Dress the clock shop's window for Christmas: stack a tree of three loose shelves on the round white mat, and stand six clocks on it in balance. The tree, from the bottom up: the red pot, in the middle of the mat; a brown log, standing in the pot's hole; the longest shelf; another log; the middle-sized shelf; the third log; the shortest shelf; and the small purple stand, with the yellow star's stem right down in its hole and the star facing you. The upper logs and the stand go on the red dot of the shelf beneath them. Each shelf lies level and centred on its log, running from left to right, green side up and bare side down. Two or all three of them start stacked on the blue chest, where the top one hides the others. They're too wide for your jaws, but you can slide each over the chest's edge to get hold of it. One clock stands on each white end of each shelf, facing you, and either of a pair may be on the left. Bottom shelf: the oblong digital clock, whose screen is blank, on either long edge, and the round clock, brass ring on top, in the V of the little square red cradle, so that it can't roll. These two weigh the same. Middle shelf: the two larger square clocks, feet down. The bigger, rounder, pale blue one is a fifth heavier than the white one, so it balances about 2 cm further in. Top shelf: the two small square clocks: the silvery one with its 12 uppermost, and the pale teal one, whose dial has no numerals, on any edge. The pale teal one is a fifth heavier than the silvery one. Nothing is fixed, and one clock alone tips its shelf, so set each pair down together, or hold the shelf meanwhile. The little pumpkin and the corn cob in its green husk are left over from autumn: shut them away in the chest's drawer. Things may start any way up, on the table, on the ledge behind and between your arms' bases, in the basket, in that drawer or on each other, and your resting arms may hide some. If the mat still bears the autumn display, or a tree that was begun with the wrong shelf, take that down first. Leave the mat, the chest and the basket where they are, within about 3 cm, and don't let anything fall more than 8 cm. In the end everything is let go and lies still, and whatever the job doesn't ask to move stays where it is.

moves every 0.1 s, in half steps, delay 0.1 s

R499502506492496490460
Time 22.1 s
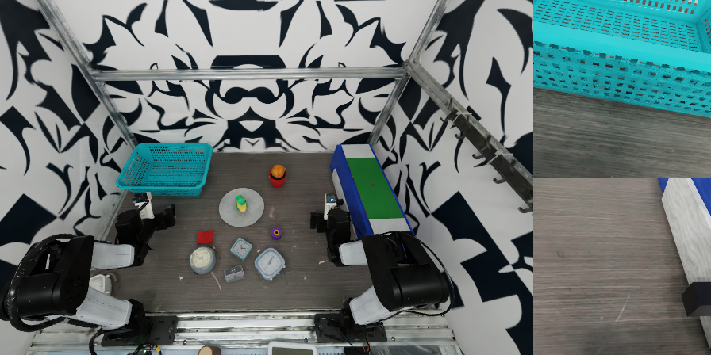C551 R560689358511550586599487495095 L402684360501542591599486505094

R498502511486492480460
R497498520479488469474
R497490524475484461494
R499492521467480454500
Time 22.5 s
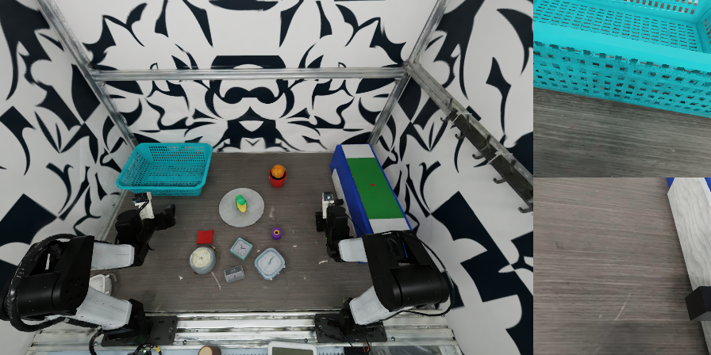C551 R560690360512555583598479500052 L402684360501542591599486505094

R503498511460478447500
R507500504455476447500
R509500501452474448500
R513502498450474448500
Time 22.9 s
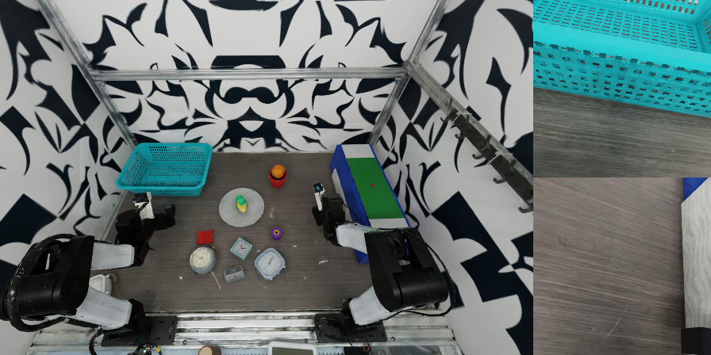C551 R559687365516565575590460516051 L402684360501542591599486505094

R512506496449474450500
R514512492443472451500
R516512489440472452500
R520508486438468453500
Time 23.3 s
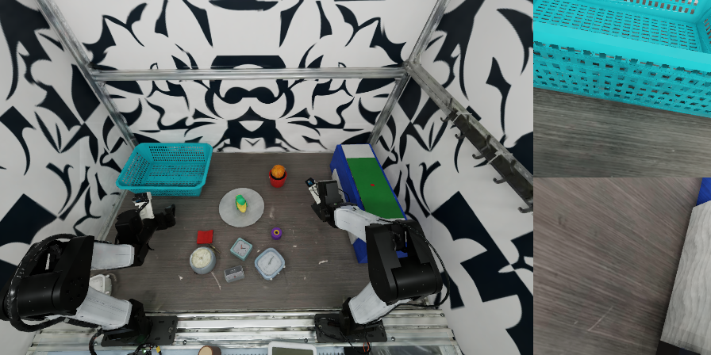C551 R560685368522575562577447537050 L402684360501542591599486505094

R520504482433464452500
R521498480427458451500
R523492481424456451500
R524488480423454453500
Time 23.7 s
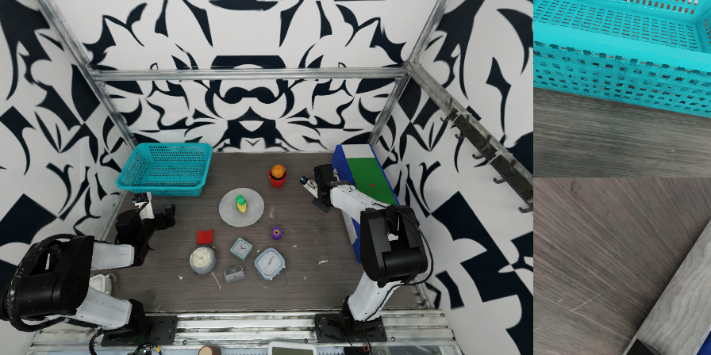C551 R562684371530584545557447563050 L402684360501542591599486505094

R525488475424452456500
R524488472428454461500
R521486469429454466500
R519484469434458469500
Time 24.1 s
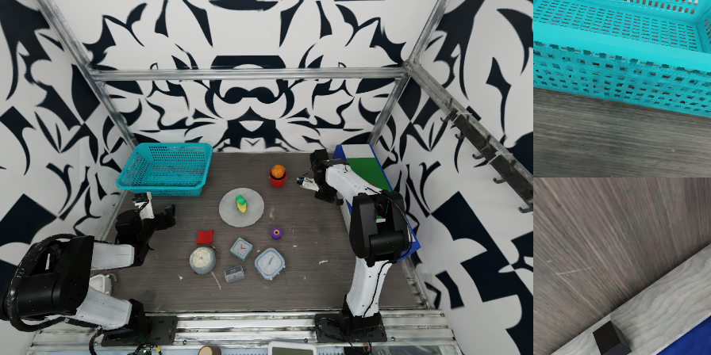C551 R564680373538589527532460586050 L402684360501542591599486505094

R518484471437460473500
R518486471442464476500
R515486472447466479500
R513488471453470481500
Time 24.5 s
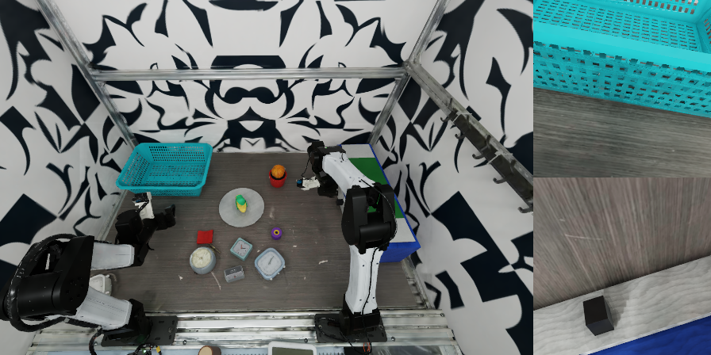C551 R566677375543589514513479597050 L402684360501542591599486505094

R511490474458474484500
R509492477466480486500
R506494483472484488500
R505498480478488489500
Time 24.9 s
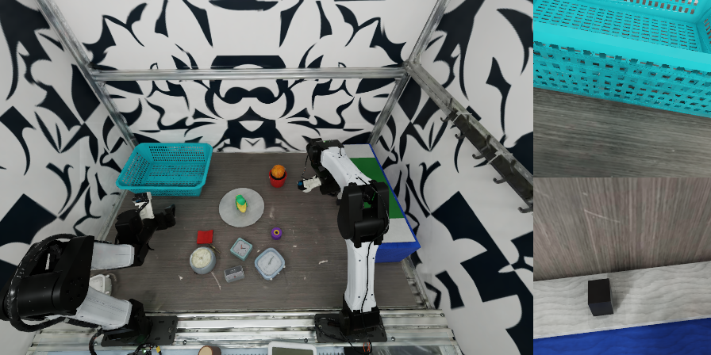C551 R567676374546588507502491600050 L402684360501542591599486505094

R504498482484492492500
R503500480485494493500
R501500482487496494500
R503500483487496494500
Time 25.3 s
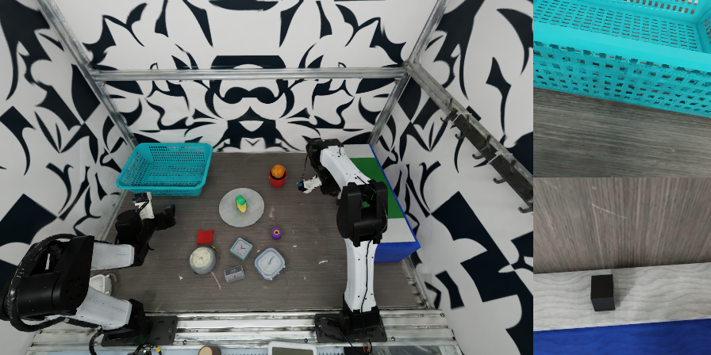C551 R567675374547588506499494600050 L402684360501542591599486505094

R503500483487496494500
R502500485488496493500
R502500485490496494500
R502500485490496494500
R502500485490496494500
R502500485490496494500
R502500485490496494500
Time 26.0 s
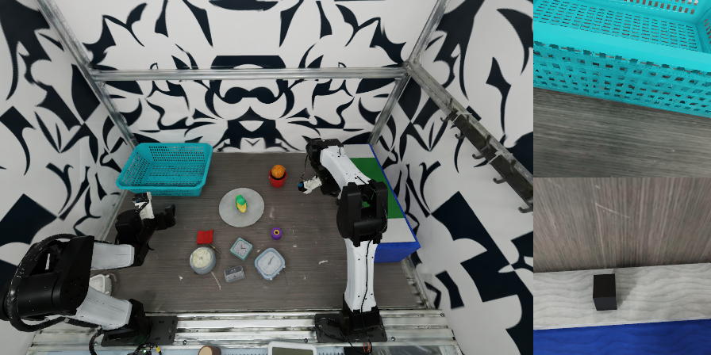C551 R567675374547588506498494600050 L402684360501542591599486505094

R501502487489498495500
R502502489490498497500
R501502494494500499500
hold
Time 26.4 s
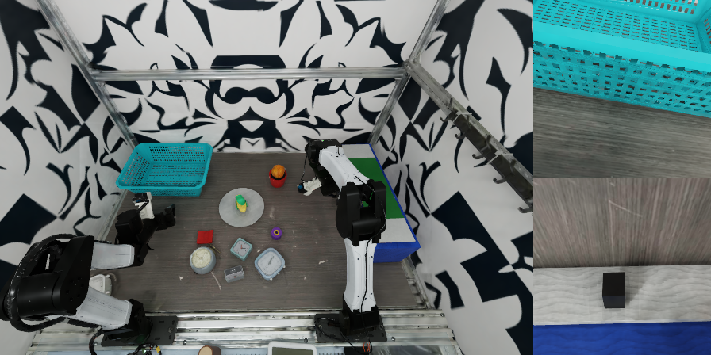C551 R567675372549587503497498600050 L402684360501542591599486505094

hold
hold
hold
hold
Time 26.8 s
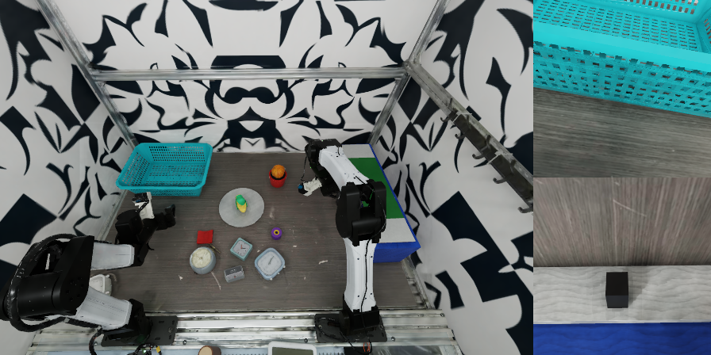C551 R567675372549587502497499600050 L402684360501542591599486505094

hold
hold
R506518509504498500500
R513534517509498501500
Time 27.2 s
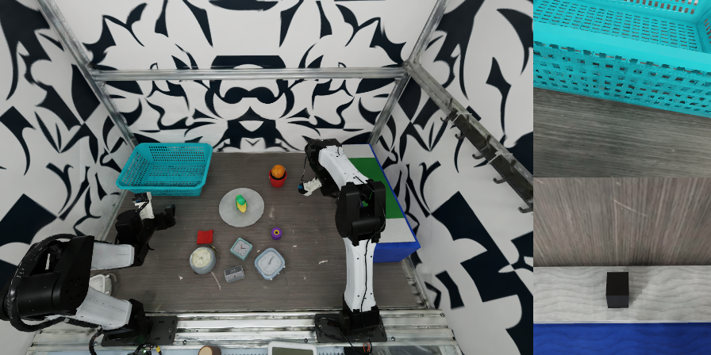C551 R567675372549587502497499600050 L402684360501542591599486505094

R521554512507498500500
R525560508504498500500
R533554508506500501500
R536548510507500500500
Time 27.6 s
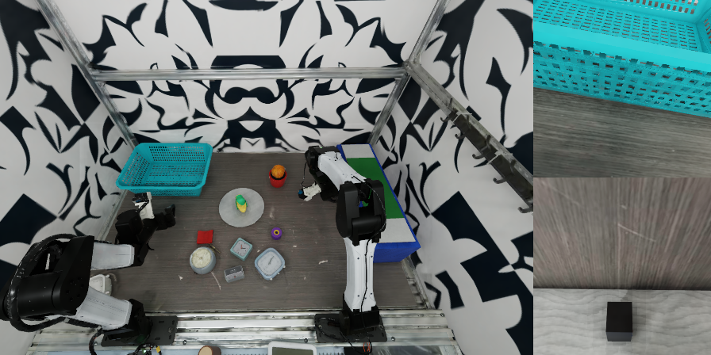C551 R569684372549587502495501600050 L402684360501542591599486505094

R533542508507500500500
R528536508
R525530506504500500500
R521526504
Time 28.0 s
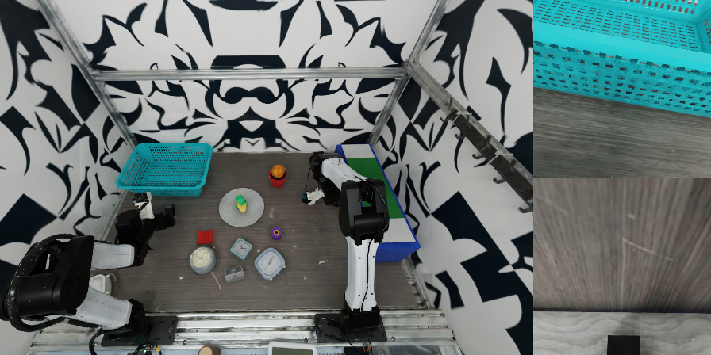C551 R573690371549587502495501600050 L402684360501542591599486505094

R517518503
R512514500
R511510502
R509508501
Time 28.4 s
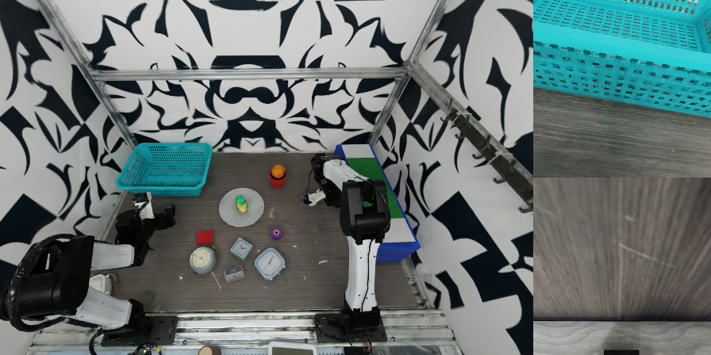C551 R574692372549587503495500600050 L402684360501542591599486505094

R510508499
R511508497
R511508497500502500462
R509508496500502500462
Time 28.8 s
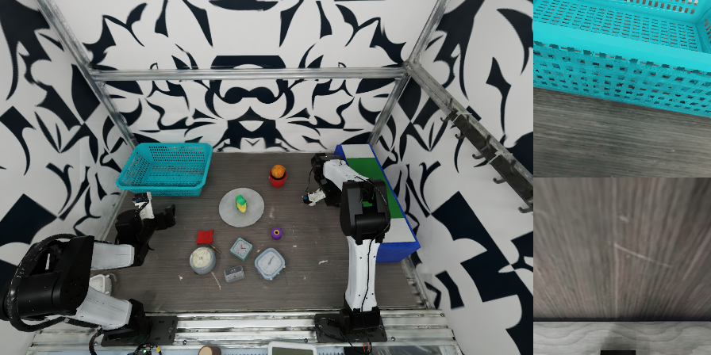C551 R574692372549587503495499600042 L402684360501542591599486505094

R509508496500504500480
R509508505503502499494
R509508505504502500495
R509506505504502500495
R490508501503506499504
R473508495502508501500
R448506494502508501500
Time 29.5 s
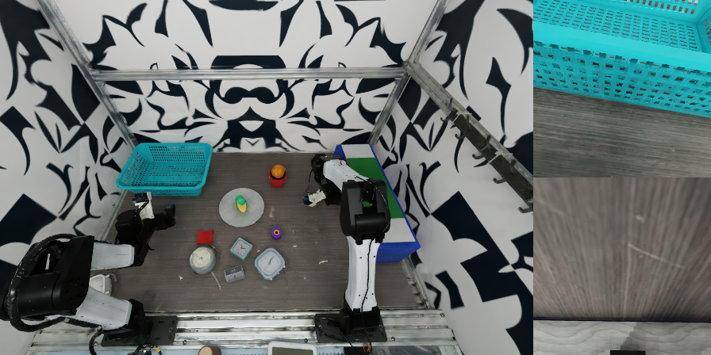C551 R574692371550587501496501600018 L402684360501542591599486505094

R421506492
R402506492
R400506491
R406506492
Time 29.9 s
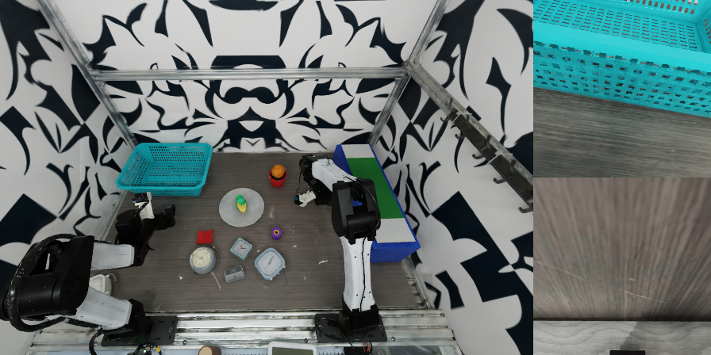C551 R563692370550586501497501600018 L402684360501542591599486505094

R415506493501504503500
R428506496
R437506497
R449506499501502503500
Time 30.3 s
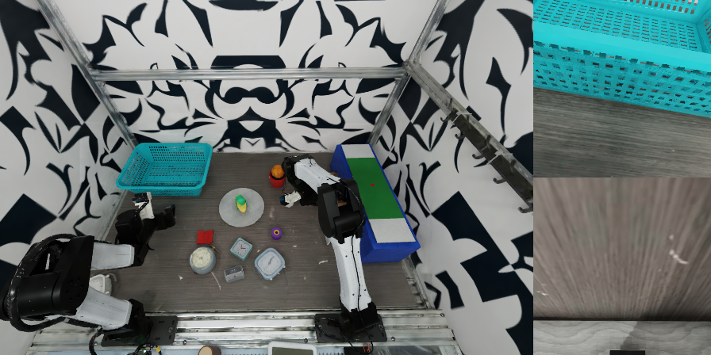C551 R550692370551586501497501600018 L402684360501542591599486505094

R457508502502500504500
R473508502
R482508503
R486508503
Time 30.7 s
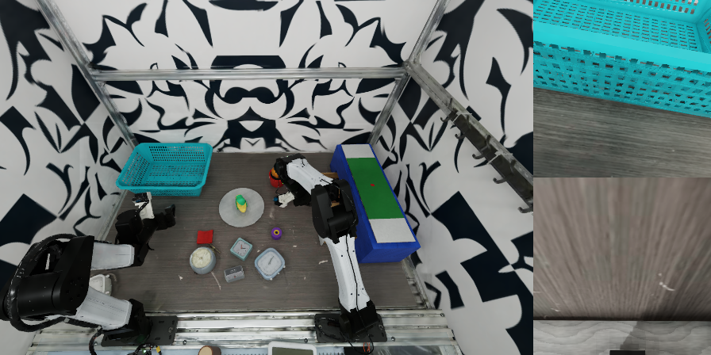C551 R545692370551586501497501600018 L402684360501542591599486505094

R486508503
R486508503
R486508503
R486508503
R486508503
R482508503
R477508503
R479508504
R477506503
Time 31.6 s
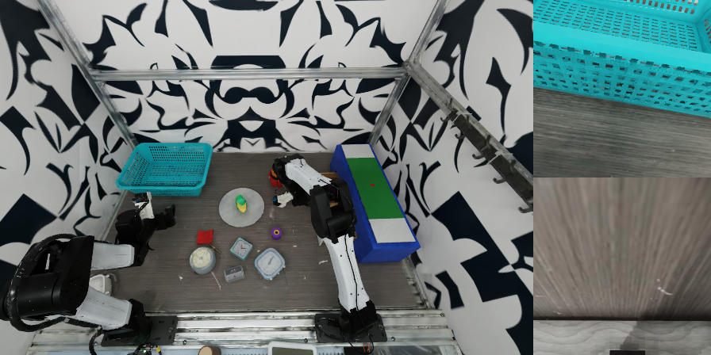C551 R543692370551586501496501600018 L402684360501542591599486505094

R477506503
R482508503
R482508503
R482506503
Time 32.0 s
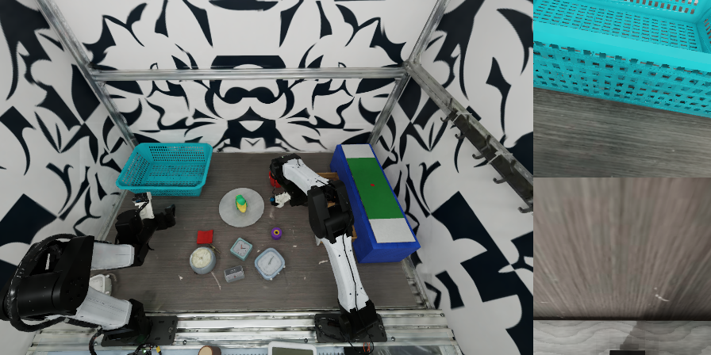C551 R541692370551586501496500600018 L402684360501542591599486505094

R482506503
R482506503
R482506503
R482506503
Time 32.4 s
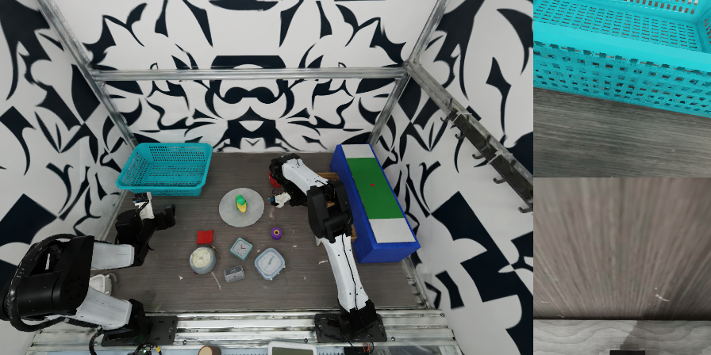C551 R541692370552585501497501600018 L402684360501542591599486505094

R482506503
R482506503
R482506503
R482506503501500505500
R482506503501500505500
R484506504501500505500
R484506504503500507500
R484506504503500507500
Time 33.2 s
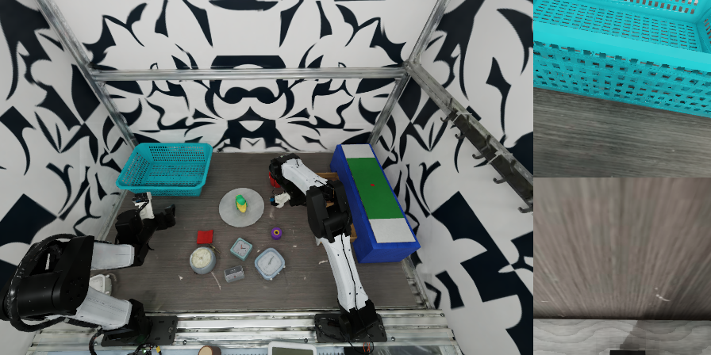C551 R541692370553585501497501600018 L402684360501542591599486505094

R484506504503500507533
R484506504503500507533
R486494501501500505520
R501478498
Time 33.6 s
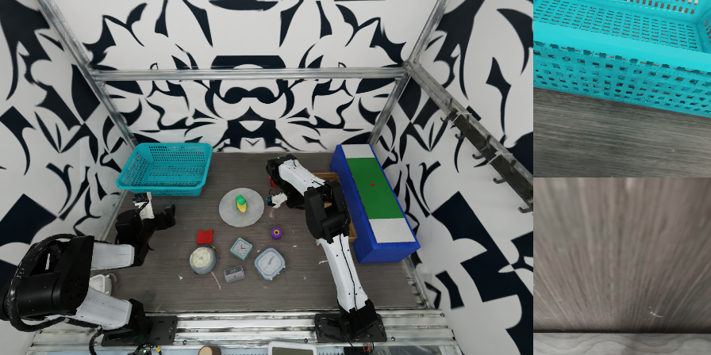C551 R537693370550587502495500600049 L402684360501542591599486505094

R505468499499504497500
R510464492496504495500
R511464486494504491500
R512466479490504489500
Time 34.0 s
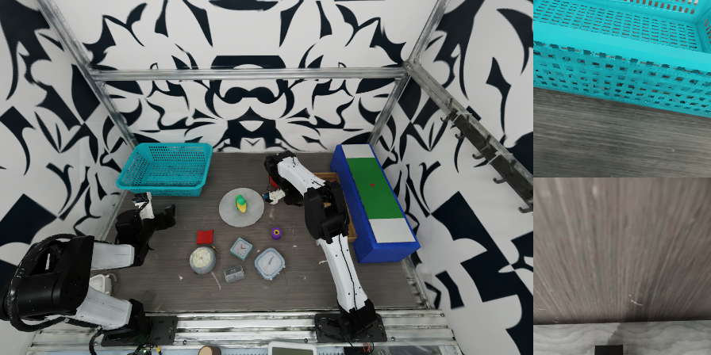C551 R535689372548588505495497600050 L402684360501542591599486505094

R512464479490504489500
R512462479490504489500
R522460483491504504500
R531462488491506518500
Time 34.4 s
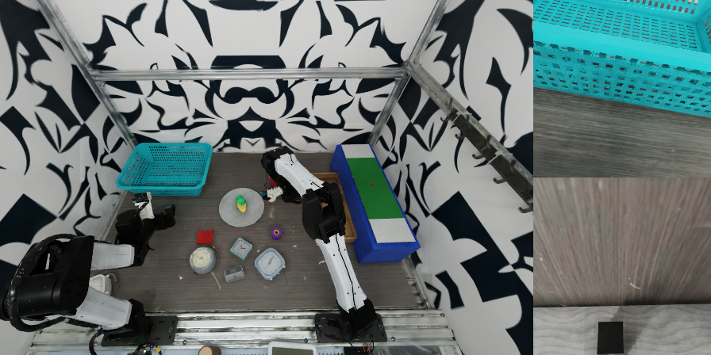C551 R533685372548587504496497600050 L402684360501542591599486505094

R547460473486504527500
R559446461485502533500
R563434454487498537476
R554432458492494540476
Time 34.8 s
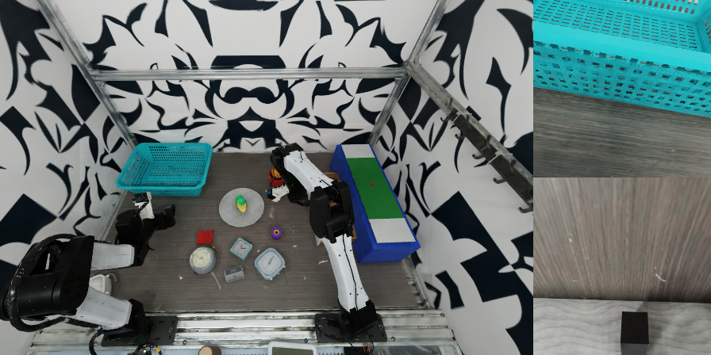C551 R538683368538592496499505600044 L402684360501542591599486505094

R547440454496490542487
R546446448497488543500
R553446443503490544500
R556442443510492546500
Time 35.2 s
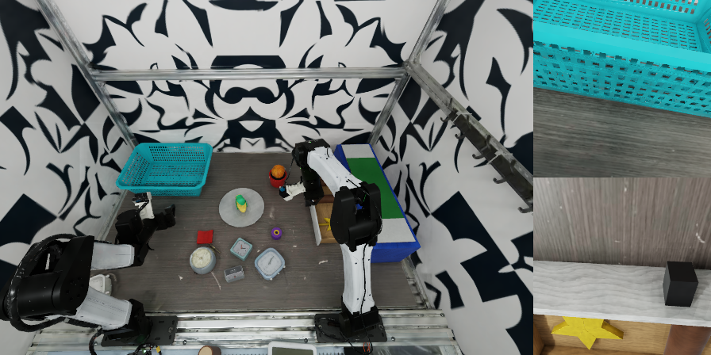C551 R546675360520598492496509600027 L402684360501542591599486505094

R558450451519498538500
R554462461525500529500
R533496476519500519500
R516524489512498512500
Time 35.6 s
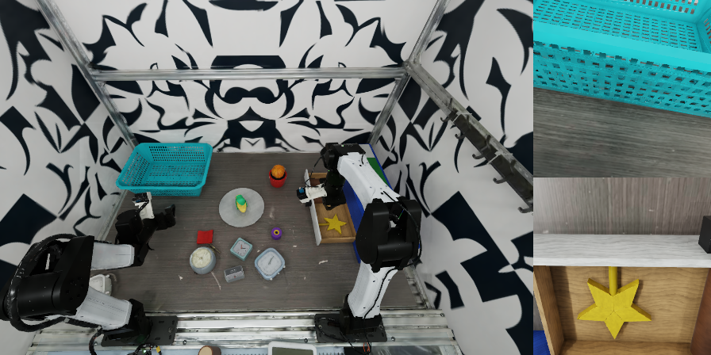C551 R556670352504600498497502600027 L402684360501542591599486505094

R507538492505498508500
R506538490501498505500
R507520492
R508506495
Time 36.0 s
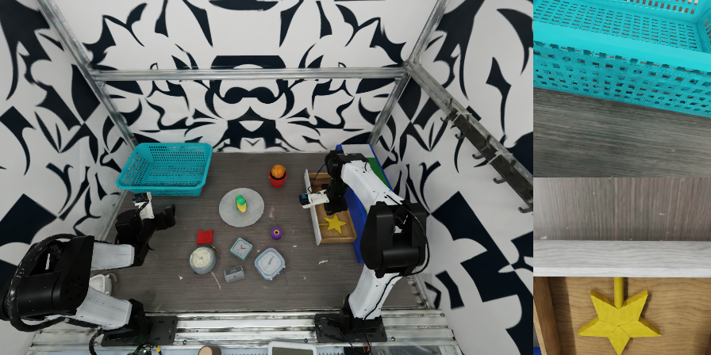C551 R557676350501600499496501600027 L402684360501542591599486505094

R508498495
R508498491
R508496491
R506490494
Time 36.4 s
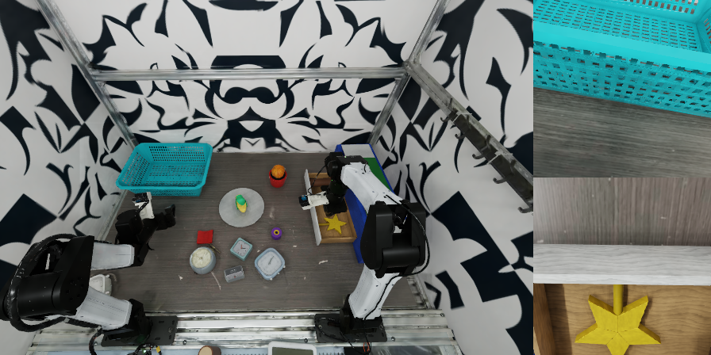C551 R557677350500600499495501600027 L402684360501542591599486505094

R505488496
R505488496
R505488496
R505488496
R505488496
R505488496
R505490496
R503494495
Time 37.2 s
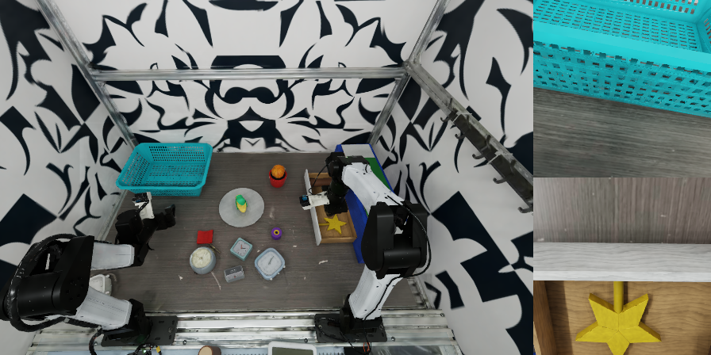C551 R557676350499600500495500600027 L402684360501542591599486505094

R502498497
hold
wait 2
R500522507503500499500
R500542519507502500500
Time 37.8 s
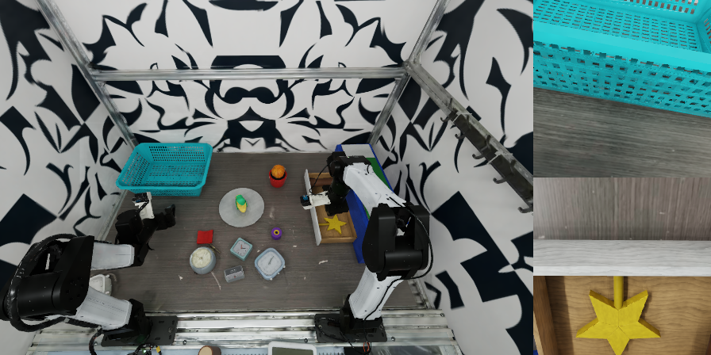C551 R557676350499600501495499600027 L402684360501542591599486505094

R500564516507502500500
R501576514
R502578513503502499500
R501576514
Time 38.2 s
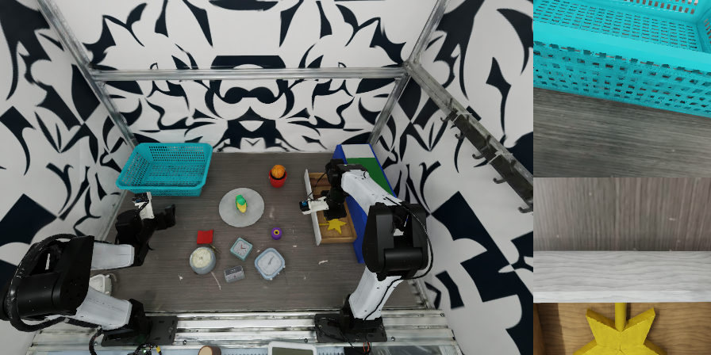C551 R557684349499600502495498600027 L402684360501542591599486505094

R501568514
R501564510498502499500
R501554505
R501550503496502500500
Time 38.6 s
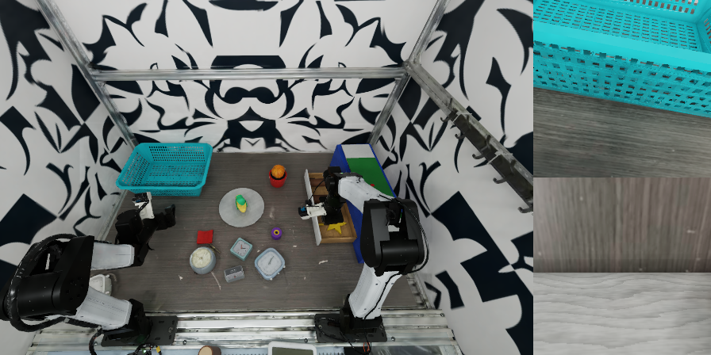C551 R557693350499600502495498600027 L402684360501542591599486505094

R501538498
R502528501
R500520500
R501518498
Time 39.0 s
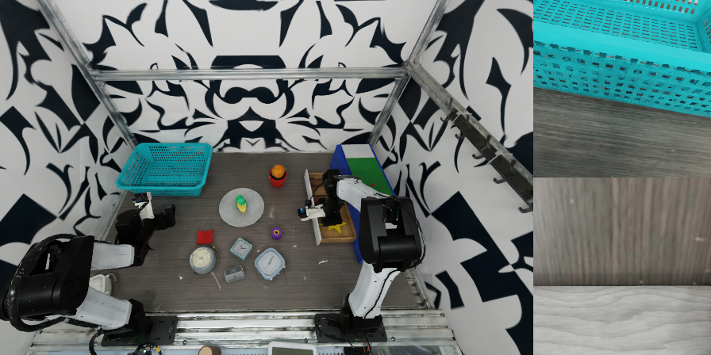C551 R557696350499600502495498600027 L402684360501542591599486505094

R501518498
R501518498
R499520497
R499520497
R499520497
R500520496
R500518496
R500516496
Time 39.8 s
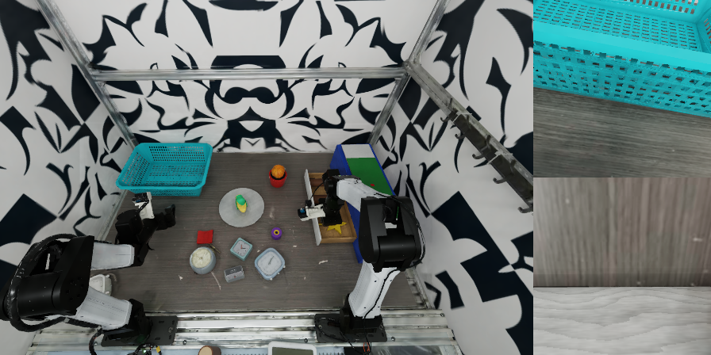C551 R557696350499600502495498600027 L402684360501542591599486505094

R501512498
R501512498
R501512498
R501512498
R501512498
R501510498
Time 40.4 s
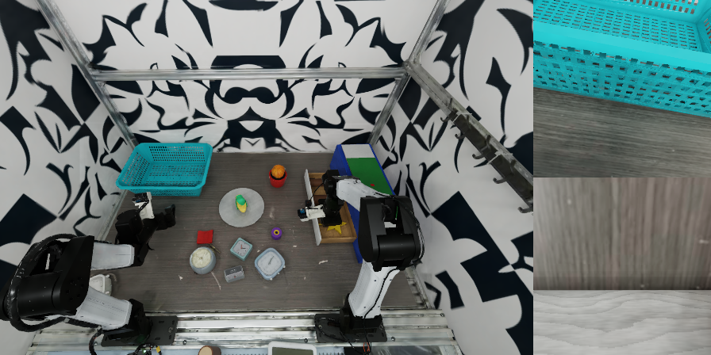C551 R557697350499600501495499600027 L402684360501542591599486505094

R500506500
hold
hold
hold
R500500500500500500474
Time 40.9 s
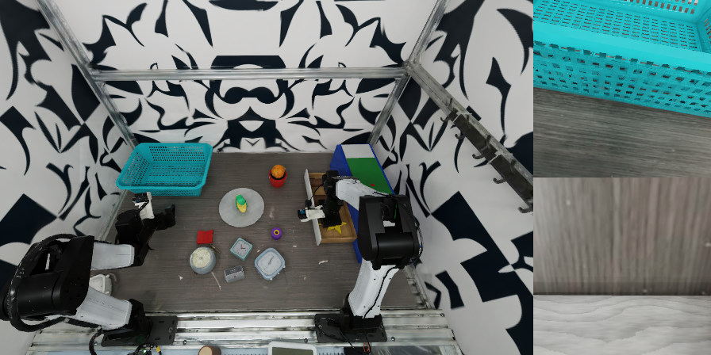C551 R557698350499600500495500600027 L402684360501542591599486505094

R500500500500500500474
R500482500500500500490
R500462500500500500493
R501444498500500500493
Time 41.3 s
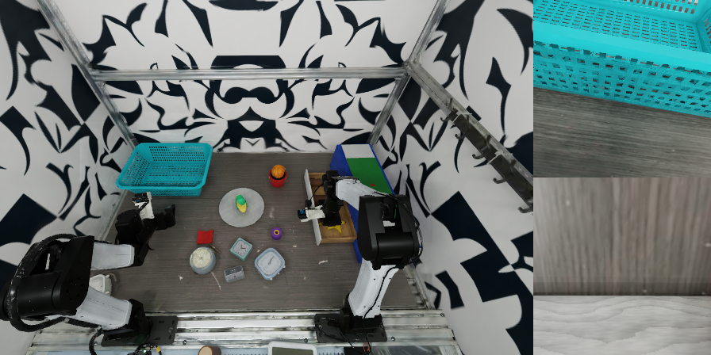C551 R557698349499600500495500600008 L402684360501542591599486505094

R501428503502500501493
R500416500
R500412496
R497418477498496499493
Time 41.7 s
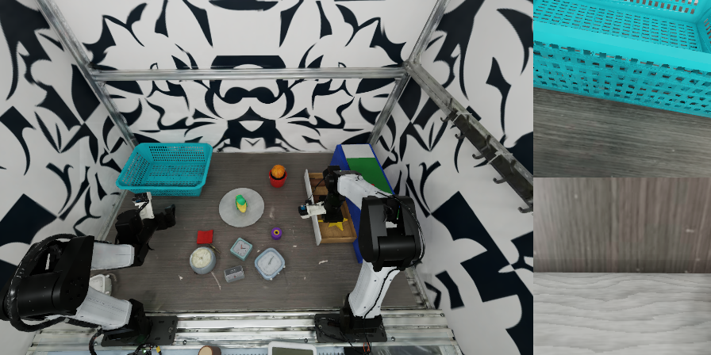C551 R558691350499600500496500600008 L402684360501542591599486505094

R494428459494494499493
R490442435490488497493
R490452421489482495493
R484458406493476496493
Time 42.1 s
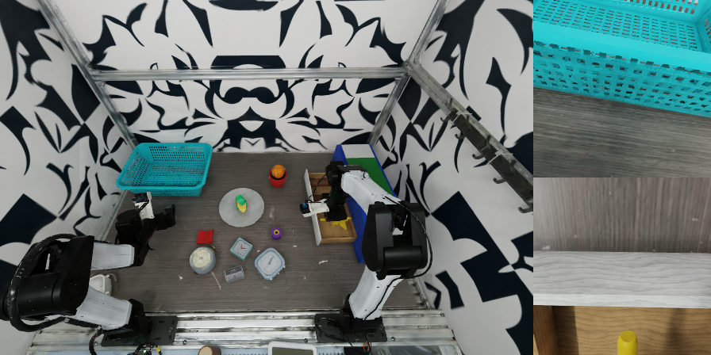C551 R557683346499600497495503600008 L402684360501542591599486505094

R482462395496470495493
R479464384501464494493
R478466379508458495493
R478482379511454497493
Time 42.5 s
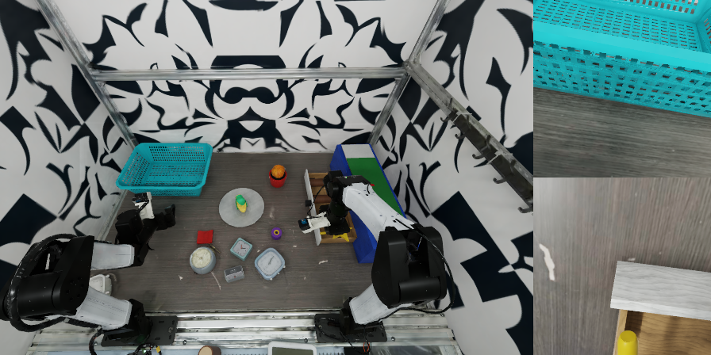C551 R554679330500600496482504598008 L402684360501542591599486505094

R478494382512452500493
R481518400509456501493
R482534414508458502493
R485552444508468502493
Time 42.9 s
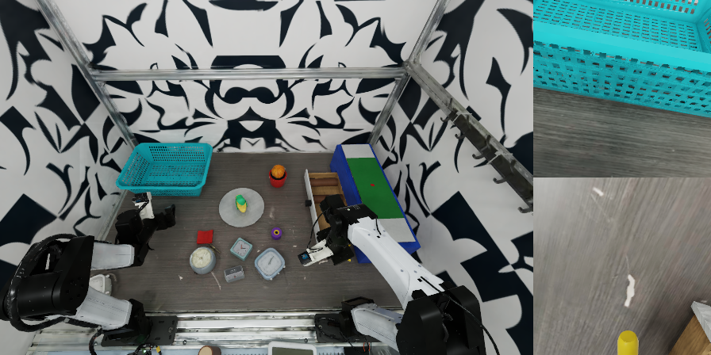C551 R550680310500600500461500592008 L402684360501542591599486505094

R485560470509476505493
R488560493507486504493
R490558505507490504493
R491544506506492501493
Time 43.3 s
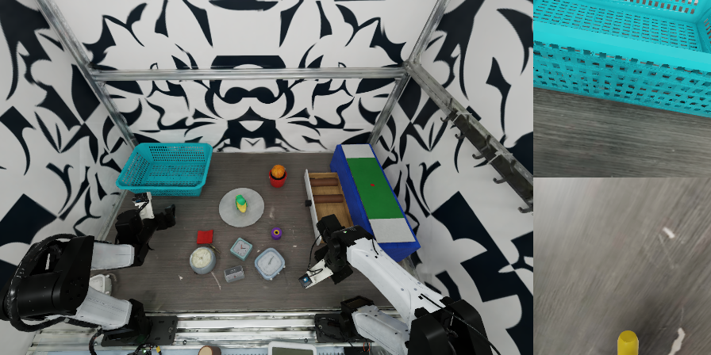C551 R550691302500600499452501588008 L402684360501542591599486505094

R492534505504492500493
R493518508506494501493
R495512509506494501493
R496508507506496501493
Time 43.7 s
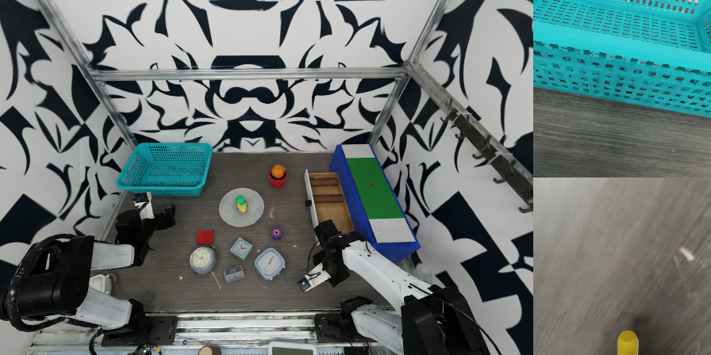C551 R549697301500600499451501587008 L402684360501542591599486505094

R497506505503494502493
R498506503
R498508503
R497508501
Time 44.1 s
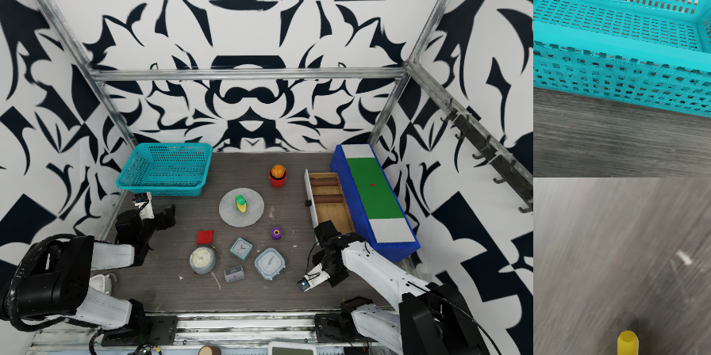C551 R549698302499600500450500587008 L402684360501542591599486505094

R497508501
R497506501
R498508499500496500493
R498504499
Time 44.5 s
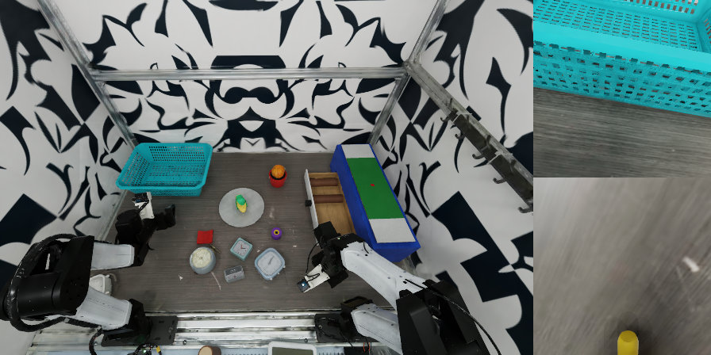C551 R549700302499600499450500587008 L402684360501542591599486505094

hold
hold
hold
R500500500502498501518
R500500500500500500518
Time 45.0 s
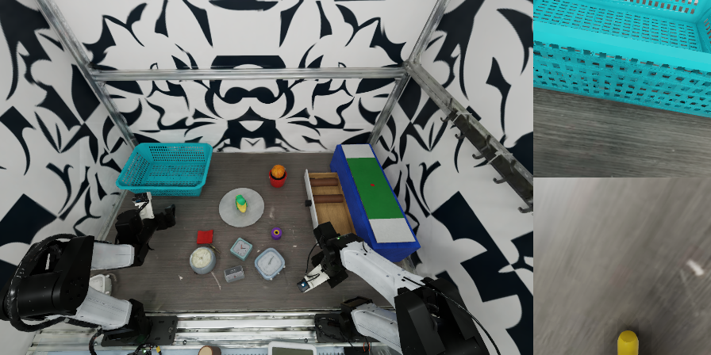C551 R549700302499600499450501587009 L402684360501542591599486505094

R500482500500500500514
R500462500
R499440502
R498422503
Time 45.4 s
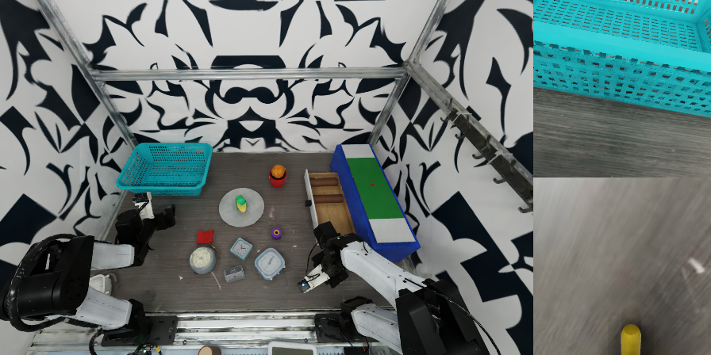C551 R549699302499600499450501587024 L402684360501542591599486505094

R486412512496512500500
R475410518491524499500
R452414536486554496500
R435422545481580493500
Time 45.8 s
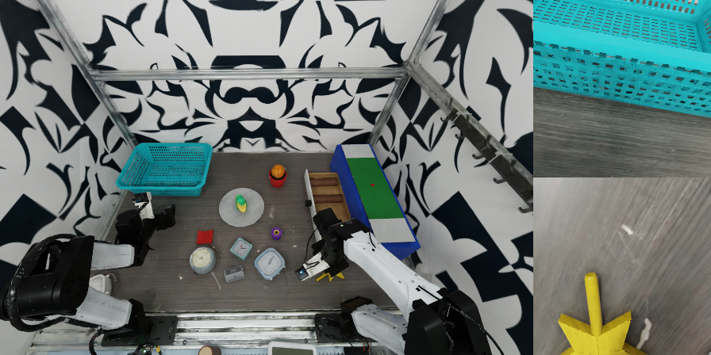C551 R546685308498600501455498589024 L402684360501542591599486505094

R417432564481596489540
R407440577488606486540
R401450582495612485529
R401456582500616484509
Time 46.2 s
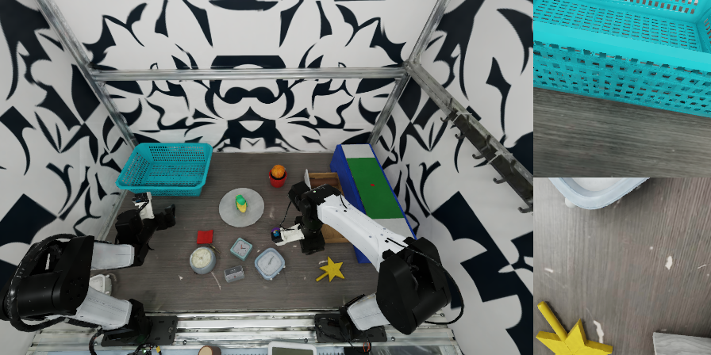C551 R530675322501600495493505600065 L402684360501542591599486505094

R400462584507618485505
R399464589513618487500
R402470583516610493500
R404474580520600498500
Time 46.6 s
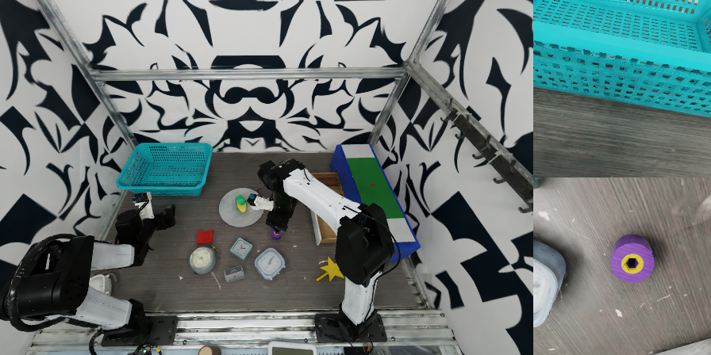C551 R511671339502600498545501590072 L402684360501542591599486505094

R420478566520584503500
R429482555518572504500
R444484546516560505500
R451484543517552506500
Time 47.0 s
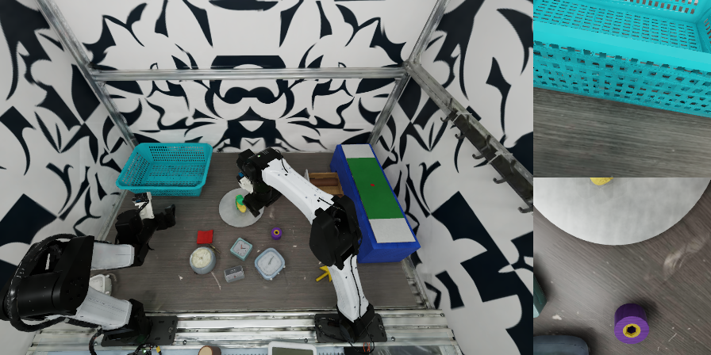C551 R496668350499600506575497566072 L402684360501542591599486505094

R456484538516546508500
R457484537518540509500
R454482540519538511500
R452482544521536512500
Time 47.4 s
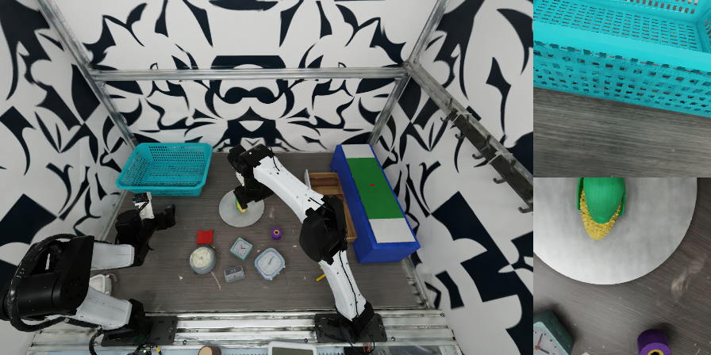C551 R489667355496599512587498549072 L402684360501542591599486505094

R447492549521530515500
R443502555523526516500
R456516546519518511500
R469524540516512508500
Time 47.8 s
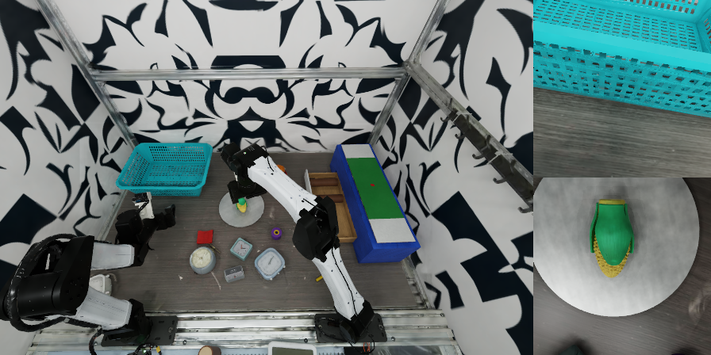C551 R482667360492598519593501537072 L402684360501542591599486505094

R479524531513508506500
R486528527511506502500
R490524524509504501500
R492522521509504501500
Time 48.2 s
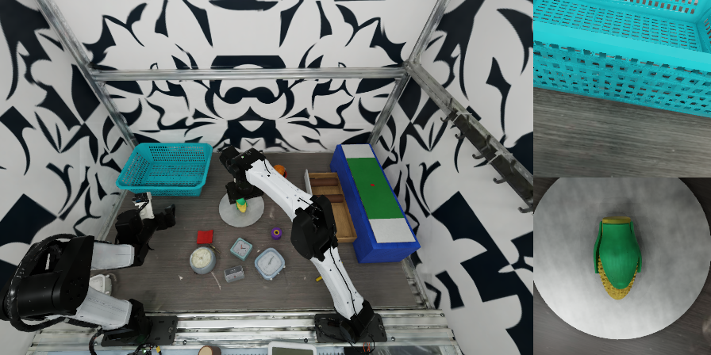C551 R480672362490597521594502534072 L402684360501542591599486505094

R494518517508504498500
R497512517508504498500
R495500520509504501500
R494500517509504501500
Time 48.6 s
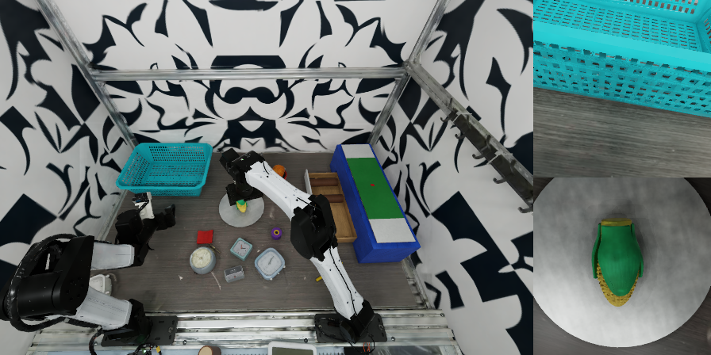C551 R480674362490597520594502534072 L402684360501542591599486505094

R495500516507504500500
R497500517507504500500
R498500515508504498500
R498500515508504498500
R498500515507504500500
R498500515507504500500
R496500514507504500500
R496500514507504500500
R498500515507504500500
R496500514507504500500
R496500514507504500500
R496500514507504500500
R496500514507504500500
R498500515507504500500
R496500514507502500500
R498500511505502499500
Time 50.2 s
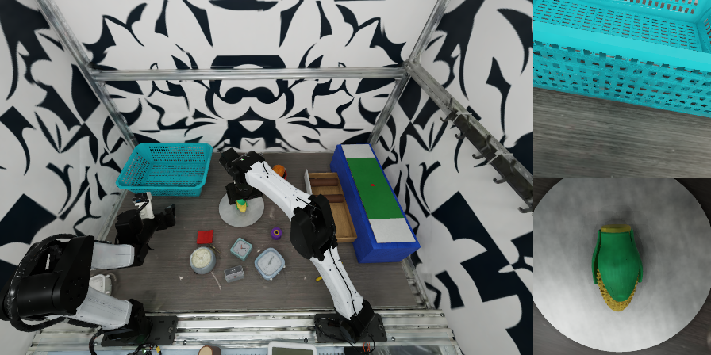C551 R479674363490597522594502533072 L402684360501542591599486505094

R498500508
R499500506
R499500506
R497498505
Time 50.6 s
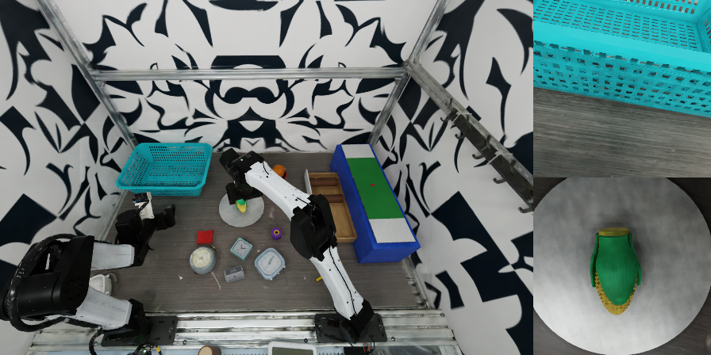C551 R479675364491597523594501533072 L402684360501542591599486505094

R497498505
R488516516506496501500
R477534526508492502500
R474560531506492501500
R477576530504490500500
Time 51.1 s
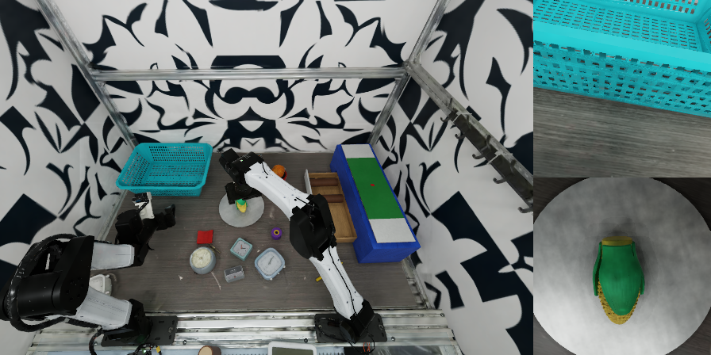C551 R478677366489596524594502534072 L402684360501542591599486505094

R483576525503492499500
R487568525503494502500
R486552522503496502500
R488544521
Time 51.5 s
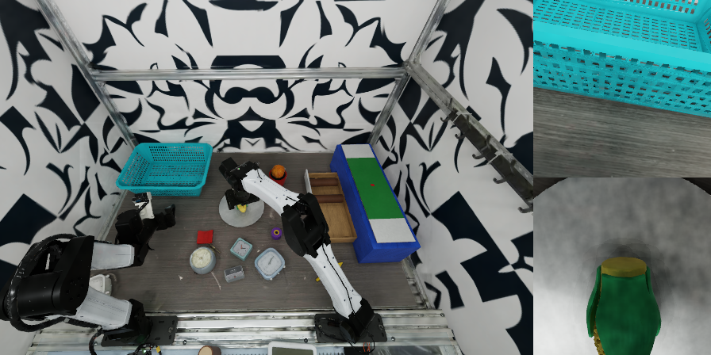C551 R476690368490597523593501536072 L402684360501542591599486505094

R491538515
R494532513502496501500
R498520511
R498512511
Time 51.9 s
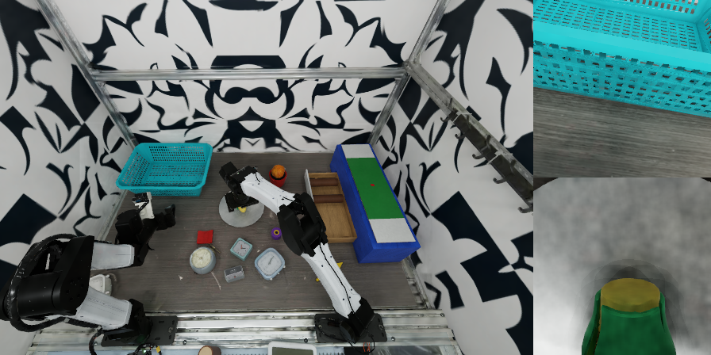C551 R475695369490597523593501536072 L402684360501542591599486505094

R499504509
R498500508
R499500506
R499500506
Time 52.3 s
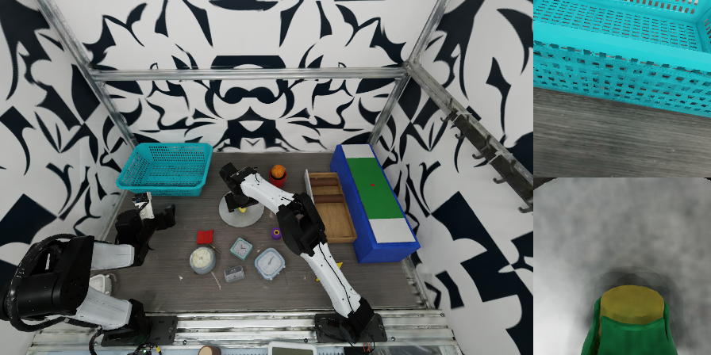C551 R475696369490597523593501537072 L402684360501542591599486505094

R499500506
R499500506
R500500507
R499500506
R499500506
R500500504
R499500506
R500500504
R500500504
R500500504
R500500504
R500500504
R500502504
R500502504
hold
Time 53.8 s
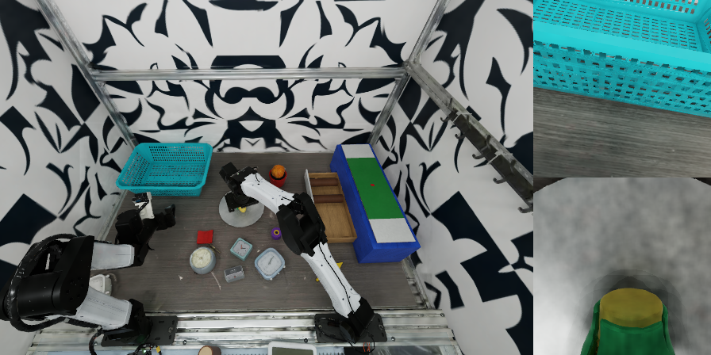C551 R475696370490597524593501537072 L402684360501542591599486505094

hold
hold
hold
R500500500500500500460
R500498500500500500460
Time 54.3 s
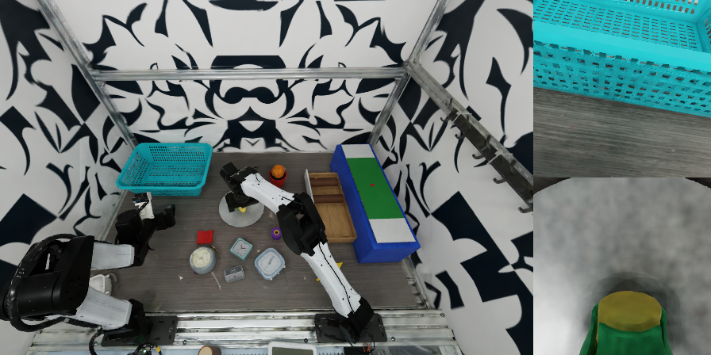C551 R475697370490597524593500538063 L402684360501542591599486505094

R500486500500500500475
R500474500500500500485
R500462500500500500485
R501452498500500500485
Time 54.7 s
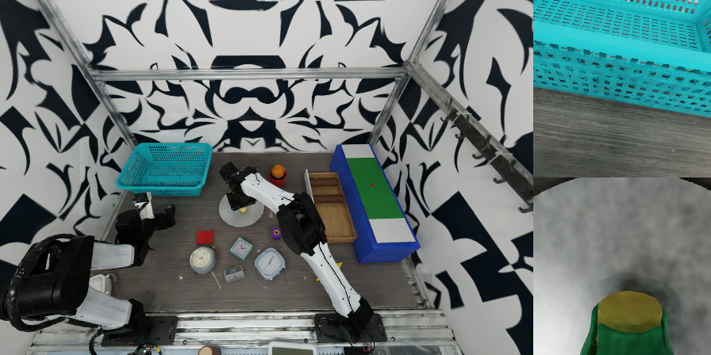C551 R475695370490597524593501538045 L402684360501542591599486505094

R505448496
R507444492
R512438491
R516436489496498495490
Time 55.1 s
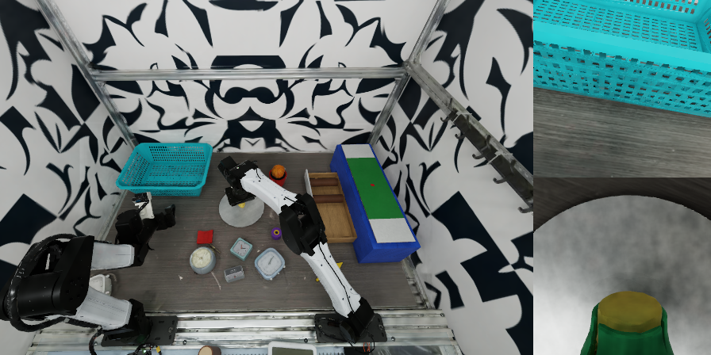C551 R474688371489596525593501538045 L402684360501542591599486505094

R572450474482470484490
R623460463467442473490
R655472454464424471490
R657458450466416479490
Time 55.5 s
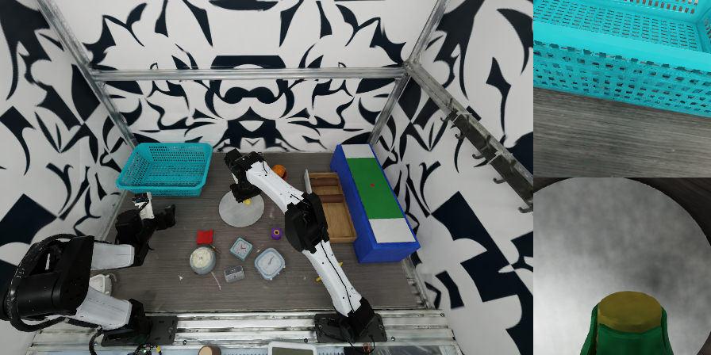C551 R484684371493598516587499550045 L402684360501542591599486505094

R633446443472412492490
R610436445479410504490
R605438442483404513490
R609444440484402518490
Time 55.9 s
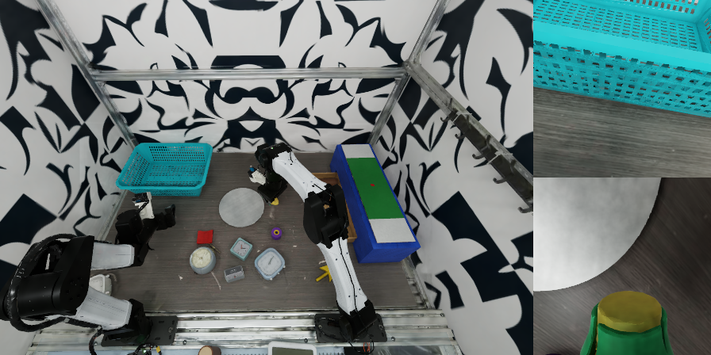C551 R508682367497600499563503578045 L402684360501542591599486505094

R621448440488402523490
R627448441495404527490
R621450440503408530490
R613454442508412533490
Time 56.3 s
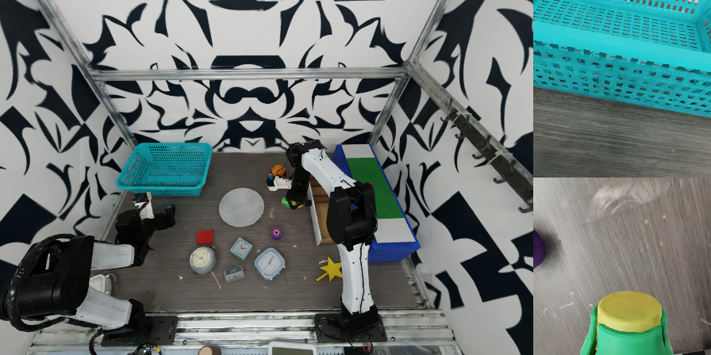C551 R530679360490599488525514596045 L402684360501542591599486505094

R603462443514420532490
R597472444516428531490
R595478448522440525490
R594480454527448521490
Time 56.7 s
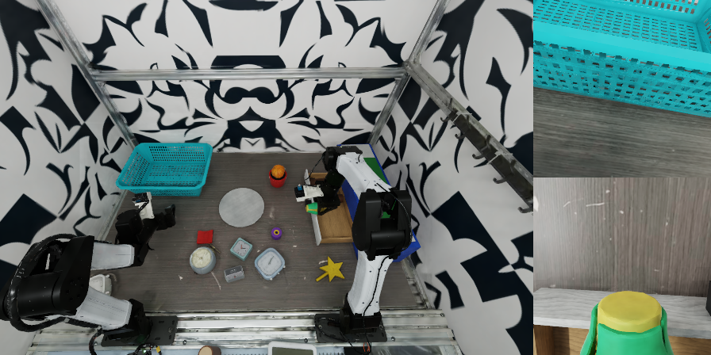C551 R551677352481597487492511599045 L402684360501542591599486505094

R574500463526466516490
R554518472522478511490
R520536482514486508490
R498542492509490505490
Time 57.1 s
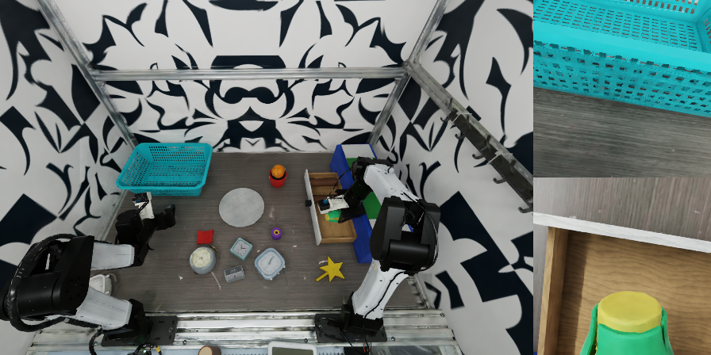C551 R566681347477597494479502598045 L402684360501542591599486505094

R488540497506492506490
R487542494503496507490
R486536489499498506490
R487532483495498504490
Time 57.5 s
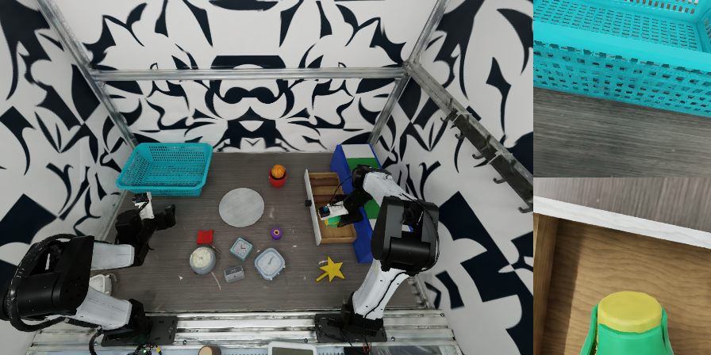C551 R566688347476597497476497597045 L402684360501542591599486505094

R490522485493498503490
R490512485493498503490
R490508485493498503490
R492508483493498503490
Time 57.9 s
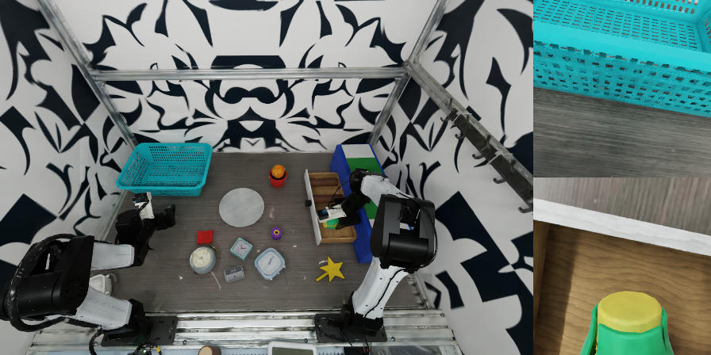C551 R566692347475597496476497597045 L402684360501542591599486505094

R492510483
R493510481495498501490
R491510480495498501490
R493510481493500503490
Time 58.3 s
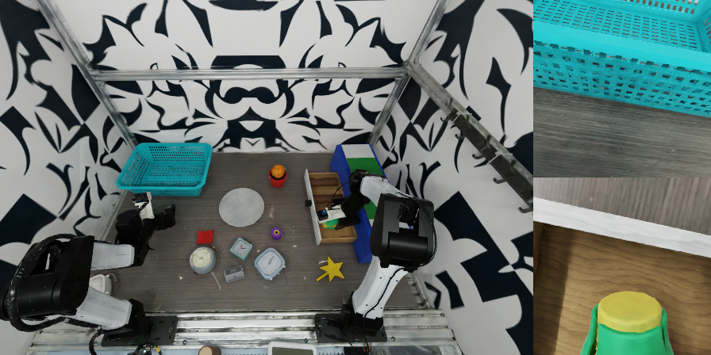C551 R566693347475597497476497597045 L402684360501542591599486505094

R493508481492500502490
R492508479492500502490
R490506478492498502490
R492504479492500502490
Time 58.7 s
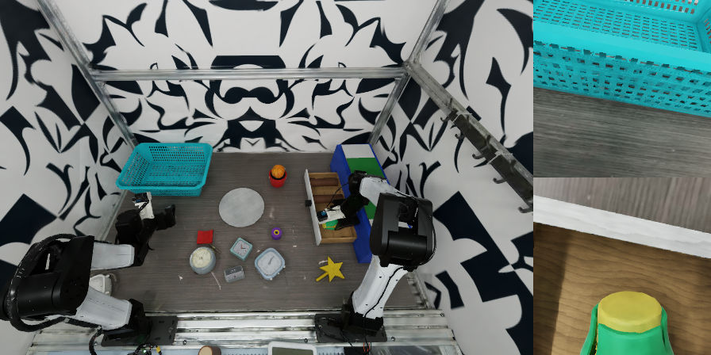C551 R566695347475597497476497597044 L402684360501542591599486505094

R492500479492500502490
R492500479492500502490
R492498479492500502490
R491498476492500502490
R491500476492500502490
R491498476492500502490
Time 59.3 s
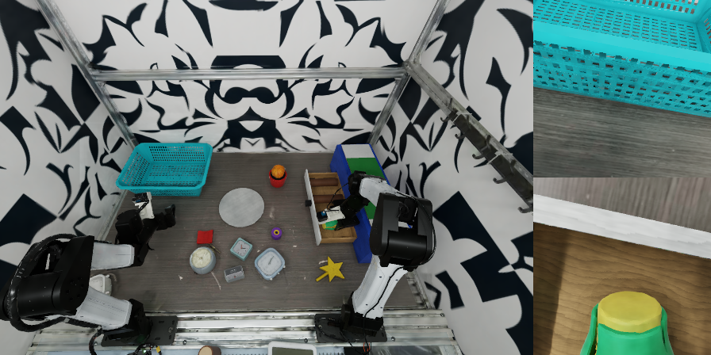C551 R566695347475597497476496597044 L402684360501542591599486505094

R492498479492500502490
R492496479492500502490
R492496479492500502490
R492496479492500502490
R492496479492500502490
R492496479492500502490
R494496480492500502490
R494496482492500502490
R494496487
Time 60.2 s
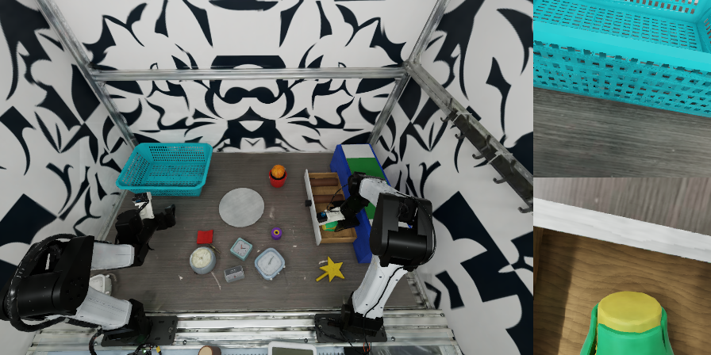C551 R565695346475597496476498597044 L402684360501542591599486505094

R496496491
R497496493
R497496493
R497496493
R497496493
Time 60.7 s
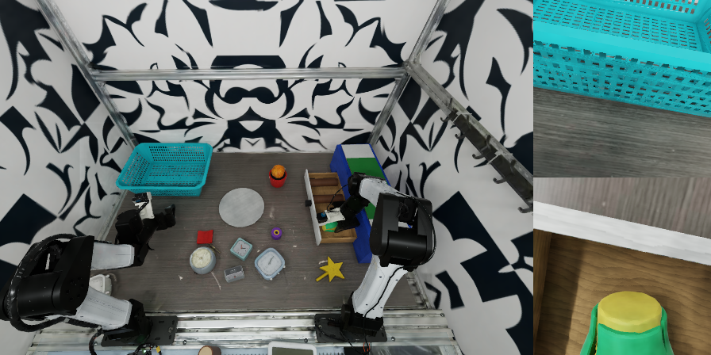C551 R565695345475597494476499597044 L402684360501542591599486505094

R496496495
R498496496
R497496498
R498498499500500500521
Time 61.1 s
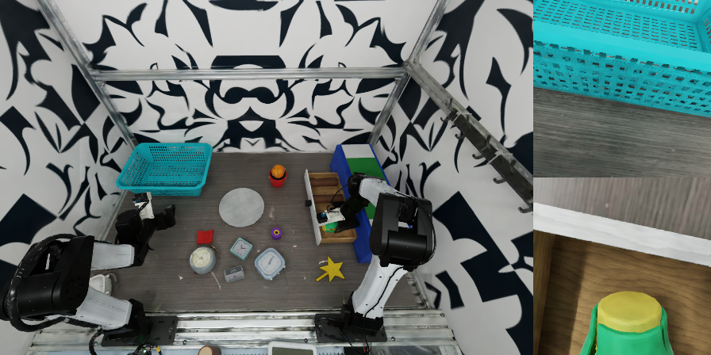C551 R565695345475597494476500597044 L402684360501542591599486505094

R500500500500500500521
R494482499500500500515
R490462497
R486444496
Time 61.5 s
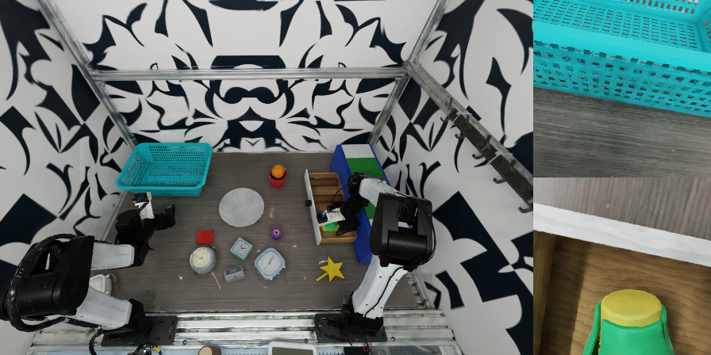C551 R565695344474596493476501597064 L402684360501542591599486505094

R481426500
R478412501
R476408497
R463410515502520497500
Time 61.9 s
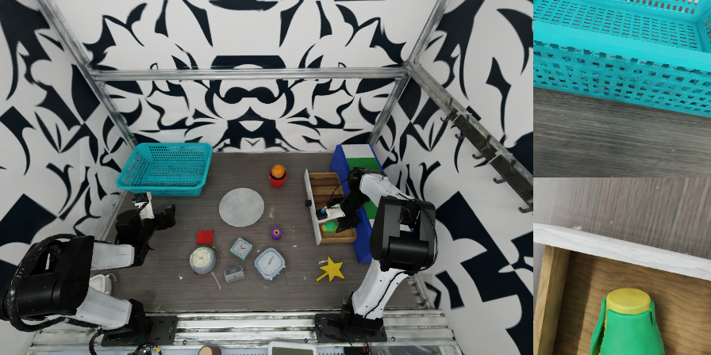C551 R563687344475597493475500597064 L402684360501542591599486505094

R450412535501540491500
R438422563505568489500
R435432580506592487500
R434444589507608492526
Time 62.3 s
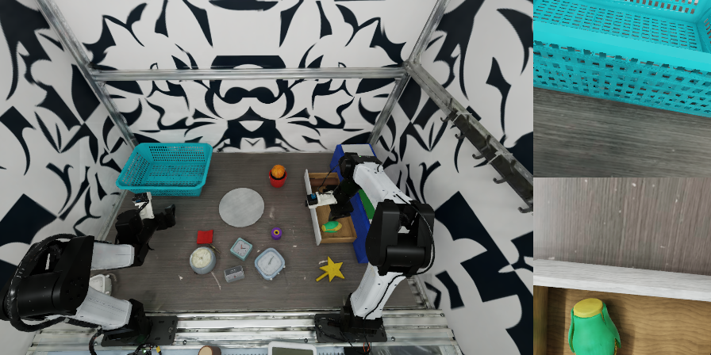C551 R554675351478597500491498600064 L402684360501542591599486505094

R433450595509614496526
R433458595511616502514
R434458598515614507500
R436456597518610513500
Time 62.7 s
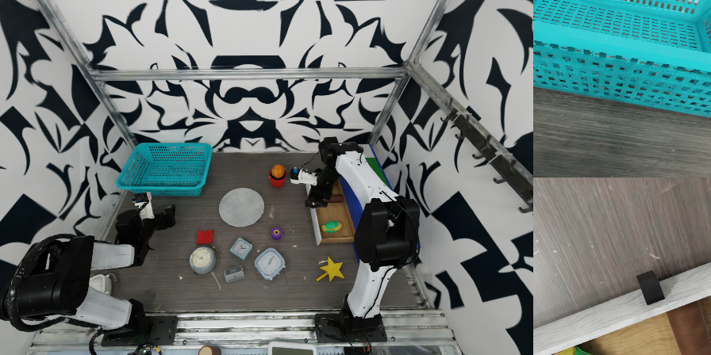C551 R542667363484598512538495592089 L402684360501542591599486505094

R439454596523606516500
R440456595524598522500
R439456592526592523500
R438452594528582527500
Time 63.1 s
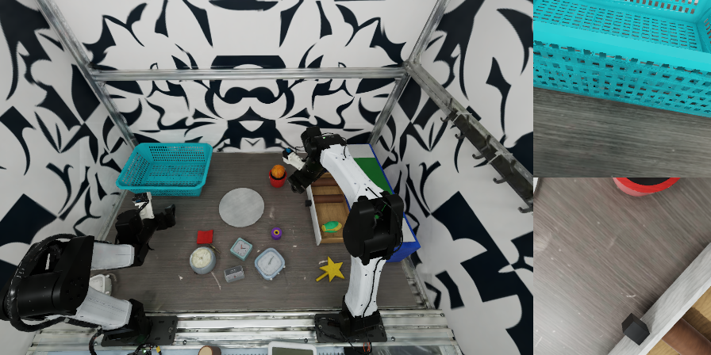C551 R532662374487596525576493564089 L402684360501542591599486505094

R437448593532574529500
R437452593534558528500
R438456594537544527500
R454484584531528519500
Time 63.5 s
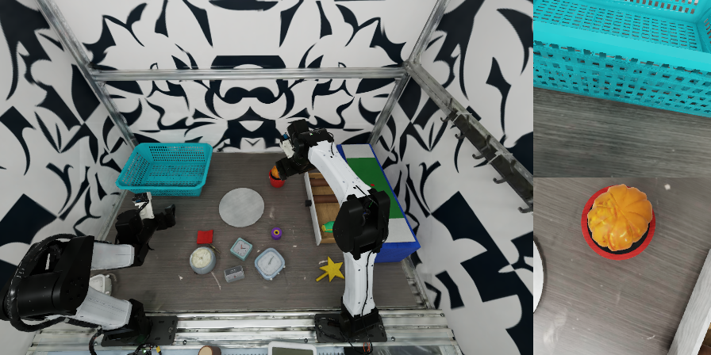C551 R523658384487592537593498538089 L402684360501542591599486505094

R468508576523518512500
R479520565518512509500
R484520558516508505500
R487500548517506506500
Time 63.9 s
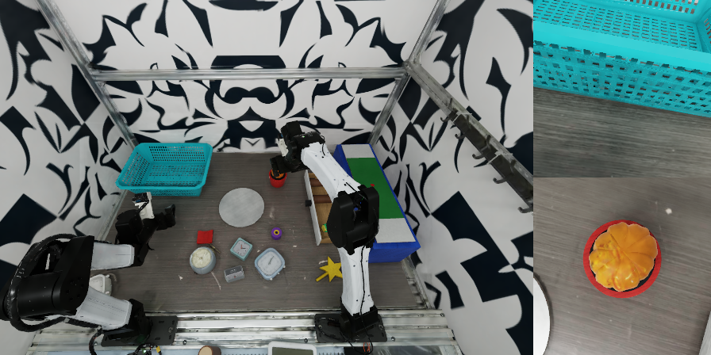C551 R519663390486590541595501530089 L402684360501542591599486505094

R489488540517504503500
R491480534517504503500
R492480533517504503500
R492480533517504503500
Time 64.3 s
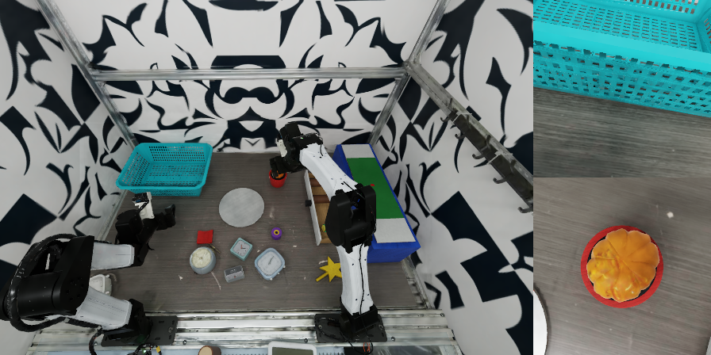C551 R518665391486590541596501529089 L402684360501542591599486505094

R492480533517504503500
R493480531517504503500
R491480530514504504500
R492482525512504503500
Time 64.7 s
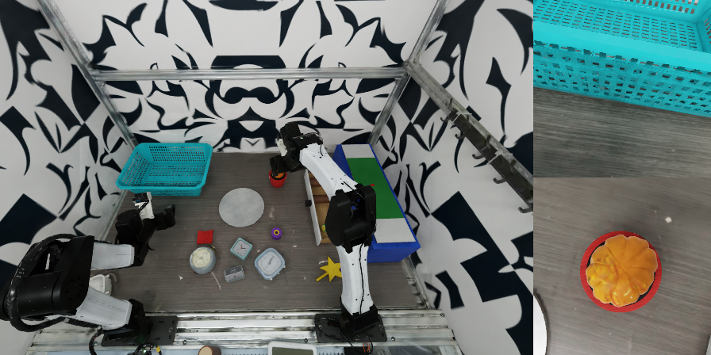C551 R518665392486589543596501529089 L402684360501542591599486505094

R494484522512502503500
R494484522512502503500
R492486521511502502500
R493486519511502502500
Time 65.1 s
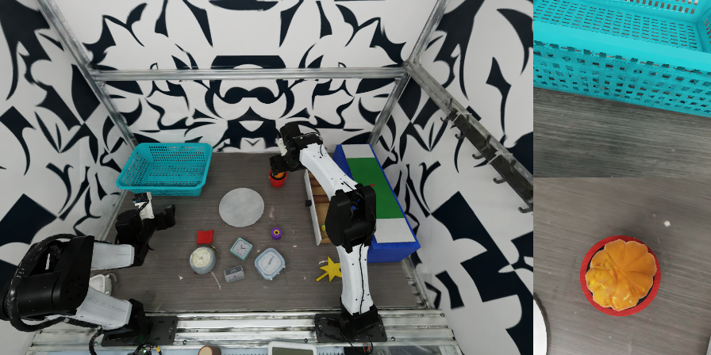C551 R518664393486589544596501528089 L402684360501542591599486505094

R493486519511502502500
R493486519511502502500
R493486519511502502500
R493486519510502503500
R493486519510502503500
R492488516508500502500
R493488515508500502500
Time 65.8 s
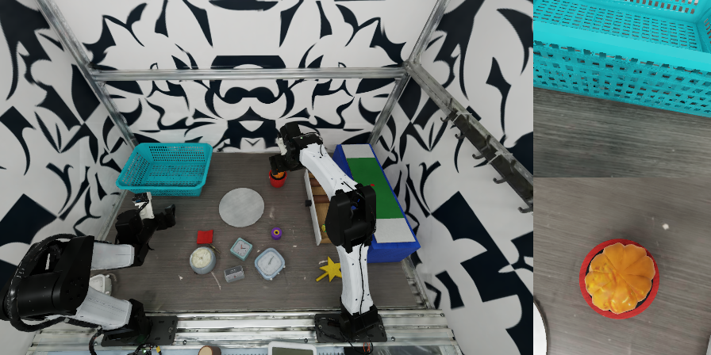C551 R518664393486588545596501528089 L402684360501542591599486505094

R493488515508500502500
R493488515508500502500
R493488515508500502500
R493488515508500502500
R494490513506500501500
R497492510
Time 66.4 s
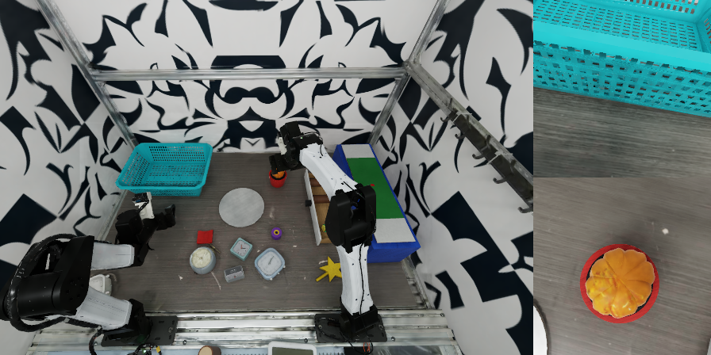C551 R518664394486587546596501528089 L402684360501542591599486505094

R496494507
R498498503
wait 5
R493516515503500499500
R488532530506500501500
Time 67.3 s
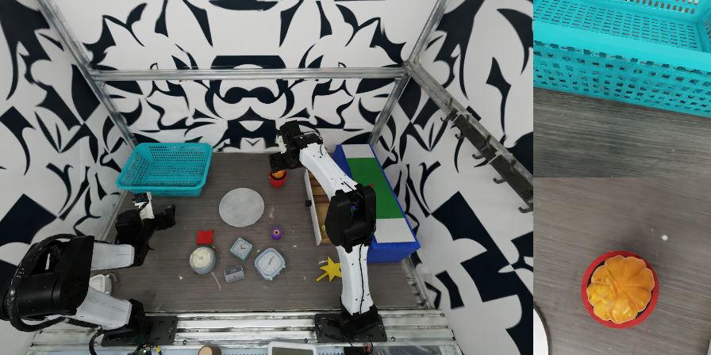C551 R517663395485587548596501528089 L402684360501542591599486505094

R486552538
R488564539502500501500
R488564535
R490558531
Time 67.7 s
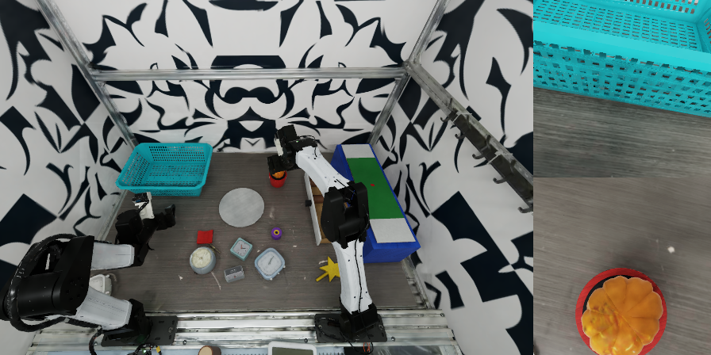C551 R516672400485586548596501528089 L402684360501542591599486505094

R491542530
R492530528503500502500
R494520525
R495518520502500501500
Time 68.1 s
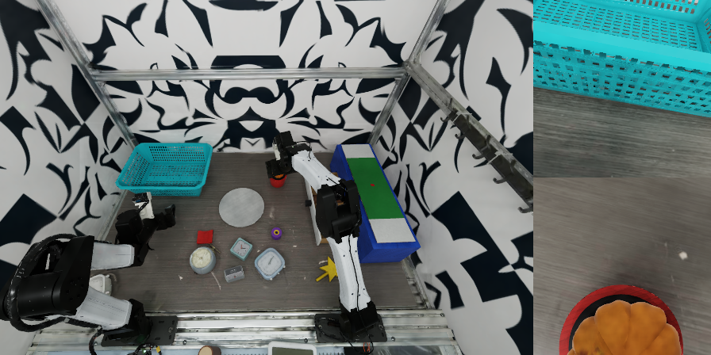C551 R514681404486587547596501528089 L402684360501542591599486505094

R497512512
R500504507
hold
hold
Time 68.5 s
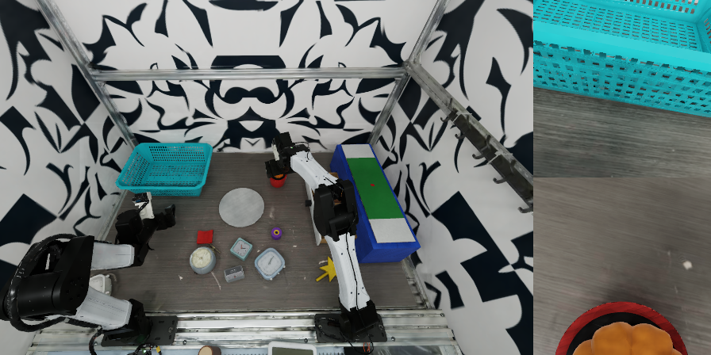C551 R514683406486587548596501528089 L402684360501542591599486505094

hold
R502496501
R502496501
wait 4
R502498501500500500460
R500500500500500500460
R500490500500500500475
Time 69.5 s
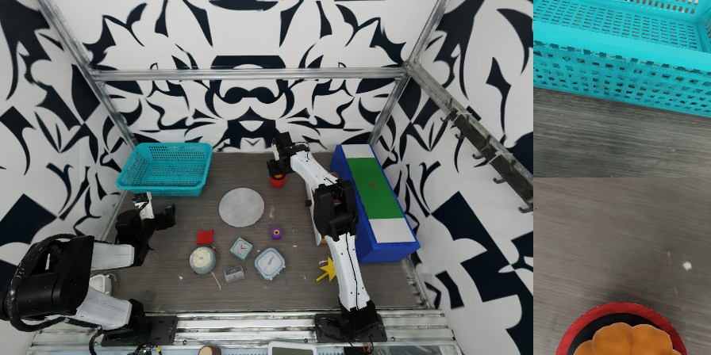C551 R514683406485587548596501528064 L402684360501542591599486505094

R501482498500500500489
R501474498498500499490
R501472494497500498490
R503470490
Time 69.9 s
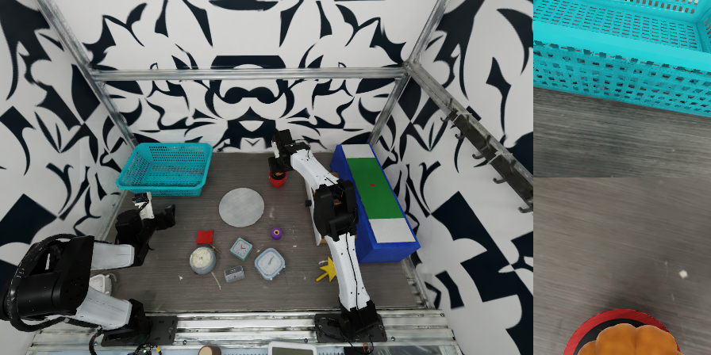C551 R513678407485585550596501528057 L402684360501542591599486505094

R507478485492500498490
R506478483490500497490
R506476483490500497490
R526480469483502494490
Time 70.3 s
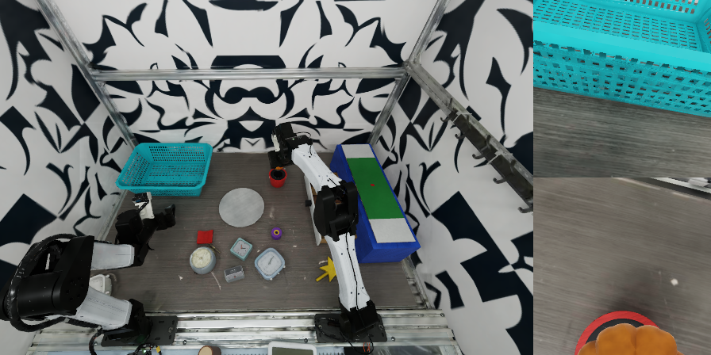C551 R513670408484584552596501528057 L402684360501542591599486505094

R545488453475504492490
R560510440470504491490
R569524437470504491490
R570522435475504494490
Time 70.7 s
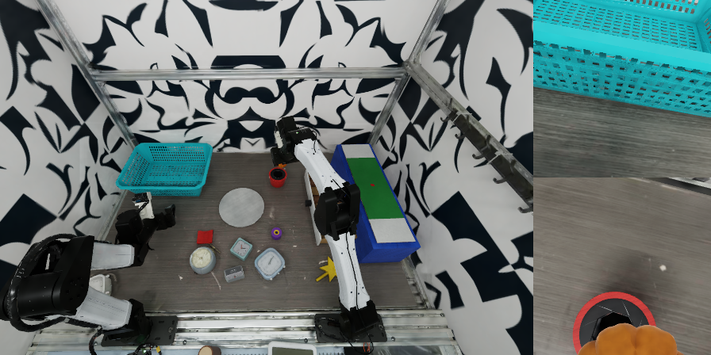C551 R517667404487588546597501526057 L402684360501542591599486505094

R564496438483502497490
R552468445495502501490
R546458451
R550466449503500502490
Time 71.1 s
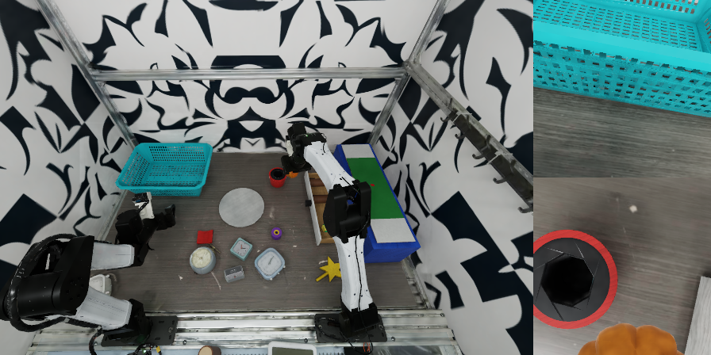C551 R528672396491593536597500522057 L402684360501542591599486505094

R556474450505500503490
R575480438510504503490
R591480424513506506490
R600482413518510504490
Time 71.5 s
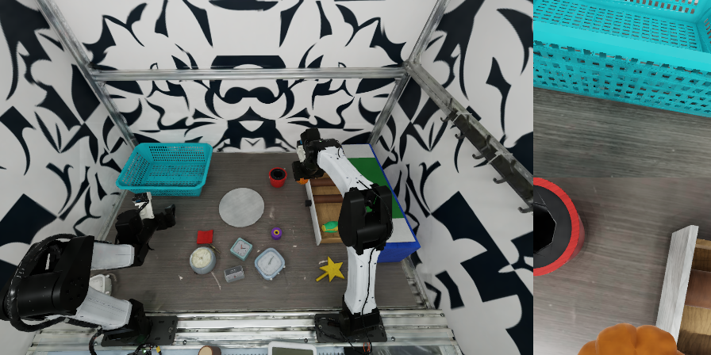C551 R539671386492593536598501519057 L402684360501542591599486505094

R598480417526512504490
R588488425528512503490
R583496433531512503490
R565520451528510501490
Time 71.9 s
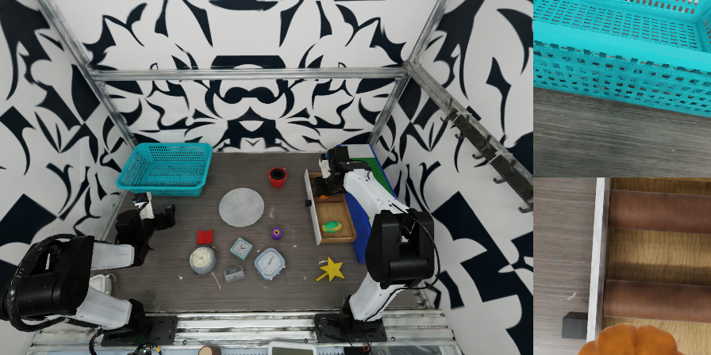C551 R556672369496590543600501509057 L402684360501542591599486505094

R549540462523508500490
R523552486516502500490
R508556498512498500490
R500550507511498502490
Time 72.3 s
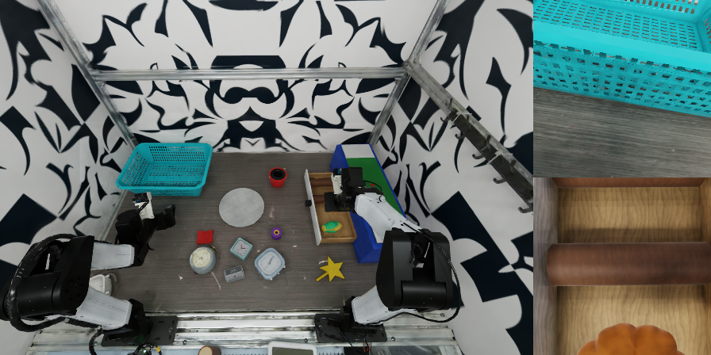C551 R564680361499587549600500503057 L402684360501542591599486505094

R498558503506498501490
R498554496499498502490
R498544492
R499528495
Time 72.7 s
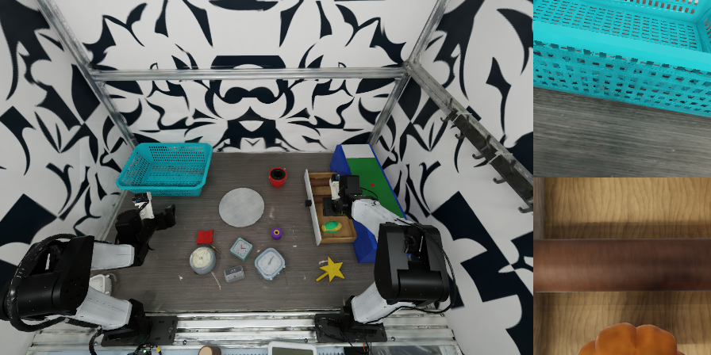C551 R564687362499586550600500503057 L402684360501542591599486505094

R498524492
R499522490
R497524489
R498524487
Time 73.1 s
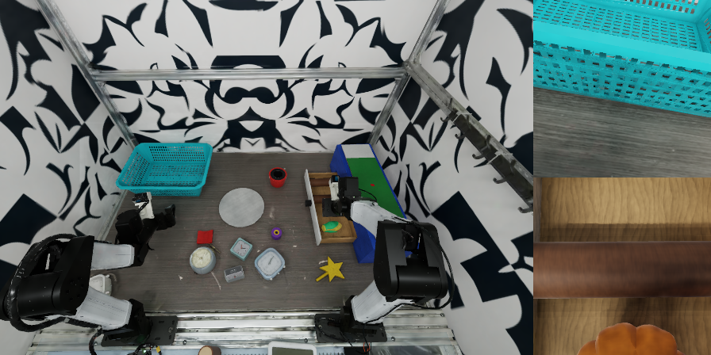C551 R564689363499586552600500503057 L402684360501542591599486505094

R497526486
R497526486
R497526486
R498526485
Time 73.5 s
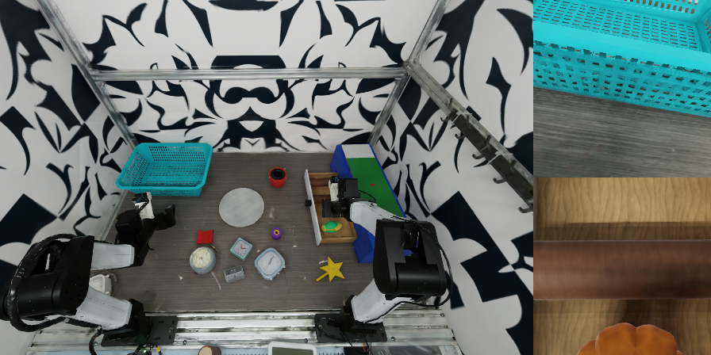C551 R564690363499585552600500503057 L402684360501542591599486505094

R498526485495498501490
R498522485495498501490
R498520485
R498516485
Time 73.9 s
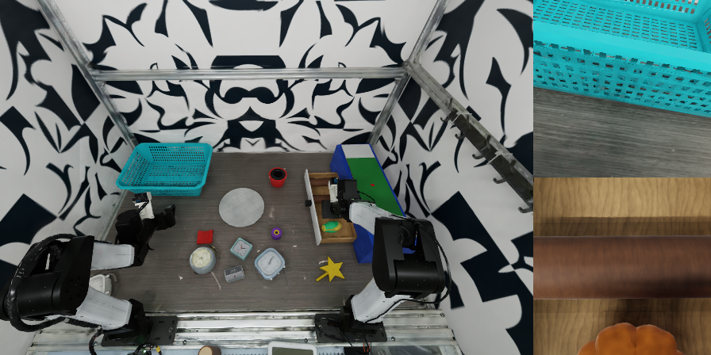C551 R564692363499586551600500503057 L402684360501542591599486505094

R498516485
R498514485
R498516485
R498516485
R498516485
R498516485
R498516485
R498516485
R497514486
R498508492
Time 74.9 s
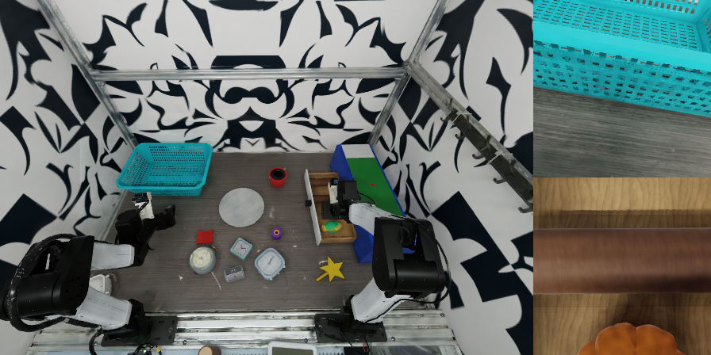C551 R564693362498586550600500503057 L402684360501542591599486505094

R499502497
hold
hold
R501500498500500500526
R500500500500500500526
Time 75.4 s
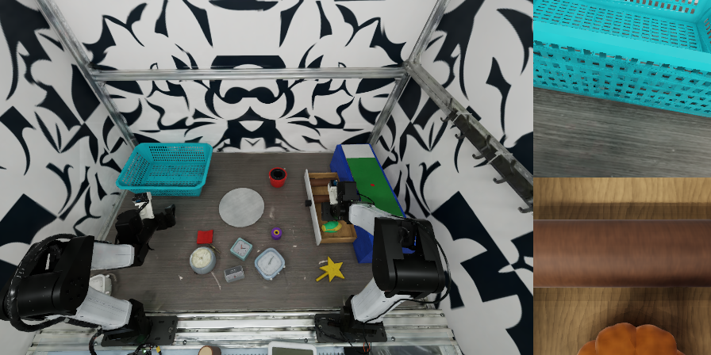C551 R564694361498587550600500504061 L402684360501542591599486505094

R501484491500500500517
R501468479
R502450471
R501438463
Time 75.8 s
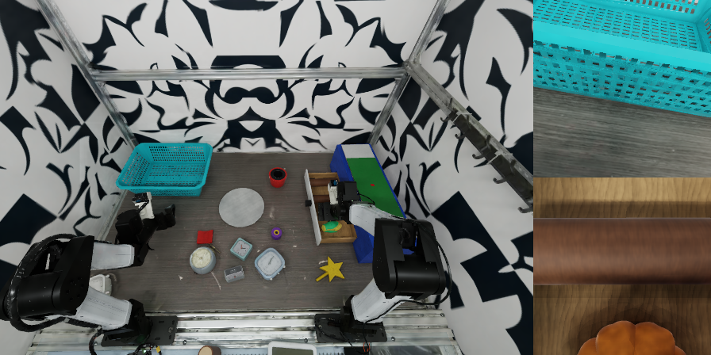C551 R564692360498587550600500504082 L402684360501542591599486505094

R501436461
R499444455
R486450466490494501500
R474450482489488503500
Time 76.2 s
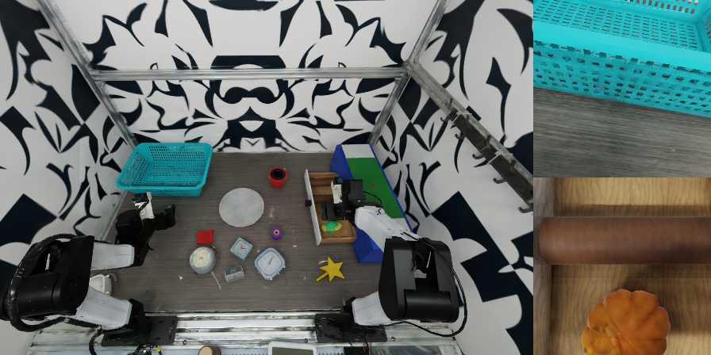C551 R564683356498586551600500504082 L402684360501542591599486505094

R453454504487480502500
R437458518485472502500
R419466537483466501512
R410470551480462502512
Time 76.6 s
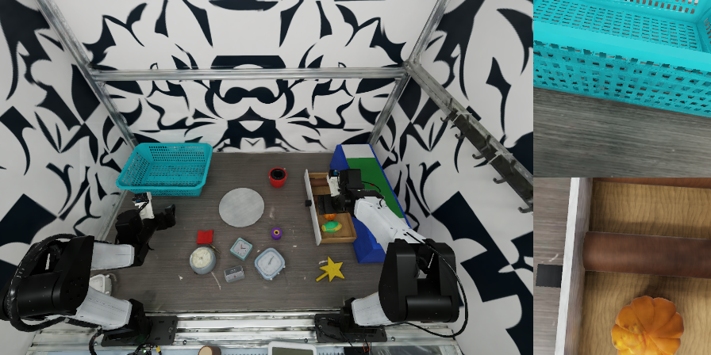C551 R558676359493587548599501513084 L402684360501542591599486505094

R402468565484462500507
R395466572487460499500
R395468572491464499500
R400474568494466499500
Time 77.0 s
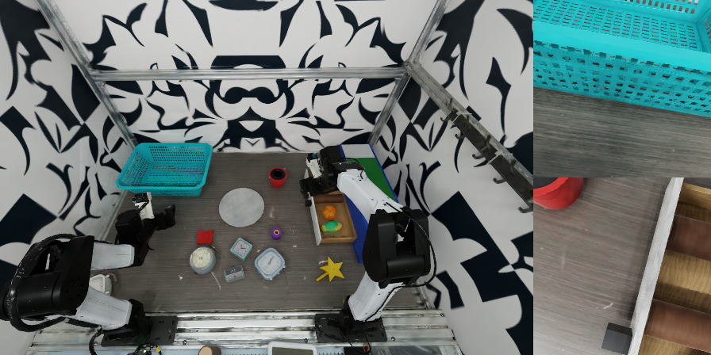C551 R542670375484589543595502532093 L402684360501542591599486505094

R411474558498472499500
R418470553502474501500
R428478550506480501500
R434486551510484503500
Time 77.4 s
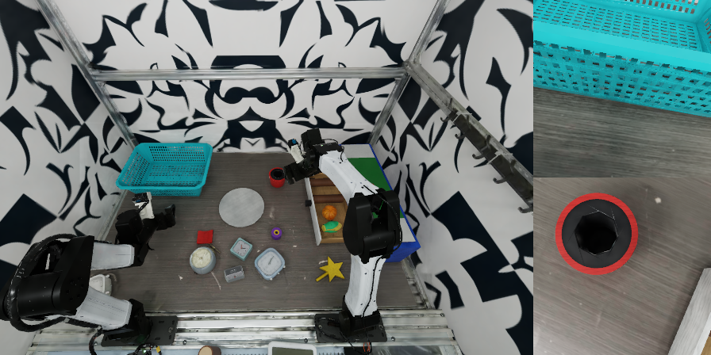C551 R528666388478587543589500545093 L402684360501542591599486505094

R450516535503490502500
R462536528502494501500
R473542521500496500500
R477536519500498500500
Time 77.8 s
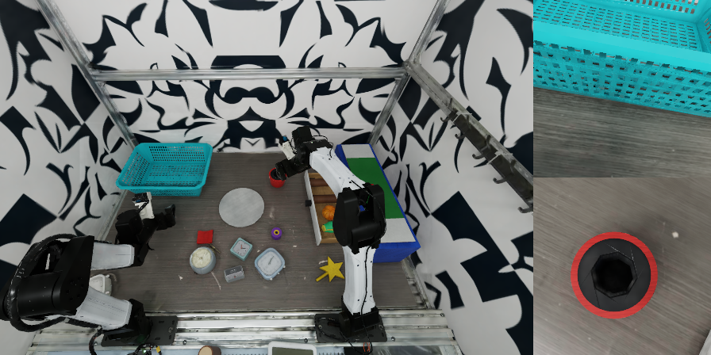C551 R522669394475587543587500549093 L402684360501542591599486505094

R481518512
R483504508
R487492506
R489490507
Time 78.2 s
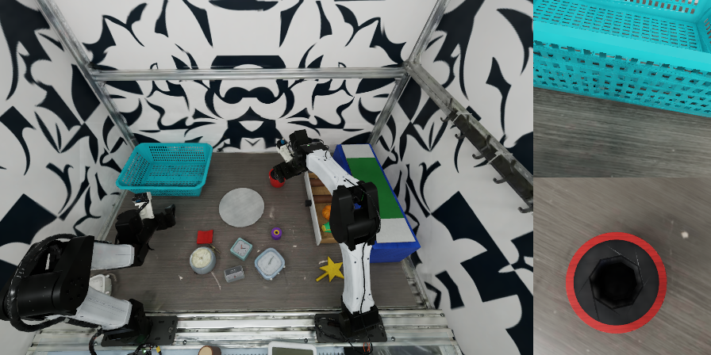C551 R521674395475587542587501550093 L402684360501542591599486505094

R490490505
R490490505
R490490505
R490490505
R490490505
R490490505
R490490505
R490490505
R492494502
R494500499
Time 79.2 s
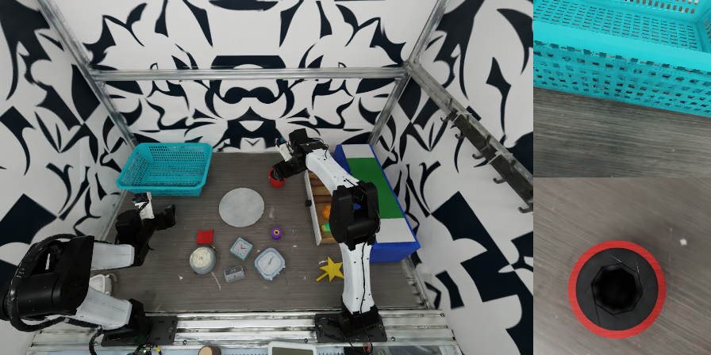C551 R520673396475586543586500550093 L402684360501542591599486505094

hold
hold
hold
R494518513502500501500
R487534525
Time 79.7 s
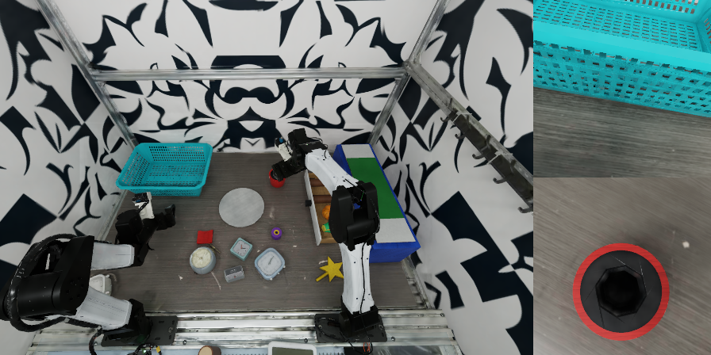C551 R519672396474586543586500551093 L402684360501542591599486505094

R482554533
R476564535
R480558532
R482548533
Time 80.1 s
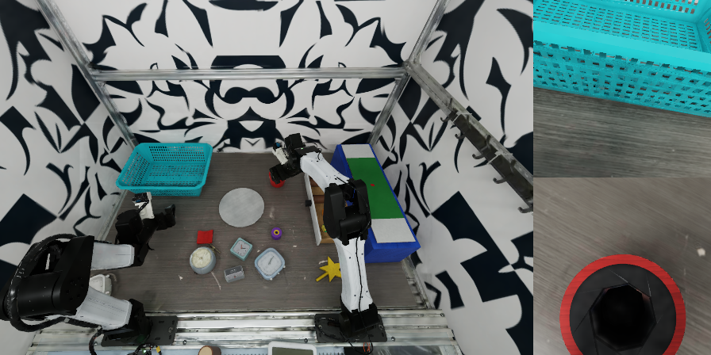C551 R517683400474587542586501551093 L402684360501542591599486505094

R485534533
R487526532
R491520527504502500500
R492518521
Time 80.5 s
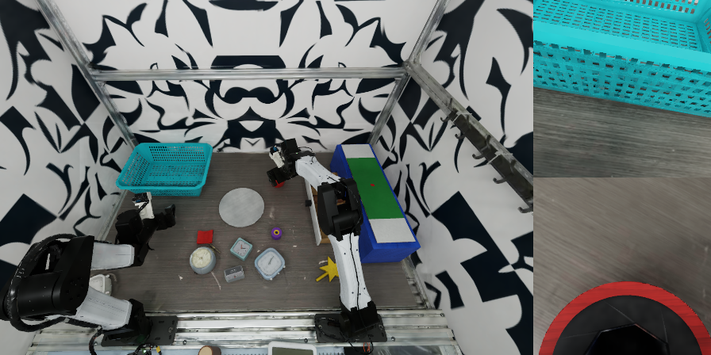C551 R514690403474587542586501551093 L402684360501542591599486505094

R496510514
R498504508
R500498507
R500496507
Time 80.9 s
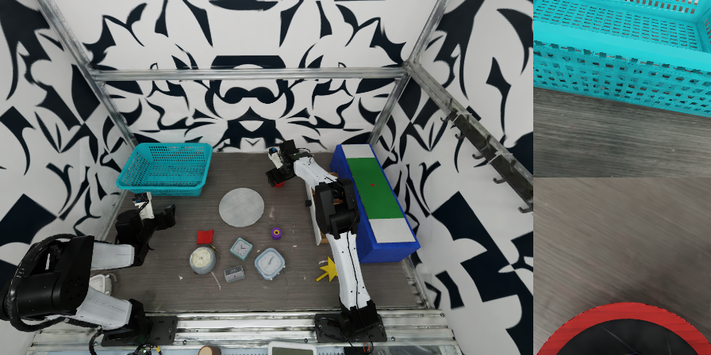C551 R513693405474587542586501551093 L402684360501542591599486505094

R501496505
R501496505
R501496505
R501496505
R501498505
R501498503
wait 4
R502500501500500500470
R500500500500500500470
R500482500500500500484 L519500493495504501472
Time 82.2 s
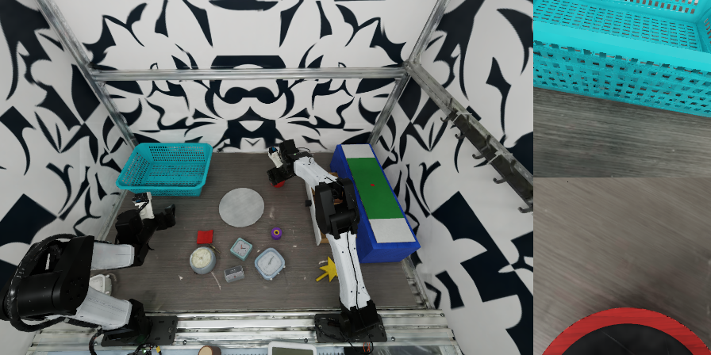C551 R513692405474586543586500551079 L402684360501542591599486505094

R501466498500500500486 L536500487489510503472
R501446498500500500486 L563506466475518506485
R500430500500500500486 L582512447463522510500
R498418496 L596526408444530520500
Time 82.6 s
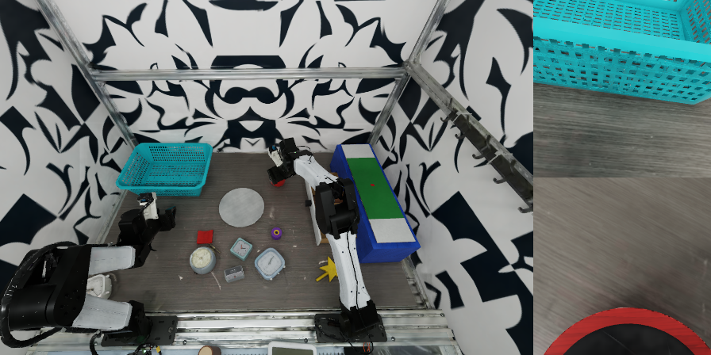C551 R513689405474587543586500551078 L409683358507547588599487499066

R498414492 L600542374430538527500
R466436460496494500490 L598530358434544532500
R435454434494488499490 L591516354441548535500
R416464419496484500490 L572506354450548535500
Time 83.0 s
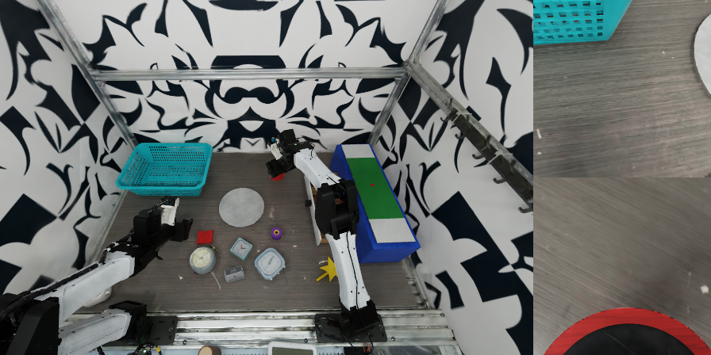C551 R511682405474587543586500552078 L428681344520566573597495478066

R412454418503484502490 L555500356455548536500
R420442428513486506490 L542494346460554539500
R428434445522488511490 L538486334463562538500
R425436447525488513490 L532472328468570537500
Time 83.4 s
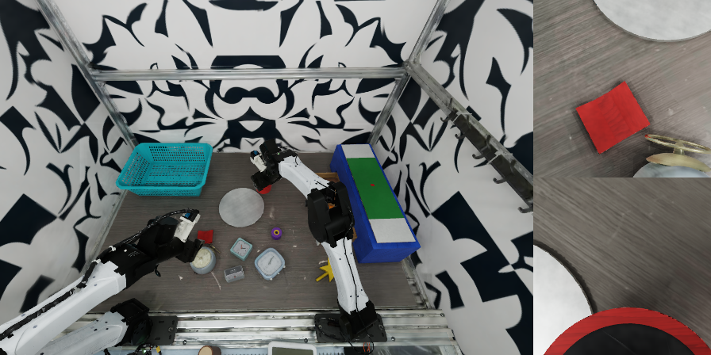C551 R496684389472589534579502561078 L443677323530579554586502449066

R419440444527488514490 L523464327474574536500
R419444441524486515490 L510460330479578534500
R421444441523486516490 L497458336484578530500
R435456456518488513490 L482456349487576525500
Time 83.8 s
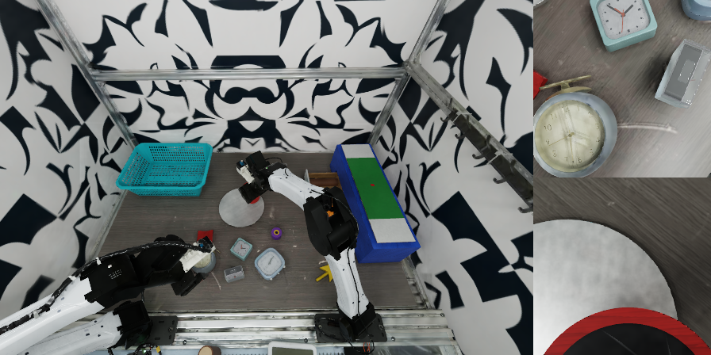C551 R483684377466587536574500568078 L453668297539586531555505417066

R447466468514490511490 L474454358490576520500
R469486490509494508490 L469456371492572514500
R486504503505498503490 L467456381492570509500
R495512511502502501490 L466456395491562504500
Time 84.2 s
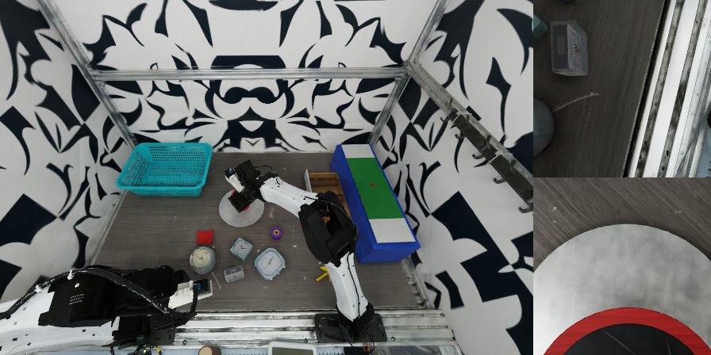C551 R475684370462585536569500572078 L454659275545588512515505401066

R498526511500502500490 L468456403491558499500
R499520509 L481466416491550495500
R498504511 L494476426492544490500
R498488511 L503504453494526494500
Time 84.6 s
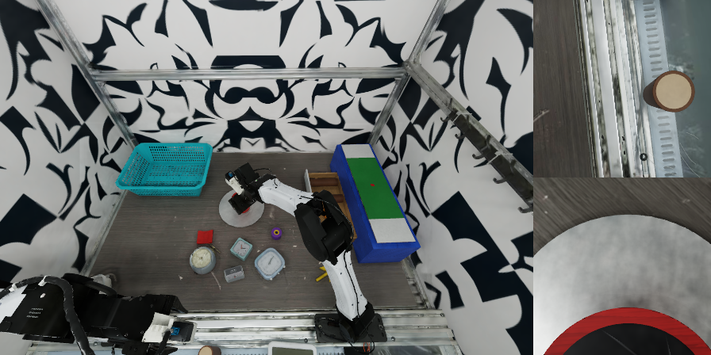C551 R475689370463587534569501572078 L452652259550587493482503402066

R497484512505500503490 L513526471495514497500
R498486511 L512542484496504502500
R498486511 L510546487497502505500
R498486511 L508526491
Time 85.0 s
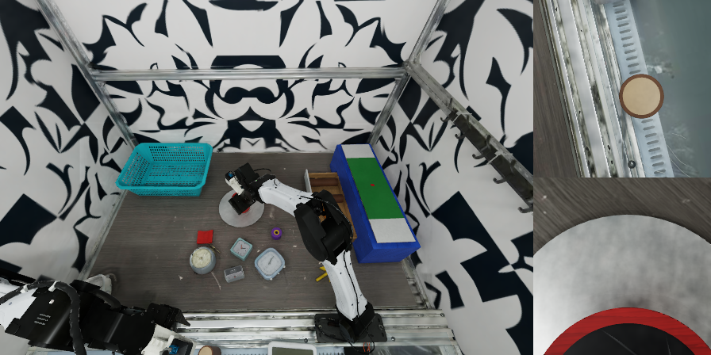C551 R475689370463587534569501572078 L453656255549586488473502404066

R498486511 L505512491
R498486511 L504504493
R498486511 L501506494
R498486511 L499506495
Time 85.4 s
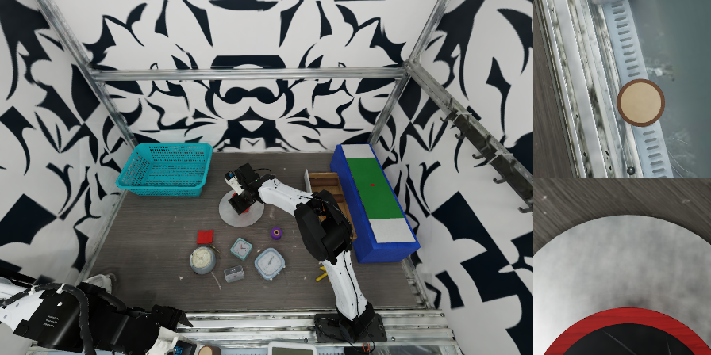C551 R475689370463586534569501572078 L454658254549586488473502404066

R498488508 L496508495
R500492504 L496508495
R500496500 L496508495
R500496500 L496508495
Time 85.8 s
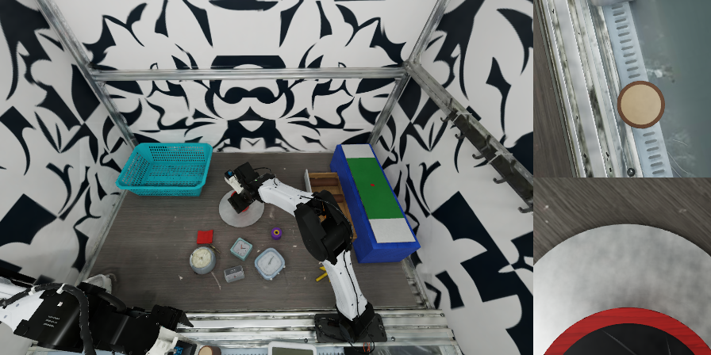C551 R474688371462586536569500572078 L454658254550586488473502404066

L496508495
R502496501 L496508495
R502496501 L496506495
L498504496
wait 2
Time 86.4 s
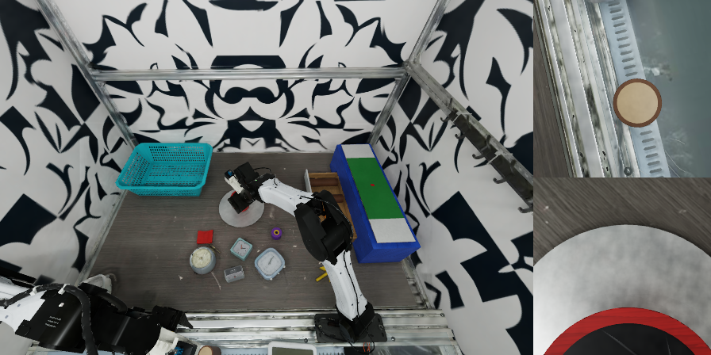C551 R474688371462586536569500572078 L454659254549586487473501404066

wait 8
R500502500
R500508500
R500512500498500499490
R500516500
R501520498
R501524498495500497490
R501526498
R501528498495500497490
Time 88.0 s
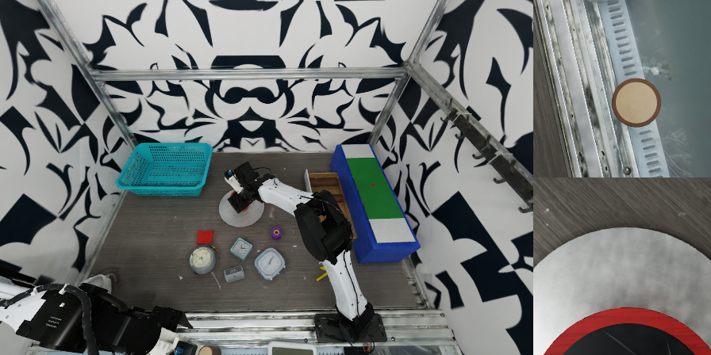C551 R474688371462585536569500572078 L454659254548586487473501404066

R502528497495500497490
R502526497495500497490
R502526497495500497490
R502524497496500495490
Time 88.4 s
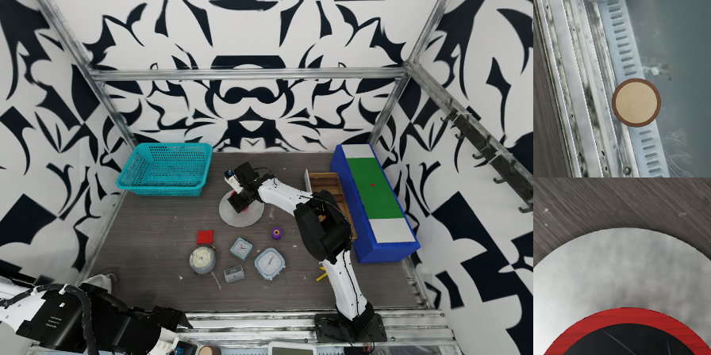C551 R474688372462585536569500572078 L454659254548586487473501404066

R504524498496502495490
R504524498
R504524498495500497490
R502526497495500497490
R502524497
R502524497
R502524497
R502524497
R502524497
R504524498
R504524498495500497490
R502522497
R502516497
R501514498
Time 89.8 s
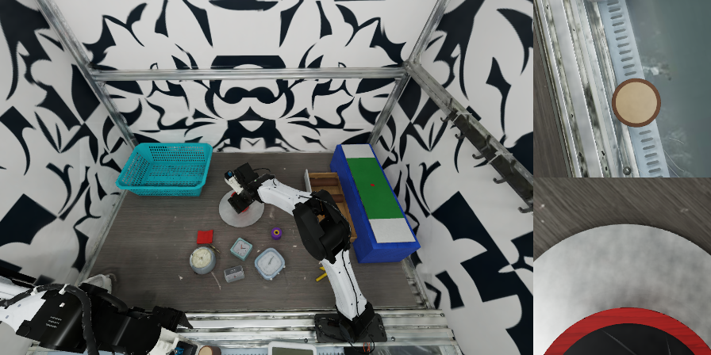C551 R474689372463586535569500572078 L454659254548586487473501404066

R501514498
R501514498
R502514497
R502516497
R502514497
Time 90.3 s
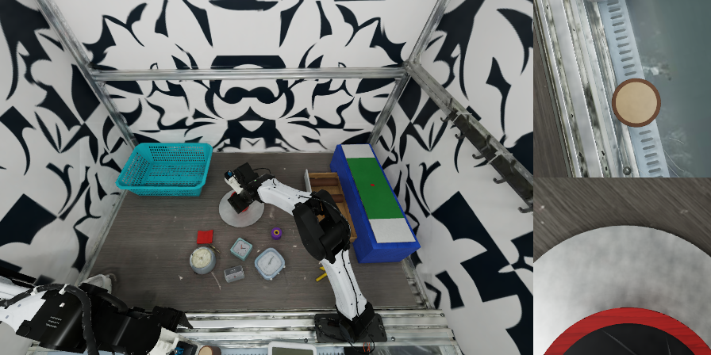C551 R474690372463586535569500572078 L454659254548586487473501404066

R504512498
R504510498
R502510497
R501504498498500499517
R502500501500500500517
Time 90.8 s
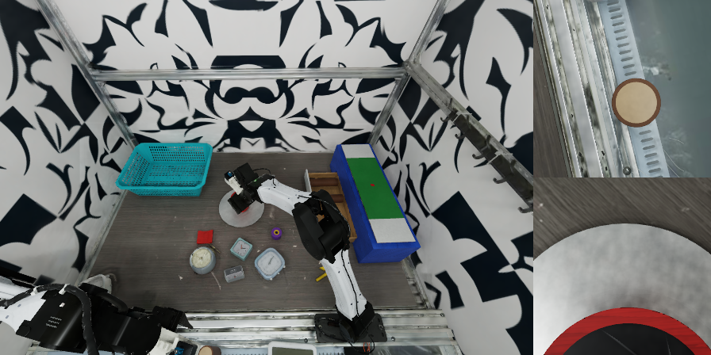C551 R474690372463586535569500572080 L454659254548586487473501404066

R509484494500500500513 L520514494499500495500
R517472484 L541528487497498489500
R528450473 L552550480497498489500
R539428463 L559556480497500489500
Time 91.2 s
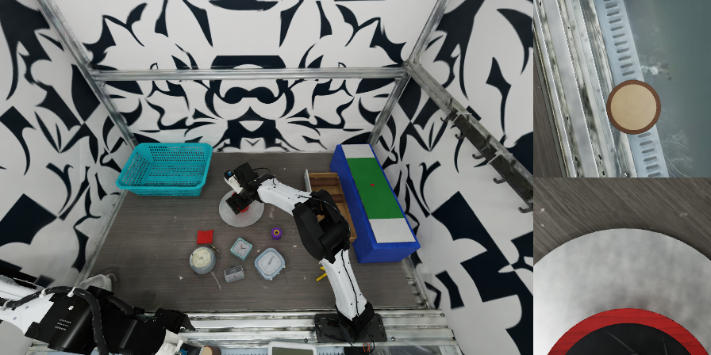C551 R474689372462585536569500572093 L455664252547587486472500404066

R565416451493504496500 L560552483497498489500
R586418443488508493500 L559546487497498486500
R628440421473514486500 L554534488498498485500
R657458404463520480500 L550526491498498485500
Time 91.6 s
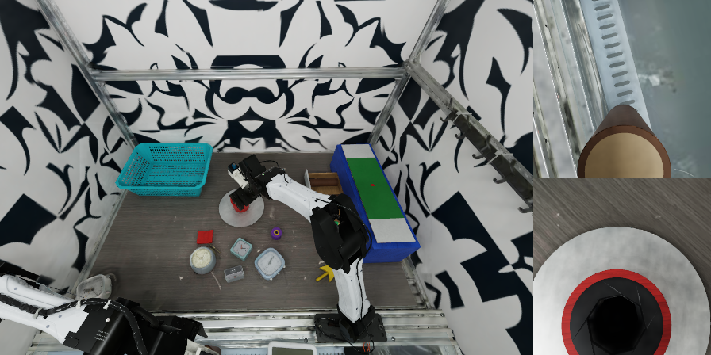C551 R481673368462584539571499571093 L460676250545588486471499404066

R673460392459526482500 L542518493498498487500
R672454387460530485500 L531518495499498490500
R667448384464534490500 L524506498501498491500
R662446383467536492500 L519496500499498490500
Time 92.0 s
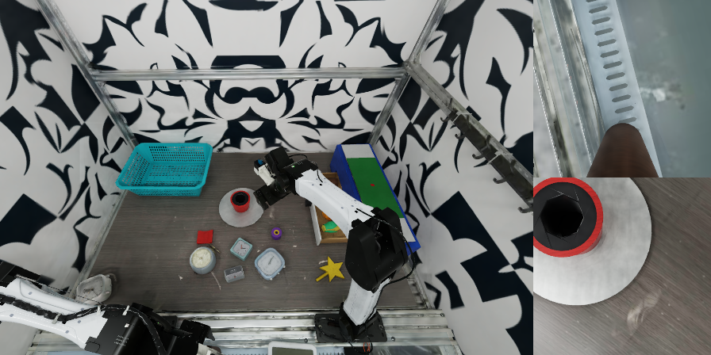C551 R506662359473590534580502560093 L463682249544589486471499404066

R657452380470538496500 L519488500499498490500
R650456381473540498500 L516490500500498493500
R637462382478540498500 L513492501500498493500
R625466387482540499500 L511492502500498493500
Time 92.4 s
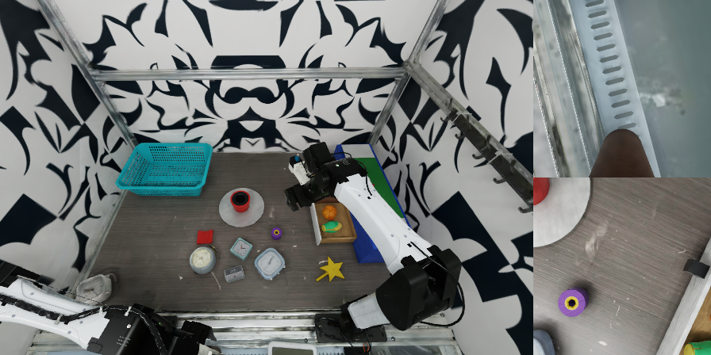C551 R531649347480591535591503542093 L464682249545588485471499404066

R610474392484540500500 L511490502500498493500
R603478396487542499500 L511492502501498494500
R593484402489540498500 L511490502501498494500
R586486405492538498500 L511490502500498493500
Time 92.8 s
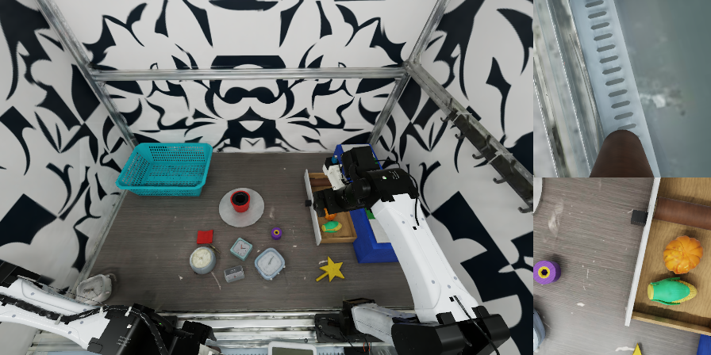C551 R549639335487590541598504522093 L464683249545588485471499404066

R575492412492536498500 L511490502499498495500
R567494417494534499500 L511492502499498495500
R555500426492532498500 L510492503501498494500
R547504430494530499500 L511490502501498494500
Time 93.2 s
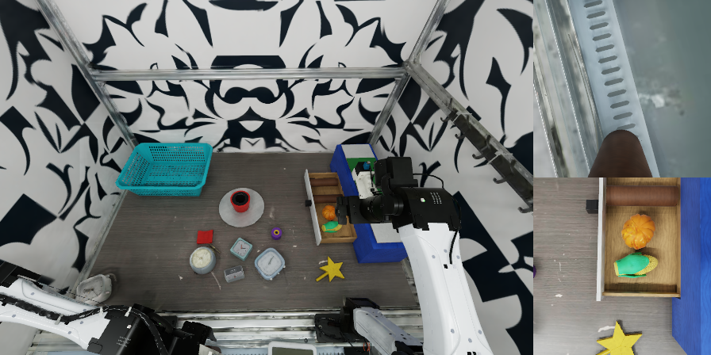C551 R561633325497588548600502503093 L464683249545588485471499404066

R536508440494524499500 L511492502501498494500
R531508446494522499500 L510492503500498493500
R517516461490516501500 L511490502499498495500
R506522471489510503500 L510490503500498493500
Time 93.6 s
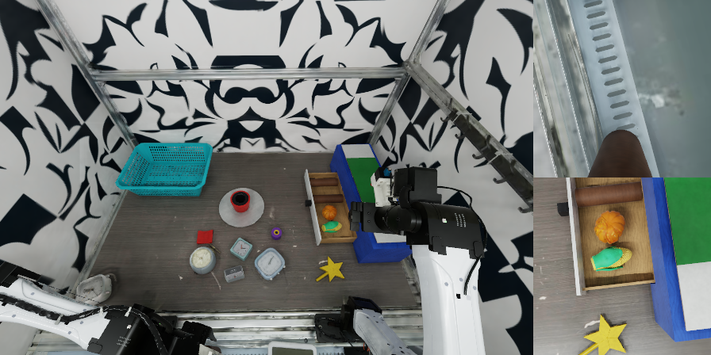C551 R568629319504586551600500492093 L464683249545588485471499404066

R502524478488506504500 L511490502501498494500
R501524479489506503500 L511490502501498494500
R501524479489504503500 L511490505501498494500
R498524480489504503500 L511490505500498493500
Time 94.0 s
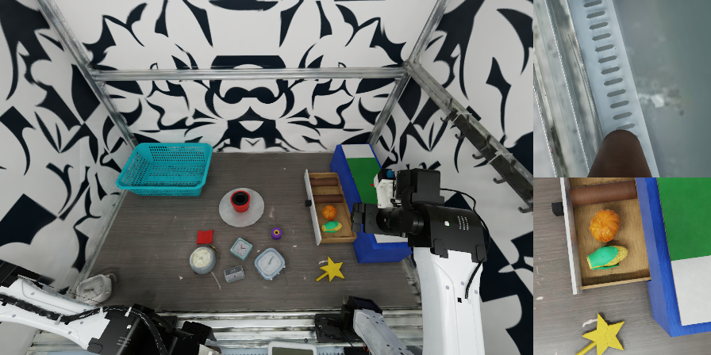C551 R568629318505586551599500490093 L464683249545588485471499404066

R498524480489504503500 L510490503500498493500
R498524480489504503500 L511490502501498494500
R500524481489504503500 L511490502501498494500
R500522481489504503500 L511490505501498494500
R499518483491504504500 L511490502500498493500
R499514486492502502500 L511490502500498493500
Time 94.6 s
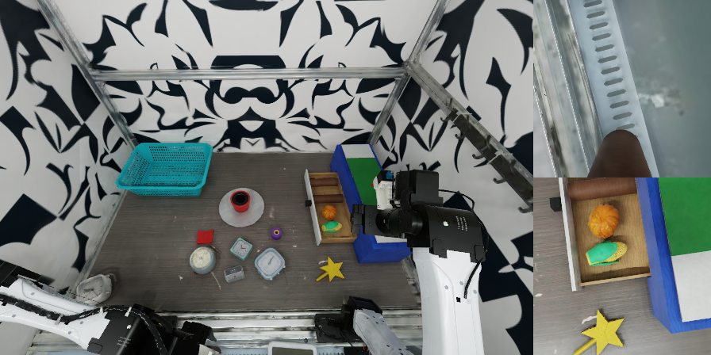C551 R568631318505587550599500489093 L464683249545588485471499404066

R498514487492502502500 L510490503500498493500
R498514487492502502500 L510490503501498494500
R498514487493502503500 L511490505501498494500
R498512487493502503500 L511490505501498494500
R498514487493502503500 L510490503500498493500
R498512487493502503500 L510490503500498493500
R498512487493502503500 L510490503501498494500
R498512487493502503500 L510490503501498494500
R498512487493502503500 L511490505501498494500
R497512489493502503500 L510490503501498494500
R499512490495502501500 L510492503501498494500
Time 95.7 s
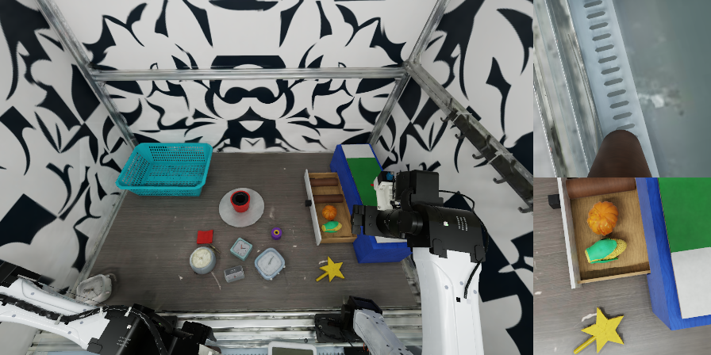C551 R569631317506587549599500489093 L464683249545588485471499404066

R500510493 L510492503501498494500
R499508495 L511490502499498495500
R498506496 L511490502499498495500
R498504496 L510492503501498494500
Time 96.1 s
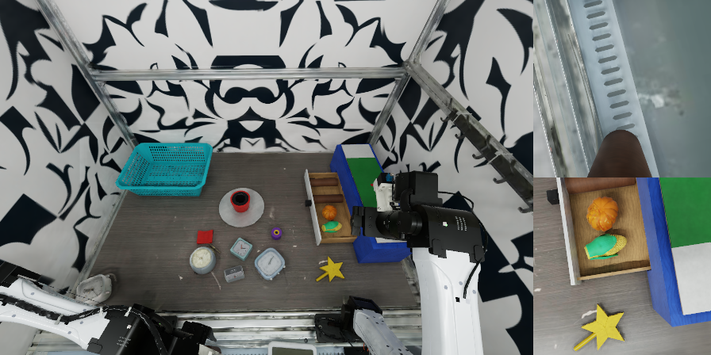C551 R568632316505588548599500488093 L464683249545588485471499404066

R498504496 L511490502501498494500
R499504497 L510490503501498494500
R499504497 L511490505501498494500
R499504497 L511490502499498495500
R498504496 L511490502499498495500
R498504496 L510490503501498494500
R498504496 L511490502501498494500
R498504496 L510490503501498494500
R498504496 L511490505501498494500
R499504497 L510490503501498494500
R499504497 L511490502501498494500
L511490502499498495500
L511490502499498495500
L511490505501498494500
L506496501502500497460
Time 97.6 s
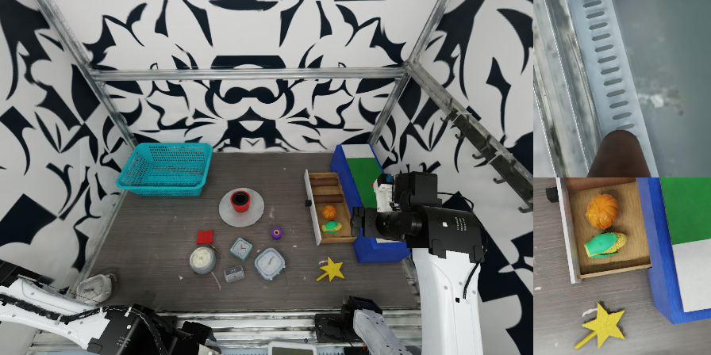C551 R568632316505588547599501488093 L464683248545588485471499404066

L500500500500500500460
R487510518501492503500 L501482503500500500474
R474520536503484507500 L502462501500500500487
R444530573512468512500 L502438501500500500488
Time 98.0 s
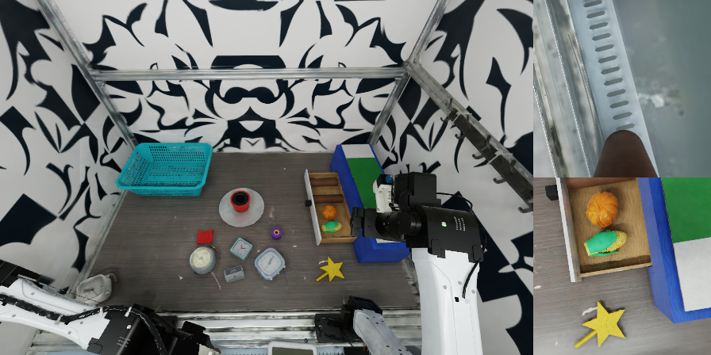C551 R568633316505589546599501489093 L463682249545588485471499404035

R422532605524456519500 L504418500499500497488
R392534638537444525500 L508410521503490499490
R371530658549436527500 L509412543505480503490
R355530658555430529500 L518432590510456506490
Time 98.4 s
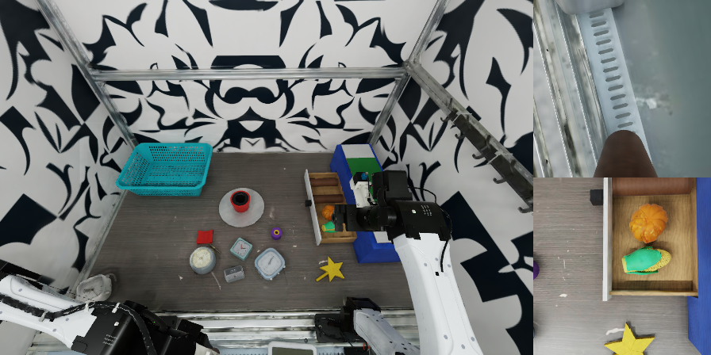C551 R557643328488587548599510508093 L465671249546588486472499404035

R348524649561430530500 L527454629514438511490
R349526633563432531500 L530468659514426511490
R351526618564432530500 L535464669513424506490
R361520598563438527500 L537458674511426497490
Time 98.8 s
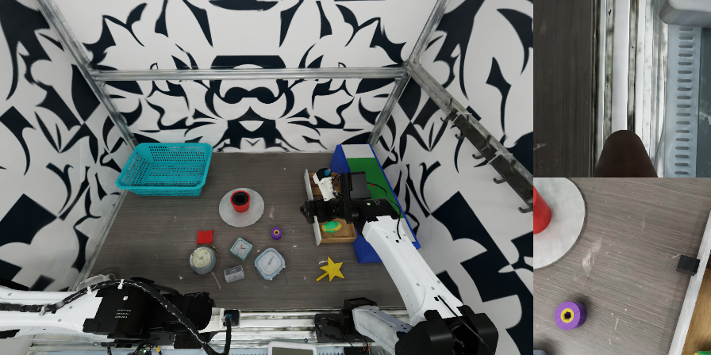C551 R536657345460575552589519541093 L470664268542591504505502400035

R367512583563442527500 L536454676510430495490
R382504566563448524500 L531456676510436492490
R391502556559452522500 L532456679510440487490
R406498543556456520500 L526458680512444484490
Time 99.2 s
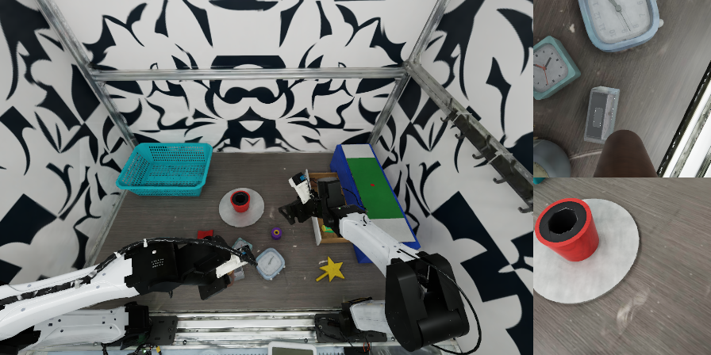C551 R519668354439560552574518565093 L474661296535591521542504409035

R414496534554460519500 L524458683511446481490
R424494524550466518500 L520462678512452479490
R431494517544468515500 L516464674514458481490
R442492511541472513500 L513468663514464481490
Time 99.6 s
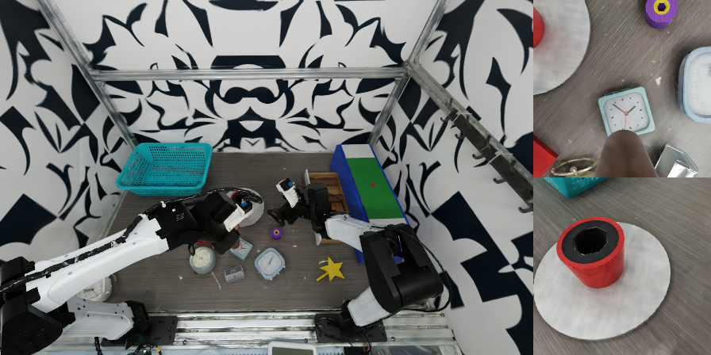C551 R508675358428548550561512578093 L476659324531589532567504426035

R448490508537474513500 L510470656514468481490
R458496500529478510500 L507468647515472479490
R463502496524482507500 L504466640517474480490
R473498495517486506500 L502464628519478481490
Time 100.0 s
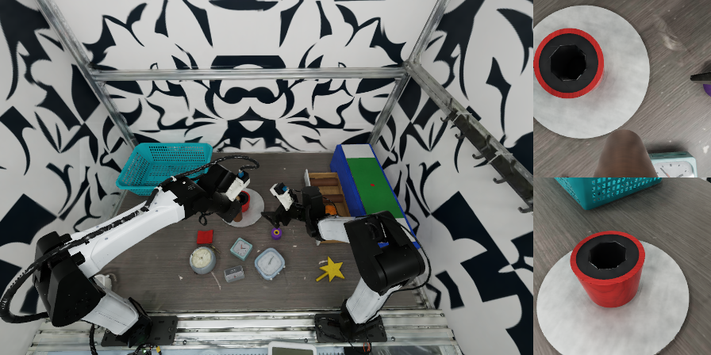C551 R502677358422539548554505584093 L476658347529586541579502439035

R479492496516488505500 L500464619519480481490
R486488501514490504500 L498478604516484486490
R487490499512492503500 L496492596512486488490
R487494499510492503500 L501510571506490494490
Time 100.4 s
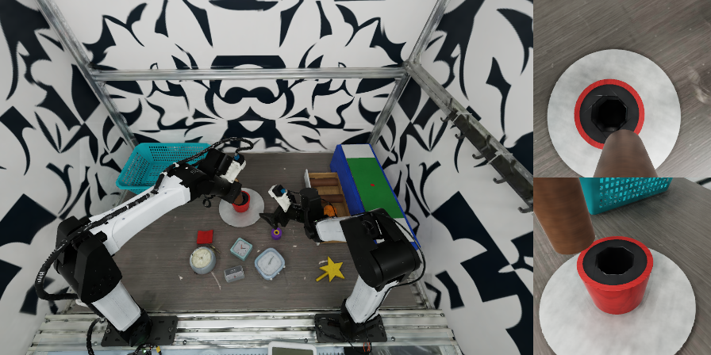C551 R501677358420537547552503585093 L474658362529583548585500447035

R488496497508492502500 L505524550501494498490
R488496497506492501500 L508526533500498500490
R488496497506492501500 L508520529500498500490
R489496498506492501500 L507502527
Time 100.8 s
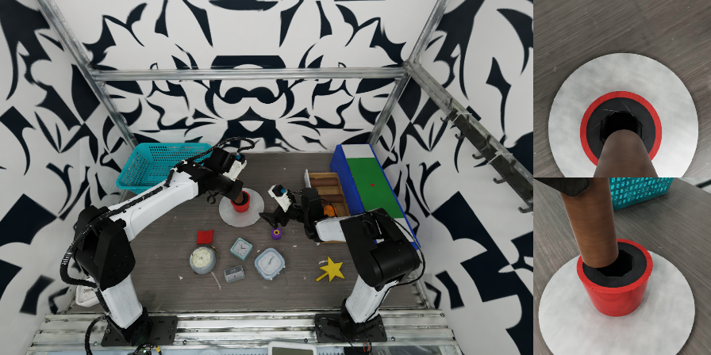C551 R501677358420536547552502586093 L474665367526585545586500449035

R490496497506492501500 L505490526508498495490
R489496498506494501500 L504480524508498495490
R489496498506494501500 L504478524509498494490
R489496498506494501500 L503480523508498495490
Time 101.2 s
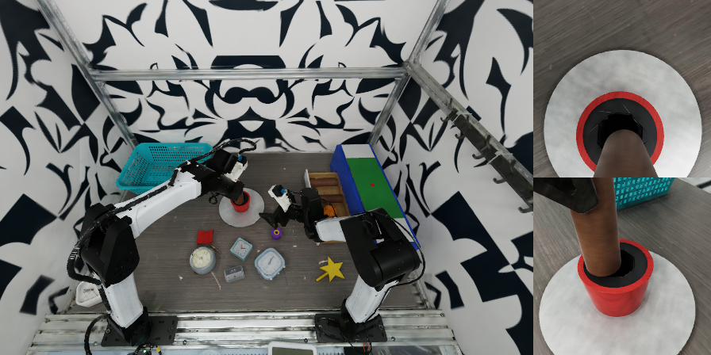C551 R501677358420536547551502586093 L475667368526586544586500449035

R489496498506494501500 L503480523508498495490
R489498498506494501500 L503480523508498495490
R489498498506494501500 L503480523508498495490
R489498498506494501500 L503480523508498495490
R492496498506494501500 L502484520507498497490
R492496498506494501500 L501492514
R492496498505494503500 L500500507
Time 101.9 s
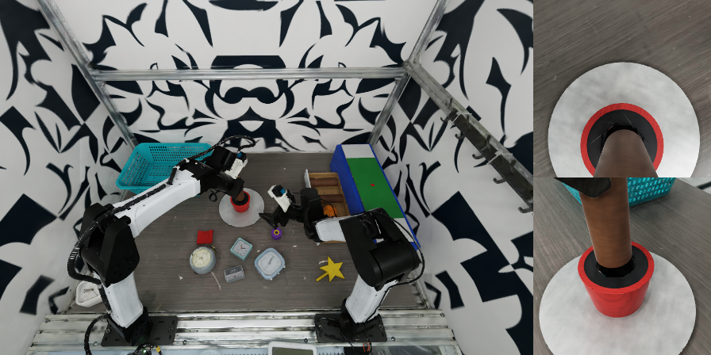C551 R500677358419536547551502586093 L475664370527584546587499450035

R492496498503494502500
R492498498503494502500
R492498498504496500500
R494498499504496500500
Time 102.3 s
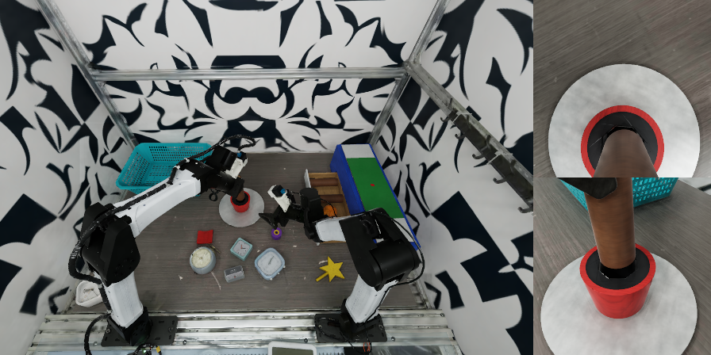C551 R500677358419535547550501586093 L475664370528584547587499450035

R494498499
R494498499504496500500
R493498500
R494498499
R494498499
R494498499
R493498500
R493498500
R496498500
R496498500
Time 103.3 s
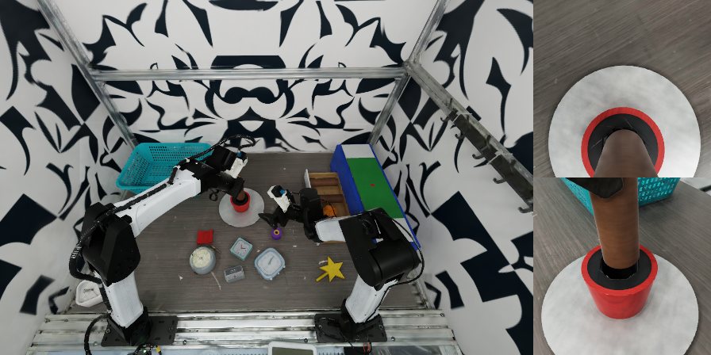C551 R500677358419535546550501587093 L475664371528584547587499450035

R496498500
R497498501 L498500499
R497498501 L497502498
L495502497
R496498500 L495504497
R496498500 L495504497
L494504494
L495504492
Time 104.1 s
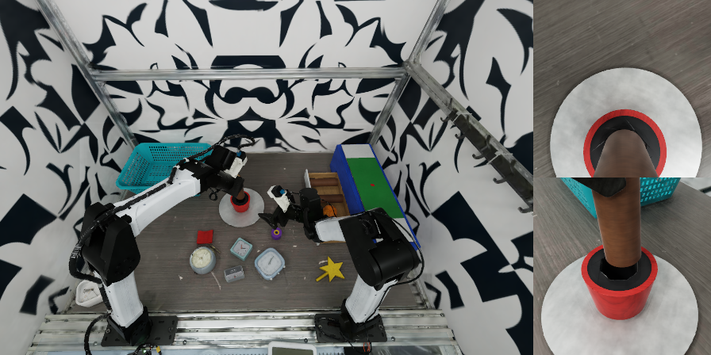C551 R500677358419535546550501587093 L475664371528584547587499450035

L495504492
L495506492
L495506492
L495506492
L495506492
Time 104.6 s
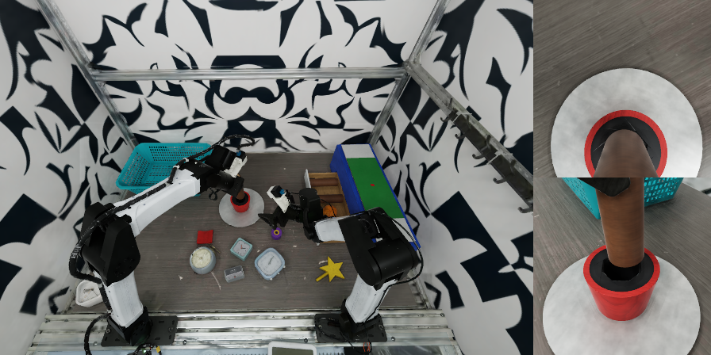C551 R499677358418535546549500587093 L475664371528583548587499450035

L495506492
L495506492
L495504492
L495504492
L495504492
L495504492
L495504492
L497502493
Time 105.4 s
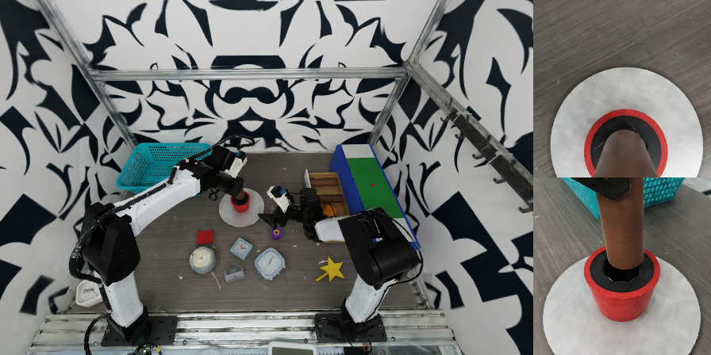C551 R499677358418534546549500587093 L475665371527584547587499450035

L498498496
L499494497
L499494497
L499494497
L499494497
L499494497
L499494497
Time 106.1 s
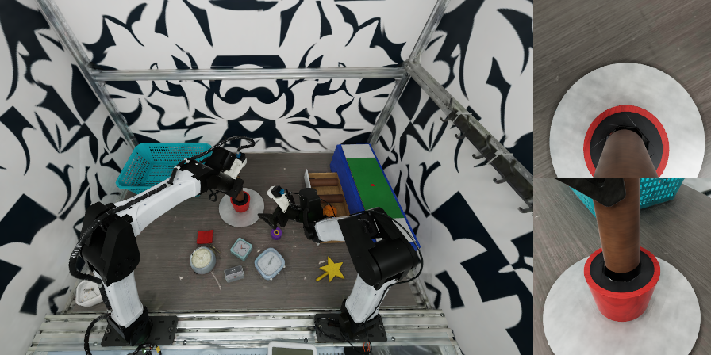C551 R499677358418534546549500587093 L475666370527584546587500450035

L500492500
L501492498
L500492500
L500492500
L500492500
L500490500
L500492500
L500492500
L500492500
L500492500
L500490500
L500492500
L500492500
L500492500
L500492500
L500492500
L500494500
L500496500
hold
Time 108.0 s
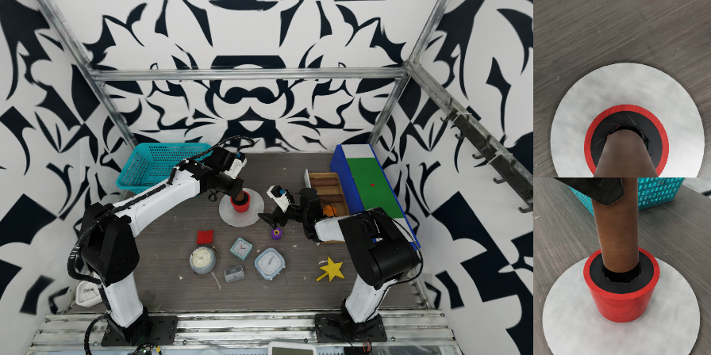C551 R499677358418534546549500587093 L474665370527584547587500450035

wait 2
L500504500
L502506501497498501490
L502510501
L502512501
L503516502
L503520502496500502490
L503524502493500503490
L505530503493500503490
L505530503493498503490
L504536505492498505490
L506542506492498505490
L507542504491500504490
L507544504491500504490
L506544506491500504490
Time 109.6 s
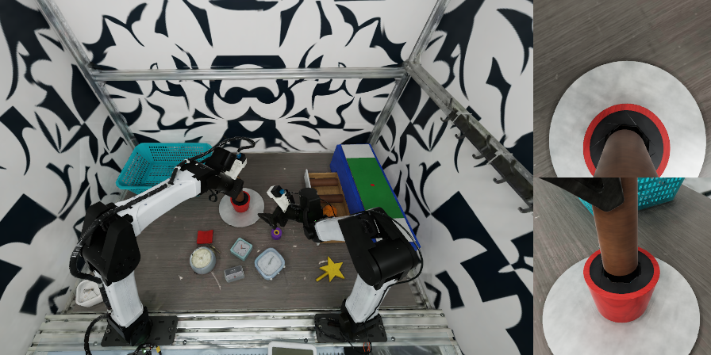C551 R499677358418534546549500587093 L474666370527585546587500450035

L506540506492500505490
L506544506492498505490
L508544507492498505490
L506544506490498505490
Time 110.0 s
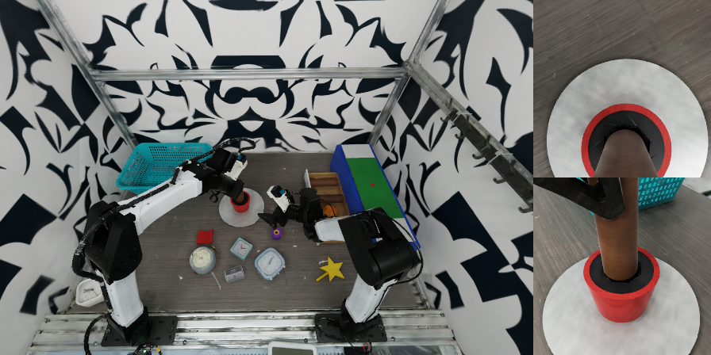C551 R499677358418534546549500587093 L475668371526585545587500450035

L506548506490500505490
L506546506490500505490
L505538503492500505490
L504540505492498505490
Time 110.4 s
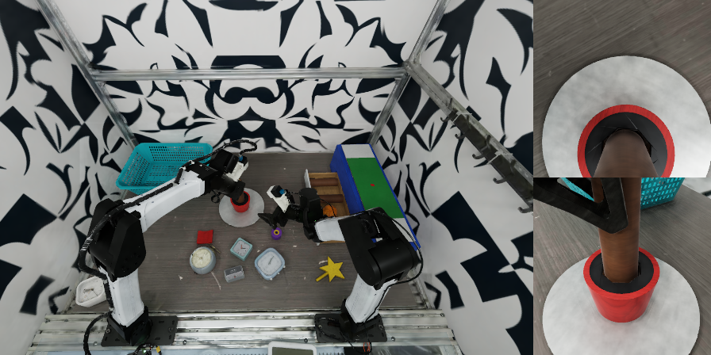C551 R499677358418534546549500587093 L475671371525586544587500450035

L506540506492498505490
L506540506491498504490
L506544506490500505490
L506544506490500505490
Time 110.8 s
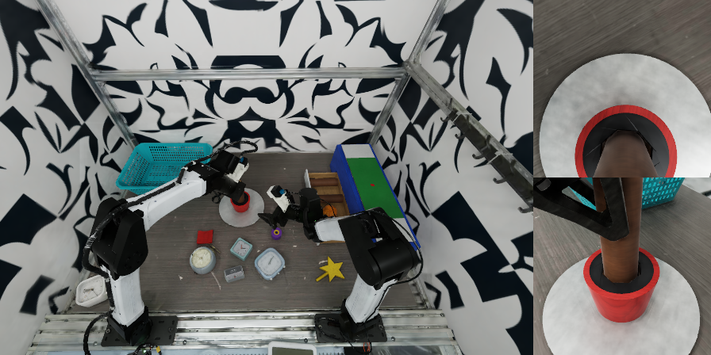C551 R499677358418534546549500587093 L475673371525587543587500450035

L504540505492500505490
L503542502491498506490
L502542504490498505490
L503542502491498504490
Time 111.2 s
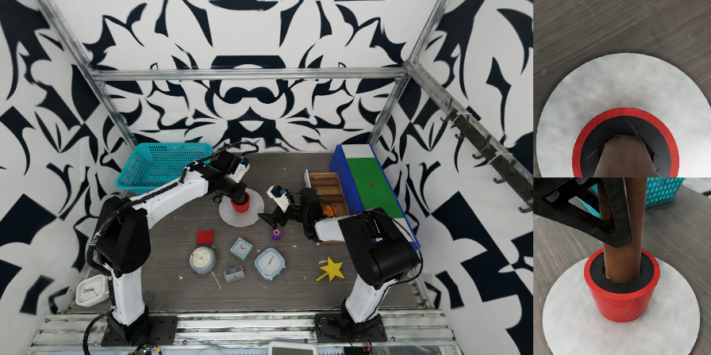C551 R499677358418534546549500587093 L475675372524588542587500450035

L503538502492500505490
L503532502492500505490
L502532501492498505490
L502532501493498503490
L502532501493498503490
L502532501493500503490
L502532501493500503490
L502532501493500503490
L502532501493498503490
L502532501492498505490
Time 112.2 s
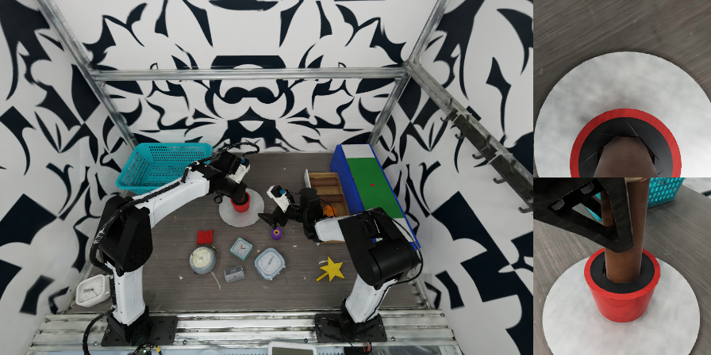C551 R499677358418534546549500587093 L476676372524588541587500450035

L502528501493498503490
L502522501
L503516502
L502516501
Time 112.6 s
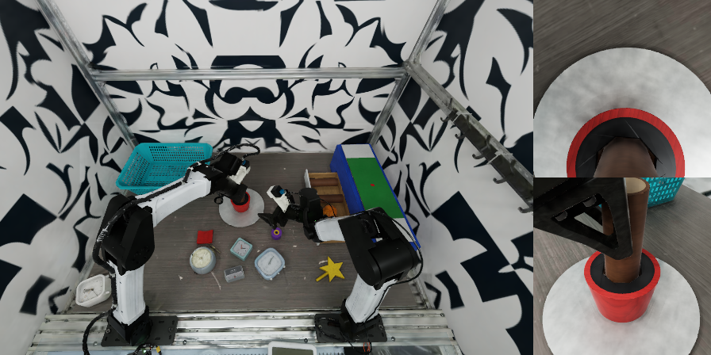C551 R499677358418534546549500587093 L476678372523589540587500450035

L502516501
L502516501
L502516501
L502516501
L502514501
L502510501
L502504501
hold
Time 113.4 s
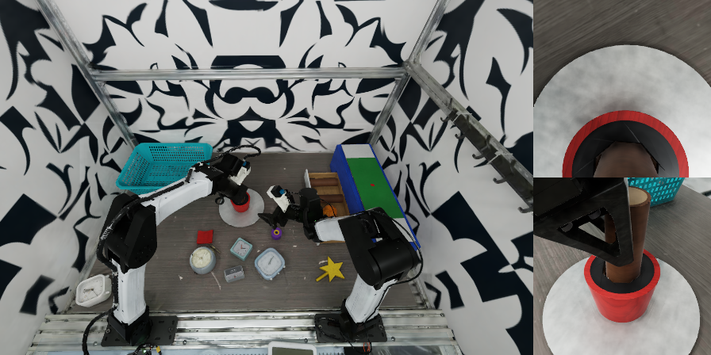C551 R499677358418534546549500587093 L476680372522590539587500450035

hold
hold
L500500500500500500540
L500500500500500500540
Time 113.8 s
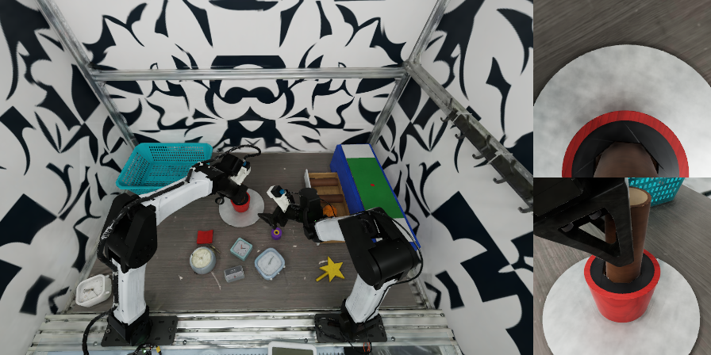C551 R499677358418534546549500587093 L476680372522590538587500450041

R519498507496506495460 L500500500500500500538
R537494516492512490460 L500502500500500500513
R575494520483522482460 L496490495500500500507
R606486522477532472460 L493478489
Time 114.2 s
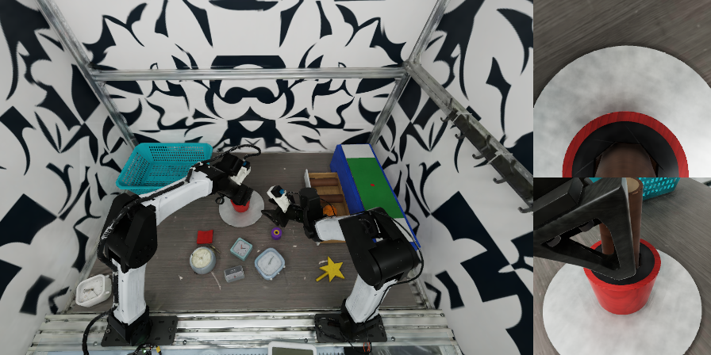C551 R501678358420538546550502586050 L476680372522590539587500450085

R645486504466540460460 L490466482
R670498482451544449474 L487454478
R684496462448546447491 L487438476
R688488448448544447500 L485426475
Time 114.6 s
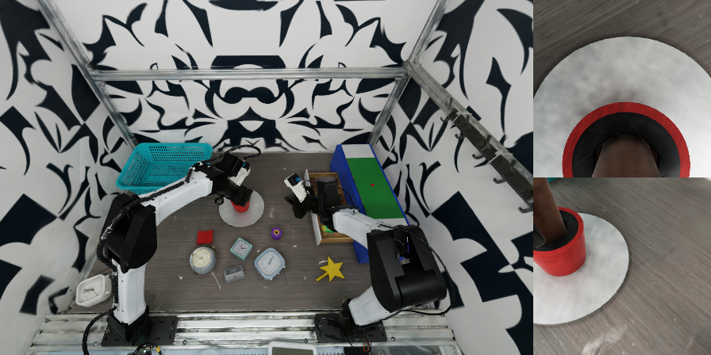C551 R522672363438556555568502573000 L475679371521591537587500450085

R682478433449542450500 L487420476
R676466422451540454500 L486424473
R666462416455538459500 L486430473
R656460413457536462500 L484434469
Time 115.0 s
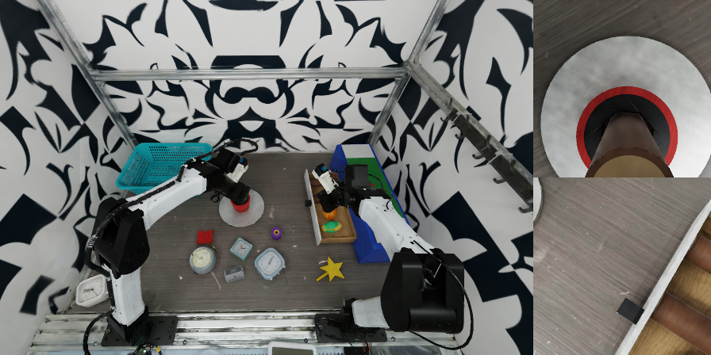C551 R550664360467577555584497555000 L474671369522590538587500450085

R643466404455532466500 L484434469
R632470398454530467500 L484432469
R632474391450530470500 L485430467
R634478387447532472500 L485430467
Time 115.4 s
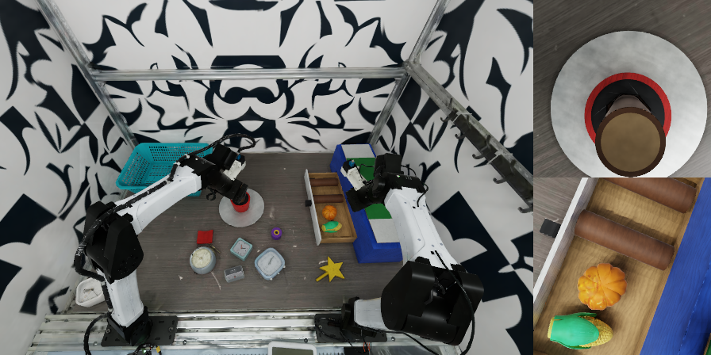C551 R574656351491589546592490538000 L472665366522590538587500451085

R631484388446534477500 L471430459500500500500
R622492387446532481500 L456430452497498501500
R609492391451530484500 L427438435491494504500
R600488397457528486500 L402446422484490507500
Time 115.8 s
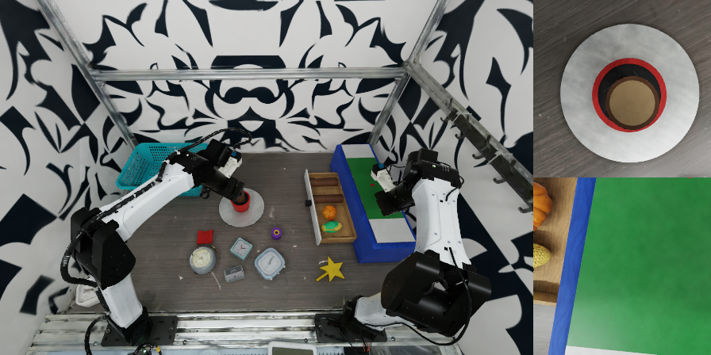C551 R596651339509596527596485522000 L469657362521590537587500451085

R589484404463526487500 L376448408482484506500
R583482410468524487500 L365456395479482504500
R575492424475522487500 L360460387483478501500
R569500437482520487500 L364460389487476499500
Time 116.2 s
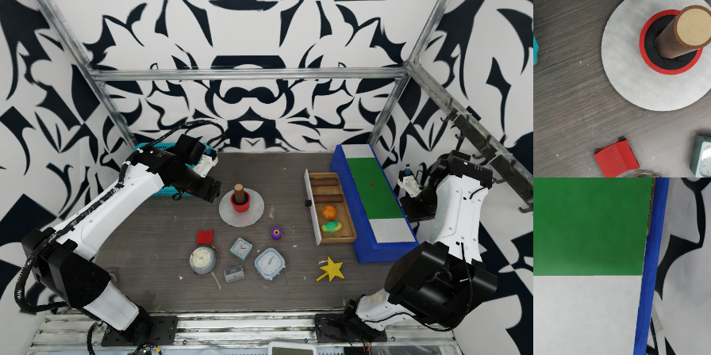C551 R611648328519598512598480509000 L450648352516592535592498461085

R544524452486514492500 L373464390491474499500
R524544465489508495500 L381468395494474499500
R505556473488504500500 L394476401498474499500
R498550476490502501500 L401480405498474499500
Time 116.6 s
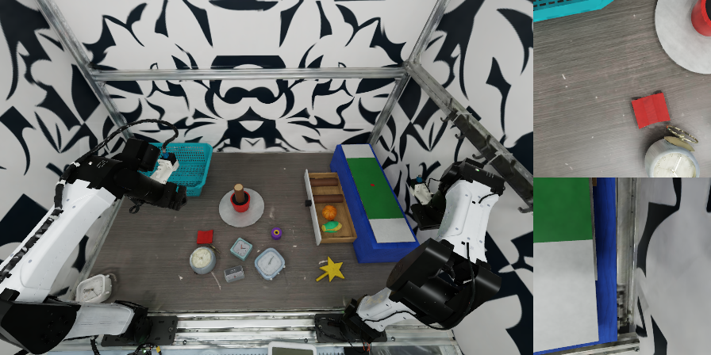C551 R618653322522597504597478504000 L428640339511592537598497479085

R501526482 L414484410500476500500
R502510485 L423486415501476503500
R501500487 L435492418502478504500
R500498484 L442494422502478504500
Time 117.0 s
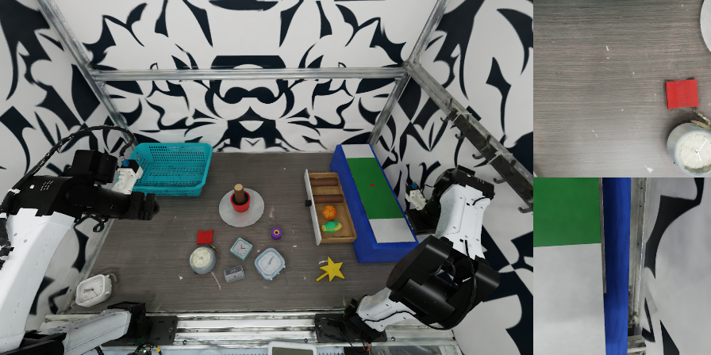C551 R618657322521598503598479504000 L413635328505590543600497496085

R499498483 L448496431501480505500
R497498482 L453498439501480505500
R497500482 L464502448501484505500
R497500482 L468504452500486507500
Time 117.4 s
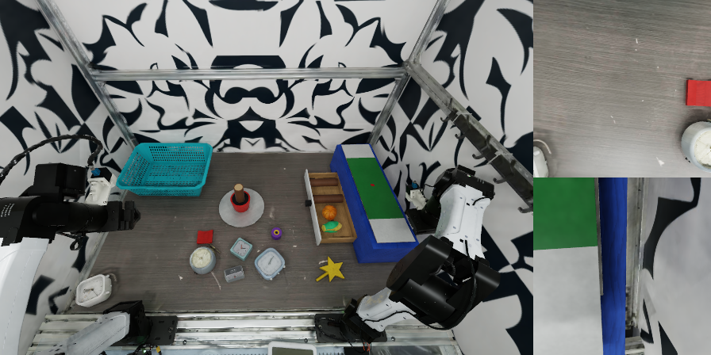C551 R618657322522598503598478504000 L405632320498588547599497510085

R497500482 L481506465499494506500
R497500482 L490510475497498505500
R497498482 L497514482495502504500
R497498482 L498514485493502503500
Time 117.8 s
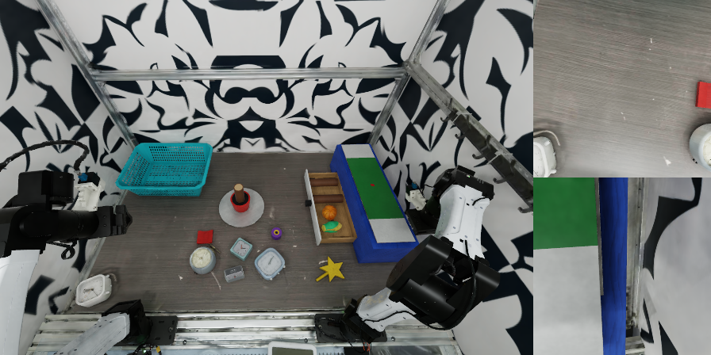C551 R618658322522598502598478504000 L402631317494587549599498515085

R498496487 L498512485
R498496487 L498512485
R497496489 L497512486
R497496489 L497510486
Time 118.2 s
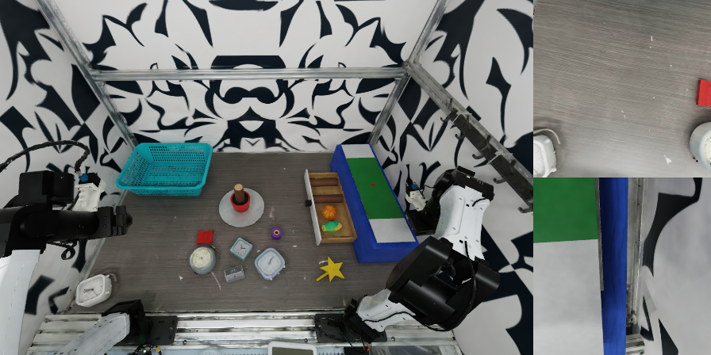C551 R618658321522598502597478504000 L402631316494588548599498515085

R497496489 L497510486
R497496489 L498510487
R497496489 L498510487
R496498491 L498510487
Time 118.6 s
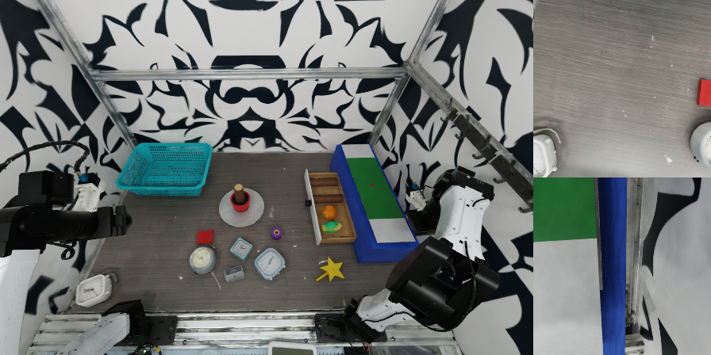C551 R618657321522597502597478504000 L402631316494588548599498515085

R496500491 L498510487
R497502493 L498510487
R498502496 L498510487
R498502496 L498510487
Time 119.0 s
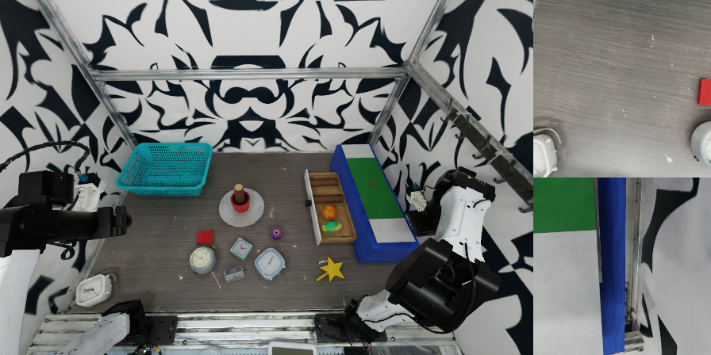C551 R618657320523597502597477504000 L402632316494588547599499515085

R498502496 L499508490
R498502496 L500502493
R498502496
R498502496
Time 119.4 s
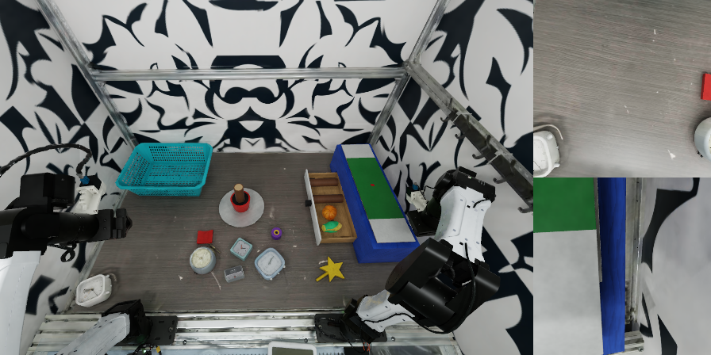C551 R618657320523597502597477504000 L402632315494589546599499514085

hold
hold
hold
hold
hold
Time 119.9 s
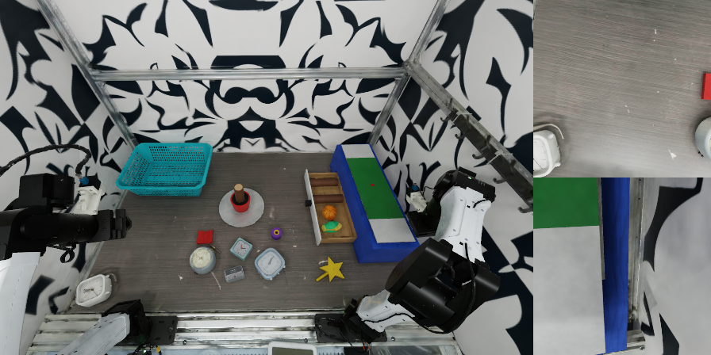C551 R618657320522598501597478504000 L402632315494588546599500514085

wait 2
R501512503498500503500
R501522503494500506500
R501532503490500508500
R501542503488500512500
R501546503487500513500
R501542503488500512500
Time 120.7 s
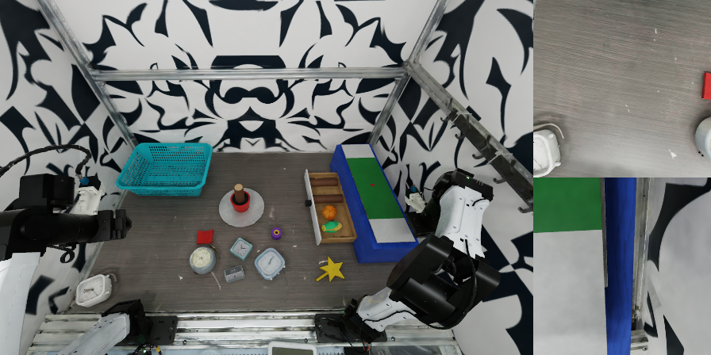C551 R618660320520598498598481504000 L402632315494588546599500514085

R501532503490500508500
R499526502493500508500
R499520502494500506500
R501518503495500504500
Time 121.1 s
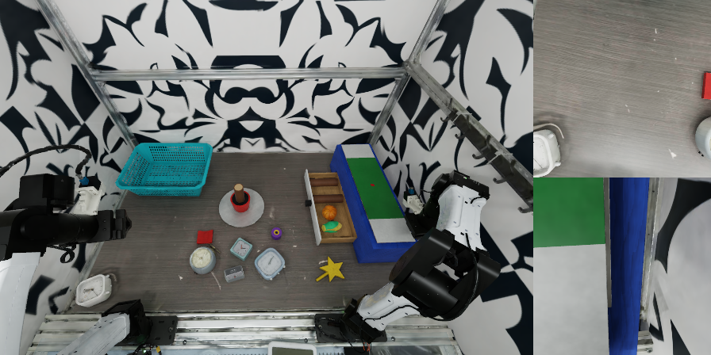C551 R618663320517598495598483505000 L402632315494588546599500514085

R489516503495496504500
R476516502495492504500
R458514503495488504500
R447508505499484502500
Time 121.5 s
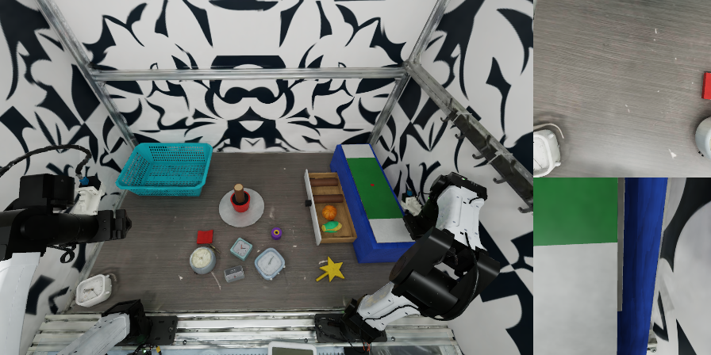C551 R616665319516599493599485506000 L402632315494588546599500514085

R439500508502480501500
R438498506502480501500
R442500507502480501500
R444504508501480503500
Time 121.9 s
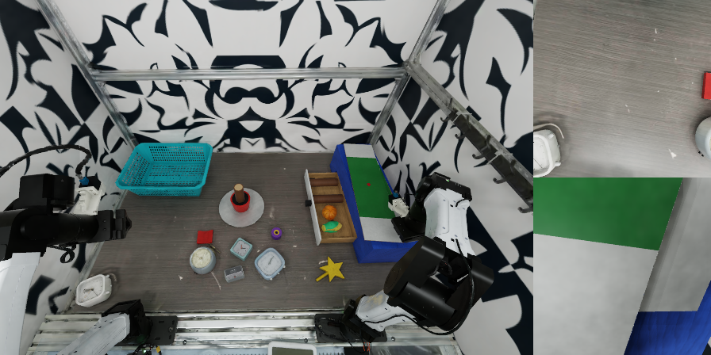C551 R608665318517598494597484516000 L402632315494588546599500514085

R449506507501482503500
R454504507502484504500
R465504507502488504500
R473504507502490504500
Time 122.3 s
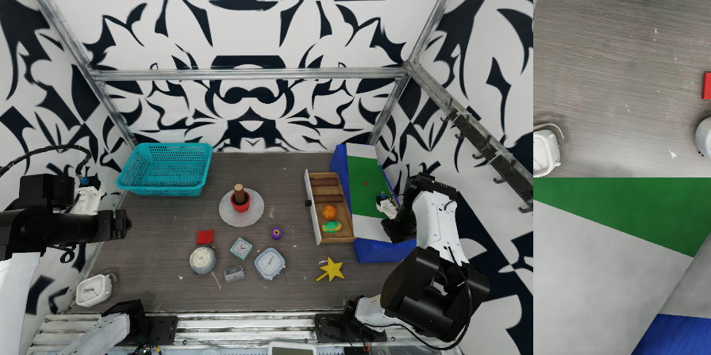C551 R601665318518598495596483524000 L402632315494588546599500514085

R481504507501494505500
R486506508501494505500
R488504509501496505500
R488504509501496505500
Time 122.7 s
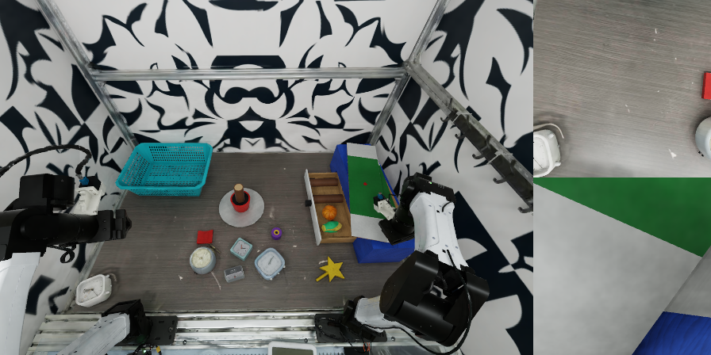C551 R600665318519598496595483526000 L402632315494588546599500514085

R488504509
R488504509
R488506509
R488506509
R489504507
R490504508
R490504508
R490504508
R490504508
R490504508
R491504506
R495504504
R498504503
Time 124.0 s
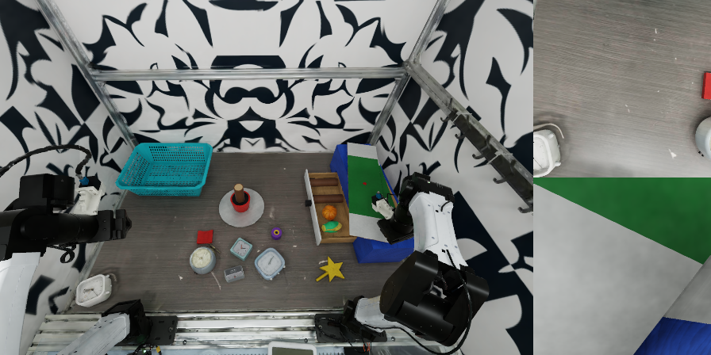C551 R598665319517598497595485527000 L402632315494588546599500514086

hold
hold
hold
hold
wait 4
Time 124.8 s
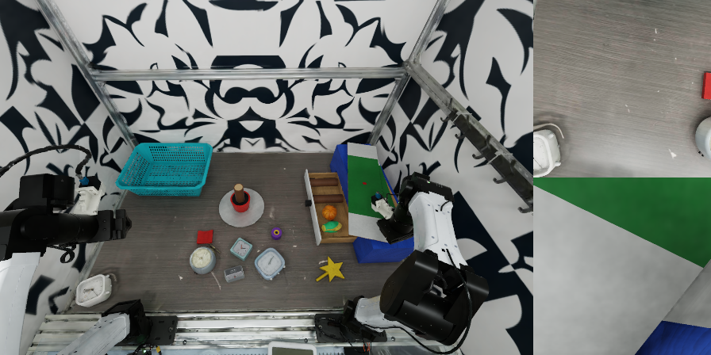C551 R598665319516599497595485527000 L402632315494588546599500514086

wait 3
R507480500
R512462500
R513438501
R512424496
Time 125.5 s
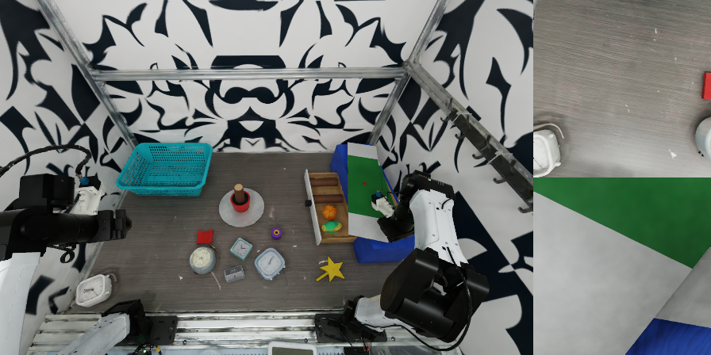C551 R598663320516599497595486528000 L402633315494588546599500514086

R506418501501494494500
R502418508500486488500
R504440554510468464500
R509462597519450441500
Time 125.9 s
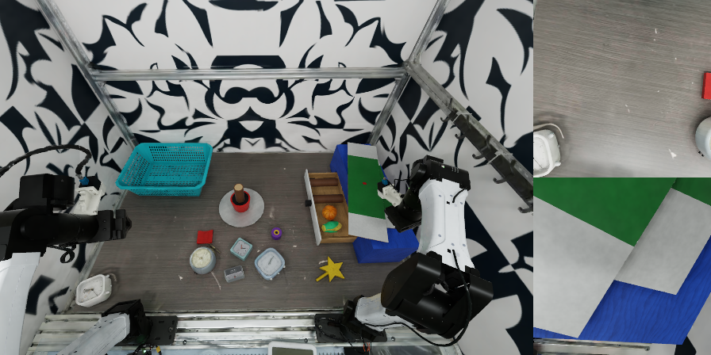C551 R599651324519598503593481532000 L402633315494588546599500514086

R502476623530444424500
R505470634540448415500
R500454627549458415540
R497442617555468421540
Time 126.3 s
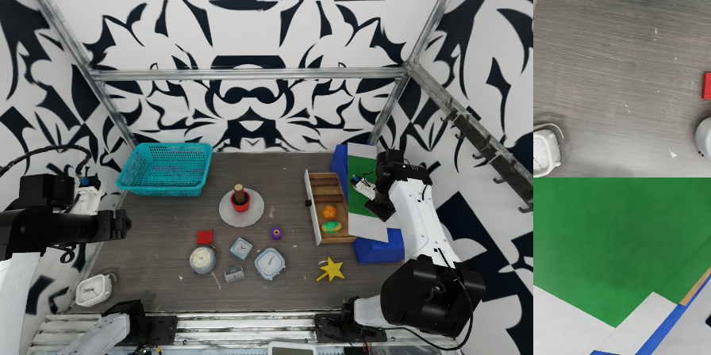C551 R593653340542588520568454557007 L402633315494588546599500514086

R492438601556480431540
R489436587556486438520
R486434573554494446512
R483434562555498452500
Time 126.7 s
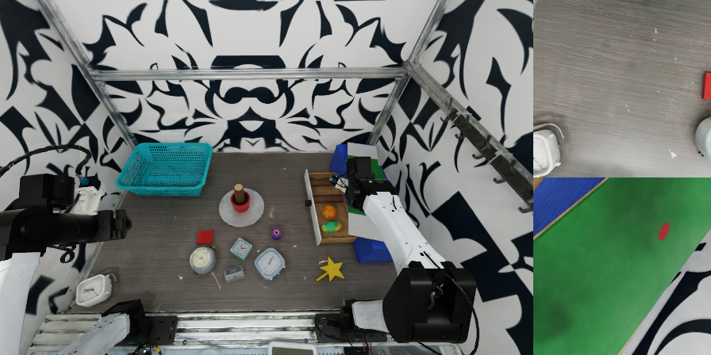C551 R587653353559568544538428558056 L402633315494588546599500514086

R483432551554502458500
R482434541553506462500
R481436531552508468500
R478440524552510473500
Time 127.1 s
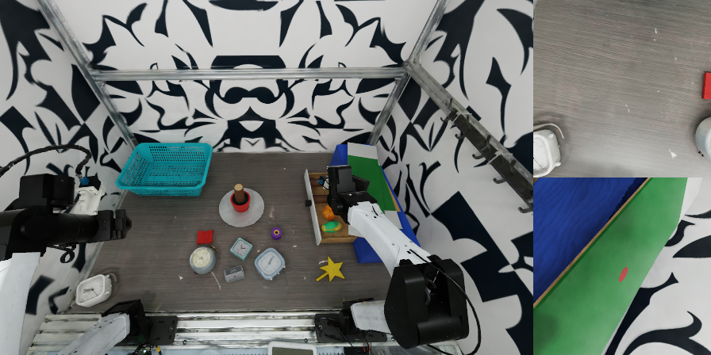C551 R580652360566548558520415548058 L402633315494588546599500514086

R479448515547512477500
R479454511545512480500
R481460505543514484500
R481464500543514487500
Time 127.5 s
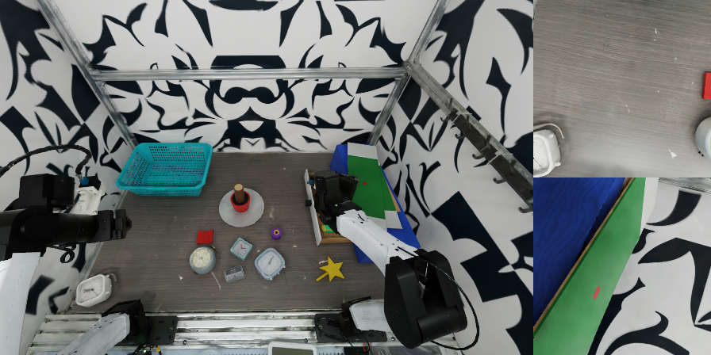C551 R574650362569531566509407535058 L402633315494588546599500514086

R483464494541516490500
R481466489542516493500
R481470481543518495500
R480476476544520497500
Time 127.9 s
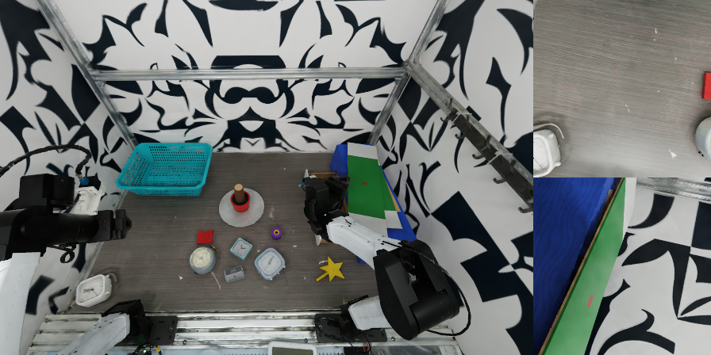C551 R568651362570519569502403525058 L402633315494588546599500514086

R479488466545520499500
R477496458546520502500
R476504448541520506500
R475508445539518510500
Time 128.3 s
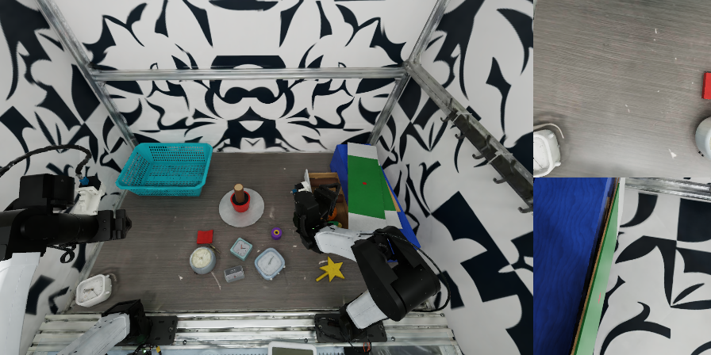C551 R561656359572508569497401514058 L402633315494588546599500514086

R479510443535516512500
R482518442529512513500
R494518452523510512500
R504520463517510510500
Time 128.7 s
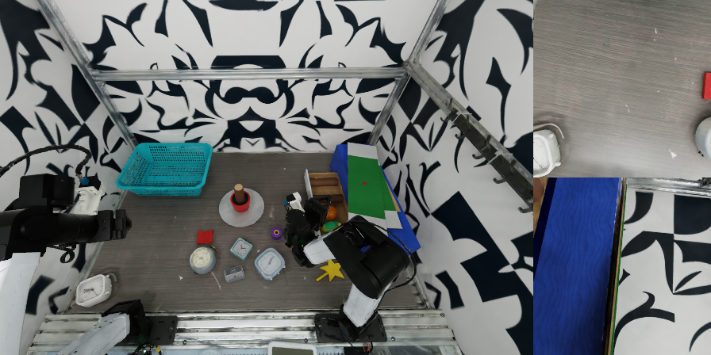C551 R554662352572502570495400508058 L402633315494588546599500514086

R529508487515512509500
R546498505515512509500
R554488514515512509500
R555486517514512508500
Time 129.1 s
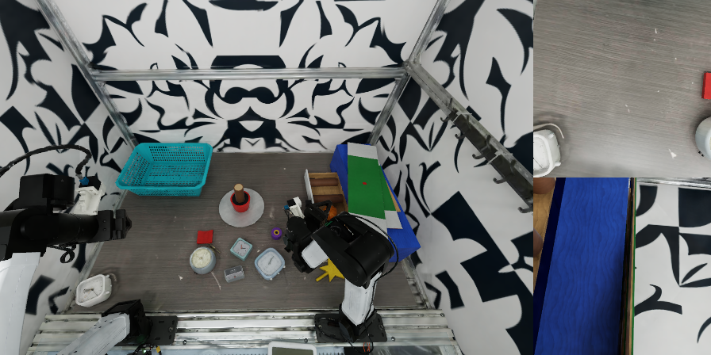C551 R556666350574501568496400506058 L402633315494588546599500514086

R533486511512508507500
R517488506512504507500
R510488503512504507500
R509488501510504506500
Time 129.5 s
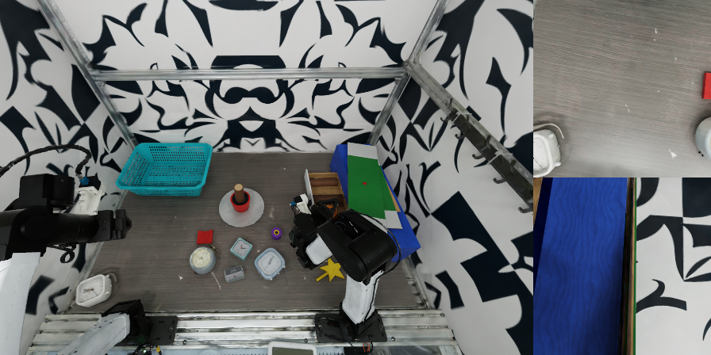C551 R561666352575501566497400505058 L402633315494588546599500514086

R509488501510504506500
R509488501512504507500
R510488499512506507500
R510488499512506507500
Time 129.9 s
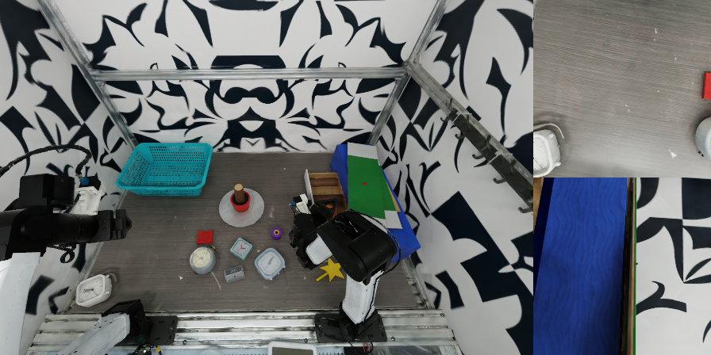C551 R561666352575501566497400505058 L402633315494588546599500514086

R510488499510506506500
R510488499510506506500
R510488499510506506500
R510488499510506506500
R510488499510506506500
R510488499510506506500
R507490500509504505500
R503492499507502504500
R503494499505502503500
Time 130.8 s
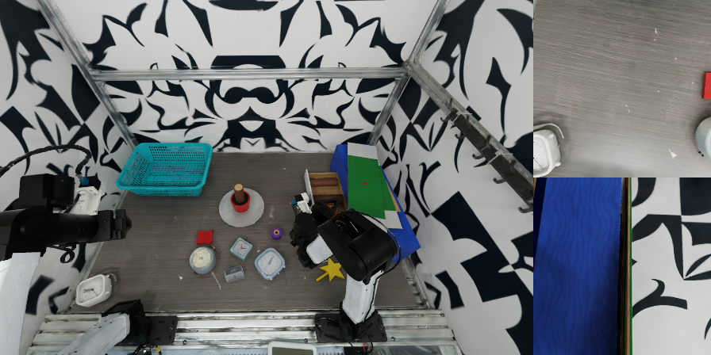C551 R562665352576500565498400502058 L402633315494588546599500514086

R503496499
R503496499
R503496499
hold
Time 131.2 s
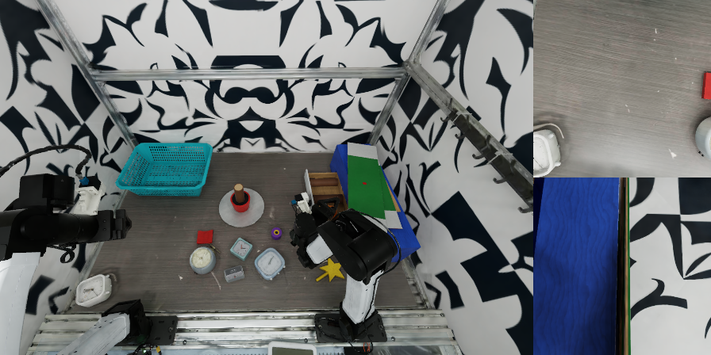C551 R562665352576500565499400501058 L402633315494588546599500514086

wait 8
R511500516500496500500
R520500536500492500500
R536500548500492500500
R540502553498492499500
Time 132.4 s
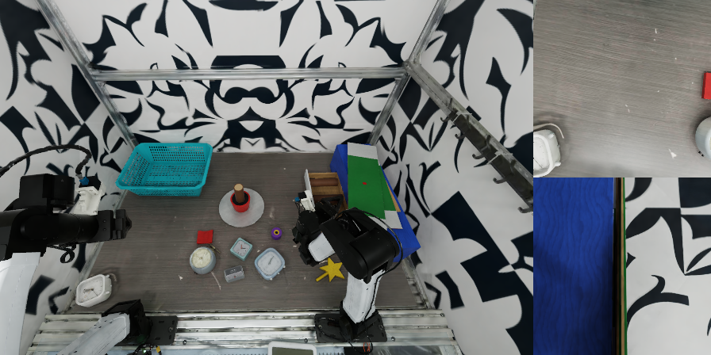C551 R566664354577499563500400499058 L402633315494588546599500514086

R537508551495492497500
R534512549494490499500
R526514542492490498500
R522514537494490499500
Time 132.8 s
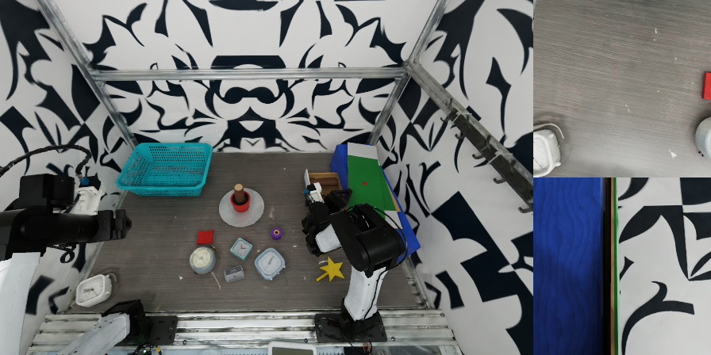C551 R574663360578499562500400498058 L402633315494588546599500514086

R516514531494492499500
R512514526494494499500
R505512519494494499500
R499512513494494499500
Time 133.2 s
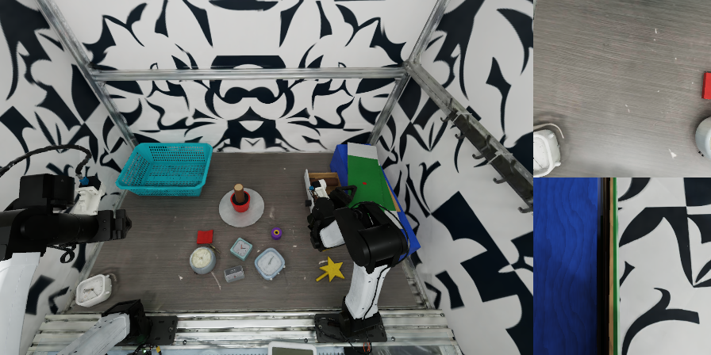C551 R579663364579499562500400498058 L402633315494588546599500514086

R494514510494494499500
R492514509494494499500
R493514508494494499500
R493512508494494499500
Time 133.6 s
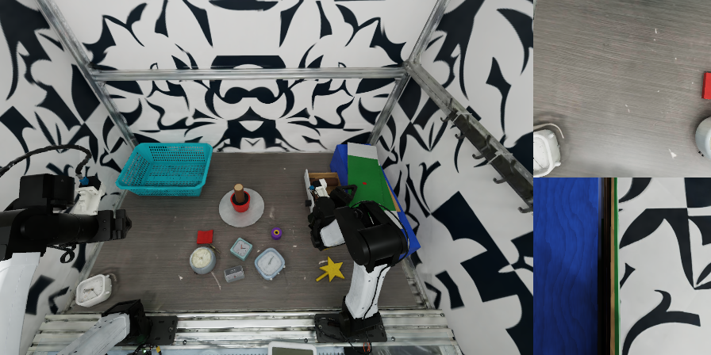C551 R579663364578499562500400498058 L402633315494588546599500514086

R493510508496494500500
R493512508494494499500
R494512506494494499500
R494512506494494499500
R494512506494496499500
R494512506494496499500
R494512506494496499500
R494512506494496499500
R494512506494496499500
R494512506494496499500
R494510506496496500500
R495506504
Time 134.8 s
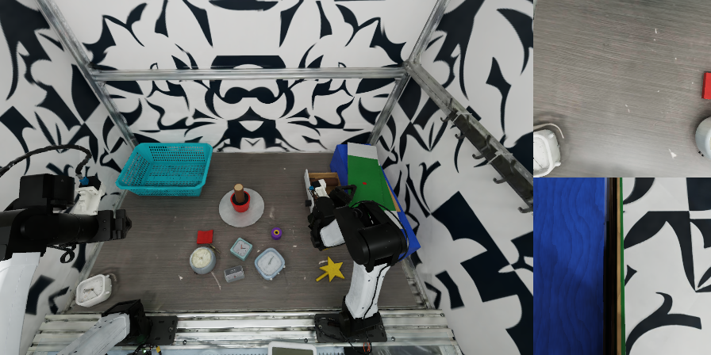C551 R579664365578499563500400499058 L402633315494588546599500514086

R498502503
hold
hold
hold
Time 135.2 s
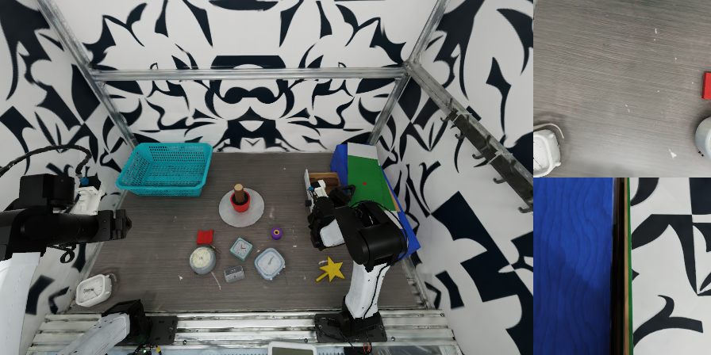C551 R578664365577500564499400501058 L402633315493588546599500514086

R500500500500500500460
R501500498500500500460
R501480498500500500461 L502500501
R501460498500500500481 L502500501500502500500
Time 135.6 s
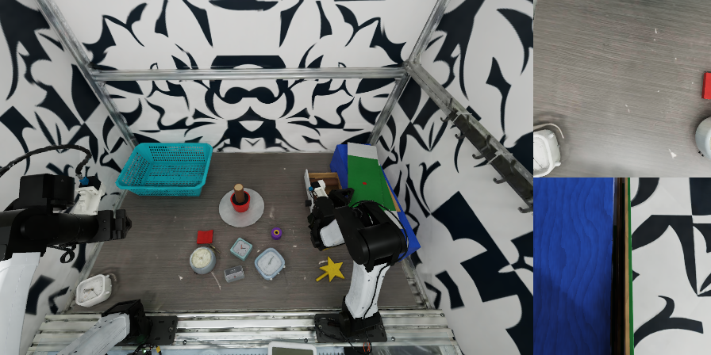C551 R578664365577500564499400501012 L402633315493588546599500514086

R501430498502500501495
R501412498
R493386500504496500500
R484374500503492499500
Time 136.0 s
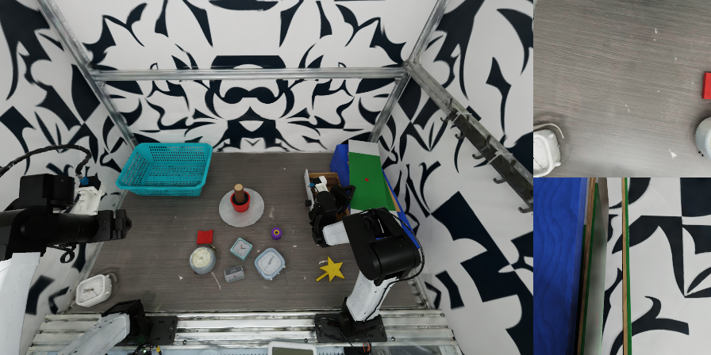C551 R578656365577501564499400502004 L402633315494588546599500514086

R419416507502454501497
R357462516500418500497
R304500514502390501497
R289514505506378501497
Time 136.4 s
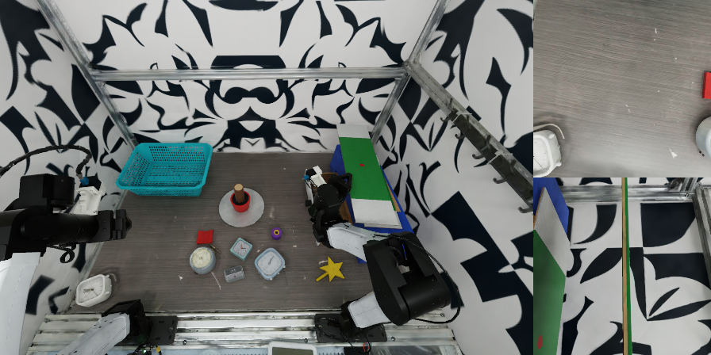C551 R566643366560499580501400499004 L402633314494588546599500514086

R291502497514380504497
R293480494521382508497
R298462489529386510497
R303460485530388509497
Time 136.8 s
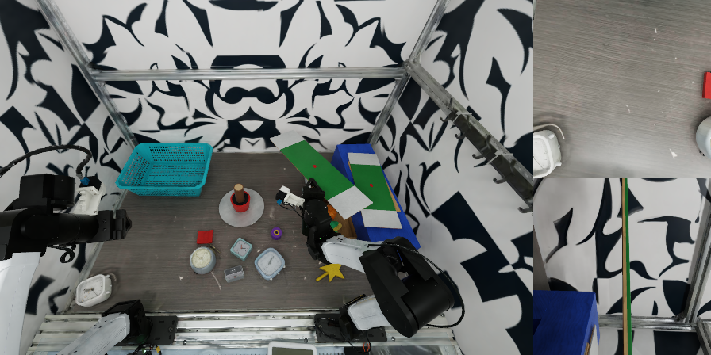C551 R536650367506503600500400503004 L402633315494589546599500514086

R315466477529394506497
R326458471529400506497
R340442466535408507497
R352436462537414508497
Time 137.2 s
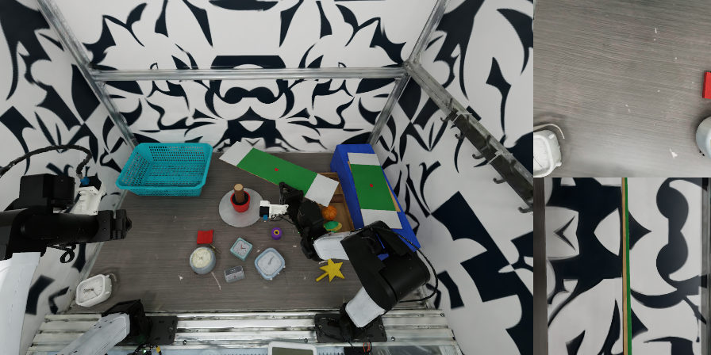C551 R510655367457501590501400502004 L402633315494589546599500514086

R369438453537424508497
R381442449537432508497
R412466456527450505497
R438492467520466503497
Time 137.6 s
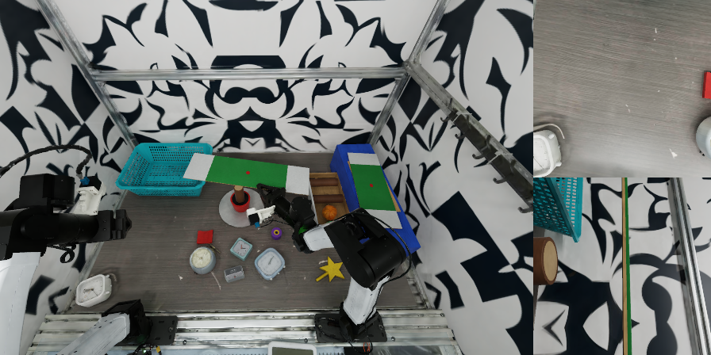C551 R491654363428494569504400496004 L402633315494589546599500514086

R469512479510482499497
R482520487505490499497
R490512489507496500497
R494508491507496500497
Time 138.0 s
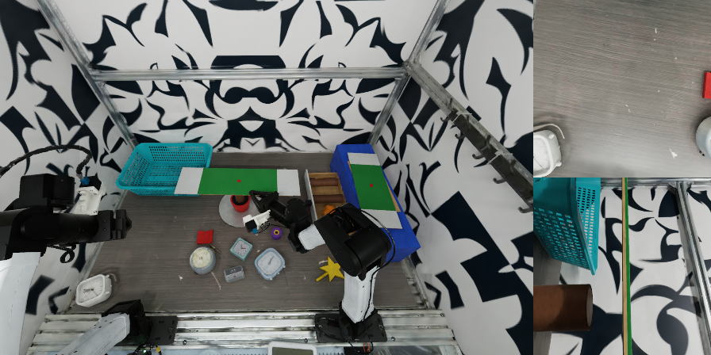C551 R486661361421498561502400500004 L402633315494589546599500514086

R495494492511498502497
R496482491512498503497
R496474491514498504497
R496472491516498505497
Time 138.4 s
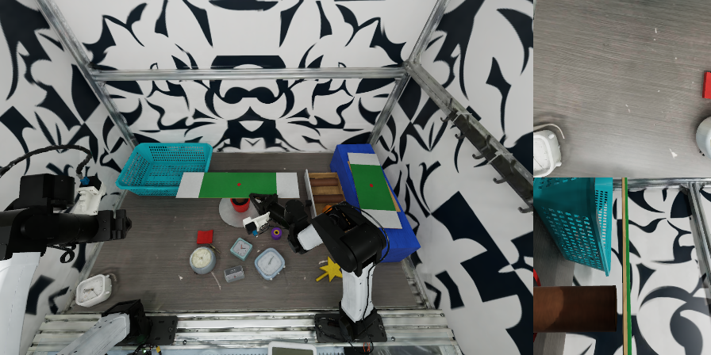C551 R486665361421501561500400503004 L402633315494589546599500514086

R496472491516498505497
R496472491516498505497
R496472491514498504497
R496472491514498504497
R496476491512498503497
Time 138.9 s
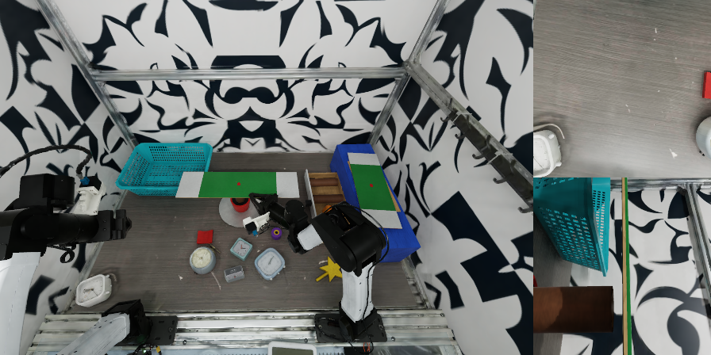C551 R486664361421500561501400501004 L402633315494589546599500514086

R498478492512498503497
R498478492511498505497
R498478492511500505497
R498480492510500503497
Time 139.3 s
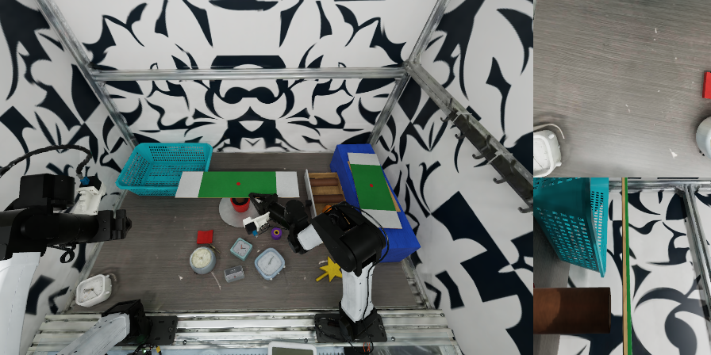C551 R486663361420499561501400500004 L402633315494589546599500514086

R498482492510500503497
R499484495508500502497
R499484495508500502497
R499484495508500502497
R499484495508500502497
R499484495508500502497
R500484496508500502497
R502486497506500501497
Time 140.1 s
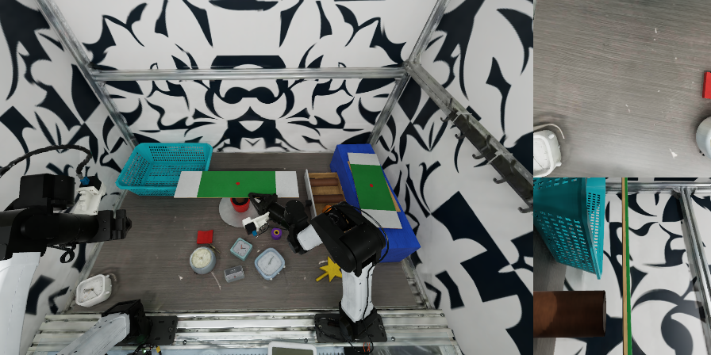C551 R485663360420498560502400499004 L402633315494589546599500514086

R502490497
R501492498
R501492498
R501492498
R501492498
R502498497
R502504497500500500497
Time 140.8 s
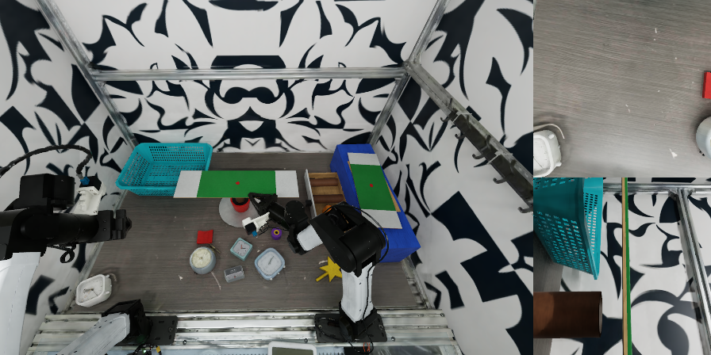C551 R485662360420497560502400497004 L402633315494589546599500514086

R502504497
R502510497
R502514497497500498497
R500518496
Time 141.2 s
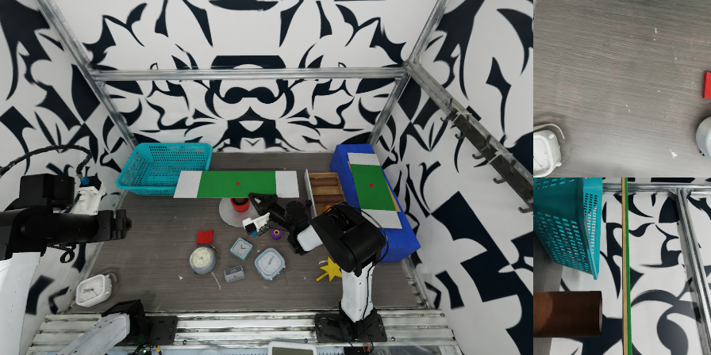C551 R486662360420497560502400497004 L402633315494589546599500514086

R501520498
R501520498495500497497
R501520498
R501514498
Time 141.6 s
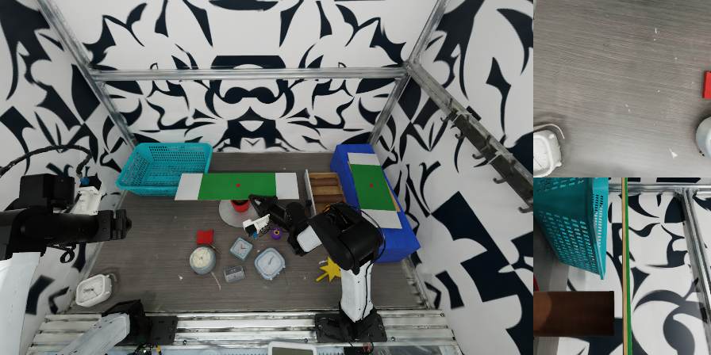C551 R486665359420499560501400499004 L402633315494589546599500514086

R500516500
R500514500
R500510500
R501506498
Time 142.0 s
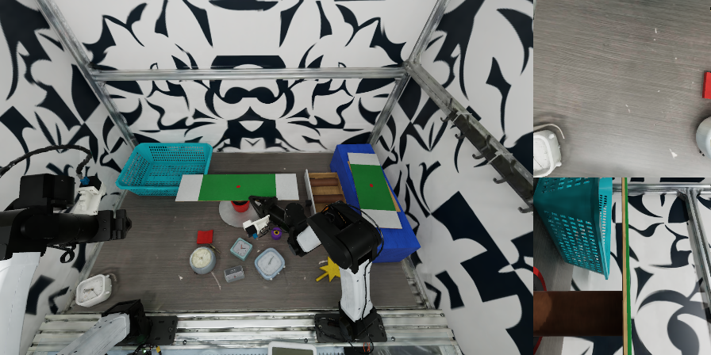C551 R486666359420499560500400500004 L402633315494588546599500514086

R501506498
R501506498
R501504498
R501504498
R500506500
R500506500
R500504500
R500504500
R500504500
R500504500
R500504500
R500504500
R500504500
R500504500
R500504500
R500504500
R500504500
R500504500
R500504500
R500504500
R500504500
R500504500
R500502500498500499540
R500500500500500500540
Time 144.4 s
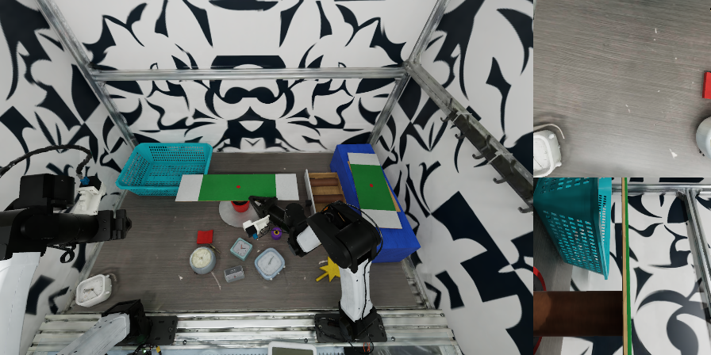C551 R486666359420499560501400499010 L402633315494588546599500514086

R500500500500500500540 L515514507498502499500
R500500500500500500533 L530530512497504498500
R510498492500500500525 L549550527498496496500
R521496485500500500510 L556562539500484496500
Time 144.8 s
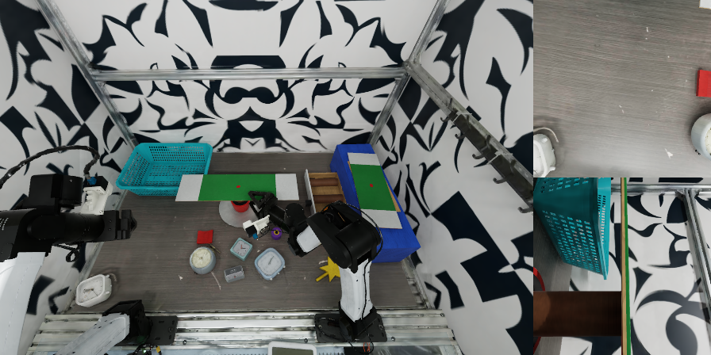C551 R486666359420499560501400499068 L405635316496589545600499510086

R533496476 L573574542502482497500
R539484475 L584582542504480498500
R541470476505500503500 L590584534507482500500
R542462477507500504500 L589580531512482500500
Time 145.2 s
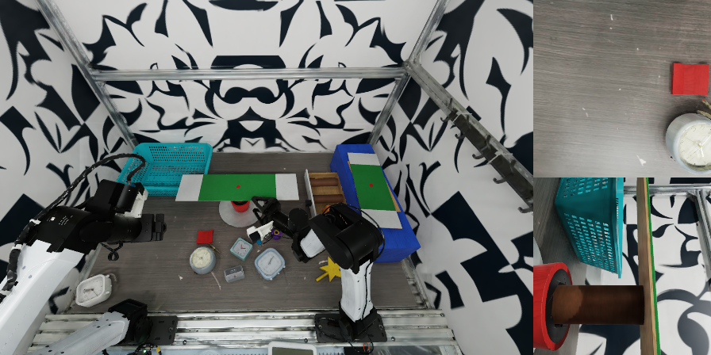C551 R489670355420503560498400503073 L420648320498591542600499507086

R541466476507500504500 L582572527517482499500
R542470474507498504500 L577568523520484498500
R542474474505498503500 L571562522521490496500
R547472473502500504500 L569556521519494495500
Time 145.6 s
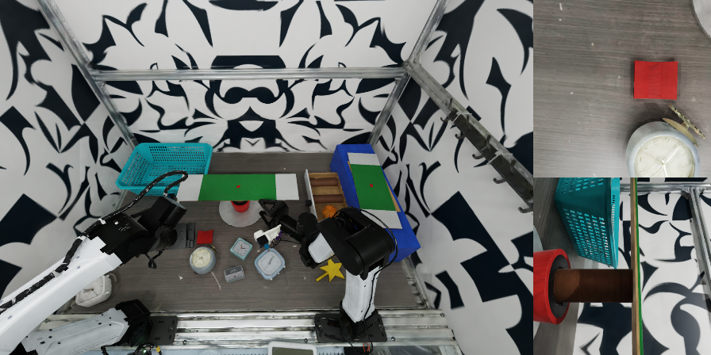C551 R496668351420502560499400502073 L436662321498589545600499506086

R553476486486506508500 L554556526516498496500
R561482500468512511500 L541556529513500498500
R560500513443518512500 L515556533509496501500
R558524516423520514500 L501550533506496501500
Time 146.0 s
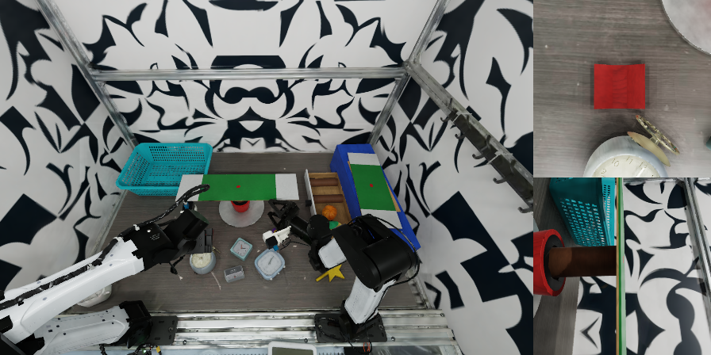C551 R504664349423502564502400506073 L445672323501587549600497503086

R552538511415522516500 L490544529505494503500
R550542510412524517500 L482542522501494505500
R550528507419528518500 L486530512500498507500
R552516506420532519500 L490518505
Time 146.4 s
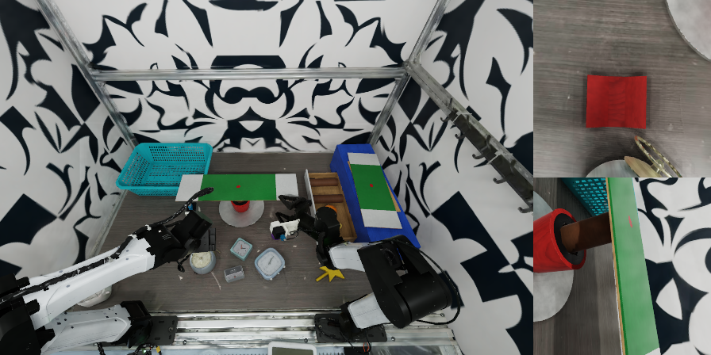C551 R512664351429518568512408537073 L445679327500587550600497506086

R557510502422536520500 L490508501
R561508500421540522500 L488508500
R570506489417546525500 L488510497499498506500
R576506479414552525500 L488510497499498506500
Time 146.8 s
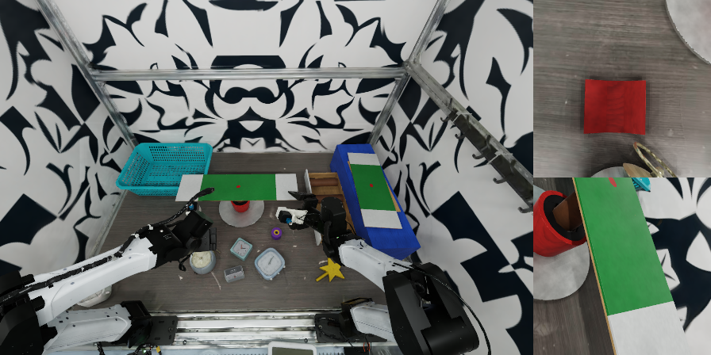C551 R519662352437533571528425559073 L446679328500586551600497505086

R591494462410564529500 L486510496499498506500
R599486448406574532500 L486510496499498506500
R607476432409580531500 L486510496499498506500
R610474419412584529500 L486510496499498506500
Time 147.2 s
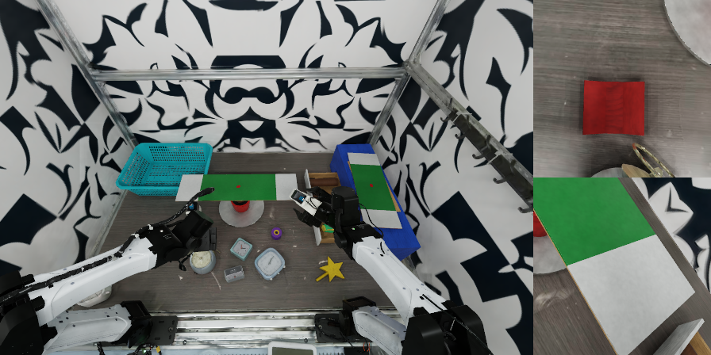C551 R531655351452550572556454569073 L446679328500586551600497505086

R608476404419584526500 L484510495498498508500
R604476395424584524500 L486508496499498506500
R597476391434580520500 L489506498
R593472390440578517500 L489506498
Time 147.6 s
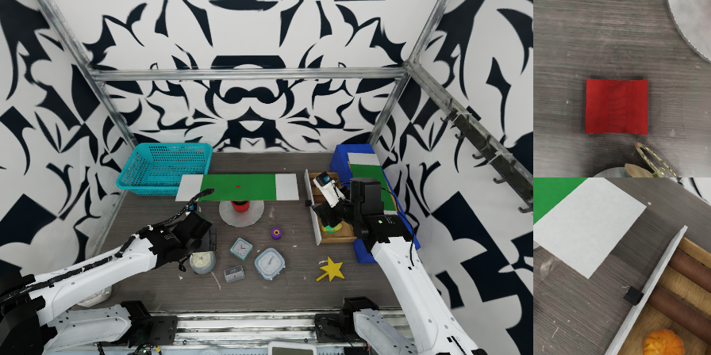C551 R546646342473567569584482551073 L445680328499586551600498505086

R583474391447572514500 L491504499
R575474391452568513500 L491504499
R563476396459562510500 L491504499
R557478399464558509500 L491504499
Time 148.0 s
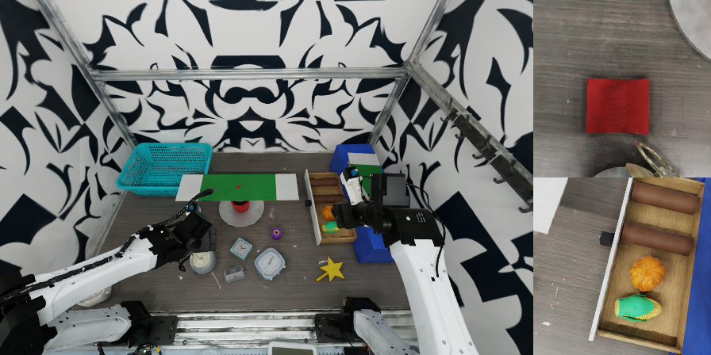C551 R558639332490579560597496522073 L445680328499586550600498506086

R549478408471550506500 L491504499
R543480414474546505500 L491504499
R534478429479538504500 L492504498
R527478439485530502500 L494502499
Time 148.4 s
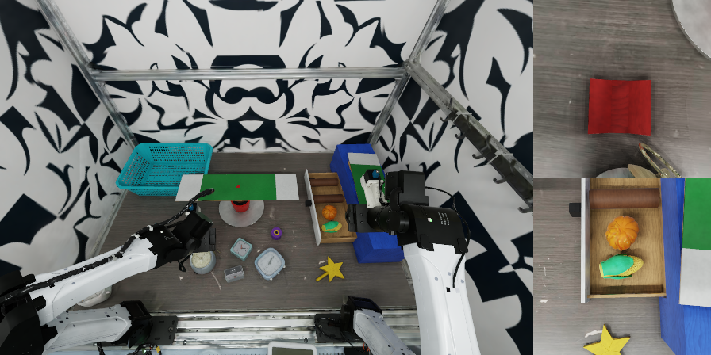C551 R565634322500585552600500500073 L445680328498586551600498506086

R518488455489522503500 L497502498
R511496462492514502500 L497502498
R504498470492510502500
R504496474495508501500
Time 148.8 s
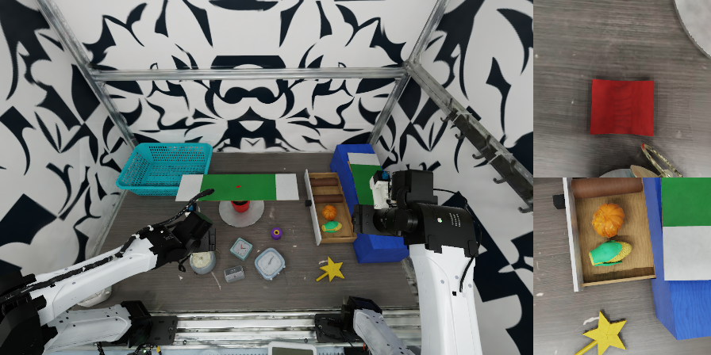C551 R568633319504587549600501492073 L444680328498586551600499506086

R503494476496508500500
R505494477497506501500
R504494479497506501500
R504494479497506501500
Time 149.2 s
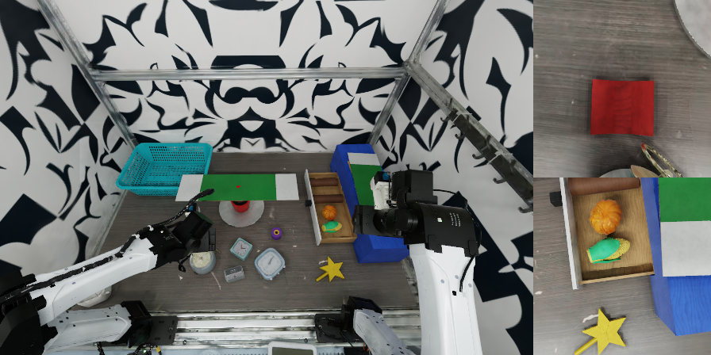C551 R568633319504588548600500490073 L444680328498586551600499506086

R502494478
R502494478
R502494478
R504494479
R504494479
R501494482
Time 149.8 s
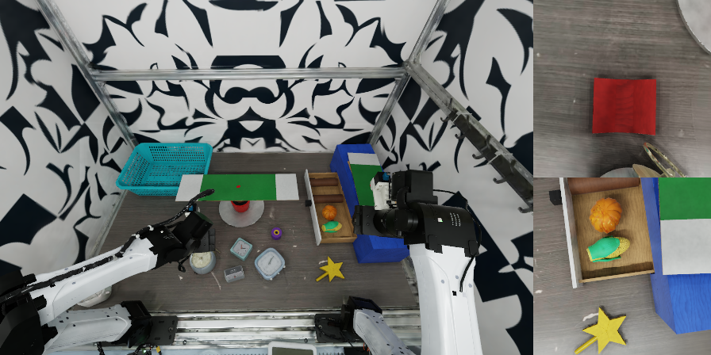C551 R568633318504588547599501490073 L444680327497586550600500506086

R503494483
R502492485
R502492485
R502492485
R502494485
R502494485
R502494485
R502494485
R502494485
R503494488
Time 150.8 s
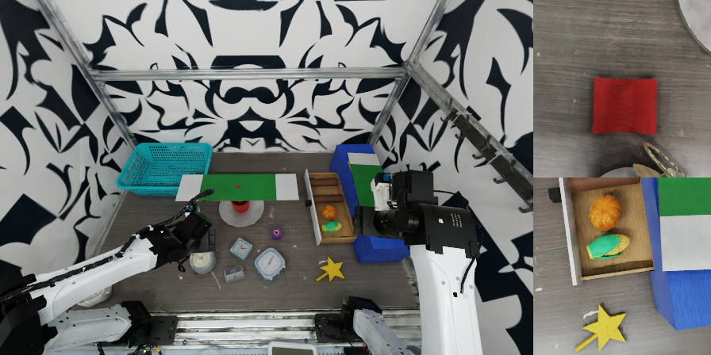C551 R568633317504588547599501489073 L444680327497586550600500506086

R502496492
hold
hold
hold
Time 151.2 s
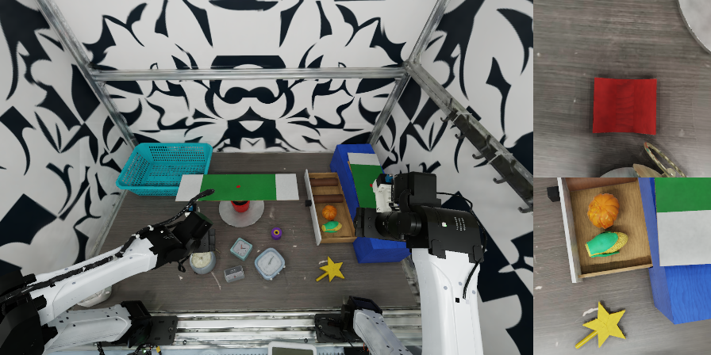C551 R568632316505588547599501488073 L444680327497586550600500506086

hold
L506512520504502498500
L516526540509504494500
L513546548507504492500
L514554551507504492500
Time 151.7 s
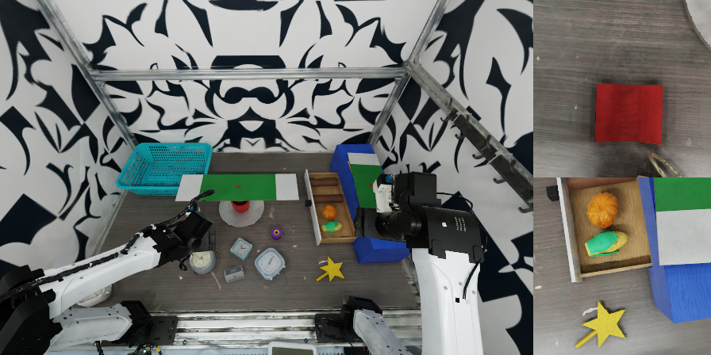C551 R568632316505588547599501488073 L443684330496587550600501507086

L515550549505504491500
L519544546506504490500
L520536540506504490500
L520532536506504490500
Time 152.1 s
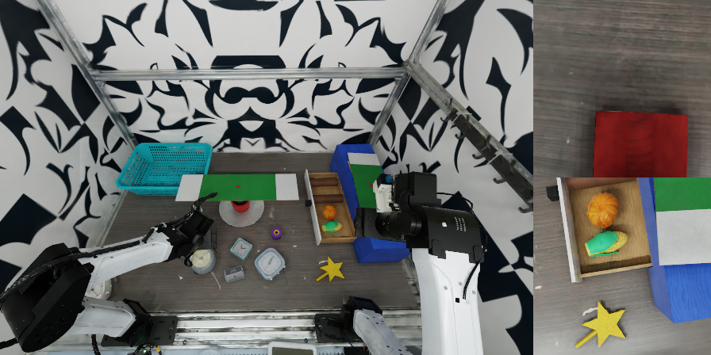C551 R568632316505588547599501488073 L441695335494587549600503508086

L518526528505504491500
L514522520502504492500
L514512516502504492500
L514504511502504492500
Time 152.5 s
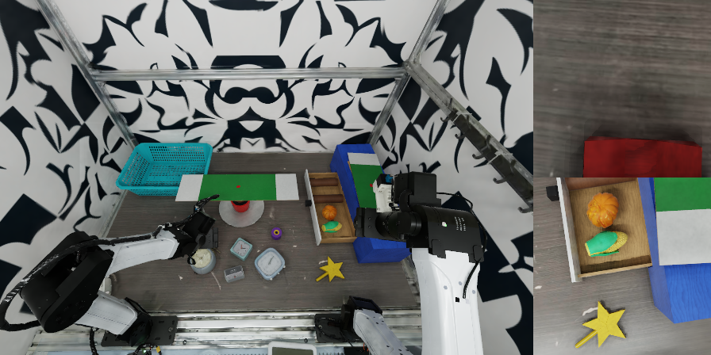C551 R568632316505588547599501488073 L441700338494587549600503508086

L515498509502504492500
L515498507501504494500
L516498505501504494500
L514498504501502494500
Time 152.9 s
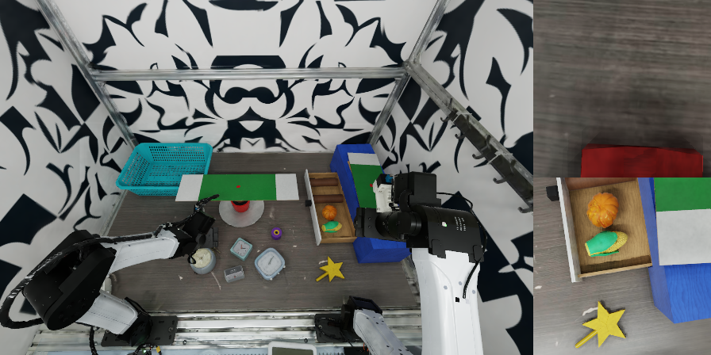C551 R568632316505588547599501488073 L441700338494587549600502507086

L513498506501502494500
L513498506501502494500
L514498504501502494500
L513498506501502494500
L514498504501502494500
L514498504501502494500
L513498506501502494500
L513498506501502494500
L513498506501502494500
L514498504501502494500
L514498504501502494500
L513498506501502494500
L513498506501502494500
L511498505501502494500
L511498505501502494500
L511498505
L511498505
L510498503
L510498503
L510498503
L510498503
L510498503
L508498502
L506498501
L504498500
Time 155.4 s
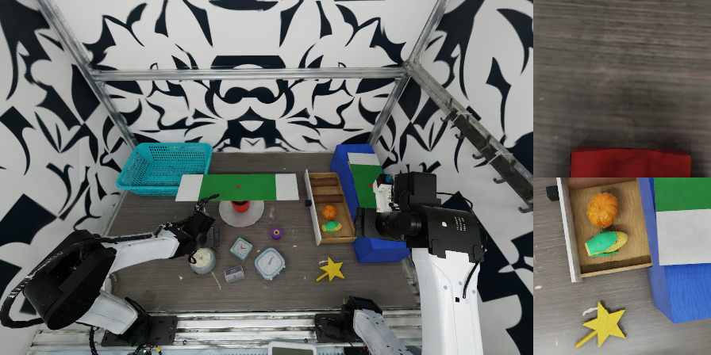C551 R568632316505588547599501488073 L443700339497587550600500506086

hold
hold
L500500500500500500460
L497500501499500502460
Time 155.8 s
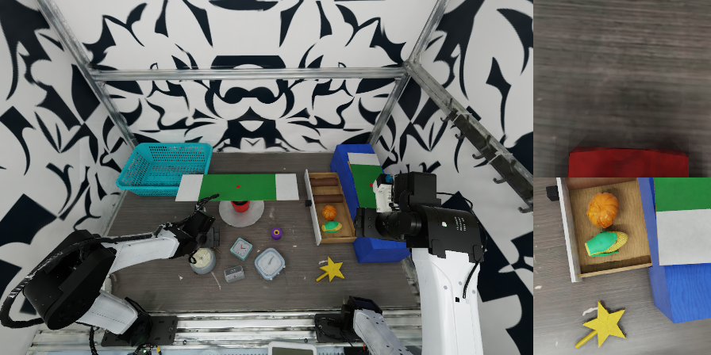C551 R568632316505588547599501488074 L443700339497587550600500506077

L497480501500500500475
L498462499500500500488
L498442499500500500488
L501424503502500501488
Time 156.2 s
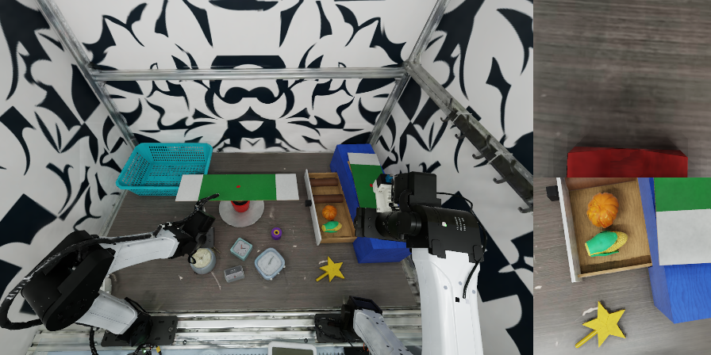C551 R568632316505588547599501488074 L442699338496587549600501506055

L501416503
L497420498
L487414487495504504490
L479406480490506505490
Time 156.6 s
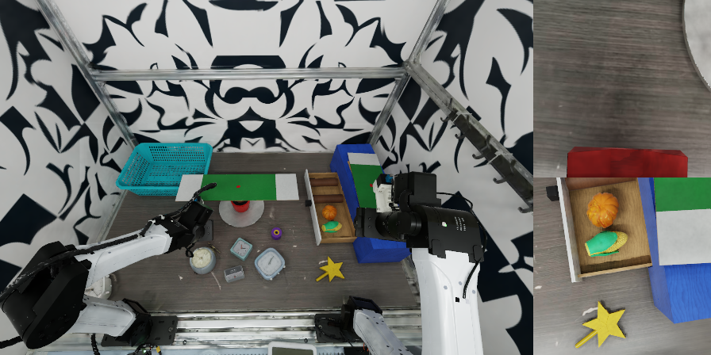C551 R568632316505588547599501488074 L443687340498586551600499506055

L478380486493512503490
L476362493497518501490
L475360525505518499490
L475366553513516498490
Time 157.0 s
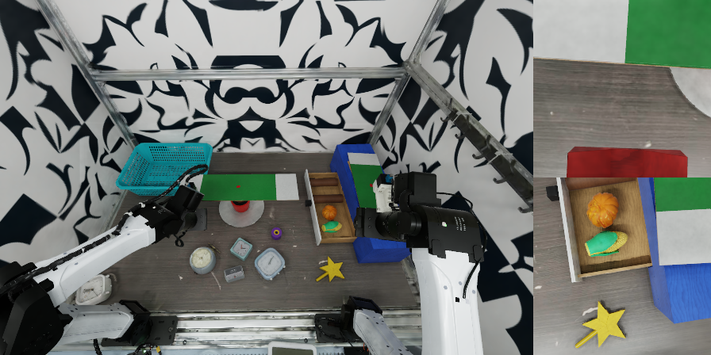C551 R568632316505588547599501488074 L441668342501585552600498502055

L472408581509512501490
L471448597505510503490
L473480598501508505490
L475484595503506502490
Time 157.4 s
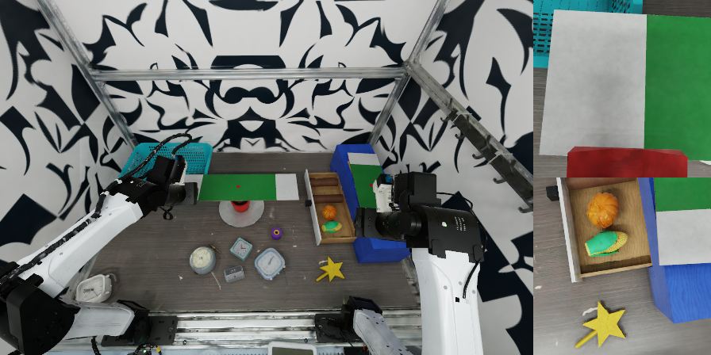C551 R568632316505588547599501488074 L436654357503582557600496501055

L481480585507506500490
L483478581510504499490
L493504554503504499490
L501526533496504500490
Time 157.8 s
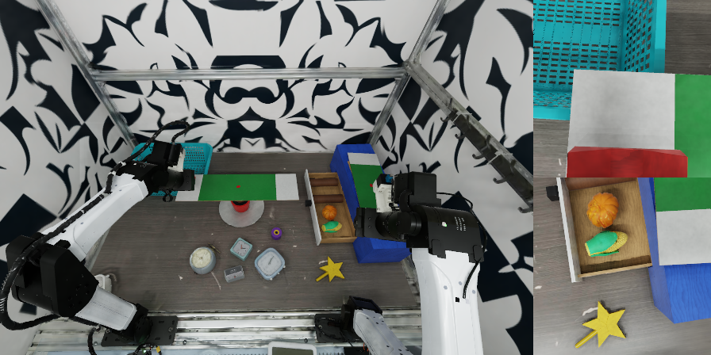C551 R568632316505588547599501488074 L431654369501582557600498501055

L507534516493504500490
L506532513493502500490
L505514510
L504502509
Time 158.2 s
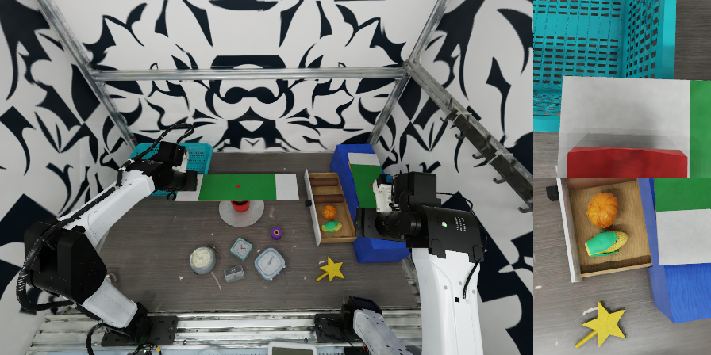C551 R568632316505588547599501488074 L431661371501586552600499500055

L504492509
L504490509
L504490509
L504490509
L504490509
L502490508
L503490507
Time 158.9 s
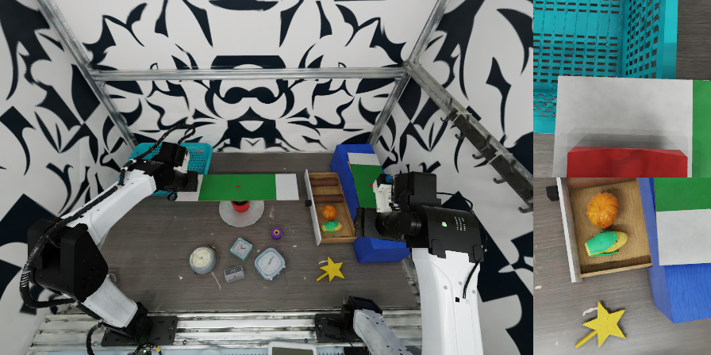C551 R568632316505588547599501488074 L431662372501586551600499500055

L501492505
L502494504
L501494503
L501494503
L501494503
L502494504
L501494503
L501496503
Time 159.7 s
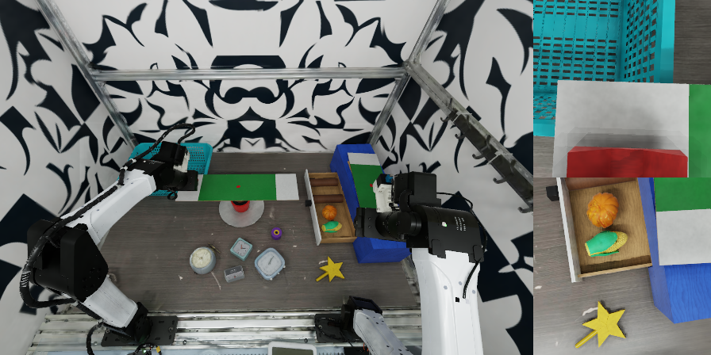C551 R568632316505588547599501488074 L431661372501585552600499500055

L501496503
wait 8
L500506500
L500510500497500501490
L500516500
L500518500496500502490
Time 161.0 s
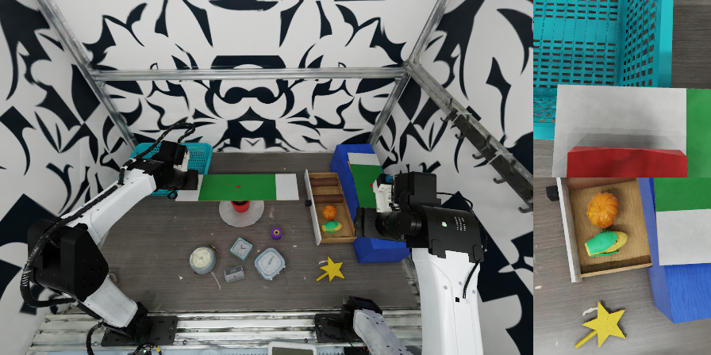C551 R568632316505588547599501488074 L431661373501585552600499500055

L500516500
L498514499496500502490
L499514497
L499514497
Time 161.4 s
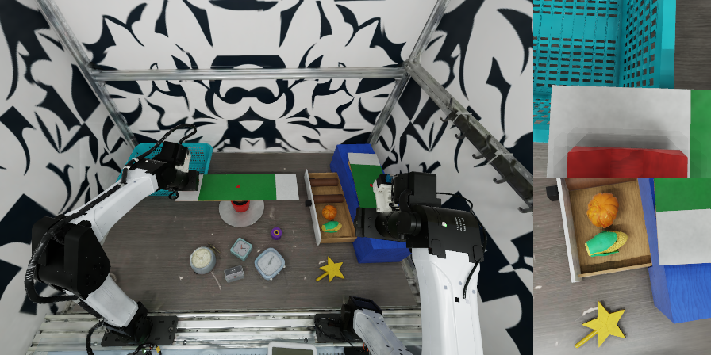C551 R568632316505588547599501488074 L431663373501586551600499500055

L499510497
L499508497
L498508496
L498508496
L499508495
L499508495
L498508496
L499510495
L499508495
L499510495
L499510495
L499510495
L499510495
L499510495
L499510495
L499510495
L499510495
L499510495
L499510495
L499508495
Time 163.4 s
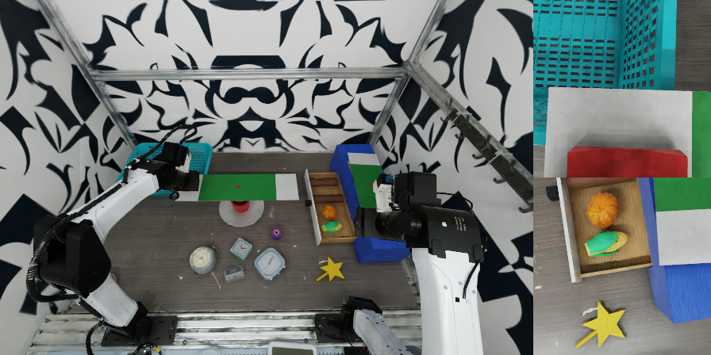C551 R568632316505588547599501488074 L431664373501586551600499500054

L498504496
hold
hold
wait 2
L500500500500500500540
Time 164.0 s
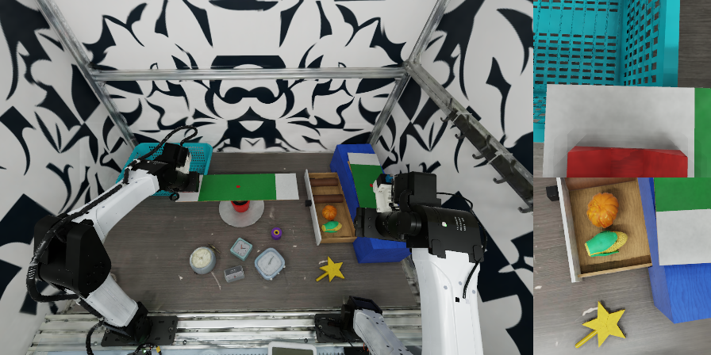C551 R568632316505588547599501488074 L431665373501586550600499500054

L502498501500500500540
L502498501500500500526
hold
L499486497
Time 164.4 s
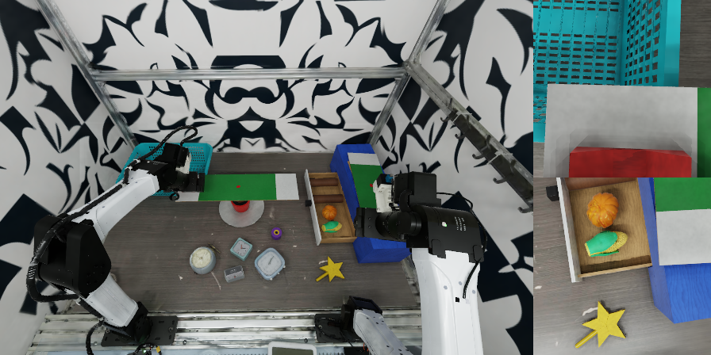C551 R568632316505588547599501488074 L431665373501586550600500500093

L500474493
L500460488
L499446486
L499436483
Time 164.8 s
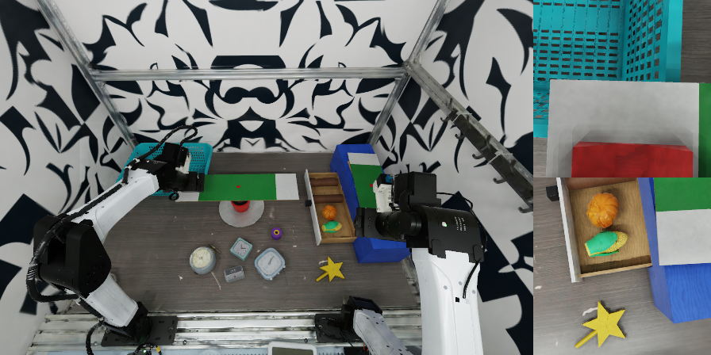C551 R568632316505588547599501488074 L431664372500587549600500500093

L500434477
L501430472
L502426471
L502424471
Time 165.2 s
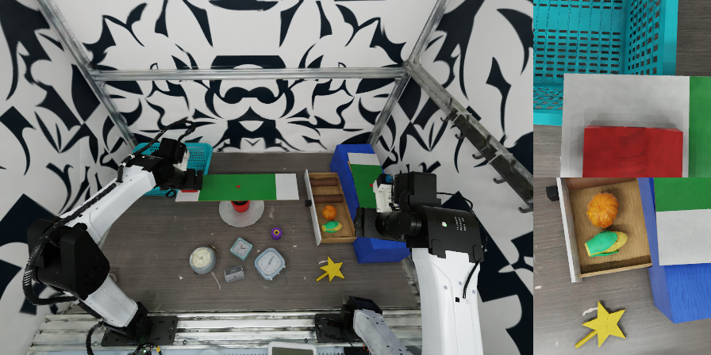C551 R568632316505588547599501488074 L431659370500588548600501500093

L500426469
L502428466
L501428463
L521440447497506498500
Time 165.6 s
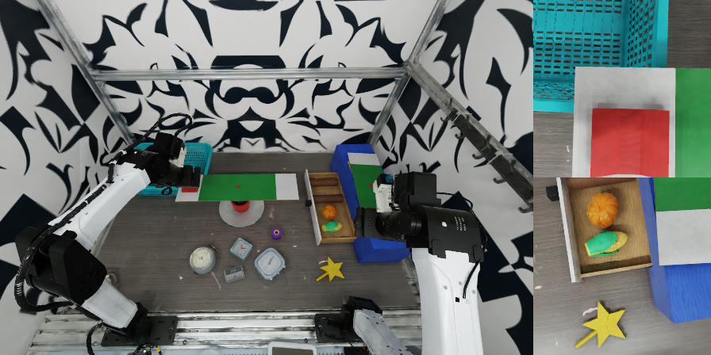C551 R568632316505588547599501488074 L431652368500587549600501499093

L536450433491512499500
L557472410485522502500
L571490395478528505500
L580502376474536508500
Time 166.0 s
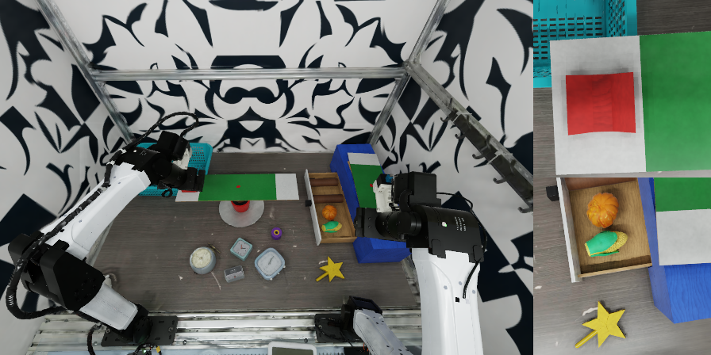C551 R568632316505588547599501488074 L438648360503590544599502490093

L584512359469544512500
L586516347471550513500
L587514342474556512500
L586512339478560513500
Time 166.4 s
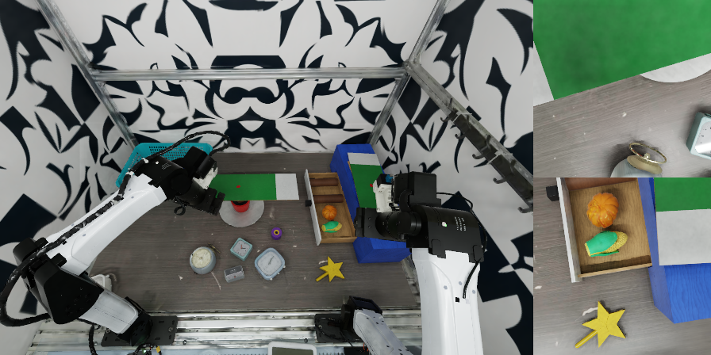C551 R568632316505588547599501488074 L455651340506595531593506465093

L583510340481562512500
L579510340483564508500
L574510339484564507500
L568508338488564504500
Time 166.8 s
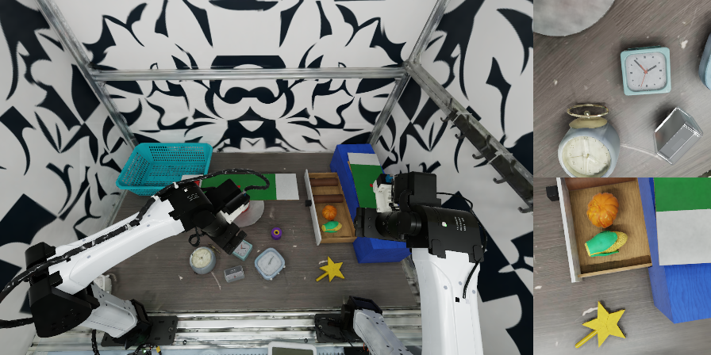C551 R568632316505588547599501488074 L473655316509597521574507433093

L567506337489566503500
L557508341490564501500
L553508347491560499500
L547512358493556496500
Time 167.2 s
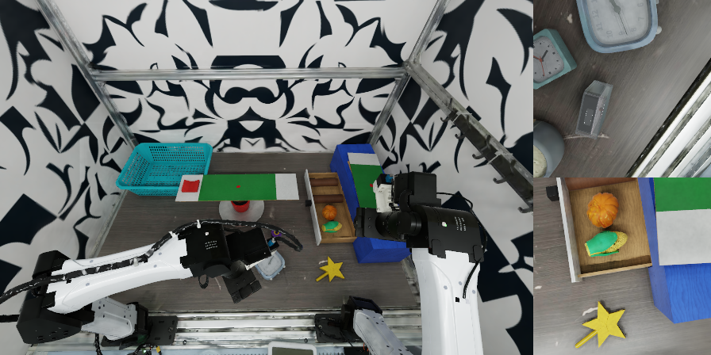C551 R568632316505588547599501488074 L485657290514598513544506410093

L547516365493552496500
L542516373494546494500
L541512380494542491500
L535508388493538489500
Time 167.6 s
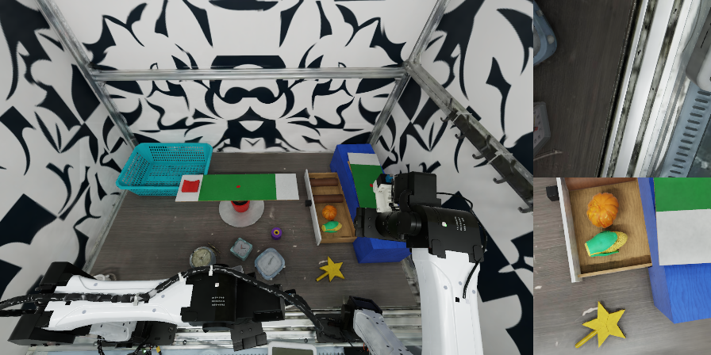C551 R568632316505588547599501488074 L493659268519598508516505401093

L533506396491534488500
L532516412491528488500
L531526423492524490500
L526540450494516494500
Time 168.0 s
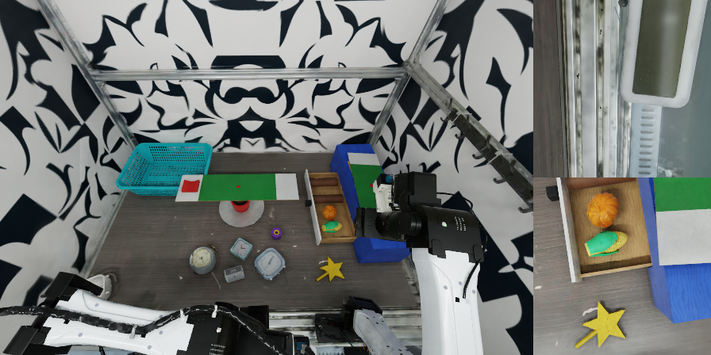C551 R568632316505588547599501488074 L499661252526596502498502400093

L520548470495510497500
L511550486495504501500
L505544491495502504500
L505526491
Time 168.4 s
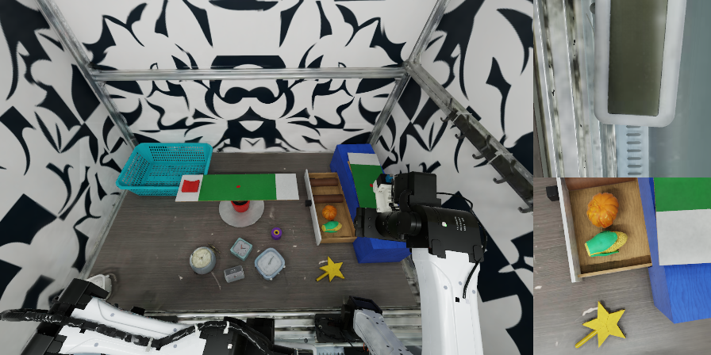C551 R568632316505588547599501488074 L501669248526596500493502400093

L502510492
L501502491
L498500492
L495500492
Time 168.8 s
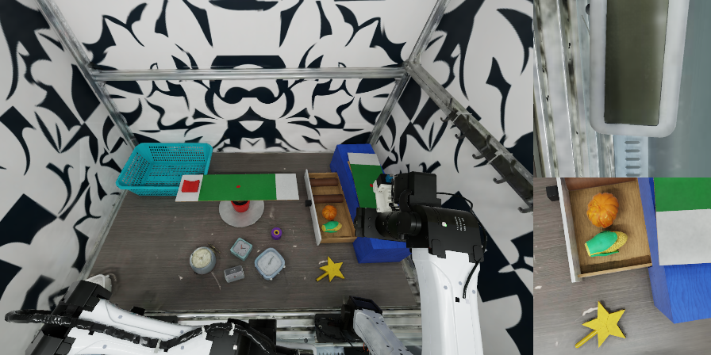C551 R568632316505588547599501488074 L502671248526596500493502400093

L494500494
L494500494
L492500493
L494500491
L494500491
L494500494
L494500494
L494500494
L492500493
L494500494
L494500494
L494500494
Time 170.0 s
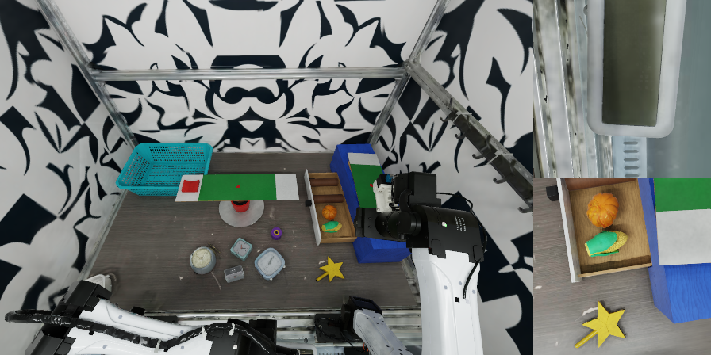C551 R568632316505588547599501488074 L502671248527596499493501400093

L493500496
L495500497
L495500497
L493500496
L493500496
L495500497
L495500497
L495500497
L509518494498504496500
L524534491495504492500
L527556493497504493500
L529568494
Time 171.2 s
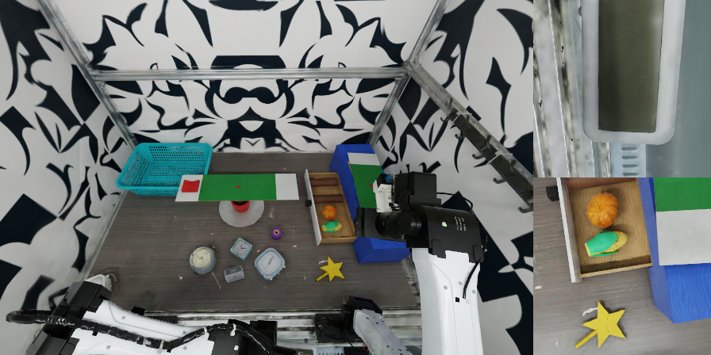C551 R568632316505588547599501488074 L503675247527596498492501400093

L526568495498502496500
L524560496497502498500
L525548497
L522542499498500496500
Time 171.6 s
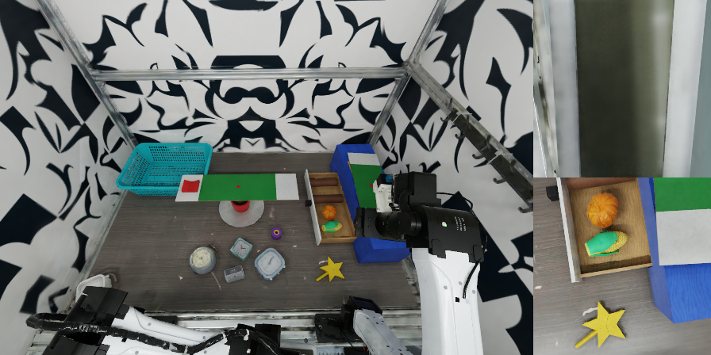C551 R568632316505588547599501488074 L505686247526597498490501400093

L514536499498500499500
L507532500
L504520500
L502510501
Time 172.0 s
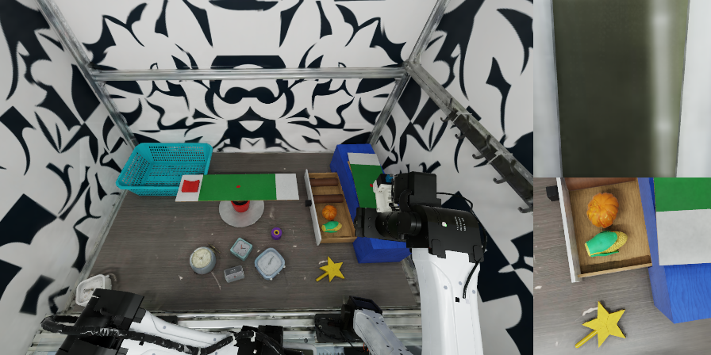C551 R568632316505588547599501488074 L506692246526596498490500400093

L503502502
hold
hold
hold
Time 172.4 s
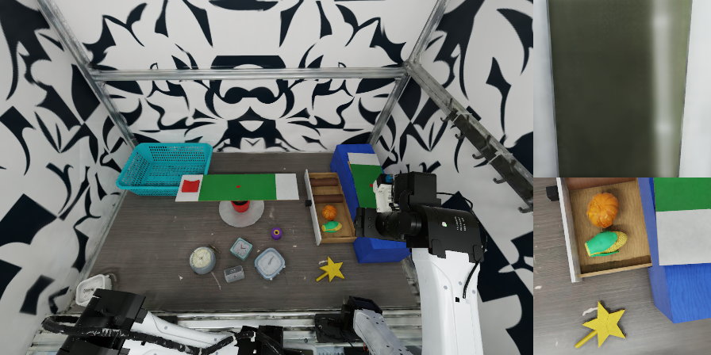C551 R568632316505588547599501488074 L507693246527596498490500400093

L500502500499500502467
L500500500500500500467
L498482499500500500483
L498464499500500500489
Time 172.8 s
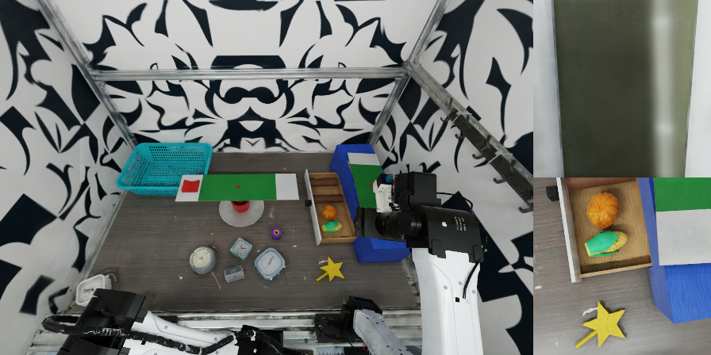C551 R568632316505588547599501488074 L507693247527596498490500400073

L498444499500500500489
L498426499500500500489
L504408505500500496490
L505394510501500491490
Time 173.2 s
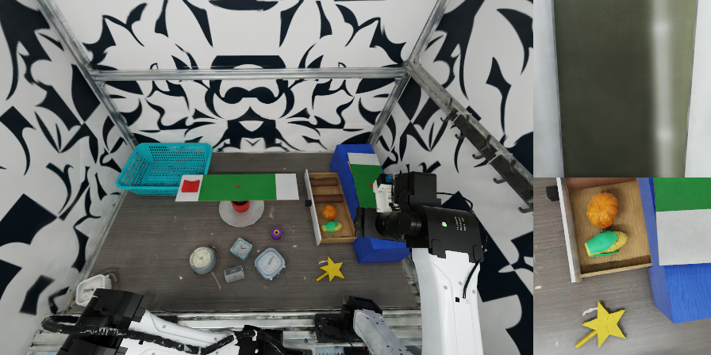C551 R568632316505588547599501488074 L506690247523597498490501400073

L511398551509502482490
L517408588518504474490
L528418632533510461490
L540422658546516451490
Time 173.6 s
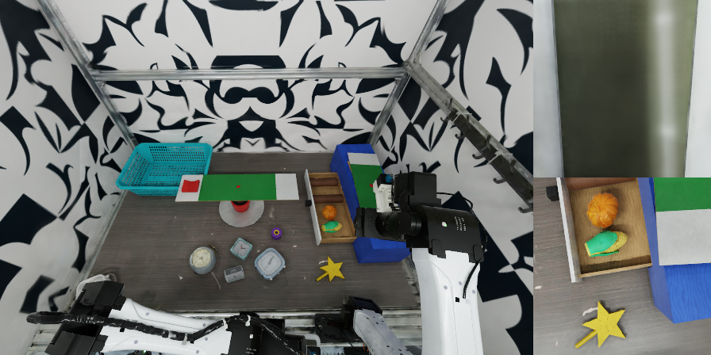C551 R568632316505588547599501488074 L508679255529596501490504401073

L539418674559520442490
L543406679569522437490
L538392680581520437490
L534380682590518437490
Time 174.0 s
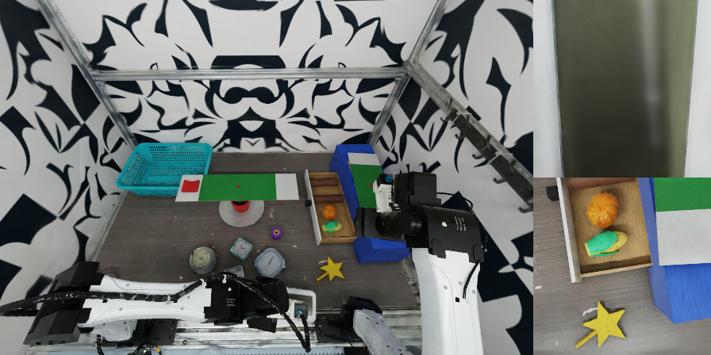C551 R568632316505588547599501488074 L507675282546586520486529405073

L524374676594514445490
L513368672596508451490
L501362655596502458490
L493358646596498462490
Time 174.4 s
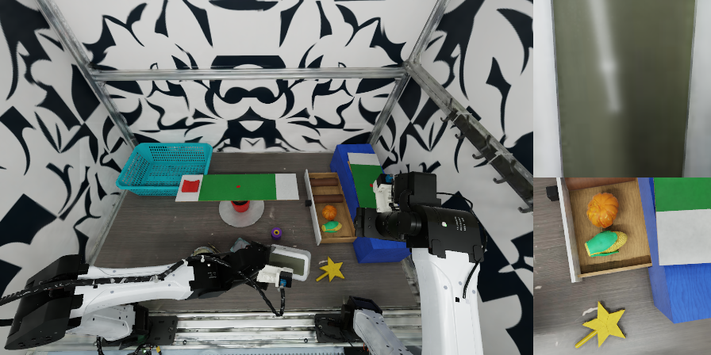C551 R568632316505588547599501488074 L505670309560566546487564425073

L485358629591494466490
L476358621588490471490
L469360605581486474490
L464366593577484477490
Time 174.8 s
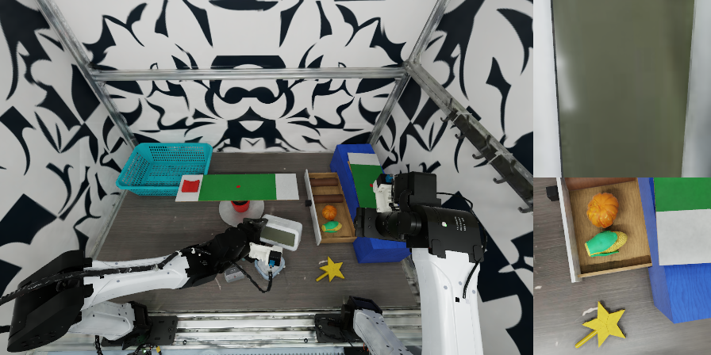C551 R568632316505588547599501488074 L500662329561542567491588453073

L463378580570484482490
L460390569563484485490
L462402559555484487490
L464410548551484486490
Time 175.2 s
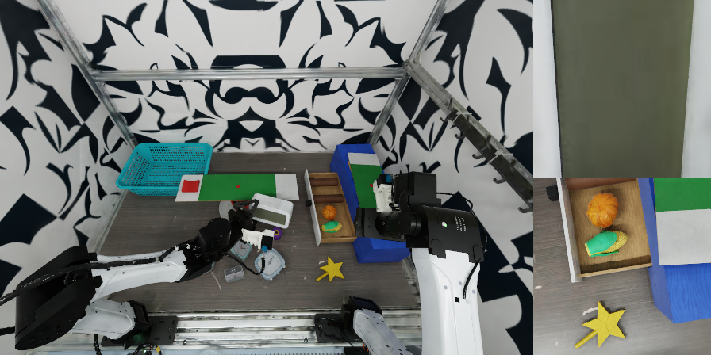C551 R568632316505588547599501488074 L493653341556521580493597479073

L468422537542486486490
L470432531534486486490
L479438520525490485490
L488440512519494484490
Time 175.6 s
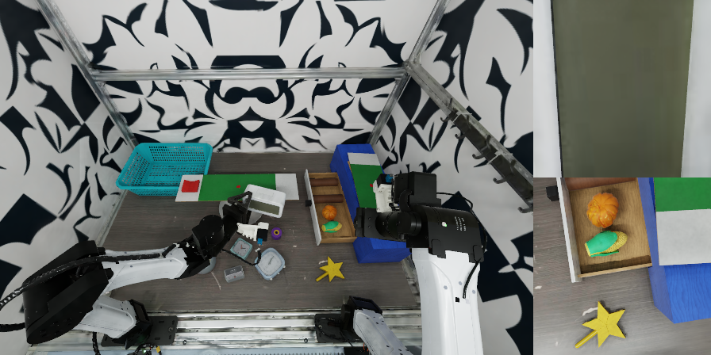C551 R568632316505588547599501488074 L488650347551511585492599492073

R487492511499486502500 L495444504518496483490
R473486521501474503500 L498448503515498483490
R444472534501448505500 L498450503513498482490
R417468543501424510500 L496452502510498483490
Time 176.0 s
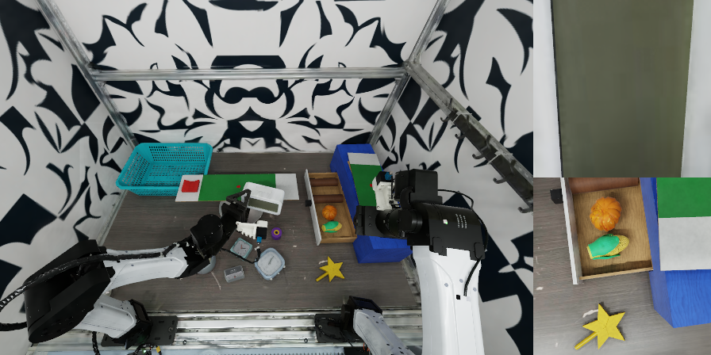C551 R567631318503588548600500493074 L487649348551508586491600495073

R395460549504402512500 L496454502510498483490
R384456549507390511500 L496454502510498483490
R381452545513386513500 L496454502510498483490
R382448540519386511500 L497454501510498483490
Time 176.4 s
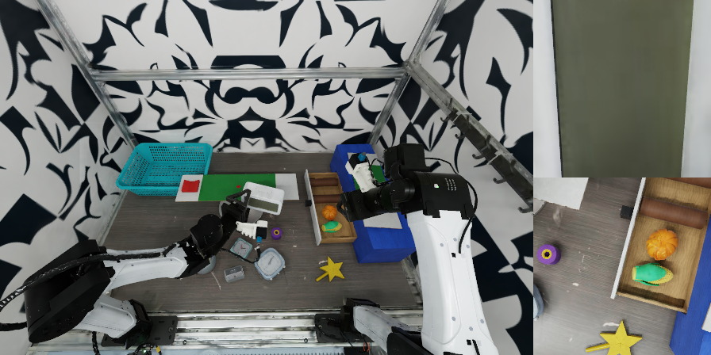C551 R555625328479587545593504536074 L487649348551508586491600496073

R388450537523394512500 L497454501510498483490
R392452535527398514500 L497456501509498485490
R396456533527408517500 L497460501509498485490
R399458532528414519500 L497460501509498485490
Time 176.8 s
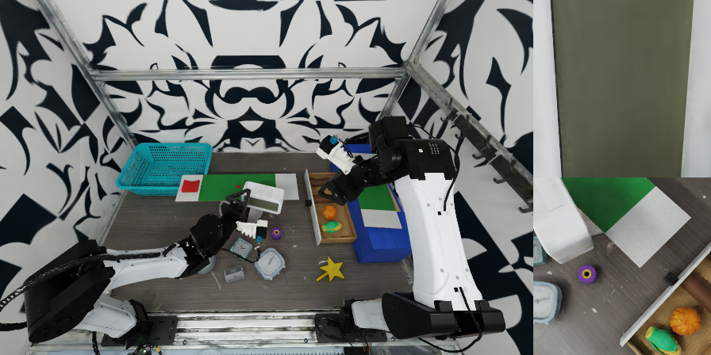C551 R540617338455581539565499576074 L487648348551507586492600496073

R403468513520426521500 L497460501509498485490
R409474496509436524500 L497462501508498486490
R418494485497454520500 L497464501508498486490
R424508486493466515500 L497464501508498486490
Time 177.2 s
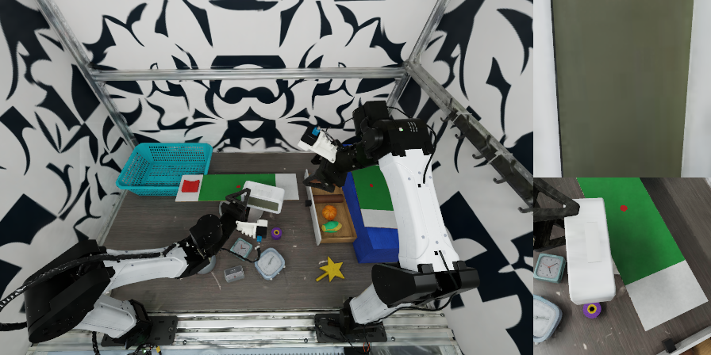C551 R527613344438573529536494593074 L487648348551506586493600497073

R438520486491478511500 L497464501507498488490
R451524491492486509500 L497466501507498488490
R460528497493492508500 L497466501507498488490
R462524498496496507500 L497466501507498488490
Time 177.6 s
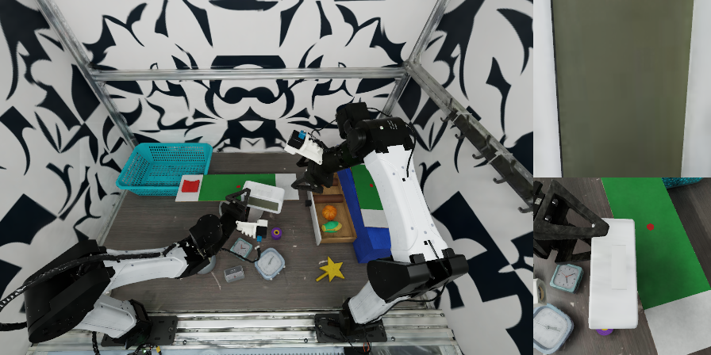C551 R520616344434572520526497596074 L487647348551506586493600497073

R464518494496496507500 L497466501507498488490
R469512490498496508500 L497466501507498488490
R478502489499498506500 L497468501507498488490
R485496486 L497470501505498489490
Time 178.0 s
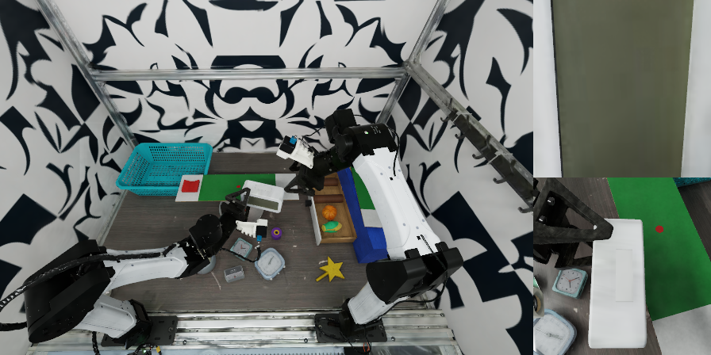C551 R516621344433572517525500597074 L487646349550504586495600498073

R488490486 L500476500503500490490
R490490485 L500482500502500492490
R490492485 L500482500501500494490
R490494485 L500482500501500494490
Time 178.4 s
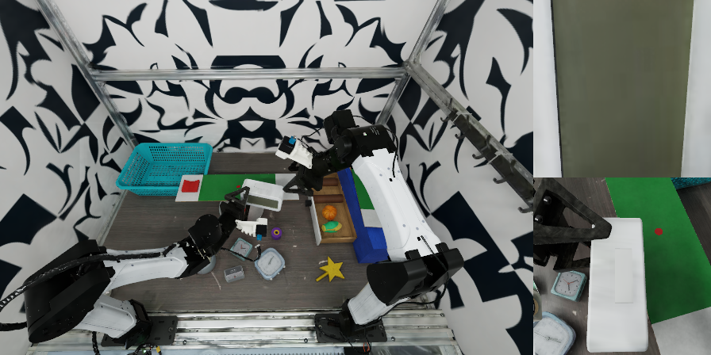C551 R515621345433572518525499597074 L487645349550503587496600499073

R490494485 L500484500501500494490
R490494485 L500484500501500494490
R490494485 L500484500501500494490
R490494485 L500484500501500494490
R490494485 L500484500501500494490
R490494485 L500484500501500494490
R492494486 L500484500
R496496488 L500484500
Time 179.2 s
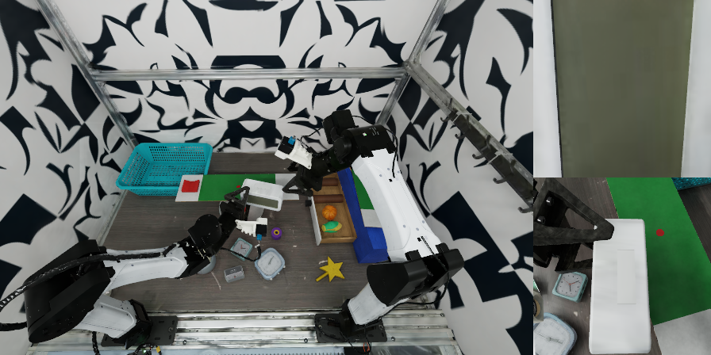C551 R514621344432571518525499597074 L487645349550502587497600499073

R496496491 L500484500
R497500493 L500486500
R496498495 L500486500
R496500495 L500486500
R496498495 L500486500
R496498495 L500486500
R496500495 L500486500
R496498495 L500488500
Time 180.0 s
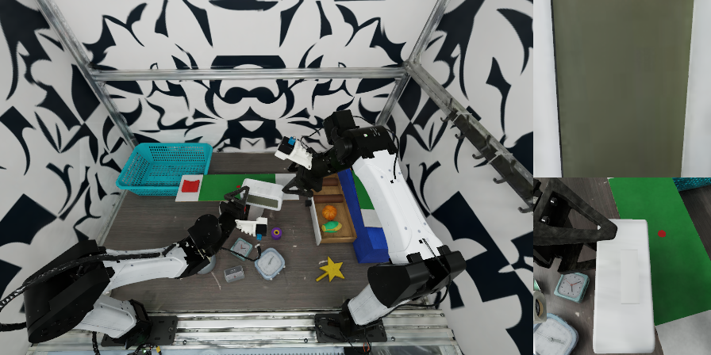C551 R514621344432571518525499597074 L487645349550502587498600499073

R496498495 L502492501
R496498495 L502496501
R496498495
R496500495
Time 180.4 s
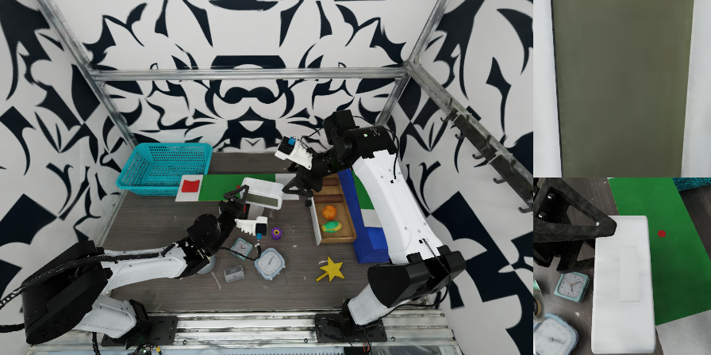C551 R514621343432571518525499597074 L487643349550501587499600500073

R496500495
R498500496
R498500496
hold
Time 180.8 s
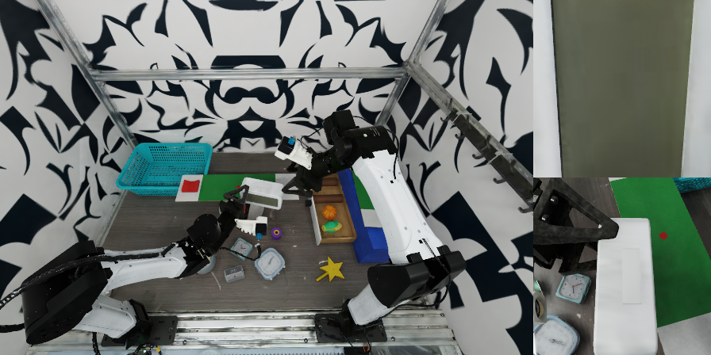C551 R514620343431571517524500597074 L487643349550501587499600500073

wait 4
R483514513503502502500
R466528529508504502500
R450548533508504502500
R444554538509506501500
R447552538510506499500
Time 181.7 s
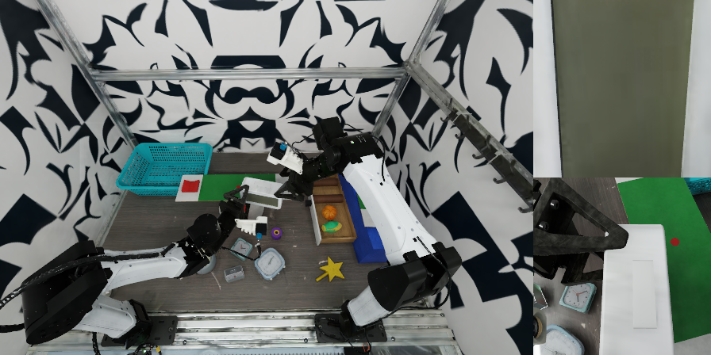C551 R508627343430570514523503597074 L487643349550500587499600500073

R451546538511506497500
R459538536511506497500
R466538536508508498500
R474538531505506496500
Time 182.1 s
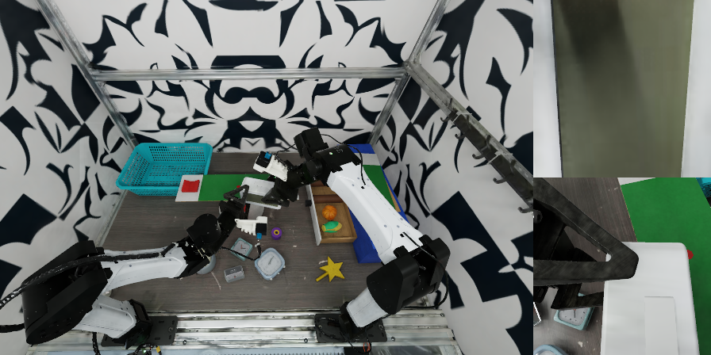C551 R499634344430570514522502598074 L487643349550500587499600500073

R479540527503504495500
R487532525503504495500
R494528522503504495500
R498520522503506495500
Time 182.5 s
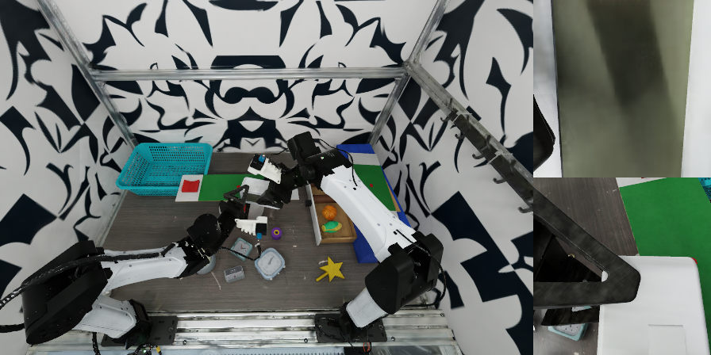C551 R496637345430569515522502598074 L487643349550500587499600500073

R501518522503504495500
R501518522503504495500
R502518520503504495500
R502518520503504495500
R502518520501504494500
R502518520501504494500
R502518520501504494500
R502516520503504495500
R502516520503504495500
R503516518503504495500
R503516518503504495500
R502516520503504495500
R502516520503504495500
R503514518503504495500
R503516518503504495500
R502516520503504495500
R502516520503504495500
R503514518503504495500
R503514518503504495500
R502516520503504495500
R502516520503504495500
R503516518503504495500
R503516518503504495500
R503516518503504495500
R502516520503504495500
R502514520503504495500
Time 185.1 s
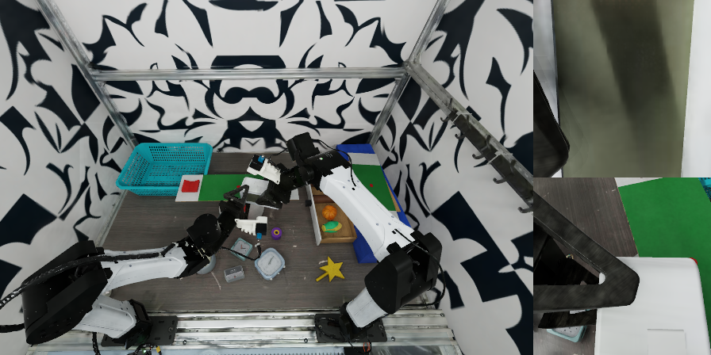C551 R496638345430569515522501597074 L487643349550500587499600500073

R501514517
R502514515
R502512515
R502512515
R501512514
R501512514
R501512514
R501512514
R501512514
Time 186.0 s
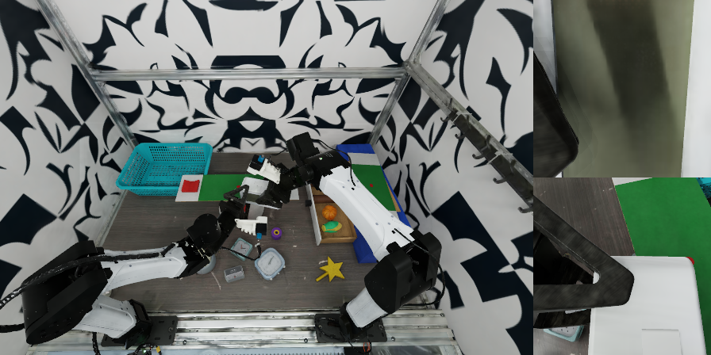C551 R496638346430570516523501597074 L487643349550500587499600500073

R502510513
R502506508
R501494498500500500463
R499488490501498503463
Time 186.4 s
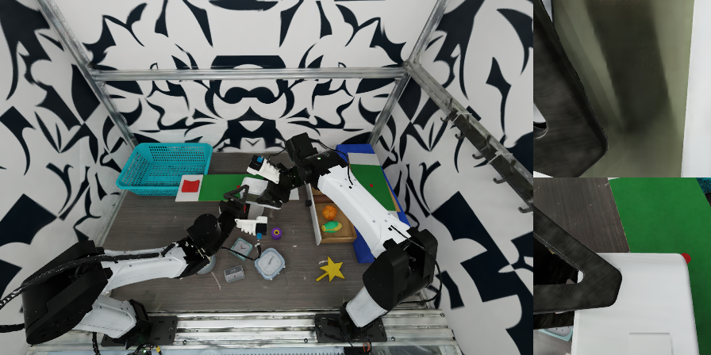C551 R496640347431571516524500597066 L487643349550501587499600500073

R499488490501498503480
R498488487498498503487
R498488487498498503487
R498488487498498503487
R498488487
R498488487
R498488487
R498490487
R498490487
R498490487
R498490487
R498490487
R497490489
R497490489
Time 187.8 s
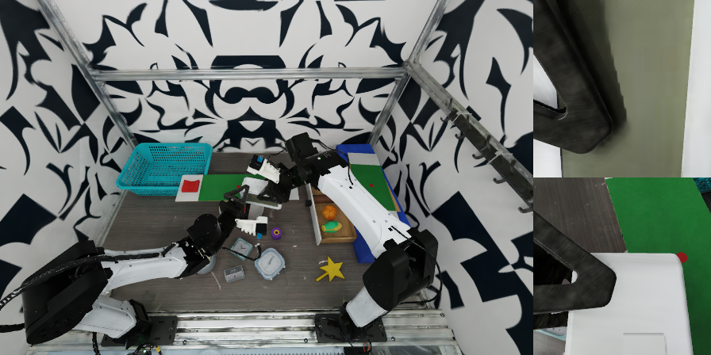C551 R496640348432571518524499597051 L487643349550500587499600500073

R497492489
R496494491
R496494491
R496494491
R496494491
R496494491
R496494491
R496494491
R496494491
R496496491
R498496492
R496496491 L497504501
R497496493 L497504501
R497496493 L499502502499500502522
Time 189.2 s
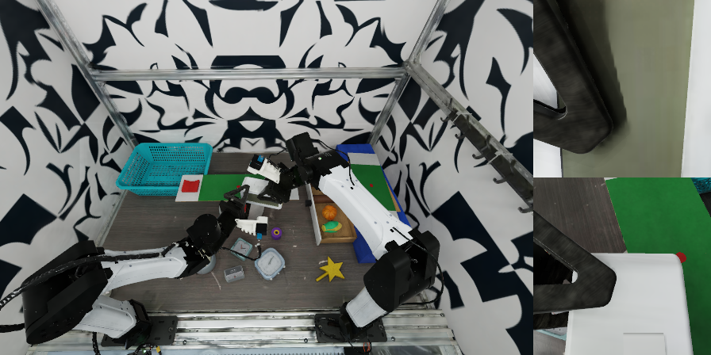C551 R496639348432571518525499597051 L487642348550499586500600501073

R498496492 L500500500500500500522
R513504494494504499490 L489502479500500500516
R535514512496516491490 L480502455
R554524519493528484490 L463508422497502501500
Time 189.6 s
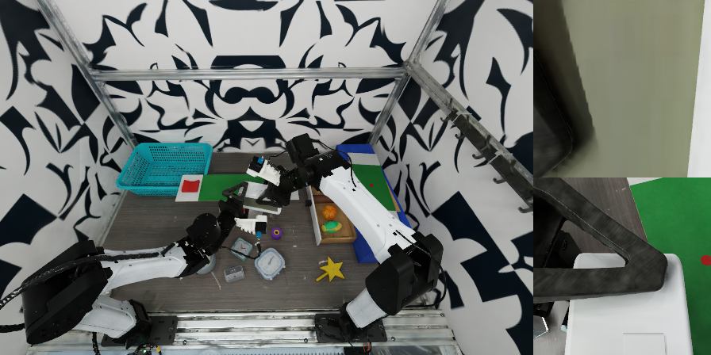C551 R496638342429570511522507597051 L485642349548499587500600501093

R567528520492534479490 L450510397493504500500
R589526524491546476490 L460554427461502507500
R603524523490554470490 L473604467427498516500
R624518519491564469490 L483632494404490519500
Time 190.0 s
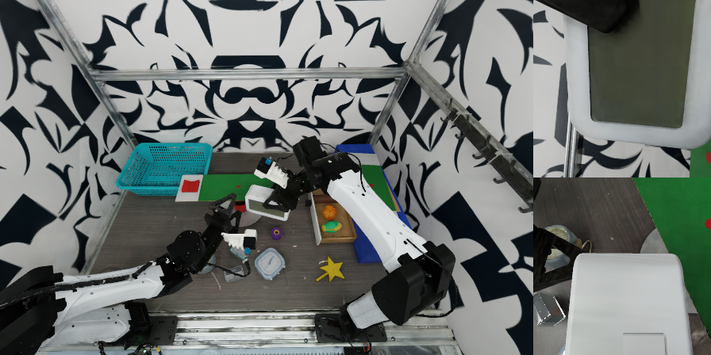C551 R503638338433574512534516593051 L479641337549502587504600495093

R639512517492570467490 L482642496391486521500
R658508510493578465490 L468626480388480514500
R670504505496582465490 L459618468386474510500
R671504496496582465490 L449612453383466508500
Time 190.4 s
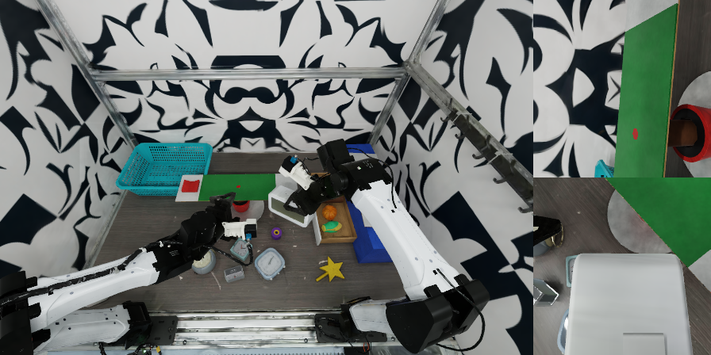C551 R520635335445580525562519576051 L477650340541539583506589455093

R668506490496582465490 L442604441380458509500
R656510482495578466490 L434592427382448510500
R649514478494576468490 L428578419383442511500
R637514478494574468490 L426568410391438513500
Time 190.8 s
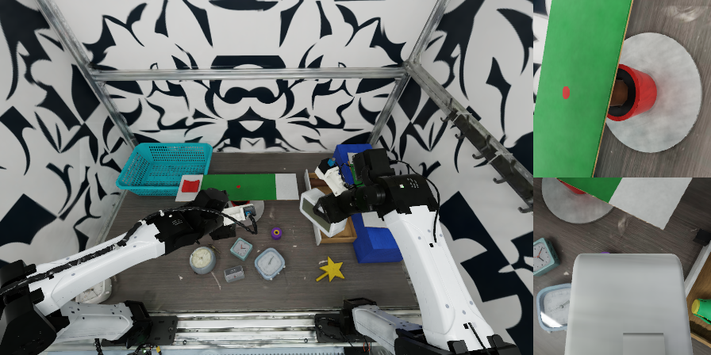C551 R541632328464585539587516547051 L471656340526574562523558422093

R628512477495570469490 L423558407396436516500
R617510480497566470490 L427550404403438521500
R612510482498562473490 L430542404409438522500
R602508487498556473490 L433532406417442525500
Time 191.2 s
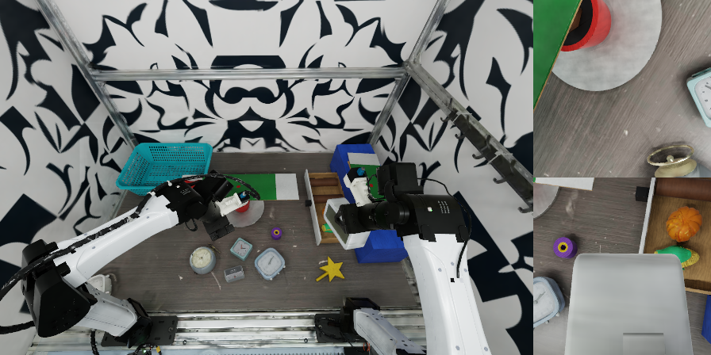C551 R554632319481587545598512518051 L464660335509594532550524417093

R594508492498550473490 L436524405422446528500
R583508499499542474490 L440516410430450527500
R575506504500536477490 L444512412434454528500
R565504512500528477490 L452522424446462523500
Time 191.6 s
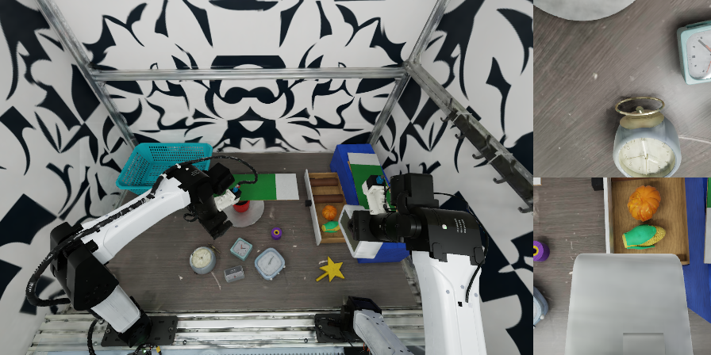C551 R561632314492588546599510498051 L457662330496600506571507430093

R556504520500520477490 L461530437453470520500
R551504524500514477490 L468544441463482515500
R549504527502512478490 L471556440468490514500
R549504527502512478490 L471556436472496511500
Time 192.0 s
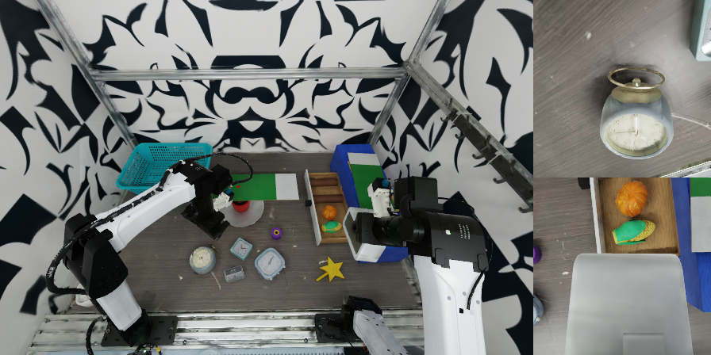C551 R562632312495589546599510493051 L453667326490599491581503441093

R549504527502512478490 L475548441476500509500
R549504527502512478490 L484526453481500505500
R548504529502512478490 L488510462484502504500
R548502529502512478490 L492500467486502503500
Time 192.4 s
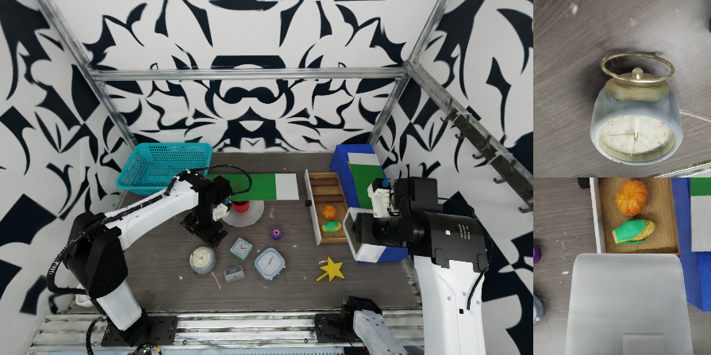C551 R562632312495589546599510493051 L451674323487598485582502442093

R548502529502512478490 L490498463485502502500
R548502529502512478490 L490498463484502504500
R548502529502510478490 L488498462484502504500
R548502529502510478490 L488498462484502504500
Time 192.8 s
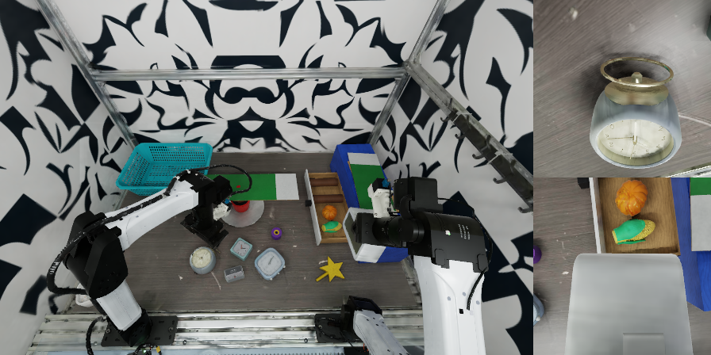C551 R562632312495589546599510492051 L451674323488598486582502442093

R548502529502510478490 L488498462484502504500
R548502529502510478490 L488498462484502504500
R548502529502510478490 L488498462484502504500
R544500527504508479490 L487498464485502505500
R537498525503506480490 L486498468488502504500
R527498517502504485490 L492496479491502504500
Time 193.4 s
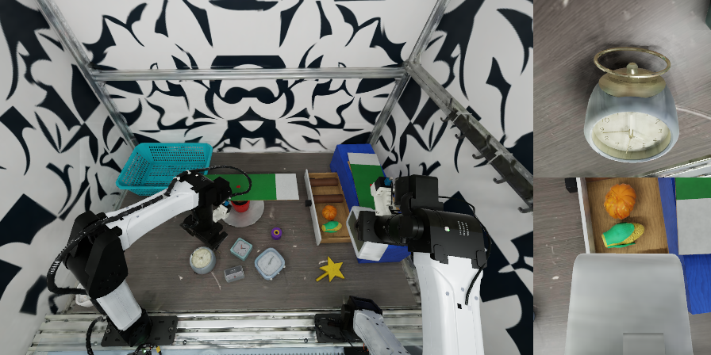C551 R565632314499589546599506490051 L450675321487597482582500443093

R522498511503504488490 L495494485495502501500
R516496508505504489490 L497494486
R516496508505504489490 L496494488
R516496508503504490490 L496494488
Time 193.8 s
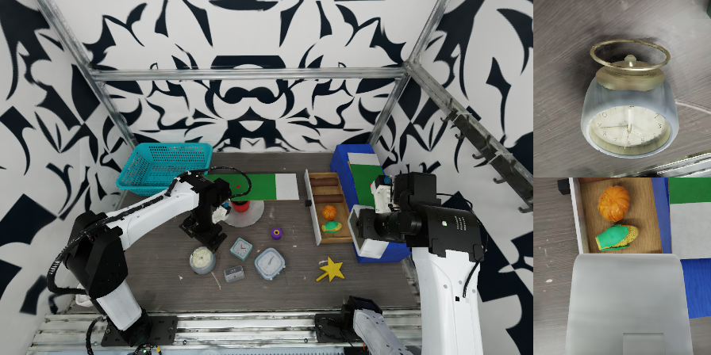C551 R566633315501589545599505489051 L450675320487597480582500443093

R517496506503504490490 L496494488
R516496505503504490490 L496494488
R515496507503502490490 L496494488
R515496507503502490490 L496494491
R515496507503504490490 L497496493
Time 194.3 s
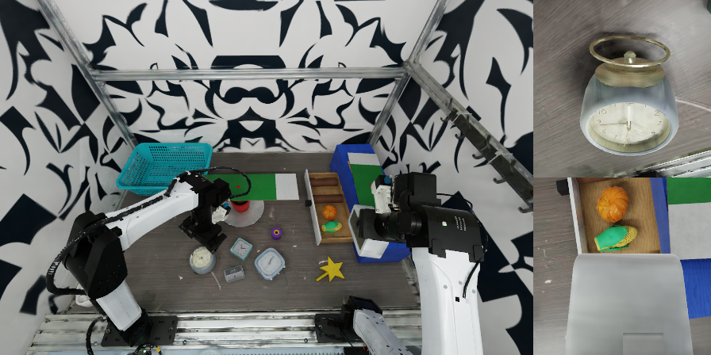C551 R566633315501589545599505489051 L449675319486597480582499443093

R515496507503502490490 L498498496
R515496507503504490490
R516496505503504490490
R515496507503504490490 L502522501504500498500
R516496505503504490490 L507544504508500495500
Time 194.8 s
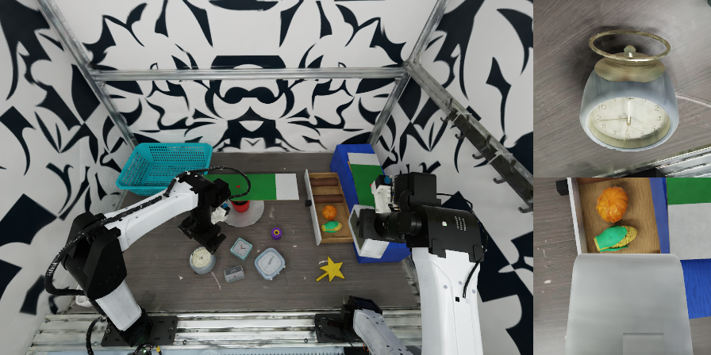C551 R566633315501589545599504489051 L449675318486597479582499443093

R516496505503504490490 L503566499508500495500
R515496507502504492490 L504574500508500495500
R515496507502504492490 L504572500509500494500
R515496507502504492490 L508564502509500494500
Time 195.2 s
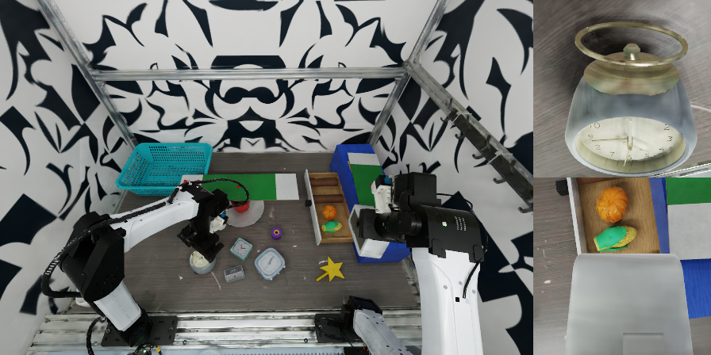C551 R566633315501589546599504489051 L446684314484596477582499443093

R515496507503502490490 L510556506509500494500
R515496507503502490490 L511548509509500494500
R513496506502502492490 L508542507508500495500
R511498505502502492490 L505536503504500498500
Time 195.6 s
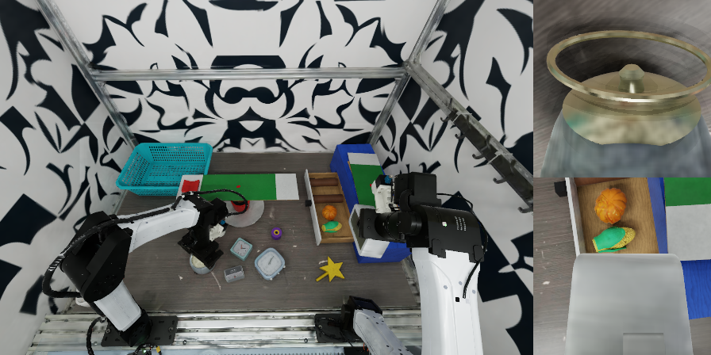C551 R567633315502589546599504489051 L445692312485596477582499443093

R511498505502502492490 L507526504
R511498505501502494490 L509516508
R511498505501502494490 L509514508
R510498503501502494490 L509512508
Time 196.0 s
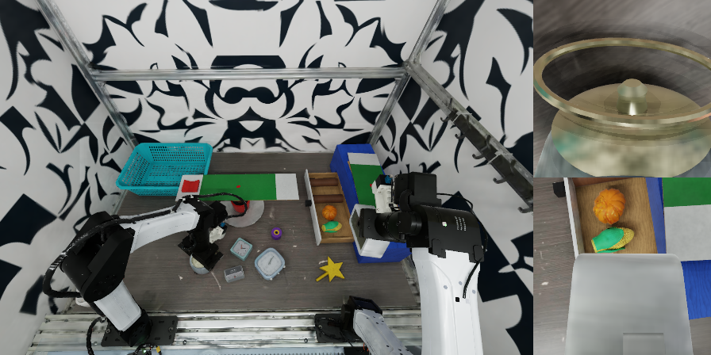C551 R567633315502589546599503489051 L445694312486596478582499443093

R510498503501502494490 L508512507
R510498503501502494490 L509512505
R510498503501502494490 L509512505
R510498503501502494490 L507510504
R510498503501502494490 L507512504
R511498505501502494490 L506512506
R511498505501502494490 L506512506
R510498503501502494490 L507510504
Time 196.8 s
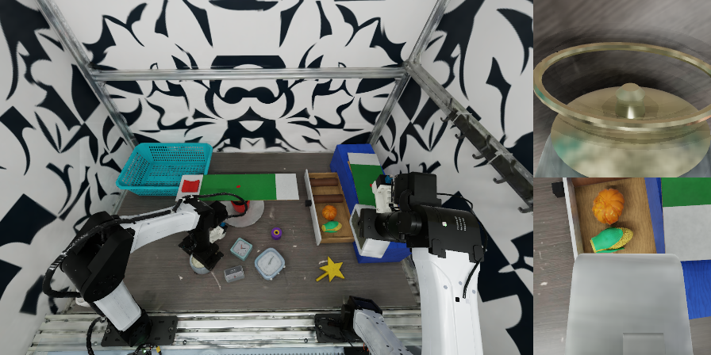C551 R567633315503589546599503488051 L445694312486597479582499443093

R507498504 L507510504
R507498504 L506510506
R507498504 L506510506
R507498504 L507512504
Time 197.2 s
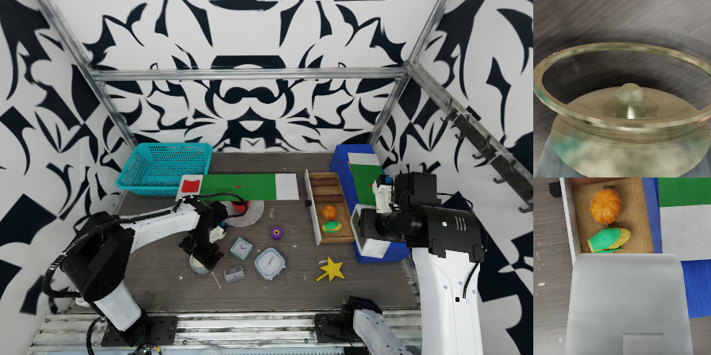C551 R568633315504589546599502488051 L445694312486597479582499443093

R507498504 L507512504
R505498503 L507510504
R503498502 L506510506
R503498502 L506510506
R503498502 L507510504
R503498502 L507510504
R502498504 L507510504
R502498504 L507510504
R503498502 L506510506
R502498504 L504510505
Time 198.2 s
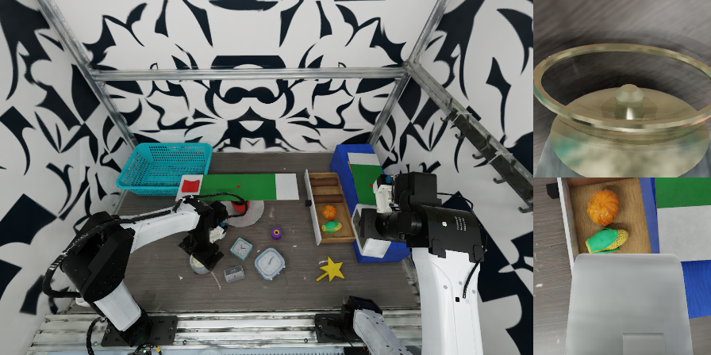C551 R568633315505589546599501488051 L445694312486597479582499442093

R502498504 L502510504
R502498504 L503510502
R502498504 L502510501
R502498504 L502510501
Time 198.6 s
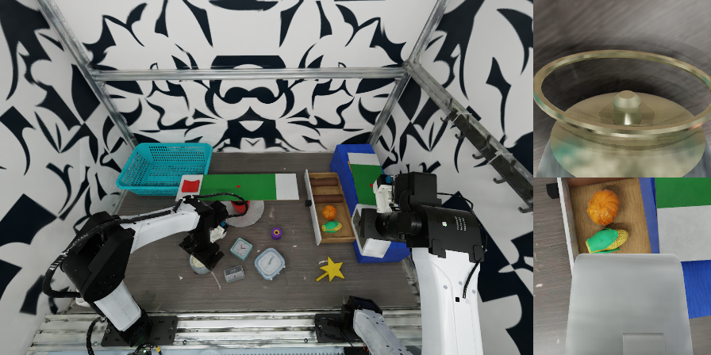C551 R568633315505589546599501488051 L446695313486597480582499442093

L502510501
L502508501
L502508501
L502508501
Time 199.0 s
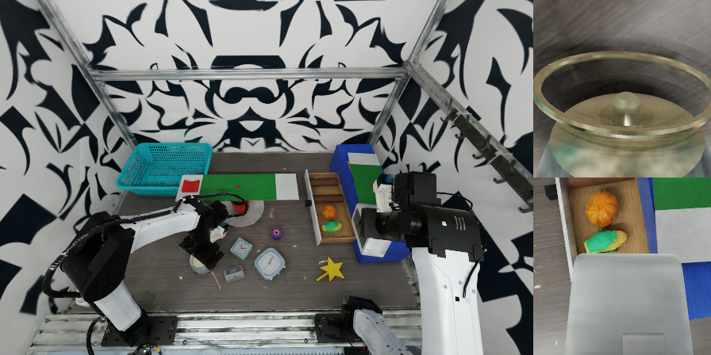C551 R568632316505589546599500488051 L446695313487597480582499442093

L502508501
L500504500499500502477
L499498502500500500477
R489498514499488502490 L501476503501500498487
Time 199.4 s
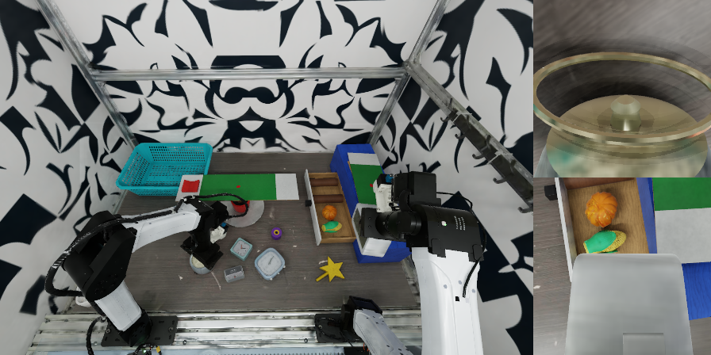C551 R568632316506588546599500488051 L446695312486597479582499442082

R476496528498474503490 L501458503501500498490
R453492551499450506490 L499428502501500498490
R431488568500428507490 L499404502503500499490
R406486585507404511490 L499382521520498491490
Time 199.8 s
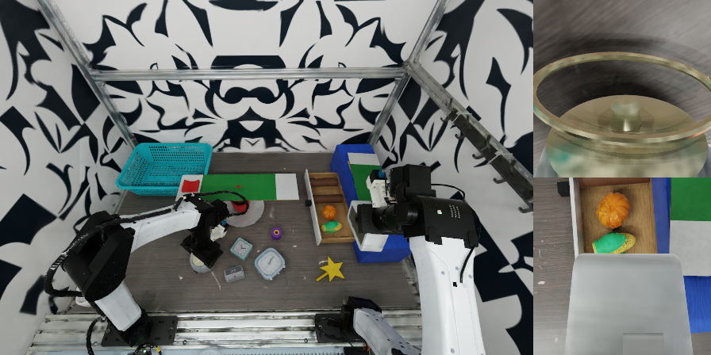C551 R565633320500590544600500500051 L446691313486597479582499442081

R391484595512390514490 L499374537535496484490
R387478597518386516490 L501372575566492472490
R385478596523386516490 L506374609590488464490
R389480590529394518490 L503370633608480458490
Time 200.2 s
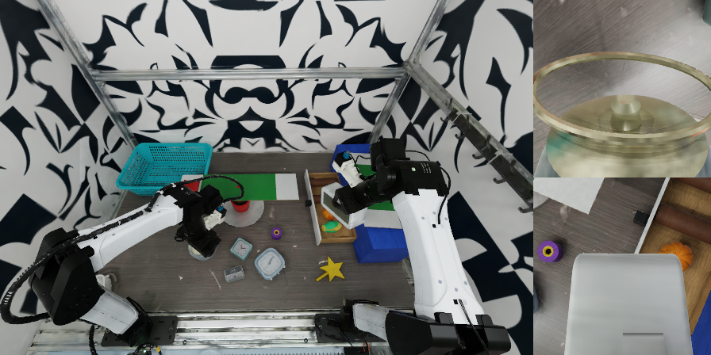C551 R552633337475589538587504548050 L448674319498600498582501443081

R393480583532400520490 L501370641611476455490
R399480574534408521490 L497368639611472455490
R402478572536412522490 L495362640610470454490
R408482566537422525490 L490366632603468457490
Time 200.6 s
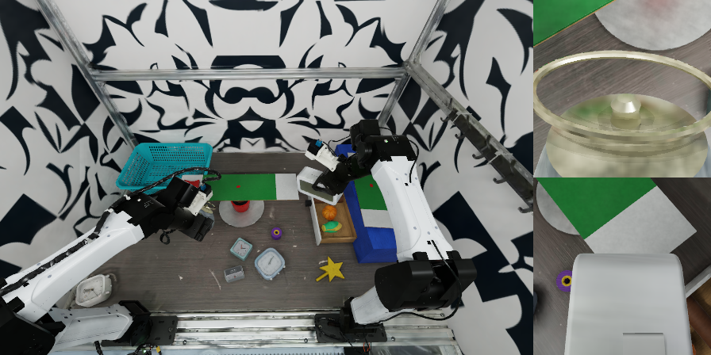C551 R538632352453583532556500583050 L447659334515589544588508454081

R412484559537428525490 L486364627598468459490
R418482551534436525490 L479370619591468462490
R420478547534440525490 L475372611588468462490
R432494538523454523490 L471374602585470465490
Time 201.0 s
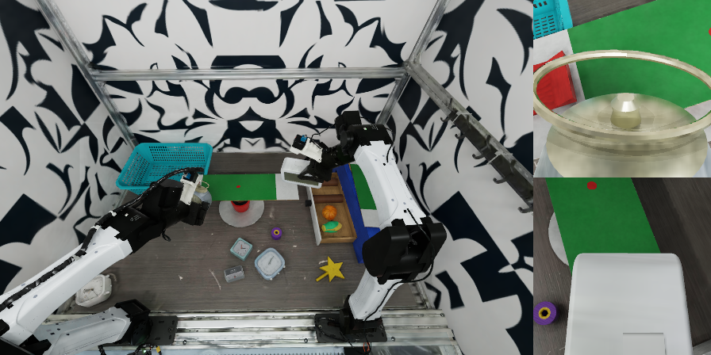C551 R527633364438574526526488596050 L445651348519565573595508468081

R443512528511464521490 L467374592584470467490
R461530514497476517490 L462374585581470467490
R474536505490484513490 L458380577580470469490
R483534497486490512490 L454386568574472470490
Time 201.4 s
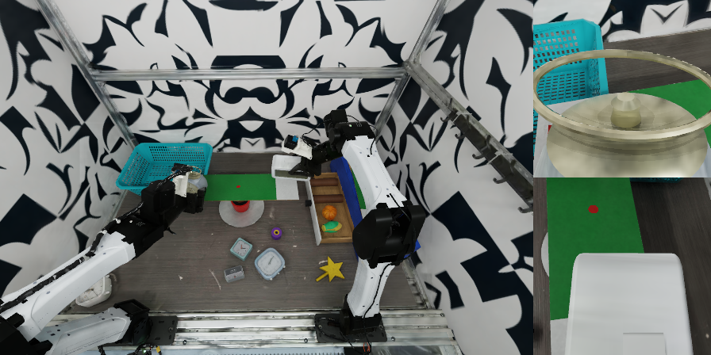C551 R520638371432570521512483598050 L441646359515542589598505482081

R485530493484492511490 L450390559572474471490
R486520489487494511490 L452408548561476476490
R487512487488494512490 L454426540552478480490
R488500486491494511490 L468454530536482487490
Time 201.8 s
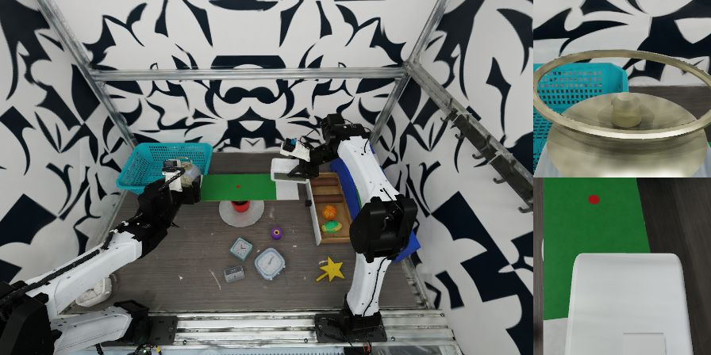C551 R520642372431571518511486598050 L435643366507524597600500493081

R489500484491494511490 L477474523524488491490
R487500483491496511490 L483478516520490494490
R487500483491496511490 L484480514516492496490
R487500483488496512490 L486466512519492495490
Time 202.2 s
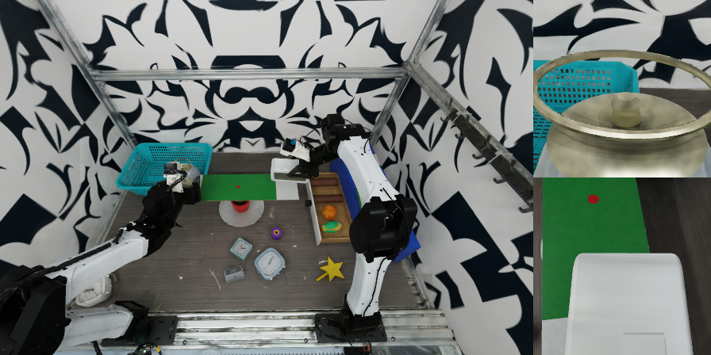C551 R520642373431570518511485598050 L433649369504524597600500496081

R488498481489496510490 L487452511522492495490
R488498481489496510490 L487444511523492493490
R488498481489496510490 L485444510523492493490
R490498482489496510490 L487444511523494493490
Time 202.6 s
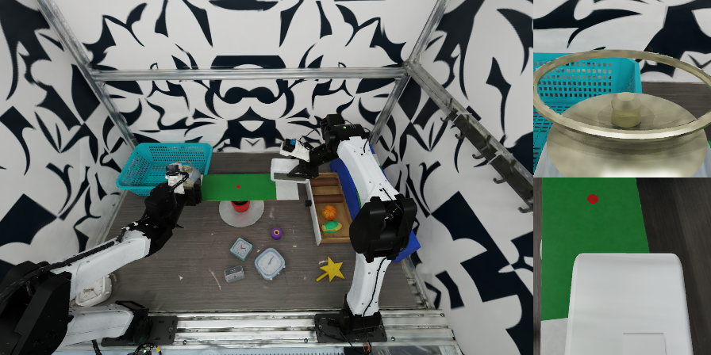C551 R520643373431570518511485598050 L433651369504525597600500496081

R490498482489496510490 L487444511523494493490
R490498482489496510490 L487444511523494493490
R492498483489496510490 L488444509523494493490
R492498483490496508490 L488444509523494493490
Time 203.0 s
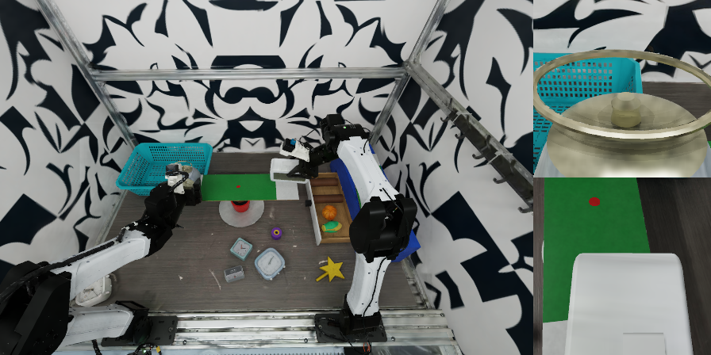C551 R519642372431570517510486598050 L433651369503525597600500497081

R492500486490496508490 L490448508523494493490
R492500486490496508490 L490450508520494494490
R492500486490496508490 L490452508520494494490
R492498486490498508490 L491454506519496495490
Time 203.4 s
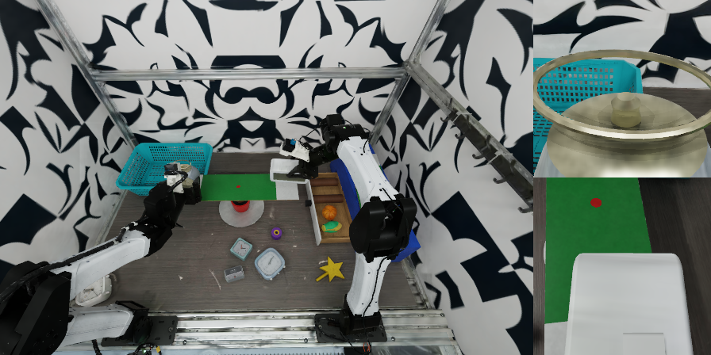C551 R519642372430570517510487599050 L433649369503523597600500497081

R492498486492498509490 L491454506519496495490
R494496487493498508490 L491456506518496494490
R494498487493496508490 L491456506518496494490
R494498487493496508490 L491456506518496494490
R494498487493498508490 L491456506518496494490
R494498487493498508490 L491456506518496494490
R494498487493498508490 L492458505518496494490
R494498487493496508490 L495464504515496495490
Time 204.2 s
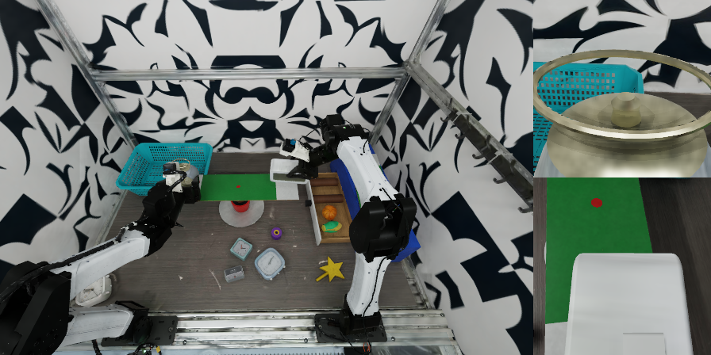C551 R519643372430570517510487599050 L432648370502521598600499498081

R494498487493496508490 L497472501511498497490
R494498487493498508490 L497478501508498498490
R496500488492498505490 L498482499505500499490
R496500488492498505490 L500484500
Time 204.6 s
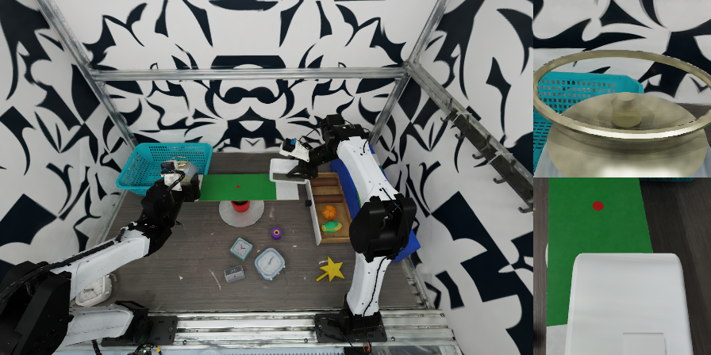C551 R519642372429569516510487599050 L432646370502518598600498499081

R496500488492498505490 L500484500
R496500488492498505490 L500484500
R496500488492498505490 L500484500
R496500488492498505490 L500484500
R496500491492498505490 L500484500
R499500495 L500484500
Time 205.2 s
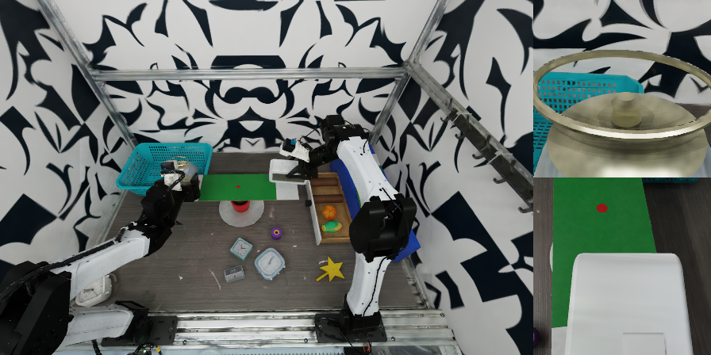C551 R518642371429568515510489599050 L432646370502518598600498499081

L500486500
L500488500
R501494503 L500492500
R501494503 L500492500
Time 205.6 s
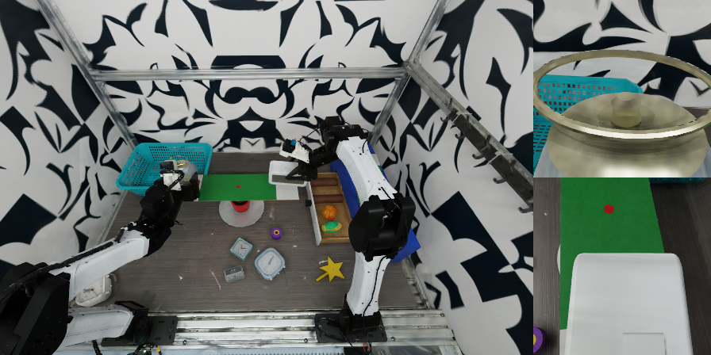C551 R518643370428568512509492599050 L431645370502516599600498499081

R501496503 L500494500
R501498503 L500494500
R503498502 L500494500
R503498502 L500494500
L499502502497500501490
L501508503493500500490
L501516503487500502490
L502522504485500502490
L501522505485500502490
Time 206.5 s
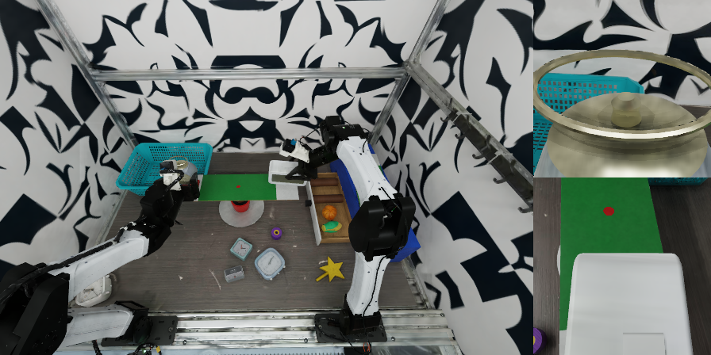C551 R518642370428568512509491599050 L431645370501518598600498499081

L502522504485500502490
L502520504487500502490
L502518504489500503490
L502516504492500502490
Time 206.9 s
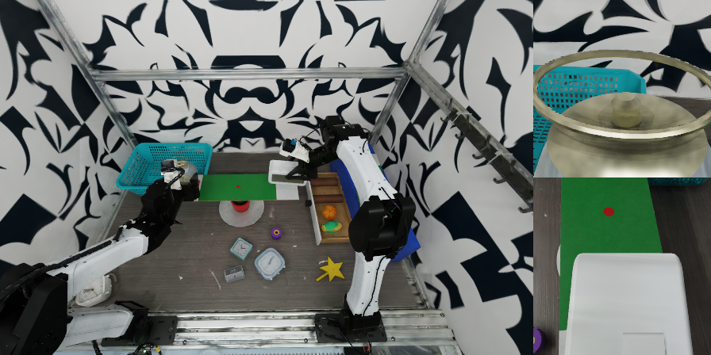C551 R518642370427568512509491599050 L431646370501522598600498499081

L502514504492500502490
L502512504493500500490
L502512504493500500490
L502510504495500501490
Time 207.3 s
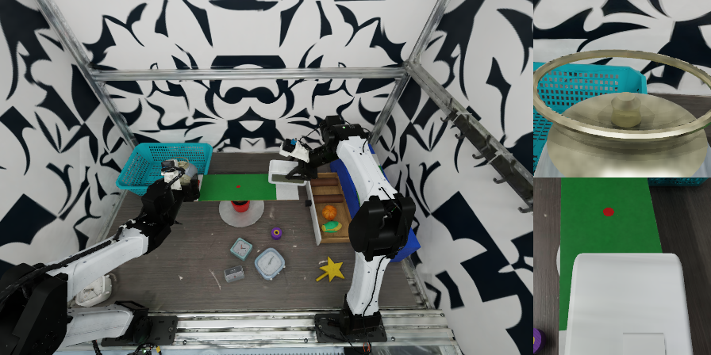C551 R518642370427568513509491599050 L431647370501523597600498499081

L502510504
L502510504
L502510504
L502510504
L502510504
L502510504
L502510504
L502510501
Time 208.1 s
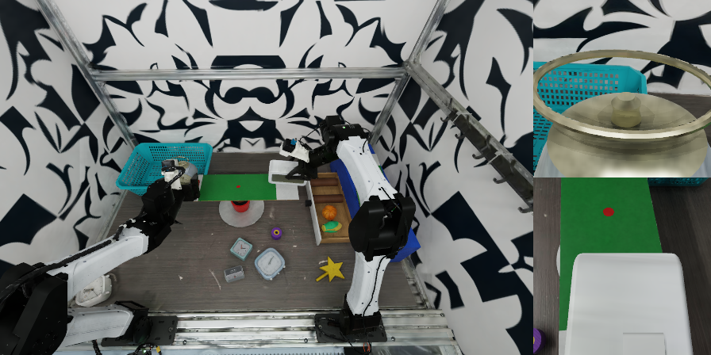C551 R518642370427568513509491599050 L431647371501523597600498500081

L500508500
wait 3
R499506502 L502506501
R500512504498500499490 L502510501497500501490
R500516504 L502510501
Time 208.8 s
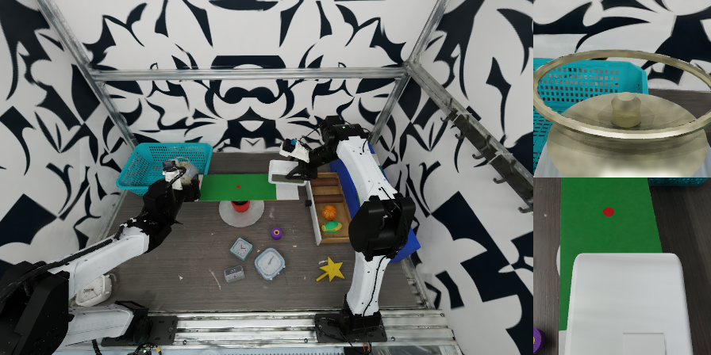C551 R518642370427568512509491599050 L431648371501525597600499500081

R501520505496502500490 L502510501497500501490
R501520505 L502512501
R501520505496502500490 L502512501496500500490
R500524504 L500512500
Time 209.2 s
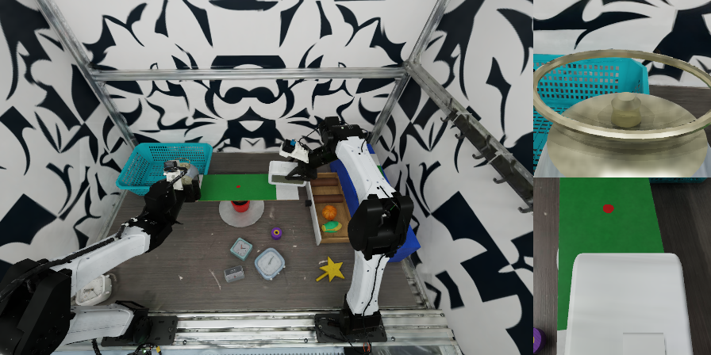C551 R518644371428568512509492599050 L431650371501526596600499500081

R500528504494500499490 L500510500
R501524503494500499490 L502510501497500501490
R501526503494500499490 L502512501
R501524503494502499490 L502512501497500501490
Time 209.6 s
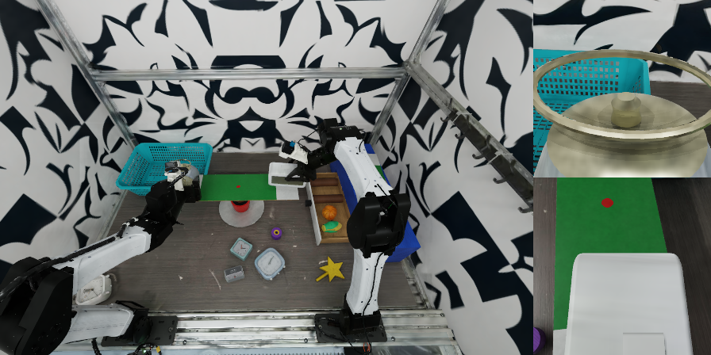C551 R518647371428568510509495599050 L431651371500528596600500500081

R500516500 L500508500
R502518501494502499490 L501510498
R502522501494500499490 L500510500497500501490
R502526501494500499490 L500512500
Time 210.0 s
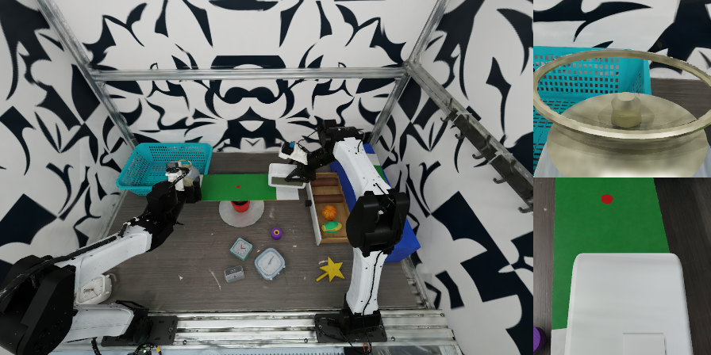C551 R518648372428569509509496600050 L431652371500529596600500500081

R500524500494500499490 L500514500
R501520498494502499490 L501514498497500501490
R501520498494502499490 L501514498
R503522499494502499490 L501512498497500501490
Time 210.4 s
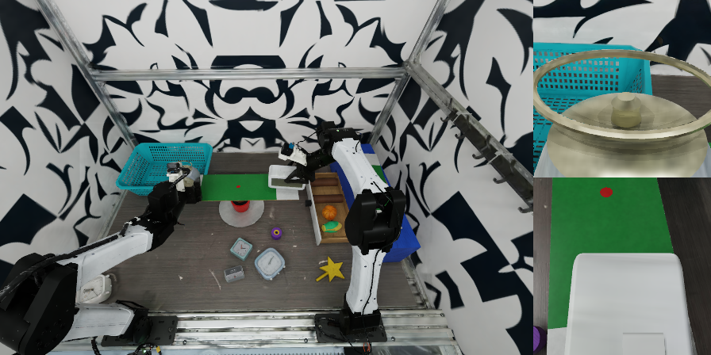C551 R518650372428569508509498600050 L432654371500530595600500500081

R503524499494500499490 L501514498
R501522498494500499490 L501512498
R501518498 L501510498
R501512498 L501506498
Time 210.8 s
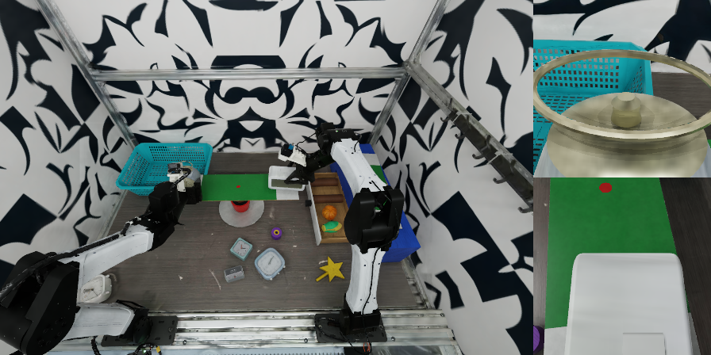C551 R518652372428569506509500600050 L432655372500531595600501500081

R502510497 L499506497
R500508496 L501506498
R502508497 L501506498
R502508497 L499506497
R502508497 L499504497
R502508497 L499504497
R500508496 L499504497
R500508496 L499504497
R502508497 L499504497
R502508497 L499504497
R502508497 L501504498
R502508497 L499504497
R500508496
R502508497
R501506498
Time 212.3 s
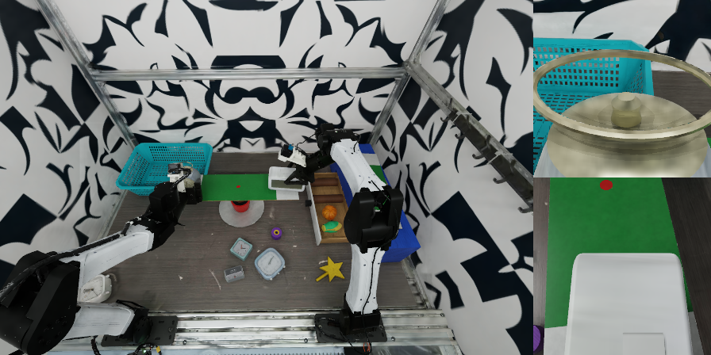C551 R518653372428569506509501600050 L432655371500531595600501500081

hold
hold
hold
hold
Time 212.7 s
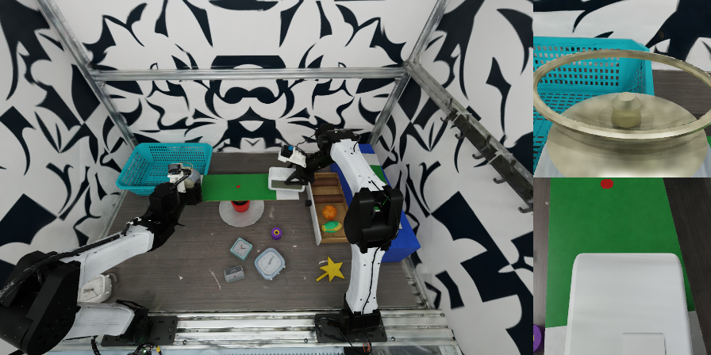C551 R518653372428569506509501600050 L432655371500531595600501500081

R500502500500500500540 L502500501500500500514
R500500500500500500540 L501500503500500500513
R500500500500500500531 L499502502499500502510
R500502500500500500506 L500506500
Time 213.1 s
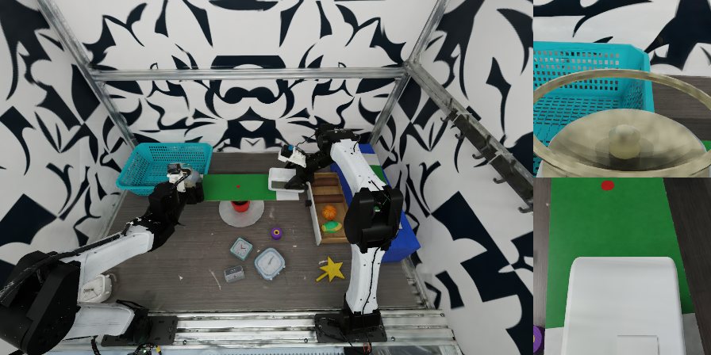C551 R518653372428569505509501600089 L432654372500529596600500500093

R503502499 L500510500495500501500
L499510497493500503500
L498512499493500503500
R503502499 L498512499493500503500
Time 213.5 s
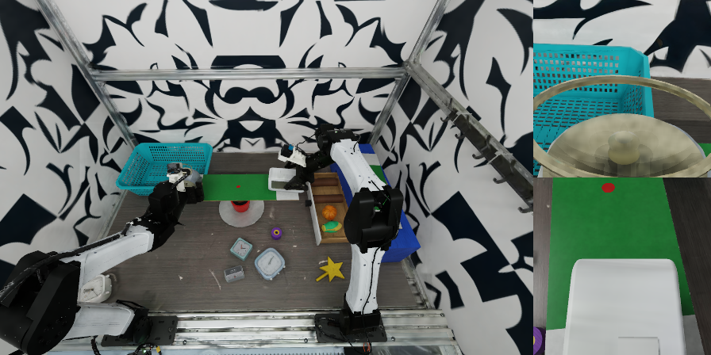C551 R517653372427569505508502600093 L432654372500528596600500500093

R503504499 L498512499493500503500
R503502499 L499512497493500503500
L498512499493500503500
L498510499493500503500
L498510499493500503500
L501510498493500503500
L499512497493500503500
L498510499493500503500
L498510499493500503500
L498510499493500503500
L499512497493500503500
L499510497493500503500
L500510500
L500508500
L500506500
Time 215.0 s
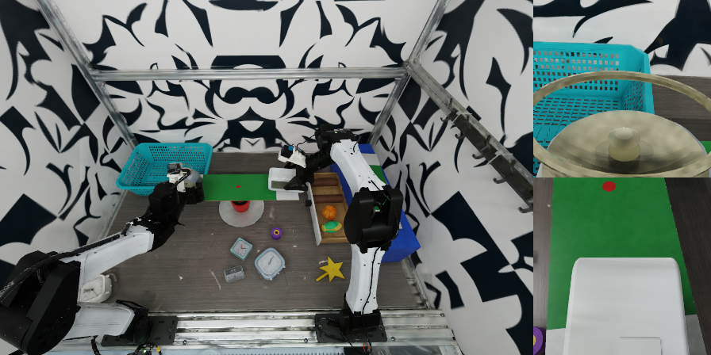C551 R517653372428569505508502600093 L432654372500529596600500500093

L500508500
L500508500
L500506500
L500506500
R509492501 L500498488
R514486499 L500490477
R520480498 L499482467
R520474498 L497478458
R516474496 L501488452
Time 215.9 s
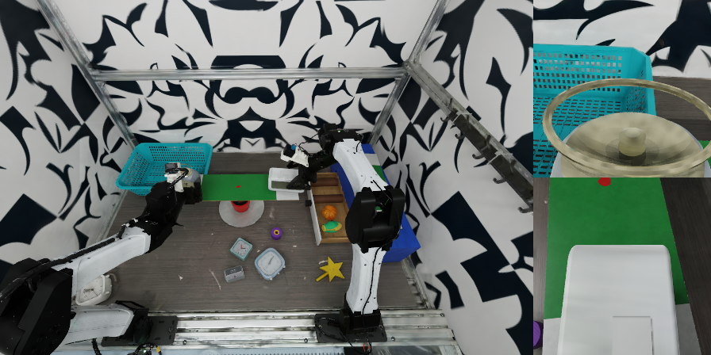C551 R520652372428569507509500600093 L431651370500528596600500500093

R513478494 L501502449492500502500
R512484491 L499508448489500503500
R511486493 L499508448489500503500
R511488493 L499506448491498504500
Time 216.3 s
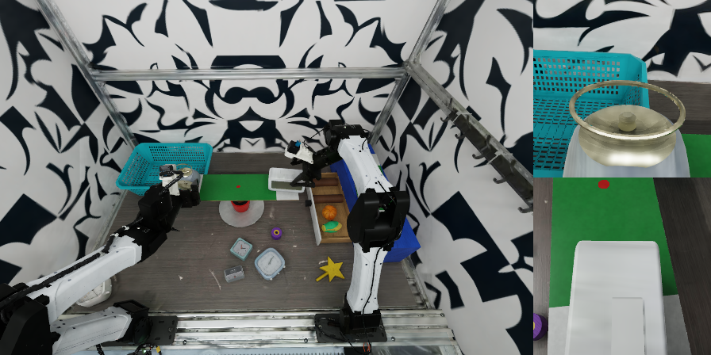C551 R523648372428569508509498600093 L431646363501527596600499500093

R510490495 L499508448491498504500
R510494495493498500500 L496510446488498504500
R509496496493498500500 L491510445488498504500
R509500496493498500500 L468528441477488500500
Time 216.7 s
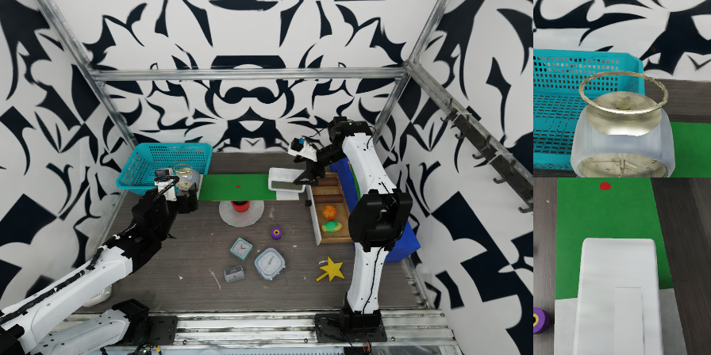C551 R525645372428569509509497600093 L432643356501526596600499500093

R509504494490500501500 L447550437465480495500
R509504496490500501500 L415584427447464484500
R508502498492500502500 L396606418430452473500
R508500498492500502500 L381598411428436461500
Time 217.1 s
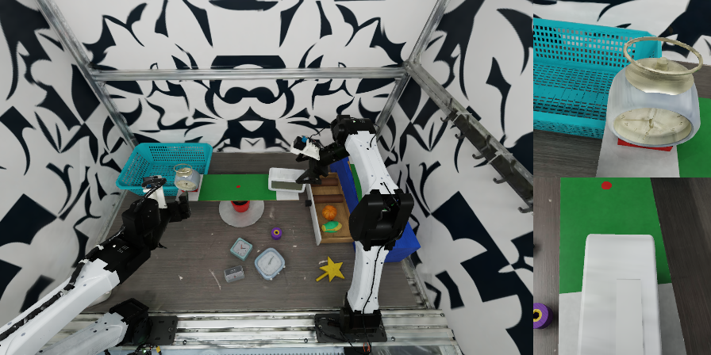C551 R527643372429569509509497600093 L424646348493539592599493510093

R508502495492498502500 L382578405433428452500
R507502497492498502500 L392564397441422447500
R507502497492498502500 L399558389444418445500
R507502497492498502500 L414552384449414445500
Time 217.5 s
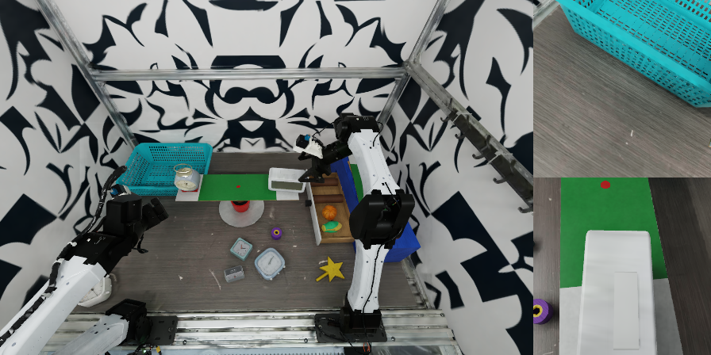C551 R529641372429570509509497600093 L403654338473565571584479551093

R507500497492500502500 L422550382451412447500
R510496503497500501500 L436544382453412450500
R513492510502500501500 L445538382457412455500
R526486523514500497500 L456530387461416460500
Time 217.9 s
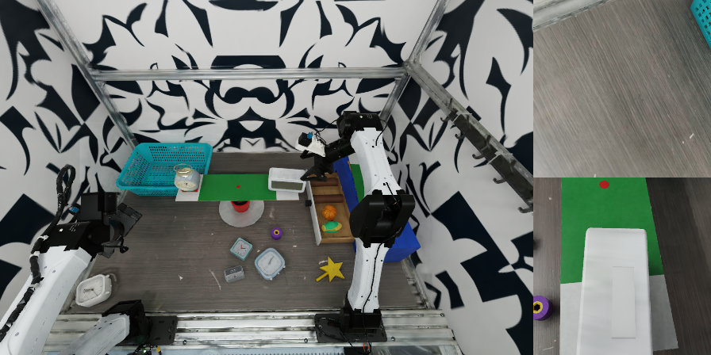C551 R530639372429570510509495599093 L388659324464583543545475586093

R540482531522500490500 L463526388464420464500
R578514545524502465461 L471522393466424468500
R612548559524506442461 L476518397468428471500
R628590564514506424479 L483516405471436475500
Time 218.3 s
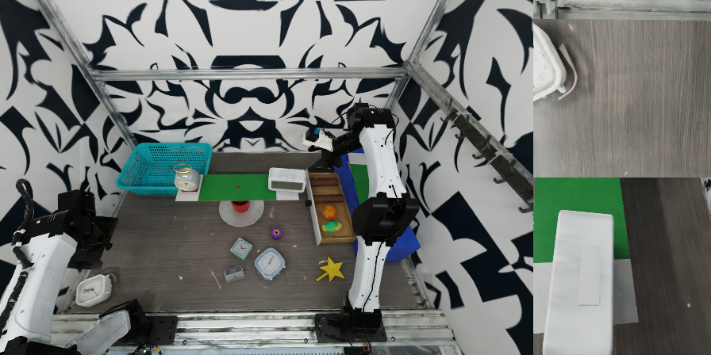C551 R538635377435573521509480598066 L378661312466592517500482598093

R633614562504508416500 L484512411473440479500
R628614566503506418500 L482520426478450482500
R626606565503506422500 L478528440483460485500
R597596557502504438500 L487544452486476489500
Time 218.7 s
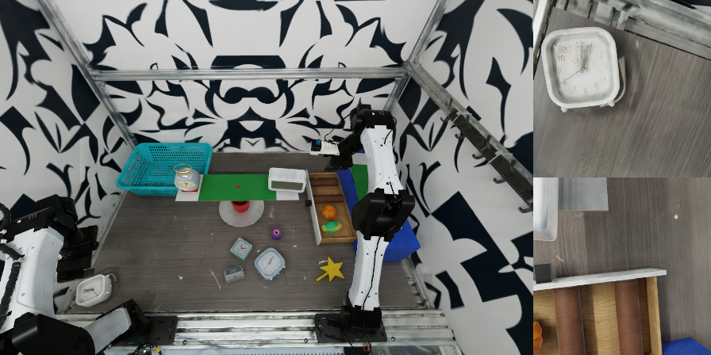C551 R556649385467591526504474596055 L371663302470595500469490594093

R568592546499502452500 L498558461487488490500
R535584535496500467500 L510562464486496489500
R516572531498498480500 L511554467486498489500
R503564525497498489500 L510534476489500491500
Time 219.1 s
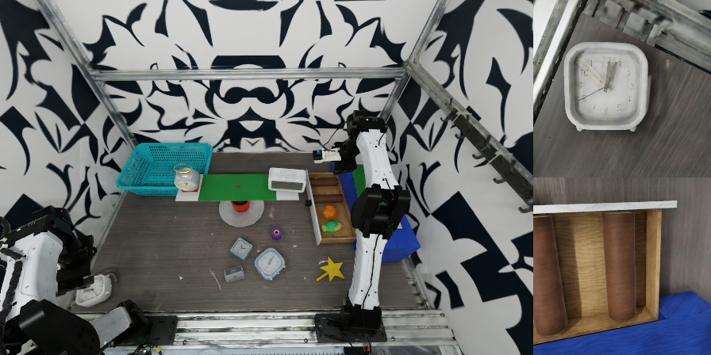C551 R567661390489596526500474597055 L369671297472596494459494591093

R495558523499498495500 L512522479489502491500
R490554520 L513514482489502491500
R490556517 L517512480489502491500
R489548514497498498500 L518512478487502490500
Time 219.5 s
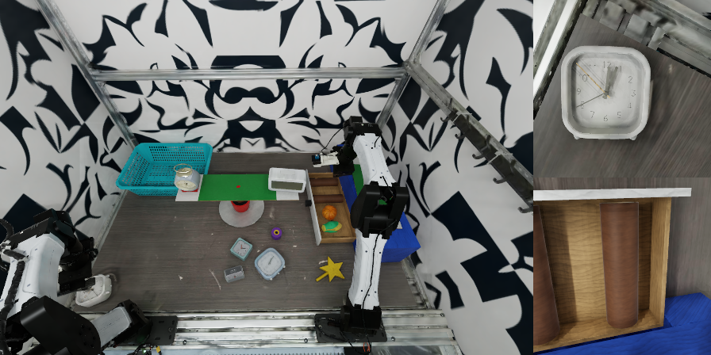C551 R568668392491596525499475597055 L368673297472596494459493591093

R487540513 L518510478489502491500
R488532512 L519510476487502490500
R489530507 L519512476487502490500
R490524505 L519512476487502490500
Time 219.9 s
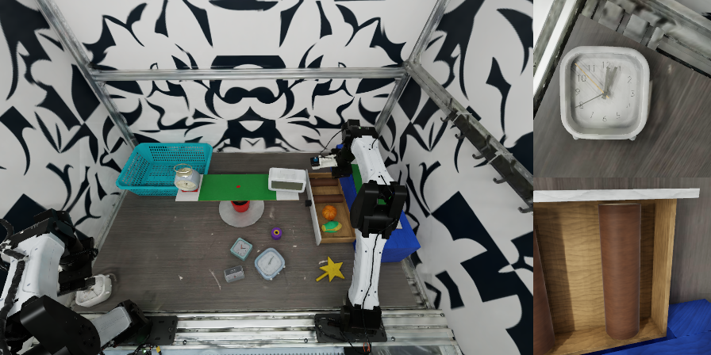C551 R568670393491596525498474597055 L368673297472596494459493591093

R491524504 L519512476487502490500
R491524504 L519510476487502490500
R491524504 L519510476487502490500
R489524503 L515510479489502491500
R490524501 L514510481491502492500
R490524501 L517510480491502492500
R490524501 L516508482491502492500
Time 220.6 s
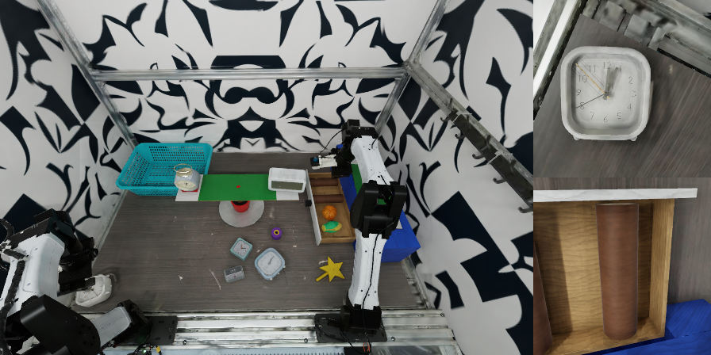C551 R568671393491596526498474597055 L368673297473596494459494591093

R491522504 L516508482491502492500
R491522504 L515506483491502492500
R489522503 L515506483491502492500
R489522503 L515506483491502492500
R491522504 L515506483491502492500
R489522503 L515506483491502492500
R489522503 L512506484492502493500
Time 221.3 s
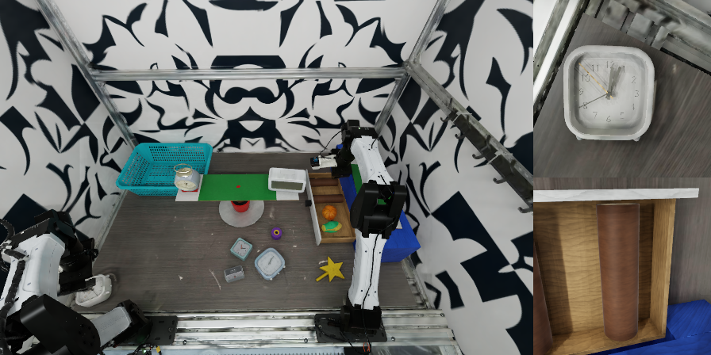C551 R568671393491596526498474597055 L368673297473596493459495591093

R489522503 L510504487494502494500
R490522501 L508504491
R490522501 L504502493
R489522503 L504502493
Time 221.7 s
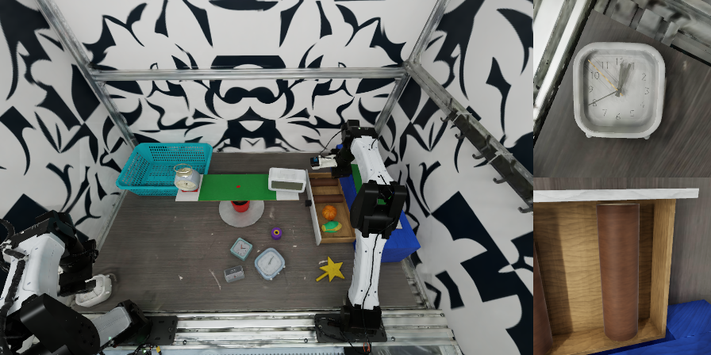C551 R568671393491596526498474597055 L369674296475597491459498591093

R491520504 L503502495
R491520504 L503502495
R491520504 L503502495
R491520504 L503502495
R491520504 L503502495
R491518504 L503502495
R493510503 L502502497
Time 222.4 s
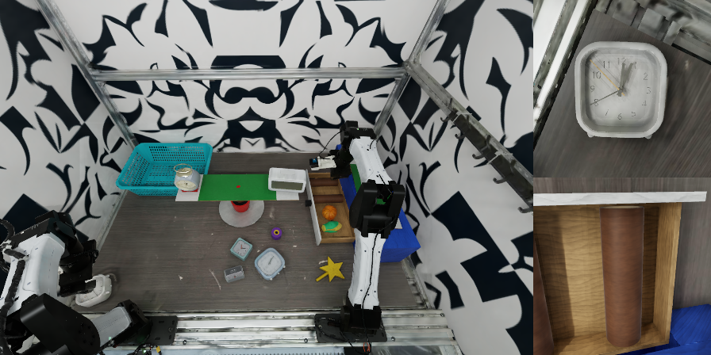C551 R567673393492597524498476597055 L370674295476597491459498591093

hold
R501494503
R501494503
R500512516505500499500 L490520505502502504500
R498530529510500499500 L478540513508504507500
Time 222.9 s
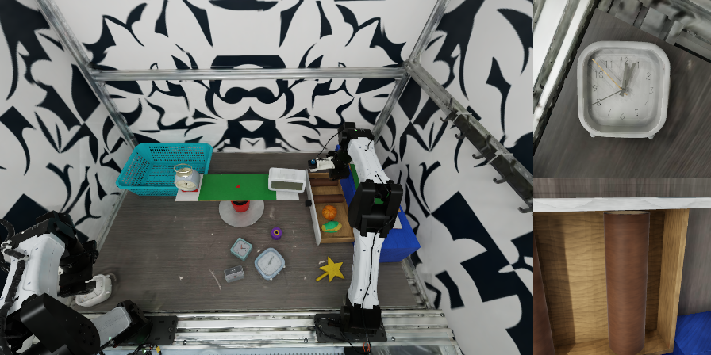C551 R566674393492597523497476597055 L370674295476597490460499591093

R496556530507500500500 L473560509508502507500
R494578525 L469566509508502507500
R495580520500502500500 L469562512508502507500
R494574517 L469558512508502507500
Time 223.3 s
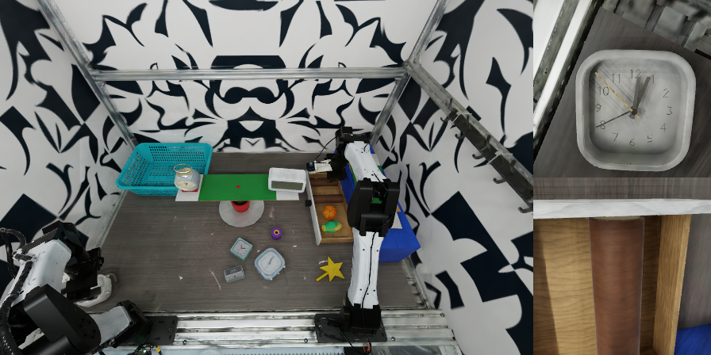C551 R566682396492596525496475597055 L369685293477597489459501591093

R496558518500502500500 L470546515509502508500
R495548516 L473540514508502507500
R497540512 L478532510506502506500
R498532508500502500500 L484528507504502505500
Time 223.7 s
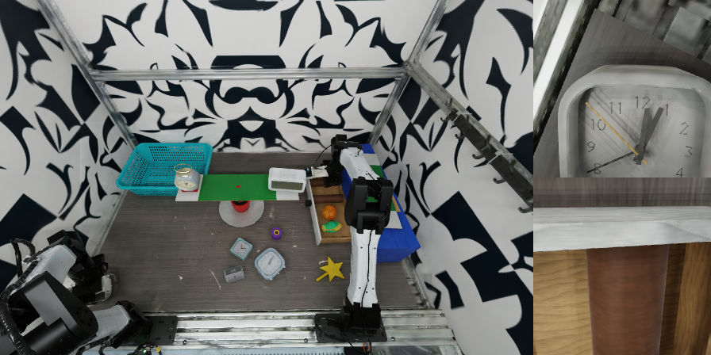C551 R565692398492597524496476597055 L367693291478597488459502591093

R498522503 L486516508504500505500
R497518501 L487506511506500506500
R498514499 L487500513506500506500
R499510497 L489500510504500505500
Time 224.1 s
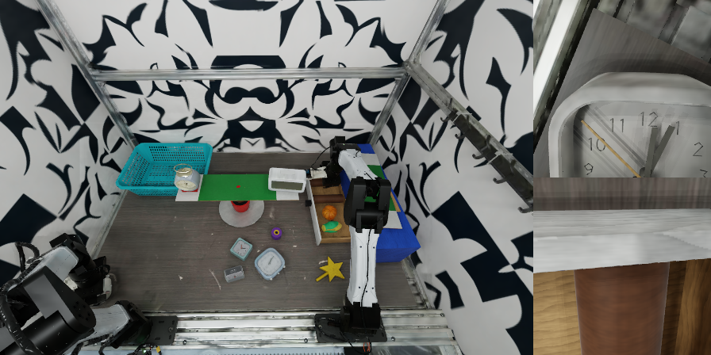C551 R565694399492597524496475597055 L367696291478597488460502591093

R499508497 L492500509
R499508497 L493500508
R499508497 L493500508
R499508497 L493500508
R499508497 L493500508
R499508497 L493500508
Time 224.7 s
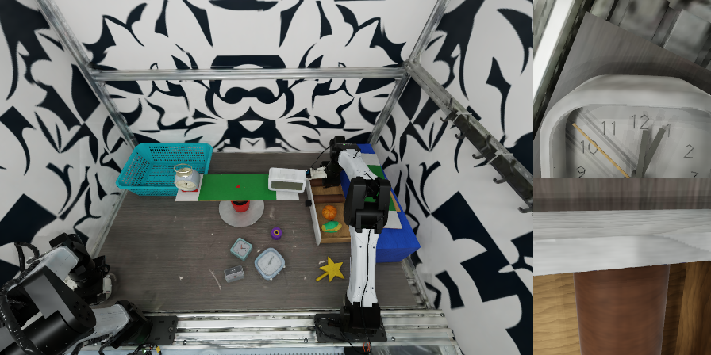C551 R565694399492597524496475597055 L366696291477597489459501591093

R499508497 L493500508
R499506497 L494500506
R499504497 L495498504
R499504497 L496498502
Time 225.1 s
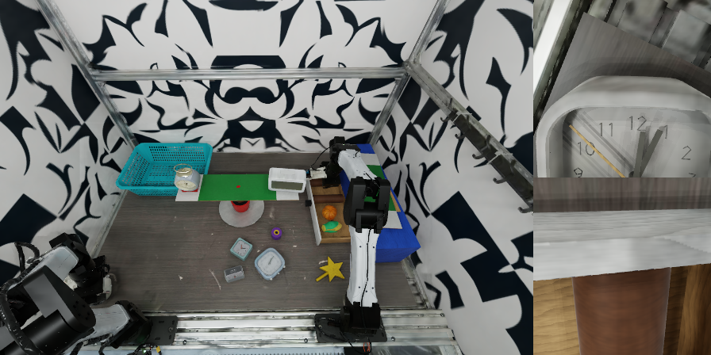C551 R565695399492597524497476597055 L366696292477597489459500591093

R499504497
hold
hold
hold
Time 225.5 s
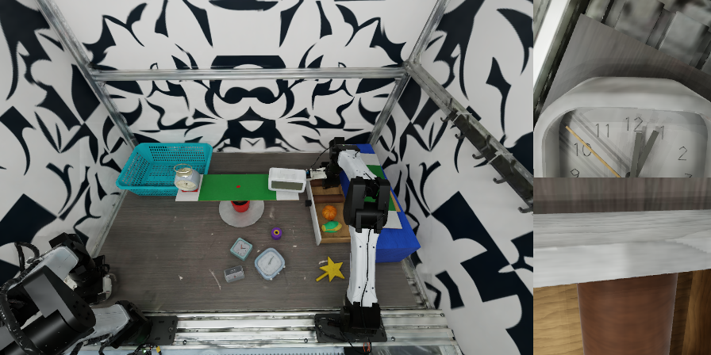C551 R565695399492597524497476597055 L366696292477597490459500591093

hold
R500500500500500500467 L500500500500500500468
R500500500500500500467 L500500500500500500468
R497498498500500500482 L500480500500500500483
R494496499500500500488 L501462498500500500488
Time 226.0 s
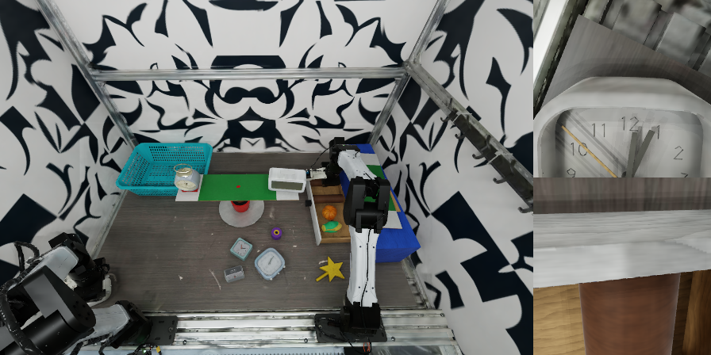C551 R565695399492597524497476597035 L365696292476597490459500591075

R492492498500500500488 L499430502500500500488
R492490498500500500488 L498404503502500501488
R491484495 L517406510499524495490
R491478495 L543422514494548487490
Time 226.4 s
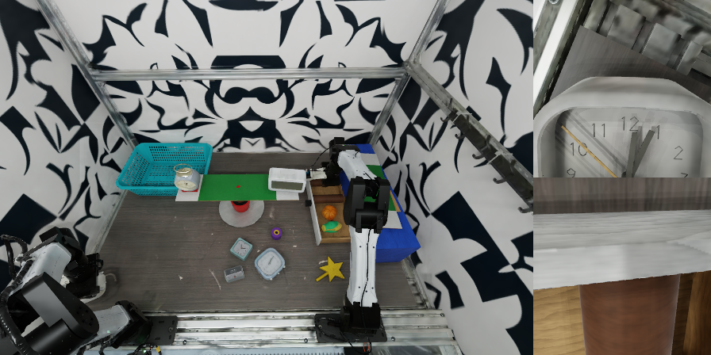C551 R565695399492597524497476597035 L364687294475596491460498592075

R491470492 L564456525489576484490
R492460490 L570474543490596485490
R491450488 L566486549495602490490
R492438486 L557490553500602496490
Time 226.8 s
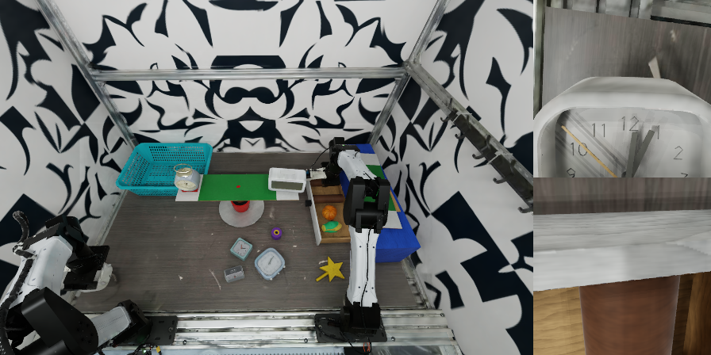C551 R565695399493597523497476597035 L372681299479598496496503600075

R493428484 L551492555505596499490
R497416486 L548494552506592501490
R498406492507500500490 L545500553508584502490
R498400496509500501490 L540500557511578505490
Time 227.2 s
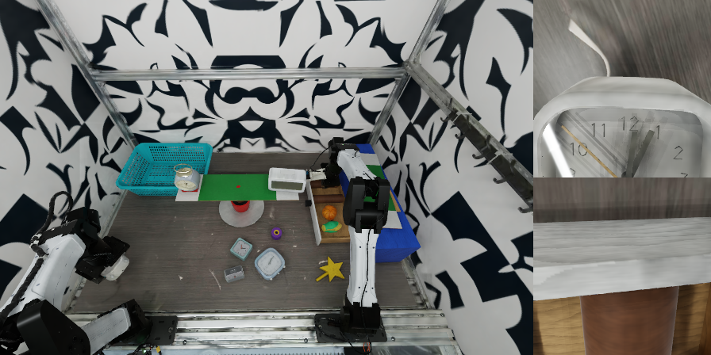C551 R564694396493598519497480598035 L381681306482598504543504590075

R499402497511500502490 L535502566519568507490
R498408496511500502490 L530500574527560509490
R499420495509500501490 L520522559524542507490
R498424496509498501490 L512540545519526507490
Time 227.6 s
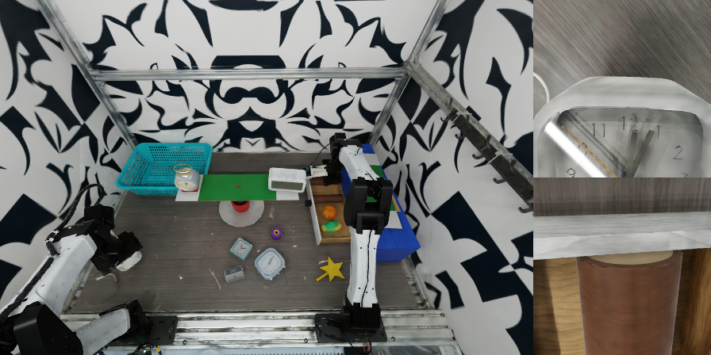C551 R564688395493598520497480598035 L387683313484598515571501571075

R497430501511498502490 L506546525512512503490
R497434501511498502490 L504542516506506501490
R498436503511498502490 L500522519509504501490
R498438503511498502490 L498510522511504502490
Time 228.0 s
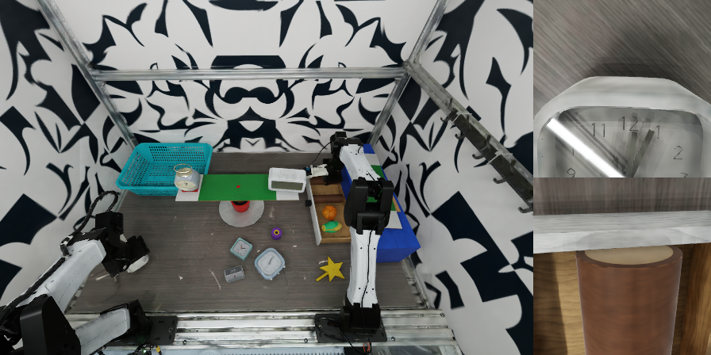C551 R564687395493598519497481598035 L389692313484597516575501566075

R498438503511498502490 L498502522511504502490
R498440503511498502490 L499502521509502501490
R498440503511498502490 L501506517507502500490
R498440503511498502490 L501508514507502500490
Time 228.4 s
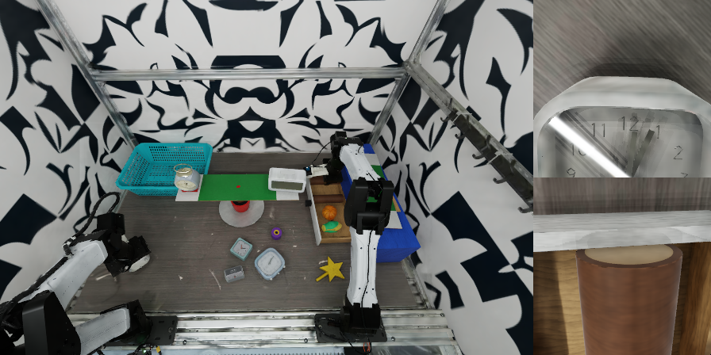C551 R564687394493598519497481598035 L389693314484597518576501565075

R497440505511498502490 L502506513507502500490
R497442505511498502490 L501506514506502501490
R497442505511498502490 L501506514506502501490
R498444503511498502490 L502506513
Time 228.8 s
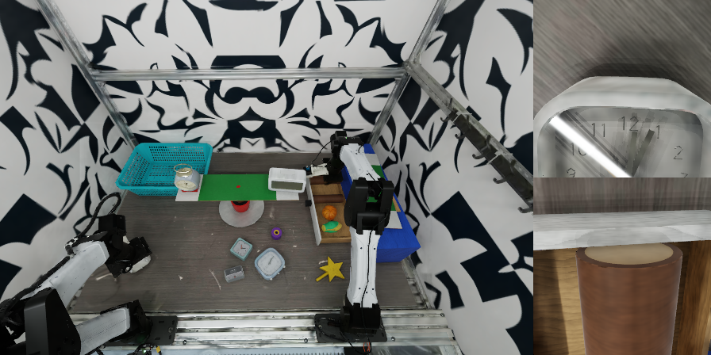C551 R564686395493598519497481598035 L389695314484597518576501565075

R498444503511498502490 L501504510
R498444503511498502490 L502500513
R498444503511498502490 L500498512
R498444503511498502490 L501498510
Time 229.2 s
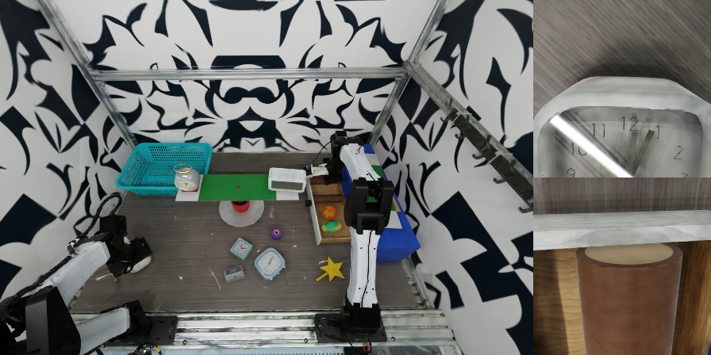C551 R564686394493598519497481598035 L389696314484597518576501565075

R498448503511498502490 L501498510
R497462505508500502490 L501498510
R498484503 L501498510
L501498510
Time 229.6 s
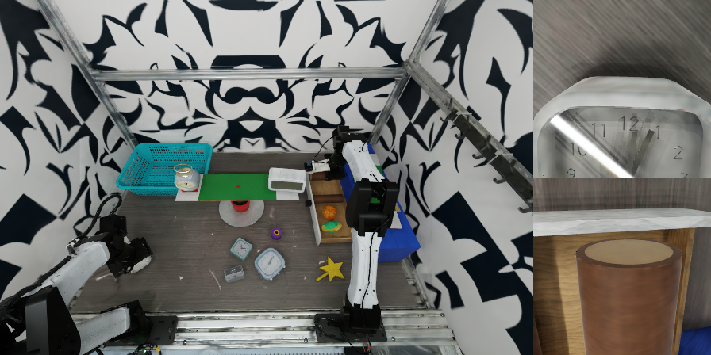C551 R564679395493597524497476597035 L389696315484597518576500565075

R498508499 L502498508
R498508499 L500498507
R500508500 L500498504
R500508500
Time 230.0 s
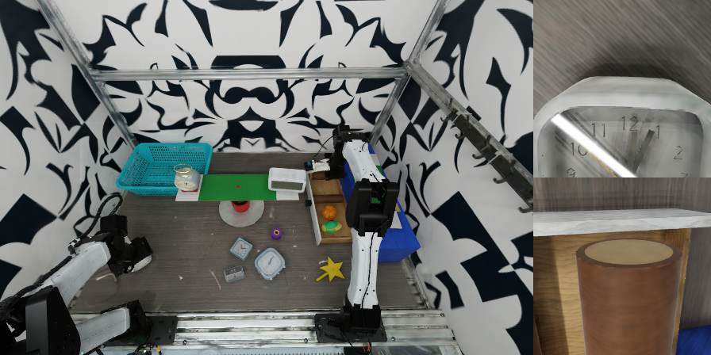C551 R564678395493597524497476597035 L389696315483597520576500564075

R500508500
R500508500
R500508500
R500506500
R500506500
R502506501
R502506501
R502506501
R500506500
R502506501
R502506501
R502506501
R500508500
R501508498
R501508498
R501508498 L500500500500500500520
R500508500 L500500500500500500520
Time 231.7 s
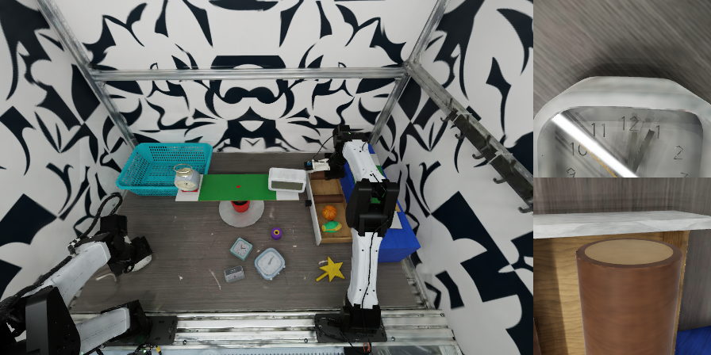C551 R563678395492597524497476597035 L389696316484597520576500564077

R488496512507502500490 L503482495500500500515
R475484525515506502490 L508464491
R458464542528512503490 L511444486
R442440556540516508490 L513434482
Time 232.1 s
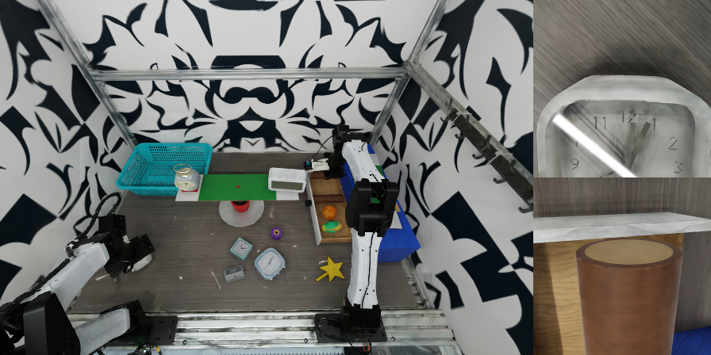C551 R562678396492596526499474597035 L389693316483596522577499564093

R428396576559524515490 L519424472492504498500
R424362594574532521490 L525418459486506496500
R415332601585540533490 L532400459486522496500
R410318605592544542490 L538388460486538496500
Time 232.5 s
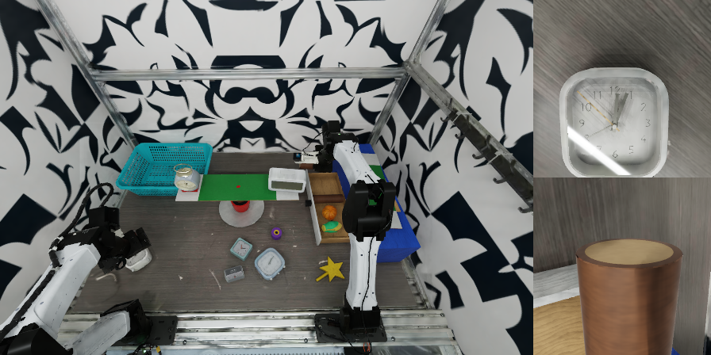C551 R550668404489588547509454588035 L391679316483595526579497561093

R401316582590542552490 L538382469491548499500
R393316564589540561490 L538386476496552502500
R385316528585534573490 L534396479500550504500
R379308506583530583490 L531404479501546505500
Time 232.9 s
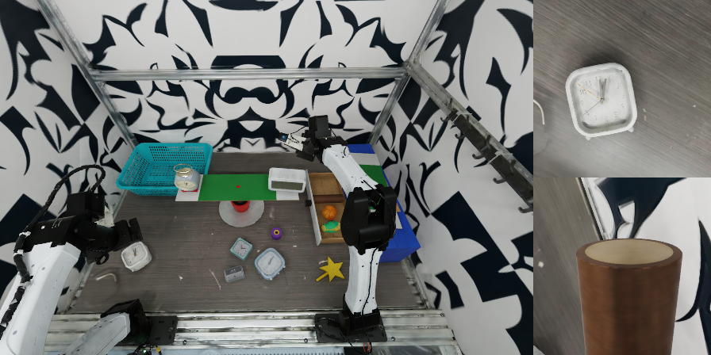C551 R533650412482562576535432564035 L395658316487593533590497544093

R375316475578524594490 L528414482501540505500
R374320454575518604490 L527422483504536505500
R379348429564510609490 L524434484504530505500
R386368414556502611490 L521442485504528505500
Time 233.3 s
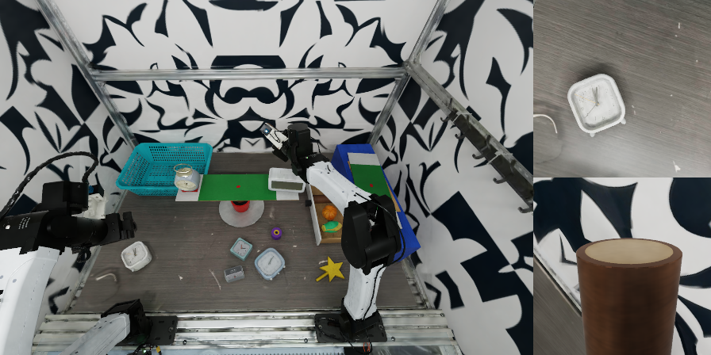C551 R509635405469531590564437544035 L399642316490590542596498526093

R399388404546496610490 L520450486505522503500
R410398398540492607490 L516454489505518503500
R425414400533488600490 L512472491502512501500
R436428400527486594490 L508486491500508500500
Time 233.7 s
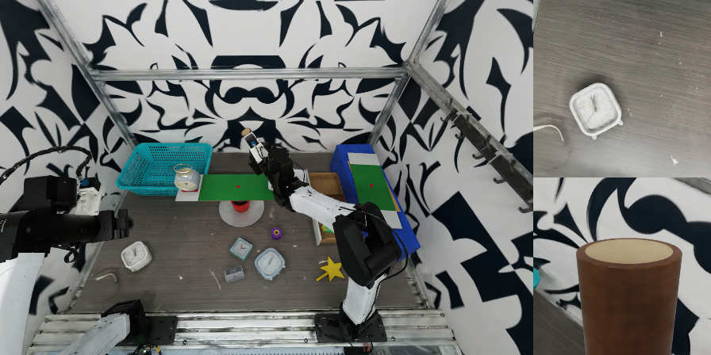C551 R488632390456505590583465543035 L401634315492588547599500517093

R451452412518486581490 L507498492496506500500
R462478421511486570490 L506500494
R473510441505490550490 L505500496
R480542460498494534490 L505498496
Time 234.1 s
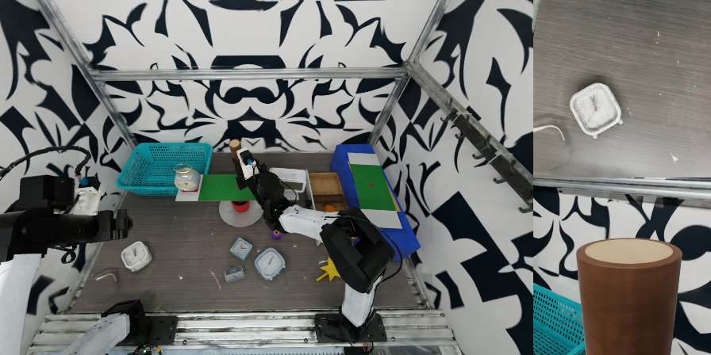C551 R476632375447488584585491552035 L401633315493588547599500515093

R493554481495500520490 L504498498
R501552494495502511490 L504498498
R507536500498506508490 L504498498
R508528502500506507490 L504498498
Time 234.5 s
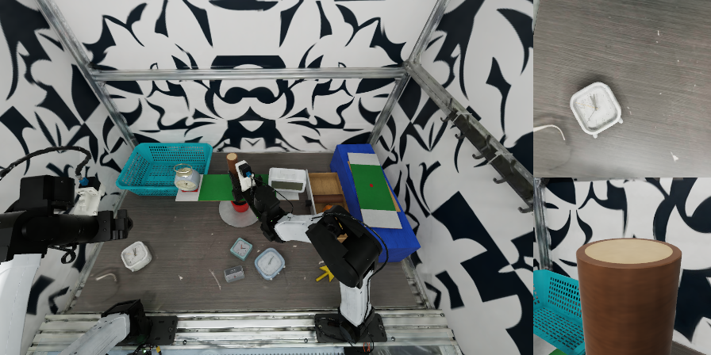C551 R473643372445491583583498555035 L401633315493588547599500515093

R509514501502506508490 L504498498
R509504501504506509490 L504498498
R510496499504506509490
R510492499505506510490
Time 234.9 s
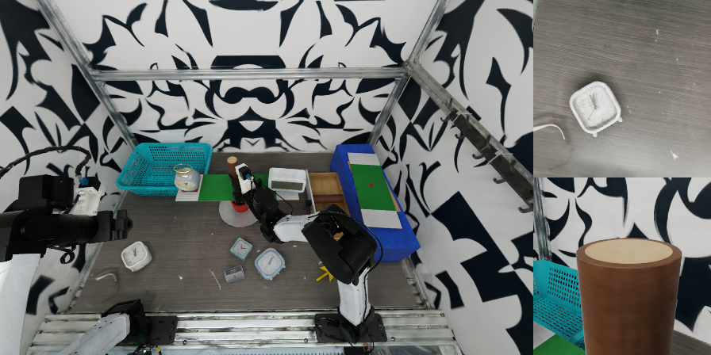C551 R473647372445493583583498555035 L401633314493588547599500514093

R510492499506506509490
R510492499506506509490
R510494499505506508490
R510494499505506508490
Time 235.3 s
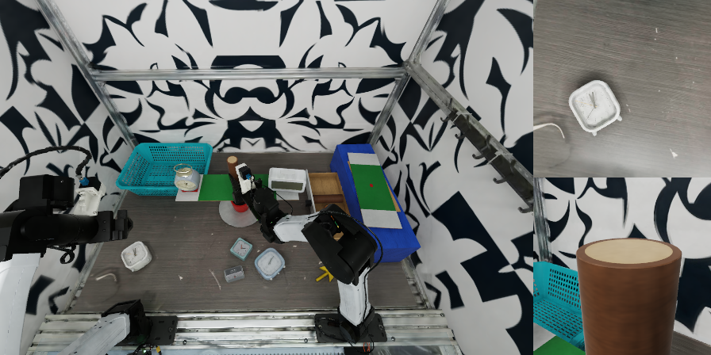C551 R473646372445493583583499555035 L401633314493588546599500514093

R510494499505506508490
R510494499505506508490
R510494499505506508490
R510494499505506508490
R508494498505506508490
R505494499503504507490
R503494499504502505490
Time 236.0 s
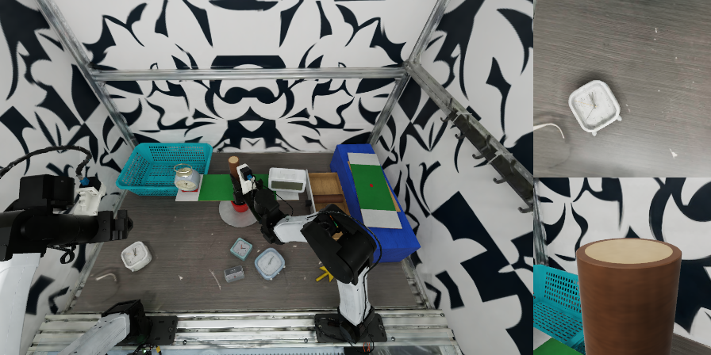C551 R474646372447491584584499554035 L402633314493588546599500514093

R501494498
R501496498
hold
hold
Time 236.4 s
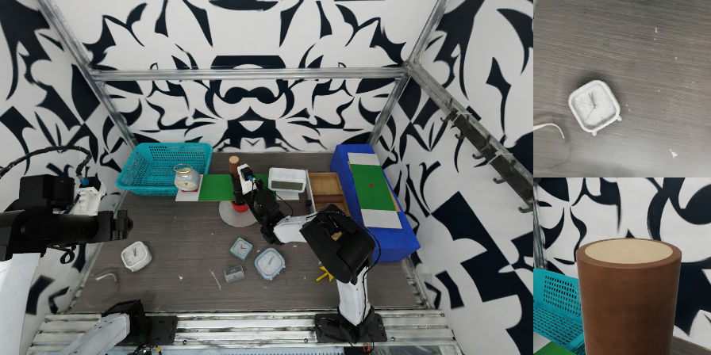C551 R474646372447489584585500553035 L402633314494588546599500514093

hold
hold
hold
hold
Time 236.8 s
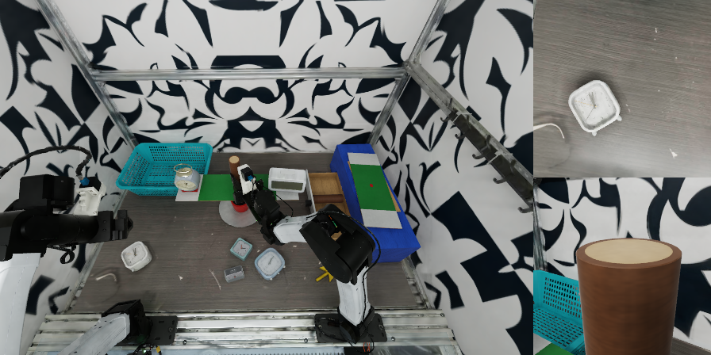C551 R474646372447489584585500553035 L402633314494588546599500514093

R500506500498500499490
R500512500
R501518498495500497490
R499520497
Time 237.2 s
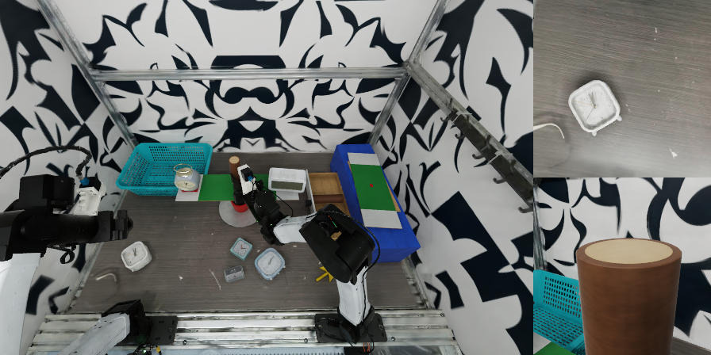C551 R474646372447489584585500553035 L402633314494588546599500514093

R498516499
R497516501497500498490
R499516502
R499512502497500498490
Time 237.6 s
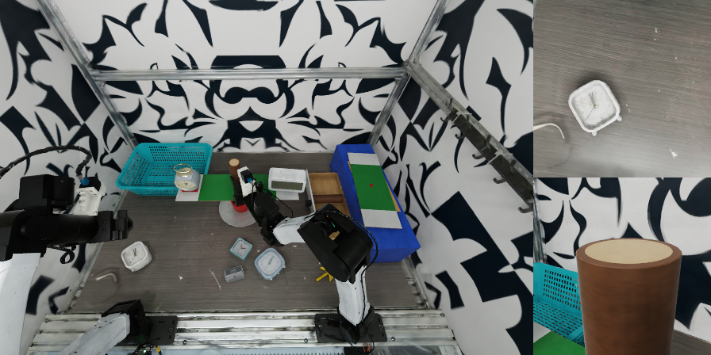C551 R474649372447491584585500553035 L402633314494588546599500514093

R500510500
R500508500
R500508500
R499506502
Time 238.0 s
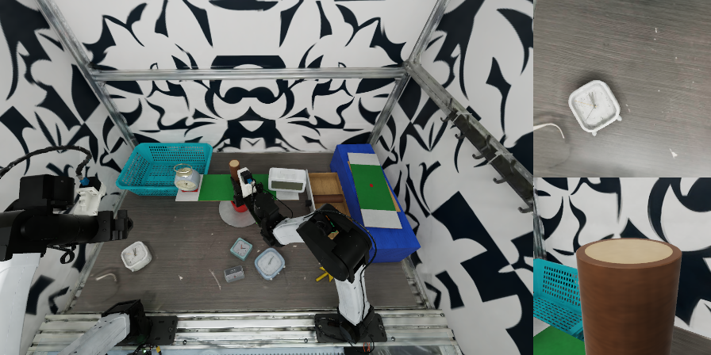C551 R474650372447492584585500553035 L402633314494588546599500514093

R499504502
R499504502
R499504502
R499504502
R499504502
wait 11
R500502500498500499540
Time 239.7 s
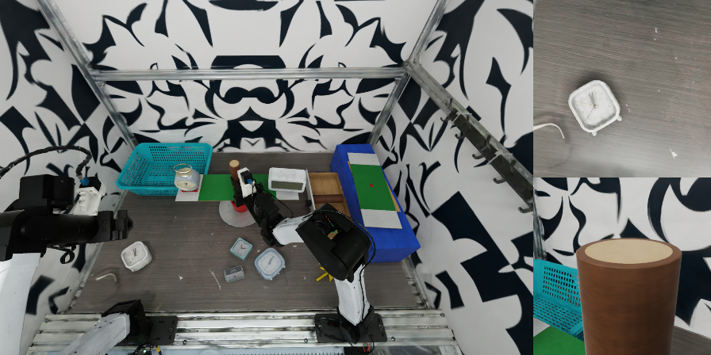C551 R474650372447492585585500553035 L402633314494588546599500514093

R500500500500500500540
R500496500502500501538
R501488498503500502514
R506474490503500502507
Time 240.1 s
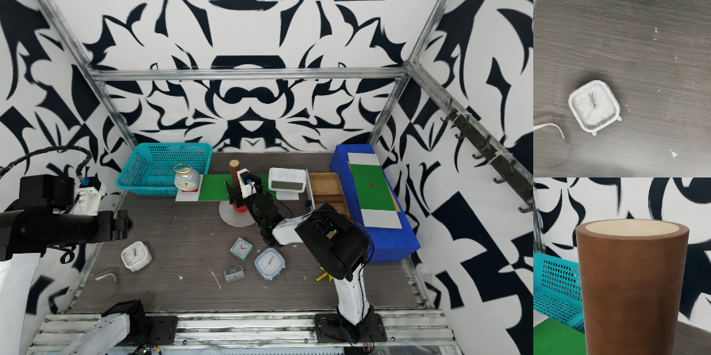C551 R474653372447494585585500553082 L402633314494588546599500514093

R510464483
R516454474
R520438468506500506500
R523430462508500507500
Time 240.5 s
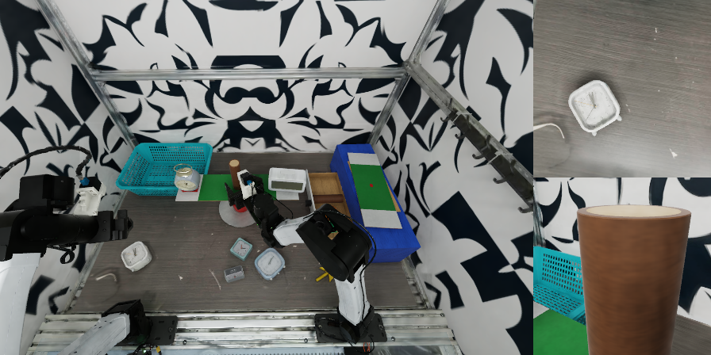C551 R474653371447497585585499553086 L402633314494588546599500514093

R526432462508500507500
R527440460506502506500
R528446461504502505500
R527446460504502505500
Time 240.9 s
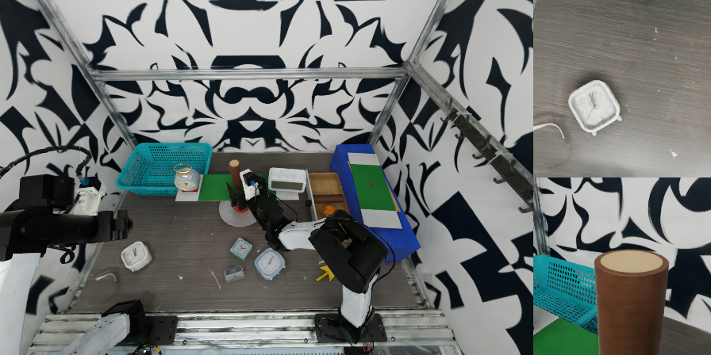C551 R477647366447495584584500554086 L402633314494588546599500514093

R529446459504502505500
R528448461504502505500
R529450459505500503500
R540452466503504502500
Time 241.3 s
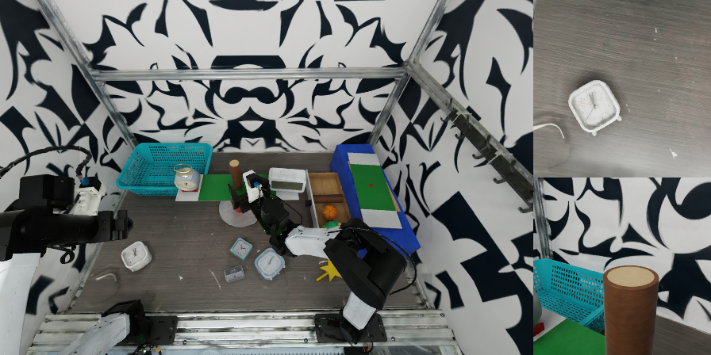C551 R480642361447495584585500553086 L402633314494588546599500514093

R549452469501506498500
R572464493496514488500
R593480512488522477500
R624514531476530459500
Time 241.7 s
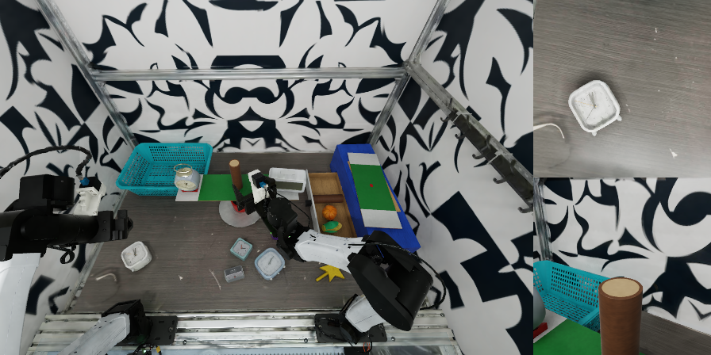C551 R486636358449497586586499551086 L402633314494588546599500514093

R642542535463532445500
R651530529462532444460
R650506519463528449460
R643492503464524455460
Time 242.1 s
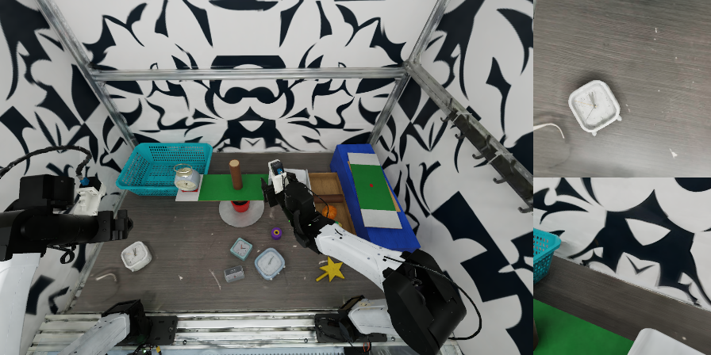C551 R508640365467521592592486536057 L402633314494588546599500514093

R638490493465520458460
R629498480463518461463
R626502474461516464483
R621506463459514468500
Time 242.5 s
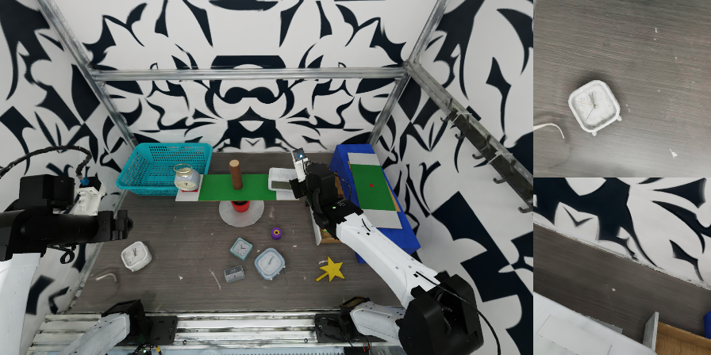C551 R530638367487542590593474525000 L402633314494588546599500514093

R619506455458512470500
R622512441449512472500
R630518429442512472500
R639522421433516476500
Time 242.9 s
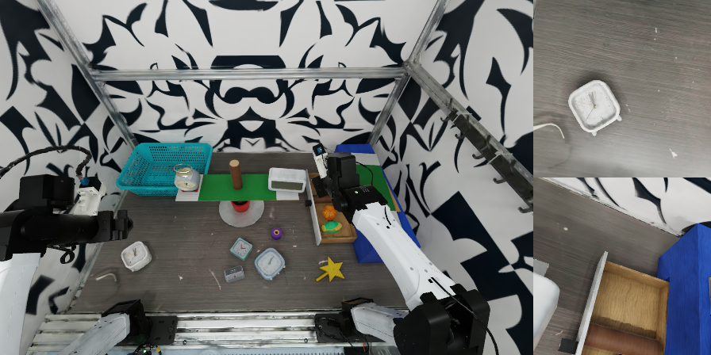C551 R551639363505562578592466521000 L402633314494588546599500514093

R645534415425516480500
R641538408423518488500
R633534401426518495500
R617526400432518501500
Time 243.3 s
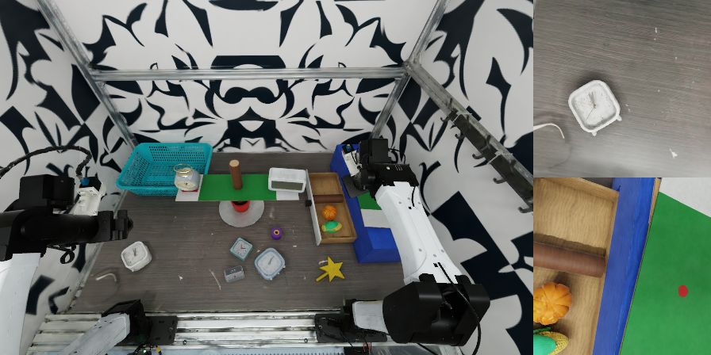C551 R576642355522583552592465518000 L402633314494588546599500514093

R606518403440518506500
R594514407448518508500
R587510410457518509500
R579506417464516509500
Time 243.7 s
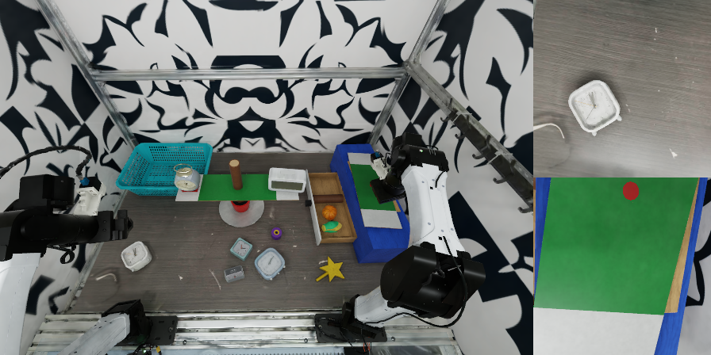C551 R597645344526594522595471513000 L402633314494588546599500514093

R572504424470516507500
R564510441480514506500
R559518454486512503500
R537532466491506504500
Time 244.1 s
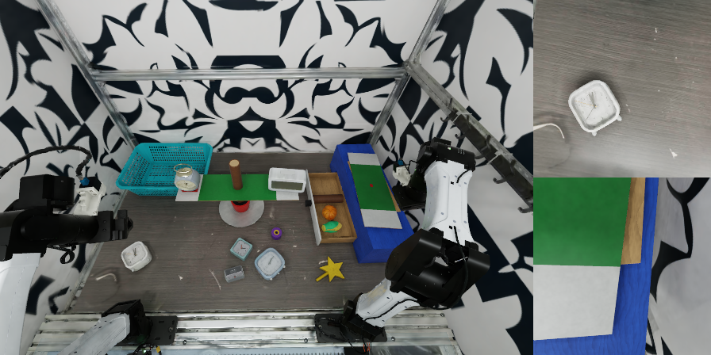C551 R610648336524597507597476504000 L402633314494588546599500514093

R516544477495502501500
R500550481493498503500
R494544482495496501500
R497518489
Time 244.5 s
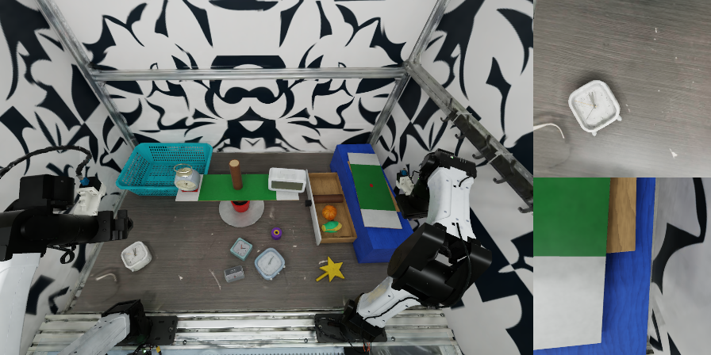C551 R613656332521598500598479502000 L402633314494588546599500514093

R500502493
R501490494
R500488493
R499488490
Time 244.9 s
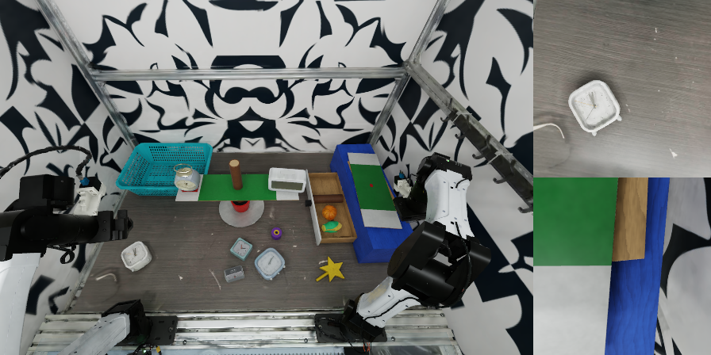C551 R613659332521598500598479503000 L402633314494588546599500514093

R499490490
R500490488
R497490489
R497490489
R497490489
R498490487
R498490487
R498490487
R497488489
R498488492
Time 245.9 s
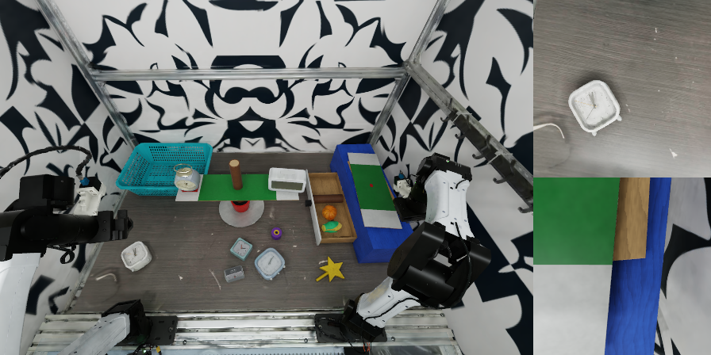C551 R612658332521598500598479504000 L402633314494588546599500514093

R499494495
R500498496
R500500496
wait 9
R498512499495500504500
R498526499491500506500
R498536499488500509500
R498548499485500510500
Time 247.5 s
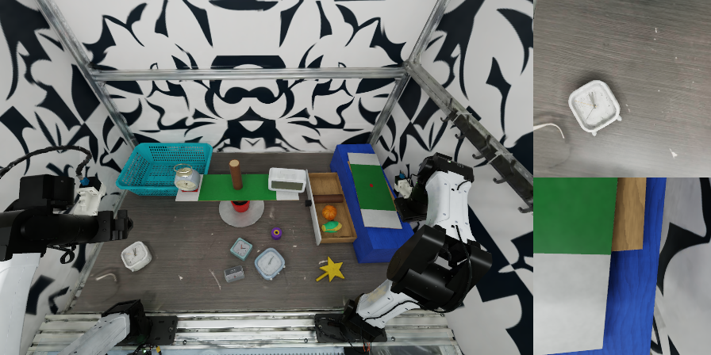C551 R613657331522598501598478504000 L402633314494588546599500514093

R498552499484500511500
R498548499485500510500
R499536502489500507500
R499530502491500506500
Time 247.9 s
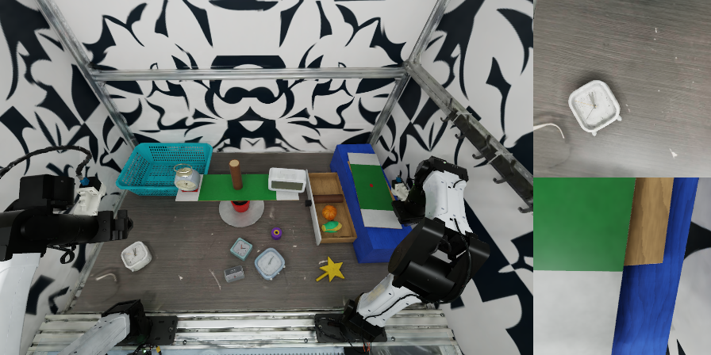C551 R612663331518598495598482505000 L402633314494588546599500514093

R499524502492500505500
R499522502492500505500
R486520501492498505500
R474520501492494505500
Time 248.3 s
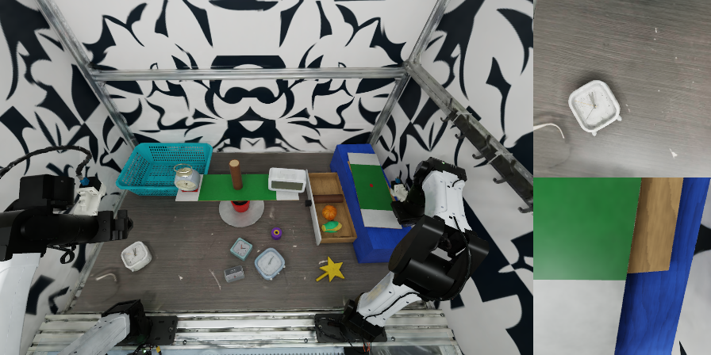C551 R612664331517598494598483506000 L402633314494588546599500514093

R458518500492488505500
R444512503495484504500
R439504505498480503500
R435502503500480504500
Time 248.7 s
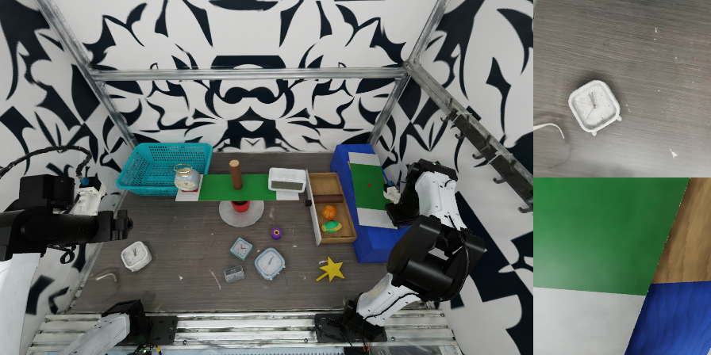C551 R608666330517598491598484512000 L402633314494588546599500514093

R441502504500482504500
R446504504500484504500
R459504506500488504500
R467504504500490504500
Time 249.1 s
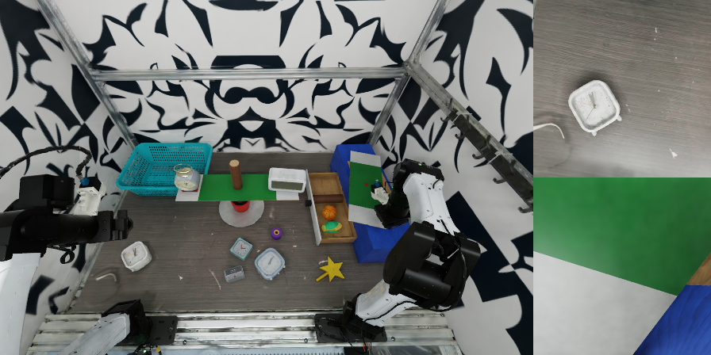C551 R600666330518598492596484521000 L402633314494588546599500514093

R479504504500494504500
R482504503
R485502505
R485502505
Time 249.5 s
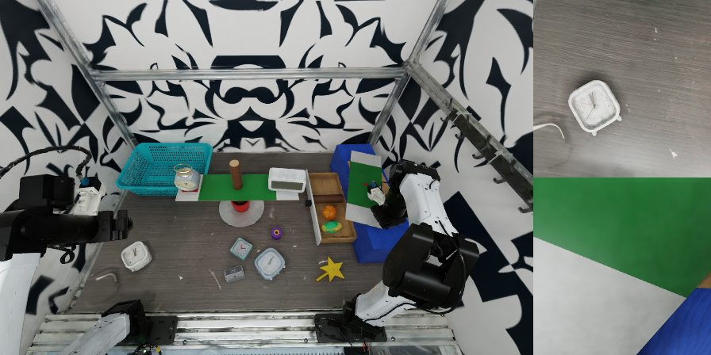C551 R598666330518598492596484523000 L402633314494588546599500514093

R485502505
R486502503
R486502503
R489502503
R489502503
R489502503
R489502503
R489502503
R489502503
R492502502
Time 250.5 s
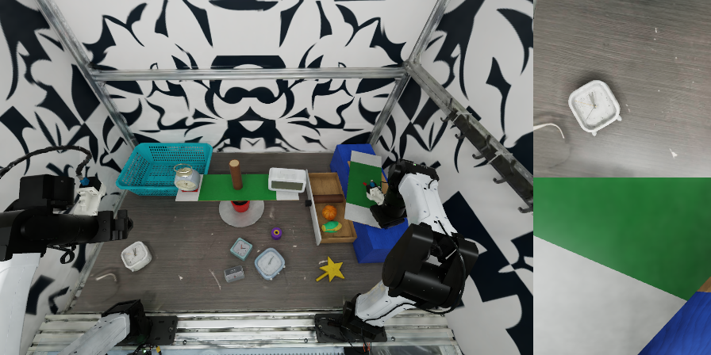C551 R597666330518598492596484524000 L402633314494588546599500514093

R495502501
hold
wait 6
R504482500
R512464500
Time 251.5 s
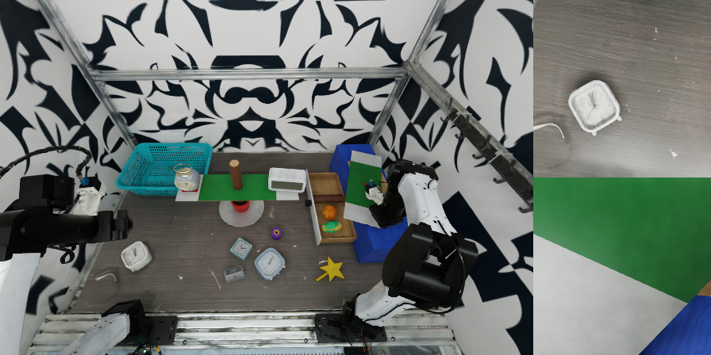C551 R597666330517598492596485524000 L402633314494588546599500514093

R516442500
R517434499
R515430507503504488500
R511426516505506480500
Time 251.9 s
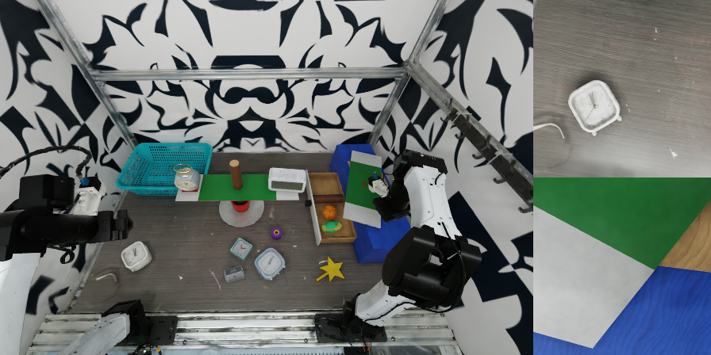C551 R597656332516599496596485525000 L402633314494588546599500514093

R511448563533524457500
R510468607559542438500
R505484615577552435500
R506476616593558440500
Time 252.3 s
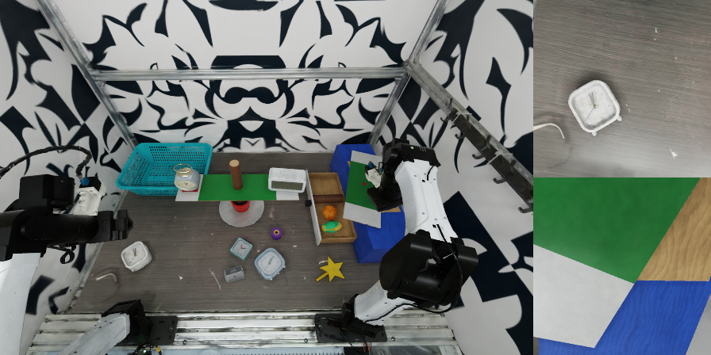C551 R592652340531595507593469517000 L402633314494588546599500514093

R510462607605562451540
R507450600613564461540
R503448591617564473540
R497446585619562481518
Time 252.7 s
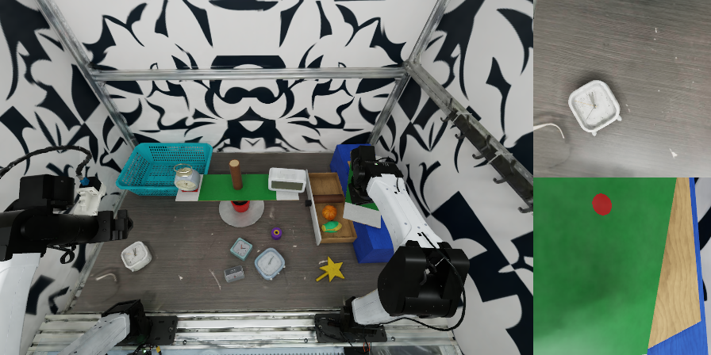C551 R587654352552580531585451483042 L402633314494588546599500514093

R495442577625562492510
R491438569629562499500
R486434557636560508500
R484430546638560516500
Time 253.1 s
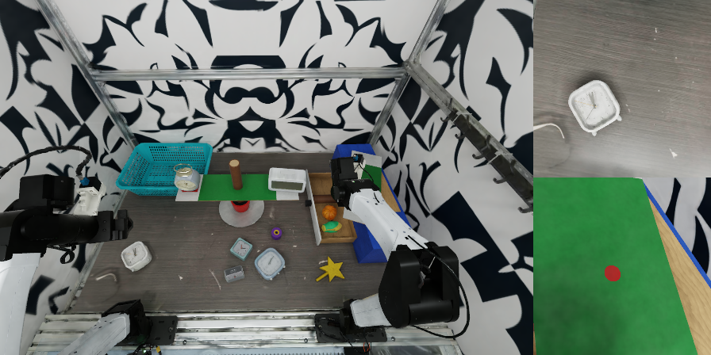C551 R581655361563560550576465446056 L402633314494588546599500514093

R482428533638556523500
R482428526637552529500
R482434515631548535500
R482440506624544538500
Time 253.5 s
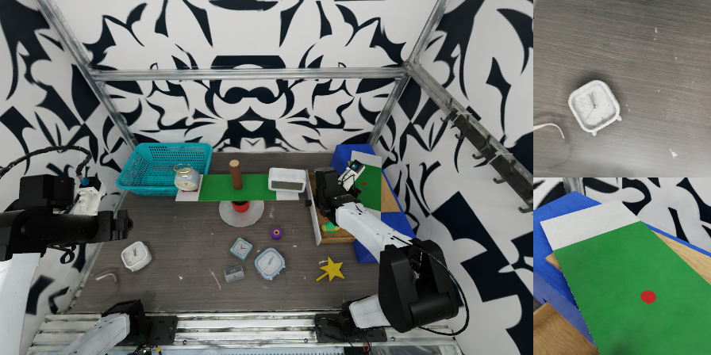C551 R574653365568537563566508425056 L402633314494588546599500514093

R479448499619540542500
R479456492615536546500
R479466485611532549500
R482470480607532551500
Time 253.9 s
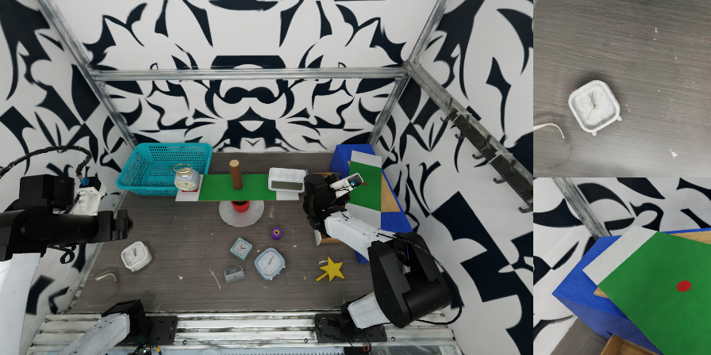C551 R567651366570519569551553433056 L402633314494588546599500514093

R483484473600530551500
R485492470595528551500
R492508463587528549500
R499518460581528547500
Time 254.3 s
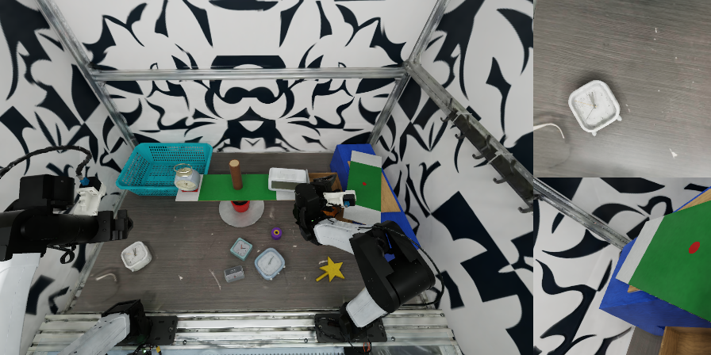C551 R561653365572507569532584457056 L402633314494588546599500514093

R506524455573528545500
R512526453567526543500
R519528453557526537500
R524528454550526533500
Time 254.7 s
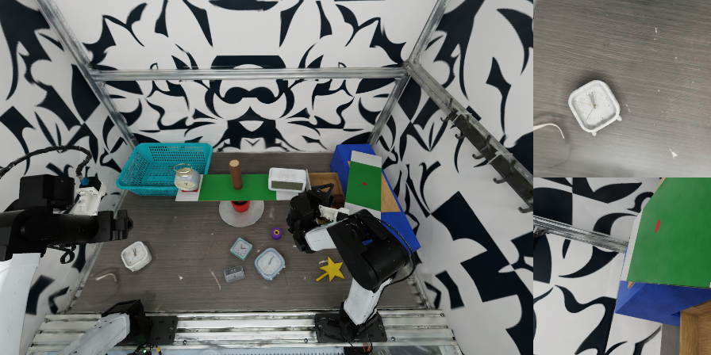C551 R559659361576502566514597480056 L402633314494588546599500514093

R524528456538524526500
R525528459530522520500
R521516469524518515500
R517508475517516510500
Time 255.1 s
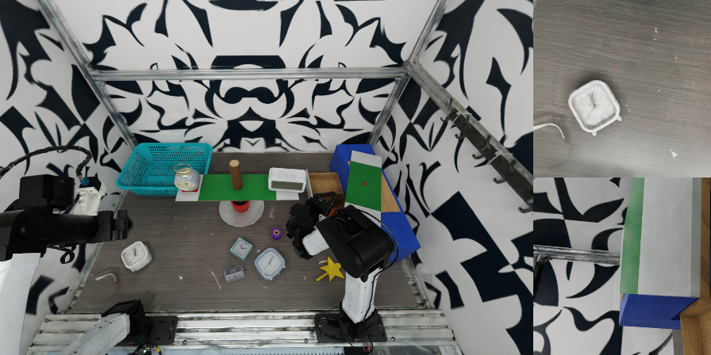C551 R560664357579501561504600493056 L402633314494588546599500514093

R514502481514512508500
R513496482510512506500
R513498482507512504500
R513500482505512503500
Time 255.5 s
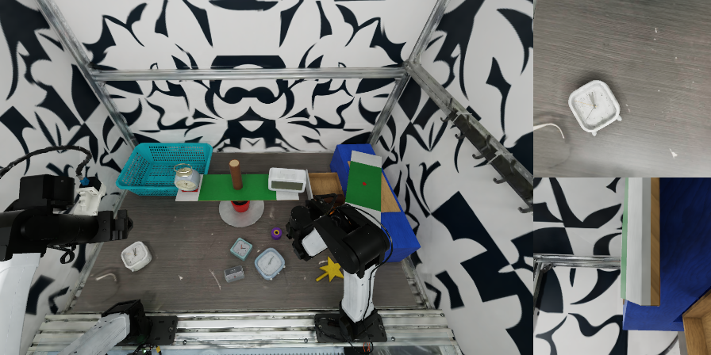C551 R561665356580500560502600497056 L402633314494588546599500514093

R512500484505510503500
R512502484503510502500
R512502484503510502500
R512504484502510501500
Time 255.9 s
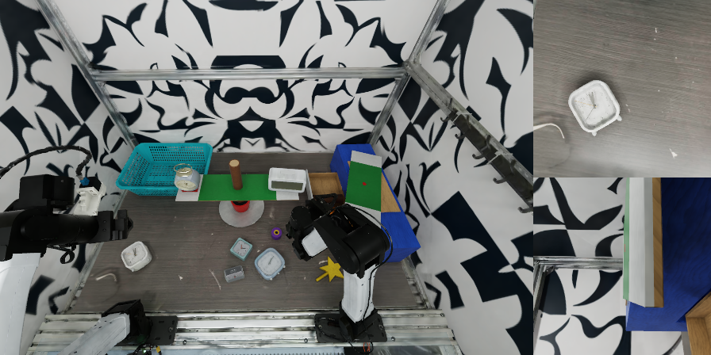C551 R561664356580500560501600499056 L402633314494588546599500514093

R512504484502510501500
R512506484502510501500
R512506484502510501500
R512506484502510501500
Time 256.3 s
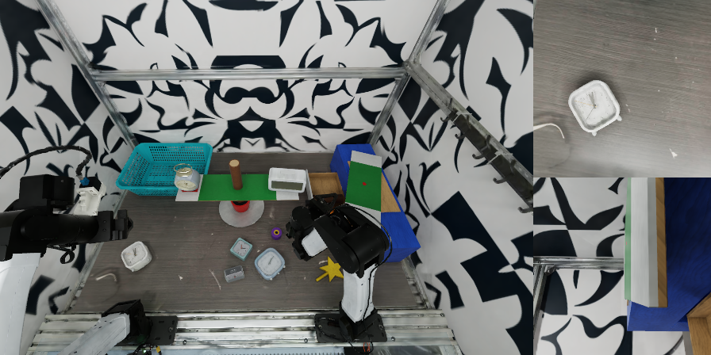C551 R561664356580500560501600499056 L402633314494588546599500514093

R512504484501510503500
R512504484501510503500
R512504484501510503500
R512498484503510502500
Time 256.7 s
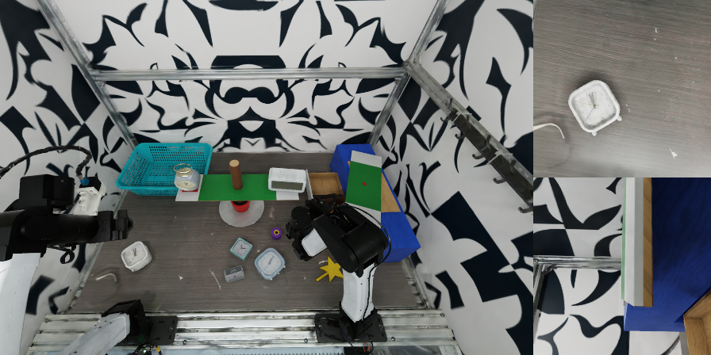C551 R561665356580500560501600498056 L402633314494588546599500514093

R512496484505510503500
R512496484505510503500
R512498484503510502500
R512498484503510502500
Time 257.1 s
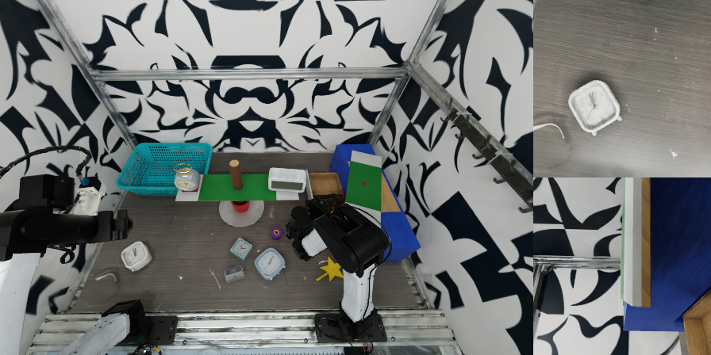C551 R561665356580500560501600498056 L402633314494588546599500514093

R512498484503510502500
R514498485503510502500
R512498484503510502500
R512498484503510502500
R512498484503510502500
R512498484503510502500
R512498484503510502500
R514500485503510502500
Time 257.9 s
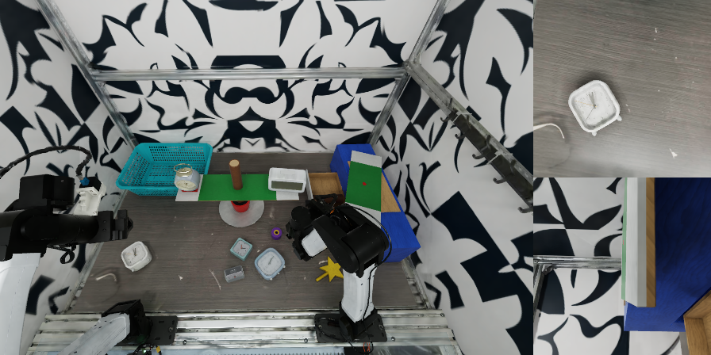C551 R561665356580500560501600498056 L402633314494588546599500514093

R514500485503510502500
R512500484503510502500
R512502484503510502500
R512502484503510502500
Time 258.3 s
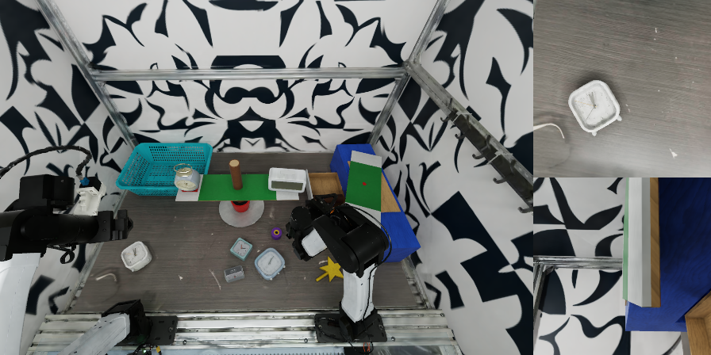C551 R561664356580500560501600499056 L402633314494588546599500514093

R512504484502510501500
R512504484501510503500
R512506484501510503500
R514504485501510503500
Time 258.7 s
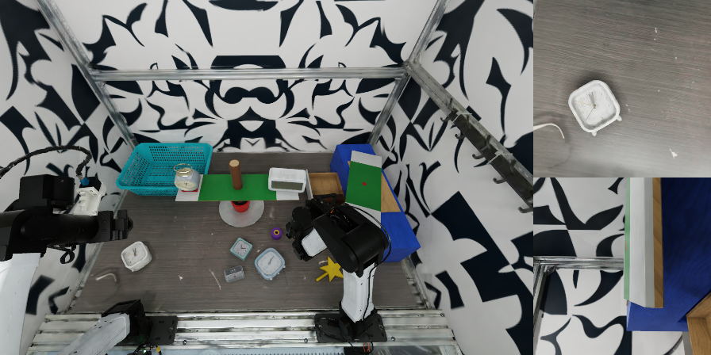C551 R561665356580500560501600499056 L402633314494588546599500514093

R512498484503510502500
R512494484505510503500
R512494484505510503500
R512496484505510503500
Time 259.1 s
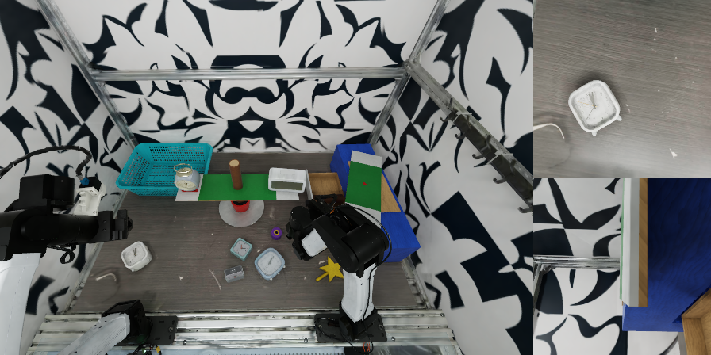C551 R561665356580500560501600498056 L402633314494588546599500514093

R512496484505510503500
R512496484505510503500
R514496485505510503500
R512496484503510502500
R512496484503510502500
R512496484503510502500
R512496484505510503500
R512496484505510503500
R510498487503508502500
R509498489503508502500
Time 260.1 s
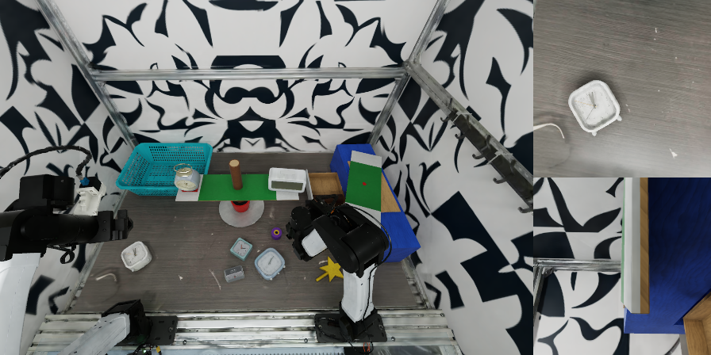C551 R561665355581500559501600499056 L402633314494588546599500514093

R509498489502508501500
R509500489502508501500
R508500491502506501500
R508500491502506501500
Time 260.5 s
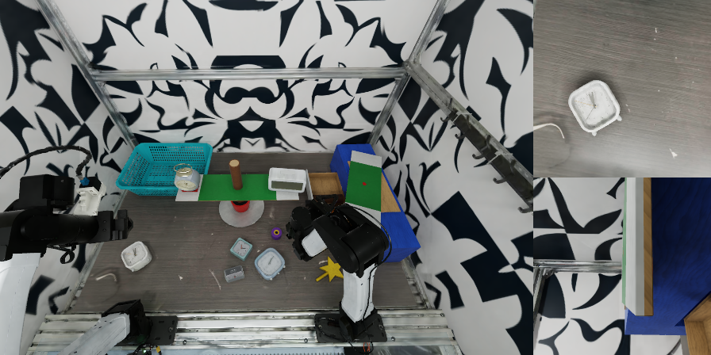C551 R561665355581500559501600499056 L402633314494588546599500514093

R508500491502506501500
R508502491502506501500
R508502491502506501500
R508502491502506501500
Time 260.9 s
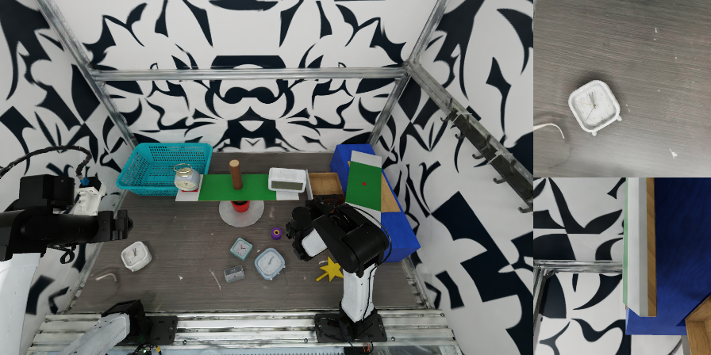C551 R561665355581500559501600499056 L402633314494588546599500514093

R508502491502506501500
R508504491502506501500
R508504491500506500500
R508506491500506500500
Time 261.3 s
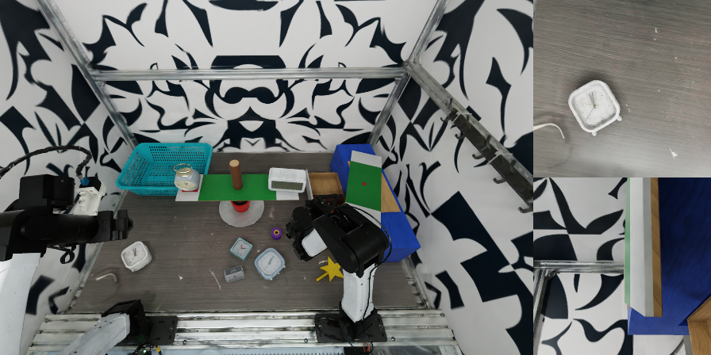C551 R561664355581500559500600500056 L402633314494588546599500514093

R508506491500506500500
R508508491499506502500
R508508491499506502500
R508506491499506502500
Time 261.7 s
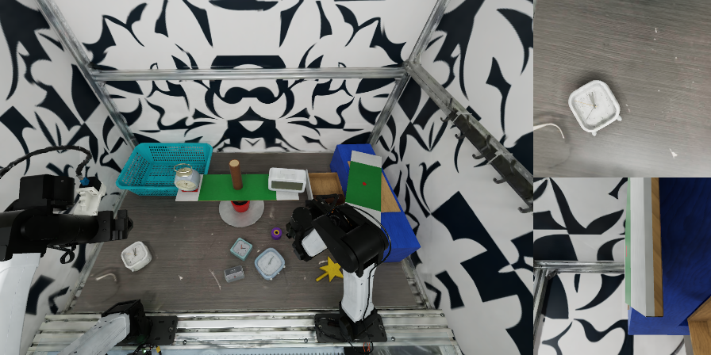C551 R561664355581500559501600500056 L402633314494588546599500514093

R508500491502506501500
R508496491503506502500
R508496491503506502500
R508498491503506502500
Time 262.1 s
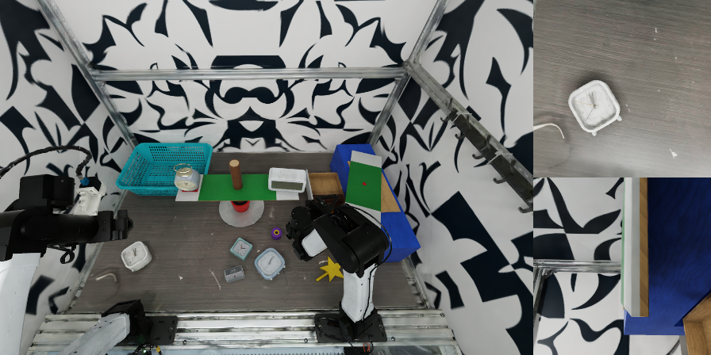C551 R561665355581500559501600499056 L402633314494588546599500514093

R508498491503506502500
R528498496
R547498500503502502500
R561498500
R566494500505502503500
R554492500505504503500
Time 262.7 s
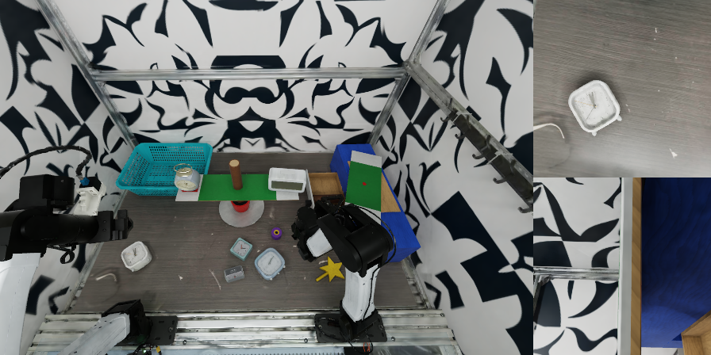C551 R567666355582500557501600497056 L402633314494588546599500514093

R545494499505504503500
R530494497
R519494495
R512494496
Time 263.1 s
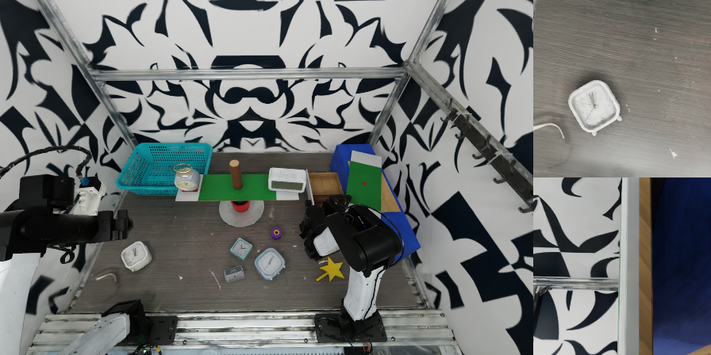C551 R573666355582501557501600497056 L402633314494588546599500514093

R510494495505502503500
R510494495505504503500
R510494495506504501500
R510494495506504501500
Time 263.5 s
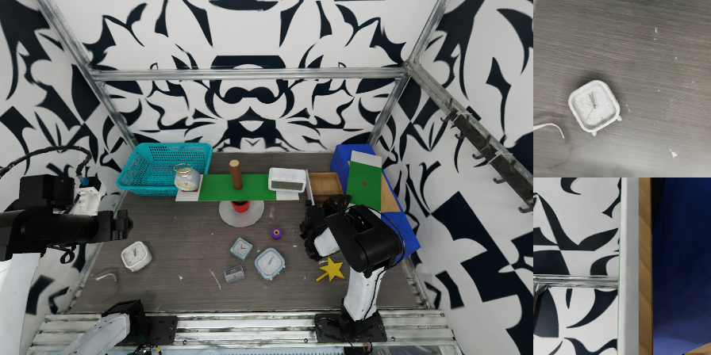C551 R573666355582501558501600497056 L402633314494588546599500514093

R510494495506504501500
R510496495503504502500
R510498495
R510498495
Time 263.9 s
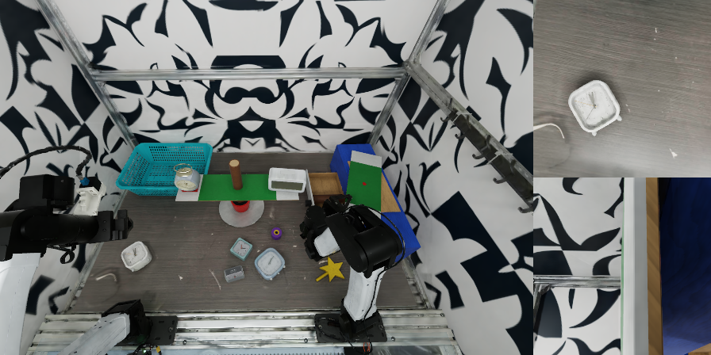C551 R573665355582500558501600498056 L402633314494588546599500514093

R510496495503506502500
R510496495503506502500
R510494495503506502500
R512494496506506501500
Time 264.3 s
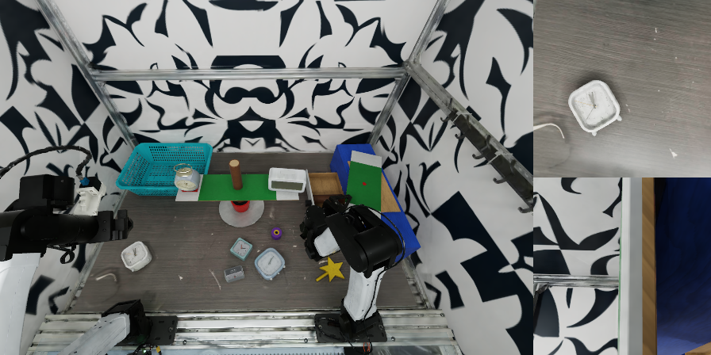C551 R573666355582501558501600497056 L402633314494588546599500514093

R513494494506506501500
R510492495506506501500
R510496495503506502500
R513496494503506502500
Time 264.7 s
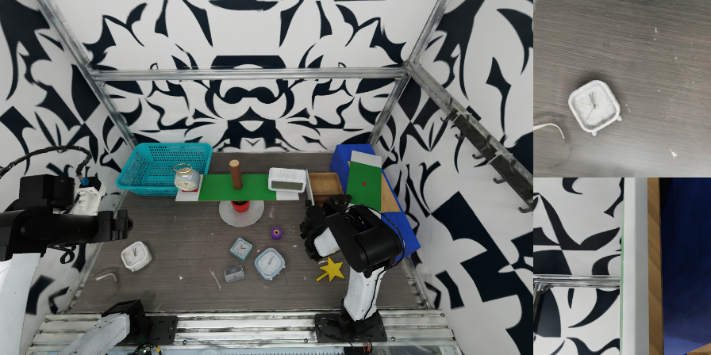C551 R573665355582500558501600498056 L402633314494588546599500514093

R510498495503506502500
R510496495505506503500
R510496495505506503500
R513496494505506503500
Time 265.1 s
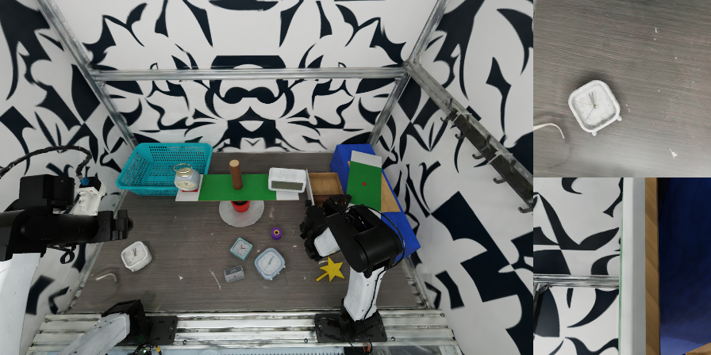C551 R573666355582501558501600498056 L402633314494588546599500514093

R513494494505506503500
R510494495504506500500
R510494495506506501500
R510494495506506501500
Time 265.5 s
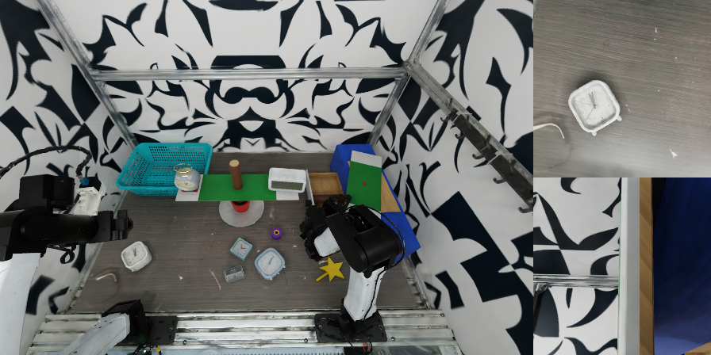C551 R573666355582501558501600498056 L402633314494588546599500514093

R513496494503506502500
R510498495503506502500
R510498495503506502500
R510496495503506502500
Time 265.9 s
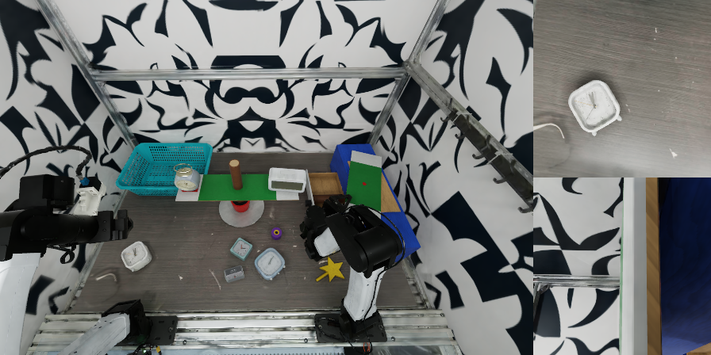C551 R573665355582500558501600498056 L402633314494588546599500514093

R510496495503506502500
R510496495503506502500
R512494496505506503500
R510494495505506503500
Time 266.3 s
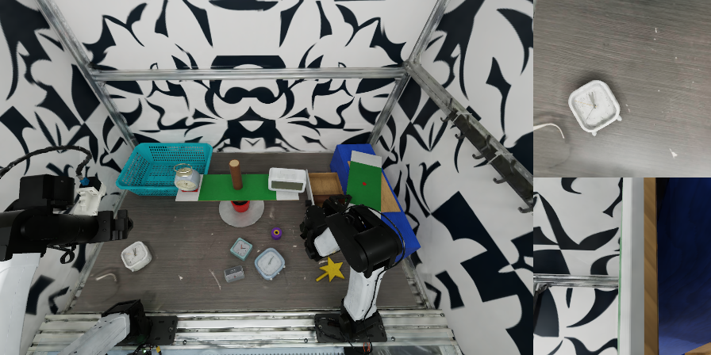C551 R573666355582501558501600497056 L402633314494588546599500514093

R510494495506504501500
R510494495506504501500
R509494496506504501500
R510496495
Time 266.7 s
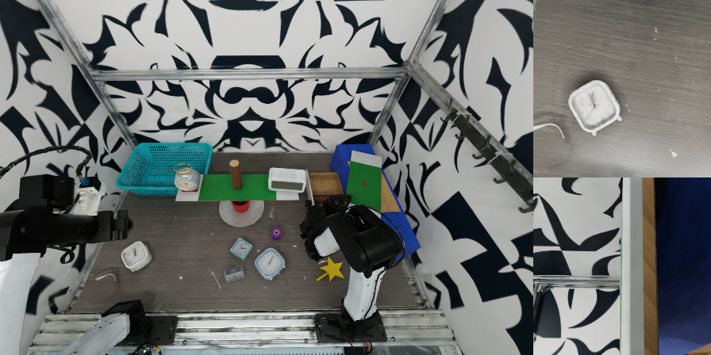C551 R573665355582500558500600499056 L402633314494588546599500514093

R510498495
R510498495
R510498495
R511498493
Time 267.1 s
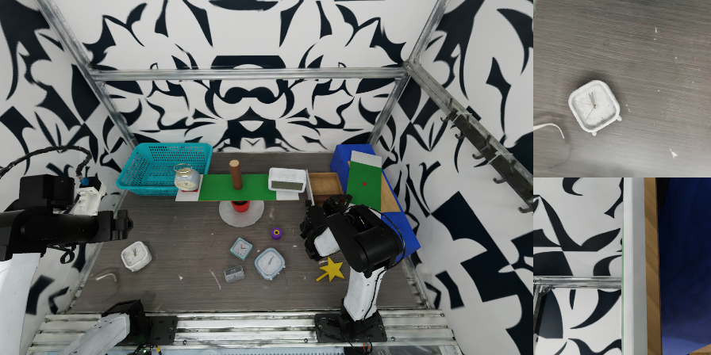C551 R573665355582500557500600500056 L402633314494588546599500514093

R513500494
R508500495
R505500496
R502500497500502500460
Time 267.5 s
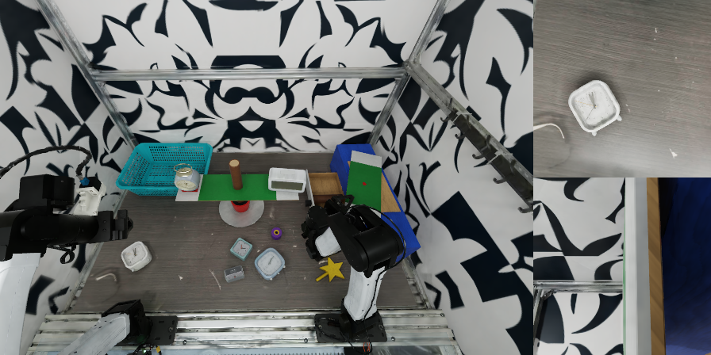C551 R574665355583500556500600500056 L402633314494588546599500514093

R502500497500502500460
R503500499500502500463
R501500498500500500483
R501500498500500500495
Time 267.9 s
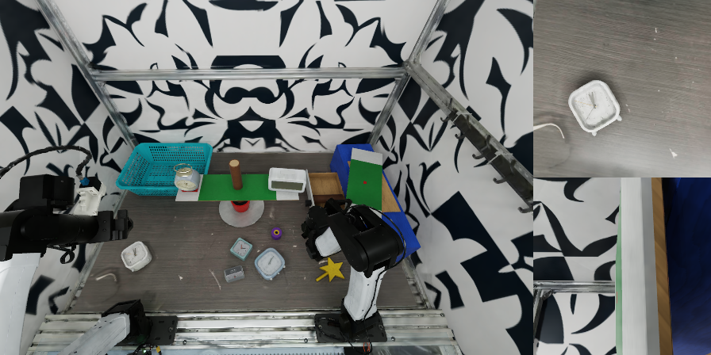C551 R574665354583500556500600500005 L402633314494588546599500514093

hold
hold
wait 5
R500480500
R500462500
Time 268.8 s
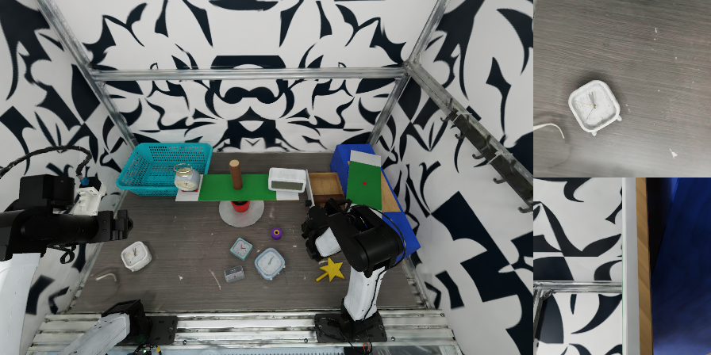C551 R574665354583500556500600500004 L402633314494588546599500514093

R500434500
R499416502
R494396506500496500497
R487384513497492498497
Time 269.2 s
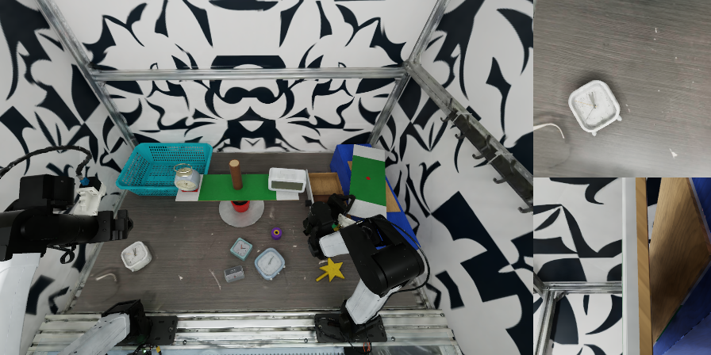C551 R575654353583499556500600502004 L402633314494588546599500514093

R432398543497452498497
R378418573496410495497
R335438580500382493497
R312438575509370494497
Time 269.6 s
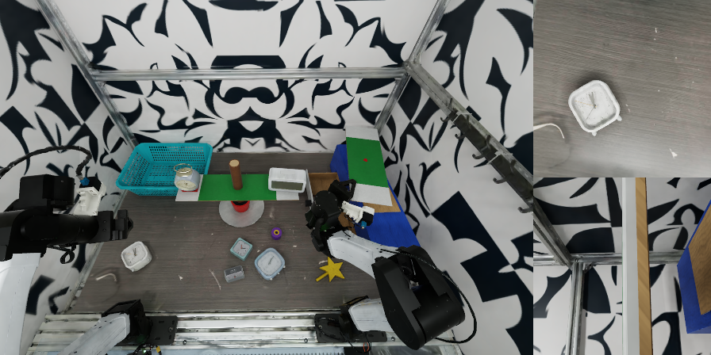C551 R567638358569498573499600504004 L402633314494588546599500514093

R305434555515370498497
R302430536519370500497
R305428520519374500497
R311422507520378498497
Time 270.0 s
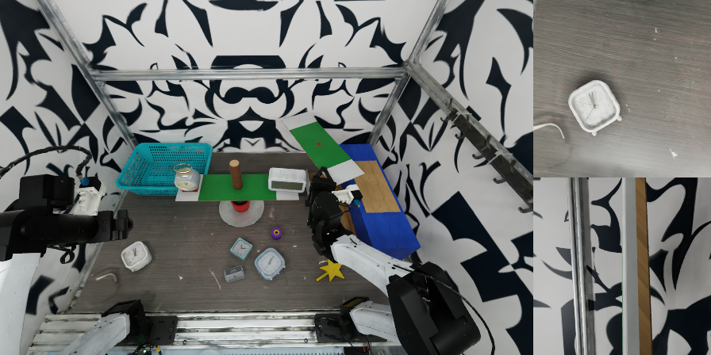C551 R543633366516495599500600505004 L402633314494588546599500514093

R327416495520386498497
R341416485519392500497
R359426477517402499497
R371438473514408497497
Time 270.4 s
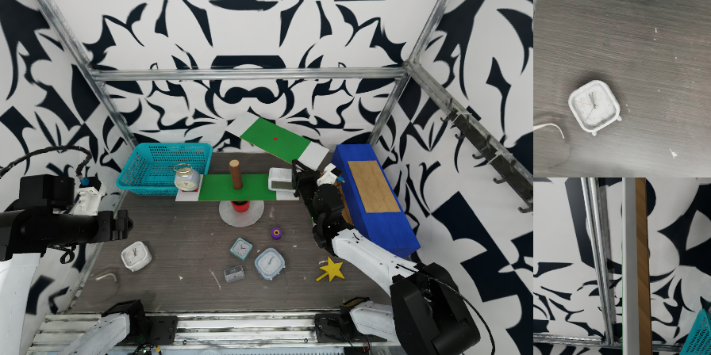C551 R520625367463491593498600509004 L402633314494588546599500514093

R384442464514416497497
R396436460515422498497
R420458466512440500497
R443480475506458501497
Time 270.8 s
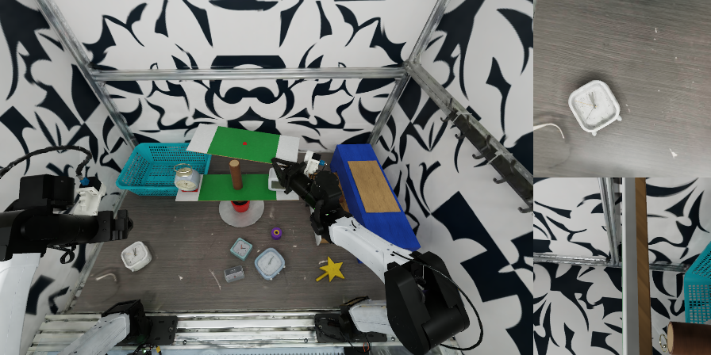C551 R504621364431491572498599510004 L402633314494588546599500514093

R467510485500474500497
R479522492496486500497
R487522494495492501497
R491528495495494501497
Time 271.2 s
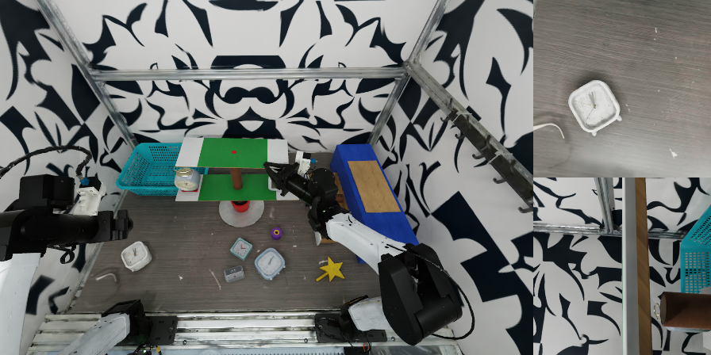C551 R499625362422495563499600506004 L402633314494588546599500514093

R493516496
R494502499
R494484499504496505497
R494480499506496506497
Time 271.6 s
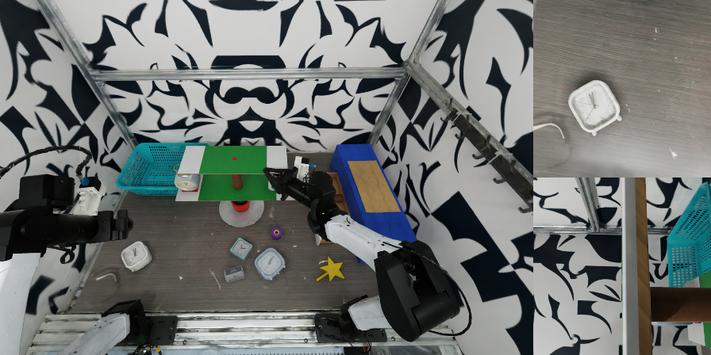C551 R499631361422499562501600502004 L402633314494588546599500514093

R494478499506496506497
R494480499506498506497
R494480499506498506497
R494480499506498506497
R496480500506498506497
R496478500506498506497
R496480500506498506497
R496480500506498506497
R496480500506498506497
R496480500506498506497
R496480500506498506497
R496480500506498506497
R497480501507498504497
R497480501507498504497
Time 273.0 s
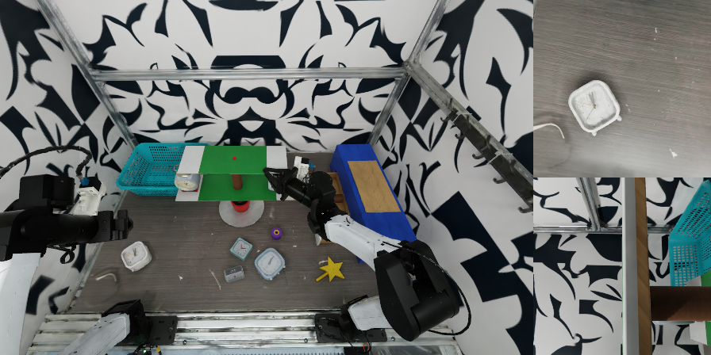C551 R499630361421499562499600501004 L402633314494588546599500514093

R498482499506498501497
R498482499506500501497
R497484501506500501497
R497482501506500501497
R499482502506500501497
R499482502506500501497
R499484502506500501497
R499482502506500501497
R499482502506500501497
R499482502506500501497
R499484502506500501497
R499482502506500501497
R499482502506500501497
R499484502506500501497
R499484502506500501497
R499484502506500501497
R499484502506500501497
R499482502506500501497
R499484502
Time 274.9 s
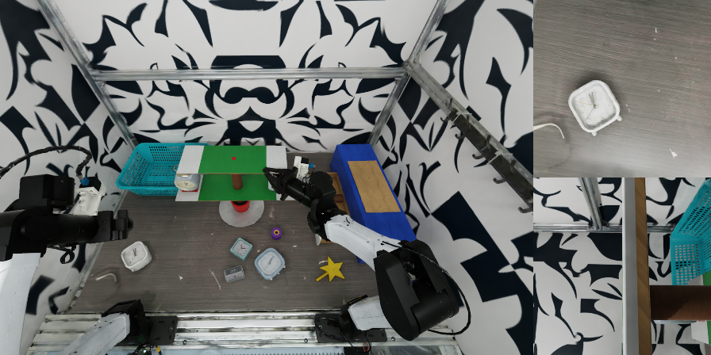C551 R499630361421498561499600502004 L402633314494588546599500514093

R499486502
R500488500
R500488500
R500488500
R499488502
R499488502
R500488500
R500488500
R499488502
R500494500
R499500497502500501497
hold
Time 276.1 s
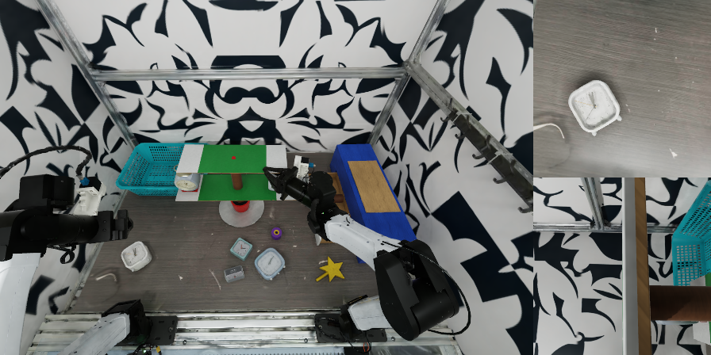C551 R499629361421497561499600503004 L402633314494588546599500514093

R500508496498500499497
R500516493
R500520493495500497497
R499524495495500497497
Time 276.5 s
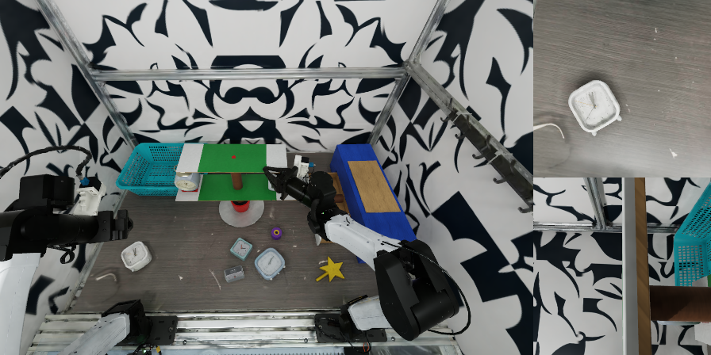C551 R499629361421497561498600503004 L402633314494588546599500514093

R499526495494500499497
R499528495492500498497
R499530495492500498497
R498528496492500498497
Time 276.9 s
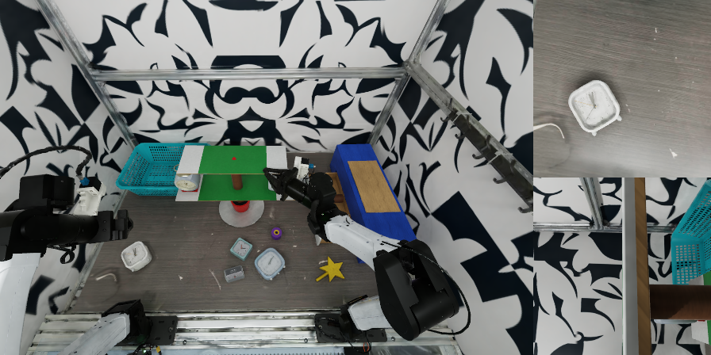C551 R499630361421498561499600502004 L402633314494588546599500514093

R498526496495498497497
R498524496495498497497
R499522495
R499518495
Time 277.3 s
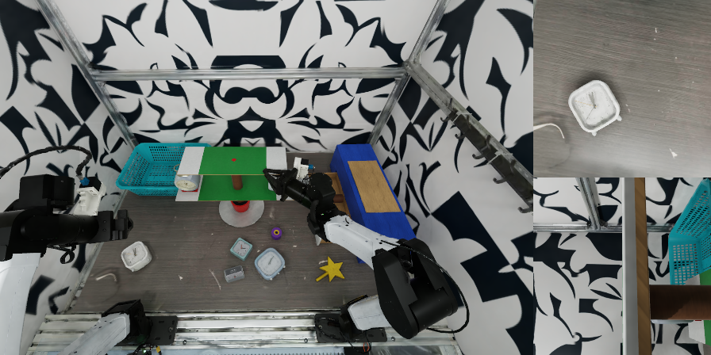C551 R499631361421498561499600501004 L402633314494588546599500514093

R499518495
R499518495
R499518495
R499518495
R499516495
R500514496
R499510497
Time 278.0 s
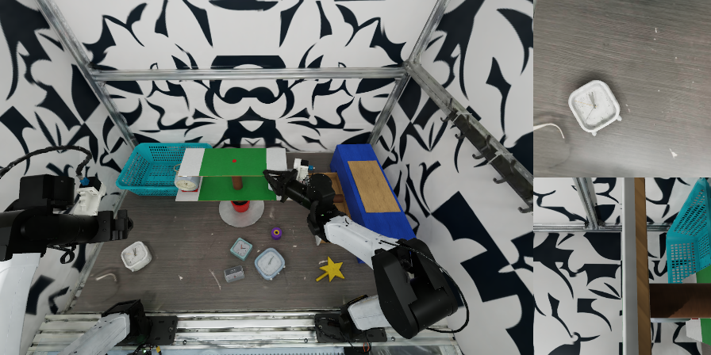C551 R499633361421499561500600501004 L402633314494588546599500514093

R499508497
R499508497
R499508497
R499506497
R499506497
R499504497
R498504499
R499504497
R498504499
R498504499
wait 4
R500502500500500500540
R500500500500500500540
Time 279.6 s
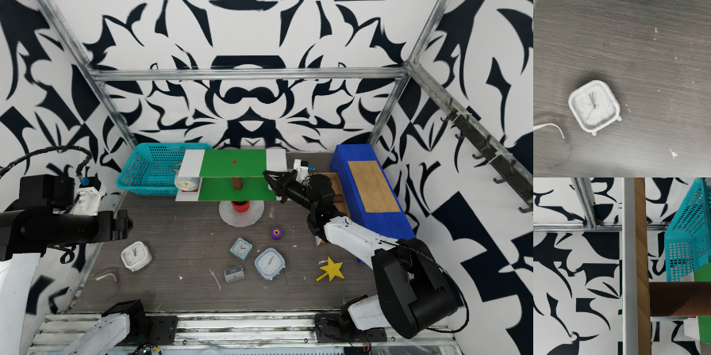C551 R499633361421500561500600500010 L402633314494588546599500514093

R500502500500500500540 L520508505498508499500
R500504500498500499533 L540516511495518497500
R510502492498500499525 L572528516490530494500
R521500485497500498510 L592538518486536492500
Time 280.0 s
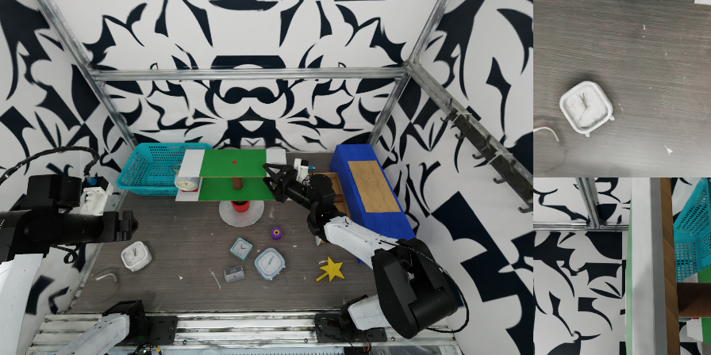C551 R499632361421498561499600502068 L406634315498589546600499506093

R531496477 L620546519484542492500
R538486469 L637550520485546493500
R542490469 L650554514486546496500
R542502469494500499500 L652554508489544498500
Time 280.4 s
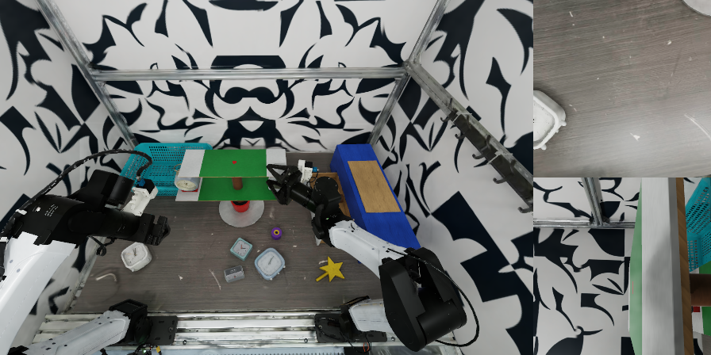C551 R502630357420497561499600503073 L427641317512593534597496476093

R539510470492500498500 L654552498495540501500
R539512470490500497500 L653552495499536502500
R539510470492498498500 L646548488503532502500
R539508470492498498500 L639546486506526501500
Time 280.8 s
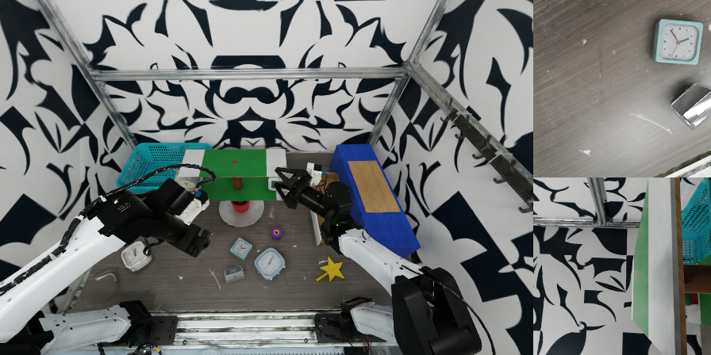C551 R508629353421497561499600504073 L453650314519595523586495448093

R538512469489498498500 L629544485510522499500
R536512468489498498500 L624542484513518498500
R541512467490500497500 L614536485515514495500
R547512465489502495500 L608532484513512494500
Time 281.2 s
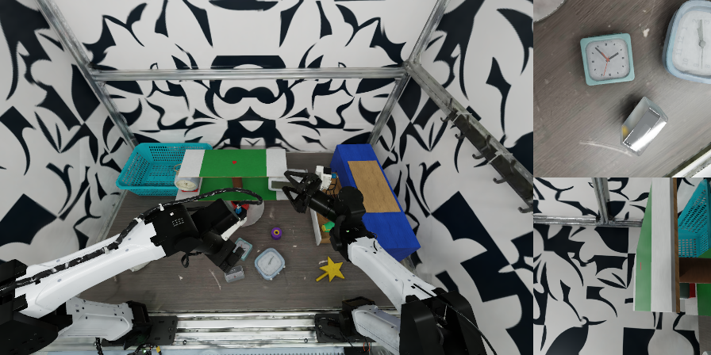C551 R515628348421496561499600505073 L475658308522595521575497434093

R555526475484510483500 L602526487513510489500
R557540483482516472500 L599520488514510488500
R566560488477524453500 L587522495513508487500
R573570491474530439500 L579528501510506487500
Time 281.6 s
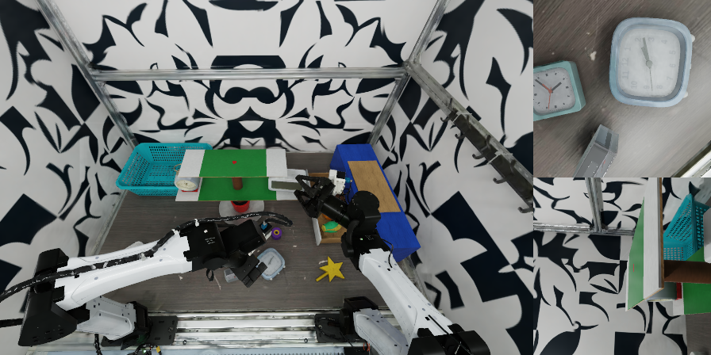C551 R523629345425503566507600504073 L490665303526594522567499426093

R586558482479532424500 L557536514508500491500
R598554470479532412500 L540544519506498494500
R604550453476526401500 L519546519505496499500
R606548438472520396500 L507548516502496504500
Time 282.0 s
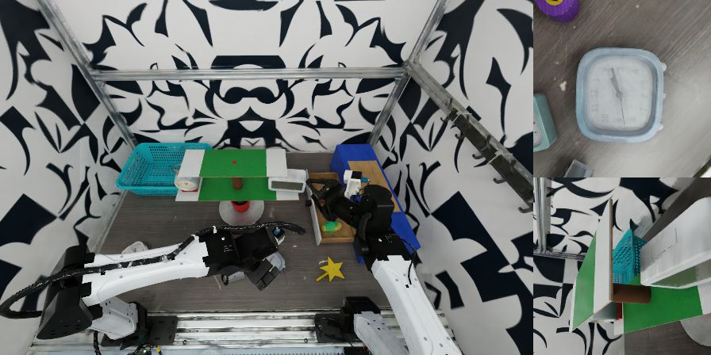C551 R534631343441527576540592498073 L498670303530592524565498424093

R604548425465512399500 L503534514
R601548414462506402500 L503520511
R596544408458500411500 L499512509
R588540406455496416500 L498510508
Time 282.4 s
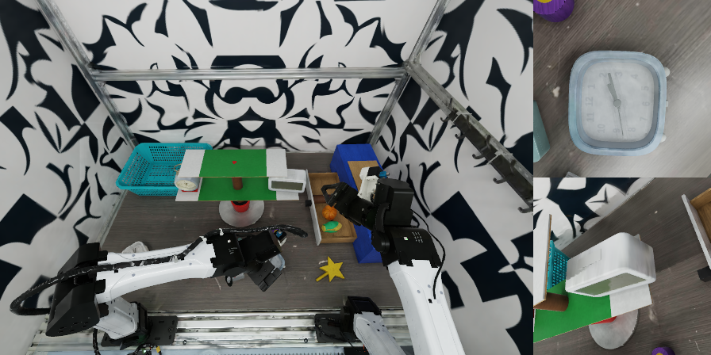C551 R548630337466554577576564489073 L499674304530592524565498424093

R579536408453492427500 L496512507
R571532410453490434500 L496512507
R563526412454490444500 L496512507
R556522415455490451500 L494512506
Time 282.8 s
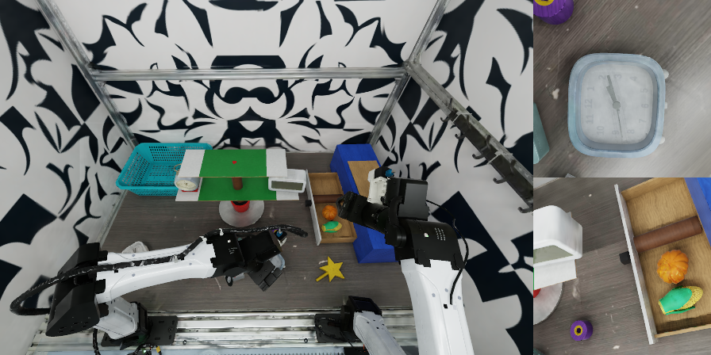C551 R559631328486573567594531485073 L499674304530592524565498424093

R548516421458490458500 L494512506
R542514427461492464500 L494512506
R534510436467494473500 L494512506
R531506446473498479500 L494512506
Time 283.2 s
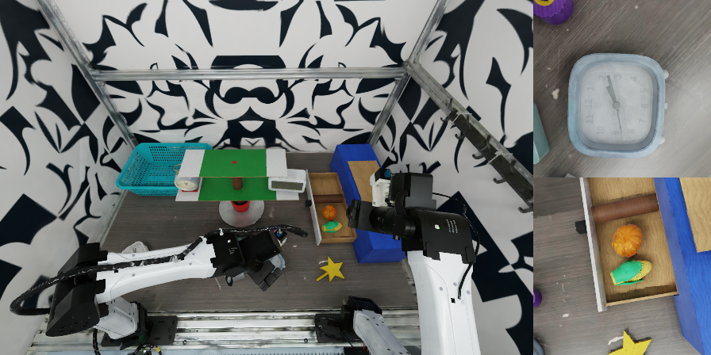C551 R565632322499583556599510488073 L499674304530592524565498424093

R521504454481500486500 L496510507
R513504463484502492500 L497508505
R508506467486502496500 L498504503
R506504471488504497500
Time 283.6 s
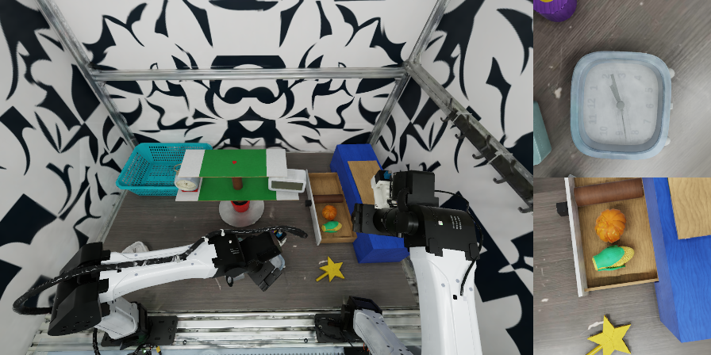C551 R567632319503586551599503490073 L499675304529593524566499425093

R506504471489504498500
R505502473491504499500
R505502473491504499500
R505502473491506499500
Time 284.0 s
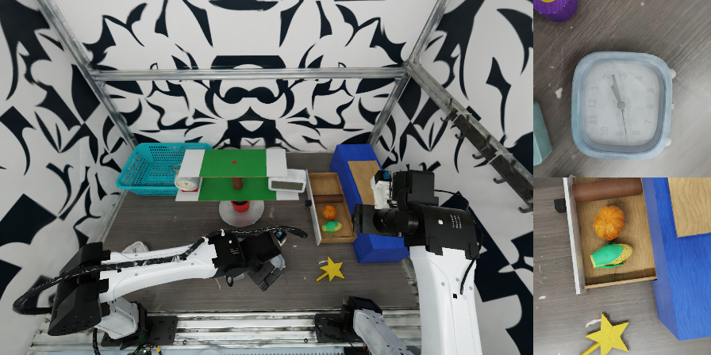C551 R568632319503586550600502490073 L499675304529593525566500425093

R504502474491506499500
R504502474491506499500
R504502474491506499500
R504502474491506499500
R504502474490506501500
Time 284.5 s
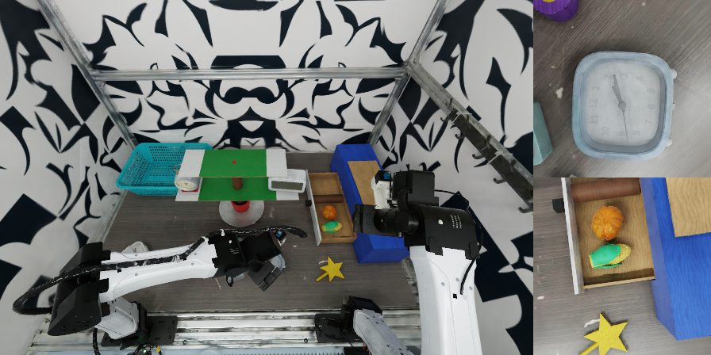C551 R568632319504586550599501490073 L499675304529593525566500425093

R504502474490506501500
R504502474492506502500
R502502473492504502500
R502502473492504502500
R502502473491504499500
R502502473491504499500
R502502473491504499500
R502502473492504502500
R501502475492504502500
R499502474492504502500
R502502473491504499500
R502502473491504499500
R502502473493506500500 L513516510503504495500
R502502473492506502500 L528532519503506490500
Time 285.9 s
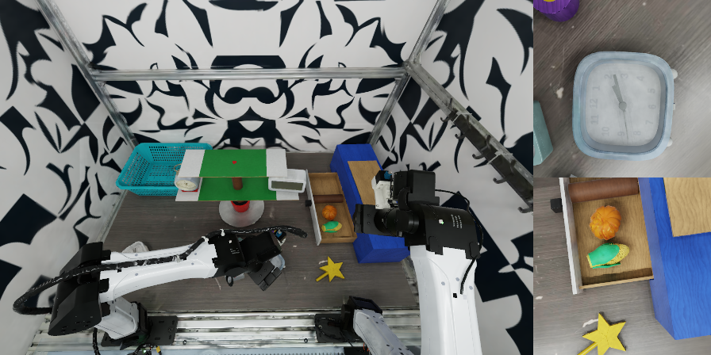C551 R568632319505587550599501490073 L499676305529592525566500425093

R501502475492504502500 L531552526502506492500
R499502474492504502500 L532560524500508496500
R499502474492504502500 L531556519500508496500
R501502475491504499500 L531552514500508496500
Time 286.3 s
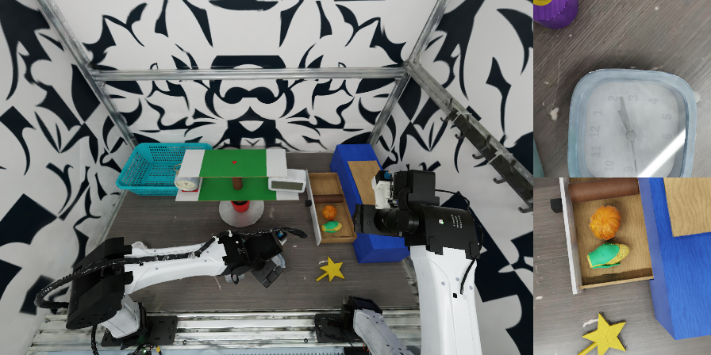C551 R568632319505586550599501490073 L501685309528592526567500425093

R502502473491506499500 L529542510500506496500
R502502473492506502500 L525538508500506496500
R501502475492506502500 L520530505499506497500
R501502475492504502500 L514524504499506497500
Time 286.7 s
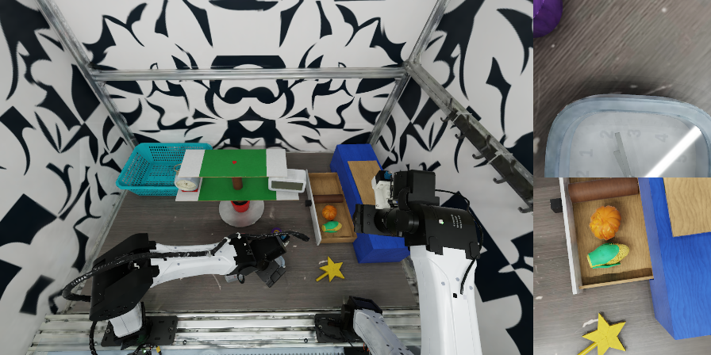C551 R568632319505587550599501490073 L503694311528593526566501425093

R499502474492504502500 L512514500498506496500
R502502473492504502500 L508504498498504496500
R501502475491504499500 L508500495498504496500
R501502475491504499500 L508498495
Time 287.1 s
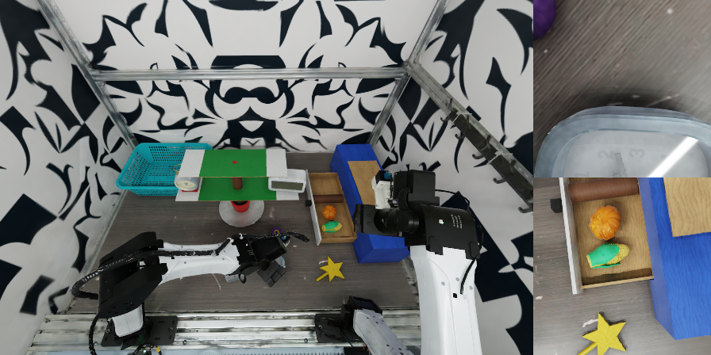C551 R568632319505587550599501490073 L504696312528592526566501425093

R499502474492504502500 L506500494
R501502475492506502500 L506500494
R499502474492506502500 L506500494
R501502475492506502500 L506500494
R502502473492504502500 L504500493
R502502473492504502500 L504500493
R499502474492504502500 L504500493
R499502474492504502500 L504500493
R499502474492504502500 L506500494
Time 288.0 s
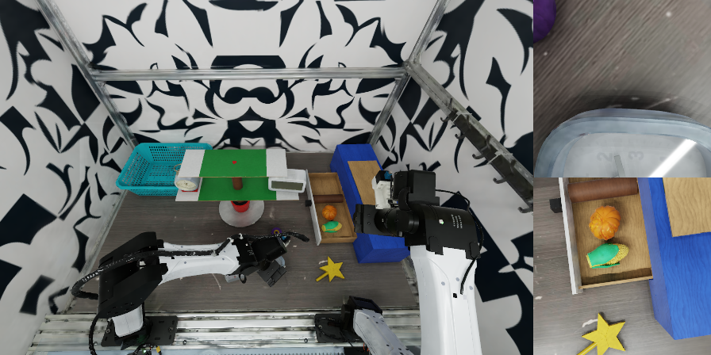C551 R568632319505586550599501490073 L504696312529592526566500425093

R499502474492504502500 L505500496
R499502474492504502500 L505500496
R499502474492504502500 L504500498
R500502477493504500500
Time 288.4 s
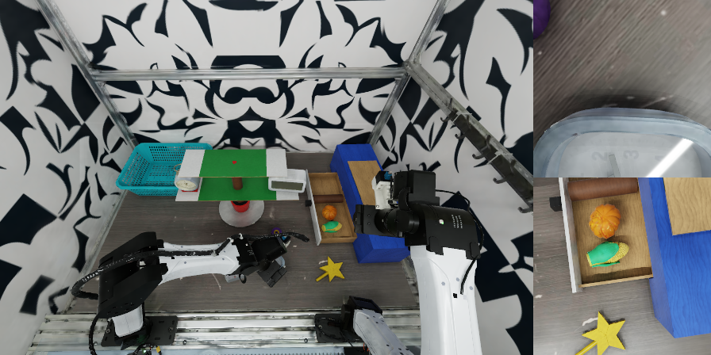C551 R568632318505587549599501490073 L504696311529592525566499425093

R501502482496504500500
R502502489
R501502494
R500502496
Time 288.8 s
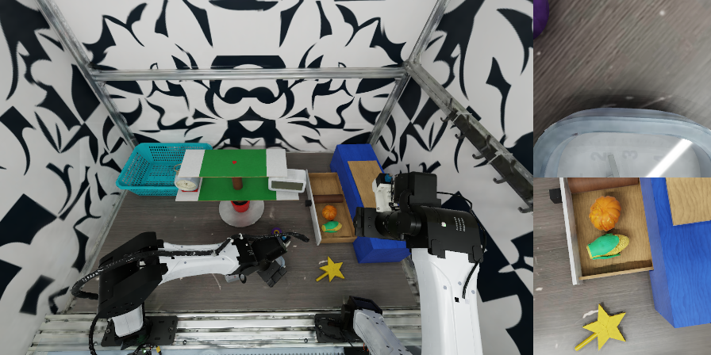C551 R568632316504588548599501490073 L505696311529592525565499424093

R500502496
R502502497
R502502497
R502502497
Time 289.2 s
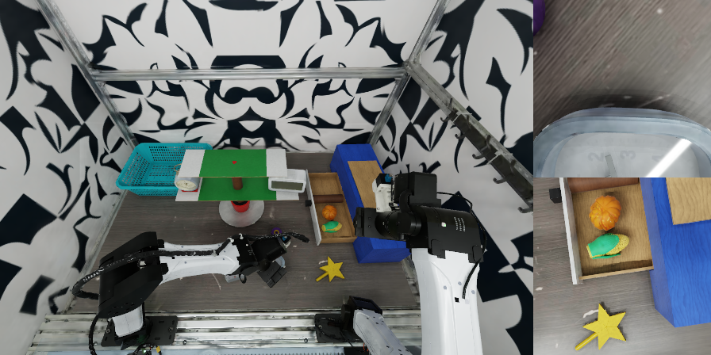C551 R568632316504588548599501489074 L505696311529592524565499424093

R502502497 L500498500500500500474
R502502497 L500500500500500500474
R485498505497492505492 L500480500500500500485
R468492514497480510492 L500462500500500500486
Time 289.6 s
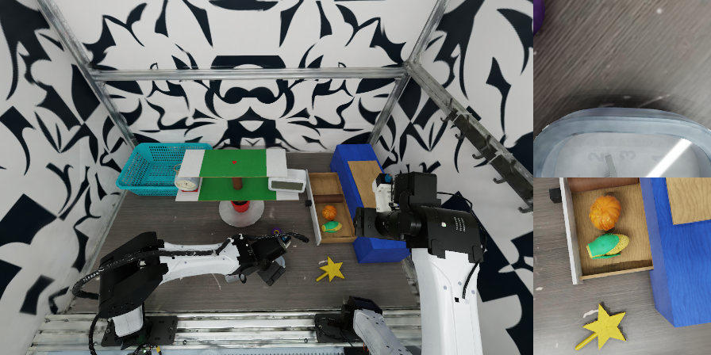C551 R568632316504588548599501489072 L505697311529592524565499424082

R433480525499454521500 L500432500500500500486
R398474534500432531500 L501402503
R370464540503412542500 L497368517512508496490
R353454542506402548500 L488344530524518496490
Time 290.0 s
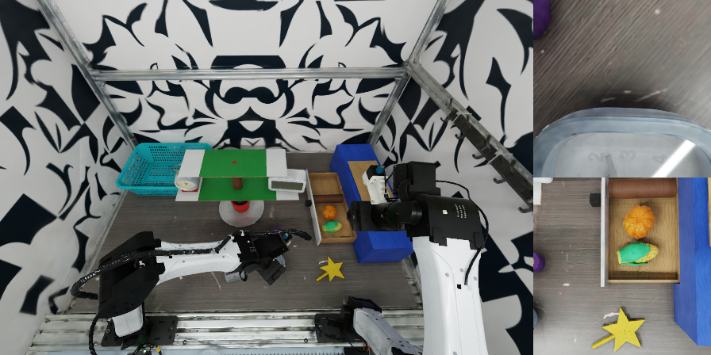C551 R560628321488587548599509509066 L505692311527593523564500423082

R354450540509404550500 L477326554549538497490
R355448534513408552500 L470318576569554498490
R366450528513416552500 L462322578581558502490
R374450526512422554500 L462326578586556505490
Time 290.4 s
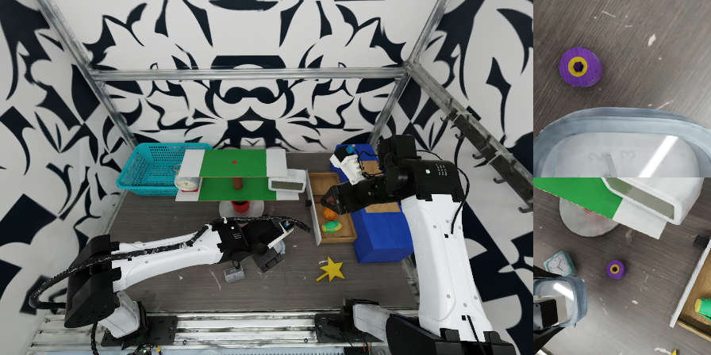C551 R541622330450579537581528551066 L503670318535587535549514414082

R386452522513430552500 L466338568586550508490
R395452518513436552500 L467348562584544509490
R406454513512444549500 L467360555580536511490
R412454510512448549500 L468360553578528510490
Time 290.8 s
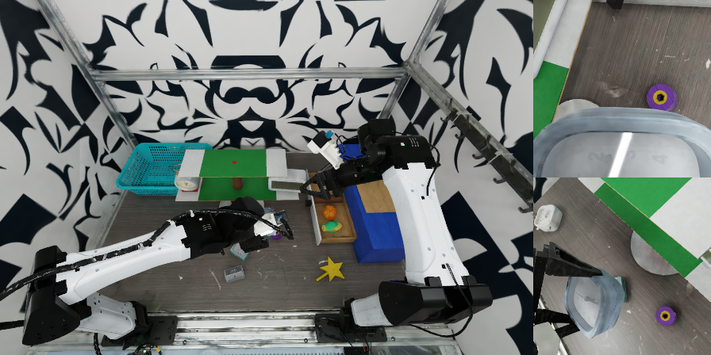C551 R525616337425563520553538576066 L497650327544572554525547416082

R421460506510454546500 L470364550574522510490
R429464506509458543500 L469366547570516508490
R440468503507464539500 L468374541563510503490
R447470503504468535500 L467380539559506503490
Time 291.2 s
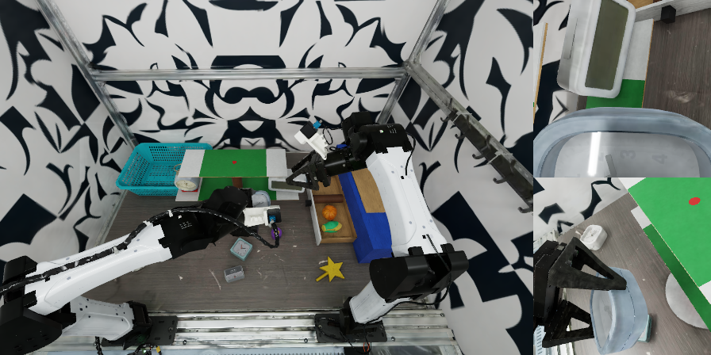C551 R515611341412547507528540587066 L493636334546558567509572432082

R455478501501474529500 L469386532551504501490
R461484499499480525500 L471392529548502499490
R474490493496486518500 L472402523541498494490
R483492494496490514500 L473408517534496490490
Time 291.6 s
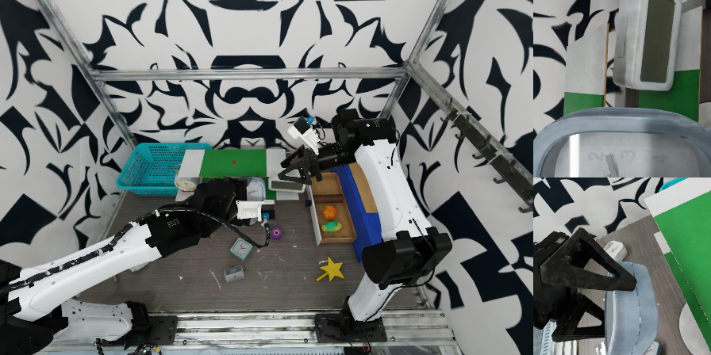C551 R509609342407537499514539591066 L489627339546547575500585447082

R489494495495492511500 L479424511525496490490
R489496495495494509500 L482434506519496488490
R489498495493494508500 L486442503516496486490
R490498494493496508500 L487442502514496485490
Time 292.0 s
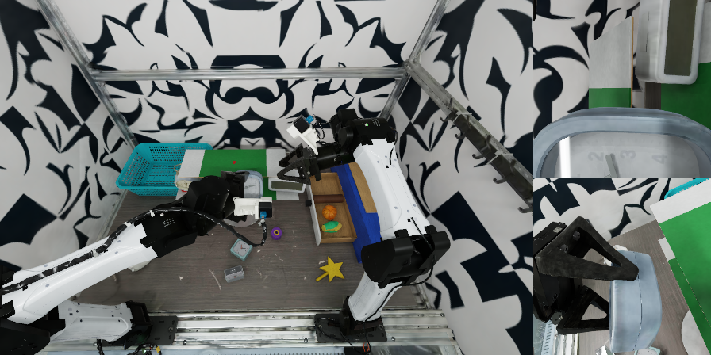C551 R509608342407535498512538592066 L488624341545543578498588453082

R490498494493496508500 L487442502513496482490
R490500494490496508500 L487442502513496482490
R490500494490496508500 L487444502513496482490
R490500494490496508500 L488444500513496482490
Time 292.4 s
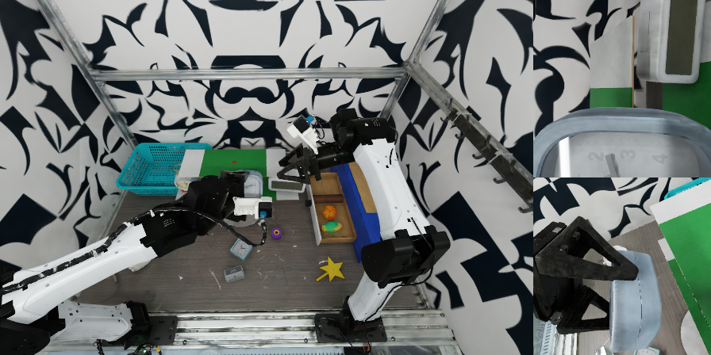C551 R509608343406535498512537592066 L488624341545543578497589454082

R490500494491496506500 L488444500512496484490
R490500494491496506500 L488444500510496483490
R490500494491496506500 L488444500510496483490
R490500494491496506500 L488444500511496481490
R490500494491496506500 L488444500510496483490
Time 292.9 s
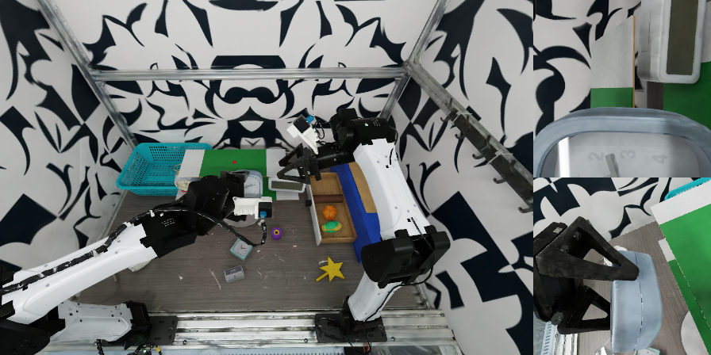C551 R508608342406535497512537592066 L488624341545542578497589454082

R491502495491496506500 L488444500510496483490
R495504497492498505500 L489444498510496483490
R498506499493498503500 L489444498510496483490
R500508500495500501500 L488444500511496481490
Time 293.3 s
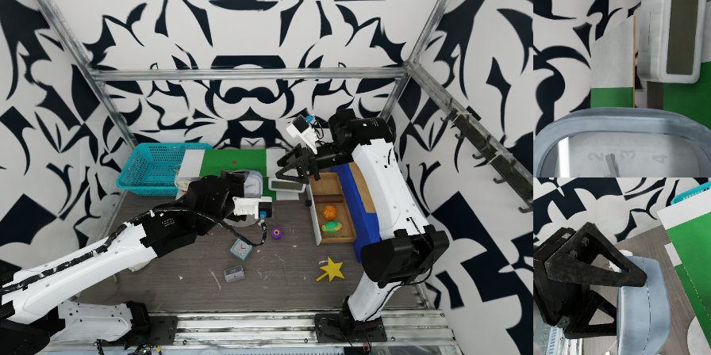C551 R507607342406533496509539592066 L488624341545542578497589454082

R500506500 L488444500510496483490
R500506500 L489444498510496483490
R500504500 L489444498510496483490
R500504500 L488444500510496483490
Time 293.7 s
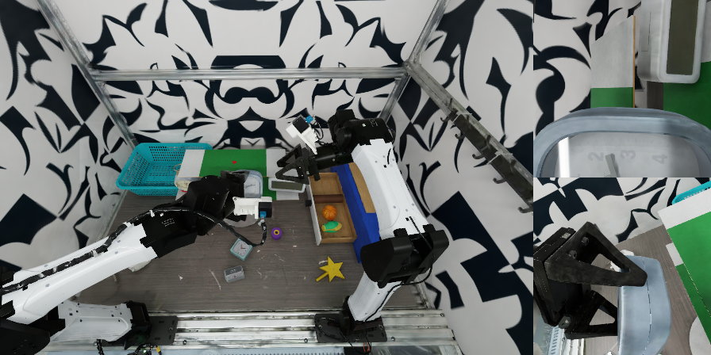C551 R507608342405532495509540591066 L488624341545542578497589454082

R500504500 L488444500510496483490
R500504500 L489444498510496483490
L489444498510496483490
L489444498510496483490
L489444498510496483490
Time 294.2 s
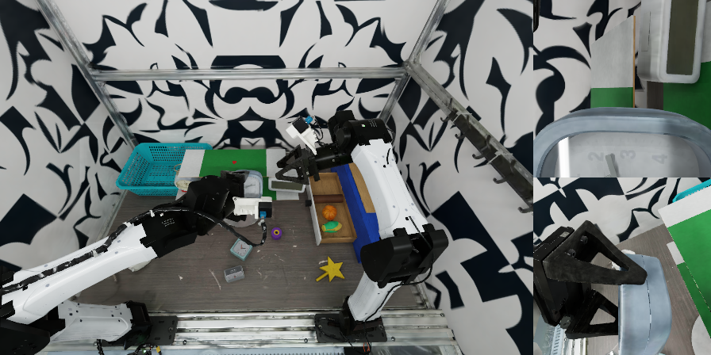C551 R507608342405532495509541591066 L488624341545542578497589454082

L488444500510496483490
L491448499510496483490
L495458501508496486490
L498472503506496490490
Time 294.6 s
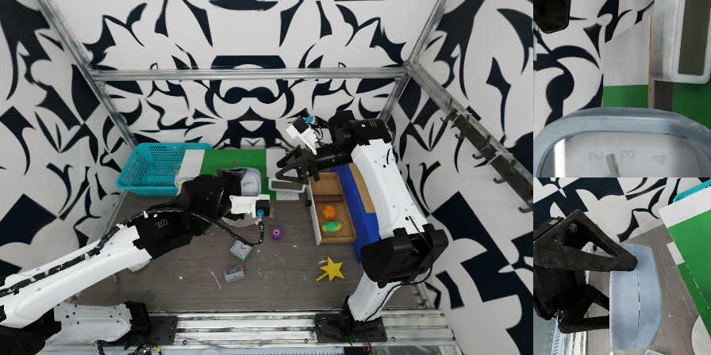C551 R507608342405532495509541591066 L487620340546539580500590456082

L498478503505498491490
L499478502505498491490
L499478502505498491490
L499480502502498492490
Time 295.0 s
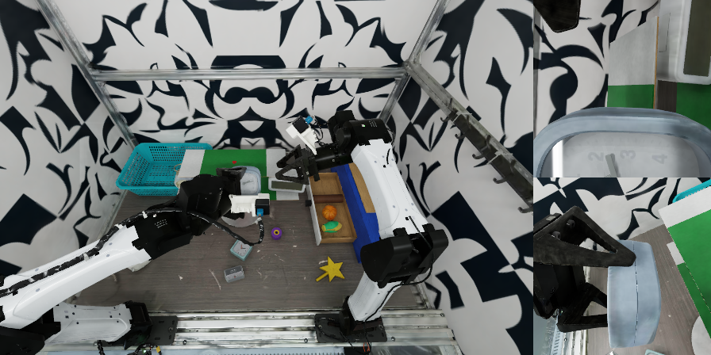C551 R507608342405532495509541591066 L487619341546538580501590457082

L499480502502498492490
L499480502502498492490
L499480502502498492490
L499480502502498492490
L499482502504498493490
L499482502504498493490
L499482502504498493490
L499484502503498495490
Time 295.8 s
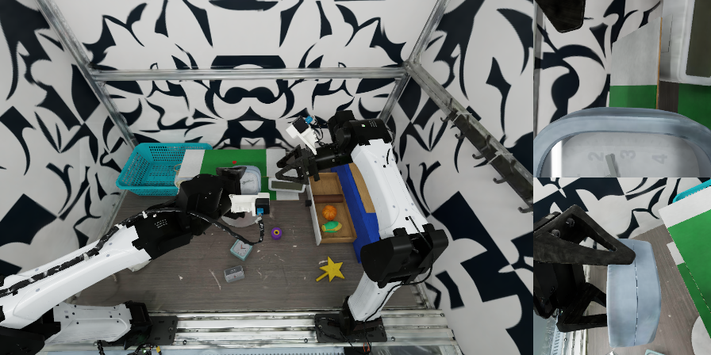C551 R507608342405532495509541591066 L487619341546537581502590457082

L500486500503500495490
L500486500
L500486500
L498486499
L498486499
L498486499
L500488500
L500488500
L500490500
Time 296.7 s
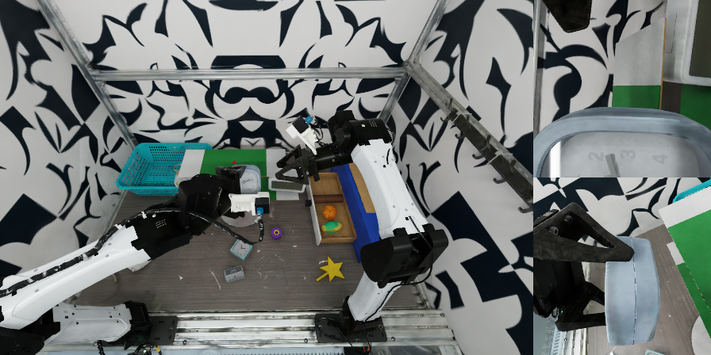C551 R507608342405532495509541591066 L486618341546536581503591458082

L500490500
L500492500
L500492500
L500492500
L500492500
L500492500
L500492500
L500494500
hold
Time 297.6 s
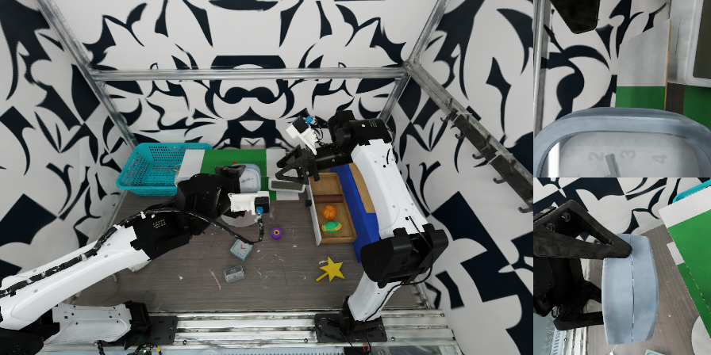C551 R507608342405532495509541591066 L486617341547535581504591458082

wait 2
R486504508503502499500
R473506517504502500500
R458510514506502501500
R450504509512504500500
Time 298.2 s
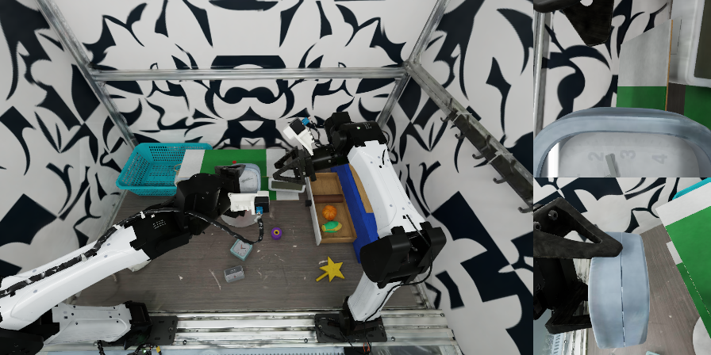C551 R505611343405532494509543590066 L486617341547535581504591459082

R444502503512504500500
R441498504514506499500
R442500507513506498500
R444502508511506497500
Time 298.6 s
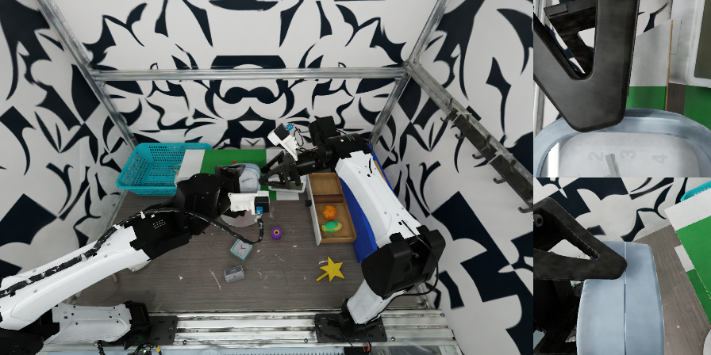C551 R496614341405531492507544590066 L486617341547535581504591459082

R450502509510508499500
R455500508510508499500
R464498506510506499500
R467492504512506500500
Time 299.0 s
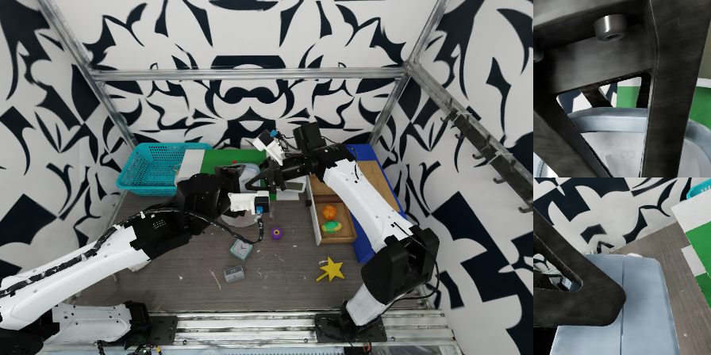C551 R487618341406532491506545589066 L486617341547535581504591459082

R481490505512506500500
R491490506510506499500
R499484509513506498500
R500484507513506498500
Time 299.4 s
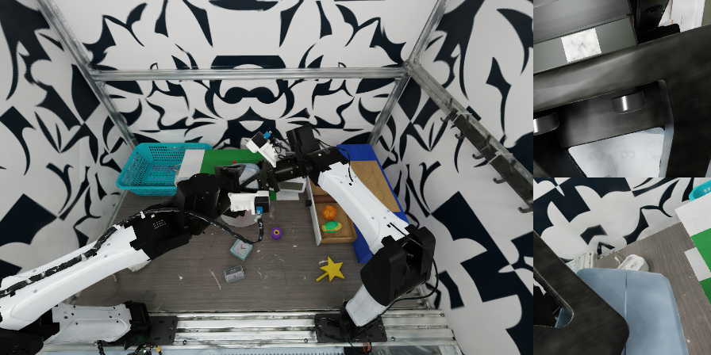C551 R484619340406532490506545589066 L486617341547535581504591459082

R500484507512506500500
R500482507512506500500
R501482505512506500500
R501484505512504500500
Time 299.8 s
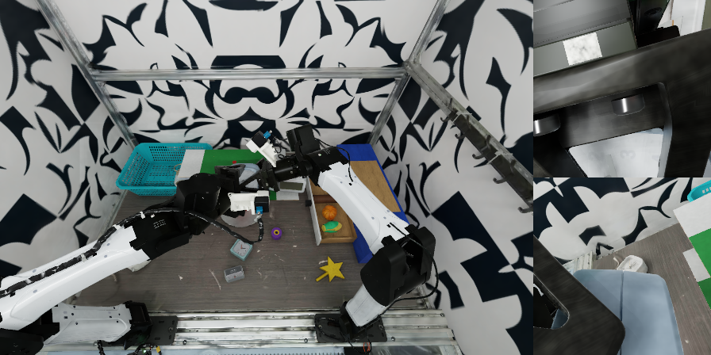C551 R484619341406532491506545589066 L486617341547535581504591459082

R501484503512504500500
R501484503512504500500
R501484503512504500500
R501484503512504500500
R502484504512504500500
R501484503512504500500
R501484503512504500500
R501484503512504500500
R502484504512504500500
R502484504512504500500
R501486503510504499500
R501488503510504499500
R501488503508504498500
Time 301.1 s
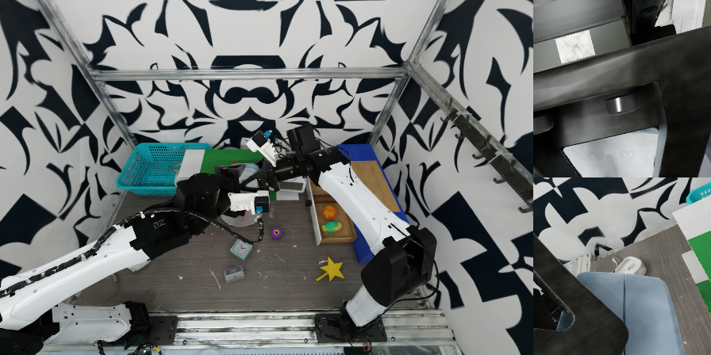C551 R484618341405532492507544590066 L486617341547535581504591459082

R501488503507504500500
R501488503507504500500
R501488503509502501500
R501488503509502501500
R499488502507502500500
R501488503507502500500
R501488503507502500500
R500488500507502500500
R500488500507502500500
R501488503507502500500
R501488503507502500500
R500488500507502500500
R500488500507502500500
R501488503507502500500
R500494500504502500460
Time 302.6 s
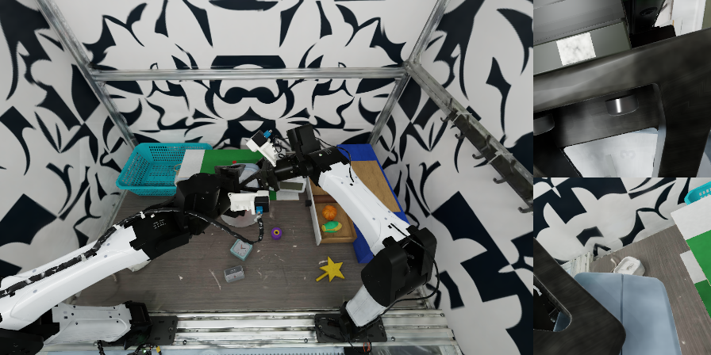C551 R484619341405532492507543590066 L486617341547535581504591459082

R500500500500500500460
R500500500500500500479
R501502503500502500487
R501502503500502500487
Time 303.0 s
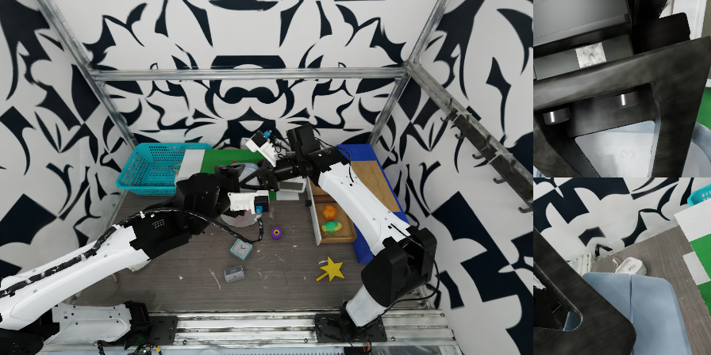C551 R484618340405531492506543590040 L486617341547535581505591459082

R501502503500502500487
R502502504
hold
R502500504
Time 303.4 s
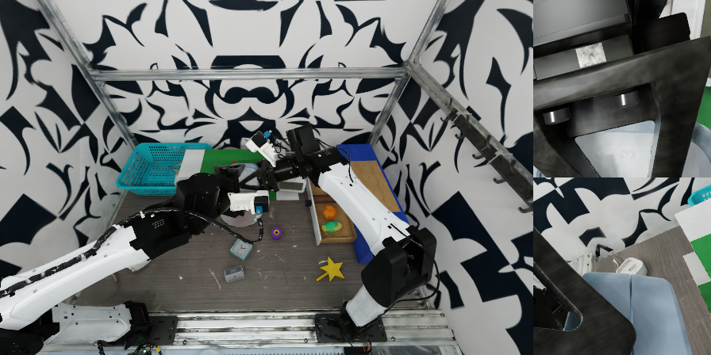C551 R483618340405531491506543590040 L486617341546535581504591458082

hold
hold
R502500504
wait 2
L500500500500500500514
L500500500500500500512
R511504516 L490492482500500500510
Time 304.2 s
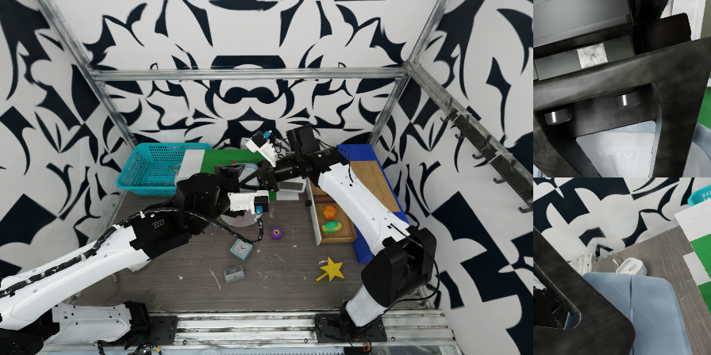C551 R483619340405531491506544590040 L486616341547534582505591459088

R519506530504502498490 L478492463
R530498544509502501490 L453484434496498502500
R534494551514502504490 L433484415492494505500
R540478550519500507490 L392548446465476511500
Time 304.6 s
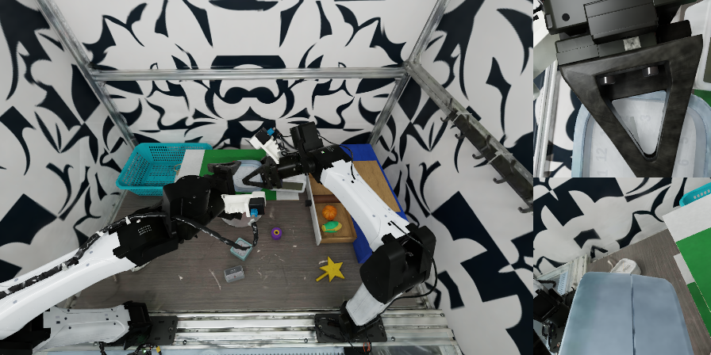C551 R487619345405531494509543590040 L484609335550529582510592462093

R541452541528496512490 L364624490436460520500
R547428542535494516490 L347674521410442520500
R552422541538492518490 L340686520397434512500
R553430537536492517490 L352664501399430497500
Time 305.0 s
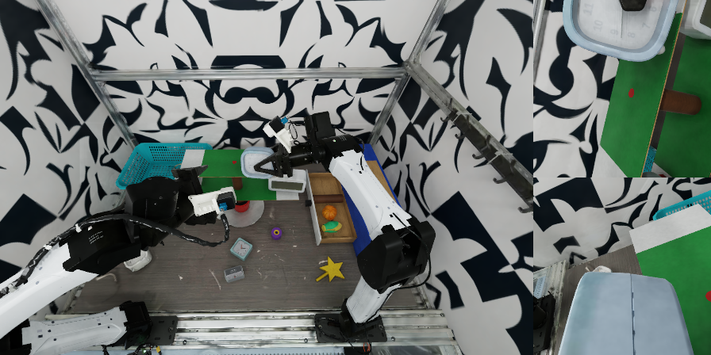C551 R494613354404529502512531594040 L463613334534544583523582448093

R547442531532492517490 L361648490402428487500
R537454520527492514490 L370636479408426482500
R531458514523492512490 L376628473410422478500
R524464510520492510490 L384618464414420476500
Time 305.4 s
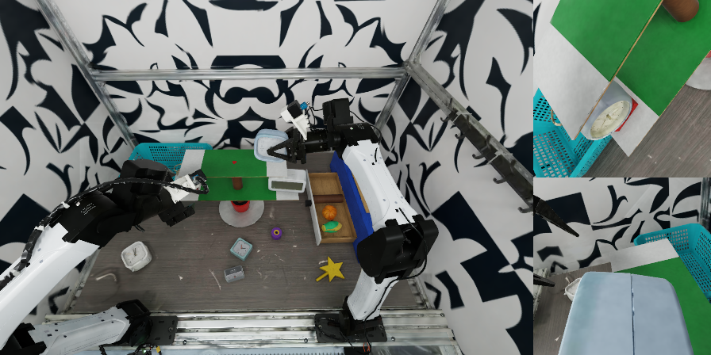C551 R503605360403523508512517598040 L440627339511570571555555437093

R521468508515492509490 L389610458417418475500
R511480502509492508490 L400604453421420475500
R504488498506492506490 L406596450424420475500
R500492496503492507490 L414592445427422474500
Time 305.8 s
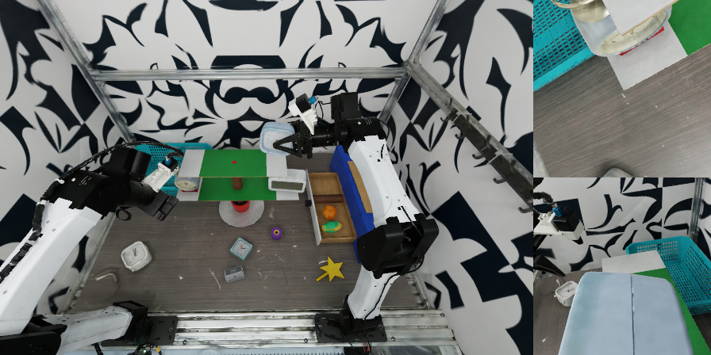C551 R506601362403521509512510599040 L422637340497587549586528456093

R498492496503494507490 L419588441428420472500
R499492497503494507490 L421586438431420472500
R499492497503494507490 L425582435432420470500
R499488495504494505490 L430578434433422471500
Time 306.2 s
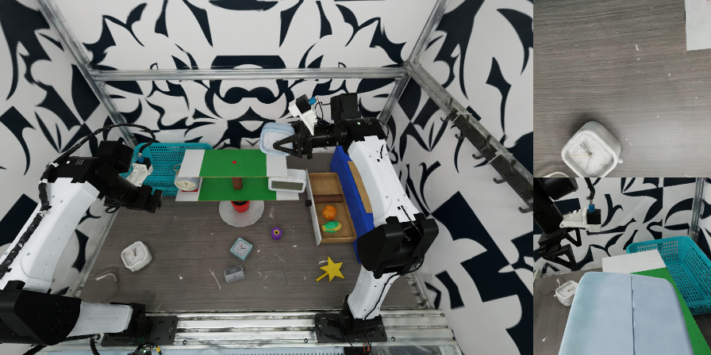C551 R506602362403521509511510599039 L406646339495596527599508493093

R499488495504494505490 L437574431435426472500
R499488495503494507490 L444566426437432473500
R499488495501494505490 L449560422439436473500
R499488495503494507490 L456556422444442473500
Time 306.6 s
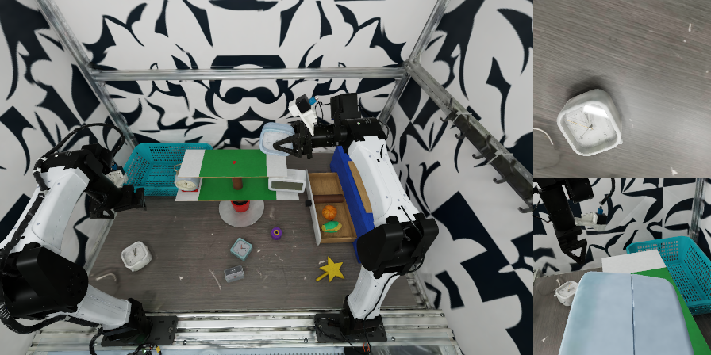C551 R506602362403521509511510599039 L392654337499600508595498531093

R499488495503494507490 L463554422446446474500
R499488495503494507490 L474560428452454475500
R499488495504494505490 L478568435458462477500
R499488495504494505490 L502572436461476479500
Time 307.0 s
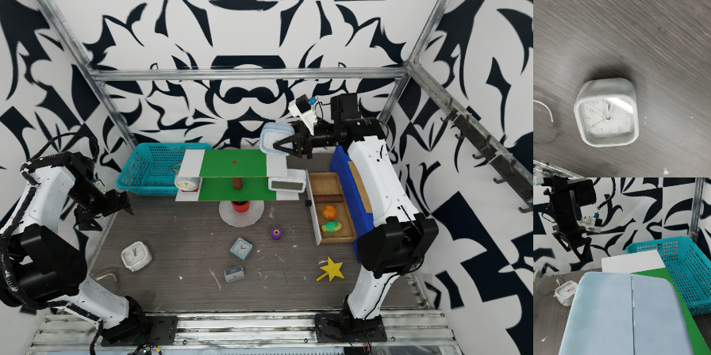C551 R506602363403521509511510599039 L381661333506600498582496556093

R500488496502494504490 L521580435465486481500
R500490496502494504490 L534574436465494481500
R499490497502494504490 L536564437467496482500
R499494497502496504490 L532542444473498483500
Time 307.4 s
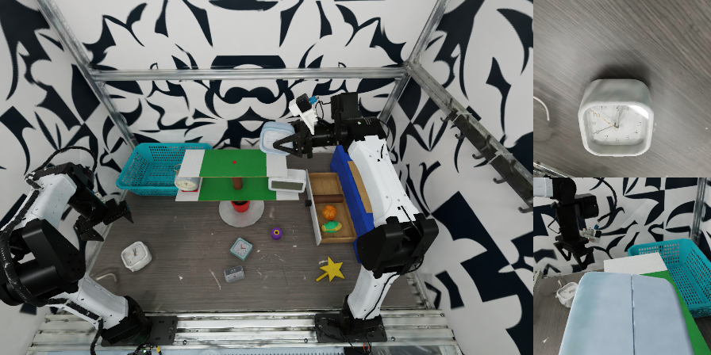C551 R506601362402520508510510599039 L380670329510599493578497563093

R500496500 L529530448473498483500
R500496500 L527520451473500486500
R500496500 L528516449473500486500
L528516449473500486500
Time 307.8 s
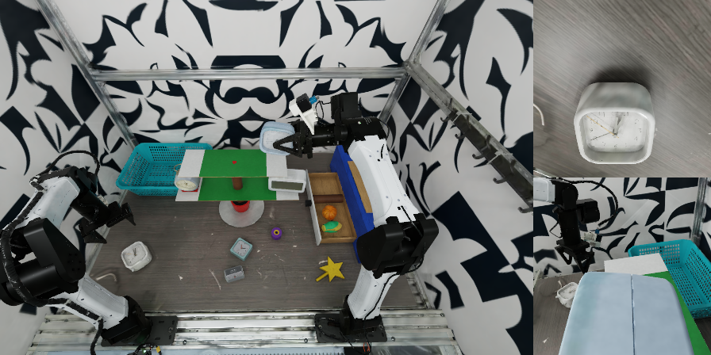C551 R506601362402520508510509599039 L380672329511599493577496563093

L528516447472500485500
L528516447472500485500
L529516445472500485500
L529516445472500485500
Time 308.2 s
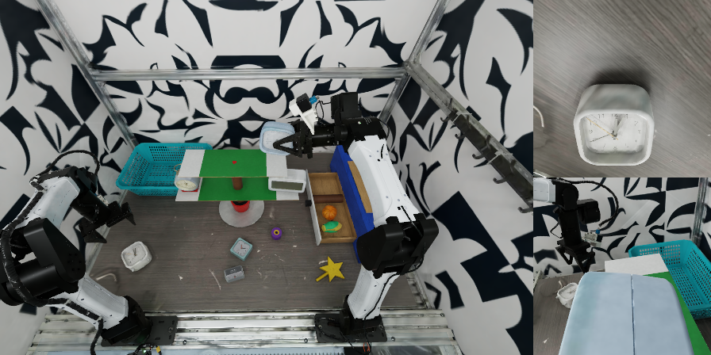C551 R506601362402520508510509599039 L380672329510599493577496563093

L529516445472500485500
L529516445472500485500
L529516445472500485500
L527512448473500486500
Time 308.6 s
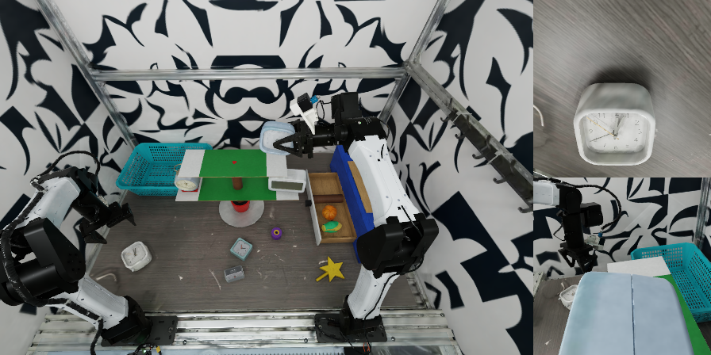C551 R506600362402518507509509599039 L381673328511599492577497563093

L522508457477500488500
L518504467480500490500
L513502475485500493500
L510500480490500494500
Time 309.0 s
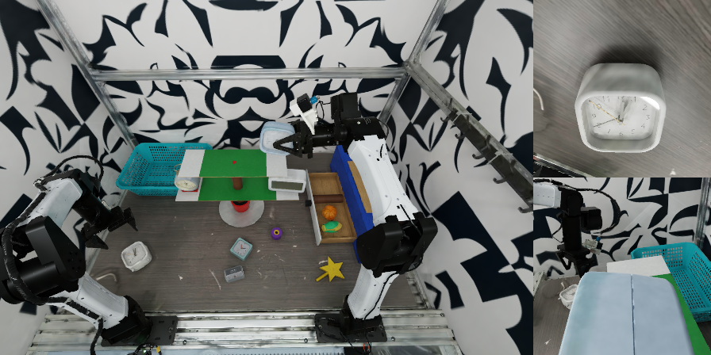C551 R506601362402518507509510599039 L383674325514598485577498564093

L509500482491500495500
L508500484491500495500
L509500485491500495500
L509498485491500495500
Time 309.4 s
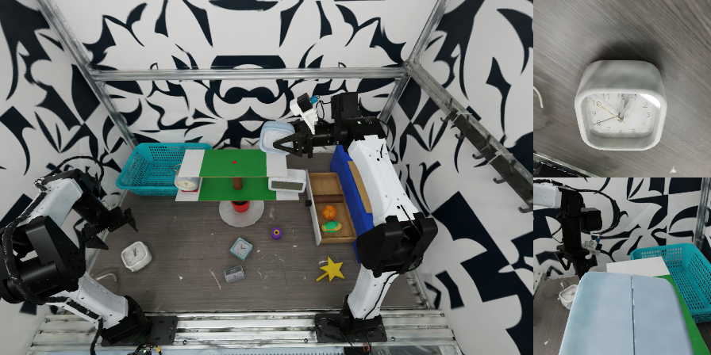C551 R506600362402518507509509599039 L383674324515598485577498564093

L509498485490500497500
L508500484490500497500
L507500485490500497500
L505500484492500498500
L507500485492500498500
L507498485492500498500
L507498485492500498500
L505498484492500498500
L505498484492500498500
L505498484492500498500
L507498485492500498500
L507498485492500498500
L506500487492500498500
L505500489493500496500
L505500489494500499500
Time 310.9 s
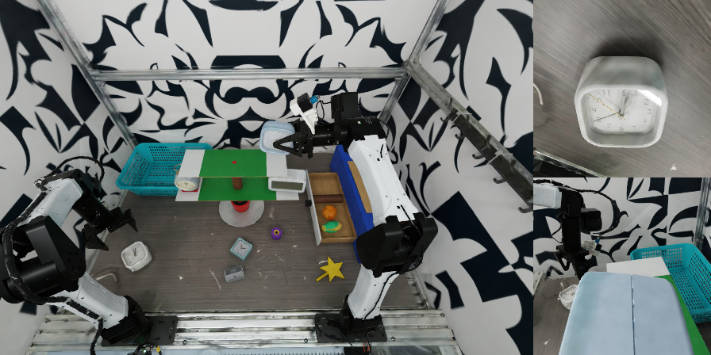C551 R506600362402518507509509599039 L383674324516597484577498564093

L503500490494500499500
L503500490495500497500
L503500490495500497500
L503500490494500499500
L506500490494500499500
L503500490494500499500
L503500490495500497500
L503500490495500497500
L503500490494500499500
L503500490495500497500
L503522495498500499500
L502546501503498502500
L507566497
L505572496503496502500
L505566499505498503500
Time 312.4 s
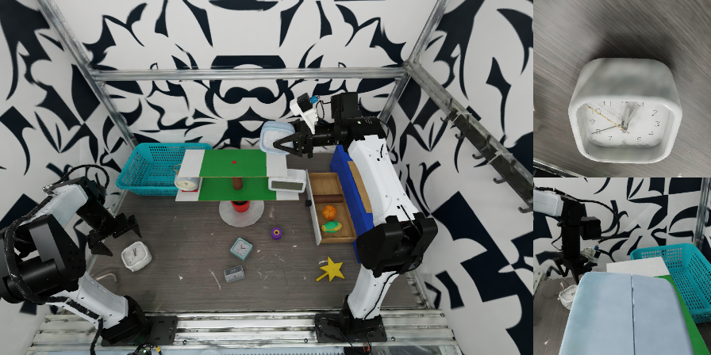C551 R506600362402518507509509599039 L385682321517597481577499564093

L504560500505498503500
L506552501
L506548501504500500500
L507540500502500501500
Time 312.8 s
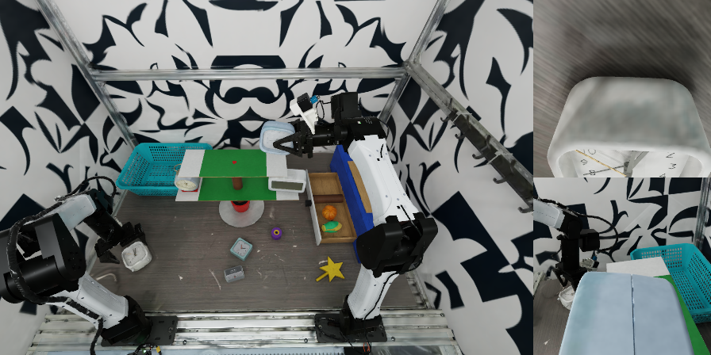C551 R506600362402518507509509599039 L386691318517597482576499565093

L507532497498500499500
L505520499
L502510501
L502506501
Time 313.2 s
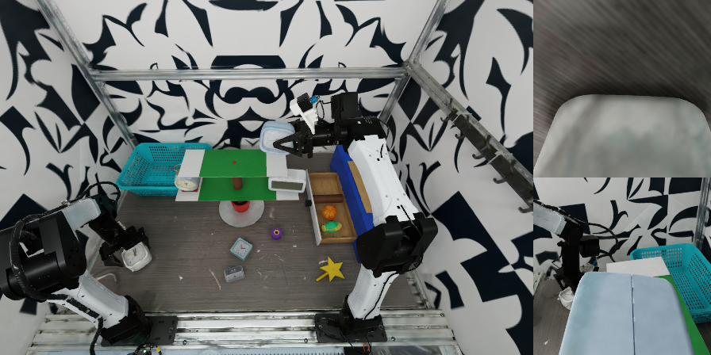C551 R506600362402518507509509599039 L387695318517597481576499565093

L502504501
L503504499
L503504499
L504504498
L504504498
L503502499498500499468
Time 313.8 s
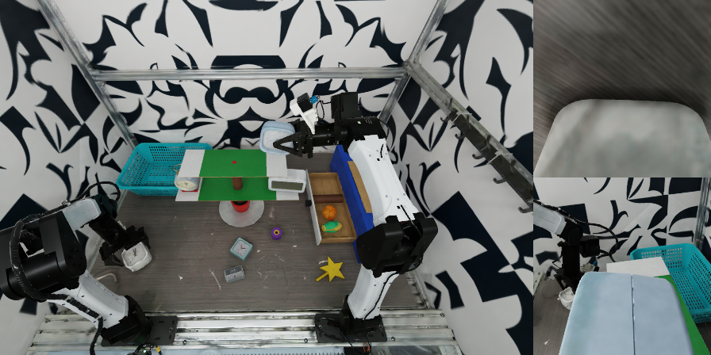C551 R506600362402518507509509599039 L387696318517597482576499565093

L502500501500500500468
R493500515512500500490 L502480501500500500482
R487500529524500503490 L500462500500500500487
R481506540533500504490 L500434500500500500487
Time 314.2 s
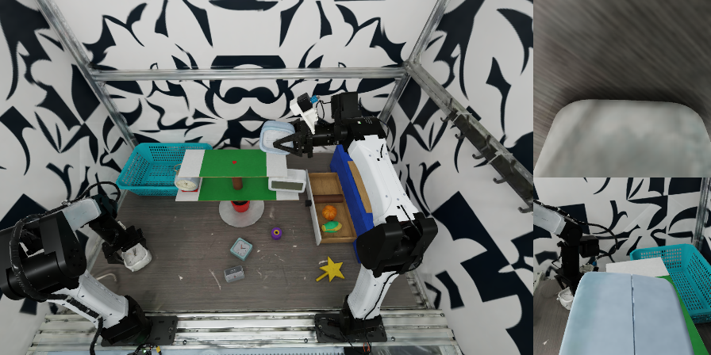C551 R506600363402518507509506599039 L387696318517597482576499565075

R475520545533500504490 L500408500500500500487
R472532539524500503490 L505384519514508508490
R469536532518500501490 L512374533524516515490
R475548525504500500490 L523372570548530529490
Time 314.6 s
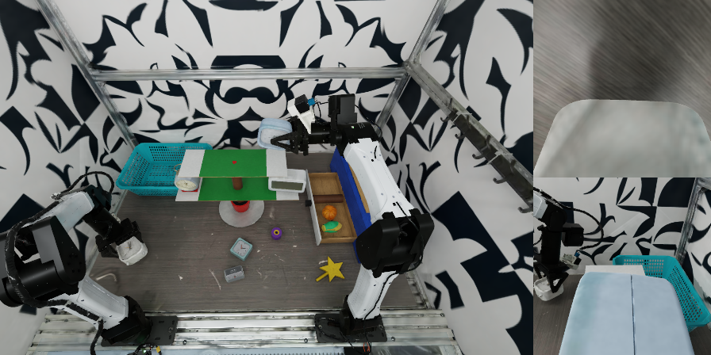C551 R504602368402515510509493599039 L386684322514598486577498564075

R483558520494500499490 L523372601567538541490
R488560516488500497490 L527364617580542549490
R488560512485500498490 L524354629592540553490
R490544505489500498490 L529338633600534551490
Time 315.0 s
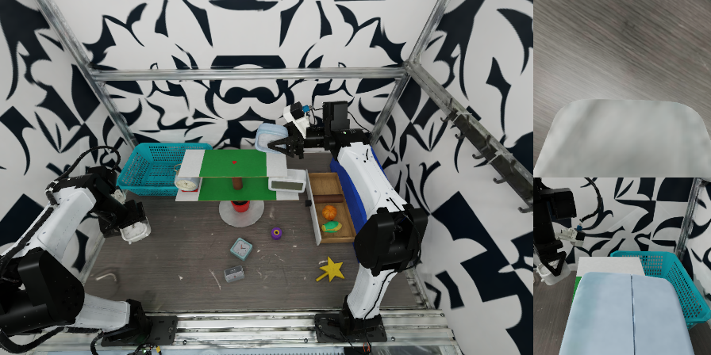C551 R502609370402515510509494599039 L394666334498599515589495545075

R489530503494500499490 L534324633604530549490
R490516501 L540312623605522543490
R490514501 L546306612605518538490
R490514501 L548304597603512530490
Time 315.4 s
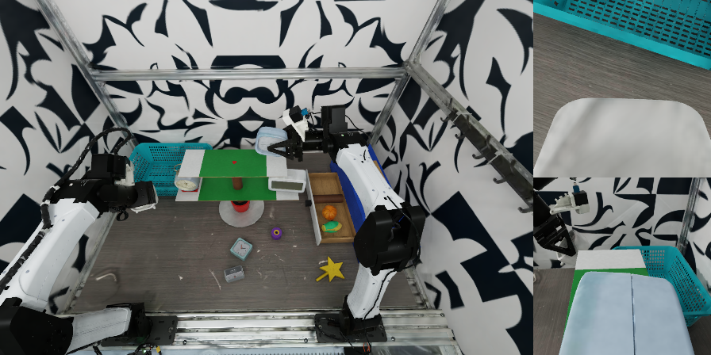C551 R502611371402516510509496600039 L403646350487581557597498525075

R490514501 L551304585602508525490
R491514499 L557318575594506515490
R491514499 L567328567588506509490
R490514501 L573348556579506501490
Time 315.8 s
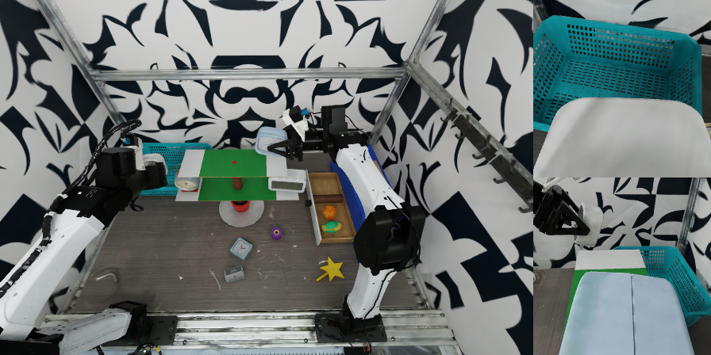C551 R502611371402516510509496600039 L415626361488552585599500514075

R490514501 L579362548571506499490
R490514501 L575376539562506494490
R490514501 L570386531556508492490
R490514501 L564406522547508491490
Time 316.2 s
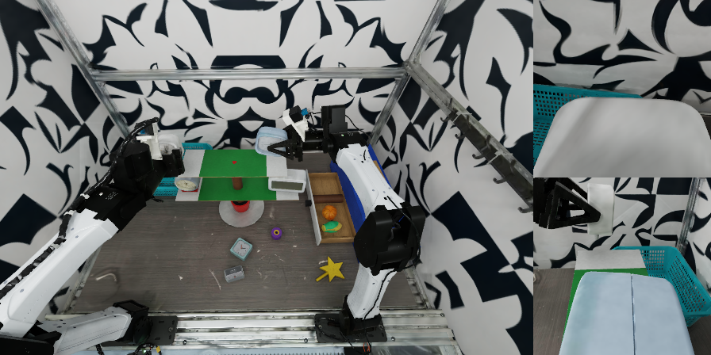C551 R502611371402516510509496600039 L430614367496529596600497505075

R491514499 L559424515540508492490
R495514501 L539458512526504495490
R499508502 L519486511517500499490
R499504502 L501498510512496500490
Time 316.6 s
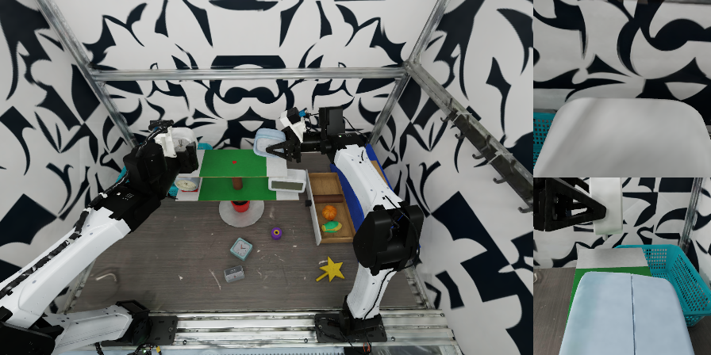C551 R501613371402516509509497600039 L440611369503520598600496498075

L498498508509496501490
L498480508513496498490
L497464505516496496490
L497458505518496497490
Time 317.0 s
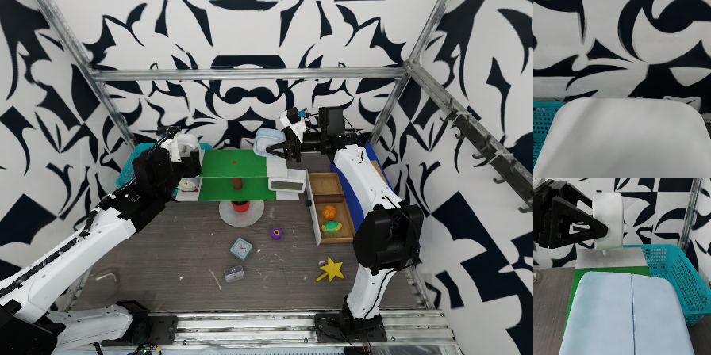C551 R501613371402516509509497600039 L440617370502524597600498498075

L497456505518496497490
L497456505519496495490
L498456503519498495490
L498456503518498497490
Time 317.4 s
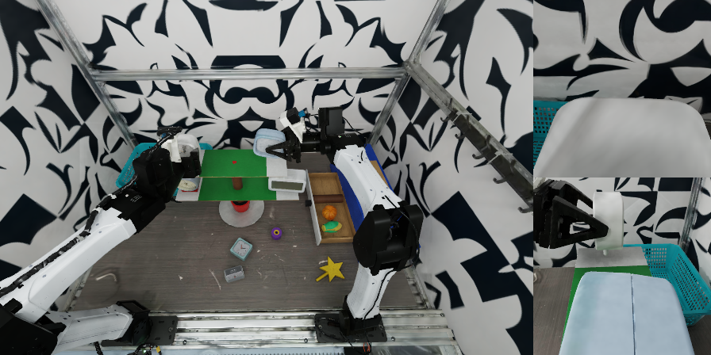C551 R501613371402516509509497600039 L440617370502524597600498499075

L498454503518498497490
L498452503519498495490
L498452503518498494490
L498452503518498494490
L498452503518498494490
L498452503518498494490
L498452503518498494490
L498454503518498494490
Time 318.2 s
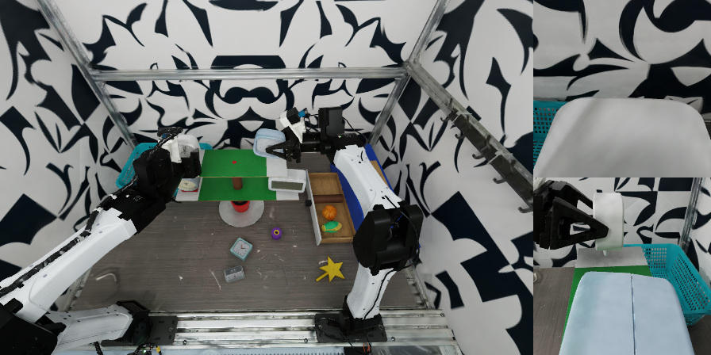C551 R501613371402516509509497600039 L440617370502524597600498499075

L498458503516498496490
L497466501513498498490
L497474501508498498490
L498478499508498498490
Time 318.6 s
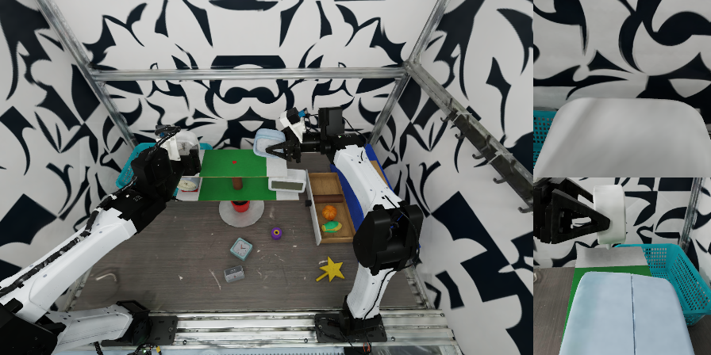C551 R501613371402516509509497600039 L440615371501520598600497499075

L498478499505498499490
L498478499505498499490
L500480500505500499490
L501480498505500499490
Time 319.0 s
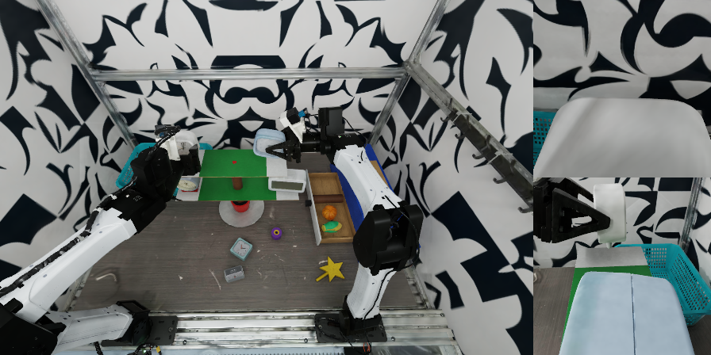C551 R501613371402516509509497600039 L440614371501519598600497500075

L501480498505500499490
L501480498505500499490
L501480498505500499490
L501480498505500499490
L501480498505500499490
L500482500
L498484499
L498490499
L498494499
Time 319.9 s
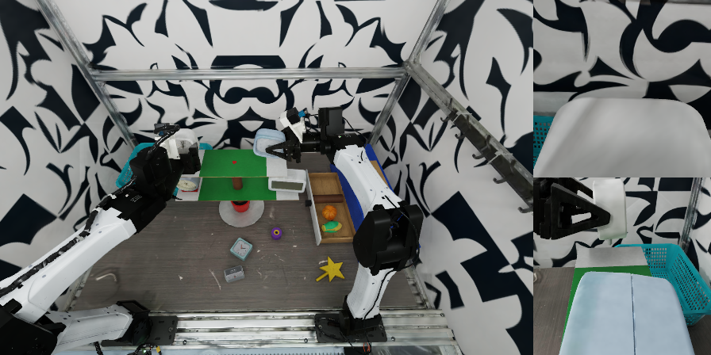C551 R501613371402516509509497600039 L440613371501518598600497500075

L498494499
R502508501497500498490 L498494499
R502514501494500494490 L498494499
R502522501494500491490 L498496499
R503522502493500489490 L498496499
R504514498496500491490
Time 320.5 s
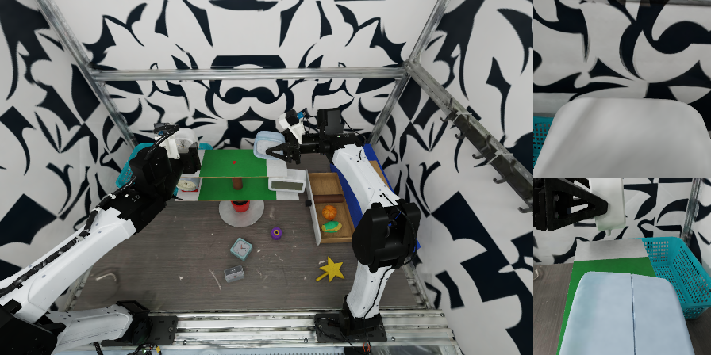C551 R501617372402519509509501600039 L440612371501517599600497500075

R503506495497500493490
R501500494
R500496496
R500492496
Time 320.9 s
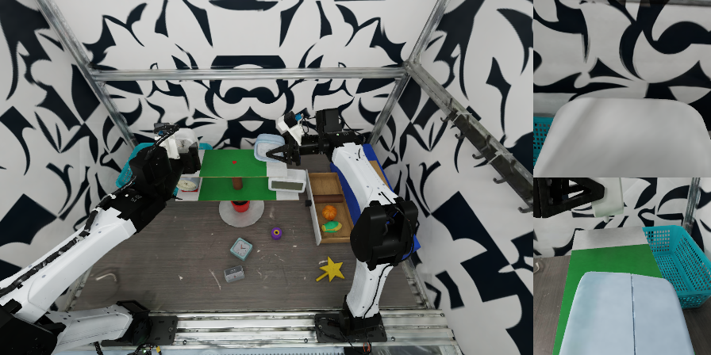C551 R501619372403522509510503599039 L440612371501517599600497500075

R500492496
R500490496
R500490496
R500490496
R500490496
R500490496
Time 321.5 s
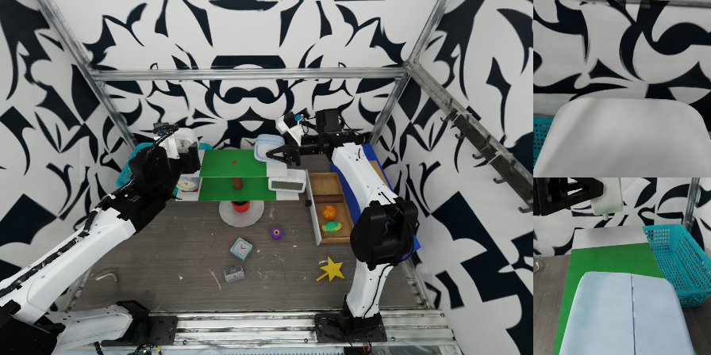C551 R501619372403523509510503599039 L440612371501517599600497500075

R499490497
R501492498
R501496498
hold
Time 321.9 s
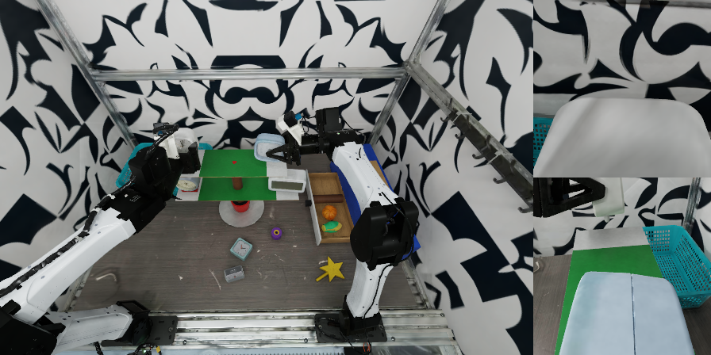C551 R501618371403523509509502600039 L440612371501517599600497500075

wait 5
R500500500 L503508499
R500504500498500499490 L503514499497500501490
R500506500 L501516498
R499510502496500500490 L501522498
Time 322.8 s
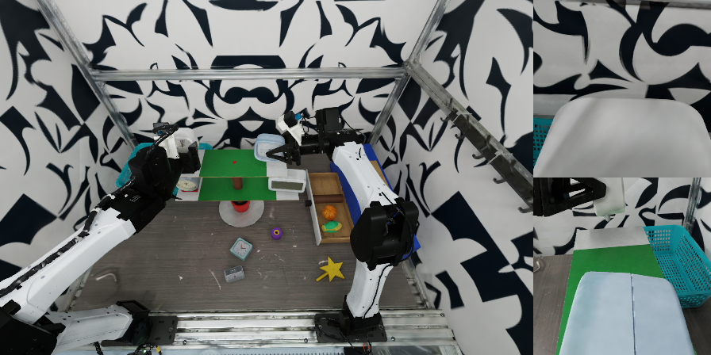C551 R501618371403523509509502600039 L440612371501517599600496500075

R501514503 L501528498493500503490
R501514503 L502530497493500503490
R499516502 L501538498491500504490
R499518502494500499490 L501544498491500504490
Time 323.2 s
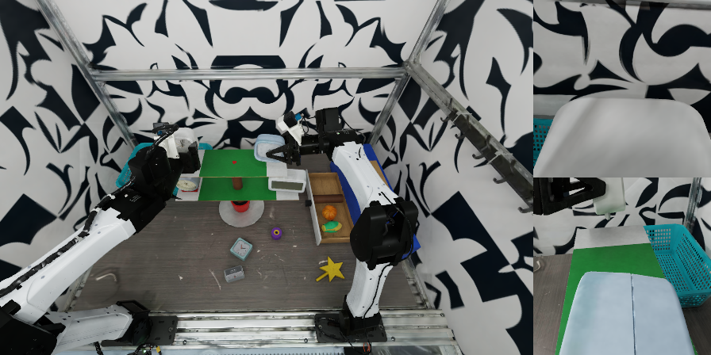C551 R501619371403523508509503600039 L440612371501516599600496500075

R499518502494500499490 L501542498491500504490
R499522502494500499490 L503544499491500504490
R499522502494500499490 L503542499491500504490
R500518500494500499490 L503540499491500504490
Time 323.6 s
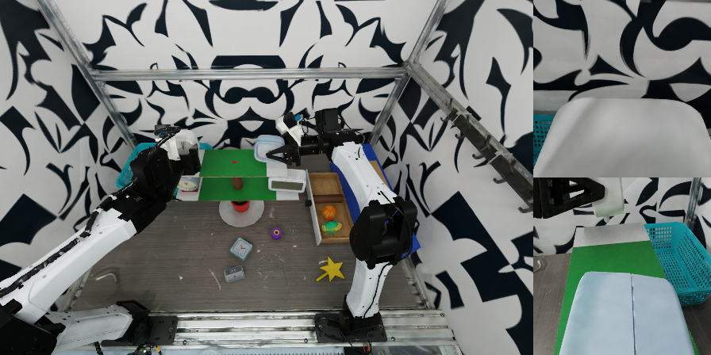C551 R501620372403524508509504599039 L440614371501518598600497500075

R499522502494500499490 L502544501491500504490
R499524502492500498490 L503546502490500505490
R499524502492500498490 L503550502490500505490
R500524500491500499490 L503548502490500505490
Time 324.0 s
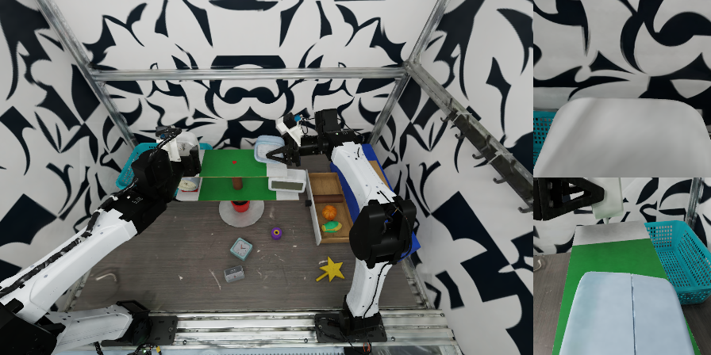C551 R501621372403524508509505599039 L440615371501519598600498500075

R500522500494500499490 L503550502488500504490
R500520500 L505550503488500504490
R500522500494500499490 L504550505488500504490
R500524500493500500490 L504554505487500506490
R500526500491500499490 L504558505487500506490
R500528500491500499490 L504560505487500506490
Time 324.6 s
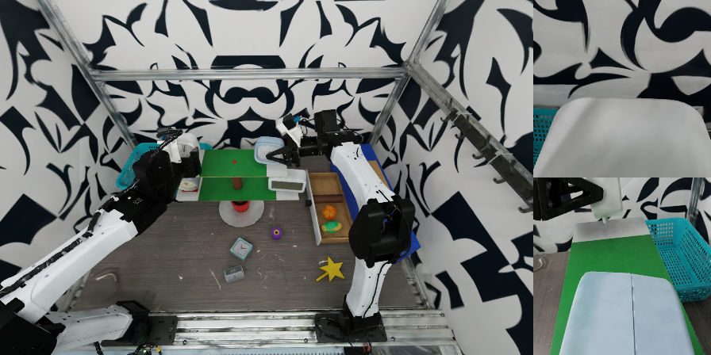C551 R501622372403524507509506599039 L440617371501520598600498500075

R500522500494500499490 L504556505487500506490
R500520500494500499490 L504550505488500504490
R500520500494500499490 L506546506490500505490
R500520500494500499490 L506546506490500505490
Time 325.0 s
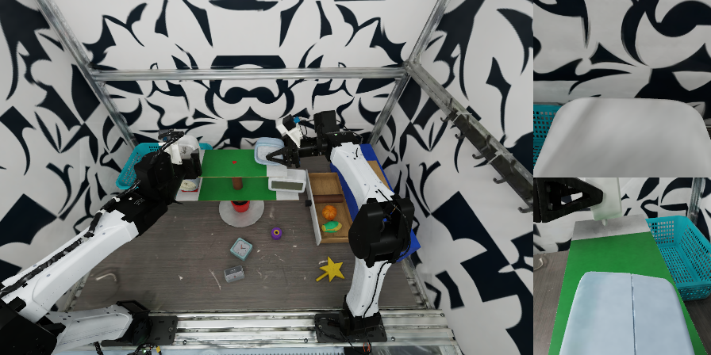C551 R501623372403524507509507599039 L440618370501521598600499500075

R500518500 L504546505490500505490
R500516500 L504546505490500505490
R500514500 L504546505490500505490
R501514498 L504544505490500505490
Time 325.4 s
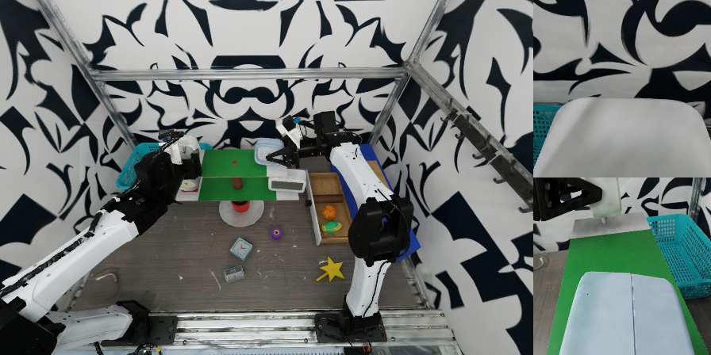C551 R501623372403525507509508599039 L440618370501521598600499500075

R501512498 L504544505490500505490
R501512498 L504540505491500504490
R501512498 L503532502492500502490
R501512498 L503530502493500503490
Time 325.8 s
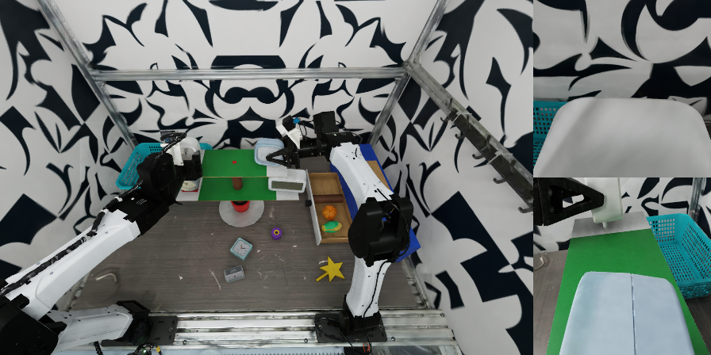C551 R501624372403525507509508599039 L440620371500523597600499500075

R499512497 L503528502493500503490
R501510498 L503528502493500503490
R500506500 L503528502493500503490
L503528502493500503490
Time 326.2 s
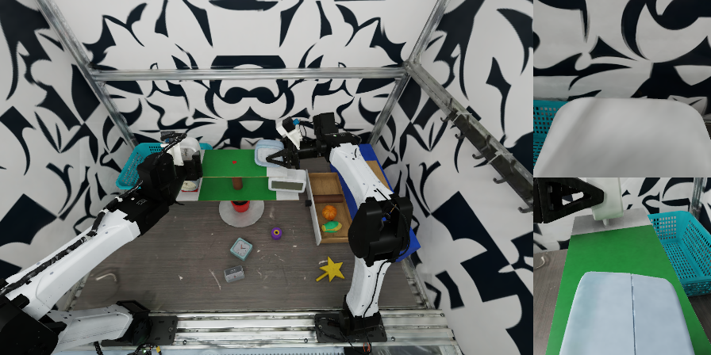C551 R501625372403525506509509599039 L440621371500523597600500500075

L503528502493500503490
L503528502493500503490
L503528502493500503490
L503524502493500503490
L502514501
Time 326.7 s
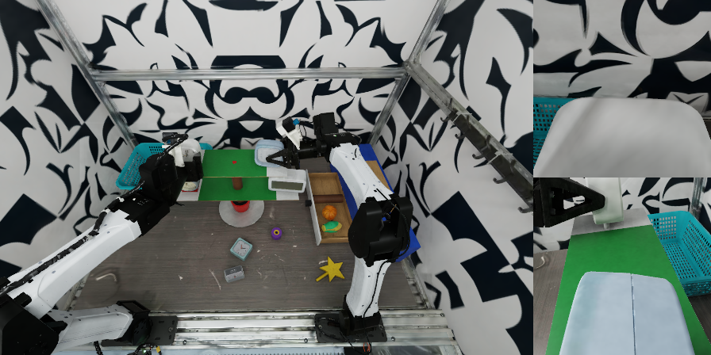C551 R501625372403525506509509599039 L440623371500524597600500500075

L500506500
L500506500
L500506500
L500506500
R500500500500500500540 L500504500500500500520
R500500500500500500540 L500500500500500500520
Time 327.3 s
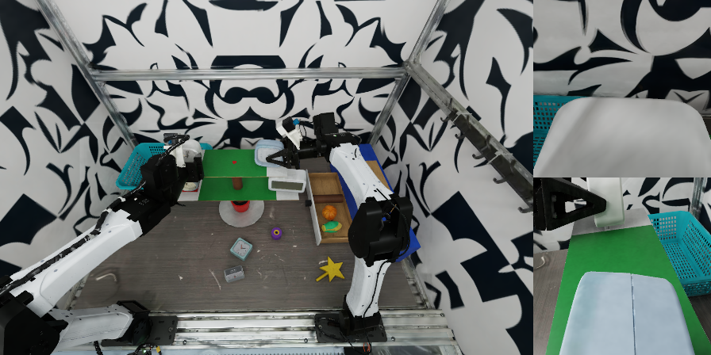C551 R501625372403525506509509599045 L440623371500525597600501500077

R500500500500500500538 L500500500500500500515
R500500500500500500513
R500500500500500500507
hold
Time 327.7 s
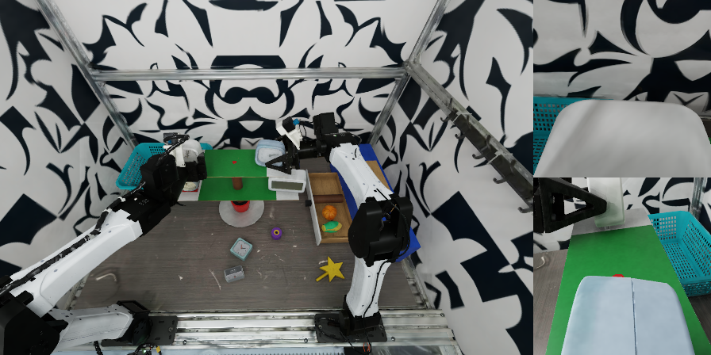C551 R501625372403525506509509599089 L440623371500524597600500500093

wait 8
R510492499 L501500487
R523486497 L499496474
R530480497 L499494460
R537474497 L492486451
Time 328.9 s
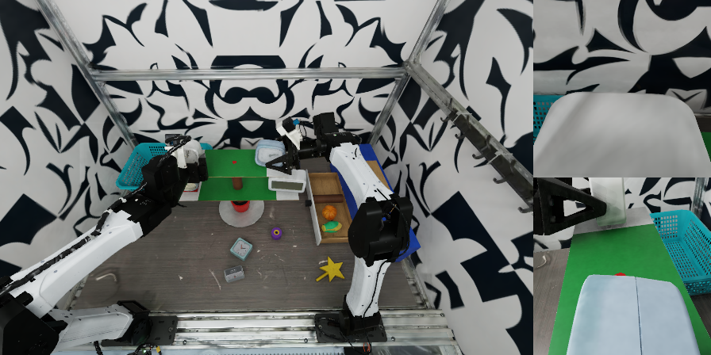C551 R502624372404526506509509599089 L441623370501525597600501499093

R543476495499504502500 L490480447
R546478493498508503500 L489482449
R546480490496512502500 L491490450
R548472487499512502500 L490494452
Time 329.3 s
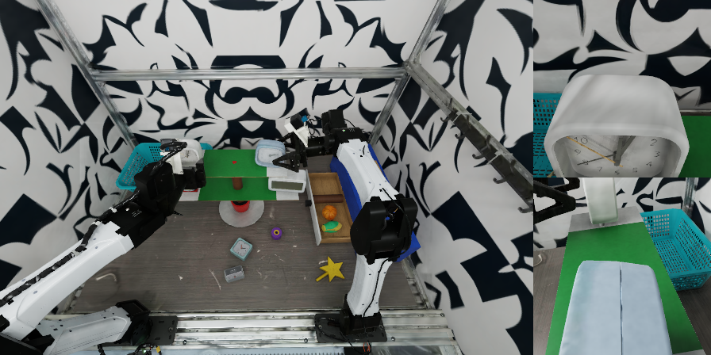C551 R508623373404526509512510599089 L442620362502524597600501498093

R547454484505514503500 L489494449
R547448484508514502500 L488494446
R557458488505520499500 L498512438491500511500
R566468496505524496500 L507532431486506522500
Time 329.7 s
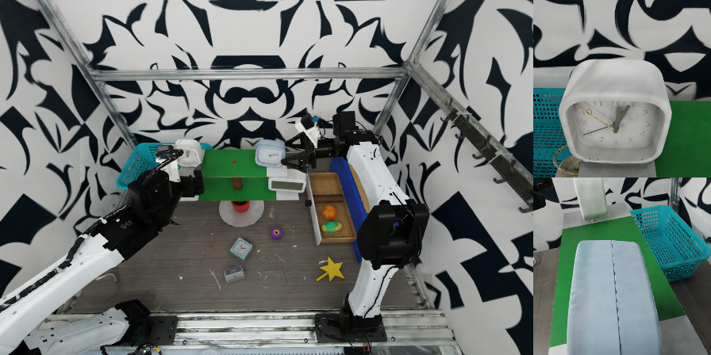C551 R515621372405526515519511598089 L442619355502524597600502497093

R588506514503534476500 L517566426480514549500
R604538528503544457500 L521590424475522572500
R622562539503546437500 L528598419477534587500
R632572541505544423500 L533596415481542594500
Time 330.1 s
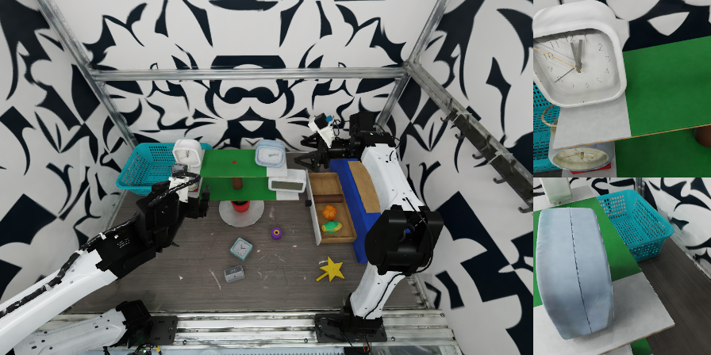C551 R528624375412536531536508593089 L449627343508533594596522485093

R640572539505536412500 L531590414487548598500
R646580537502530405500 L529584414492552598500
R635604536492520402500 L525582417496556598500
R626620528484512399500 L521578419500558596500
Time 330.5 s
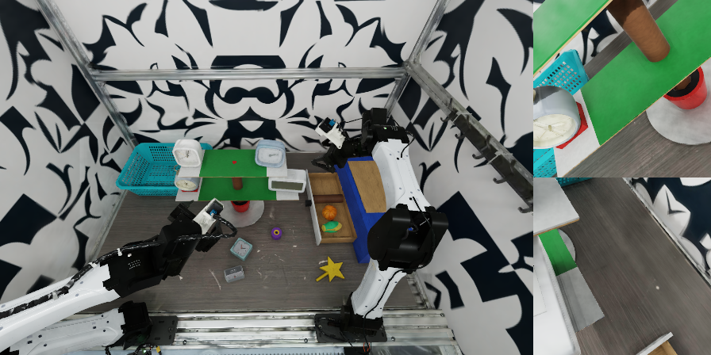C551 R546634382439564546551487585089 L458642328516545588568560457093

R603622523478500402500 L519572423503558591500
R586618517475492407500 L515570425505558587500
R563606512473484418500 L511564432508556582500
R552596506472482427500 L509564435509554578500
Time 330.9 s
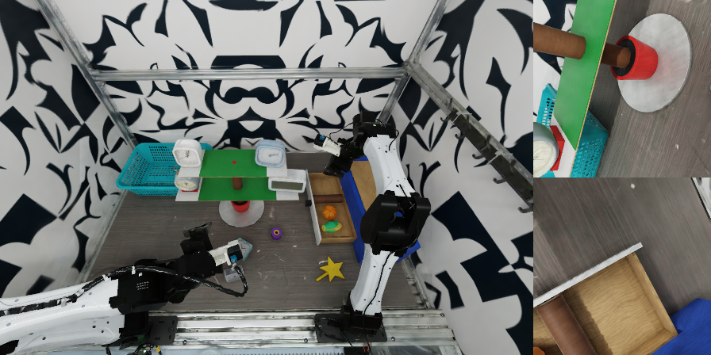C551 R559653388473589538542475587089 L464653314524553581519579442093

R543584498473482444500 L503558441511550570500
R536576491474484458500 L501554444512548566500
R527566483473486474500 L498546450513544559500
R520556479475488483500 L498542454514542553500
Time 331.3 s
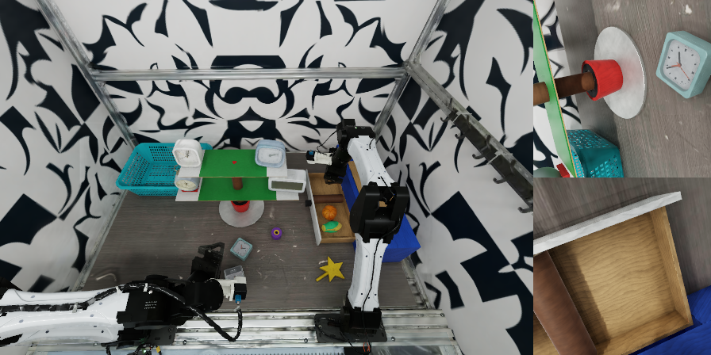C551 R563668389493597524527479594089 L467662303529559576475581447093

R514546478478490489500 L495536462513538548500
R511538478481492493500 L493534465513534543500
R508522484487494494500 L492528471512530538500
R507510488491496495500 L491526473511526535500
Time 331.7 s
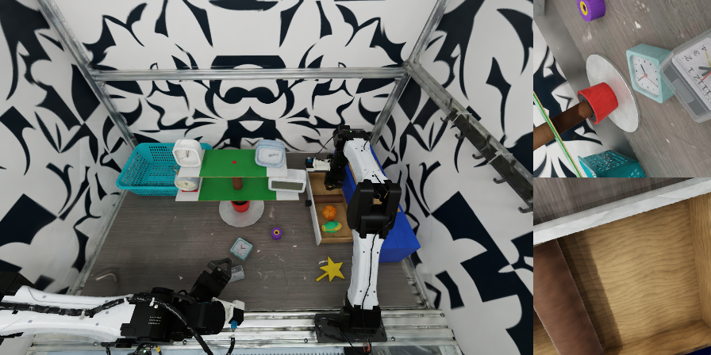C551 R564676387496599515522487597090 L469668296532561572448575460093

R506500490493498496500 L489522479510520530500
R507498492496500495500 L489520484509516524500
R507498492 L485514493506510518500
R505500491496500495500 L484508500504504512500
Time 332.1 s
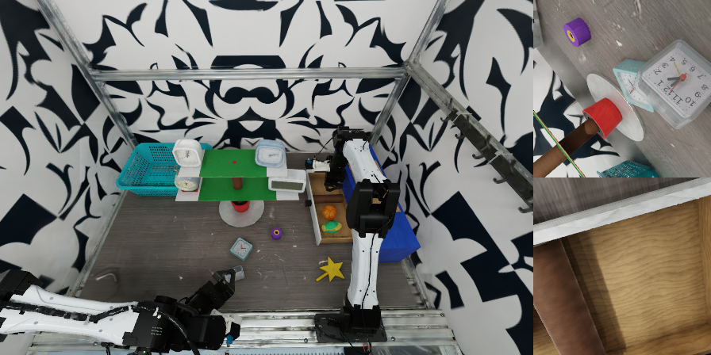C551 R565677387496599513521488597090 L470671291534563570435569469093

R505500491 L486504503504500509500
R505500491 L486504503503500507500
R505500491 L488504504503500507500
R505500491 L488502504503498507500
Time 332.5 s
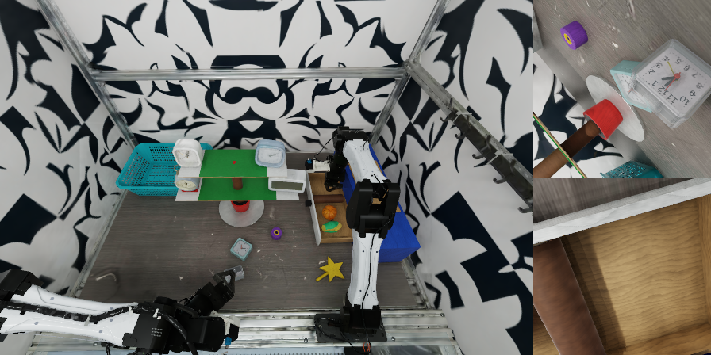C551 R565677387497599513521488597090 L469671291534563570433568471093

R504500493 L488502504
R502500492 L488502504
R502500492 L488502504
R502500492 L488502504
R502500492 L488502504
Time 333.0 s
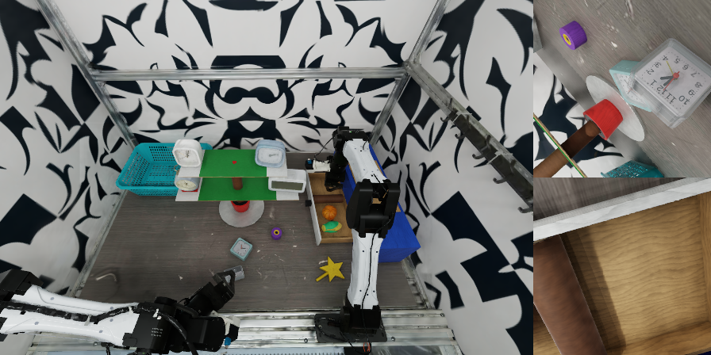C551 R565677387497599513521488597090 L469671291533563570432568471093

R502500492 L491502504
R502500492 L493500503
R502500492 L496500502
R501500494
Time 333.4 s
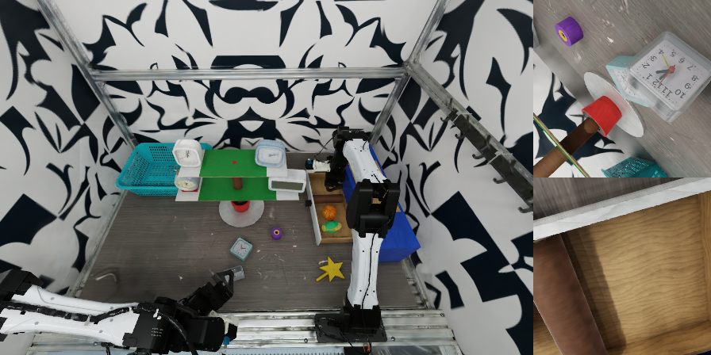C551 R565677387498599513521488597090 L468672292532563571431567472093

R501500494
R501500494
R500500496
R500500496
R500500496
R500500496
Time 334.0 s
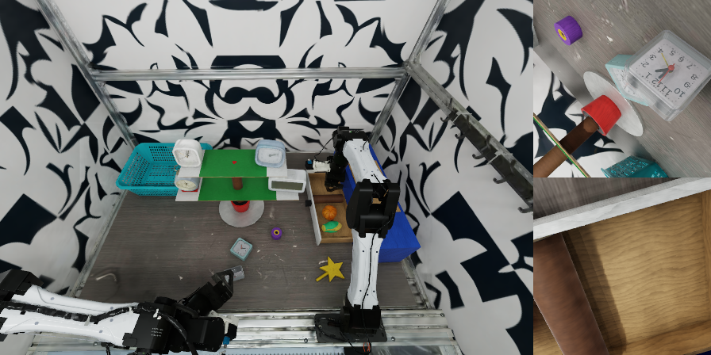C551 R565677387498599513521488597090 L468672292531563571431567472093

R500500496
hold
hold
hold
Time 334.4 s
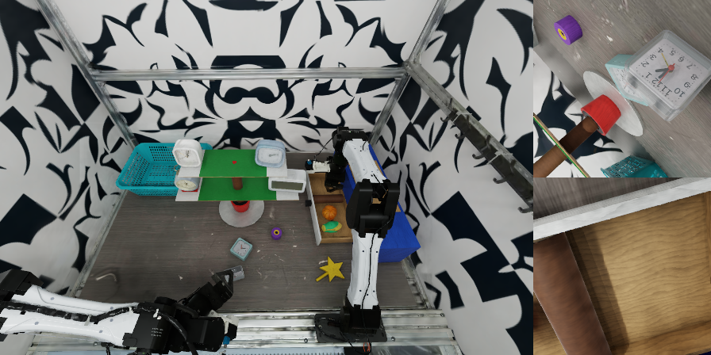C551 R565677386498599512521489597090 L468672292531563571431567471093

hold
R503504499
R502510501499498502500
R502514501
R501520498
R502524497497498501500
R503526495
R504522498499498502500
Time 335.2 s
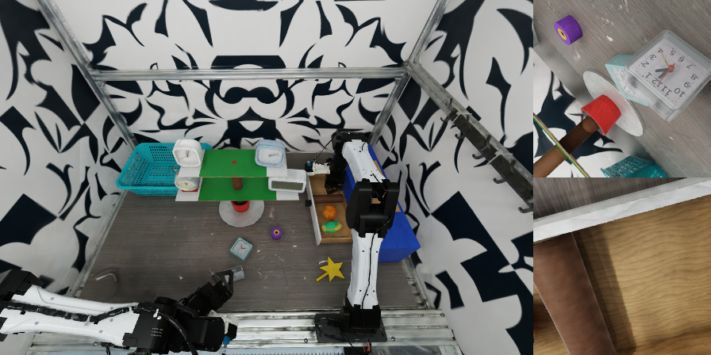C551 R565679385498600510520491597090 L468672292531563571431567471093

R504526498
R504524498499498502500
R504522498
R503520499501498503500
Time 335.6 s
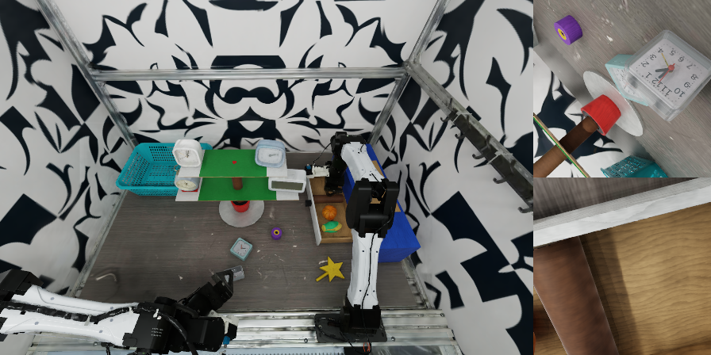C551 R565682384498600508519493598090 L468672292531563571431567471093

R504520498
R504518500501498503500
R504518500
R503520499
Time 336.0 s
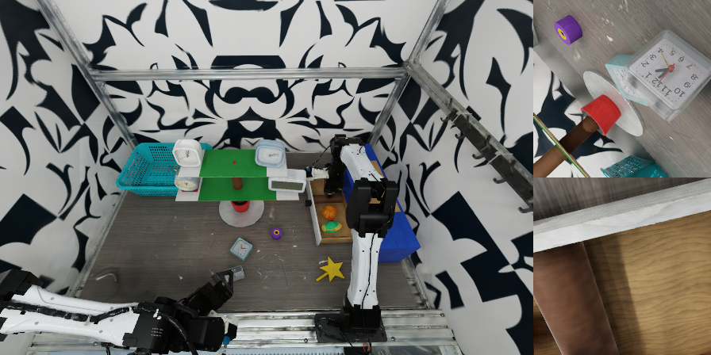C551 R565685383498600507518494598090 L468672292531563571431567471093

R503522499
R503522499500500504500
R502520501
R502522501501498503500
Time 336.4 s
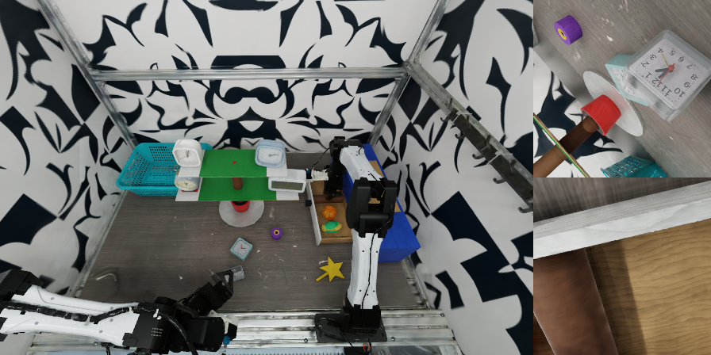C551 R565687383498600506518494598090 L468672292531563571431567471093

R501528498
R501528498498498503500
R501528498
R503530499
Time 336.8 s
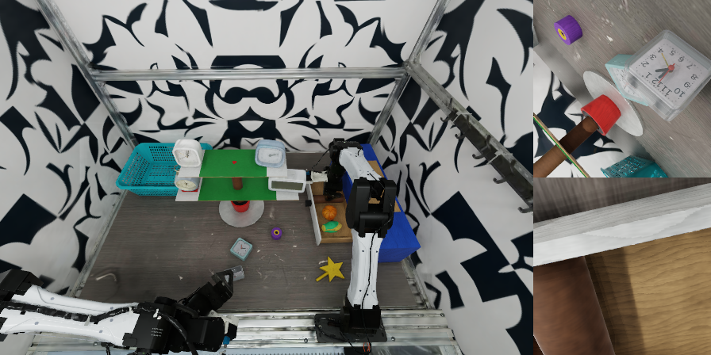C551 R565690383498600506517494598090 L468672292531563571431567471093

R501528498
R502530497
R500530496497500505500
R500528496
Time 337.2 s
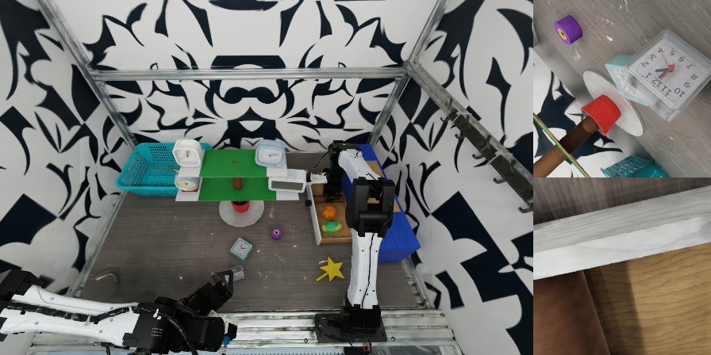C551 R565693383498600506517495598090 L468672292531563571431567471093

R500522496
R501516498
R501512498
R501510498
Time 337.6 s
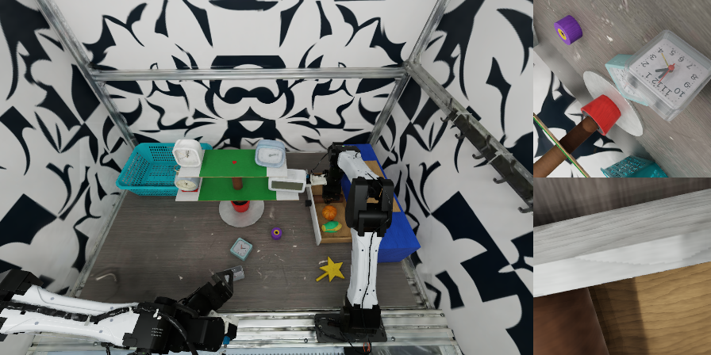C551 R565694383498600505516495599090 L468672292531563571431567471093

R501510498
R501510498
R501510498
R501510498
R502510497
R502508497
R501504498
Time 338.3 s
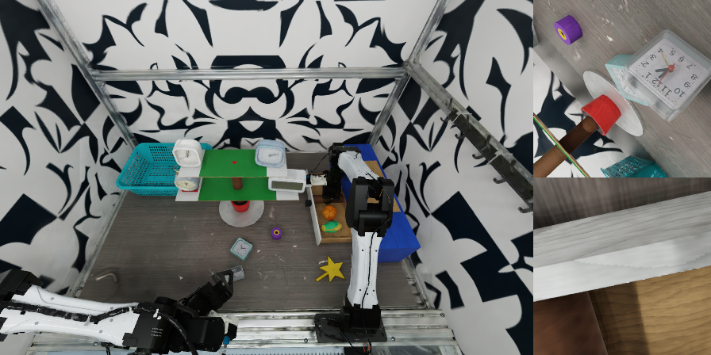C551 R565695383497600505517496599090 L468672292531563571431567471093

hold
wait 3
R500502507500498500500
R500502516503494499500
R499498525504492500490
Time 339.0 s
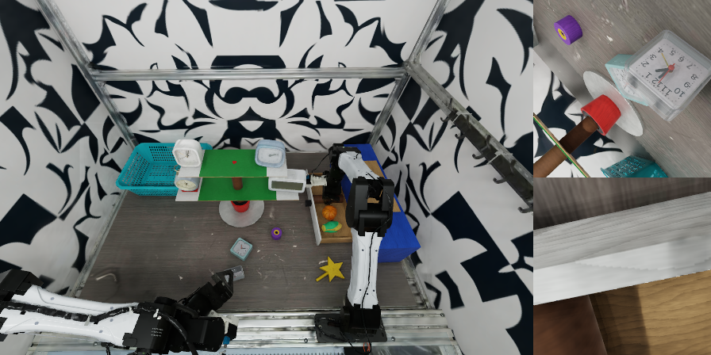C551 R565696383496600504516496599090 L468672292531563571431567471093

R499490532507492500490
R497484543512490500484
R496484545513488501489
R496486542515484502483
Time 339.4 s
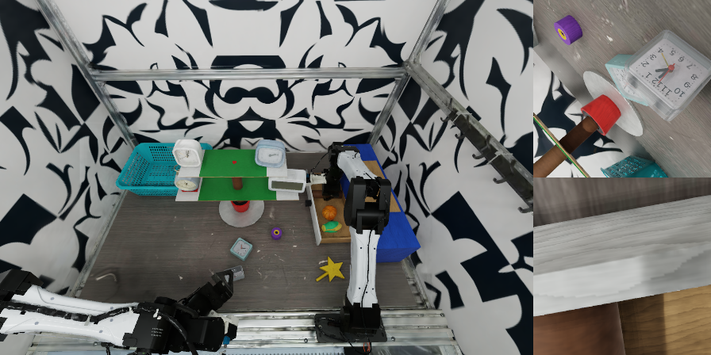C551 R565697387496600508512493599073 L468672292531563571431567471093

R496488537518482501488
R496486537521480501483
R497486540522478502489
R498486534518482501494
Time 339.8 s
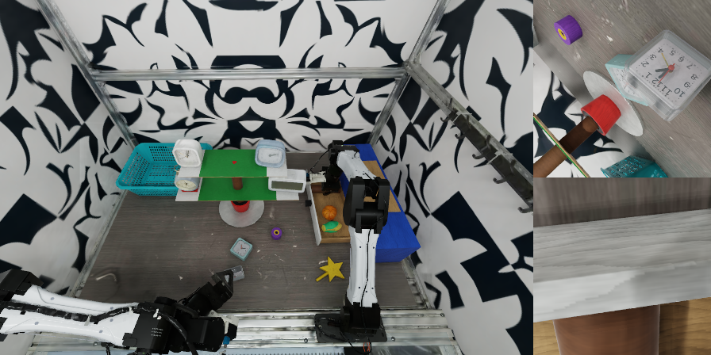C551 R564697392494599513504487599051 L468672292531563571431567471093

R501484529516484500500
R502484520513490501473
R502486515509494501474
R501486510507498500486
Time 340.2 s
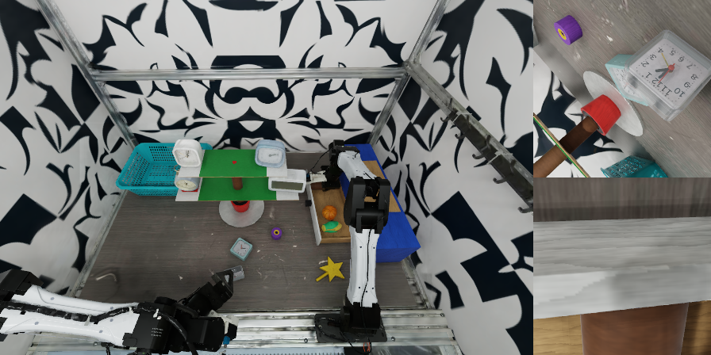C551 R564697394492598518497482598036 L468672292531563571431567471093

R501486510507498500488
R499486509505500499488
R499486509505500499488
R499486509
R499486509
R499486509
R500486507
R500486507
R500486507
R500486507
R500486507
R500486507
R500486507
R500486507
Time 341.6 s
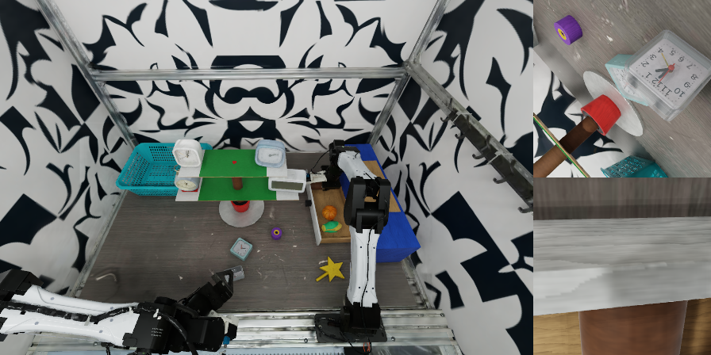C551 R564697395492598518496481598035 L468672292531563571431567471093

R501486505
R500486504
R501488503
R500488500
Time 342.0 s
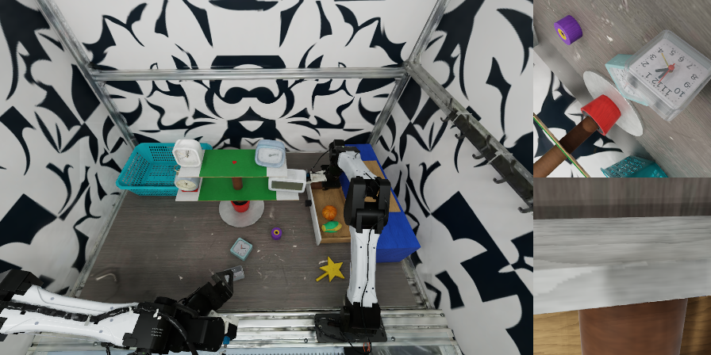C551 R564697396492598519496480598035 L468672292531563571431567471093

R500488500
R500488500
R500486500
R500488500
R500486500
R500486500
R500486500
R500486500
R500486500
R500488500
R497488501
R493488500
R493488500
R494488499
R494486499
R494484499
R494478499
R493474496
R493466496
R493458496
R494452494
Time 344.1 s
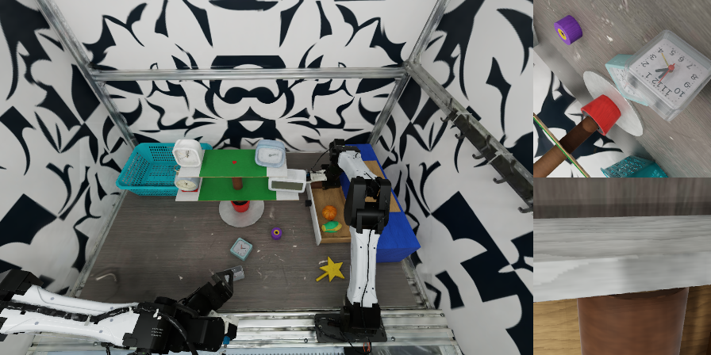C551 R564696395492598520496480598035 L468672292531563571431567471093

R494448494
R494444494
R496434495
R496424495
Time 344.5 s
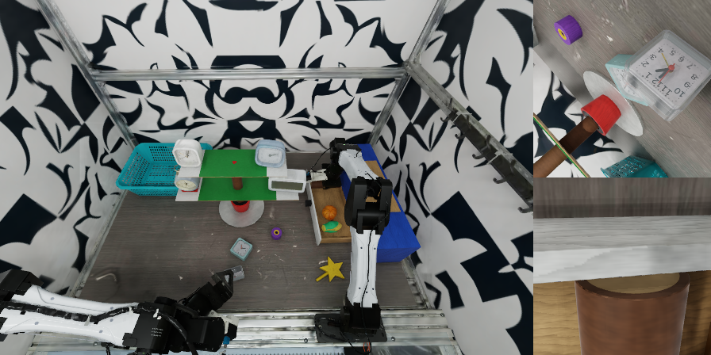C551 R564694394491598519496481598035 L468672292531563571431567471093

R496416495
R496410495505500499490
R498406496505500499490
R499406497508500498490
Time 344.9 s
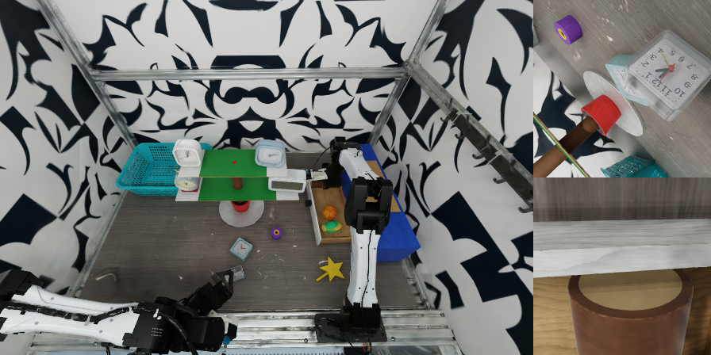C551 R564692393490598517496483598036 L468672292531563571431567471093

R501412498509500496490
R502420501509500496490
R503422502510502495490
R502424504512502496490
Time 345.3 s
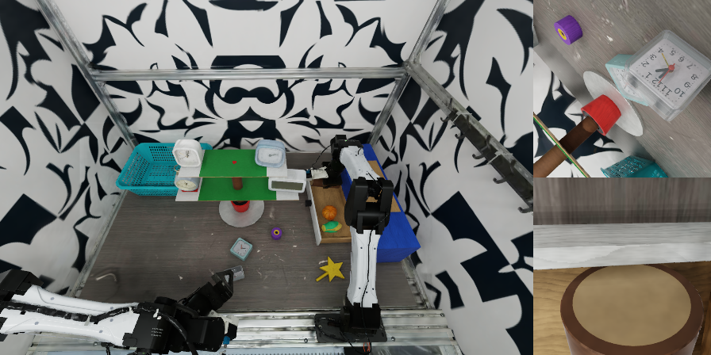C551 R563690393489598516496484599035 L468672292531563571431567471093

R502424504512502496490
R502424504512502496490
R502424504512502496490
R502424504510502495490
R502424504512502496490
R502458501507500497490
R500492500500500500490
R500500500
R500506500
R500508500
R499508497
R498500499500500504490
R497494501500500507490
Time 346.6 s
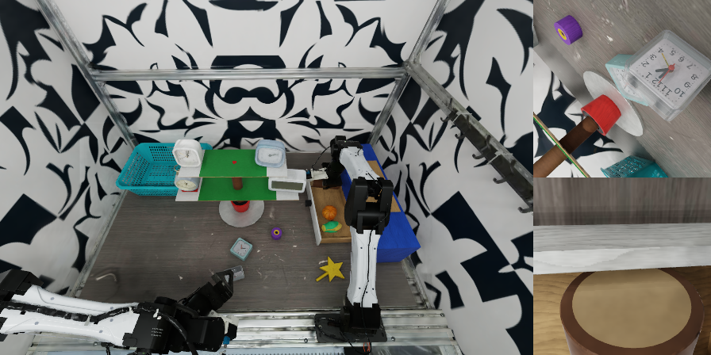C551 R563691392489598515496485599035 L468672292531563571431567471093

R497488501500500512490
R493484500501500517490
R492480502501498522490
R492480502500498523490
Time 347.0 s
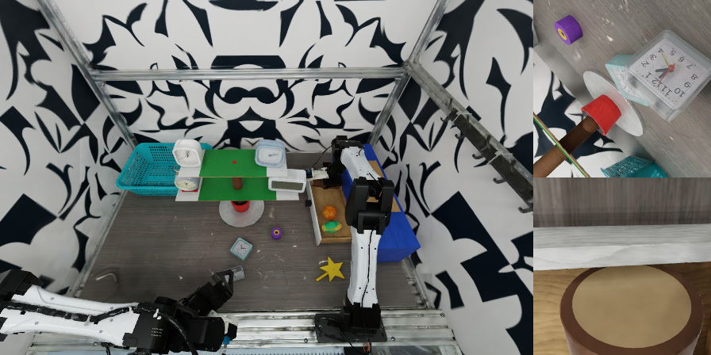C551 R563691392486598515497484599035 L468672292531563571431567471093

R493480500499498521490
R492488498497498520490
R494494499497498512490
R496498500497500510490
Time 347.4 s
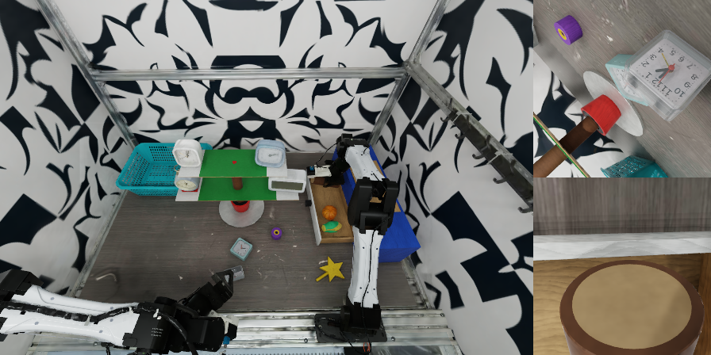C551 R563687393477596517498482598035 L468672292531563571431567471093

R496508495496500507490
R497512493494500506490
R499514495494500506490
R499514495494500506490
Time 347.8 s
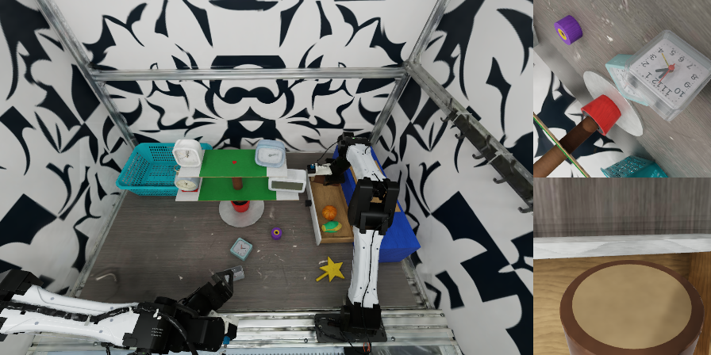C551 R562686393476595518498481598035 L468672292531563571431567471093

R499514495494500506490
R499514495495500504490
R499514495495500504490
R498514496495500504490
R498514496495500504490
R499514495495500504490
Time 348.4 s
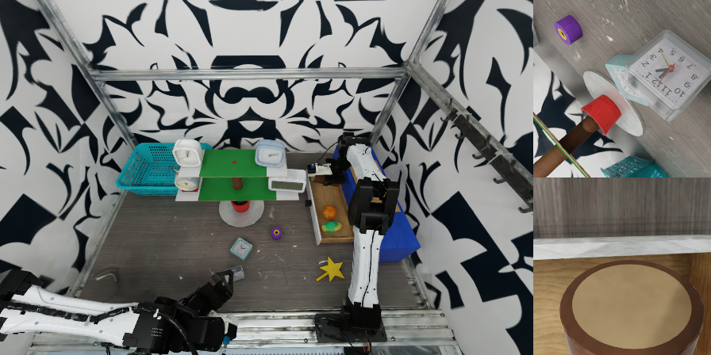C551 R562686393475595517498482598035 L468672292531563571431567471093

R500514496
R500514496
R500514496
R498514496
R498514496
R499514497
R499514497
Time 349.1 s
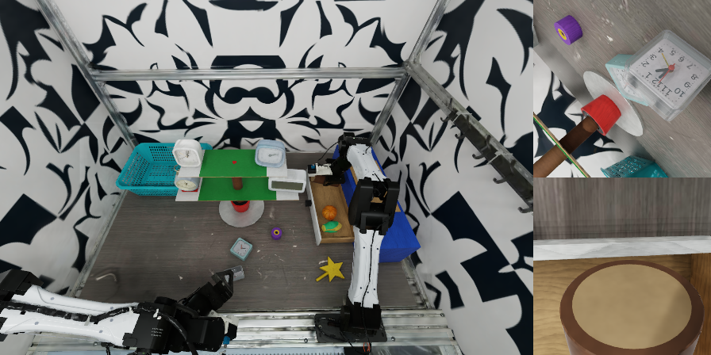C551 R562686393474595517498482598035 L468672292531563571431567471093

R499514497
R499512497
R499512497
R499512497
R501512498
R499512497
R499512497
R500510500
R500510500
R494508499
R489504498
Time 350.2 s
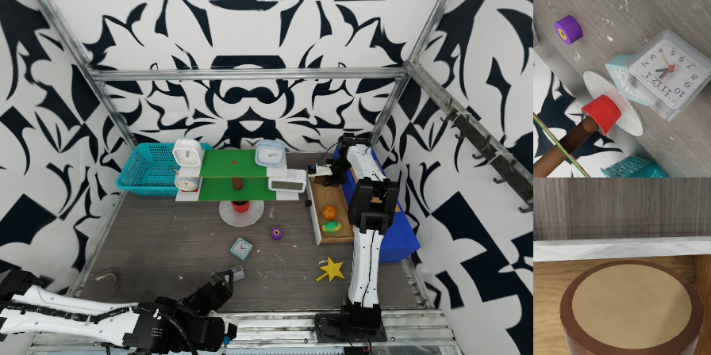C551 R562686393474595516498483598035 L468672292531563571431567471093

R485502498
R482504499
R482502499
R480502497
R480498497
R480494497
R486484496
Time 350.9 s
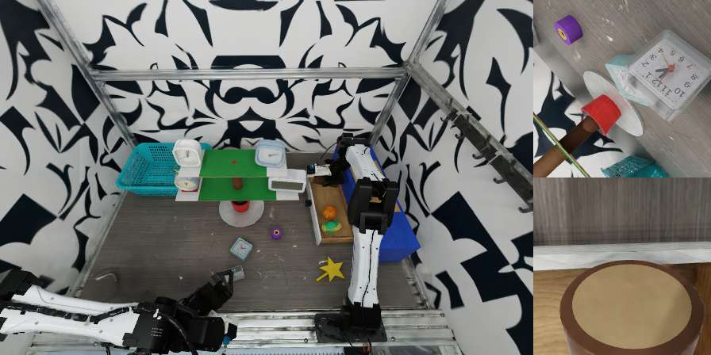C551 R561687393474595516498483599035 L468672292531563571431567471093

R487476494
R489464495
R489456495
R489452495
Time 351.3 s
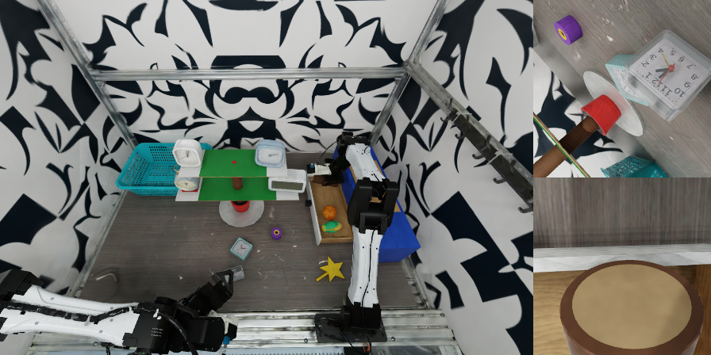C551 R561684392474595516498483599035 L468672292531563571431567471093

R488452493
R487456490
R488462488
R488472488
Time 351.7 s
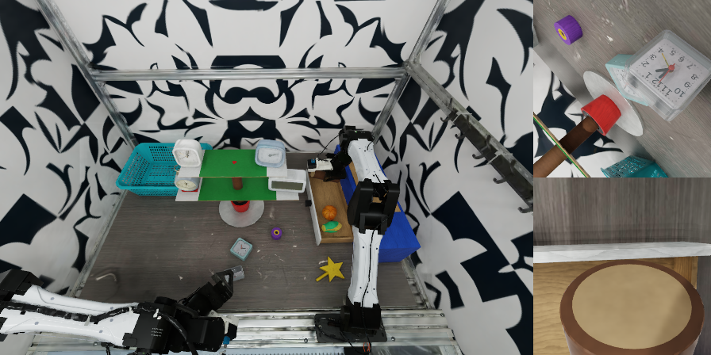C551 R561678393474595517498482598035 L468672292531563571431567471093

R487476490
R489488491
R488496493
R489500495
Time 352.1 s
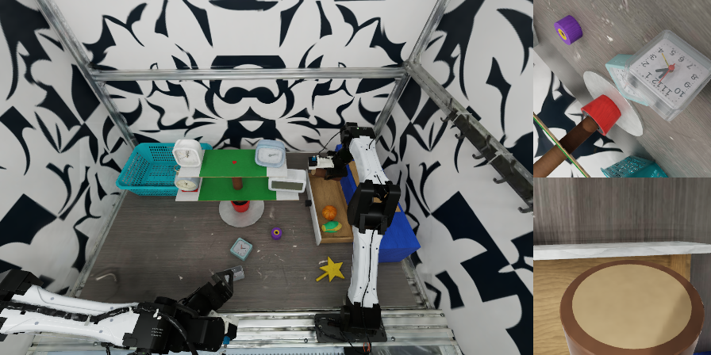C551 R561674392474595517498482598035 L468672292531563571431567471093

R489500498
R489500498
R488500500
R491500499
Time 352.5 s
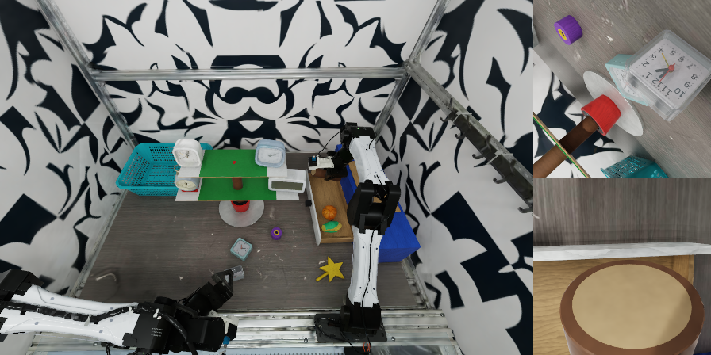C551 R560674391474595516498483599035 L468672292531563571431567471093

R493500500
R493502500
R493502500
R493502500
R493502500
R493502500
R493502500
R493502500
R493502500
R496504500
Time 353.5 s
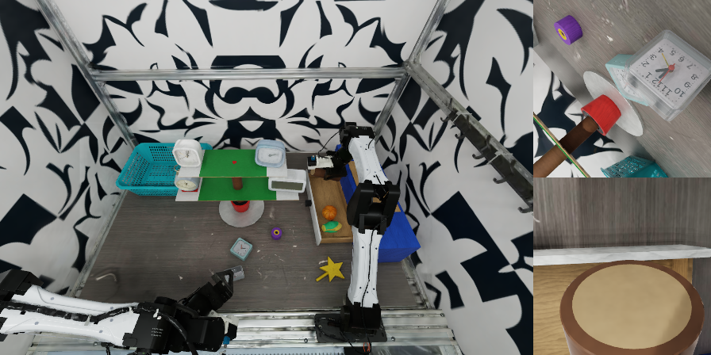C551 R560673391474595516499483599035 L468672292531563571431567471093

hold
R500504500
R503504499
R503504499
R503504499
hold
R503504499
R503504499
R496482507505506499490
R490460513512514496490
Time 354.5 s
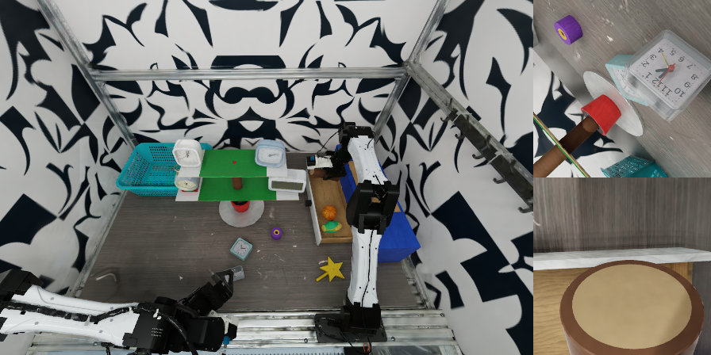C551 R559673391474595516499483599035 L468672292531563571431567471093

R480424521522526495490
R473390528532534494490
R471344536547548496490
R471314543559558499490
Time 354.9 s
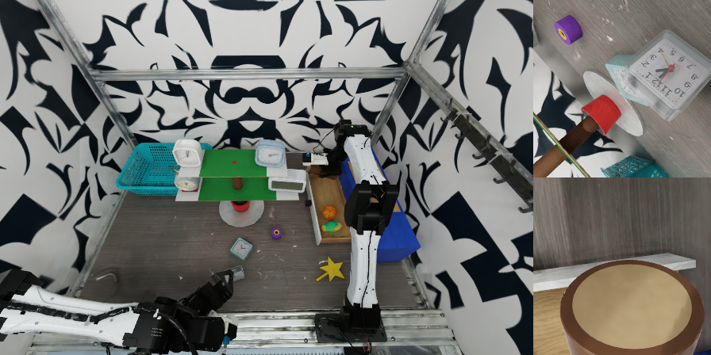C551 R555668393476595522509479597035 L468672292531563571431567471093

R470306538564566506490
R468306537565568512490
R462312528565566521490
R458314523565564528490
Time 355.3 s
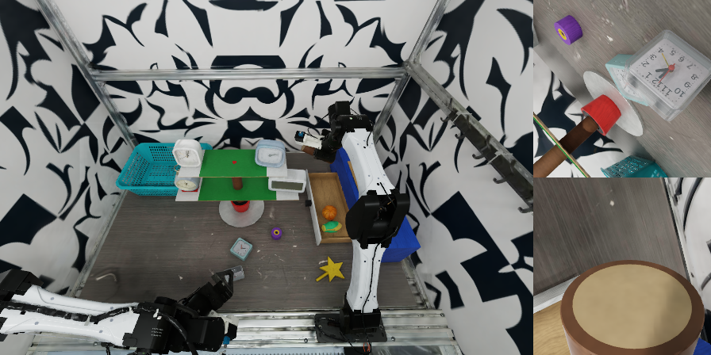C551 R547643396484585550534457584035 L468672292531563571431567471093

R451316512567560536490
R446308507570556543490
R442302500572554551490
R440296499575552557490
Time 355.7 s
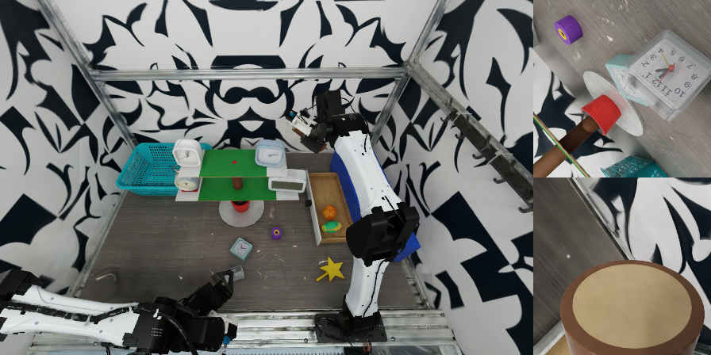C551 R535623395487568572559447561035 L468672292531563571431567471093

R434302493576550567490
R430306488577548577490
R421320480573544584490
R415328474570538589490
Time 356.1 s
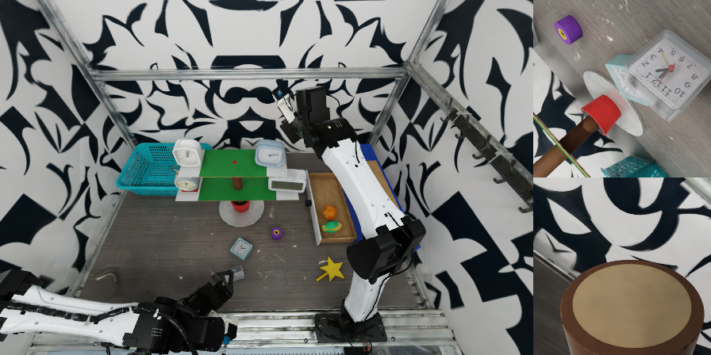C551 R519604392486544589581454536035 L468672292531563571431567471093

R409346461564532591490
R409362449558528589490
R415386439550524584490
R424404433543522580490
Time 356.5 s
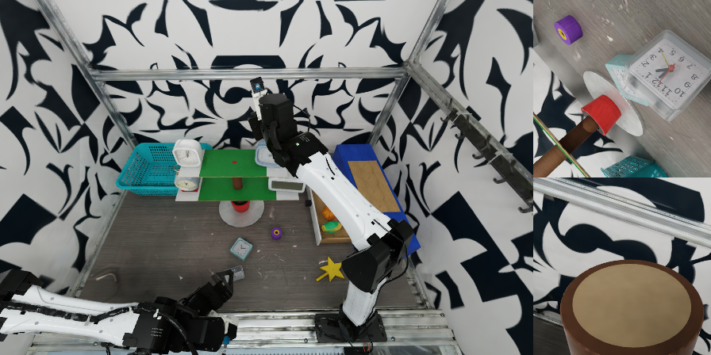C551 R496594387482521596595479522035 L468672292531563571431567471093

R441442439531524568490
R453474446523524558490
R471502459515526544490
R480526471509526531490
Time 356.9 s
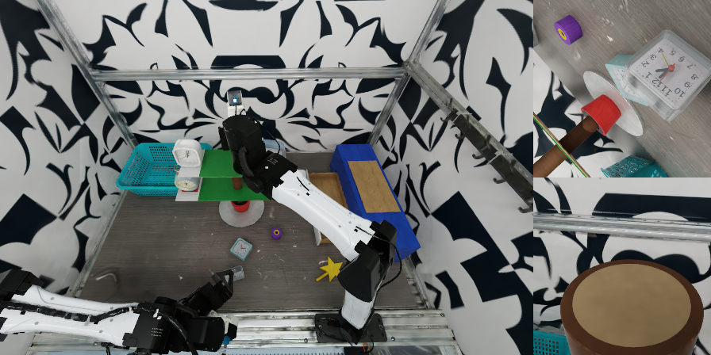C551 R479595376482510598598500518035 L468672292531563571431567471093

R490538485506522520490
R495546492502520513490
R504542500502516508490
R510532503503514507490
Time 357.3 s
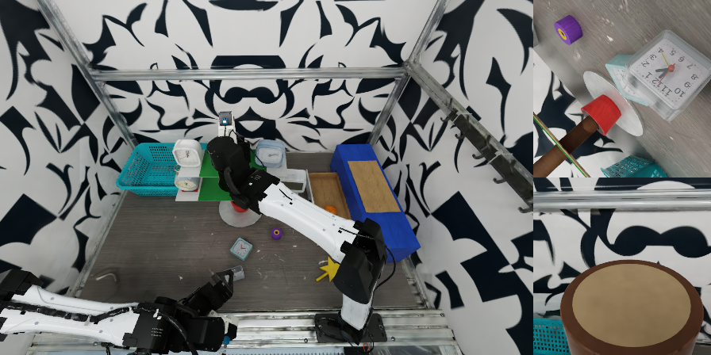C551 R474606373487513598599503513035 L468672292531563571431567471093

R511522505504512505490
R511514505506512506490
R510496503508510507490
R512486503509510508490
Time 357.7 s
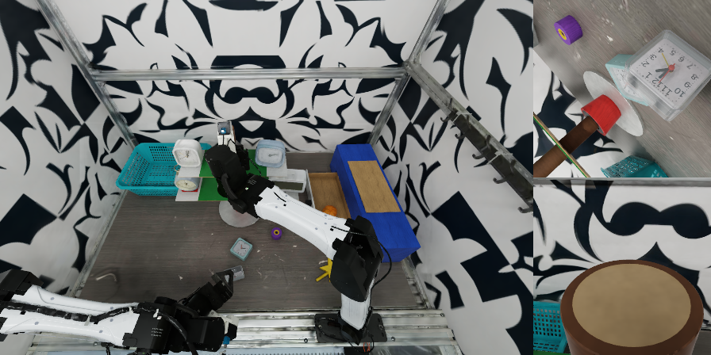C551 R473614374489517598599500511035 L468672292531563571431567471093

R513476501510510511490
R513474501510510511490
R513472501510510511490
R513474501510510511490
R512474500510508511490
R513474501510508511490
R513474501510508511490
R512474500510508511490
R512474500510508511490
R512472500510508511490
R512474500510508511490
R512472500510508511490
R512472500510508511490
R512474500510508511490
R512472500510508511490
R512472500510508511490
R513472501510508511490
R512474500510508511490
R512472500510508511490
R512474500510508511490
R512472500510508511490
R512472500510508511490
R512474500510508511490
R512474500510508511490
R513474501510508511490
R512474500510508511490
R512474500510508511490
R512474500510508511490
R512472500510508511490
R512472500510508511490
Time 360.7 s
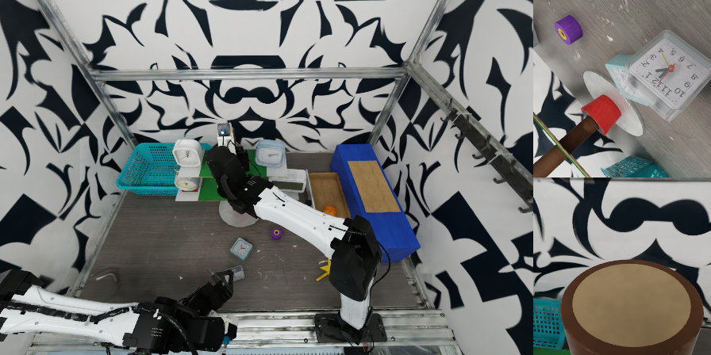C551 R473615374489517598599499511035 L468672292531563571431567471093

R512474500510508511490
R512476500511508509490
R510476499509508508490
R510478499509506508490
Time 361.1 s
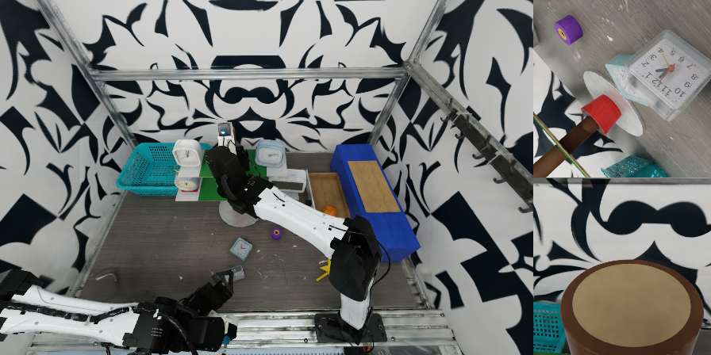C551 R473615374490516598600500510035 L468672292531563571431567471093

R510476499509506508490
R510476499509506508490
R510476499508506507490
R510478499508506507490
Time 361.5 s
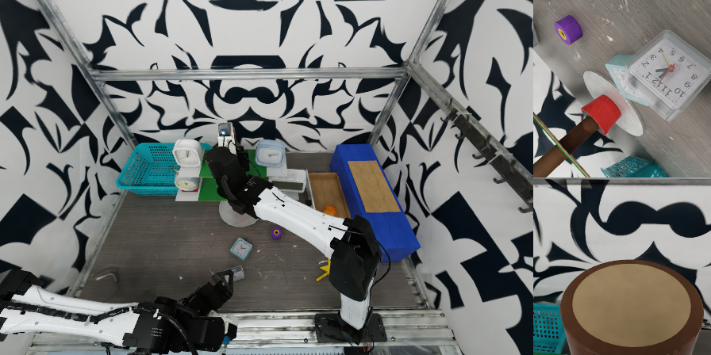C551 R473615374490516598600500510035 L468672292531563571431567471093

R510478499508506507490
R510478499508506507490
R510478499508506507490
R510478499508506507490
R508478498508504507490
R507482497506504506490
R504486498
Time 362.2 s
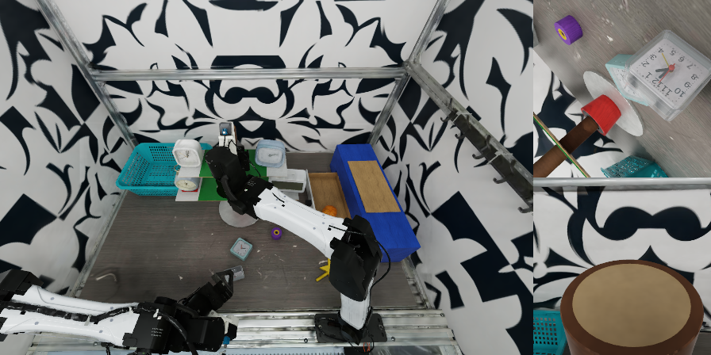C551 R474614374492514599600502508035 L468672292531563571431567471093

R504486498
R504488498
R504488498
R502490497
R502490497
R502490497
R502490497
R502490497
R501490498
R504492498
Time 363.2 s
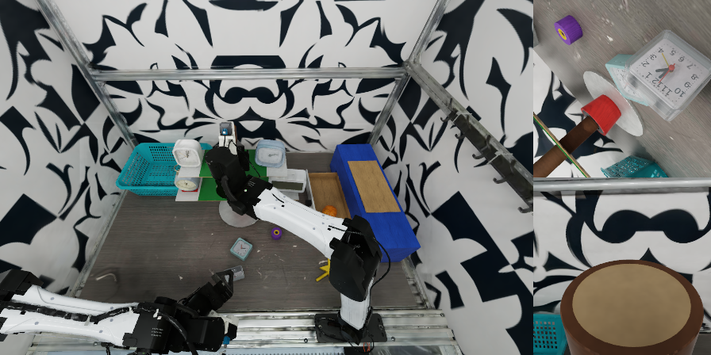C551 R474613374493513599600503507035 L468672292531563571431567471093

R503492499
R503492499
R503492499
R503492499
R503498499500500500490
R503504499498500499490
R502508501
R502514501498500496490
R502518501
R501518503498500496490
R501516503
R499512502498500496490
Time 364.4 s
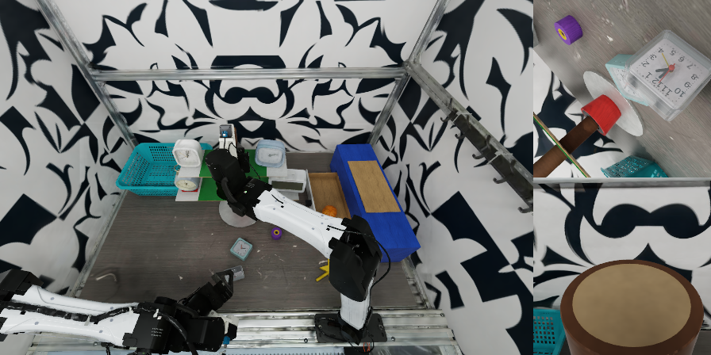C551 R474615374493514599600502507035 L468672292531563571431567471093

R498514503
R498516503
R498516503
R498516503
R498514503
R498514503
R498514503
R498512503
R498512503
R498512503
R498512503
R498512503
R498512503
R498512503
R498512503
R498510503
R498510503
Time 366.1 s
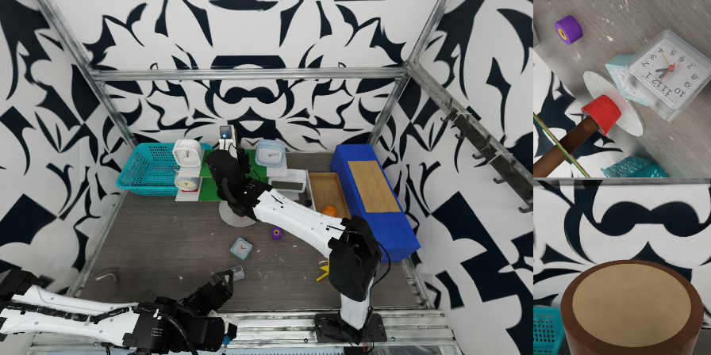C551 R474616374493514599600501507035 L468672292531563571431567471093

R499508502
R499506502
R501504503
R501506503
R499504502
R499506502
R499504502
R501504503
R501504503
R499504502
R500502500498500499540
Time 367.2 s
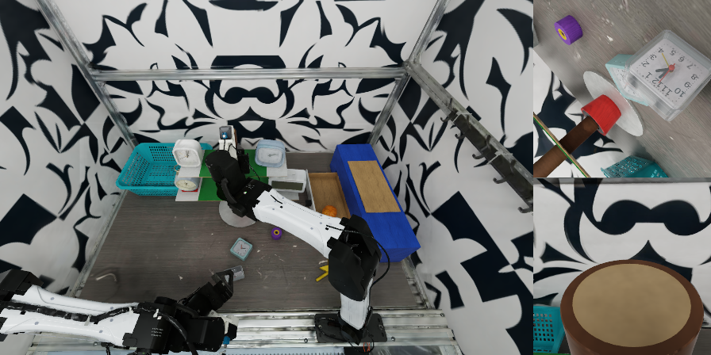C551 R474617374493514599600501507035 L468672292531563571431567471093

R500500500500500500540
R500500500500500500538
R500500500500500500513
R501500487500500500507
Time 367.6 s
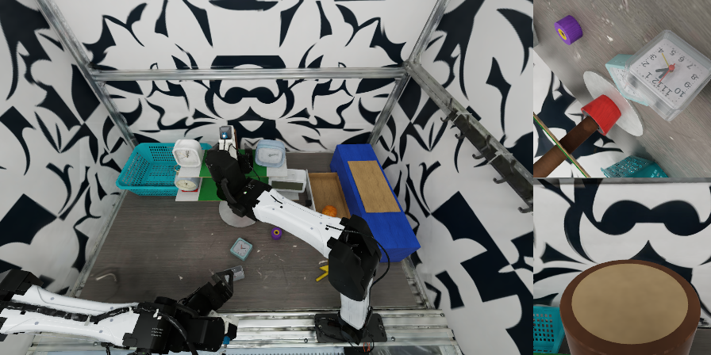C551 R474617374493514599600501507082 L468672292531563571431567471093

R502498473
R503494460
R505478449
R512460446503502507500
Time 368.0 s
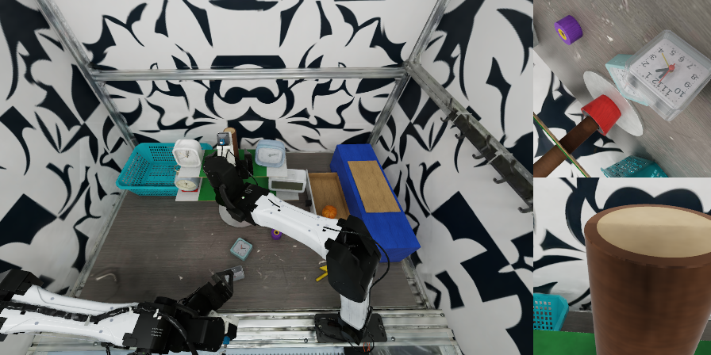C551 R473621371493517598600498508085 L468672292531563571431567471093

R519454446505502508500
R521460447503504507500
R521472447
R518476448
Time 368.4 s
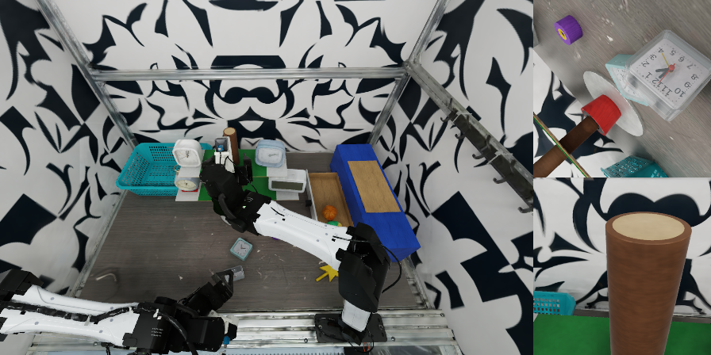C551 R473618364492515599600500508085 L468672292531563571431567471093

R518478448
R536470456
R552464464499508502500
R583456490498512499500
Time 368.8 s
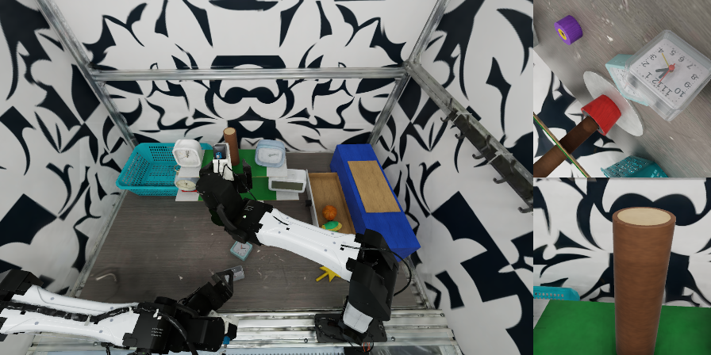C551 R474616357492515599600500508085 L468672292531563571431567471093

R600450512497516498500
R623454533494516491500
R639460545489516487500
R641462541485510482460
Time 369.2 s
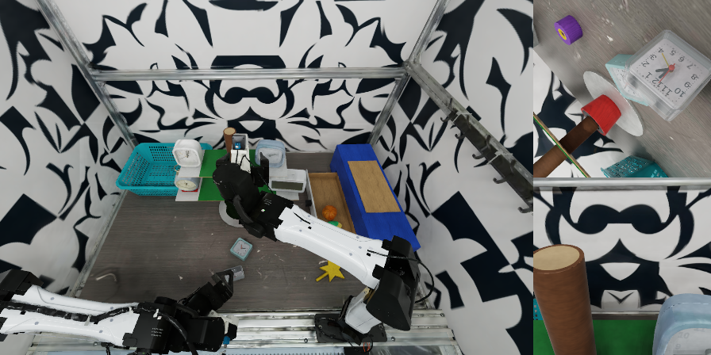C551 R489610359501515599600499499086 L468672292531563571431567471093

R638464535483504478460
R634468530480500476460
R632474526478498475460
R625490525472496473463
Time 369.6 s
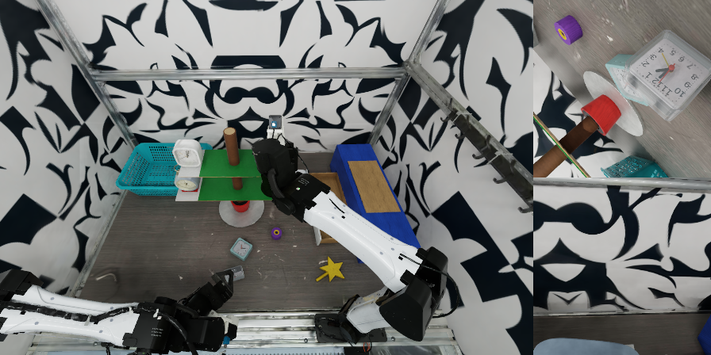C551 R513606368512522597599490490027 L468672292531563571431567471093

R622504523467494470483
R627524526458492472500
R634538526451490473500
R639558526446490477500
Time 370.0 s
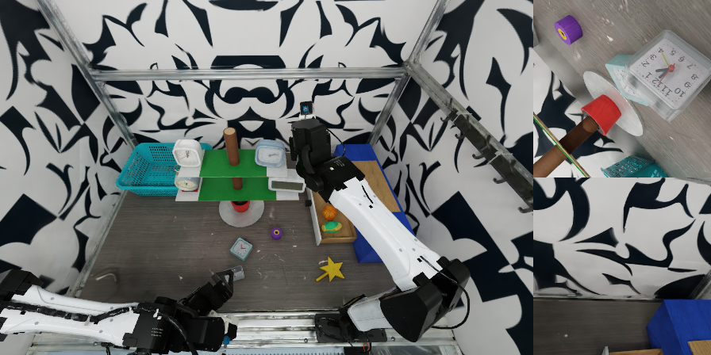C551 R536606375520534592596476488000 L468672292531563571431567471093

R636580527439488481500
R630600521436486489500
R628604512437484499500
R627596500445486506500
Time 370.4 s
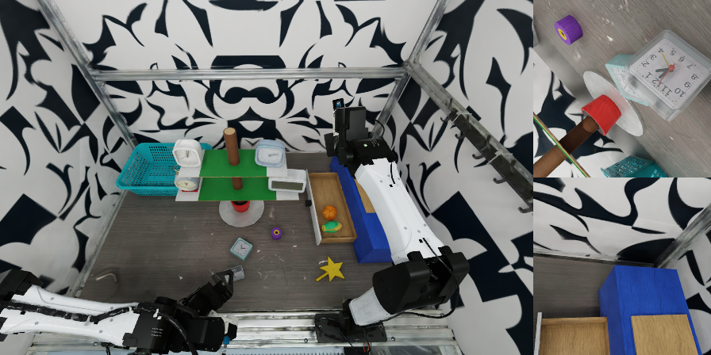C551 R563617381526555579594466493000 L468672292531563571431567471093

R624584493452488513500
R616574486462492517500
R611568483467494520500
R601560477474498519500
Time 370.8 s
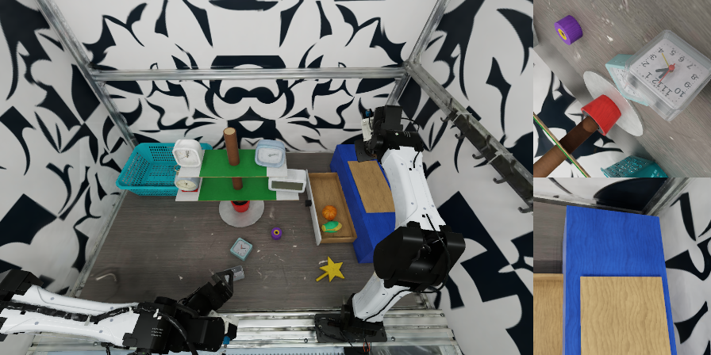C551 R589631382526573564595469497000 L468672292531563571431567471093

R596554477480500518500
R584548474485502517500
R577542477489502514500
R565542481493502512500
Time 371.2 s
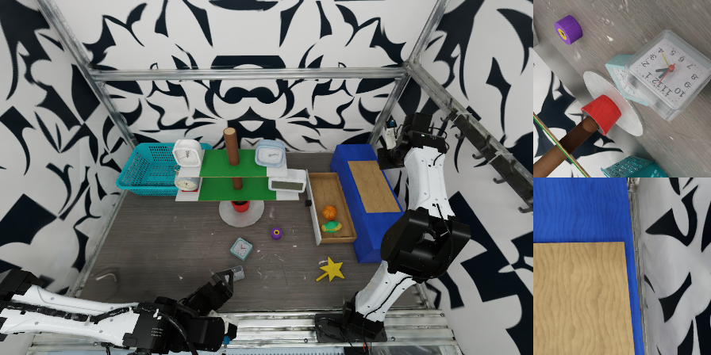C551 R608641379524580554597475494000 L468672292531563571431567471093

R558540486497504510500
R535546493500500507500
R515556498500498507500
R498562496498496508500
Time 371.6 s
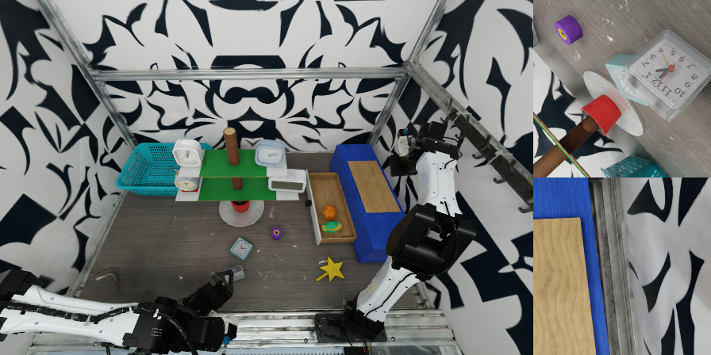C551 R617648376524583551597478490000 L468672292531563571431567471093

R493550496499496506500
R494526499501496505500
R496506500
R498492503505496503500
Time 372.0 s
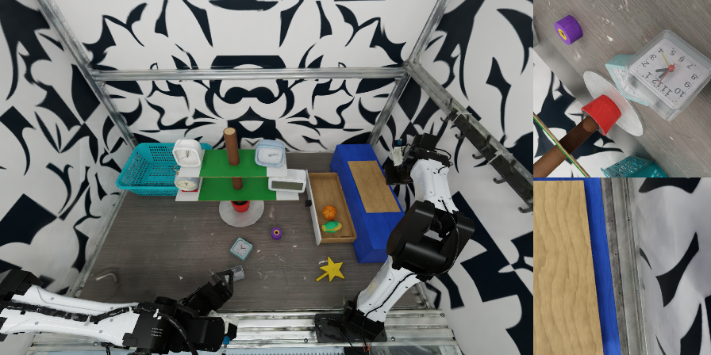C551 R617658375522585548598480491000 L468672292531563571431567471093

R497492501
R497494498
R495496497
R495496497
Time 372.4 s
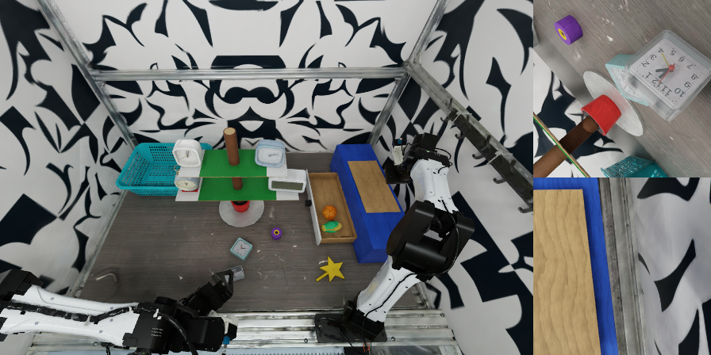C551 R617657376522584550597479491000 L468672292531563571431567471093

R496496495
R496496495
R496496495
R496496495
R496496495
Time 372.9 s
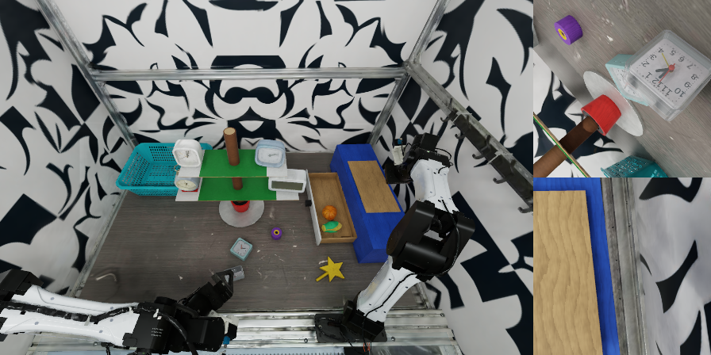C551 R617657376521584550598480492000 L468672292531563571431567471093

R497496493
R499496495
R499496495
R496496495
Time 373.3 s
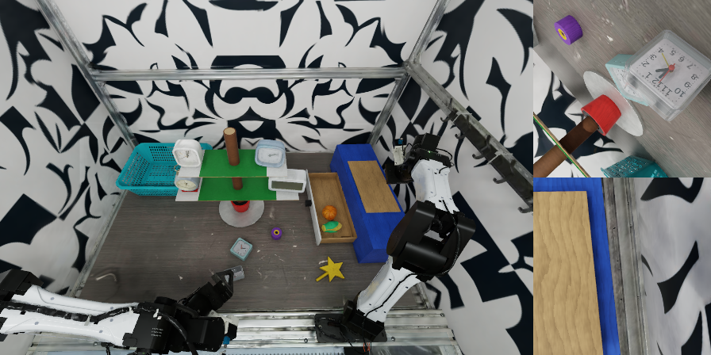C551 R617657376520584550598481492000 L468672292531563571431567471093

R496496495
R496496495
R496496495
R496496495
R496496495
R498496496
R498496496
R499494497
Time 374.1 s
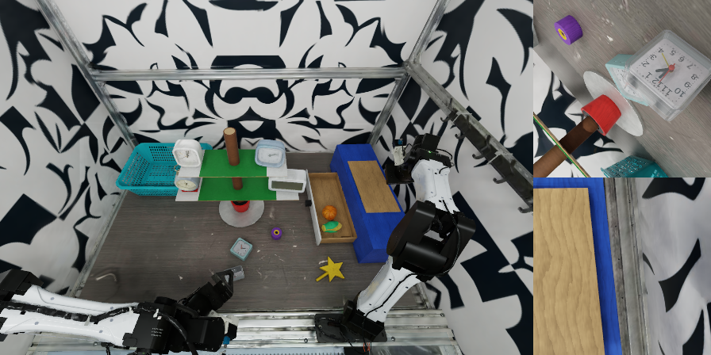C551 R617657376520584550598481493000 L468672292531563571431567471093

R498494499
R498494499
R500508500497500501500
R500522500495500501500
R500534500491500504500
R500546500490500505500
R502554501487500506500
R502560501487500506500
R500552500488500504500
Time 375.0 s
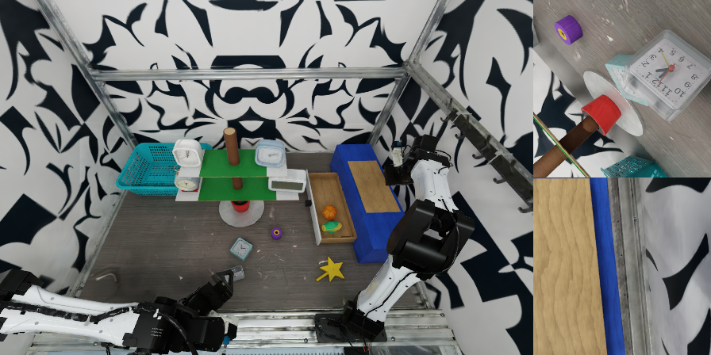C551 R617660376519586548598482493000 L468672292531563571431567471093

R500542500491500504500
R502534501493500503500
R502532501493500503500
R490532501493498503500
R478532501492496502500
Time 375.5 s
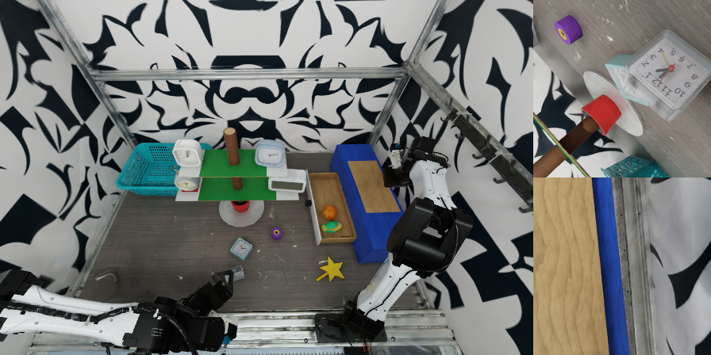C551 R617662375518587546598483493000 L468672292531563571431567471093

R464530501492492502500
R454522502493490503500
R444516503495488501500
R436516498493486503500
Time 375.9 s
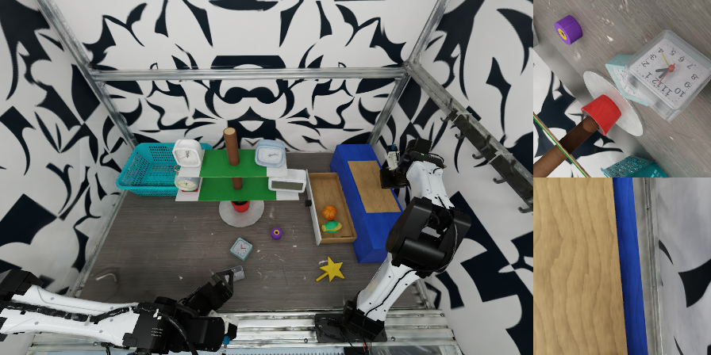C551 R614664375517588545599484496000 L468672292531563571431567471093

R434516497493486503500
R438516495492486505500
R445516495492488505500
R450516493492490505500
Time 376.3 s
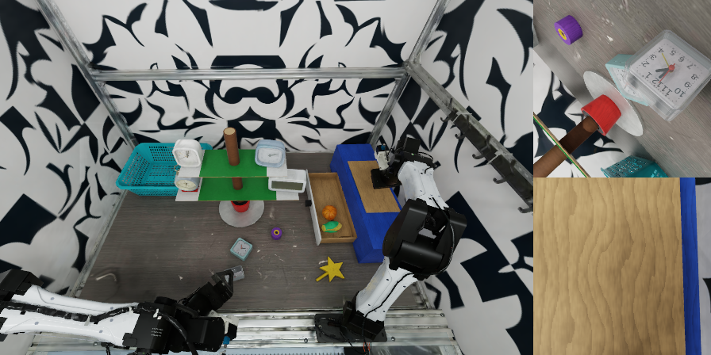C551 R606664376514588545599483502000 L468672292531563571431567471093

R460516492492492505500
R466516491492494505500
R474516493493496503500
R477516491493496503500
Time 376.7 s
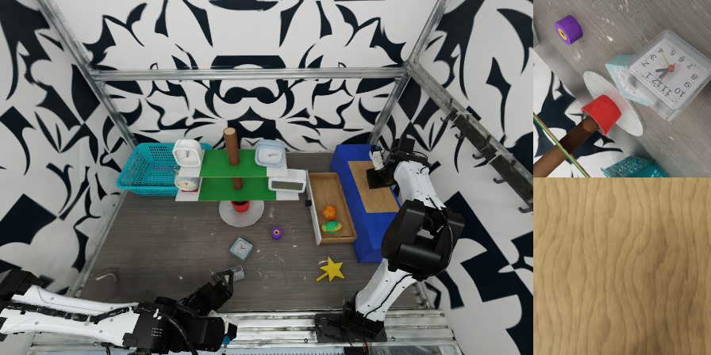C551 R602664376512588546599484505000 L468672292531563571431567471093

R481516493493496503500
R484516492493498503500
R484516492493498503500
R484516492493498503500
R484516492493498503500
R484516492493498503500
R484516492493498503500
R485516493493498503500
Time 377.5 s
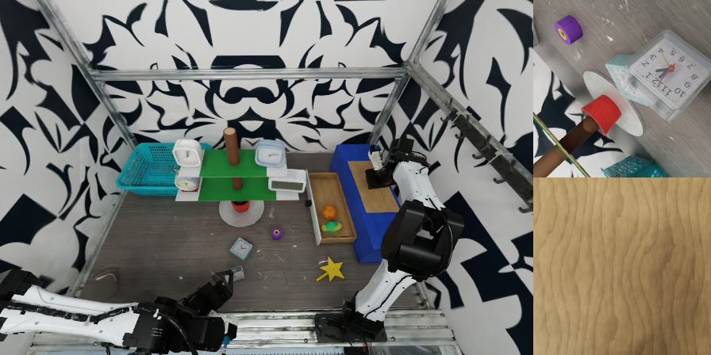C551 R601664376512588546598483506000 L468672292531563571431567471093

R488516493493498503500
R491516492493498503500
R492516493493498503500
R492516493493498503500
R492516493493500503500
R492514493493500503500
R492516493493500503500
R492516493493498503500
R492514493493498503500
R492516493493498503500
R492514493493500503500
R492516493493500503500
R492516493493500503500
R492516493493498503500
R492514493493498503500
R496490495496500502500
R500464500500500500500
R498436499
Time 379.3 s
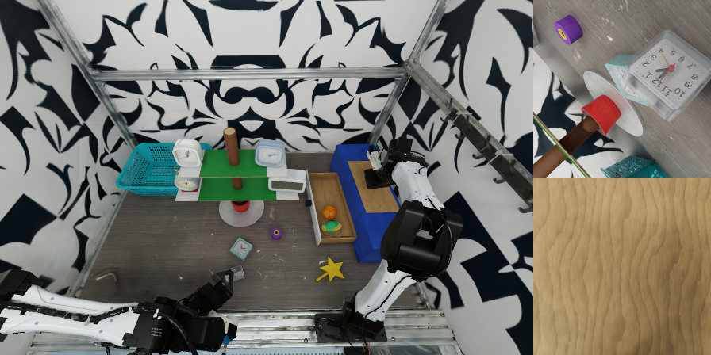C551 R600664375512589545598484507000 L468672292531563571431567471093

R504410505
R527410509507506497500
R547426508505510499500
R575460504505514499500
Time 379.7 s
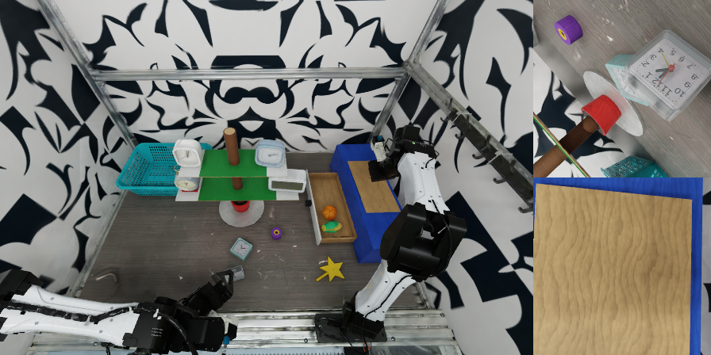C551 R600652376512588547598483506000 L468672292531563571431567471093

R598484504508520498500
R603500504512520496500
R596498512517518492500
R565510521517510492500
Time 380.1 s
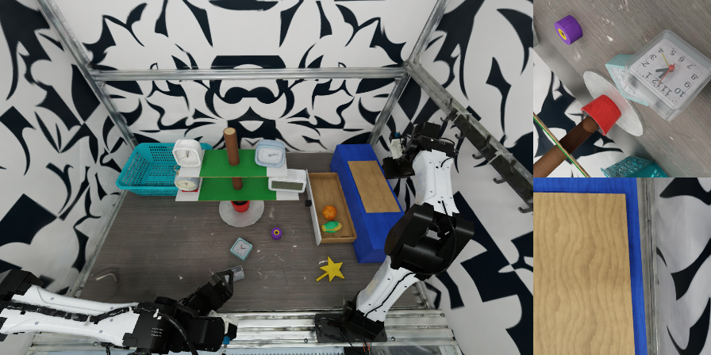C551 R612649374517587547598483497000 L468672292531563571431567471093

R543530522513506494500
R526538516508502495500
R519532514508502495500
R523508516510502495500
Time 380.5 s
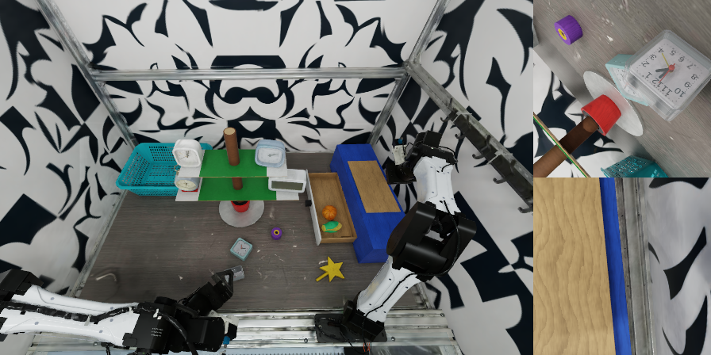C551 R615656373517587546598483494000 L468672292531563571431567471093

R524492519511502493500
R524478522512502491500
R524480519511502493500
R523480516511502493500
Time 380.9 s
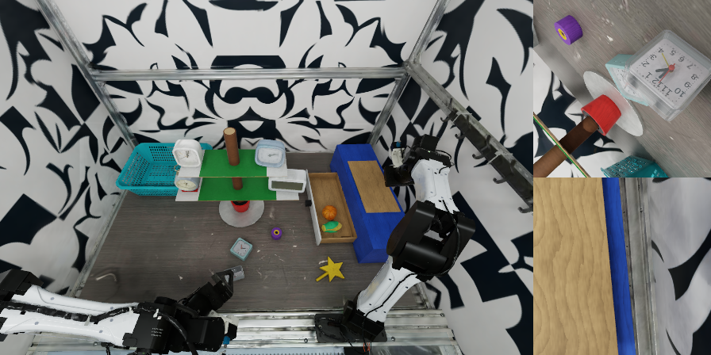C551 R615659373517587546598483494000 L468672292531563571431567471093

R523482516510502495500
R521482515510502495500
R521482515510502495500
R521482515510502495500
R521482515510502495500
R521482515509502494500
R521482515509502494500
R521482512509502494500
R521484512509502494500
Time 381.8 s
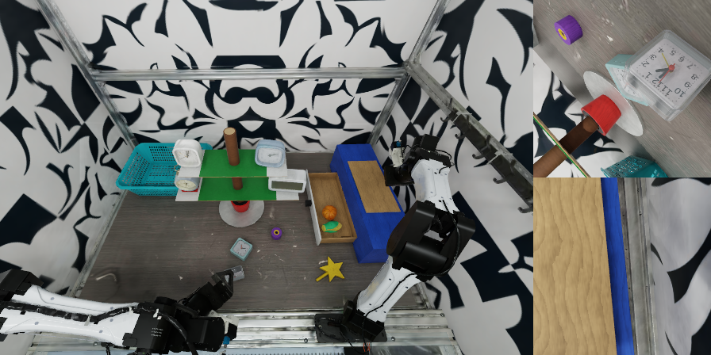C551 R615659374518586547598483494000 L468672292531563571431567471093

R521484512509502494500
R520486510508502495500
R518486509508502495500
R518486509506502494500
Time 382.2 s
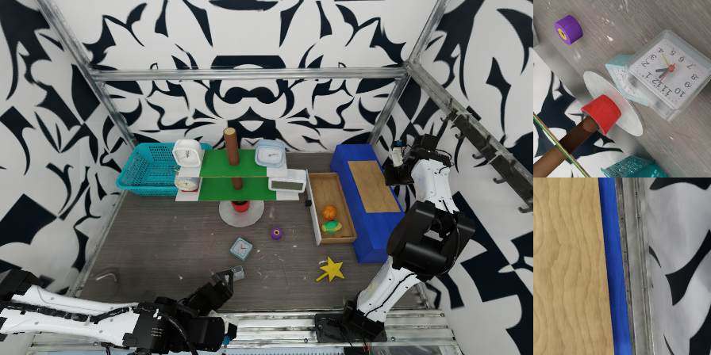C551 R616658374518586548598483494000 L468672292531563571431567471093

R518486509506502494500
R516486508505502496500
R516488508505502496500
R516488508505502496500
R516486508505502496500
R516486508505502496500
R516488508505502496500
R516486508506502494500
R516486508506502494500
R516488508505502496500
R516486508505502496500
R516486508505502496500
R516486508505502496500
R516486508505502496500
R516486508506502494500
R516488508505502496500
R514488508505502496500
R512490507505502496500
R512490507
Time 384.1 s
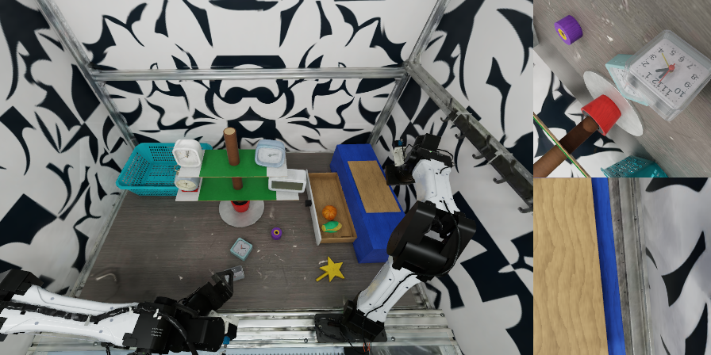C551 R617658375519585548598482493000 L468672292531563571431567471093

R510492506
R510506506501500498500
R509520508498500499500
R509532508495500501500
R509544508493500503500
R510548506491502504500
R509544505493502503500
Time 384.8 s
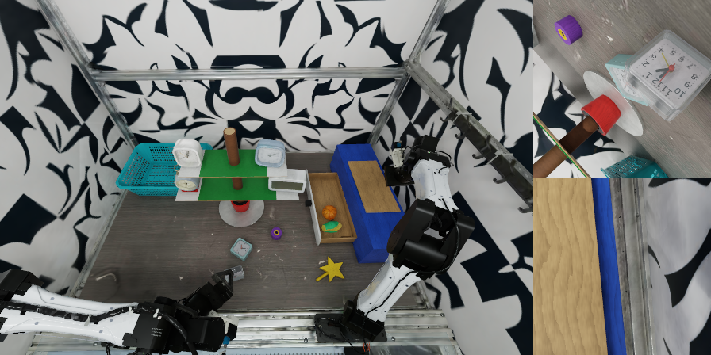C551 R617661375518587547598483494000 L468672292531563571431567471093

R509532505495502501500
R507526504
R507520504
R507518504
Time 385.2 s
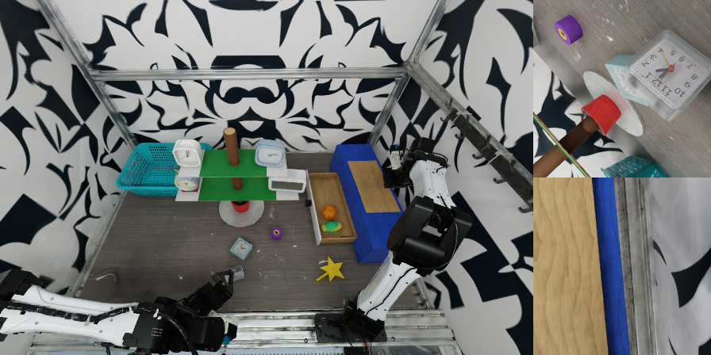C551 R617664375517588545599484494000 L468672292531563571431567471093

R496518502497498501500
R483518501497496501500
R467518501495492501500
R454516498495490501500
R442508500497488501500
R432508496496486502500
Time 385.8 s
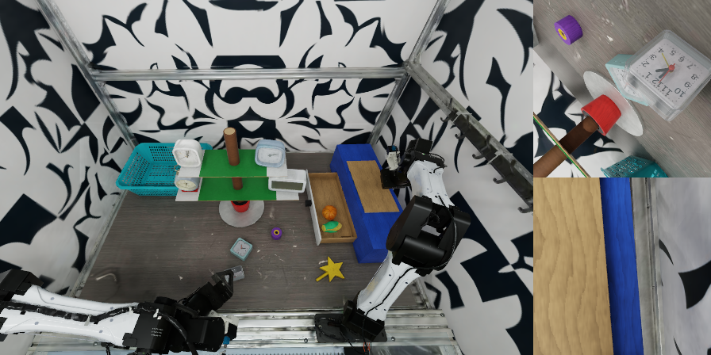C551 R615665376516588544599484496000 L468672292531563571431567471093

R429508494495486504500
R431508493495486504500
R440508491495488504500
R445508490495488504500
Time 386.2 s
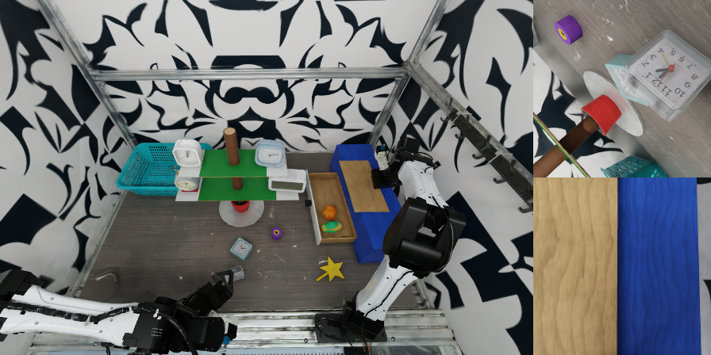C551 R606665376514588545599483503000 L468672292531563571431567471093

R457508490495492504500
R464508490495494504500
R472508488495496504500
R477508488495496504500
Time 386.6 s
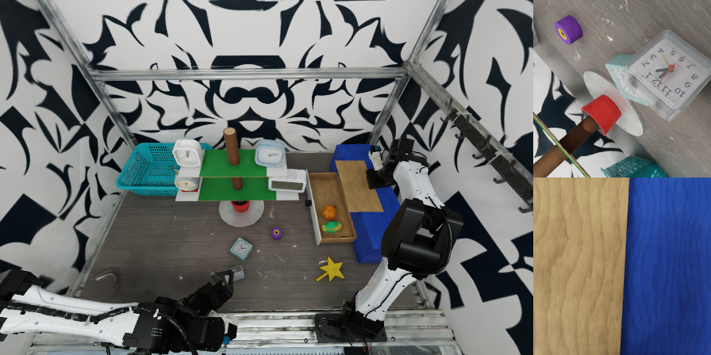C551 R602665376512588545598483506000 L468672292531563571431567471093

R479508488495496504500
R478508489495496504500
R478508489495496504500
R478508489495496504500
R478508489495496504500
R478508489495496504500
R479508488495496504500
R483508490495498504500
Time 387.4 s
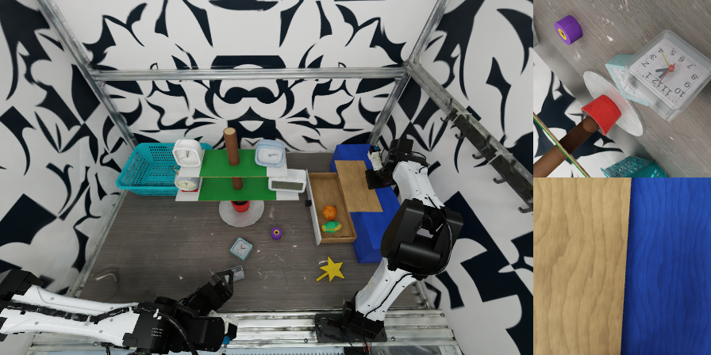C551 R602665376512588545598483506000 L468672292531563571431567471093

R487508490495498504500
R491508492495500504500
R491508492495498504500
R491508492495500504500
R491508492495498504500
R491508492495500504500
R491508492495498504500
R491508492495500504500
R491508492495498504500
R491508492495498504500
R491508492495498504500
R491508492495500504500
R491508492495500504500
R491508492
R491508492
R502486497497500501500 L525500506497500493464
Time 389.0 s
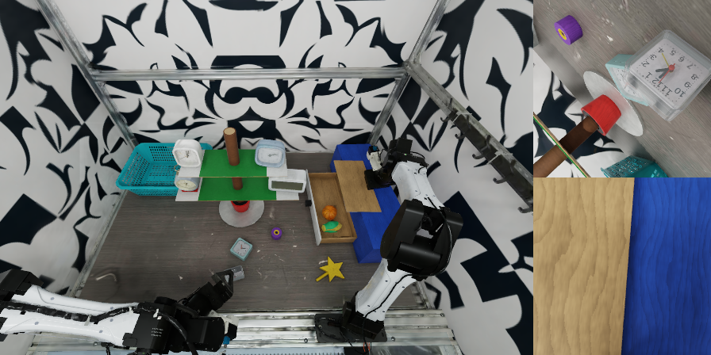C551 R601665376511589545598484507000 L468672292531563571431567471093

R512466500500500500500 L548500513491498488464
R512438500 L598492524487498471481
R517416506 L640478531482502456500
R507410488497502501500 L673462542484508441500
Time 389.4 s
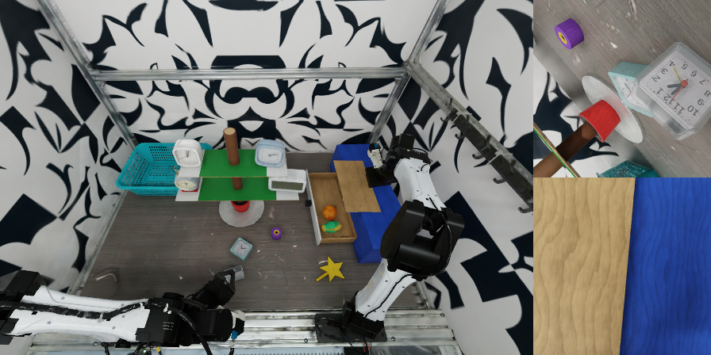C551 R600660376510589545598485508000 L474673295531564570435568467058

R496418467491504504500 L690450550488516434500
R470446419478512510500 L696446563496522434500
R447466379470520515500 L700442572501528433500
R436466356475524515500 L695438576510534434500
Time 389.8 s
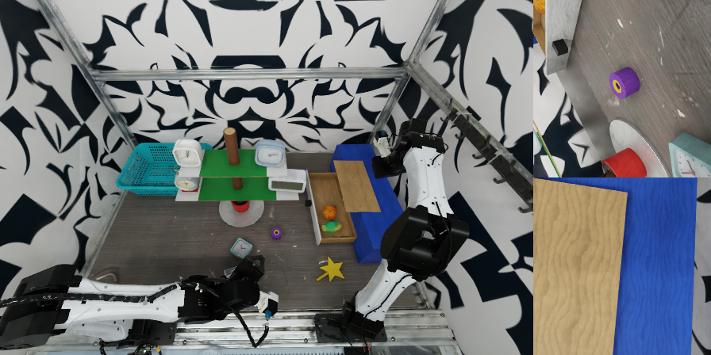C551 R598647371509590542599487507000 L498672305547559566451579463058

R431454355485526510500 L686432578517536433500
R438454367494526506500 L673428573525540436500
R447462379498526503500 L664424569531540437500
R456474391501524503500 L648424564535540439500
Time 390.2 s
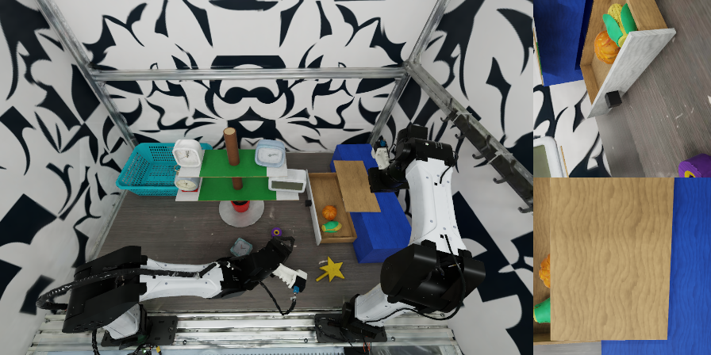C551 R585640349505593536600495500000 L522671319566543561467590471058

R460478401503522502500 L635428559538538441500
R465482411506520501500 L618440556538534448500
R470482419508518502500 L606452553538532453500
R475484429509516501500 L592470549531524465500
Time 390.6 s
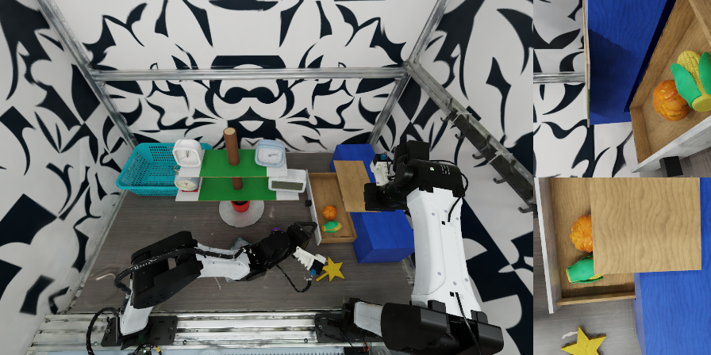C551 R575635332504592538600498494000 L542669331581520555485598487058

R478488435509514501500 L581482544523518474500
R482490445509512501500 L570478535516512482500
R488492451509512501500 L565474528513510487500
R492494463510510499500 L553474521509508489500
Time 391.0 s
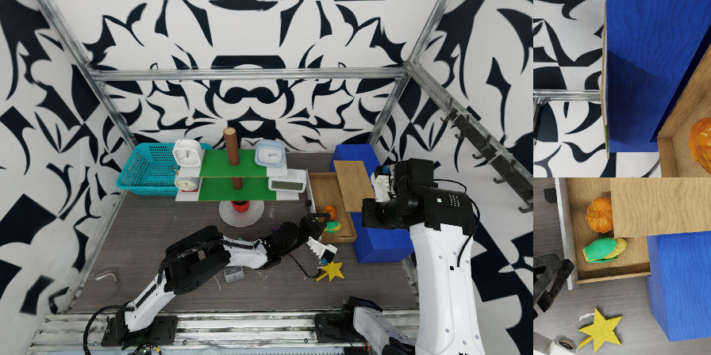C551 R570633321503590543600501491000 L555669340586506551495600497058

R495496469508508498500 L542484519507506492500
R502498485504508498500 L525502513504506498500
R508498498502508497500 L512512507
R511500505500508496500 L505516503
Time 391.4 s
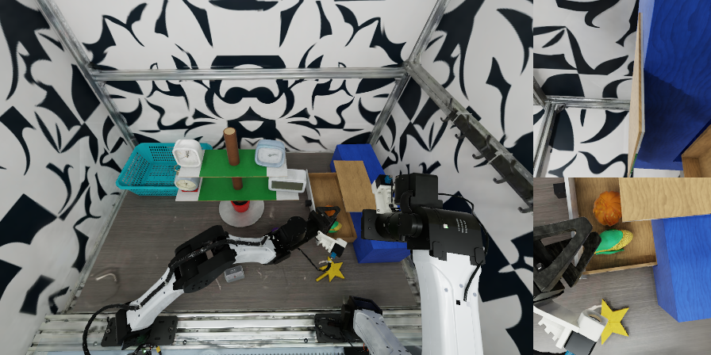C551 R567632315503588547600502490000 L561664342586500550500600500058

R512500507502506497500 L503512502
R512500507500506496500 L504510500
R514500508500506496500 L504510500
R514500508500506496500 L504510500
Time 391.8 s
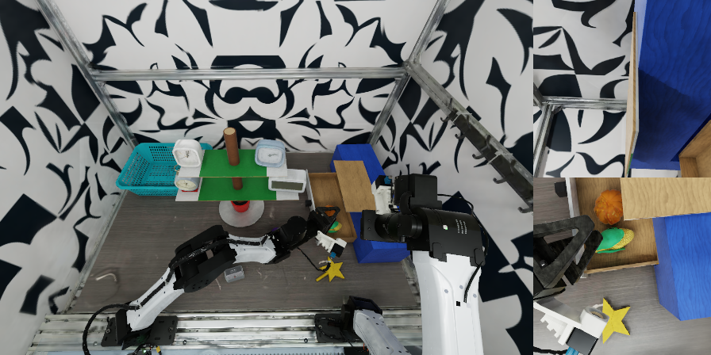C551 R567632315502588547599502490000 L561665342587500550500600500058

R514500508500506496500 L504510500
R514500508500506496500 L503506502
R514498508500506496500
R514498508500506496500 L502492501
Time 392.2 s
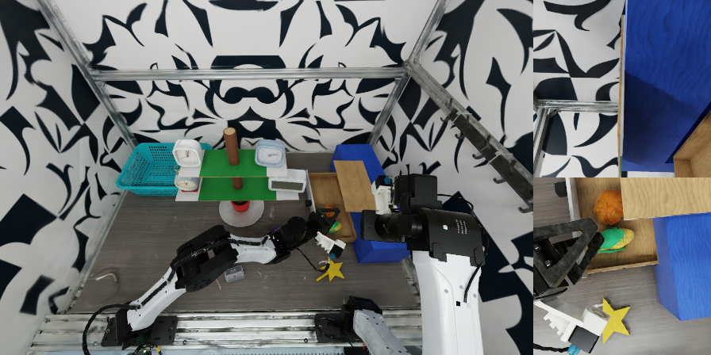C551 R567632315502588547599502490000 L561667342587502549498600500058

R514498508502506497500 L502488501
R512496507502506497500 L502490501
R512496507502506497500 L502490501
R510496506502504497500 L502492501
R512496507502506497500 L502492501
R512496507502506497500 L500494500
R512496507502506497500 L500494500
R512496507502506497500 L500494500
R510496506502506497500 L500494500
R510496506502506497500 L500494500
R509496508502504497500 L500494500
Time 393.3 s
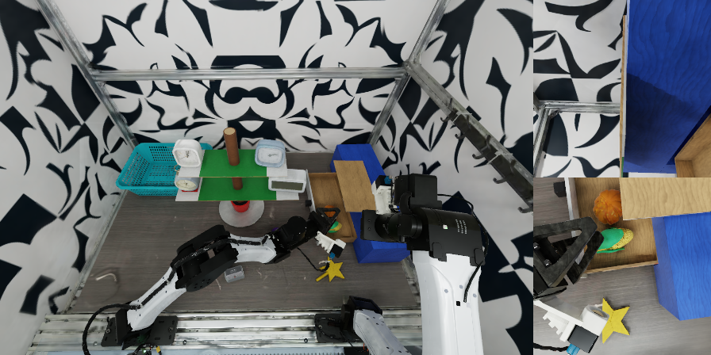C551 R567632315503588547599502490000 L561667342587501549498600500058

R510496506 L500494500
R509496508 L500494500
R508496507 L500496500
R508496507
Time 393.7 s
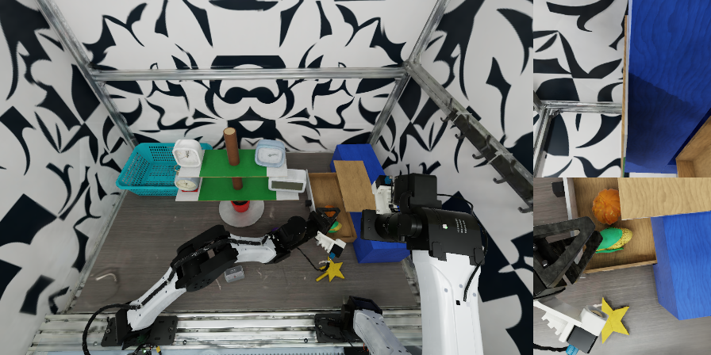C551 R567633315503589546599502489000 L561666342587501549499600500058

R508496507
R510496506
R508496507
R508496507
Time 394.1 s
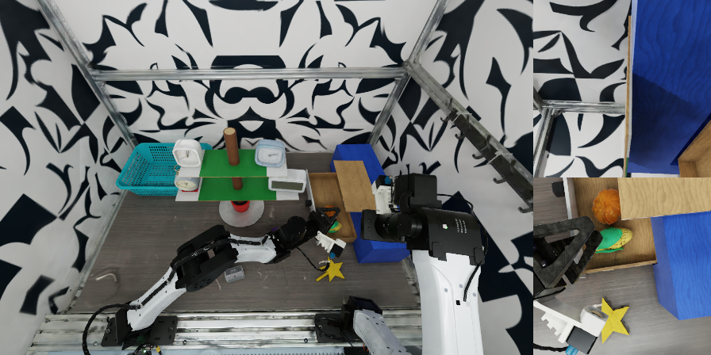C551 R567633315503589546599502489000 L561666342587500549500600501058

R508496507 L517508510498500503500
R510496506 L532516520496500507500
R509496508 L546514528496500507500
R508496507 L550518530495500509500
R508496507 L544520527495500509500
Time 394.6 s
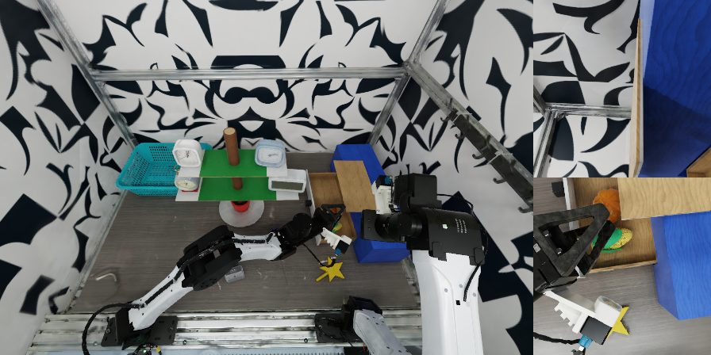C551 R567633315503589546599502489000 L567664346587497548502600502058

R508494507 L539520524495500509500
R508496507 L527522517495500509500
R508496507 L522522514495500509500
R508496507 L515520509495500509500
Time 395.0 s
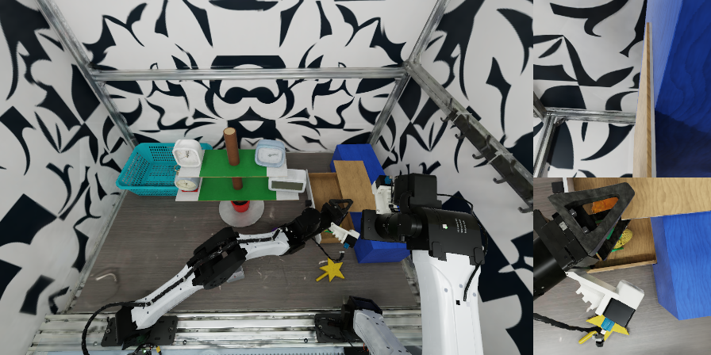C551 R567633315503589546599502489000 L573664349587496548503600502058

R508496507 L514516508496500507500
R508496507 L509516505496500507500
R510496506 L503516502496500507500
R510496506 L502518501496500507500
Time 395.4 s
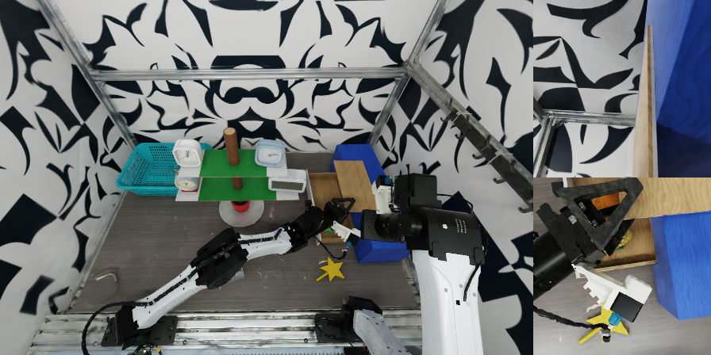C551 R567633315503589546599502489000 L575664350587497548503600502058

R508496507 L500518500496500507500
R506494506 L500516500496500507500
R506496506 L500516500496500507500
R506496506 L500516500497500505500
R506496506 L500516500497500505500
R508496507 L499516502497500505500
R506496506 L499514502497500505500
R506494506 L499514502497500505500
R505494508 L500516500497500505500
R505494508 L500514500497500505500
R506494506 L500514500497500505500
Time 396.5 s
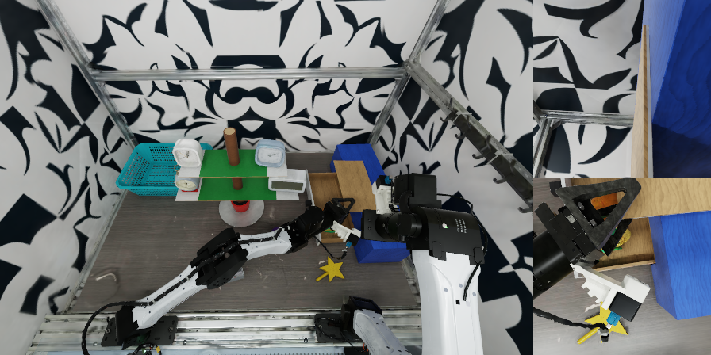C551 R567633315504589546599501489000 L575664350588497548502600502058

R504494505 L500514500497500505500
R504494505 L500516500497500505500
R505494508 L500514500497498505500
R505494508 L500514500497500505500
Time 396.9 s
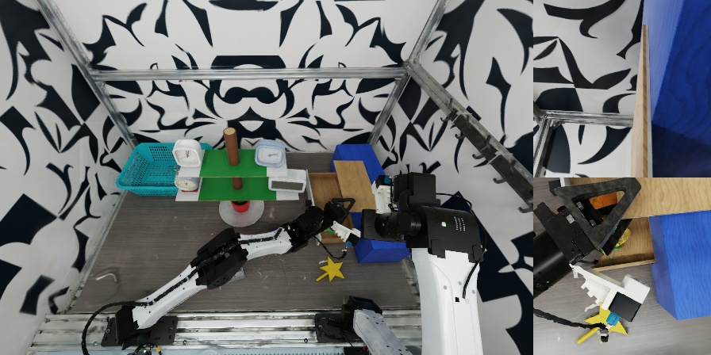C551 R568633315504589545599501489000 L576664350588498548502600502058

R505494508 L500514500497498505500
R504494505 L500514500
R504494505 L500512500
R504494505 L500512500
R504494505 L500512500
R504494505 L500512500
R504494505 L500512500
R504494505 L500510500
R502494504 L500508500
R502494504 L500506500
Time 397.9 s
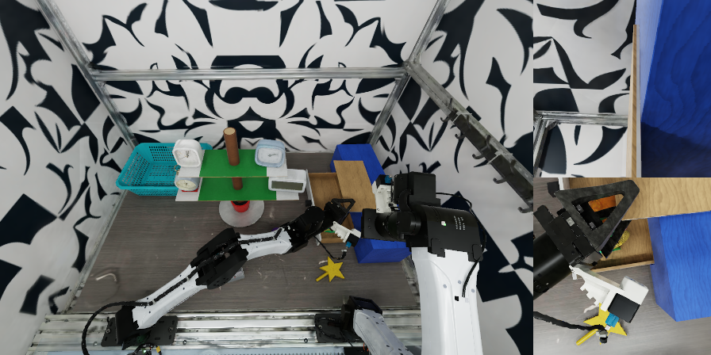C551 R568633316504589546599501488000 L576665350588499548500600501058

R501496503
R501496503
hold
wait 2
R514492485500508500500 L500500500500500500460
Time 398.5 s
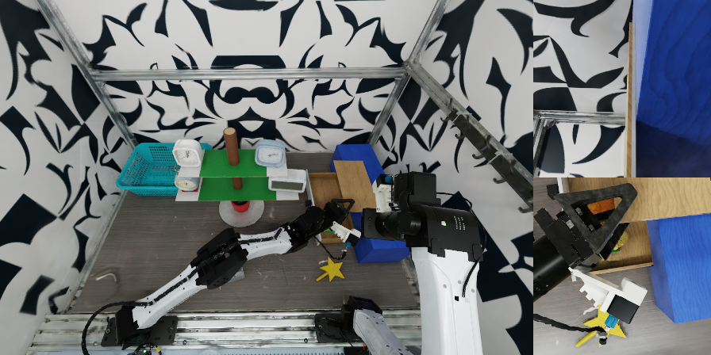C551 R568633316505589546599501488000 L575666351587500549500600501058

R530486469499516502500 L500500500500500500460
R542478458500524500500 L500500500500500500460
R543474449500526500500 L500500500500500500480
R531476449499522502500 L500500500500500500495
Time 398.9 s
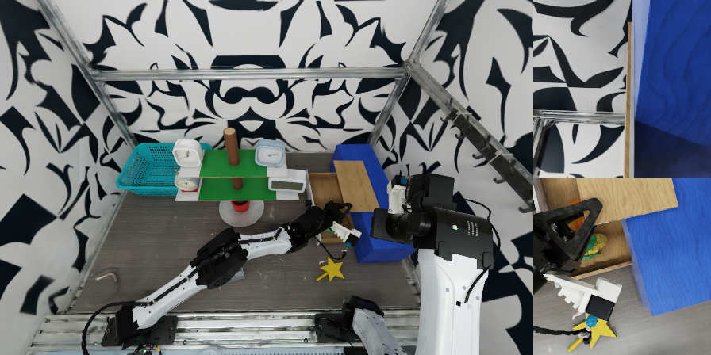C551 R575630313512587547597500475000 L575666351587500549499600501004

R526480450499520502500
R516484458498514503500
R511488462498512503500
R501492475
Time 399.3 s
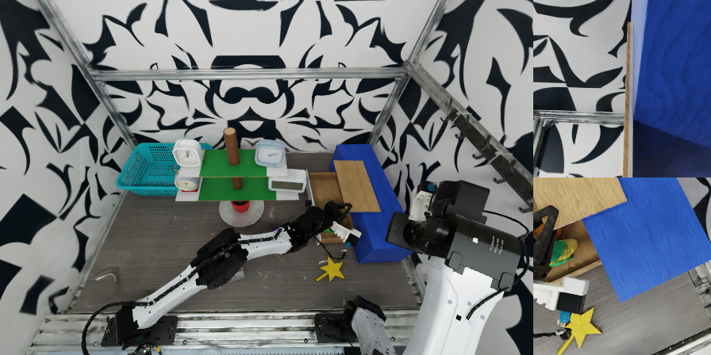C551 R582626306521586546592499460000 L575666351587500549499600501004

R490500485
R485504493497494505500 L500478500
R485504493498494503500 L500456500
R487504494498494503500 L500424500
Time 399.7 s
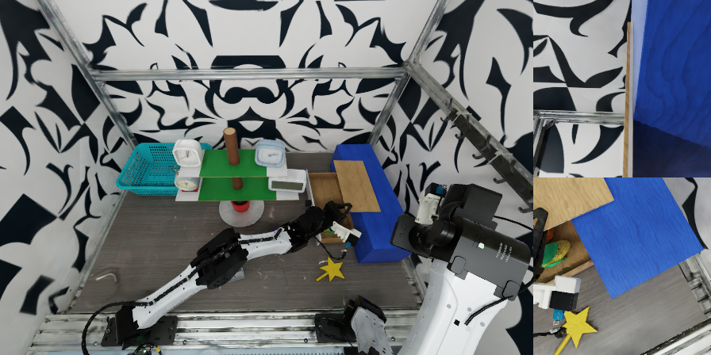C551 R583624304523586546590499457000 L575666351587500549499600501004

R487504494498494503500 L497392501
R487504494497494505500 L490348501494500494497
R487504494497494505500 L480310502488500488497
R487504494497494505500 L454282502459500468497
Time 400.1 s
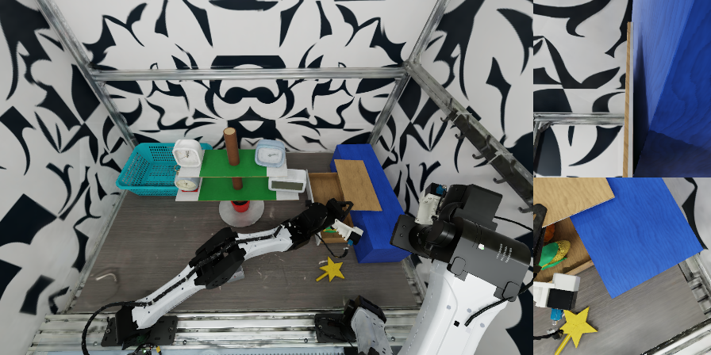C551 R583624304523586546590499457000 L576662351587506549495600497004

R488504497498494503500 L429268506433498448497
R488504497498494503500 L404274505411498434497
R490504497 L393298503398500426497
R490504497 L391328495393502426497
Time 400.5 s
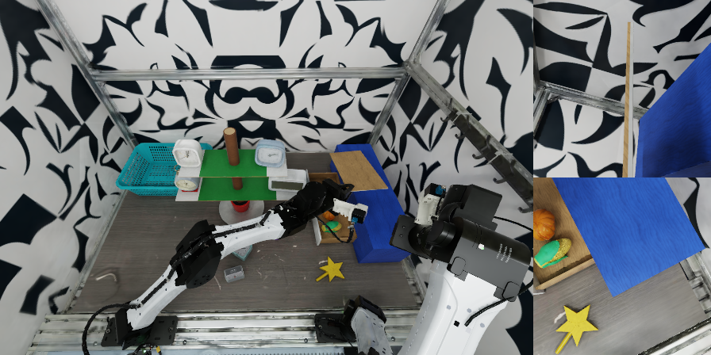C551 R583625304522586546590499457000 L567636353586505551514593467004

R490504497 L395350483393506426497
R490502497 L394362478395508427497
R490502497 L389362475397508423497
R490502497 L380362478400506423497
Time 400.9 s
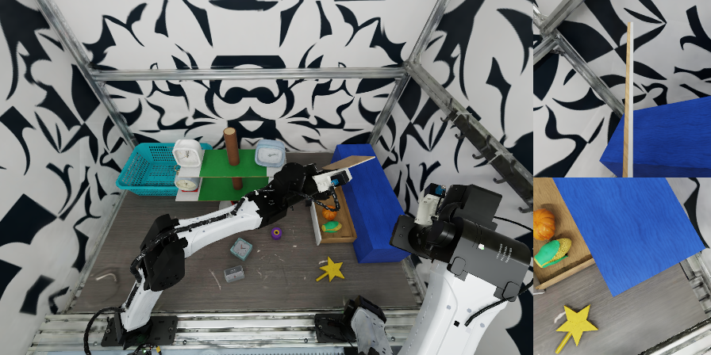C551 R583625304522586546590499457000 L552620353586504552541556428004

R492502498 L373362481401504421497
R492502498 L364370485403502420497
R492502498 L357380488405500421497
R494502499 L350394493409498423497
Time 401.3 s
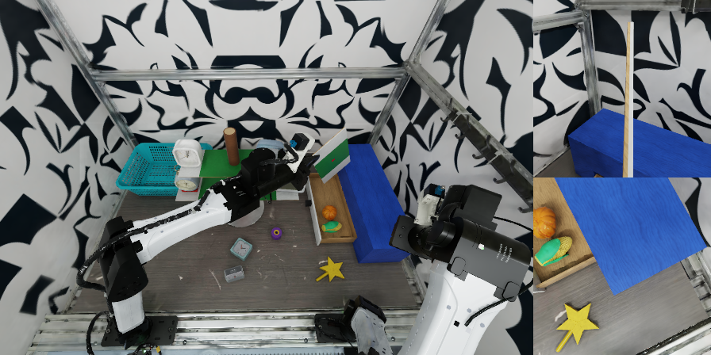C551 R582625304522586546591500458000 L533606354584500554554499416004

R494502499 L348402496413496424497
R494502499 L345414497416494423497
R494502499 L345424497420494423497
R494502499 L345432497426492422497
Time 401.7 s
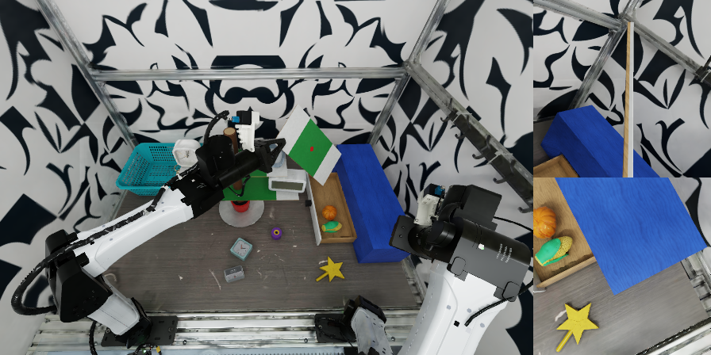C551 R582625304522586546591500458000 L509596358578497562551446433004

R494502499 L345438497432490423497
R496502500 L348440496443488425497
L350442496450486428497
L360442492462486435497
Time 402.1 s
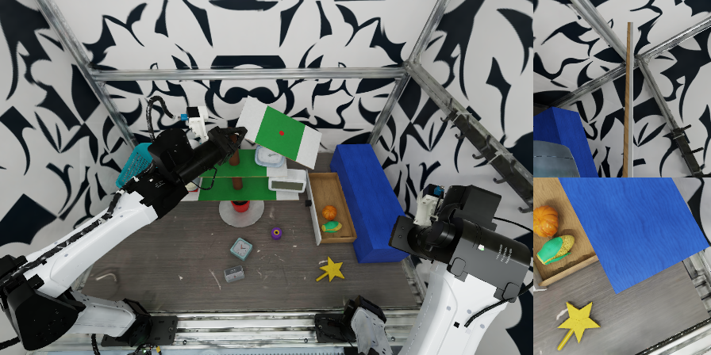C551 R582625304521586546591500458000 L484591363568495573532413464004

L369444488471486440497
L382450482478486447497
L391456478484486450497
L412480475487490464497
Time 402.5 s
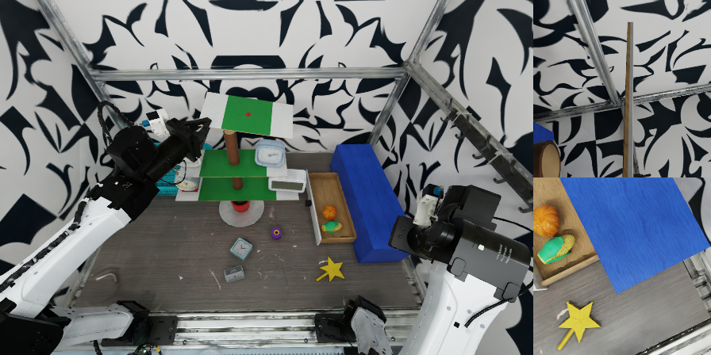C551 R582625304521586546591500459000 L462586366555491583510402483004

L428500475490492475497
L459520475491496488497
L482530475492502493497
L495526474495504497497
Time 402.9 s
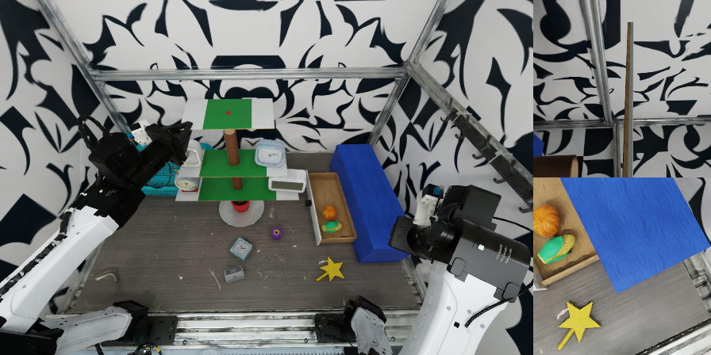C551 R582625304521586546591500459000 L452591366548493587500400493004

L497520475498504499497
L495496474
L495478474509504496497
L495466474512504496497
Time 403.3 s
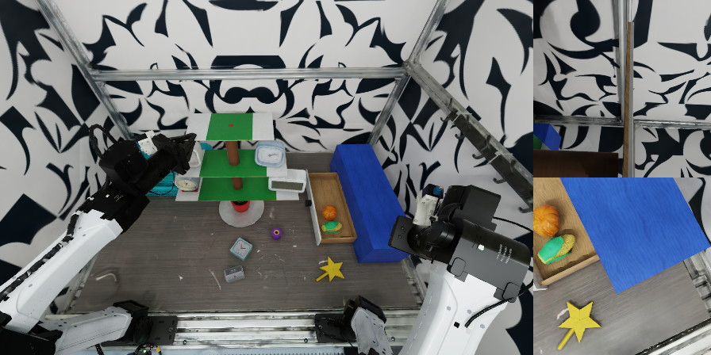C551 R582625304521586546591500459000 L452599366548500588501400500004

L493464473512504496497
L493462473512504496497
L493462473512502496497
L495462474512502496497
L494464475512502496497
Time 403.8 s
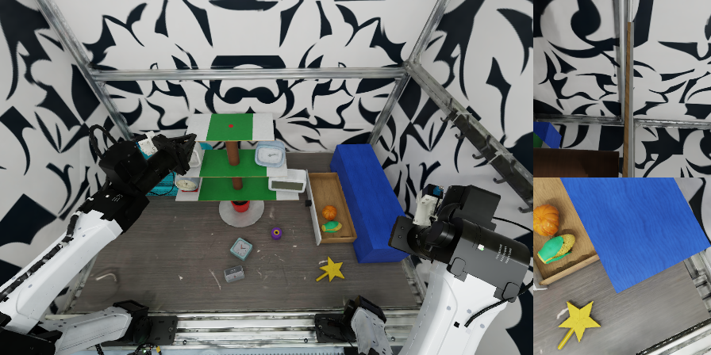C551 R582625304521587546591500459000 L452599366549500587501400500004

L494464475511502497497
L494464475511502497497
L494464475511502497497
L494464475512502496497
L494464475512502496497
L495468478511502497497
L497476482508502498497
L498480485508502498497
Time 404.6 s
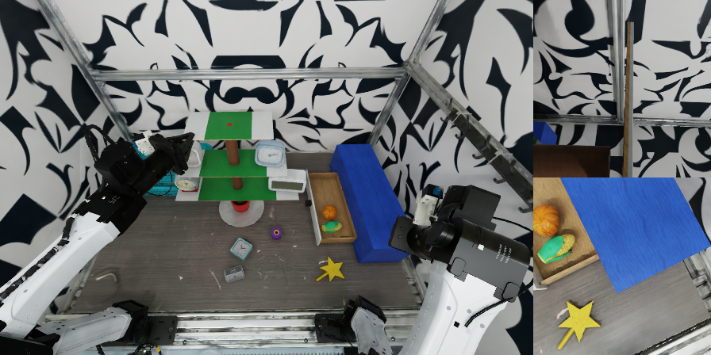C551 R582625304521587546591500459000 L452597364549498587500400498004

L498480485508502498497
L498480485508502498497
L498480485508502498497
L498478485508502498497
L498478487508502498497
L500482493505502499497
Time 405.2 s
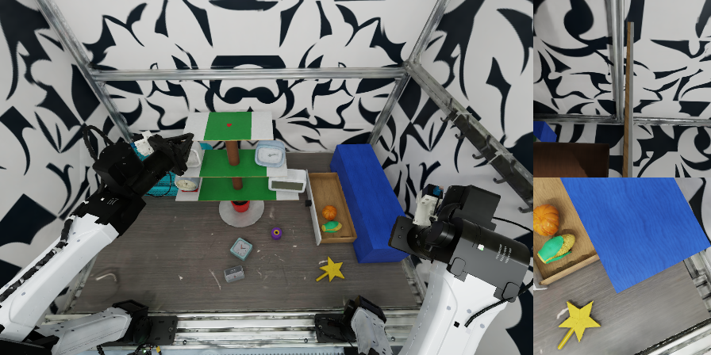C551 R582625304521587546591500459000 L451596363549498587500400497004

L500488496
L502488497
L500488496
L500488496
L500488496
L500488496
L500488496
L499488497
L499490497
L499490497
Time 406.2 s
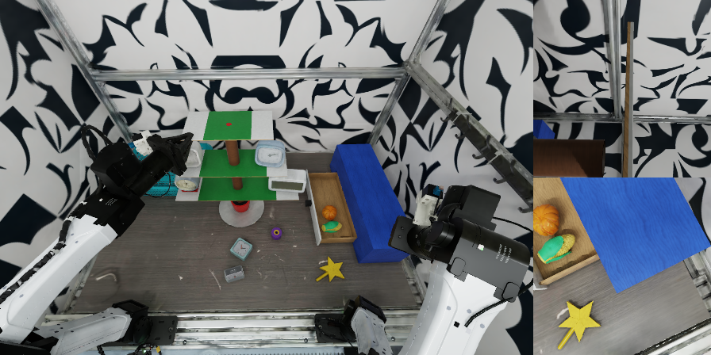C551 R582625304521587546591500459000 L451596363549497587499400497004

L498490499
L498490499
L498490499
L498490499
L498490499
L498490499
L498490499
L498490499
L498492499
L500492500
L500494500
L500494500
L500496500
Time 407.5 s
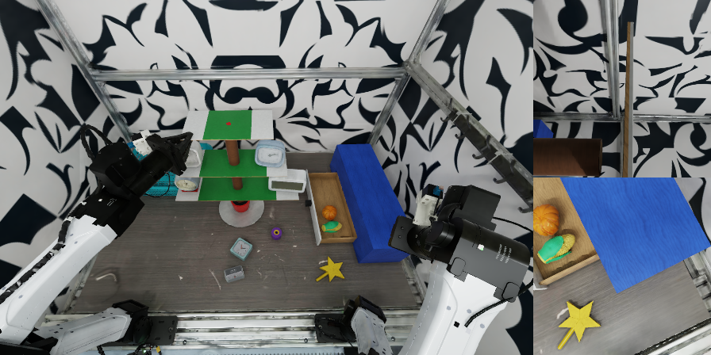C551 R582625304521587546591500459000 L451595363550496587499400496004

L500496500
L500502500
L498508499
L498510499
L498518499497500501497
L499530502493500503497
L501540503491500504497
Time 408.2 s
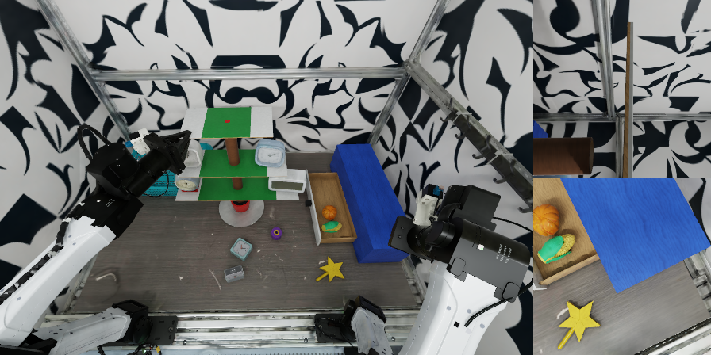C551 R582625304521587546591500459000 L451593362550494587498400494004

L500544504491500504497
L501544503491500504497
L501540503491500504497
L501536503492500502497
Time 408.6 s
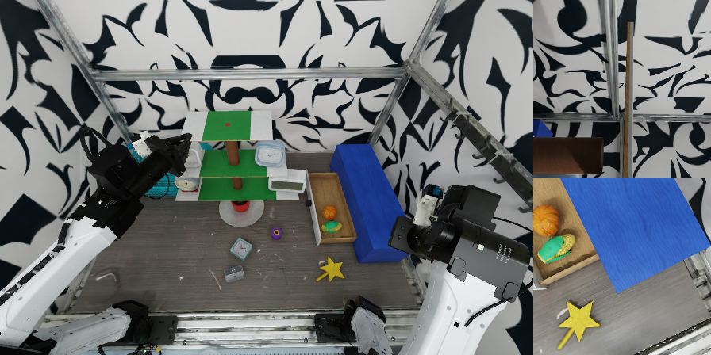C551 R582625304521587546591500459000 L451596362550496587499400496004

L501534503492500502497
L501534503492500502497
L501530503493500503497
L501530503493500503497
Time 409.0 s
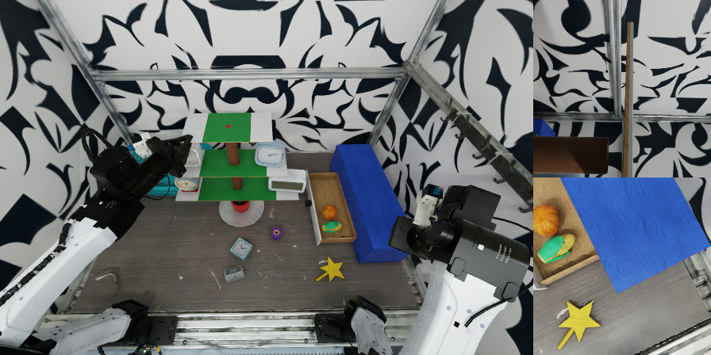C551 R582625304521587546591500459000 L451597362550496587499400496004

L501530503493500503497
L501528503493500503497
L501528503493500503497
L501528503493500503497
L501528503493500503497
L501528503493500503497
L501524503
L501516503
L502510501
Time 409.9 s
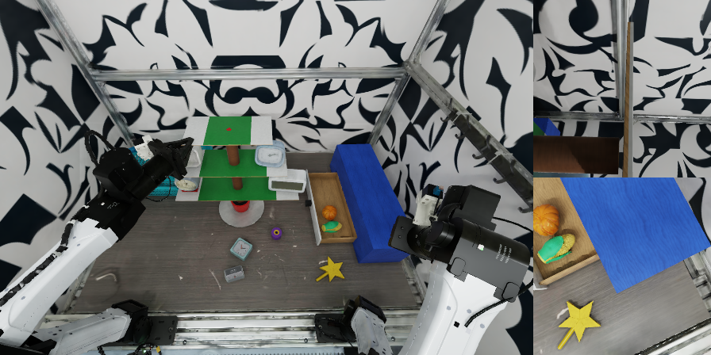C551 R582625304521587546591500459000 L451599362550498587500400498004

L502506501
L502506501
L502506501
L502506501
L502506501
L502506501
L502506501
L502506501
L502506501
L502504501
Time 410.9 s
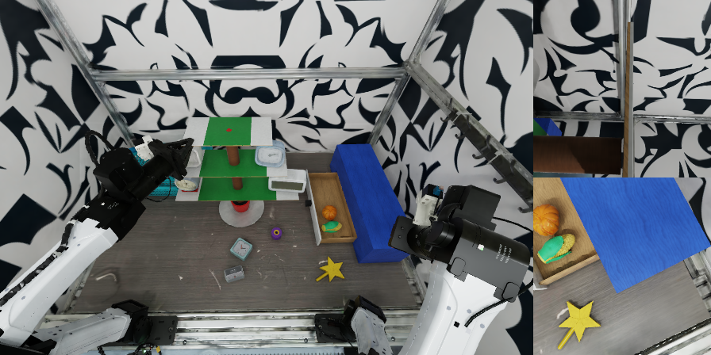C551 R582625304520587546591500459000 L451600362550499587500400499004

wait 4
L499500502500500500540
L500500500500500500540
R524496515514510492500 L502500501500500500540
R548492529528520484500 L502500501500500500533
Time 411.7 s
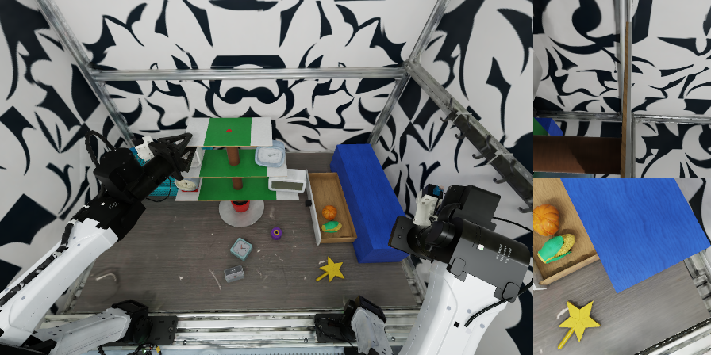C551 R582625304521586546591500459000 L451600362550499587501400499045

R573498530534532479500 L495498490500500500525
R589500531539538475500 L487496478500500500509
R590500525536540475500 L481494465
R588498521534538474500 L477496458
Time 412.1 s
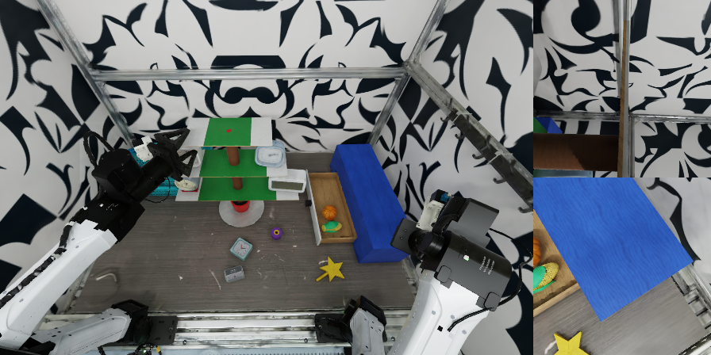C551 R589630306532580551585500448000 L450599360550499587500400498073

R578492517531532477500 L474500458
R570488512528530477500 L477508460
R557488507524524480500 L479514461493502503500
R547494500519522484500 L479516461493502503500
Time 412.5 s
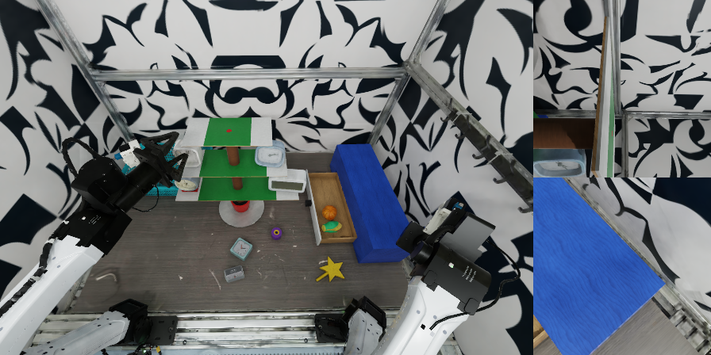C551 R598634307545572554577500436000 L446597353549496587500400496073

R535490500516516486500 L479516461493502503500
R527484502512512488500 L479516461493502503500
R521478504511508490500 L491528462488504504500
R518480501510508492500 L500542462482506506500
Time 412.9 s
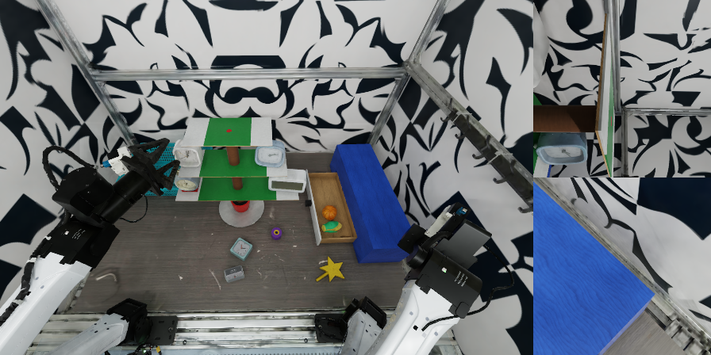C551 R601635307550568554574500432000 L442596347549496587500400496073

R516482500507508492500 L523574477469506509500
R513484501506506494500 L545602492458508514500
R513484501506506494500 L563634503448502524500
R513484501506506494500 L565656512441492535500
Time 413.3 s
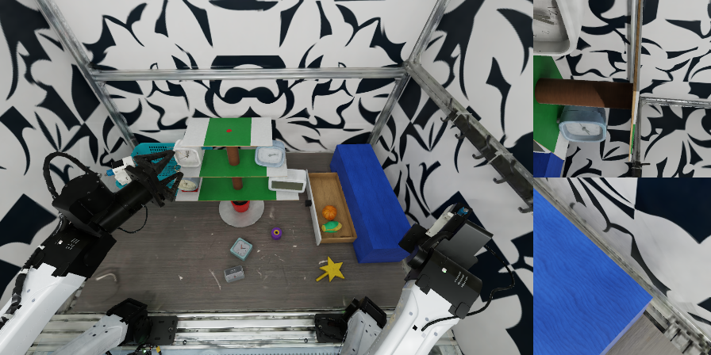C551 R601634307550567554573500432000 L447603342554507584503400506073

R513484501506506494500 L575660504444488550500
R513486501506506494500 L579654497451486561500
R513484501506506494500 L579634485465484572500
R513484501506506494500 L574626482479484581500
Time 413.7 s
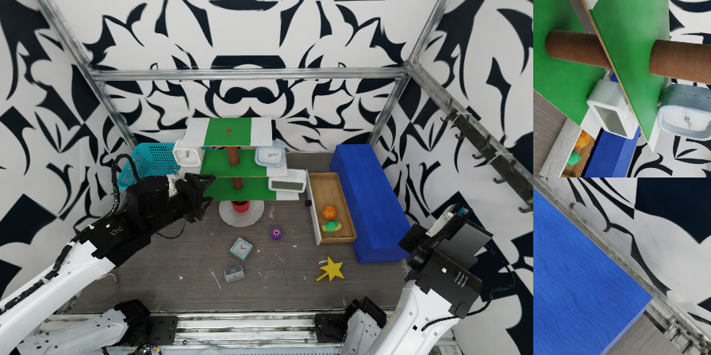C551 R601634307550567554573500432000 L465628341550543575528410533073

R513484501506506494500 L569626474493486592500
R513484501506506494500 L564624469505488599500
R513484501506506494500 L562616460520492601500
R513486501506506494500 L563606459532498601500
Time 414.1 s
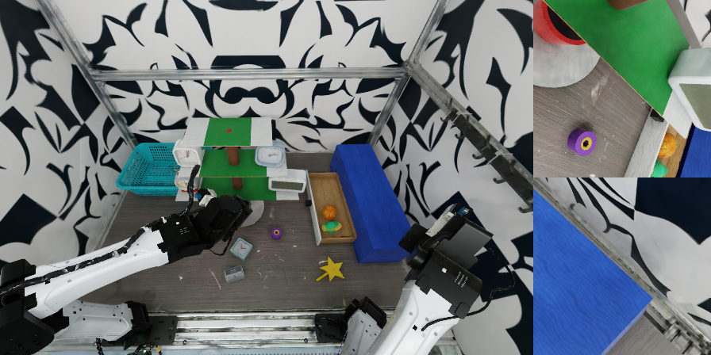C551 R601634307551567555573501432000 L485650334529565570564432537073

R509488501505504496500 L554592458541504595500
R506492501 L550582460546508589500
R503494499 L542570458549512581500
R503496499 L543564456550516572500
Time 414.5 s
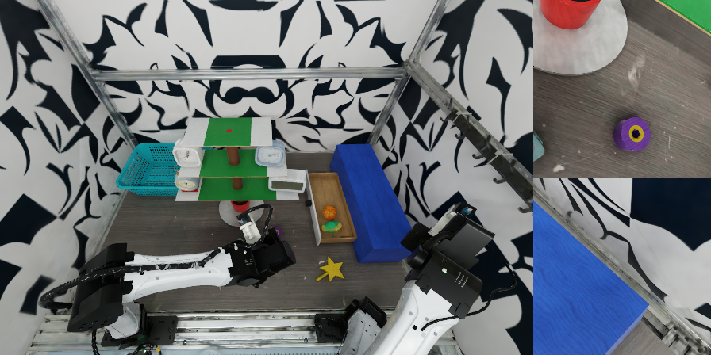C551 R603633307553565555572501430000 L500669324507561579590462521073

R503496499 L543556456546520563500
R502496501 L544552459544522555500
L539546482536518541500
L533546499530516532500
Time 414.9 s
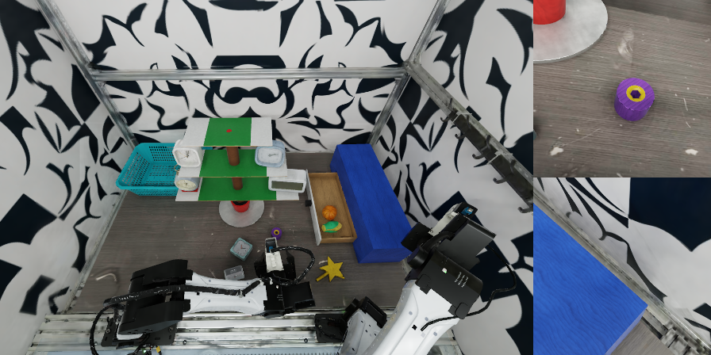C551 R603633307553565555571501430000 L509682314503548588599488503073

L517534527521508522500
L503522544516502517500
L486520550512496514500
L475522548510494515500
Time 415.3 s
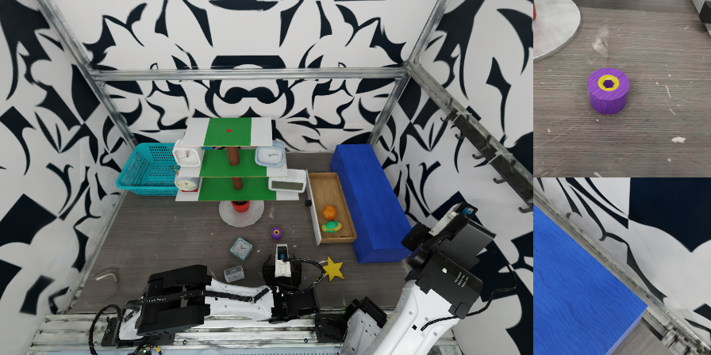C551 R603633307553565555571501430000 L514686316506542591600494496073

L476524532508496517500
L479522515507496516500
L484518507506498513500
L482516506506496513500
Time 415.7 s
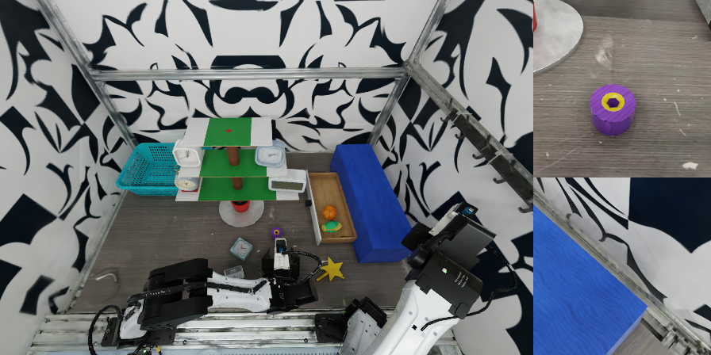C551 R603633307553564555571501430000 L513687320505541591600494497073

L482516506506496513500
L481516505505496515500
L481516505505496515500
L481516505505496515500
L481516505505496515500
L481516505505496515500
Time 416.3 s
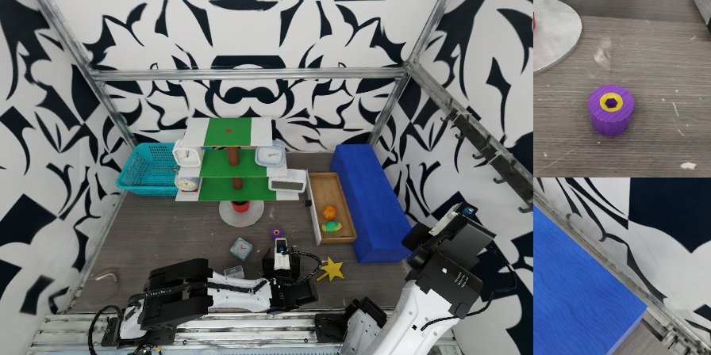C551 R603633307553564555571501430000 L513687320505540591600494497073

L481514505506496513500
L486508503504498509500
L491500504503498507500
L492500502
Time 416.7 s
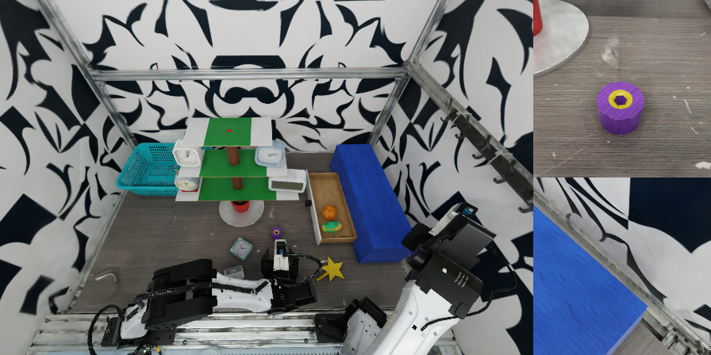C551 R603633307553564555571501430000 L512689321503539592600499497073

L492500502
L493500503
L495500501
L495500501
L495500501
L495500501
L496500502
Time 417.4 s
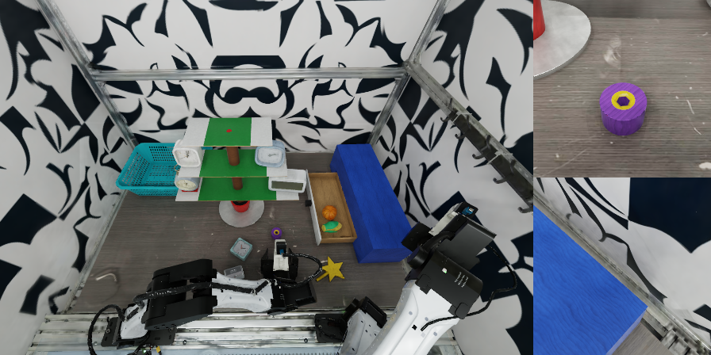C551 R603633307553564555571501430000 L511689321502539592600500498073

L496500502
hold
hold
L506506520501502498500
L516510540500504496500
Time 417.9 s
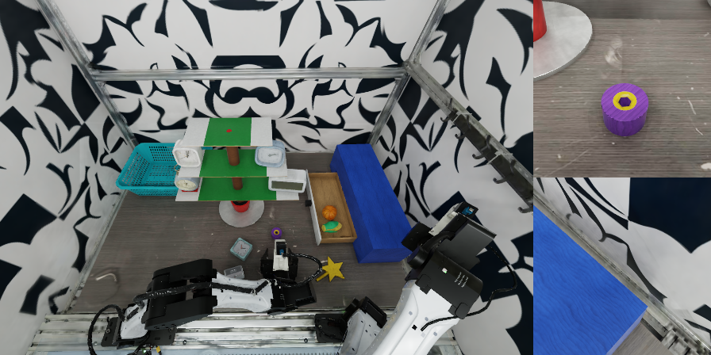C551 R603633307553564555571501430000 L511689321502539592600501498073

L515520560500504496500
L511530570
L511534563498506496500
L515532556498506496500
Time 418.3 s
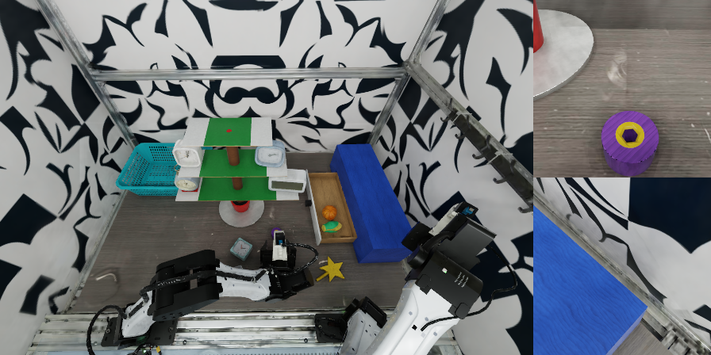C551 R603633307553564555571501430000 L510692331499537593600502500073

L519524546497508493500
L520520540497508493500
L520514533498506492500
L517512527498506492500
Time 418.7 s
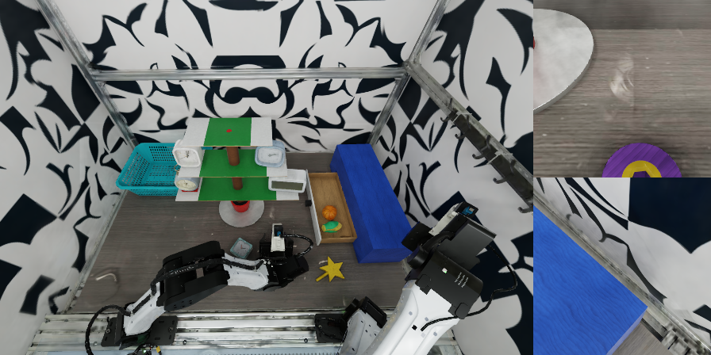C551 R603633307553564555571501430000 L509696339498537593600504500073

L519508514498506492500
L522500506496506491500
L522498502496506491500
L522498502496506491500
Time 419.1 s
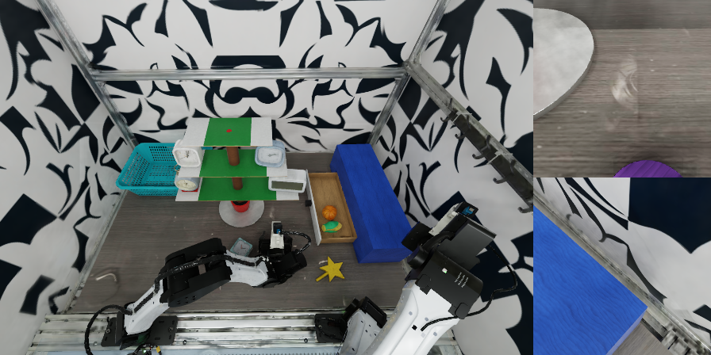C551 R603633307553564555571501430000 L508698341498537593600505500073

L521496501499506490500
L521496501499506490500
L521498501499504490500
L519498500498504492500
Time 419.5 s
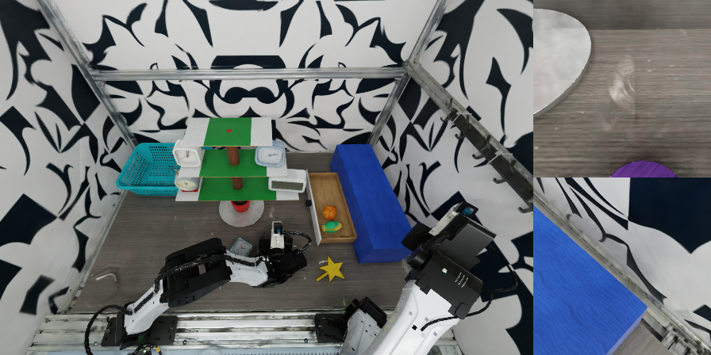C551 R603633307553564555571501430000 L509698342498537593600504500073

L519498500498504492500
L519498500498504492500
L518498501498504492500
L518498501498504492500
L518498501498504492500
L519498500498504492500
L519498500498504492500
L516498500498504492500
L514498499498504492500
L514498499498504492500
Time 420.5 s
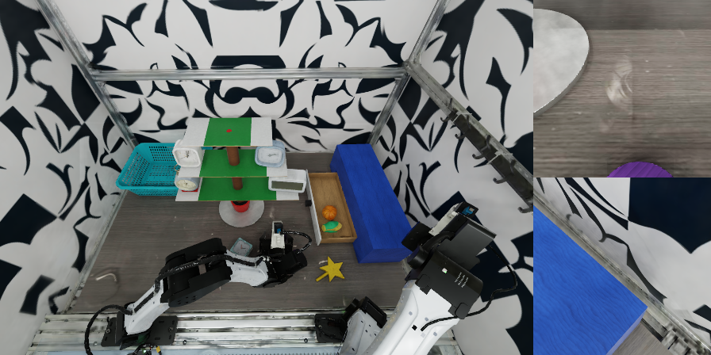C551 R603633307553564555571501430000 L509698342499537593600504500073

L514498499498504492500
L514498499498504492500
L514498499497504493500
L512498500499502495500
L509498501
L507496500
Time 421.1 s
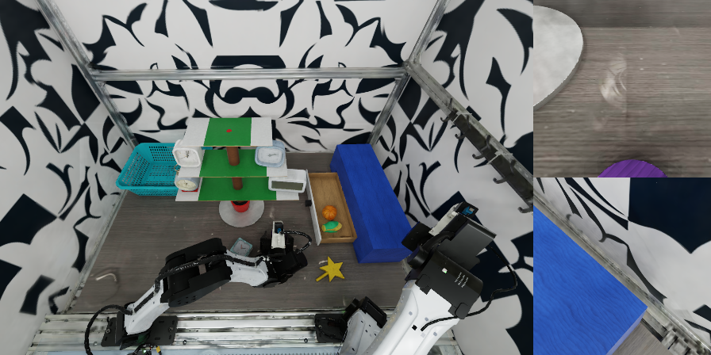C551 R603633307553564555571501430000 L510698342501538592600502499073

L506498501
L506498501
L503498499499500497460
L500500500500500500460
L500478500500500500471
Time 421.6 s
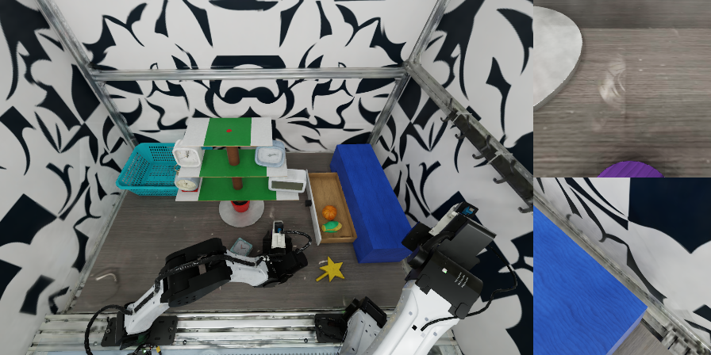C551 R603633307553564555571501430000 L510698342501538592600502499047

L500454500500500500487
L500418500500500500488
L498384499500500500488
L505342499499506497490
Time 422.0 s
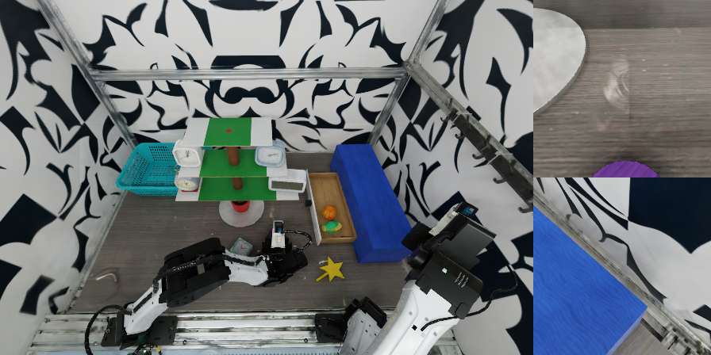C551 R603633307553564555571501430000 L510696341500539592600505499039

L508320498498512496490
L504314493492522502490
L496318491486530508490
L486318492486534508490
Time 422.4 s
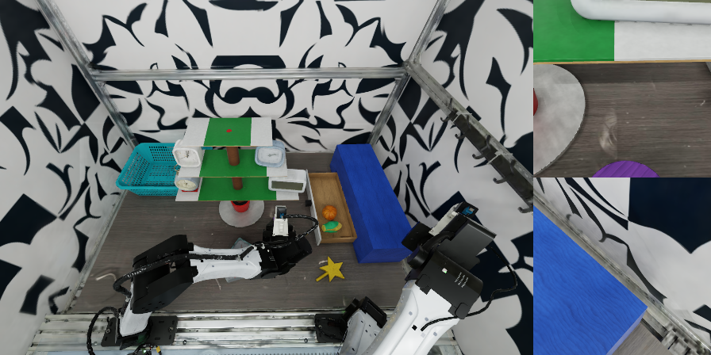C551 R603633307553564555571501430000 L512670341506540592600501493039

L481316493488536504490
L474314489490540501490
L472314485492544498490
L465314481497546493490
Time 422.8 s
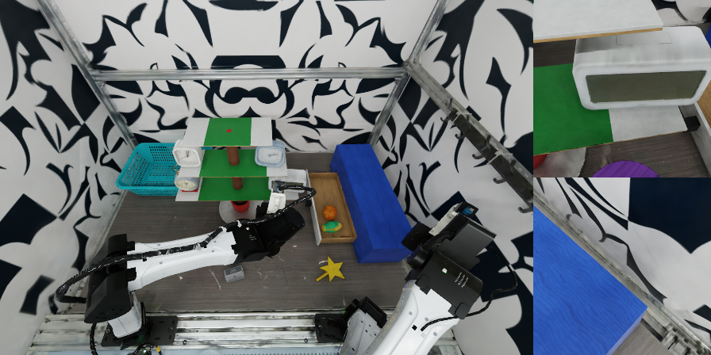C551 R603633307553564555571501430000 L510642342521544587597499477039

L462312477502546489490
L457314478507546488490
L455312477513546487490
L445324495516542489490
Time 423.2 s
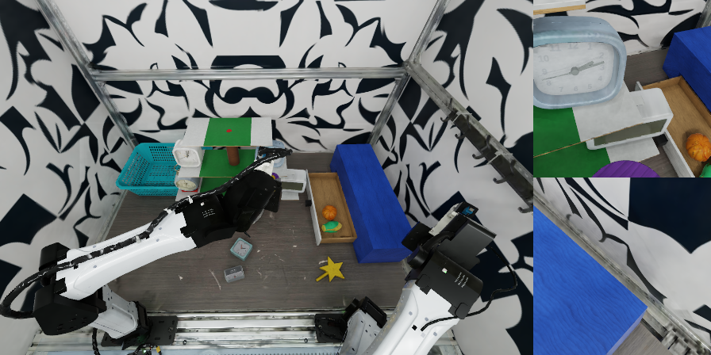C551 R603633307553564555571501430000 L504613342540540582591493459039

L438334509520538491490
L432368543521528496490
L431396563521518501490
L436432574517512503490
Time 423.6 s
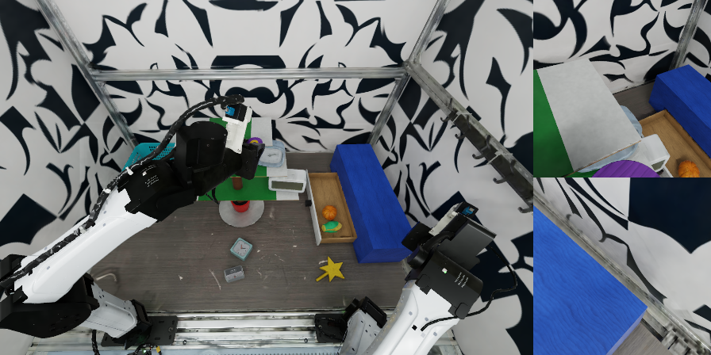C551 R603633307553564555571501430000 L493589350551530581586492449039

L449458579513508506490
L460484577509508508490
L464490571506506509490
L464496555504506505490
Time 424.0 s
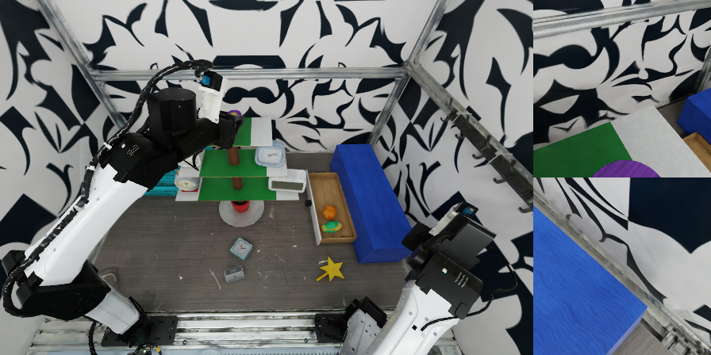C551 R603633307553564555571501430000 L481584366547527584587498451039

L468498541502504504490
L482510517500506504490
L499518502498506503490
L510522492496508502490
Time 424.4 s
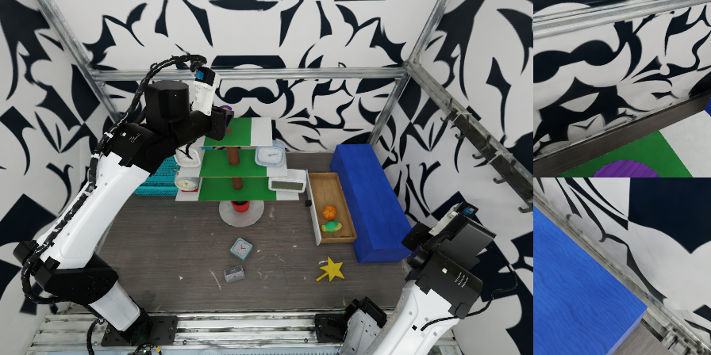C551 R603633307553564555571501430000 L475587374545530584588500453039

L510526492495506504490
L506506490500506500490
L505490489502506497490
L505486489504506498490
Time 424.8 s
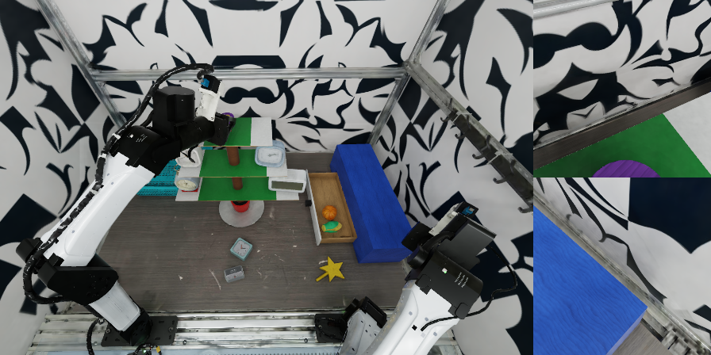C551 R603633307553564555571501430000 L475593375544536582588501452039

L506480487505506496490
L503480488505504496490
L503480488505504496490
L503480488505504496490
L503480488505504496490
L503480488505504496490
L503480488505504496490
L502480489505504496490
L498480492505502496490
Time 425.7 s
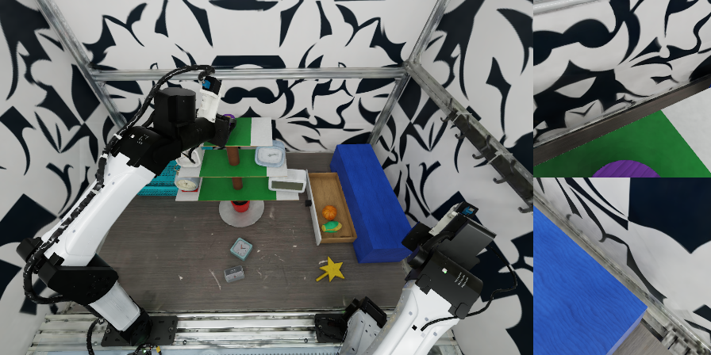C551 R603633307553564555571501430000 L476594375545536582587501452039

L498478492505502496490
L498478492505502496490
L498478492505502496490
L498478492505502496490
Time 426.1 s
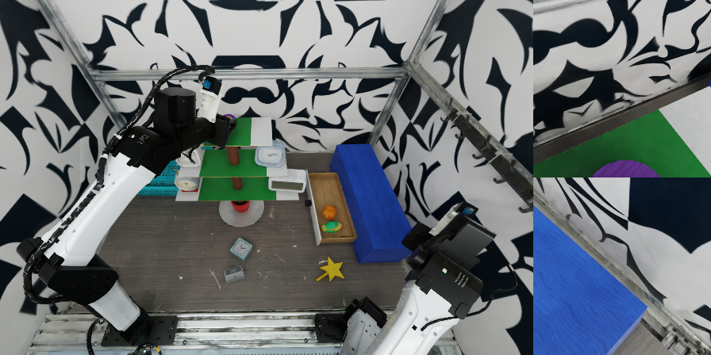C551 R603633307553564555571501430000 L476594375546536581587501451039

L498478492507500497490
L498478492507500497490
L495478492507500497490
L494478494507500497490
L494476494507500497490
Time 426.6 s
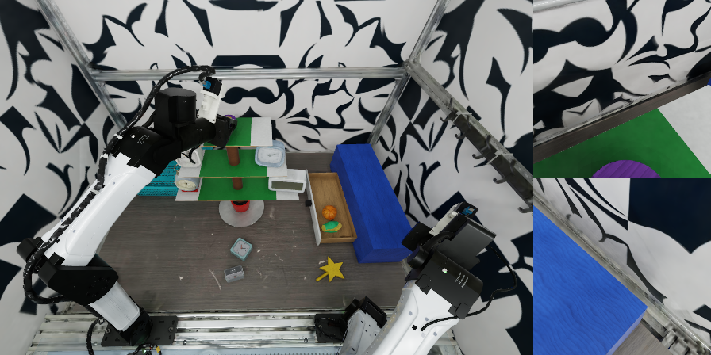C551 R603633307553564555571501430000 L476594375546536581587501451039

L495476492507500497490
L495476492507500497490
L495476492507500497490
L495476492507500497490
L495476492507500497490
L494478494505500496490
L497482498
L500490500
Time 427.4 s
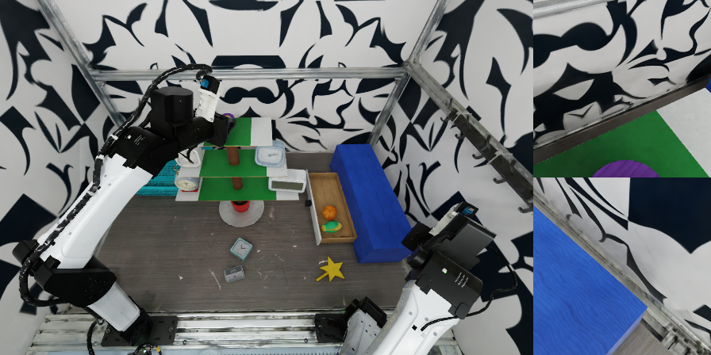C551 R603633307553564555571501430000 L476592374546535582587501451039

L503496502
L502496501
L503502502
L503508502500500500490
L503508502
L502510504497500501490
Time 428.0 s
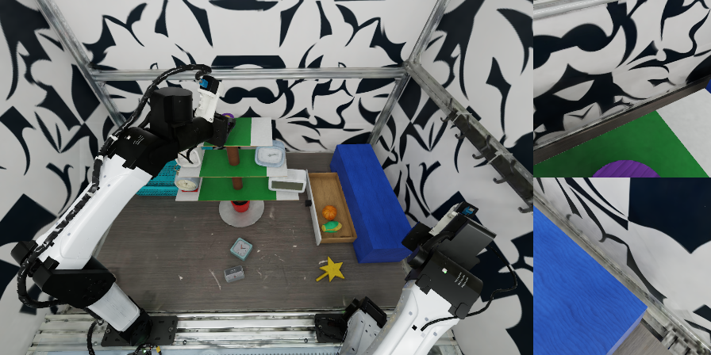C551 R603633307553564555571501430000 L475593373546535582587501451039

L502510504
L502514504497500501490
L502518504
L502518504496500502490
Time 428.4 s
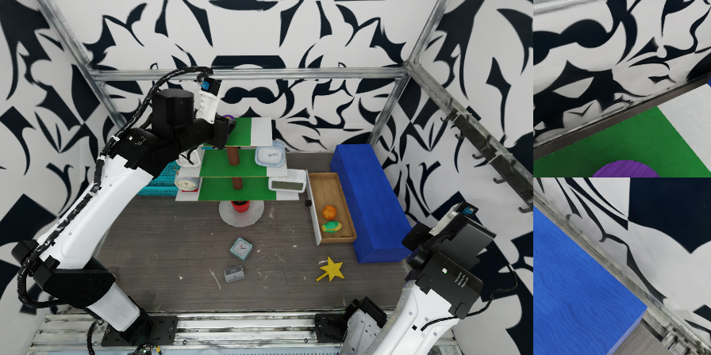C551 R603633307553564555571501430000 L476594374546536581587501451039

L503514502
L502508501
L501512503497500501490
L501508503
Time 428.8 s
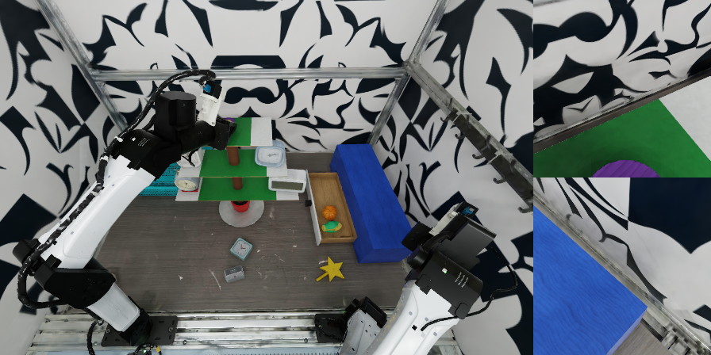C551 R603633307553564555571501430000 L476596374546537581587501451039

hold
hold
hold
L502504501
hold
L503504499
L503504499
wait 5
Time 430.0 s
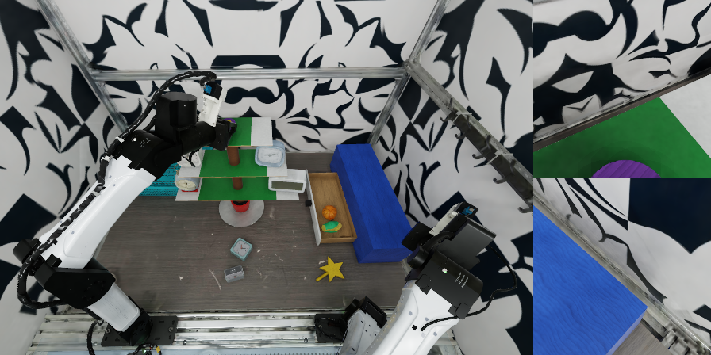C551 R603633307553564555571501430000 L476597374546537581587501451039

hold
L500502500500500500540
L502500501500500500540
R482514510496496507540 L502500501500500500538
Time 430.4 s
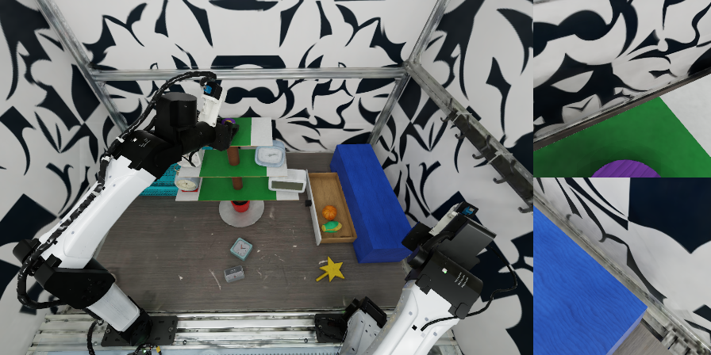C551 R603633307553564555571501430000 L476597374546538581587501451064

R464528520492492516540 L500496500500500500513
R433550529483488527540 L495486492500500500507
R414572530474490536540 L490478485
R391586518461496537540 L486468477
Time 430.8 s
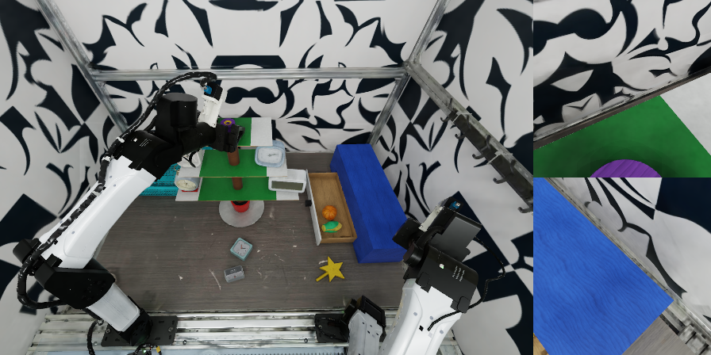C551 R596636312544570557577504436055 L476597374545538581587501451089

R381594503452504532524 L483460471
R375590490447504514508 L478456463
R379584483447502498500 L477462460
R381574477457496478500 L477468458
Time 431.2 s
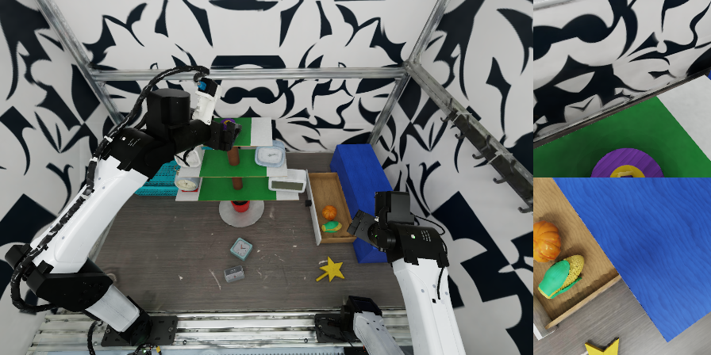C551 R573650318524587543585502448088 L474593371546537581587501451089

R386564475468494464500 L478472459
R385556470488486451500 L480474460
R387548466505482442500 L480476460
R384542460528474442500 L480476460
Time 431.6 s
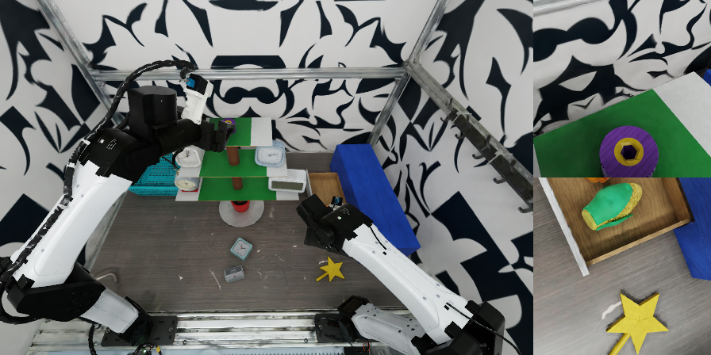C551 R546662316531590532592481467089 L470588365546537581587501450089

R382538459546470444500 L479476461
R379530449564460460500 L472478457496498502500
R378524447576454471500 L464484455495496504500
R379516441580450492500 L445512452486492508500
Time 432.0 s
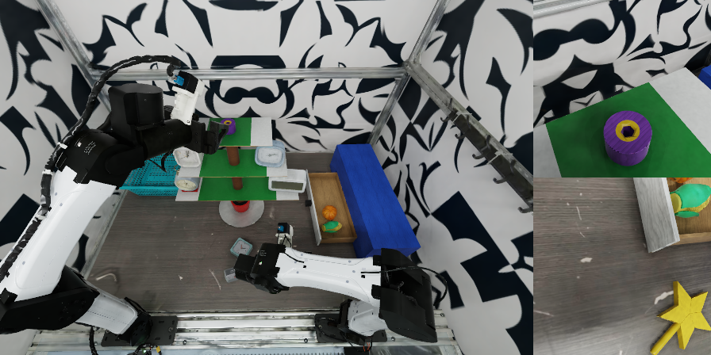C551 R520672306538573556591462487089 L467584359546537581587501450089

R379516438579446506500 L428538454478490513500
R386512433569448521500 L405570452469486516500
R390510431561448530500 L394596452461482521500
R401508428552452538500 L384610444458478519500
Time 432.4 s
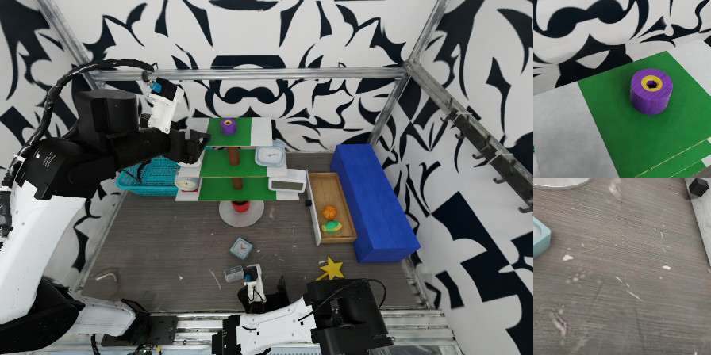C551 R500679292515550585594466504089 L456587352540544580589501455089

R406508427544454543500 L382610435457476516500
R420510435532460548500 L381606430457474513500
R428512445522464549500 L385600428458472512500
R450510474517476538500 L397598428460472508500
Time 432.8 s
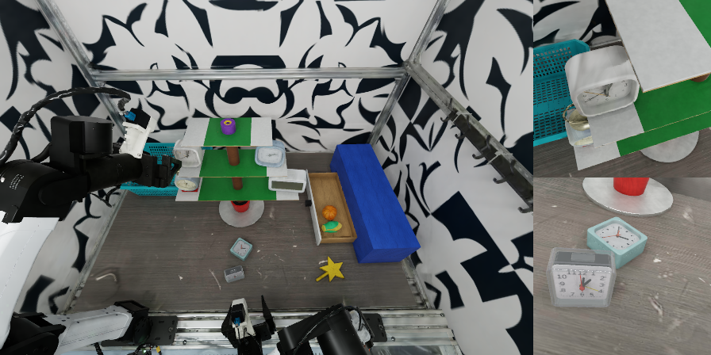C551 R485683279484536592597487522089 L436602342525561576595500469089

R471512501515486525500 L405598426460472508500
R489510522514494508500 L415590427461474507500
R499508532515496498500 L422584432464474506500
R507502535514498492500 L432578435465474504500
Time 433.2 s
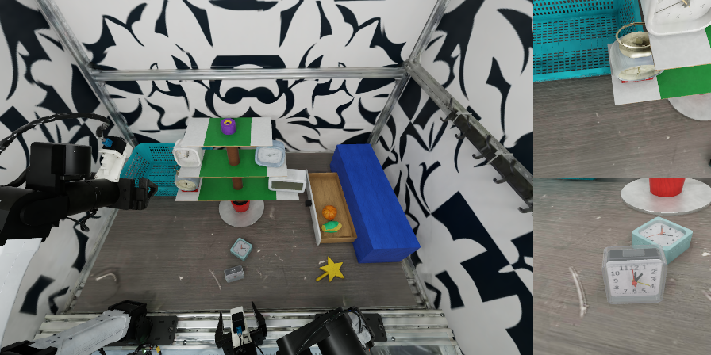C551 R479686276472531591596506528089 L419614332511573568599499485089

R512498533514498488500 L438576436466474503500
R512490523513498489500 L445566441468476502500
R510486515512496491500 L450562444471476501500
R512484512512496491500 L460554447474480501500
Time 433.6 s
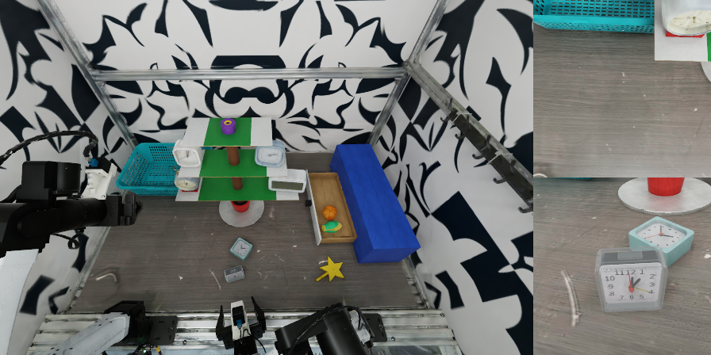C551 R478688280473531591596506527089 L409624323500581559600499501089

R514484511513498489500 L465550450474482501500
R516484512513498489500 L471542459477484500500
R516486512513498489500 L475538464479486499500
R517486510513498489500 L485528475484492500500
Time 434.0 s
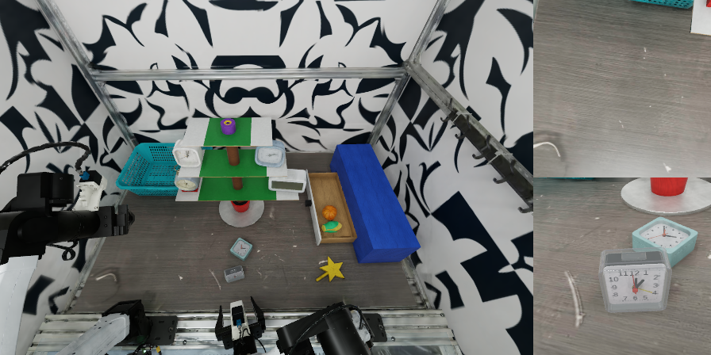C551 R478688280472531591596506528089 L403630317495585552599499511089

R517486510513498489500 L493520481486496501500
R519486511513500489500 L498514487488500500500
R519486511513500489500 L498512487488500500500
R519486511514498488500 L498512487488500500500
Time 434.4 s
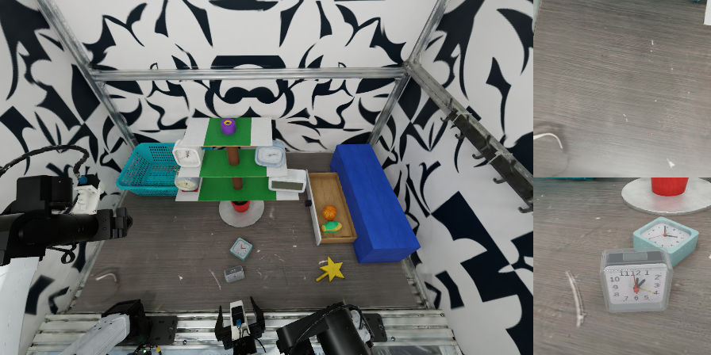C551 R478688280472531591596506528089 L402631316493586551599499514089

R517486510514498488500 L498512487490500501500
R517486510514498488500 L497512489490500501500
R517486510513498489500 L497512489490500501500
R516486512513500489500 L499512490490500501500
R516486512513500489500 L499512490490500501500
R517486510514498488500 L499512490490500501500
R517486510514498488500 L497512489490500501500
R517486510514498488500 L496512491490500501500
R517486510513500489500 L498510492490500501500
R517486510513500489500 L498510492490500501500
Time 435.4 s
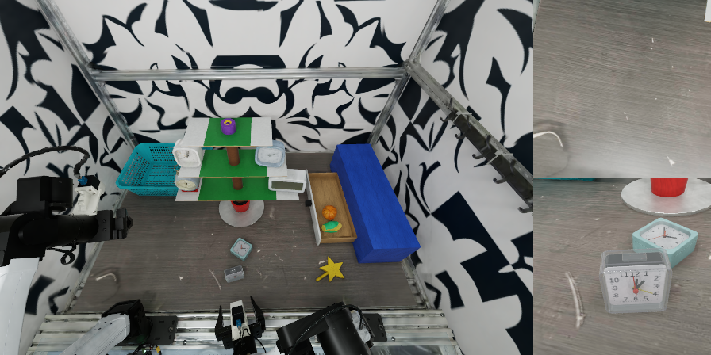C551 R478687280472530591596506528089 L402631315494586550599499514089

R515488509512500488500 L498510492491500499500
R514490508511498490500 L499510495491500499500
R512492507510498492500 L499508495493500500500
R512492507509498494500 L499508495493500500500
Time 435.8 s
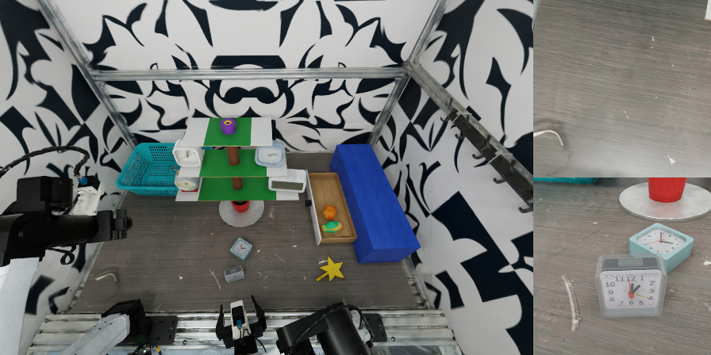C551 R479687280472529592596504528089 L402632315494587550599500514089

R512492507509500494500 L499508495493500500500
R512492507507500492500 L499510495493500500500
R510492506507500492500 L499508495493500500500
R510492506507500492500 L499508495493500500500
R510492506507500492500 L498508496493500500500
R510492506507500492500 L498508496493500500500
R510492506507500492500 L498508496493500500500
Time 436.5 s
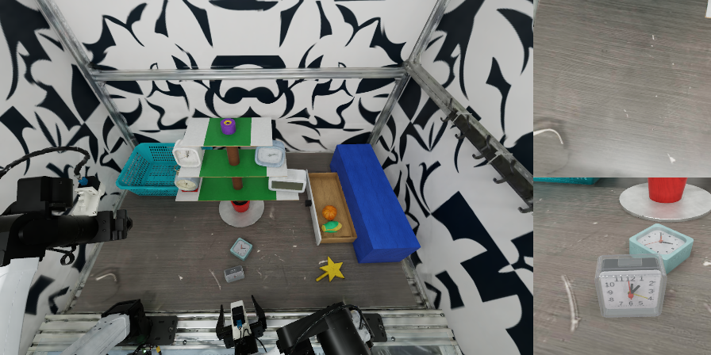C551 R479687280472529592596504528089 L402632315494587549599500514089

R510492506507500492500 L498506496493500500500
R509492505508500495500 L498506496495500501500
R506494506507500497500 L498506496
R504494505 L498504496
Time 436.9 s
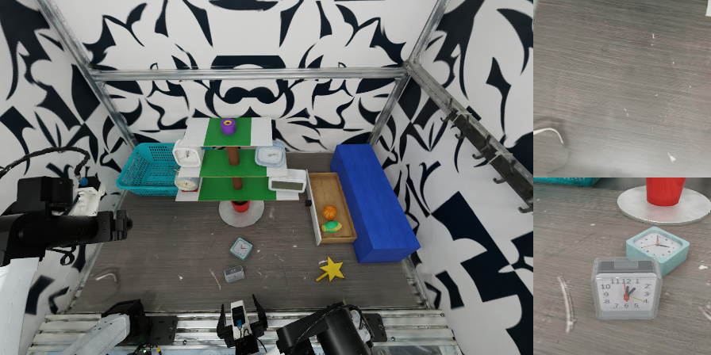C551 R479686281473528592596501528089 L402632314494587549599500513089

R505496503 L498506499
R505498503 L498506499
R505498503 L498506499
R494502510503498499500 L498506499
R482504517 L499506497
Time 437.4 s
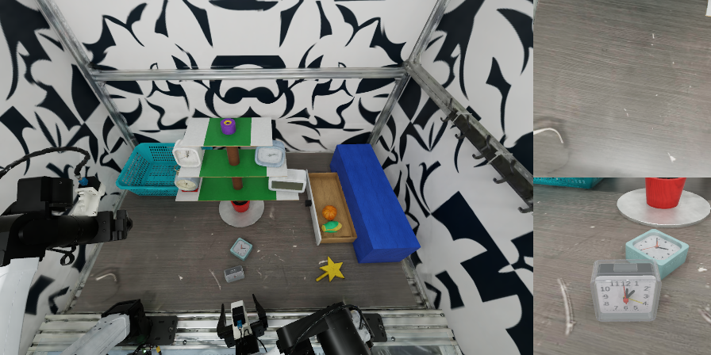C551 R479686281472527592596501528089 L402632314494587549599500513089

R480506530 L498506499
R479504534 L499504497
R479502534501496503500 L499504497
R476500532502496504500 L499504497
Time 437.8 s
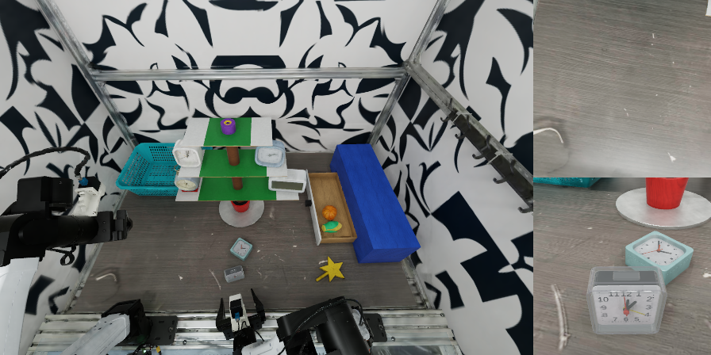C551 R478688286473527592596500528089 L402632314494587549599500513089

R473500533501496505500 L499504497
R473502533501496505500 L499504497
R476502535500496504500 L499504497
R477504533500496504500
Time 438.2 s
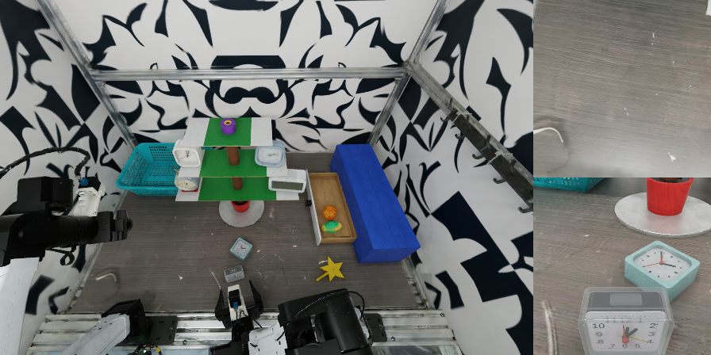C551 R476689292474526593596499527089 L402632314494587549599500513089

R477506530497496505500
R478510529497494505500
R480514525496494502500
R485520524496494500500
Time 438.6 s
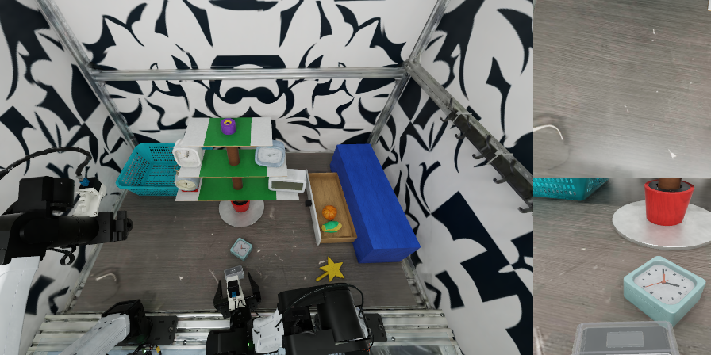C551 R475688298474524594597501526089 L402633314494588547599500513089

R487522518497494498500
R492524516497494498500
R493524508497494498500
R493520503497494498500
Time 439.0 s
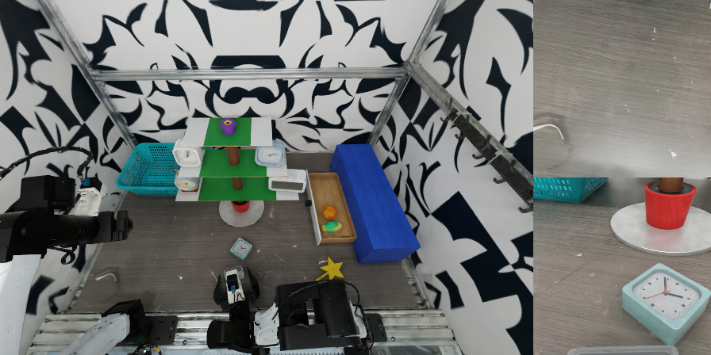C551 R474689302475524594597500526089 L402633314494588547599500513089

R492518498496494500500
R495516497496494500500
R495518497496494500500
R495518497496494500500
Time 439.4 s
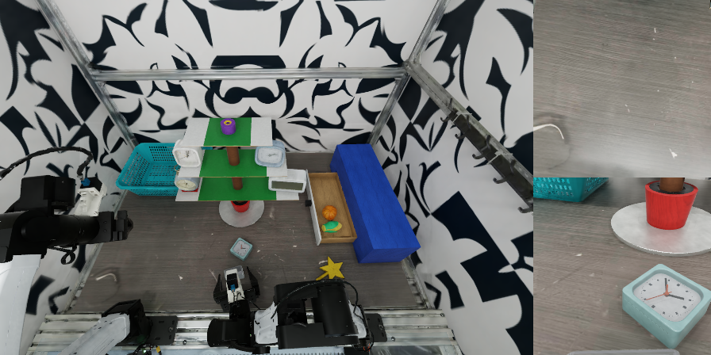C551 R474689302475524594597500526089 L402633314494588546599500513089

R497518498496496500500
R497518498496496500500
R497518498496496500500
R497518498496496500500
R497518498496496500500
R497518498496496500500
R497518498496496500500
R497518498496496500500
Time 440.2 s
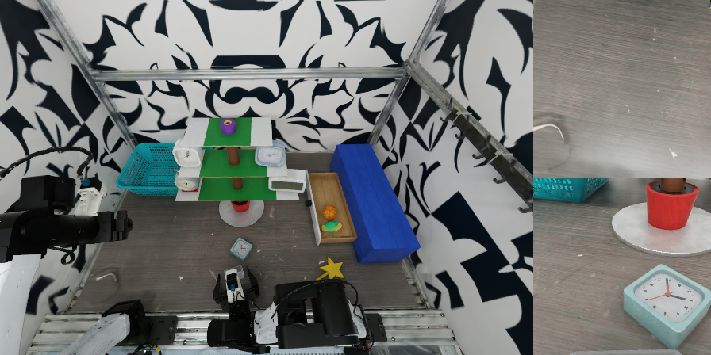C551 R474689302474524594596500526089 L402633314494588546599500513089

R497516498
R498510499
R500504500
hold
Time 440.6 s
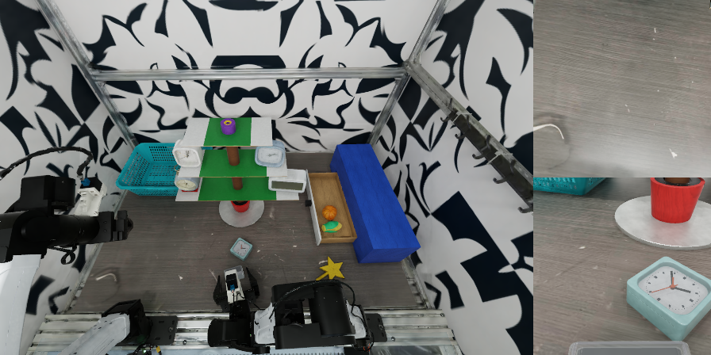C551 R473691302473526593596500528089 L402633314494588546599500513089

hold
R500500500500500500460
R500500500500500500460
R500480500500500500475
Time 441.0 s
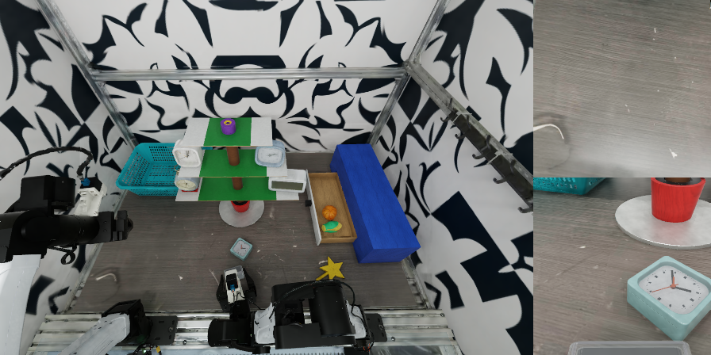C551 R473691302473526593596500528064 L402633314494588547599500513089

R500458500500500500488
R500426500500500500488
R500396500501500503488
R500374519503506499490
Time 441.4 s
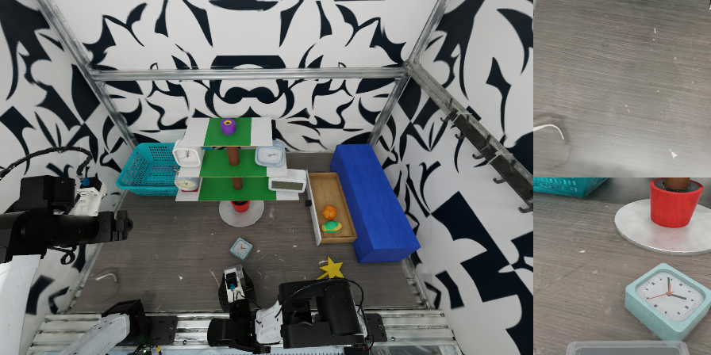C551 R474687302473527593596499528058 L402633314494588547599500513089

R503366537502512492490
R515362563503516480490
R529362579501518468490
R539358582499516467490 L513504506495512501500
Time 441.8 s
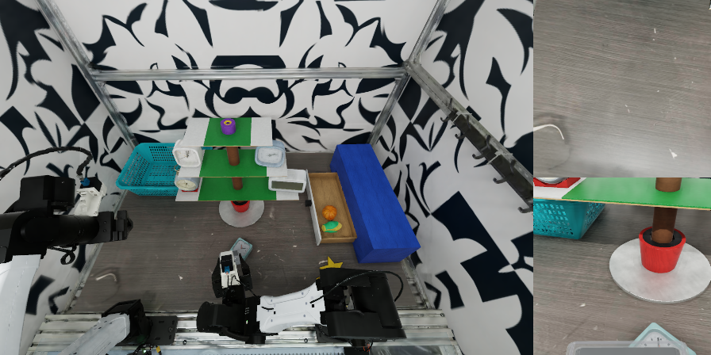C551 R473666309479526594598501521058 L402633314494588547599500513089

R538352579497514470490 L525510513491522504500
R544346574494510475490 L546520521481544507500
R547344569494508480490 L561530523475558510500
R557342565492506483490 L578542526470576519500
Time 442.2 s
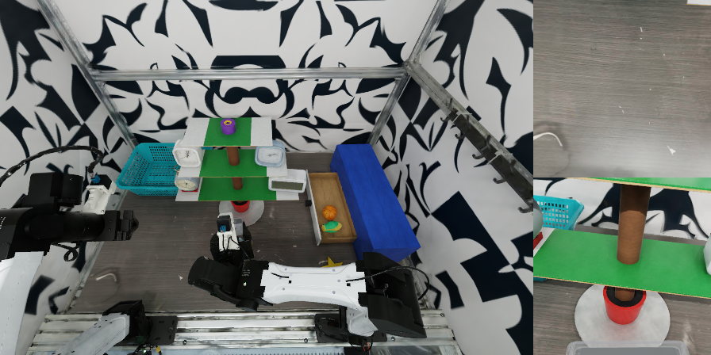C551 R477643324492528596599493511058 L407633316498589545600502499089

R562342559493504484490 L590546525468590522500
R570342554493502489490 L599546523469598528500
R576342549494500491490 L601544522471598529500
R578344541495498497490 L606546518474600531500
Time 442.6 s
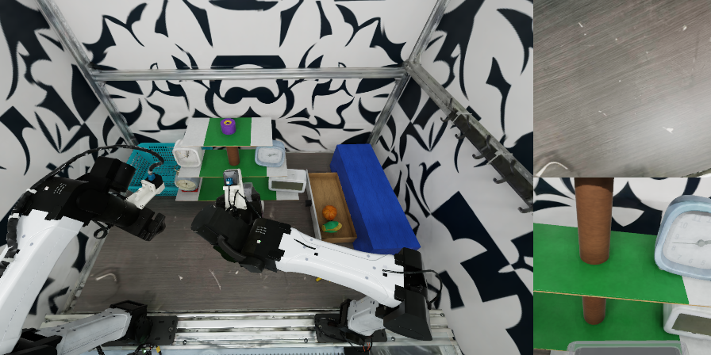C551 R486618336498531595599491505058 L423640322506596528588509453089

R580346534497498501490 L609550517476600532500
R575364522499498502490 L612552512480598532500
R570380517502498504490 L613552510482598533500
R554412512502496501490 L613552506485594533500
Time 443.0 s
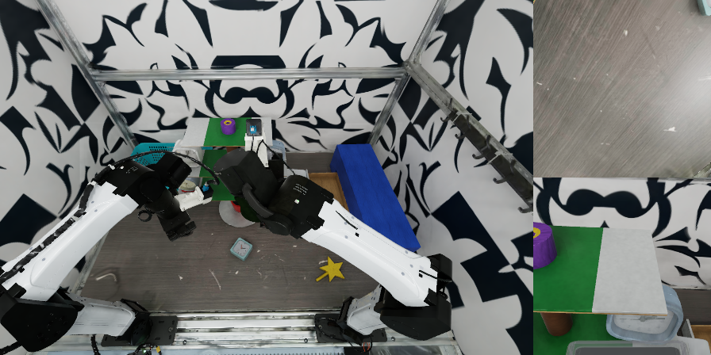C551 R498593344500530595600496502058 L443647325502599515549512414089

R540434511501496498490 L613552506489592533500
R529450506501494498490 L608554500492586533500
R526454504500494500490 L604554498493582531500
R525458501502496501490 L596554493494576529500
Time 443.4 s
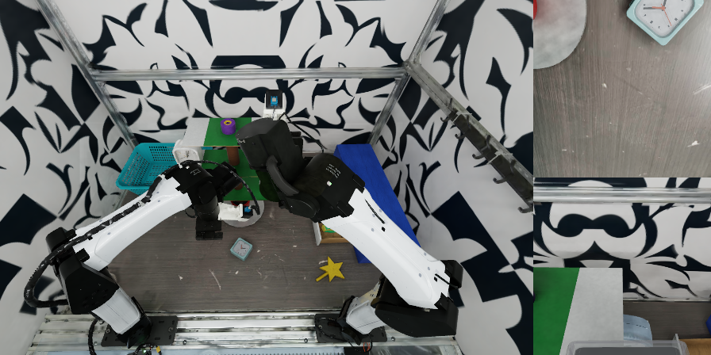C551 R505582347500529596600498501058 L463655326494599512501512401089

R523456500 L591554490494570529500
R521462496503498502490 L580550481495564527500
R518466497 L572548474493558526500
R518470497505498503490 L544556470492546525500
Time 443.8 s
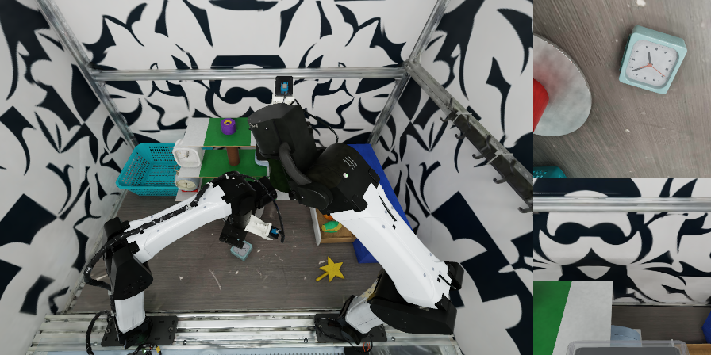C551 R508577348499528596600499501058 L481662325489598516464511407089

R515470498505498503490 L519564472490534524500
R512474496504498505490 L494568482492518521500
R509474494504498505490 L482572491492510516500
R507478492504498505490 L475570494493504515500
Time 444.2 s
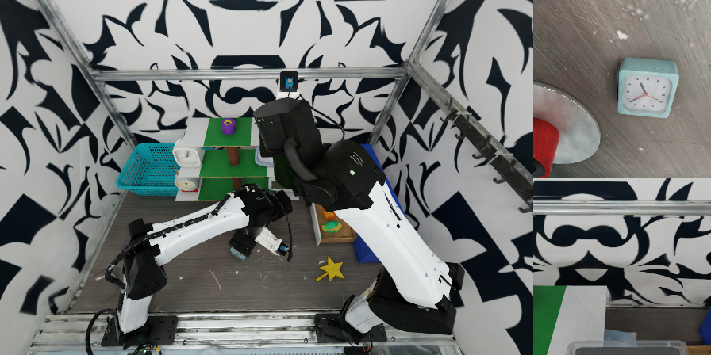C551 R510575348500528596600499501058 L486668322485597517448506415089

R503482495 L473562495492502514500
R503484495 L480542495494500510500
R503484495 L484528495495500509500
R503484495 L486520496495500509500
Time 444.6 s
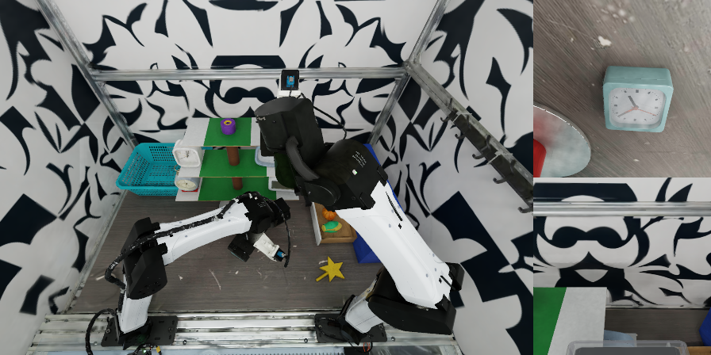C551 R510575348500528596600499501058 L485675322482597516446503416089

R504482493504498505490 L483520494495498509500
R504482493504498505490 L481520493494498510500
R504482493504498505490 L481520493494498510500
R504482493504498505490 L481520493494498510500
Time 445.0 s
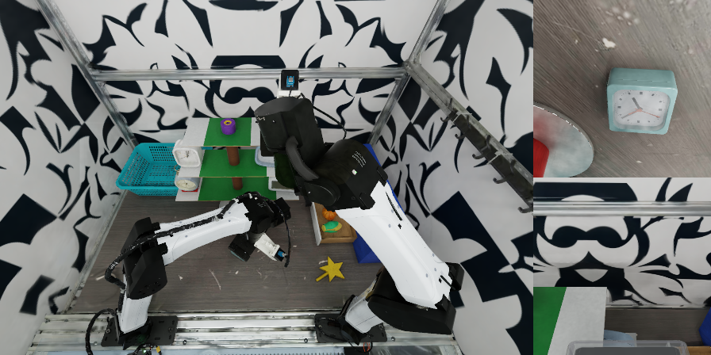C551 R510575348499528596600499501058 L485675322482597516446504416089

R504482493504498505490 L481520493494498510500
R506482494504498505490 L481520493492498509500
R506484494 L481520493492498509500
R505484496 L481520493492498509500
R505486496 L482520491492498509500
R506486494 L482520491492498509500
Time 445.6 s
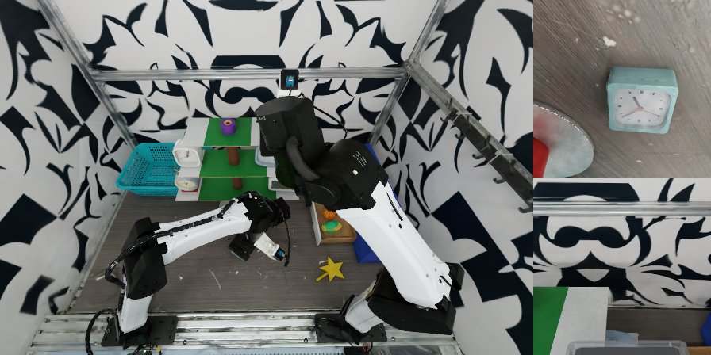C551 R510575348499528596600499502058 L485675322482597516447504416089

R508486495 L485518491495500509500
R507486497 L485518491495500509500
R505486496 L485516491493500508500
R507486497 L488514493493500508500
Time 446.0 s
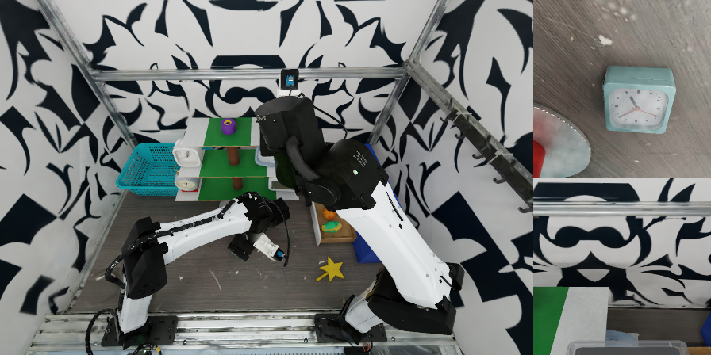C551 R510575348498528596600499502058 L484676322481597516447503416089

R508486495 L488514493494500506500
R508486495 L488514493496498507500
R508486495 L488514493496498507500
R507486497 L488514493494498506500
R508486495 L488512493494500506500
R507486497 L488514493494500506500
R505486496 L488512493496498507500
R505486496 L488514493496498507500
R507486497 L488512493494498506500
R507486497 L488512493494498506500
R505486496 L488512493494498506500
R505486496 L488512493496498507500
R505486496 L488512493496498507500
R507486497 L488512493496498507500
R505486496 L488512493494498506500
R505486496 L488512493494498506500
R505486496 L488512493494498506500
R505488496 L488512493496500507500
R505488496 L488512493496500507500
R505488496 L490510494496500507500
R504490498 L491508495495498504500
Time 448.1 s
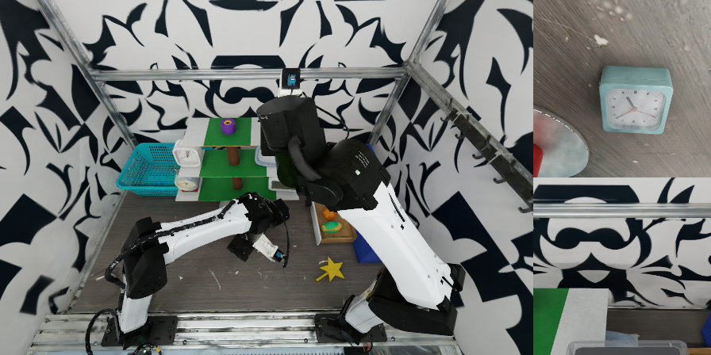C551 R510574348498527596600499502058 L484676322481597515446502416090

R503492499 L491508495495498504500
R503492499 L491508495497500505500
R503492499 L491508495497500505500
R503492499 L491508495497500505500
R503494499 L492508493497500505500
R503494499 L492508493495500504500
R503494499 L492508493495500504500
R503496499 L492508493497500505500
R503496499 L493508496497500505500
R503496499 L491508495497500505500
R503496499 L492508493497500505500
R503496499 L492508493495500504500
L494508494495500504500
R503496499 L494508494497500505500
L491508495497498505500
L493508496497498505500
L494508494497500505500
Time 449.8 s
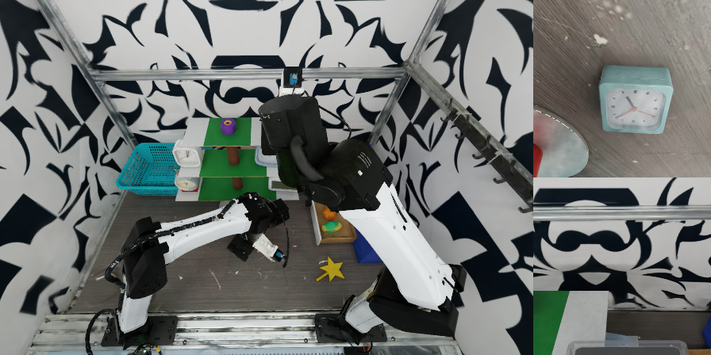C551 R510573348498526596600500502058 L484676322480597515446502416090

L494508494495500504500
L492508493495500504500
L492508493497500505500
L493508496497500505500
L493508496497500505500
L494508494495500504500
L494508494495500504500
L496530502499498502500
L499550513502498497500
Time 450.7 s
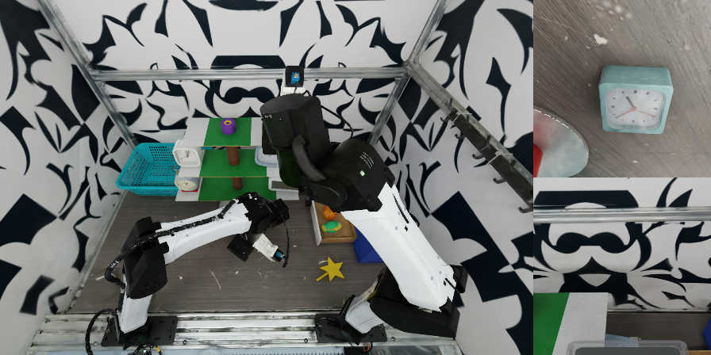C551 R511572347498526597600501502058 L484677322480597515446502416090

L492572516501496498500
L489578519
L491574518
L492572514501500498500
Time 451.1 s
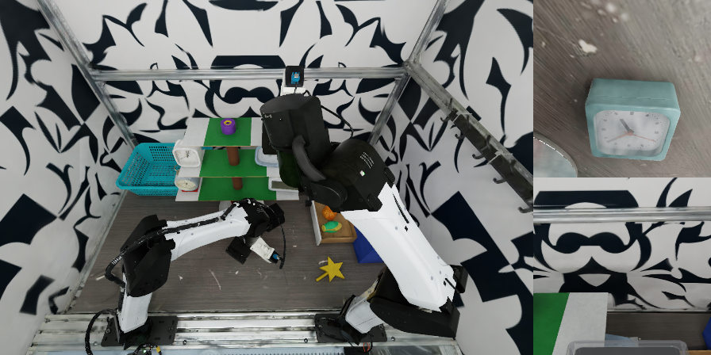C551 R511572348498526597600501502058 L480686323479597514448501414090

L495562511
L497556510500502500500
L493546508
L491540504498500503500
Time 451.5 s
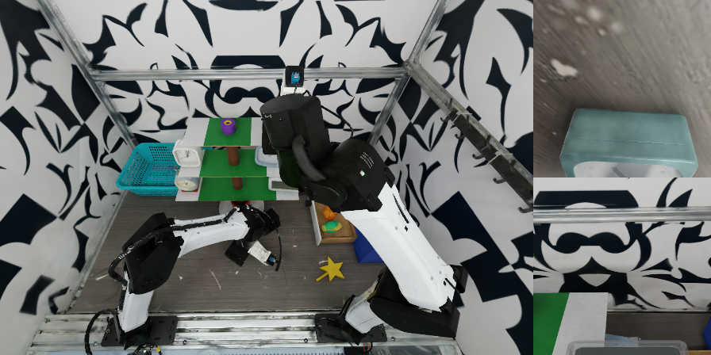C551 R511572348498526597600501502058 L478695324479597514449501414090

L492528502
L495518501
L496512500
L496510500
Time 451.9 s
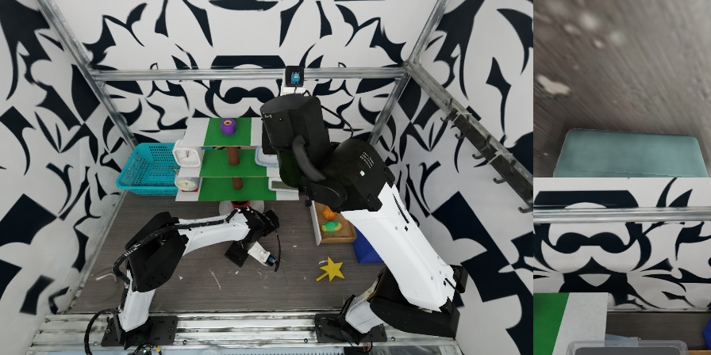C551 R511572348498526597600501502058 L478698325479597514449501414090

L494510499
L494508499
L494508499
L494510499
L494510499
L494508499
L494508499
L494510499
L494510499
L494510499
L494508499
L494508499
L494508499
L494506499
L495506497
L498504499499500502460
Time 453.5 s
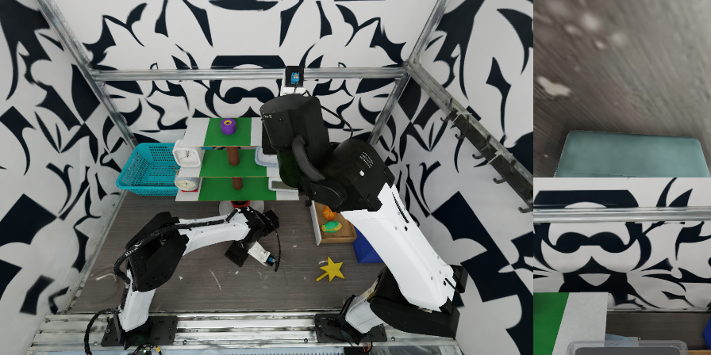C551 R511573348498526597600501502058 L478699325479597514449501414090

L500500500500500500460
R486494519504498505490 L500480500500500500474
R472486539510498511490 L500458500500500500486
R457480567516498517490 L500424500500500500486
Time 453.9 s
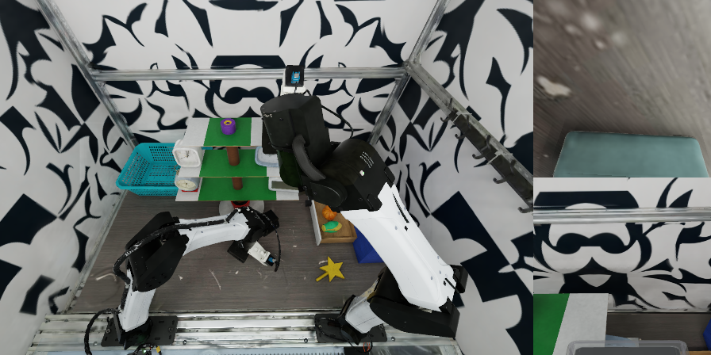C551 R511572348498525597600502502058 L478698325479597513449501414060

R441480588521496520490 L499394502501500498486
R438484598521496520490 L484362507510488492490
R442484596522496518490 L467338508517476484490
R454490575515496514490 L443316517531454472490
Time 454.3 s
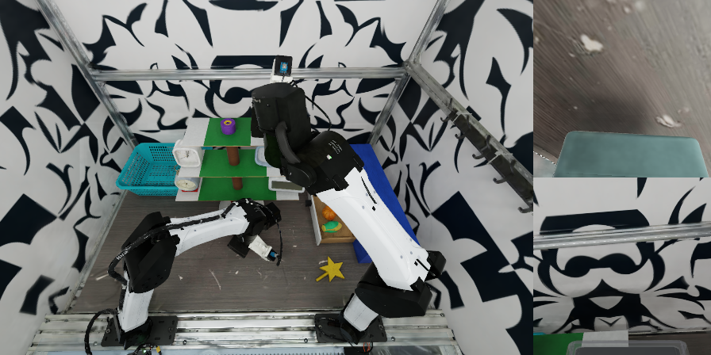C551 R504572362497518598600508501058 L479687326480597515450503413060

R468490556513498510490 L431306526542436462490
R482492529508498507490 L427304528549424450490
R490498513505498503490 L430306527554420442490
R492506505500498500490 L439310526557422434490
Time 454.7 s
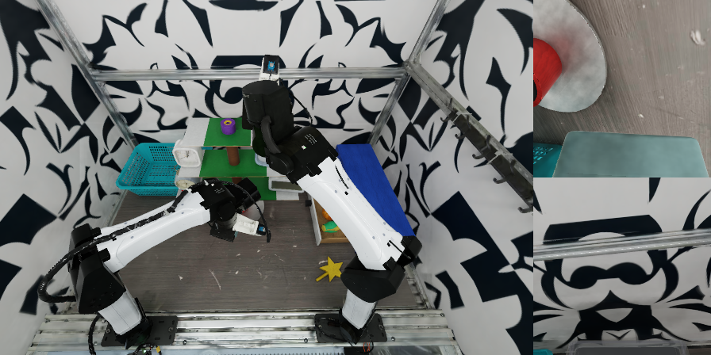C551 R500575371497515599599511501058 L469659330494595530480528406060

R492520505498498496490 L447310526559424426490
R495520501498498496490 L459306529560428417490
R495520501496498495490 L469298535562432409490
L481288540564436403490
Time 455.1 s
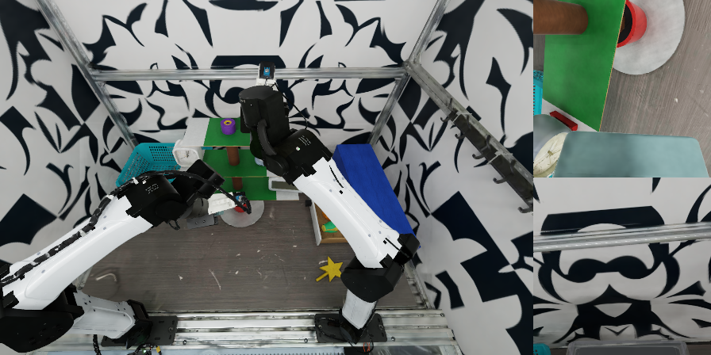C551 R498580372497518598600507501058 L460633332508584554524551418060

R504484493 L487282541562438397490
R504484493 L491284546559442395490
R504484493 L490286550558444393490
R504484493 L488304565553446397490
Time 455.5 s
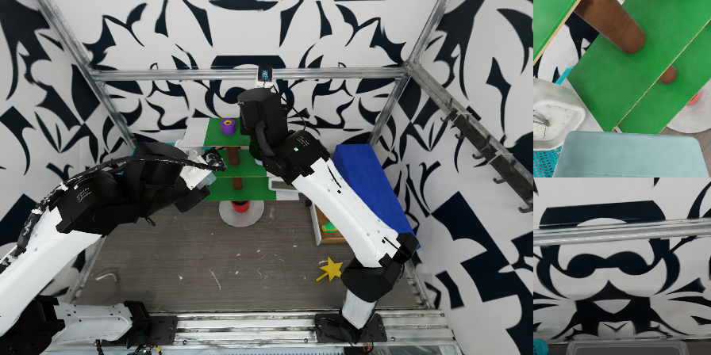C551 R498581372497519598600507502058 L459606337521560577566550444060

R504486493 L488318574551448400490
R504486493 L487342590547450407490
R504486493 L491366603543452414490
R503490495 L490386604541458422490
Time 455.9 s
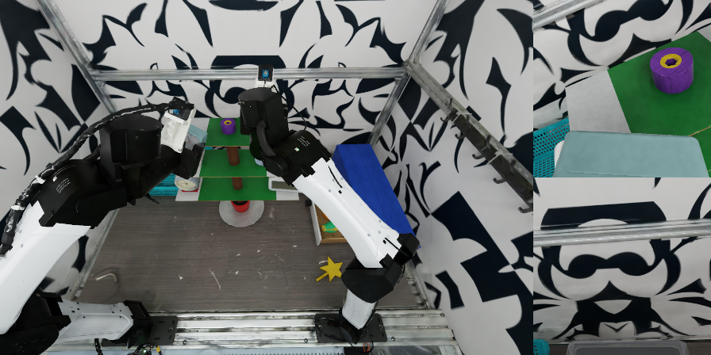C551 R498580372497519598600507502058 L457586349518535592592526472060

R502492497 L485390598542462427490
R502492497 L477410584537468438490
R502492497 L474424573534472448490
R502492497 L479456546524480465490
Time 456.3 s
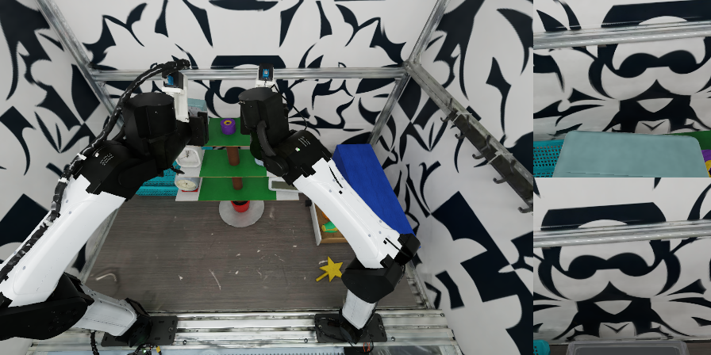C551 R498580372497518598600507502058 L456581366506522597600504492060

R502492497 L490480524515488479490
R502492497 L496492507510494487490
R502492497 L496502502507496492490
R502492497 L494486499508496491490
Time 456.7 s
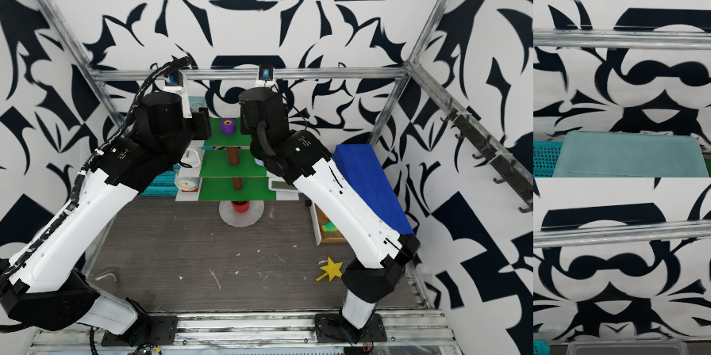C551 R498580372497518598600507502058 L455585372502522597600500498060

R501496498 L491468495513496487490
L491454492516496486490
L491454492516496486490
R497504501 L491454492516496486490
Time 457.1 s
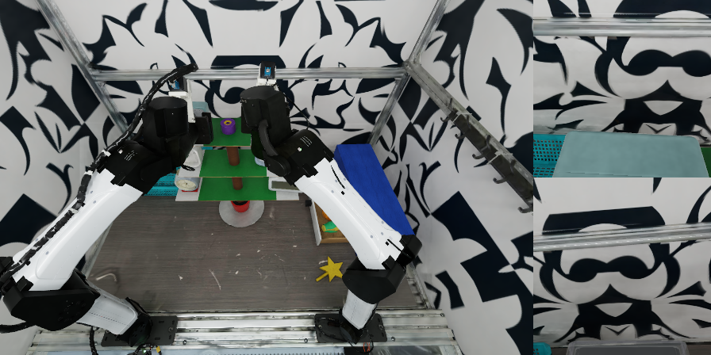C551 R499578371497517598600508502058 L455588372501524597600501498060

R497504501 L491454492516496486490
L491454492517498487490
L491454492516498489490
R499504502 L491454492516498489490
L489450491517498487490
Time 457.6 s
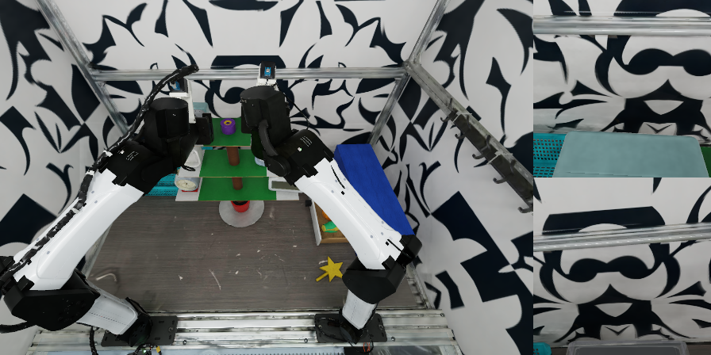C551 R499578371497517598600508502058 L456588372501524597600500499060

L489450491517498487490
L490450489517498487490
L490448489517498487490
L490448489517498487490
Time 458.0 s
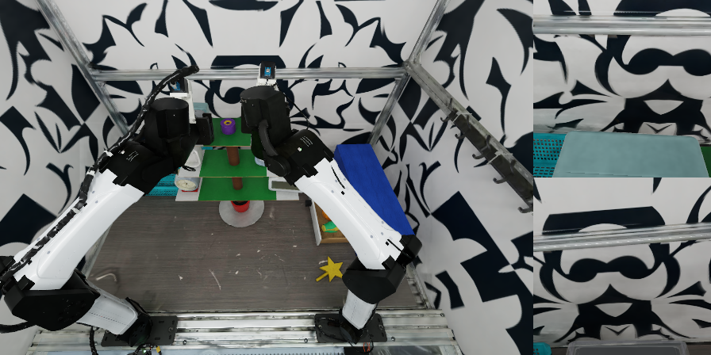C551 R498578371496517598600508502058 L456588372501524597600500499060

L490448489517498487490
L490448489517498487490
L490448489517498487490
L490448489517498487490
L490452489514498488490
L491460492512498491490
L496476495506498494490
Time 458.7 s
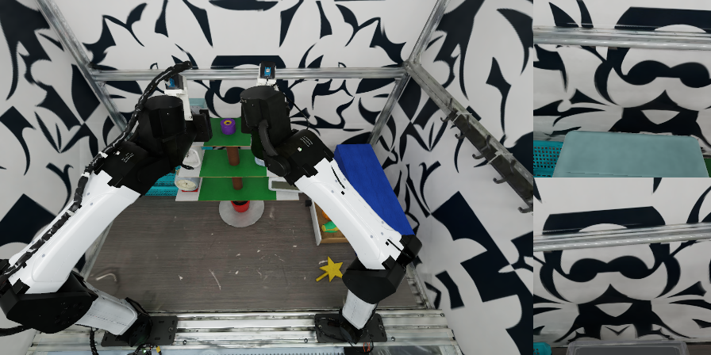C551 R498578371496517598600508502058 L455584372502520598600497499060

L498488499
L500490500
L500490500
L500490500
L500490500
L500490500
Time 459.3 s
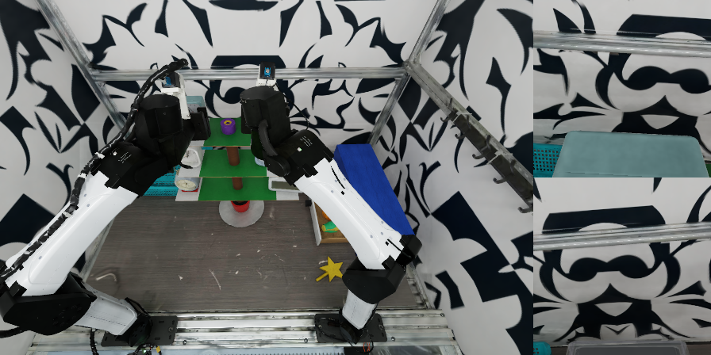C551 R498579371496518598600508502058 L454583371501518598600496500060

L500494500
hold
L503506502
L503506502
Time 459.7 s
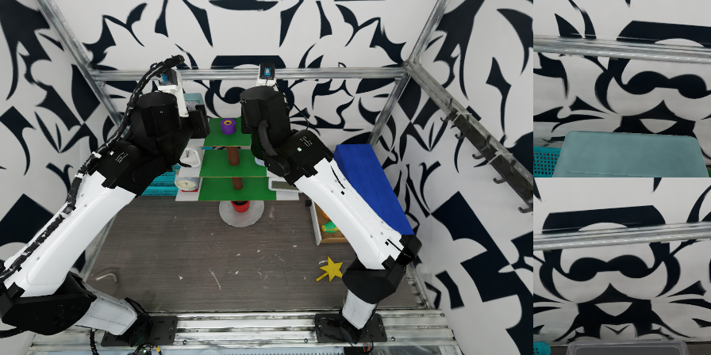C551 R498579371496518598600508502058 L454581371501517599600495500060

R499504502 L503512502
R499510502498500499490 L504518505496500502490
R499512502 L504522505
R502510501498500499490 L504528505495500504490
R503508499498500499490 L506532506494500506490
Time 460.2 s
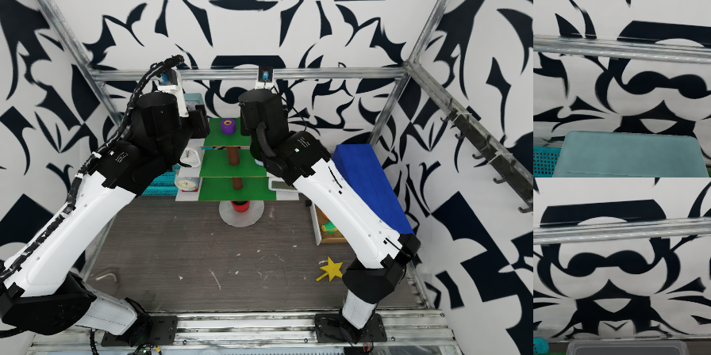C551 R498582372497519598600506502058 L454582371501517598600495500060

R504502498 L504530505494500506490
R504500498500500500490 L505526503495500504490
R504502498498500499490 L505530503494500506490
R504500498 L503528502494500506490
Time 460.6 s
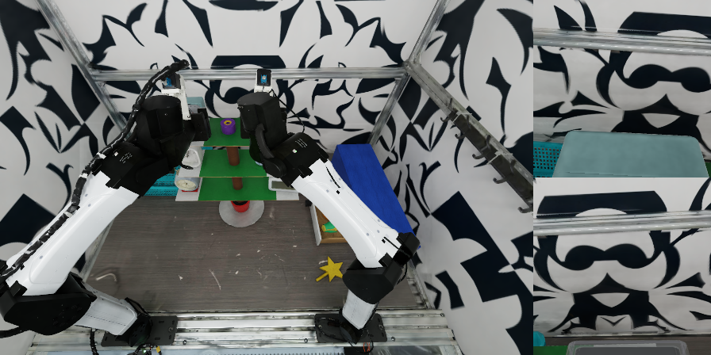C551 R498584373497521598600505502058 L454584371501519598600496500060

R504504498 L503528502494502506490
R502510497497500498490 L503530502494502506490
R502506497 L503528502494502506490
R502504497 L502526501495502504490
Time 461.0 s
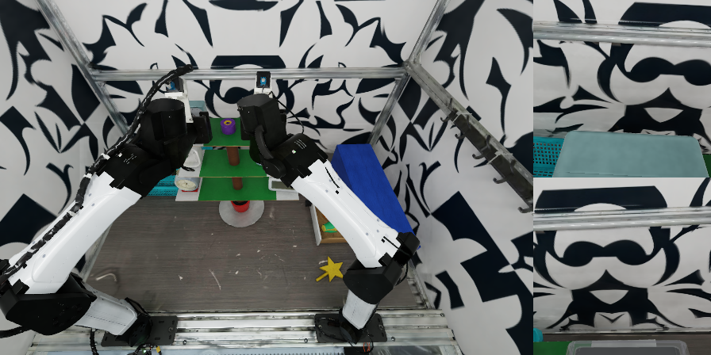C551 R498585373497522597600504502058 L454587372500521598600498500060

R502508497497500498490 L503524499495502504490
R502512497 L503528499495502504490
R502510497498500496490 L503524499495502504490
R502512497 L503522499
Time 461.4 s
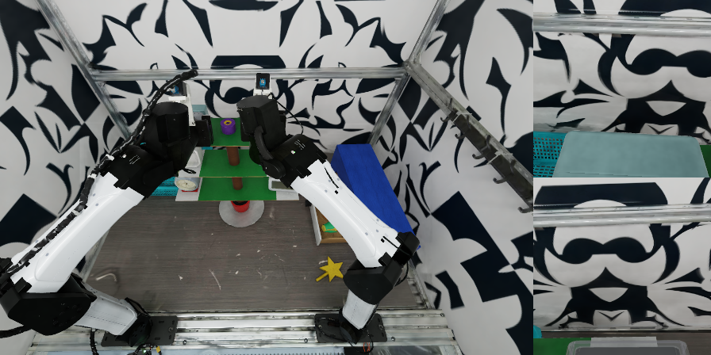C551 R498587373497523597600503502058 L455590372500524597600499500060

R502508497497500498490 L501518498496502502490
R502502497 L501520498
R502502497 L501520498496502502490
R502504497498502499490 L501520498
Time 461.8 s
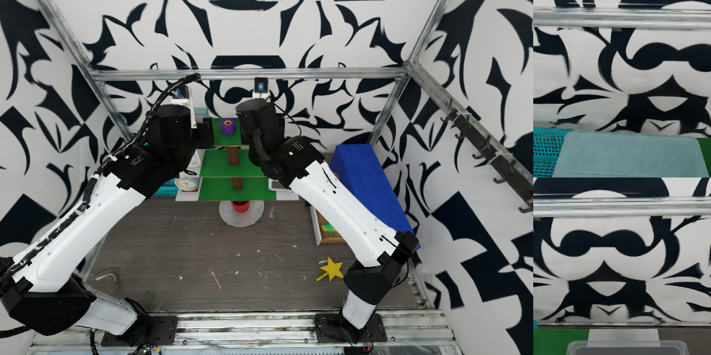C551 R497589373498525597600501502058 L455592372499525597600500500060

R504506498 L501518498496502502490
R504502498 L501518498
R504502498 L501518498
R504502498 L501518498
R505502496 L501518498
R504502498 L501518498
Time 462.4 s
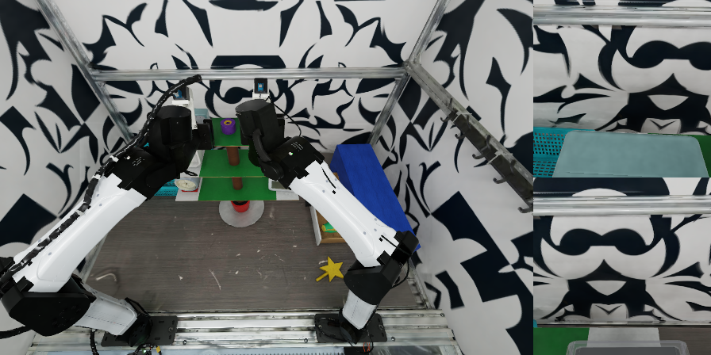C551 R497590373498525597600501502058 L455593372499525597600500500060

R504504498 L501516498495502504490
R504504498 L501516498495502504490
R504504498 L501516498495502504490
R504504498 L501516498495502504490
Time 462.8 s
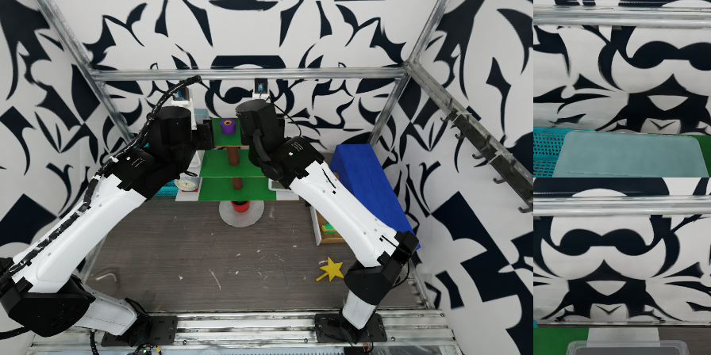C551 R497590373498525597600501502058 L455593372500525597600500500060

R504504498 L501516498495502504490
R502504497 L501516498495502504490
R504502498 L501516498495502504490
R502502497 L502516501495500504490
R502504497 L502516501495500504490
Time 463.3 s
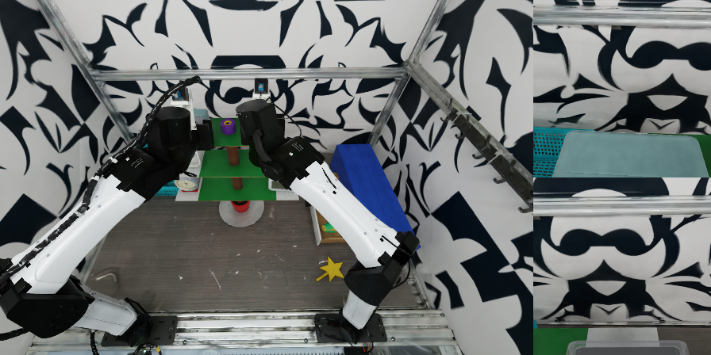C551 R497590373498525597600501502058 L455593372500525597600500500060

R502504497 L502516501495500504490
R504504498 L502516501495500504490
R503504499 L502516501495500504490
R503504499 L502516501495500504490
L502516501495500504490
R501504498 L502514501495500504490
R501504498 L502514501495500504490
R501504498 L502514501
L502514501
R503504499 L502514501
R503504499 L502514501
R501502498498500499537 L502508501497500501522
R500500500500500500537 L500500500500500500522
R498500499500500500524 L502496501501500498516
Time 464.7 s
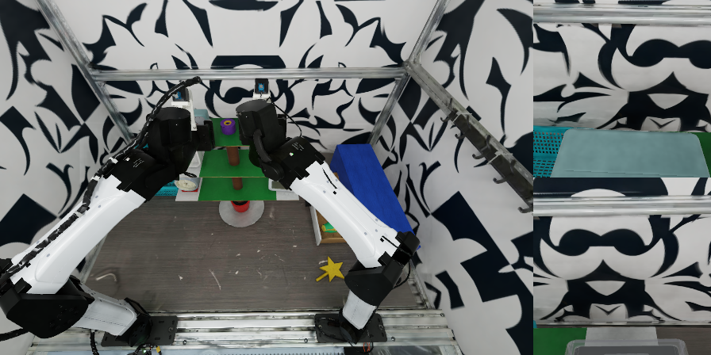C551 R498590373498525597600501502081 L455594372500526597600501500072

L502484501505500496500
L502480504508500495500
L502480504508500495500
L502478504508500495500
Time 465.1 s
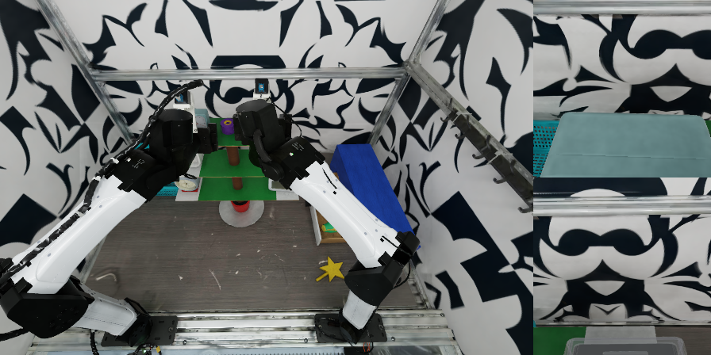C551 R498590373498525597600501502093 L454596372499528596600502500080

L502478504508500495500
L502478504508500495500
L502478504508500495500
L502478504508500495500
L502478504508500495500
L502478504508500495500
L503480502508500495500
L502484501505500496500
L502488501
L500490500
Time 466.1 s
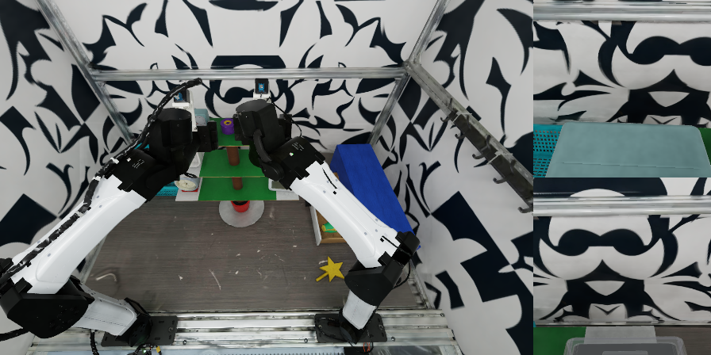C551 R498590373498525597600501502093 L455594372500526597600501500080

L500494500
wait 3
R500494488 L501490491
R500488477 L501480482
R501484463 L501474472
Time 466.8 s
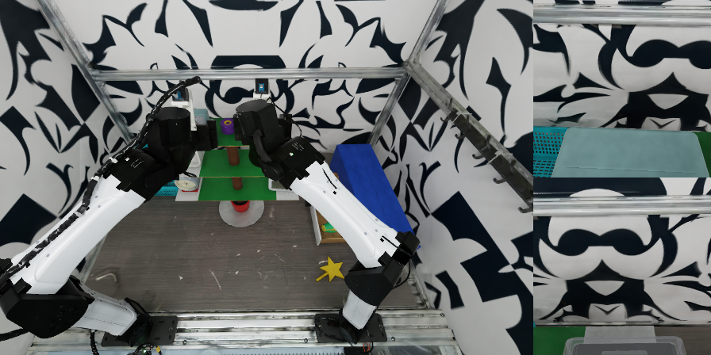C551 R498590373499525597600501501093 L455593372500525597600500500080

R501478452 L499474464
R504472447 L497482456
R508476449 L492484451
R506484452 L486480447
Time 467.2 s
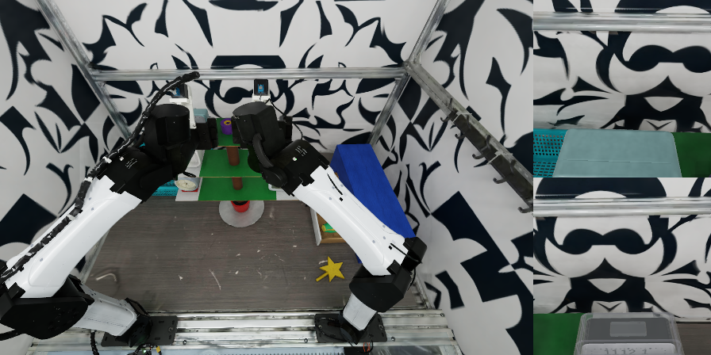C551 R498587366498525597600501502093 L456589368501524597600501499080

R505490454 L484474446
R503494453 L482470445
R504492451 L484474446
R507506439495498490500 L483478443
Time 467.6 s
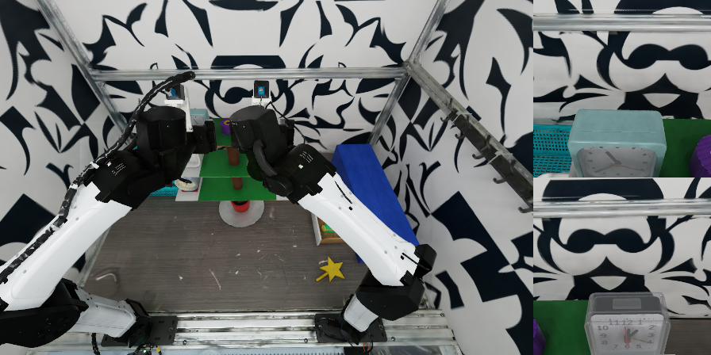C551 R498584359497524597600502502093 L456586362501524597600501499080

R508520430490494482500 L482482442498498496500
R514562427479488461500 L492484451503516483500
R518594429471484445500 L503484460509534470500
R526636441462484423460 L501494461516548465500
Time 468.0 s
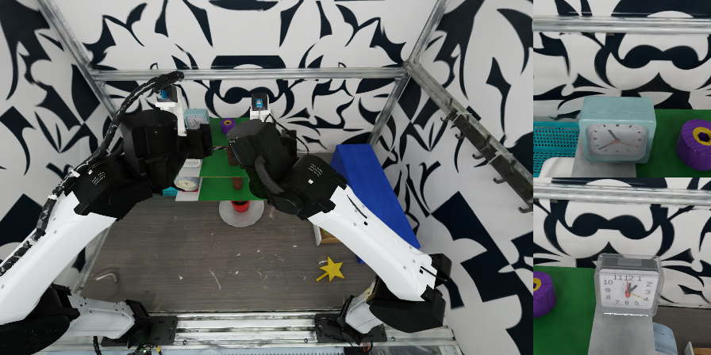C551 R498587349495529595600494507093 L456583355505523597600498495080

R529662452458482411460 L497496463525554463500
R537680462454482402460 L497498463531554468500
R544684466453480401460 L503492460536554472500
R549680466451478404460 L510486457541552478500
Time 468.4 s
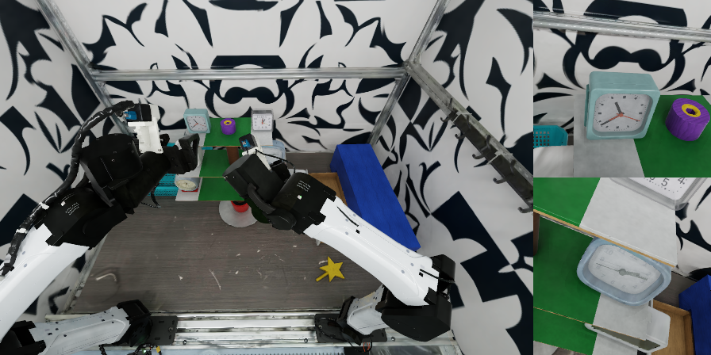C551 R503611342505549587588457519036 L451587350526513595596484476080

R553678467447478407474 L512486453544552485500
R557676467444480412491 L508490449546548490500
R558680470438480413500 L503494445548544494500
R565686470436484417500 L501498444548540499500
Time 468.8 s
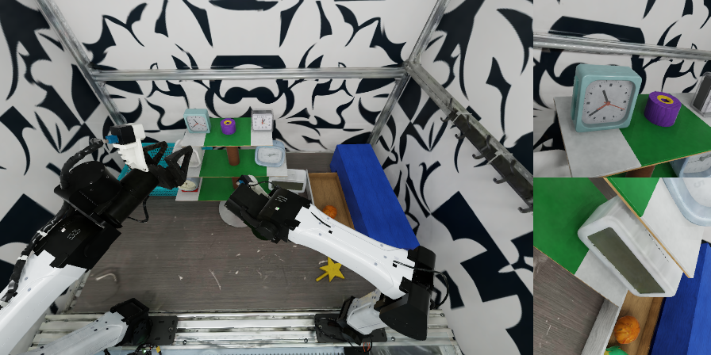C551 R511637337523563574560431540000 L448591345544496590588483456080

R571684468433486422500 L499502443546536502500
R578676475436494435500 L500504446541530506500
R583668487441500447500 L502506447536526506500
R581648509455504466500 L500510458529520506500
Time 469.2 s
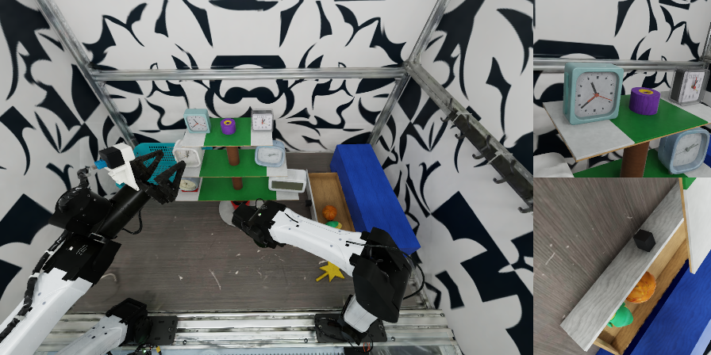C551 R522665334546570555531429563000 L445594340555481581582492443080

R575632527469504479500 L496516467522514506500
R567606532479502488500 L499512478513510506500
R563590531486498492500 L503506483510508503500
R554574523488496493500 L506500487505506503500
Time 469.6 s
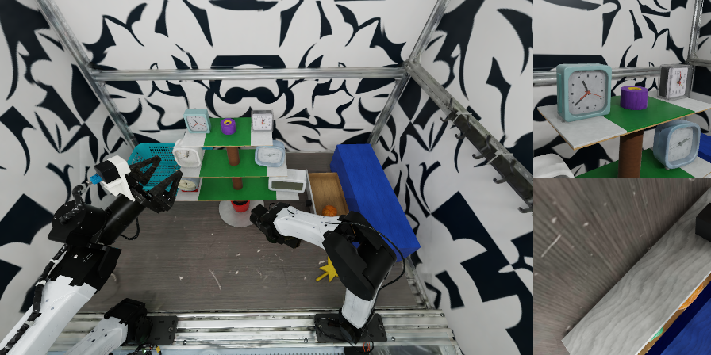C551 R535684338557571542528435571000 L444596336559475576579499438080

R548562517488494493500 L503504490503504502500
R549542511488492493500 L502508492
R556528504490492494500 L502508492
R561516500490492494500 L502508492
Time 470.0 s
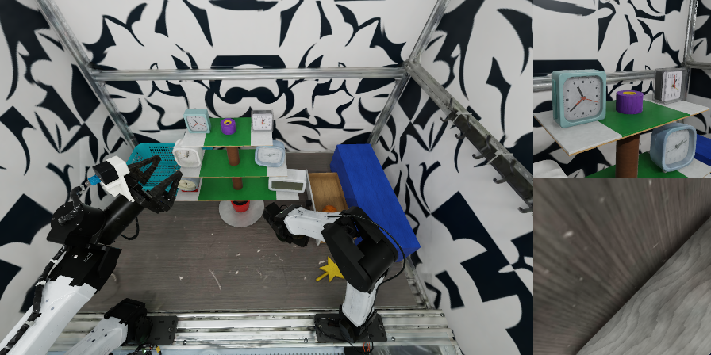C551 R544692342558571540528437572000 L444595336560474575578500438080

R560502501493492496500 L501510494
R561498500494492494500 L501510494
R566500500494494494500 L501510494
R567500498492494493500 L501510494
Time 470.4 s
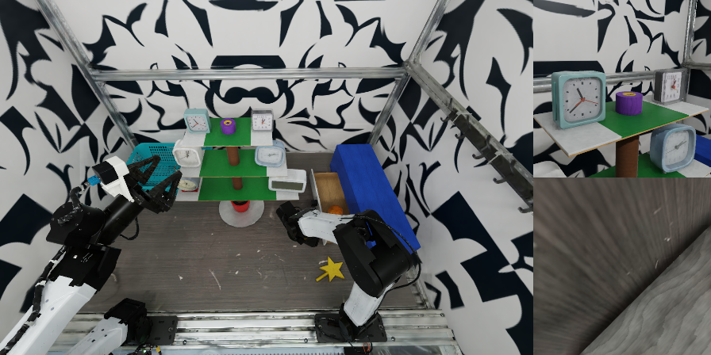C551 R553693342557572540527437573000 L444595335560473575578500437080

R567500498492494493500 L501510494
R567500498494492494500 L501510494
R564500499494492494500 L501512494
R564500499494492494500 L500510496
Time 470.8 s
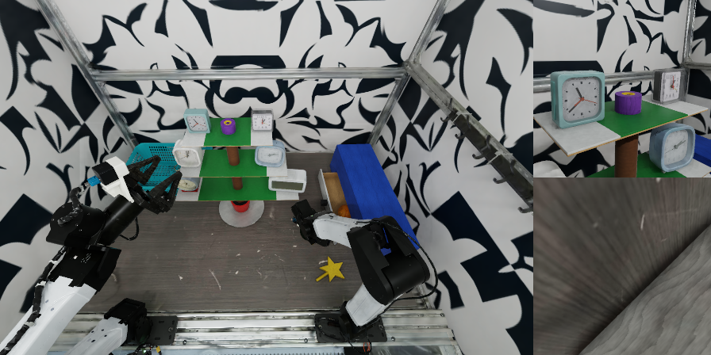C551 R563693343558571540527437573000 L444596335561473575578501437080

R564502499492494493500 L501506498
R560502497494494494500 L500506500
R557502495493496496500 L500504500
R549504492493496496500 L500504500
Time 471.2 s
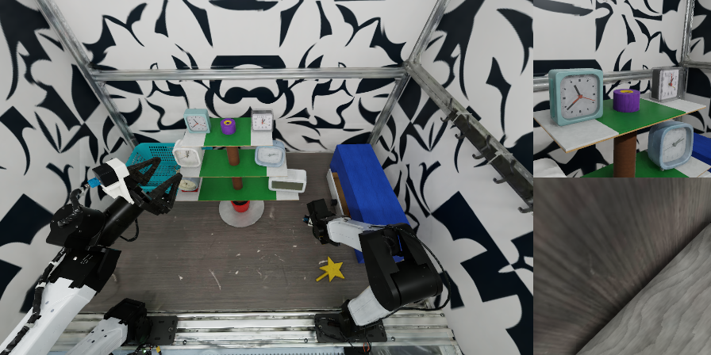C551 R573693343558571540527437573000 L444596335561473575578501437080

R542504488493498496500 L500504500
R528504489493498496500 L500504500
R516506489493498496500 L500504500
R509506489493498496500 L502504501
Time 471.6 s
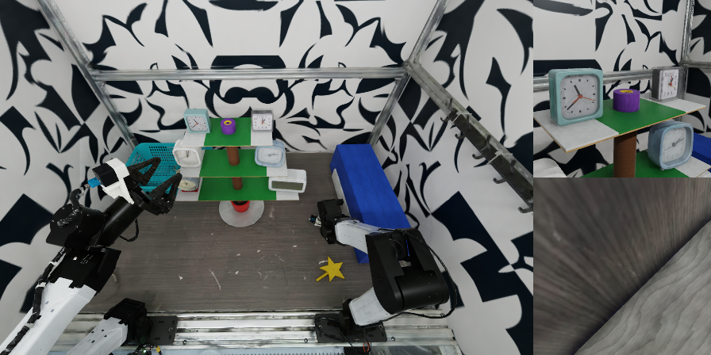C551 R578693343559571540527437573000 L444596335561474575577501437080

R509506489493498496500 L502504501
R509506489495500497500
R509506489495500497500
R509506489
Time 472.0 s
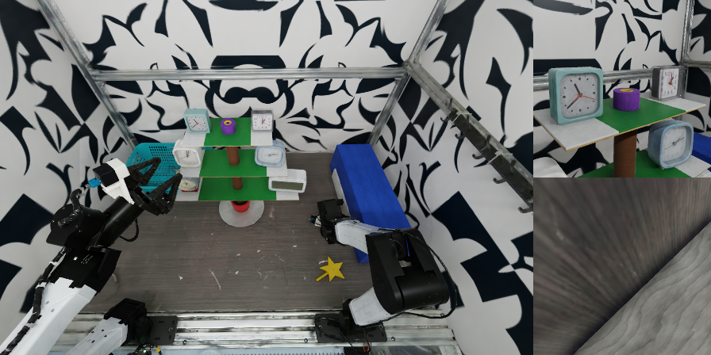C551 R578693343558571540526437574000 L444596335561474575577501437080

R509506489495500497500
R509506489495500497500
R509506489495500497500
R509506489495500497500
R509504489
R508504491
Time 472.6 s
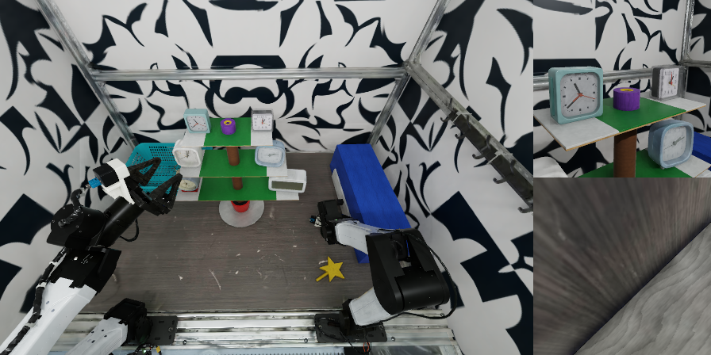C551 R578693343558571540525437574000 L444596335561474575577501437080

R508504491494502499500
R508504491
R508504491
R509504489
R508504491
R508504491
R508504491
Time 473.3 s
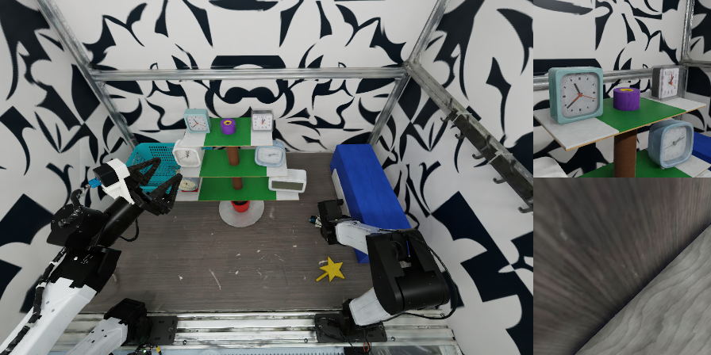C551 R578693343558571540525438574000 L444596335561474575577501437080

R494498491498502499500
R478492494500500500500
R468480487
R462466482
R453452481
R450444479
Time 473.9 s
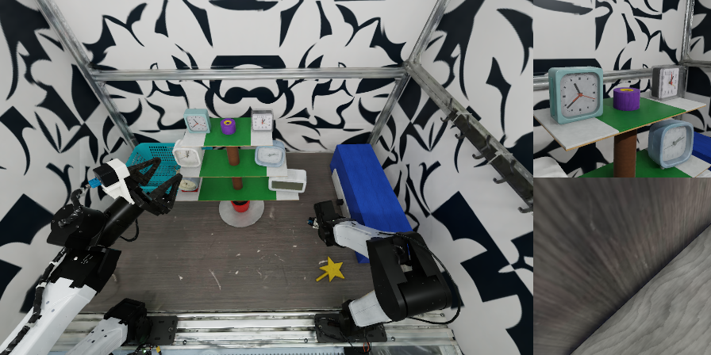C551 R575691340559571539524438575000 L444596335561474575577501437080

R451450458505518515500
R455460440507534527500
R462472421511562547500
R461484411516582562500
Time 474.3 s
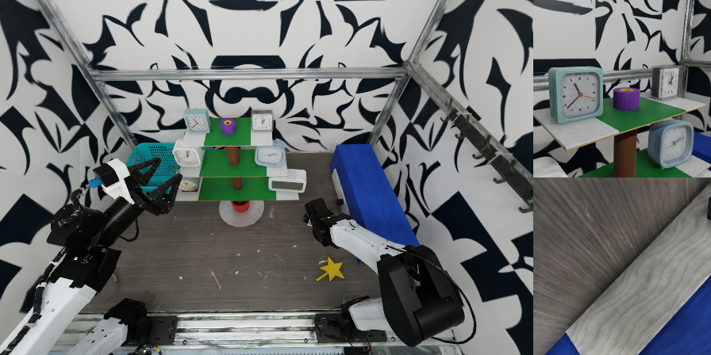C551 R569683336557573539535436569000 L444596335561474575577501437080

R459486414519592568526
R454484418521596569526
R451480426520598566518
R449478429520600564500
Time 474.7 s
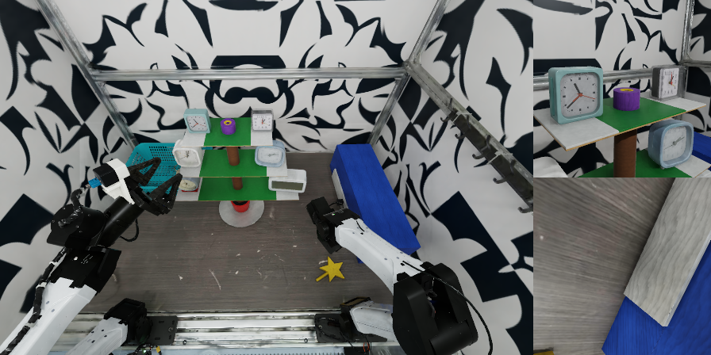C551 R565679326547584526575446537025 L444596335561474575577501437080

R449478434516602562500
R449476434513604559500
R451474438509602555500
R453472439507600551500
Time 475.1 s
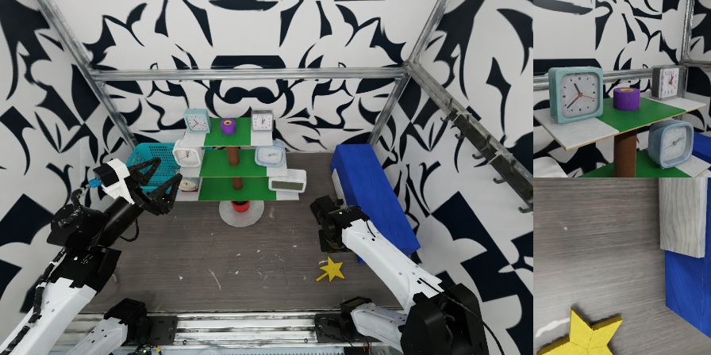C551 R560675318533593517594469490026 L444596335561474575577501437080

R456474441501596545500
R459474440497592543500
R462476444493586538500
R462478444493580535500
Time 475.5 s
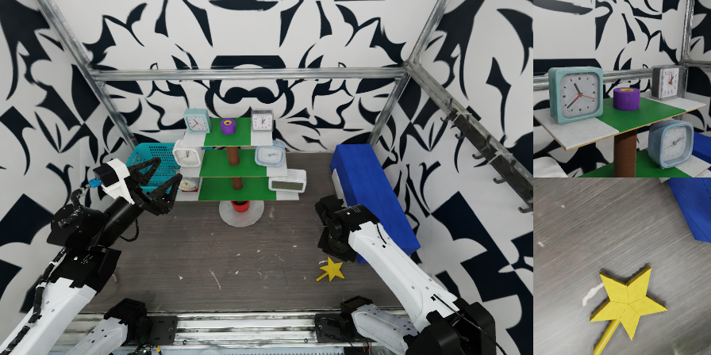C551 R555672311519598510584489448026 L444596335561474575577501437080

R463478449492572533500
R464478452491568530500
R466492468495556527500
R466506479499544525500
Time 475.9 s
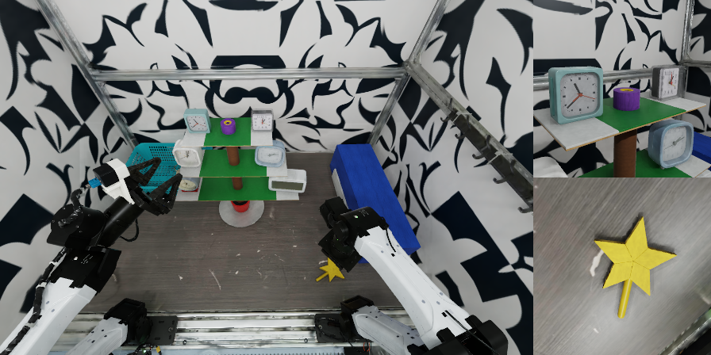C551 R552669305507600505563499422026 L444596335561474575577501437080

R473530486496528518500
R481548486494516513500
R487550487493508508500
R488546488492504505500
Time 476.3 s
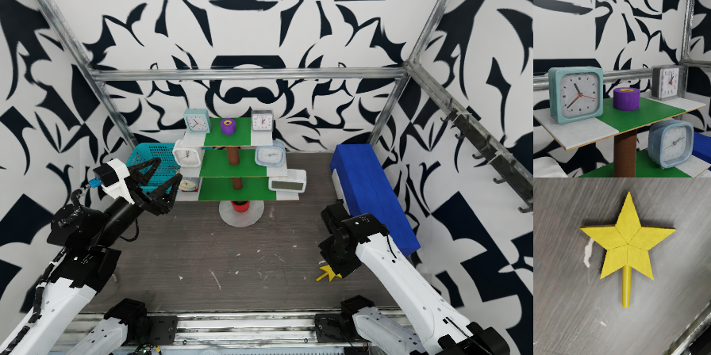C551 R550674302502600502551501414026 L444596335561474575577501437080

R487526494497504505500
R488514497497502505500
R488504497497502505500
R487502494497500505500
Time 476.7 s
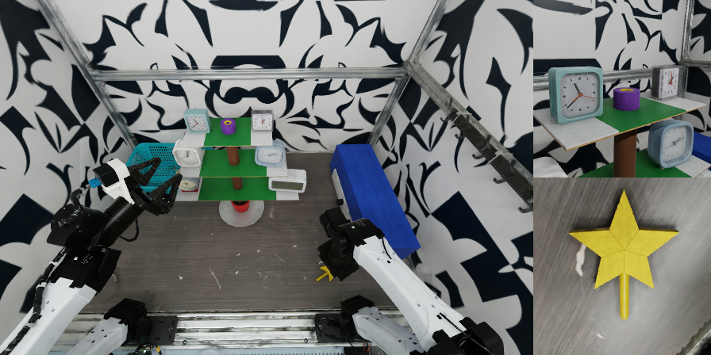C551 R550678302502600502549501413026 L444596335561474575577501437080

R488502493495500504500
R489502491495500504500
R489502491495500504500
R489502491495500504500
R489502491495500504500
R489502491495500504500
R489502491495500504500
R491502492495500504500
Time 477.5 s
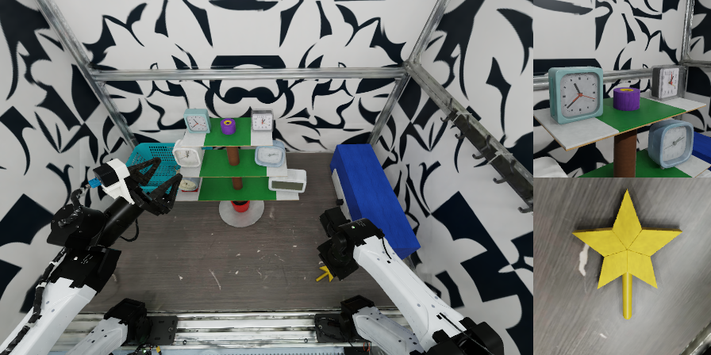C551 R550678302501600503549502413026 L444596335561474575577501437080

R492502493
R497502493
R499502495
R499502495
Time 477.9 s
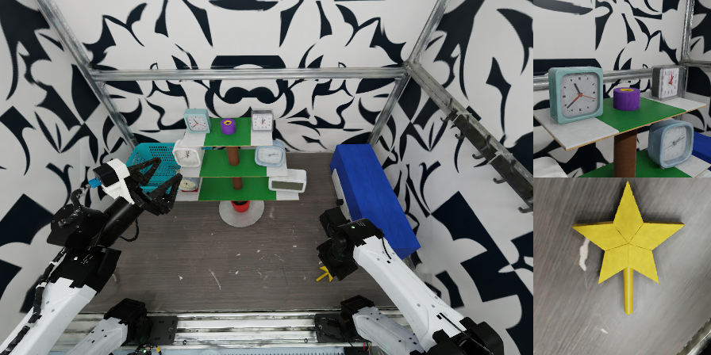C551 R549678302499600502548502412026 L444596335561474575577501437080

R499502495
R499502495
R499502495
R499502495
R499502495
R500502496
R500502496
hold
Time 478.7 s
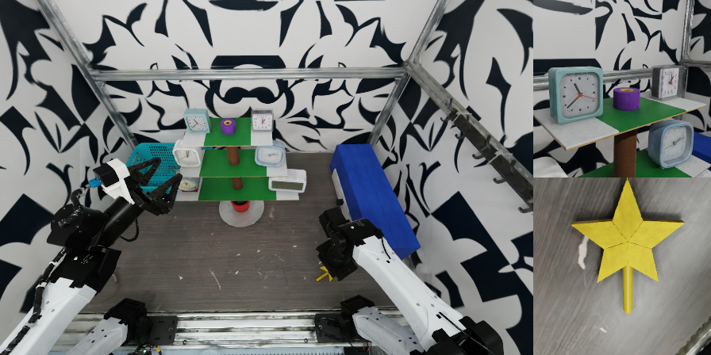C551 R549679302499600501549502413026 L444596335561474575577501437080

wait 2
R497520510503498502500
R490542520508498502500
R490562520508498502500
R489570522510496503500
R491566523510498503500
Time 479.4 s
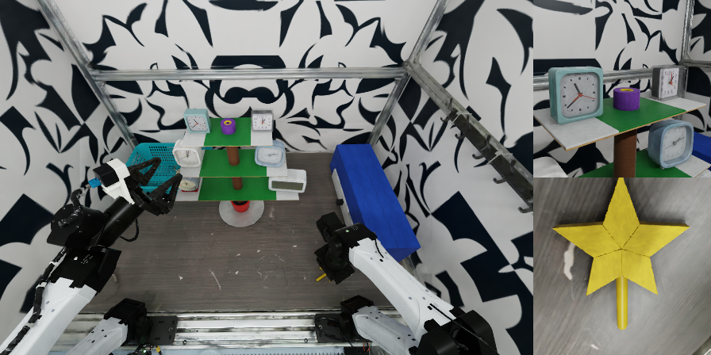C551 R549686301500600499549499413026 L444596335561474575577501437080

R491560523510498503500
R493550524510498503500
R494544522510498503500
R495534516508500502500
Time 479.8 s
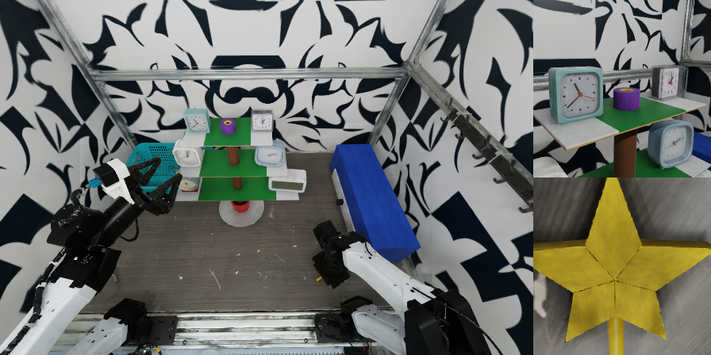C551 R549697300500600498550498413026 L444596335561474575577501437080

R498528511506500501500
R497516512
R497508512
R496502514
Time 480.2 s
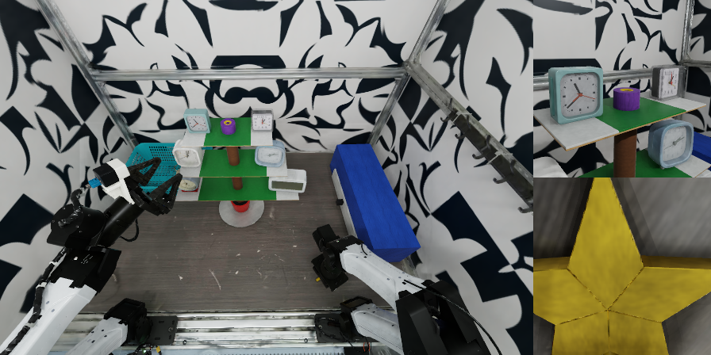C551 R549701299500600498550498413026 L444596335561474575577501437080

R497502512
R497502512
R497502512
R497502512
R497502512
R497502512
R497502512
R497502512
R497502512
R497502512
R497502512
R497502512
R497502512
R497502512
R497502512
R499500506502500501474
R500500500500500500474
R501480498500500500491
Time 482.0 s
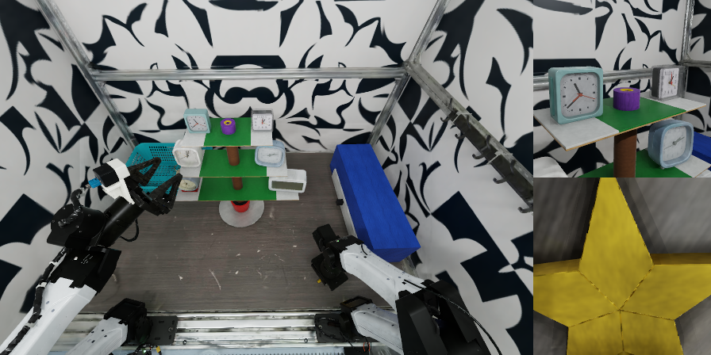C551 R549701300500600498550499413009 L444596335561474575577501437080

R500462500500500500493
R500432500500500500493
R499410506502500501493
R489392522511490502493
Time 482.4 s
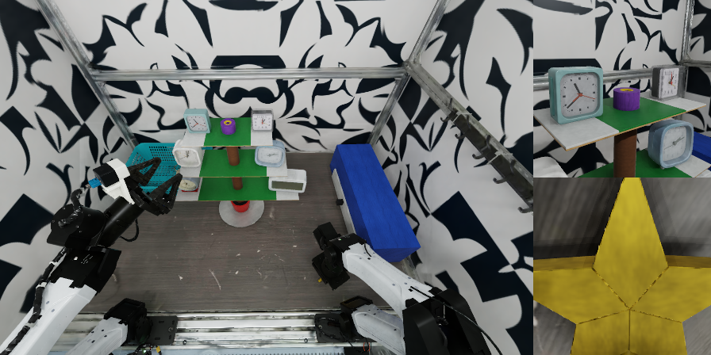C551 R549696300500600499550499413008 L444596335561474575577501437080

R481386531520480503493
R463374557537462501493
R450366578552450499493
R441356593564440495493
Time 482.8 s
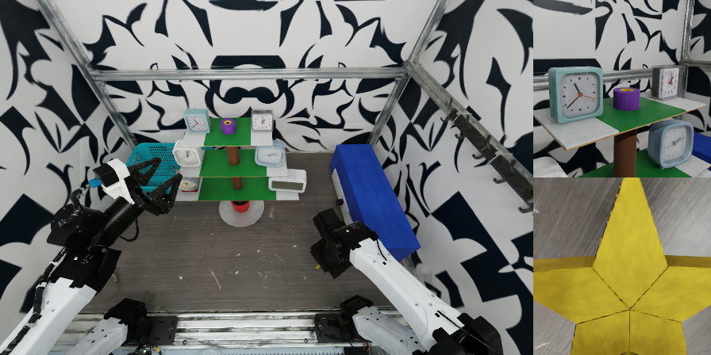C551 R543678307495599512559513420008 L444596335561474575577501437080

R437348600572438493493
R432338597578440491493
R427328596582442492493
R423318591585446491493
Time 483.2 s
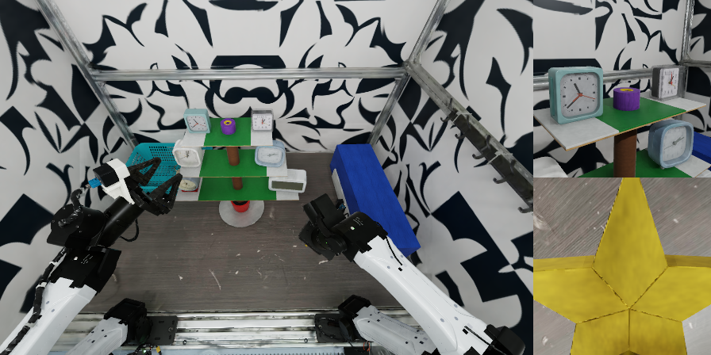C551 R532657318487591539580533450008 L444596335561474575577501437080

R421308588588450490493
R419304584589458489493
R419302579589464489493
R419298579589474489493
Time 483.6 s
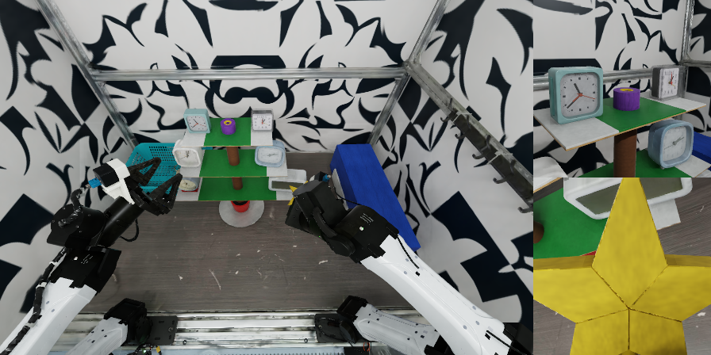C551 R518632328475572564590541489008 L444596335561474575577501437080

R420292578589480489493
R419290579589490489493
R421290580586498489493
R421294588583508490493
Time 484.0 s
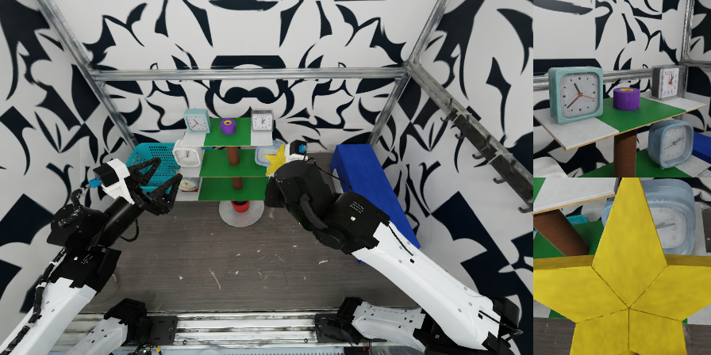C551 R503608337469548582593533517008 L444597335561474575577501437080

R422298593581518493493
R425322597575526496493
R429344597568532499493
R445376591556534501493
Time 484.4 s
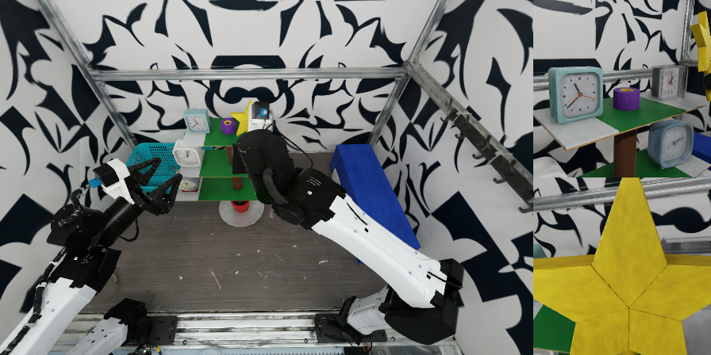C551 R487587352474521594596518522008 L444597335561474575577501437080

R458398580549532504493
R478416564540530508493
R489426552534528509493
R497436547530526512493
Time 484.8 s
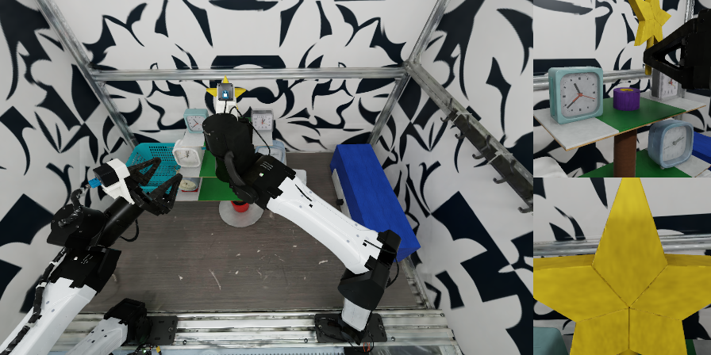C551 R476581365486505599599509513008 L444597335561474575577501437080

R502448546526526511493
R508470533519520507493
R514484520513514506493
R520490510508510502493
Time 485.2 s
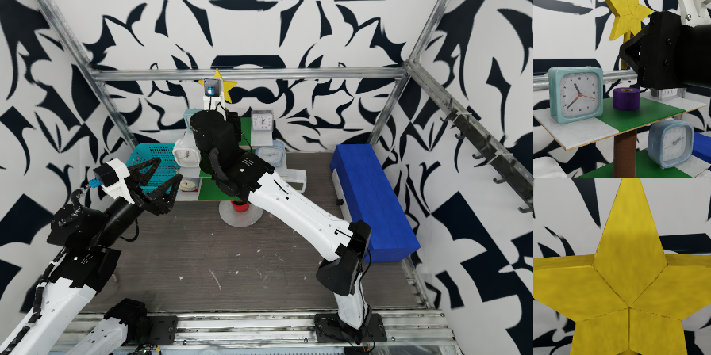C551 R472580371494498600600507506008 L444597335561474575577501437080

R519496507505508503493
R520494505505506503493
R520490505505506503493
R524476503508506507493
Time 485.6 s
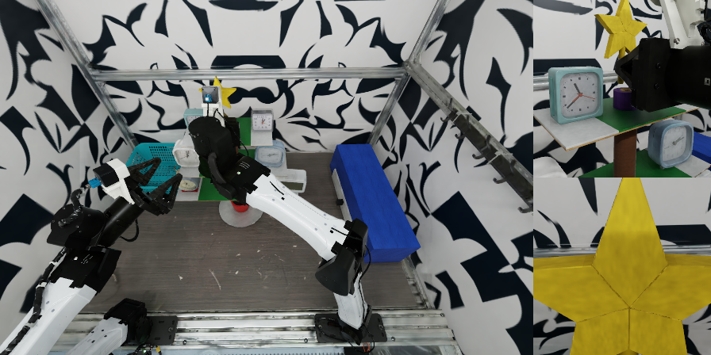C551 R471586372495501600600502505008 L444597335561474575577501437080

R526462499510506511493
R526460499510506511493
R526458499512504512493
R526456499512504512493
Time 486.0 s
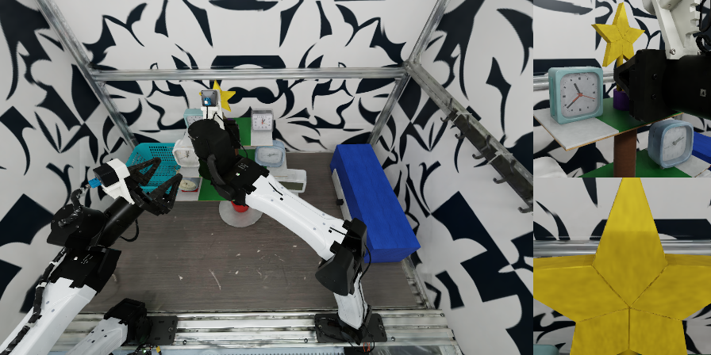C551 R471588372496501600600501504008 L444597335561474575577501437080

R526454499512504512493
R526454499510504511493
R526456499510504511493
R526454499510504511493
R526456499510504511493
R526454499510504511493
R526456499510504511493
R526454499510504511493
R526454499510504511493
R526454499510504511493
R526454499510504511493
R526456499510504511493
R524456498510504511493
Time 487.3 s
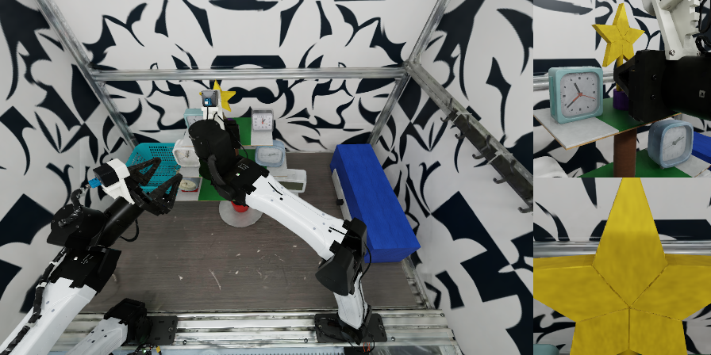C551 R471588373496501600600501504008 L444597335561474575577501437080

R519458495510504511493
R516462493508502510493
R514466492508502510493
R514466492506502509493
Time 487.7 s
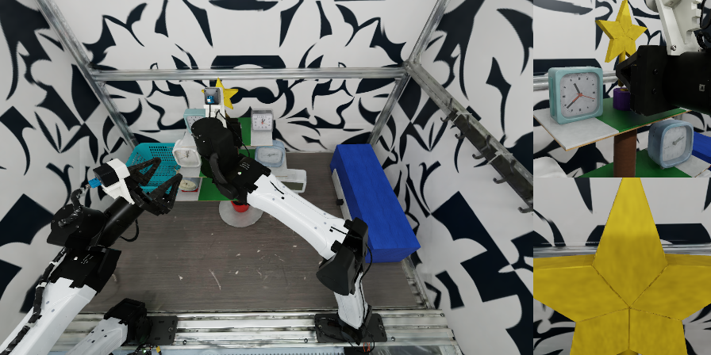C551 R472586373497500600600502503008 L444597335561474575577501437080

R513468494506502509493
R513468494508502507493
R513468494508502507493
R513470494506502509493
R513470494506502509493
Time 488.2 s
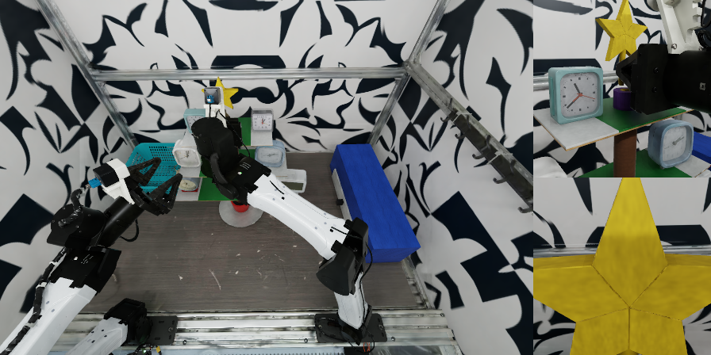C551 R472586373497499600600502503008 L444597335561474575577501437080

R513470494506502509493
R513470494506502509493
R513470494506502509493
R513470494506502509493
R513472494505502508493
R510478495504502505493
R505486499
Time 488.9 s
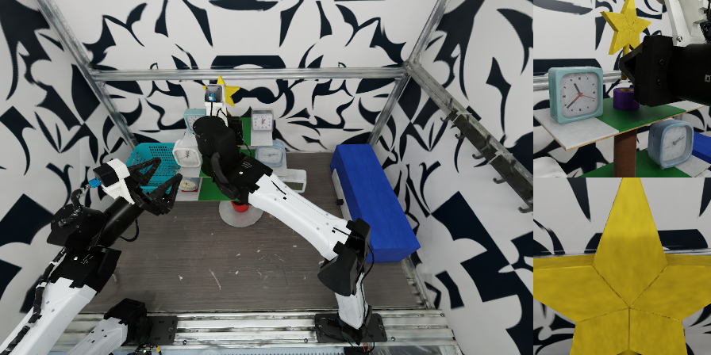C551 R473583373498498600600504503008 L444597335561474575577501437080

R502492501
R500496500
hold
hold
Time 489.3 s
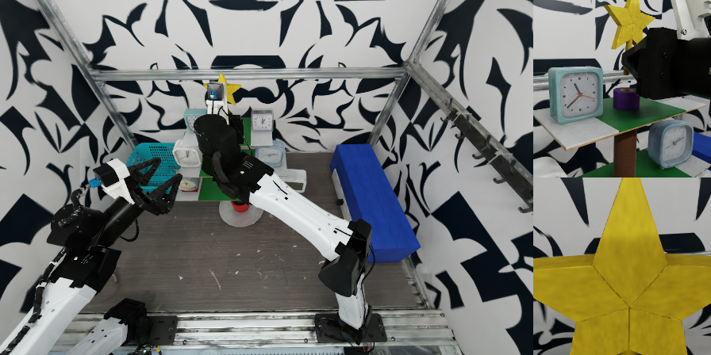C551 R474582372498497600600506502008 L444597335561474575577501437080

hold
R499504502
R502508501499500497493
R501514503
R499520502496500495493
R498524503496500495493
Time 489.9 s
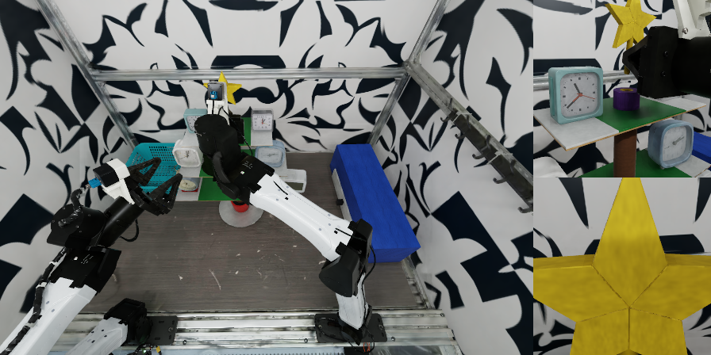C551 R474582372498496600600506502008 L444597335561474575577501437080

R498528503495500492493
R498532503495500492493
R498530503495500492493
R498526503494500494493
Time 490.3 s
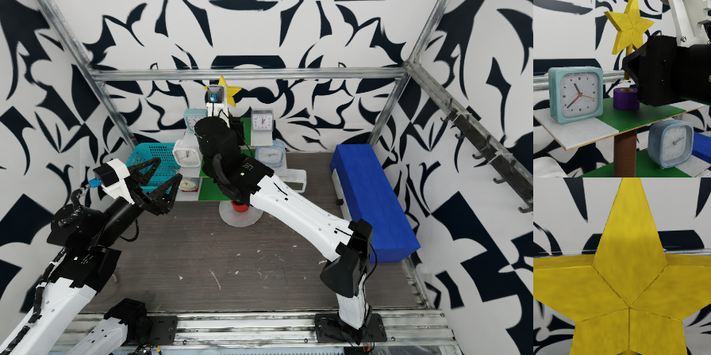C551 R474584372498498600600504502008 L444597335561474575577501437080

R498524503496500495493
R498526503494500494493
R498530503495500492493
R498530503495500492493
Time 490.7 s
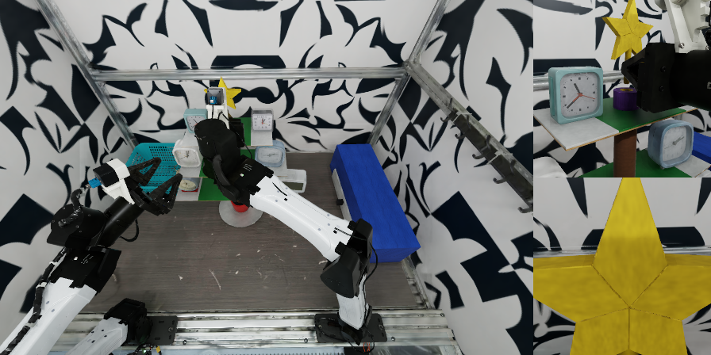C551 R474586372498498600600503502008 L444597335561474575577501437080

R498534503494500491493
R498530503494500494493
R498528503494500494493
R499526502494500494493
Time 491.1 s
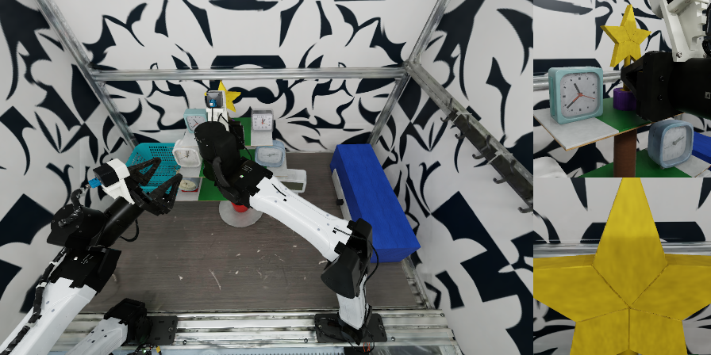C551 R474588372498500600600501502008 L444597335561474575577501437080

R499522502496500495493
R499522502496500495493
R499520502496500495493
R499518502
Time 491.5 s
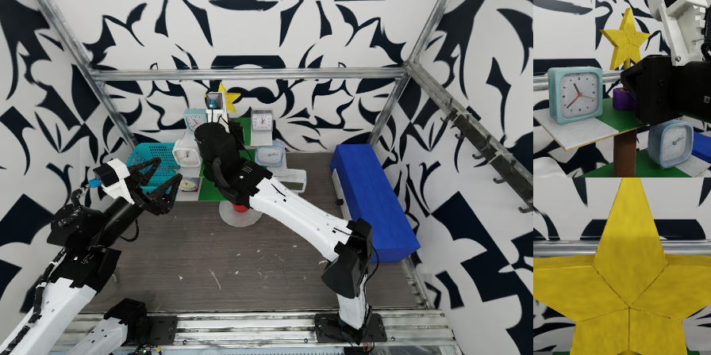C551 R474589373498500600600500502008 L444597335561474575577501437080

R499516502
R499516502
R499516502
R499516502
R499516502
R499516502
R499514502
R499512502
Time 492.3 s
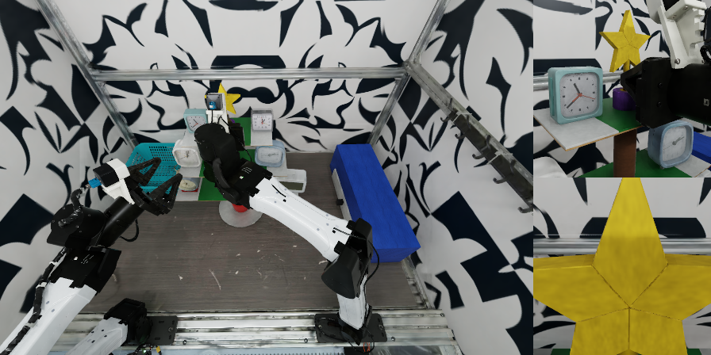C551 R474589372498501600600499502008 L444597335561474575577501437080

R499512502
R499512502
R499512502
R498512503
R498512503
R498512503
R498510503
R498510503
R496512502
R496510502
R496512502
R496512502
R499506502498500499518
R500500500500500500518
R500500500500500500515
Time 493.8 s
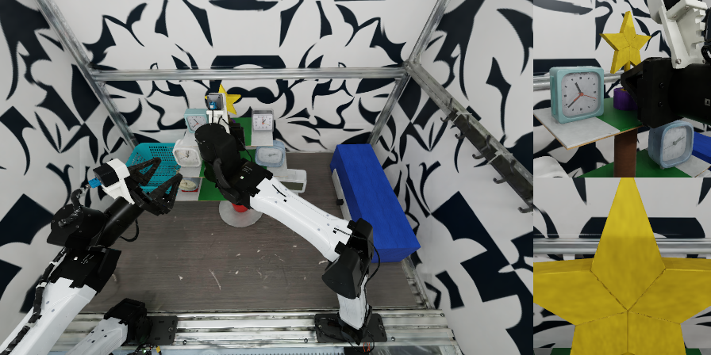C551 R474589372498501600600499502017 L444597335561474575577501437080

hold
hold
hold
R500496488 L490500485499510495500
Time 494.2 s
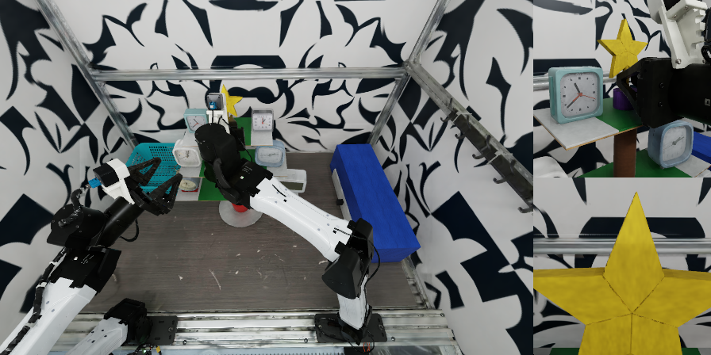C551 R474589372498501600600499502025 L444597335561474575577501437080

R500492477 L483500471498518492500
R501488463 L465502450497522489500
R500486453 L459500433499524490500
R496486446 L458500427501520494500
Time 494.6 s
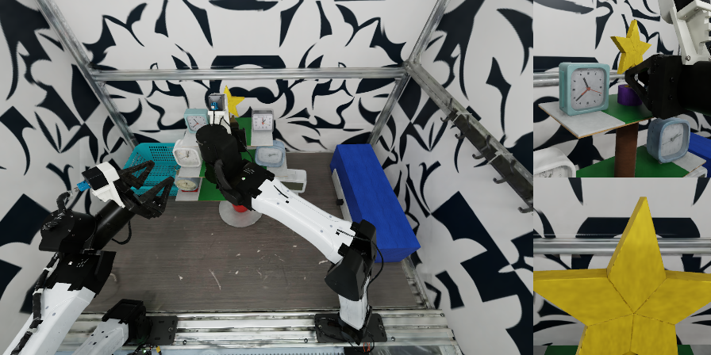C551 R475589370499501600600499501025 L439597332562473573576498435080

R495490447 L463504430501516498500
R496494453 L474510439501510503500
R496498453 L478514447497508505500
R498500454 L485514456494506506500
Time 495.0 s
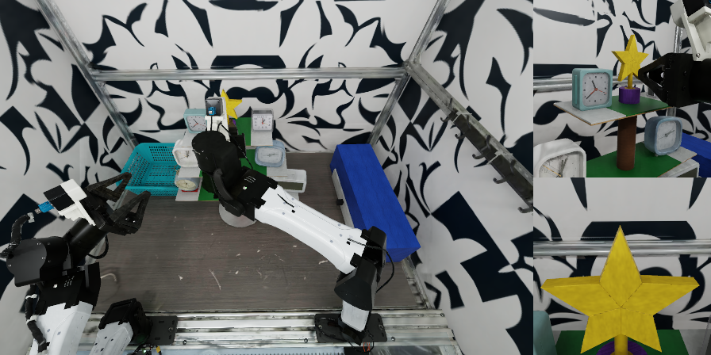C551 R475586363499500600600501501025 L430597322563470572575499434080

R500502451 L486514461494502506500
R504502451 L493512470494500506500
R506502452 L491512476495496504500
R508500453 L494510487
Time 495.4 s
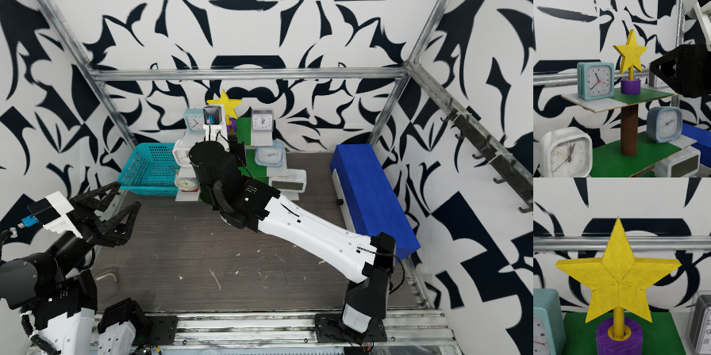C551 R476586355498500600600500502025 L427598317562472573577503436080

R508500453 L496510495
R515502453498500499500 L501510498495502497500
R523500451499500497500 L500508500
R547510461492494486500 L500506500
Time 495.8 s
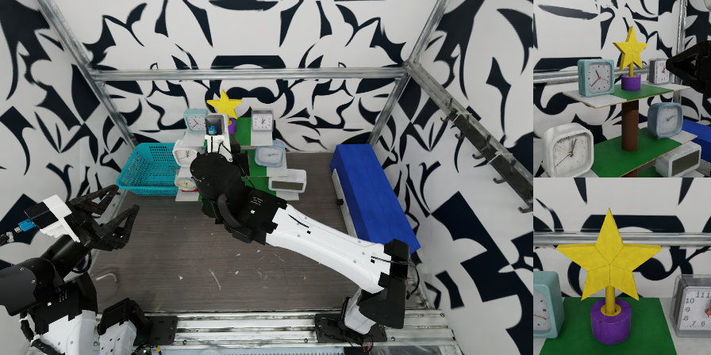C551 R479586348498501600600499502025 L426598316562474574577503437080

R569522472486490473500 L500504500
R591544478475480461500 L500504500
R601564480465470453500 L499504502
R617586477455468454500 L497504501
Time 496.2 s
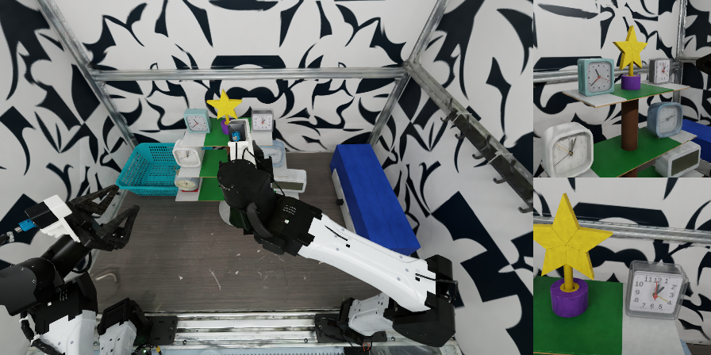C551 R493587343496507600599489505025 L426599316562474574577503436080

R623602474449468457500 L497504501
R624616470442476465500 L500504500
R621626466436480470500 L499504502
R611628460434488478500 L499504502
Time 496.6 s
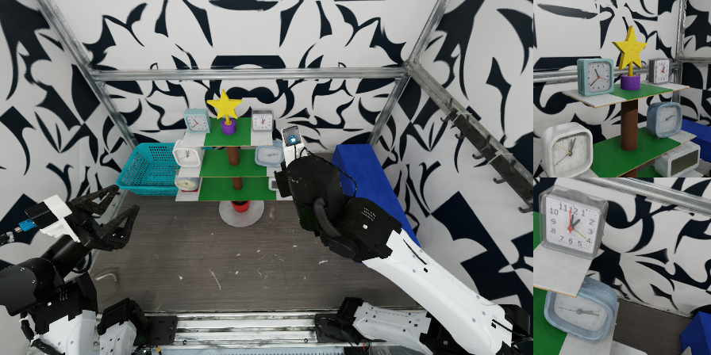C551 R519595340491527596596476516025 L426598316562474574577503436080

R604630456432492484500 L497506501
R592622448434498493500 L497506501
R587614445436504501500 L497504501
R576604441439508508500 L499504502
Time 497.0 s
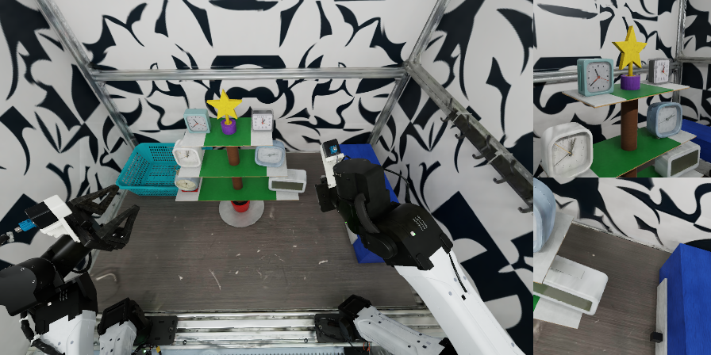C551 R541609335498552585596476517025 L426598316562474574577503436080

R571596440443512510500 L499504502
R559586442447514514500 L499504502
R551580442450516516500 L497504501
R542572446454516519500 L497504501
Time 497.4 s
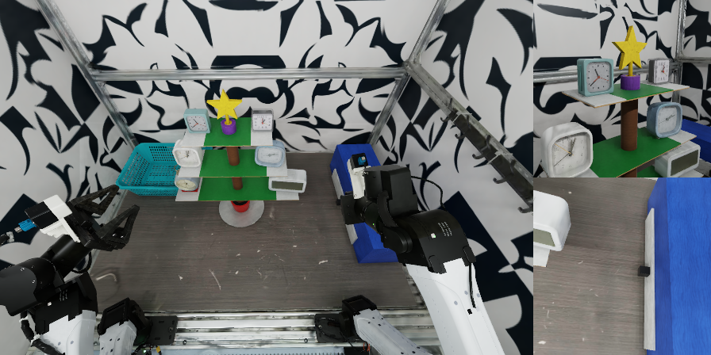C551 R557620327506571571599485507025 L426598316562474574577503436080

R537566447457518521500 L497504501
R529556452464516520500 L499504502
R522550457467516520500 L499504502
R515542464472512518500 L499504502
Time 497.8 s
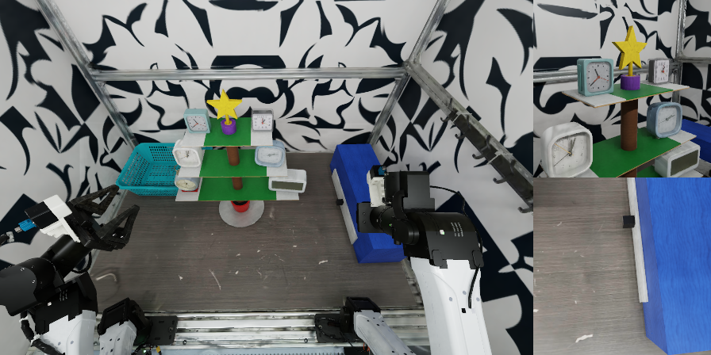C551 R566627320509582557600493494025 L426598316562474574577503436080

R512534472478512517500 L497504501
R503526483483506513500 L497504501
R494520491485500510500 L497504501
R489516495489496507500 L499504502
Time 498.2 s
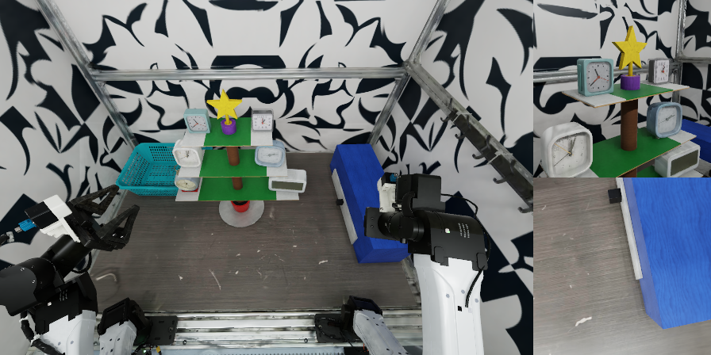C551 R570630316510586551599498485025 L426598316562474574577503436080

R489514498491496506500 L499504502
R489512498492496505500 L499504502
R490512501492496505500 L497504501
R490512501491496506500 L497504501
R493512500490496505500 L497504501
R493512500492496505500 L499506502
R491512499492496505500 L499506502
R491510499492496505500 L499504502
R492512502492496505500 L496504502
R492512502492496505500 L496504502
R490512501492496505500 L496504502
R492512502492496505500 L499504502
R492512502492496505500 L499504502
R492512502491496504500 L499504502
R492512502491496504500 L496504502
R492512502492496505500 L496504502
R493510500492496505500 L496504502
R493510500492496505500 L499504502
R492512502492496505500 L499504502
R491510499492496505500 L499504502
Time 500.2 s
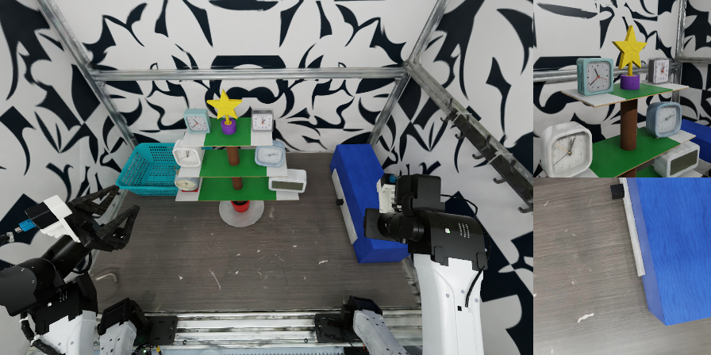C551 R569631316508586550599499486025 L426599315562474574577502436080

R491510499492496505500 L496504502
R492512502492496505500 L496504502
R492512502492496505500 L497504501
R492512502492496505500 L499504502
R492512502492496505500 L499504502
R492512502492496505500
R493510500493496503500 L496504502
R494508499493496503500 L497502501
R497504498 L499504502
R498502496
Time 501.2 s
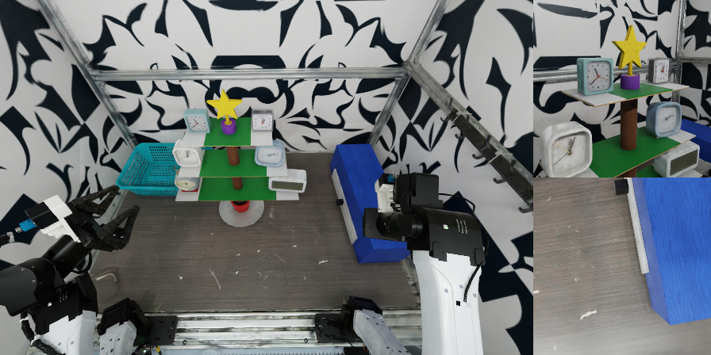C551 R569632316506588548599500487025 L426599315562474574577502436080

L499504502
L496504502
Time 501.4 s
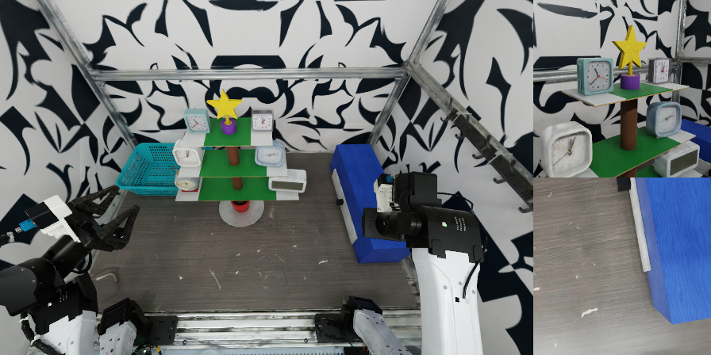C551 R569632316506588547599500487025 L426599315562474574577502436080

done
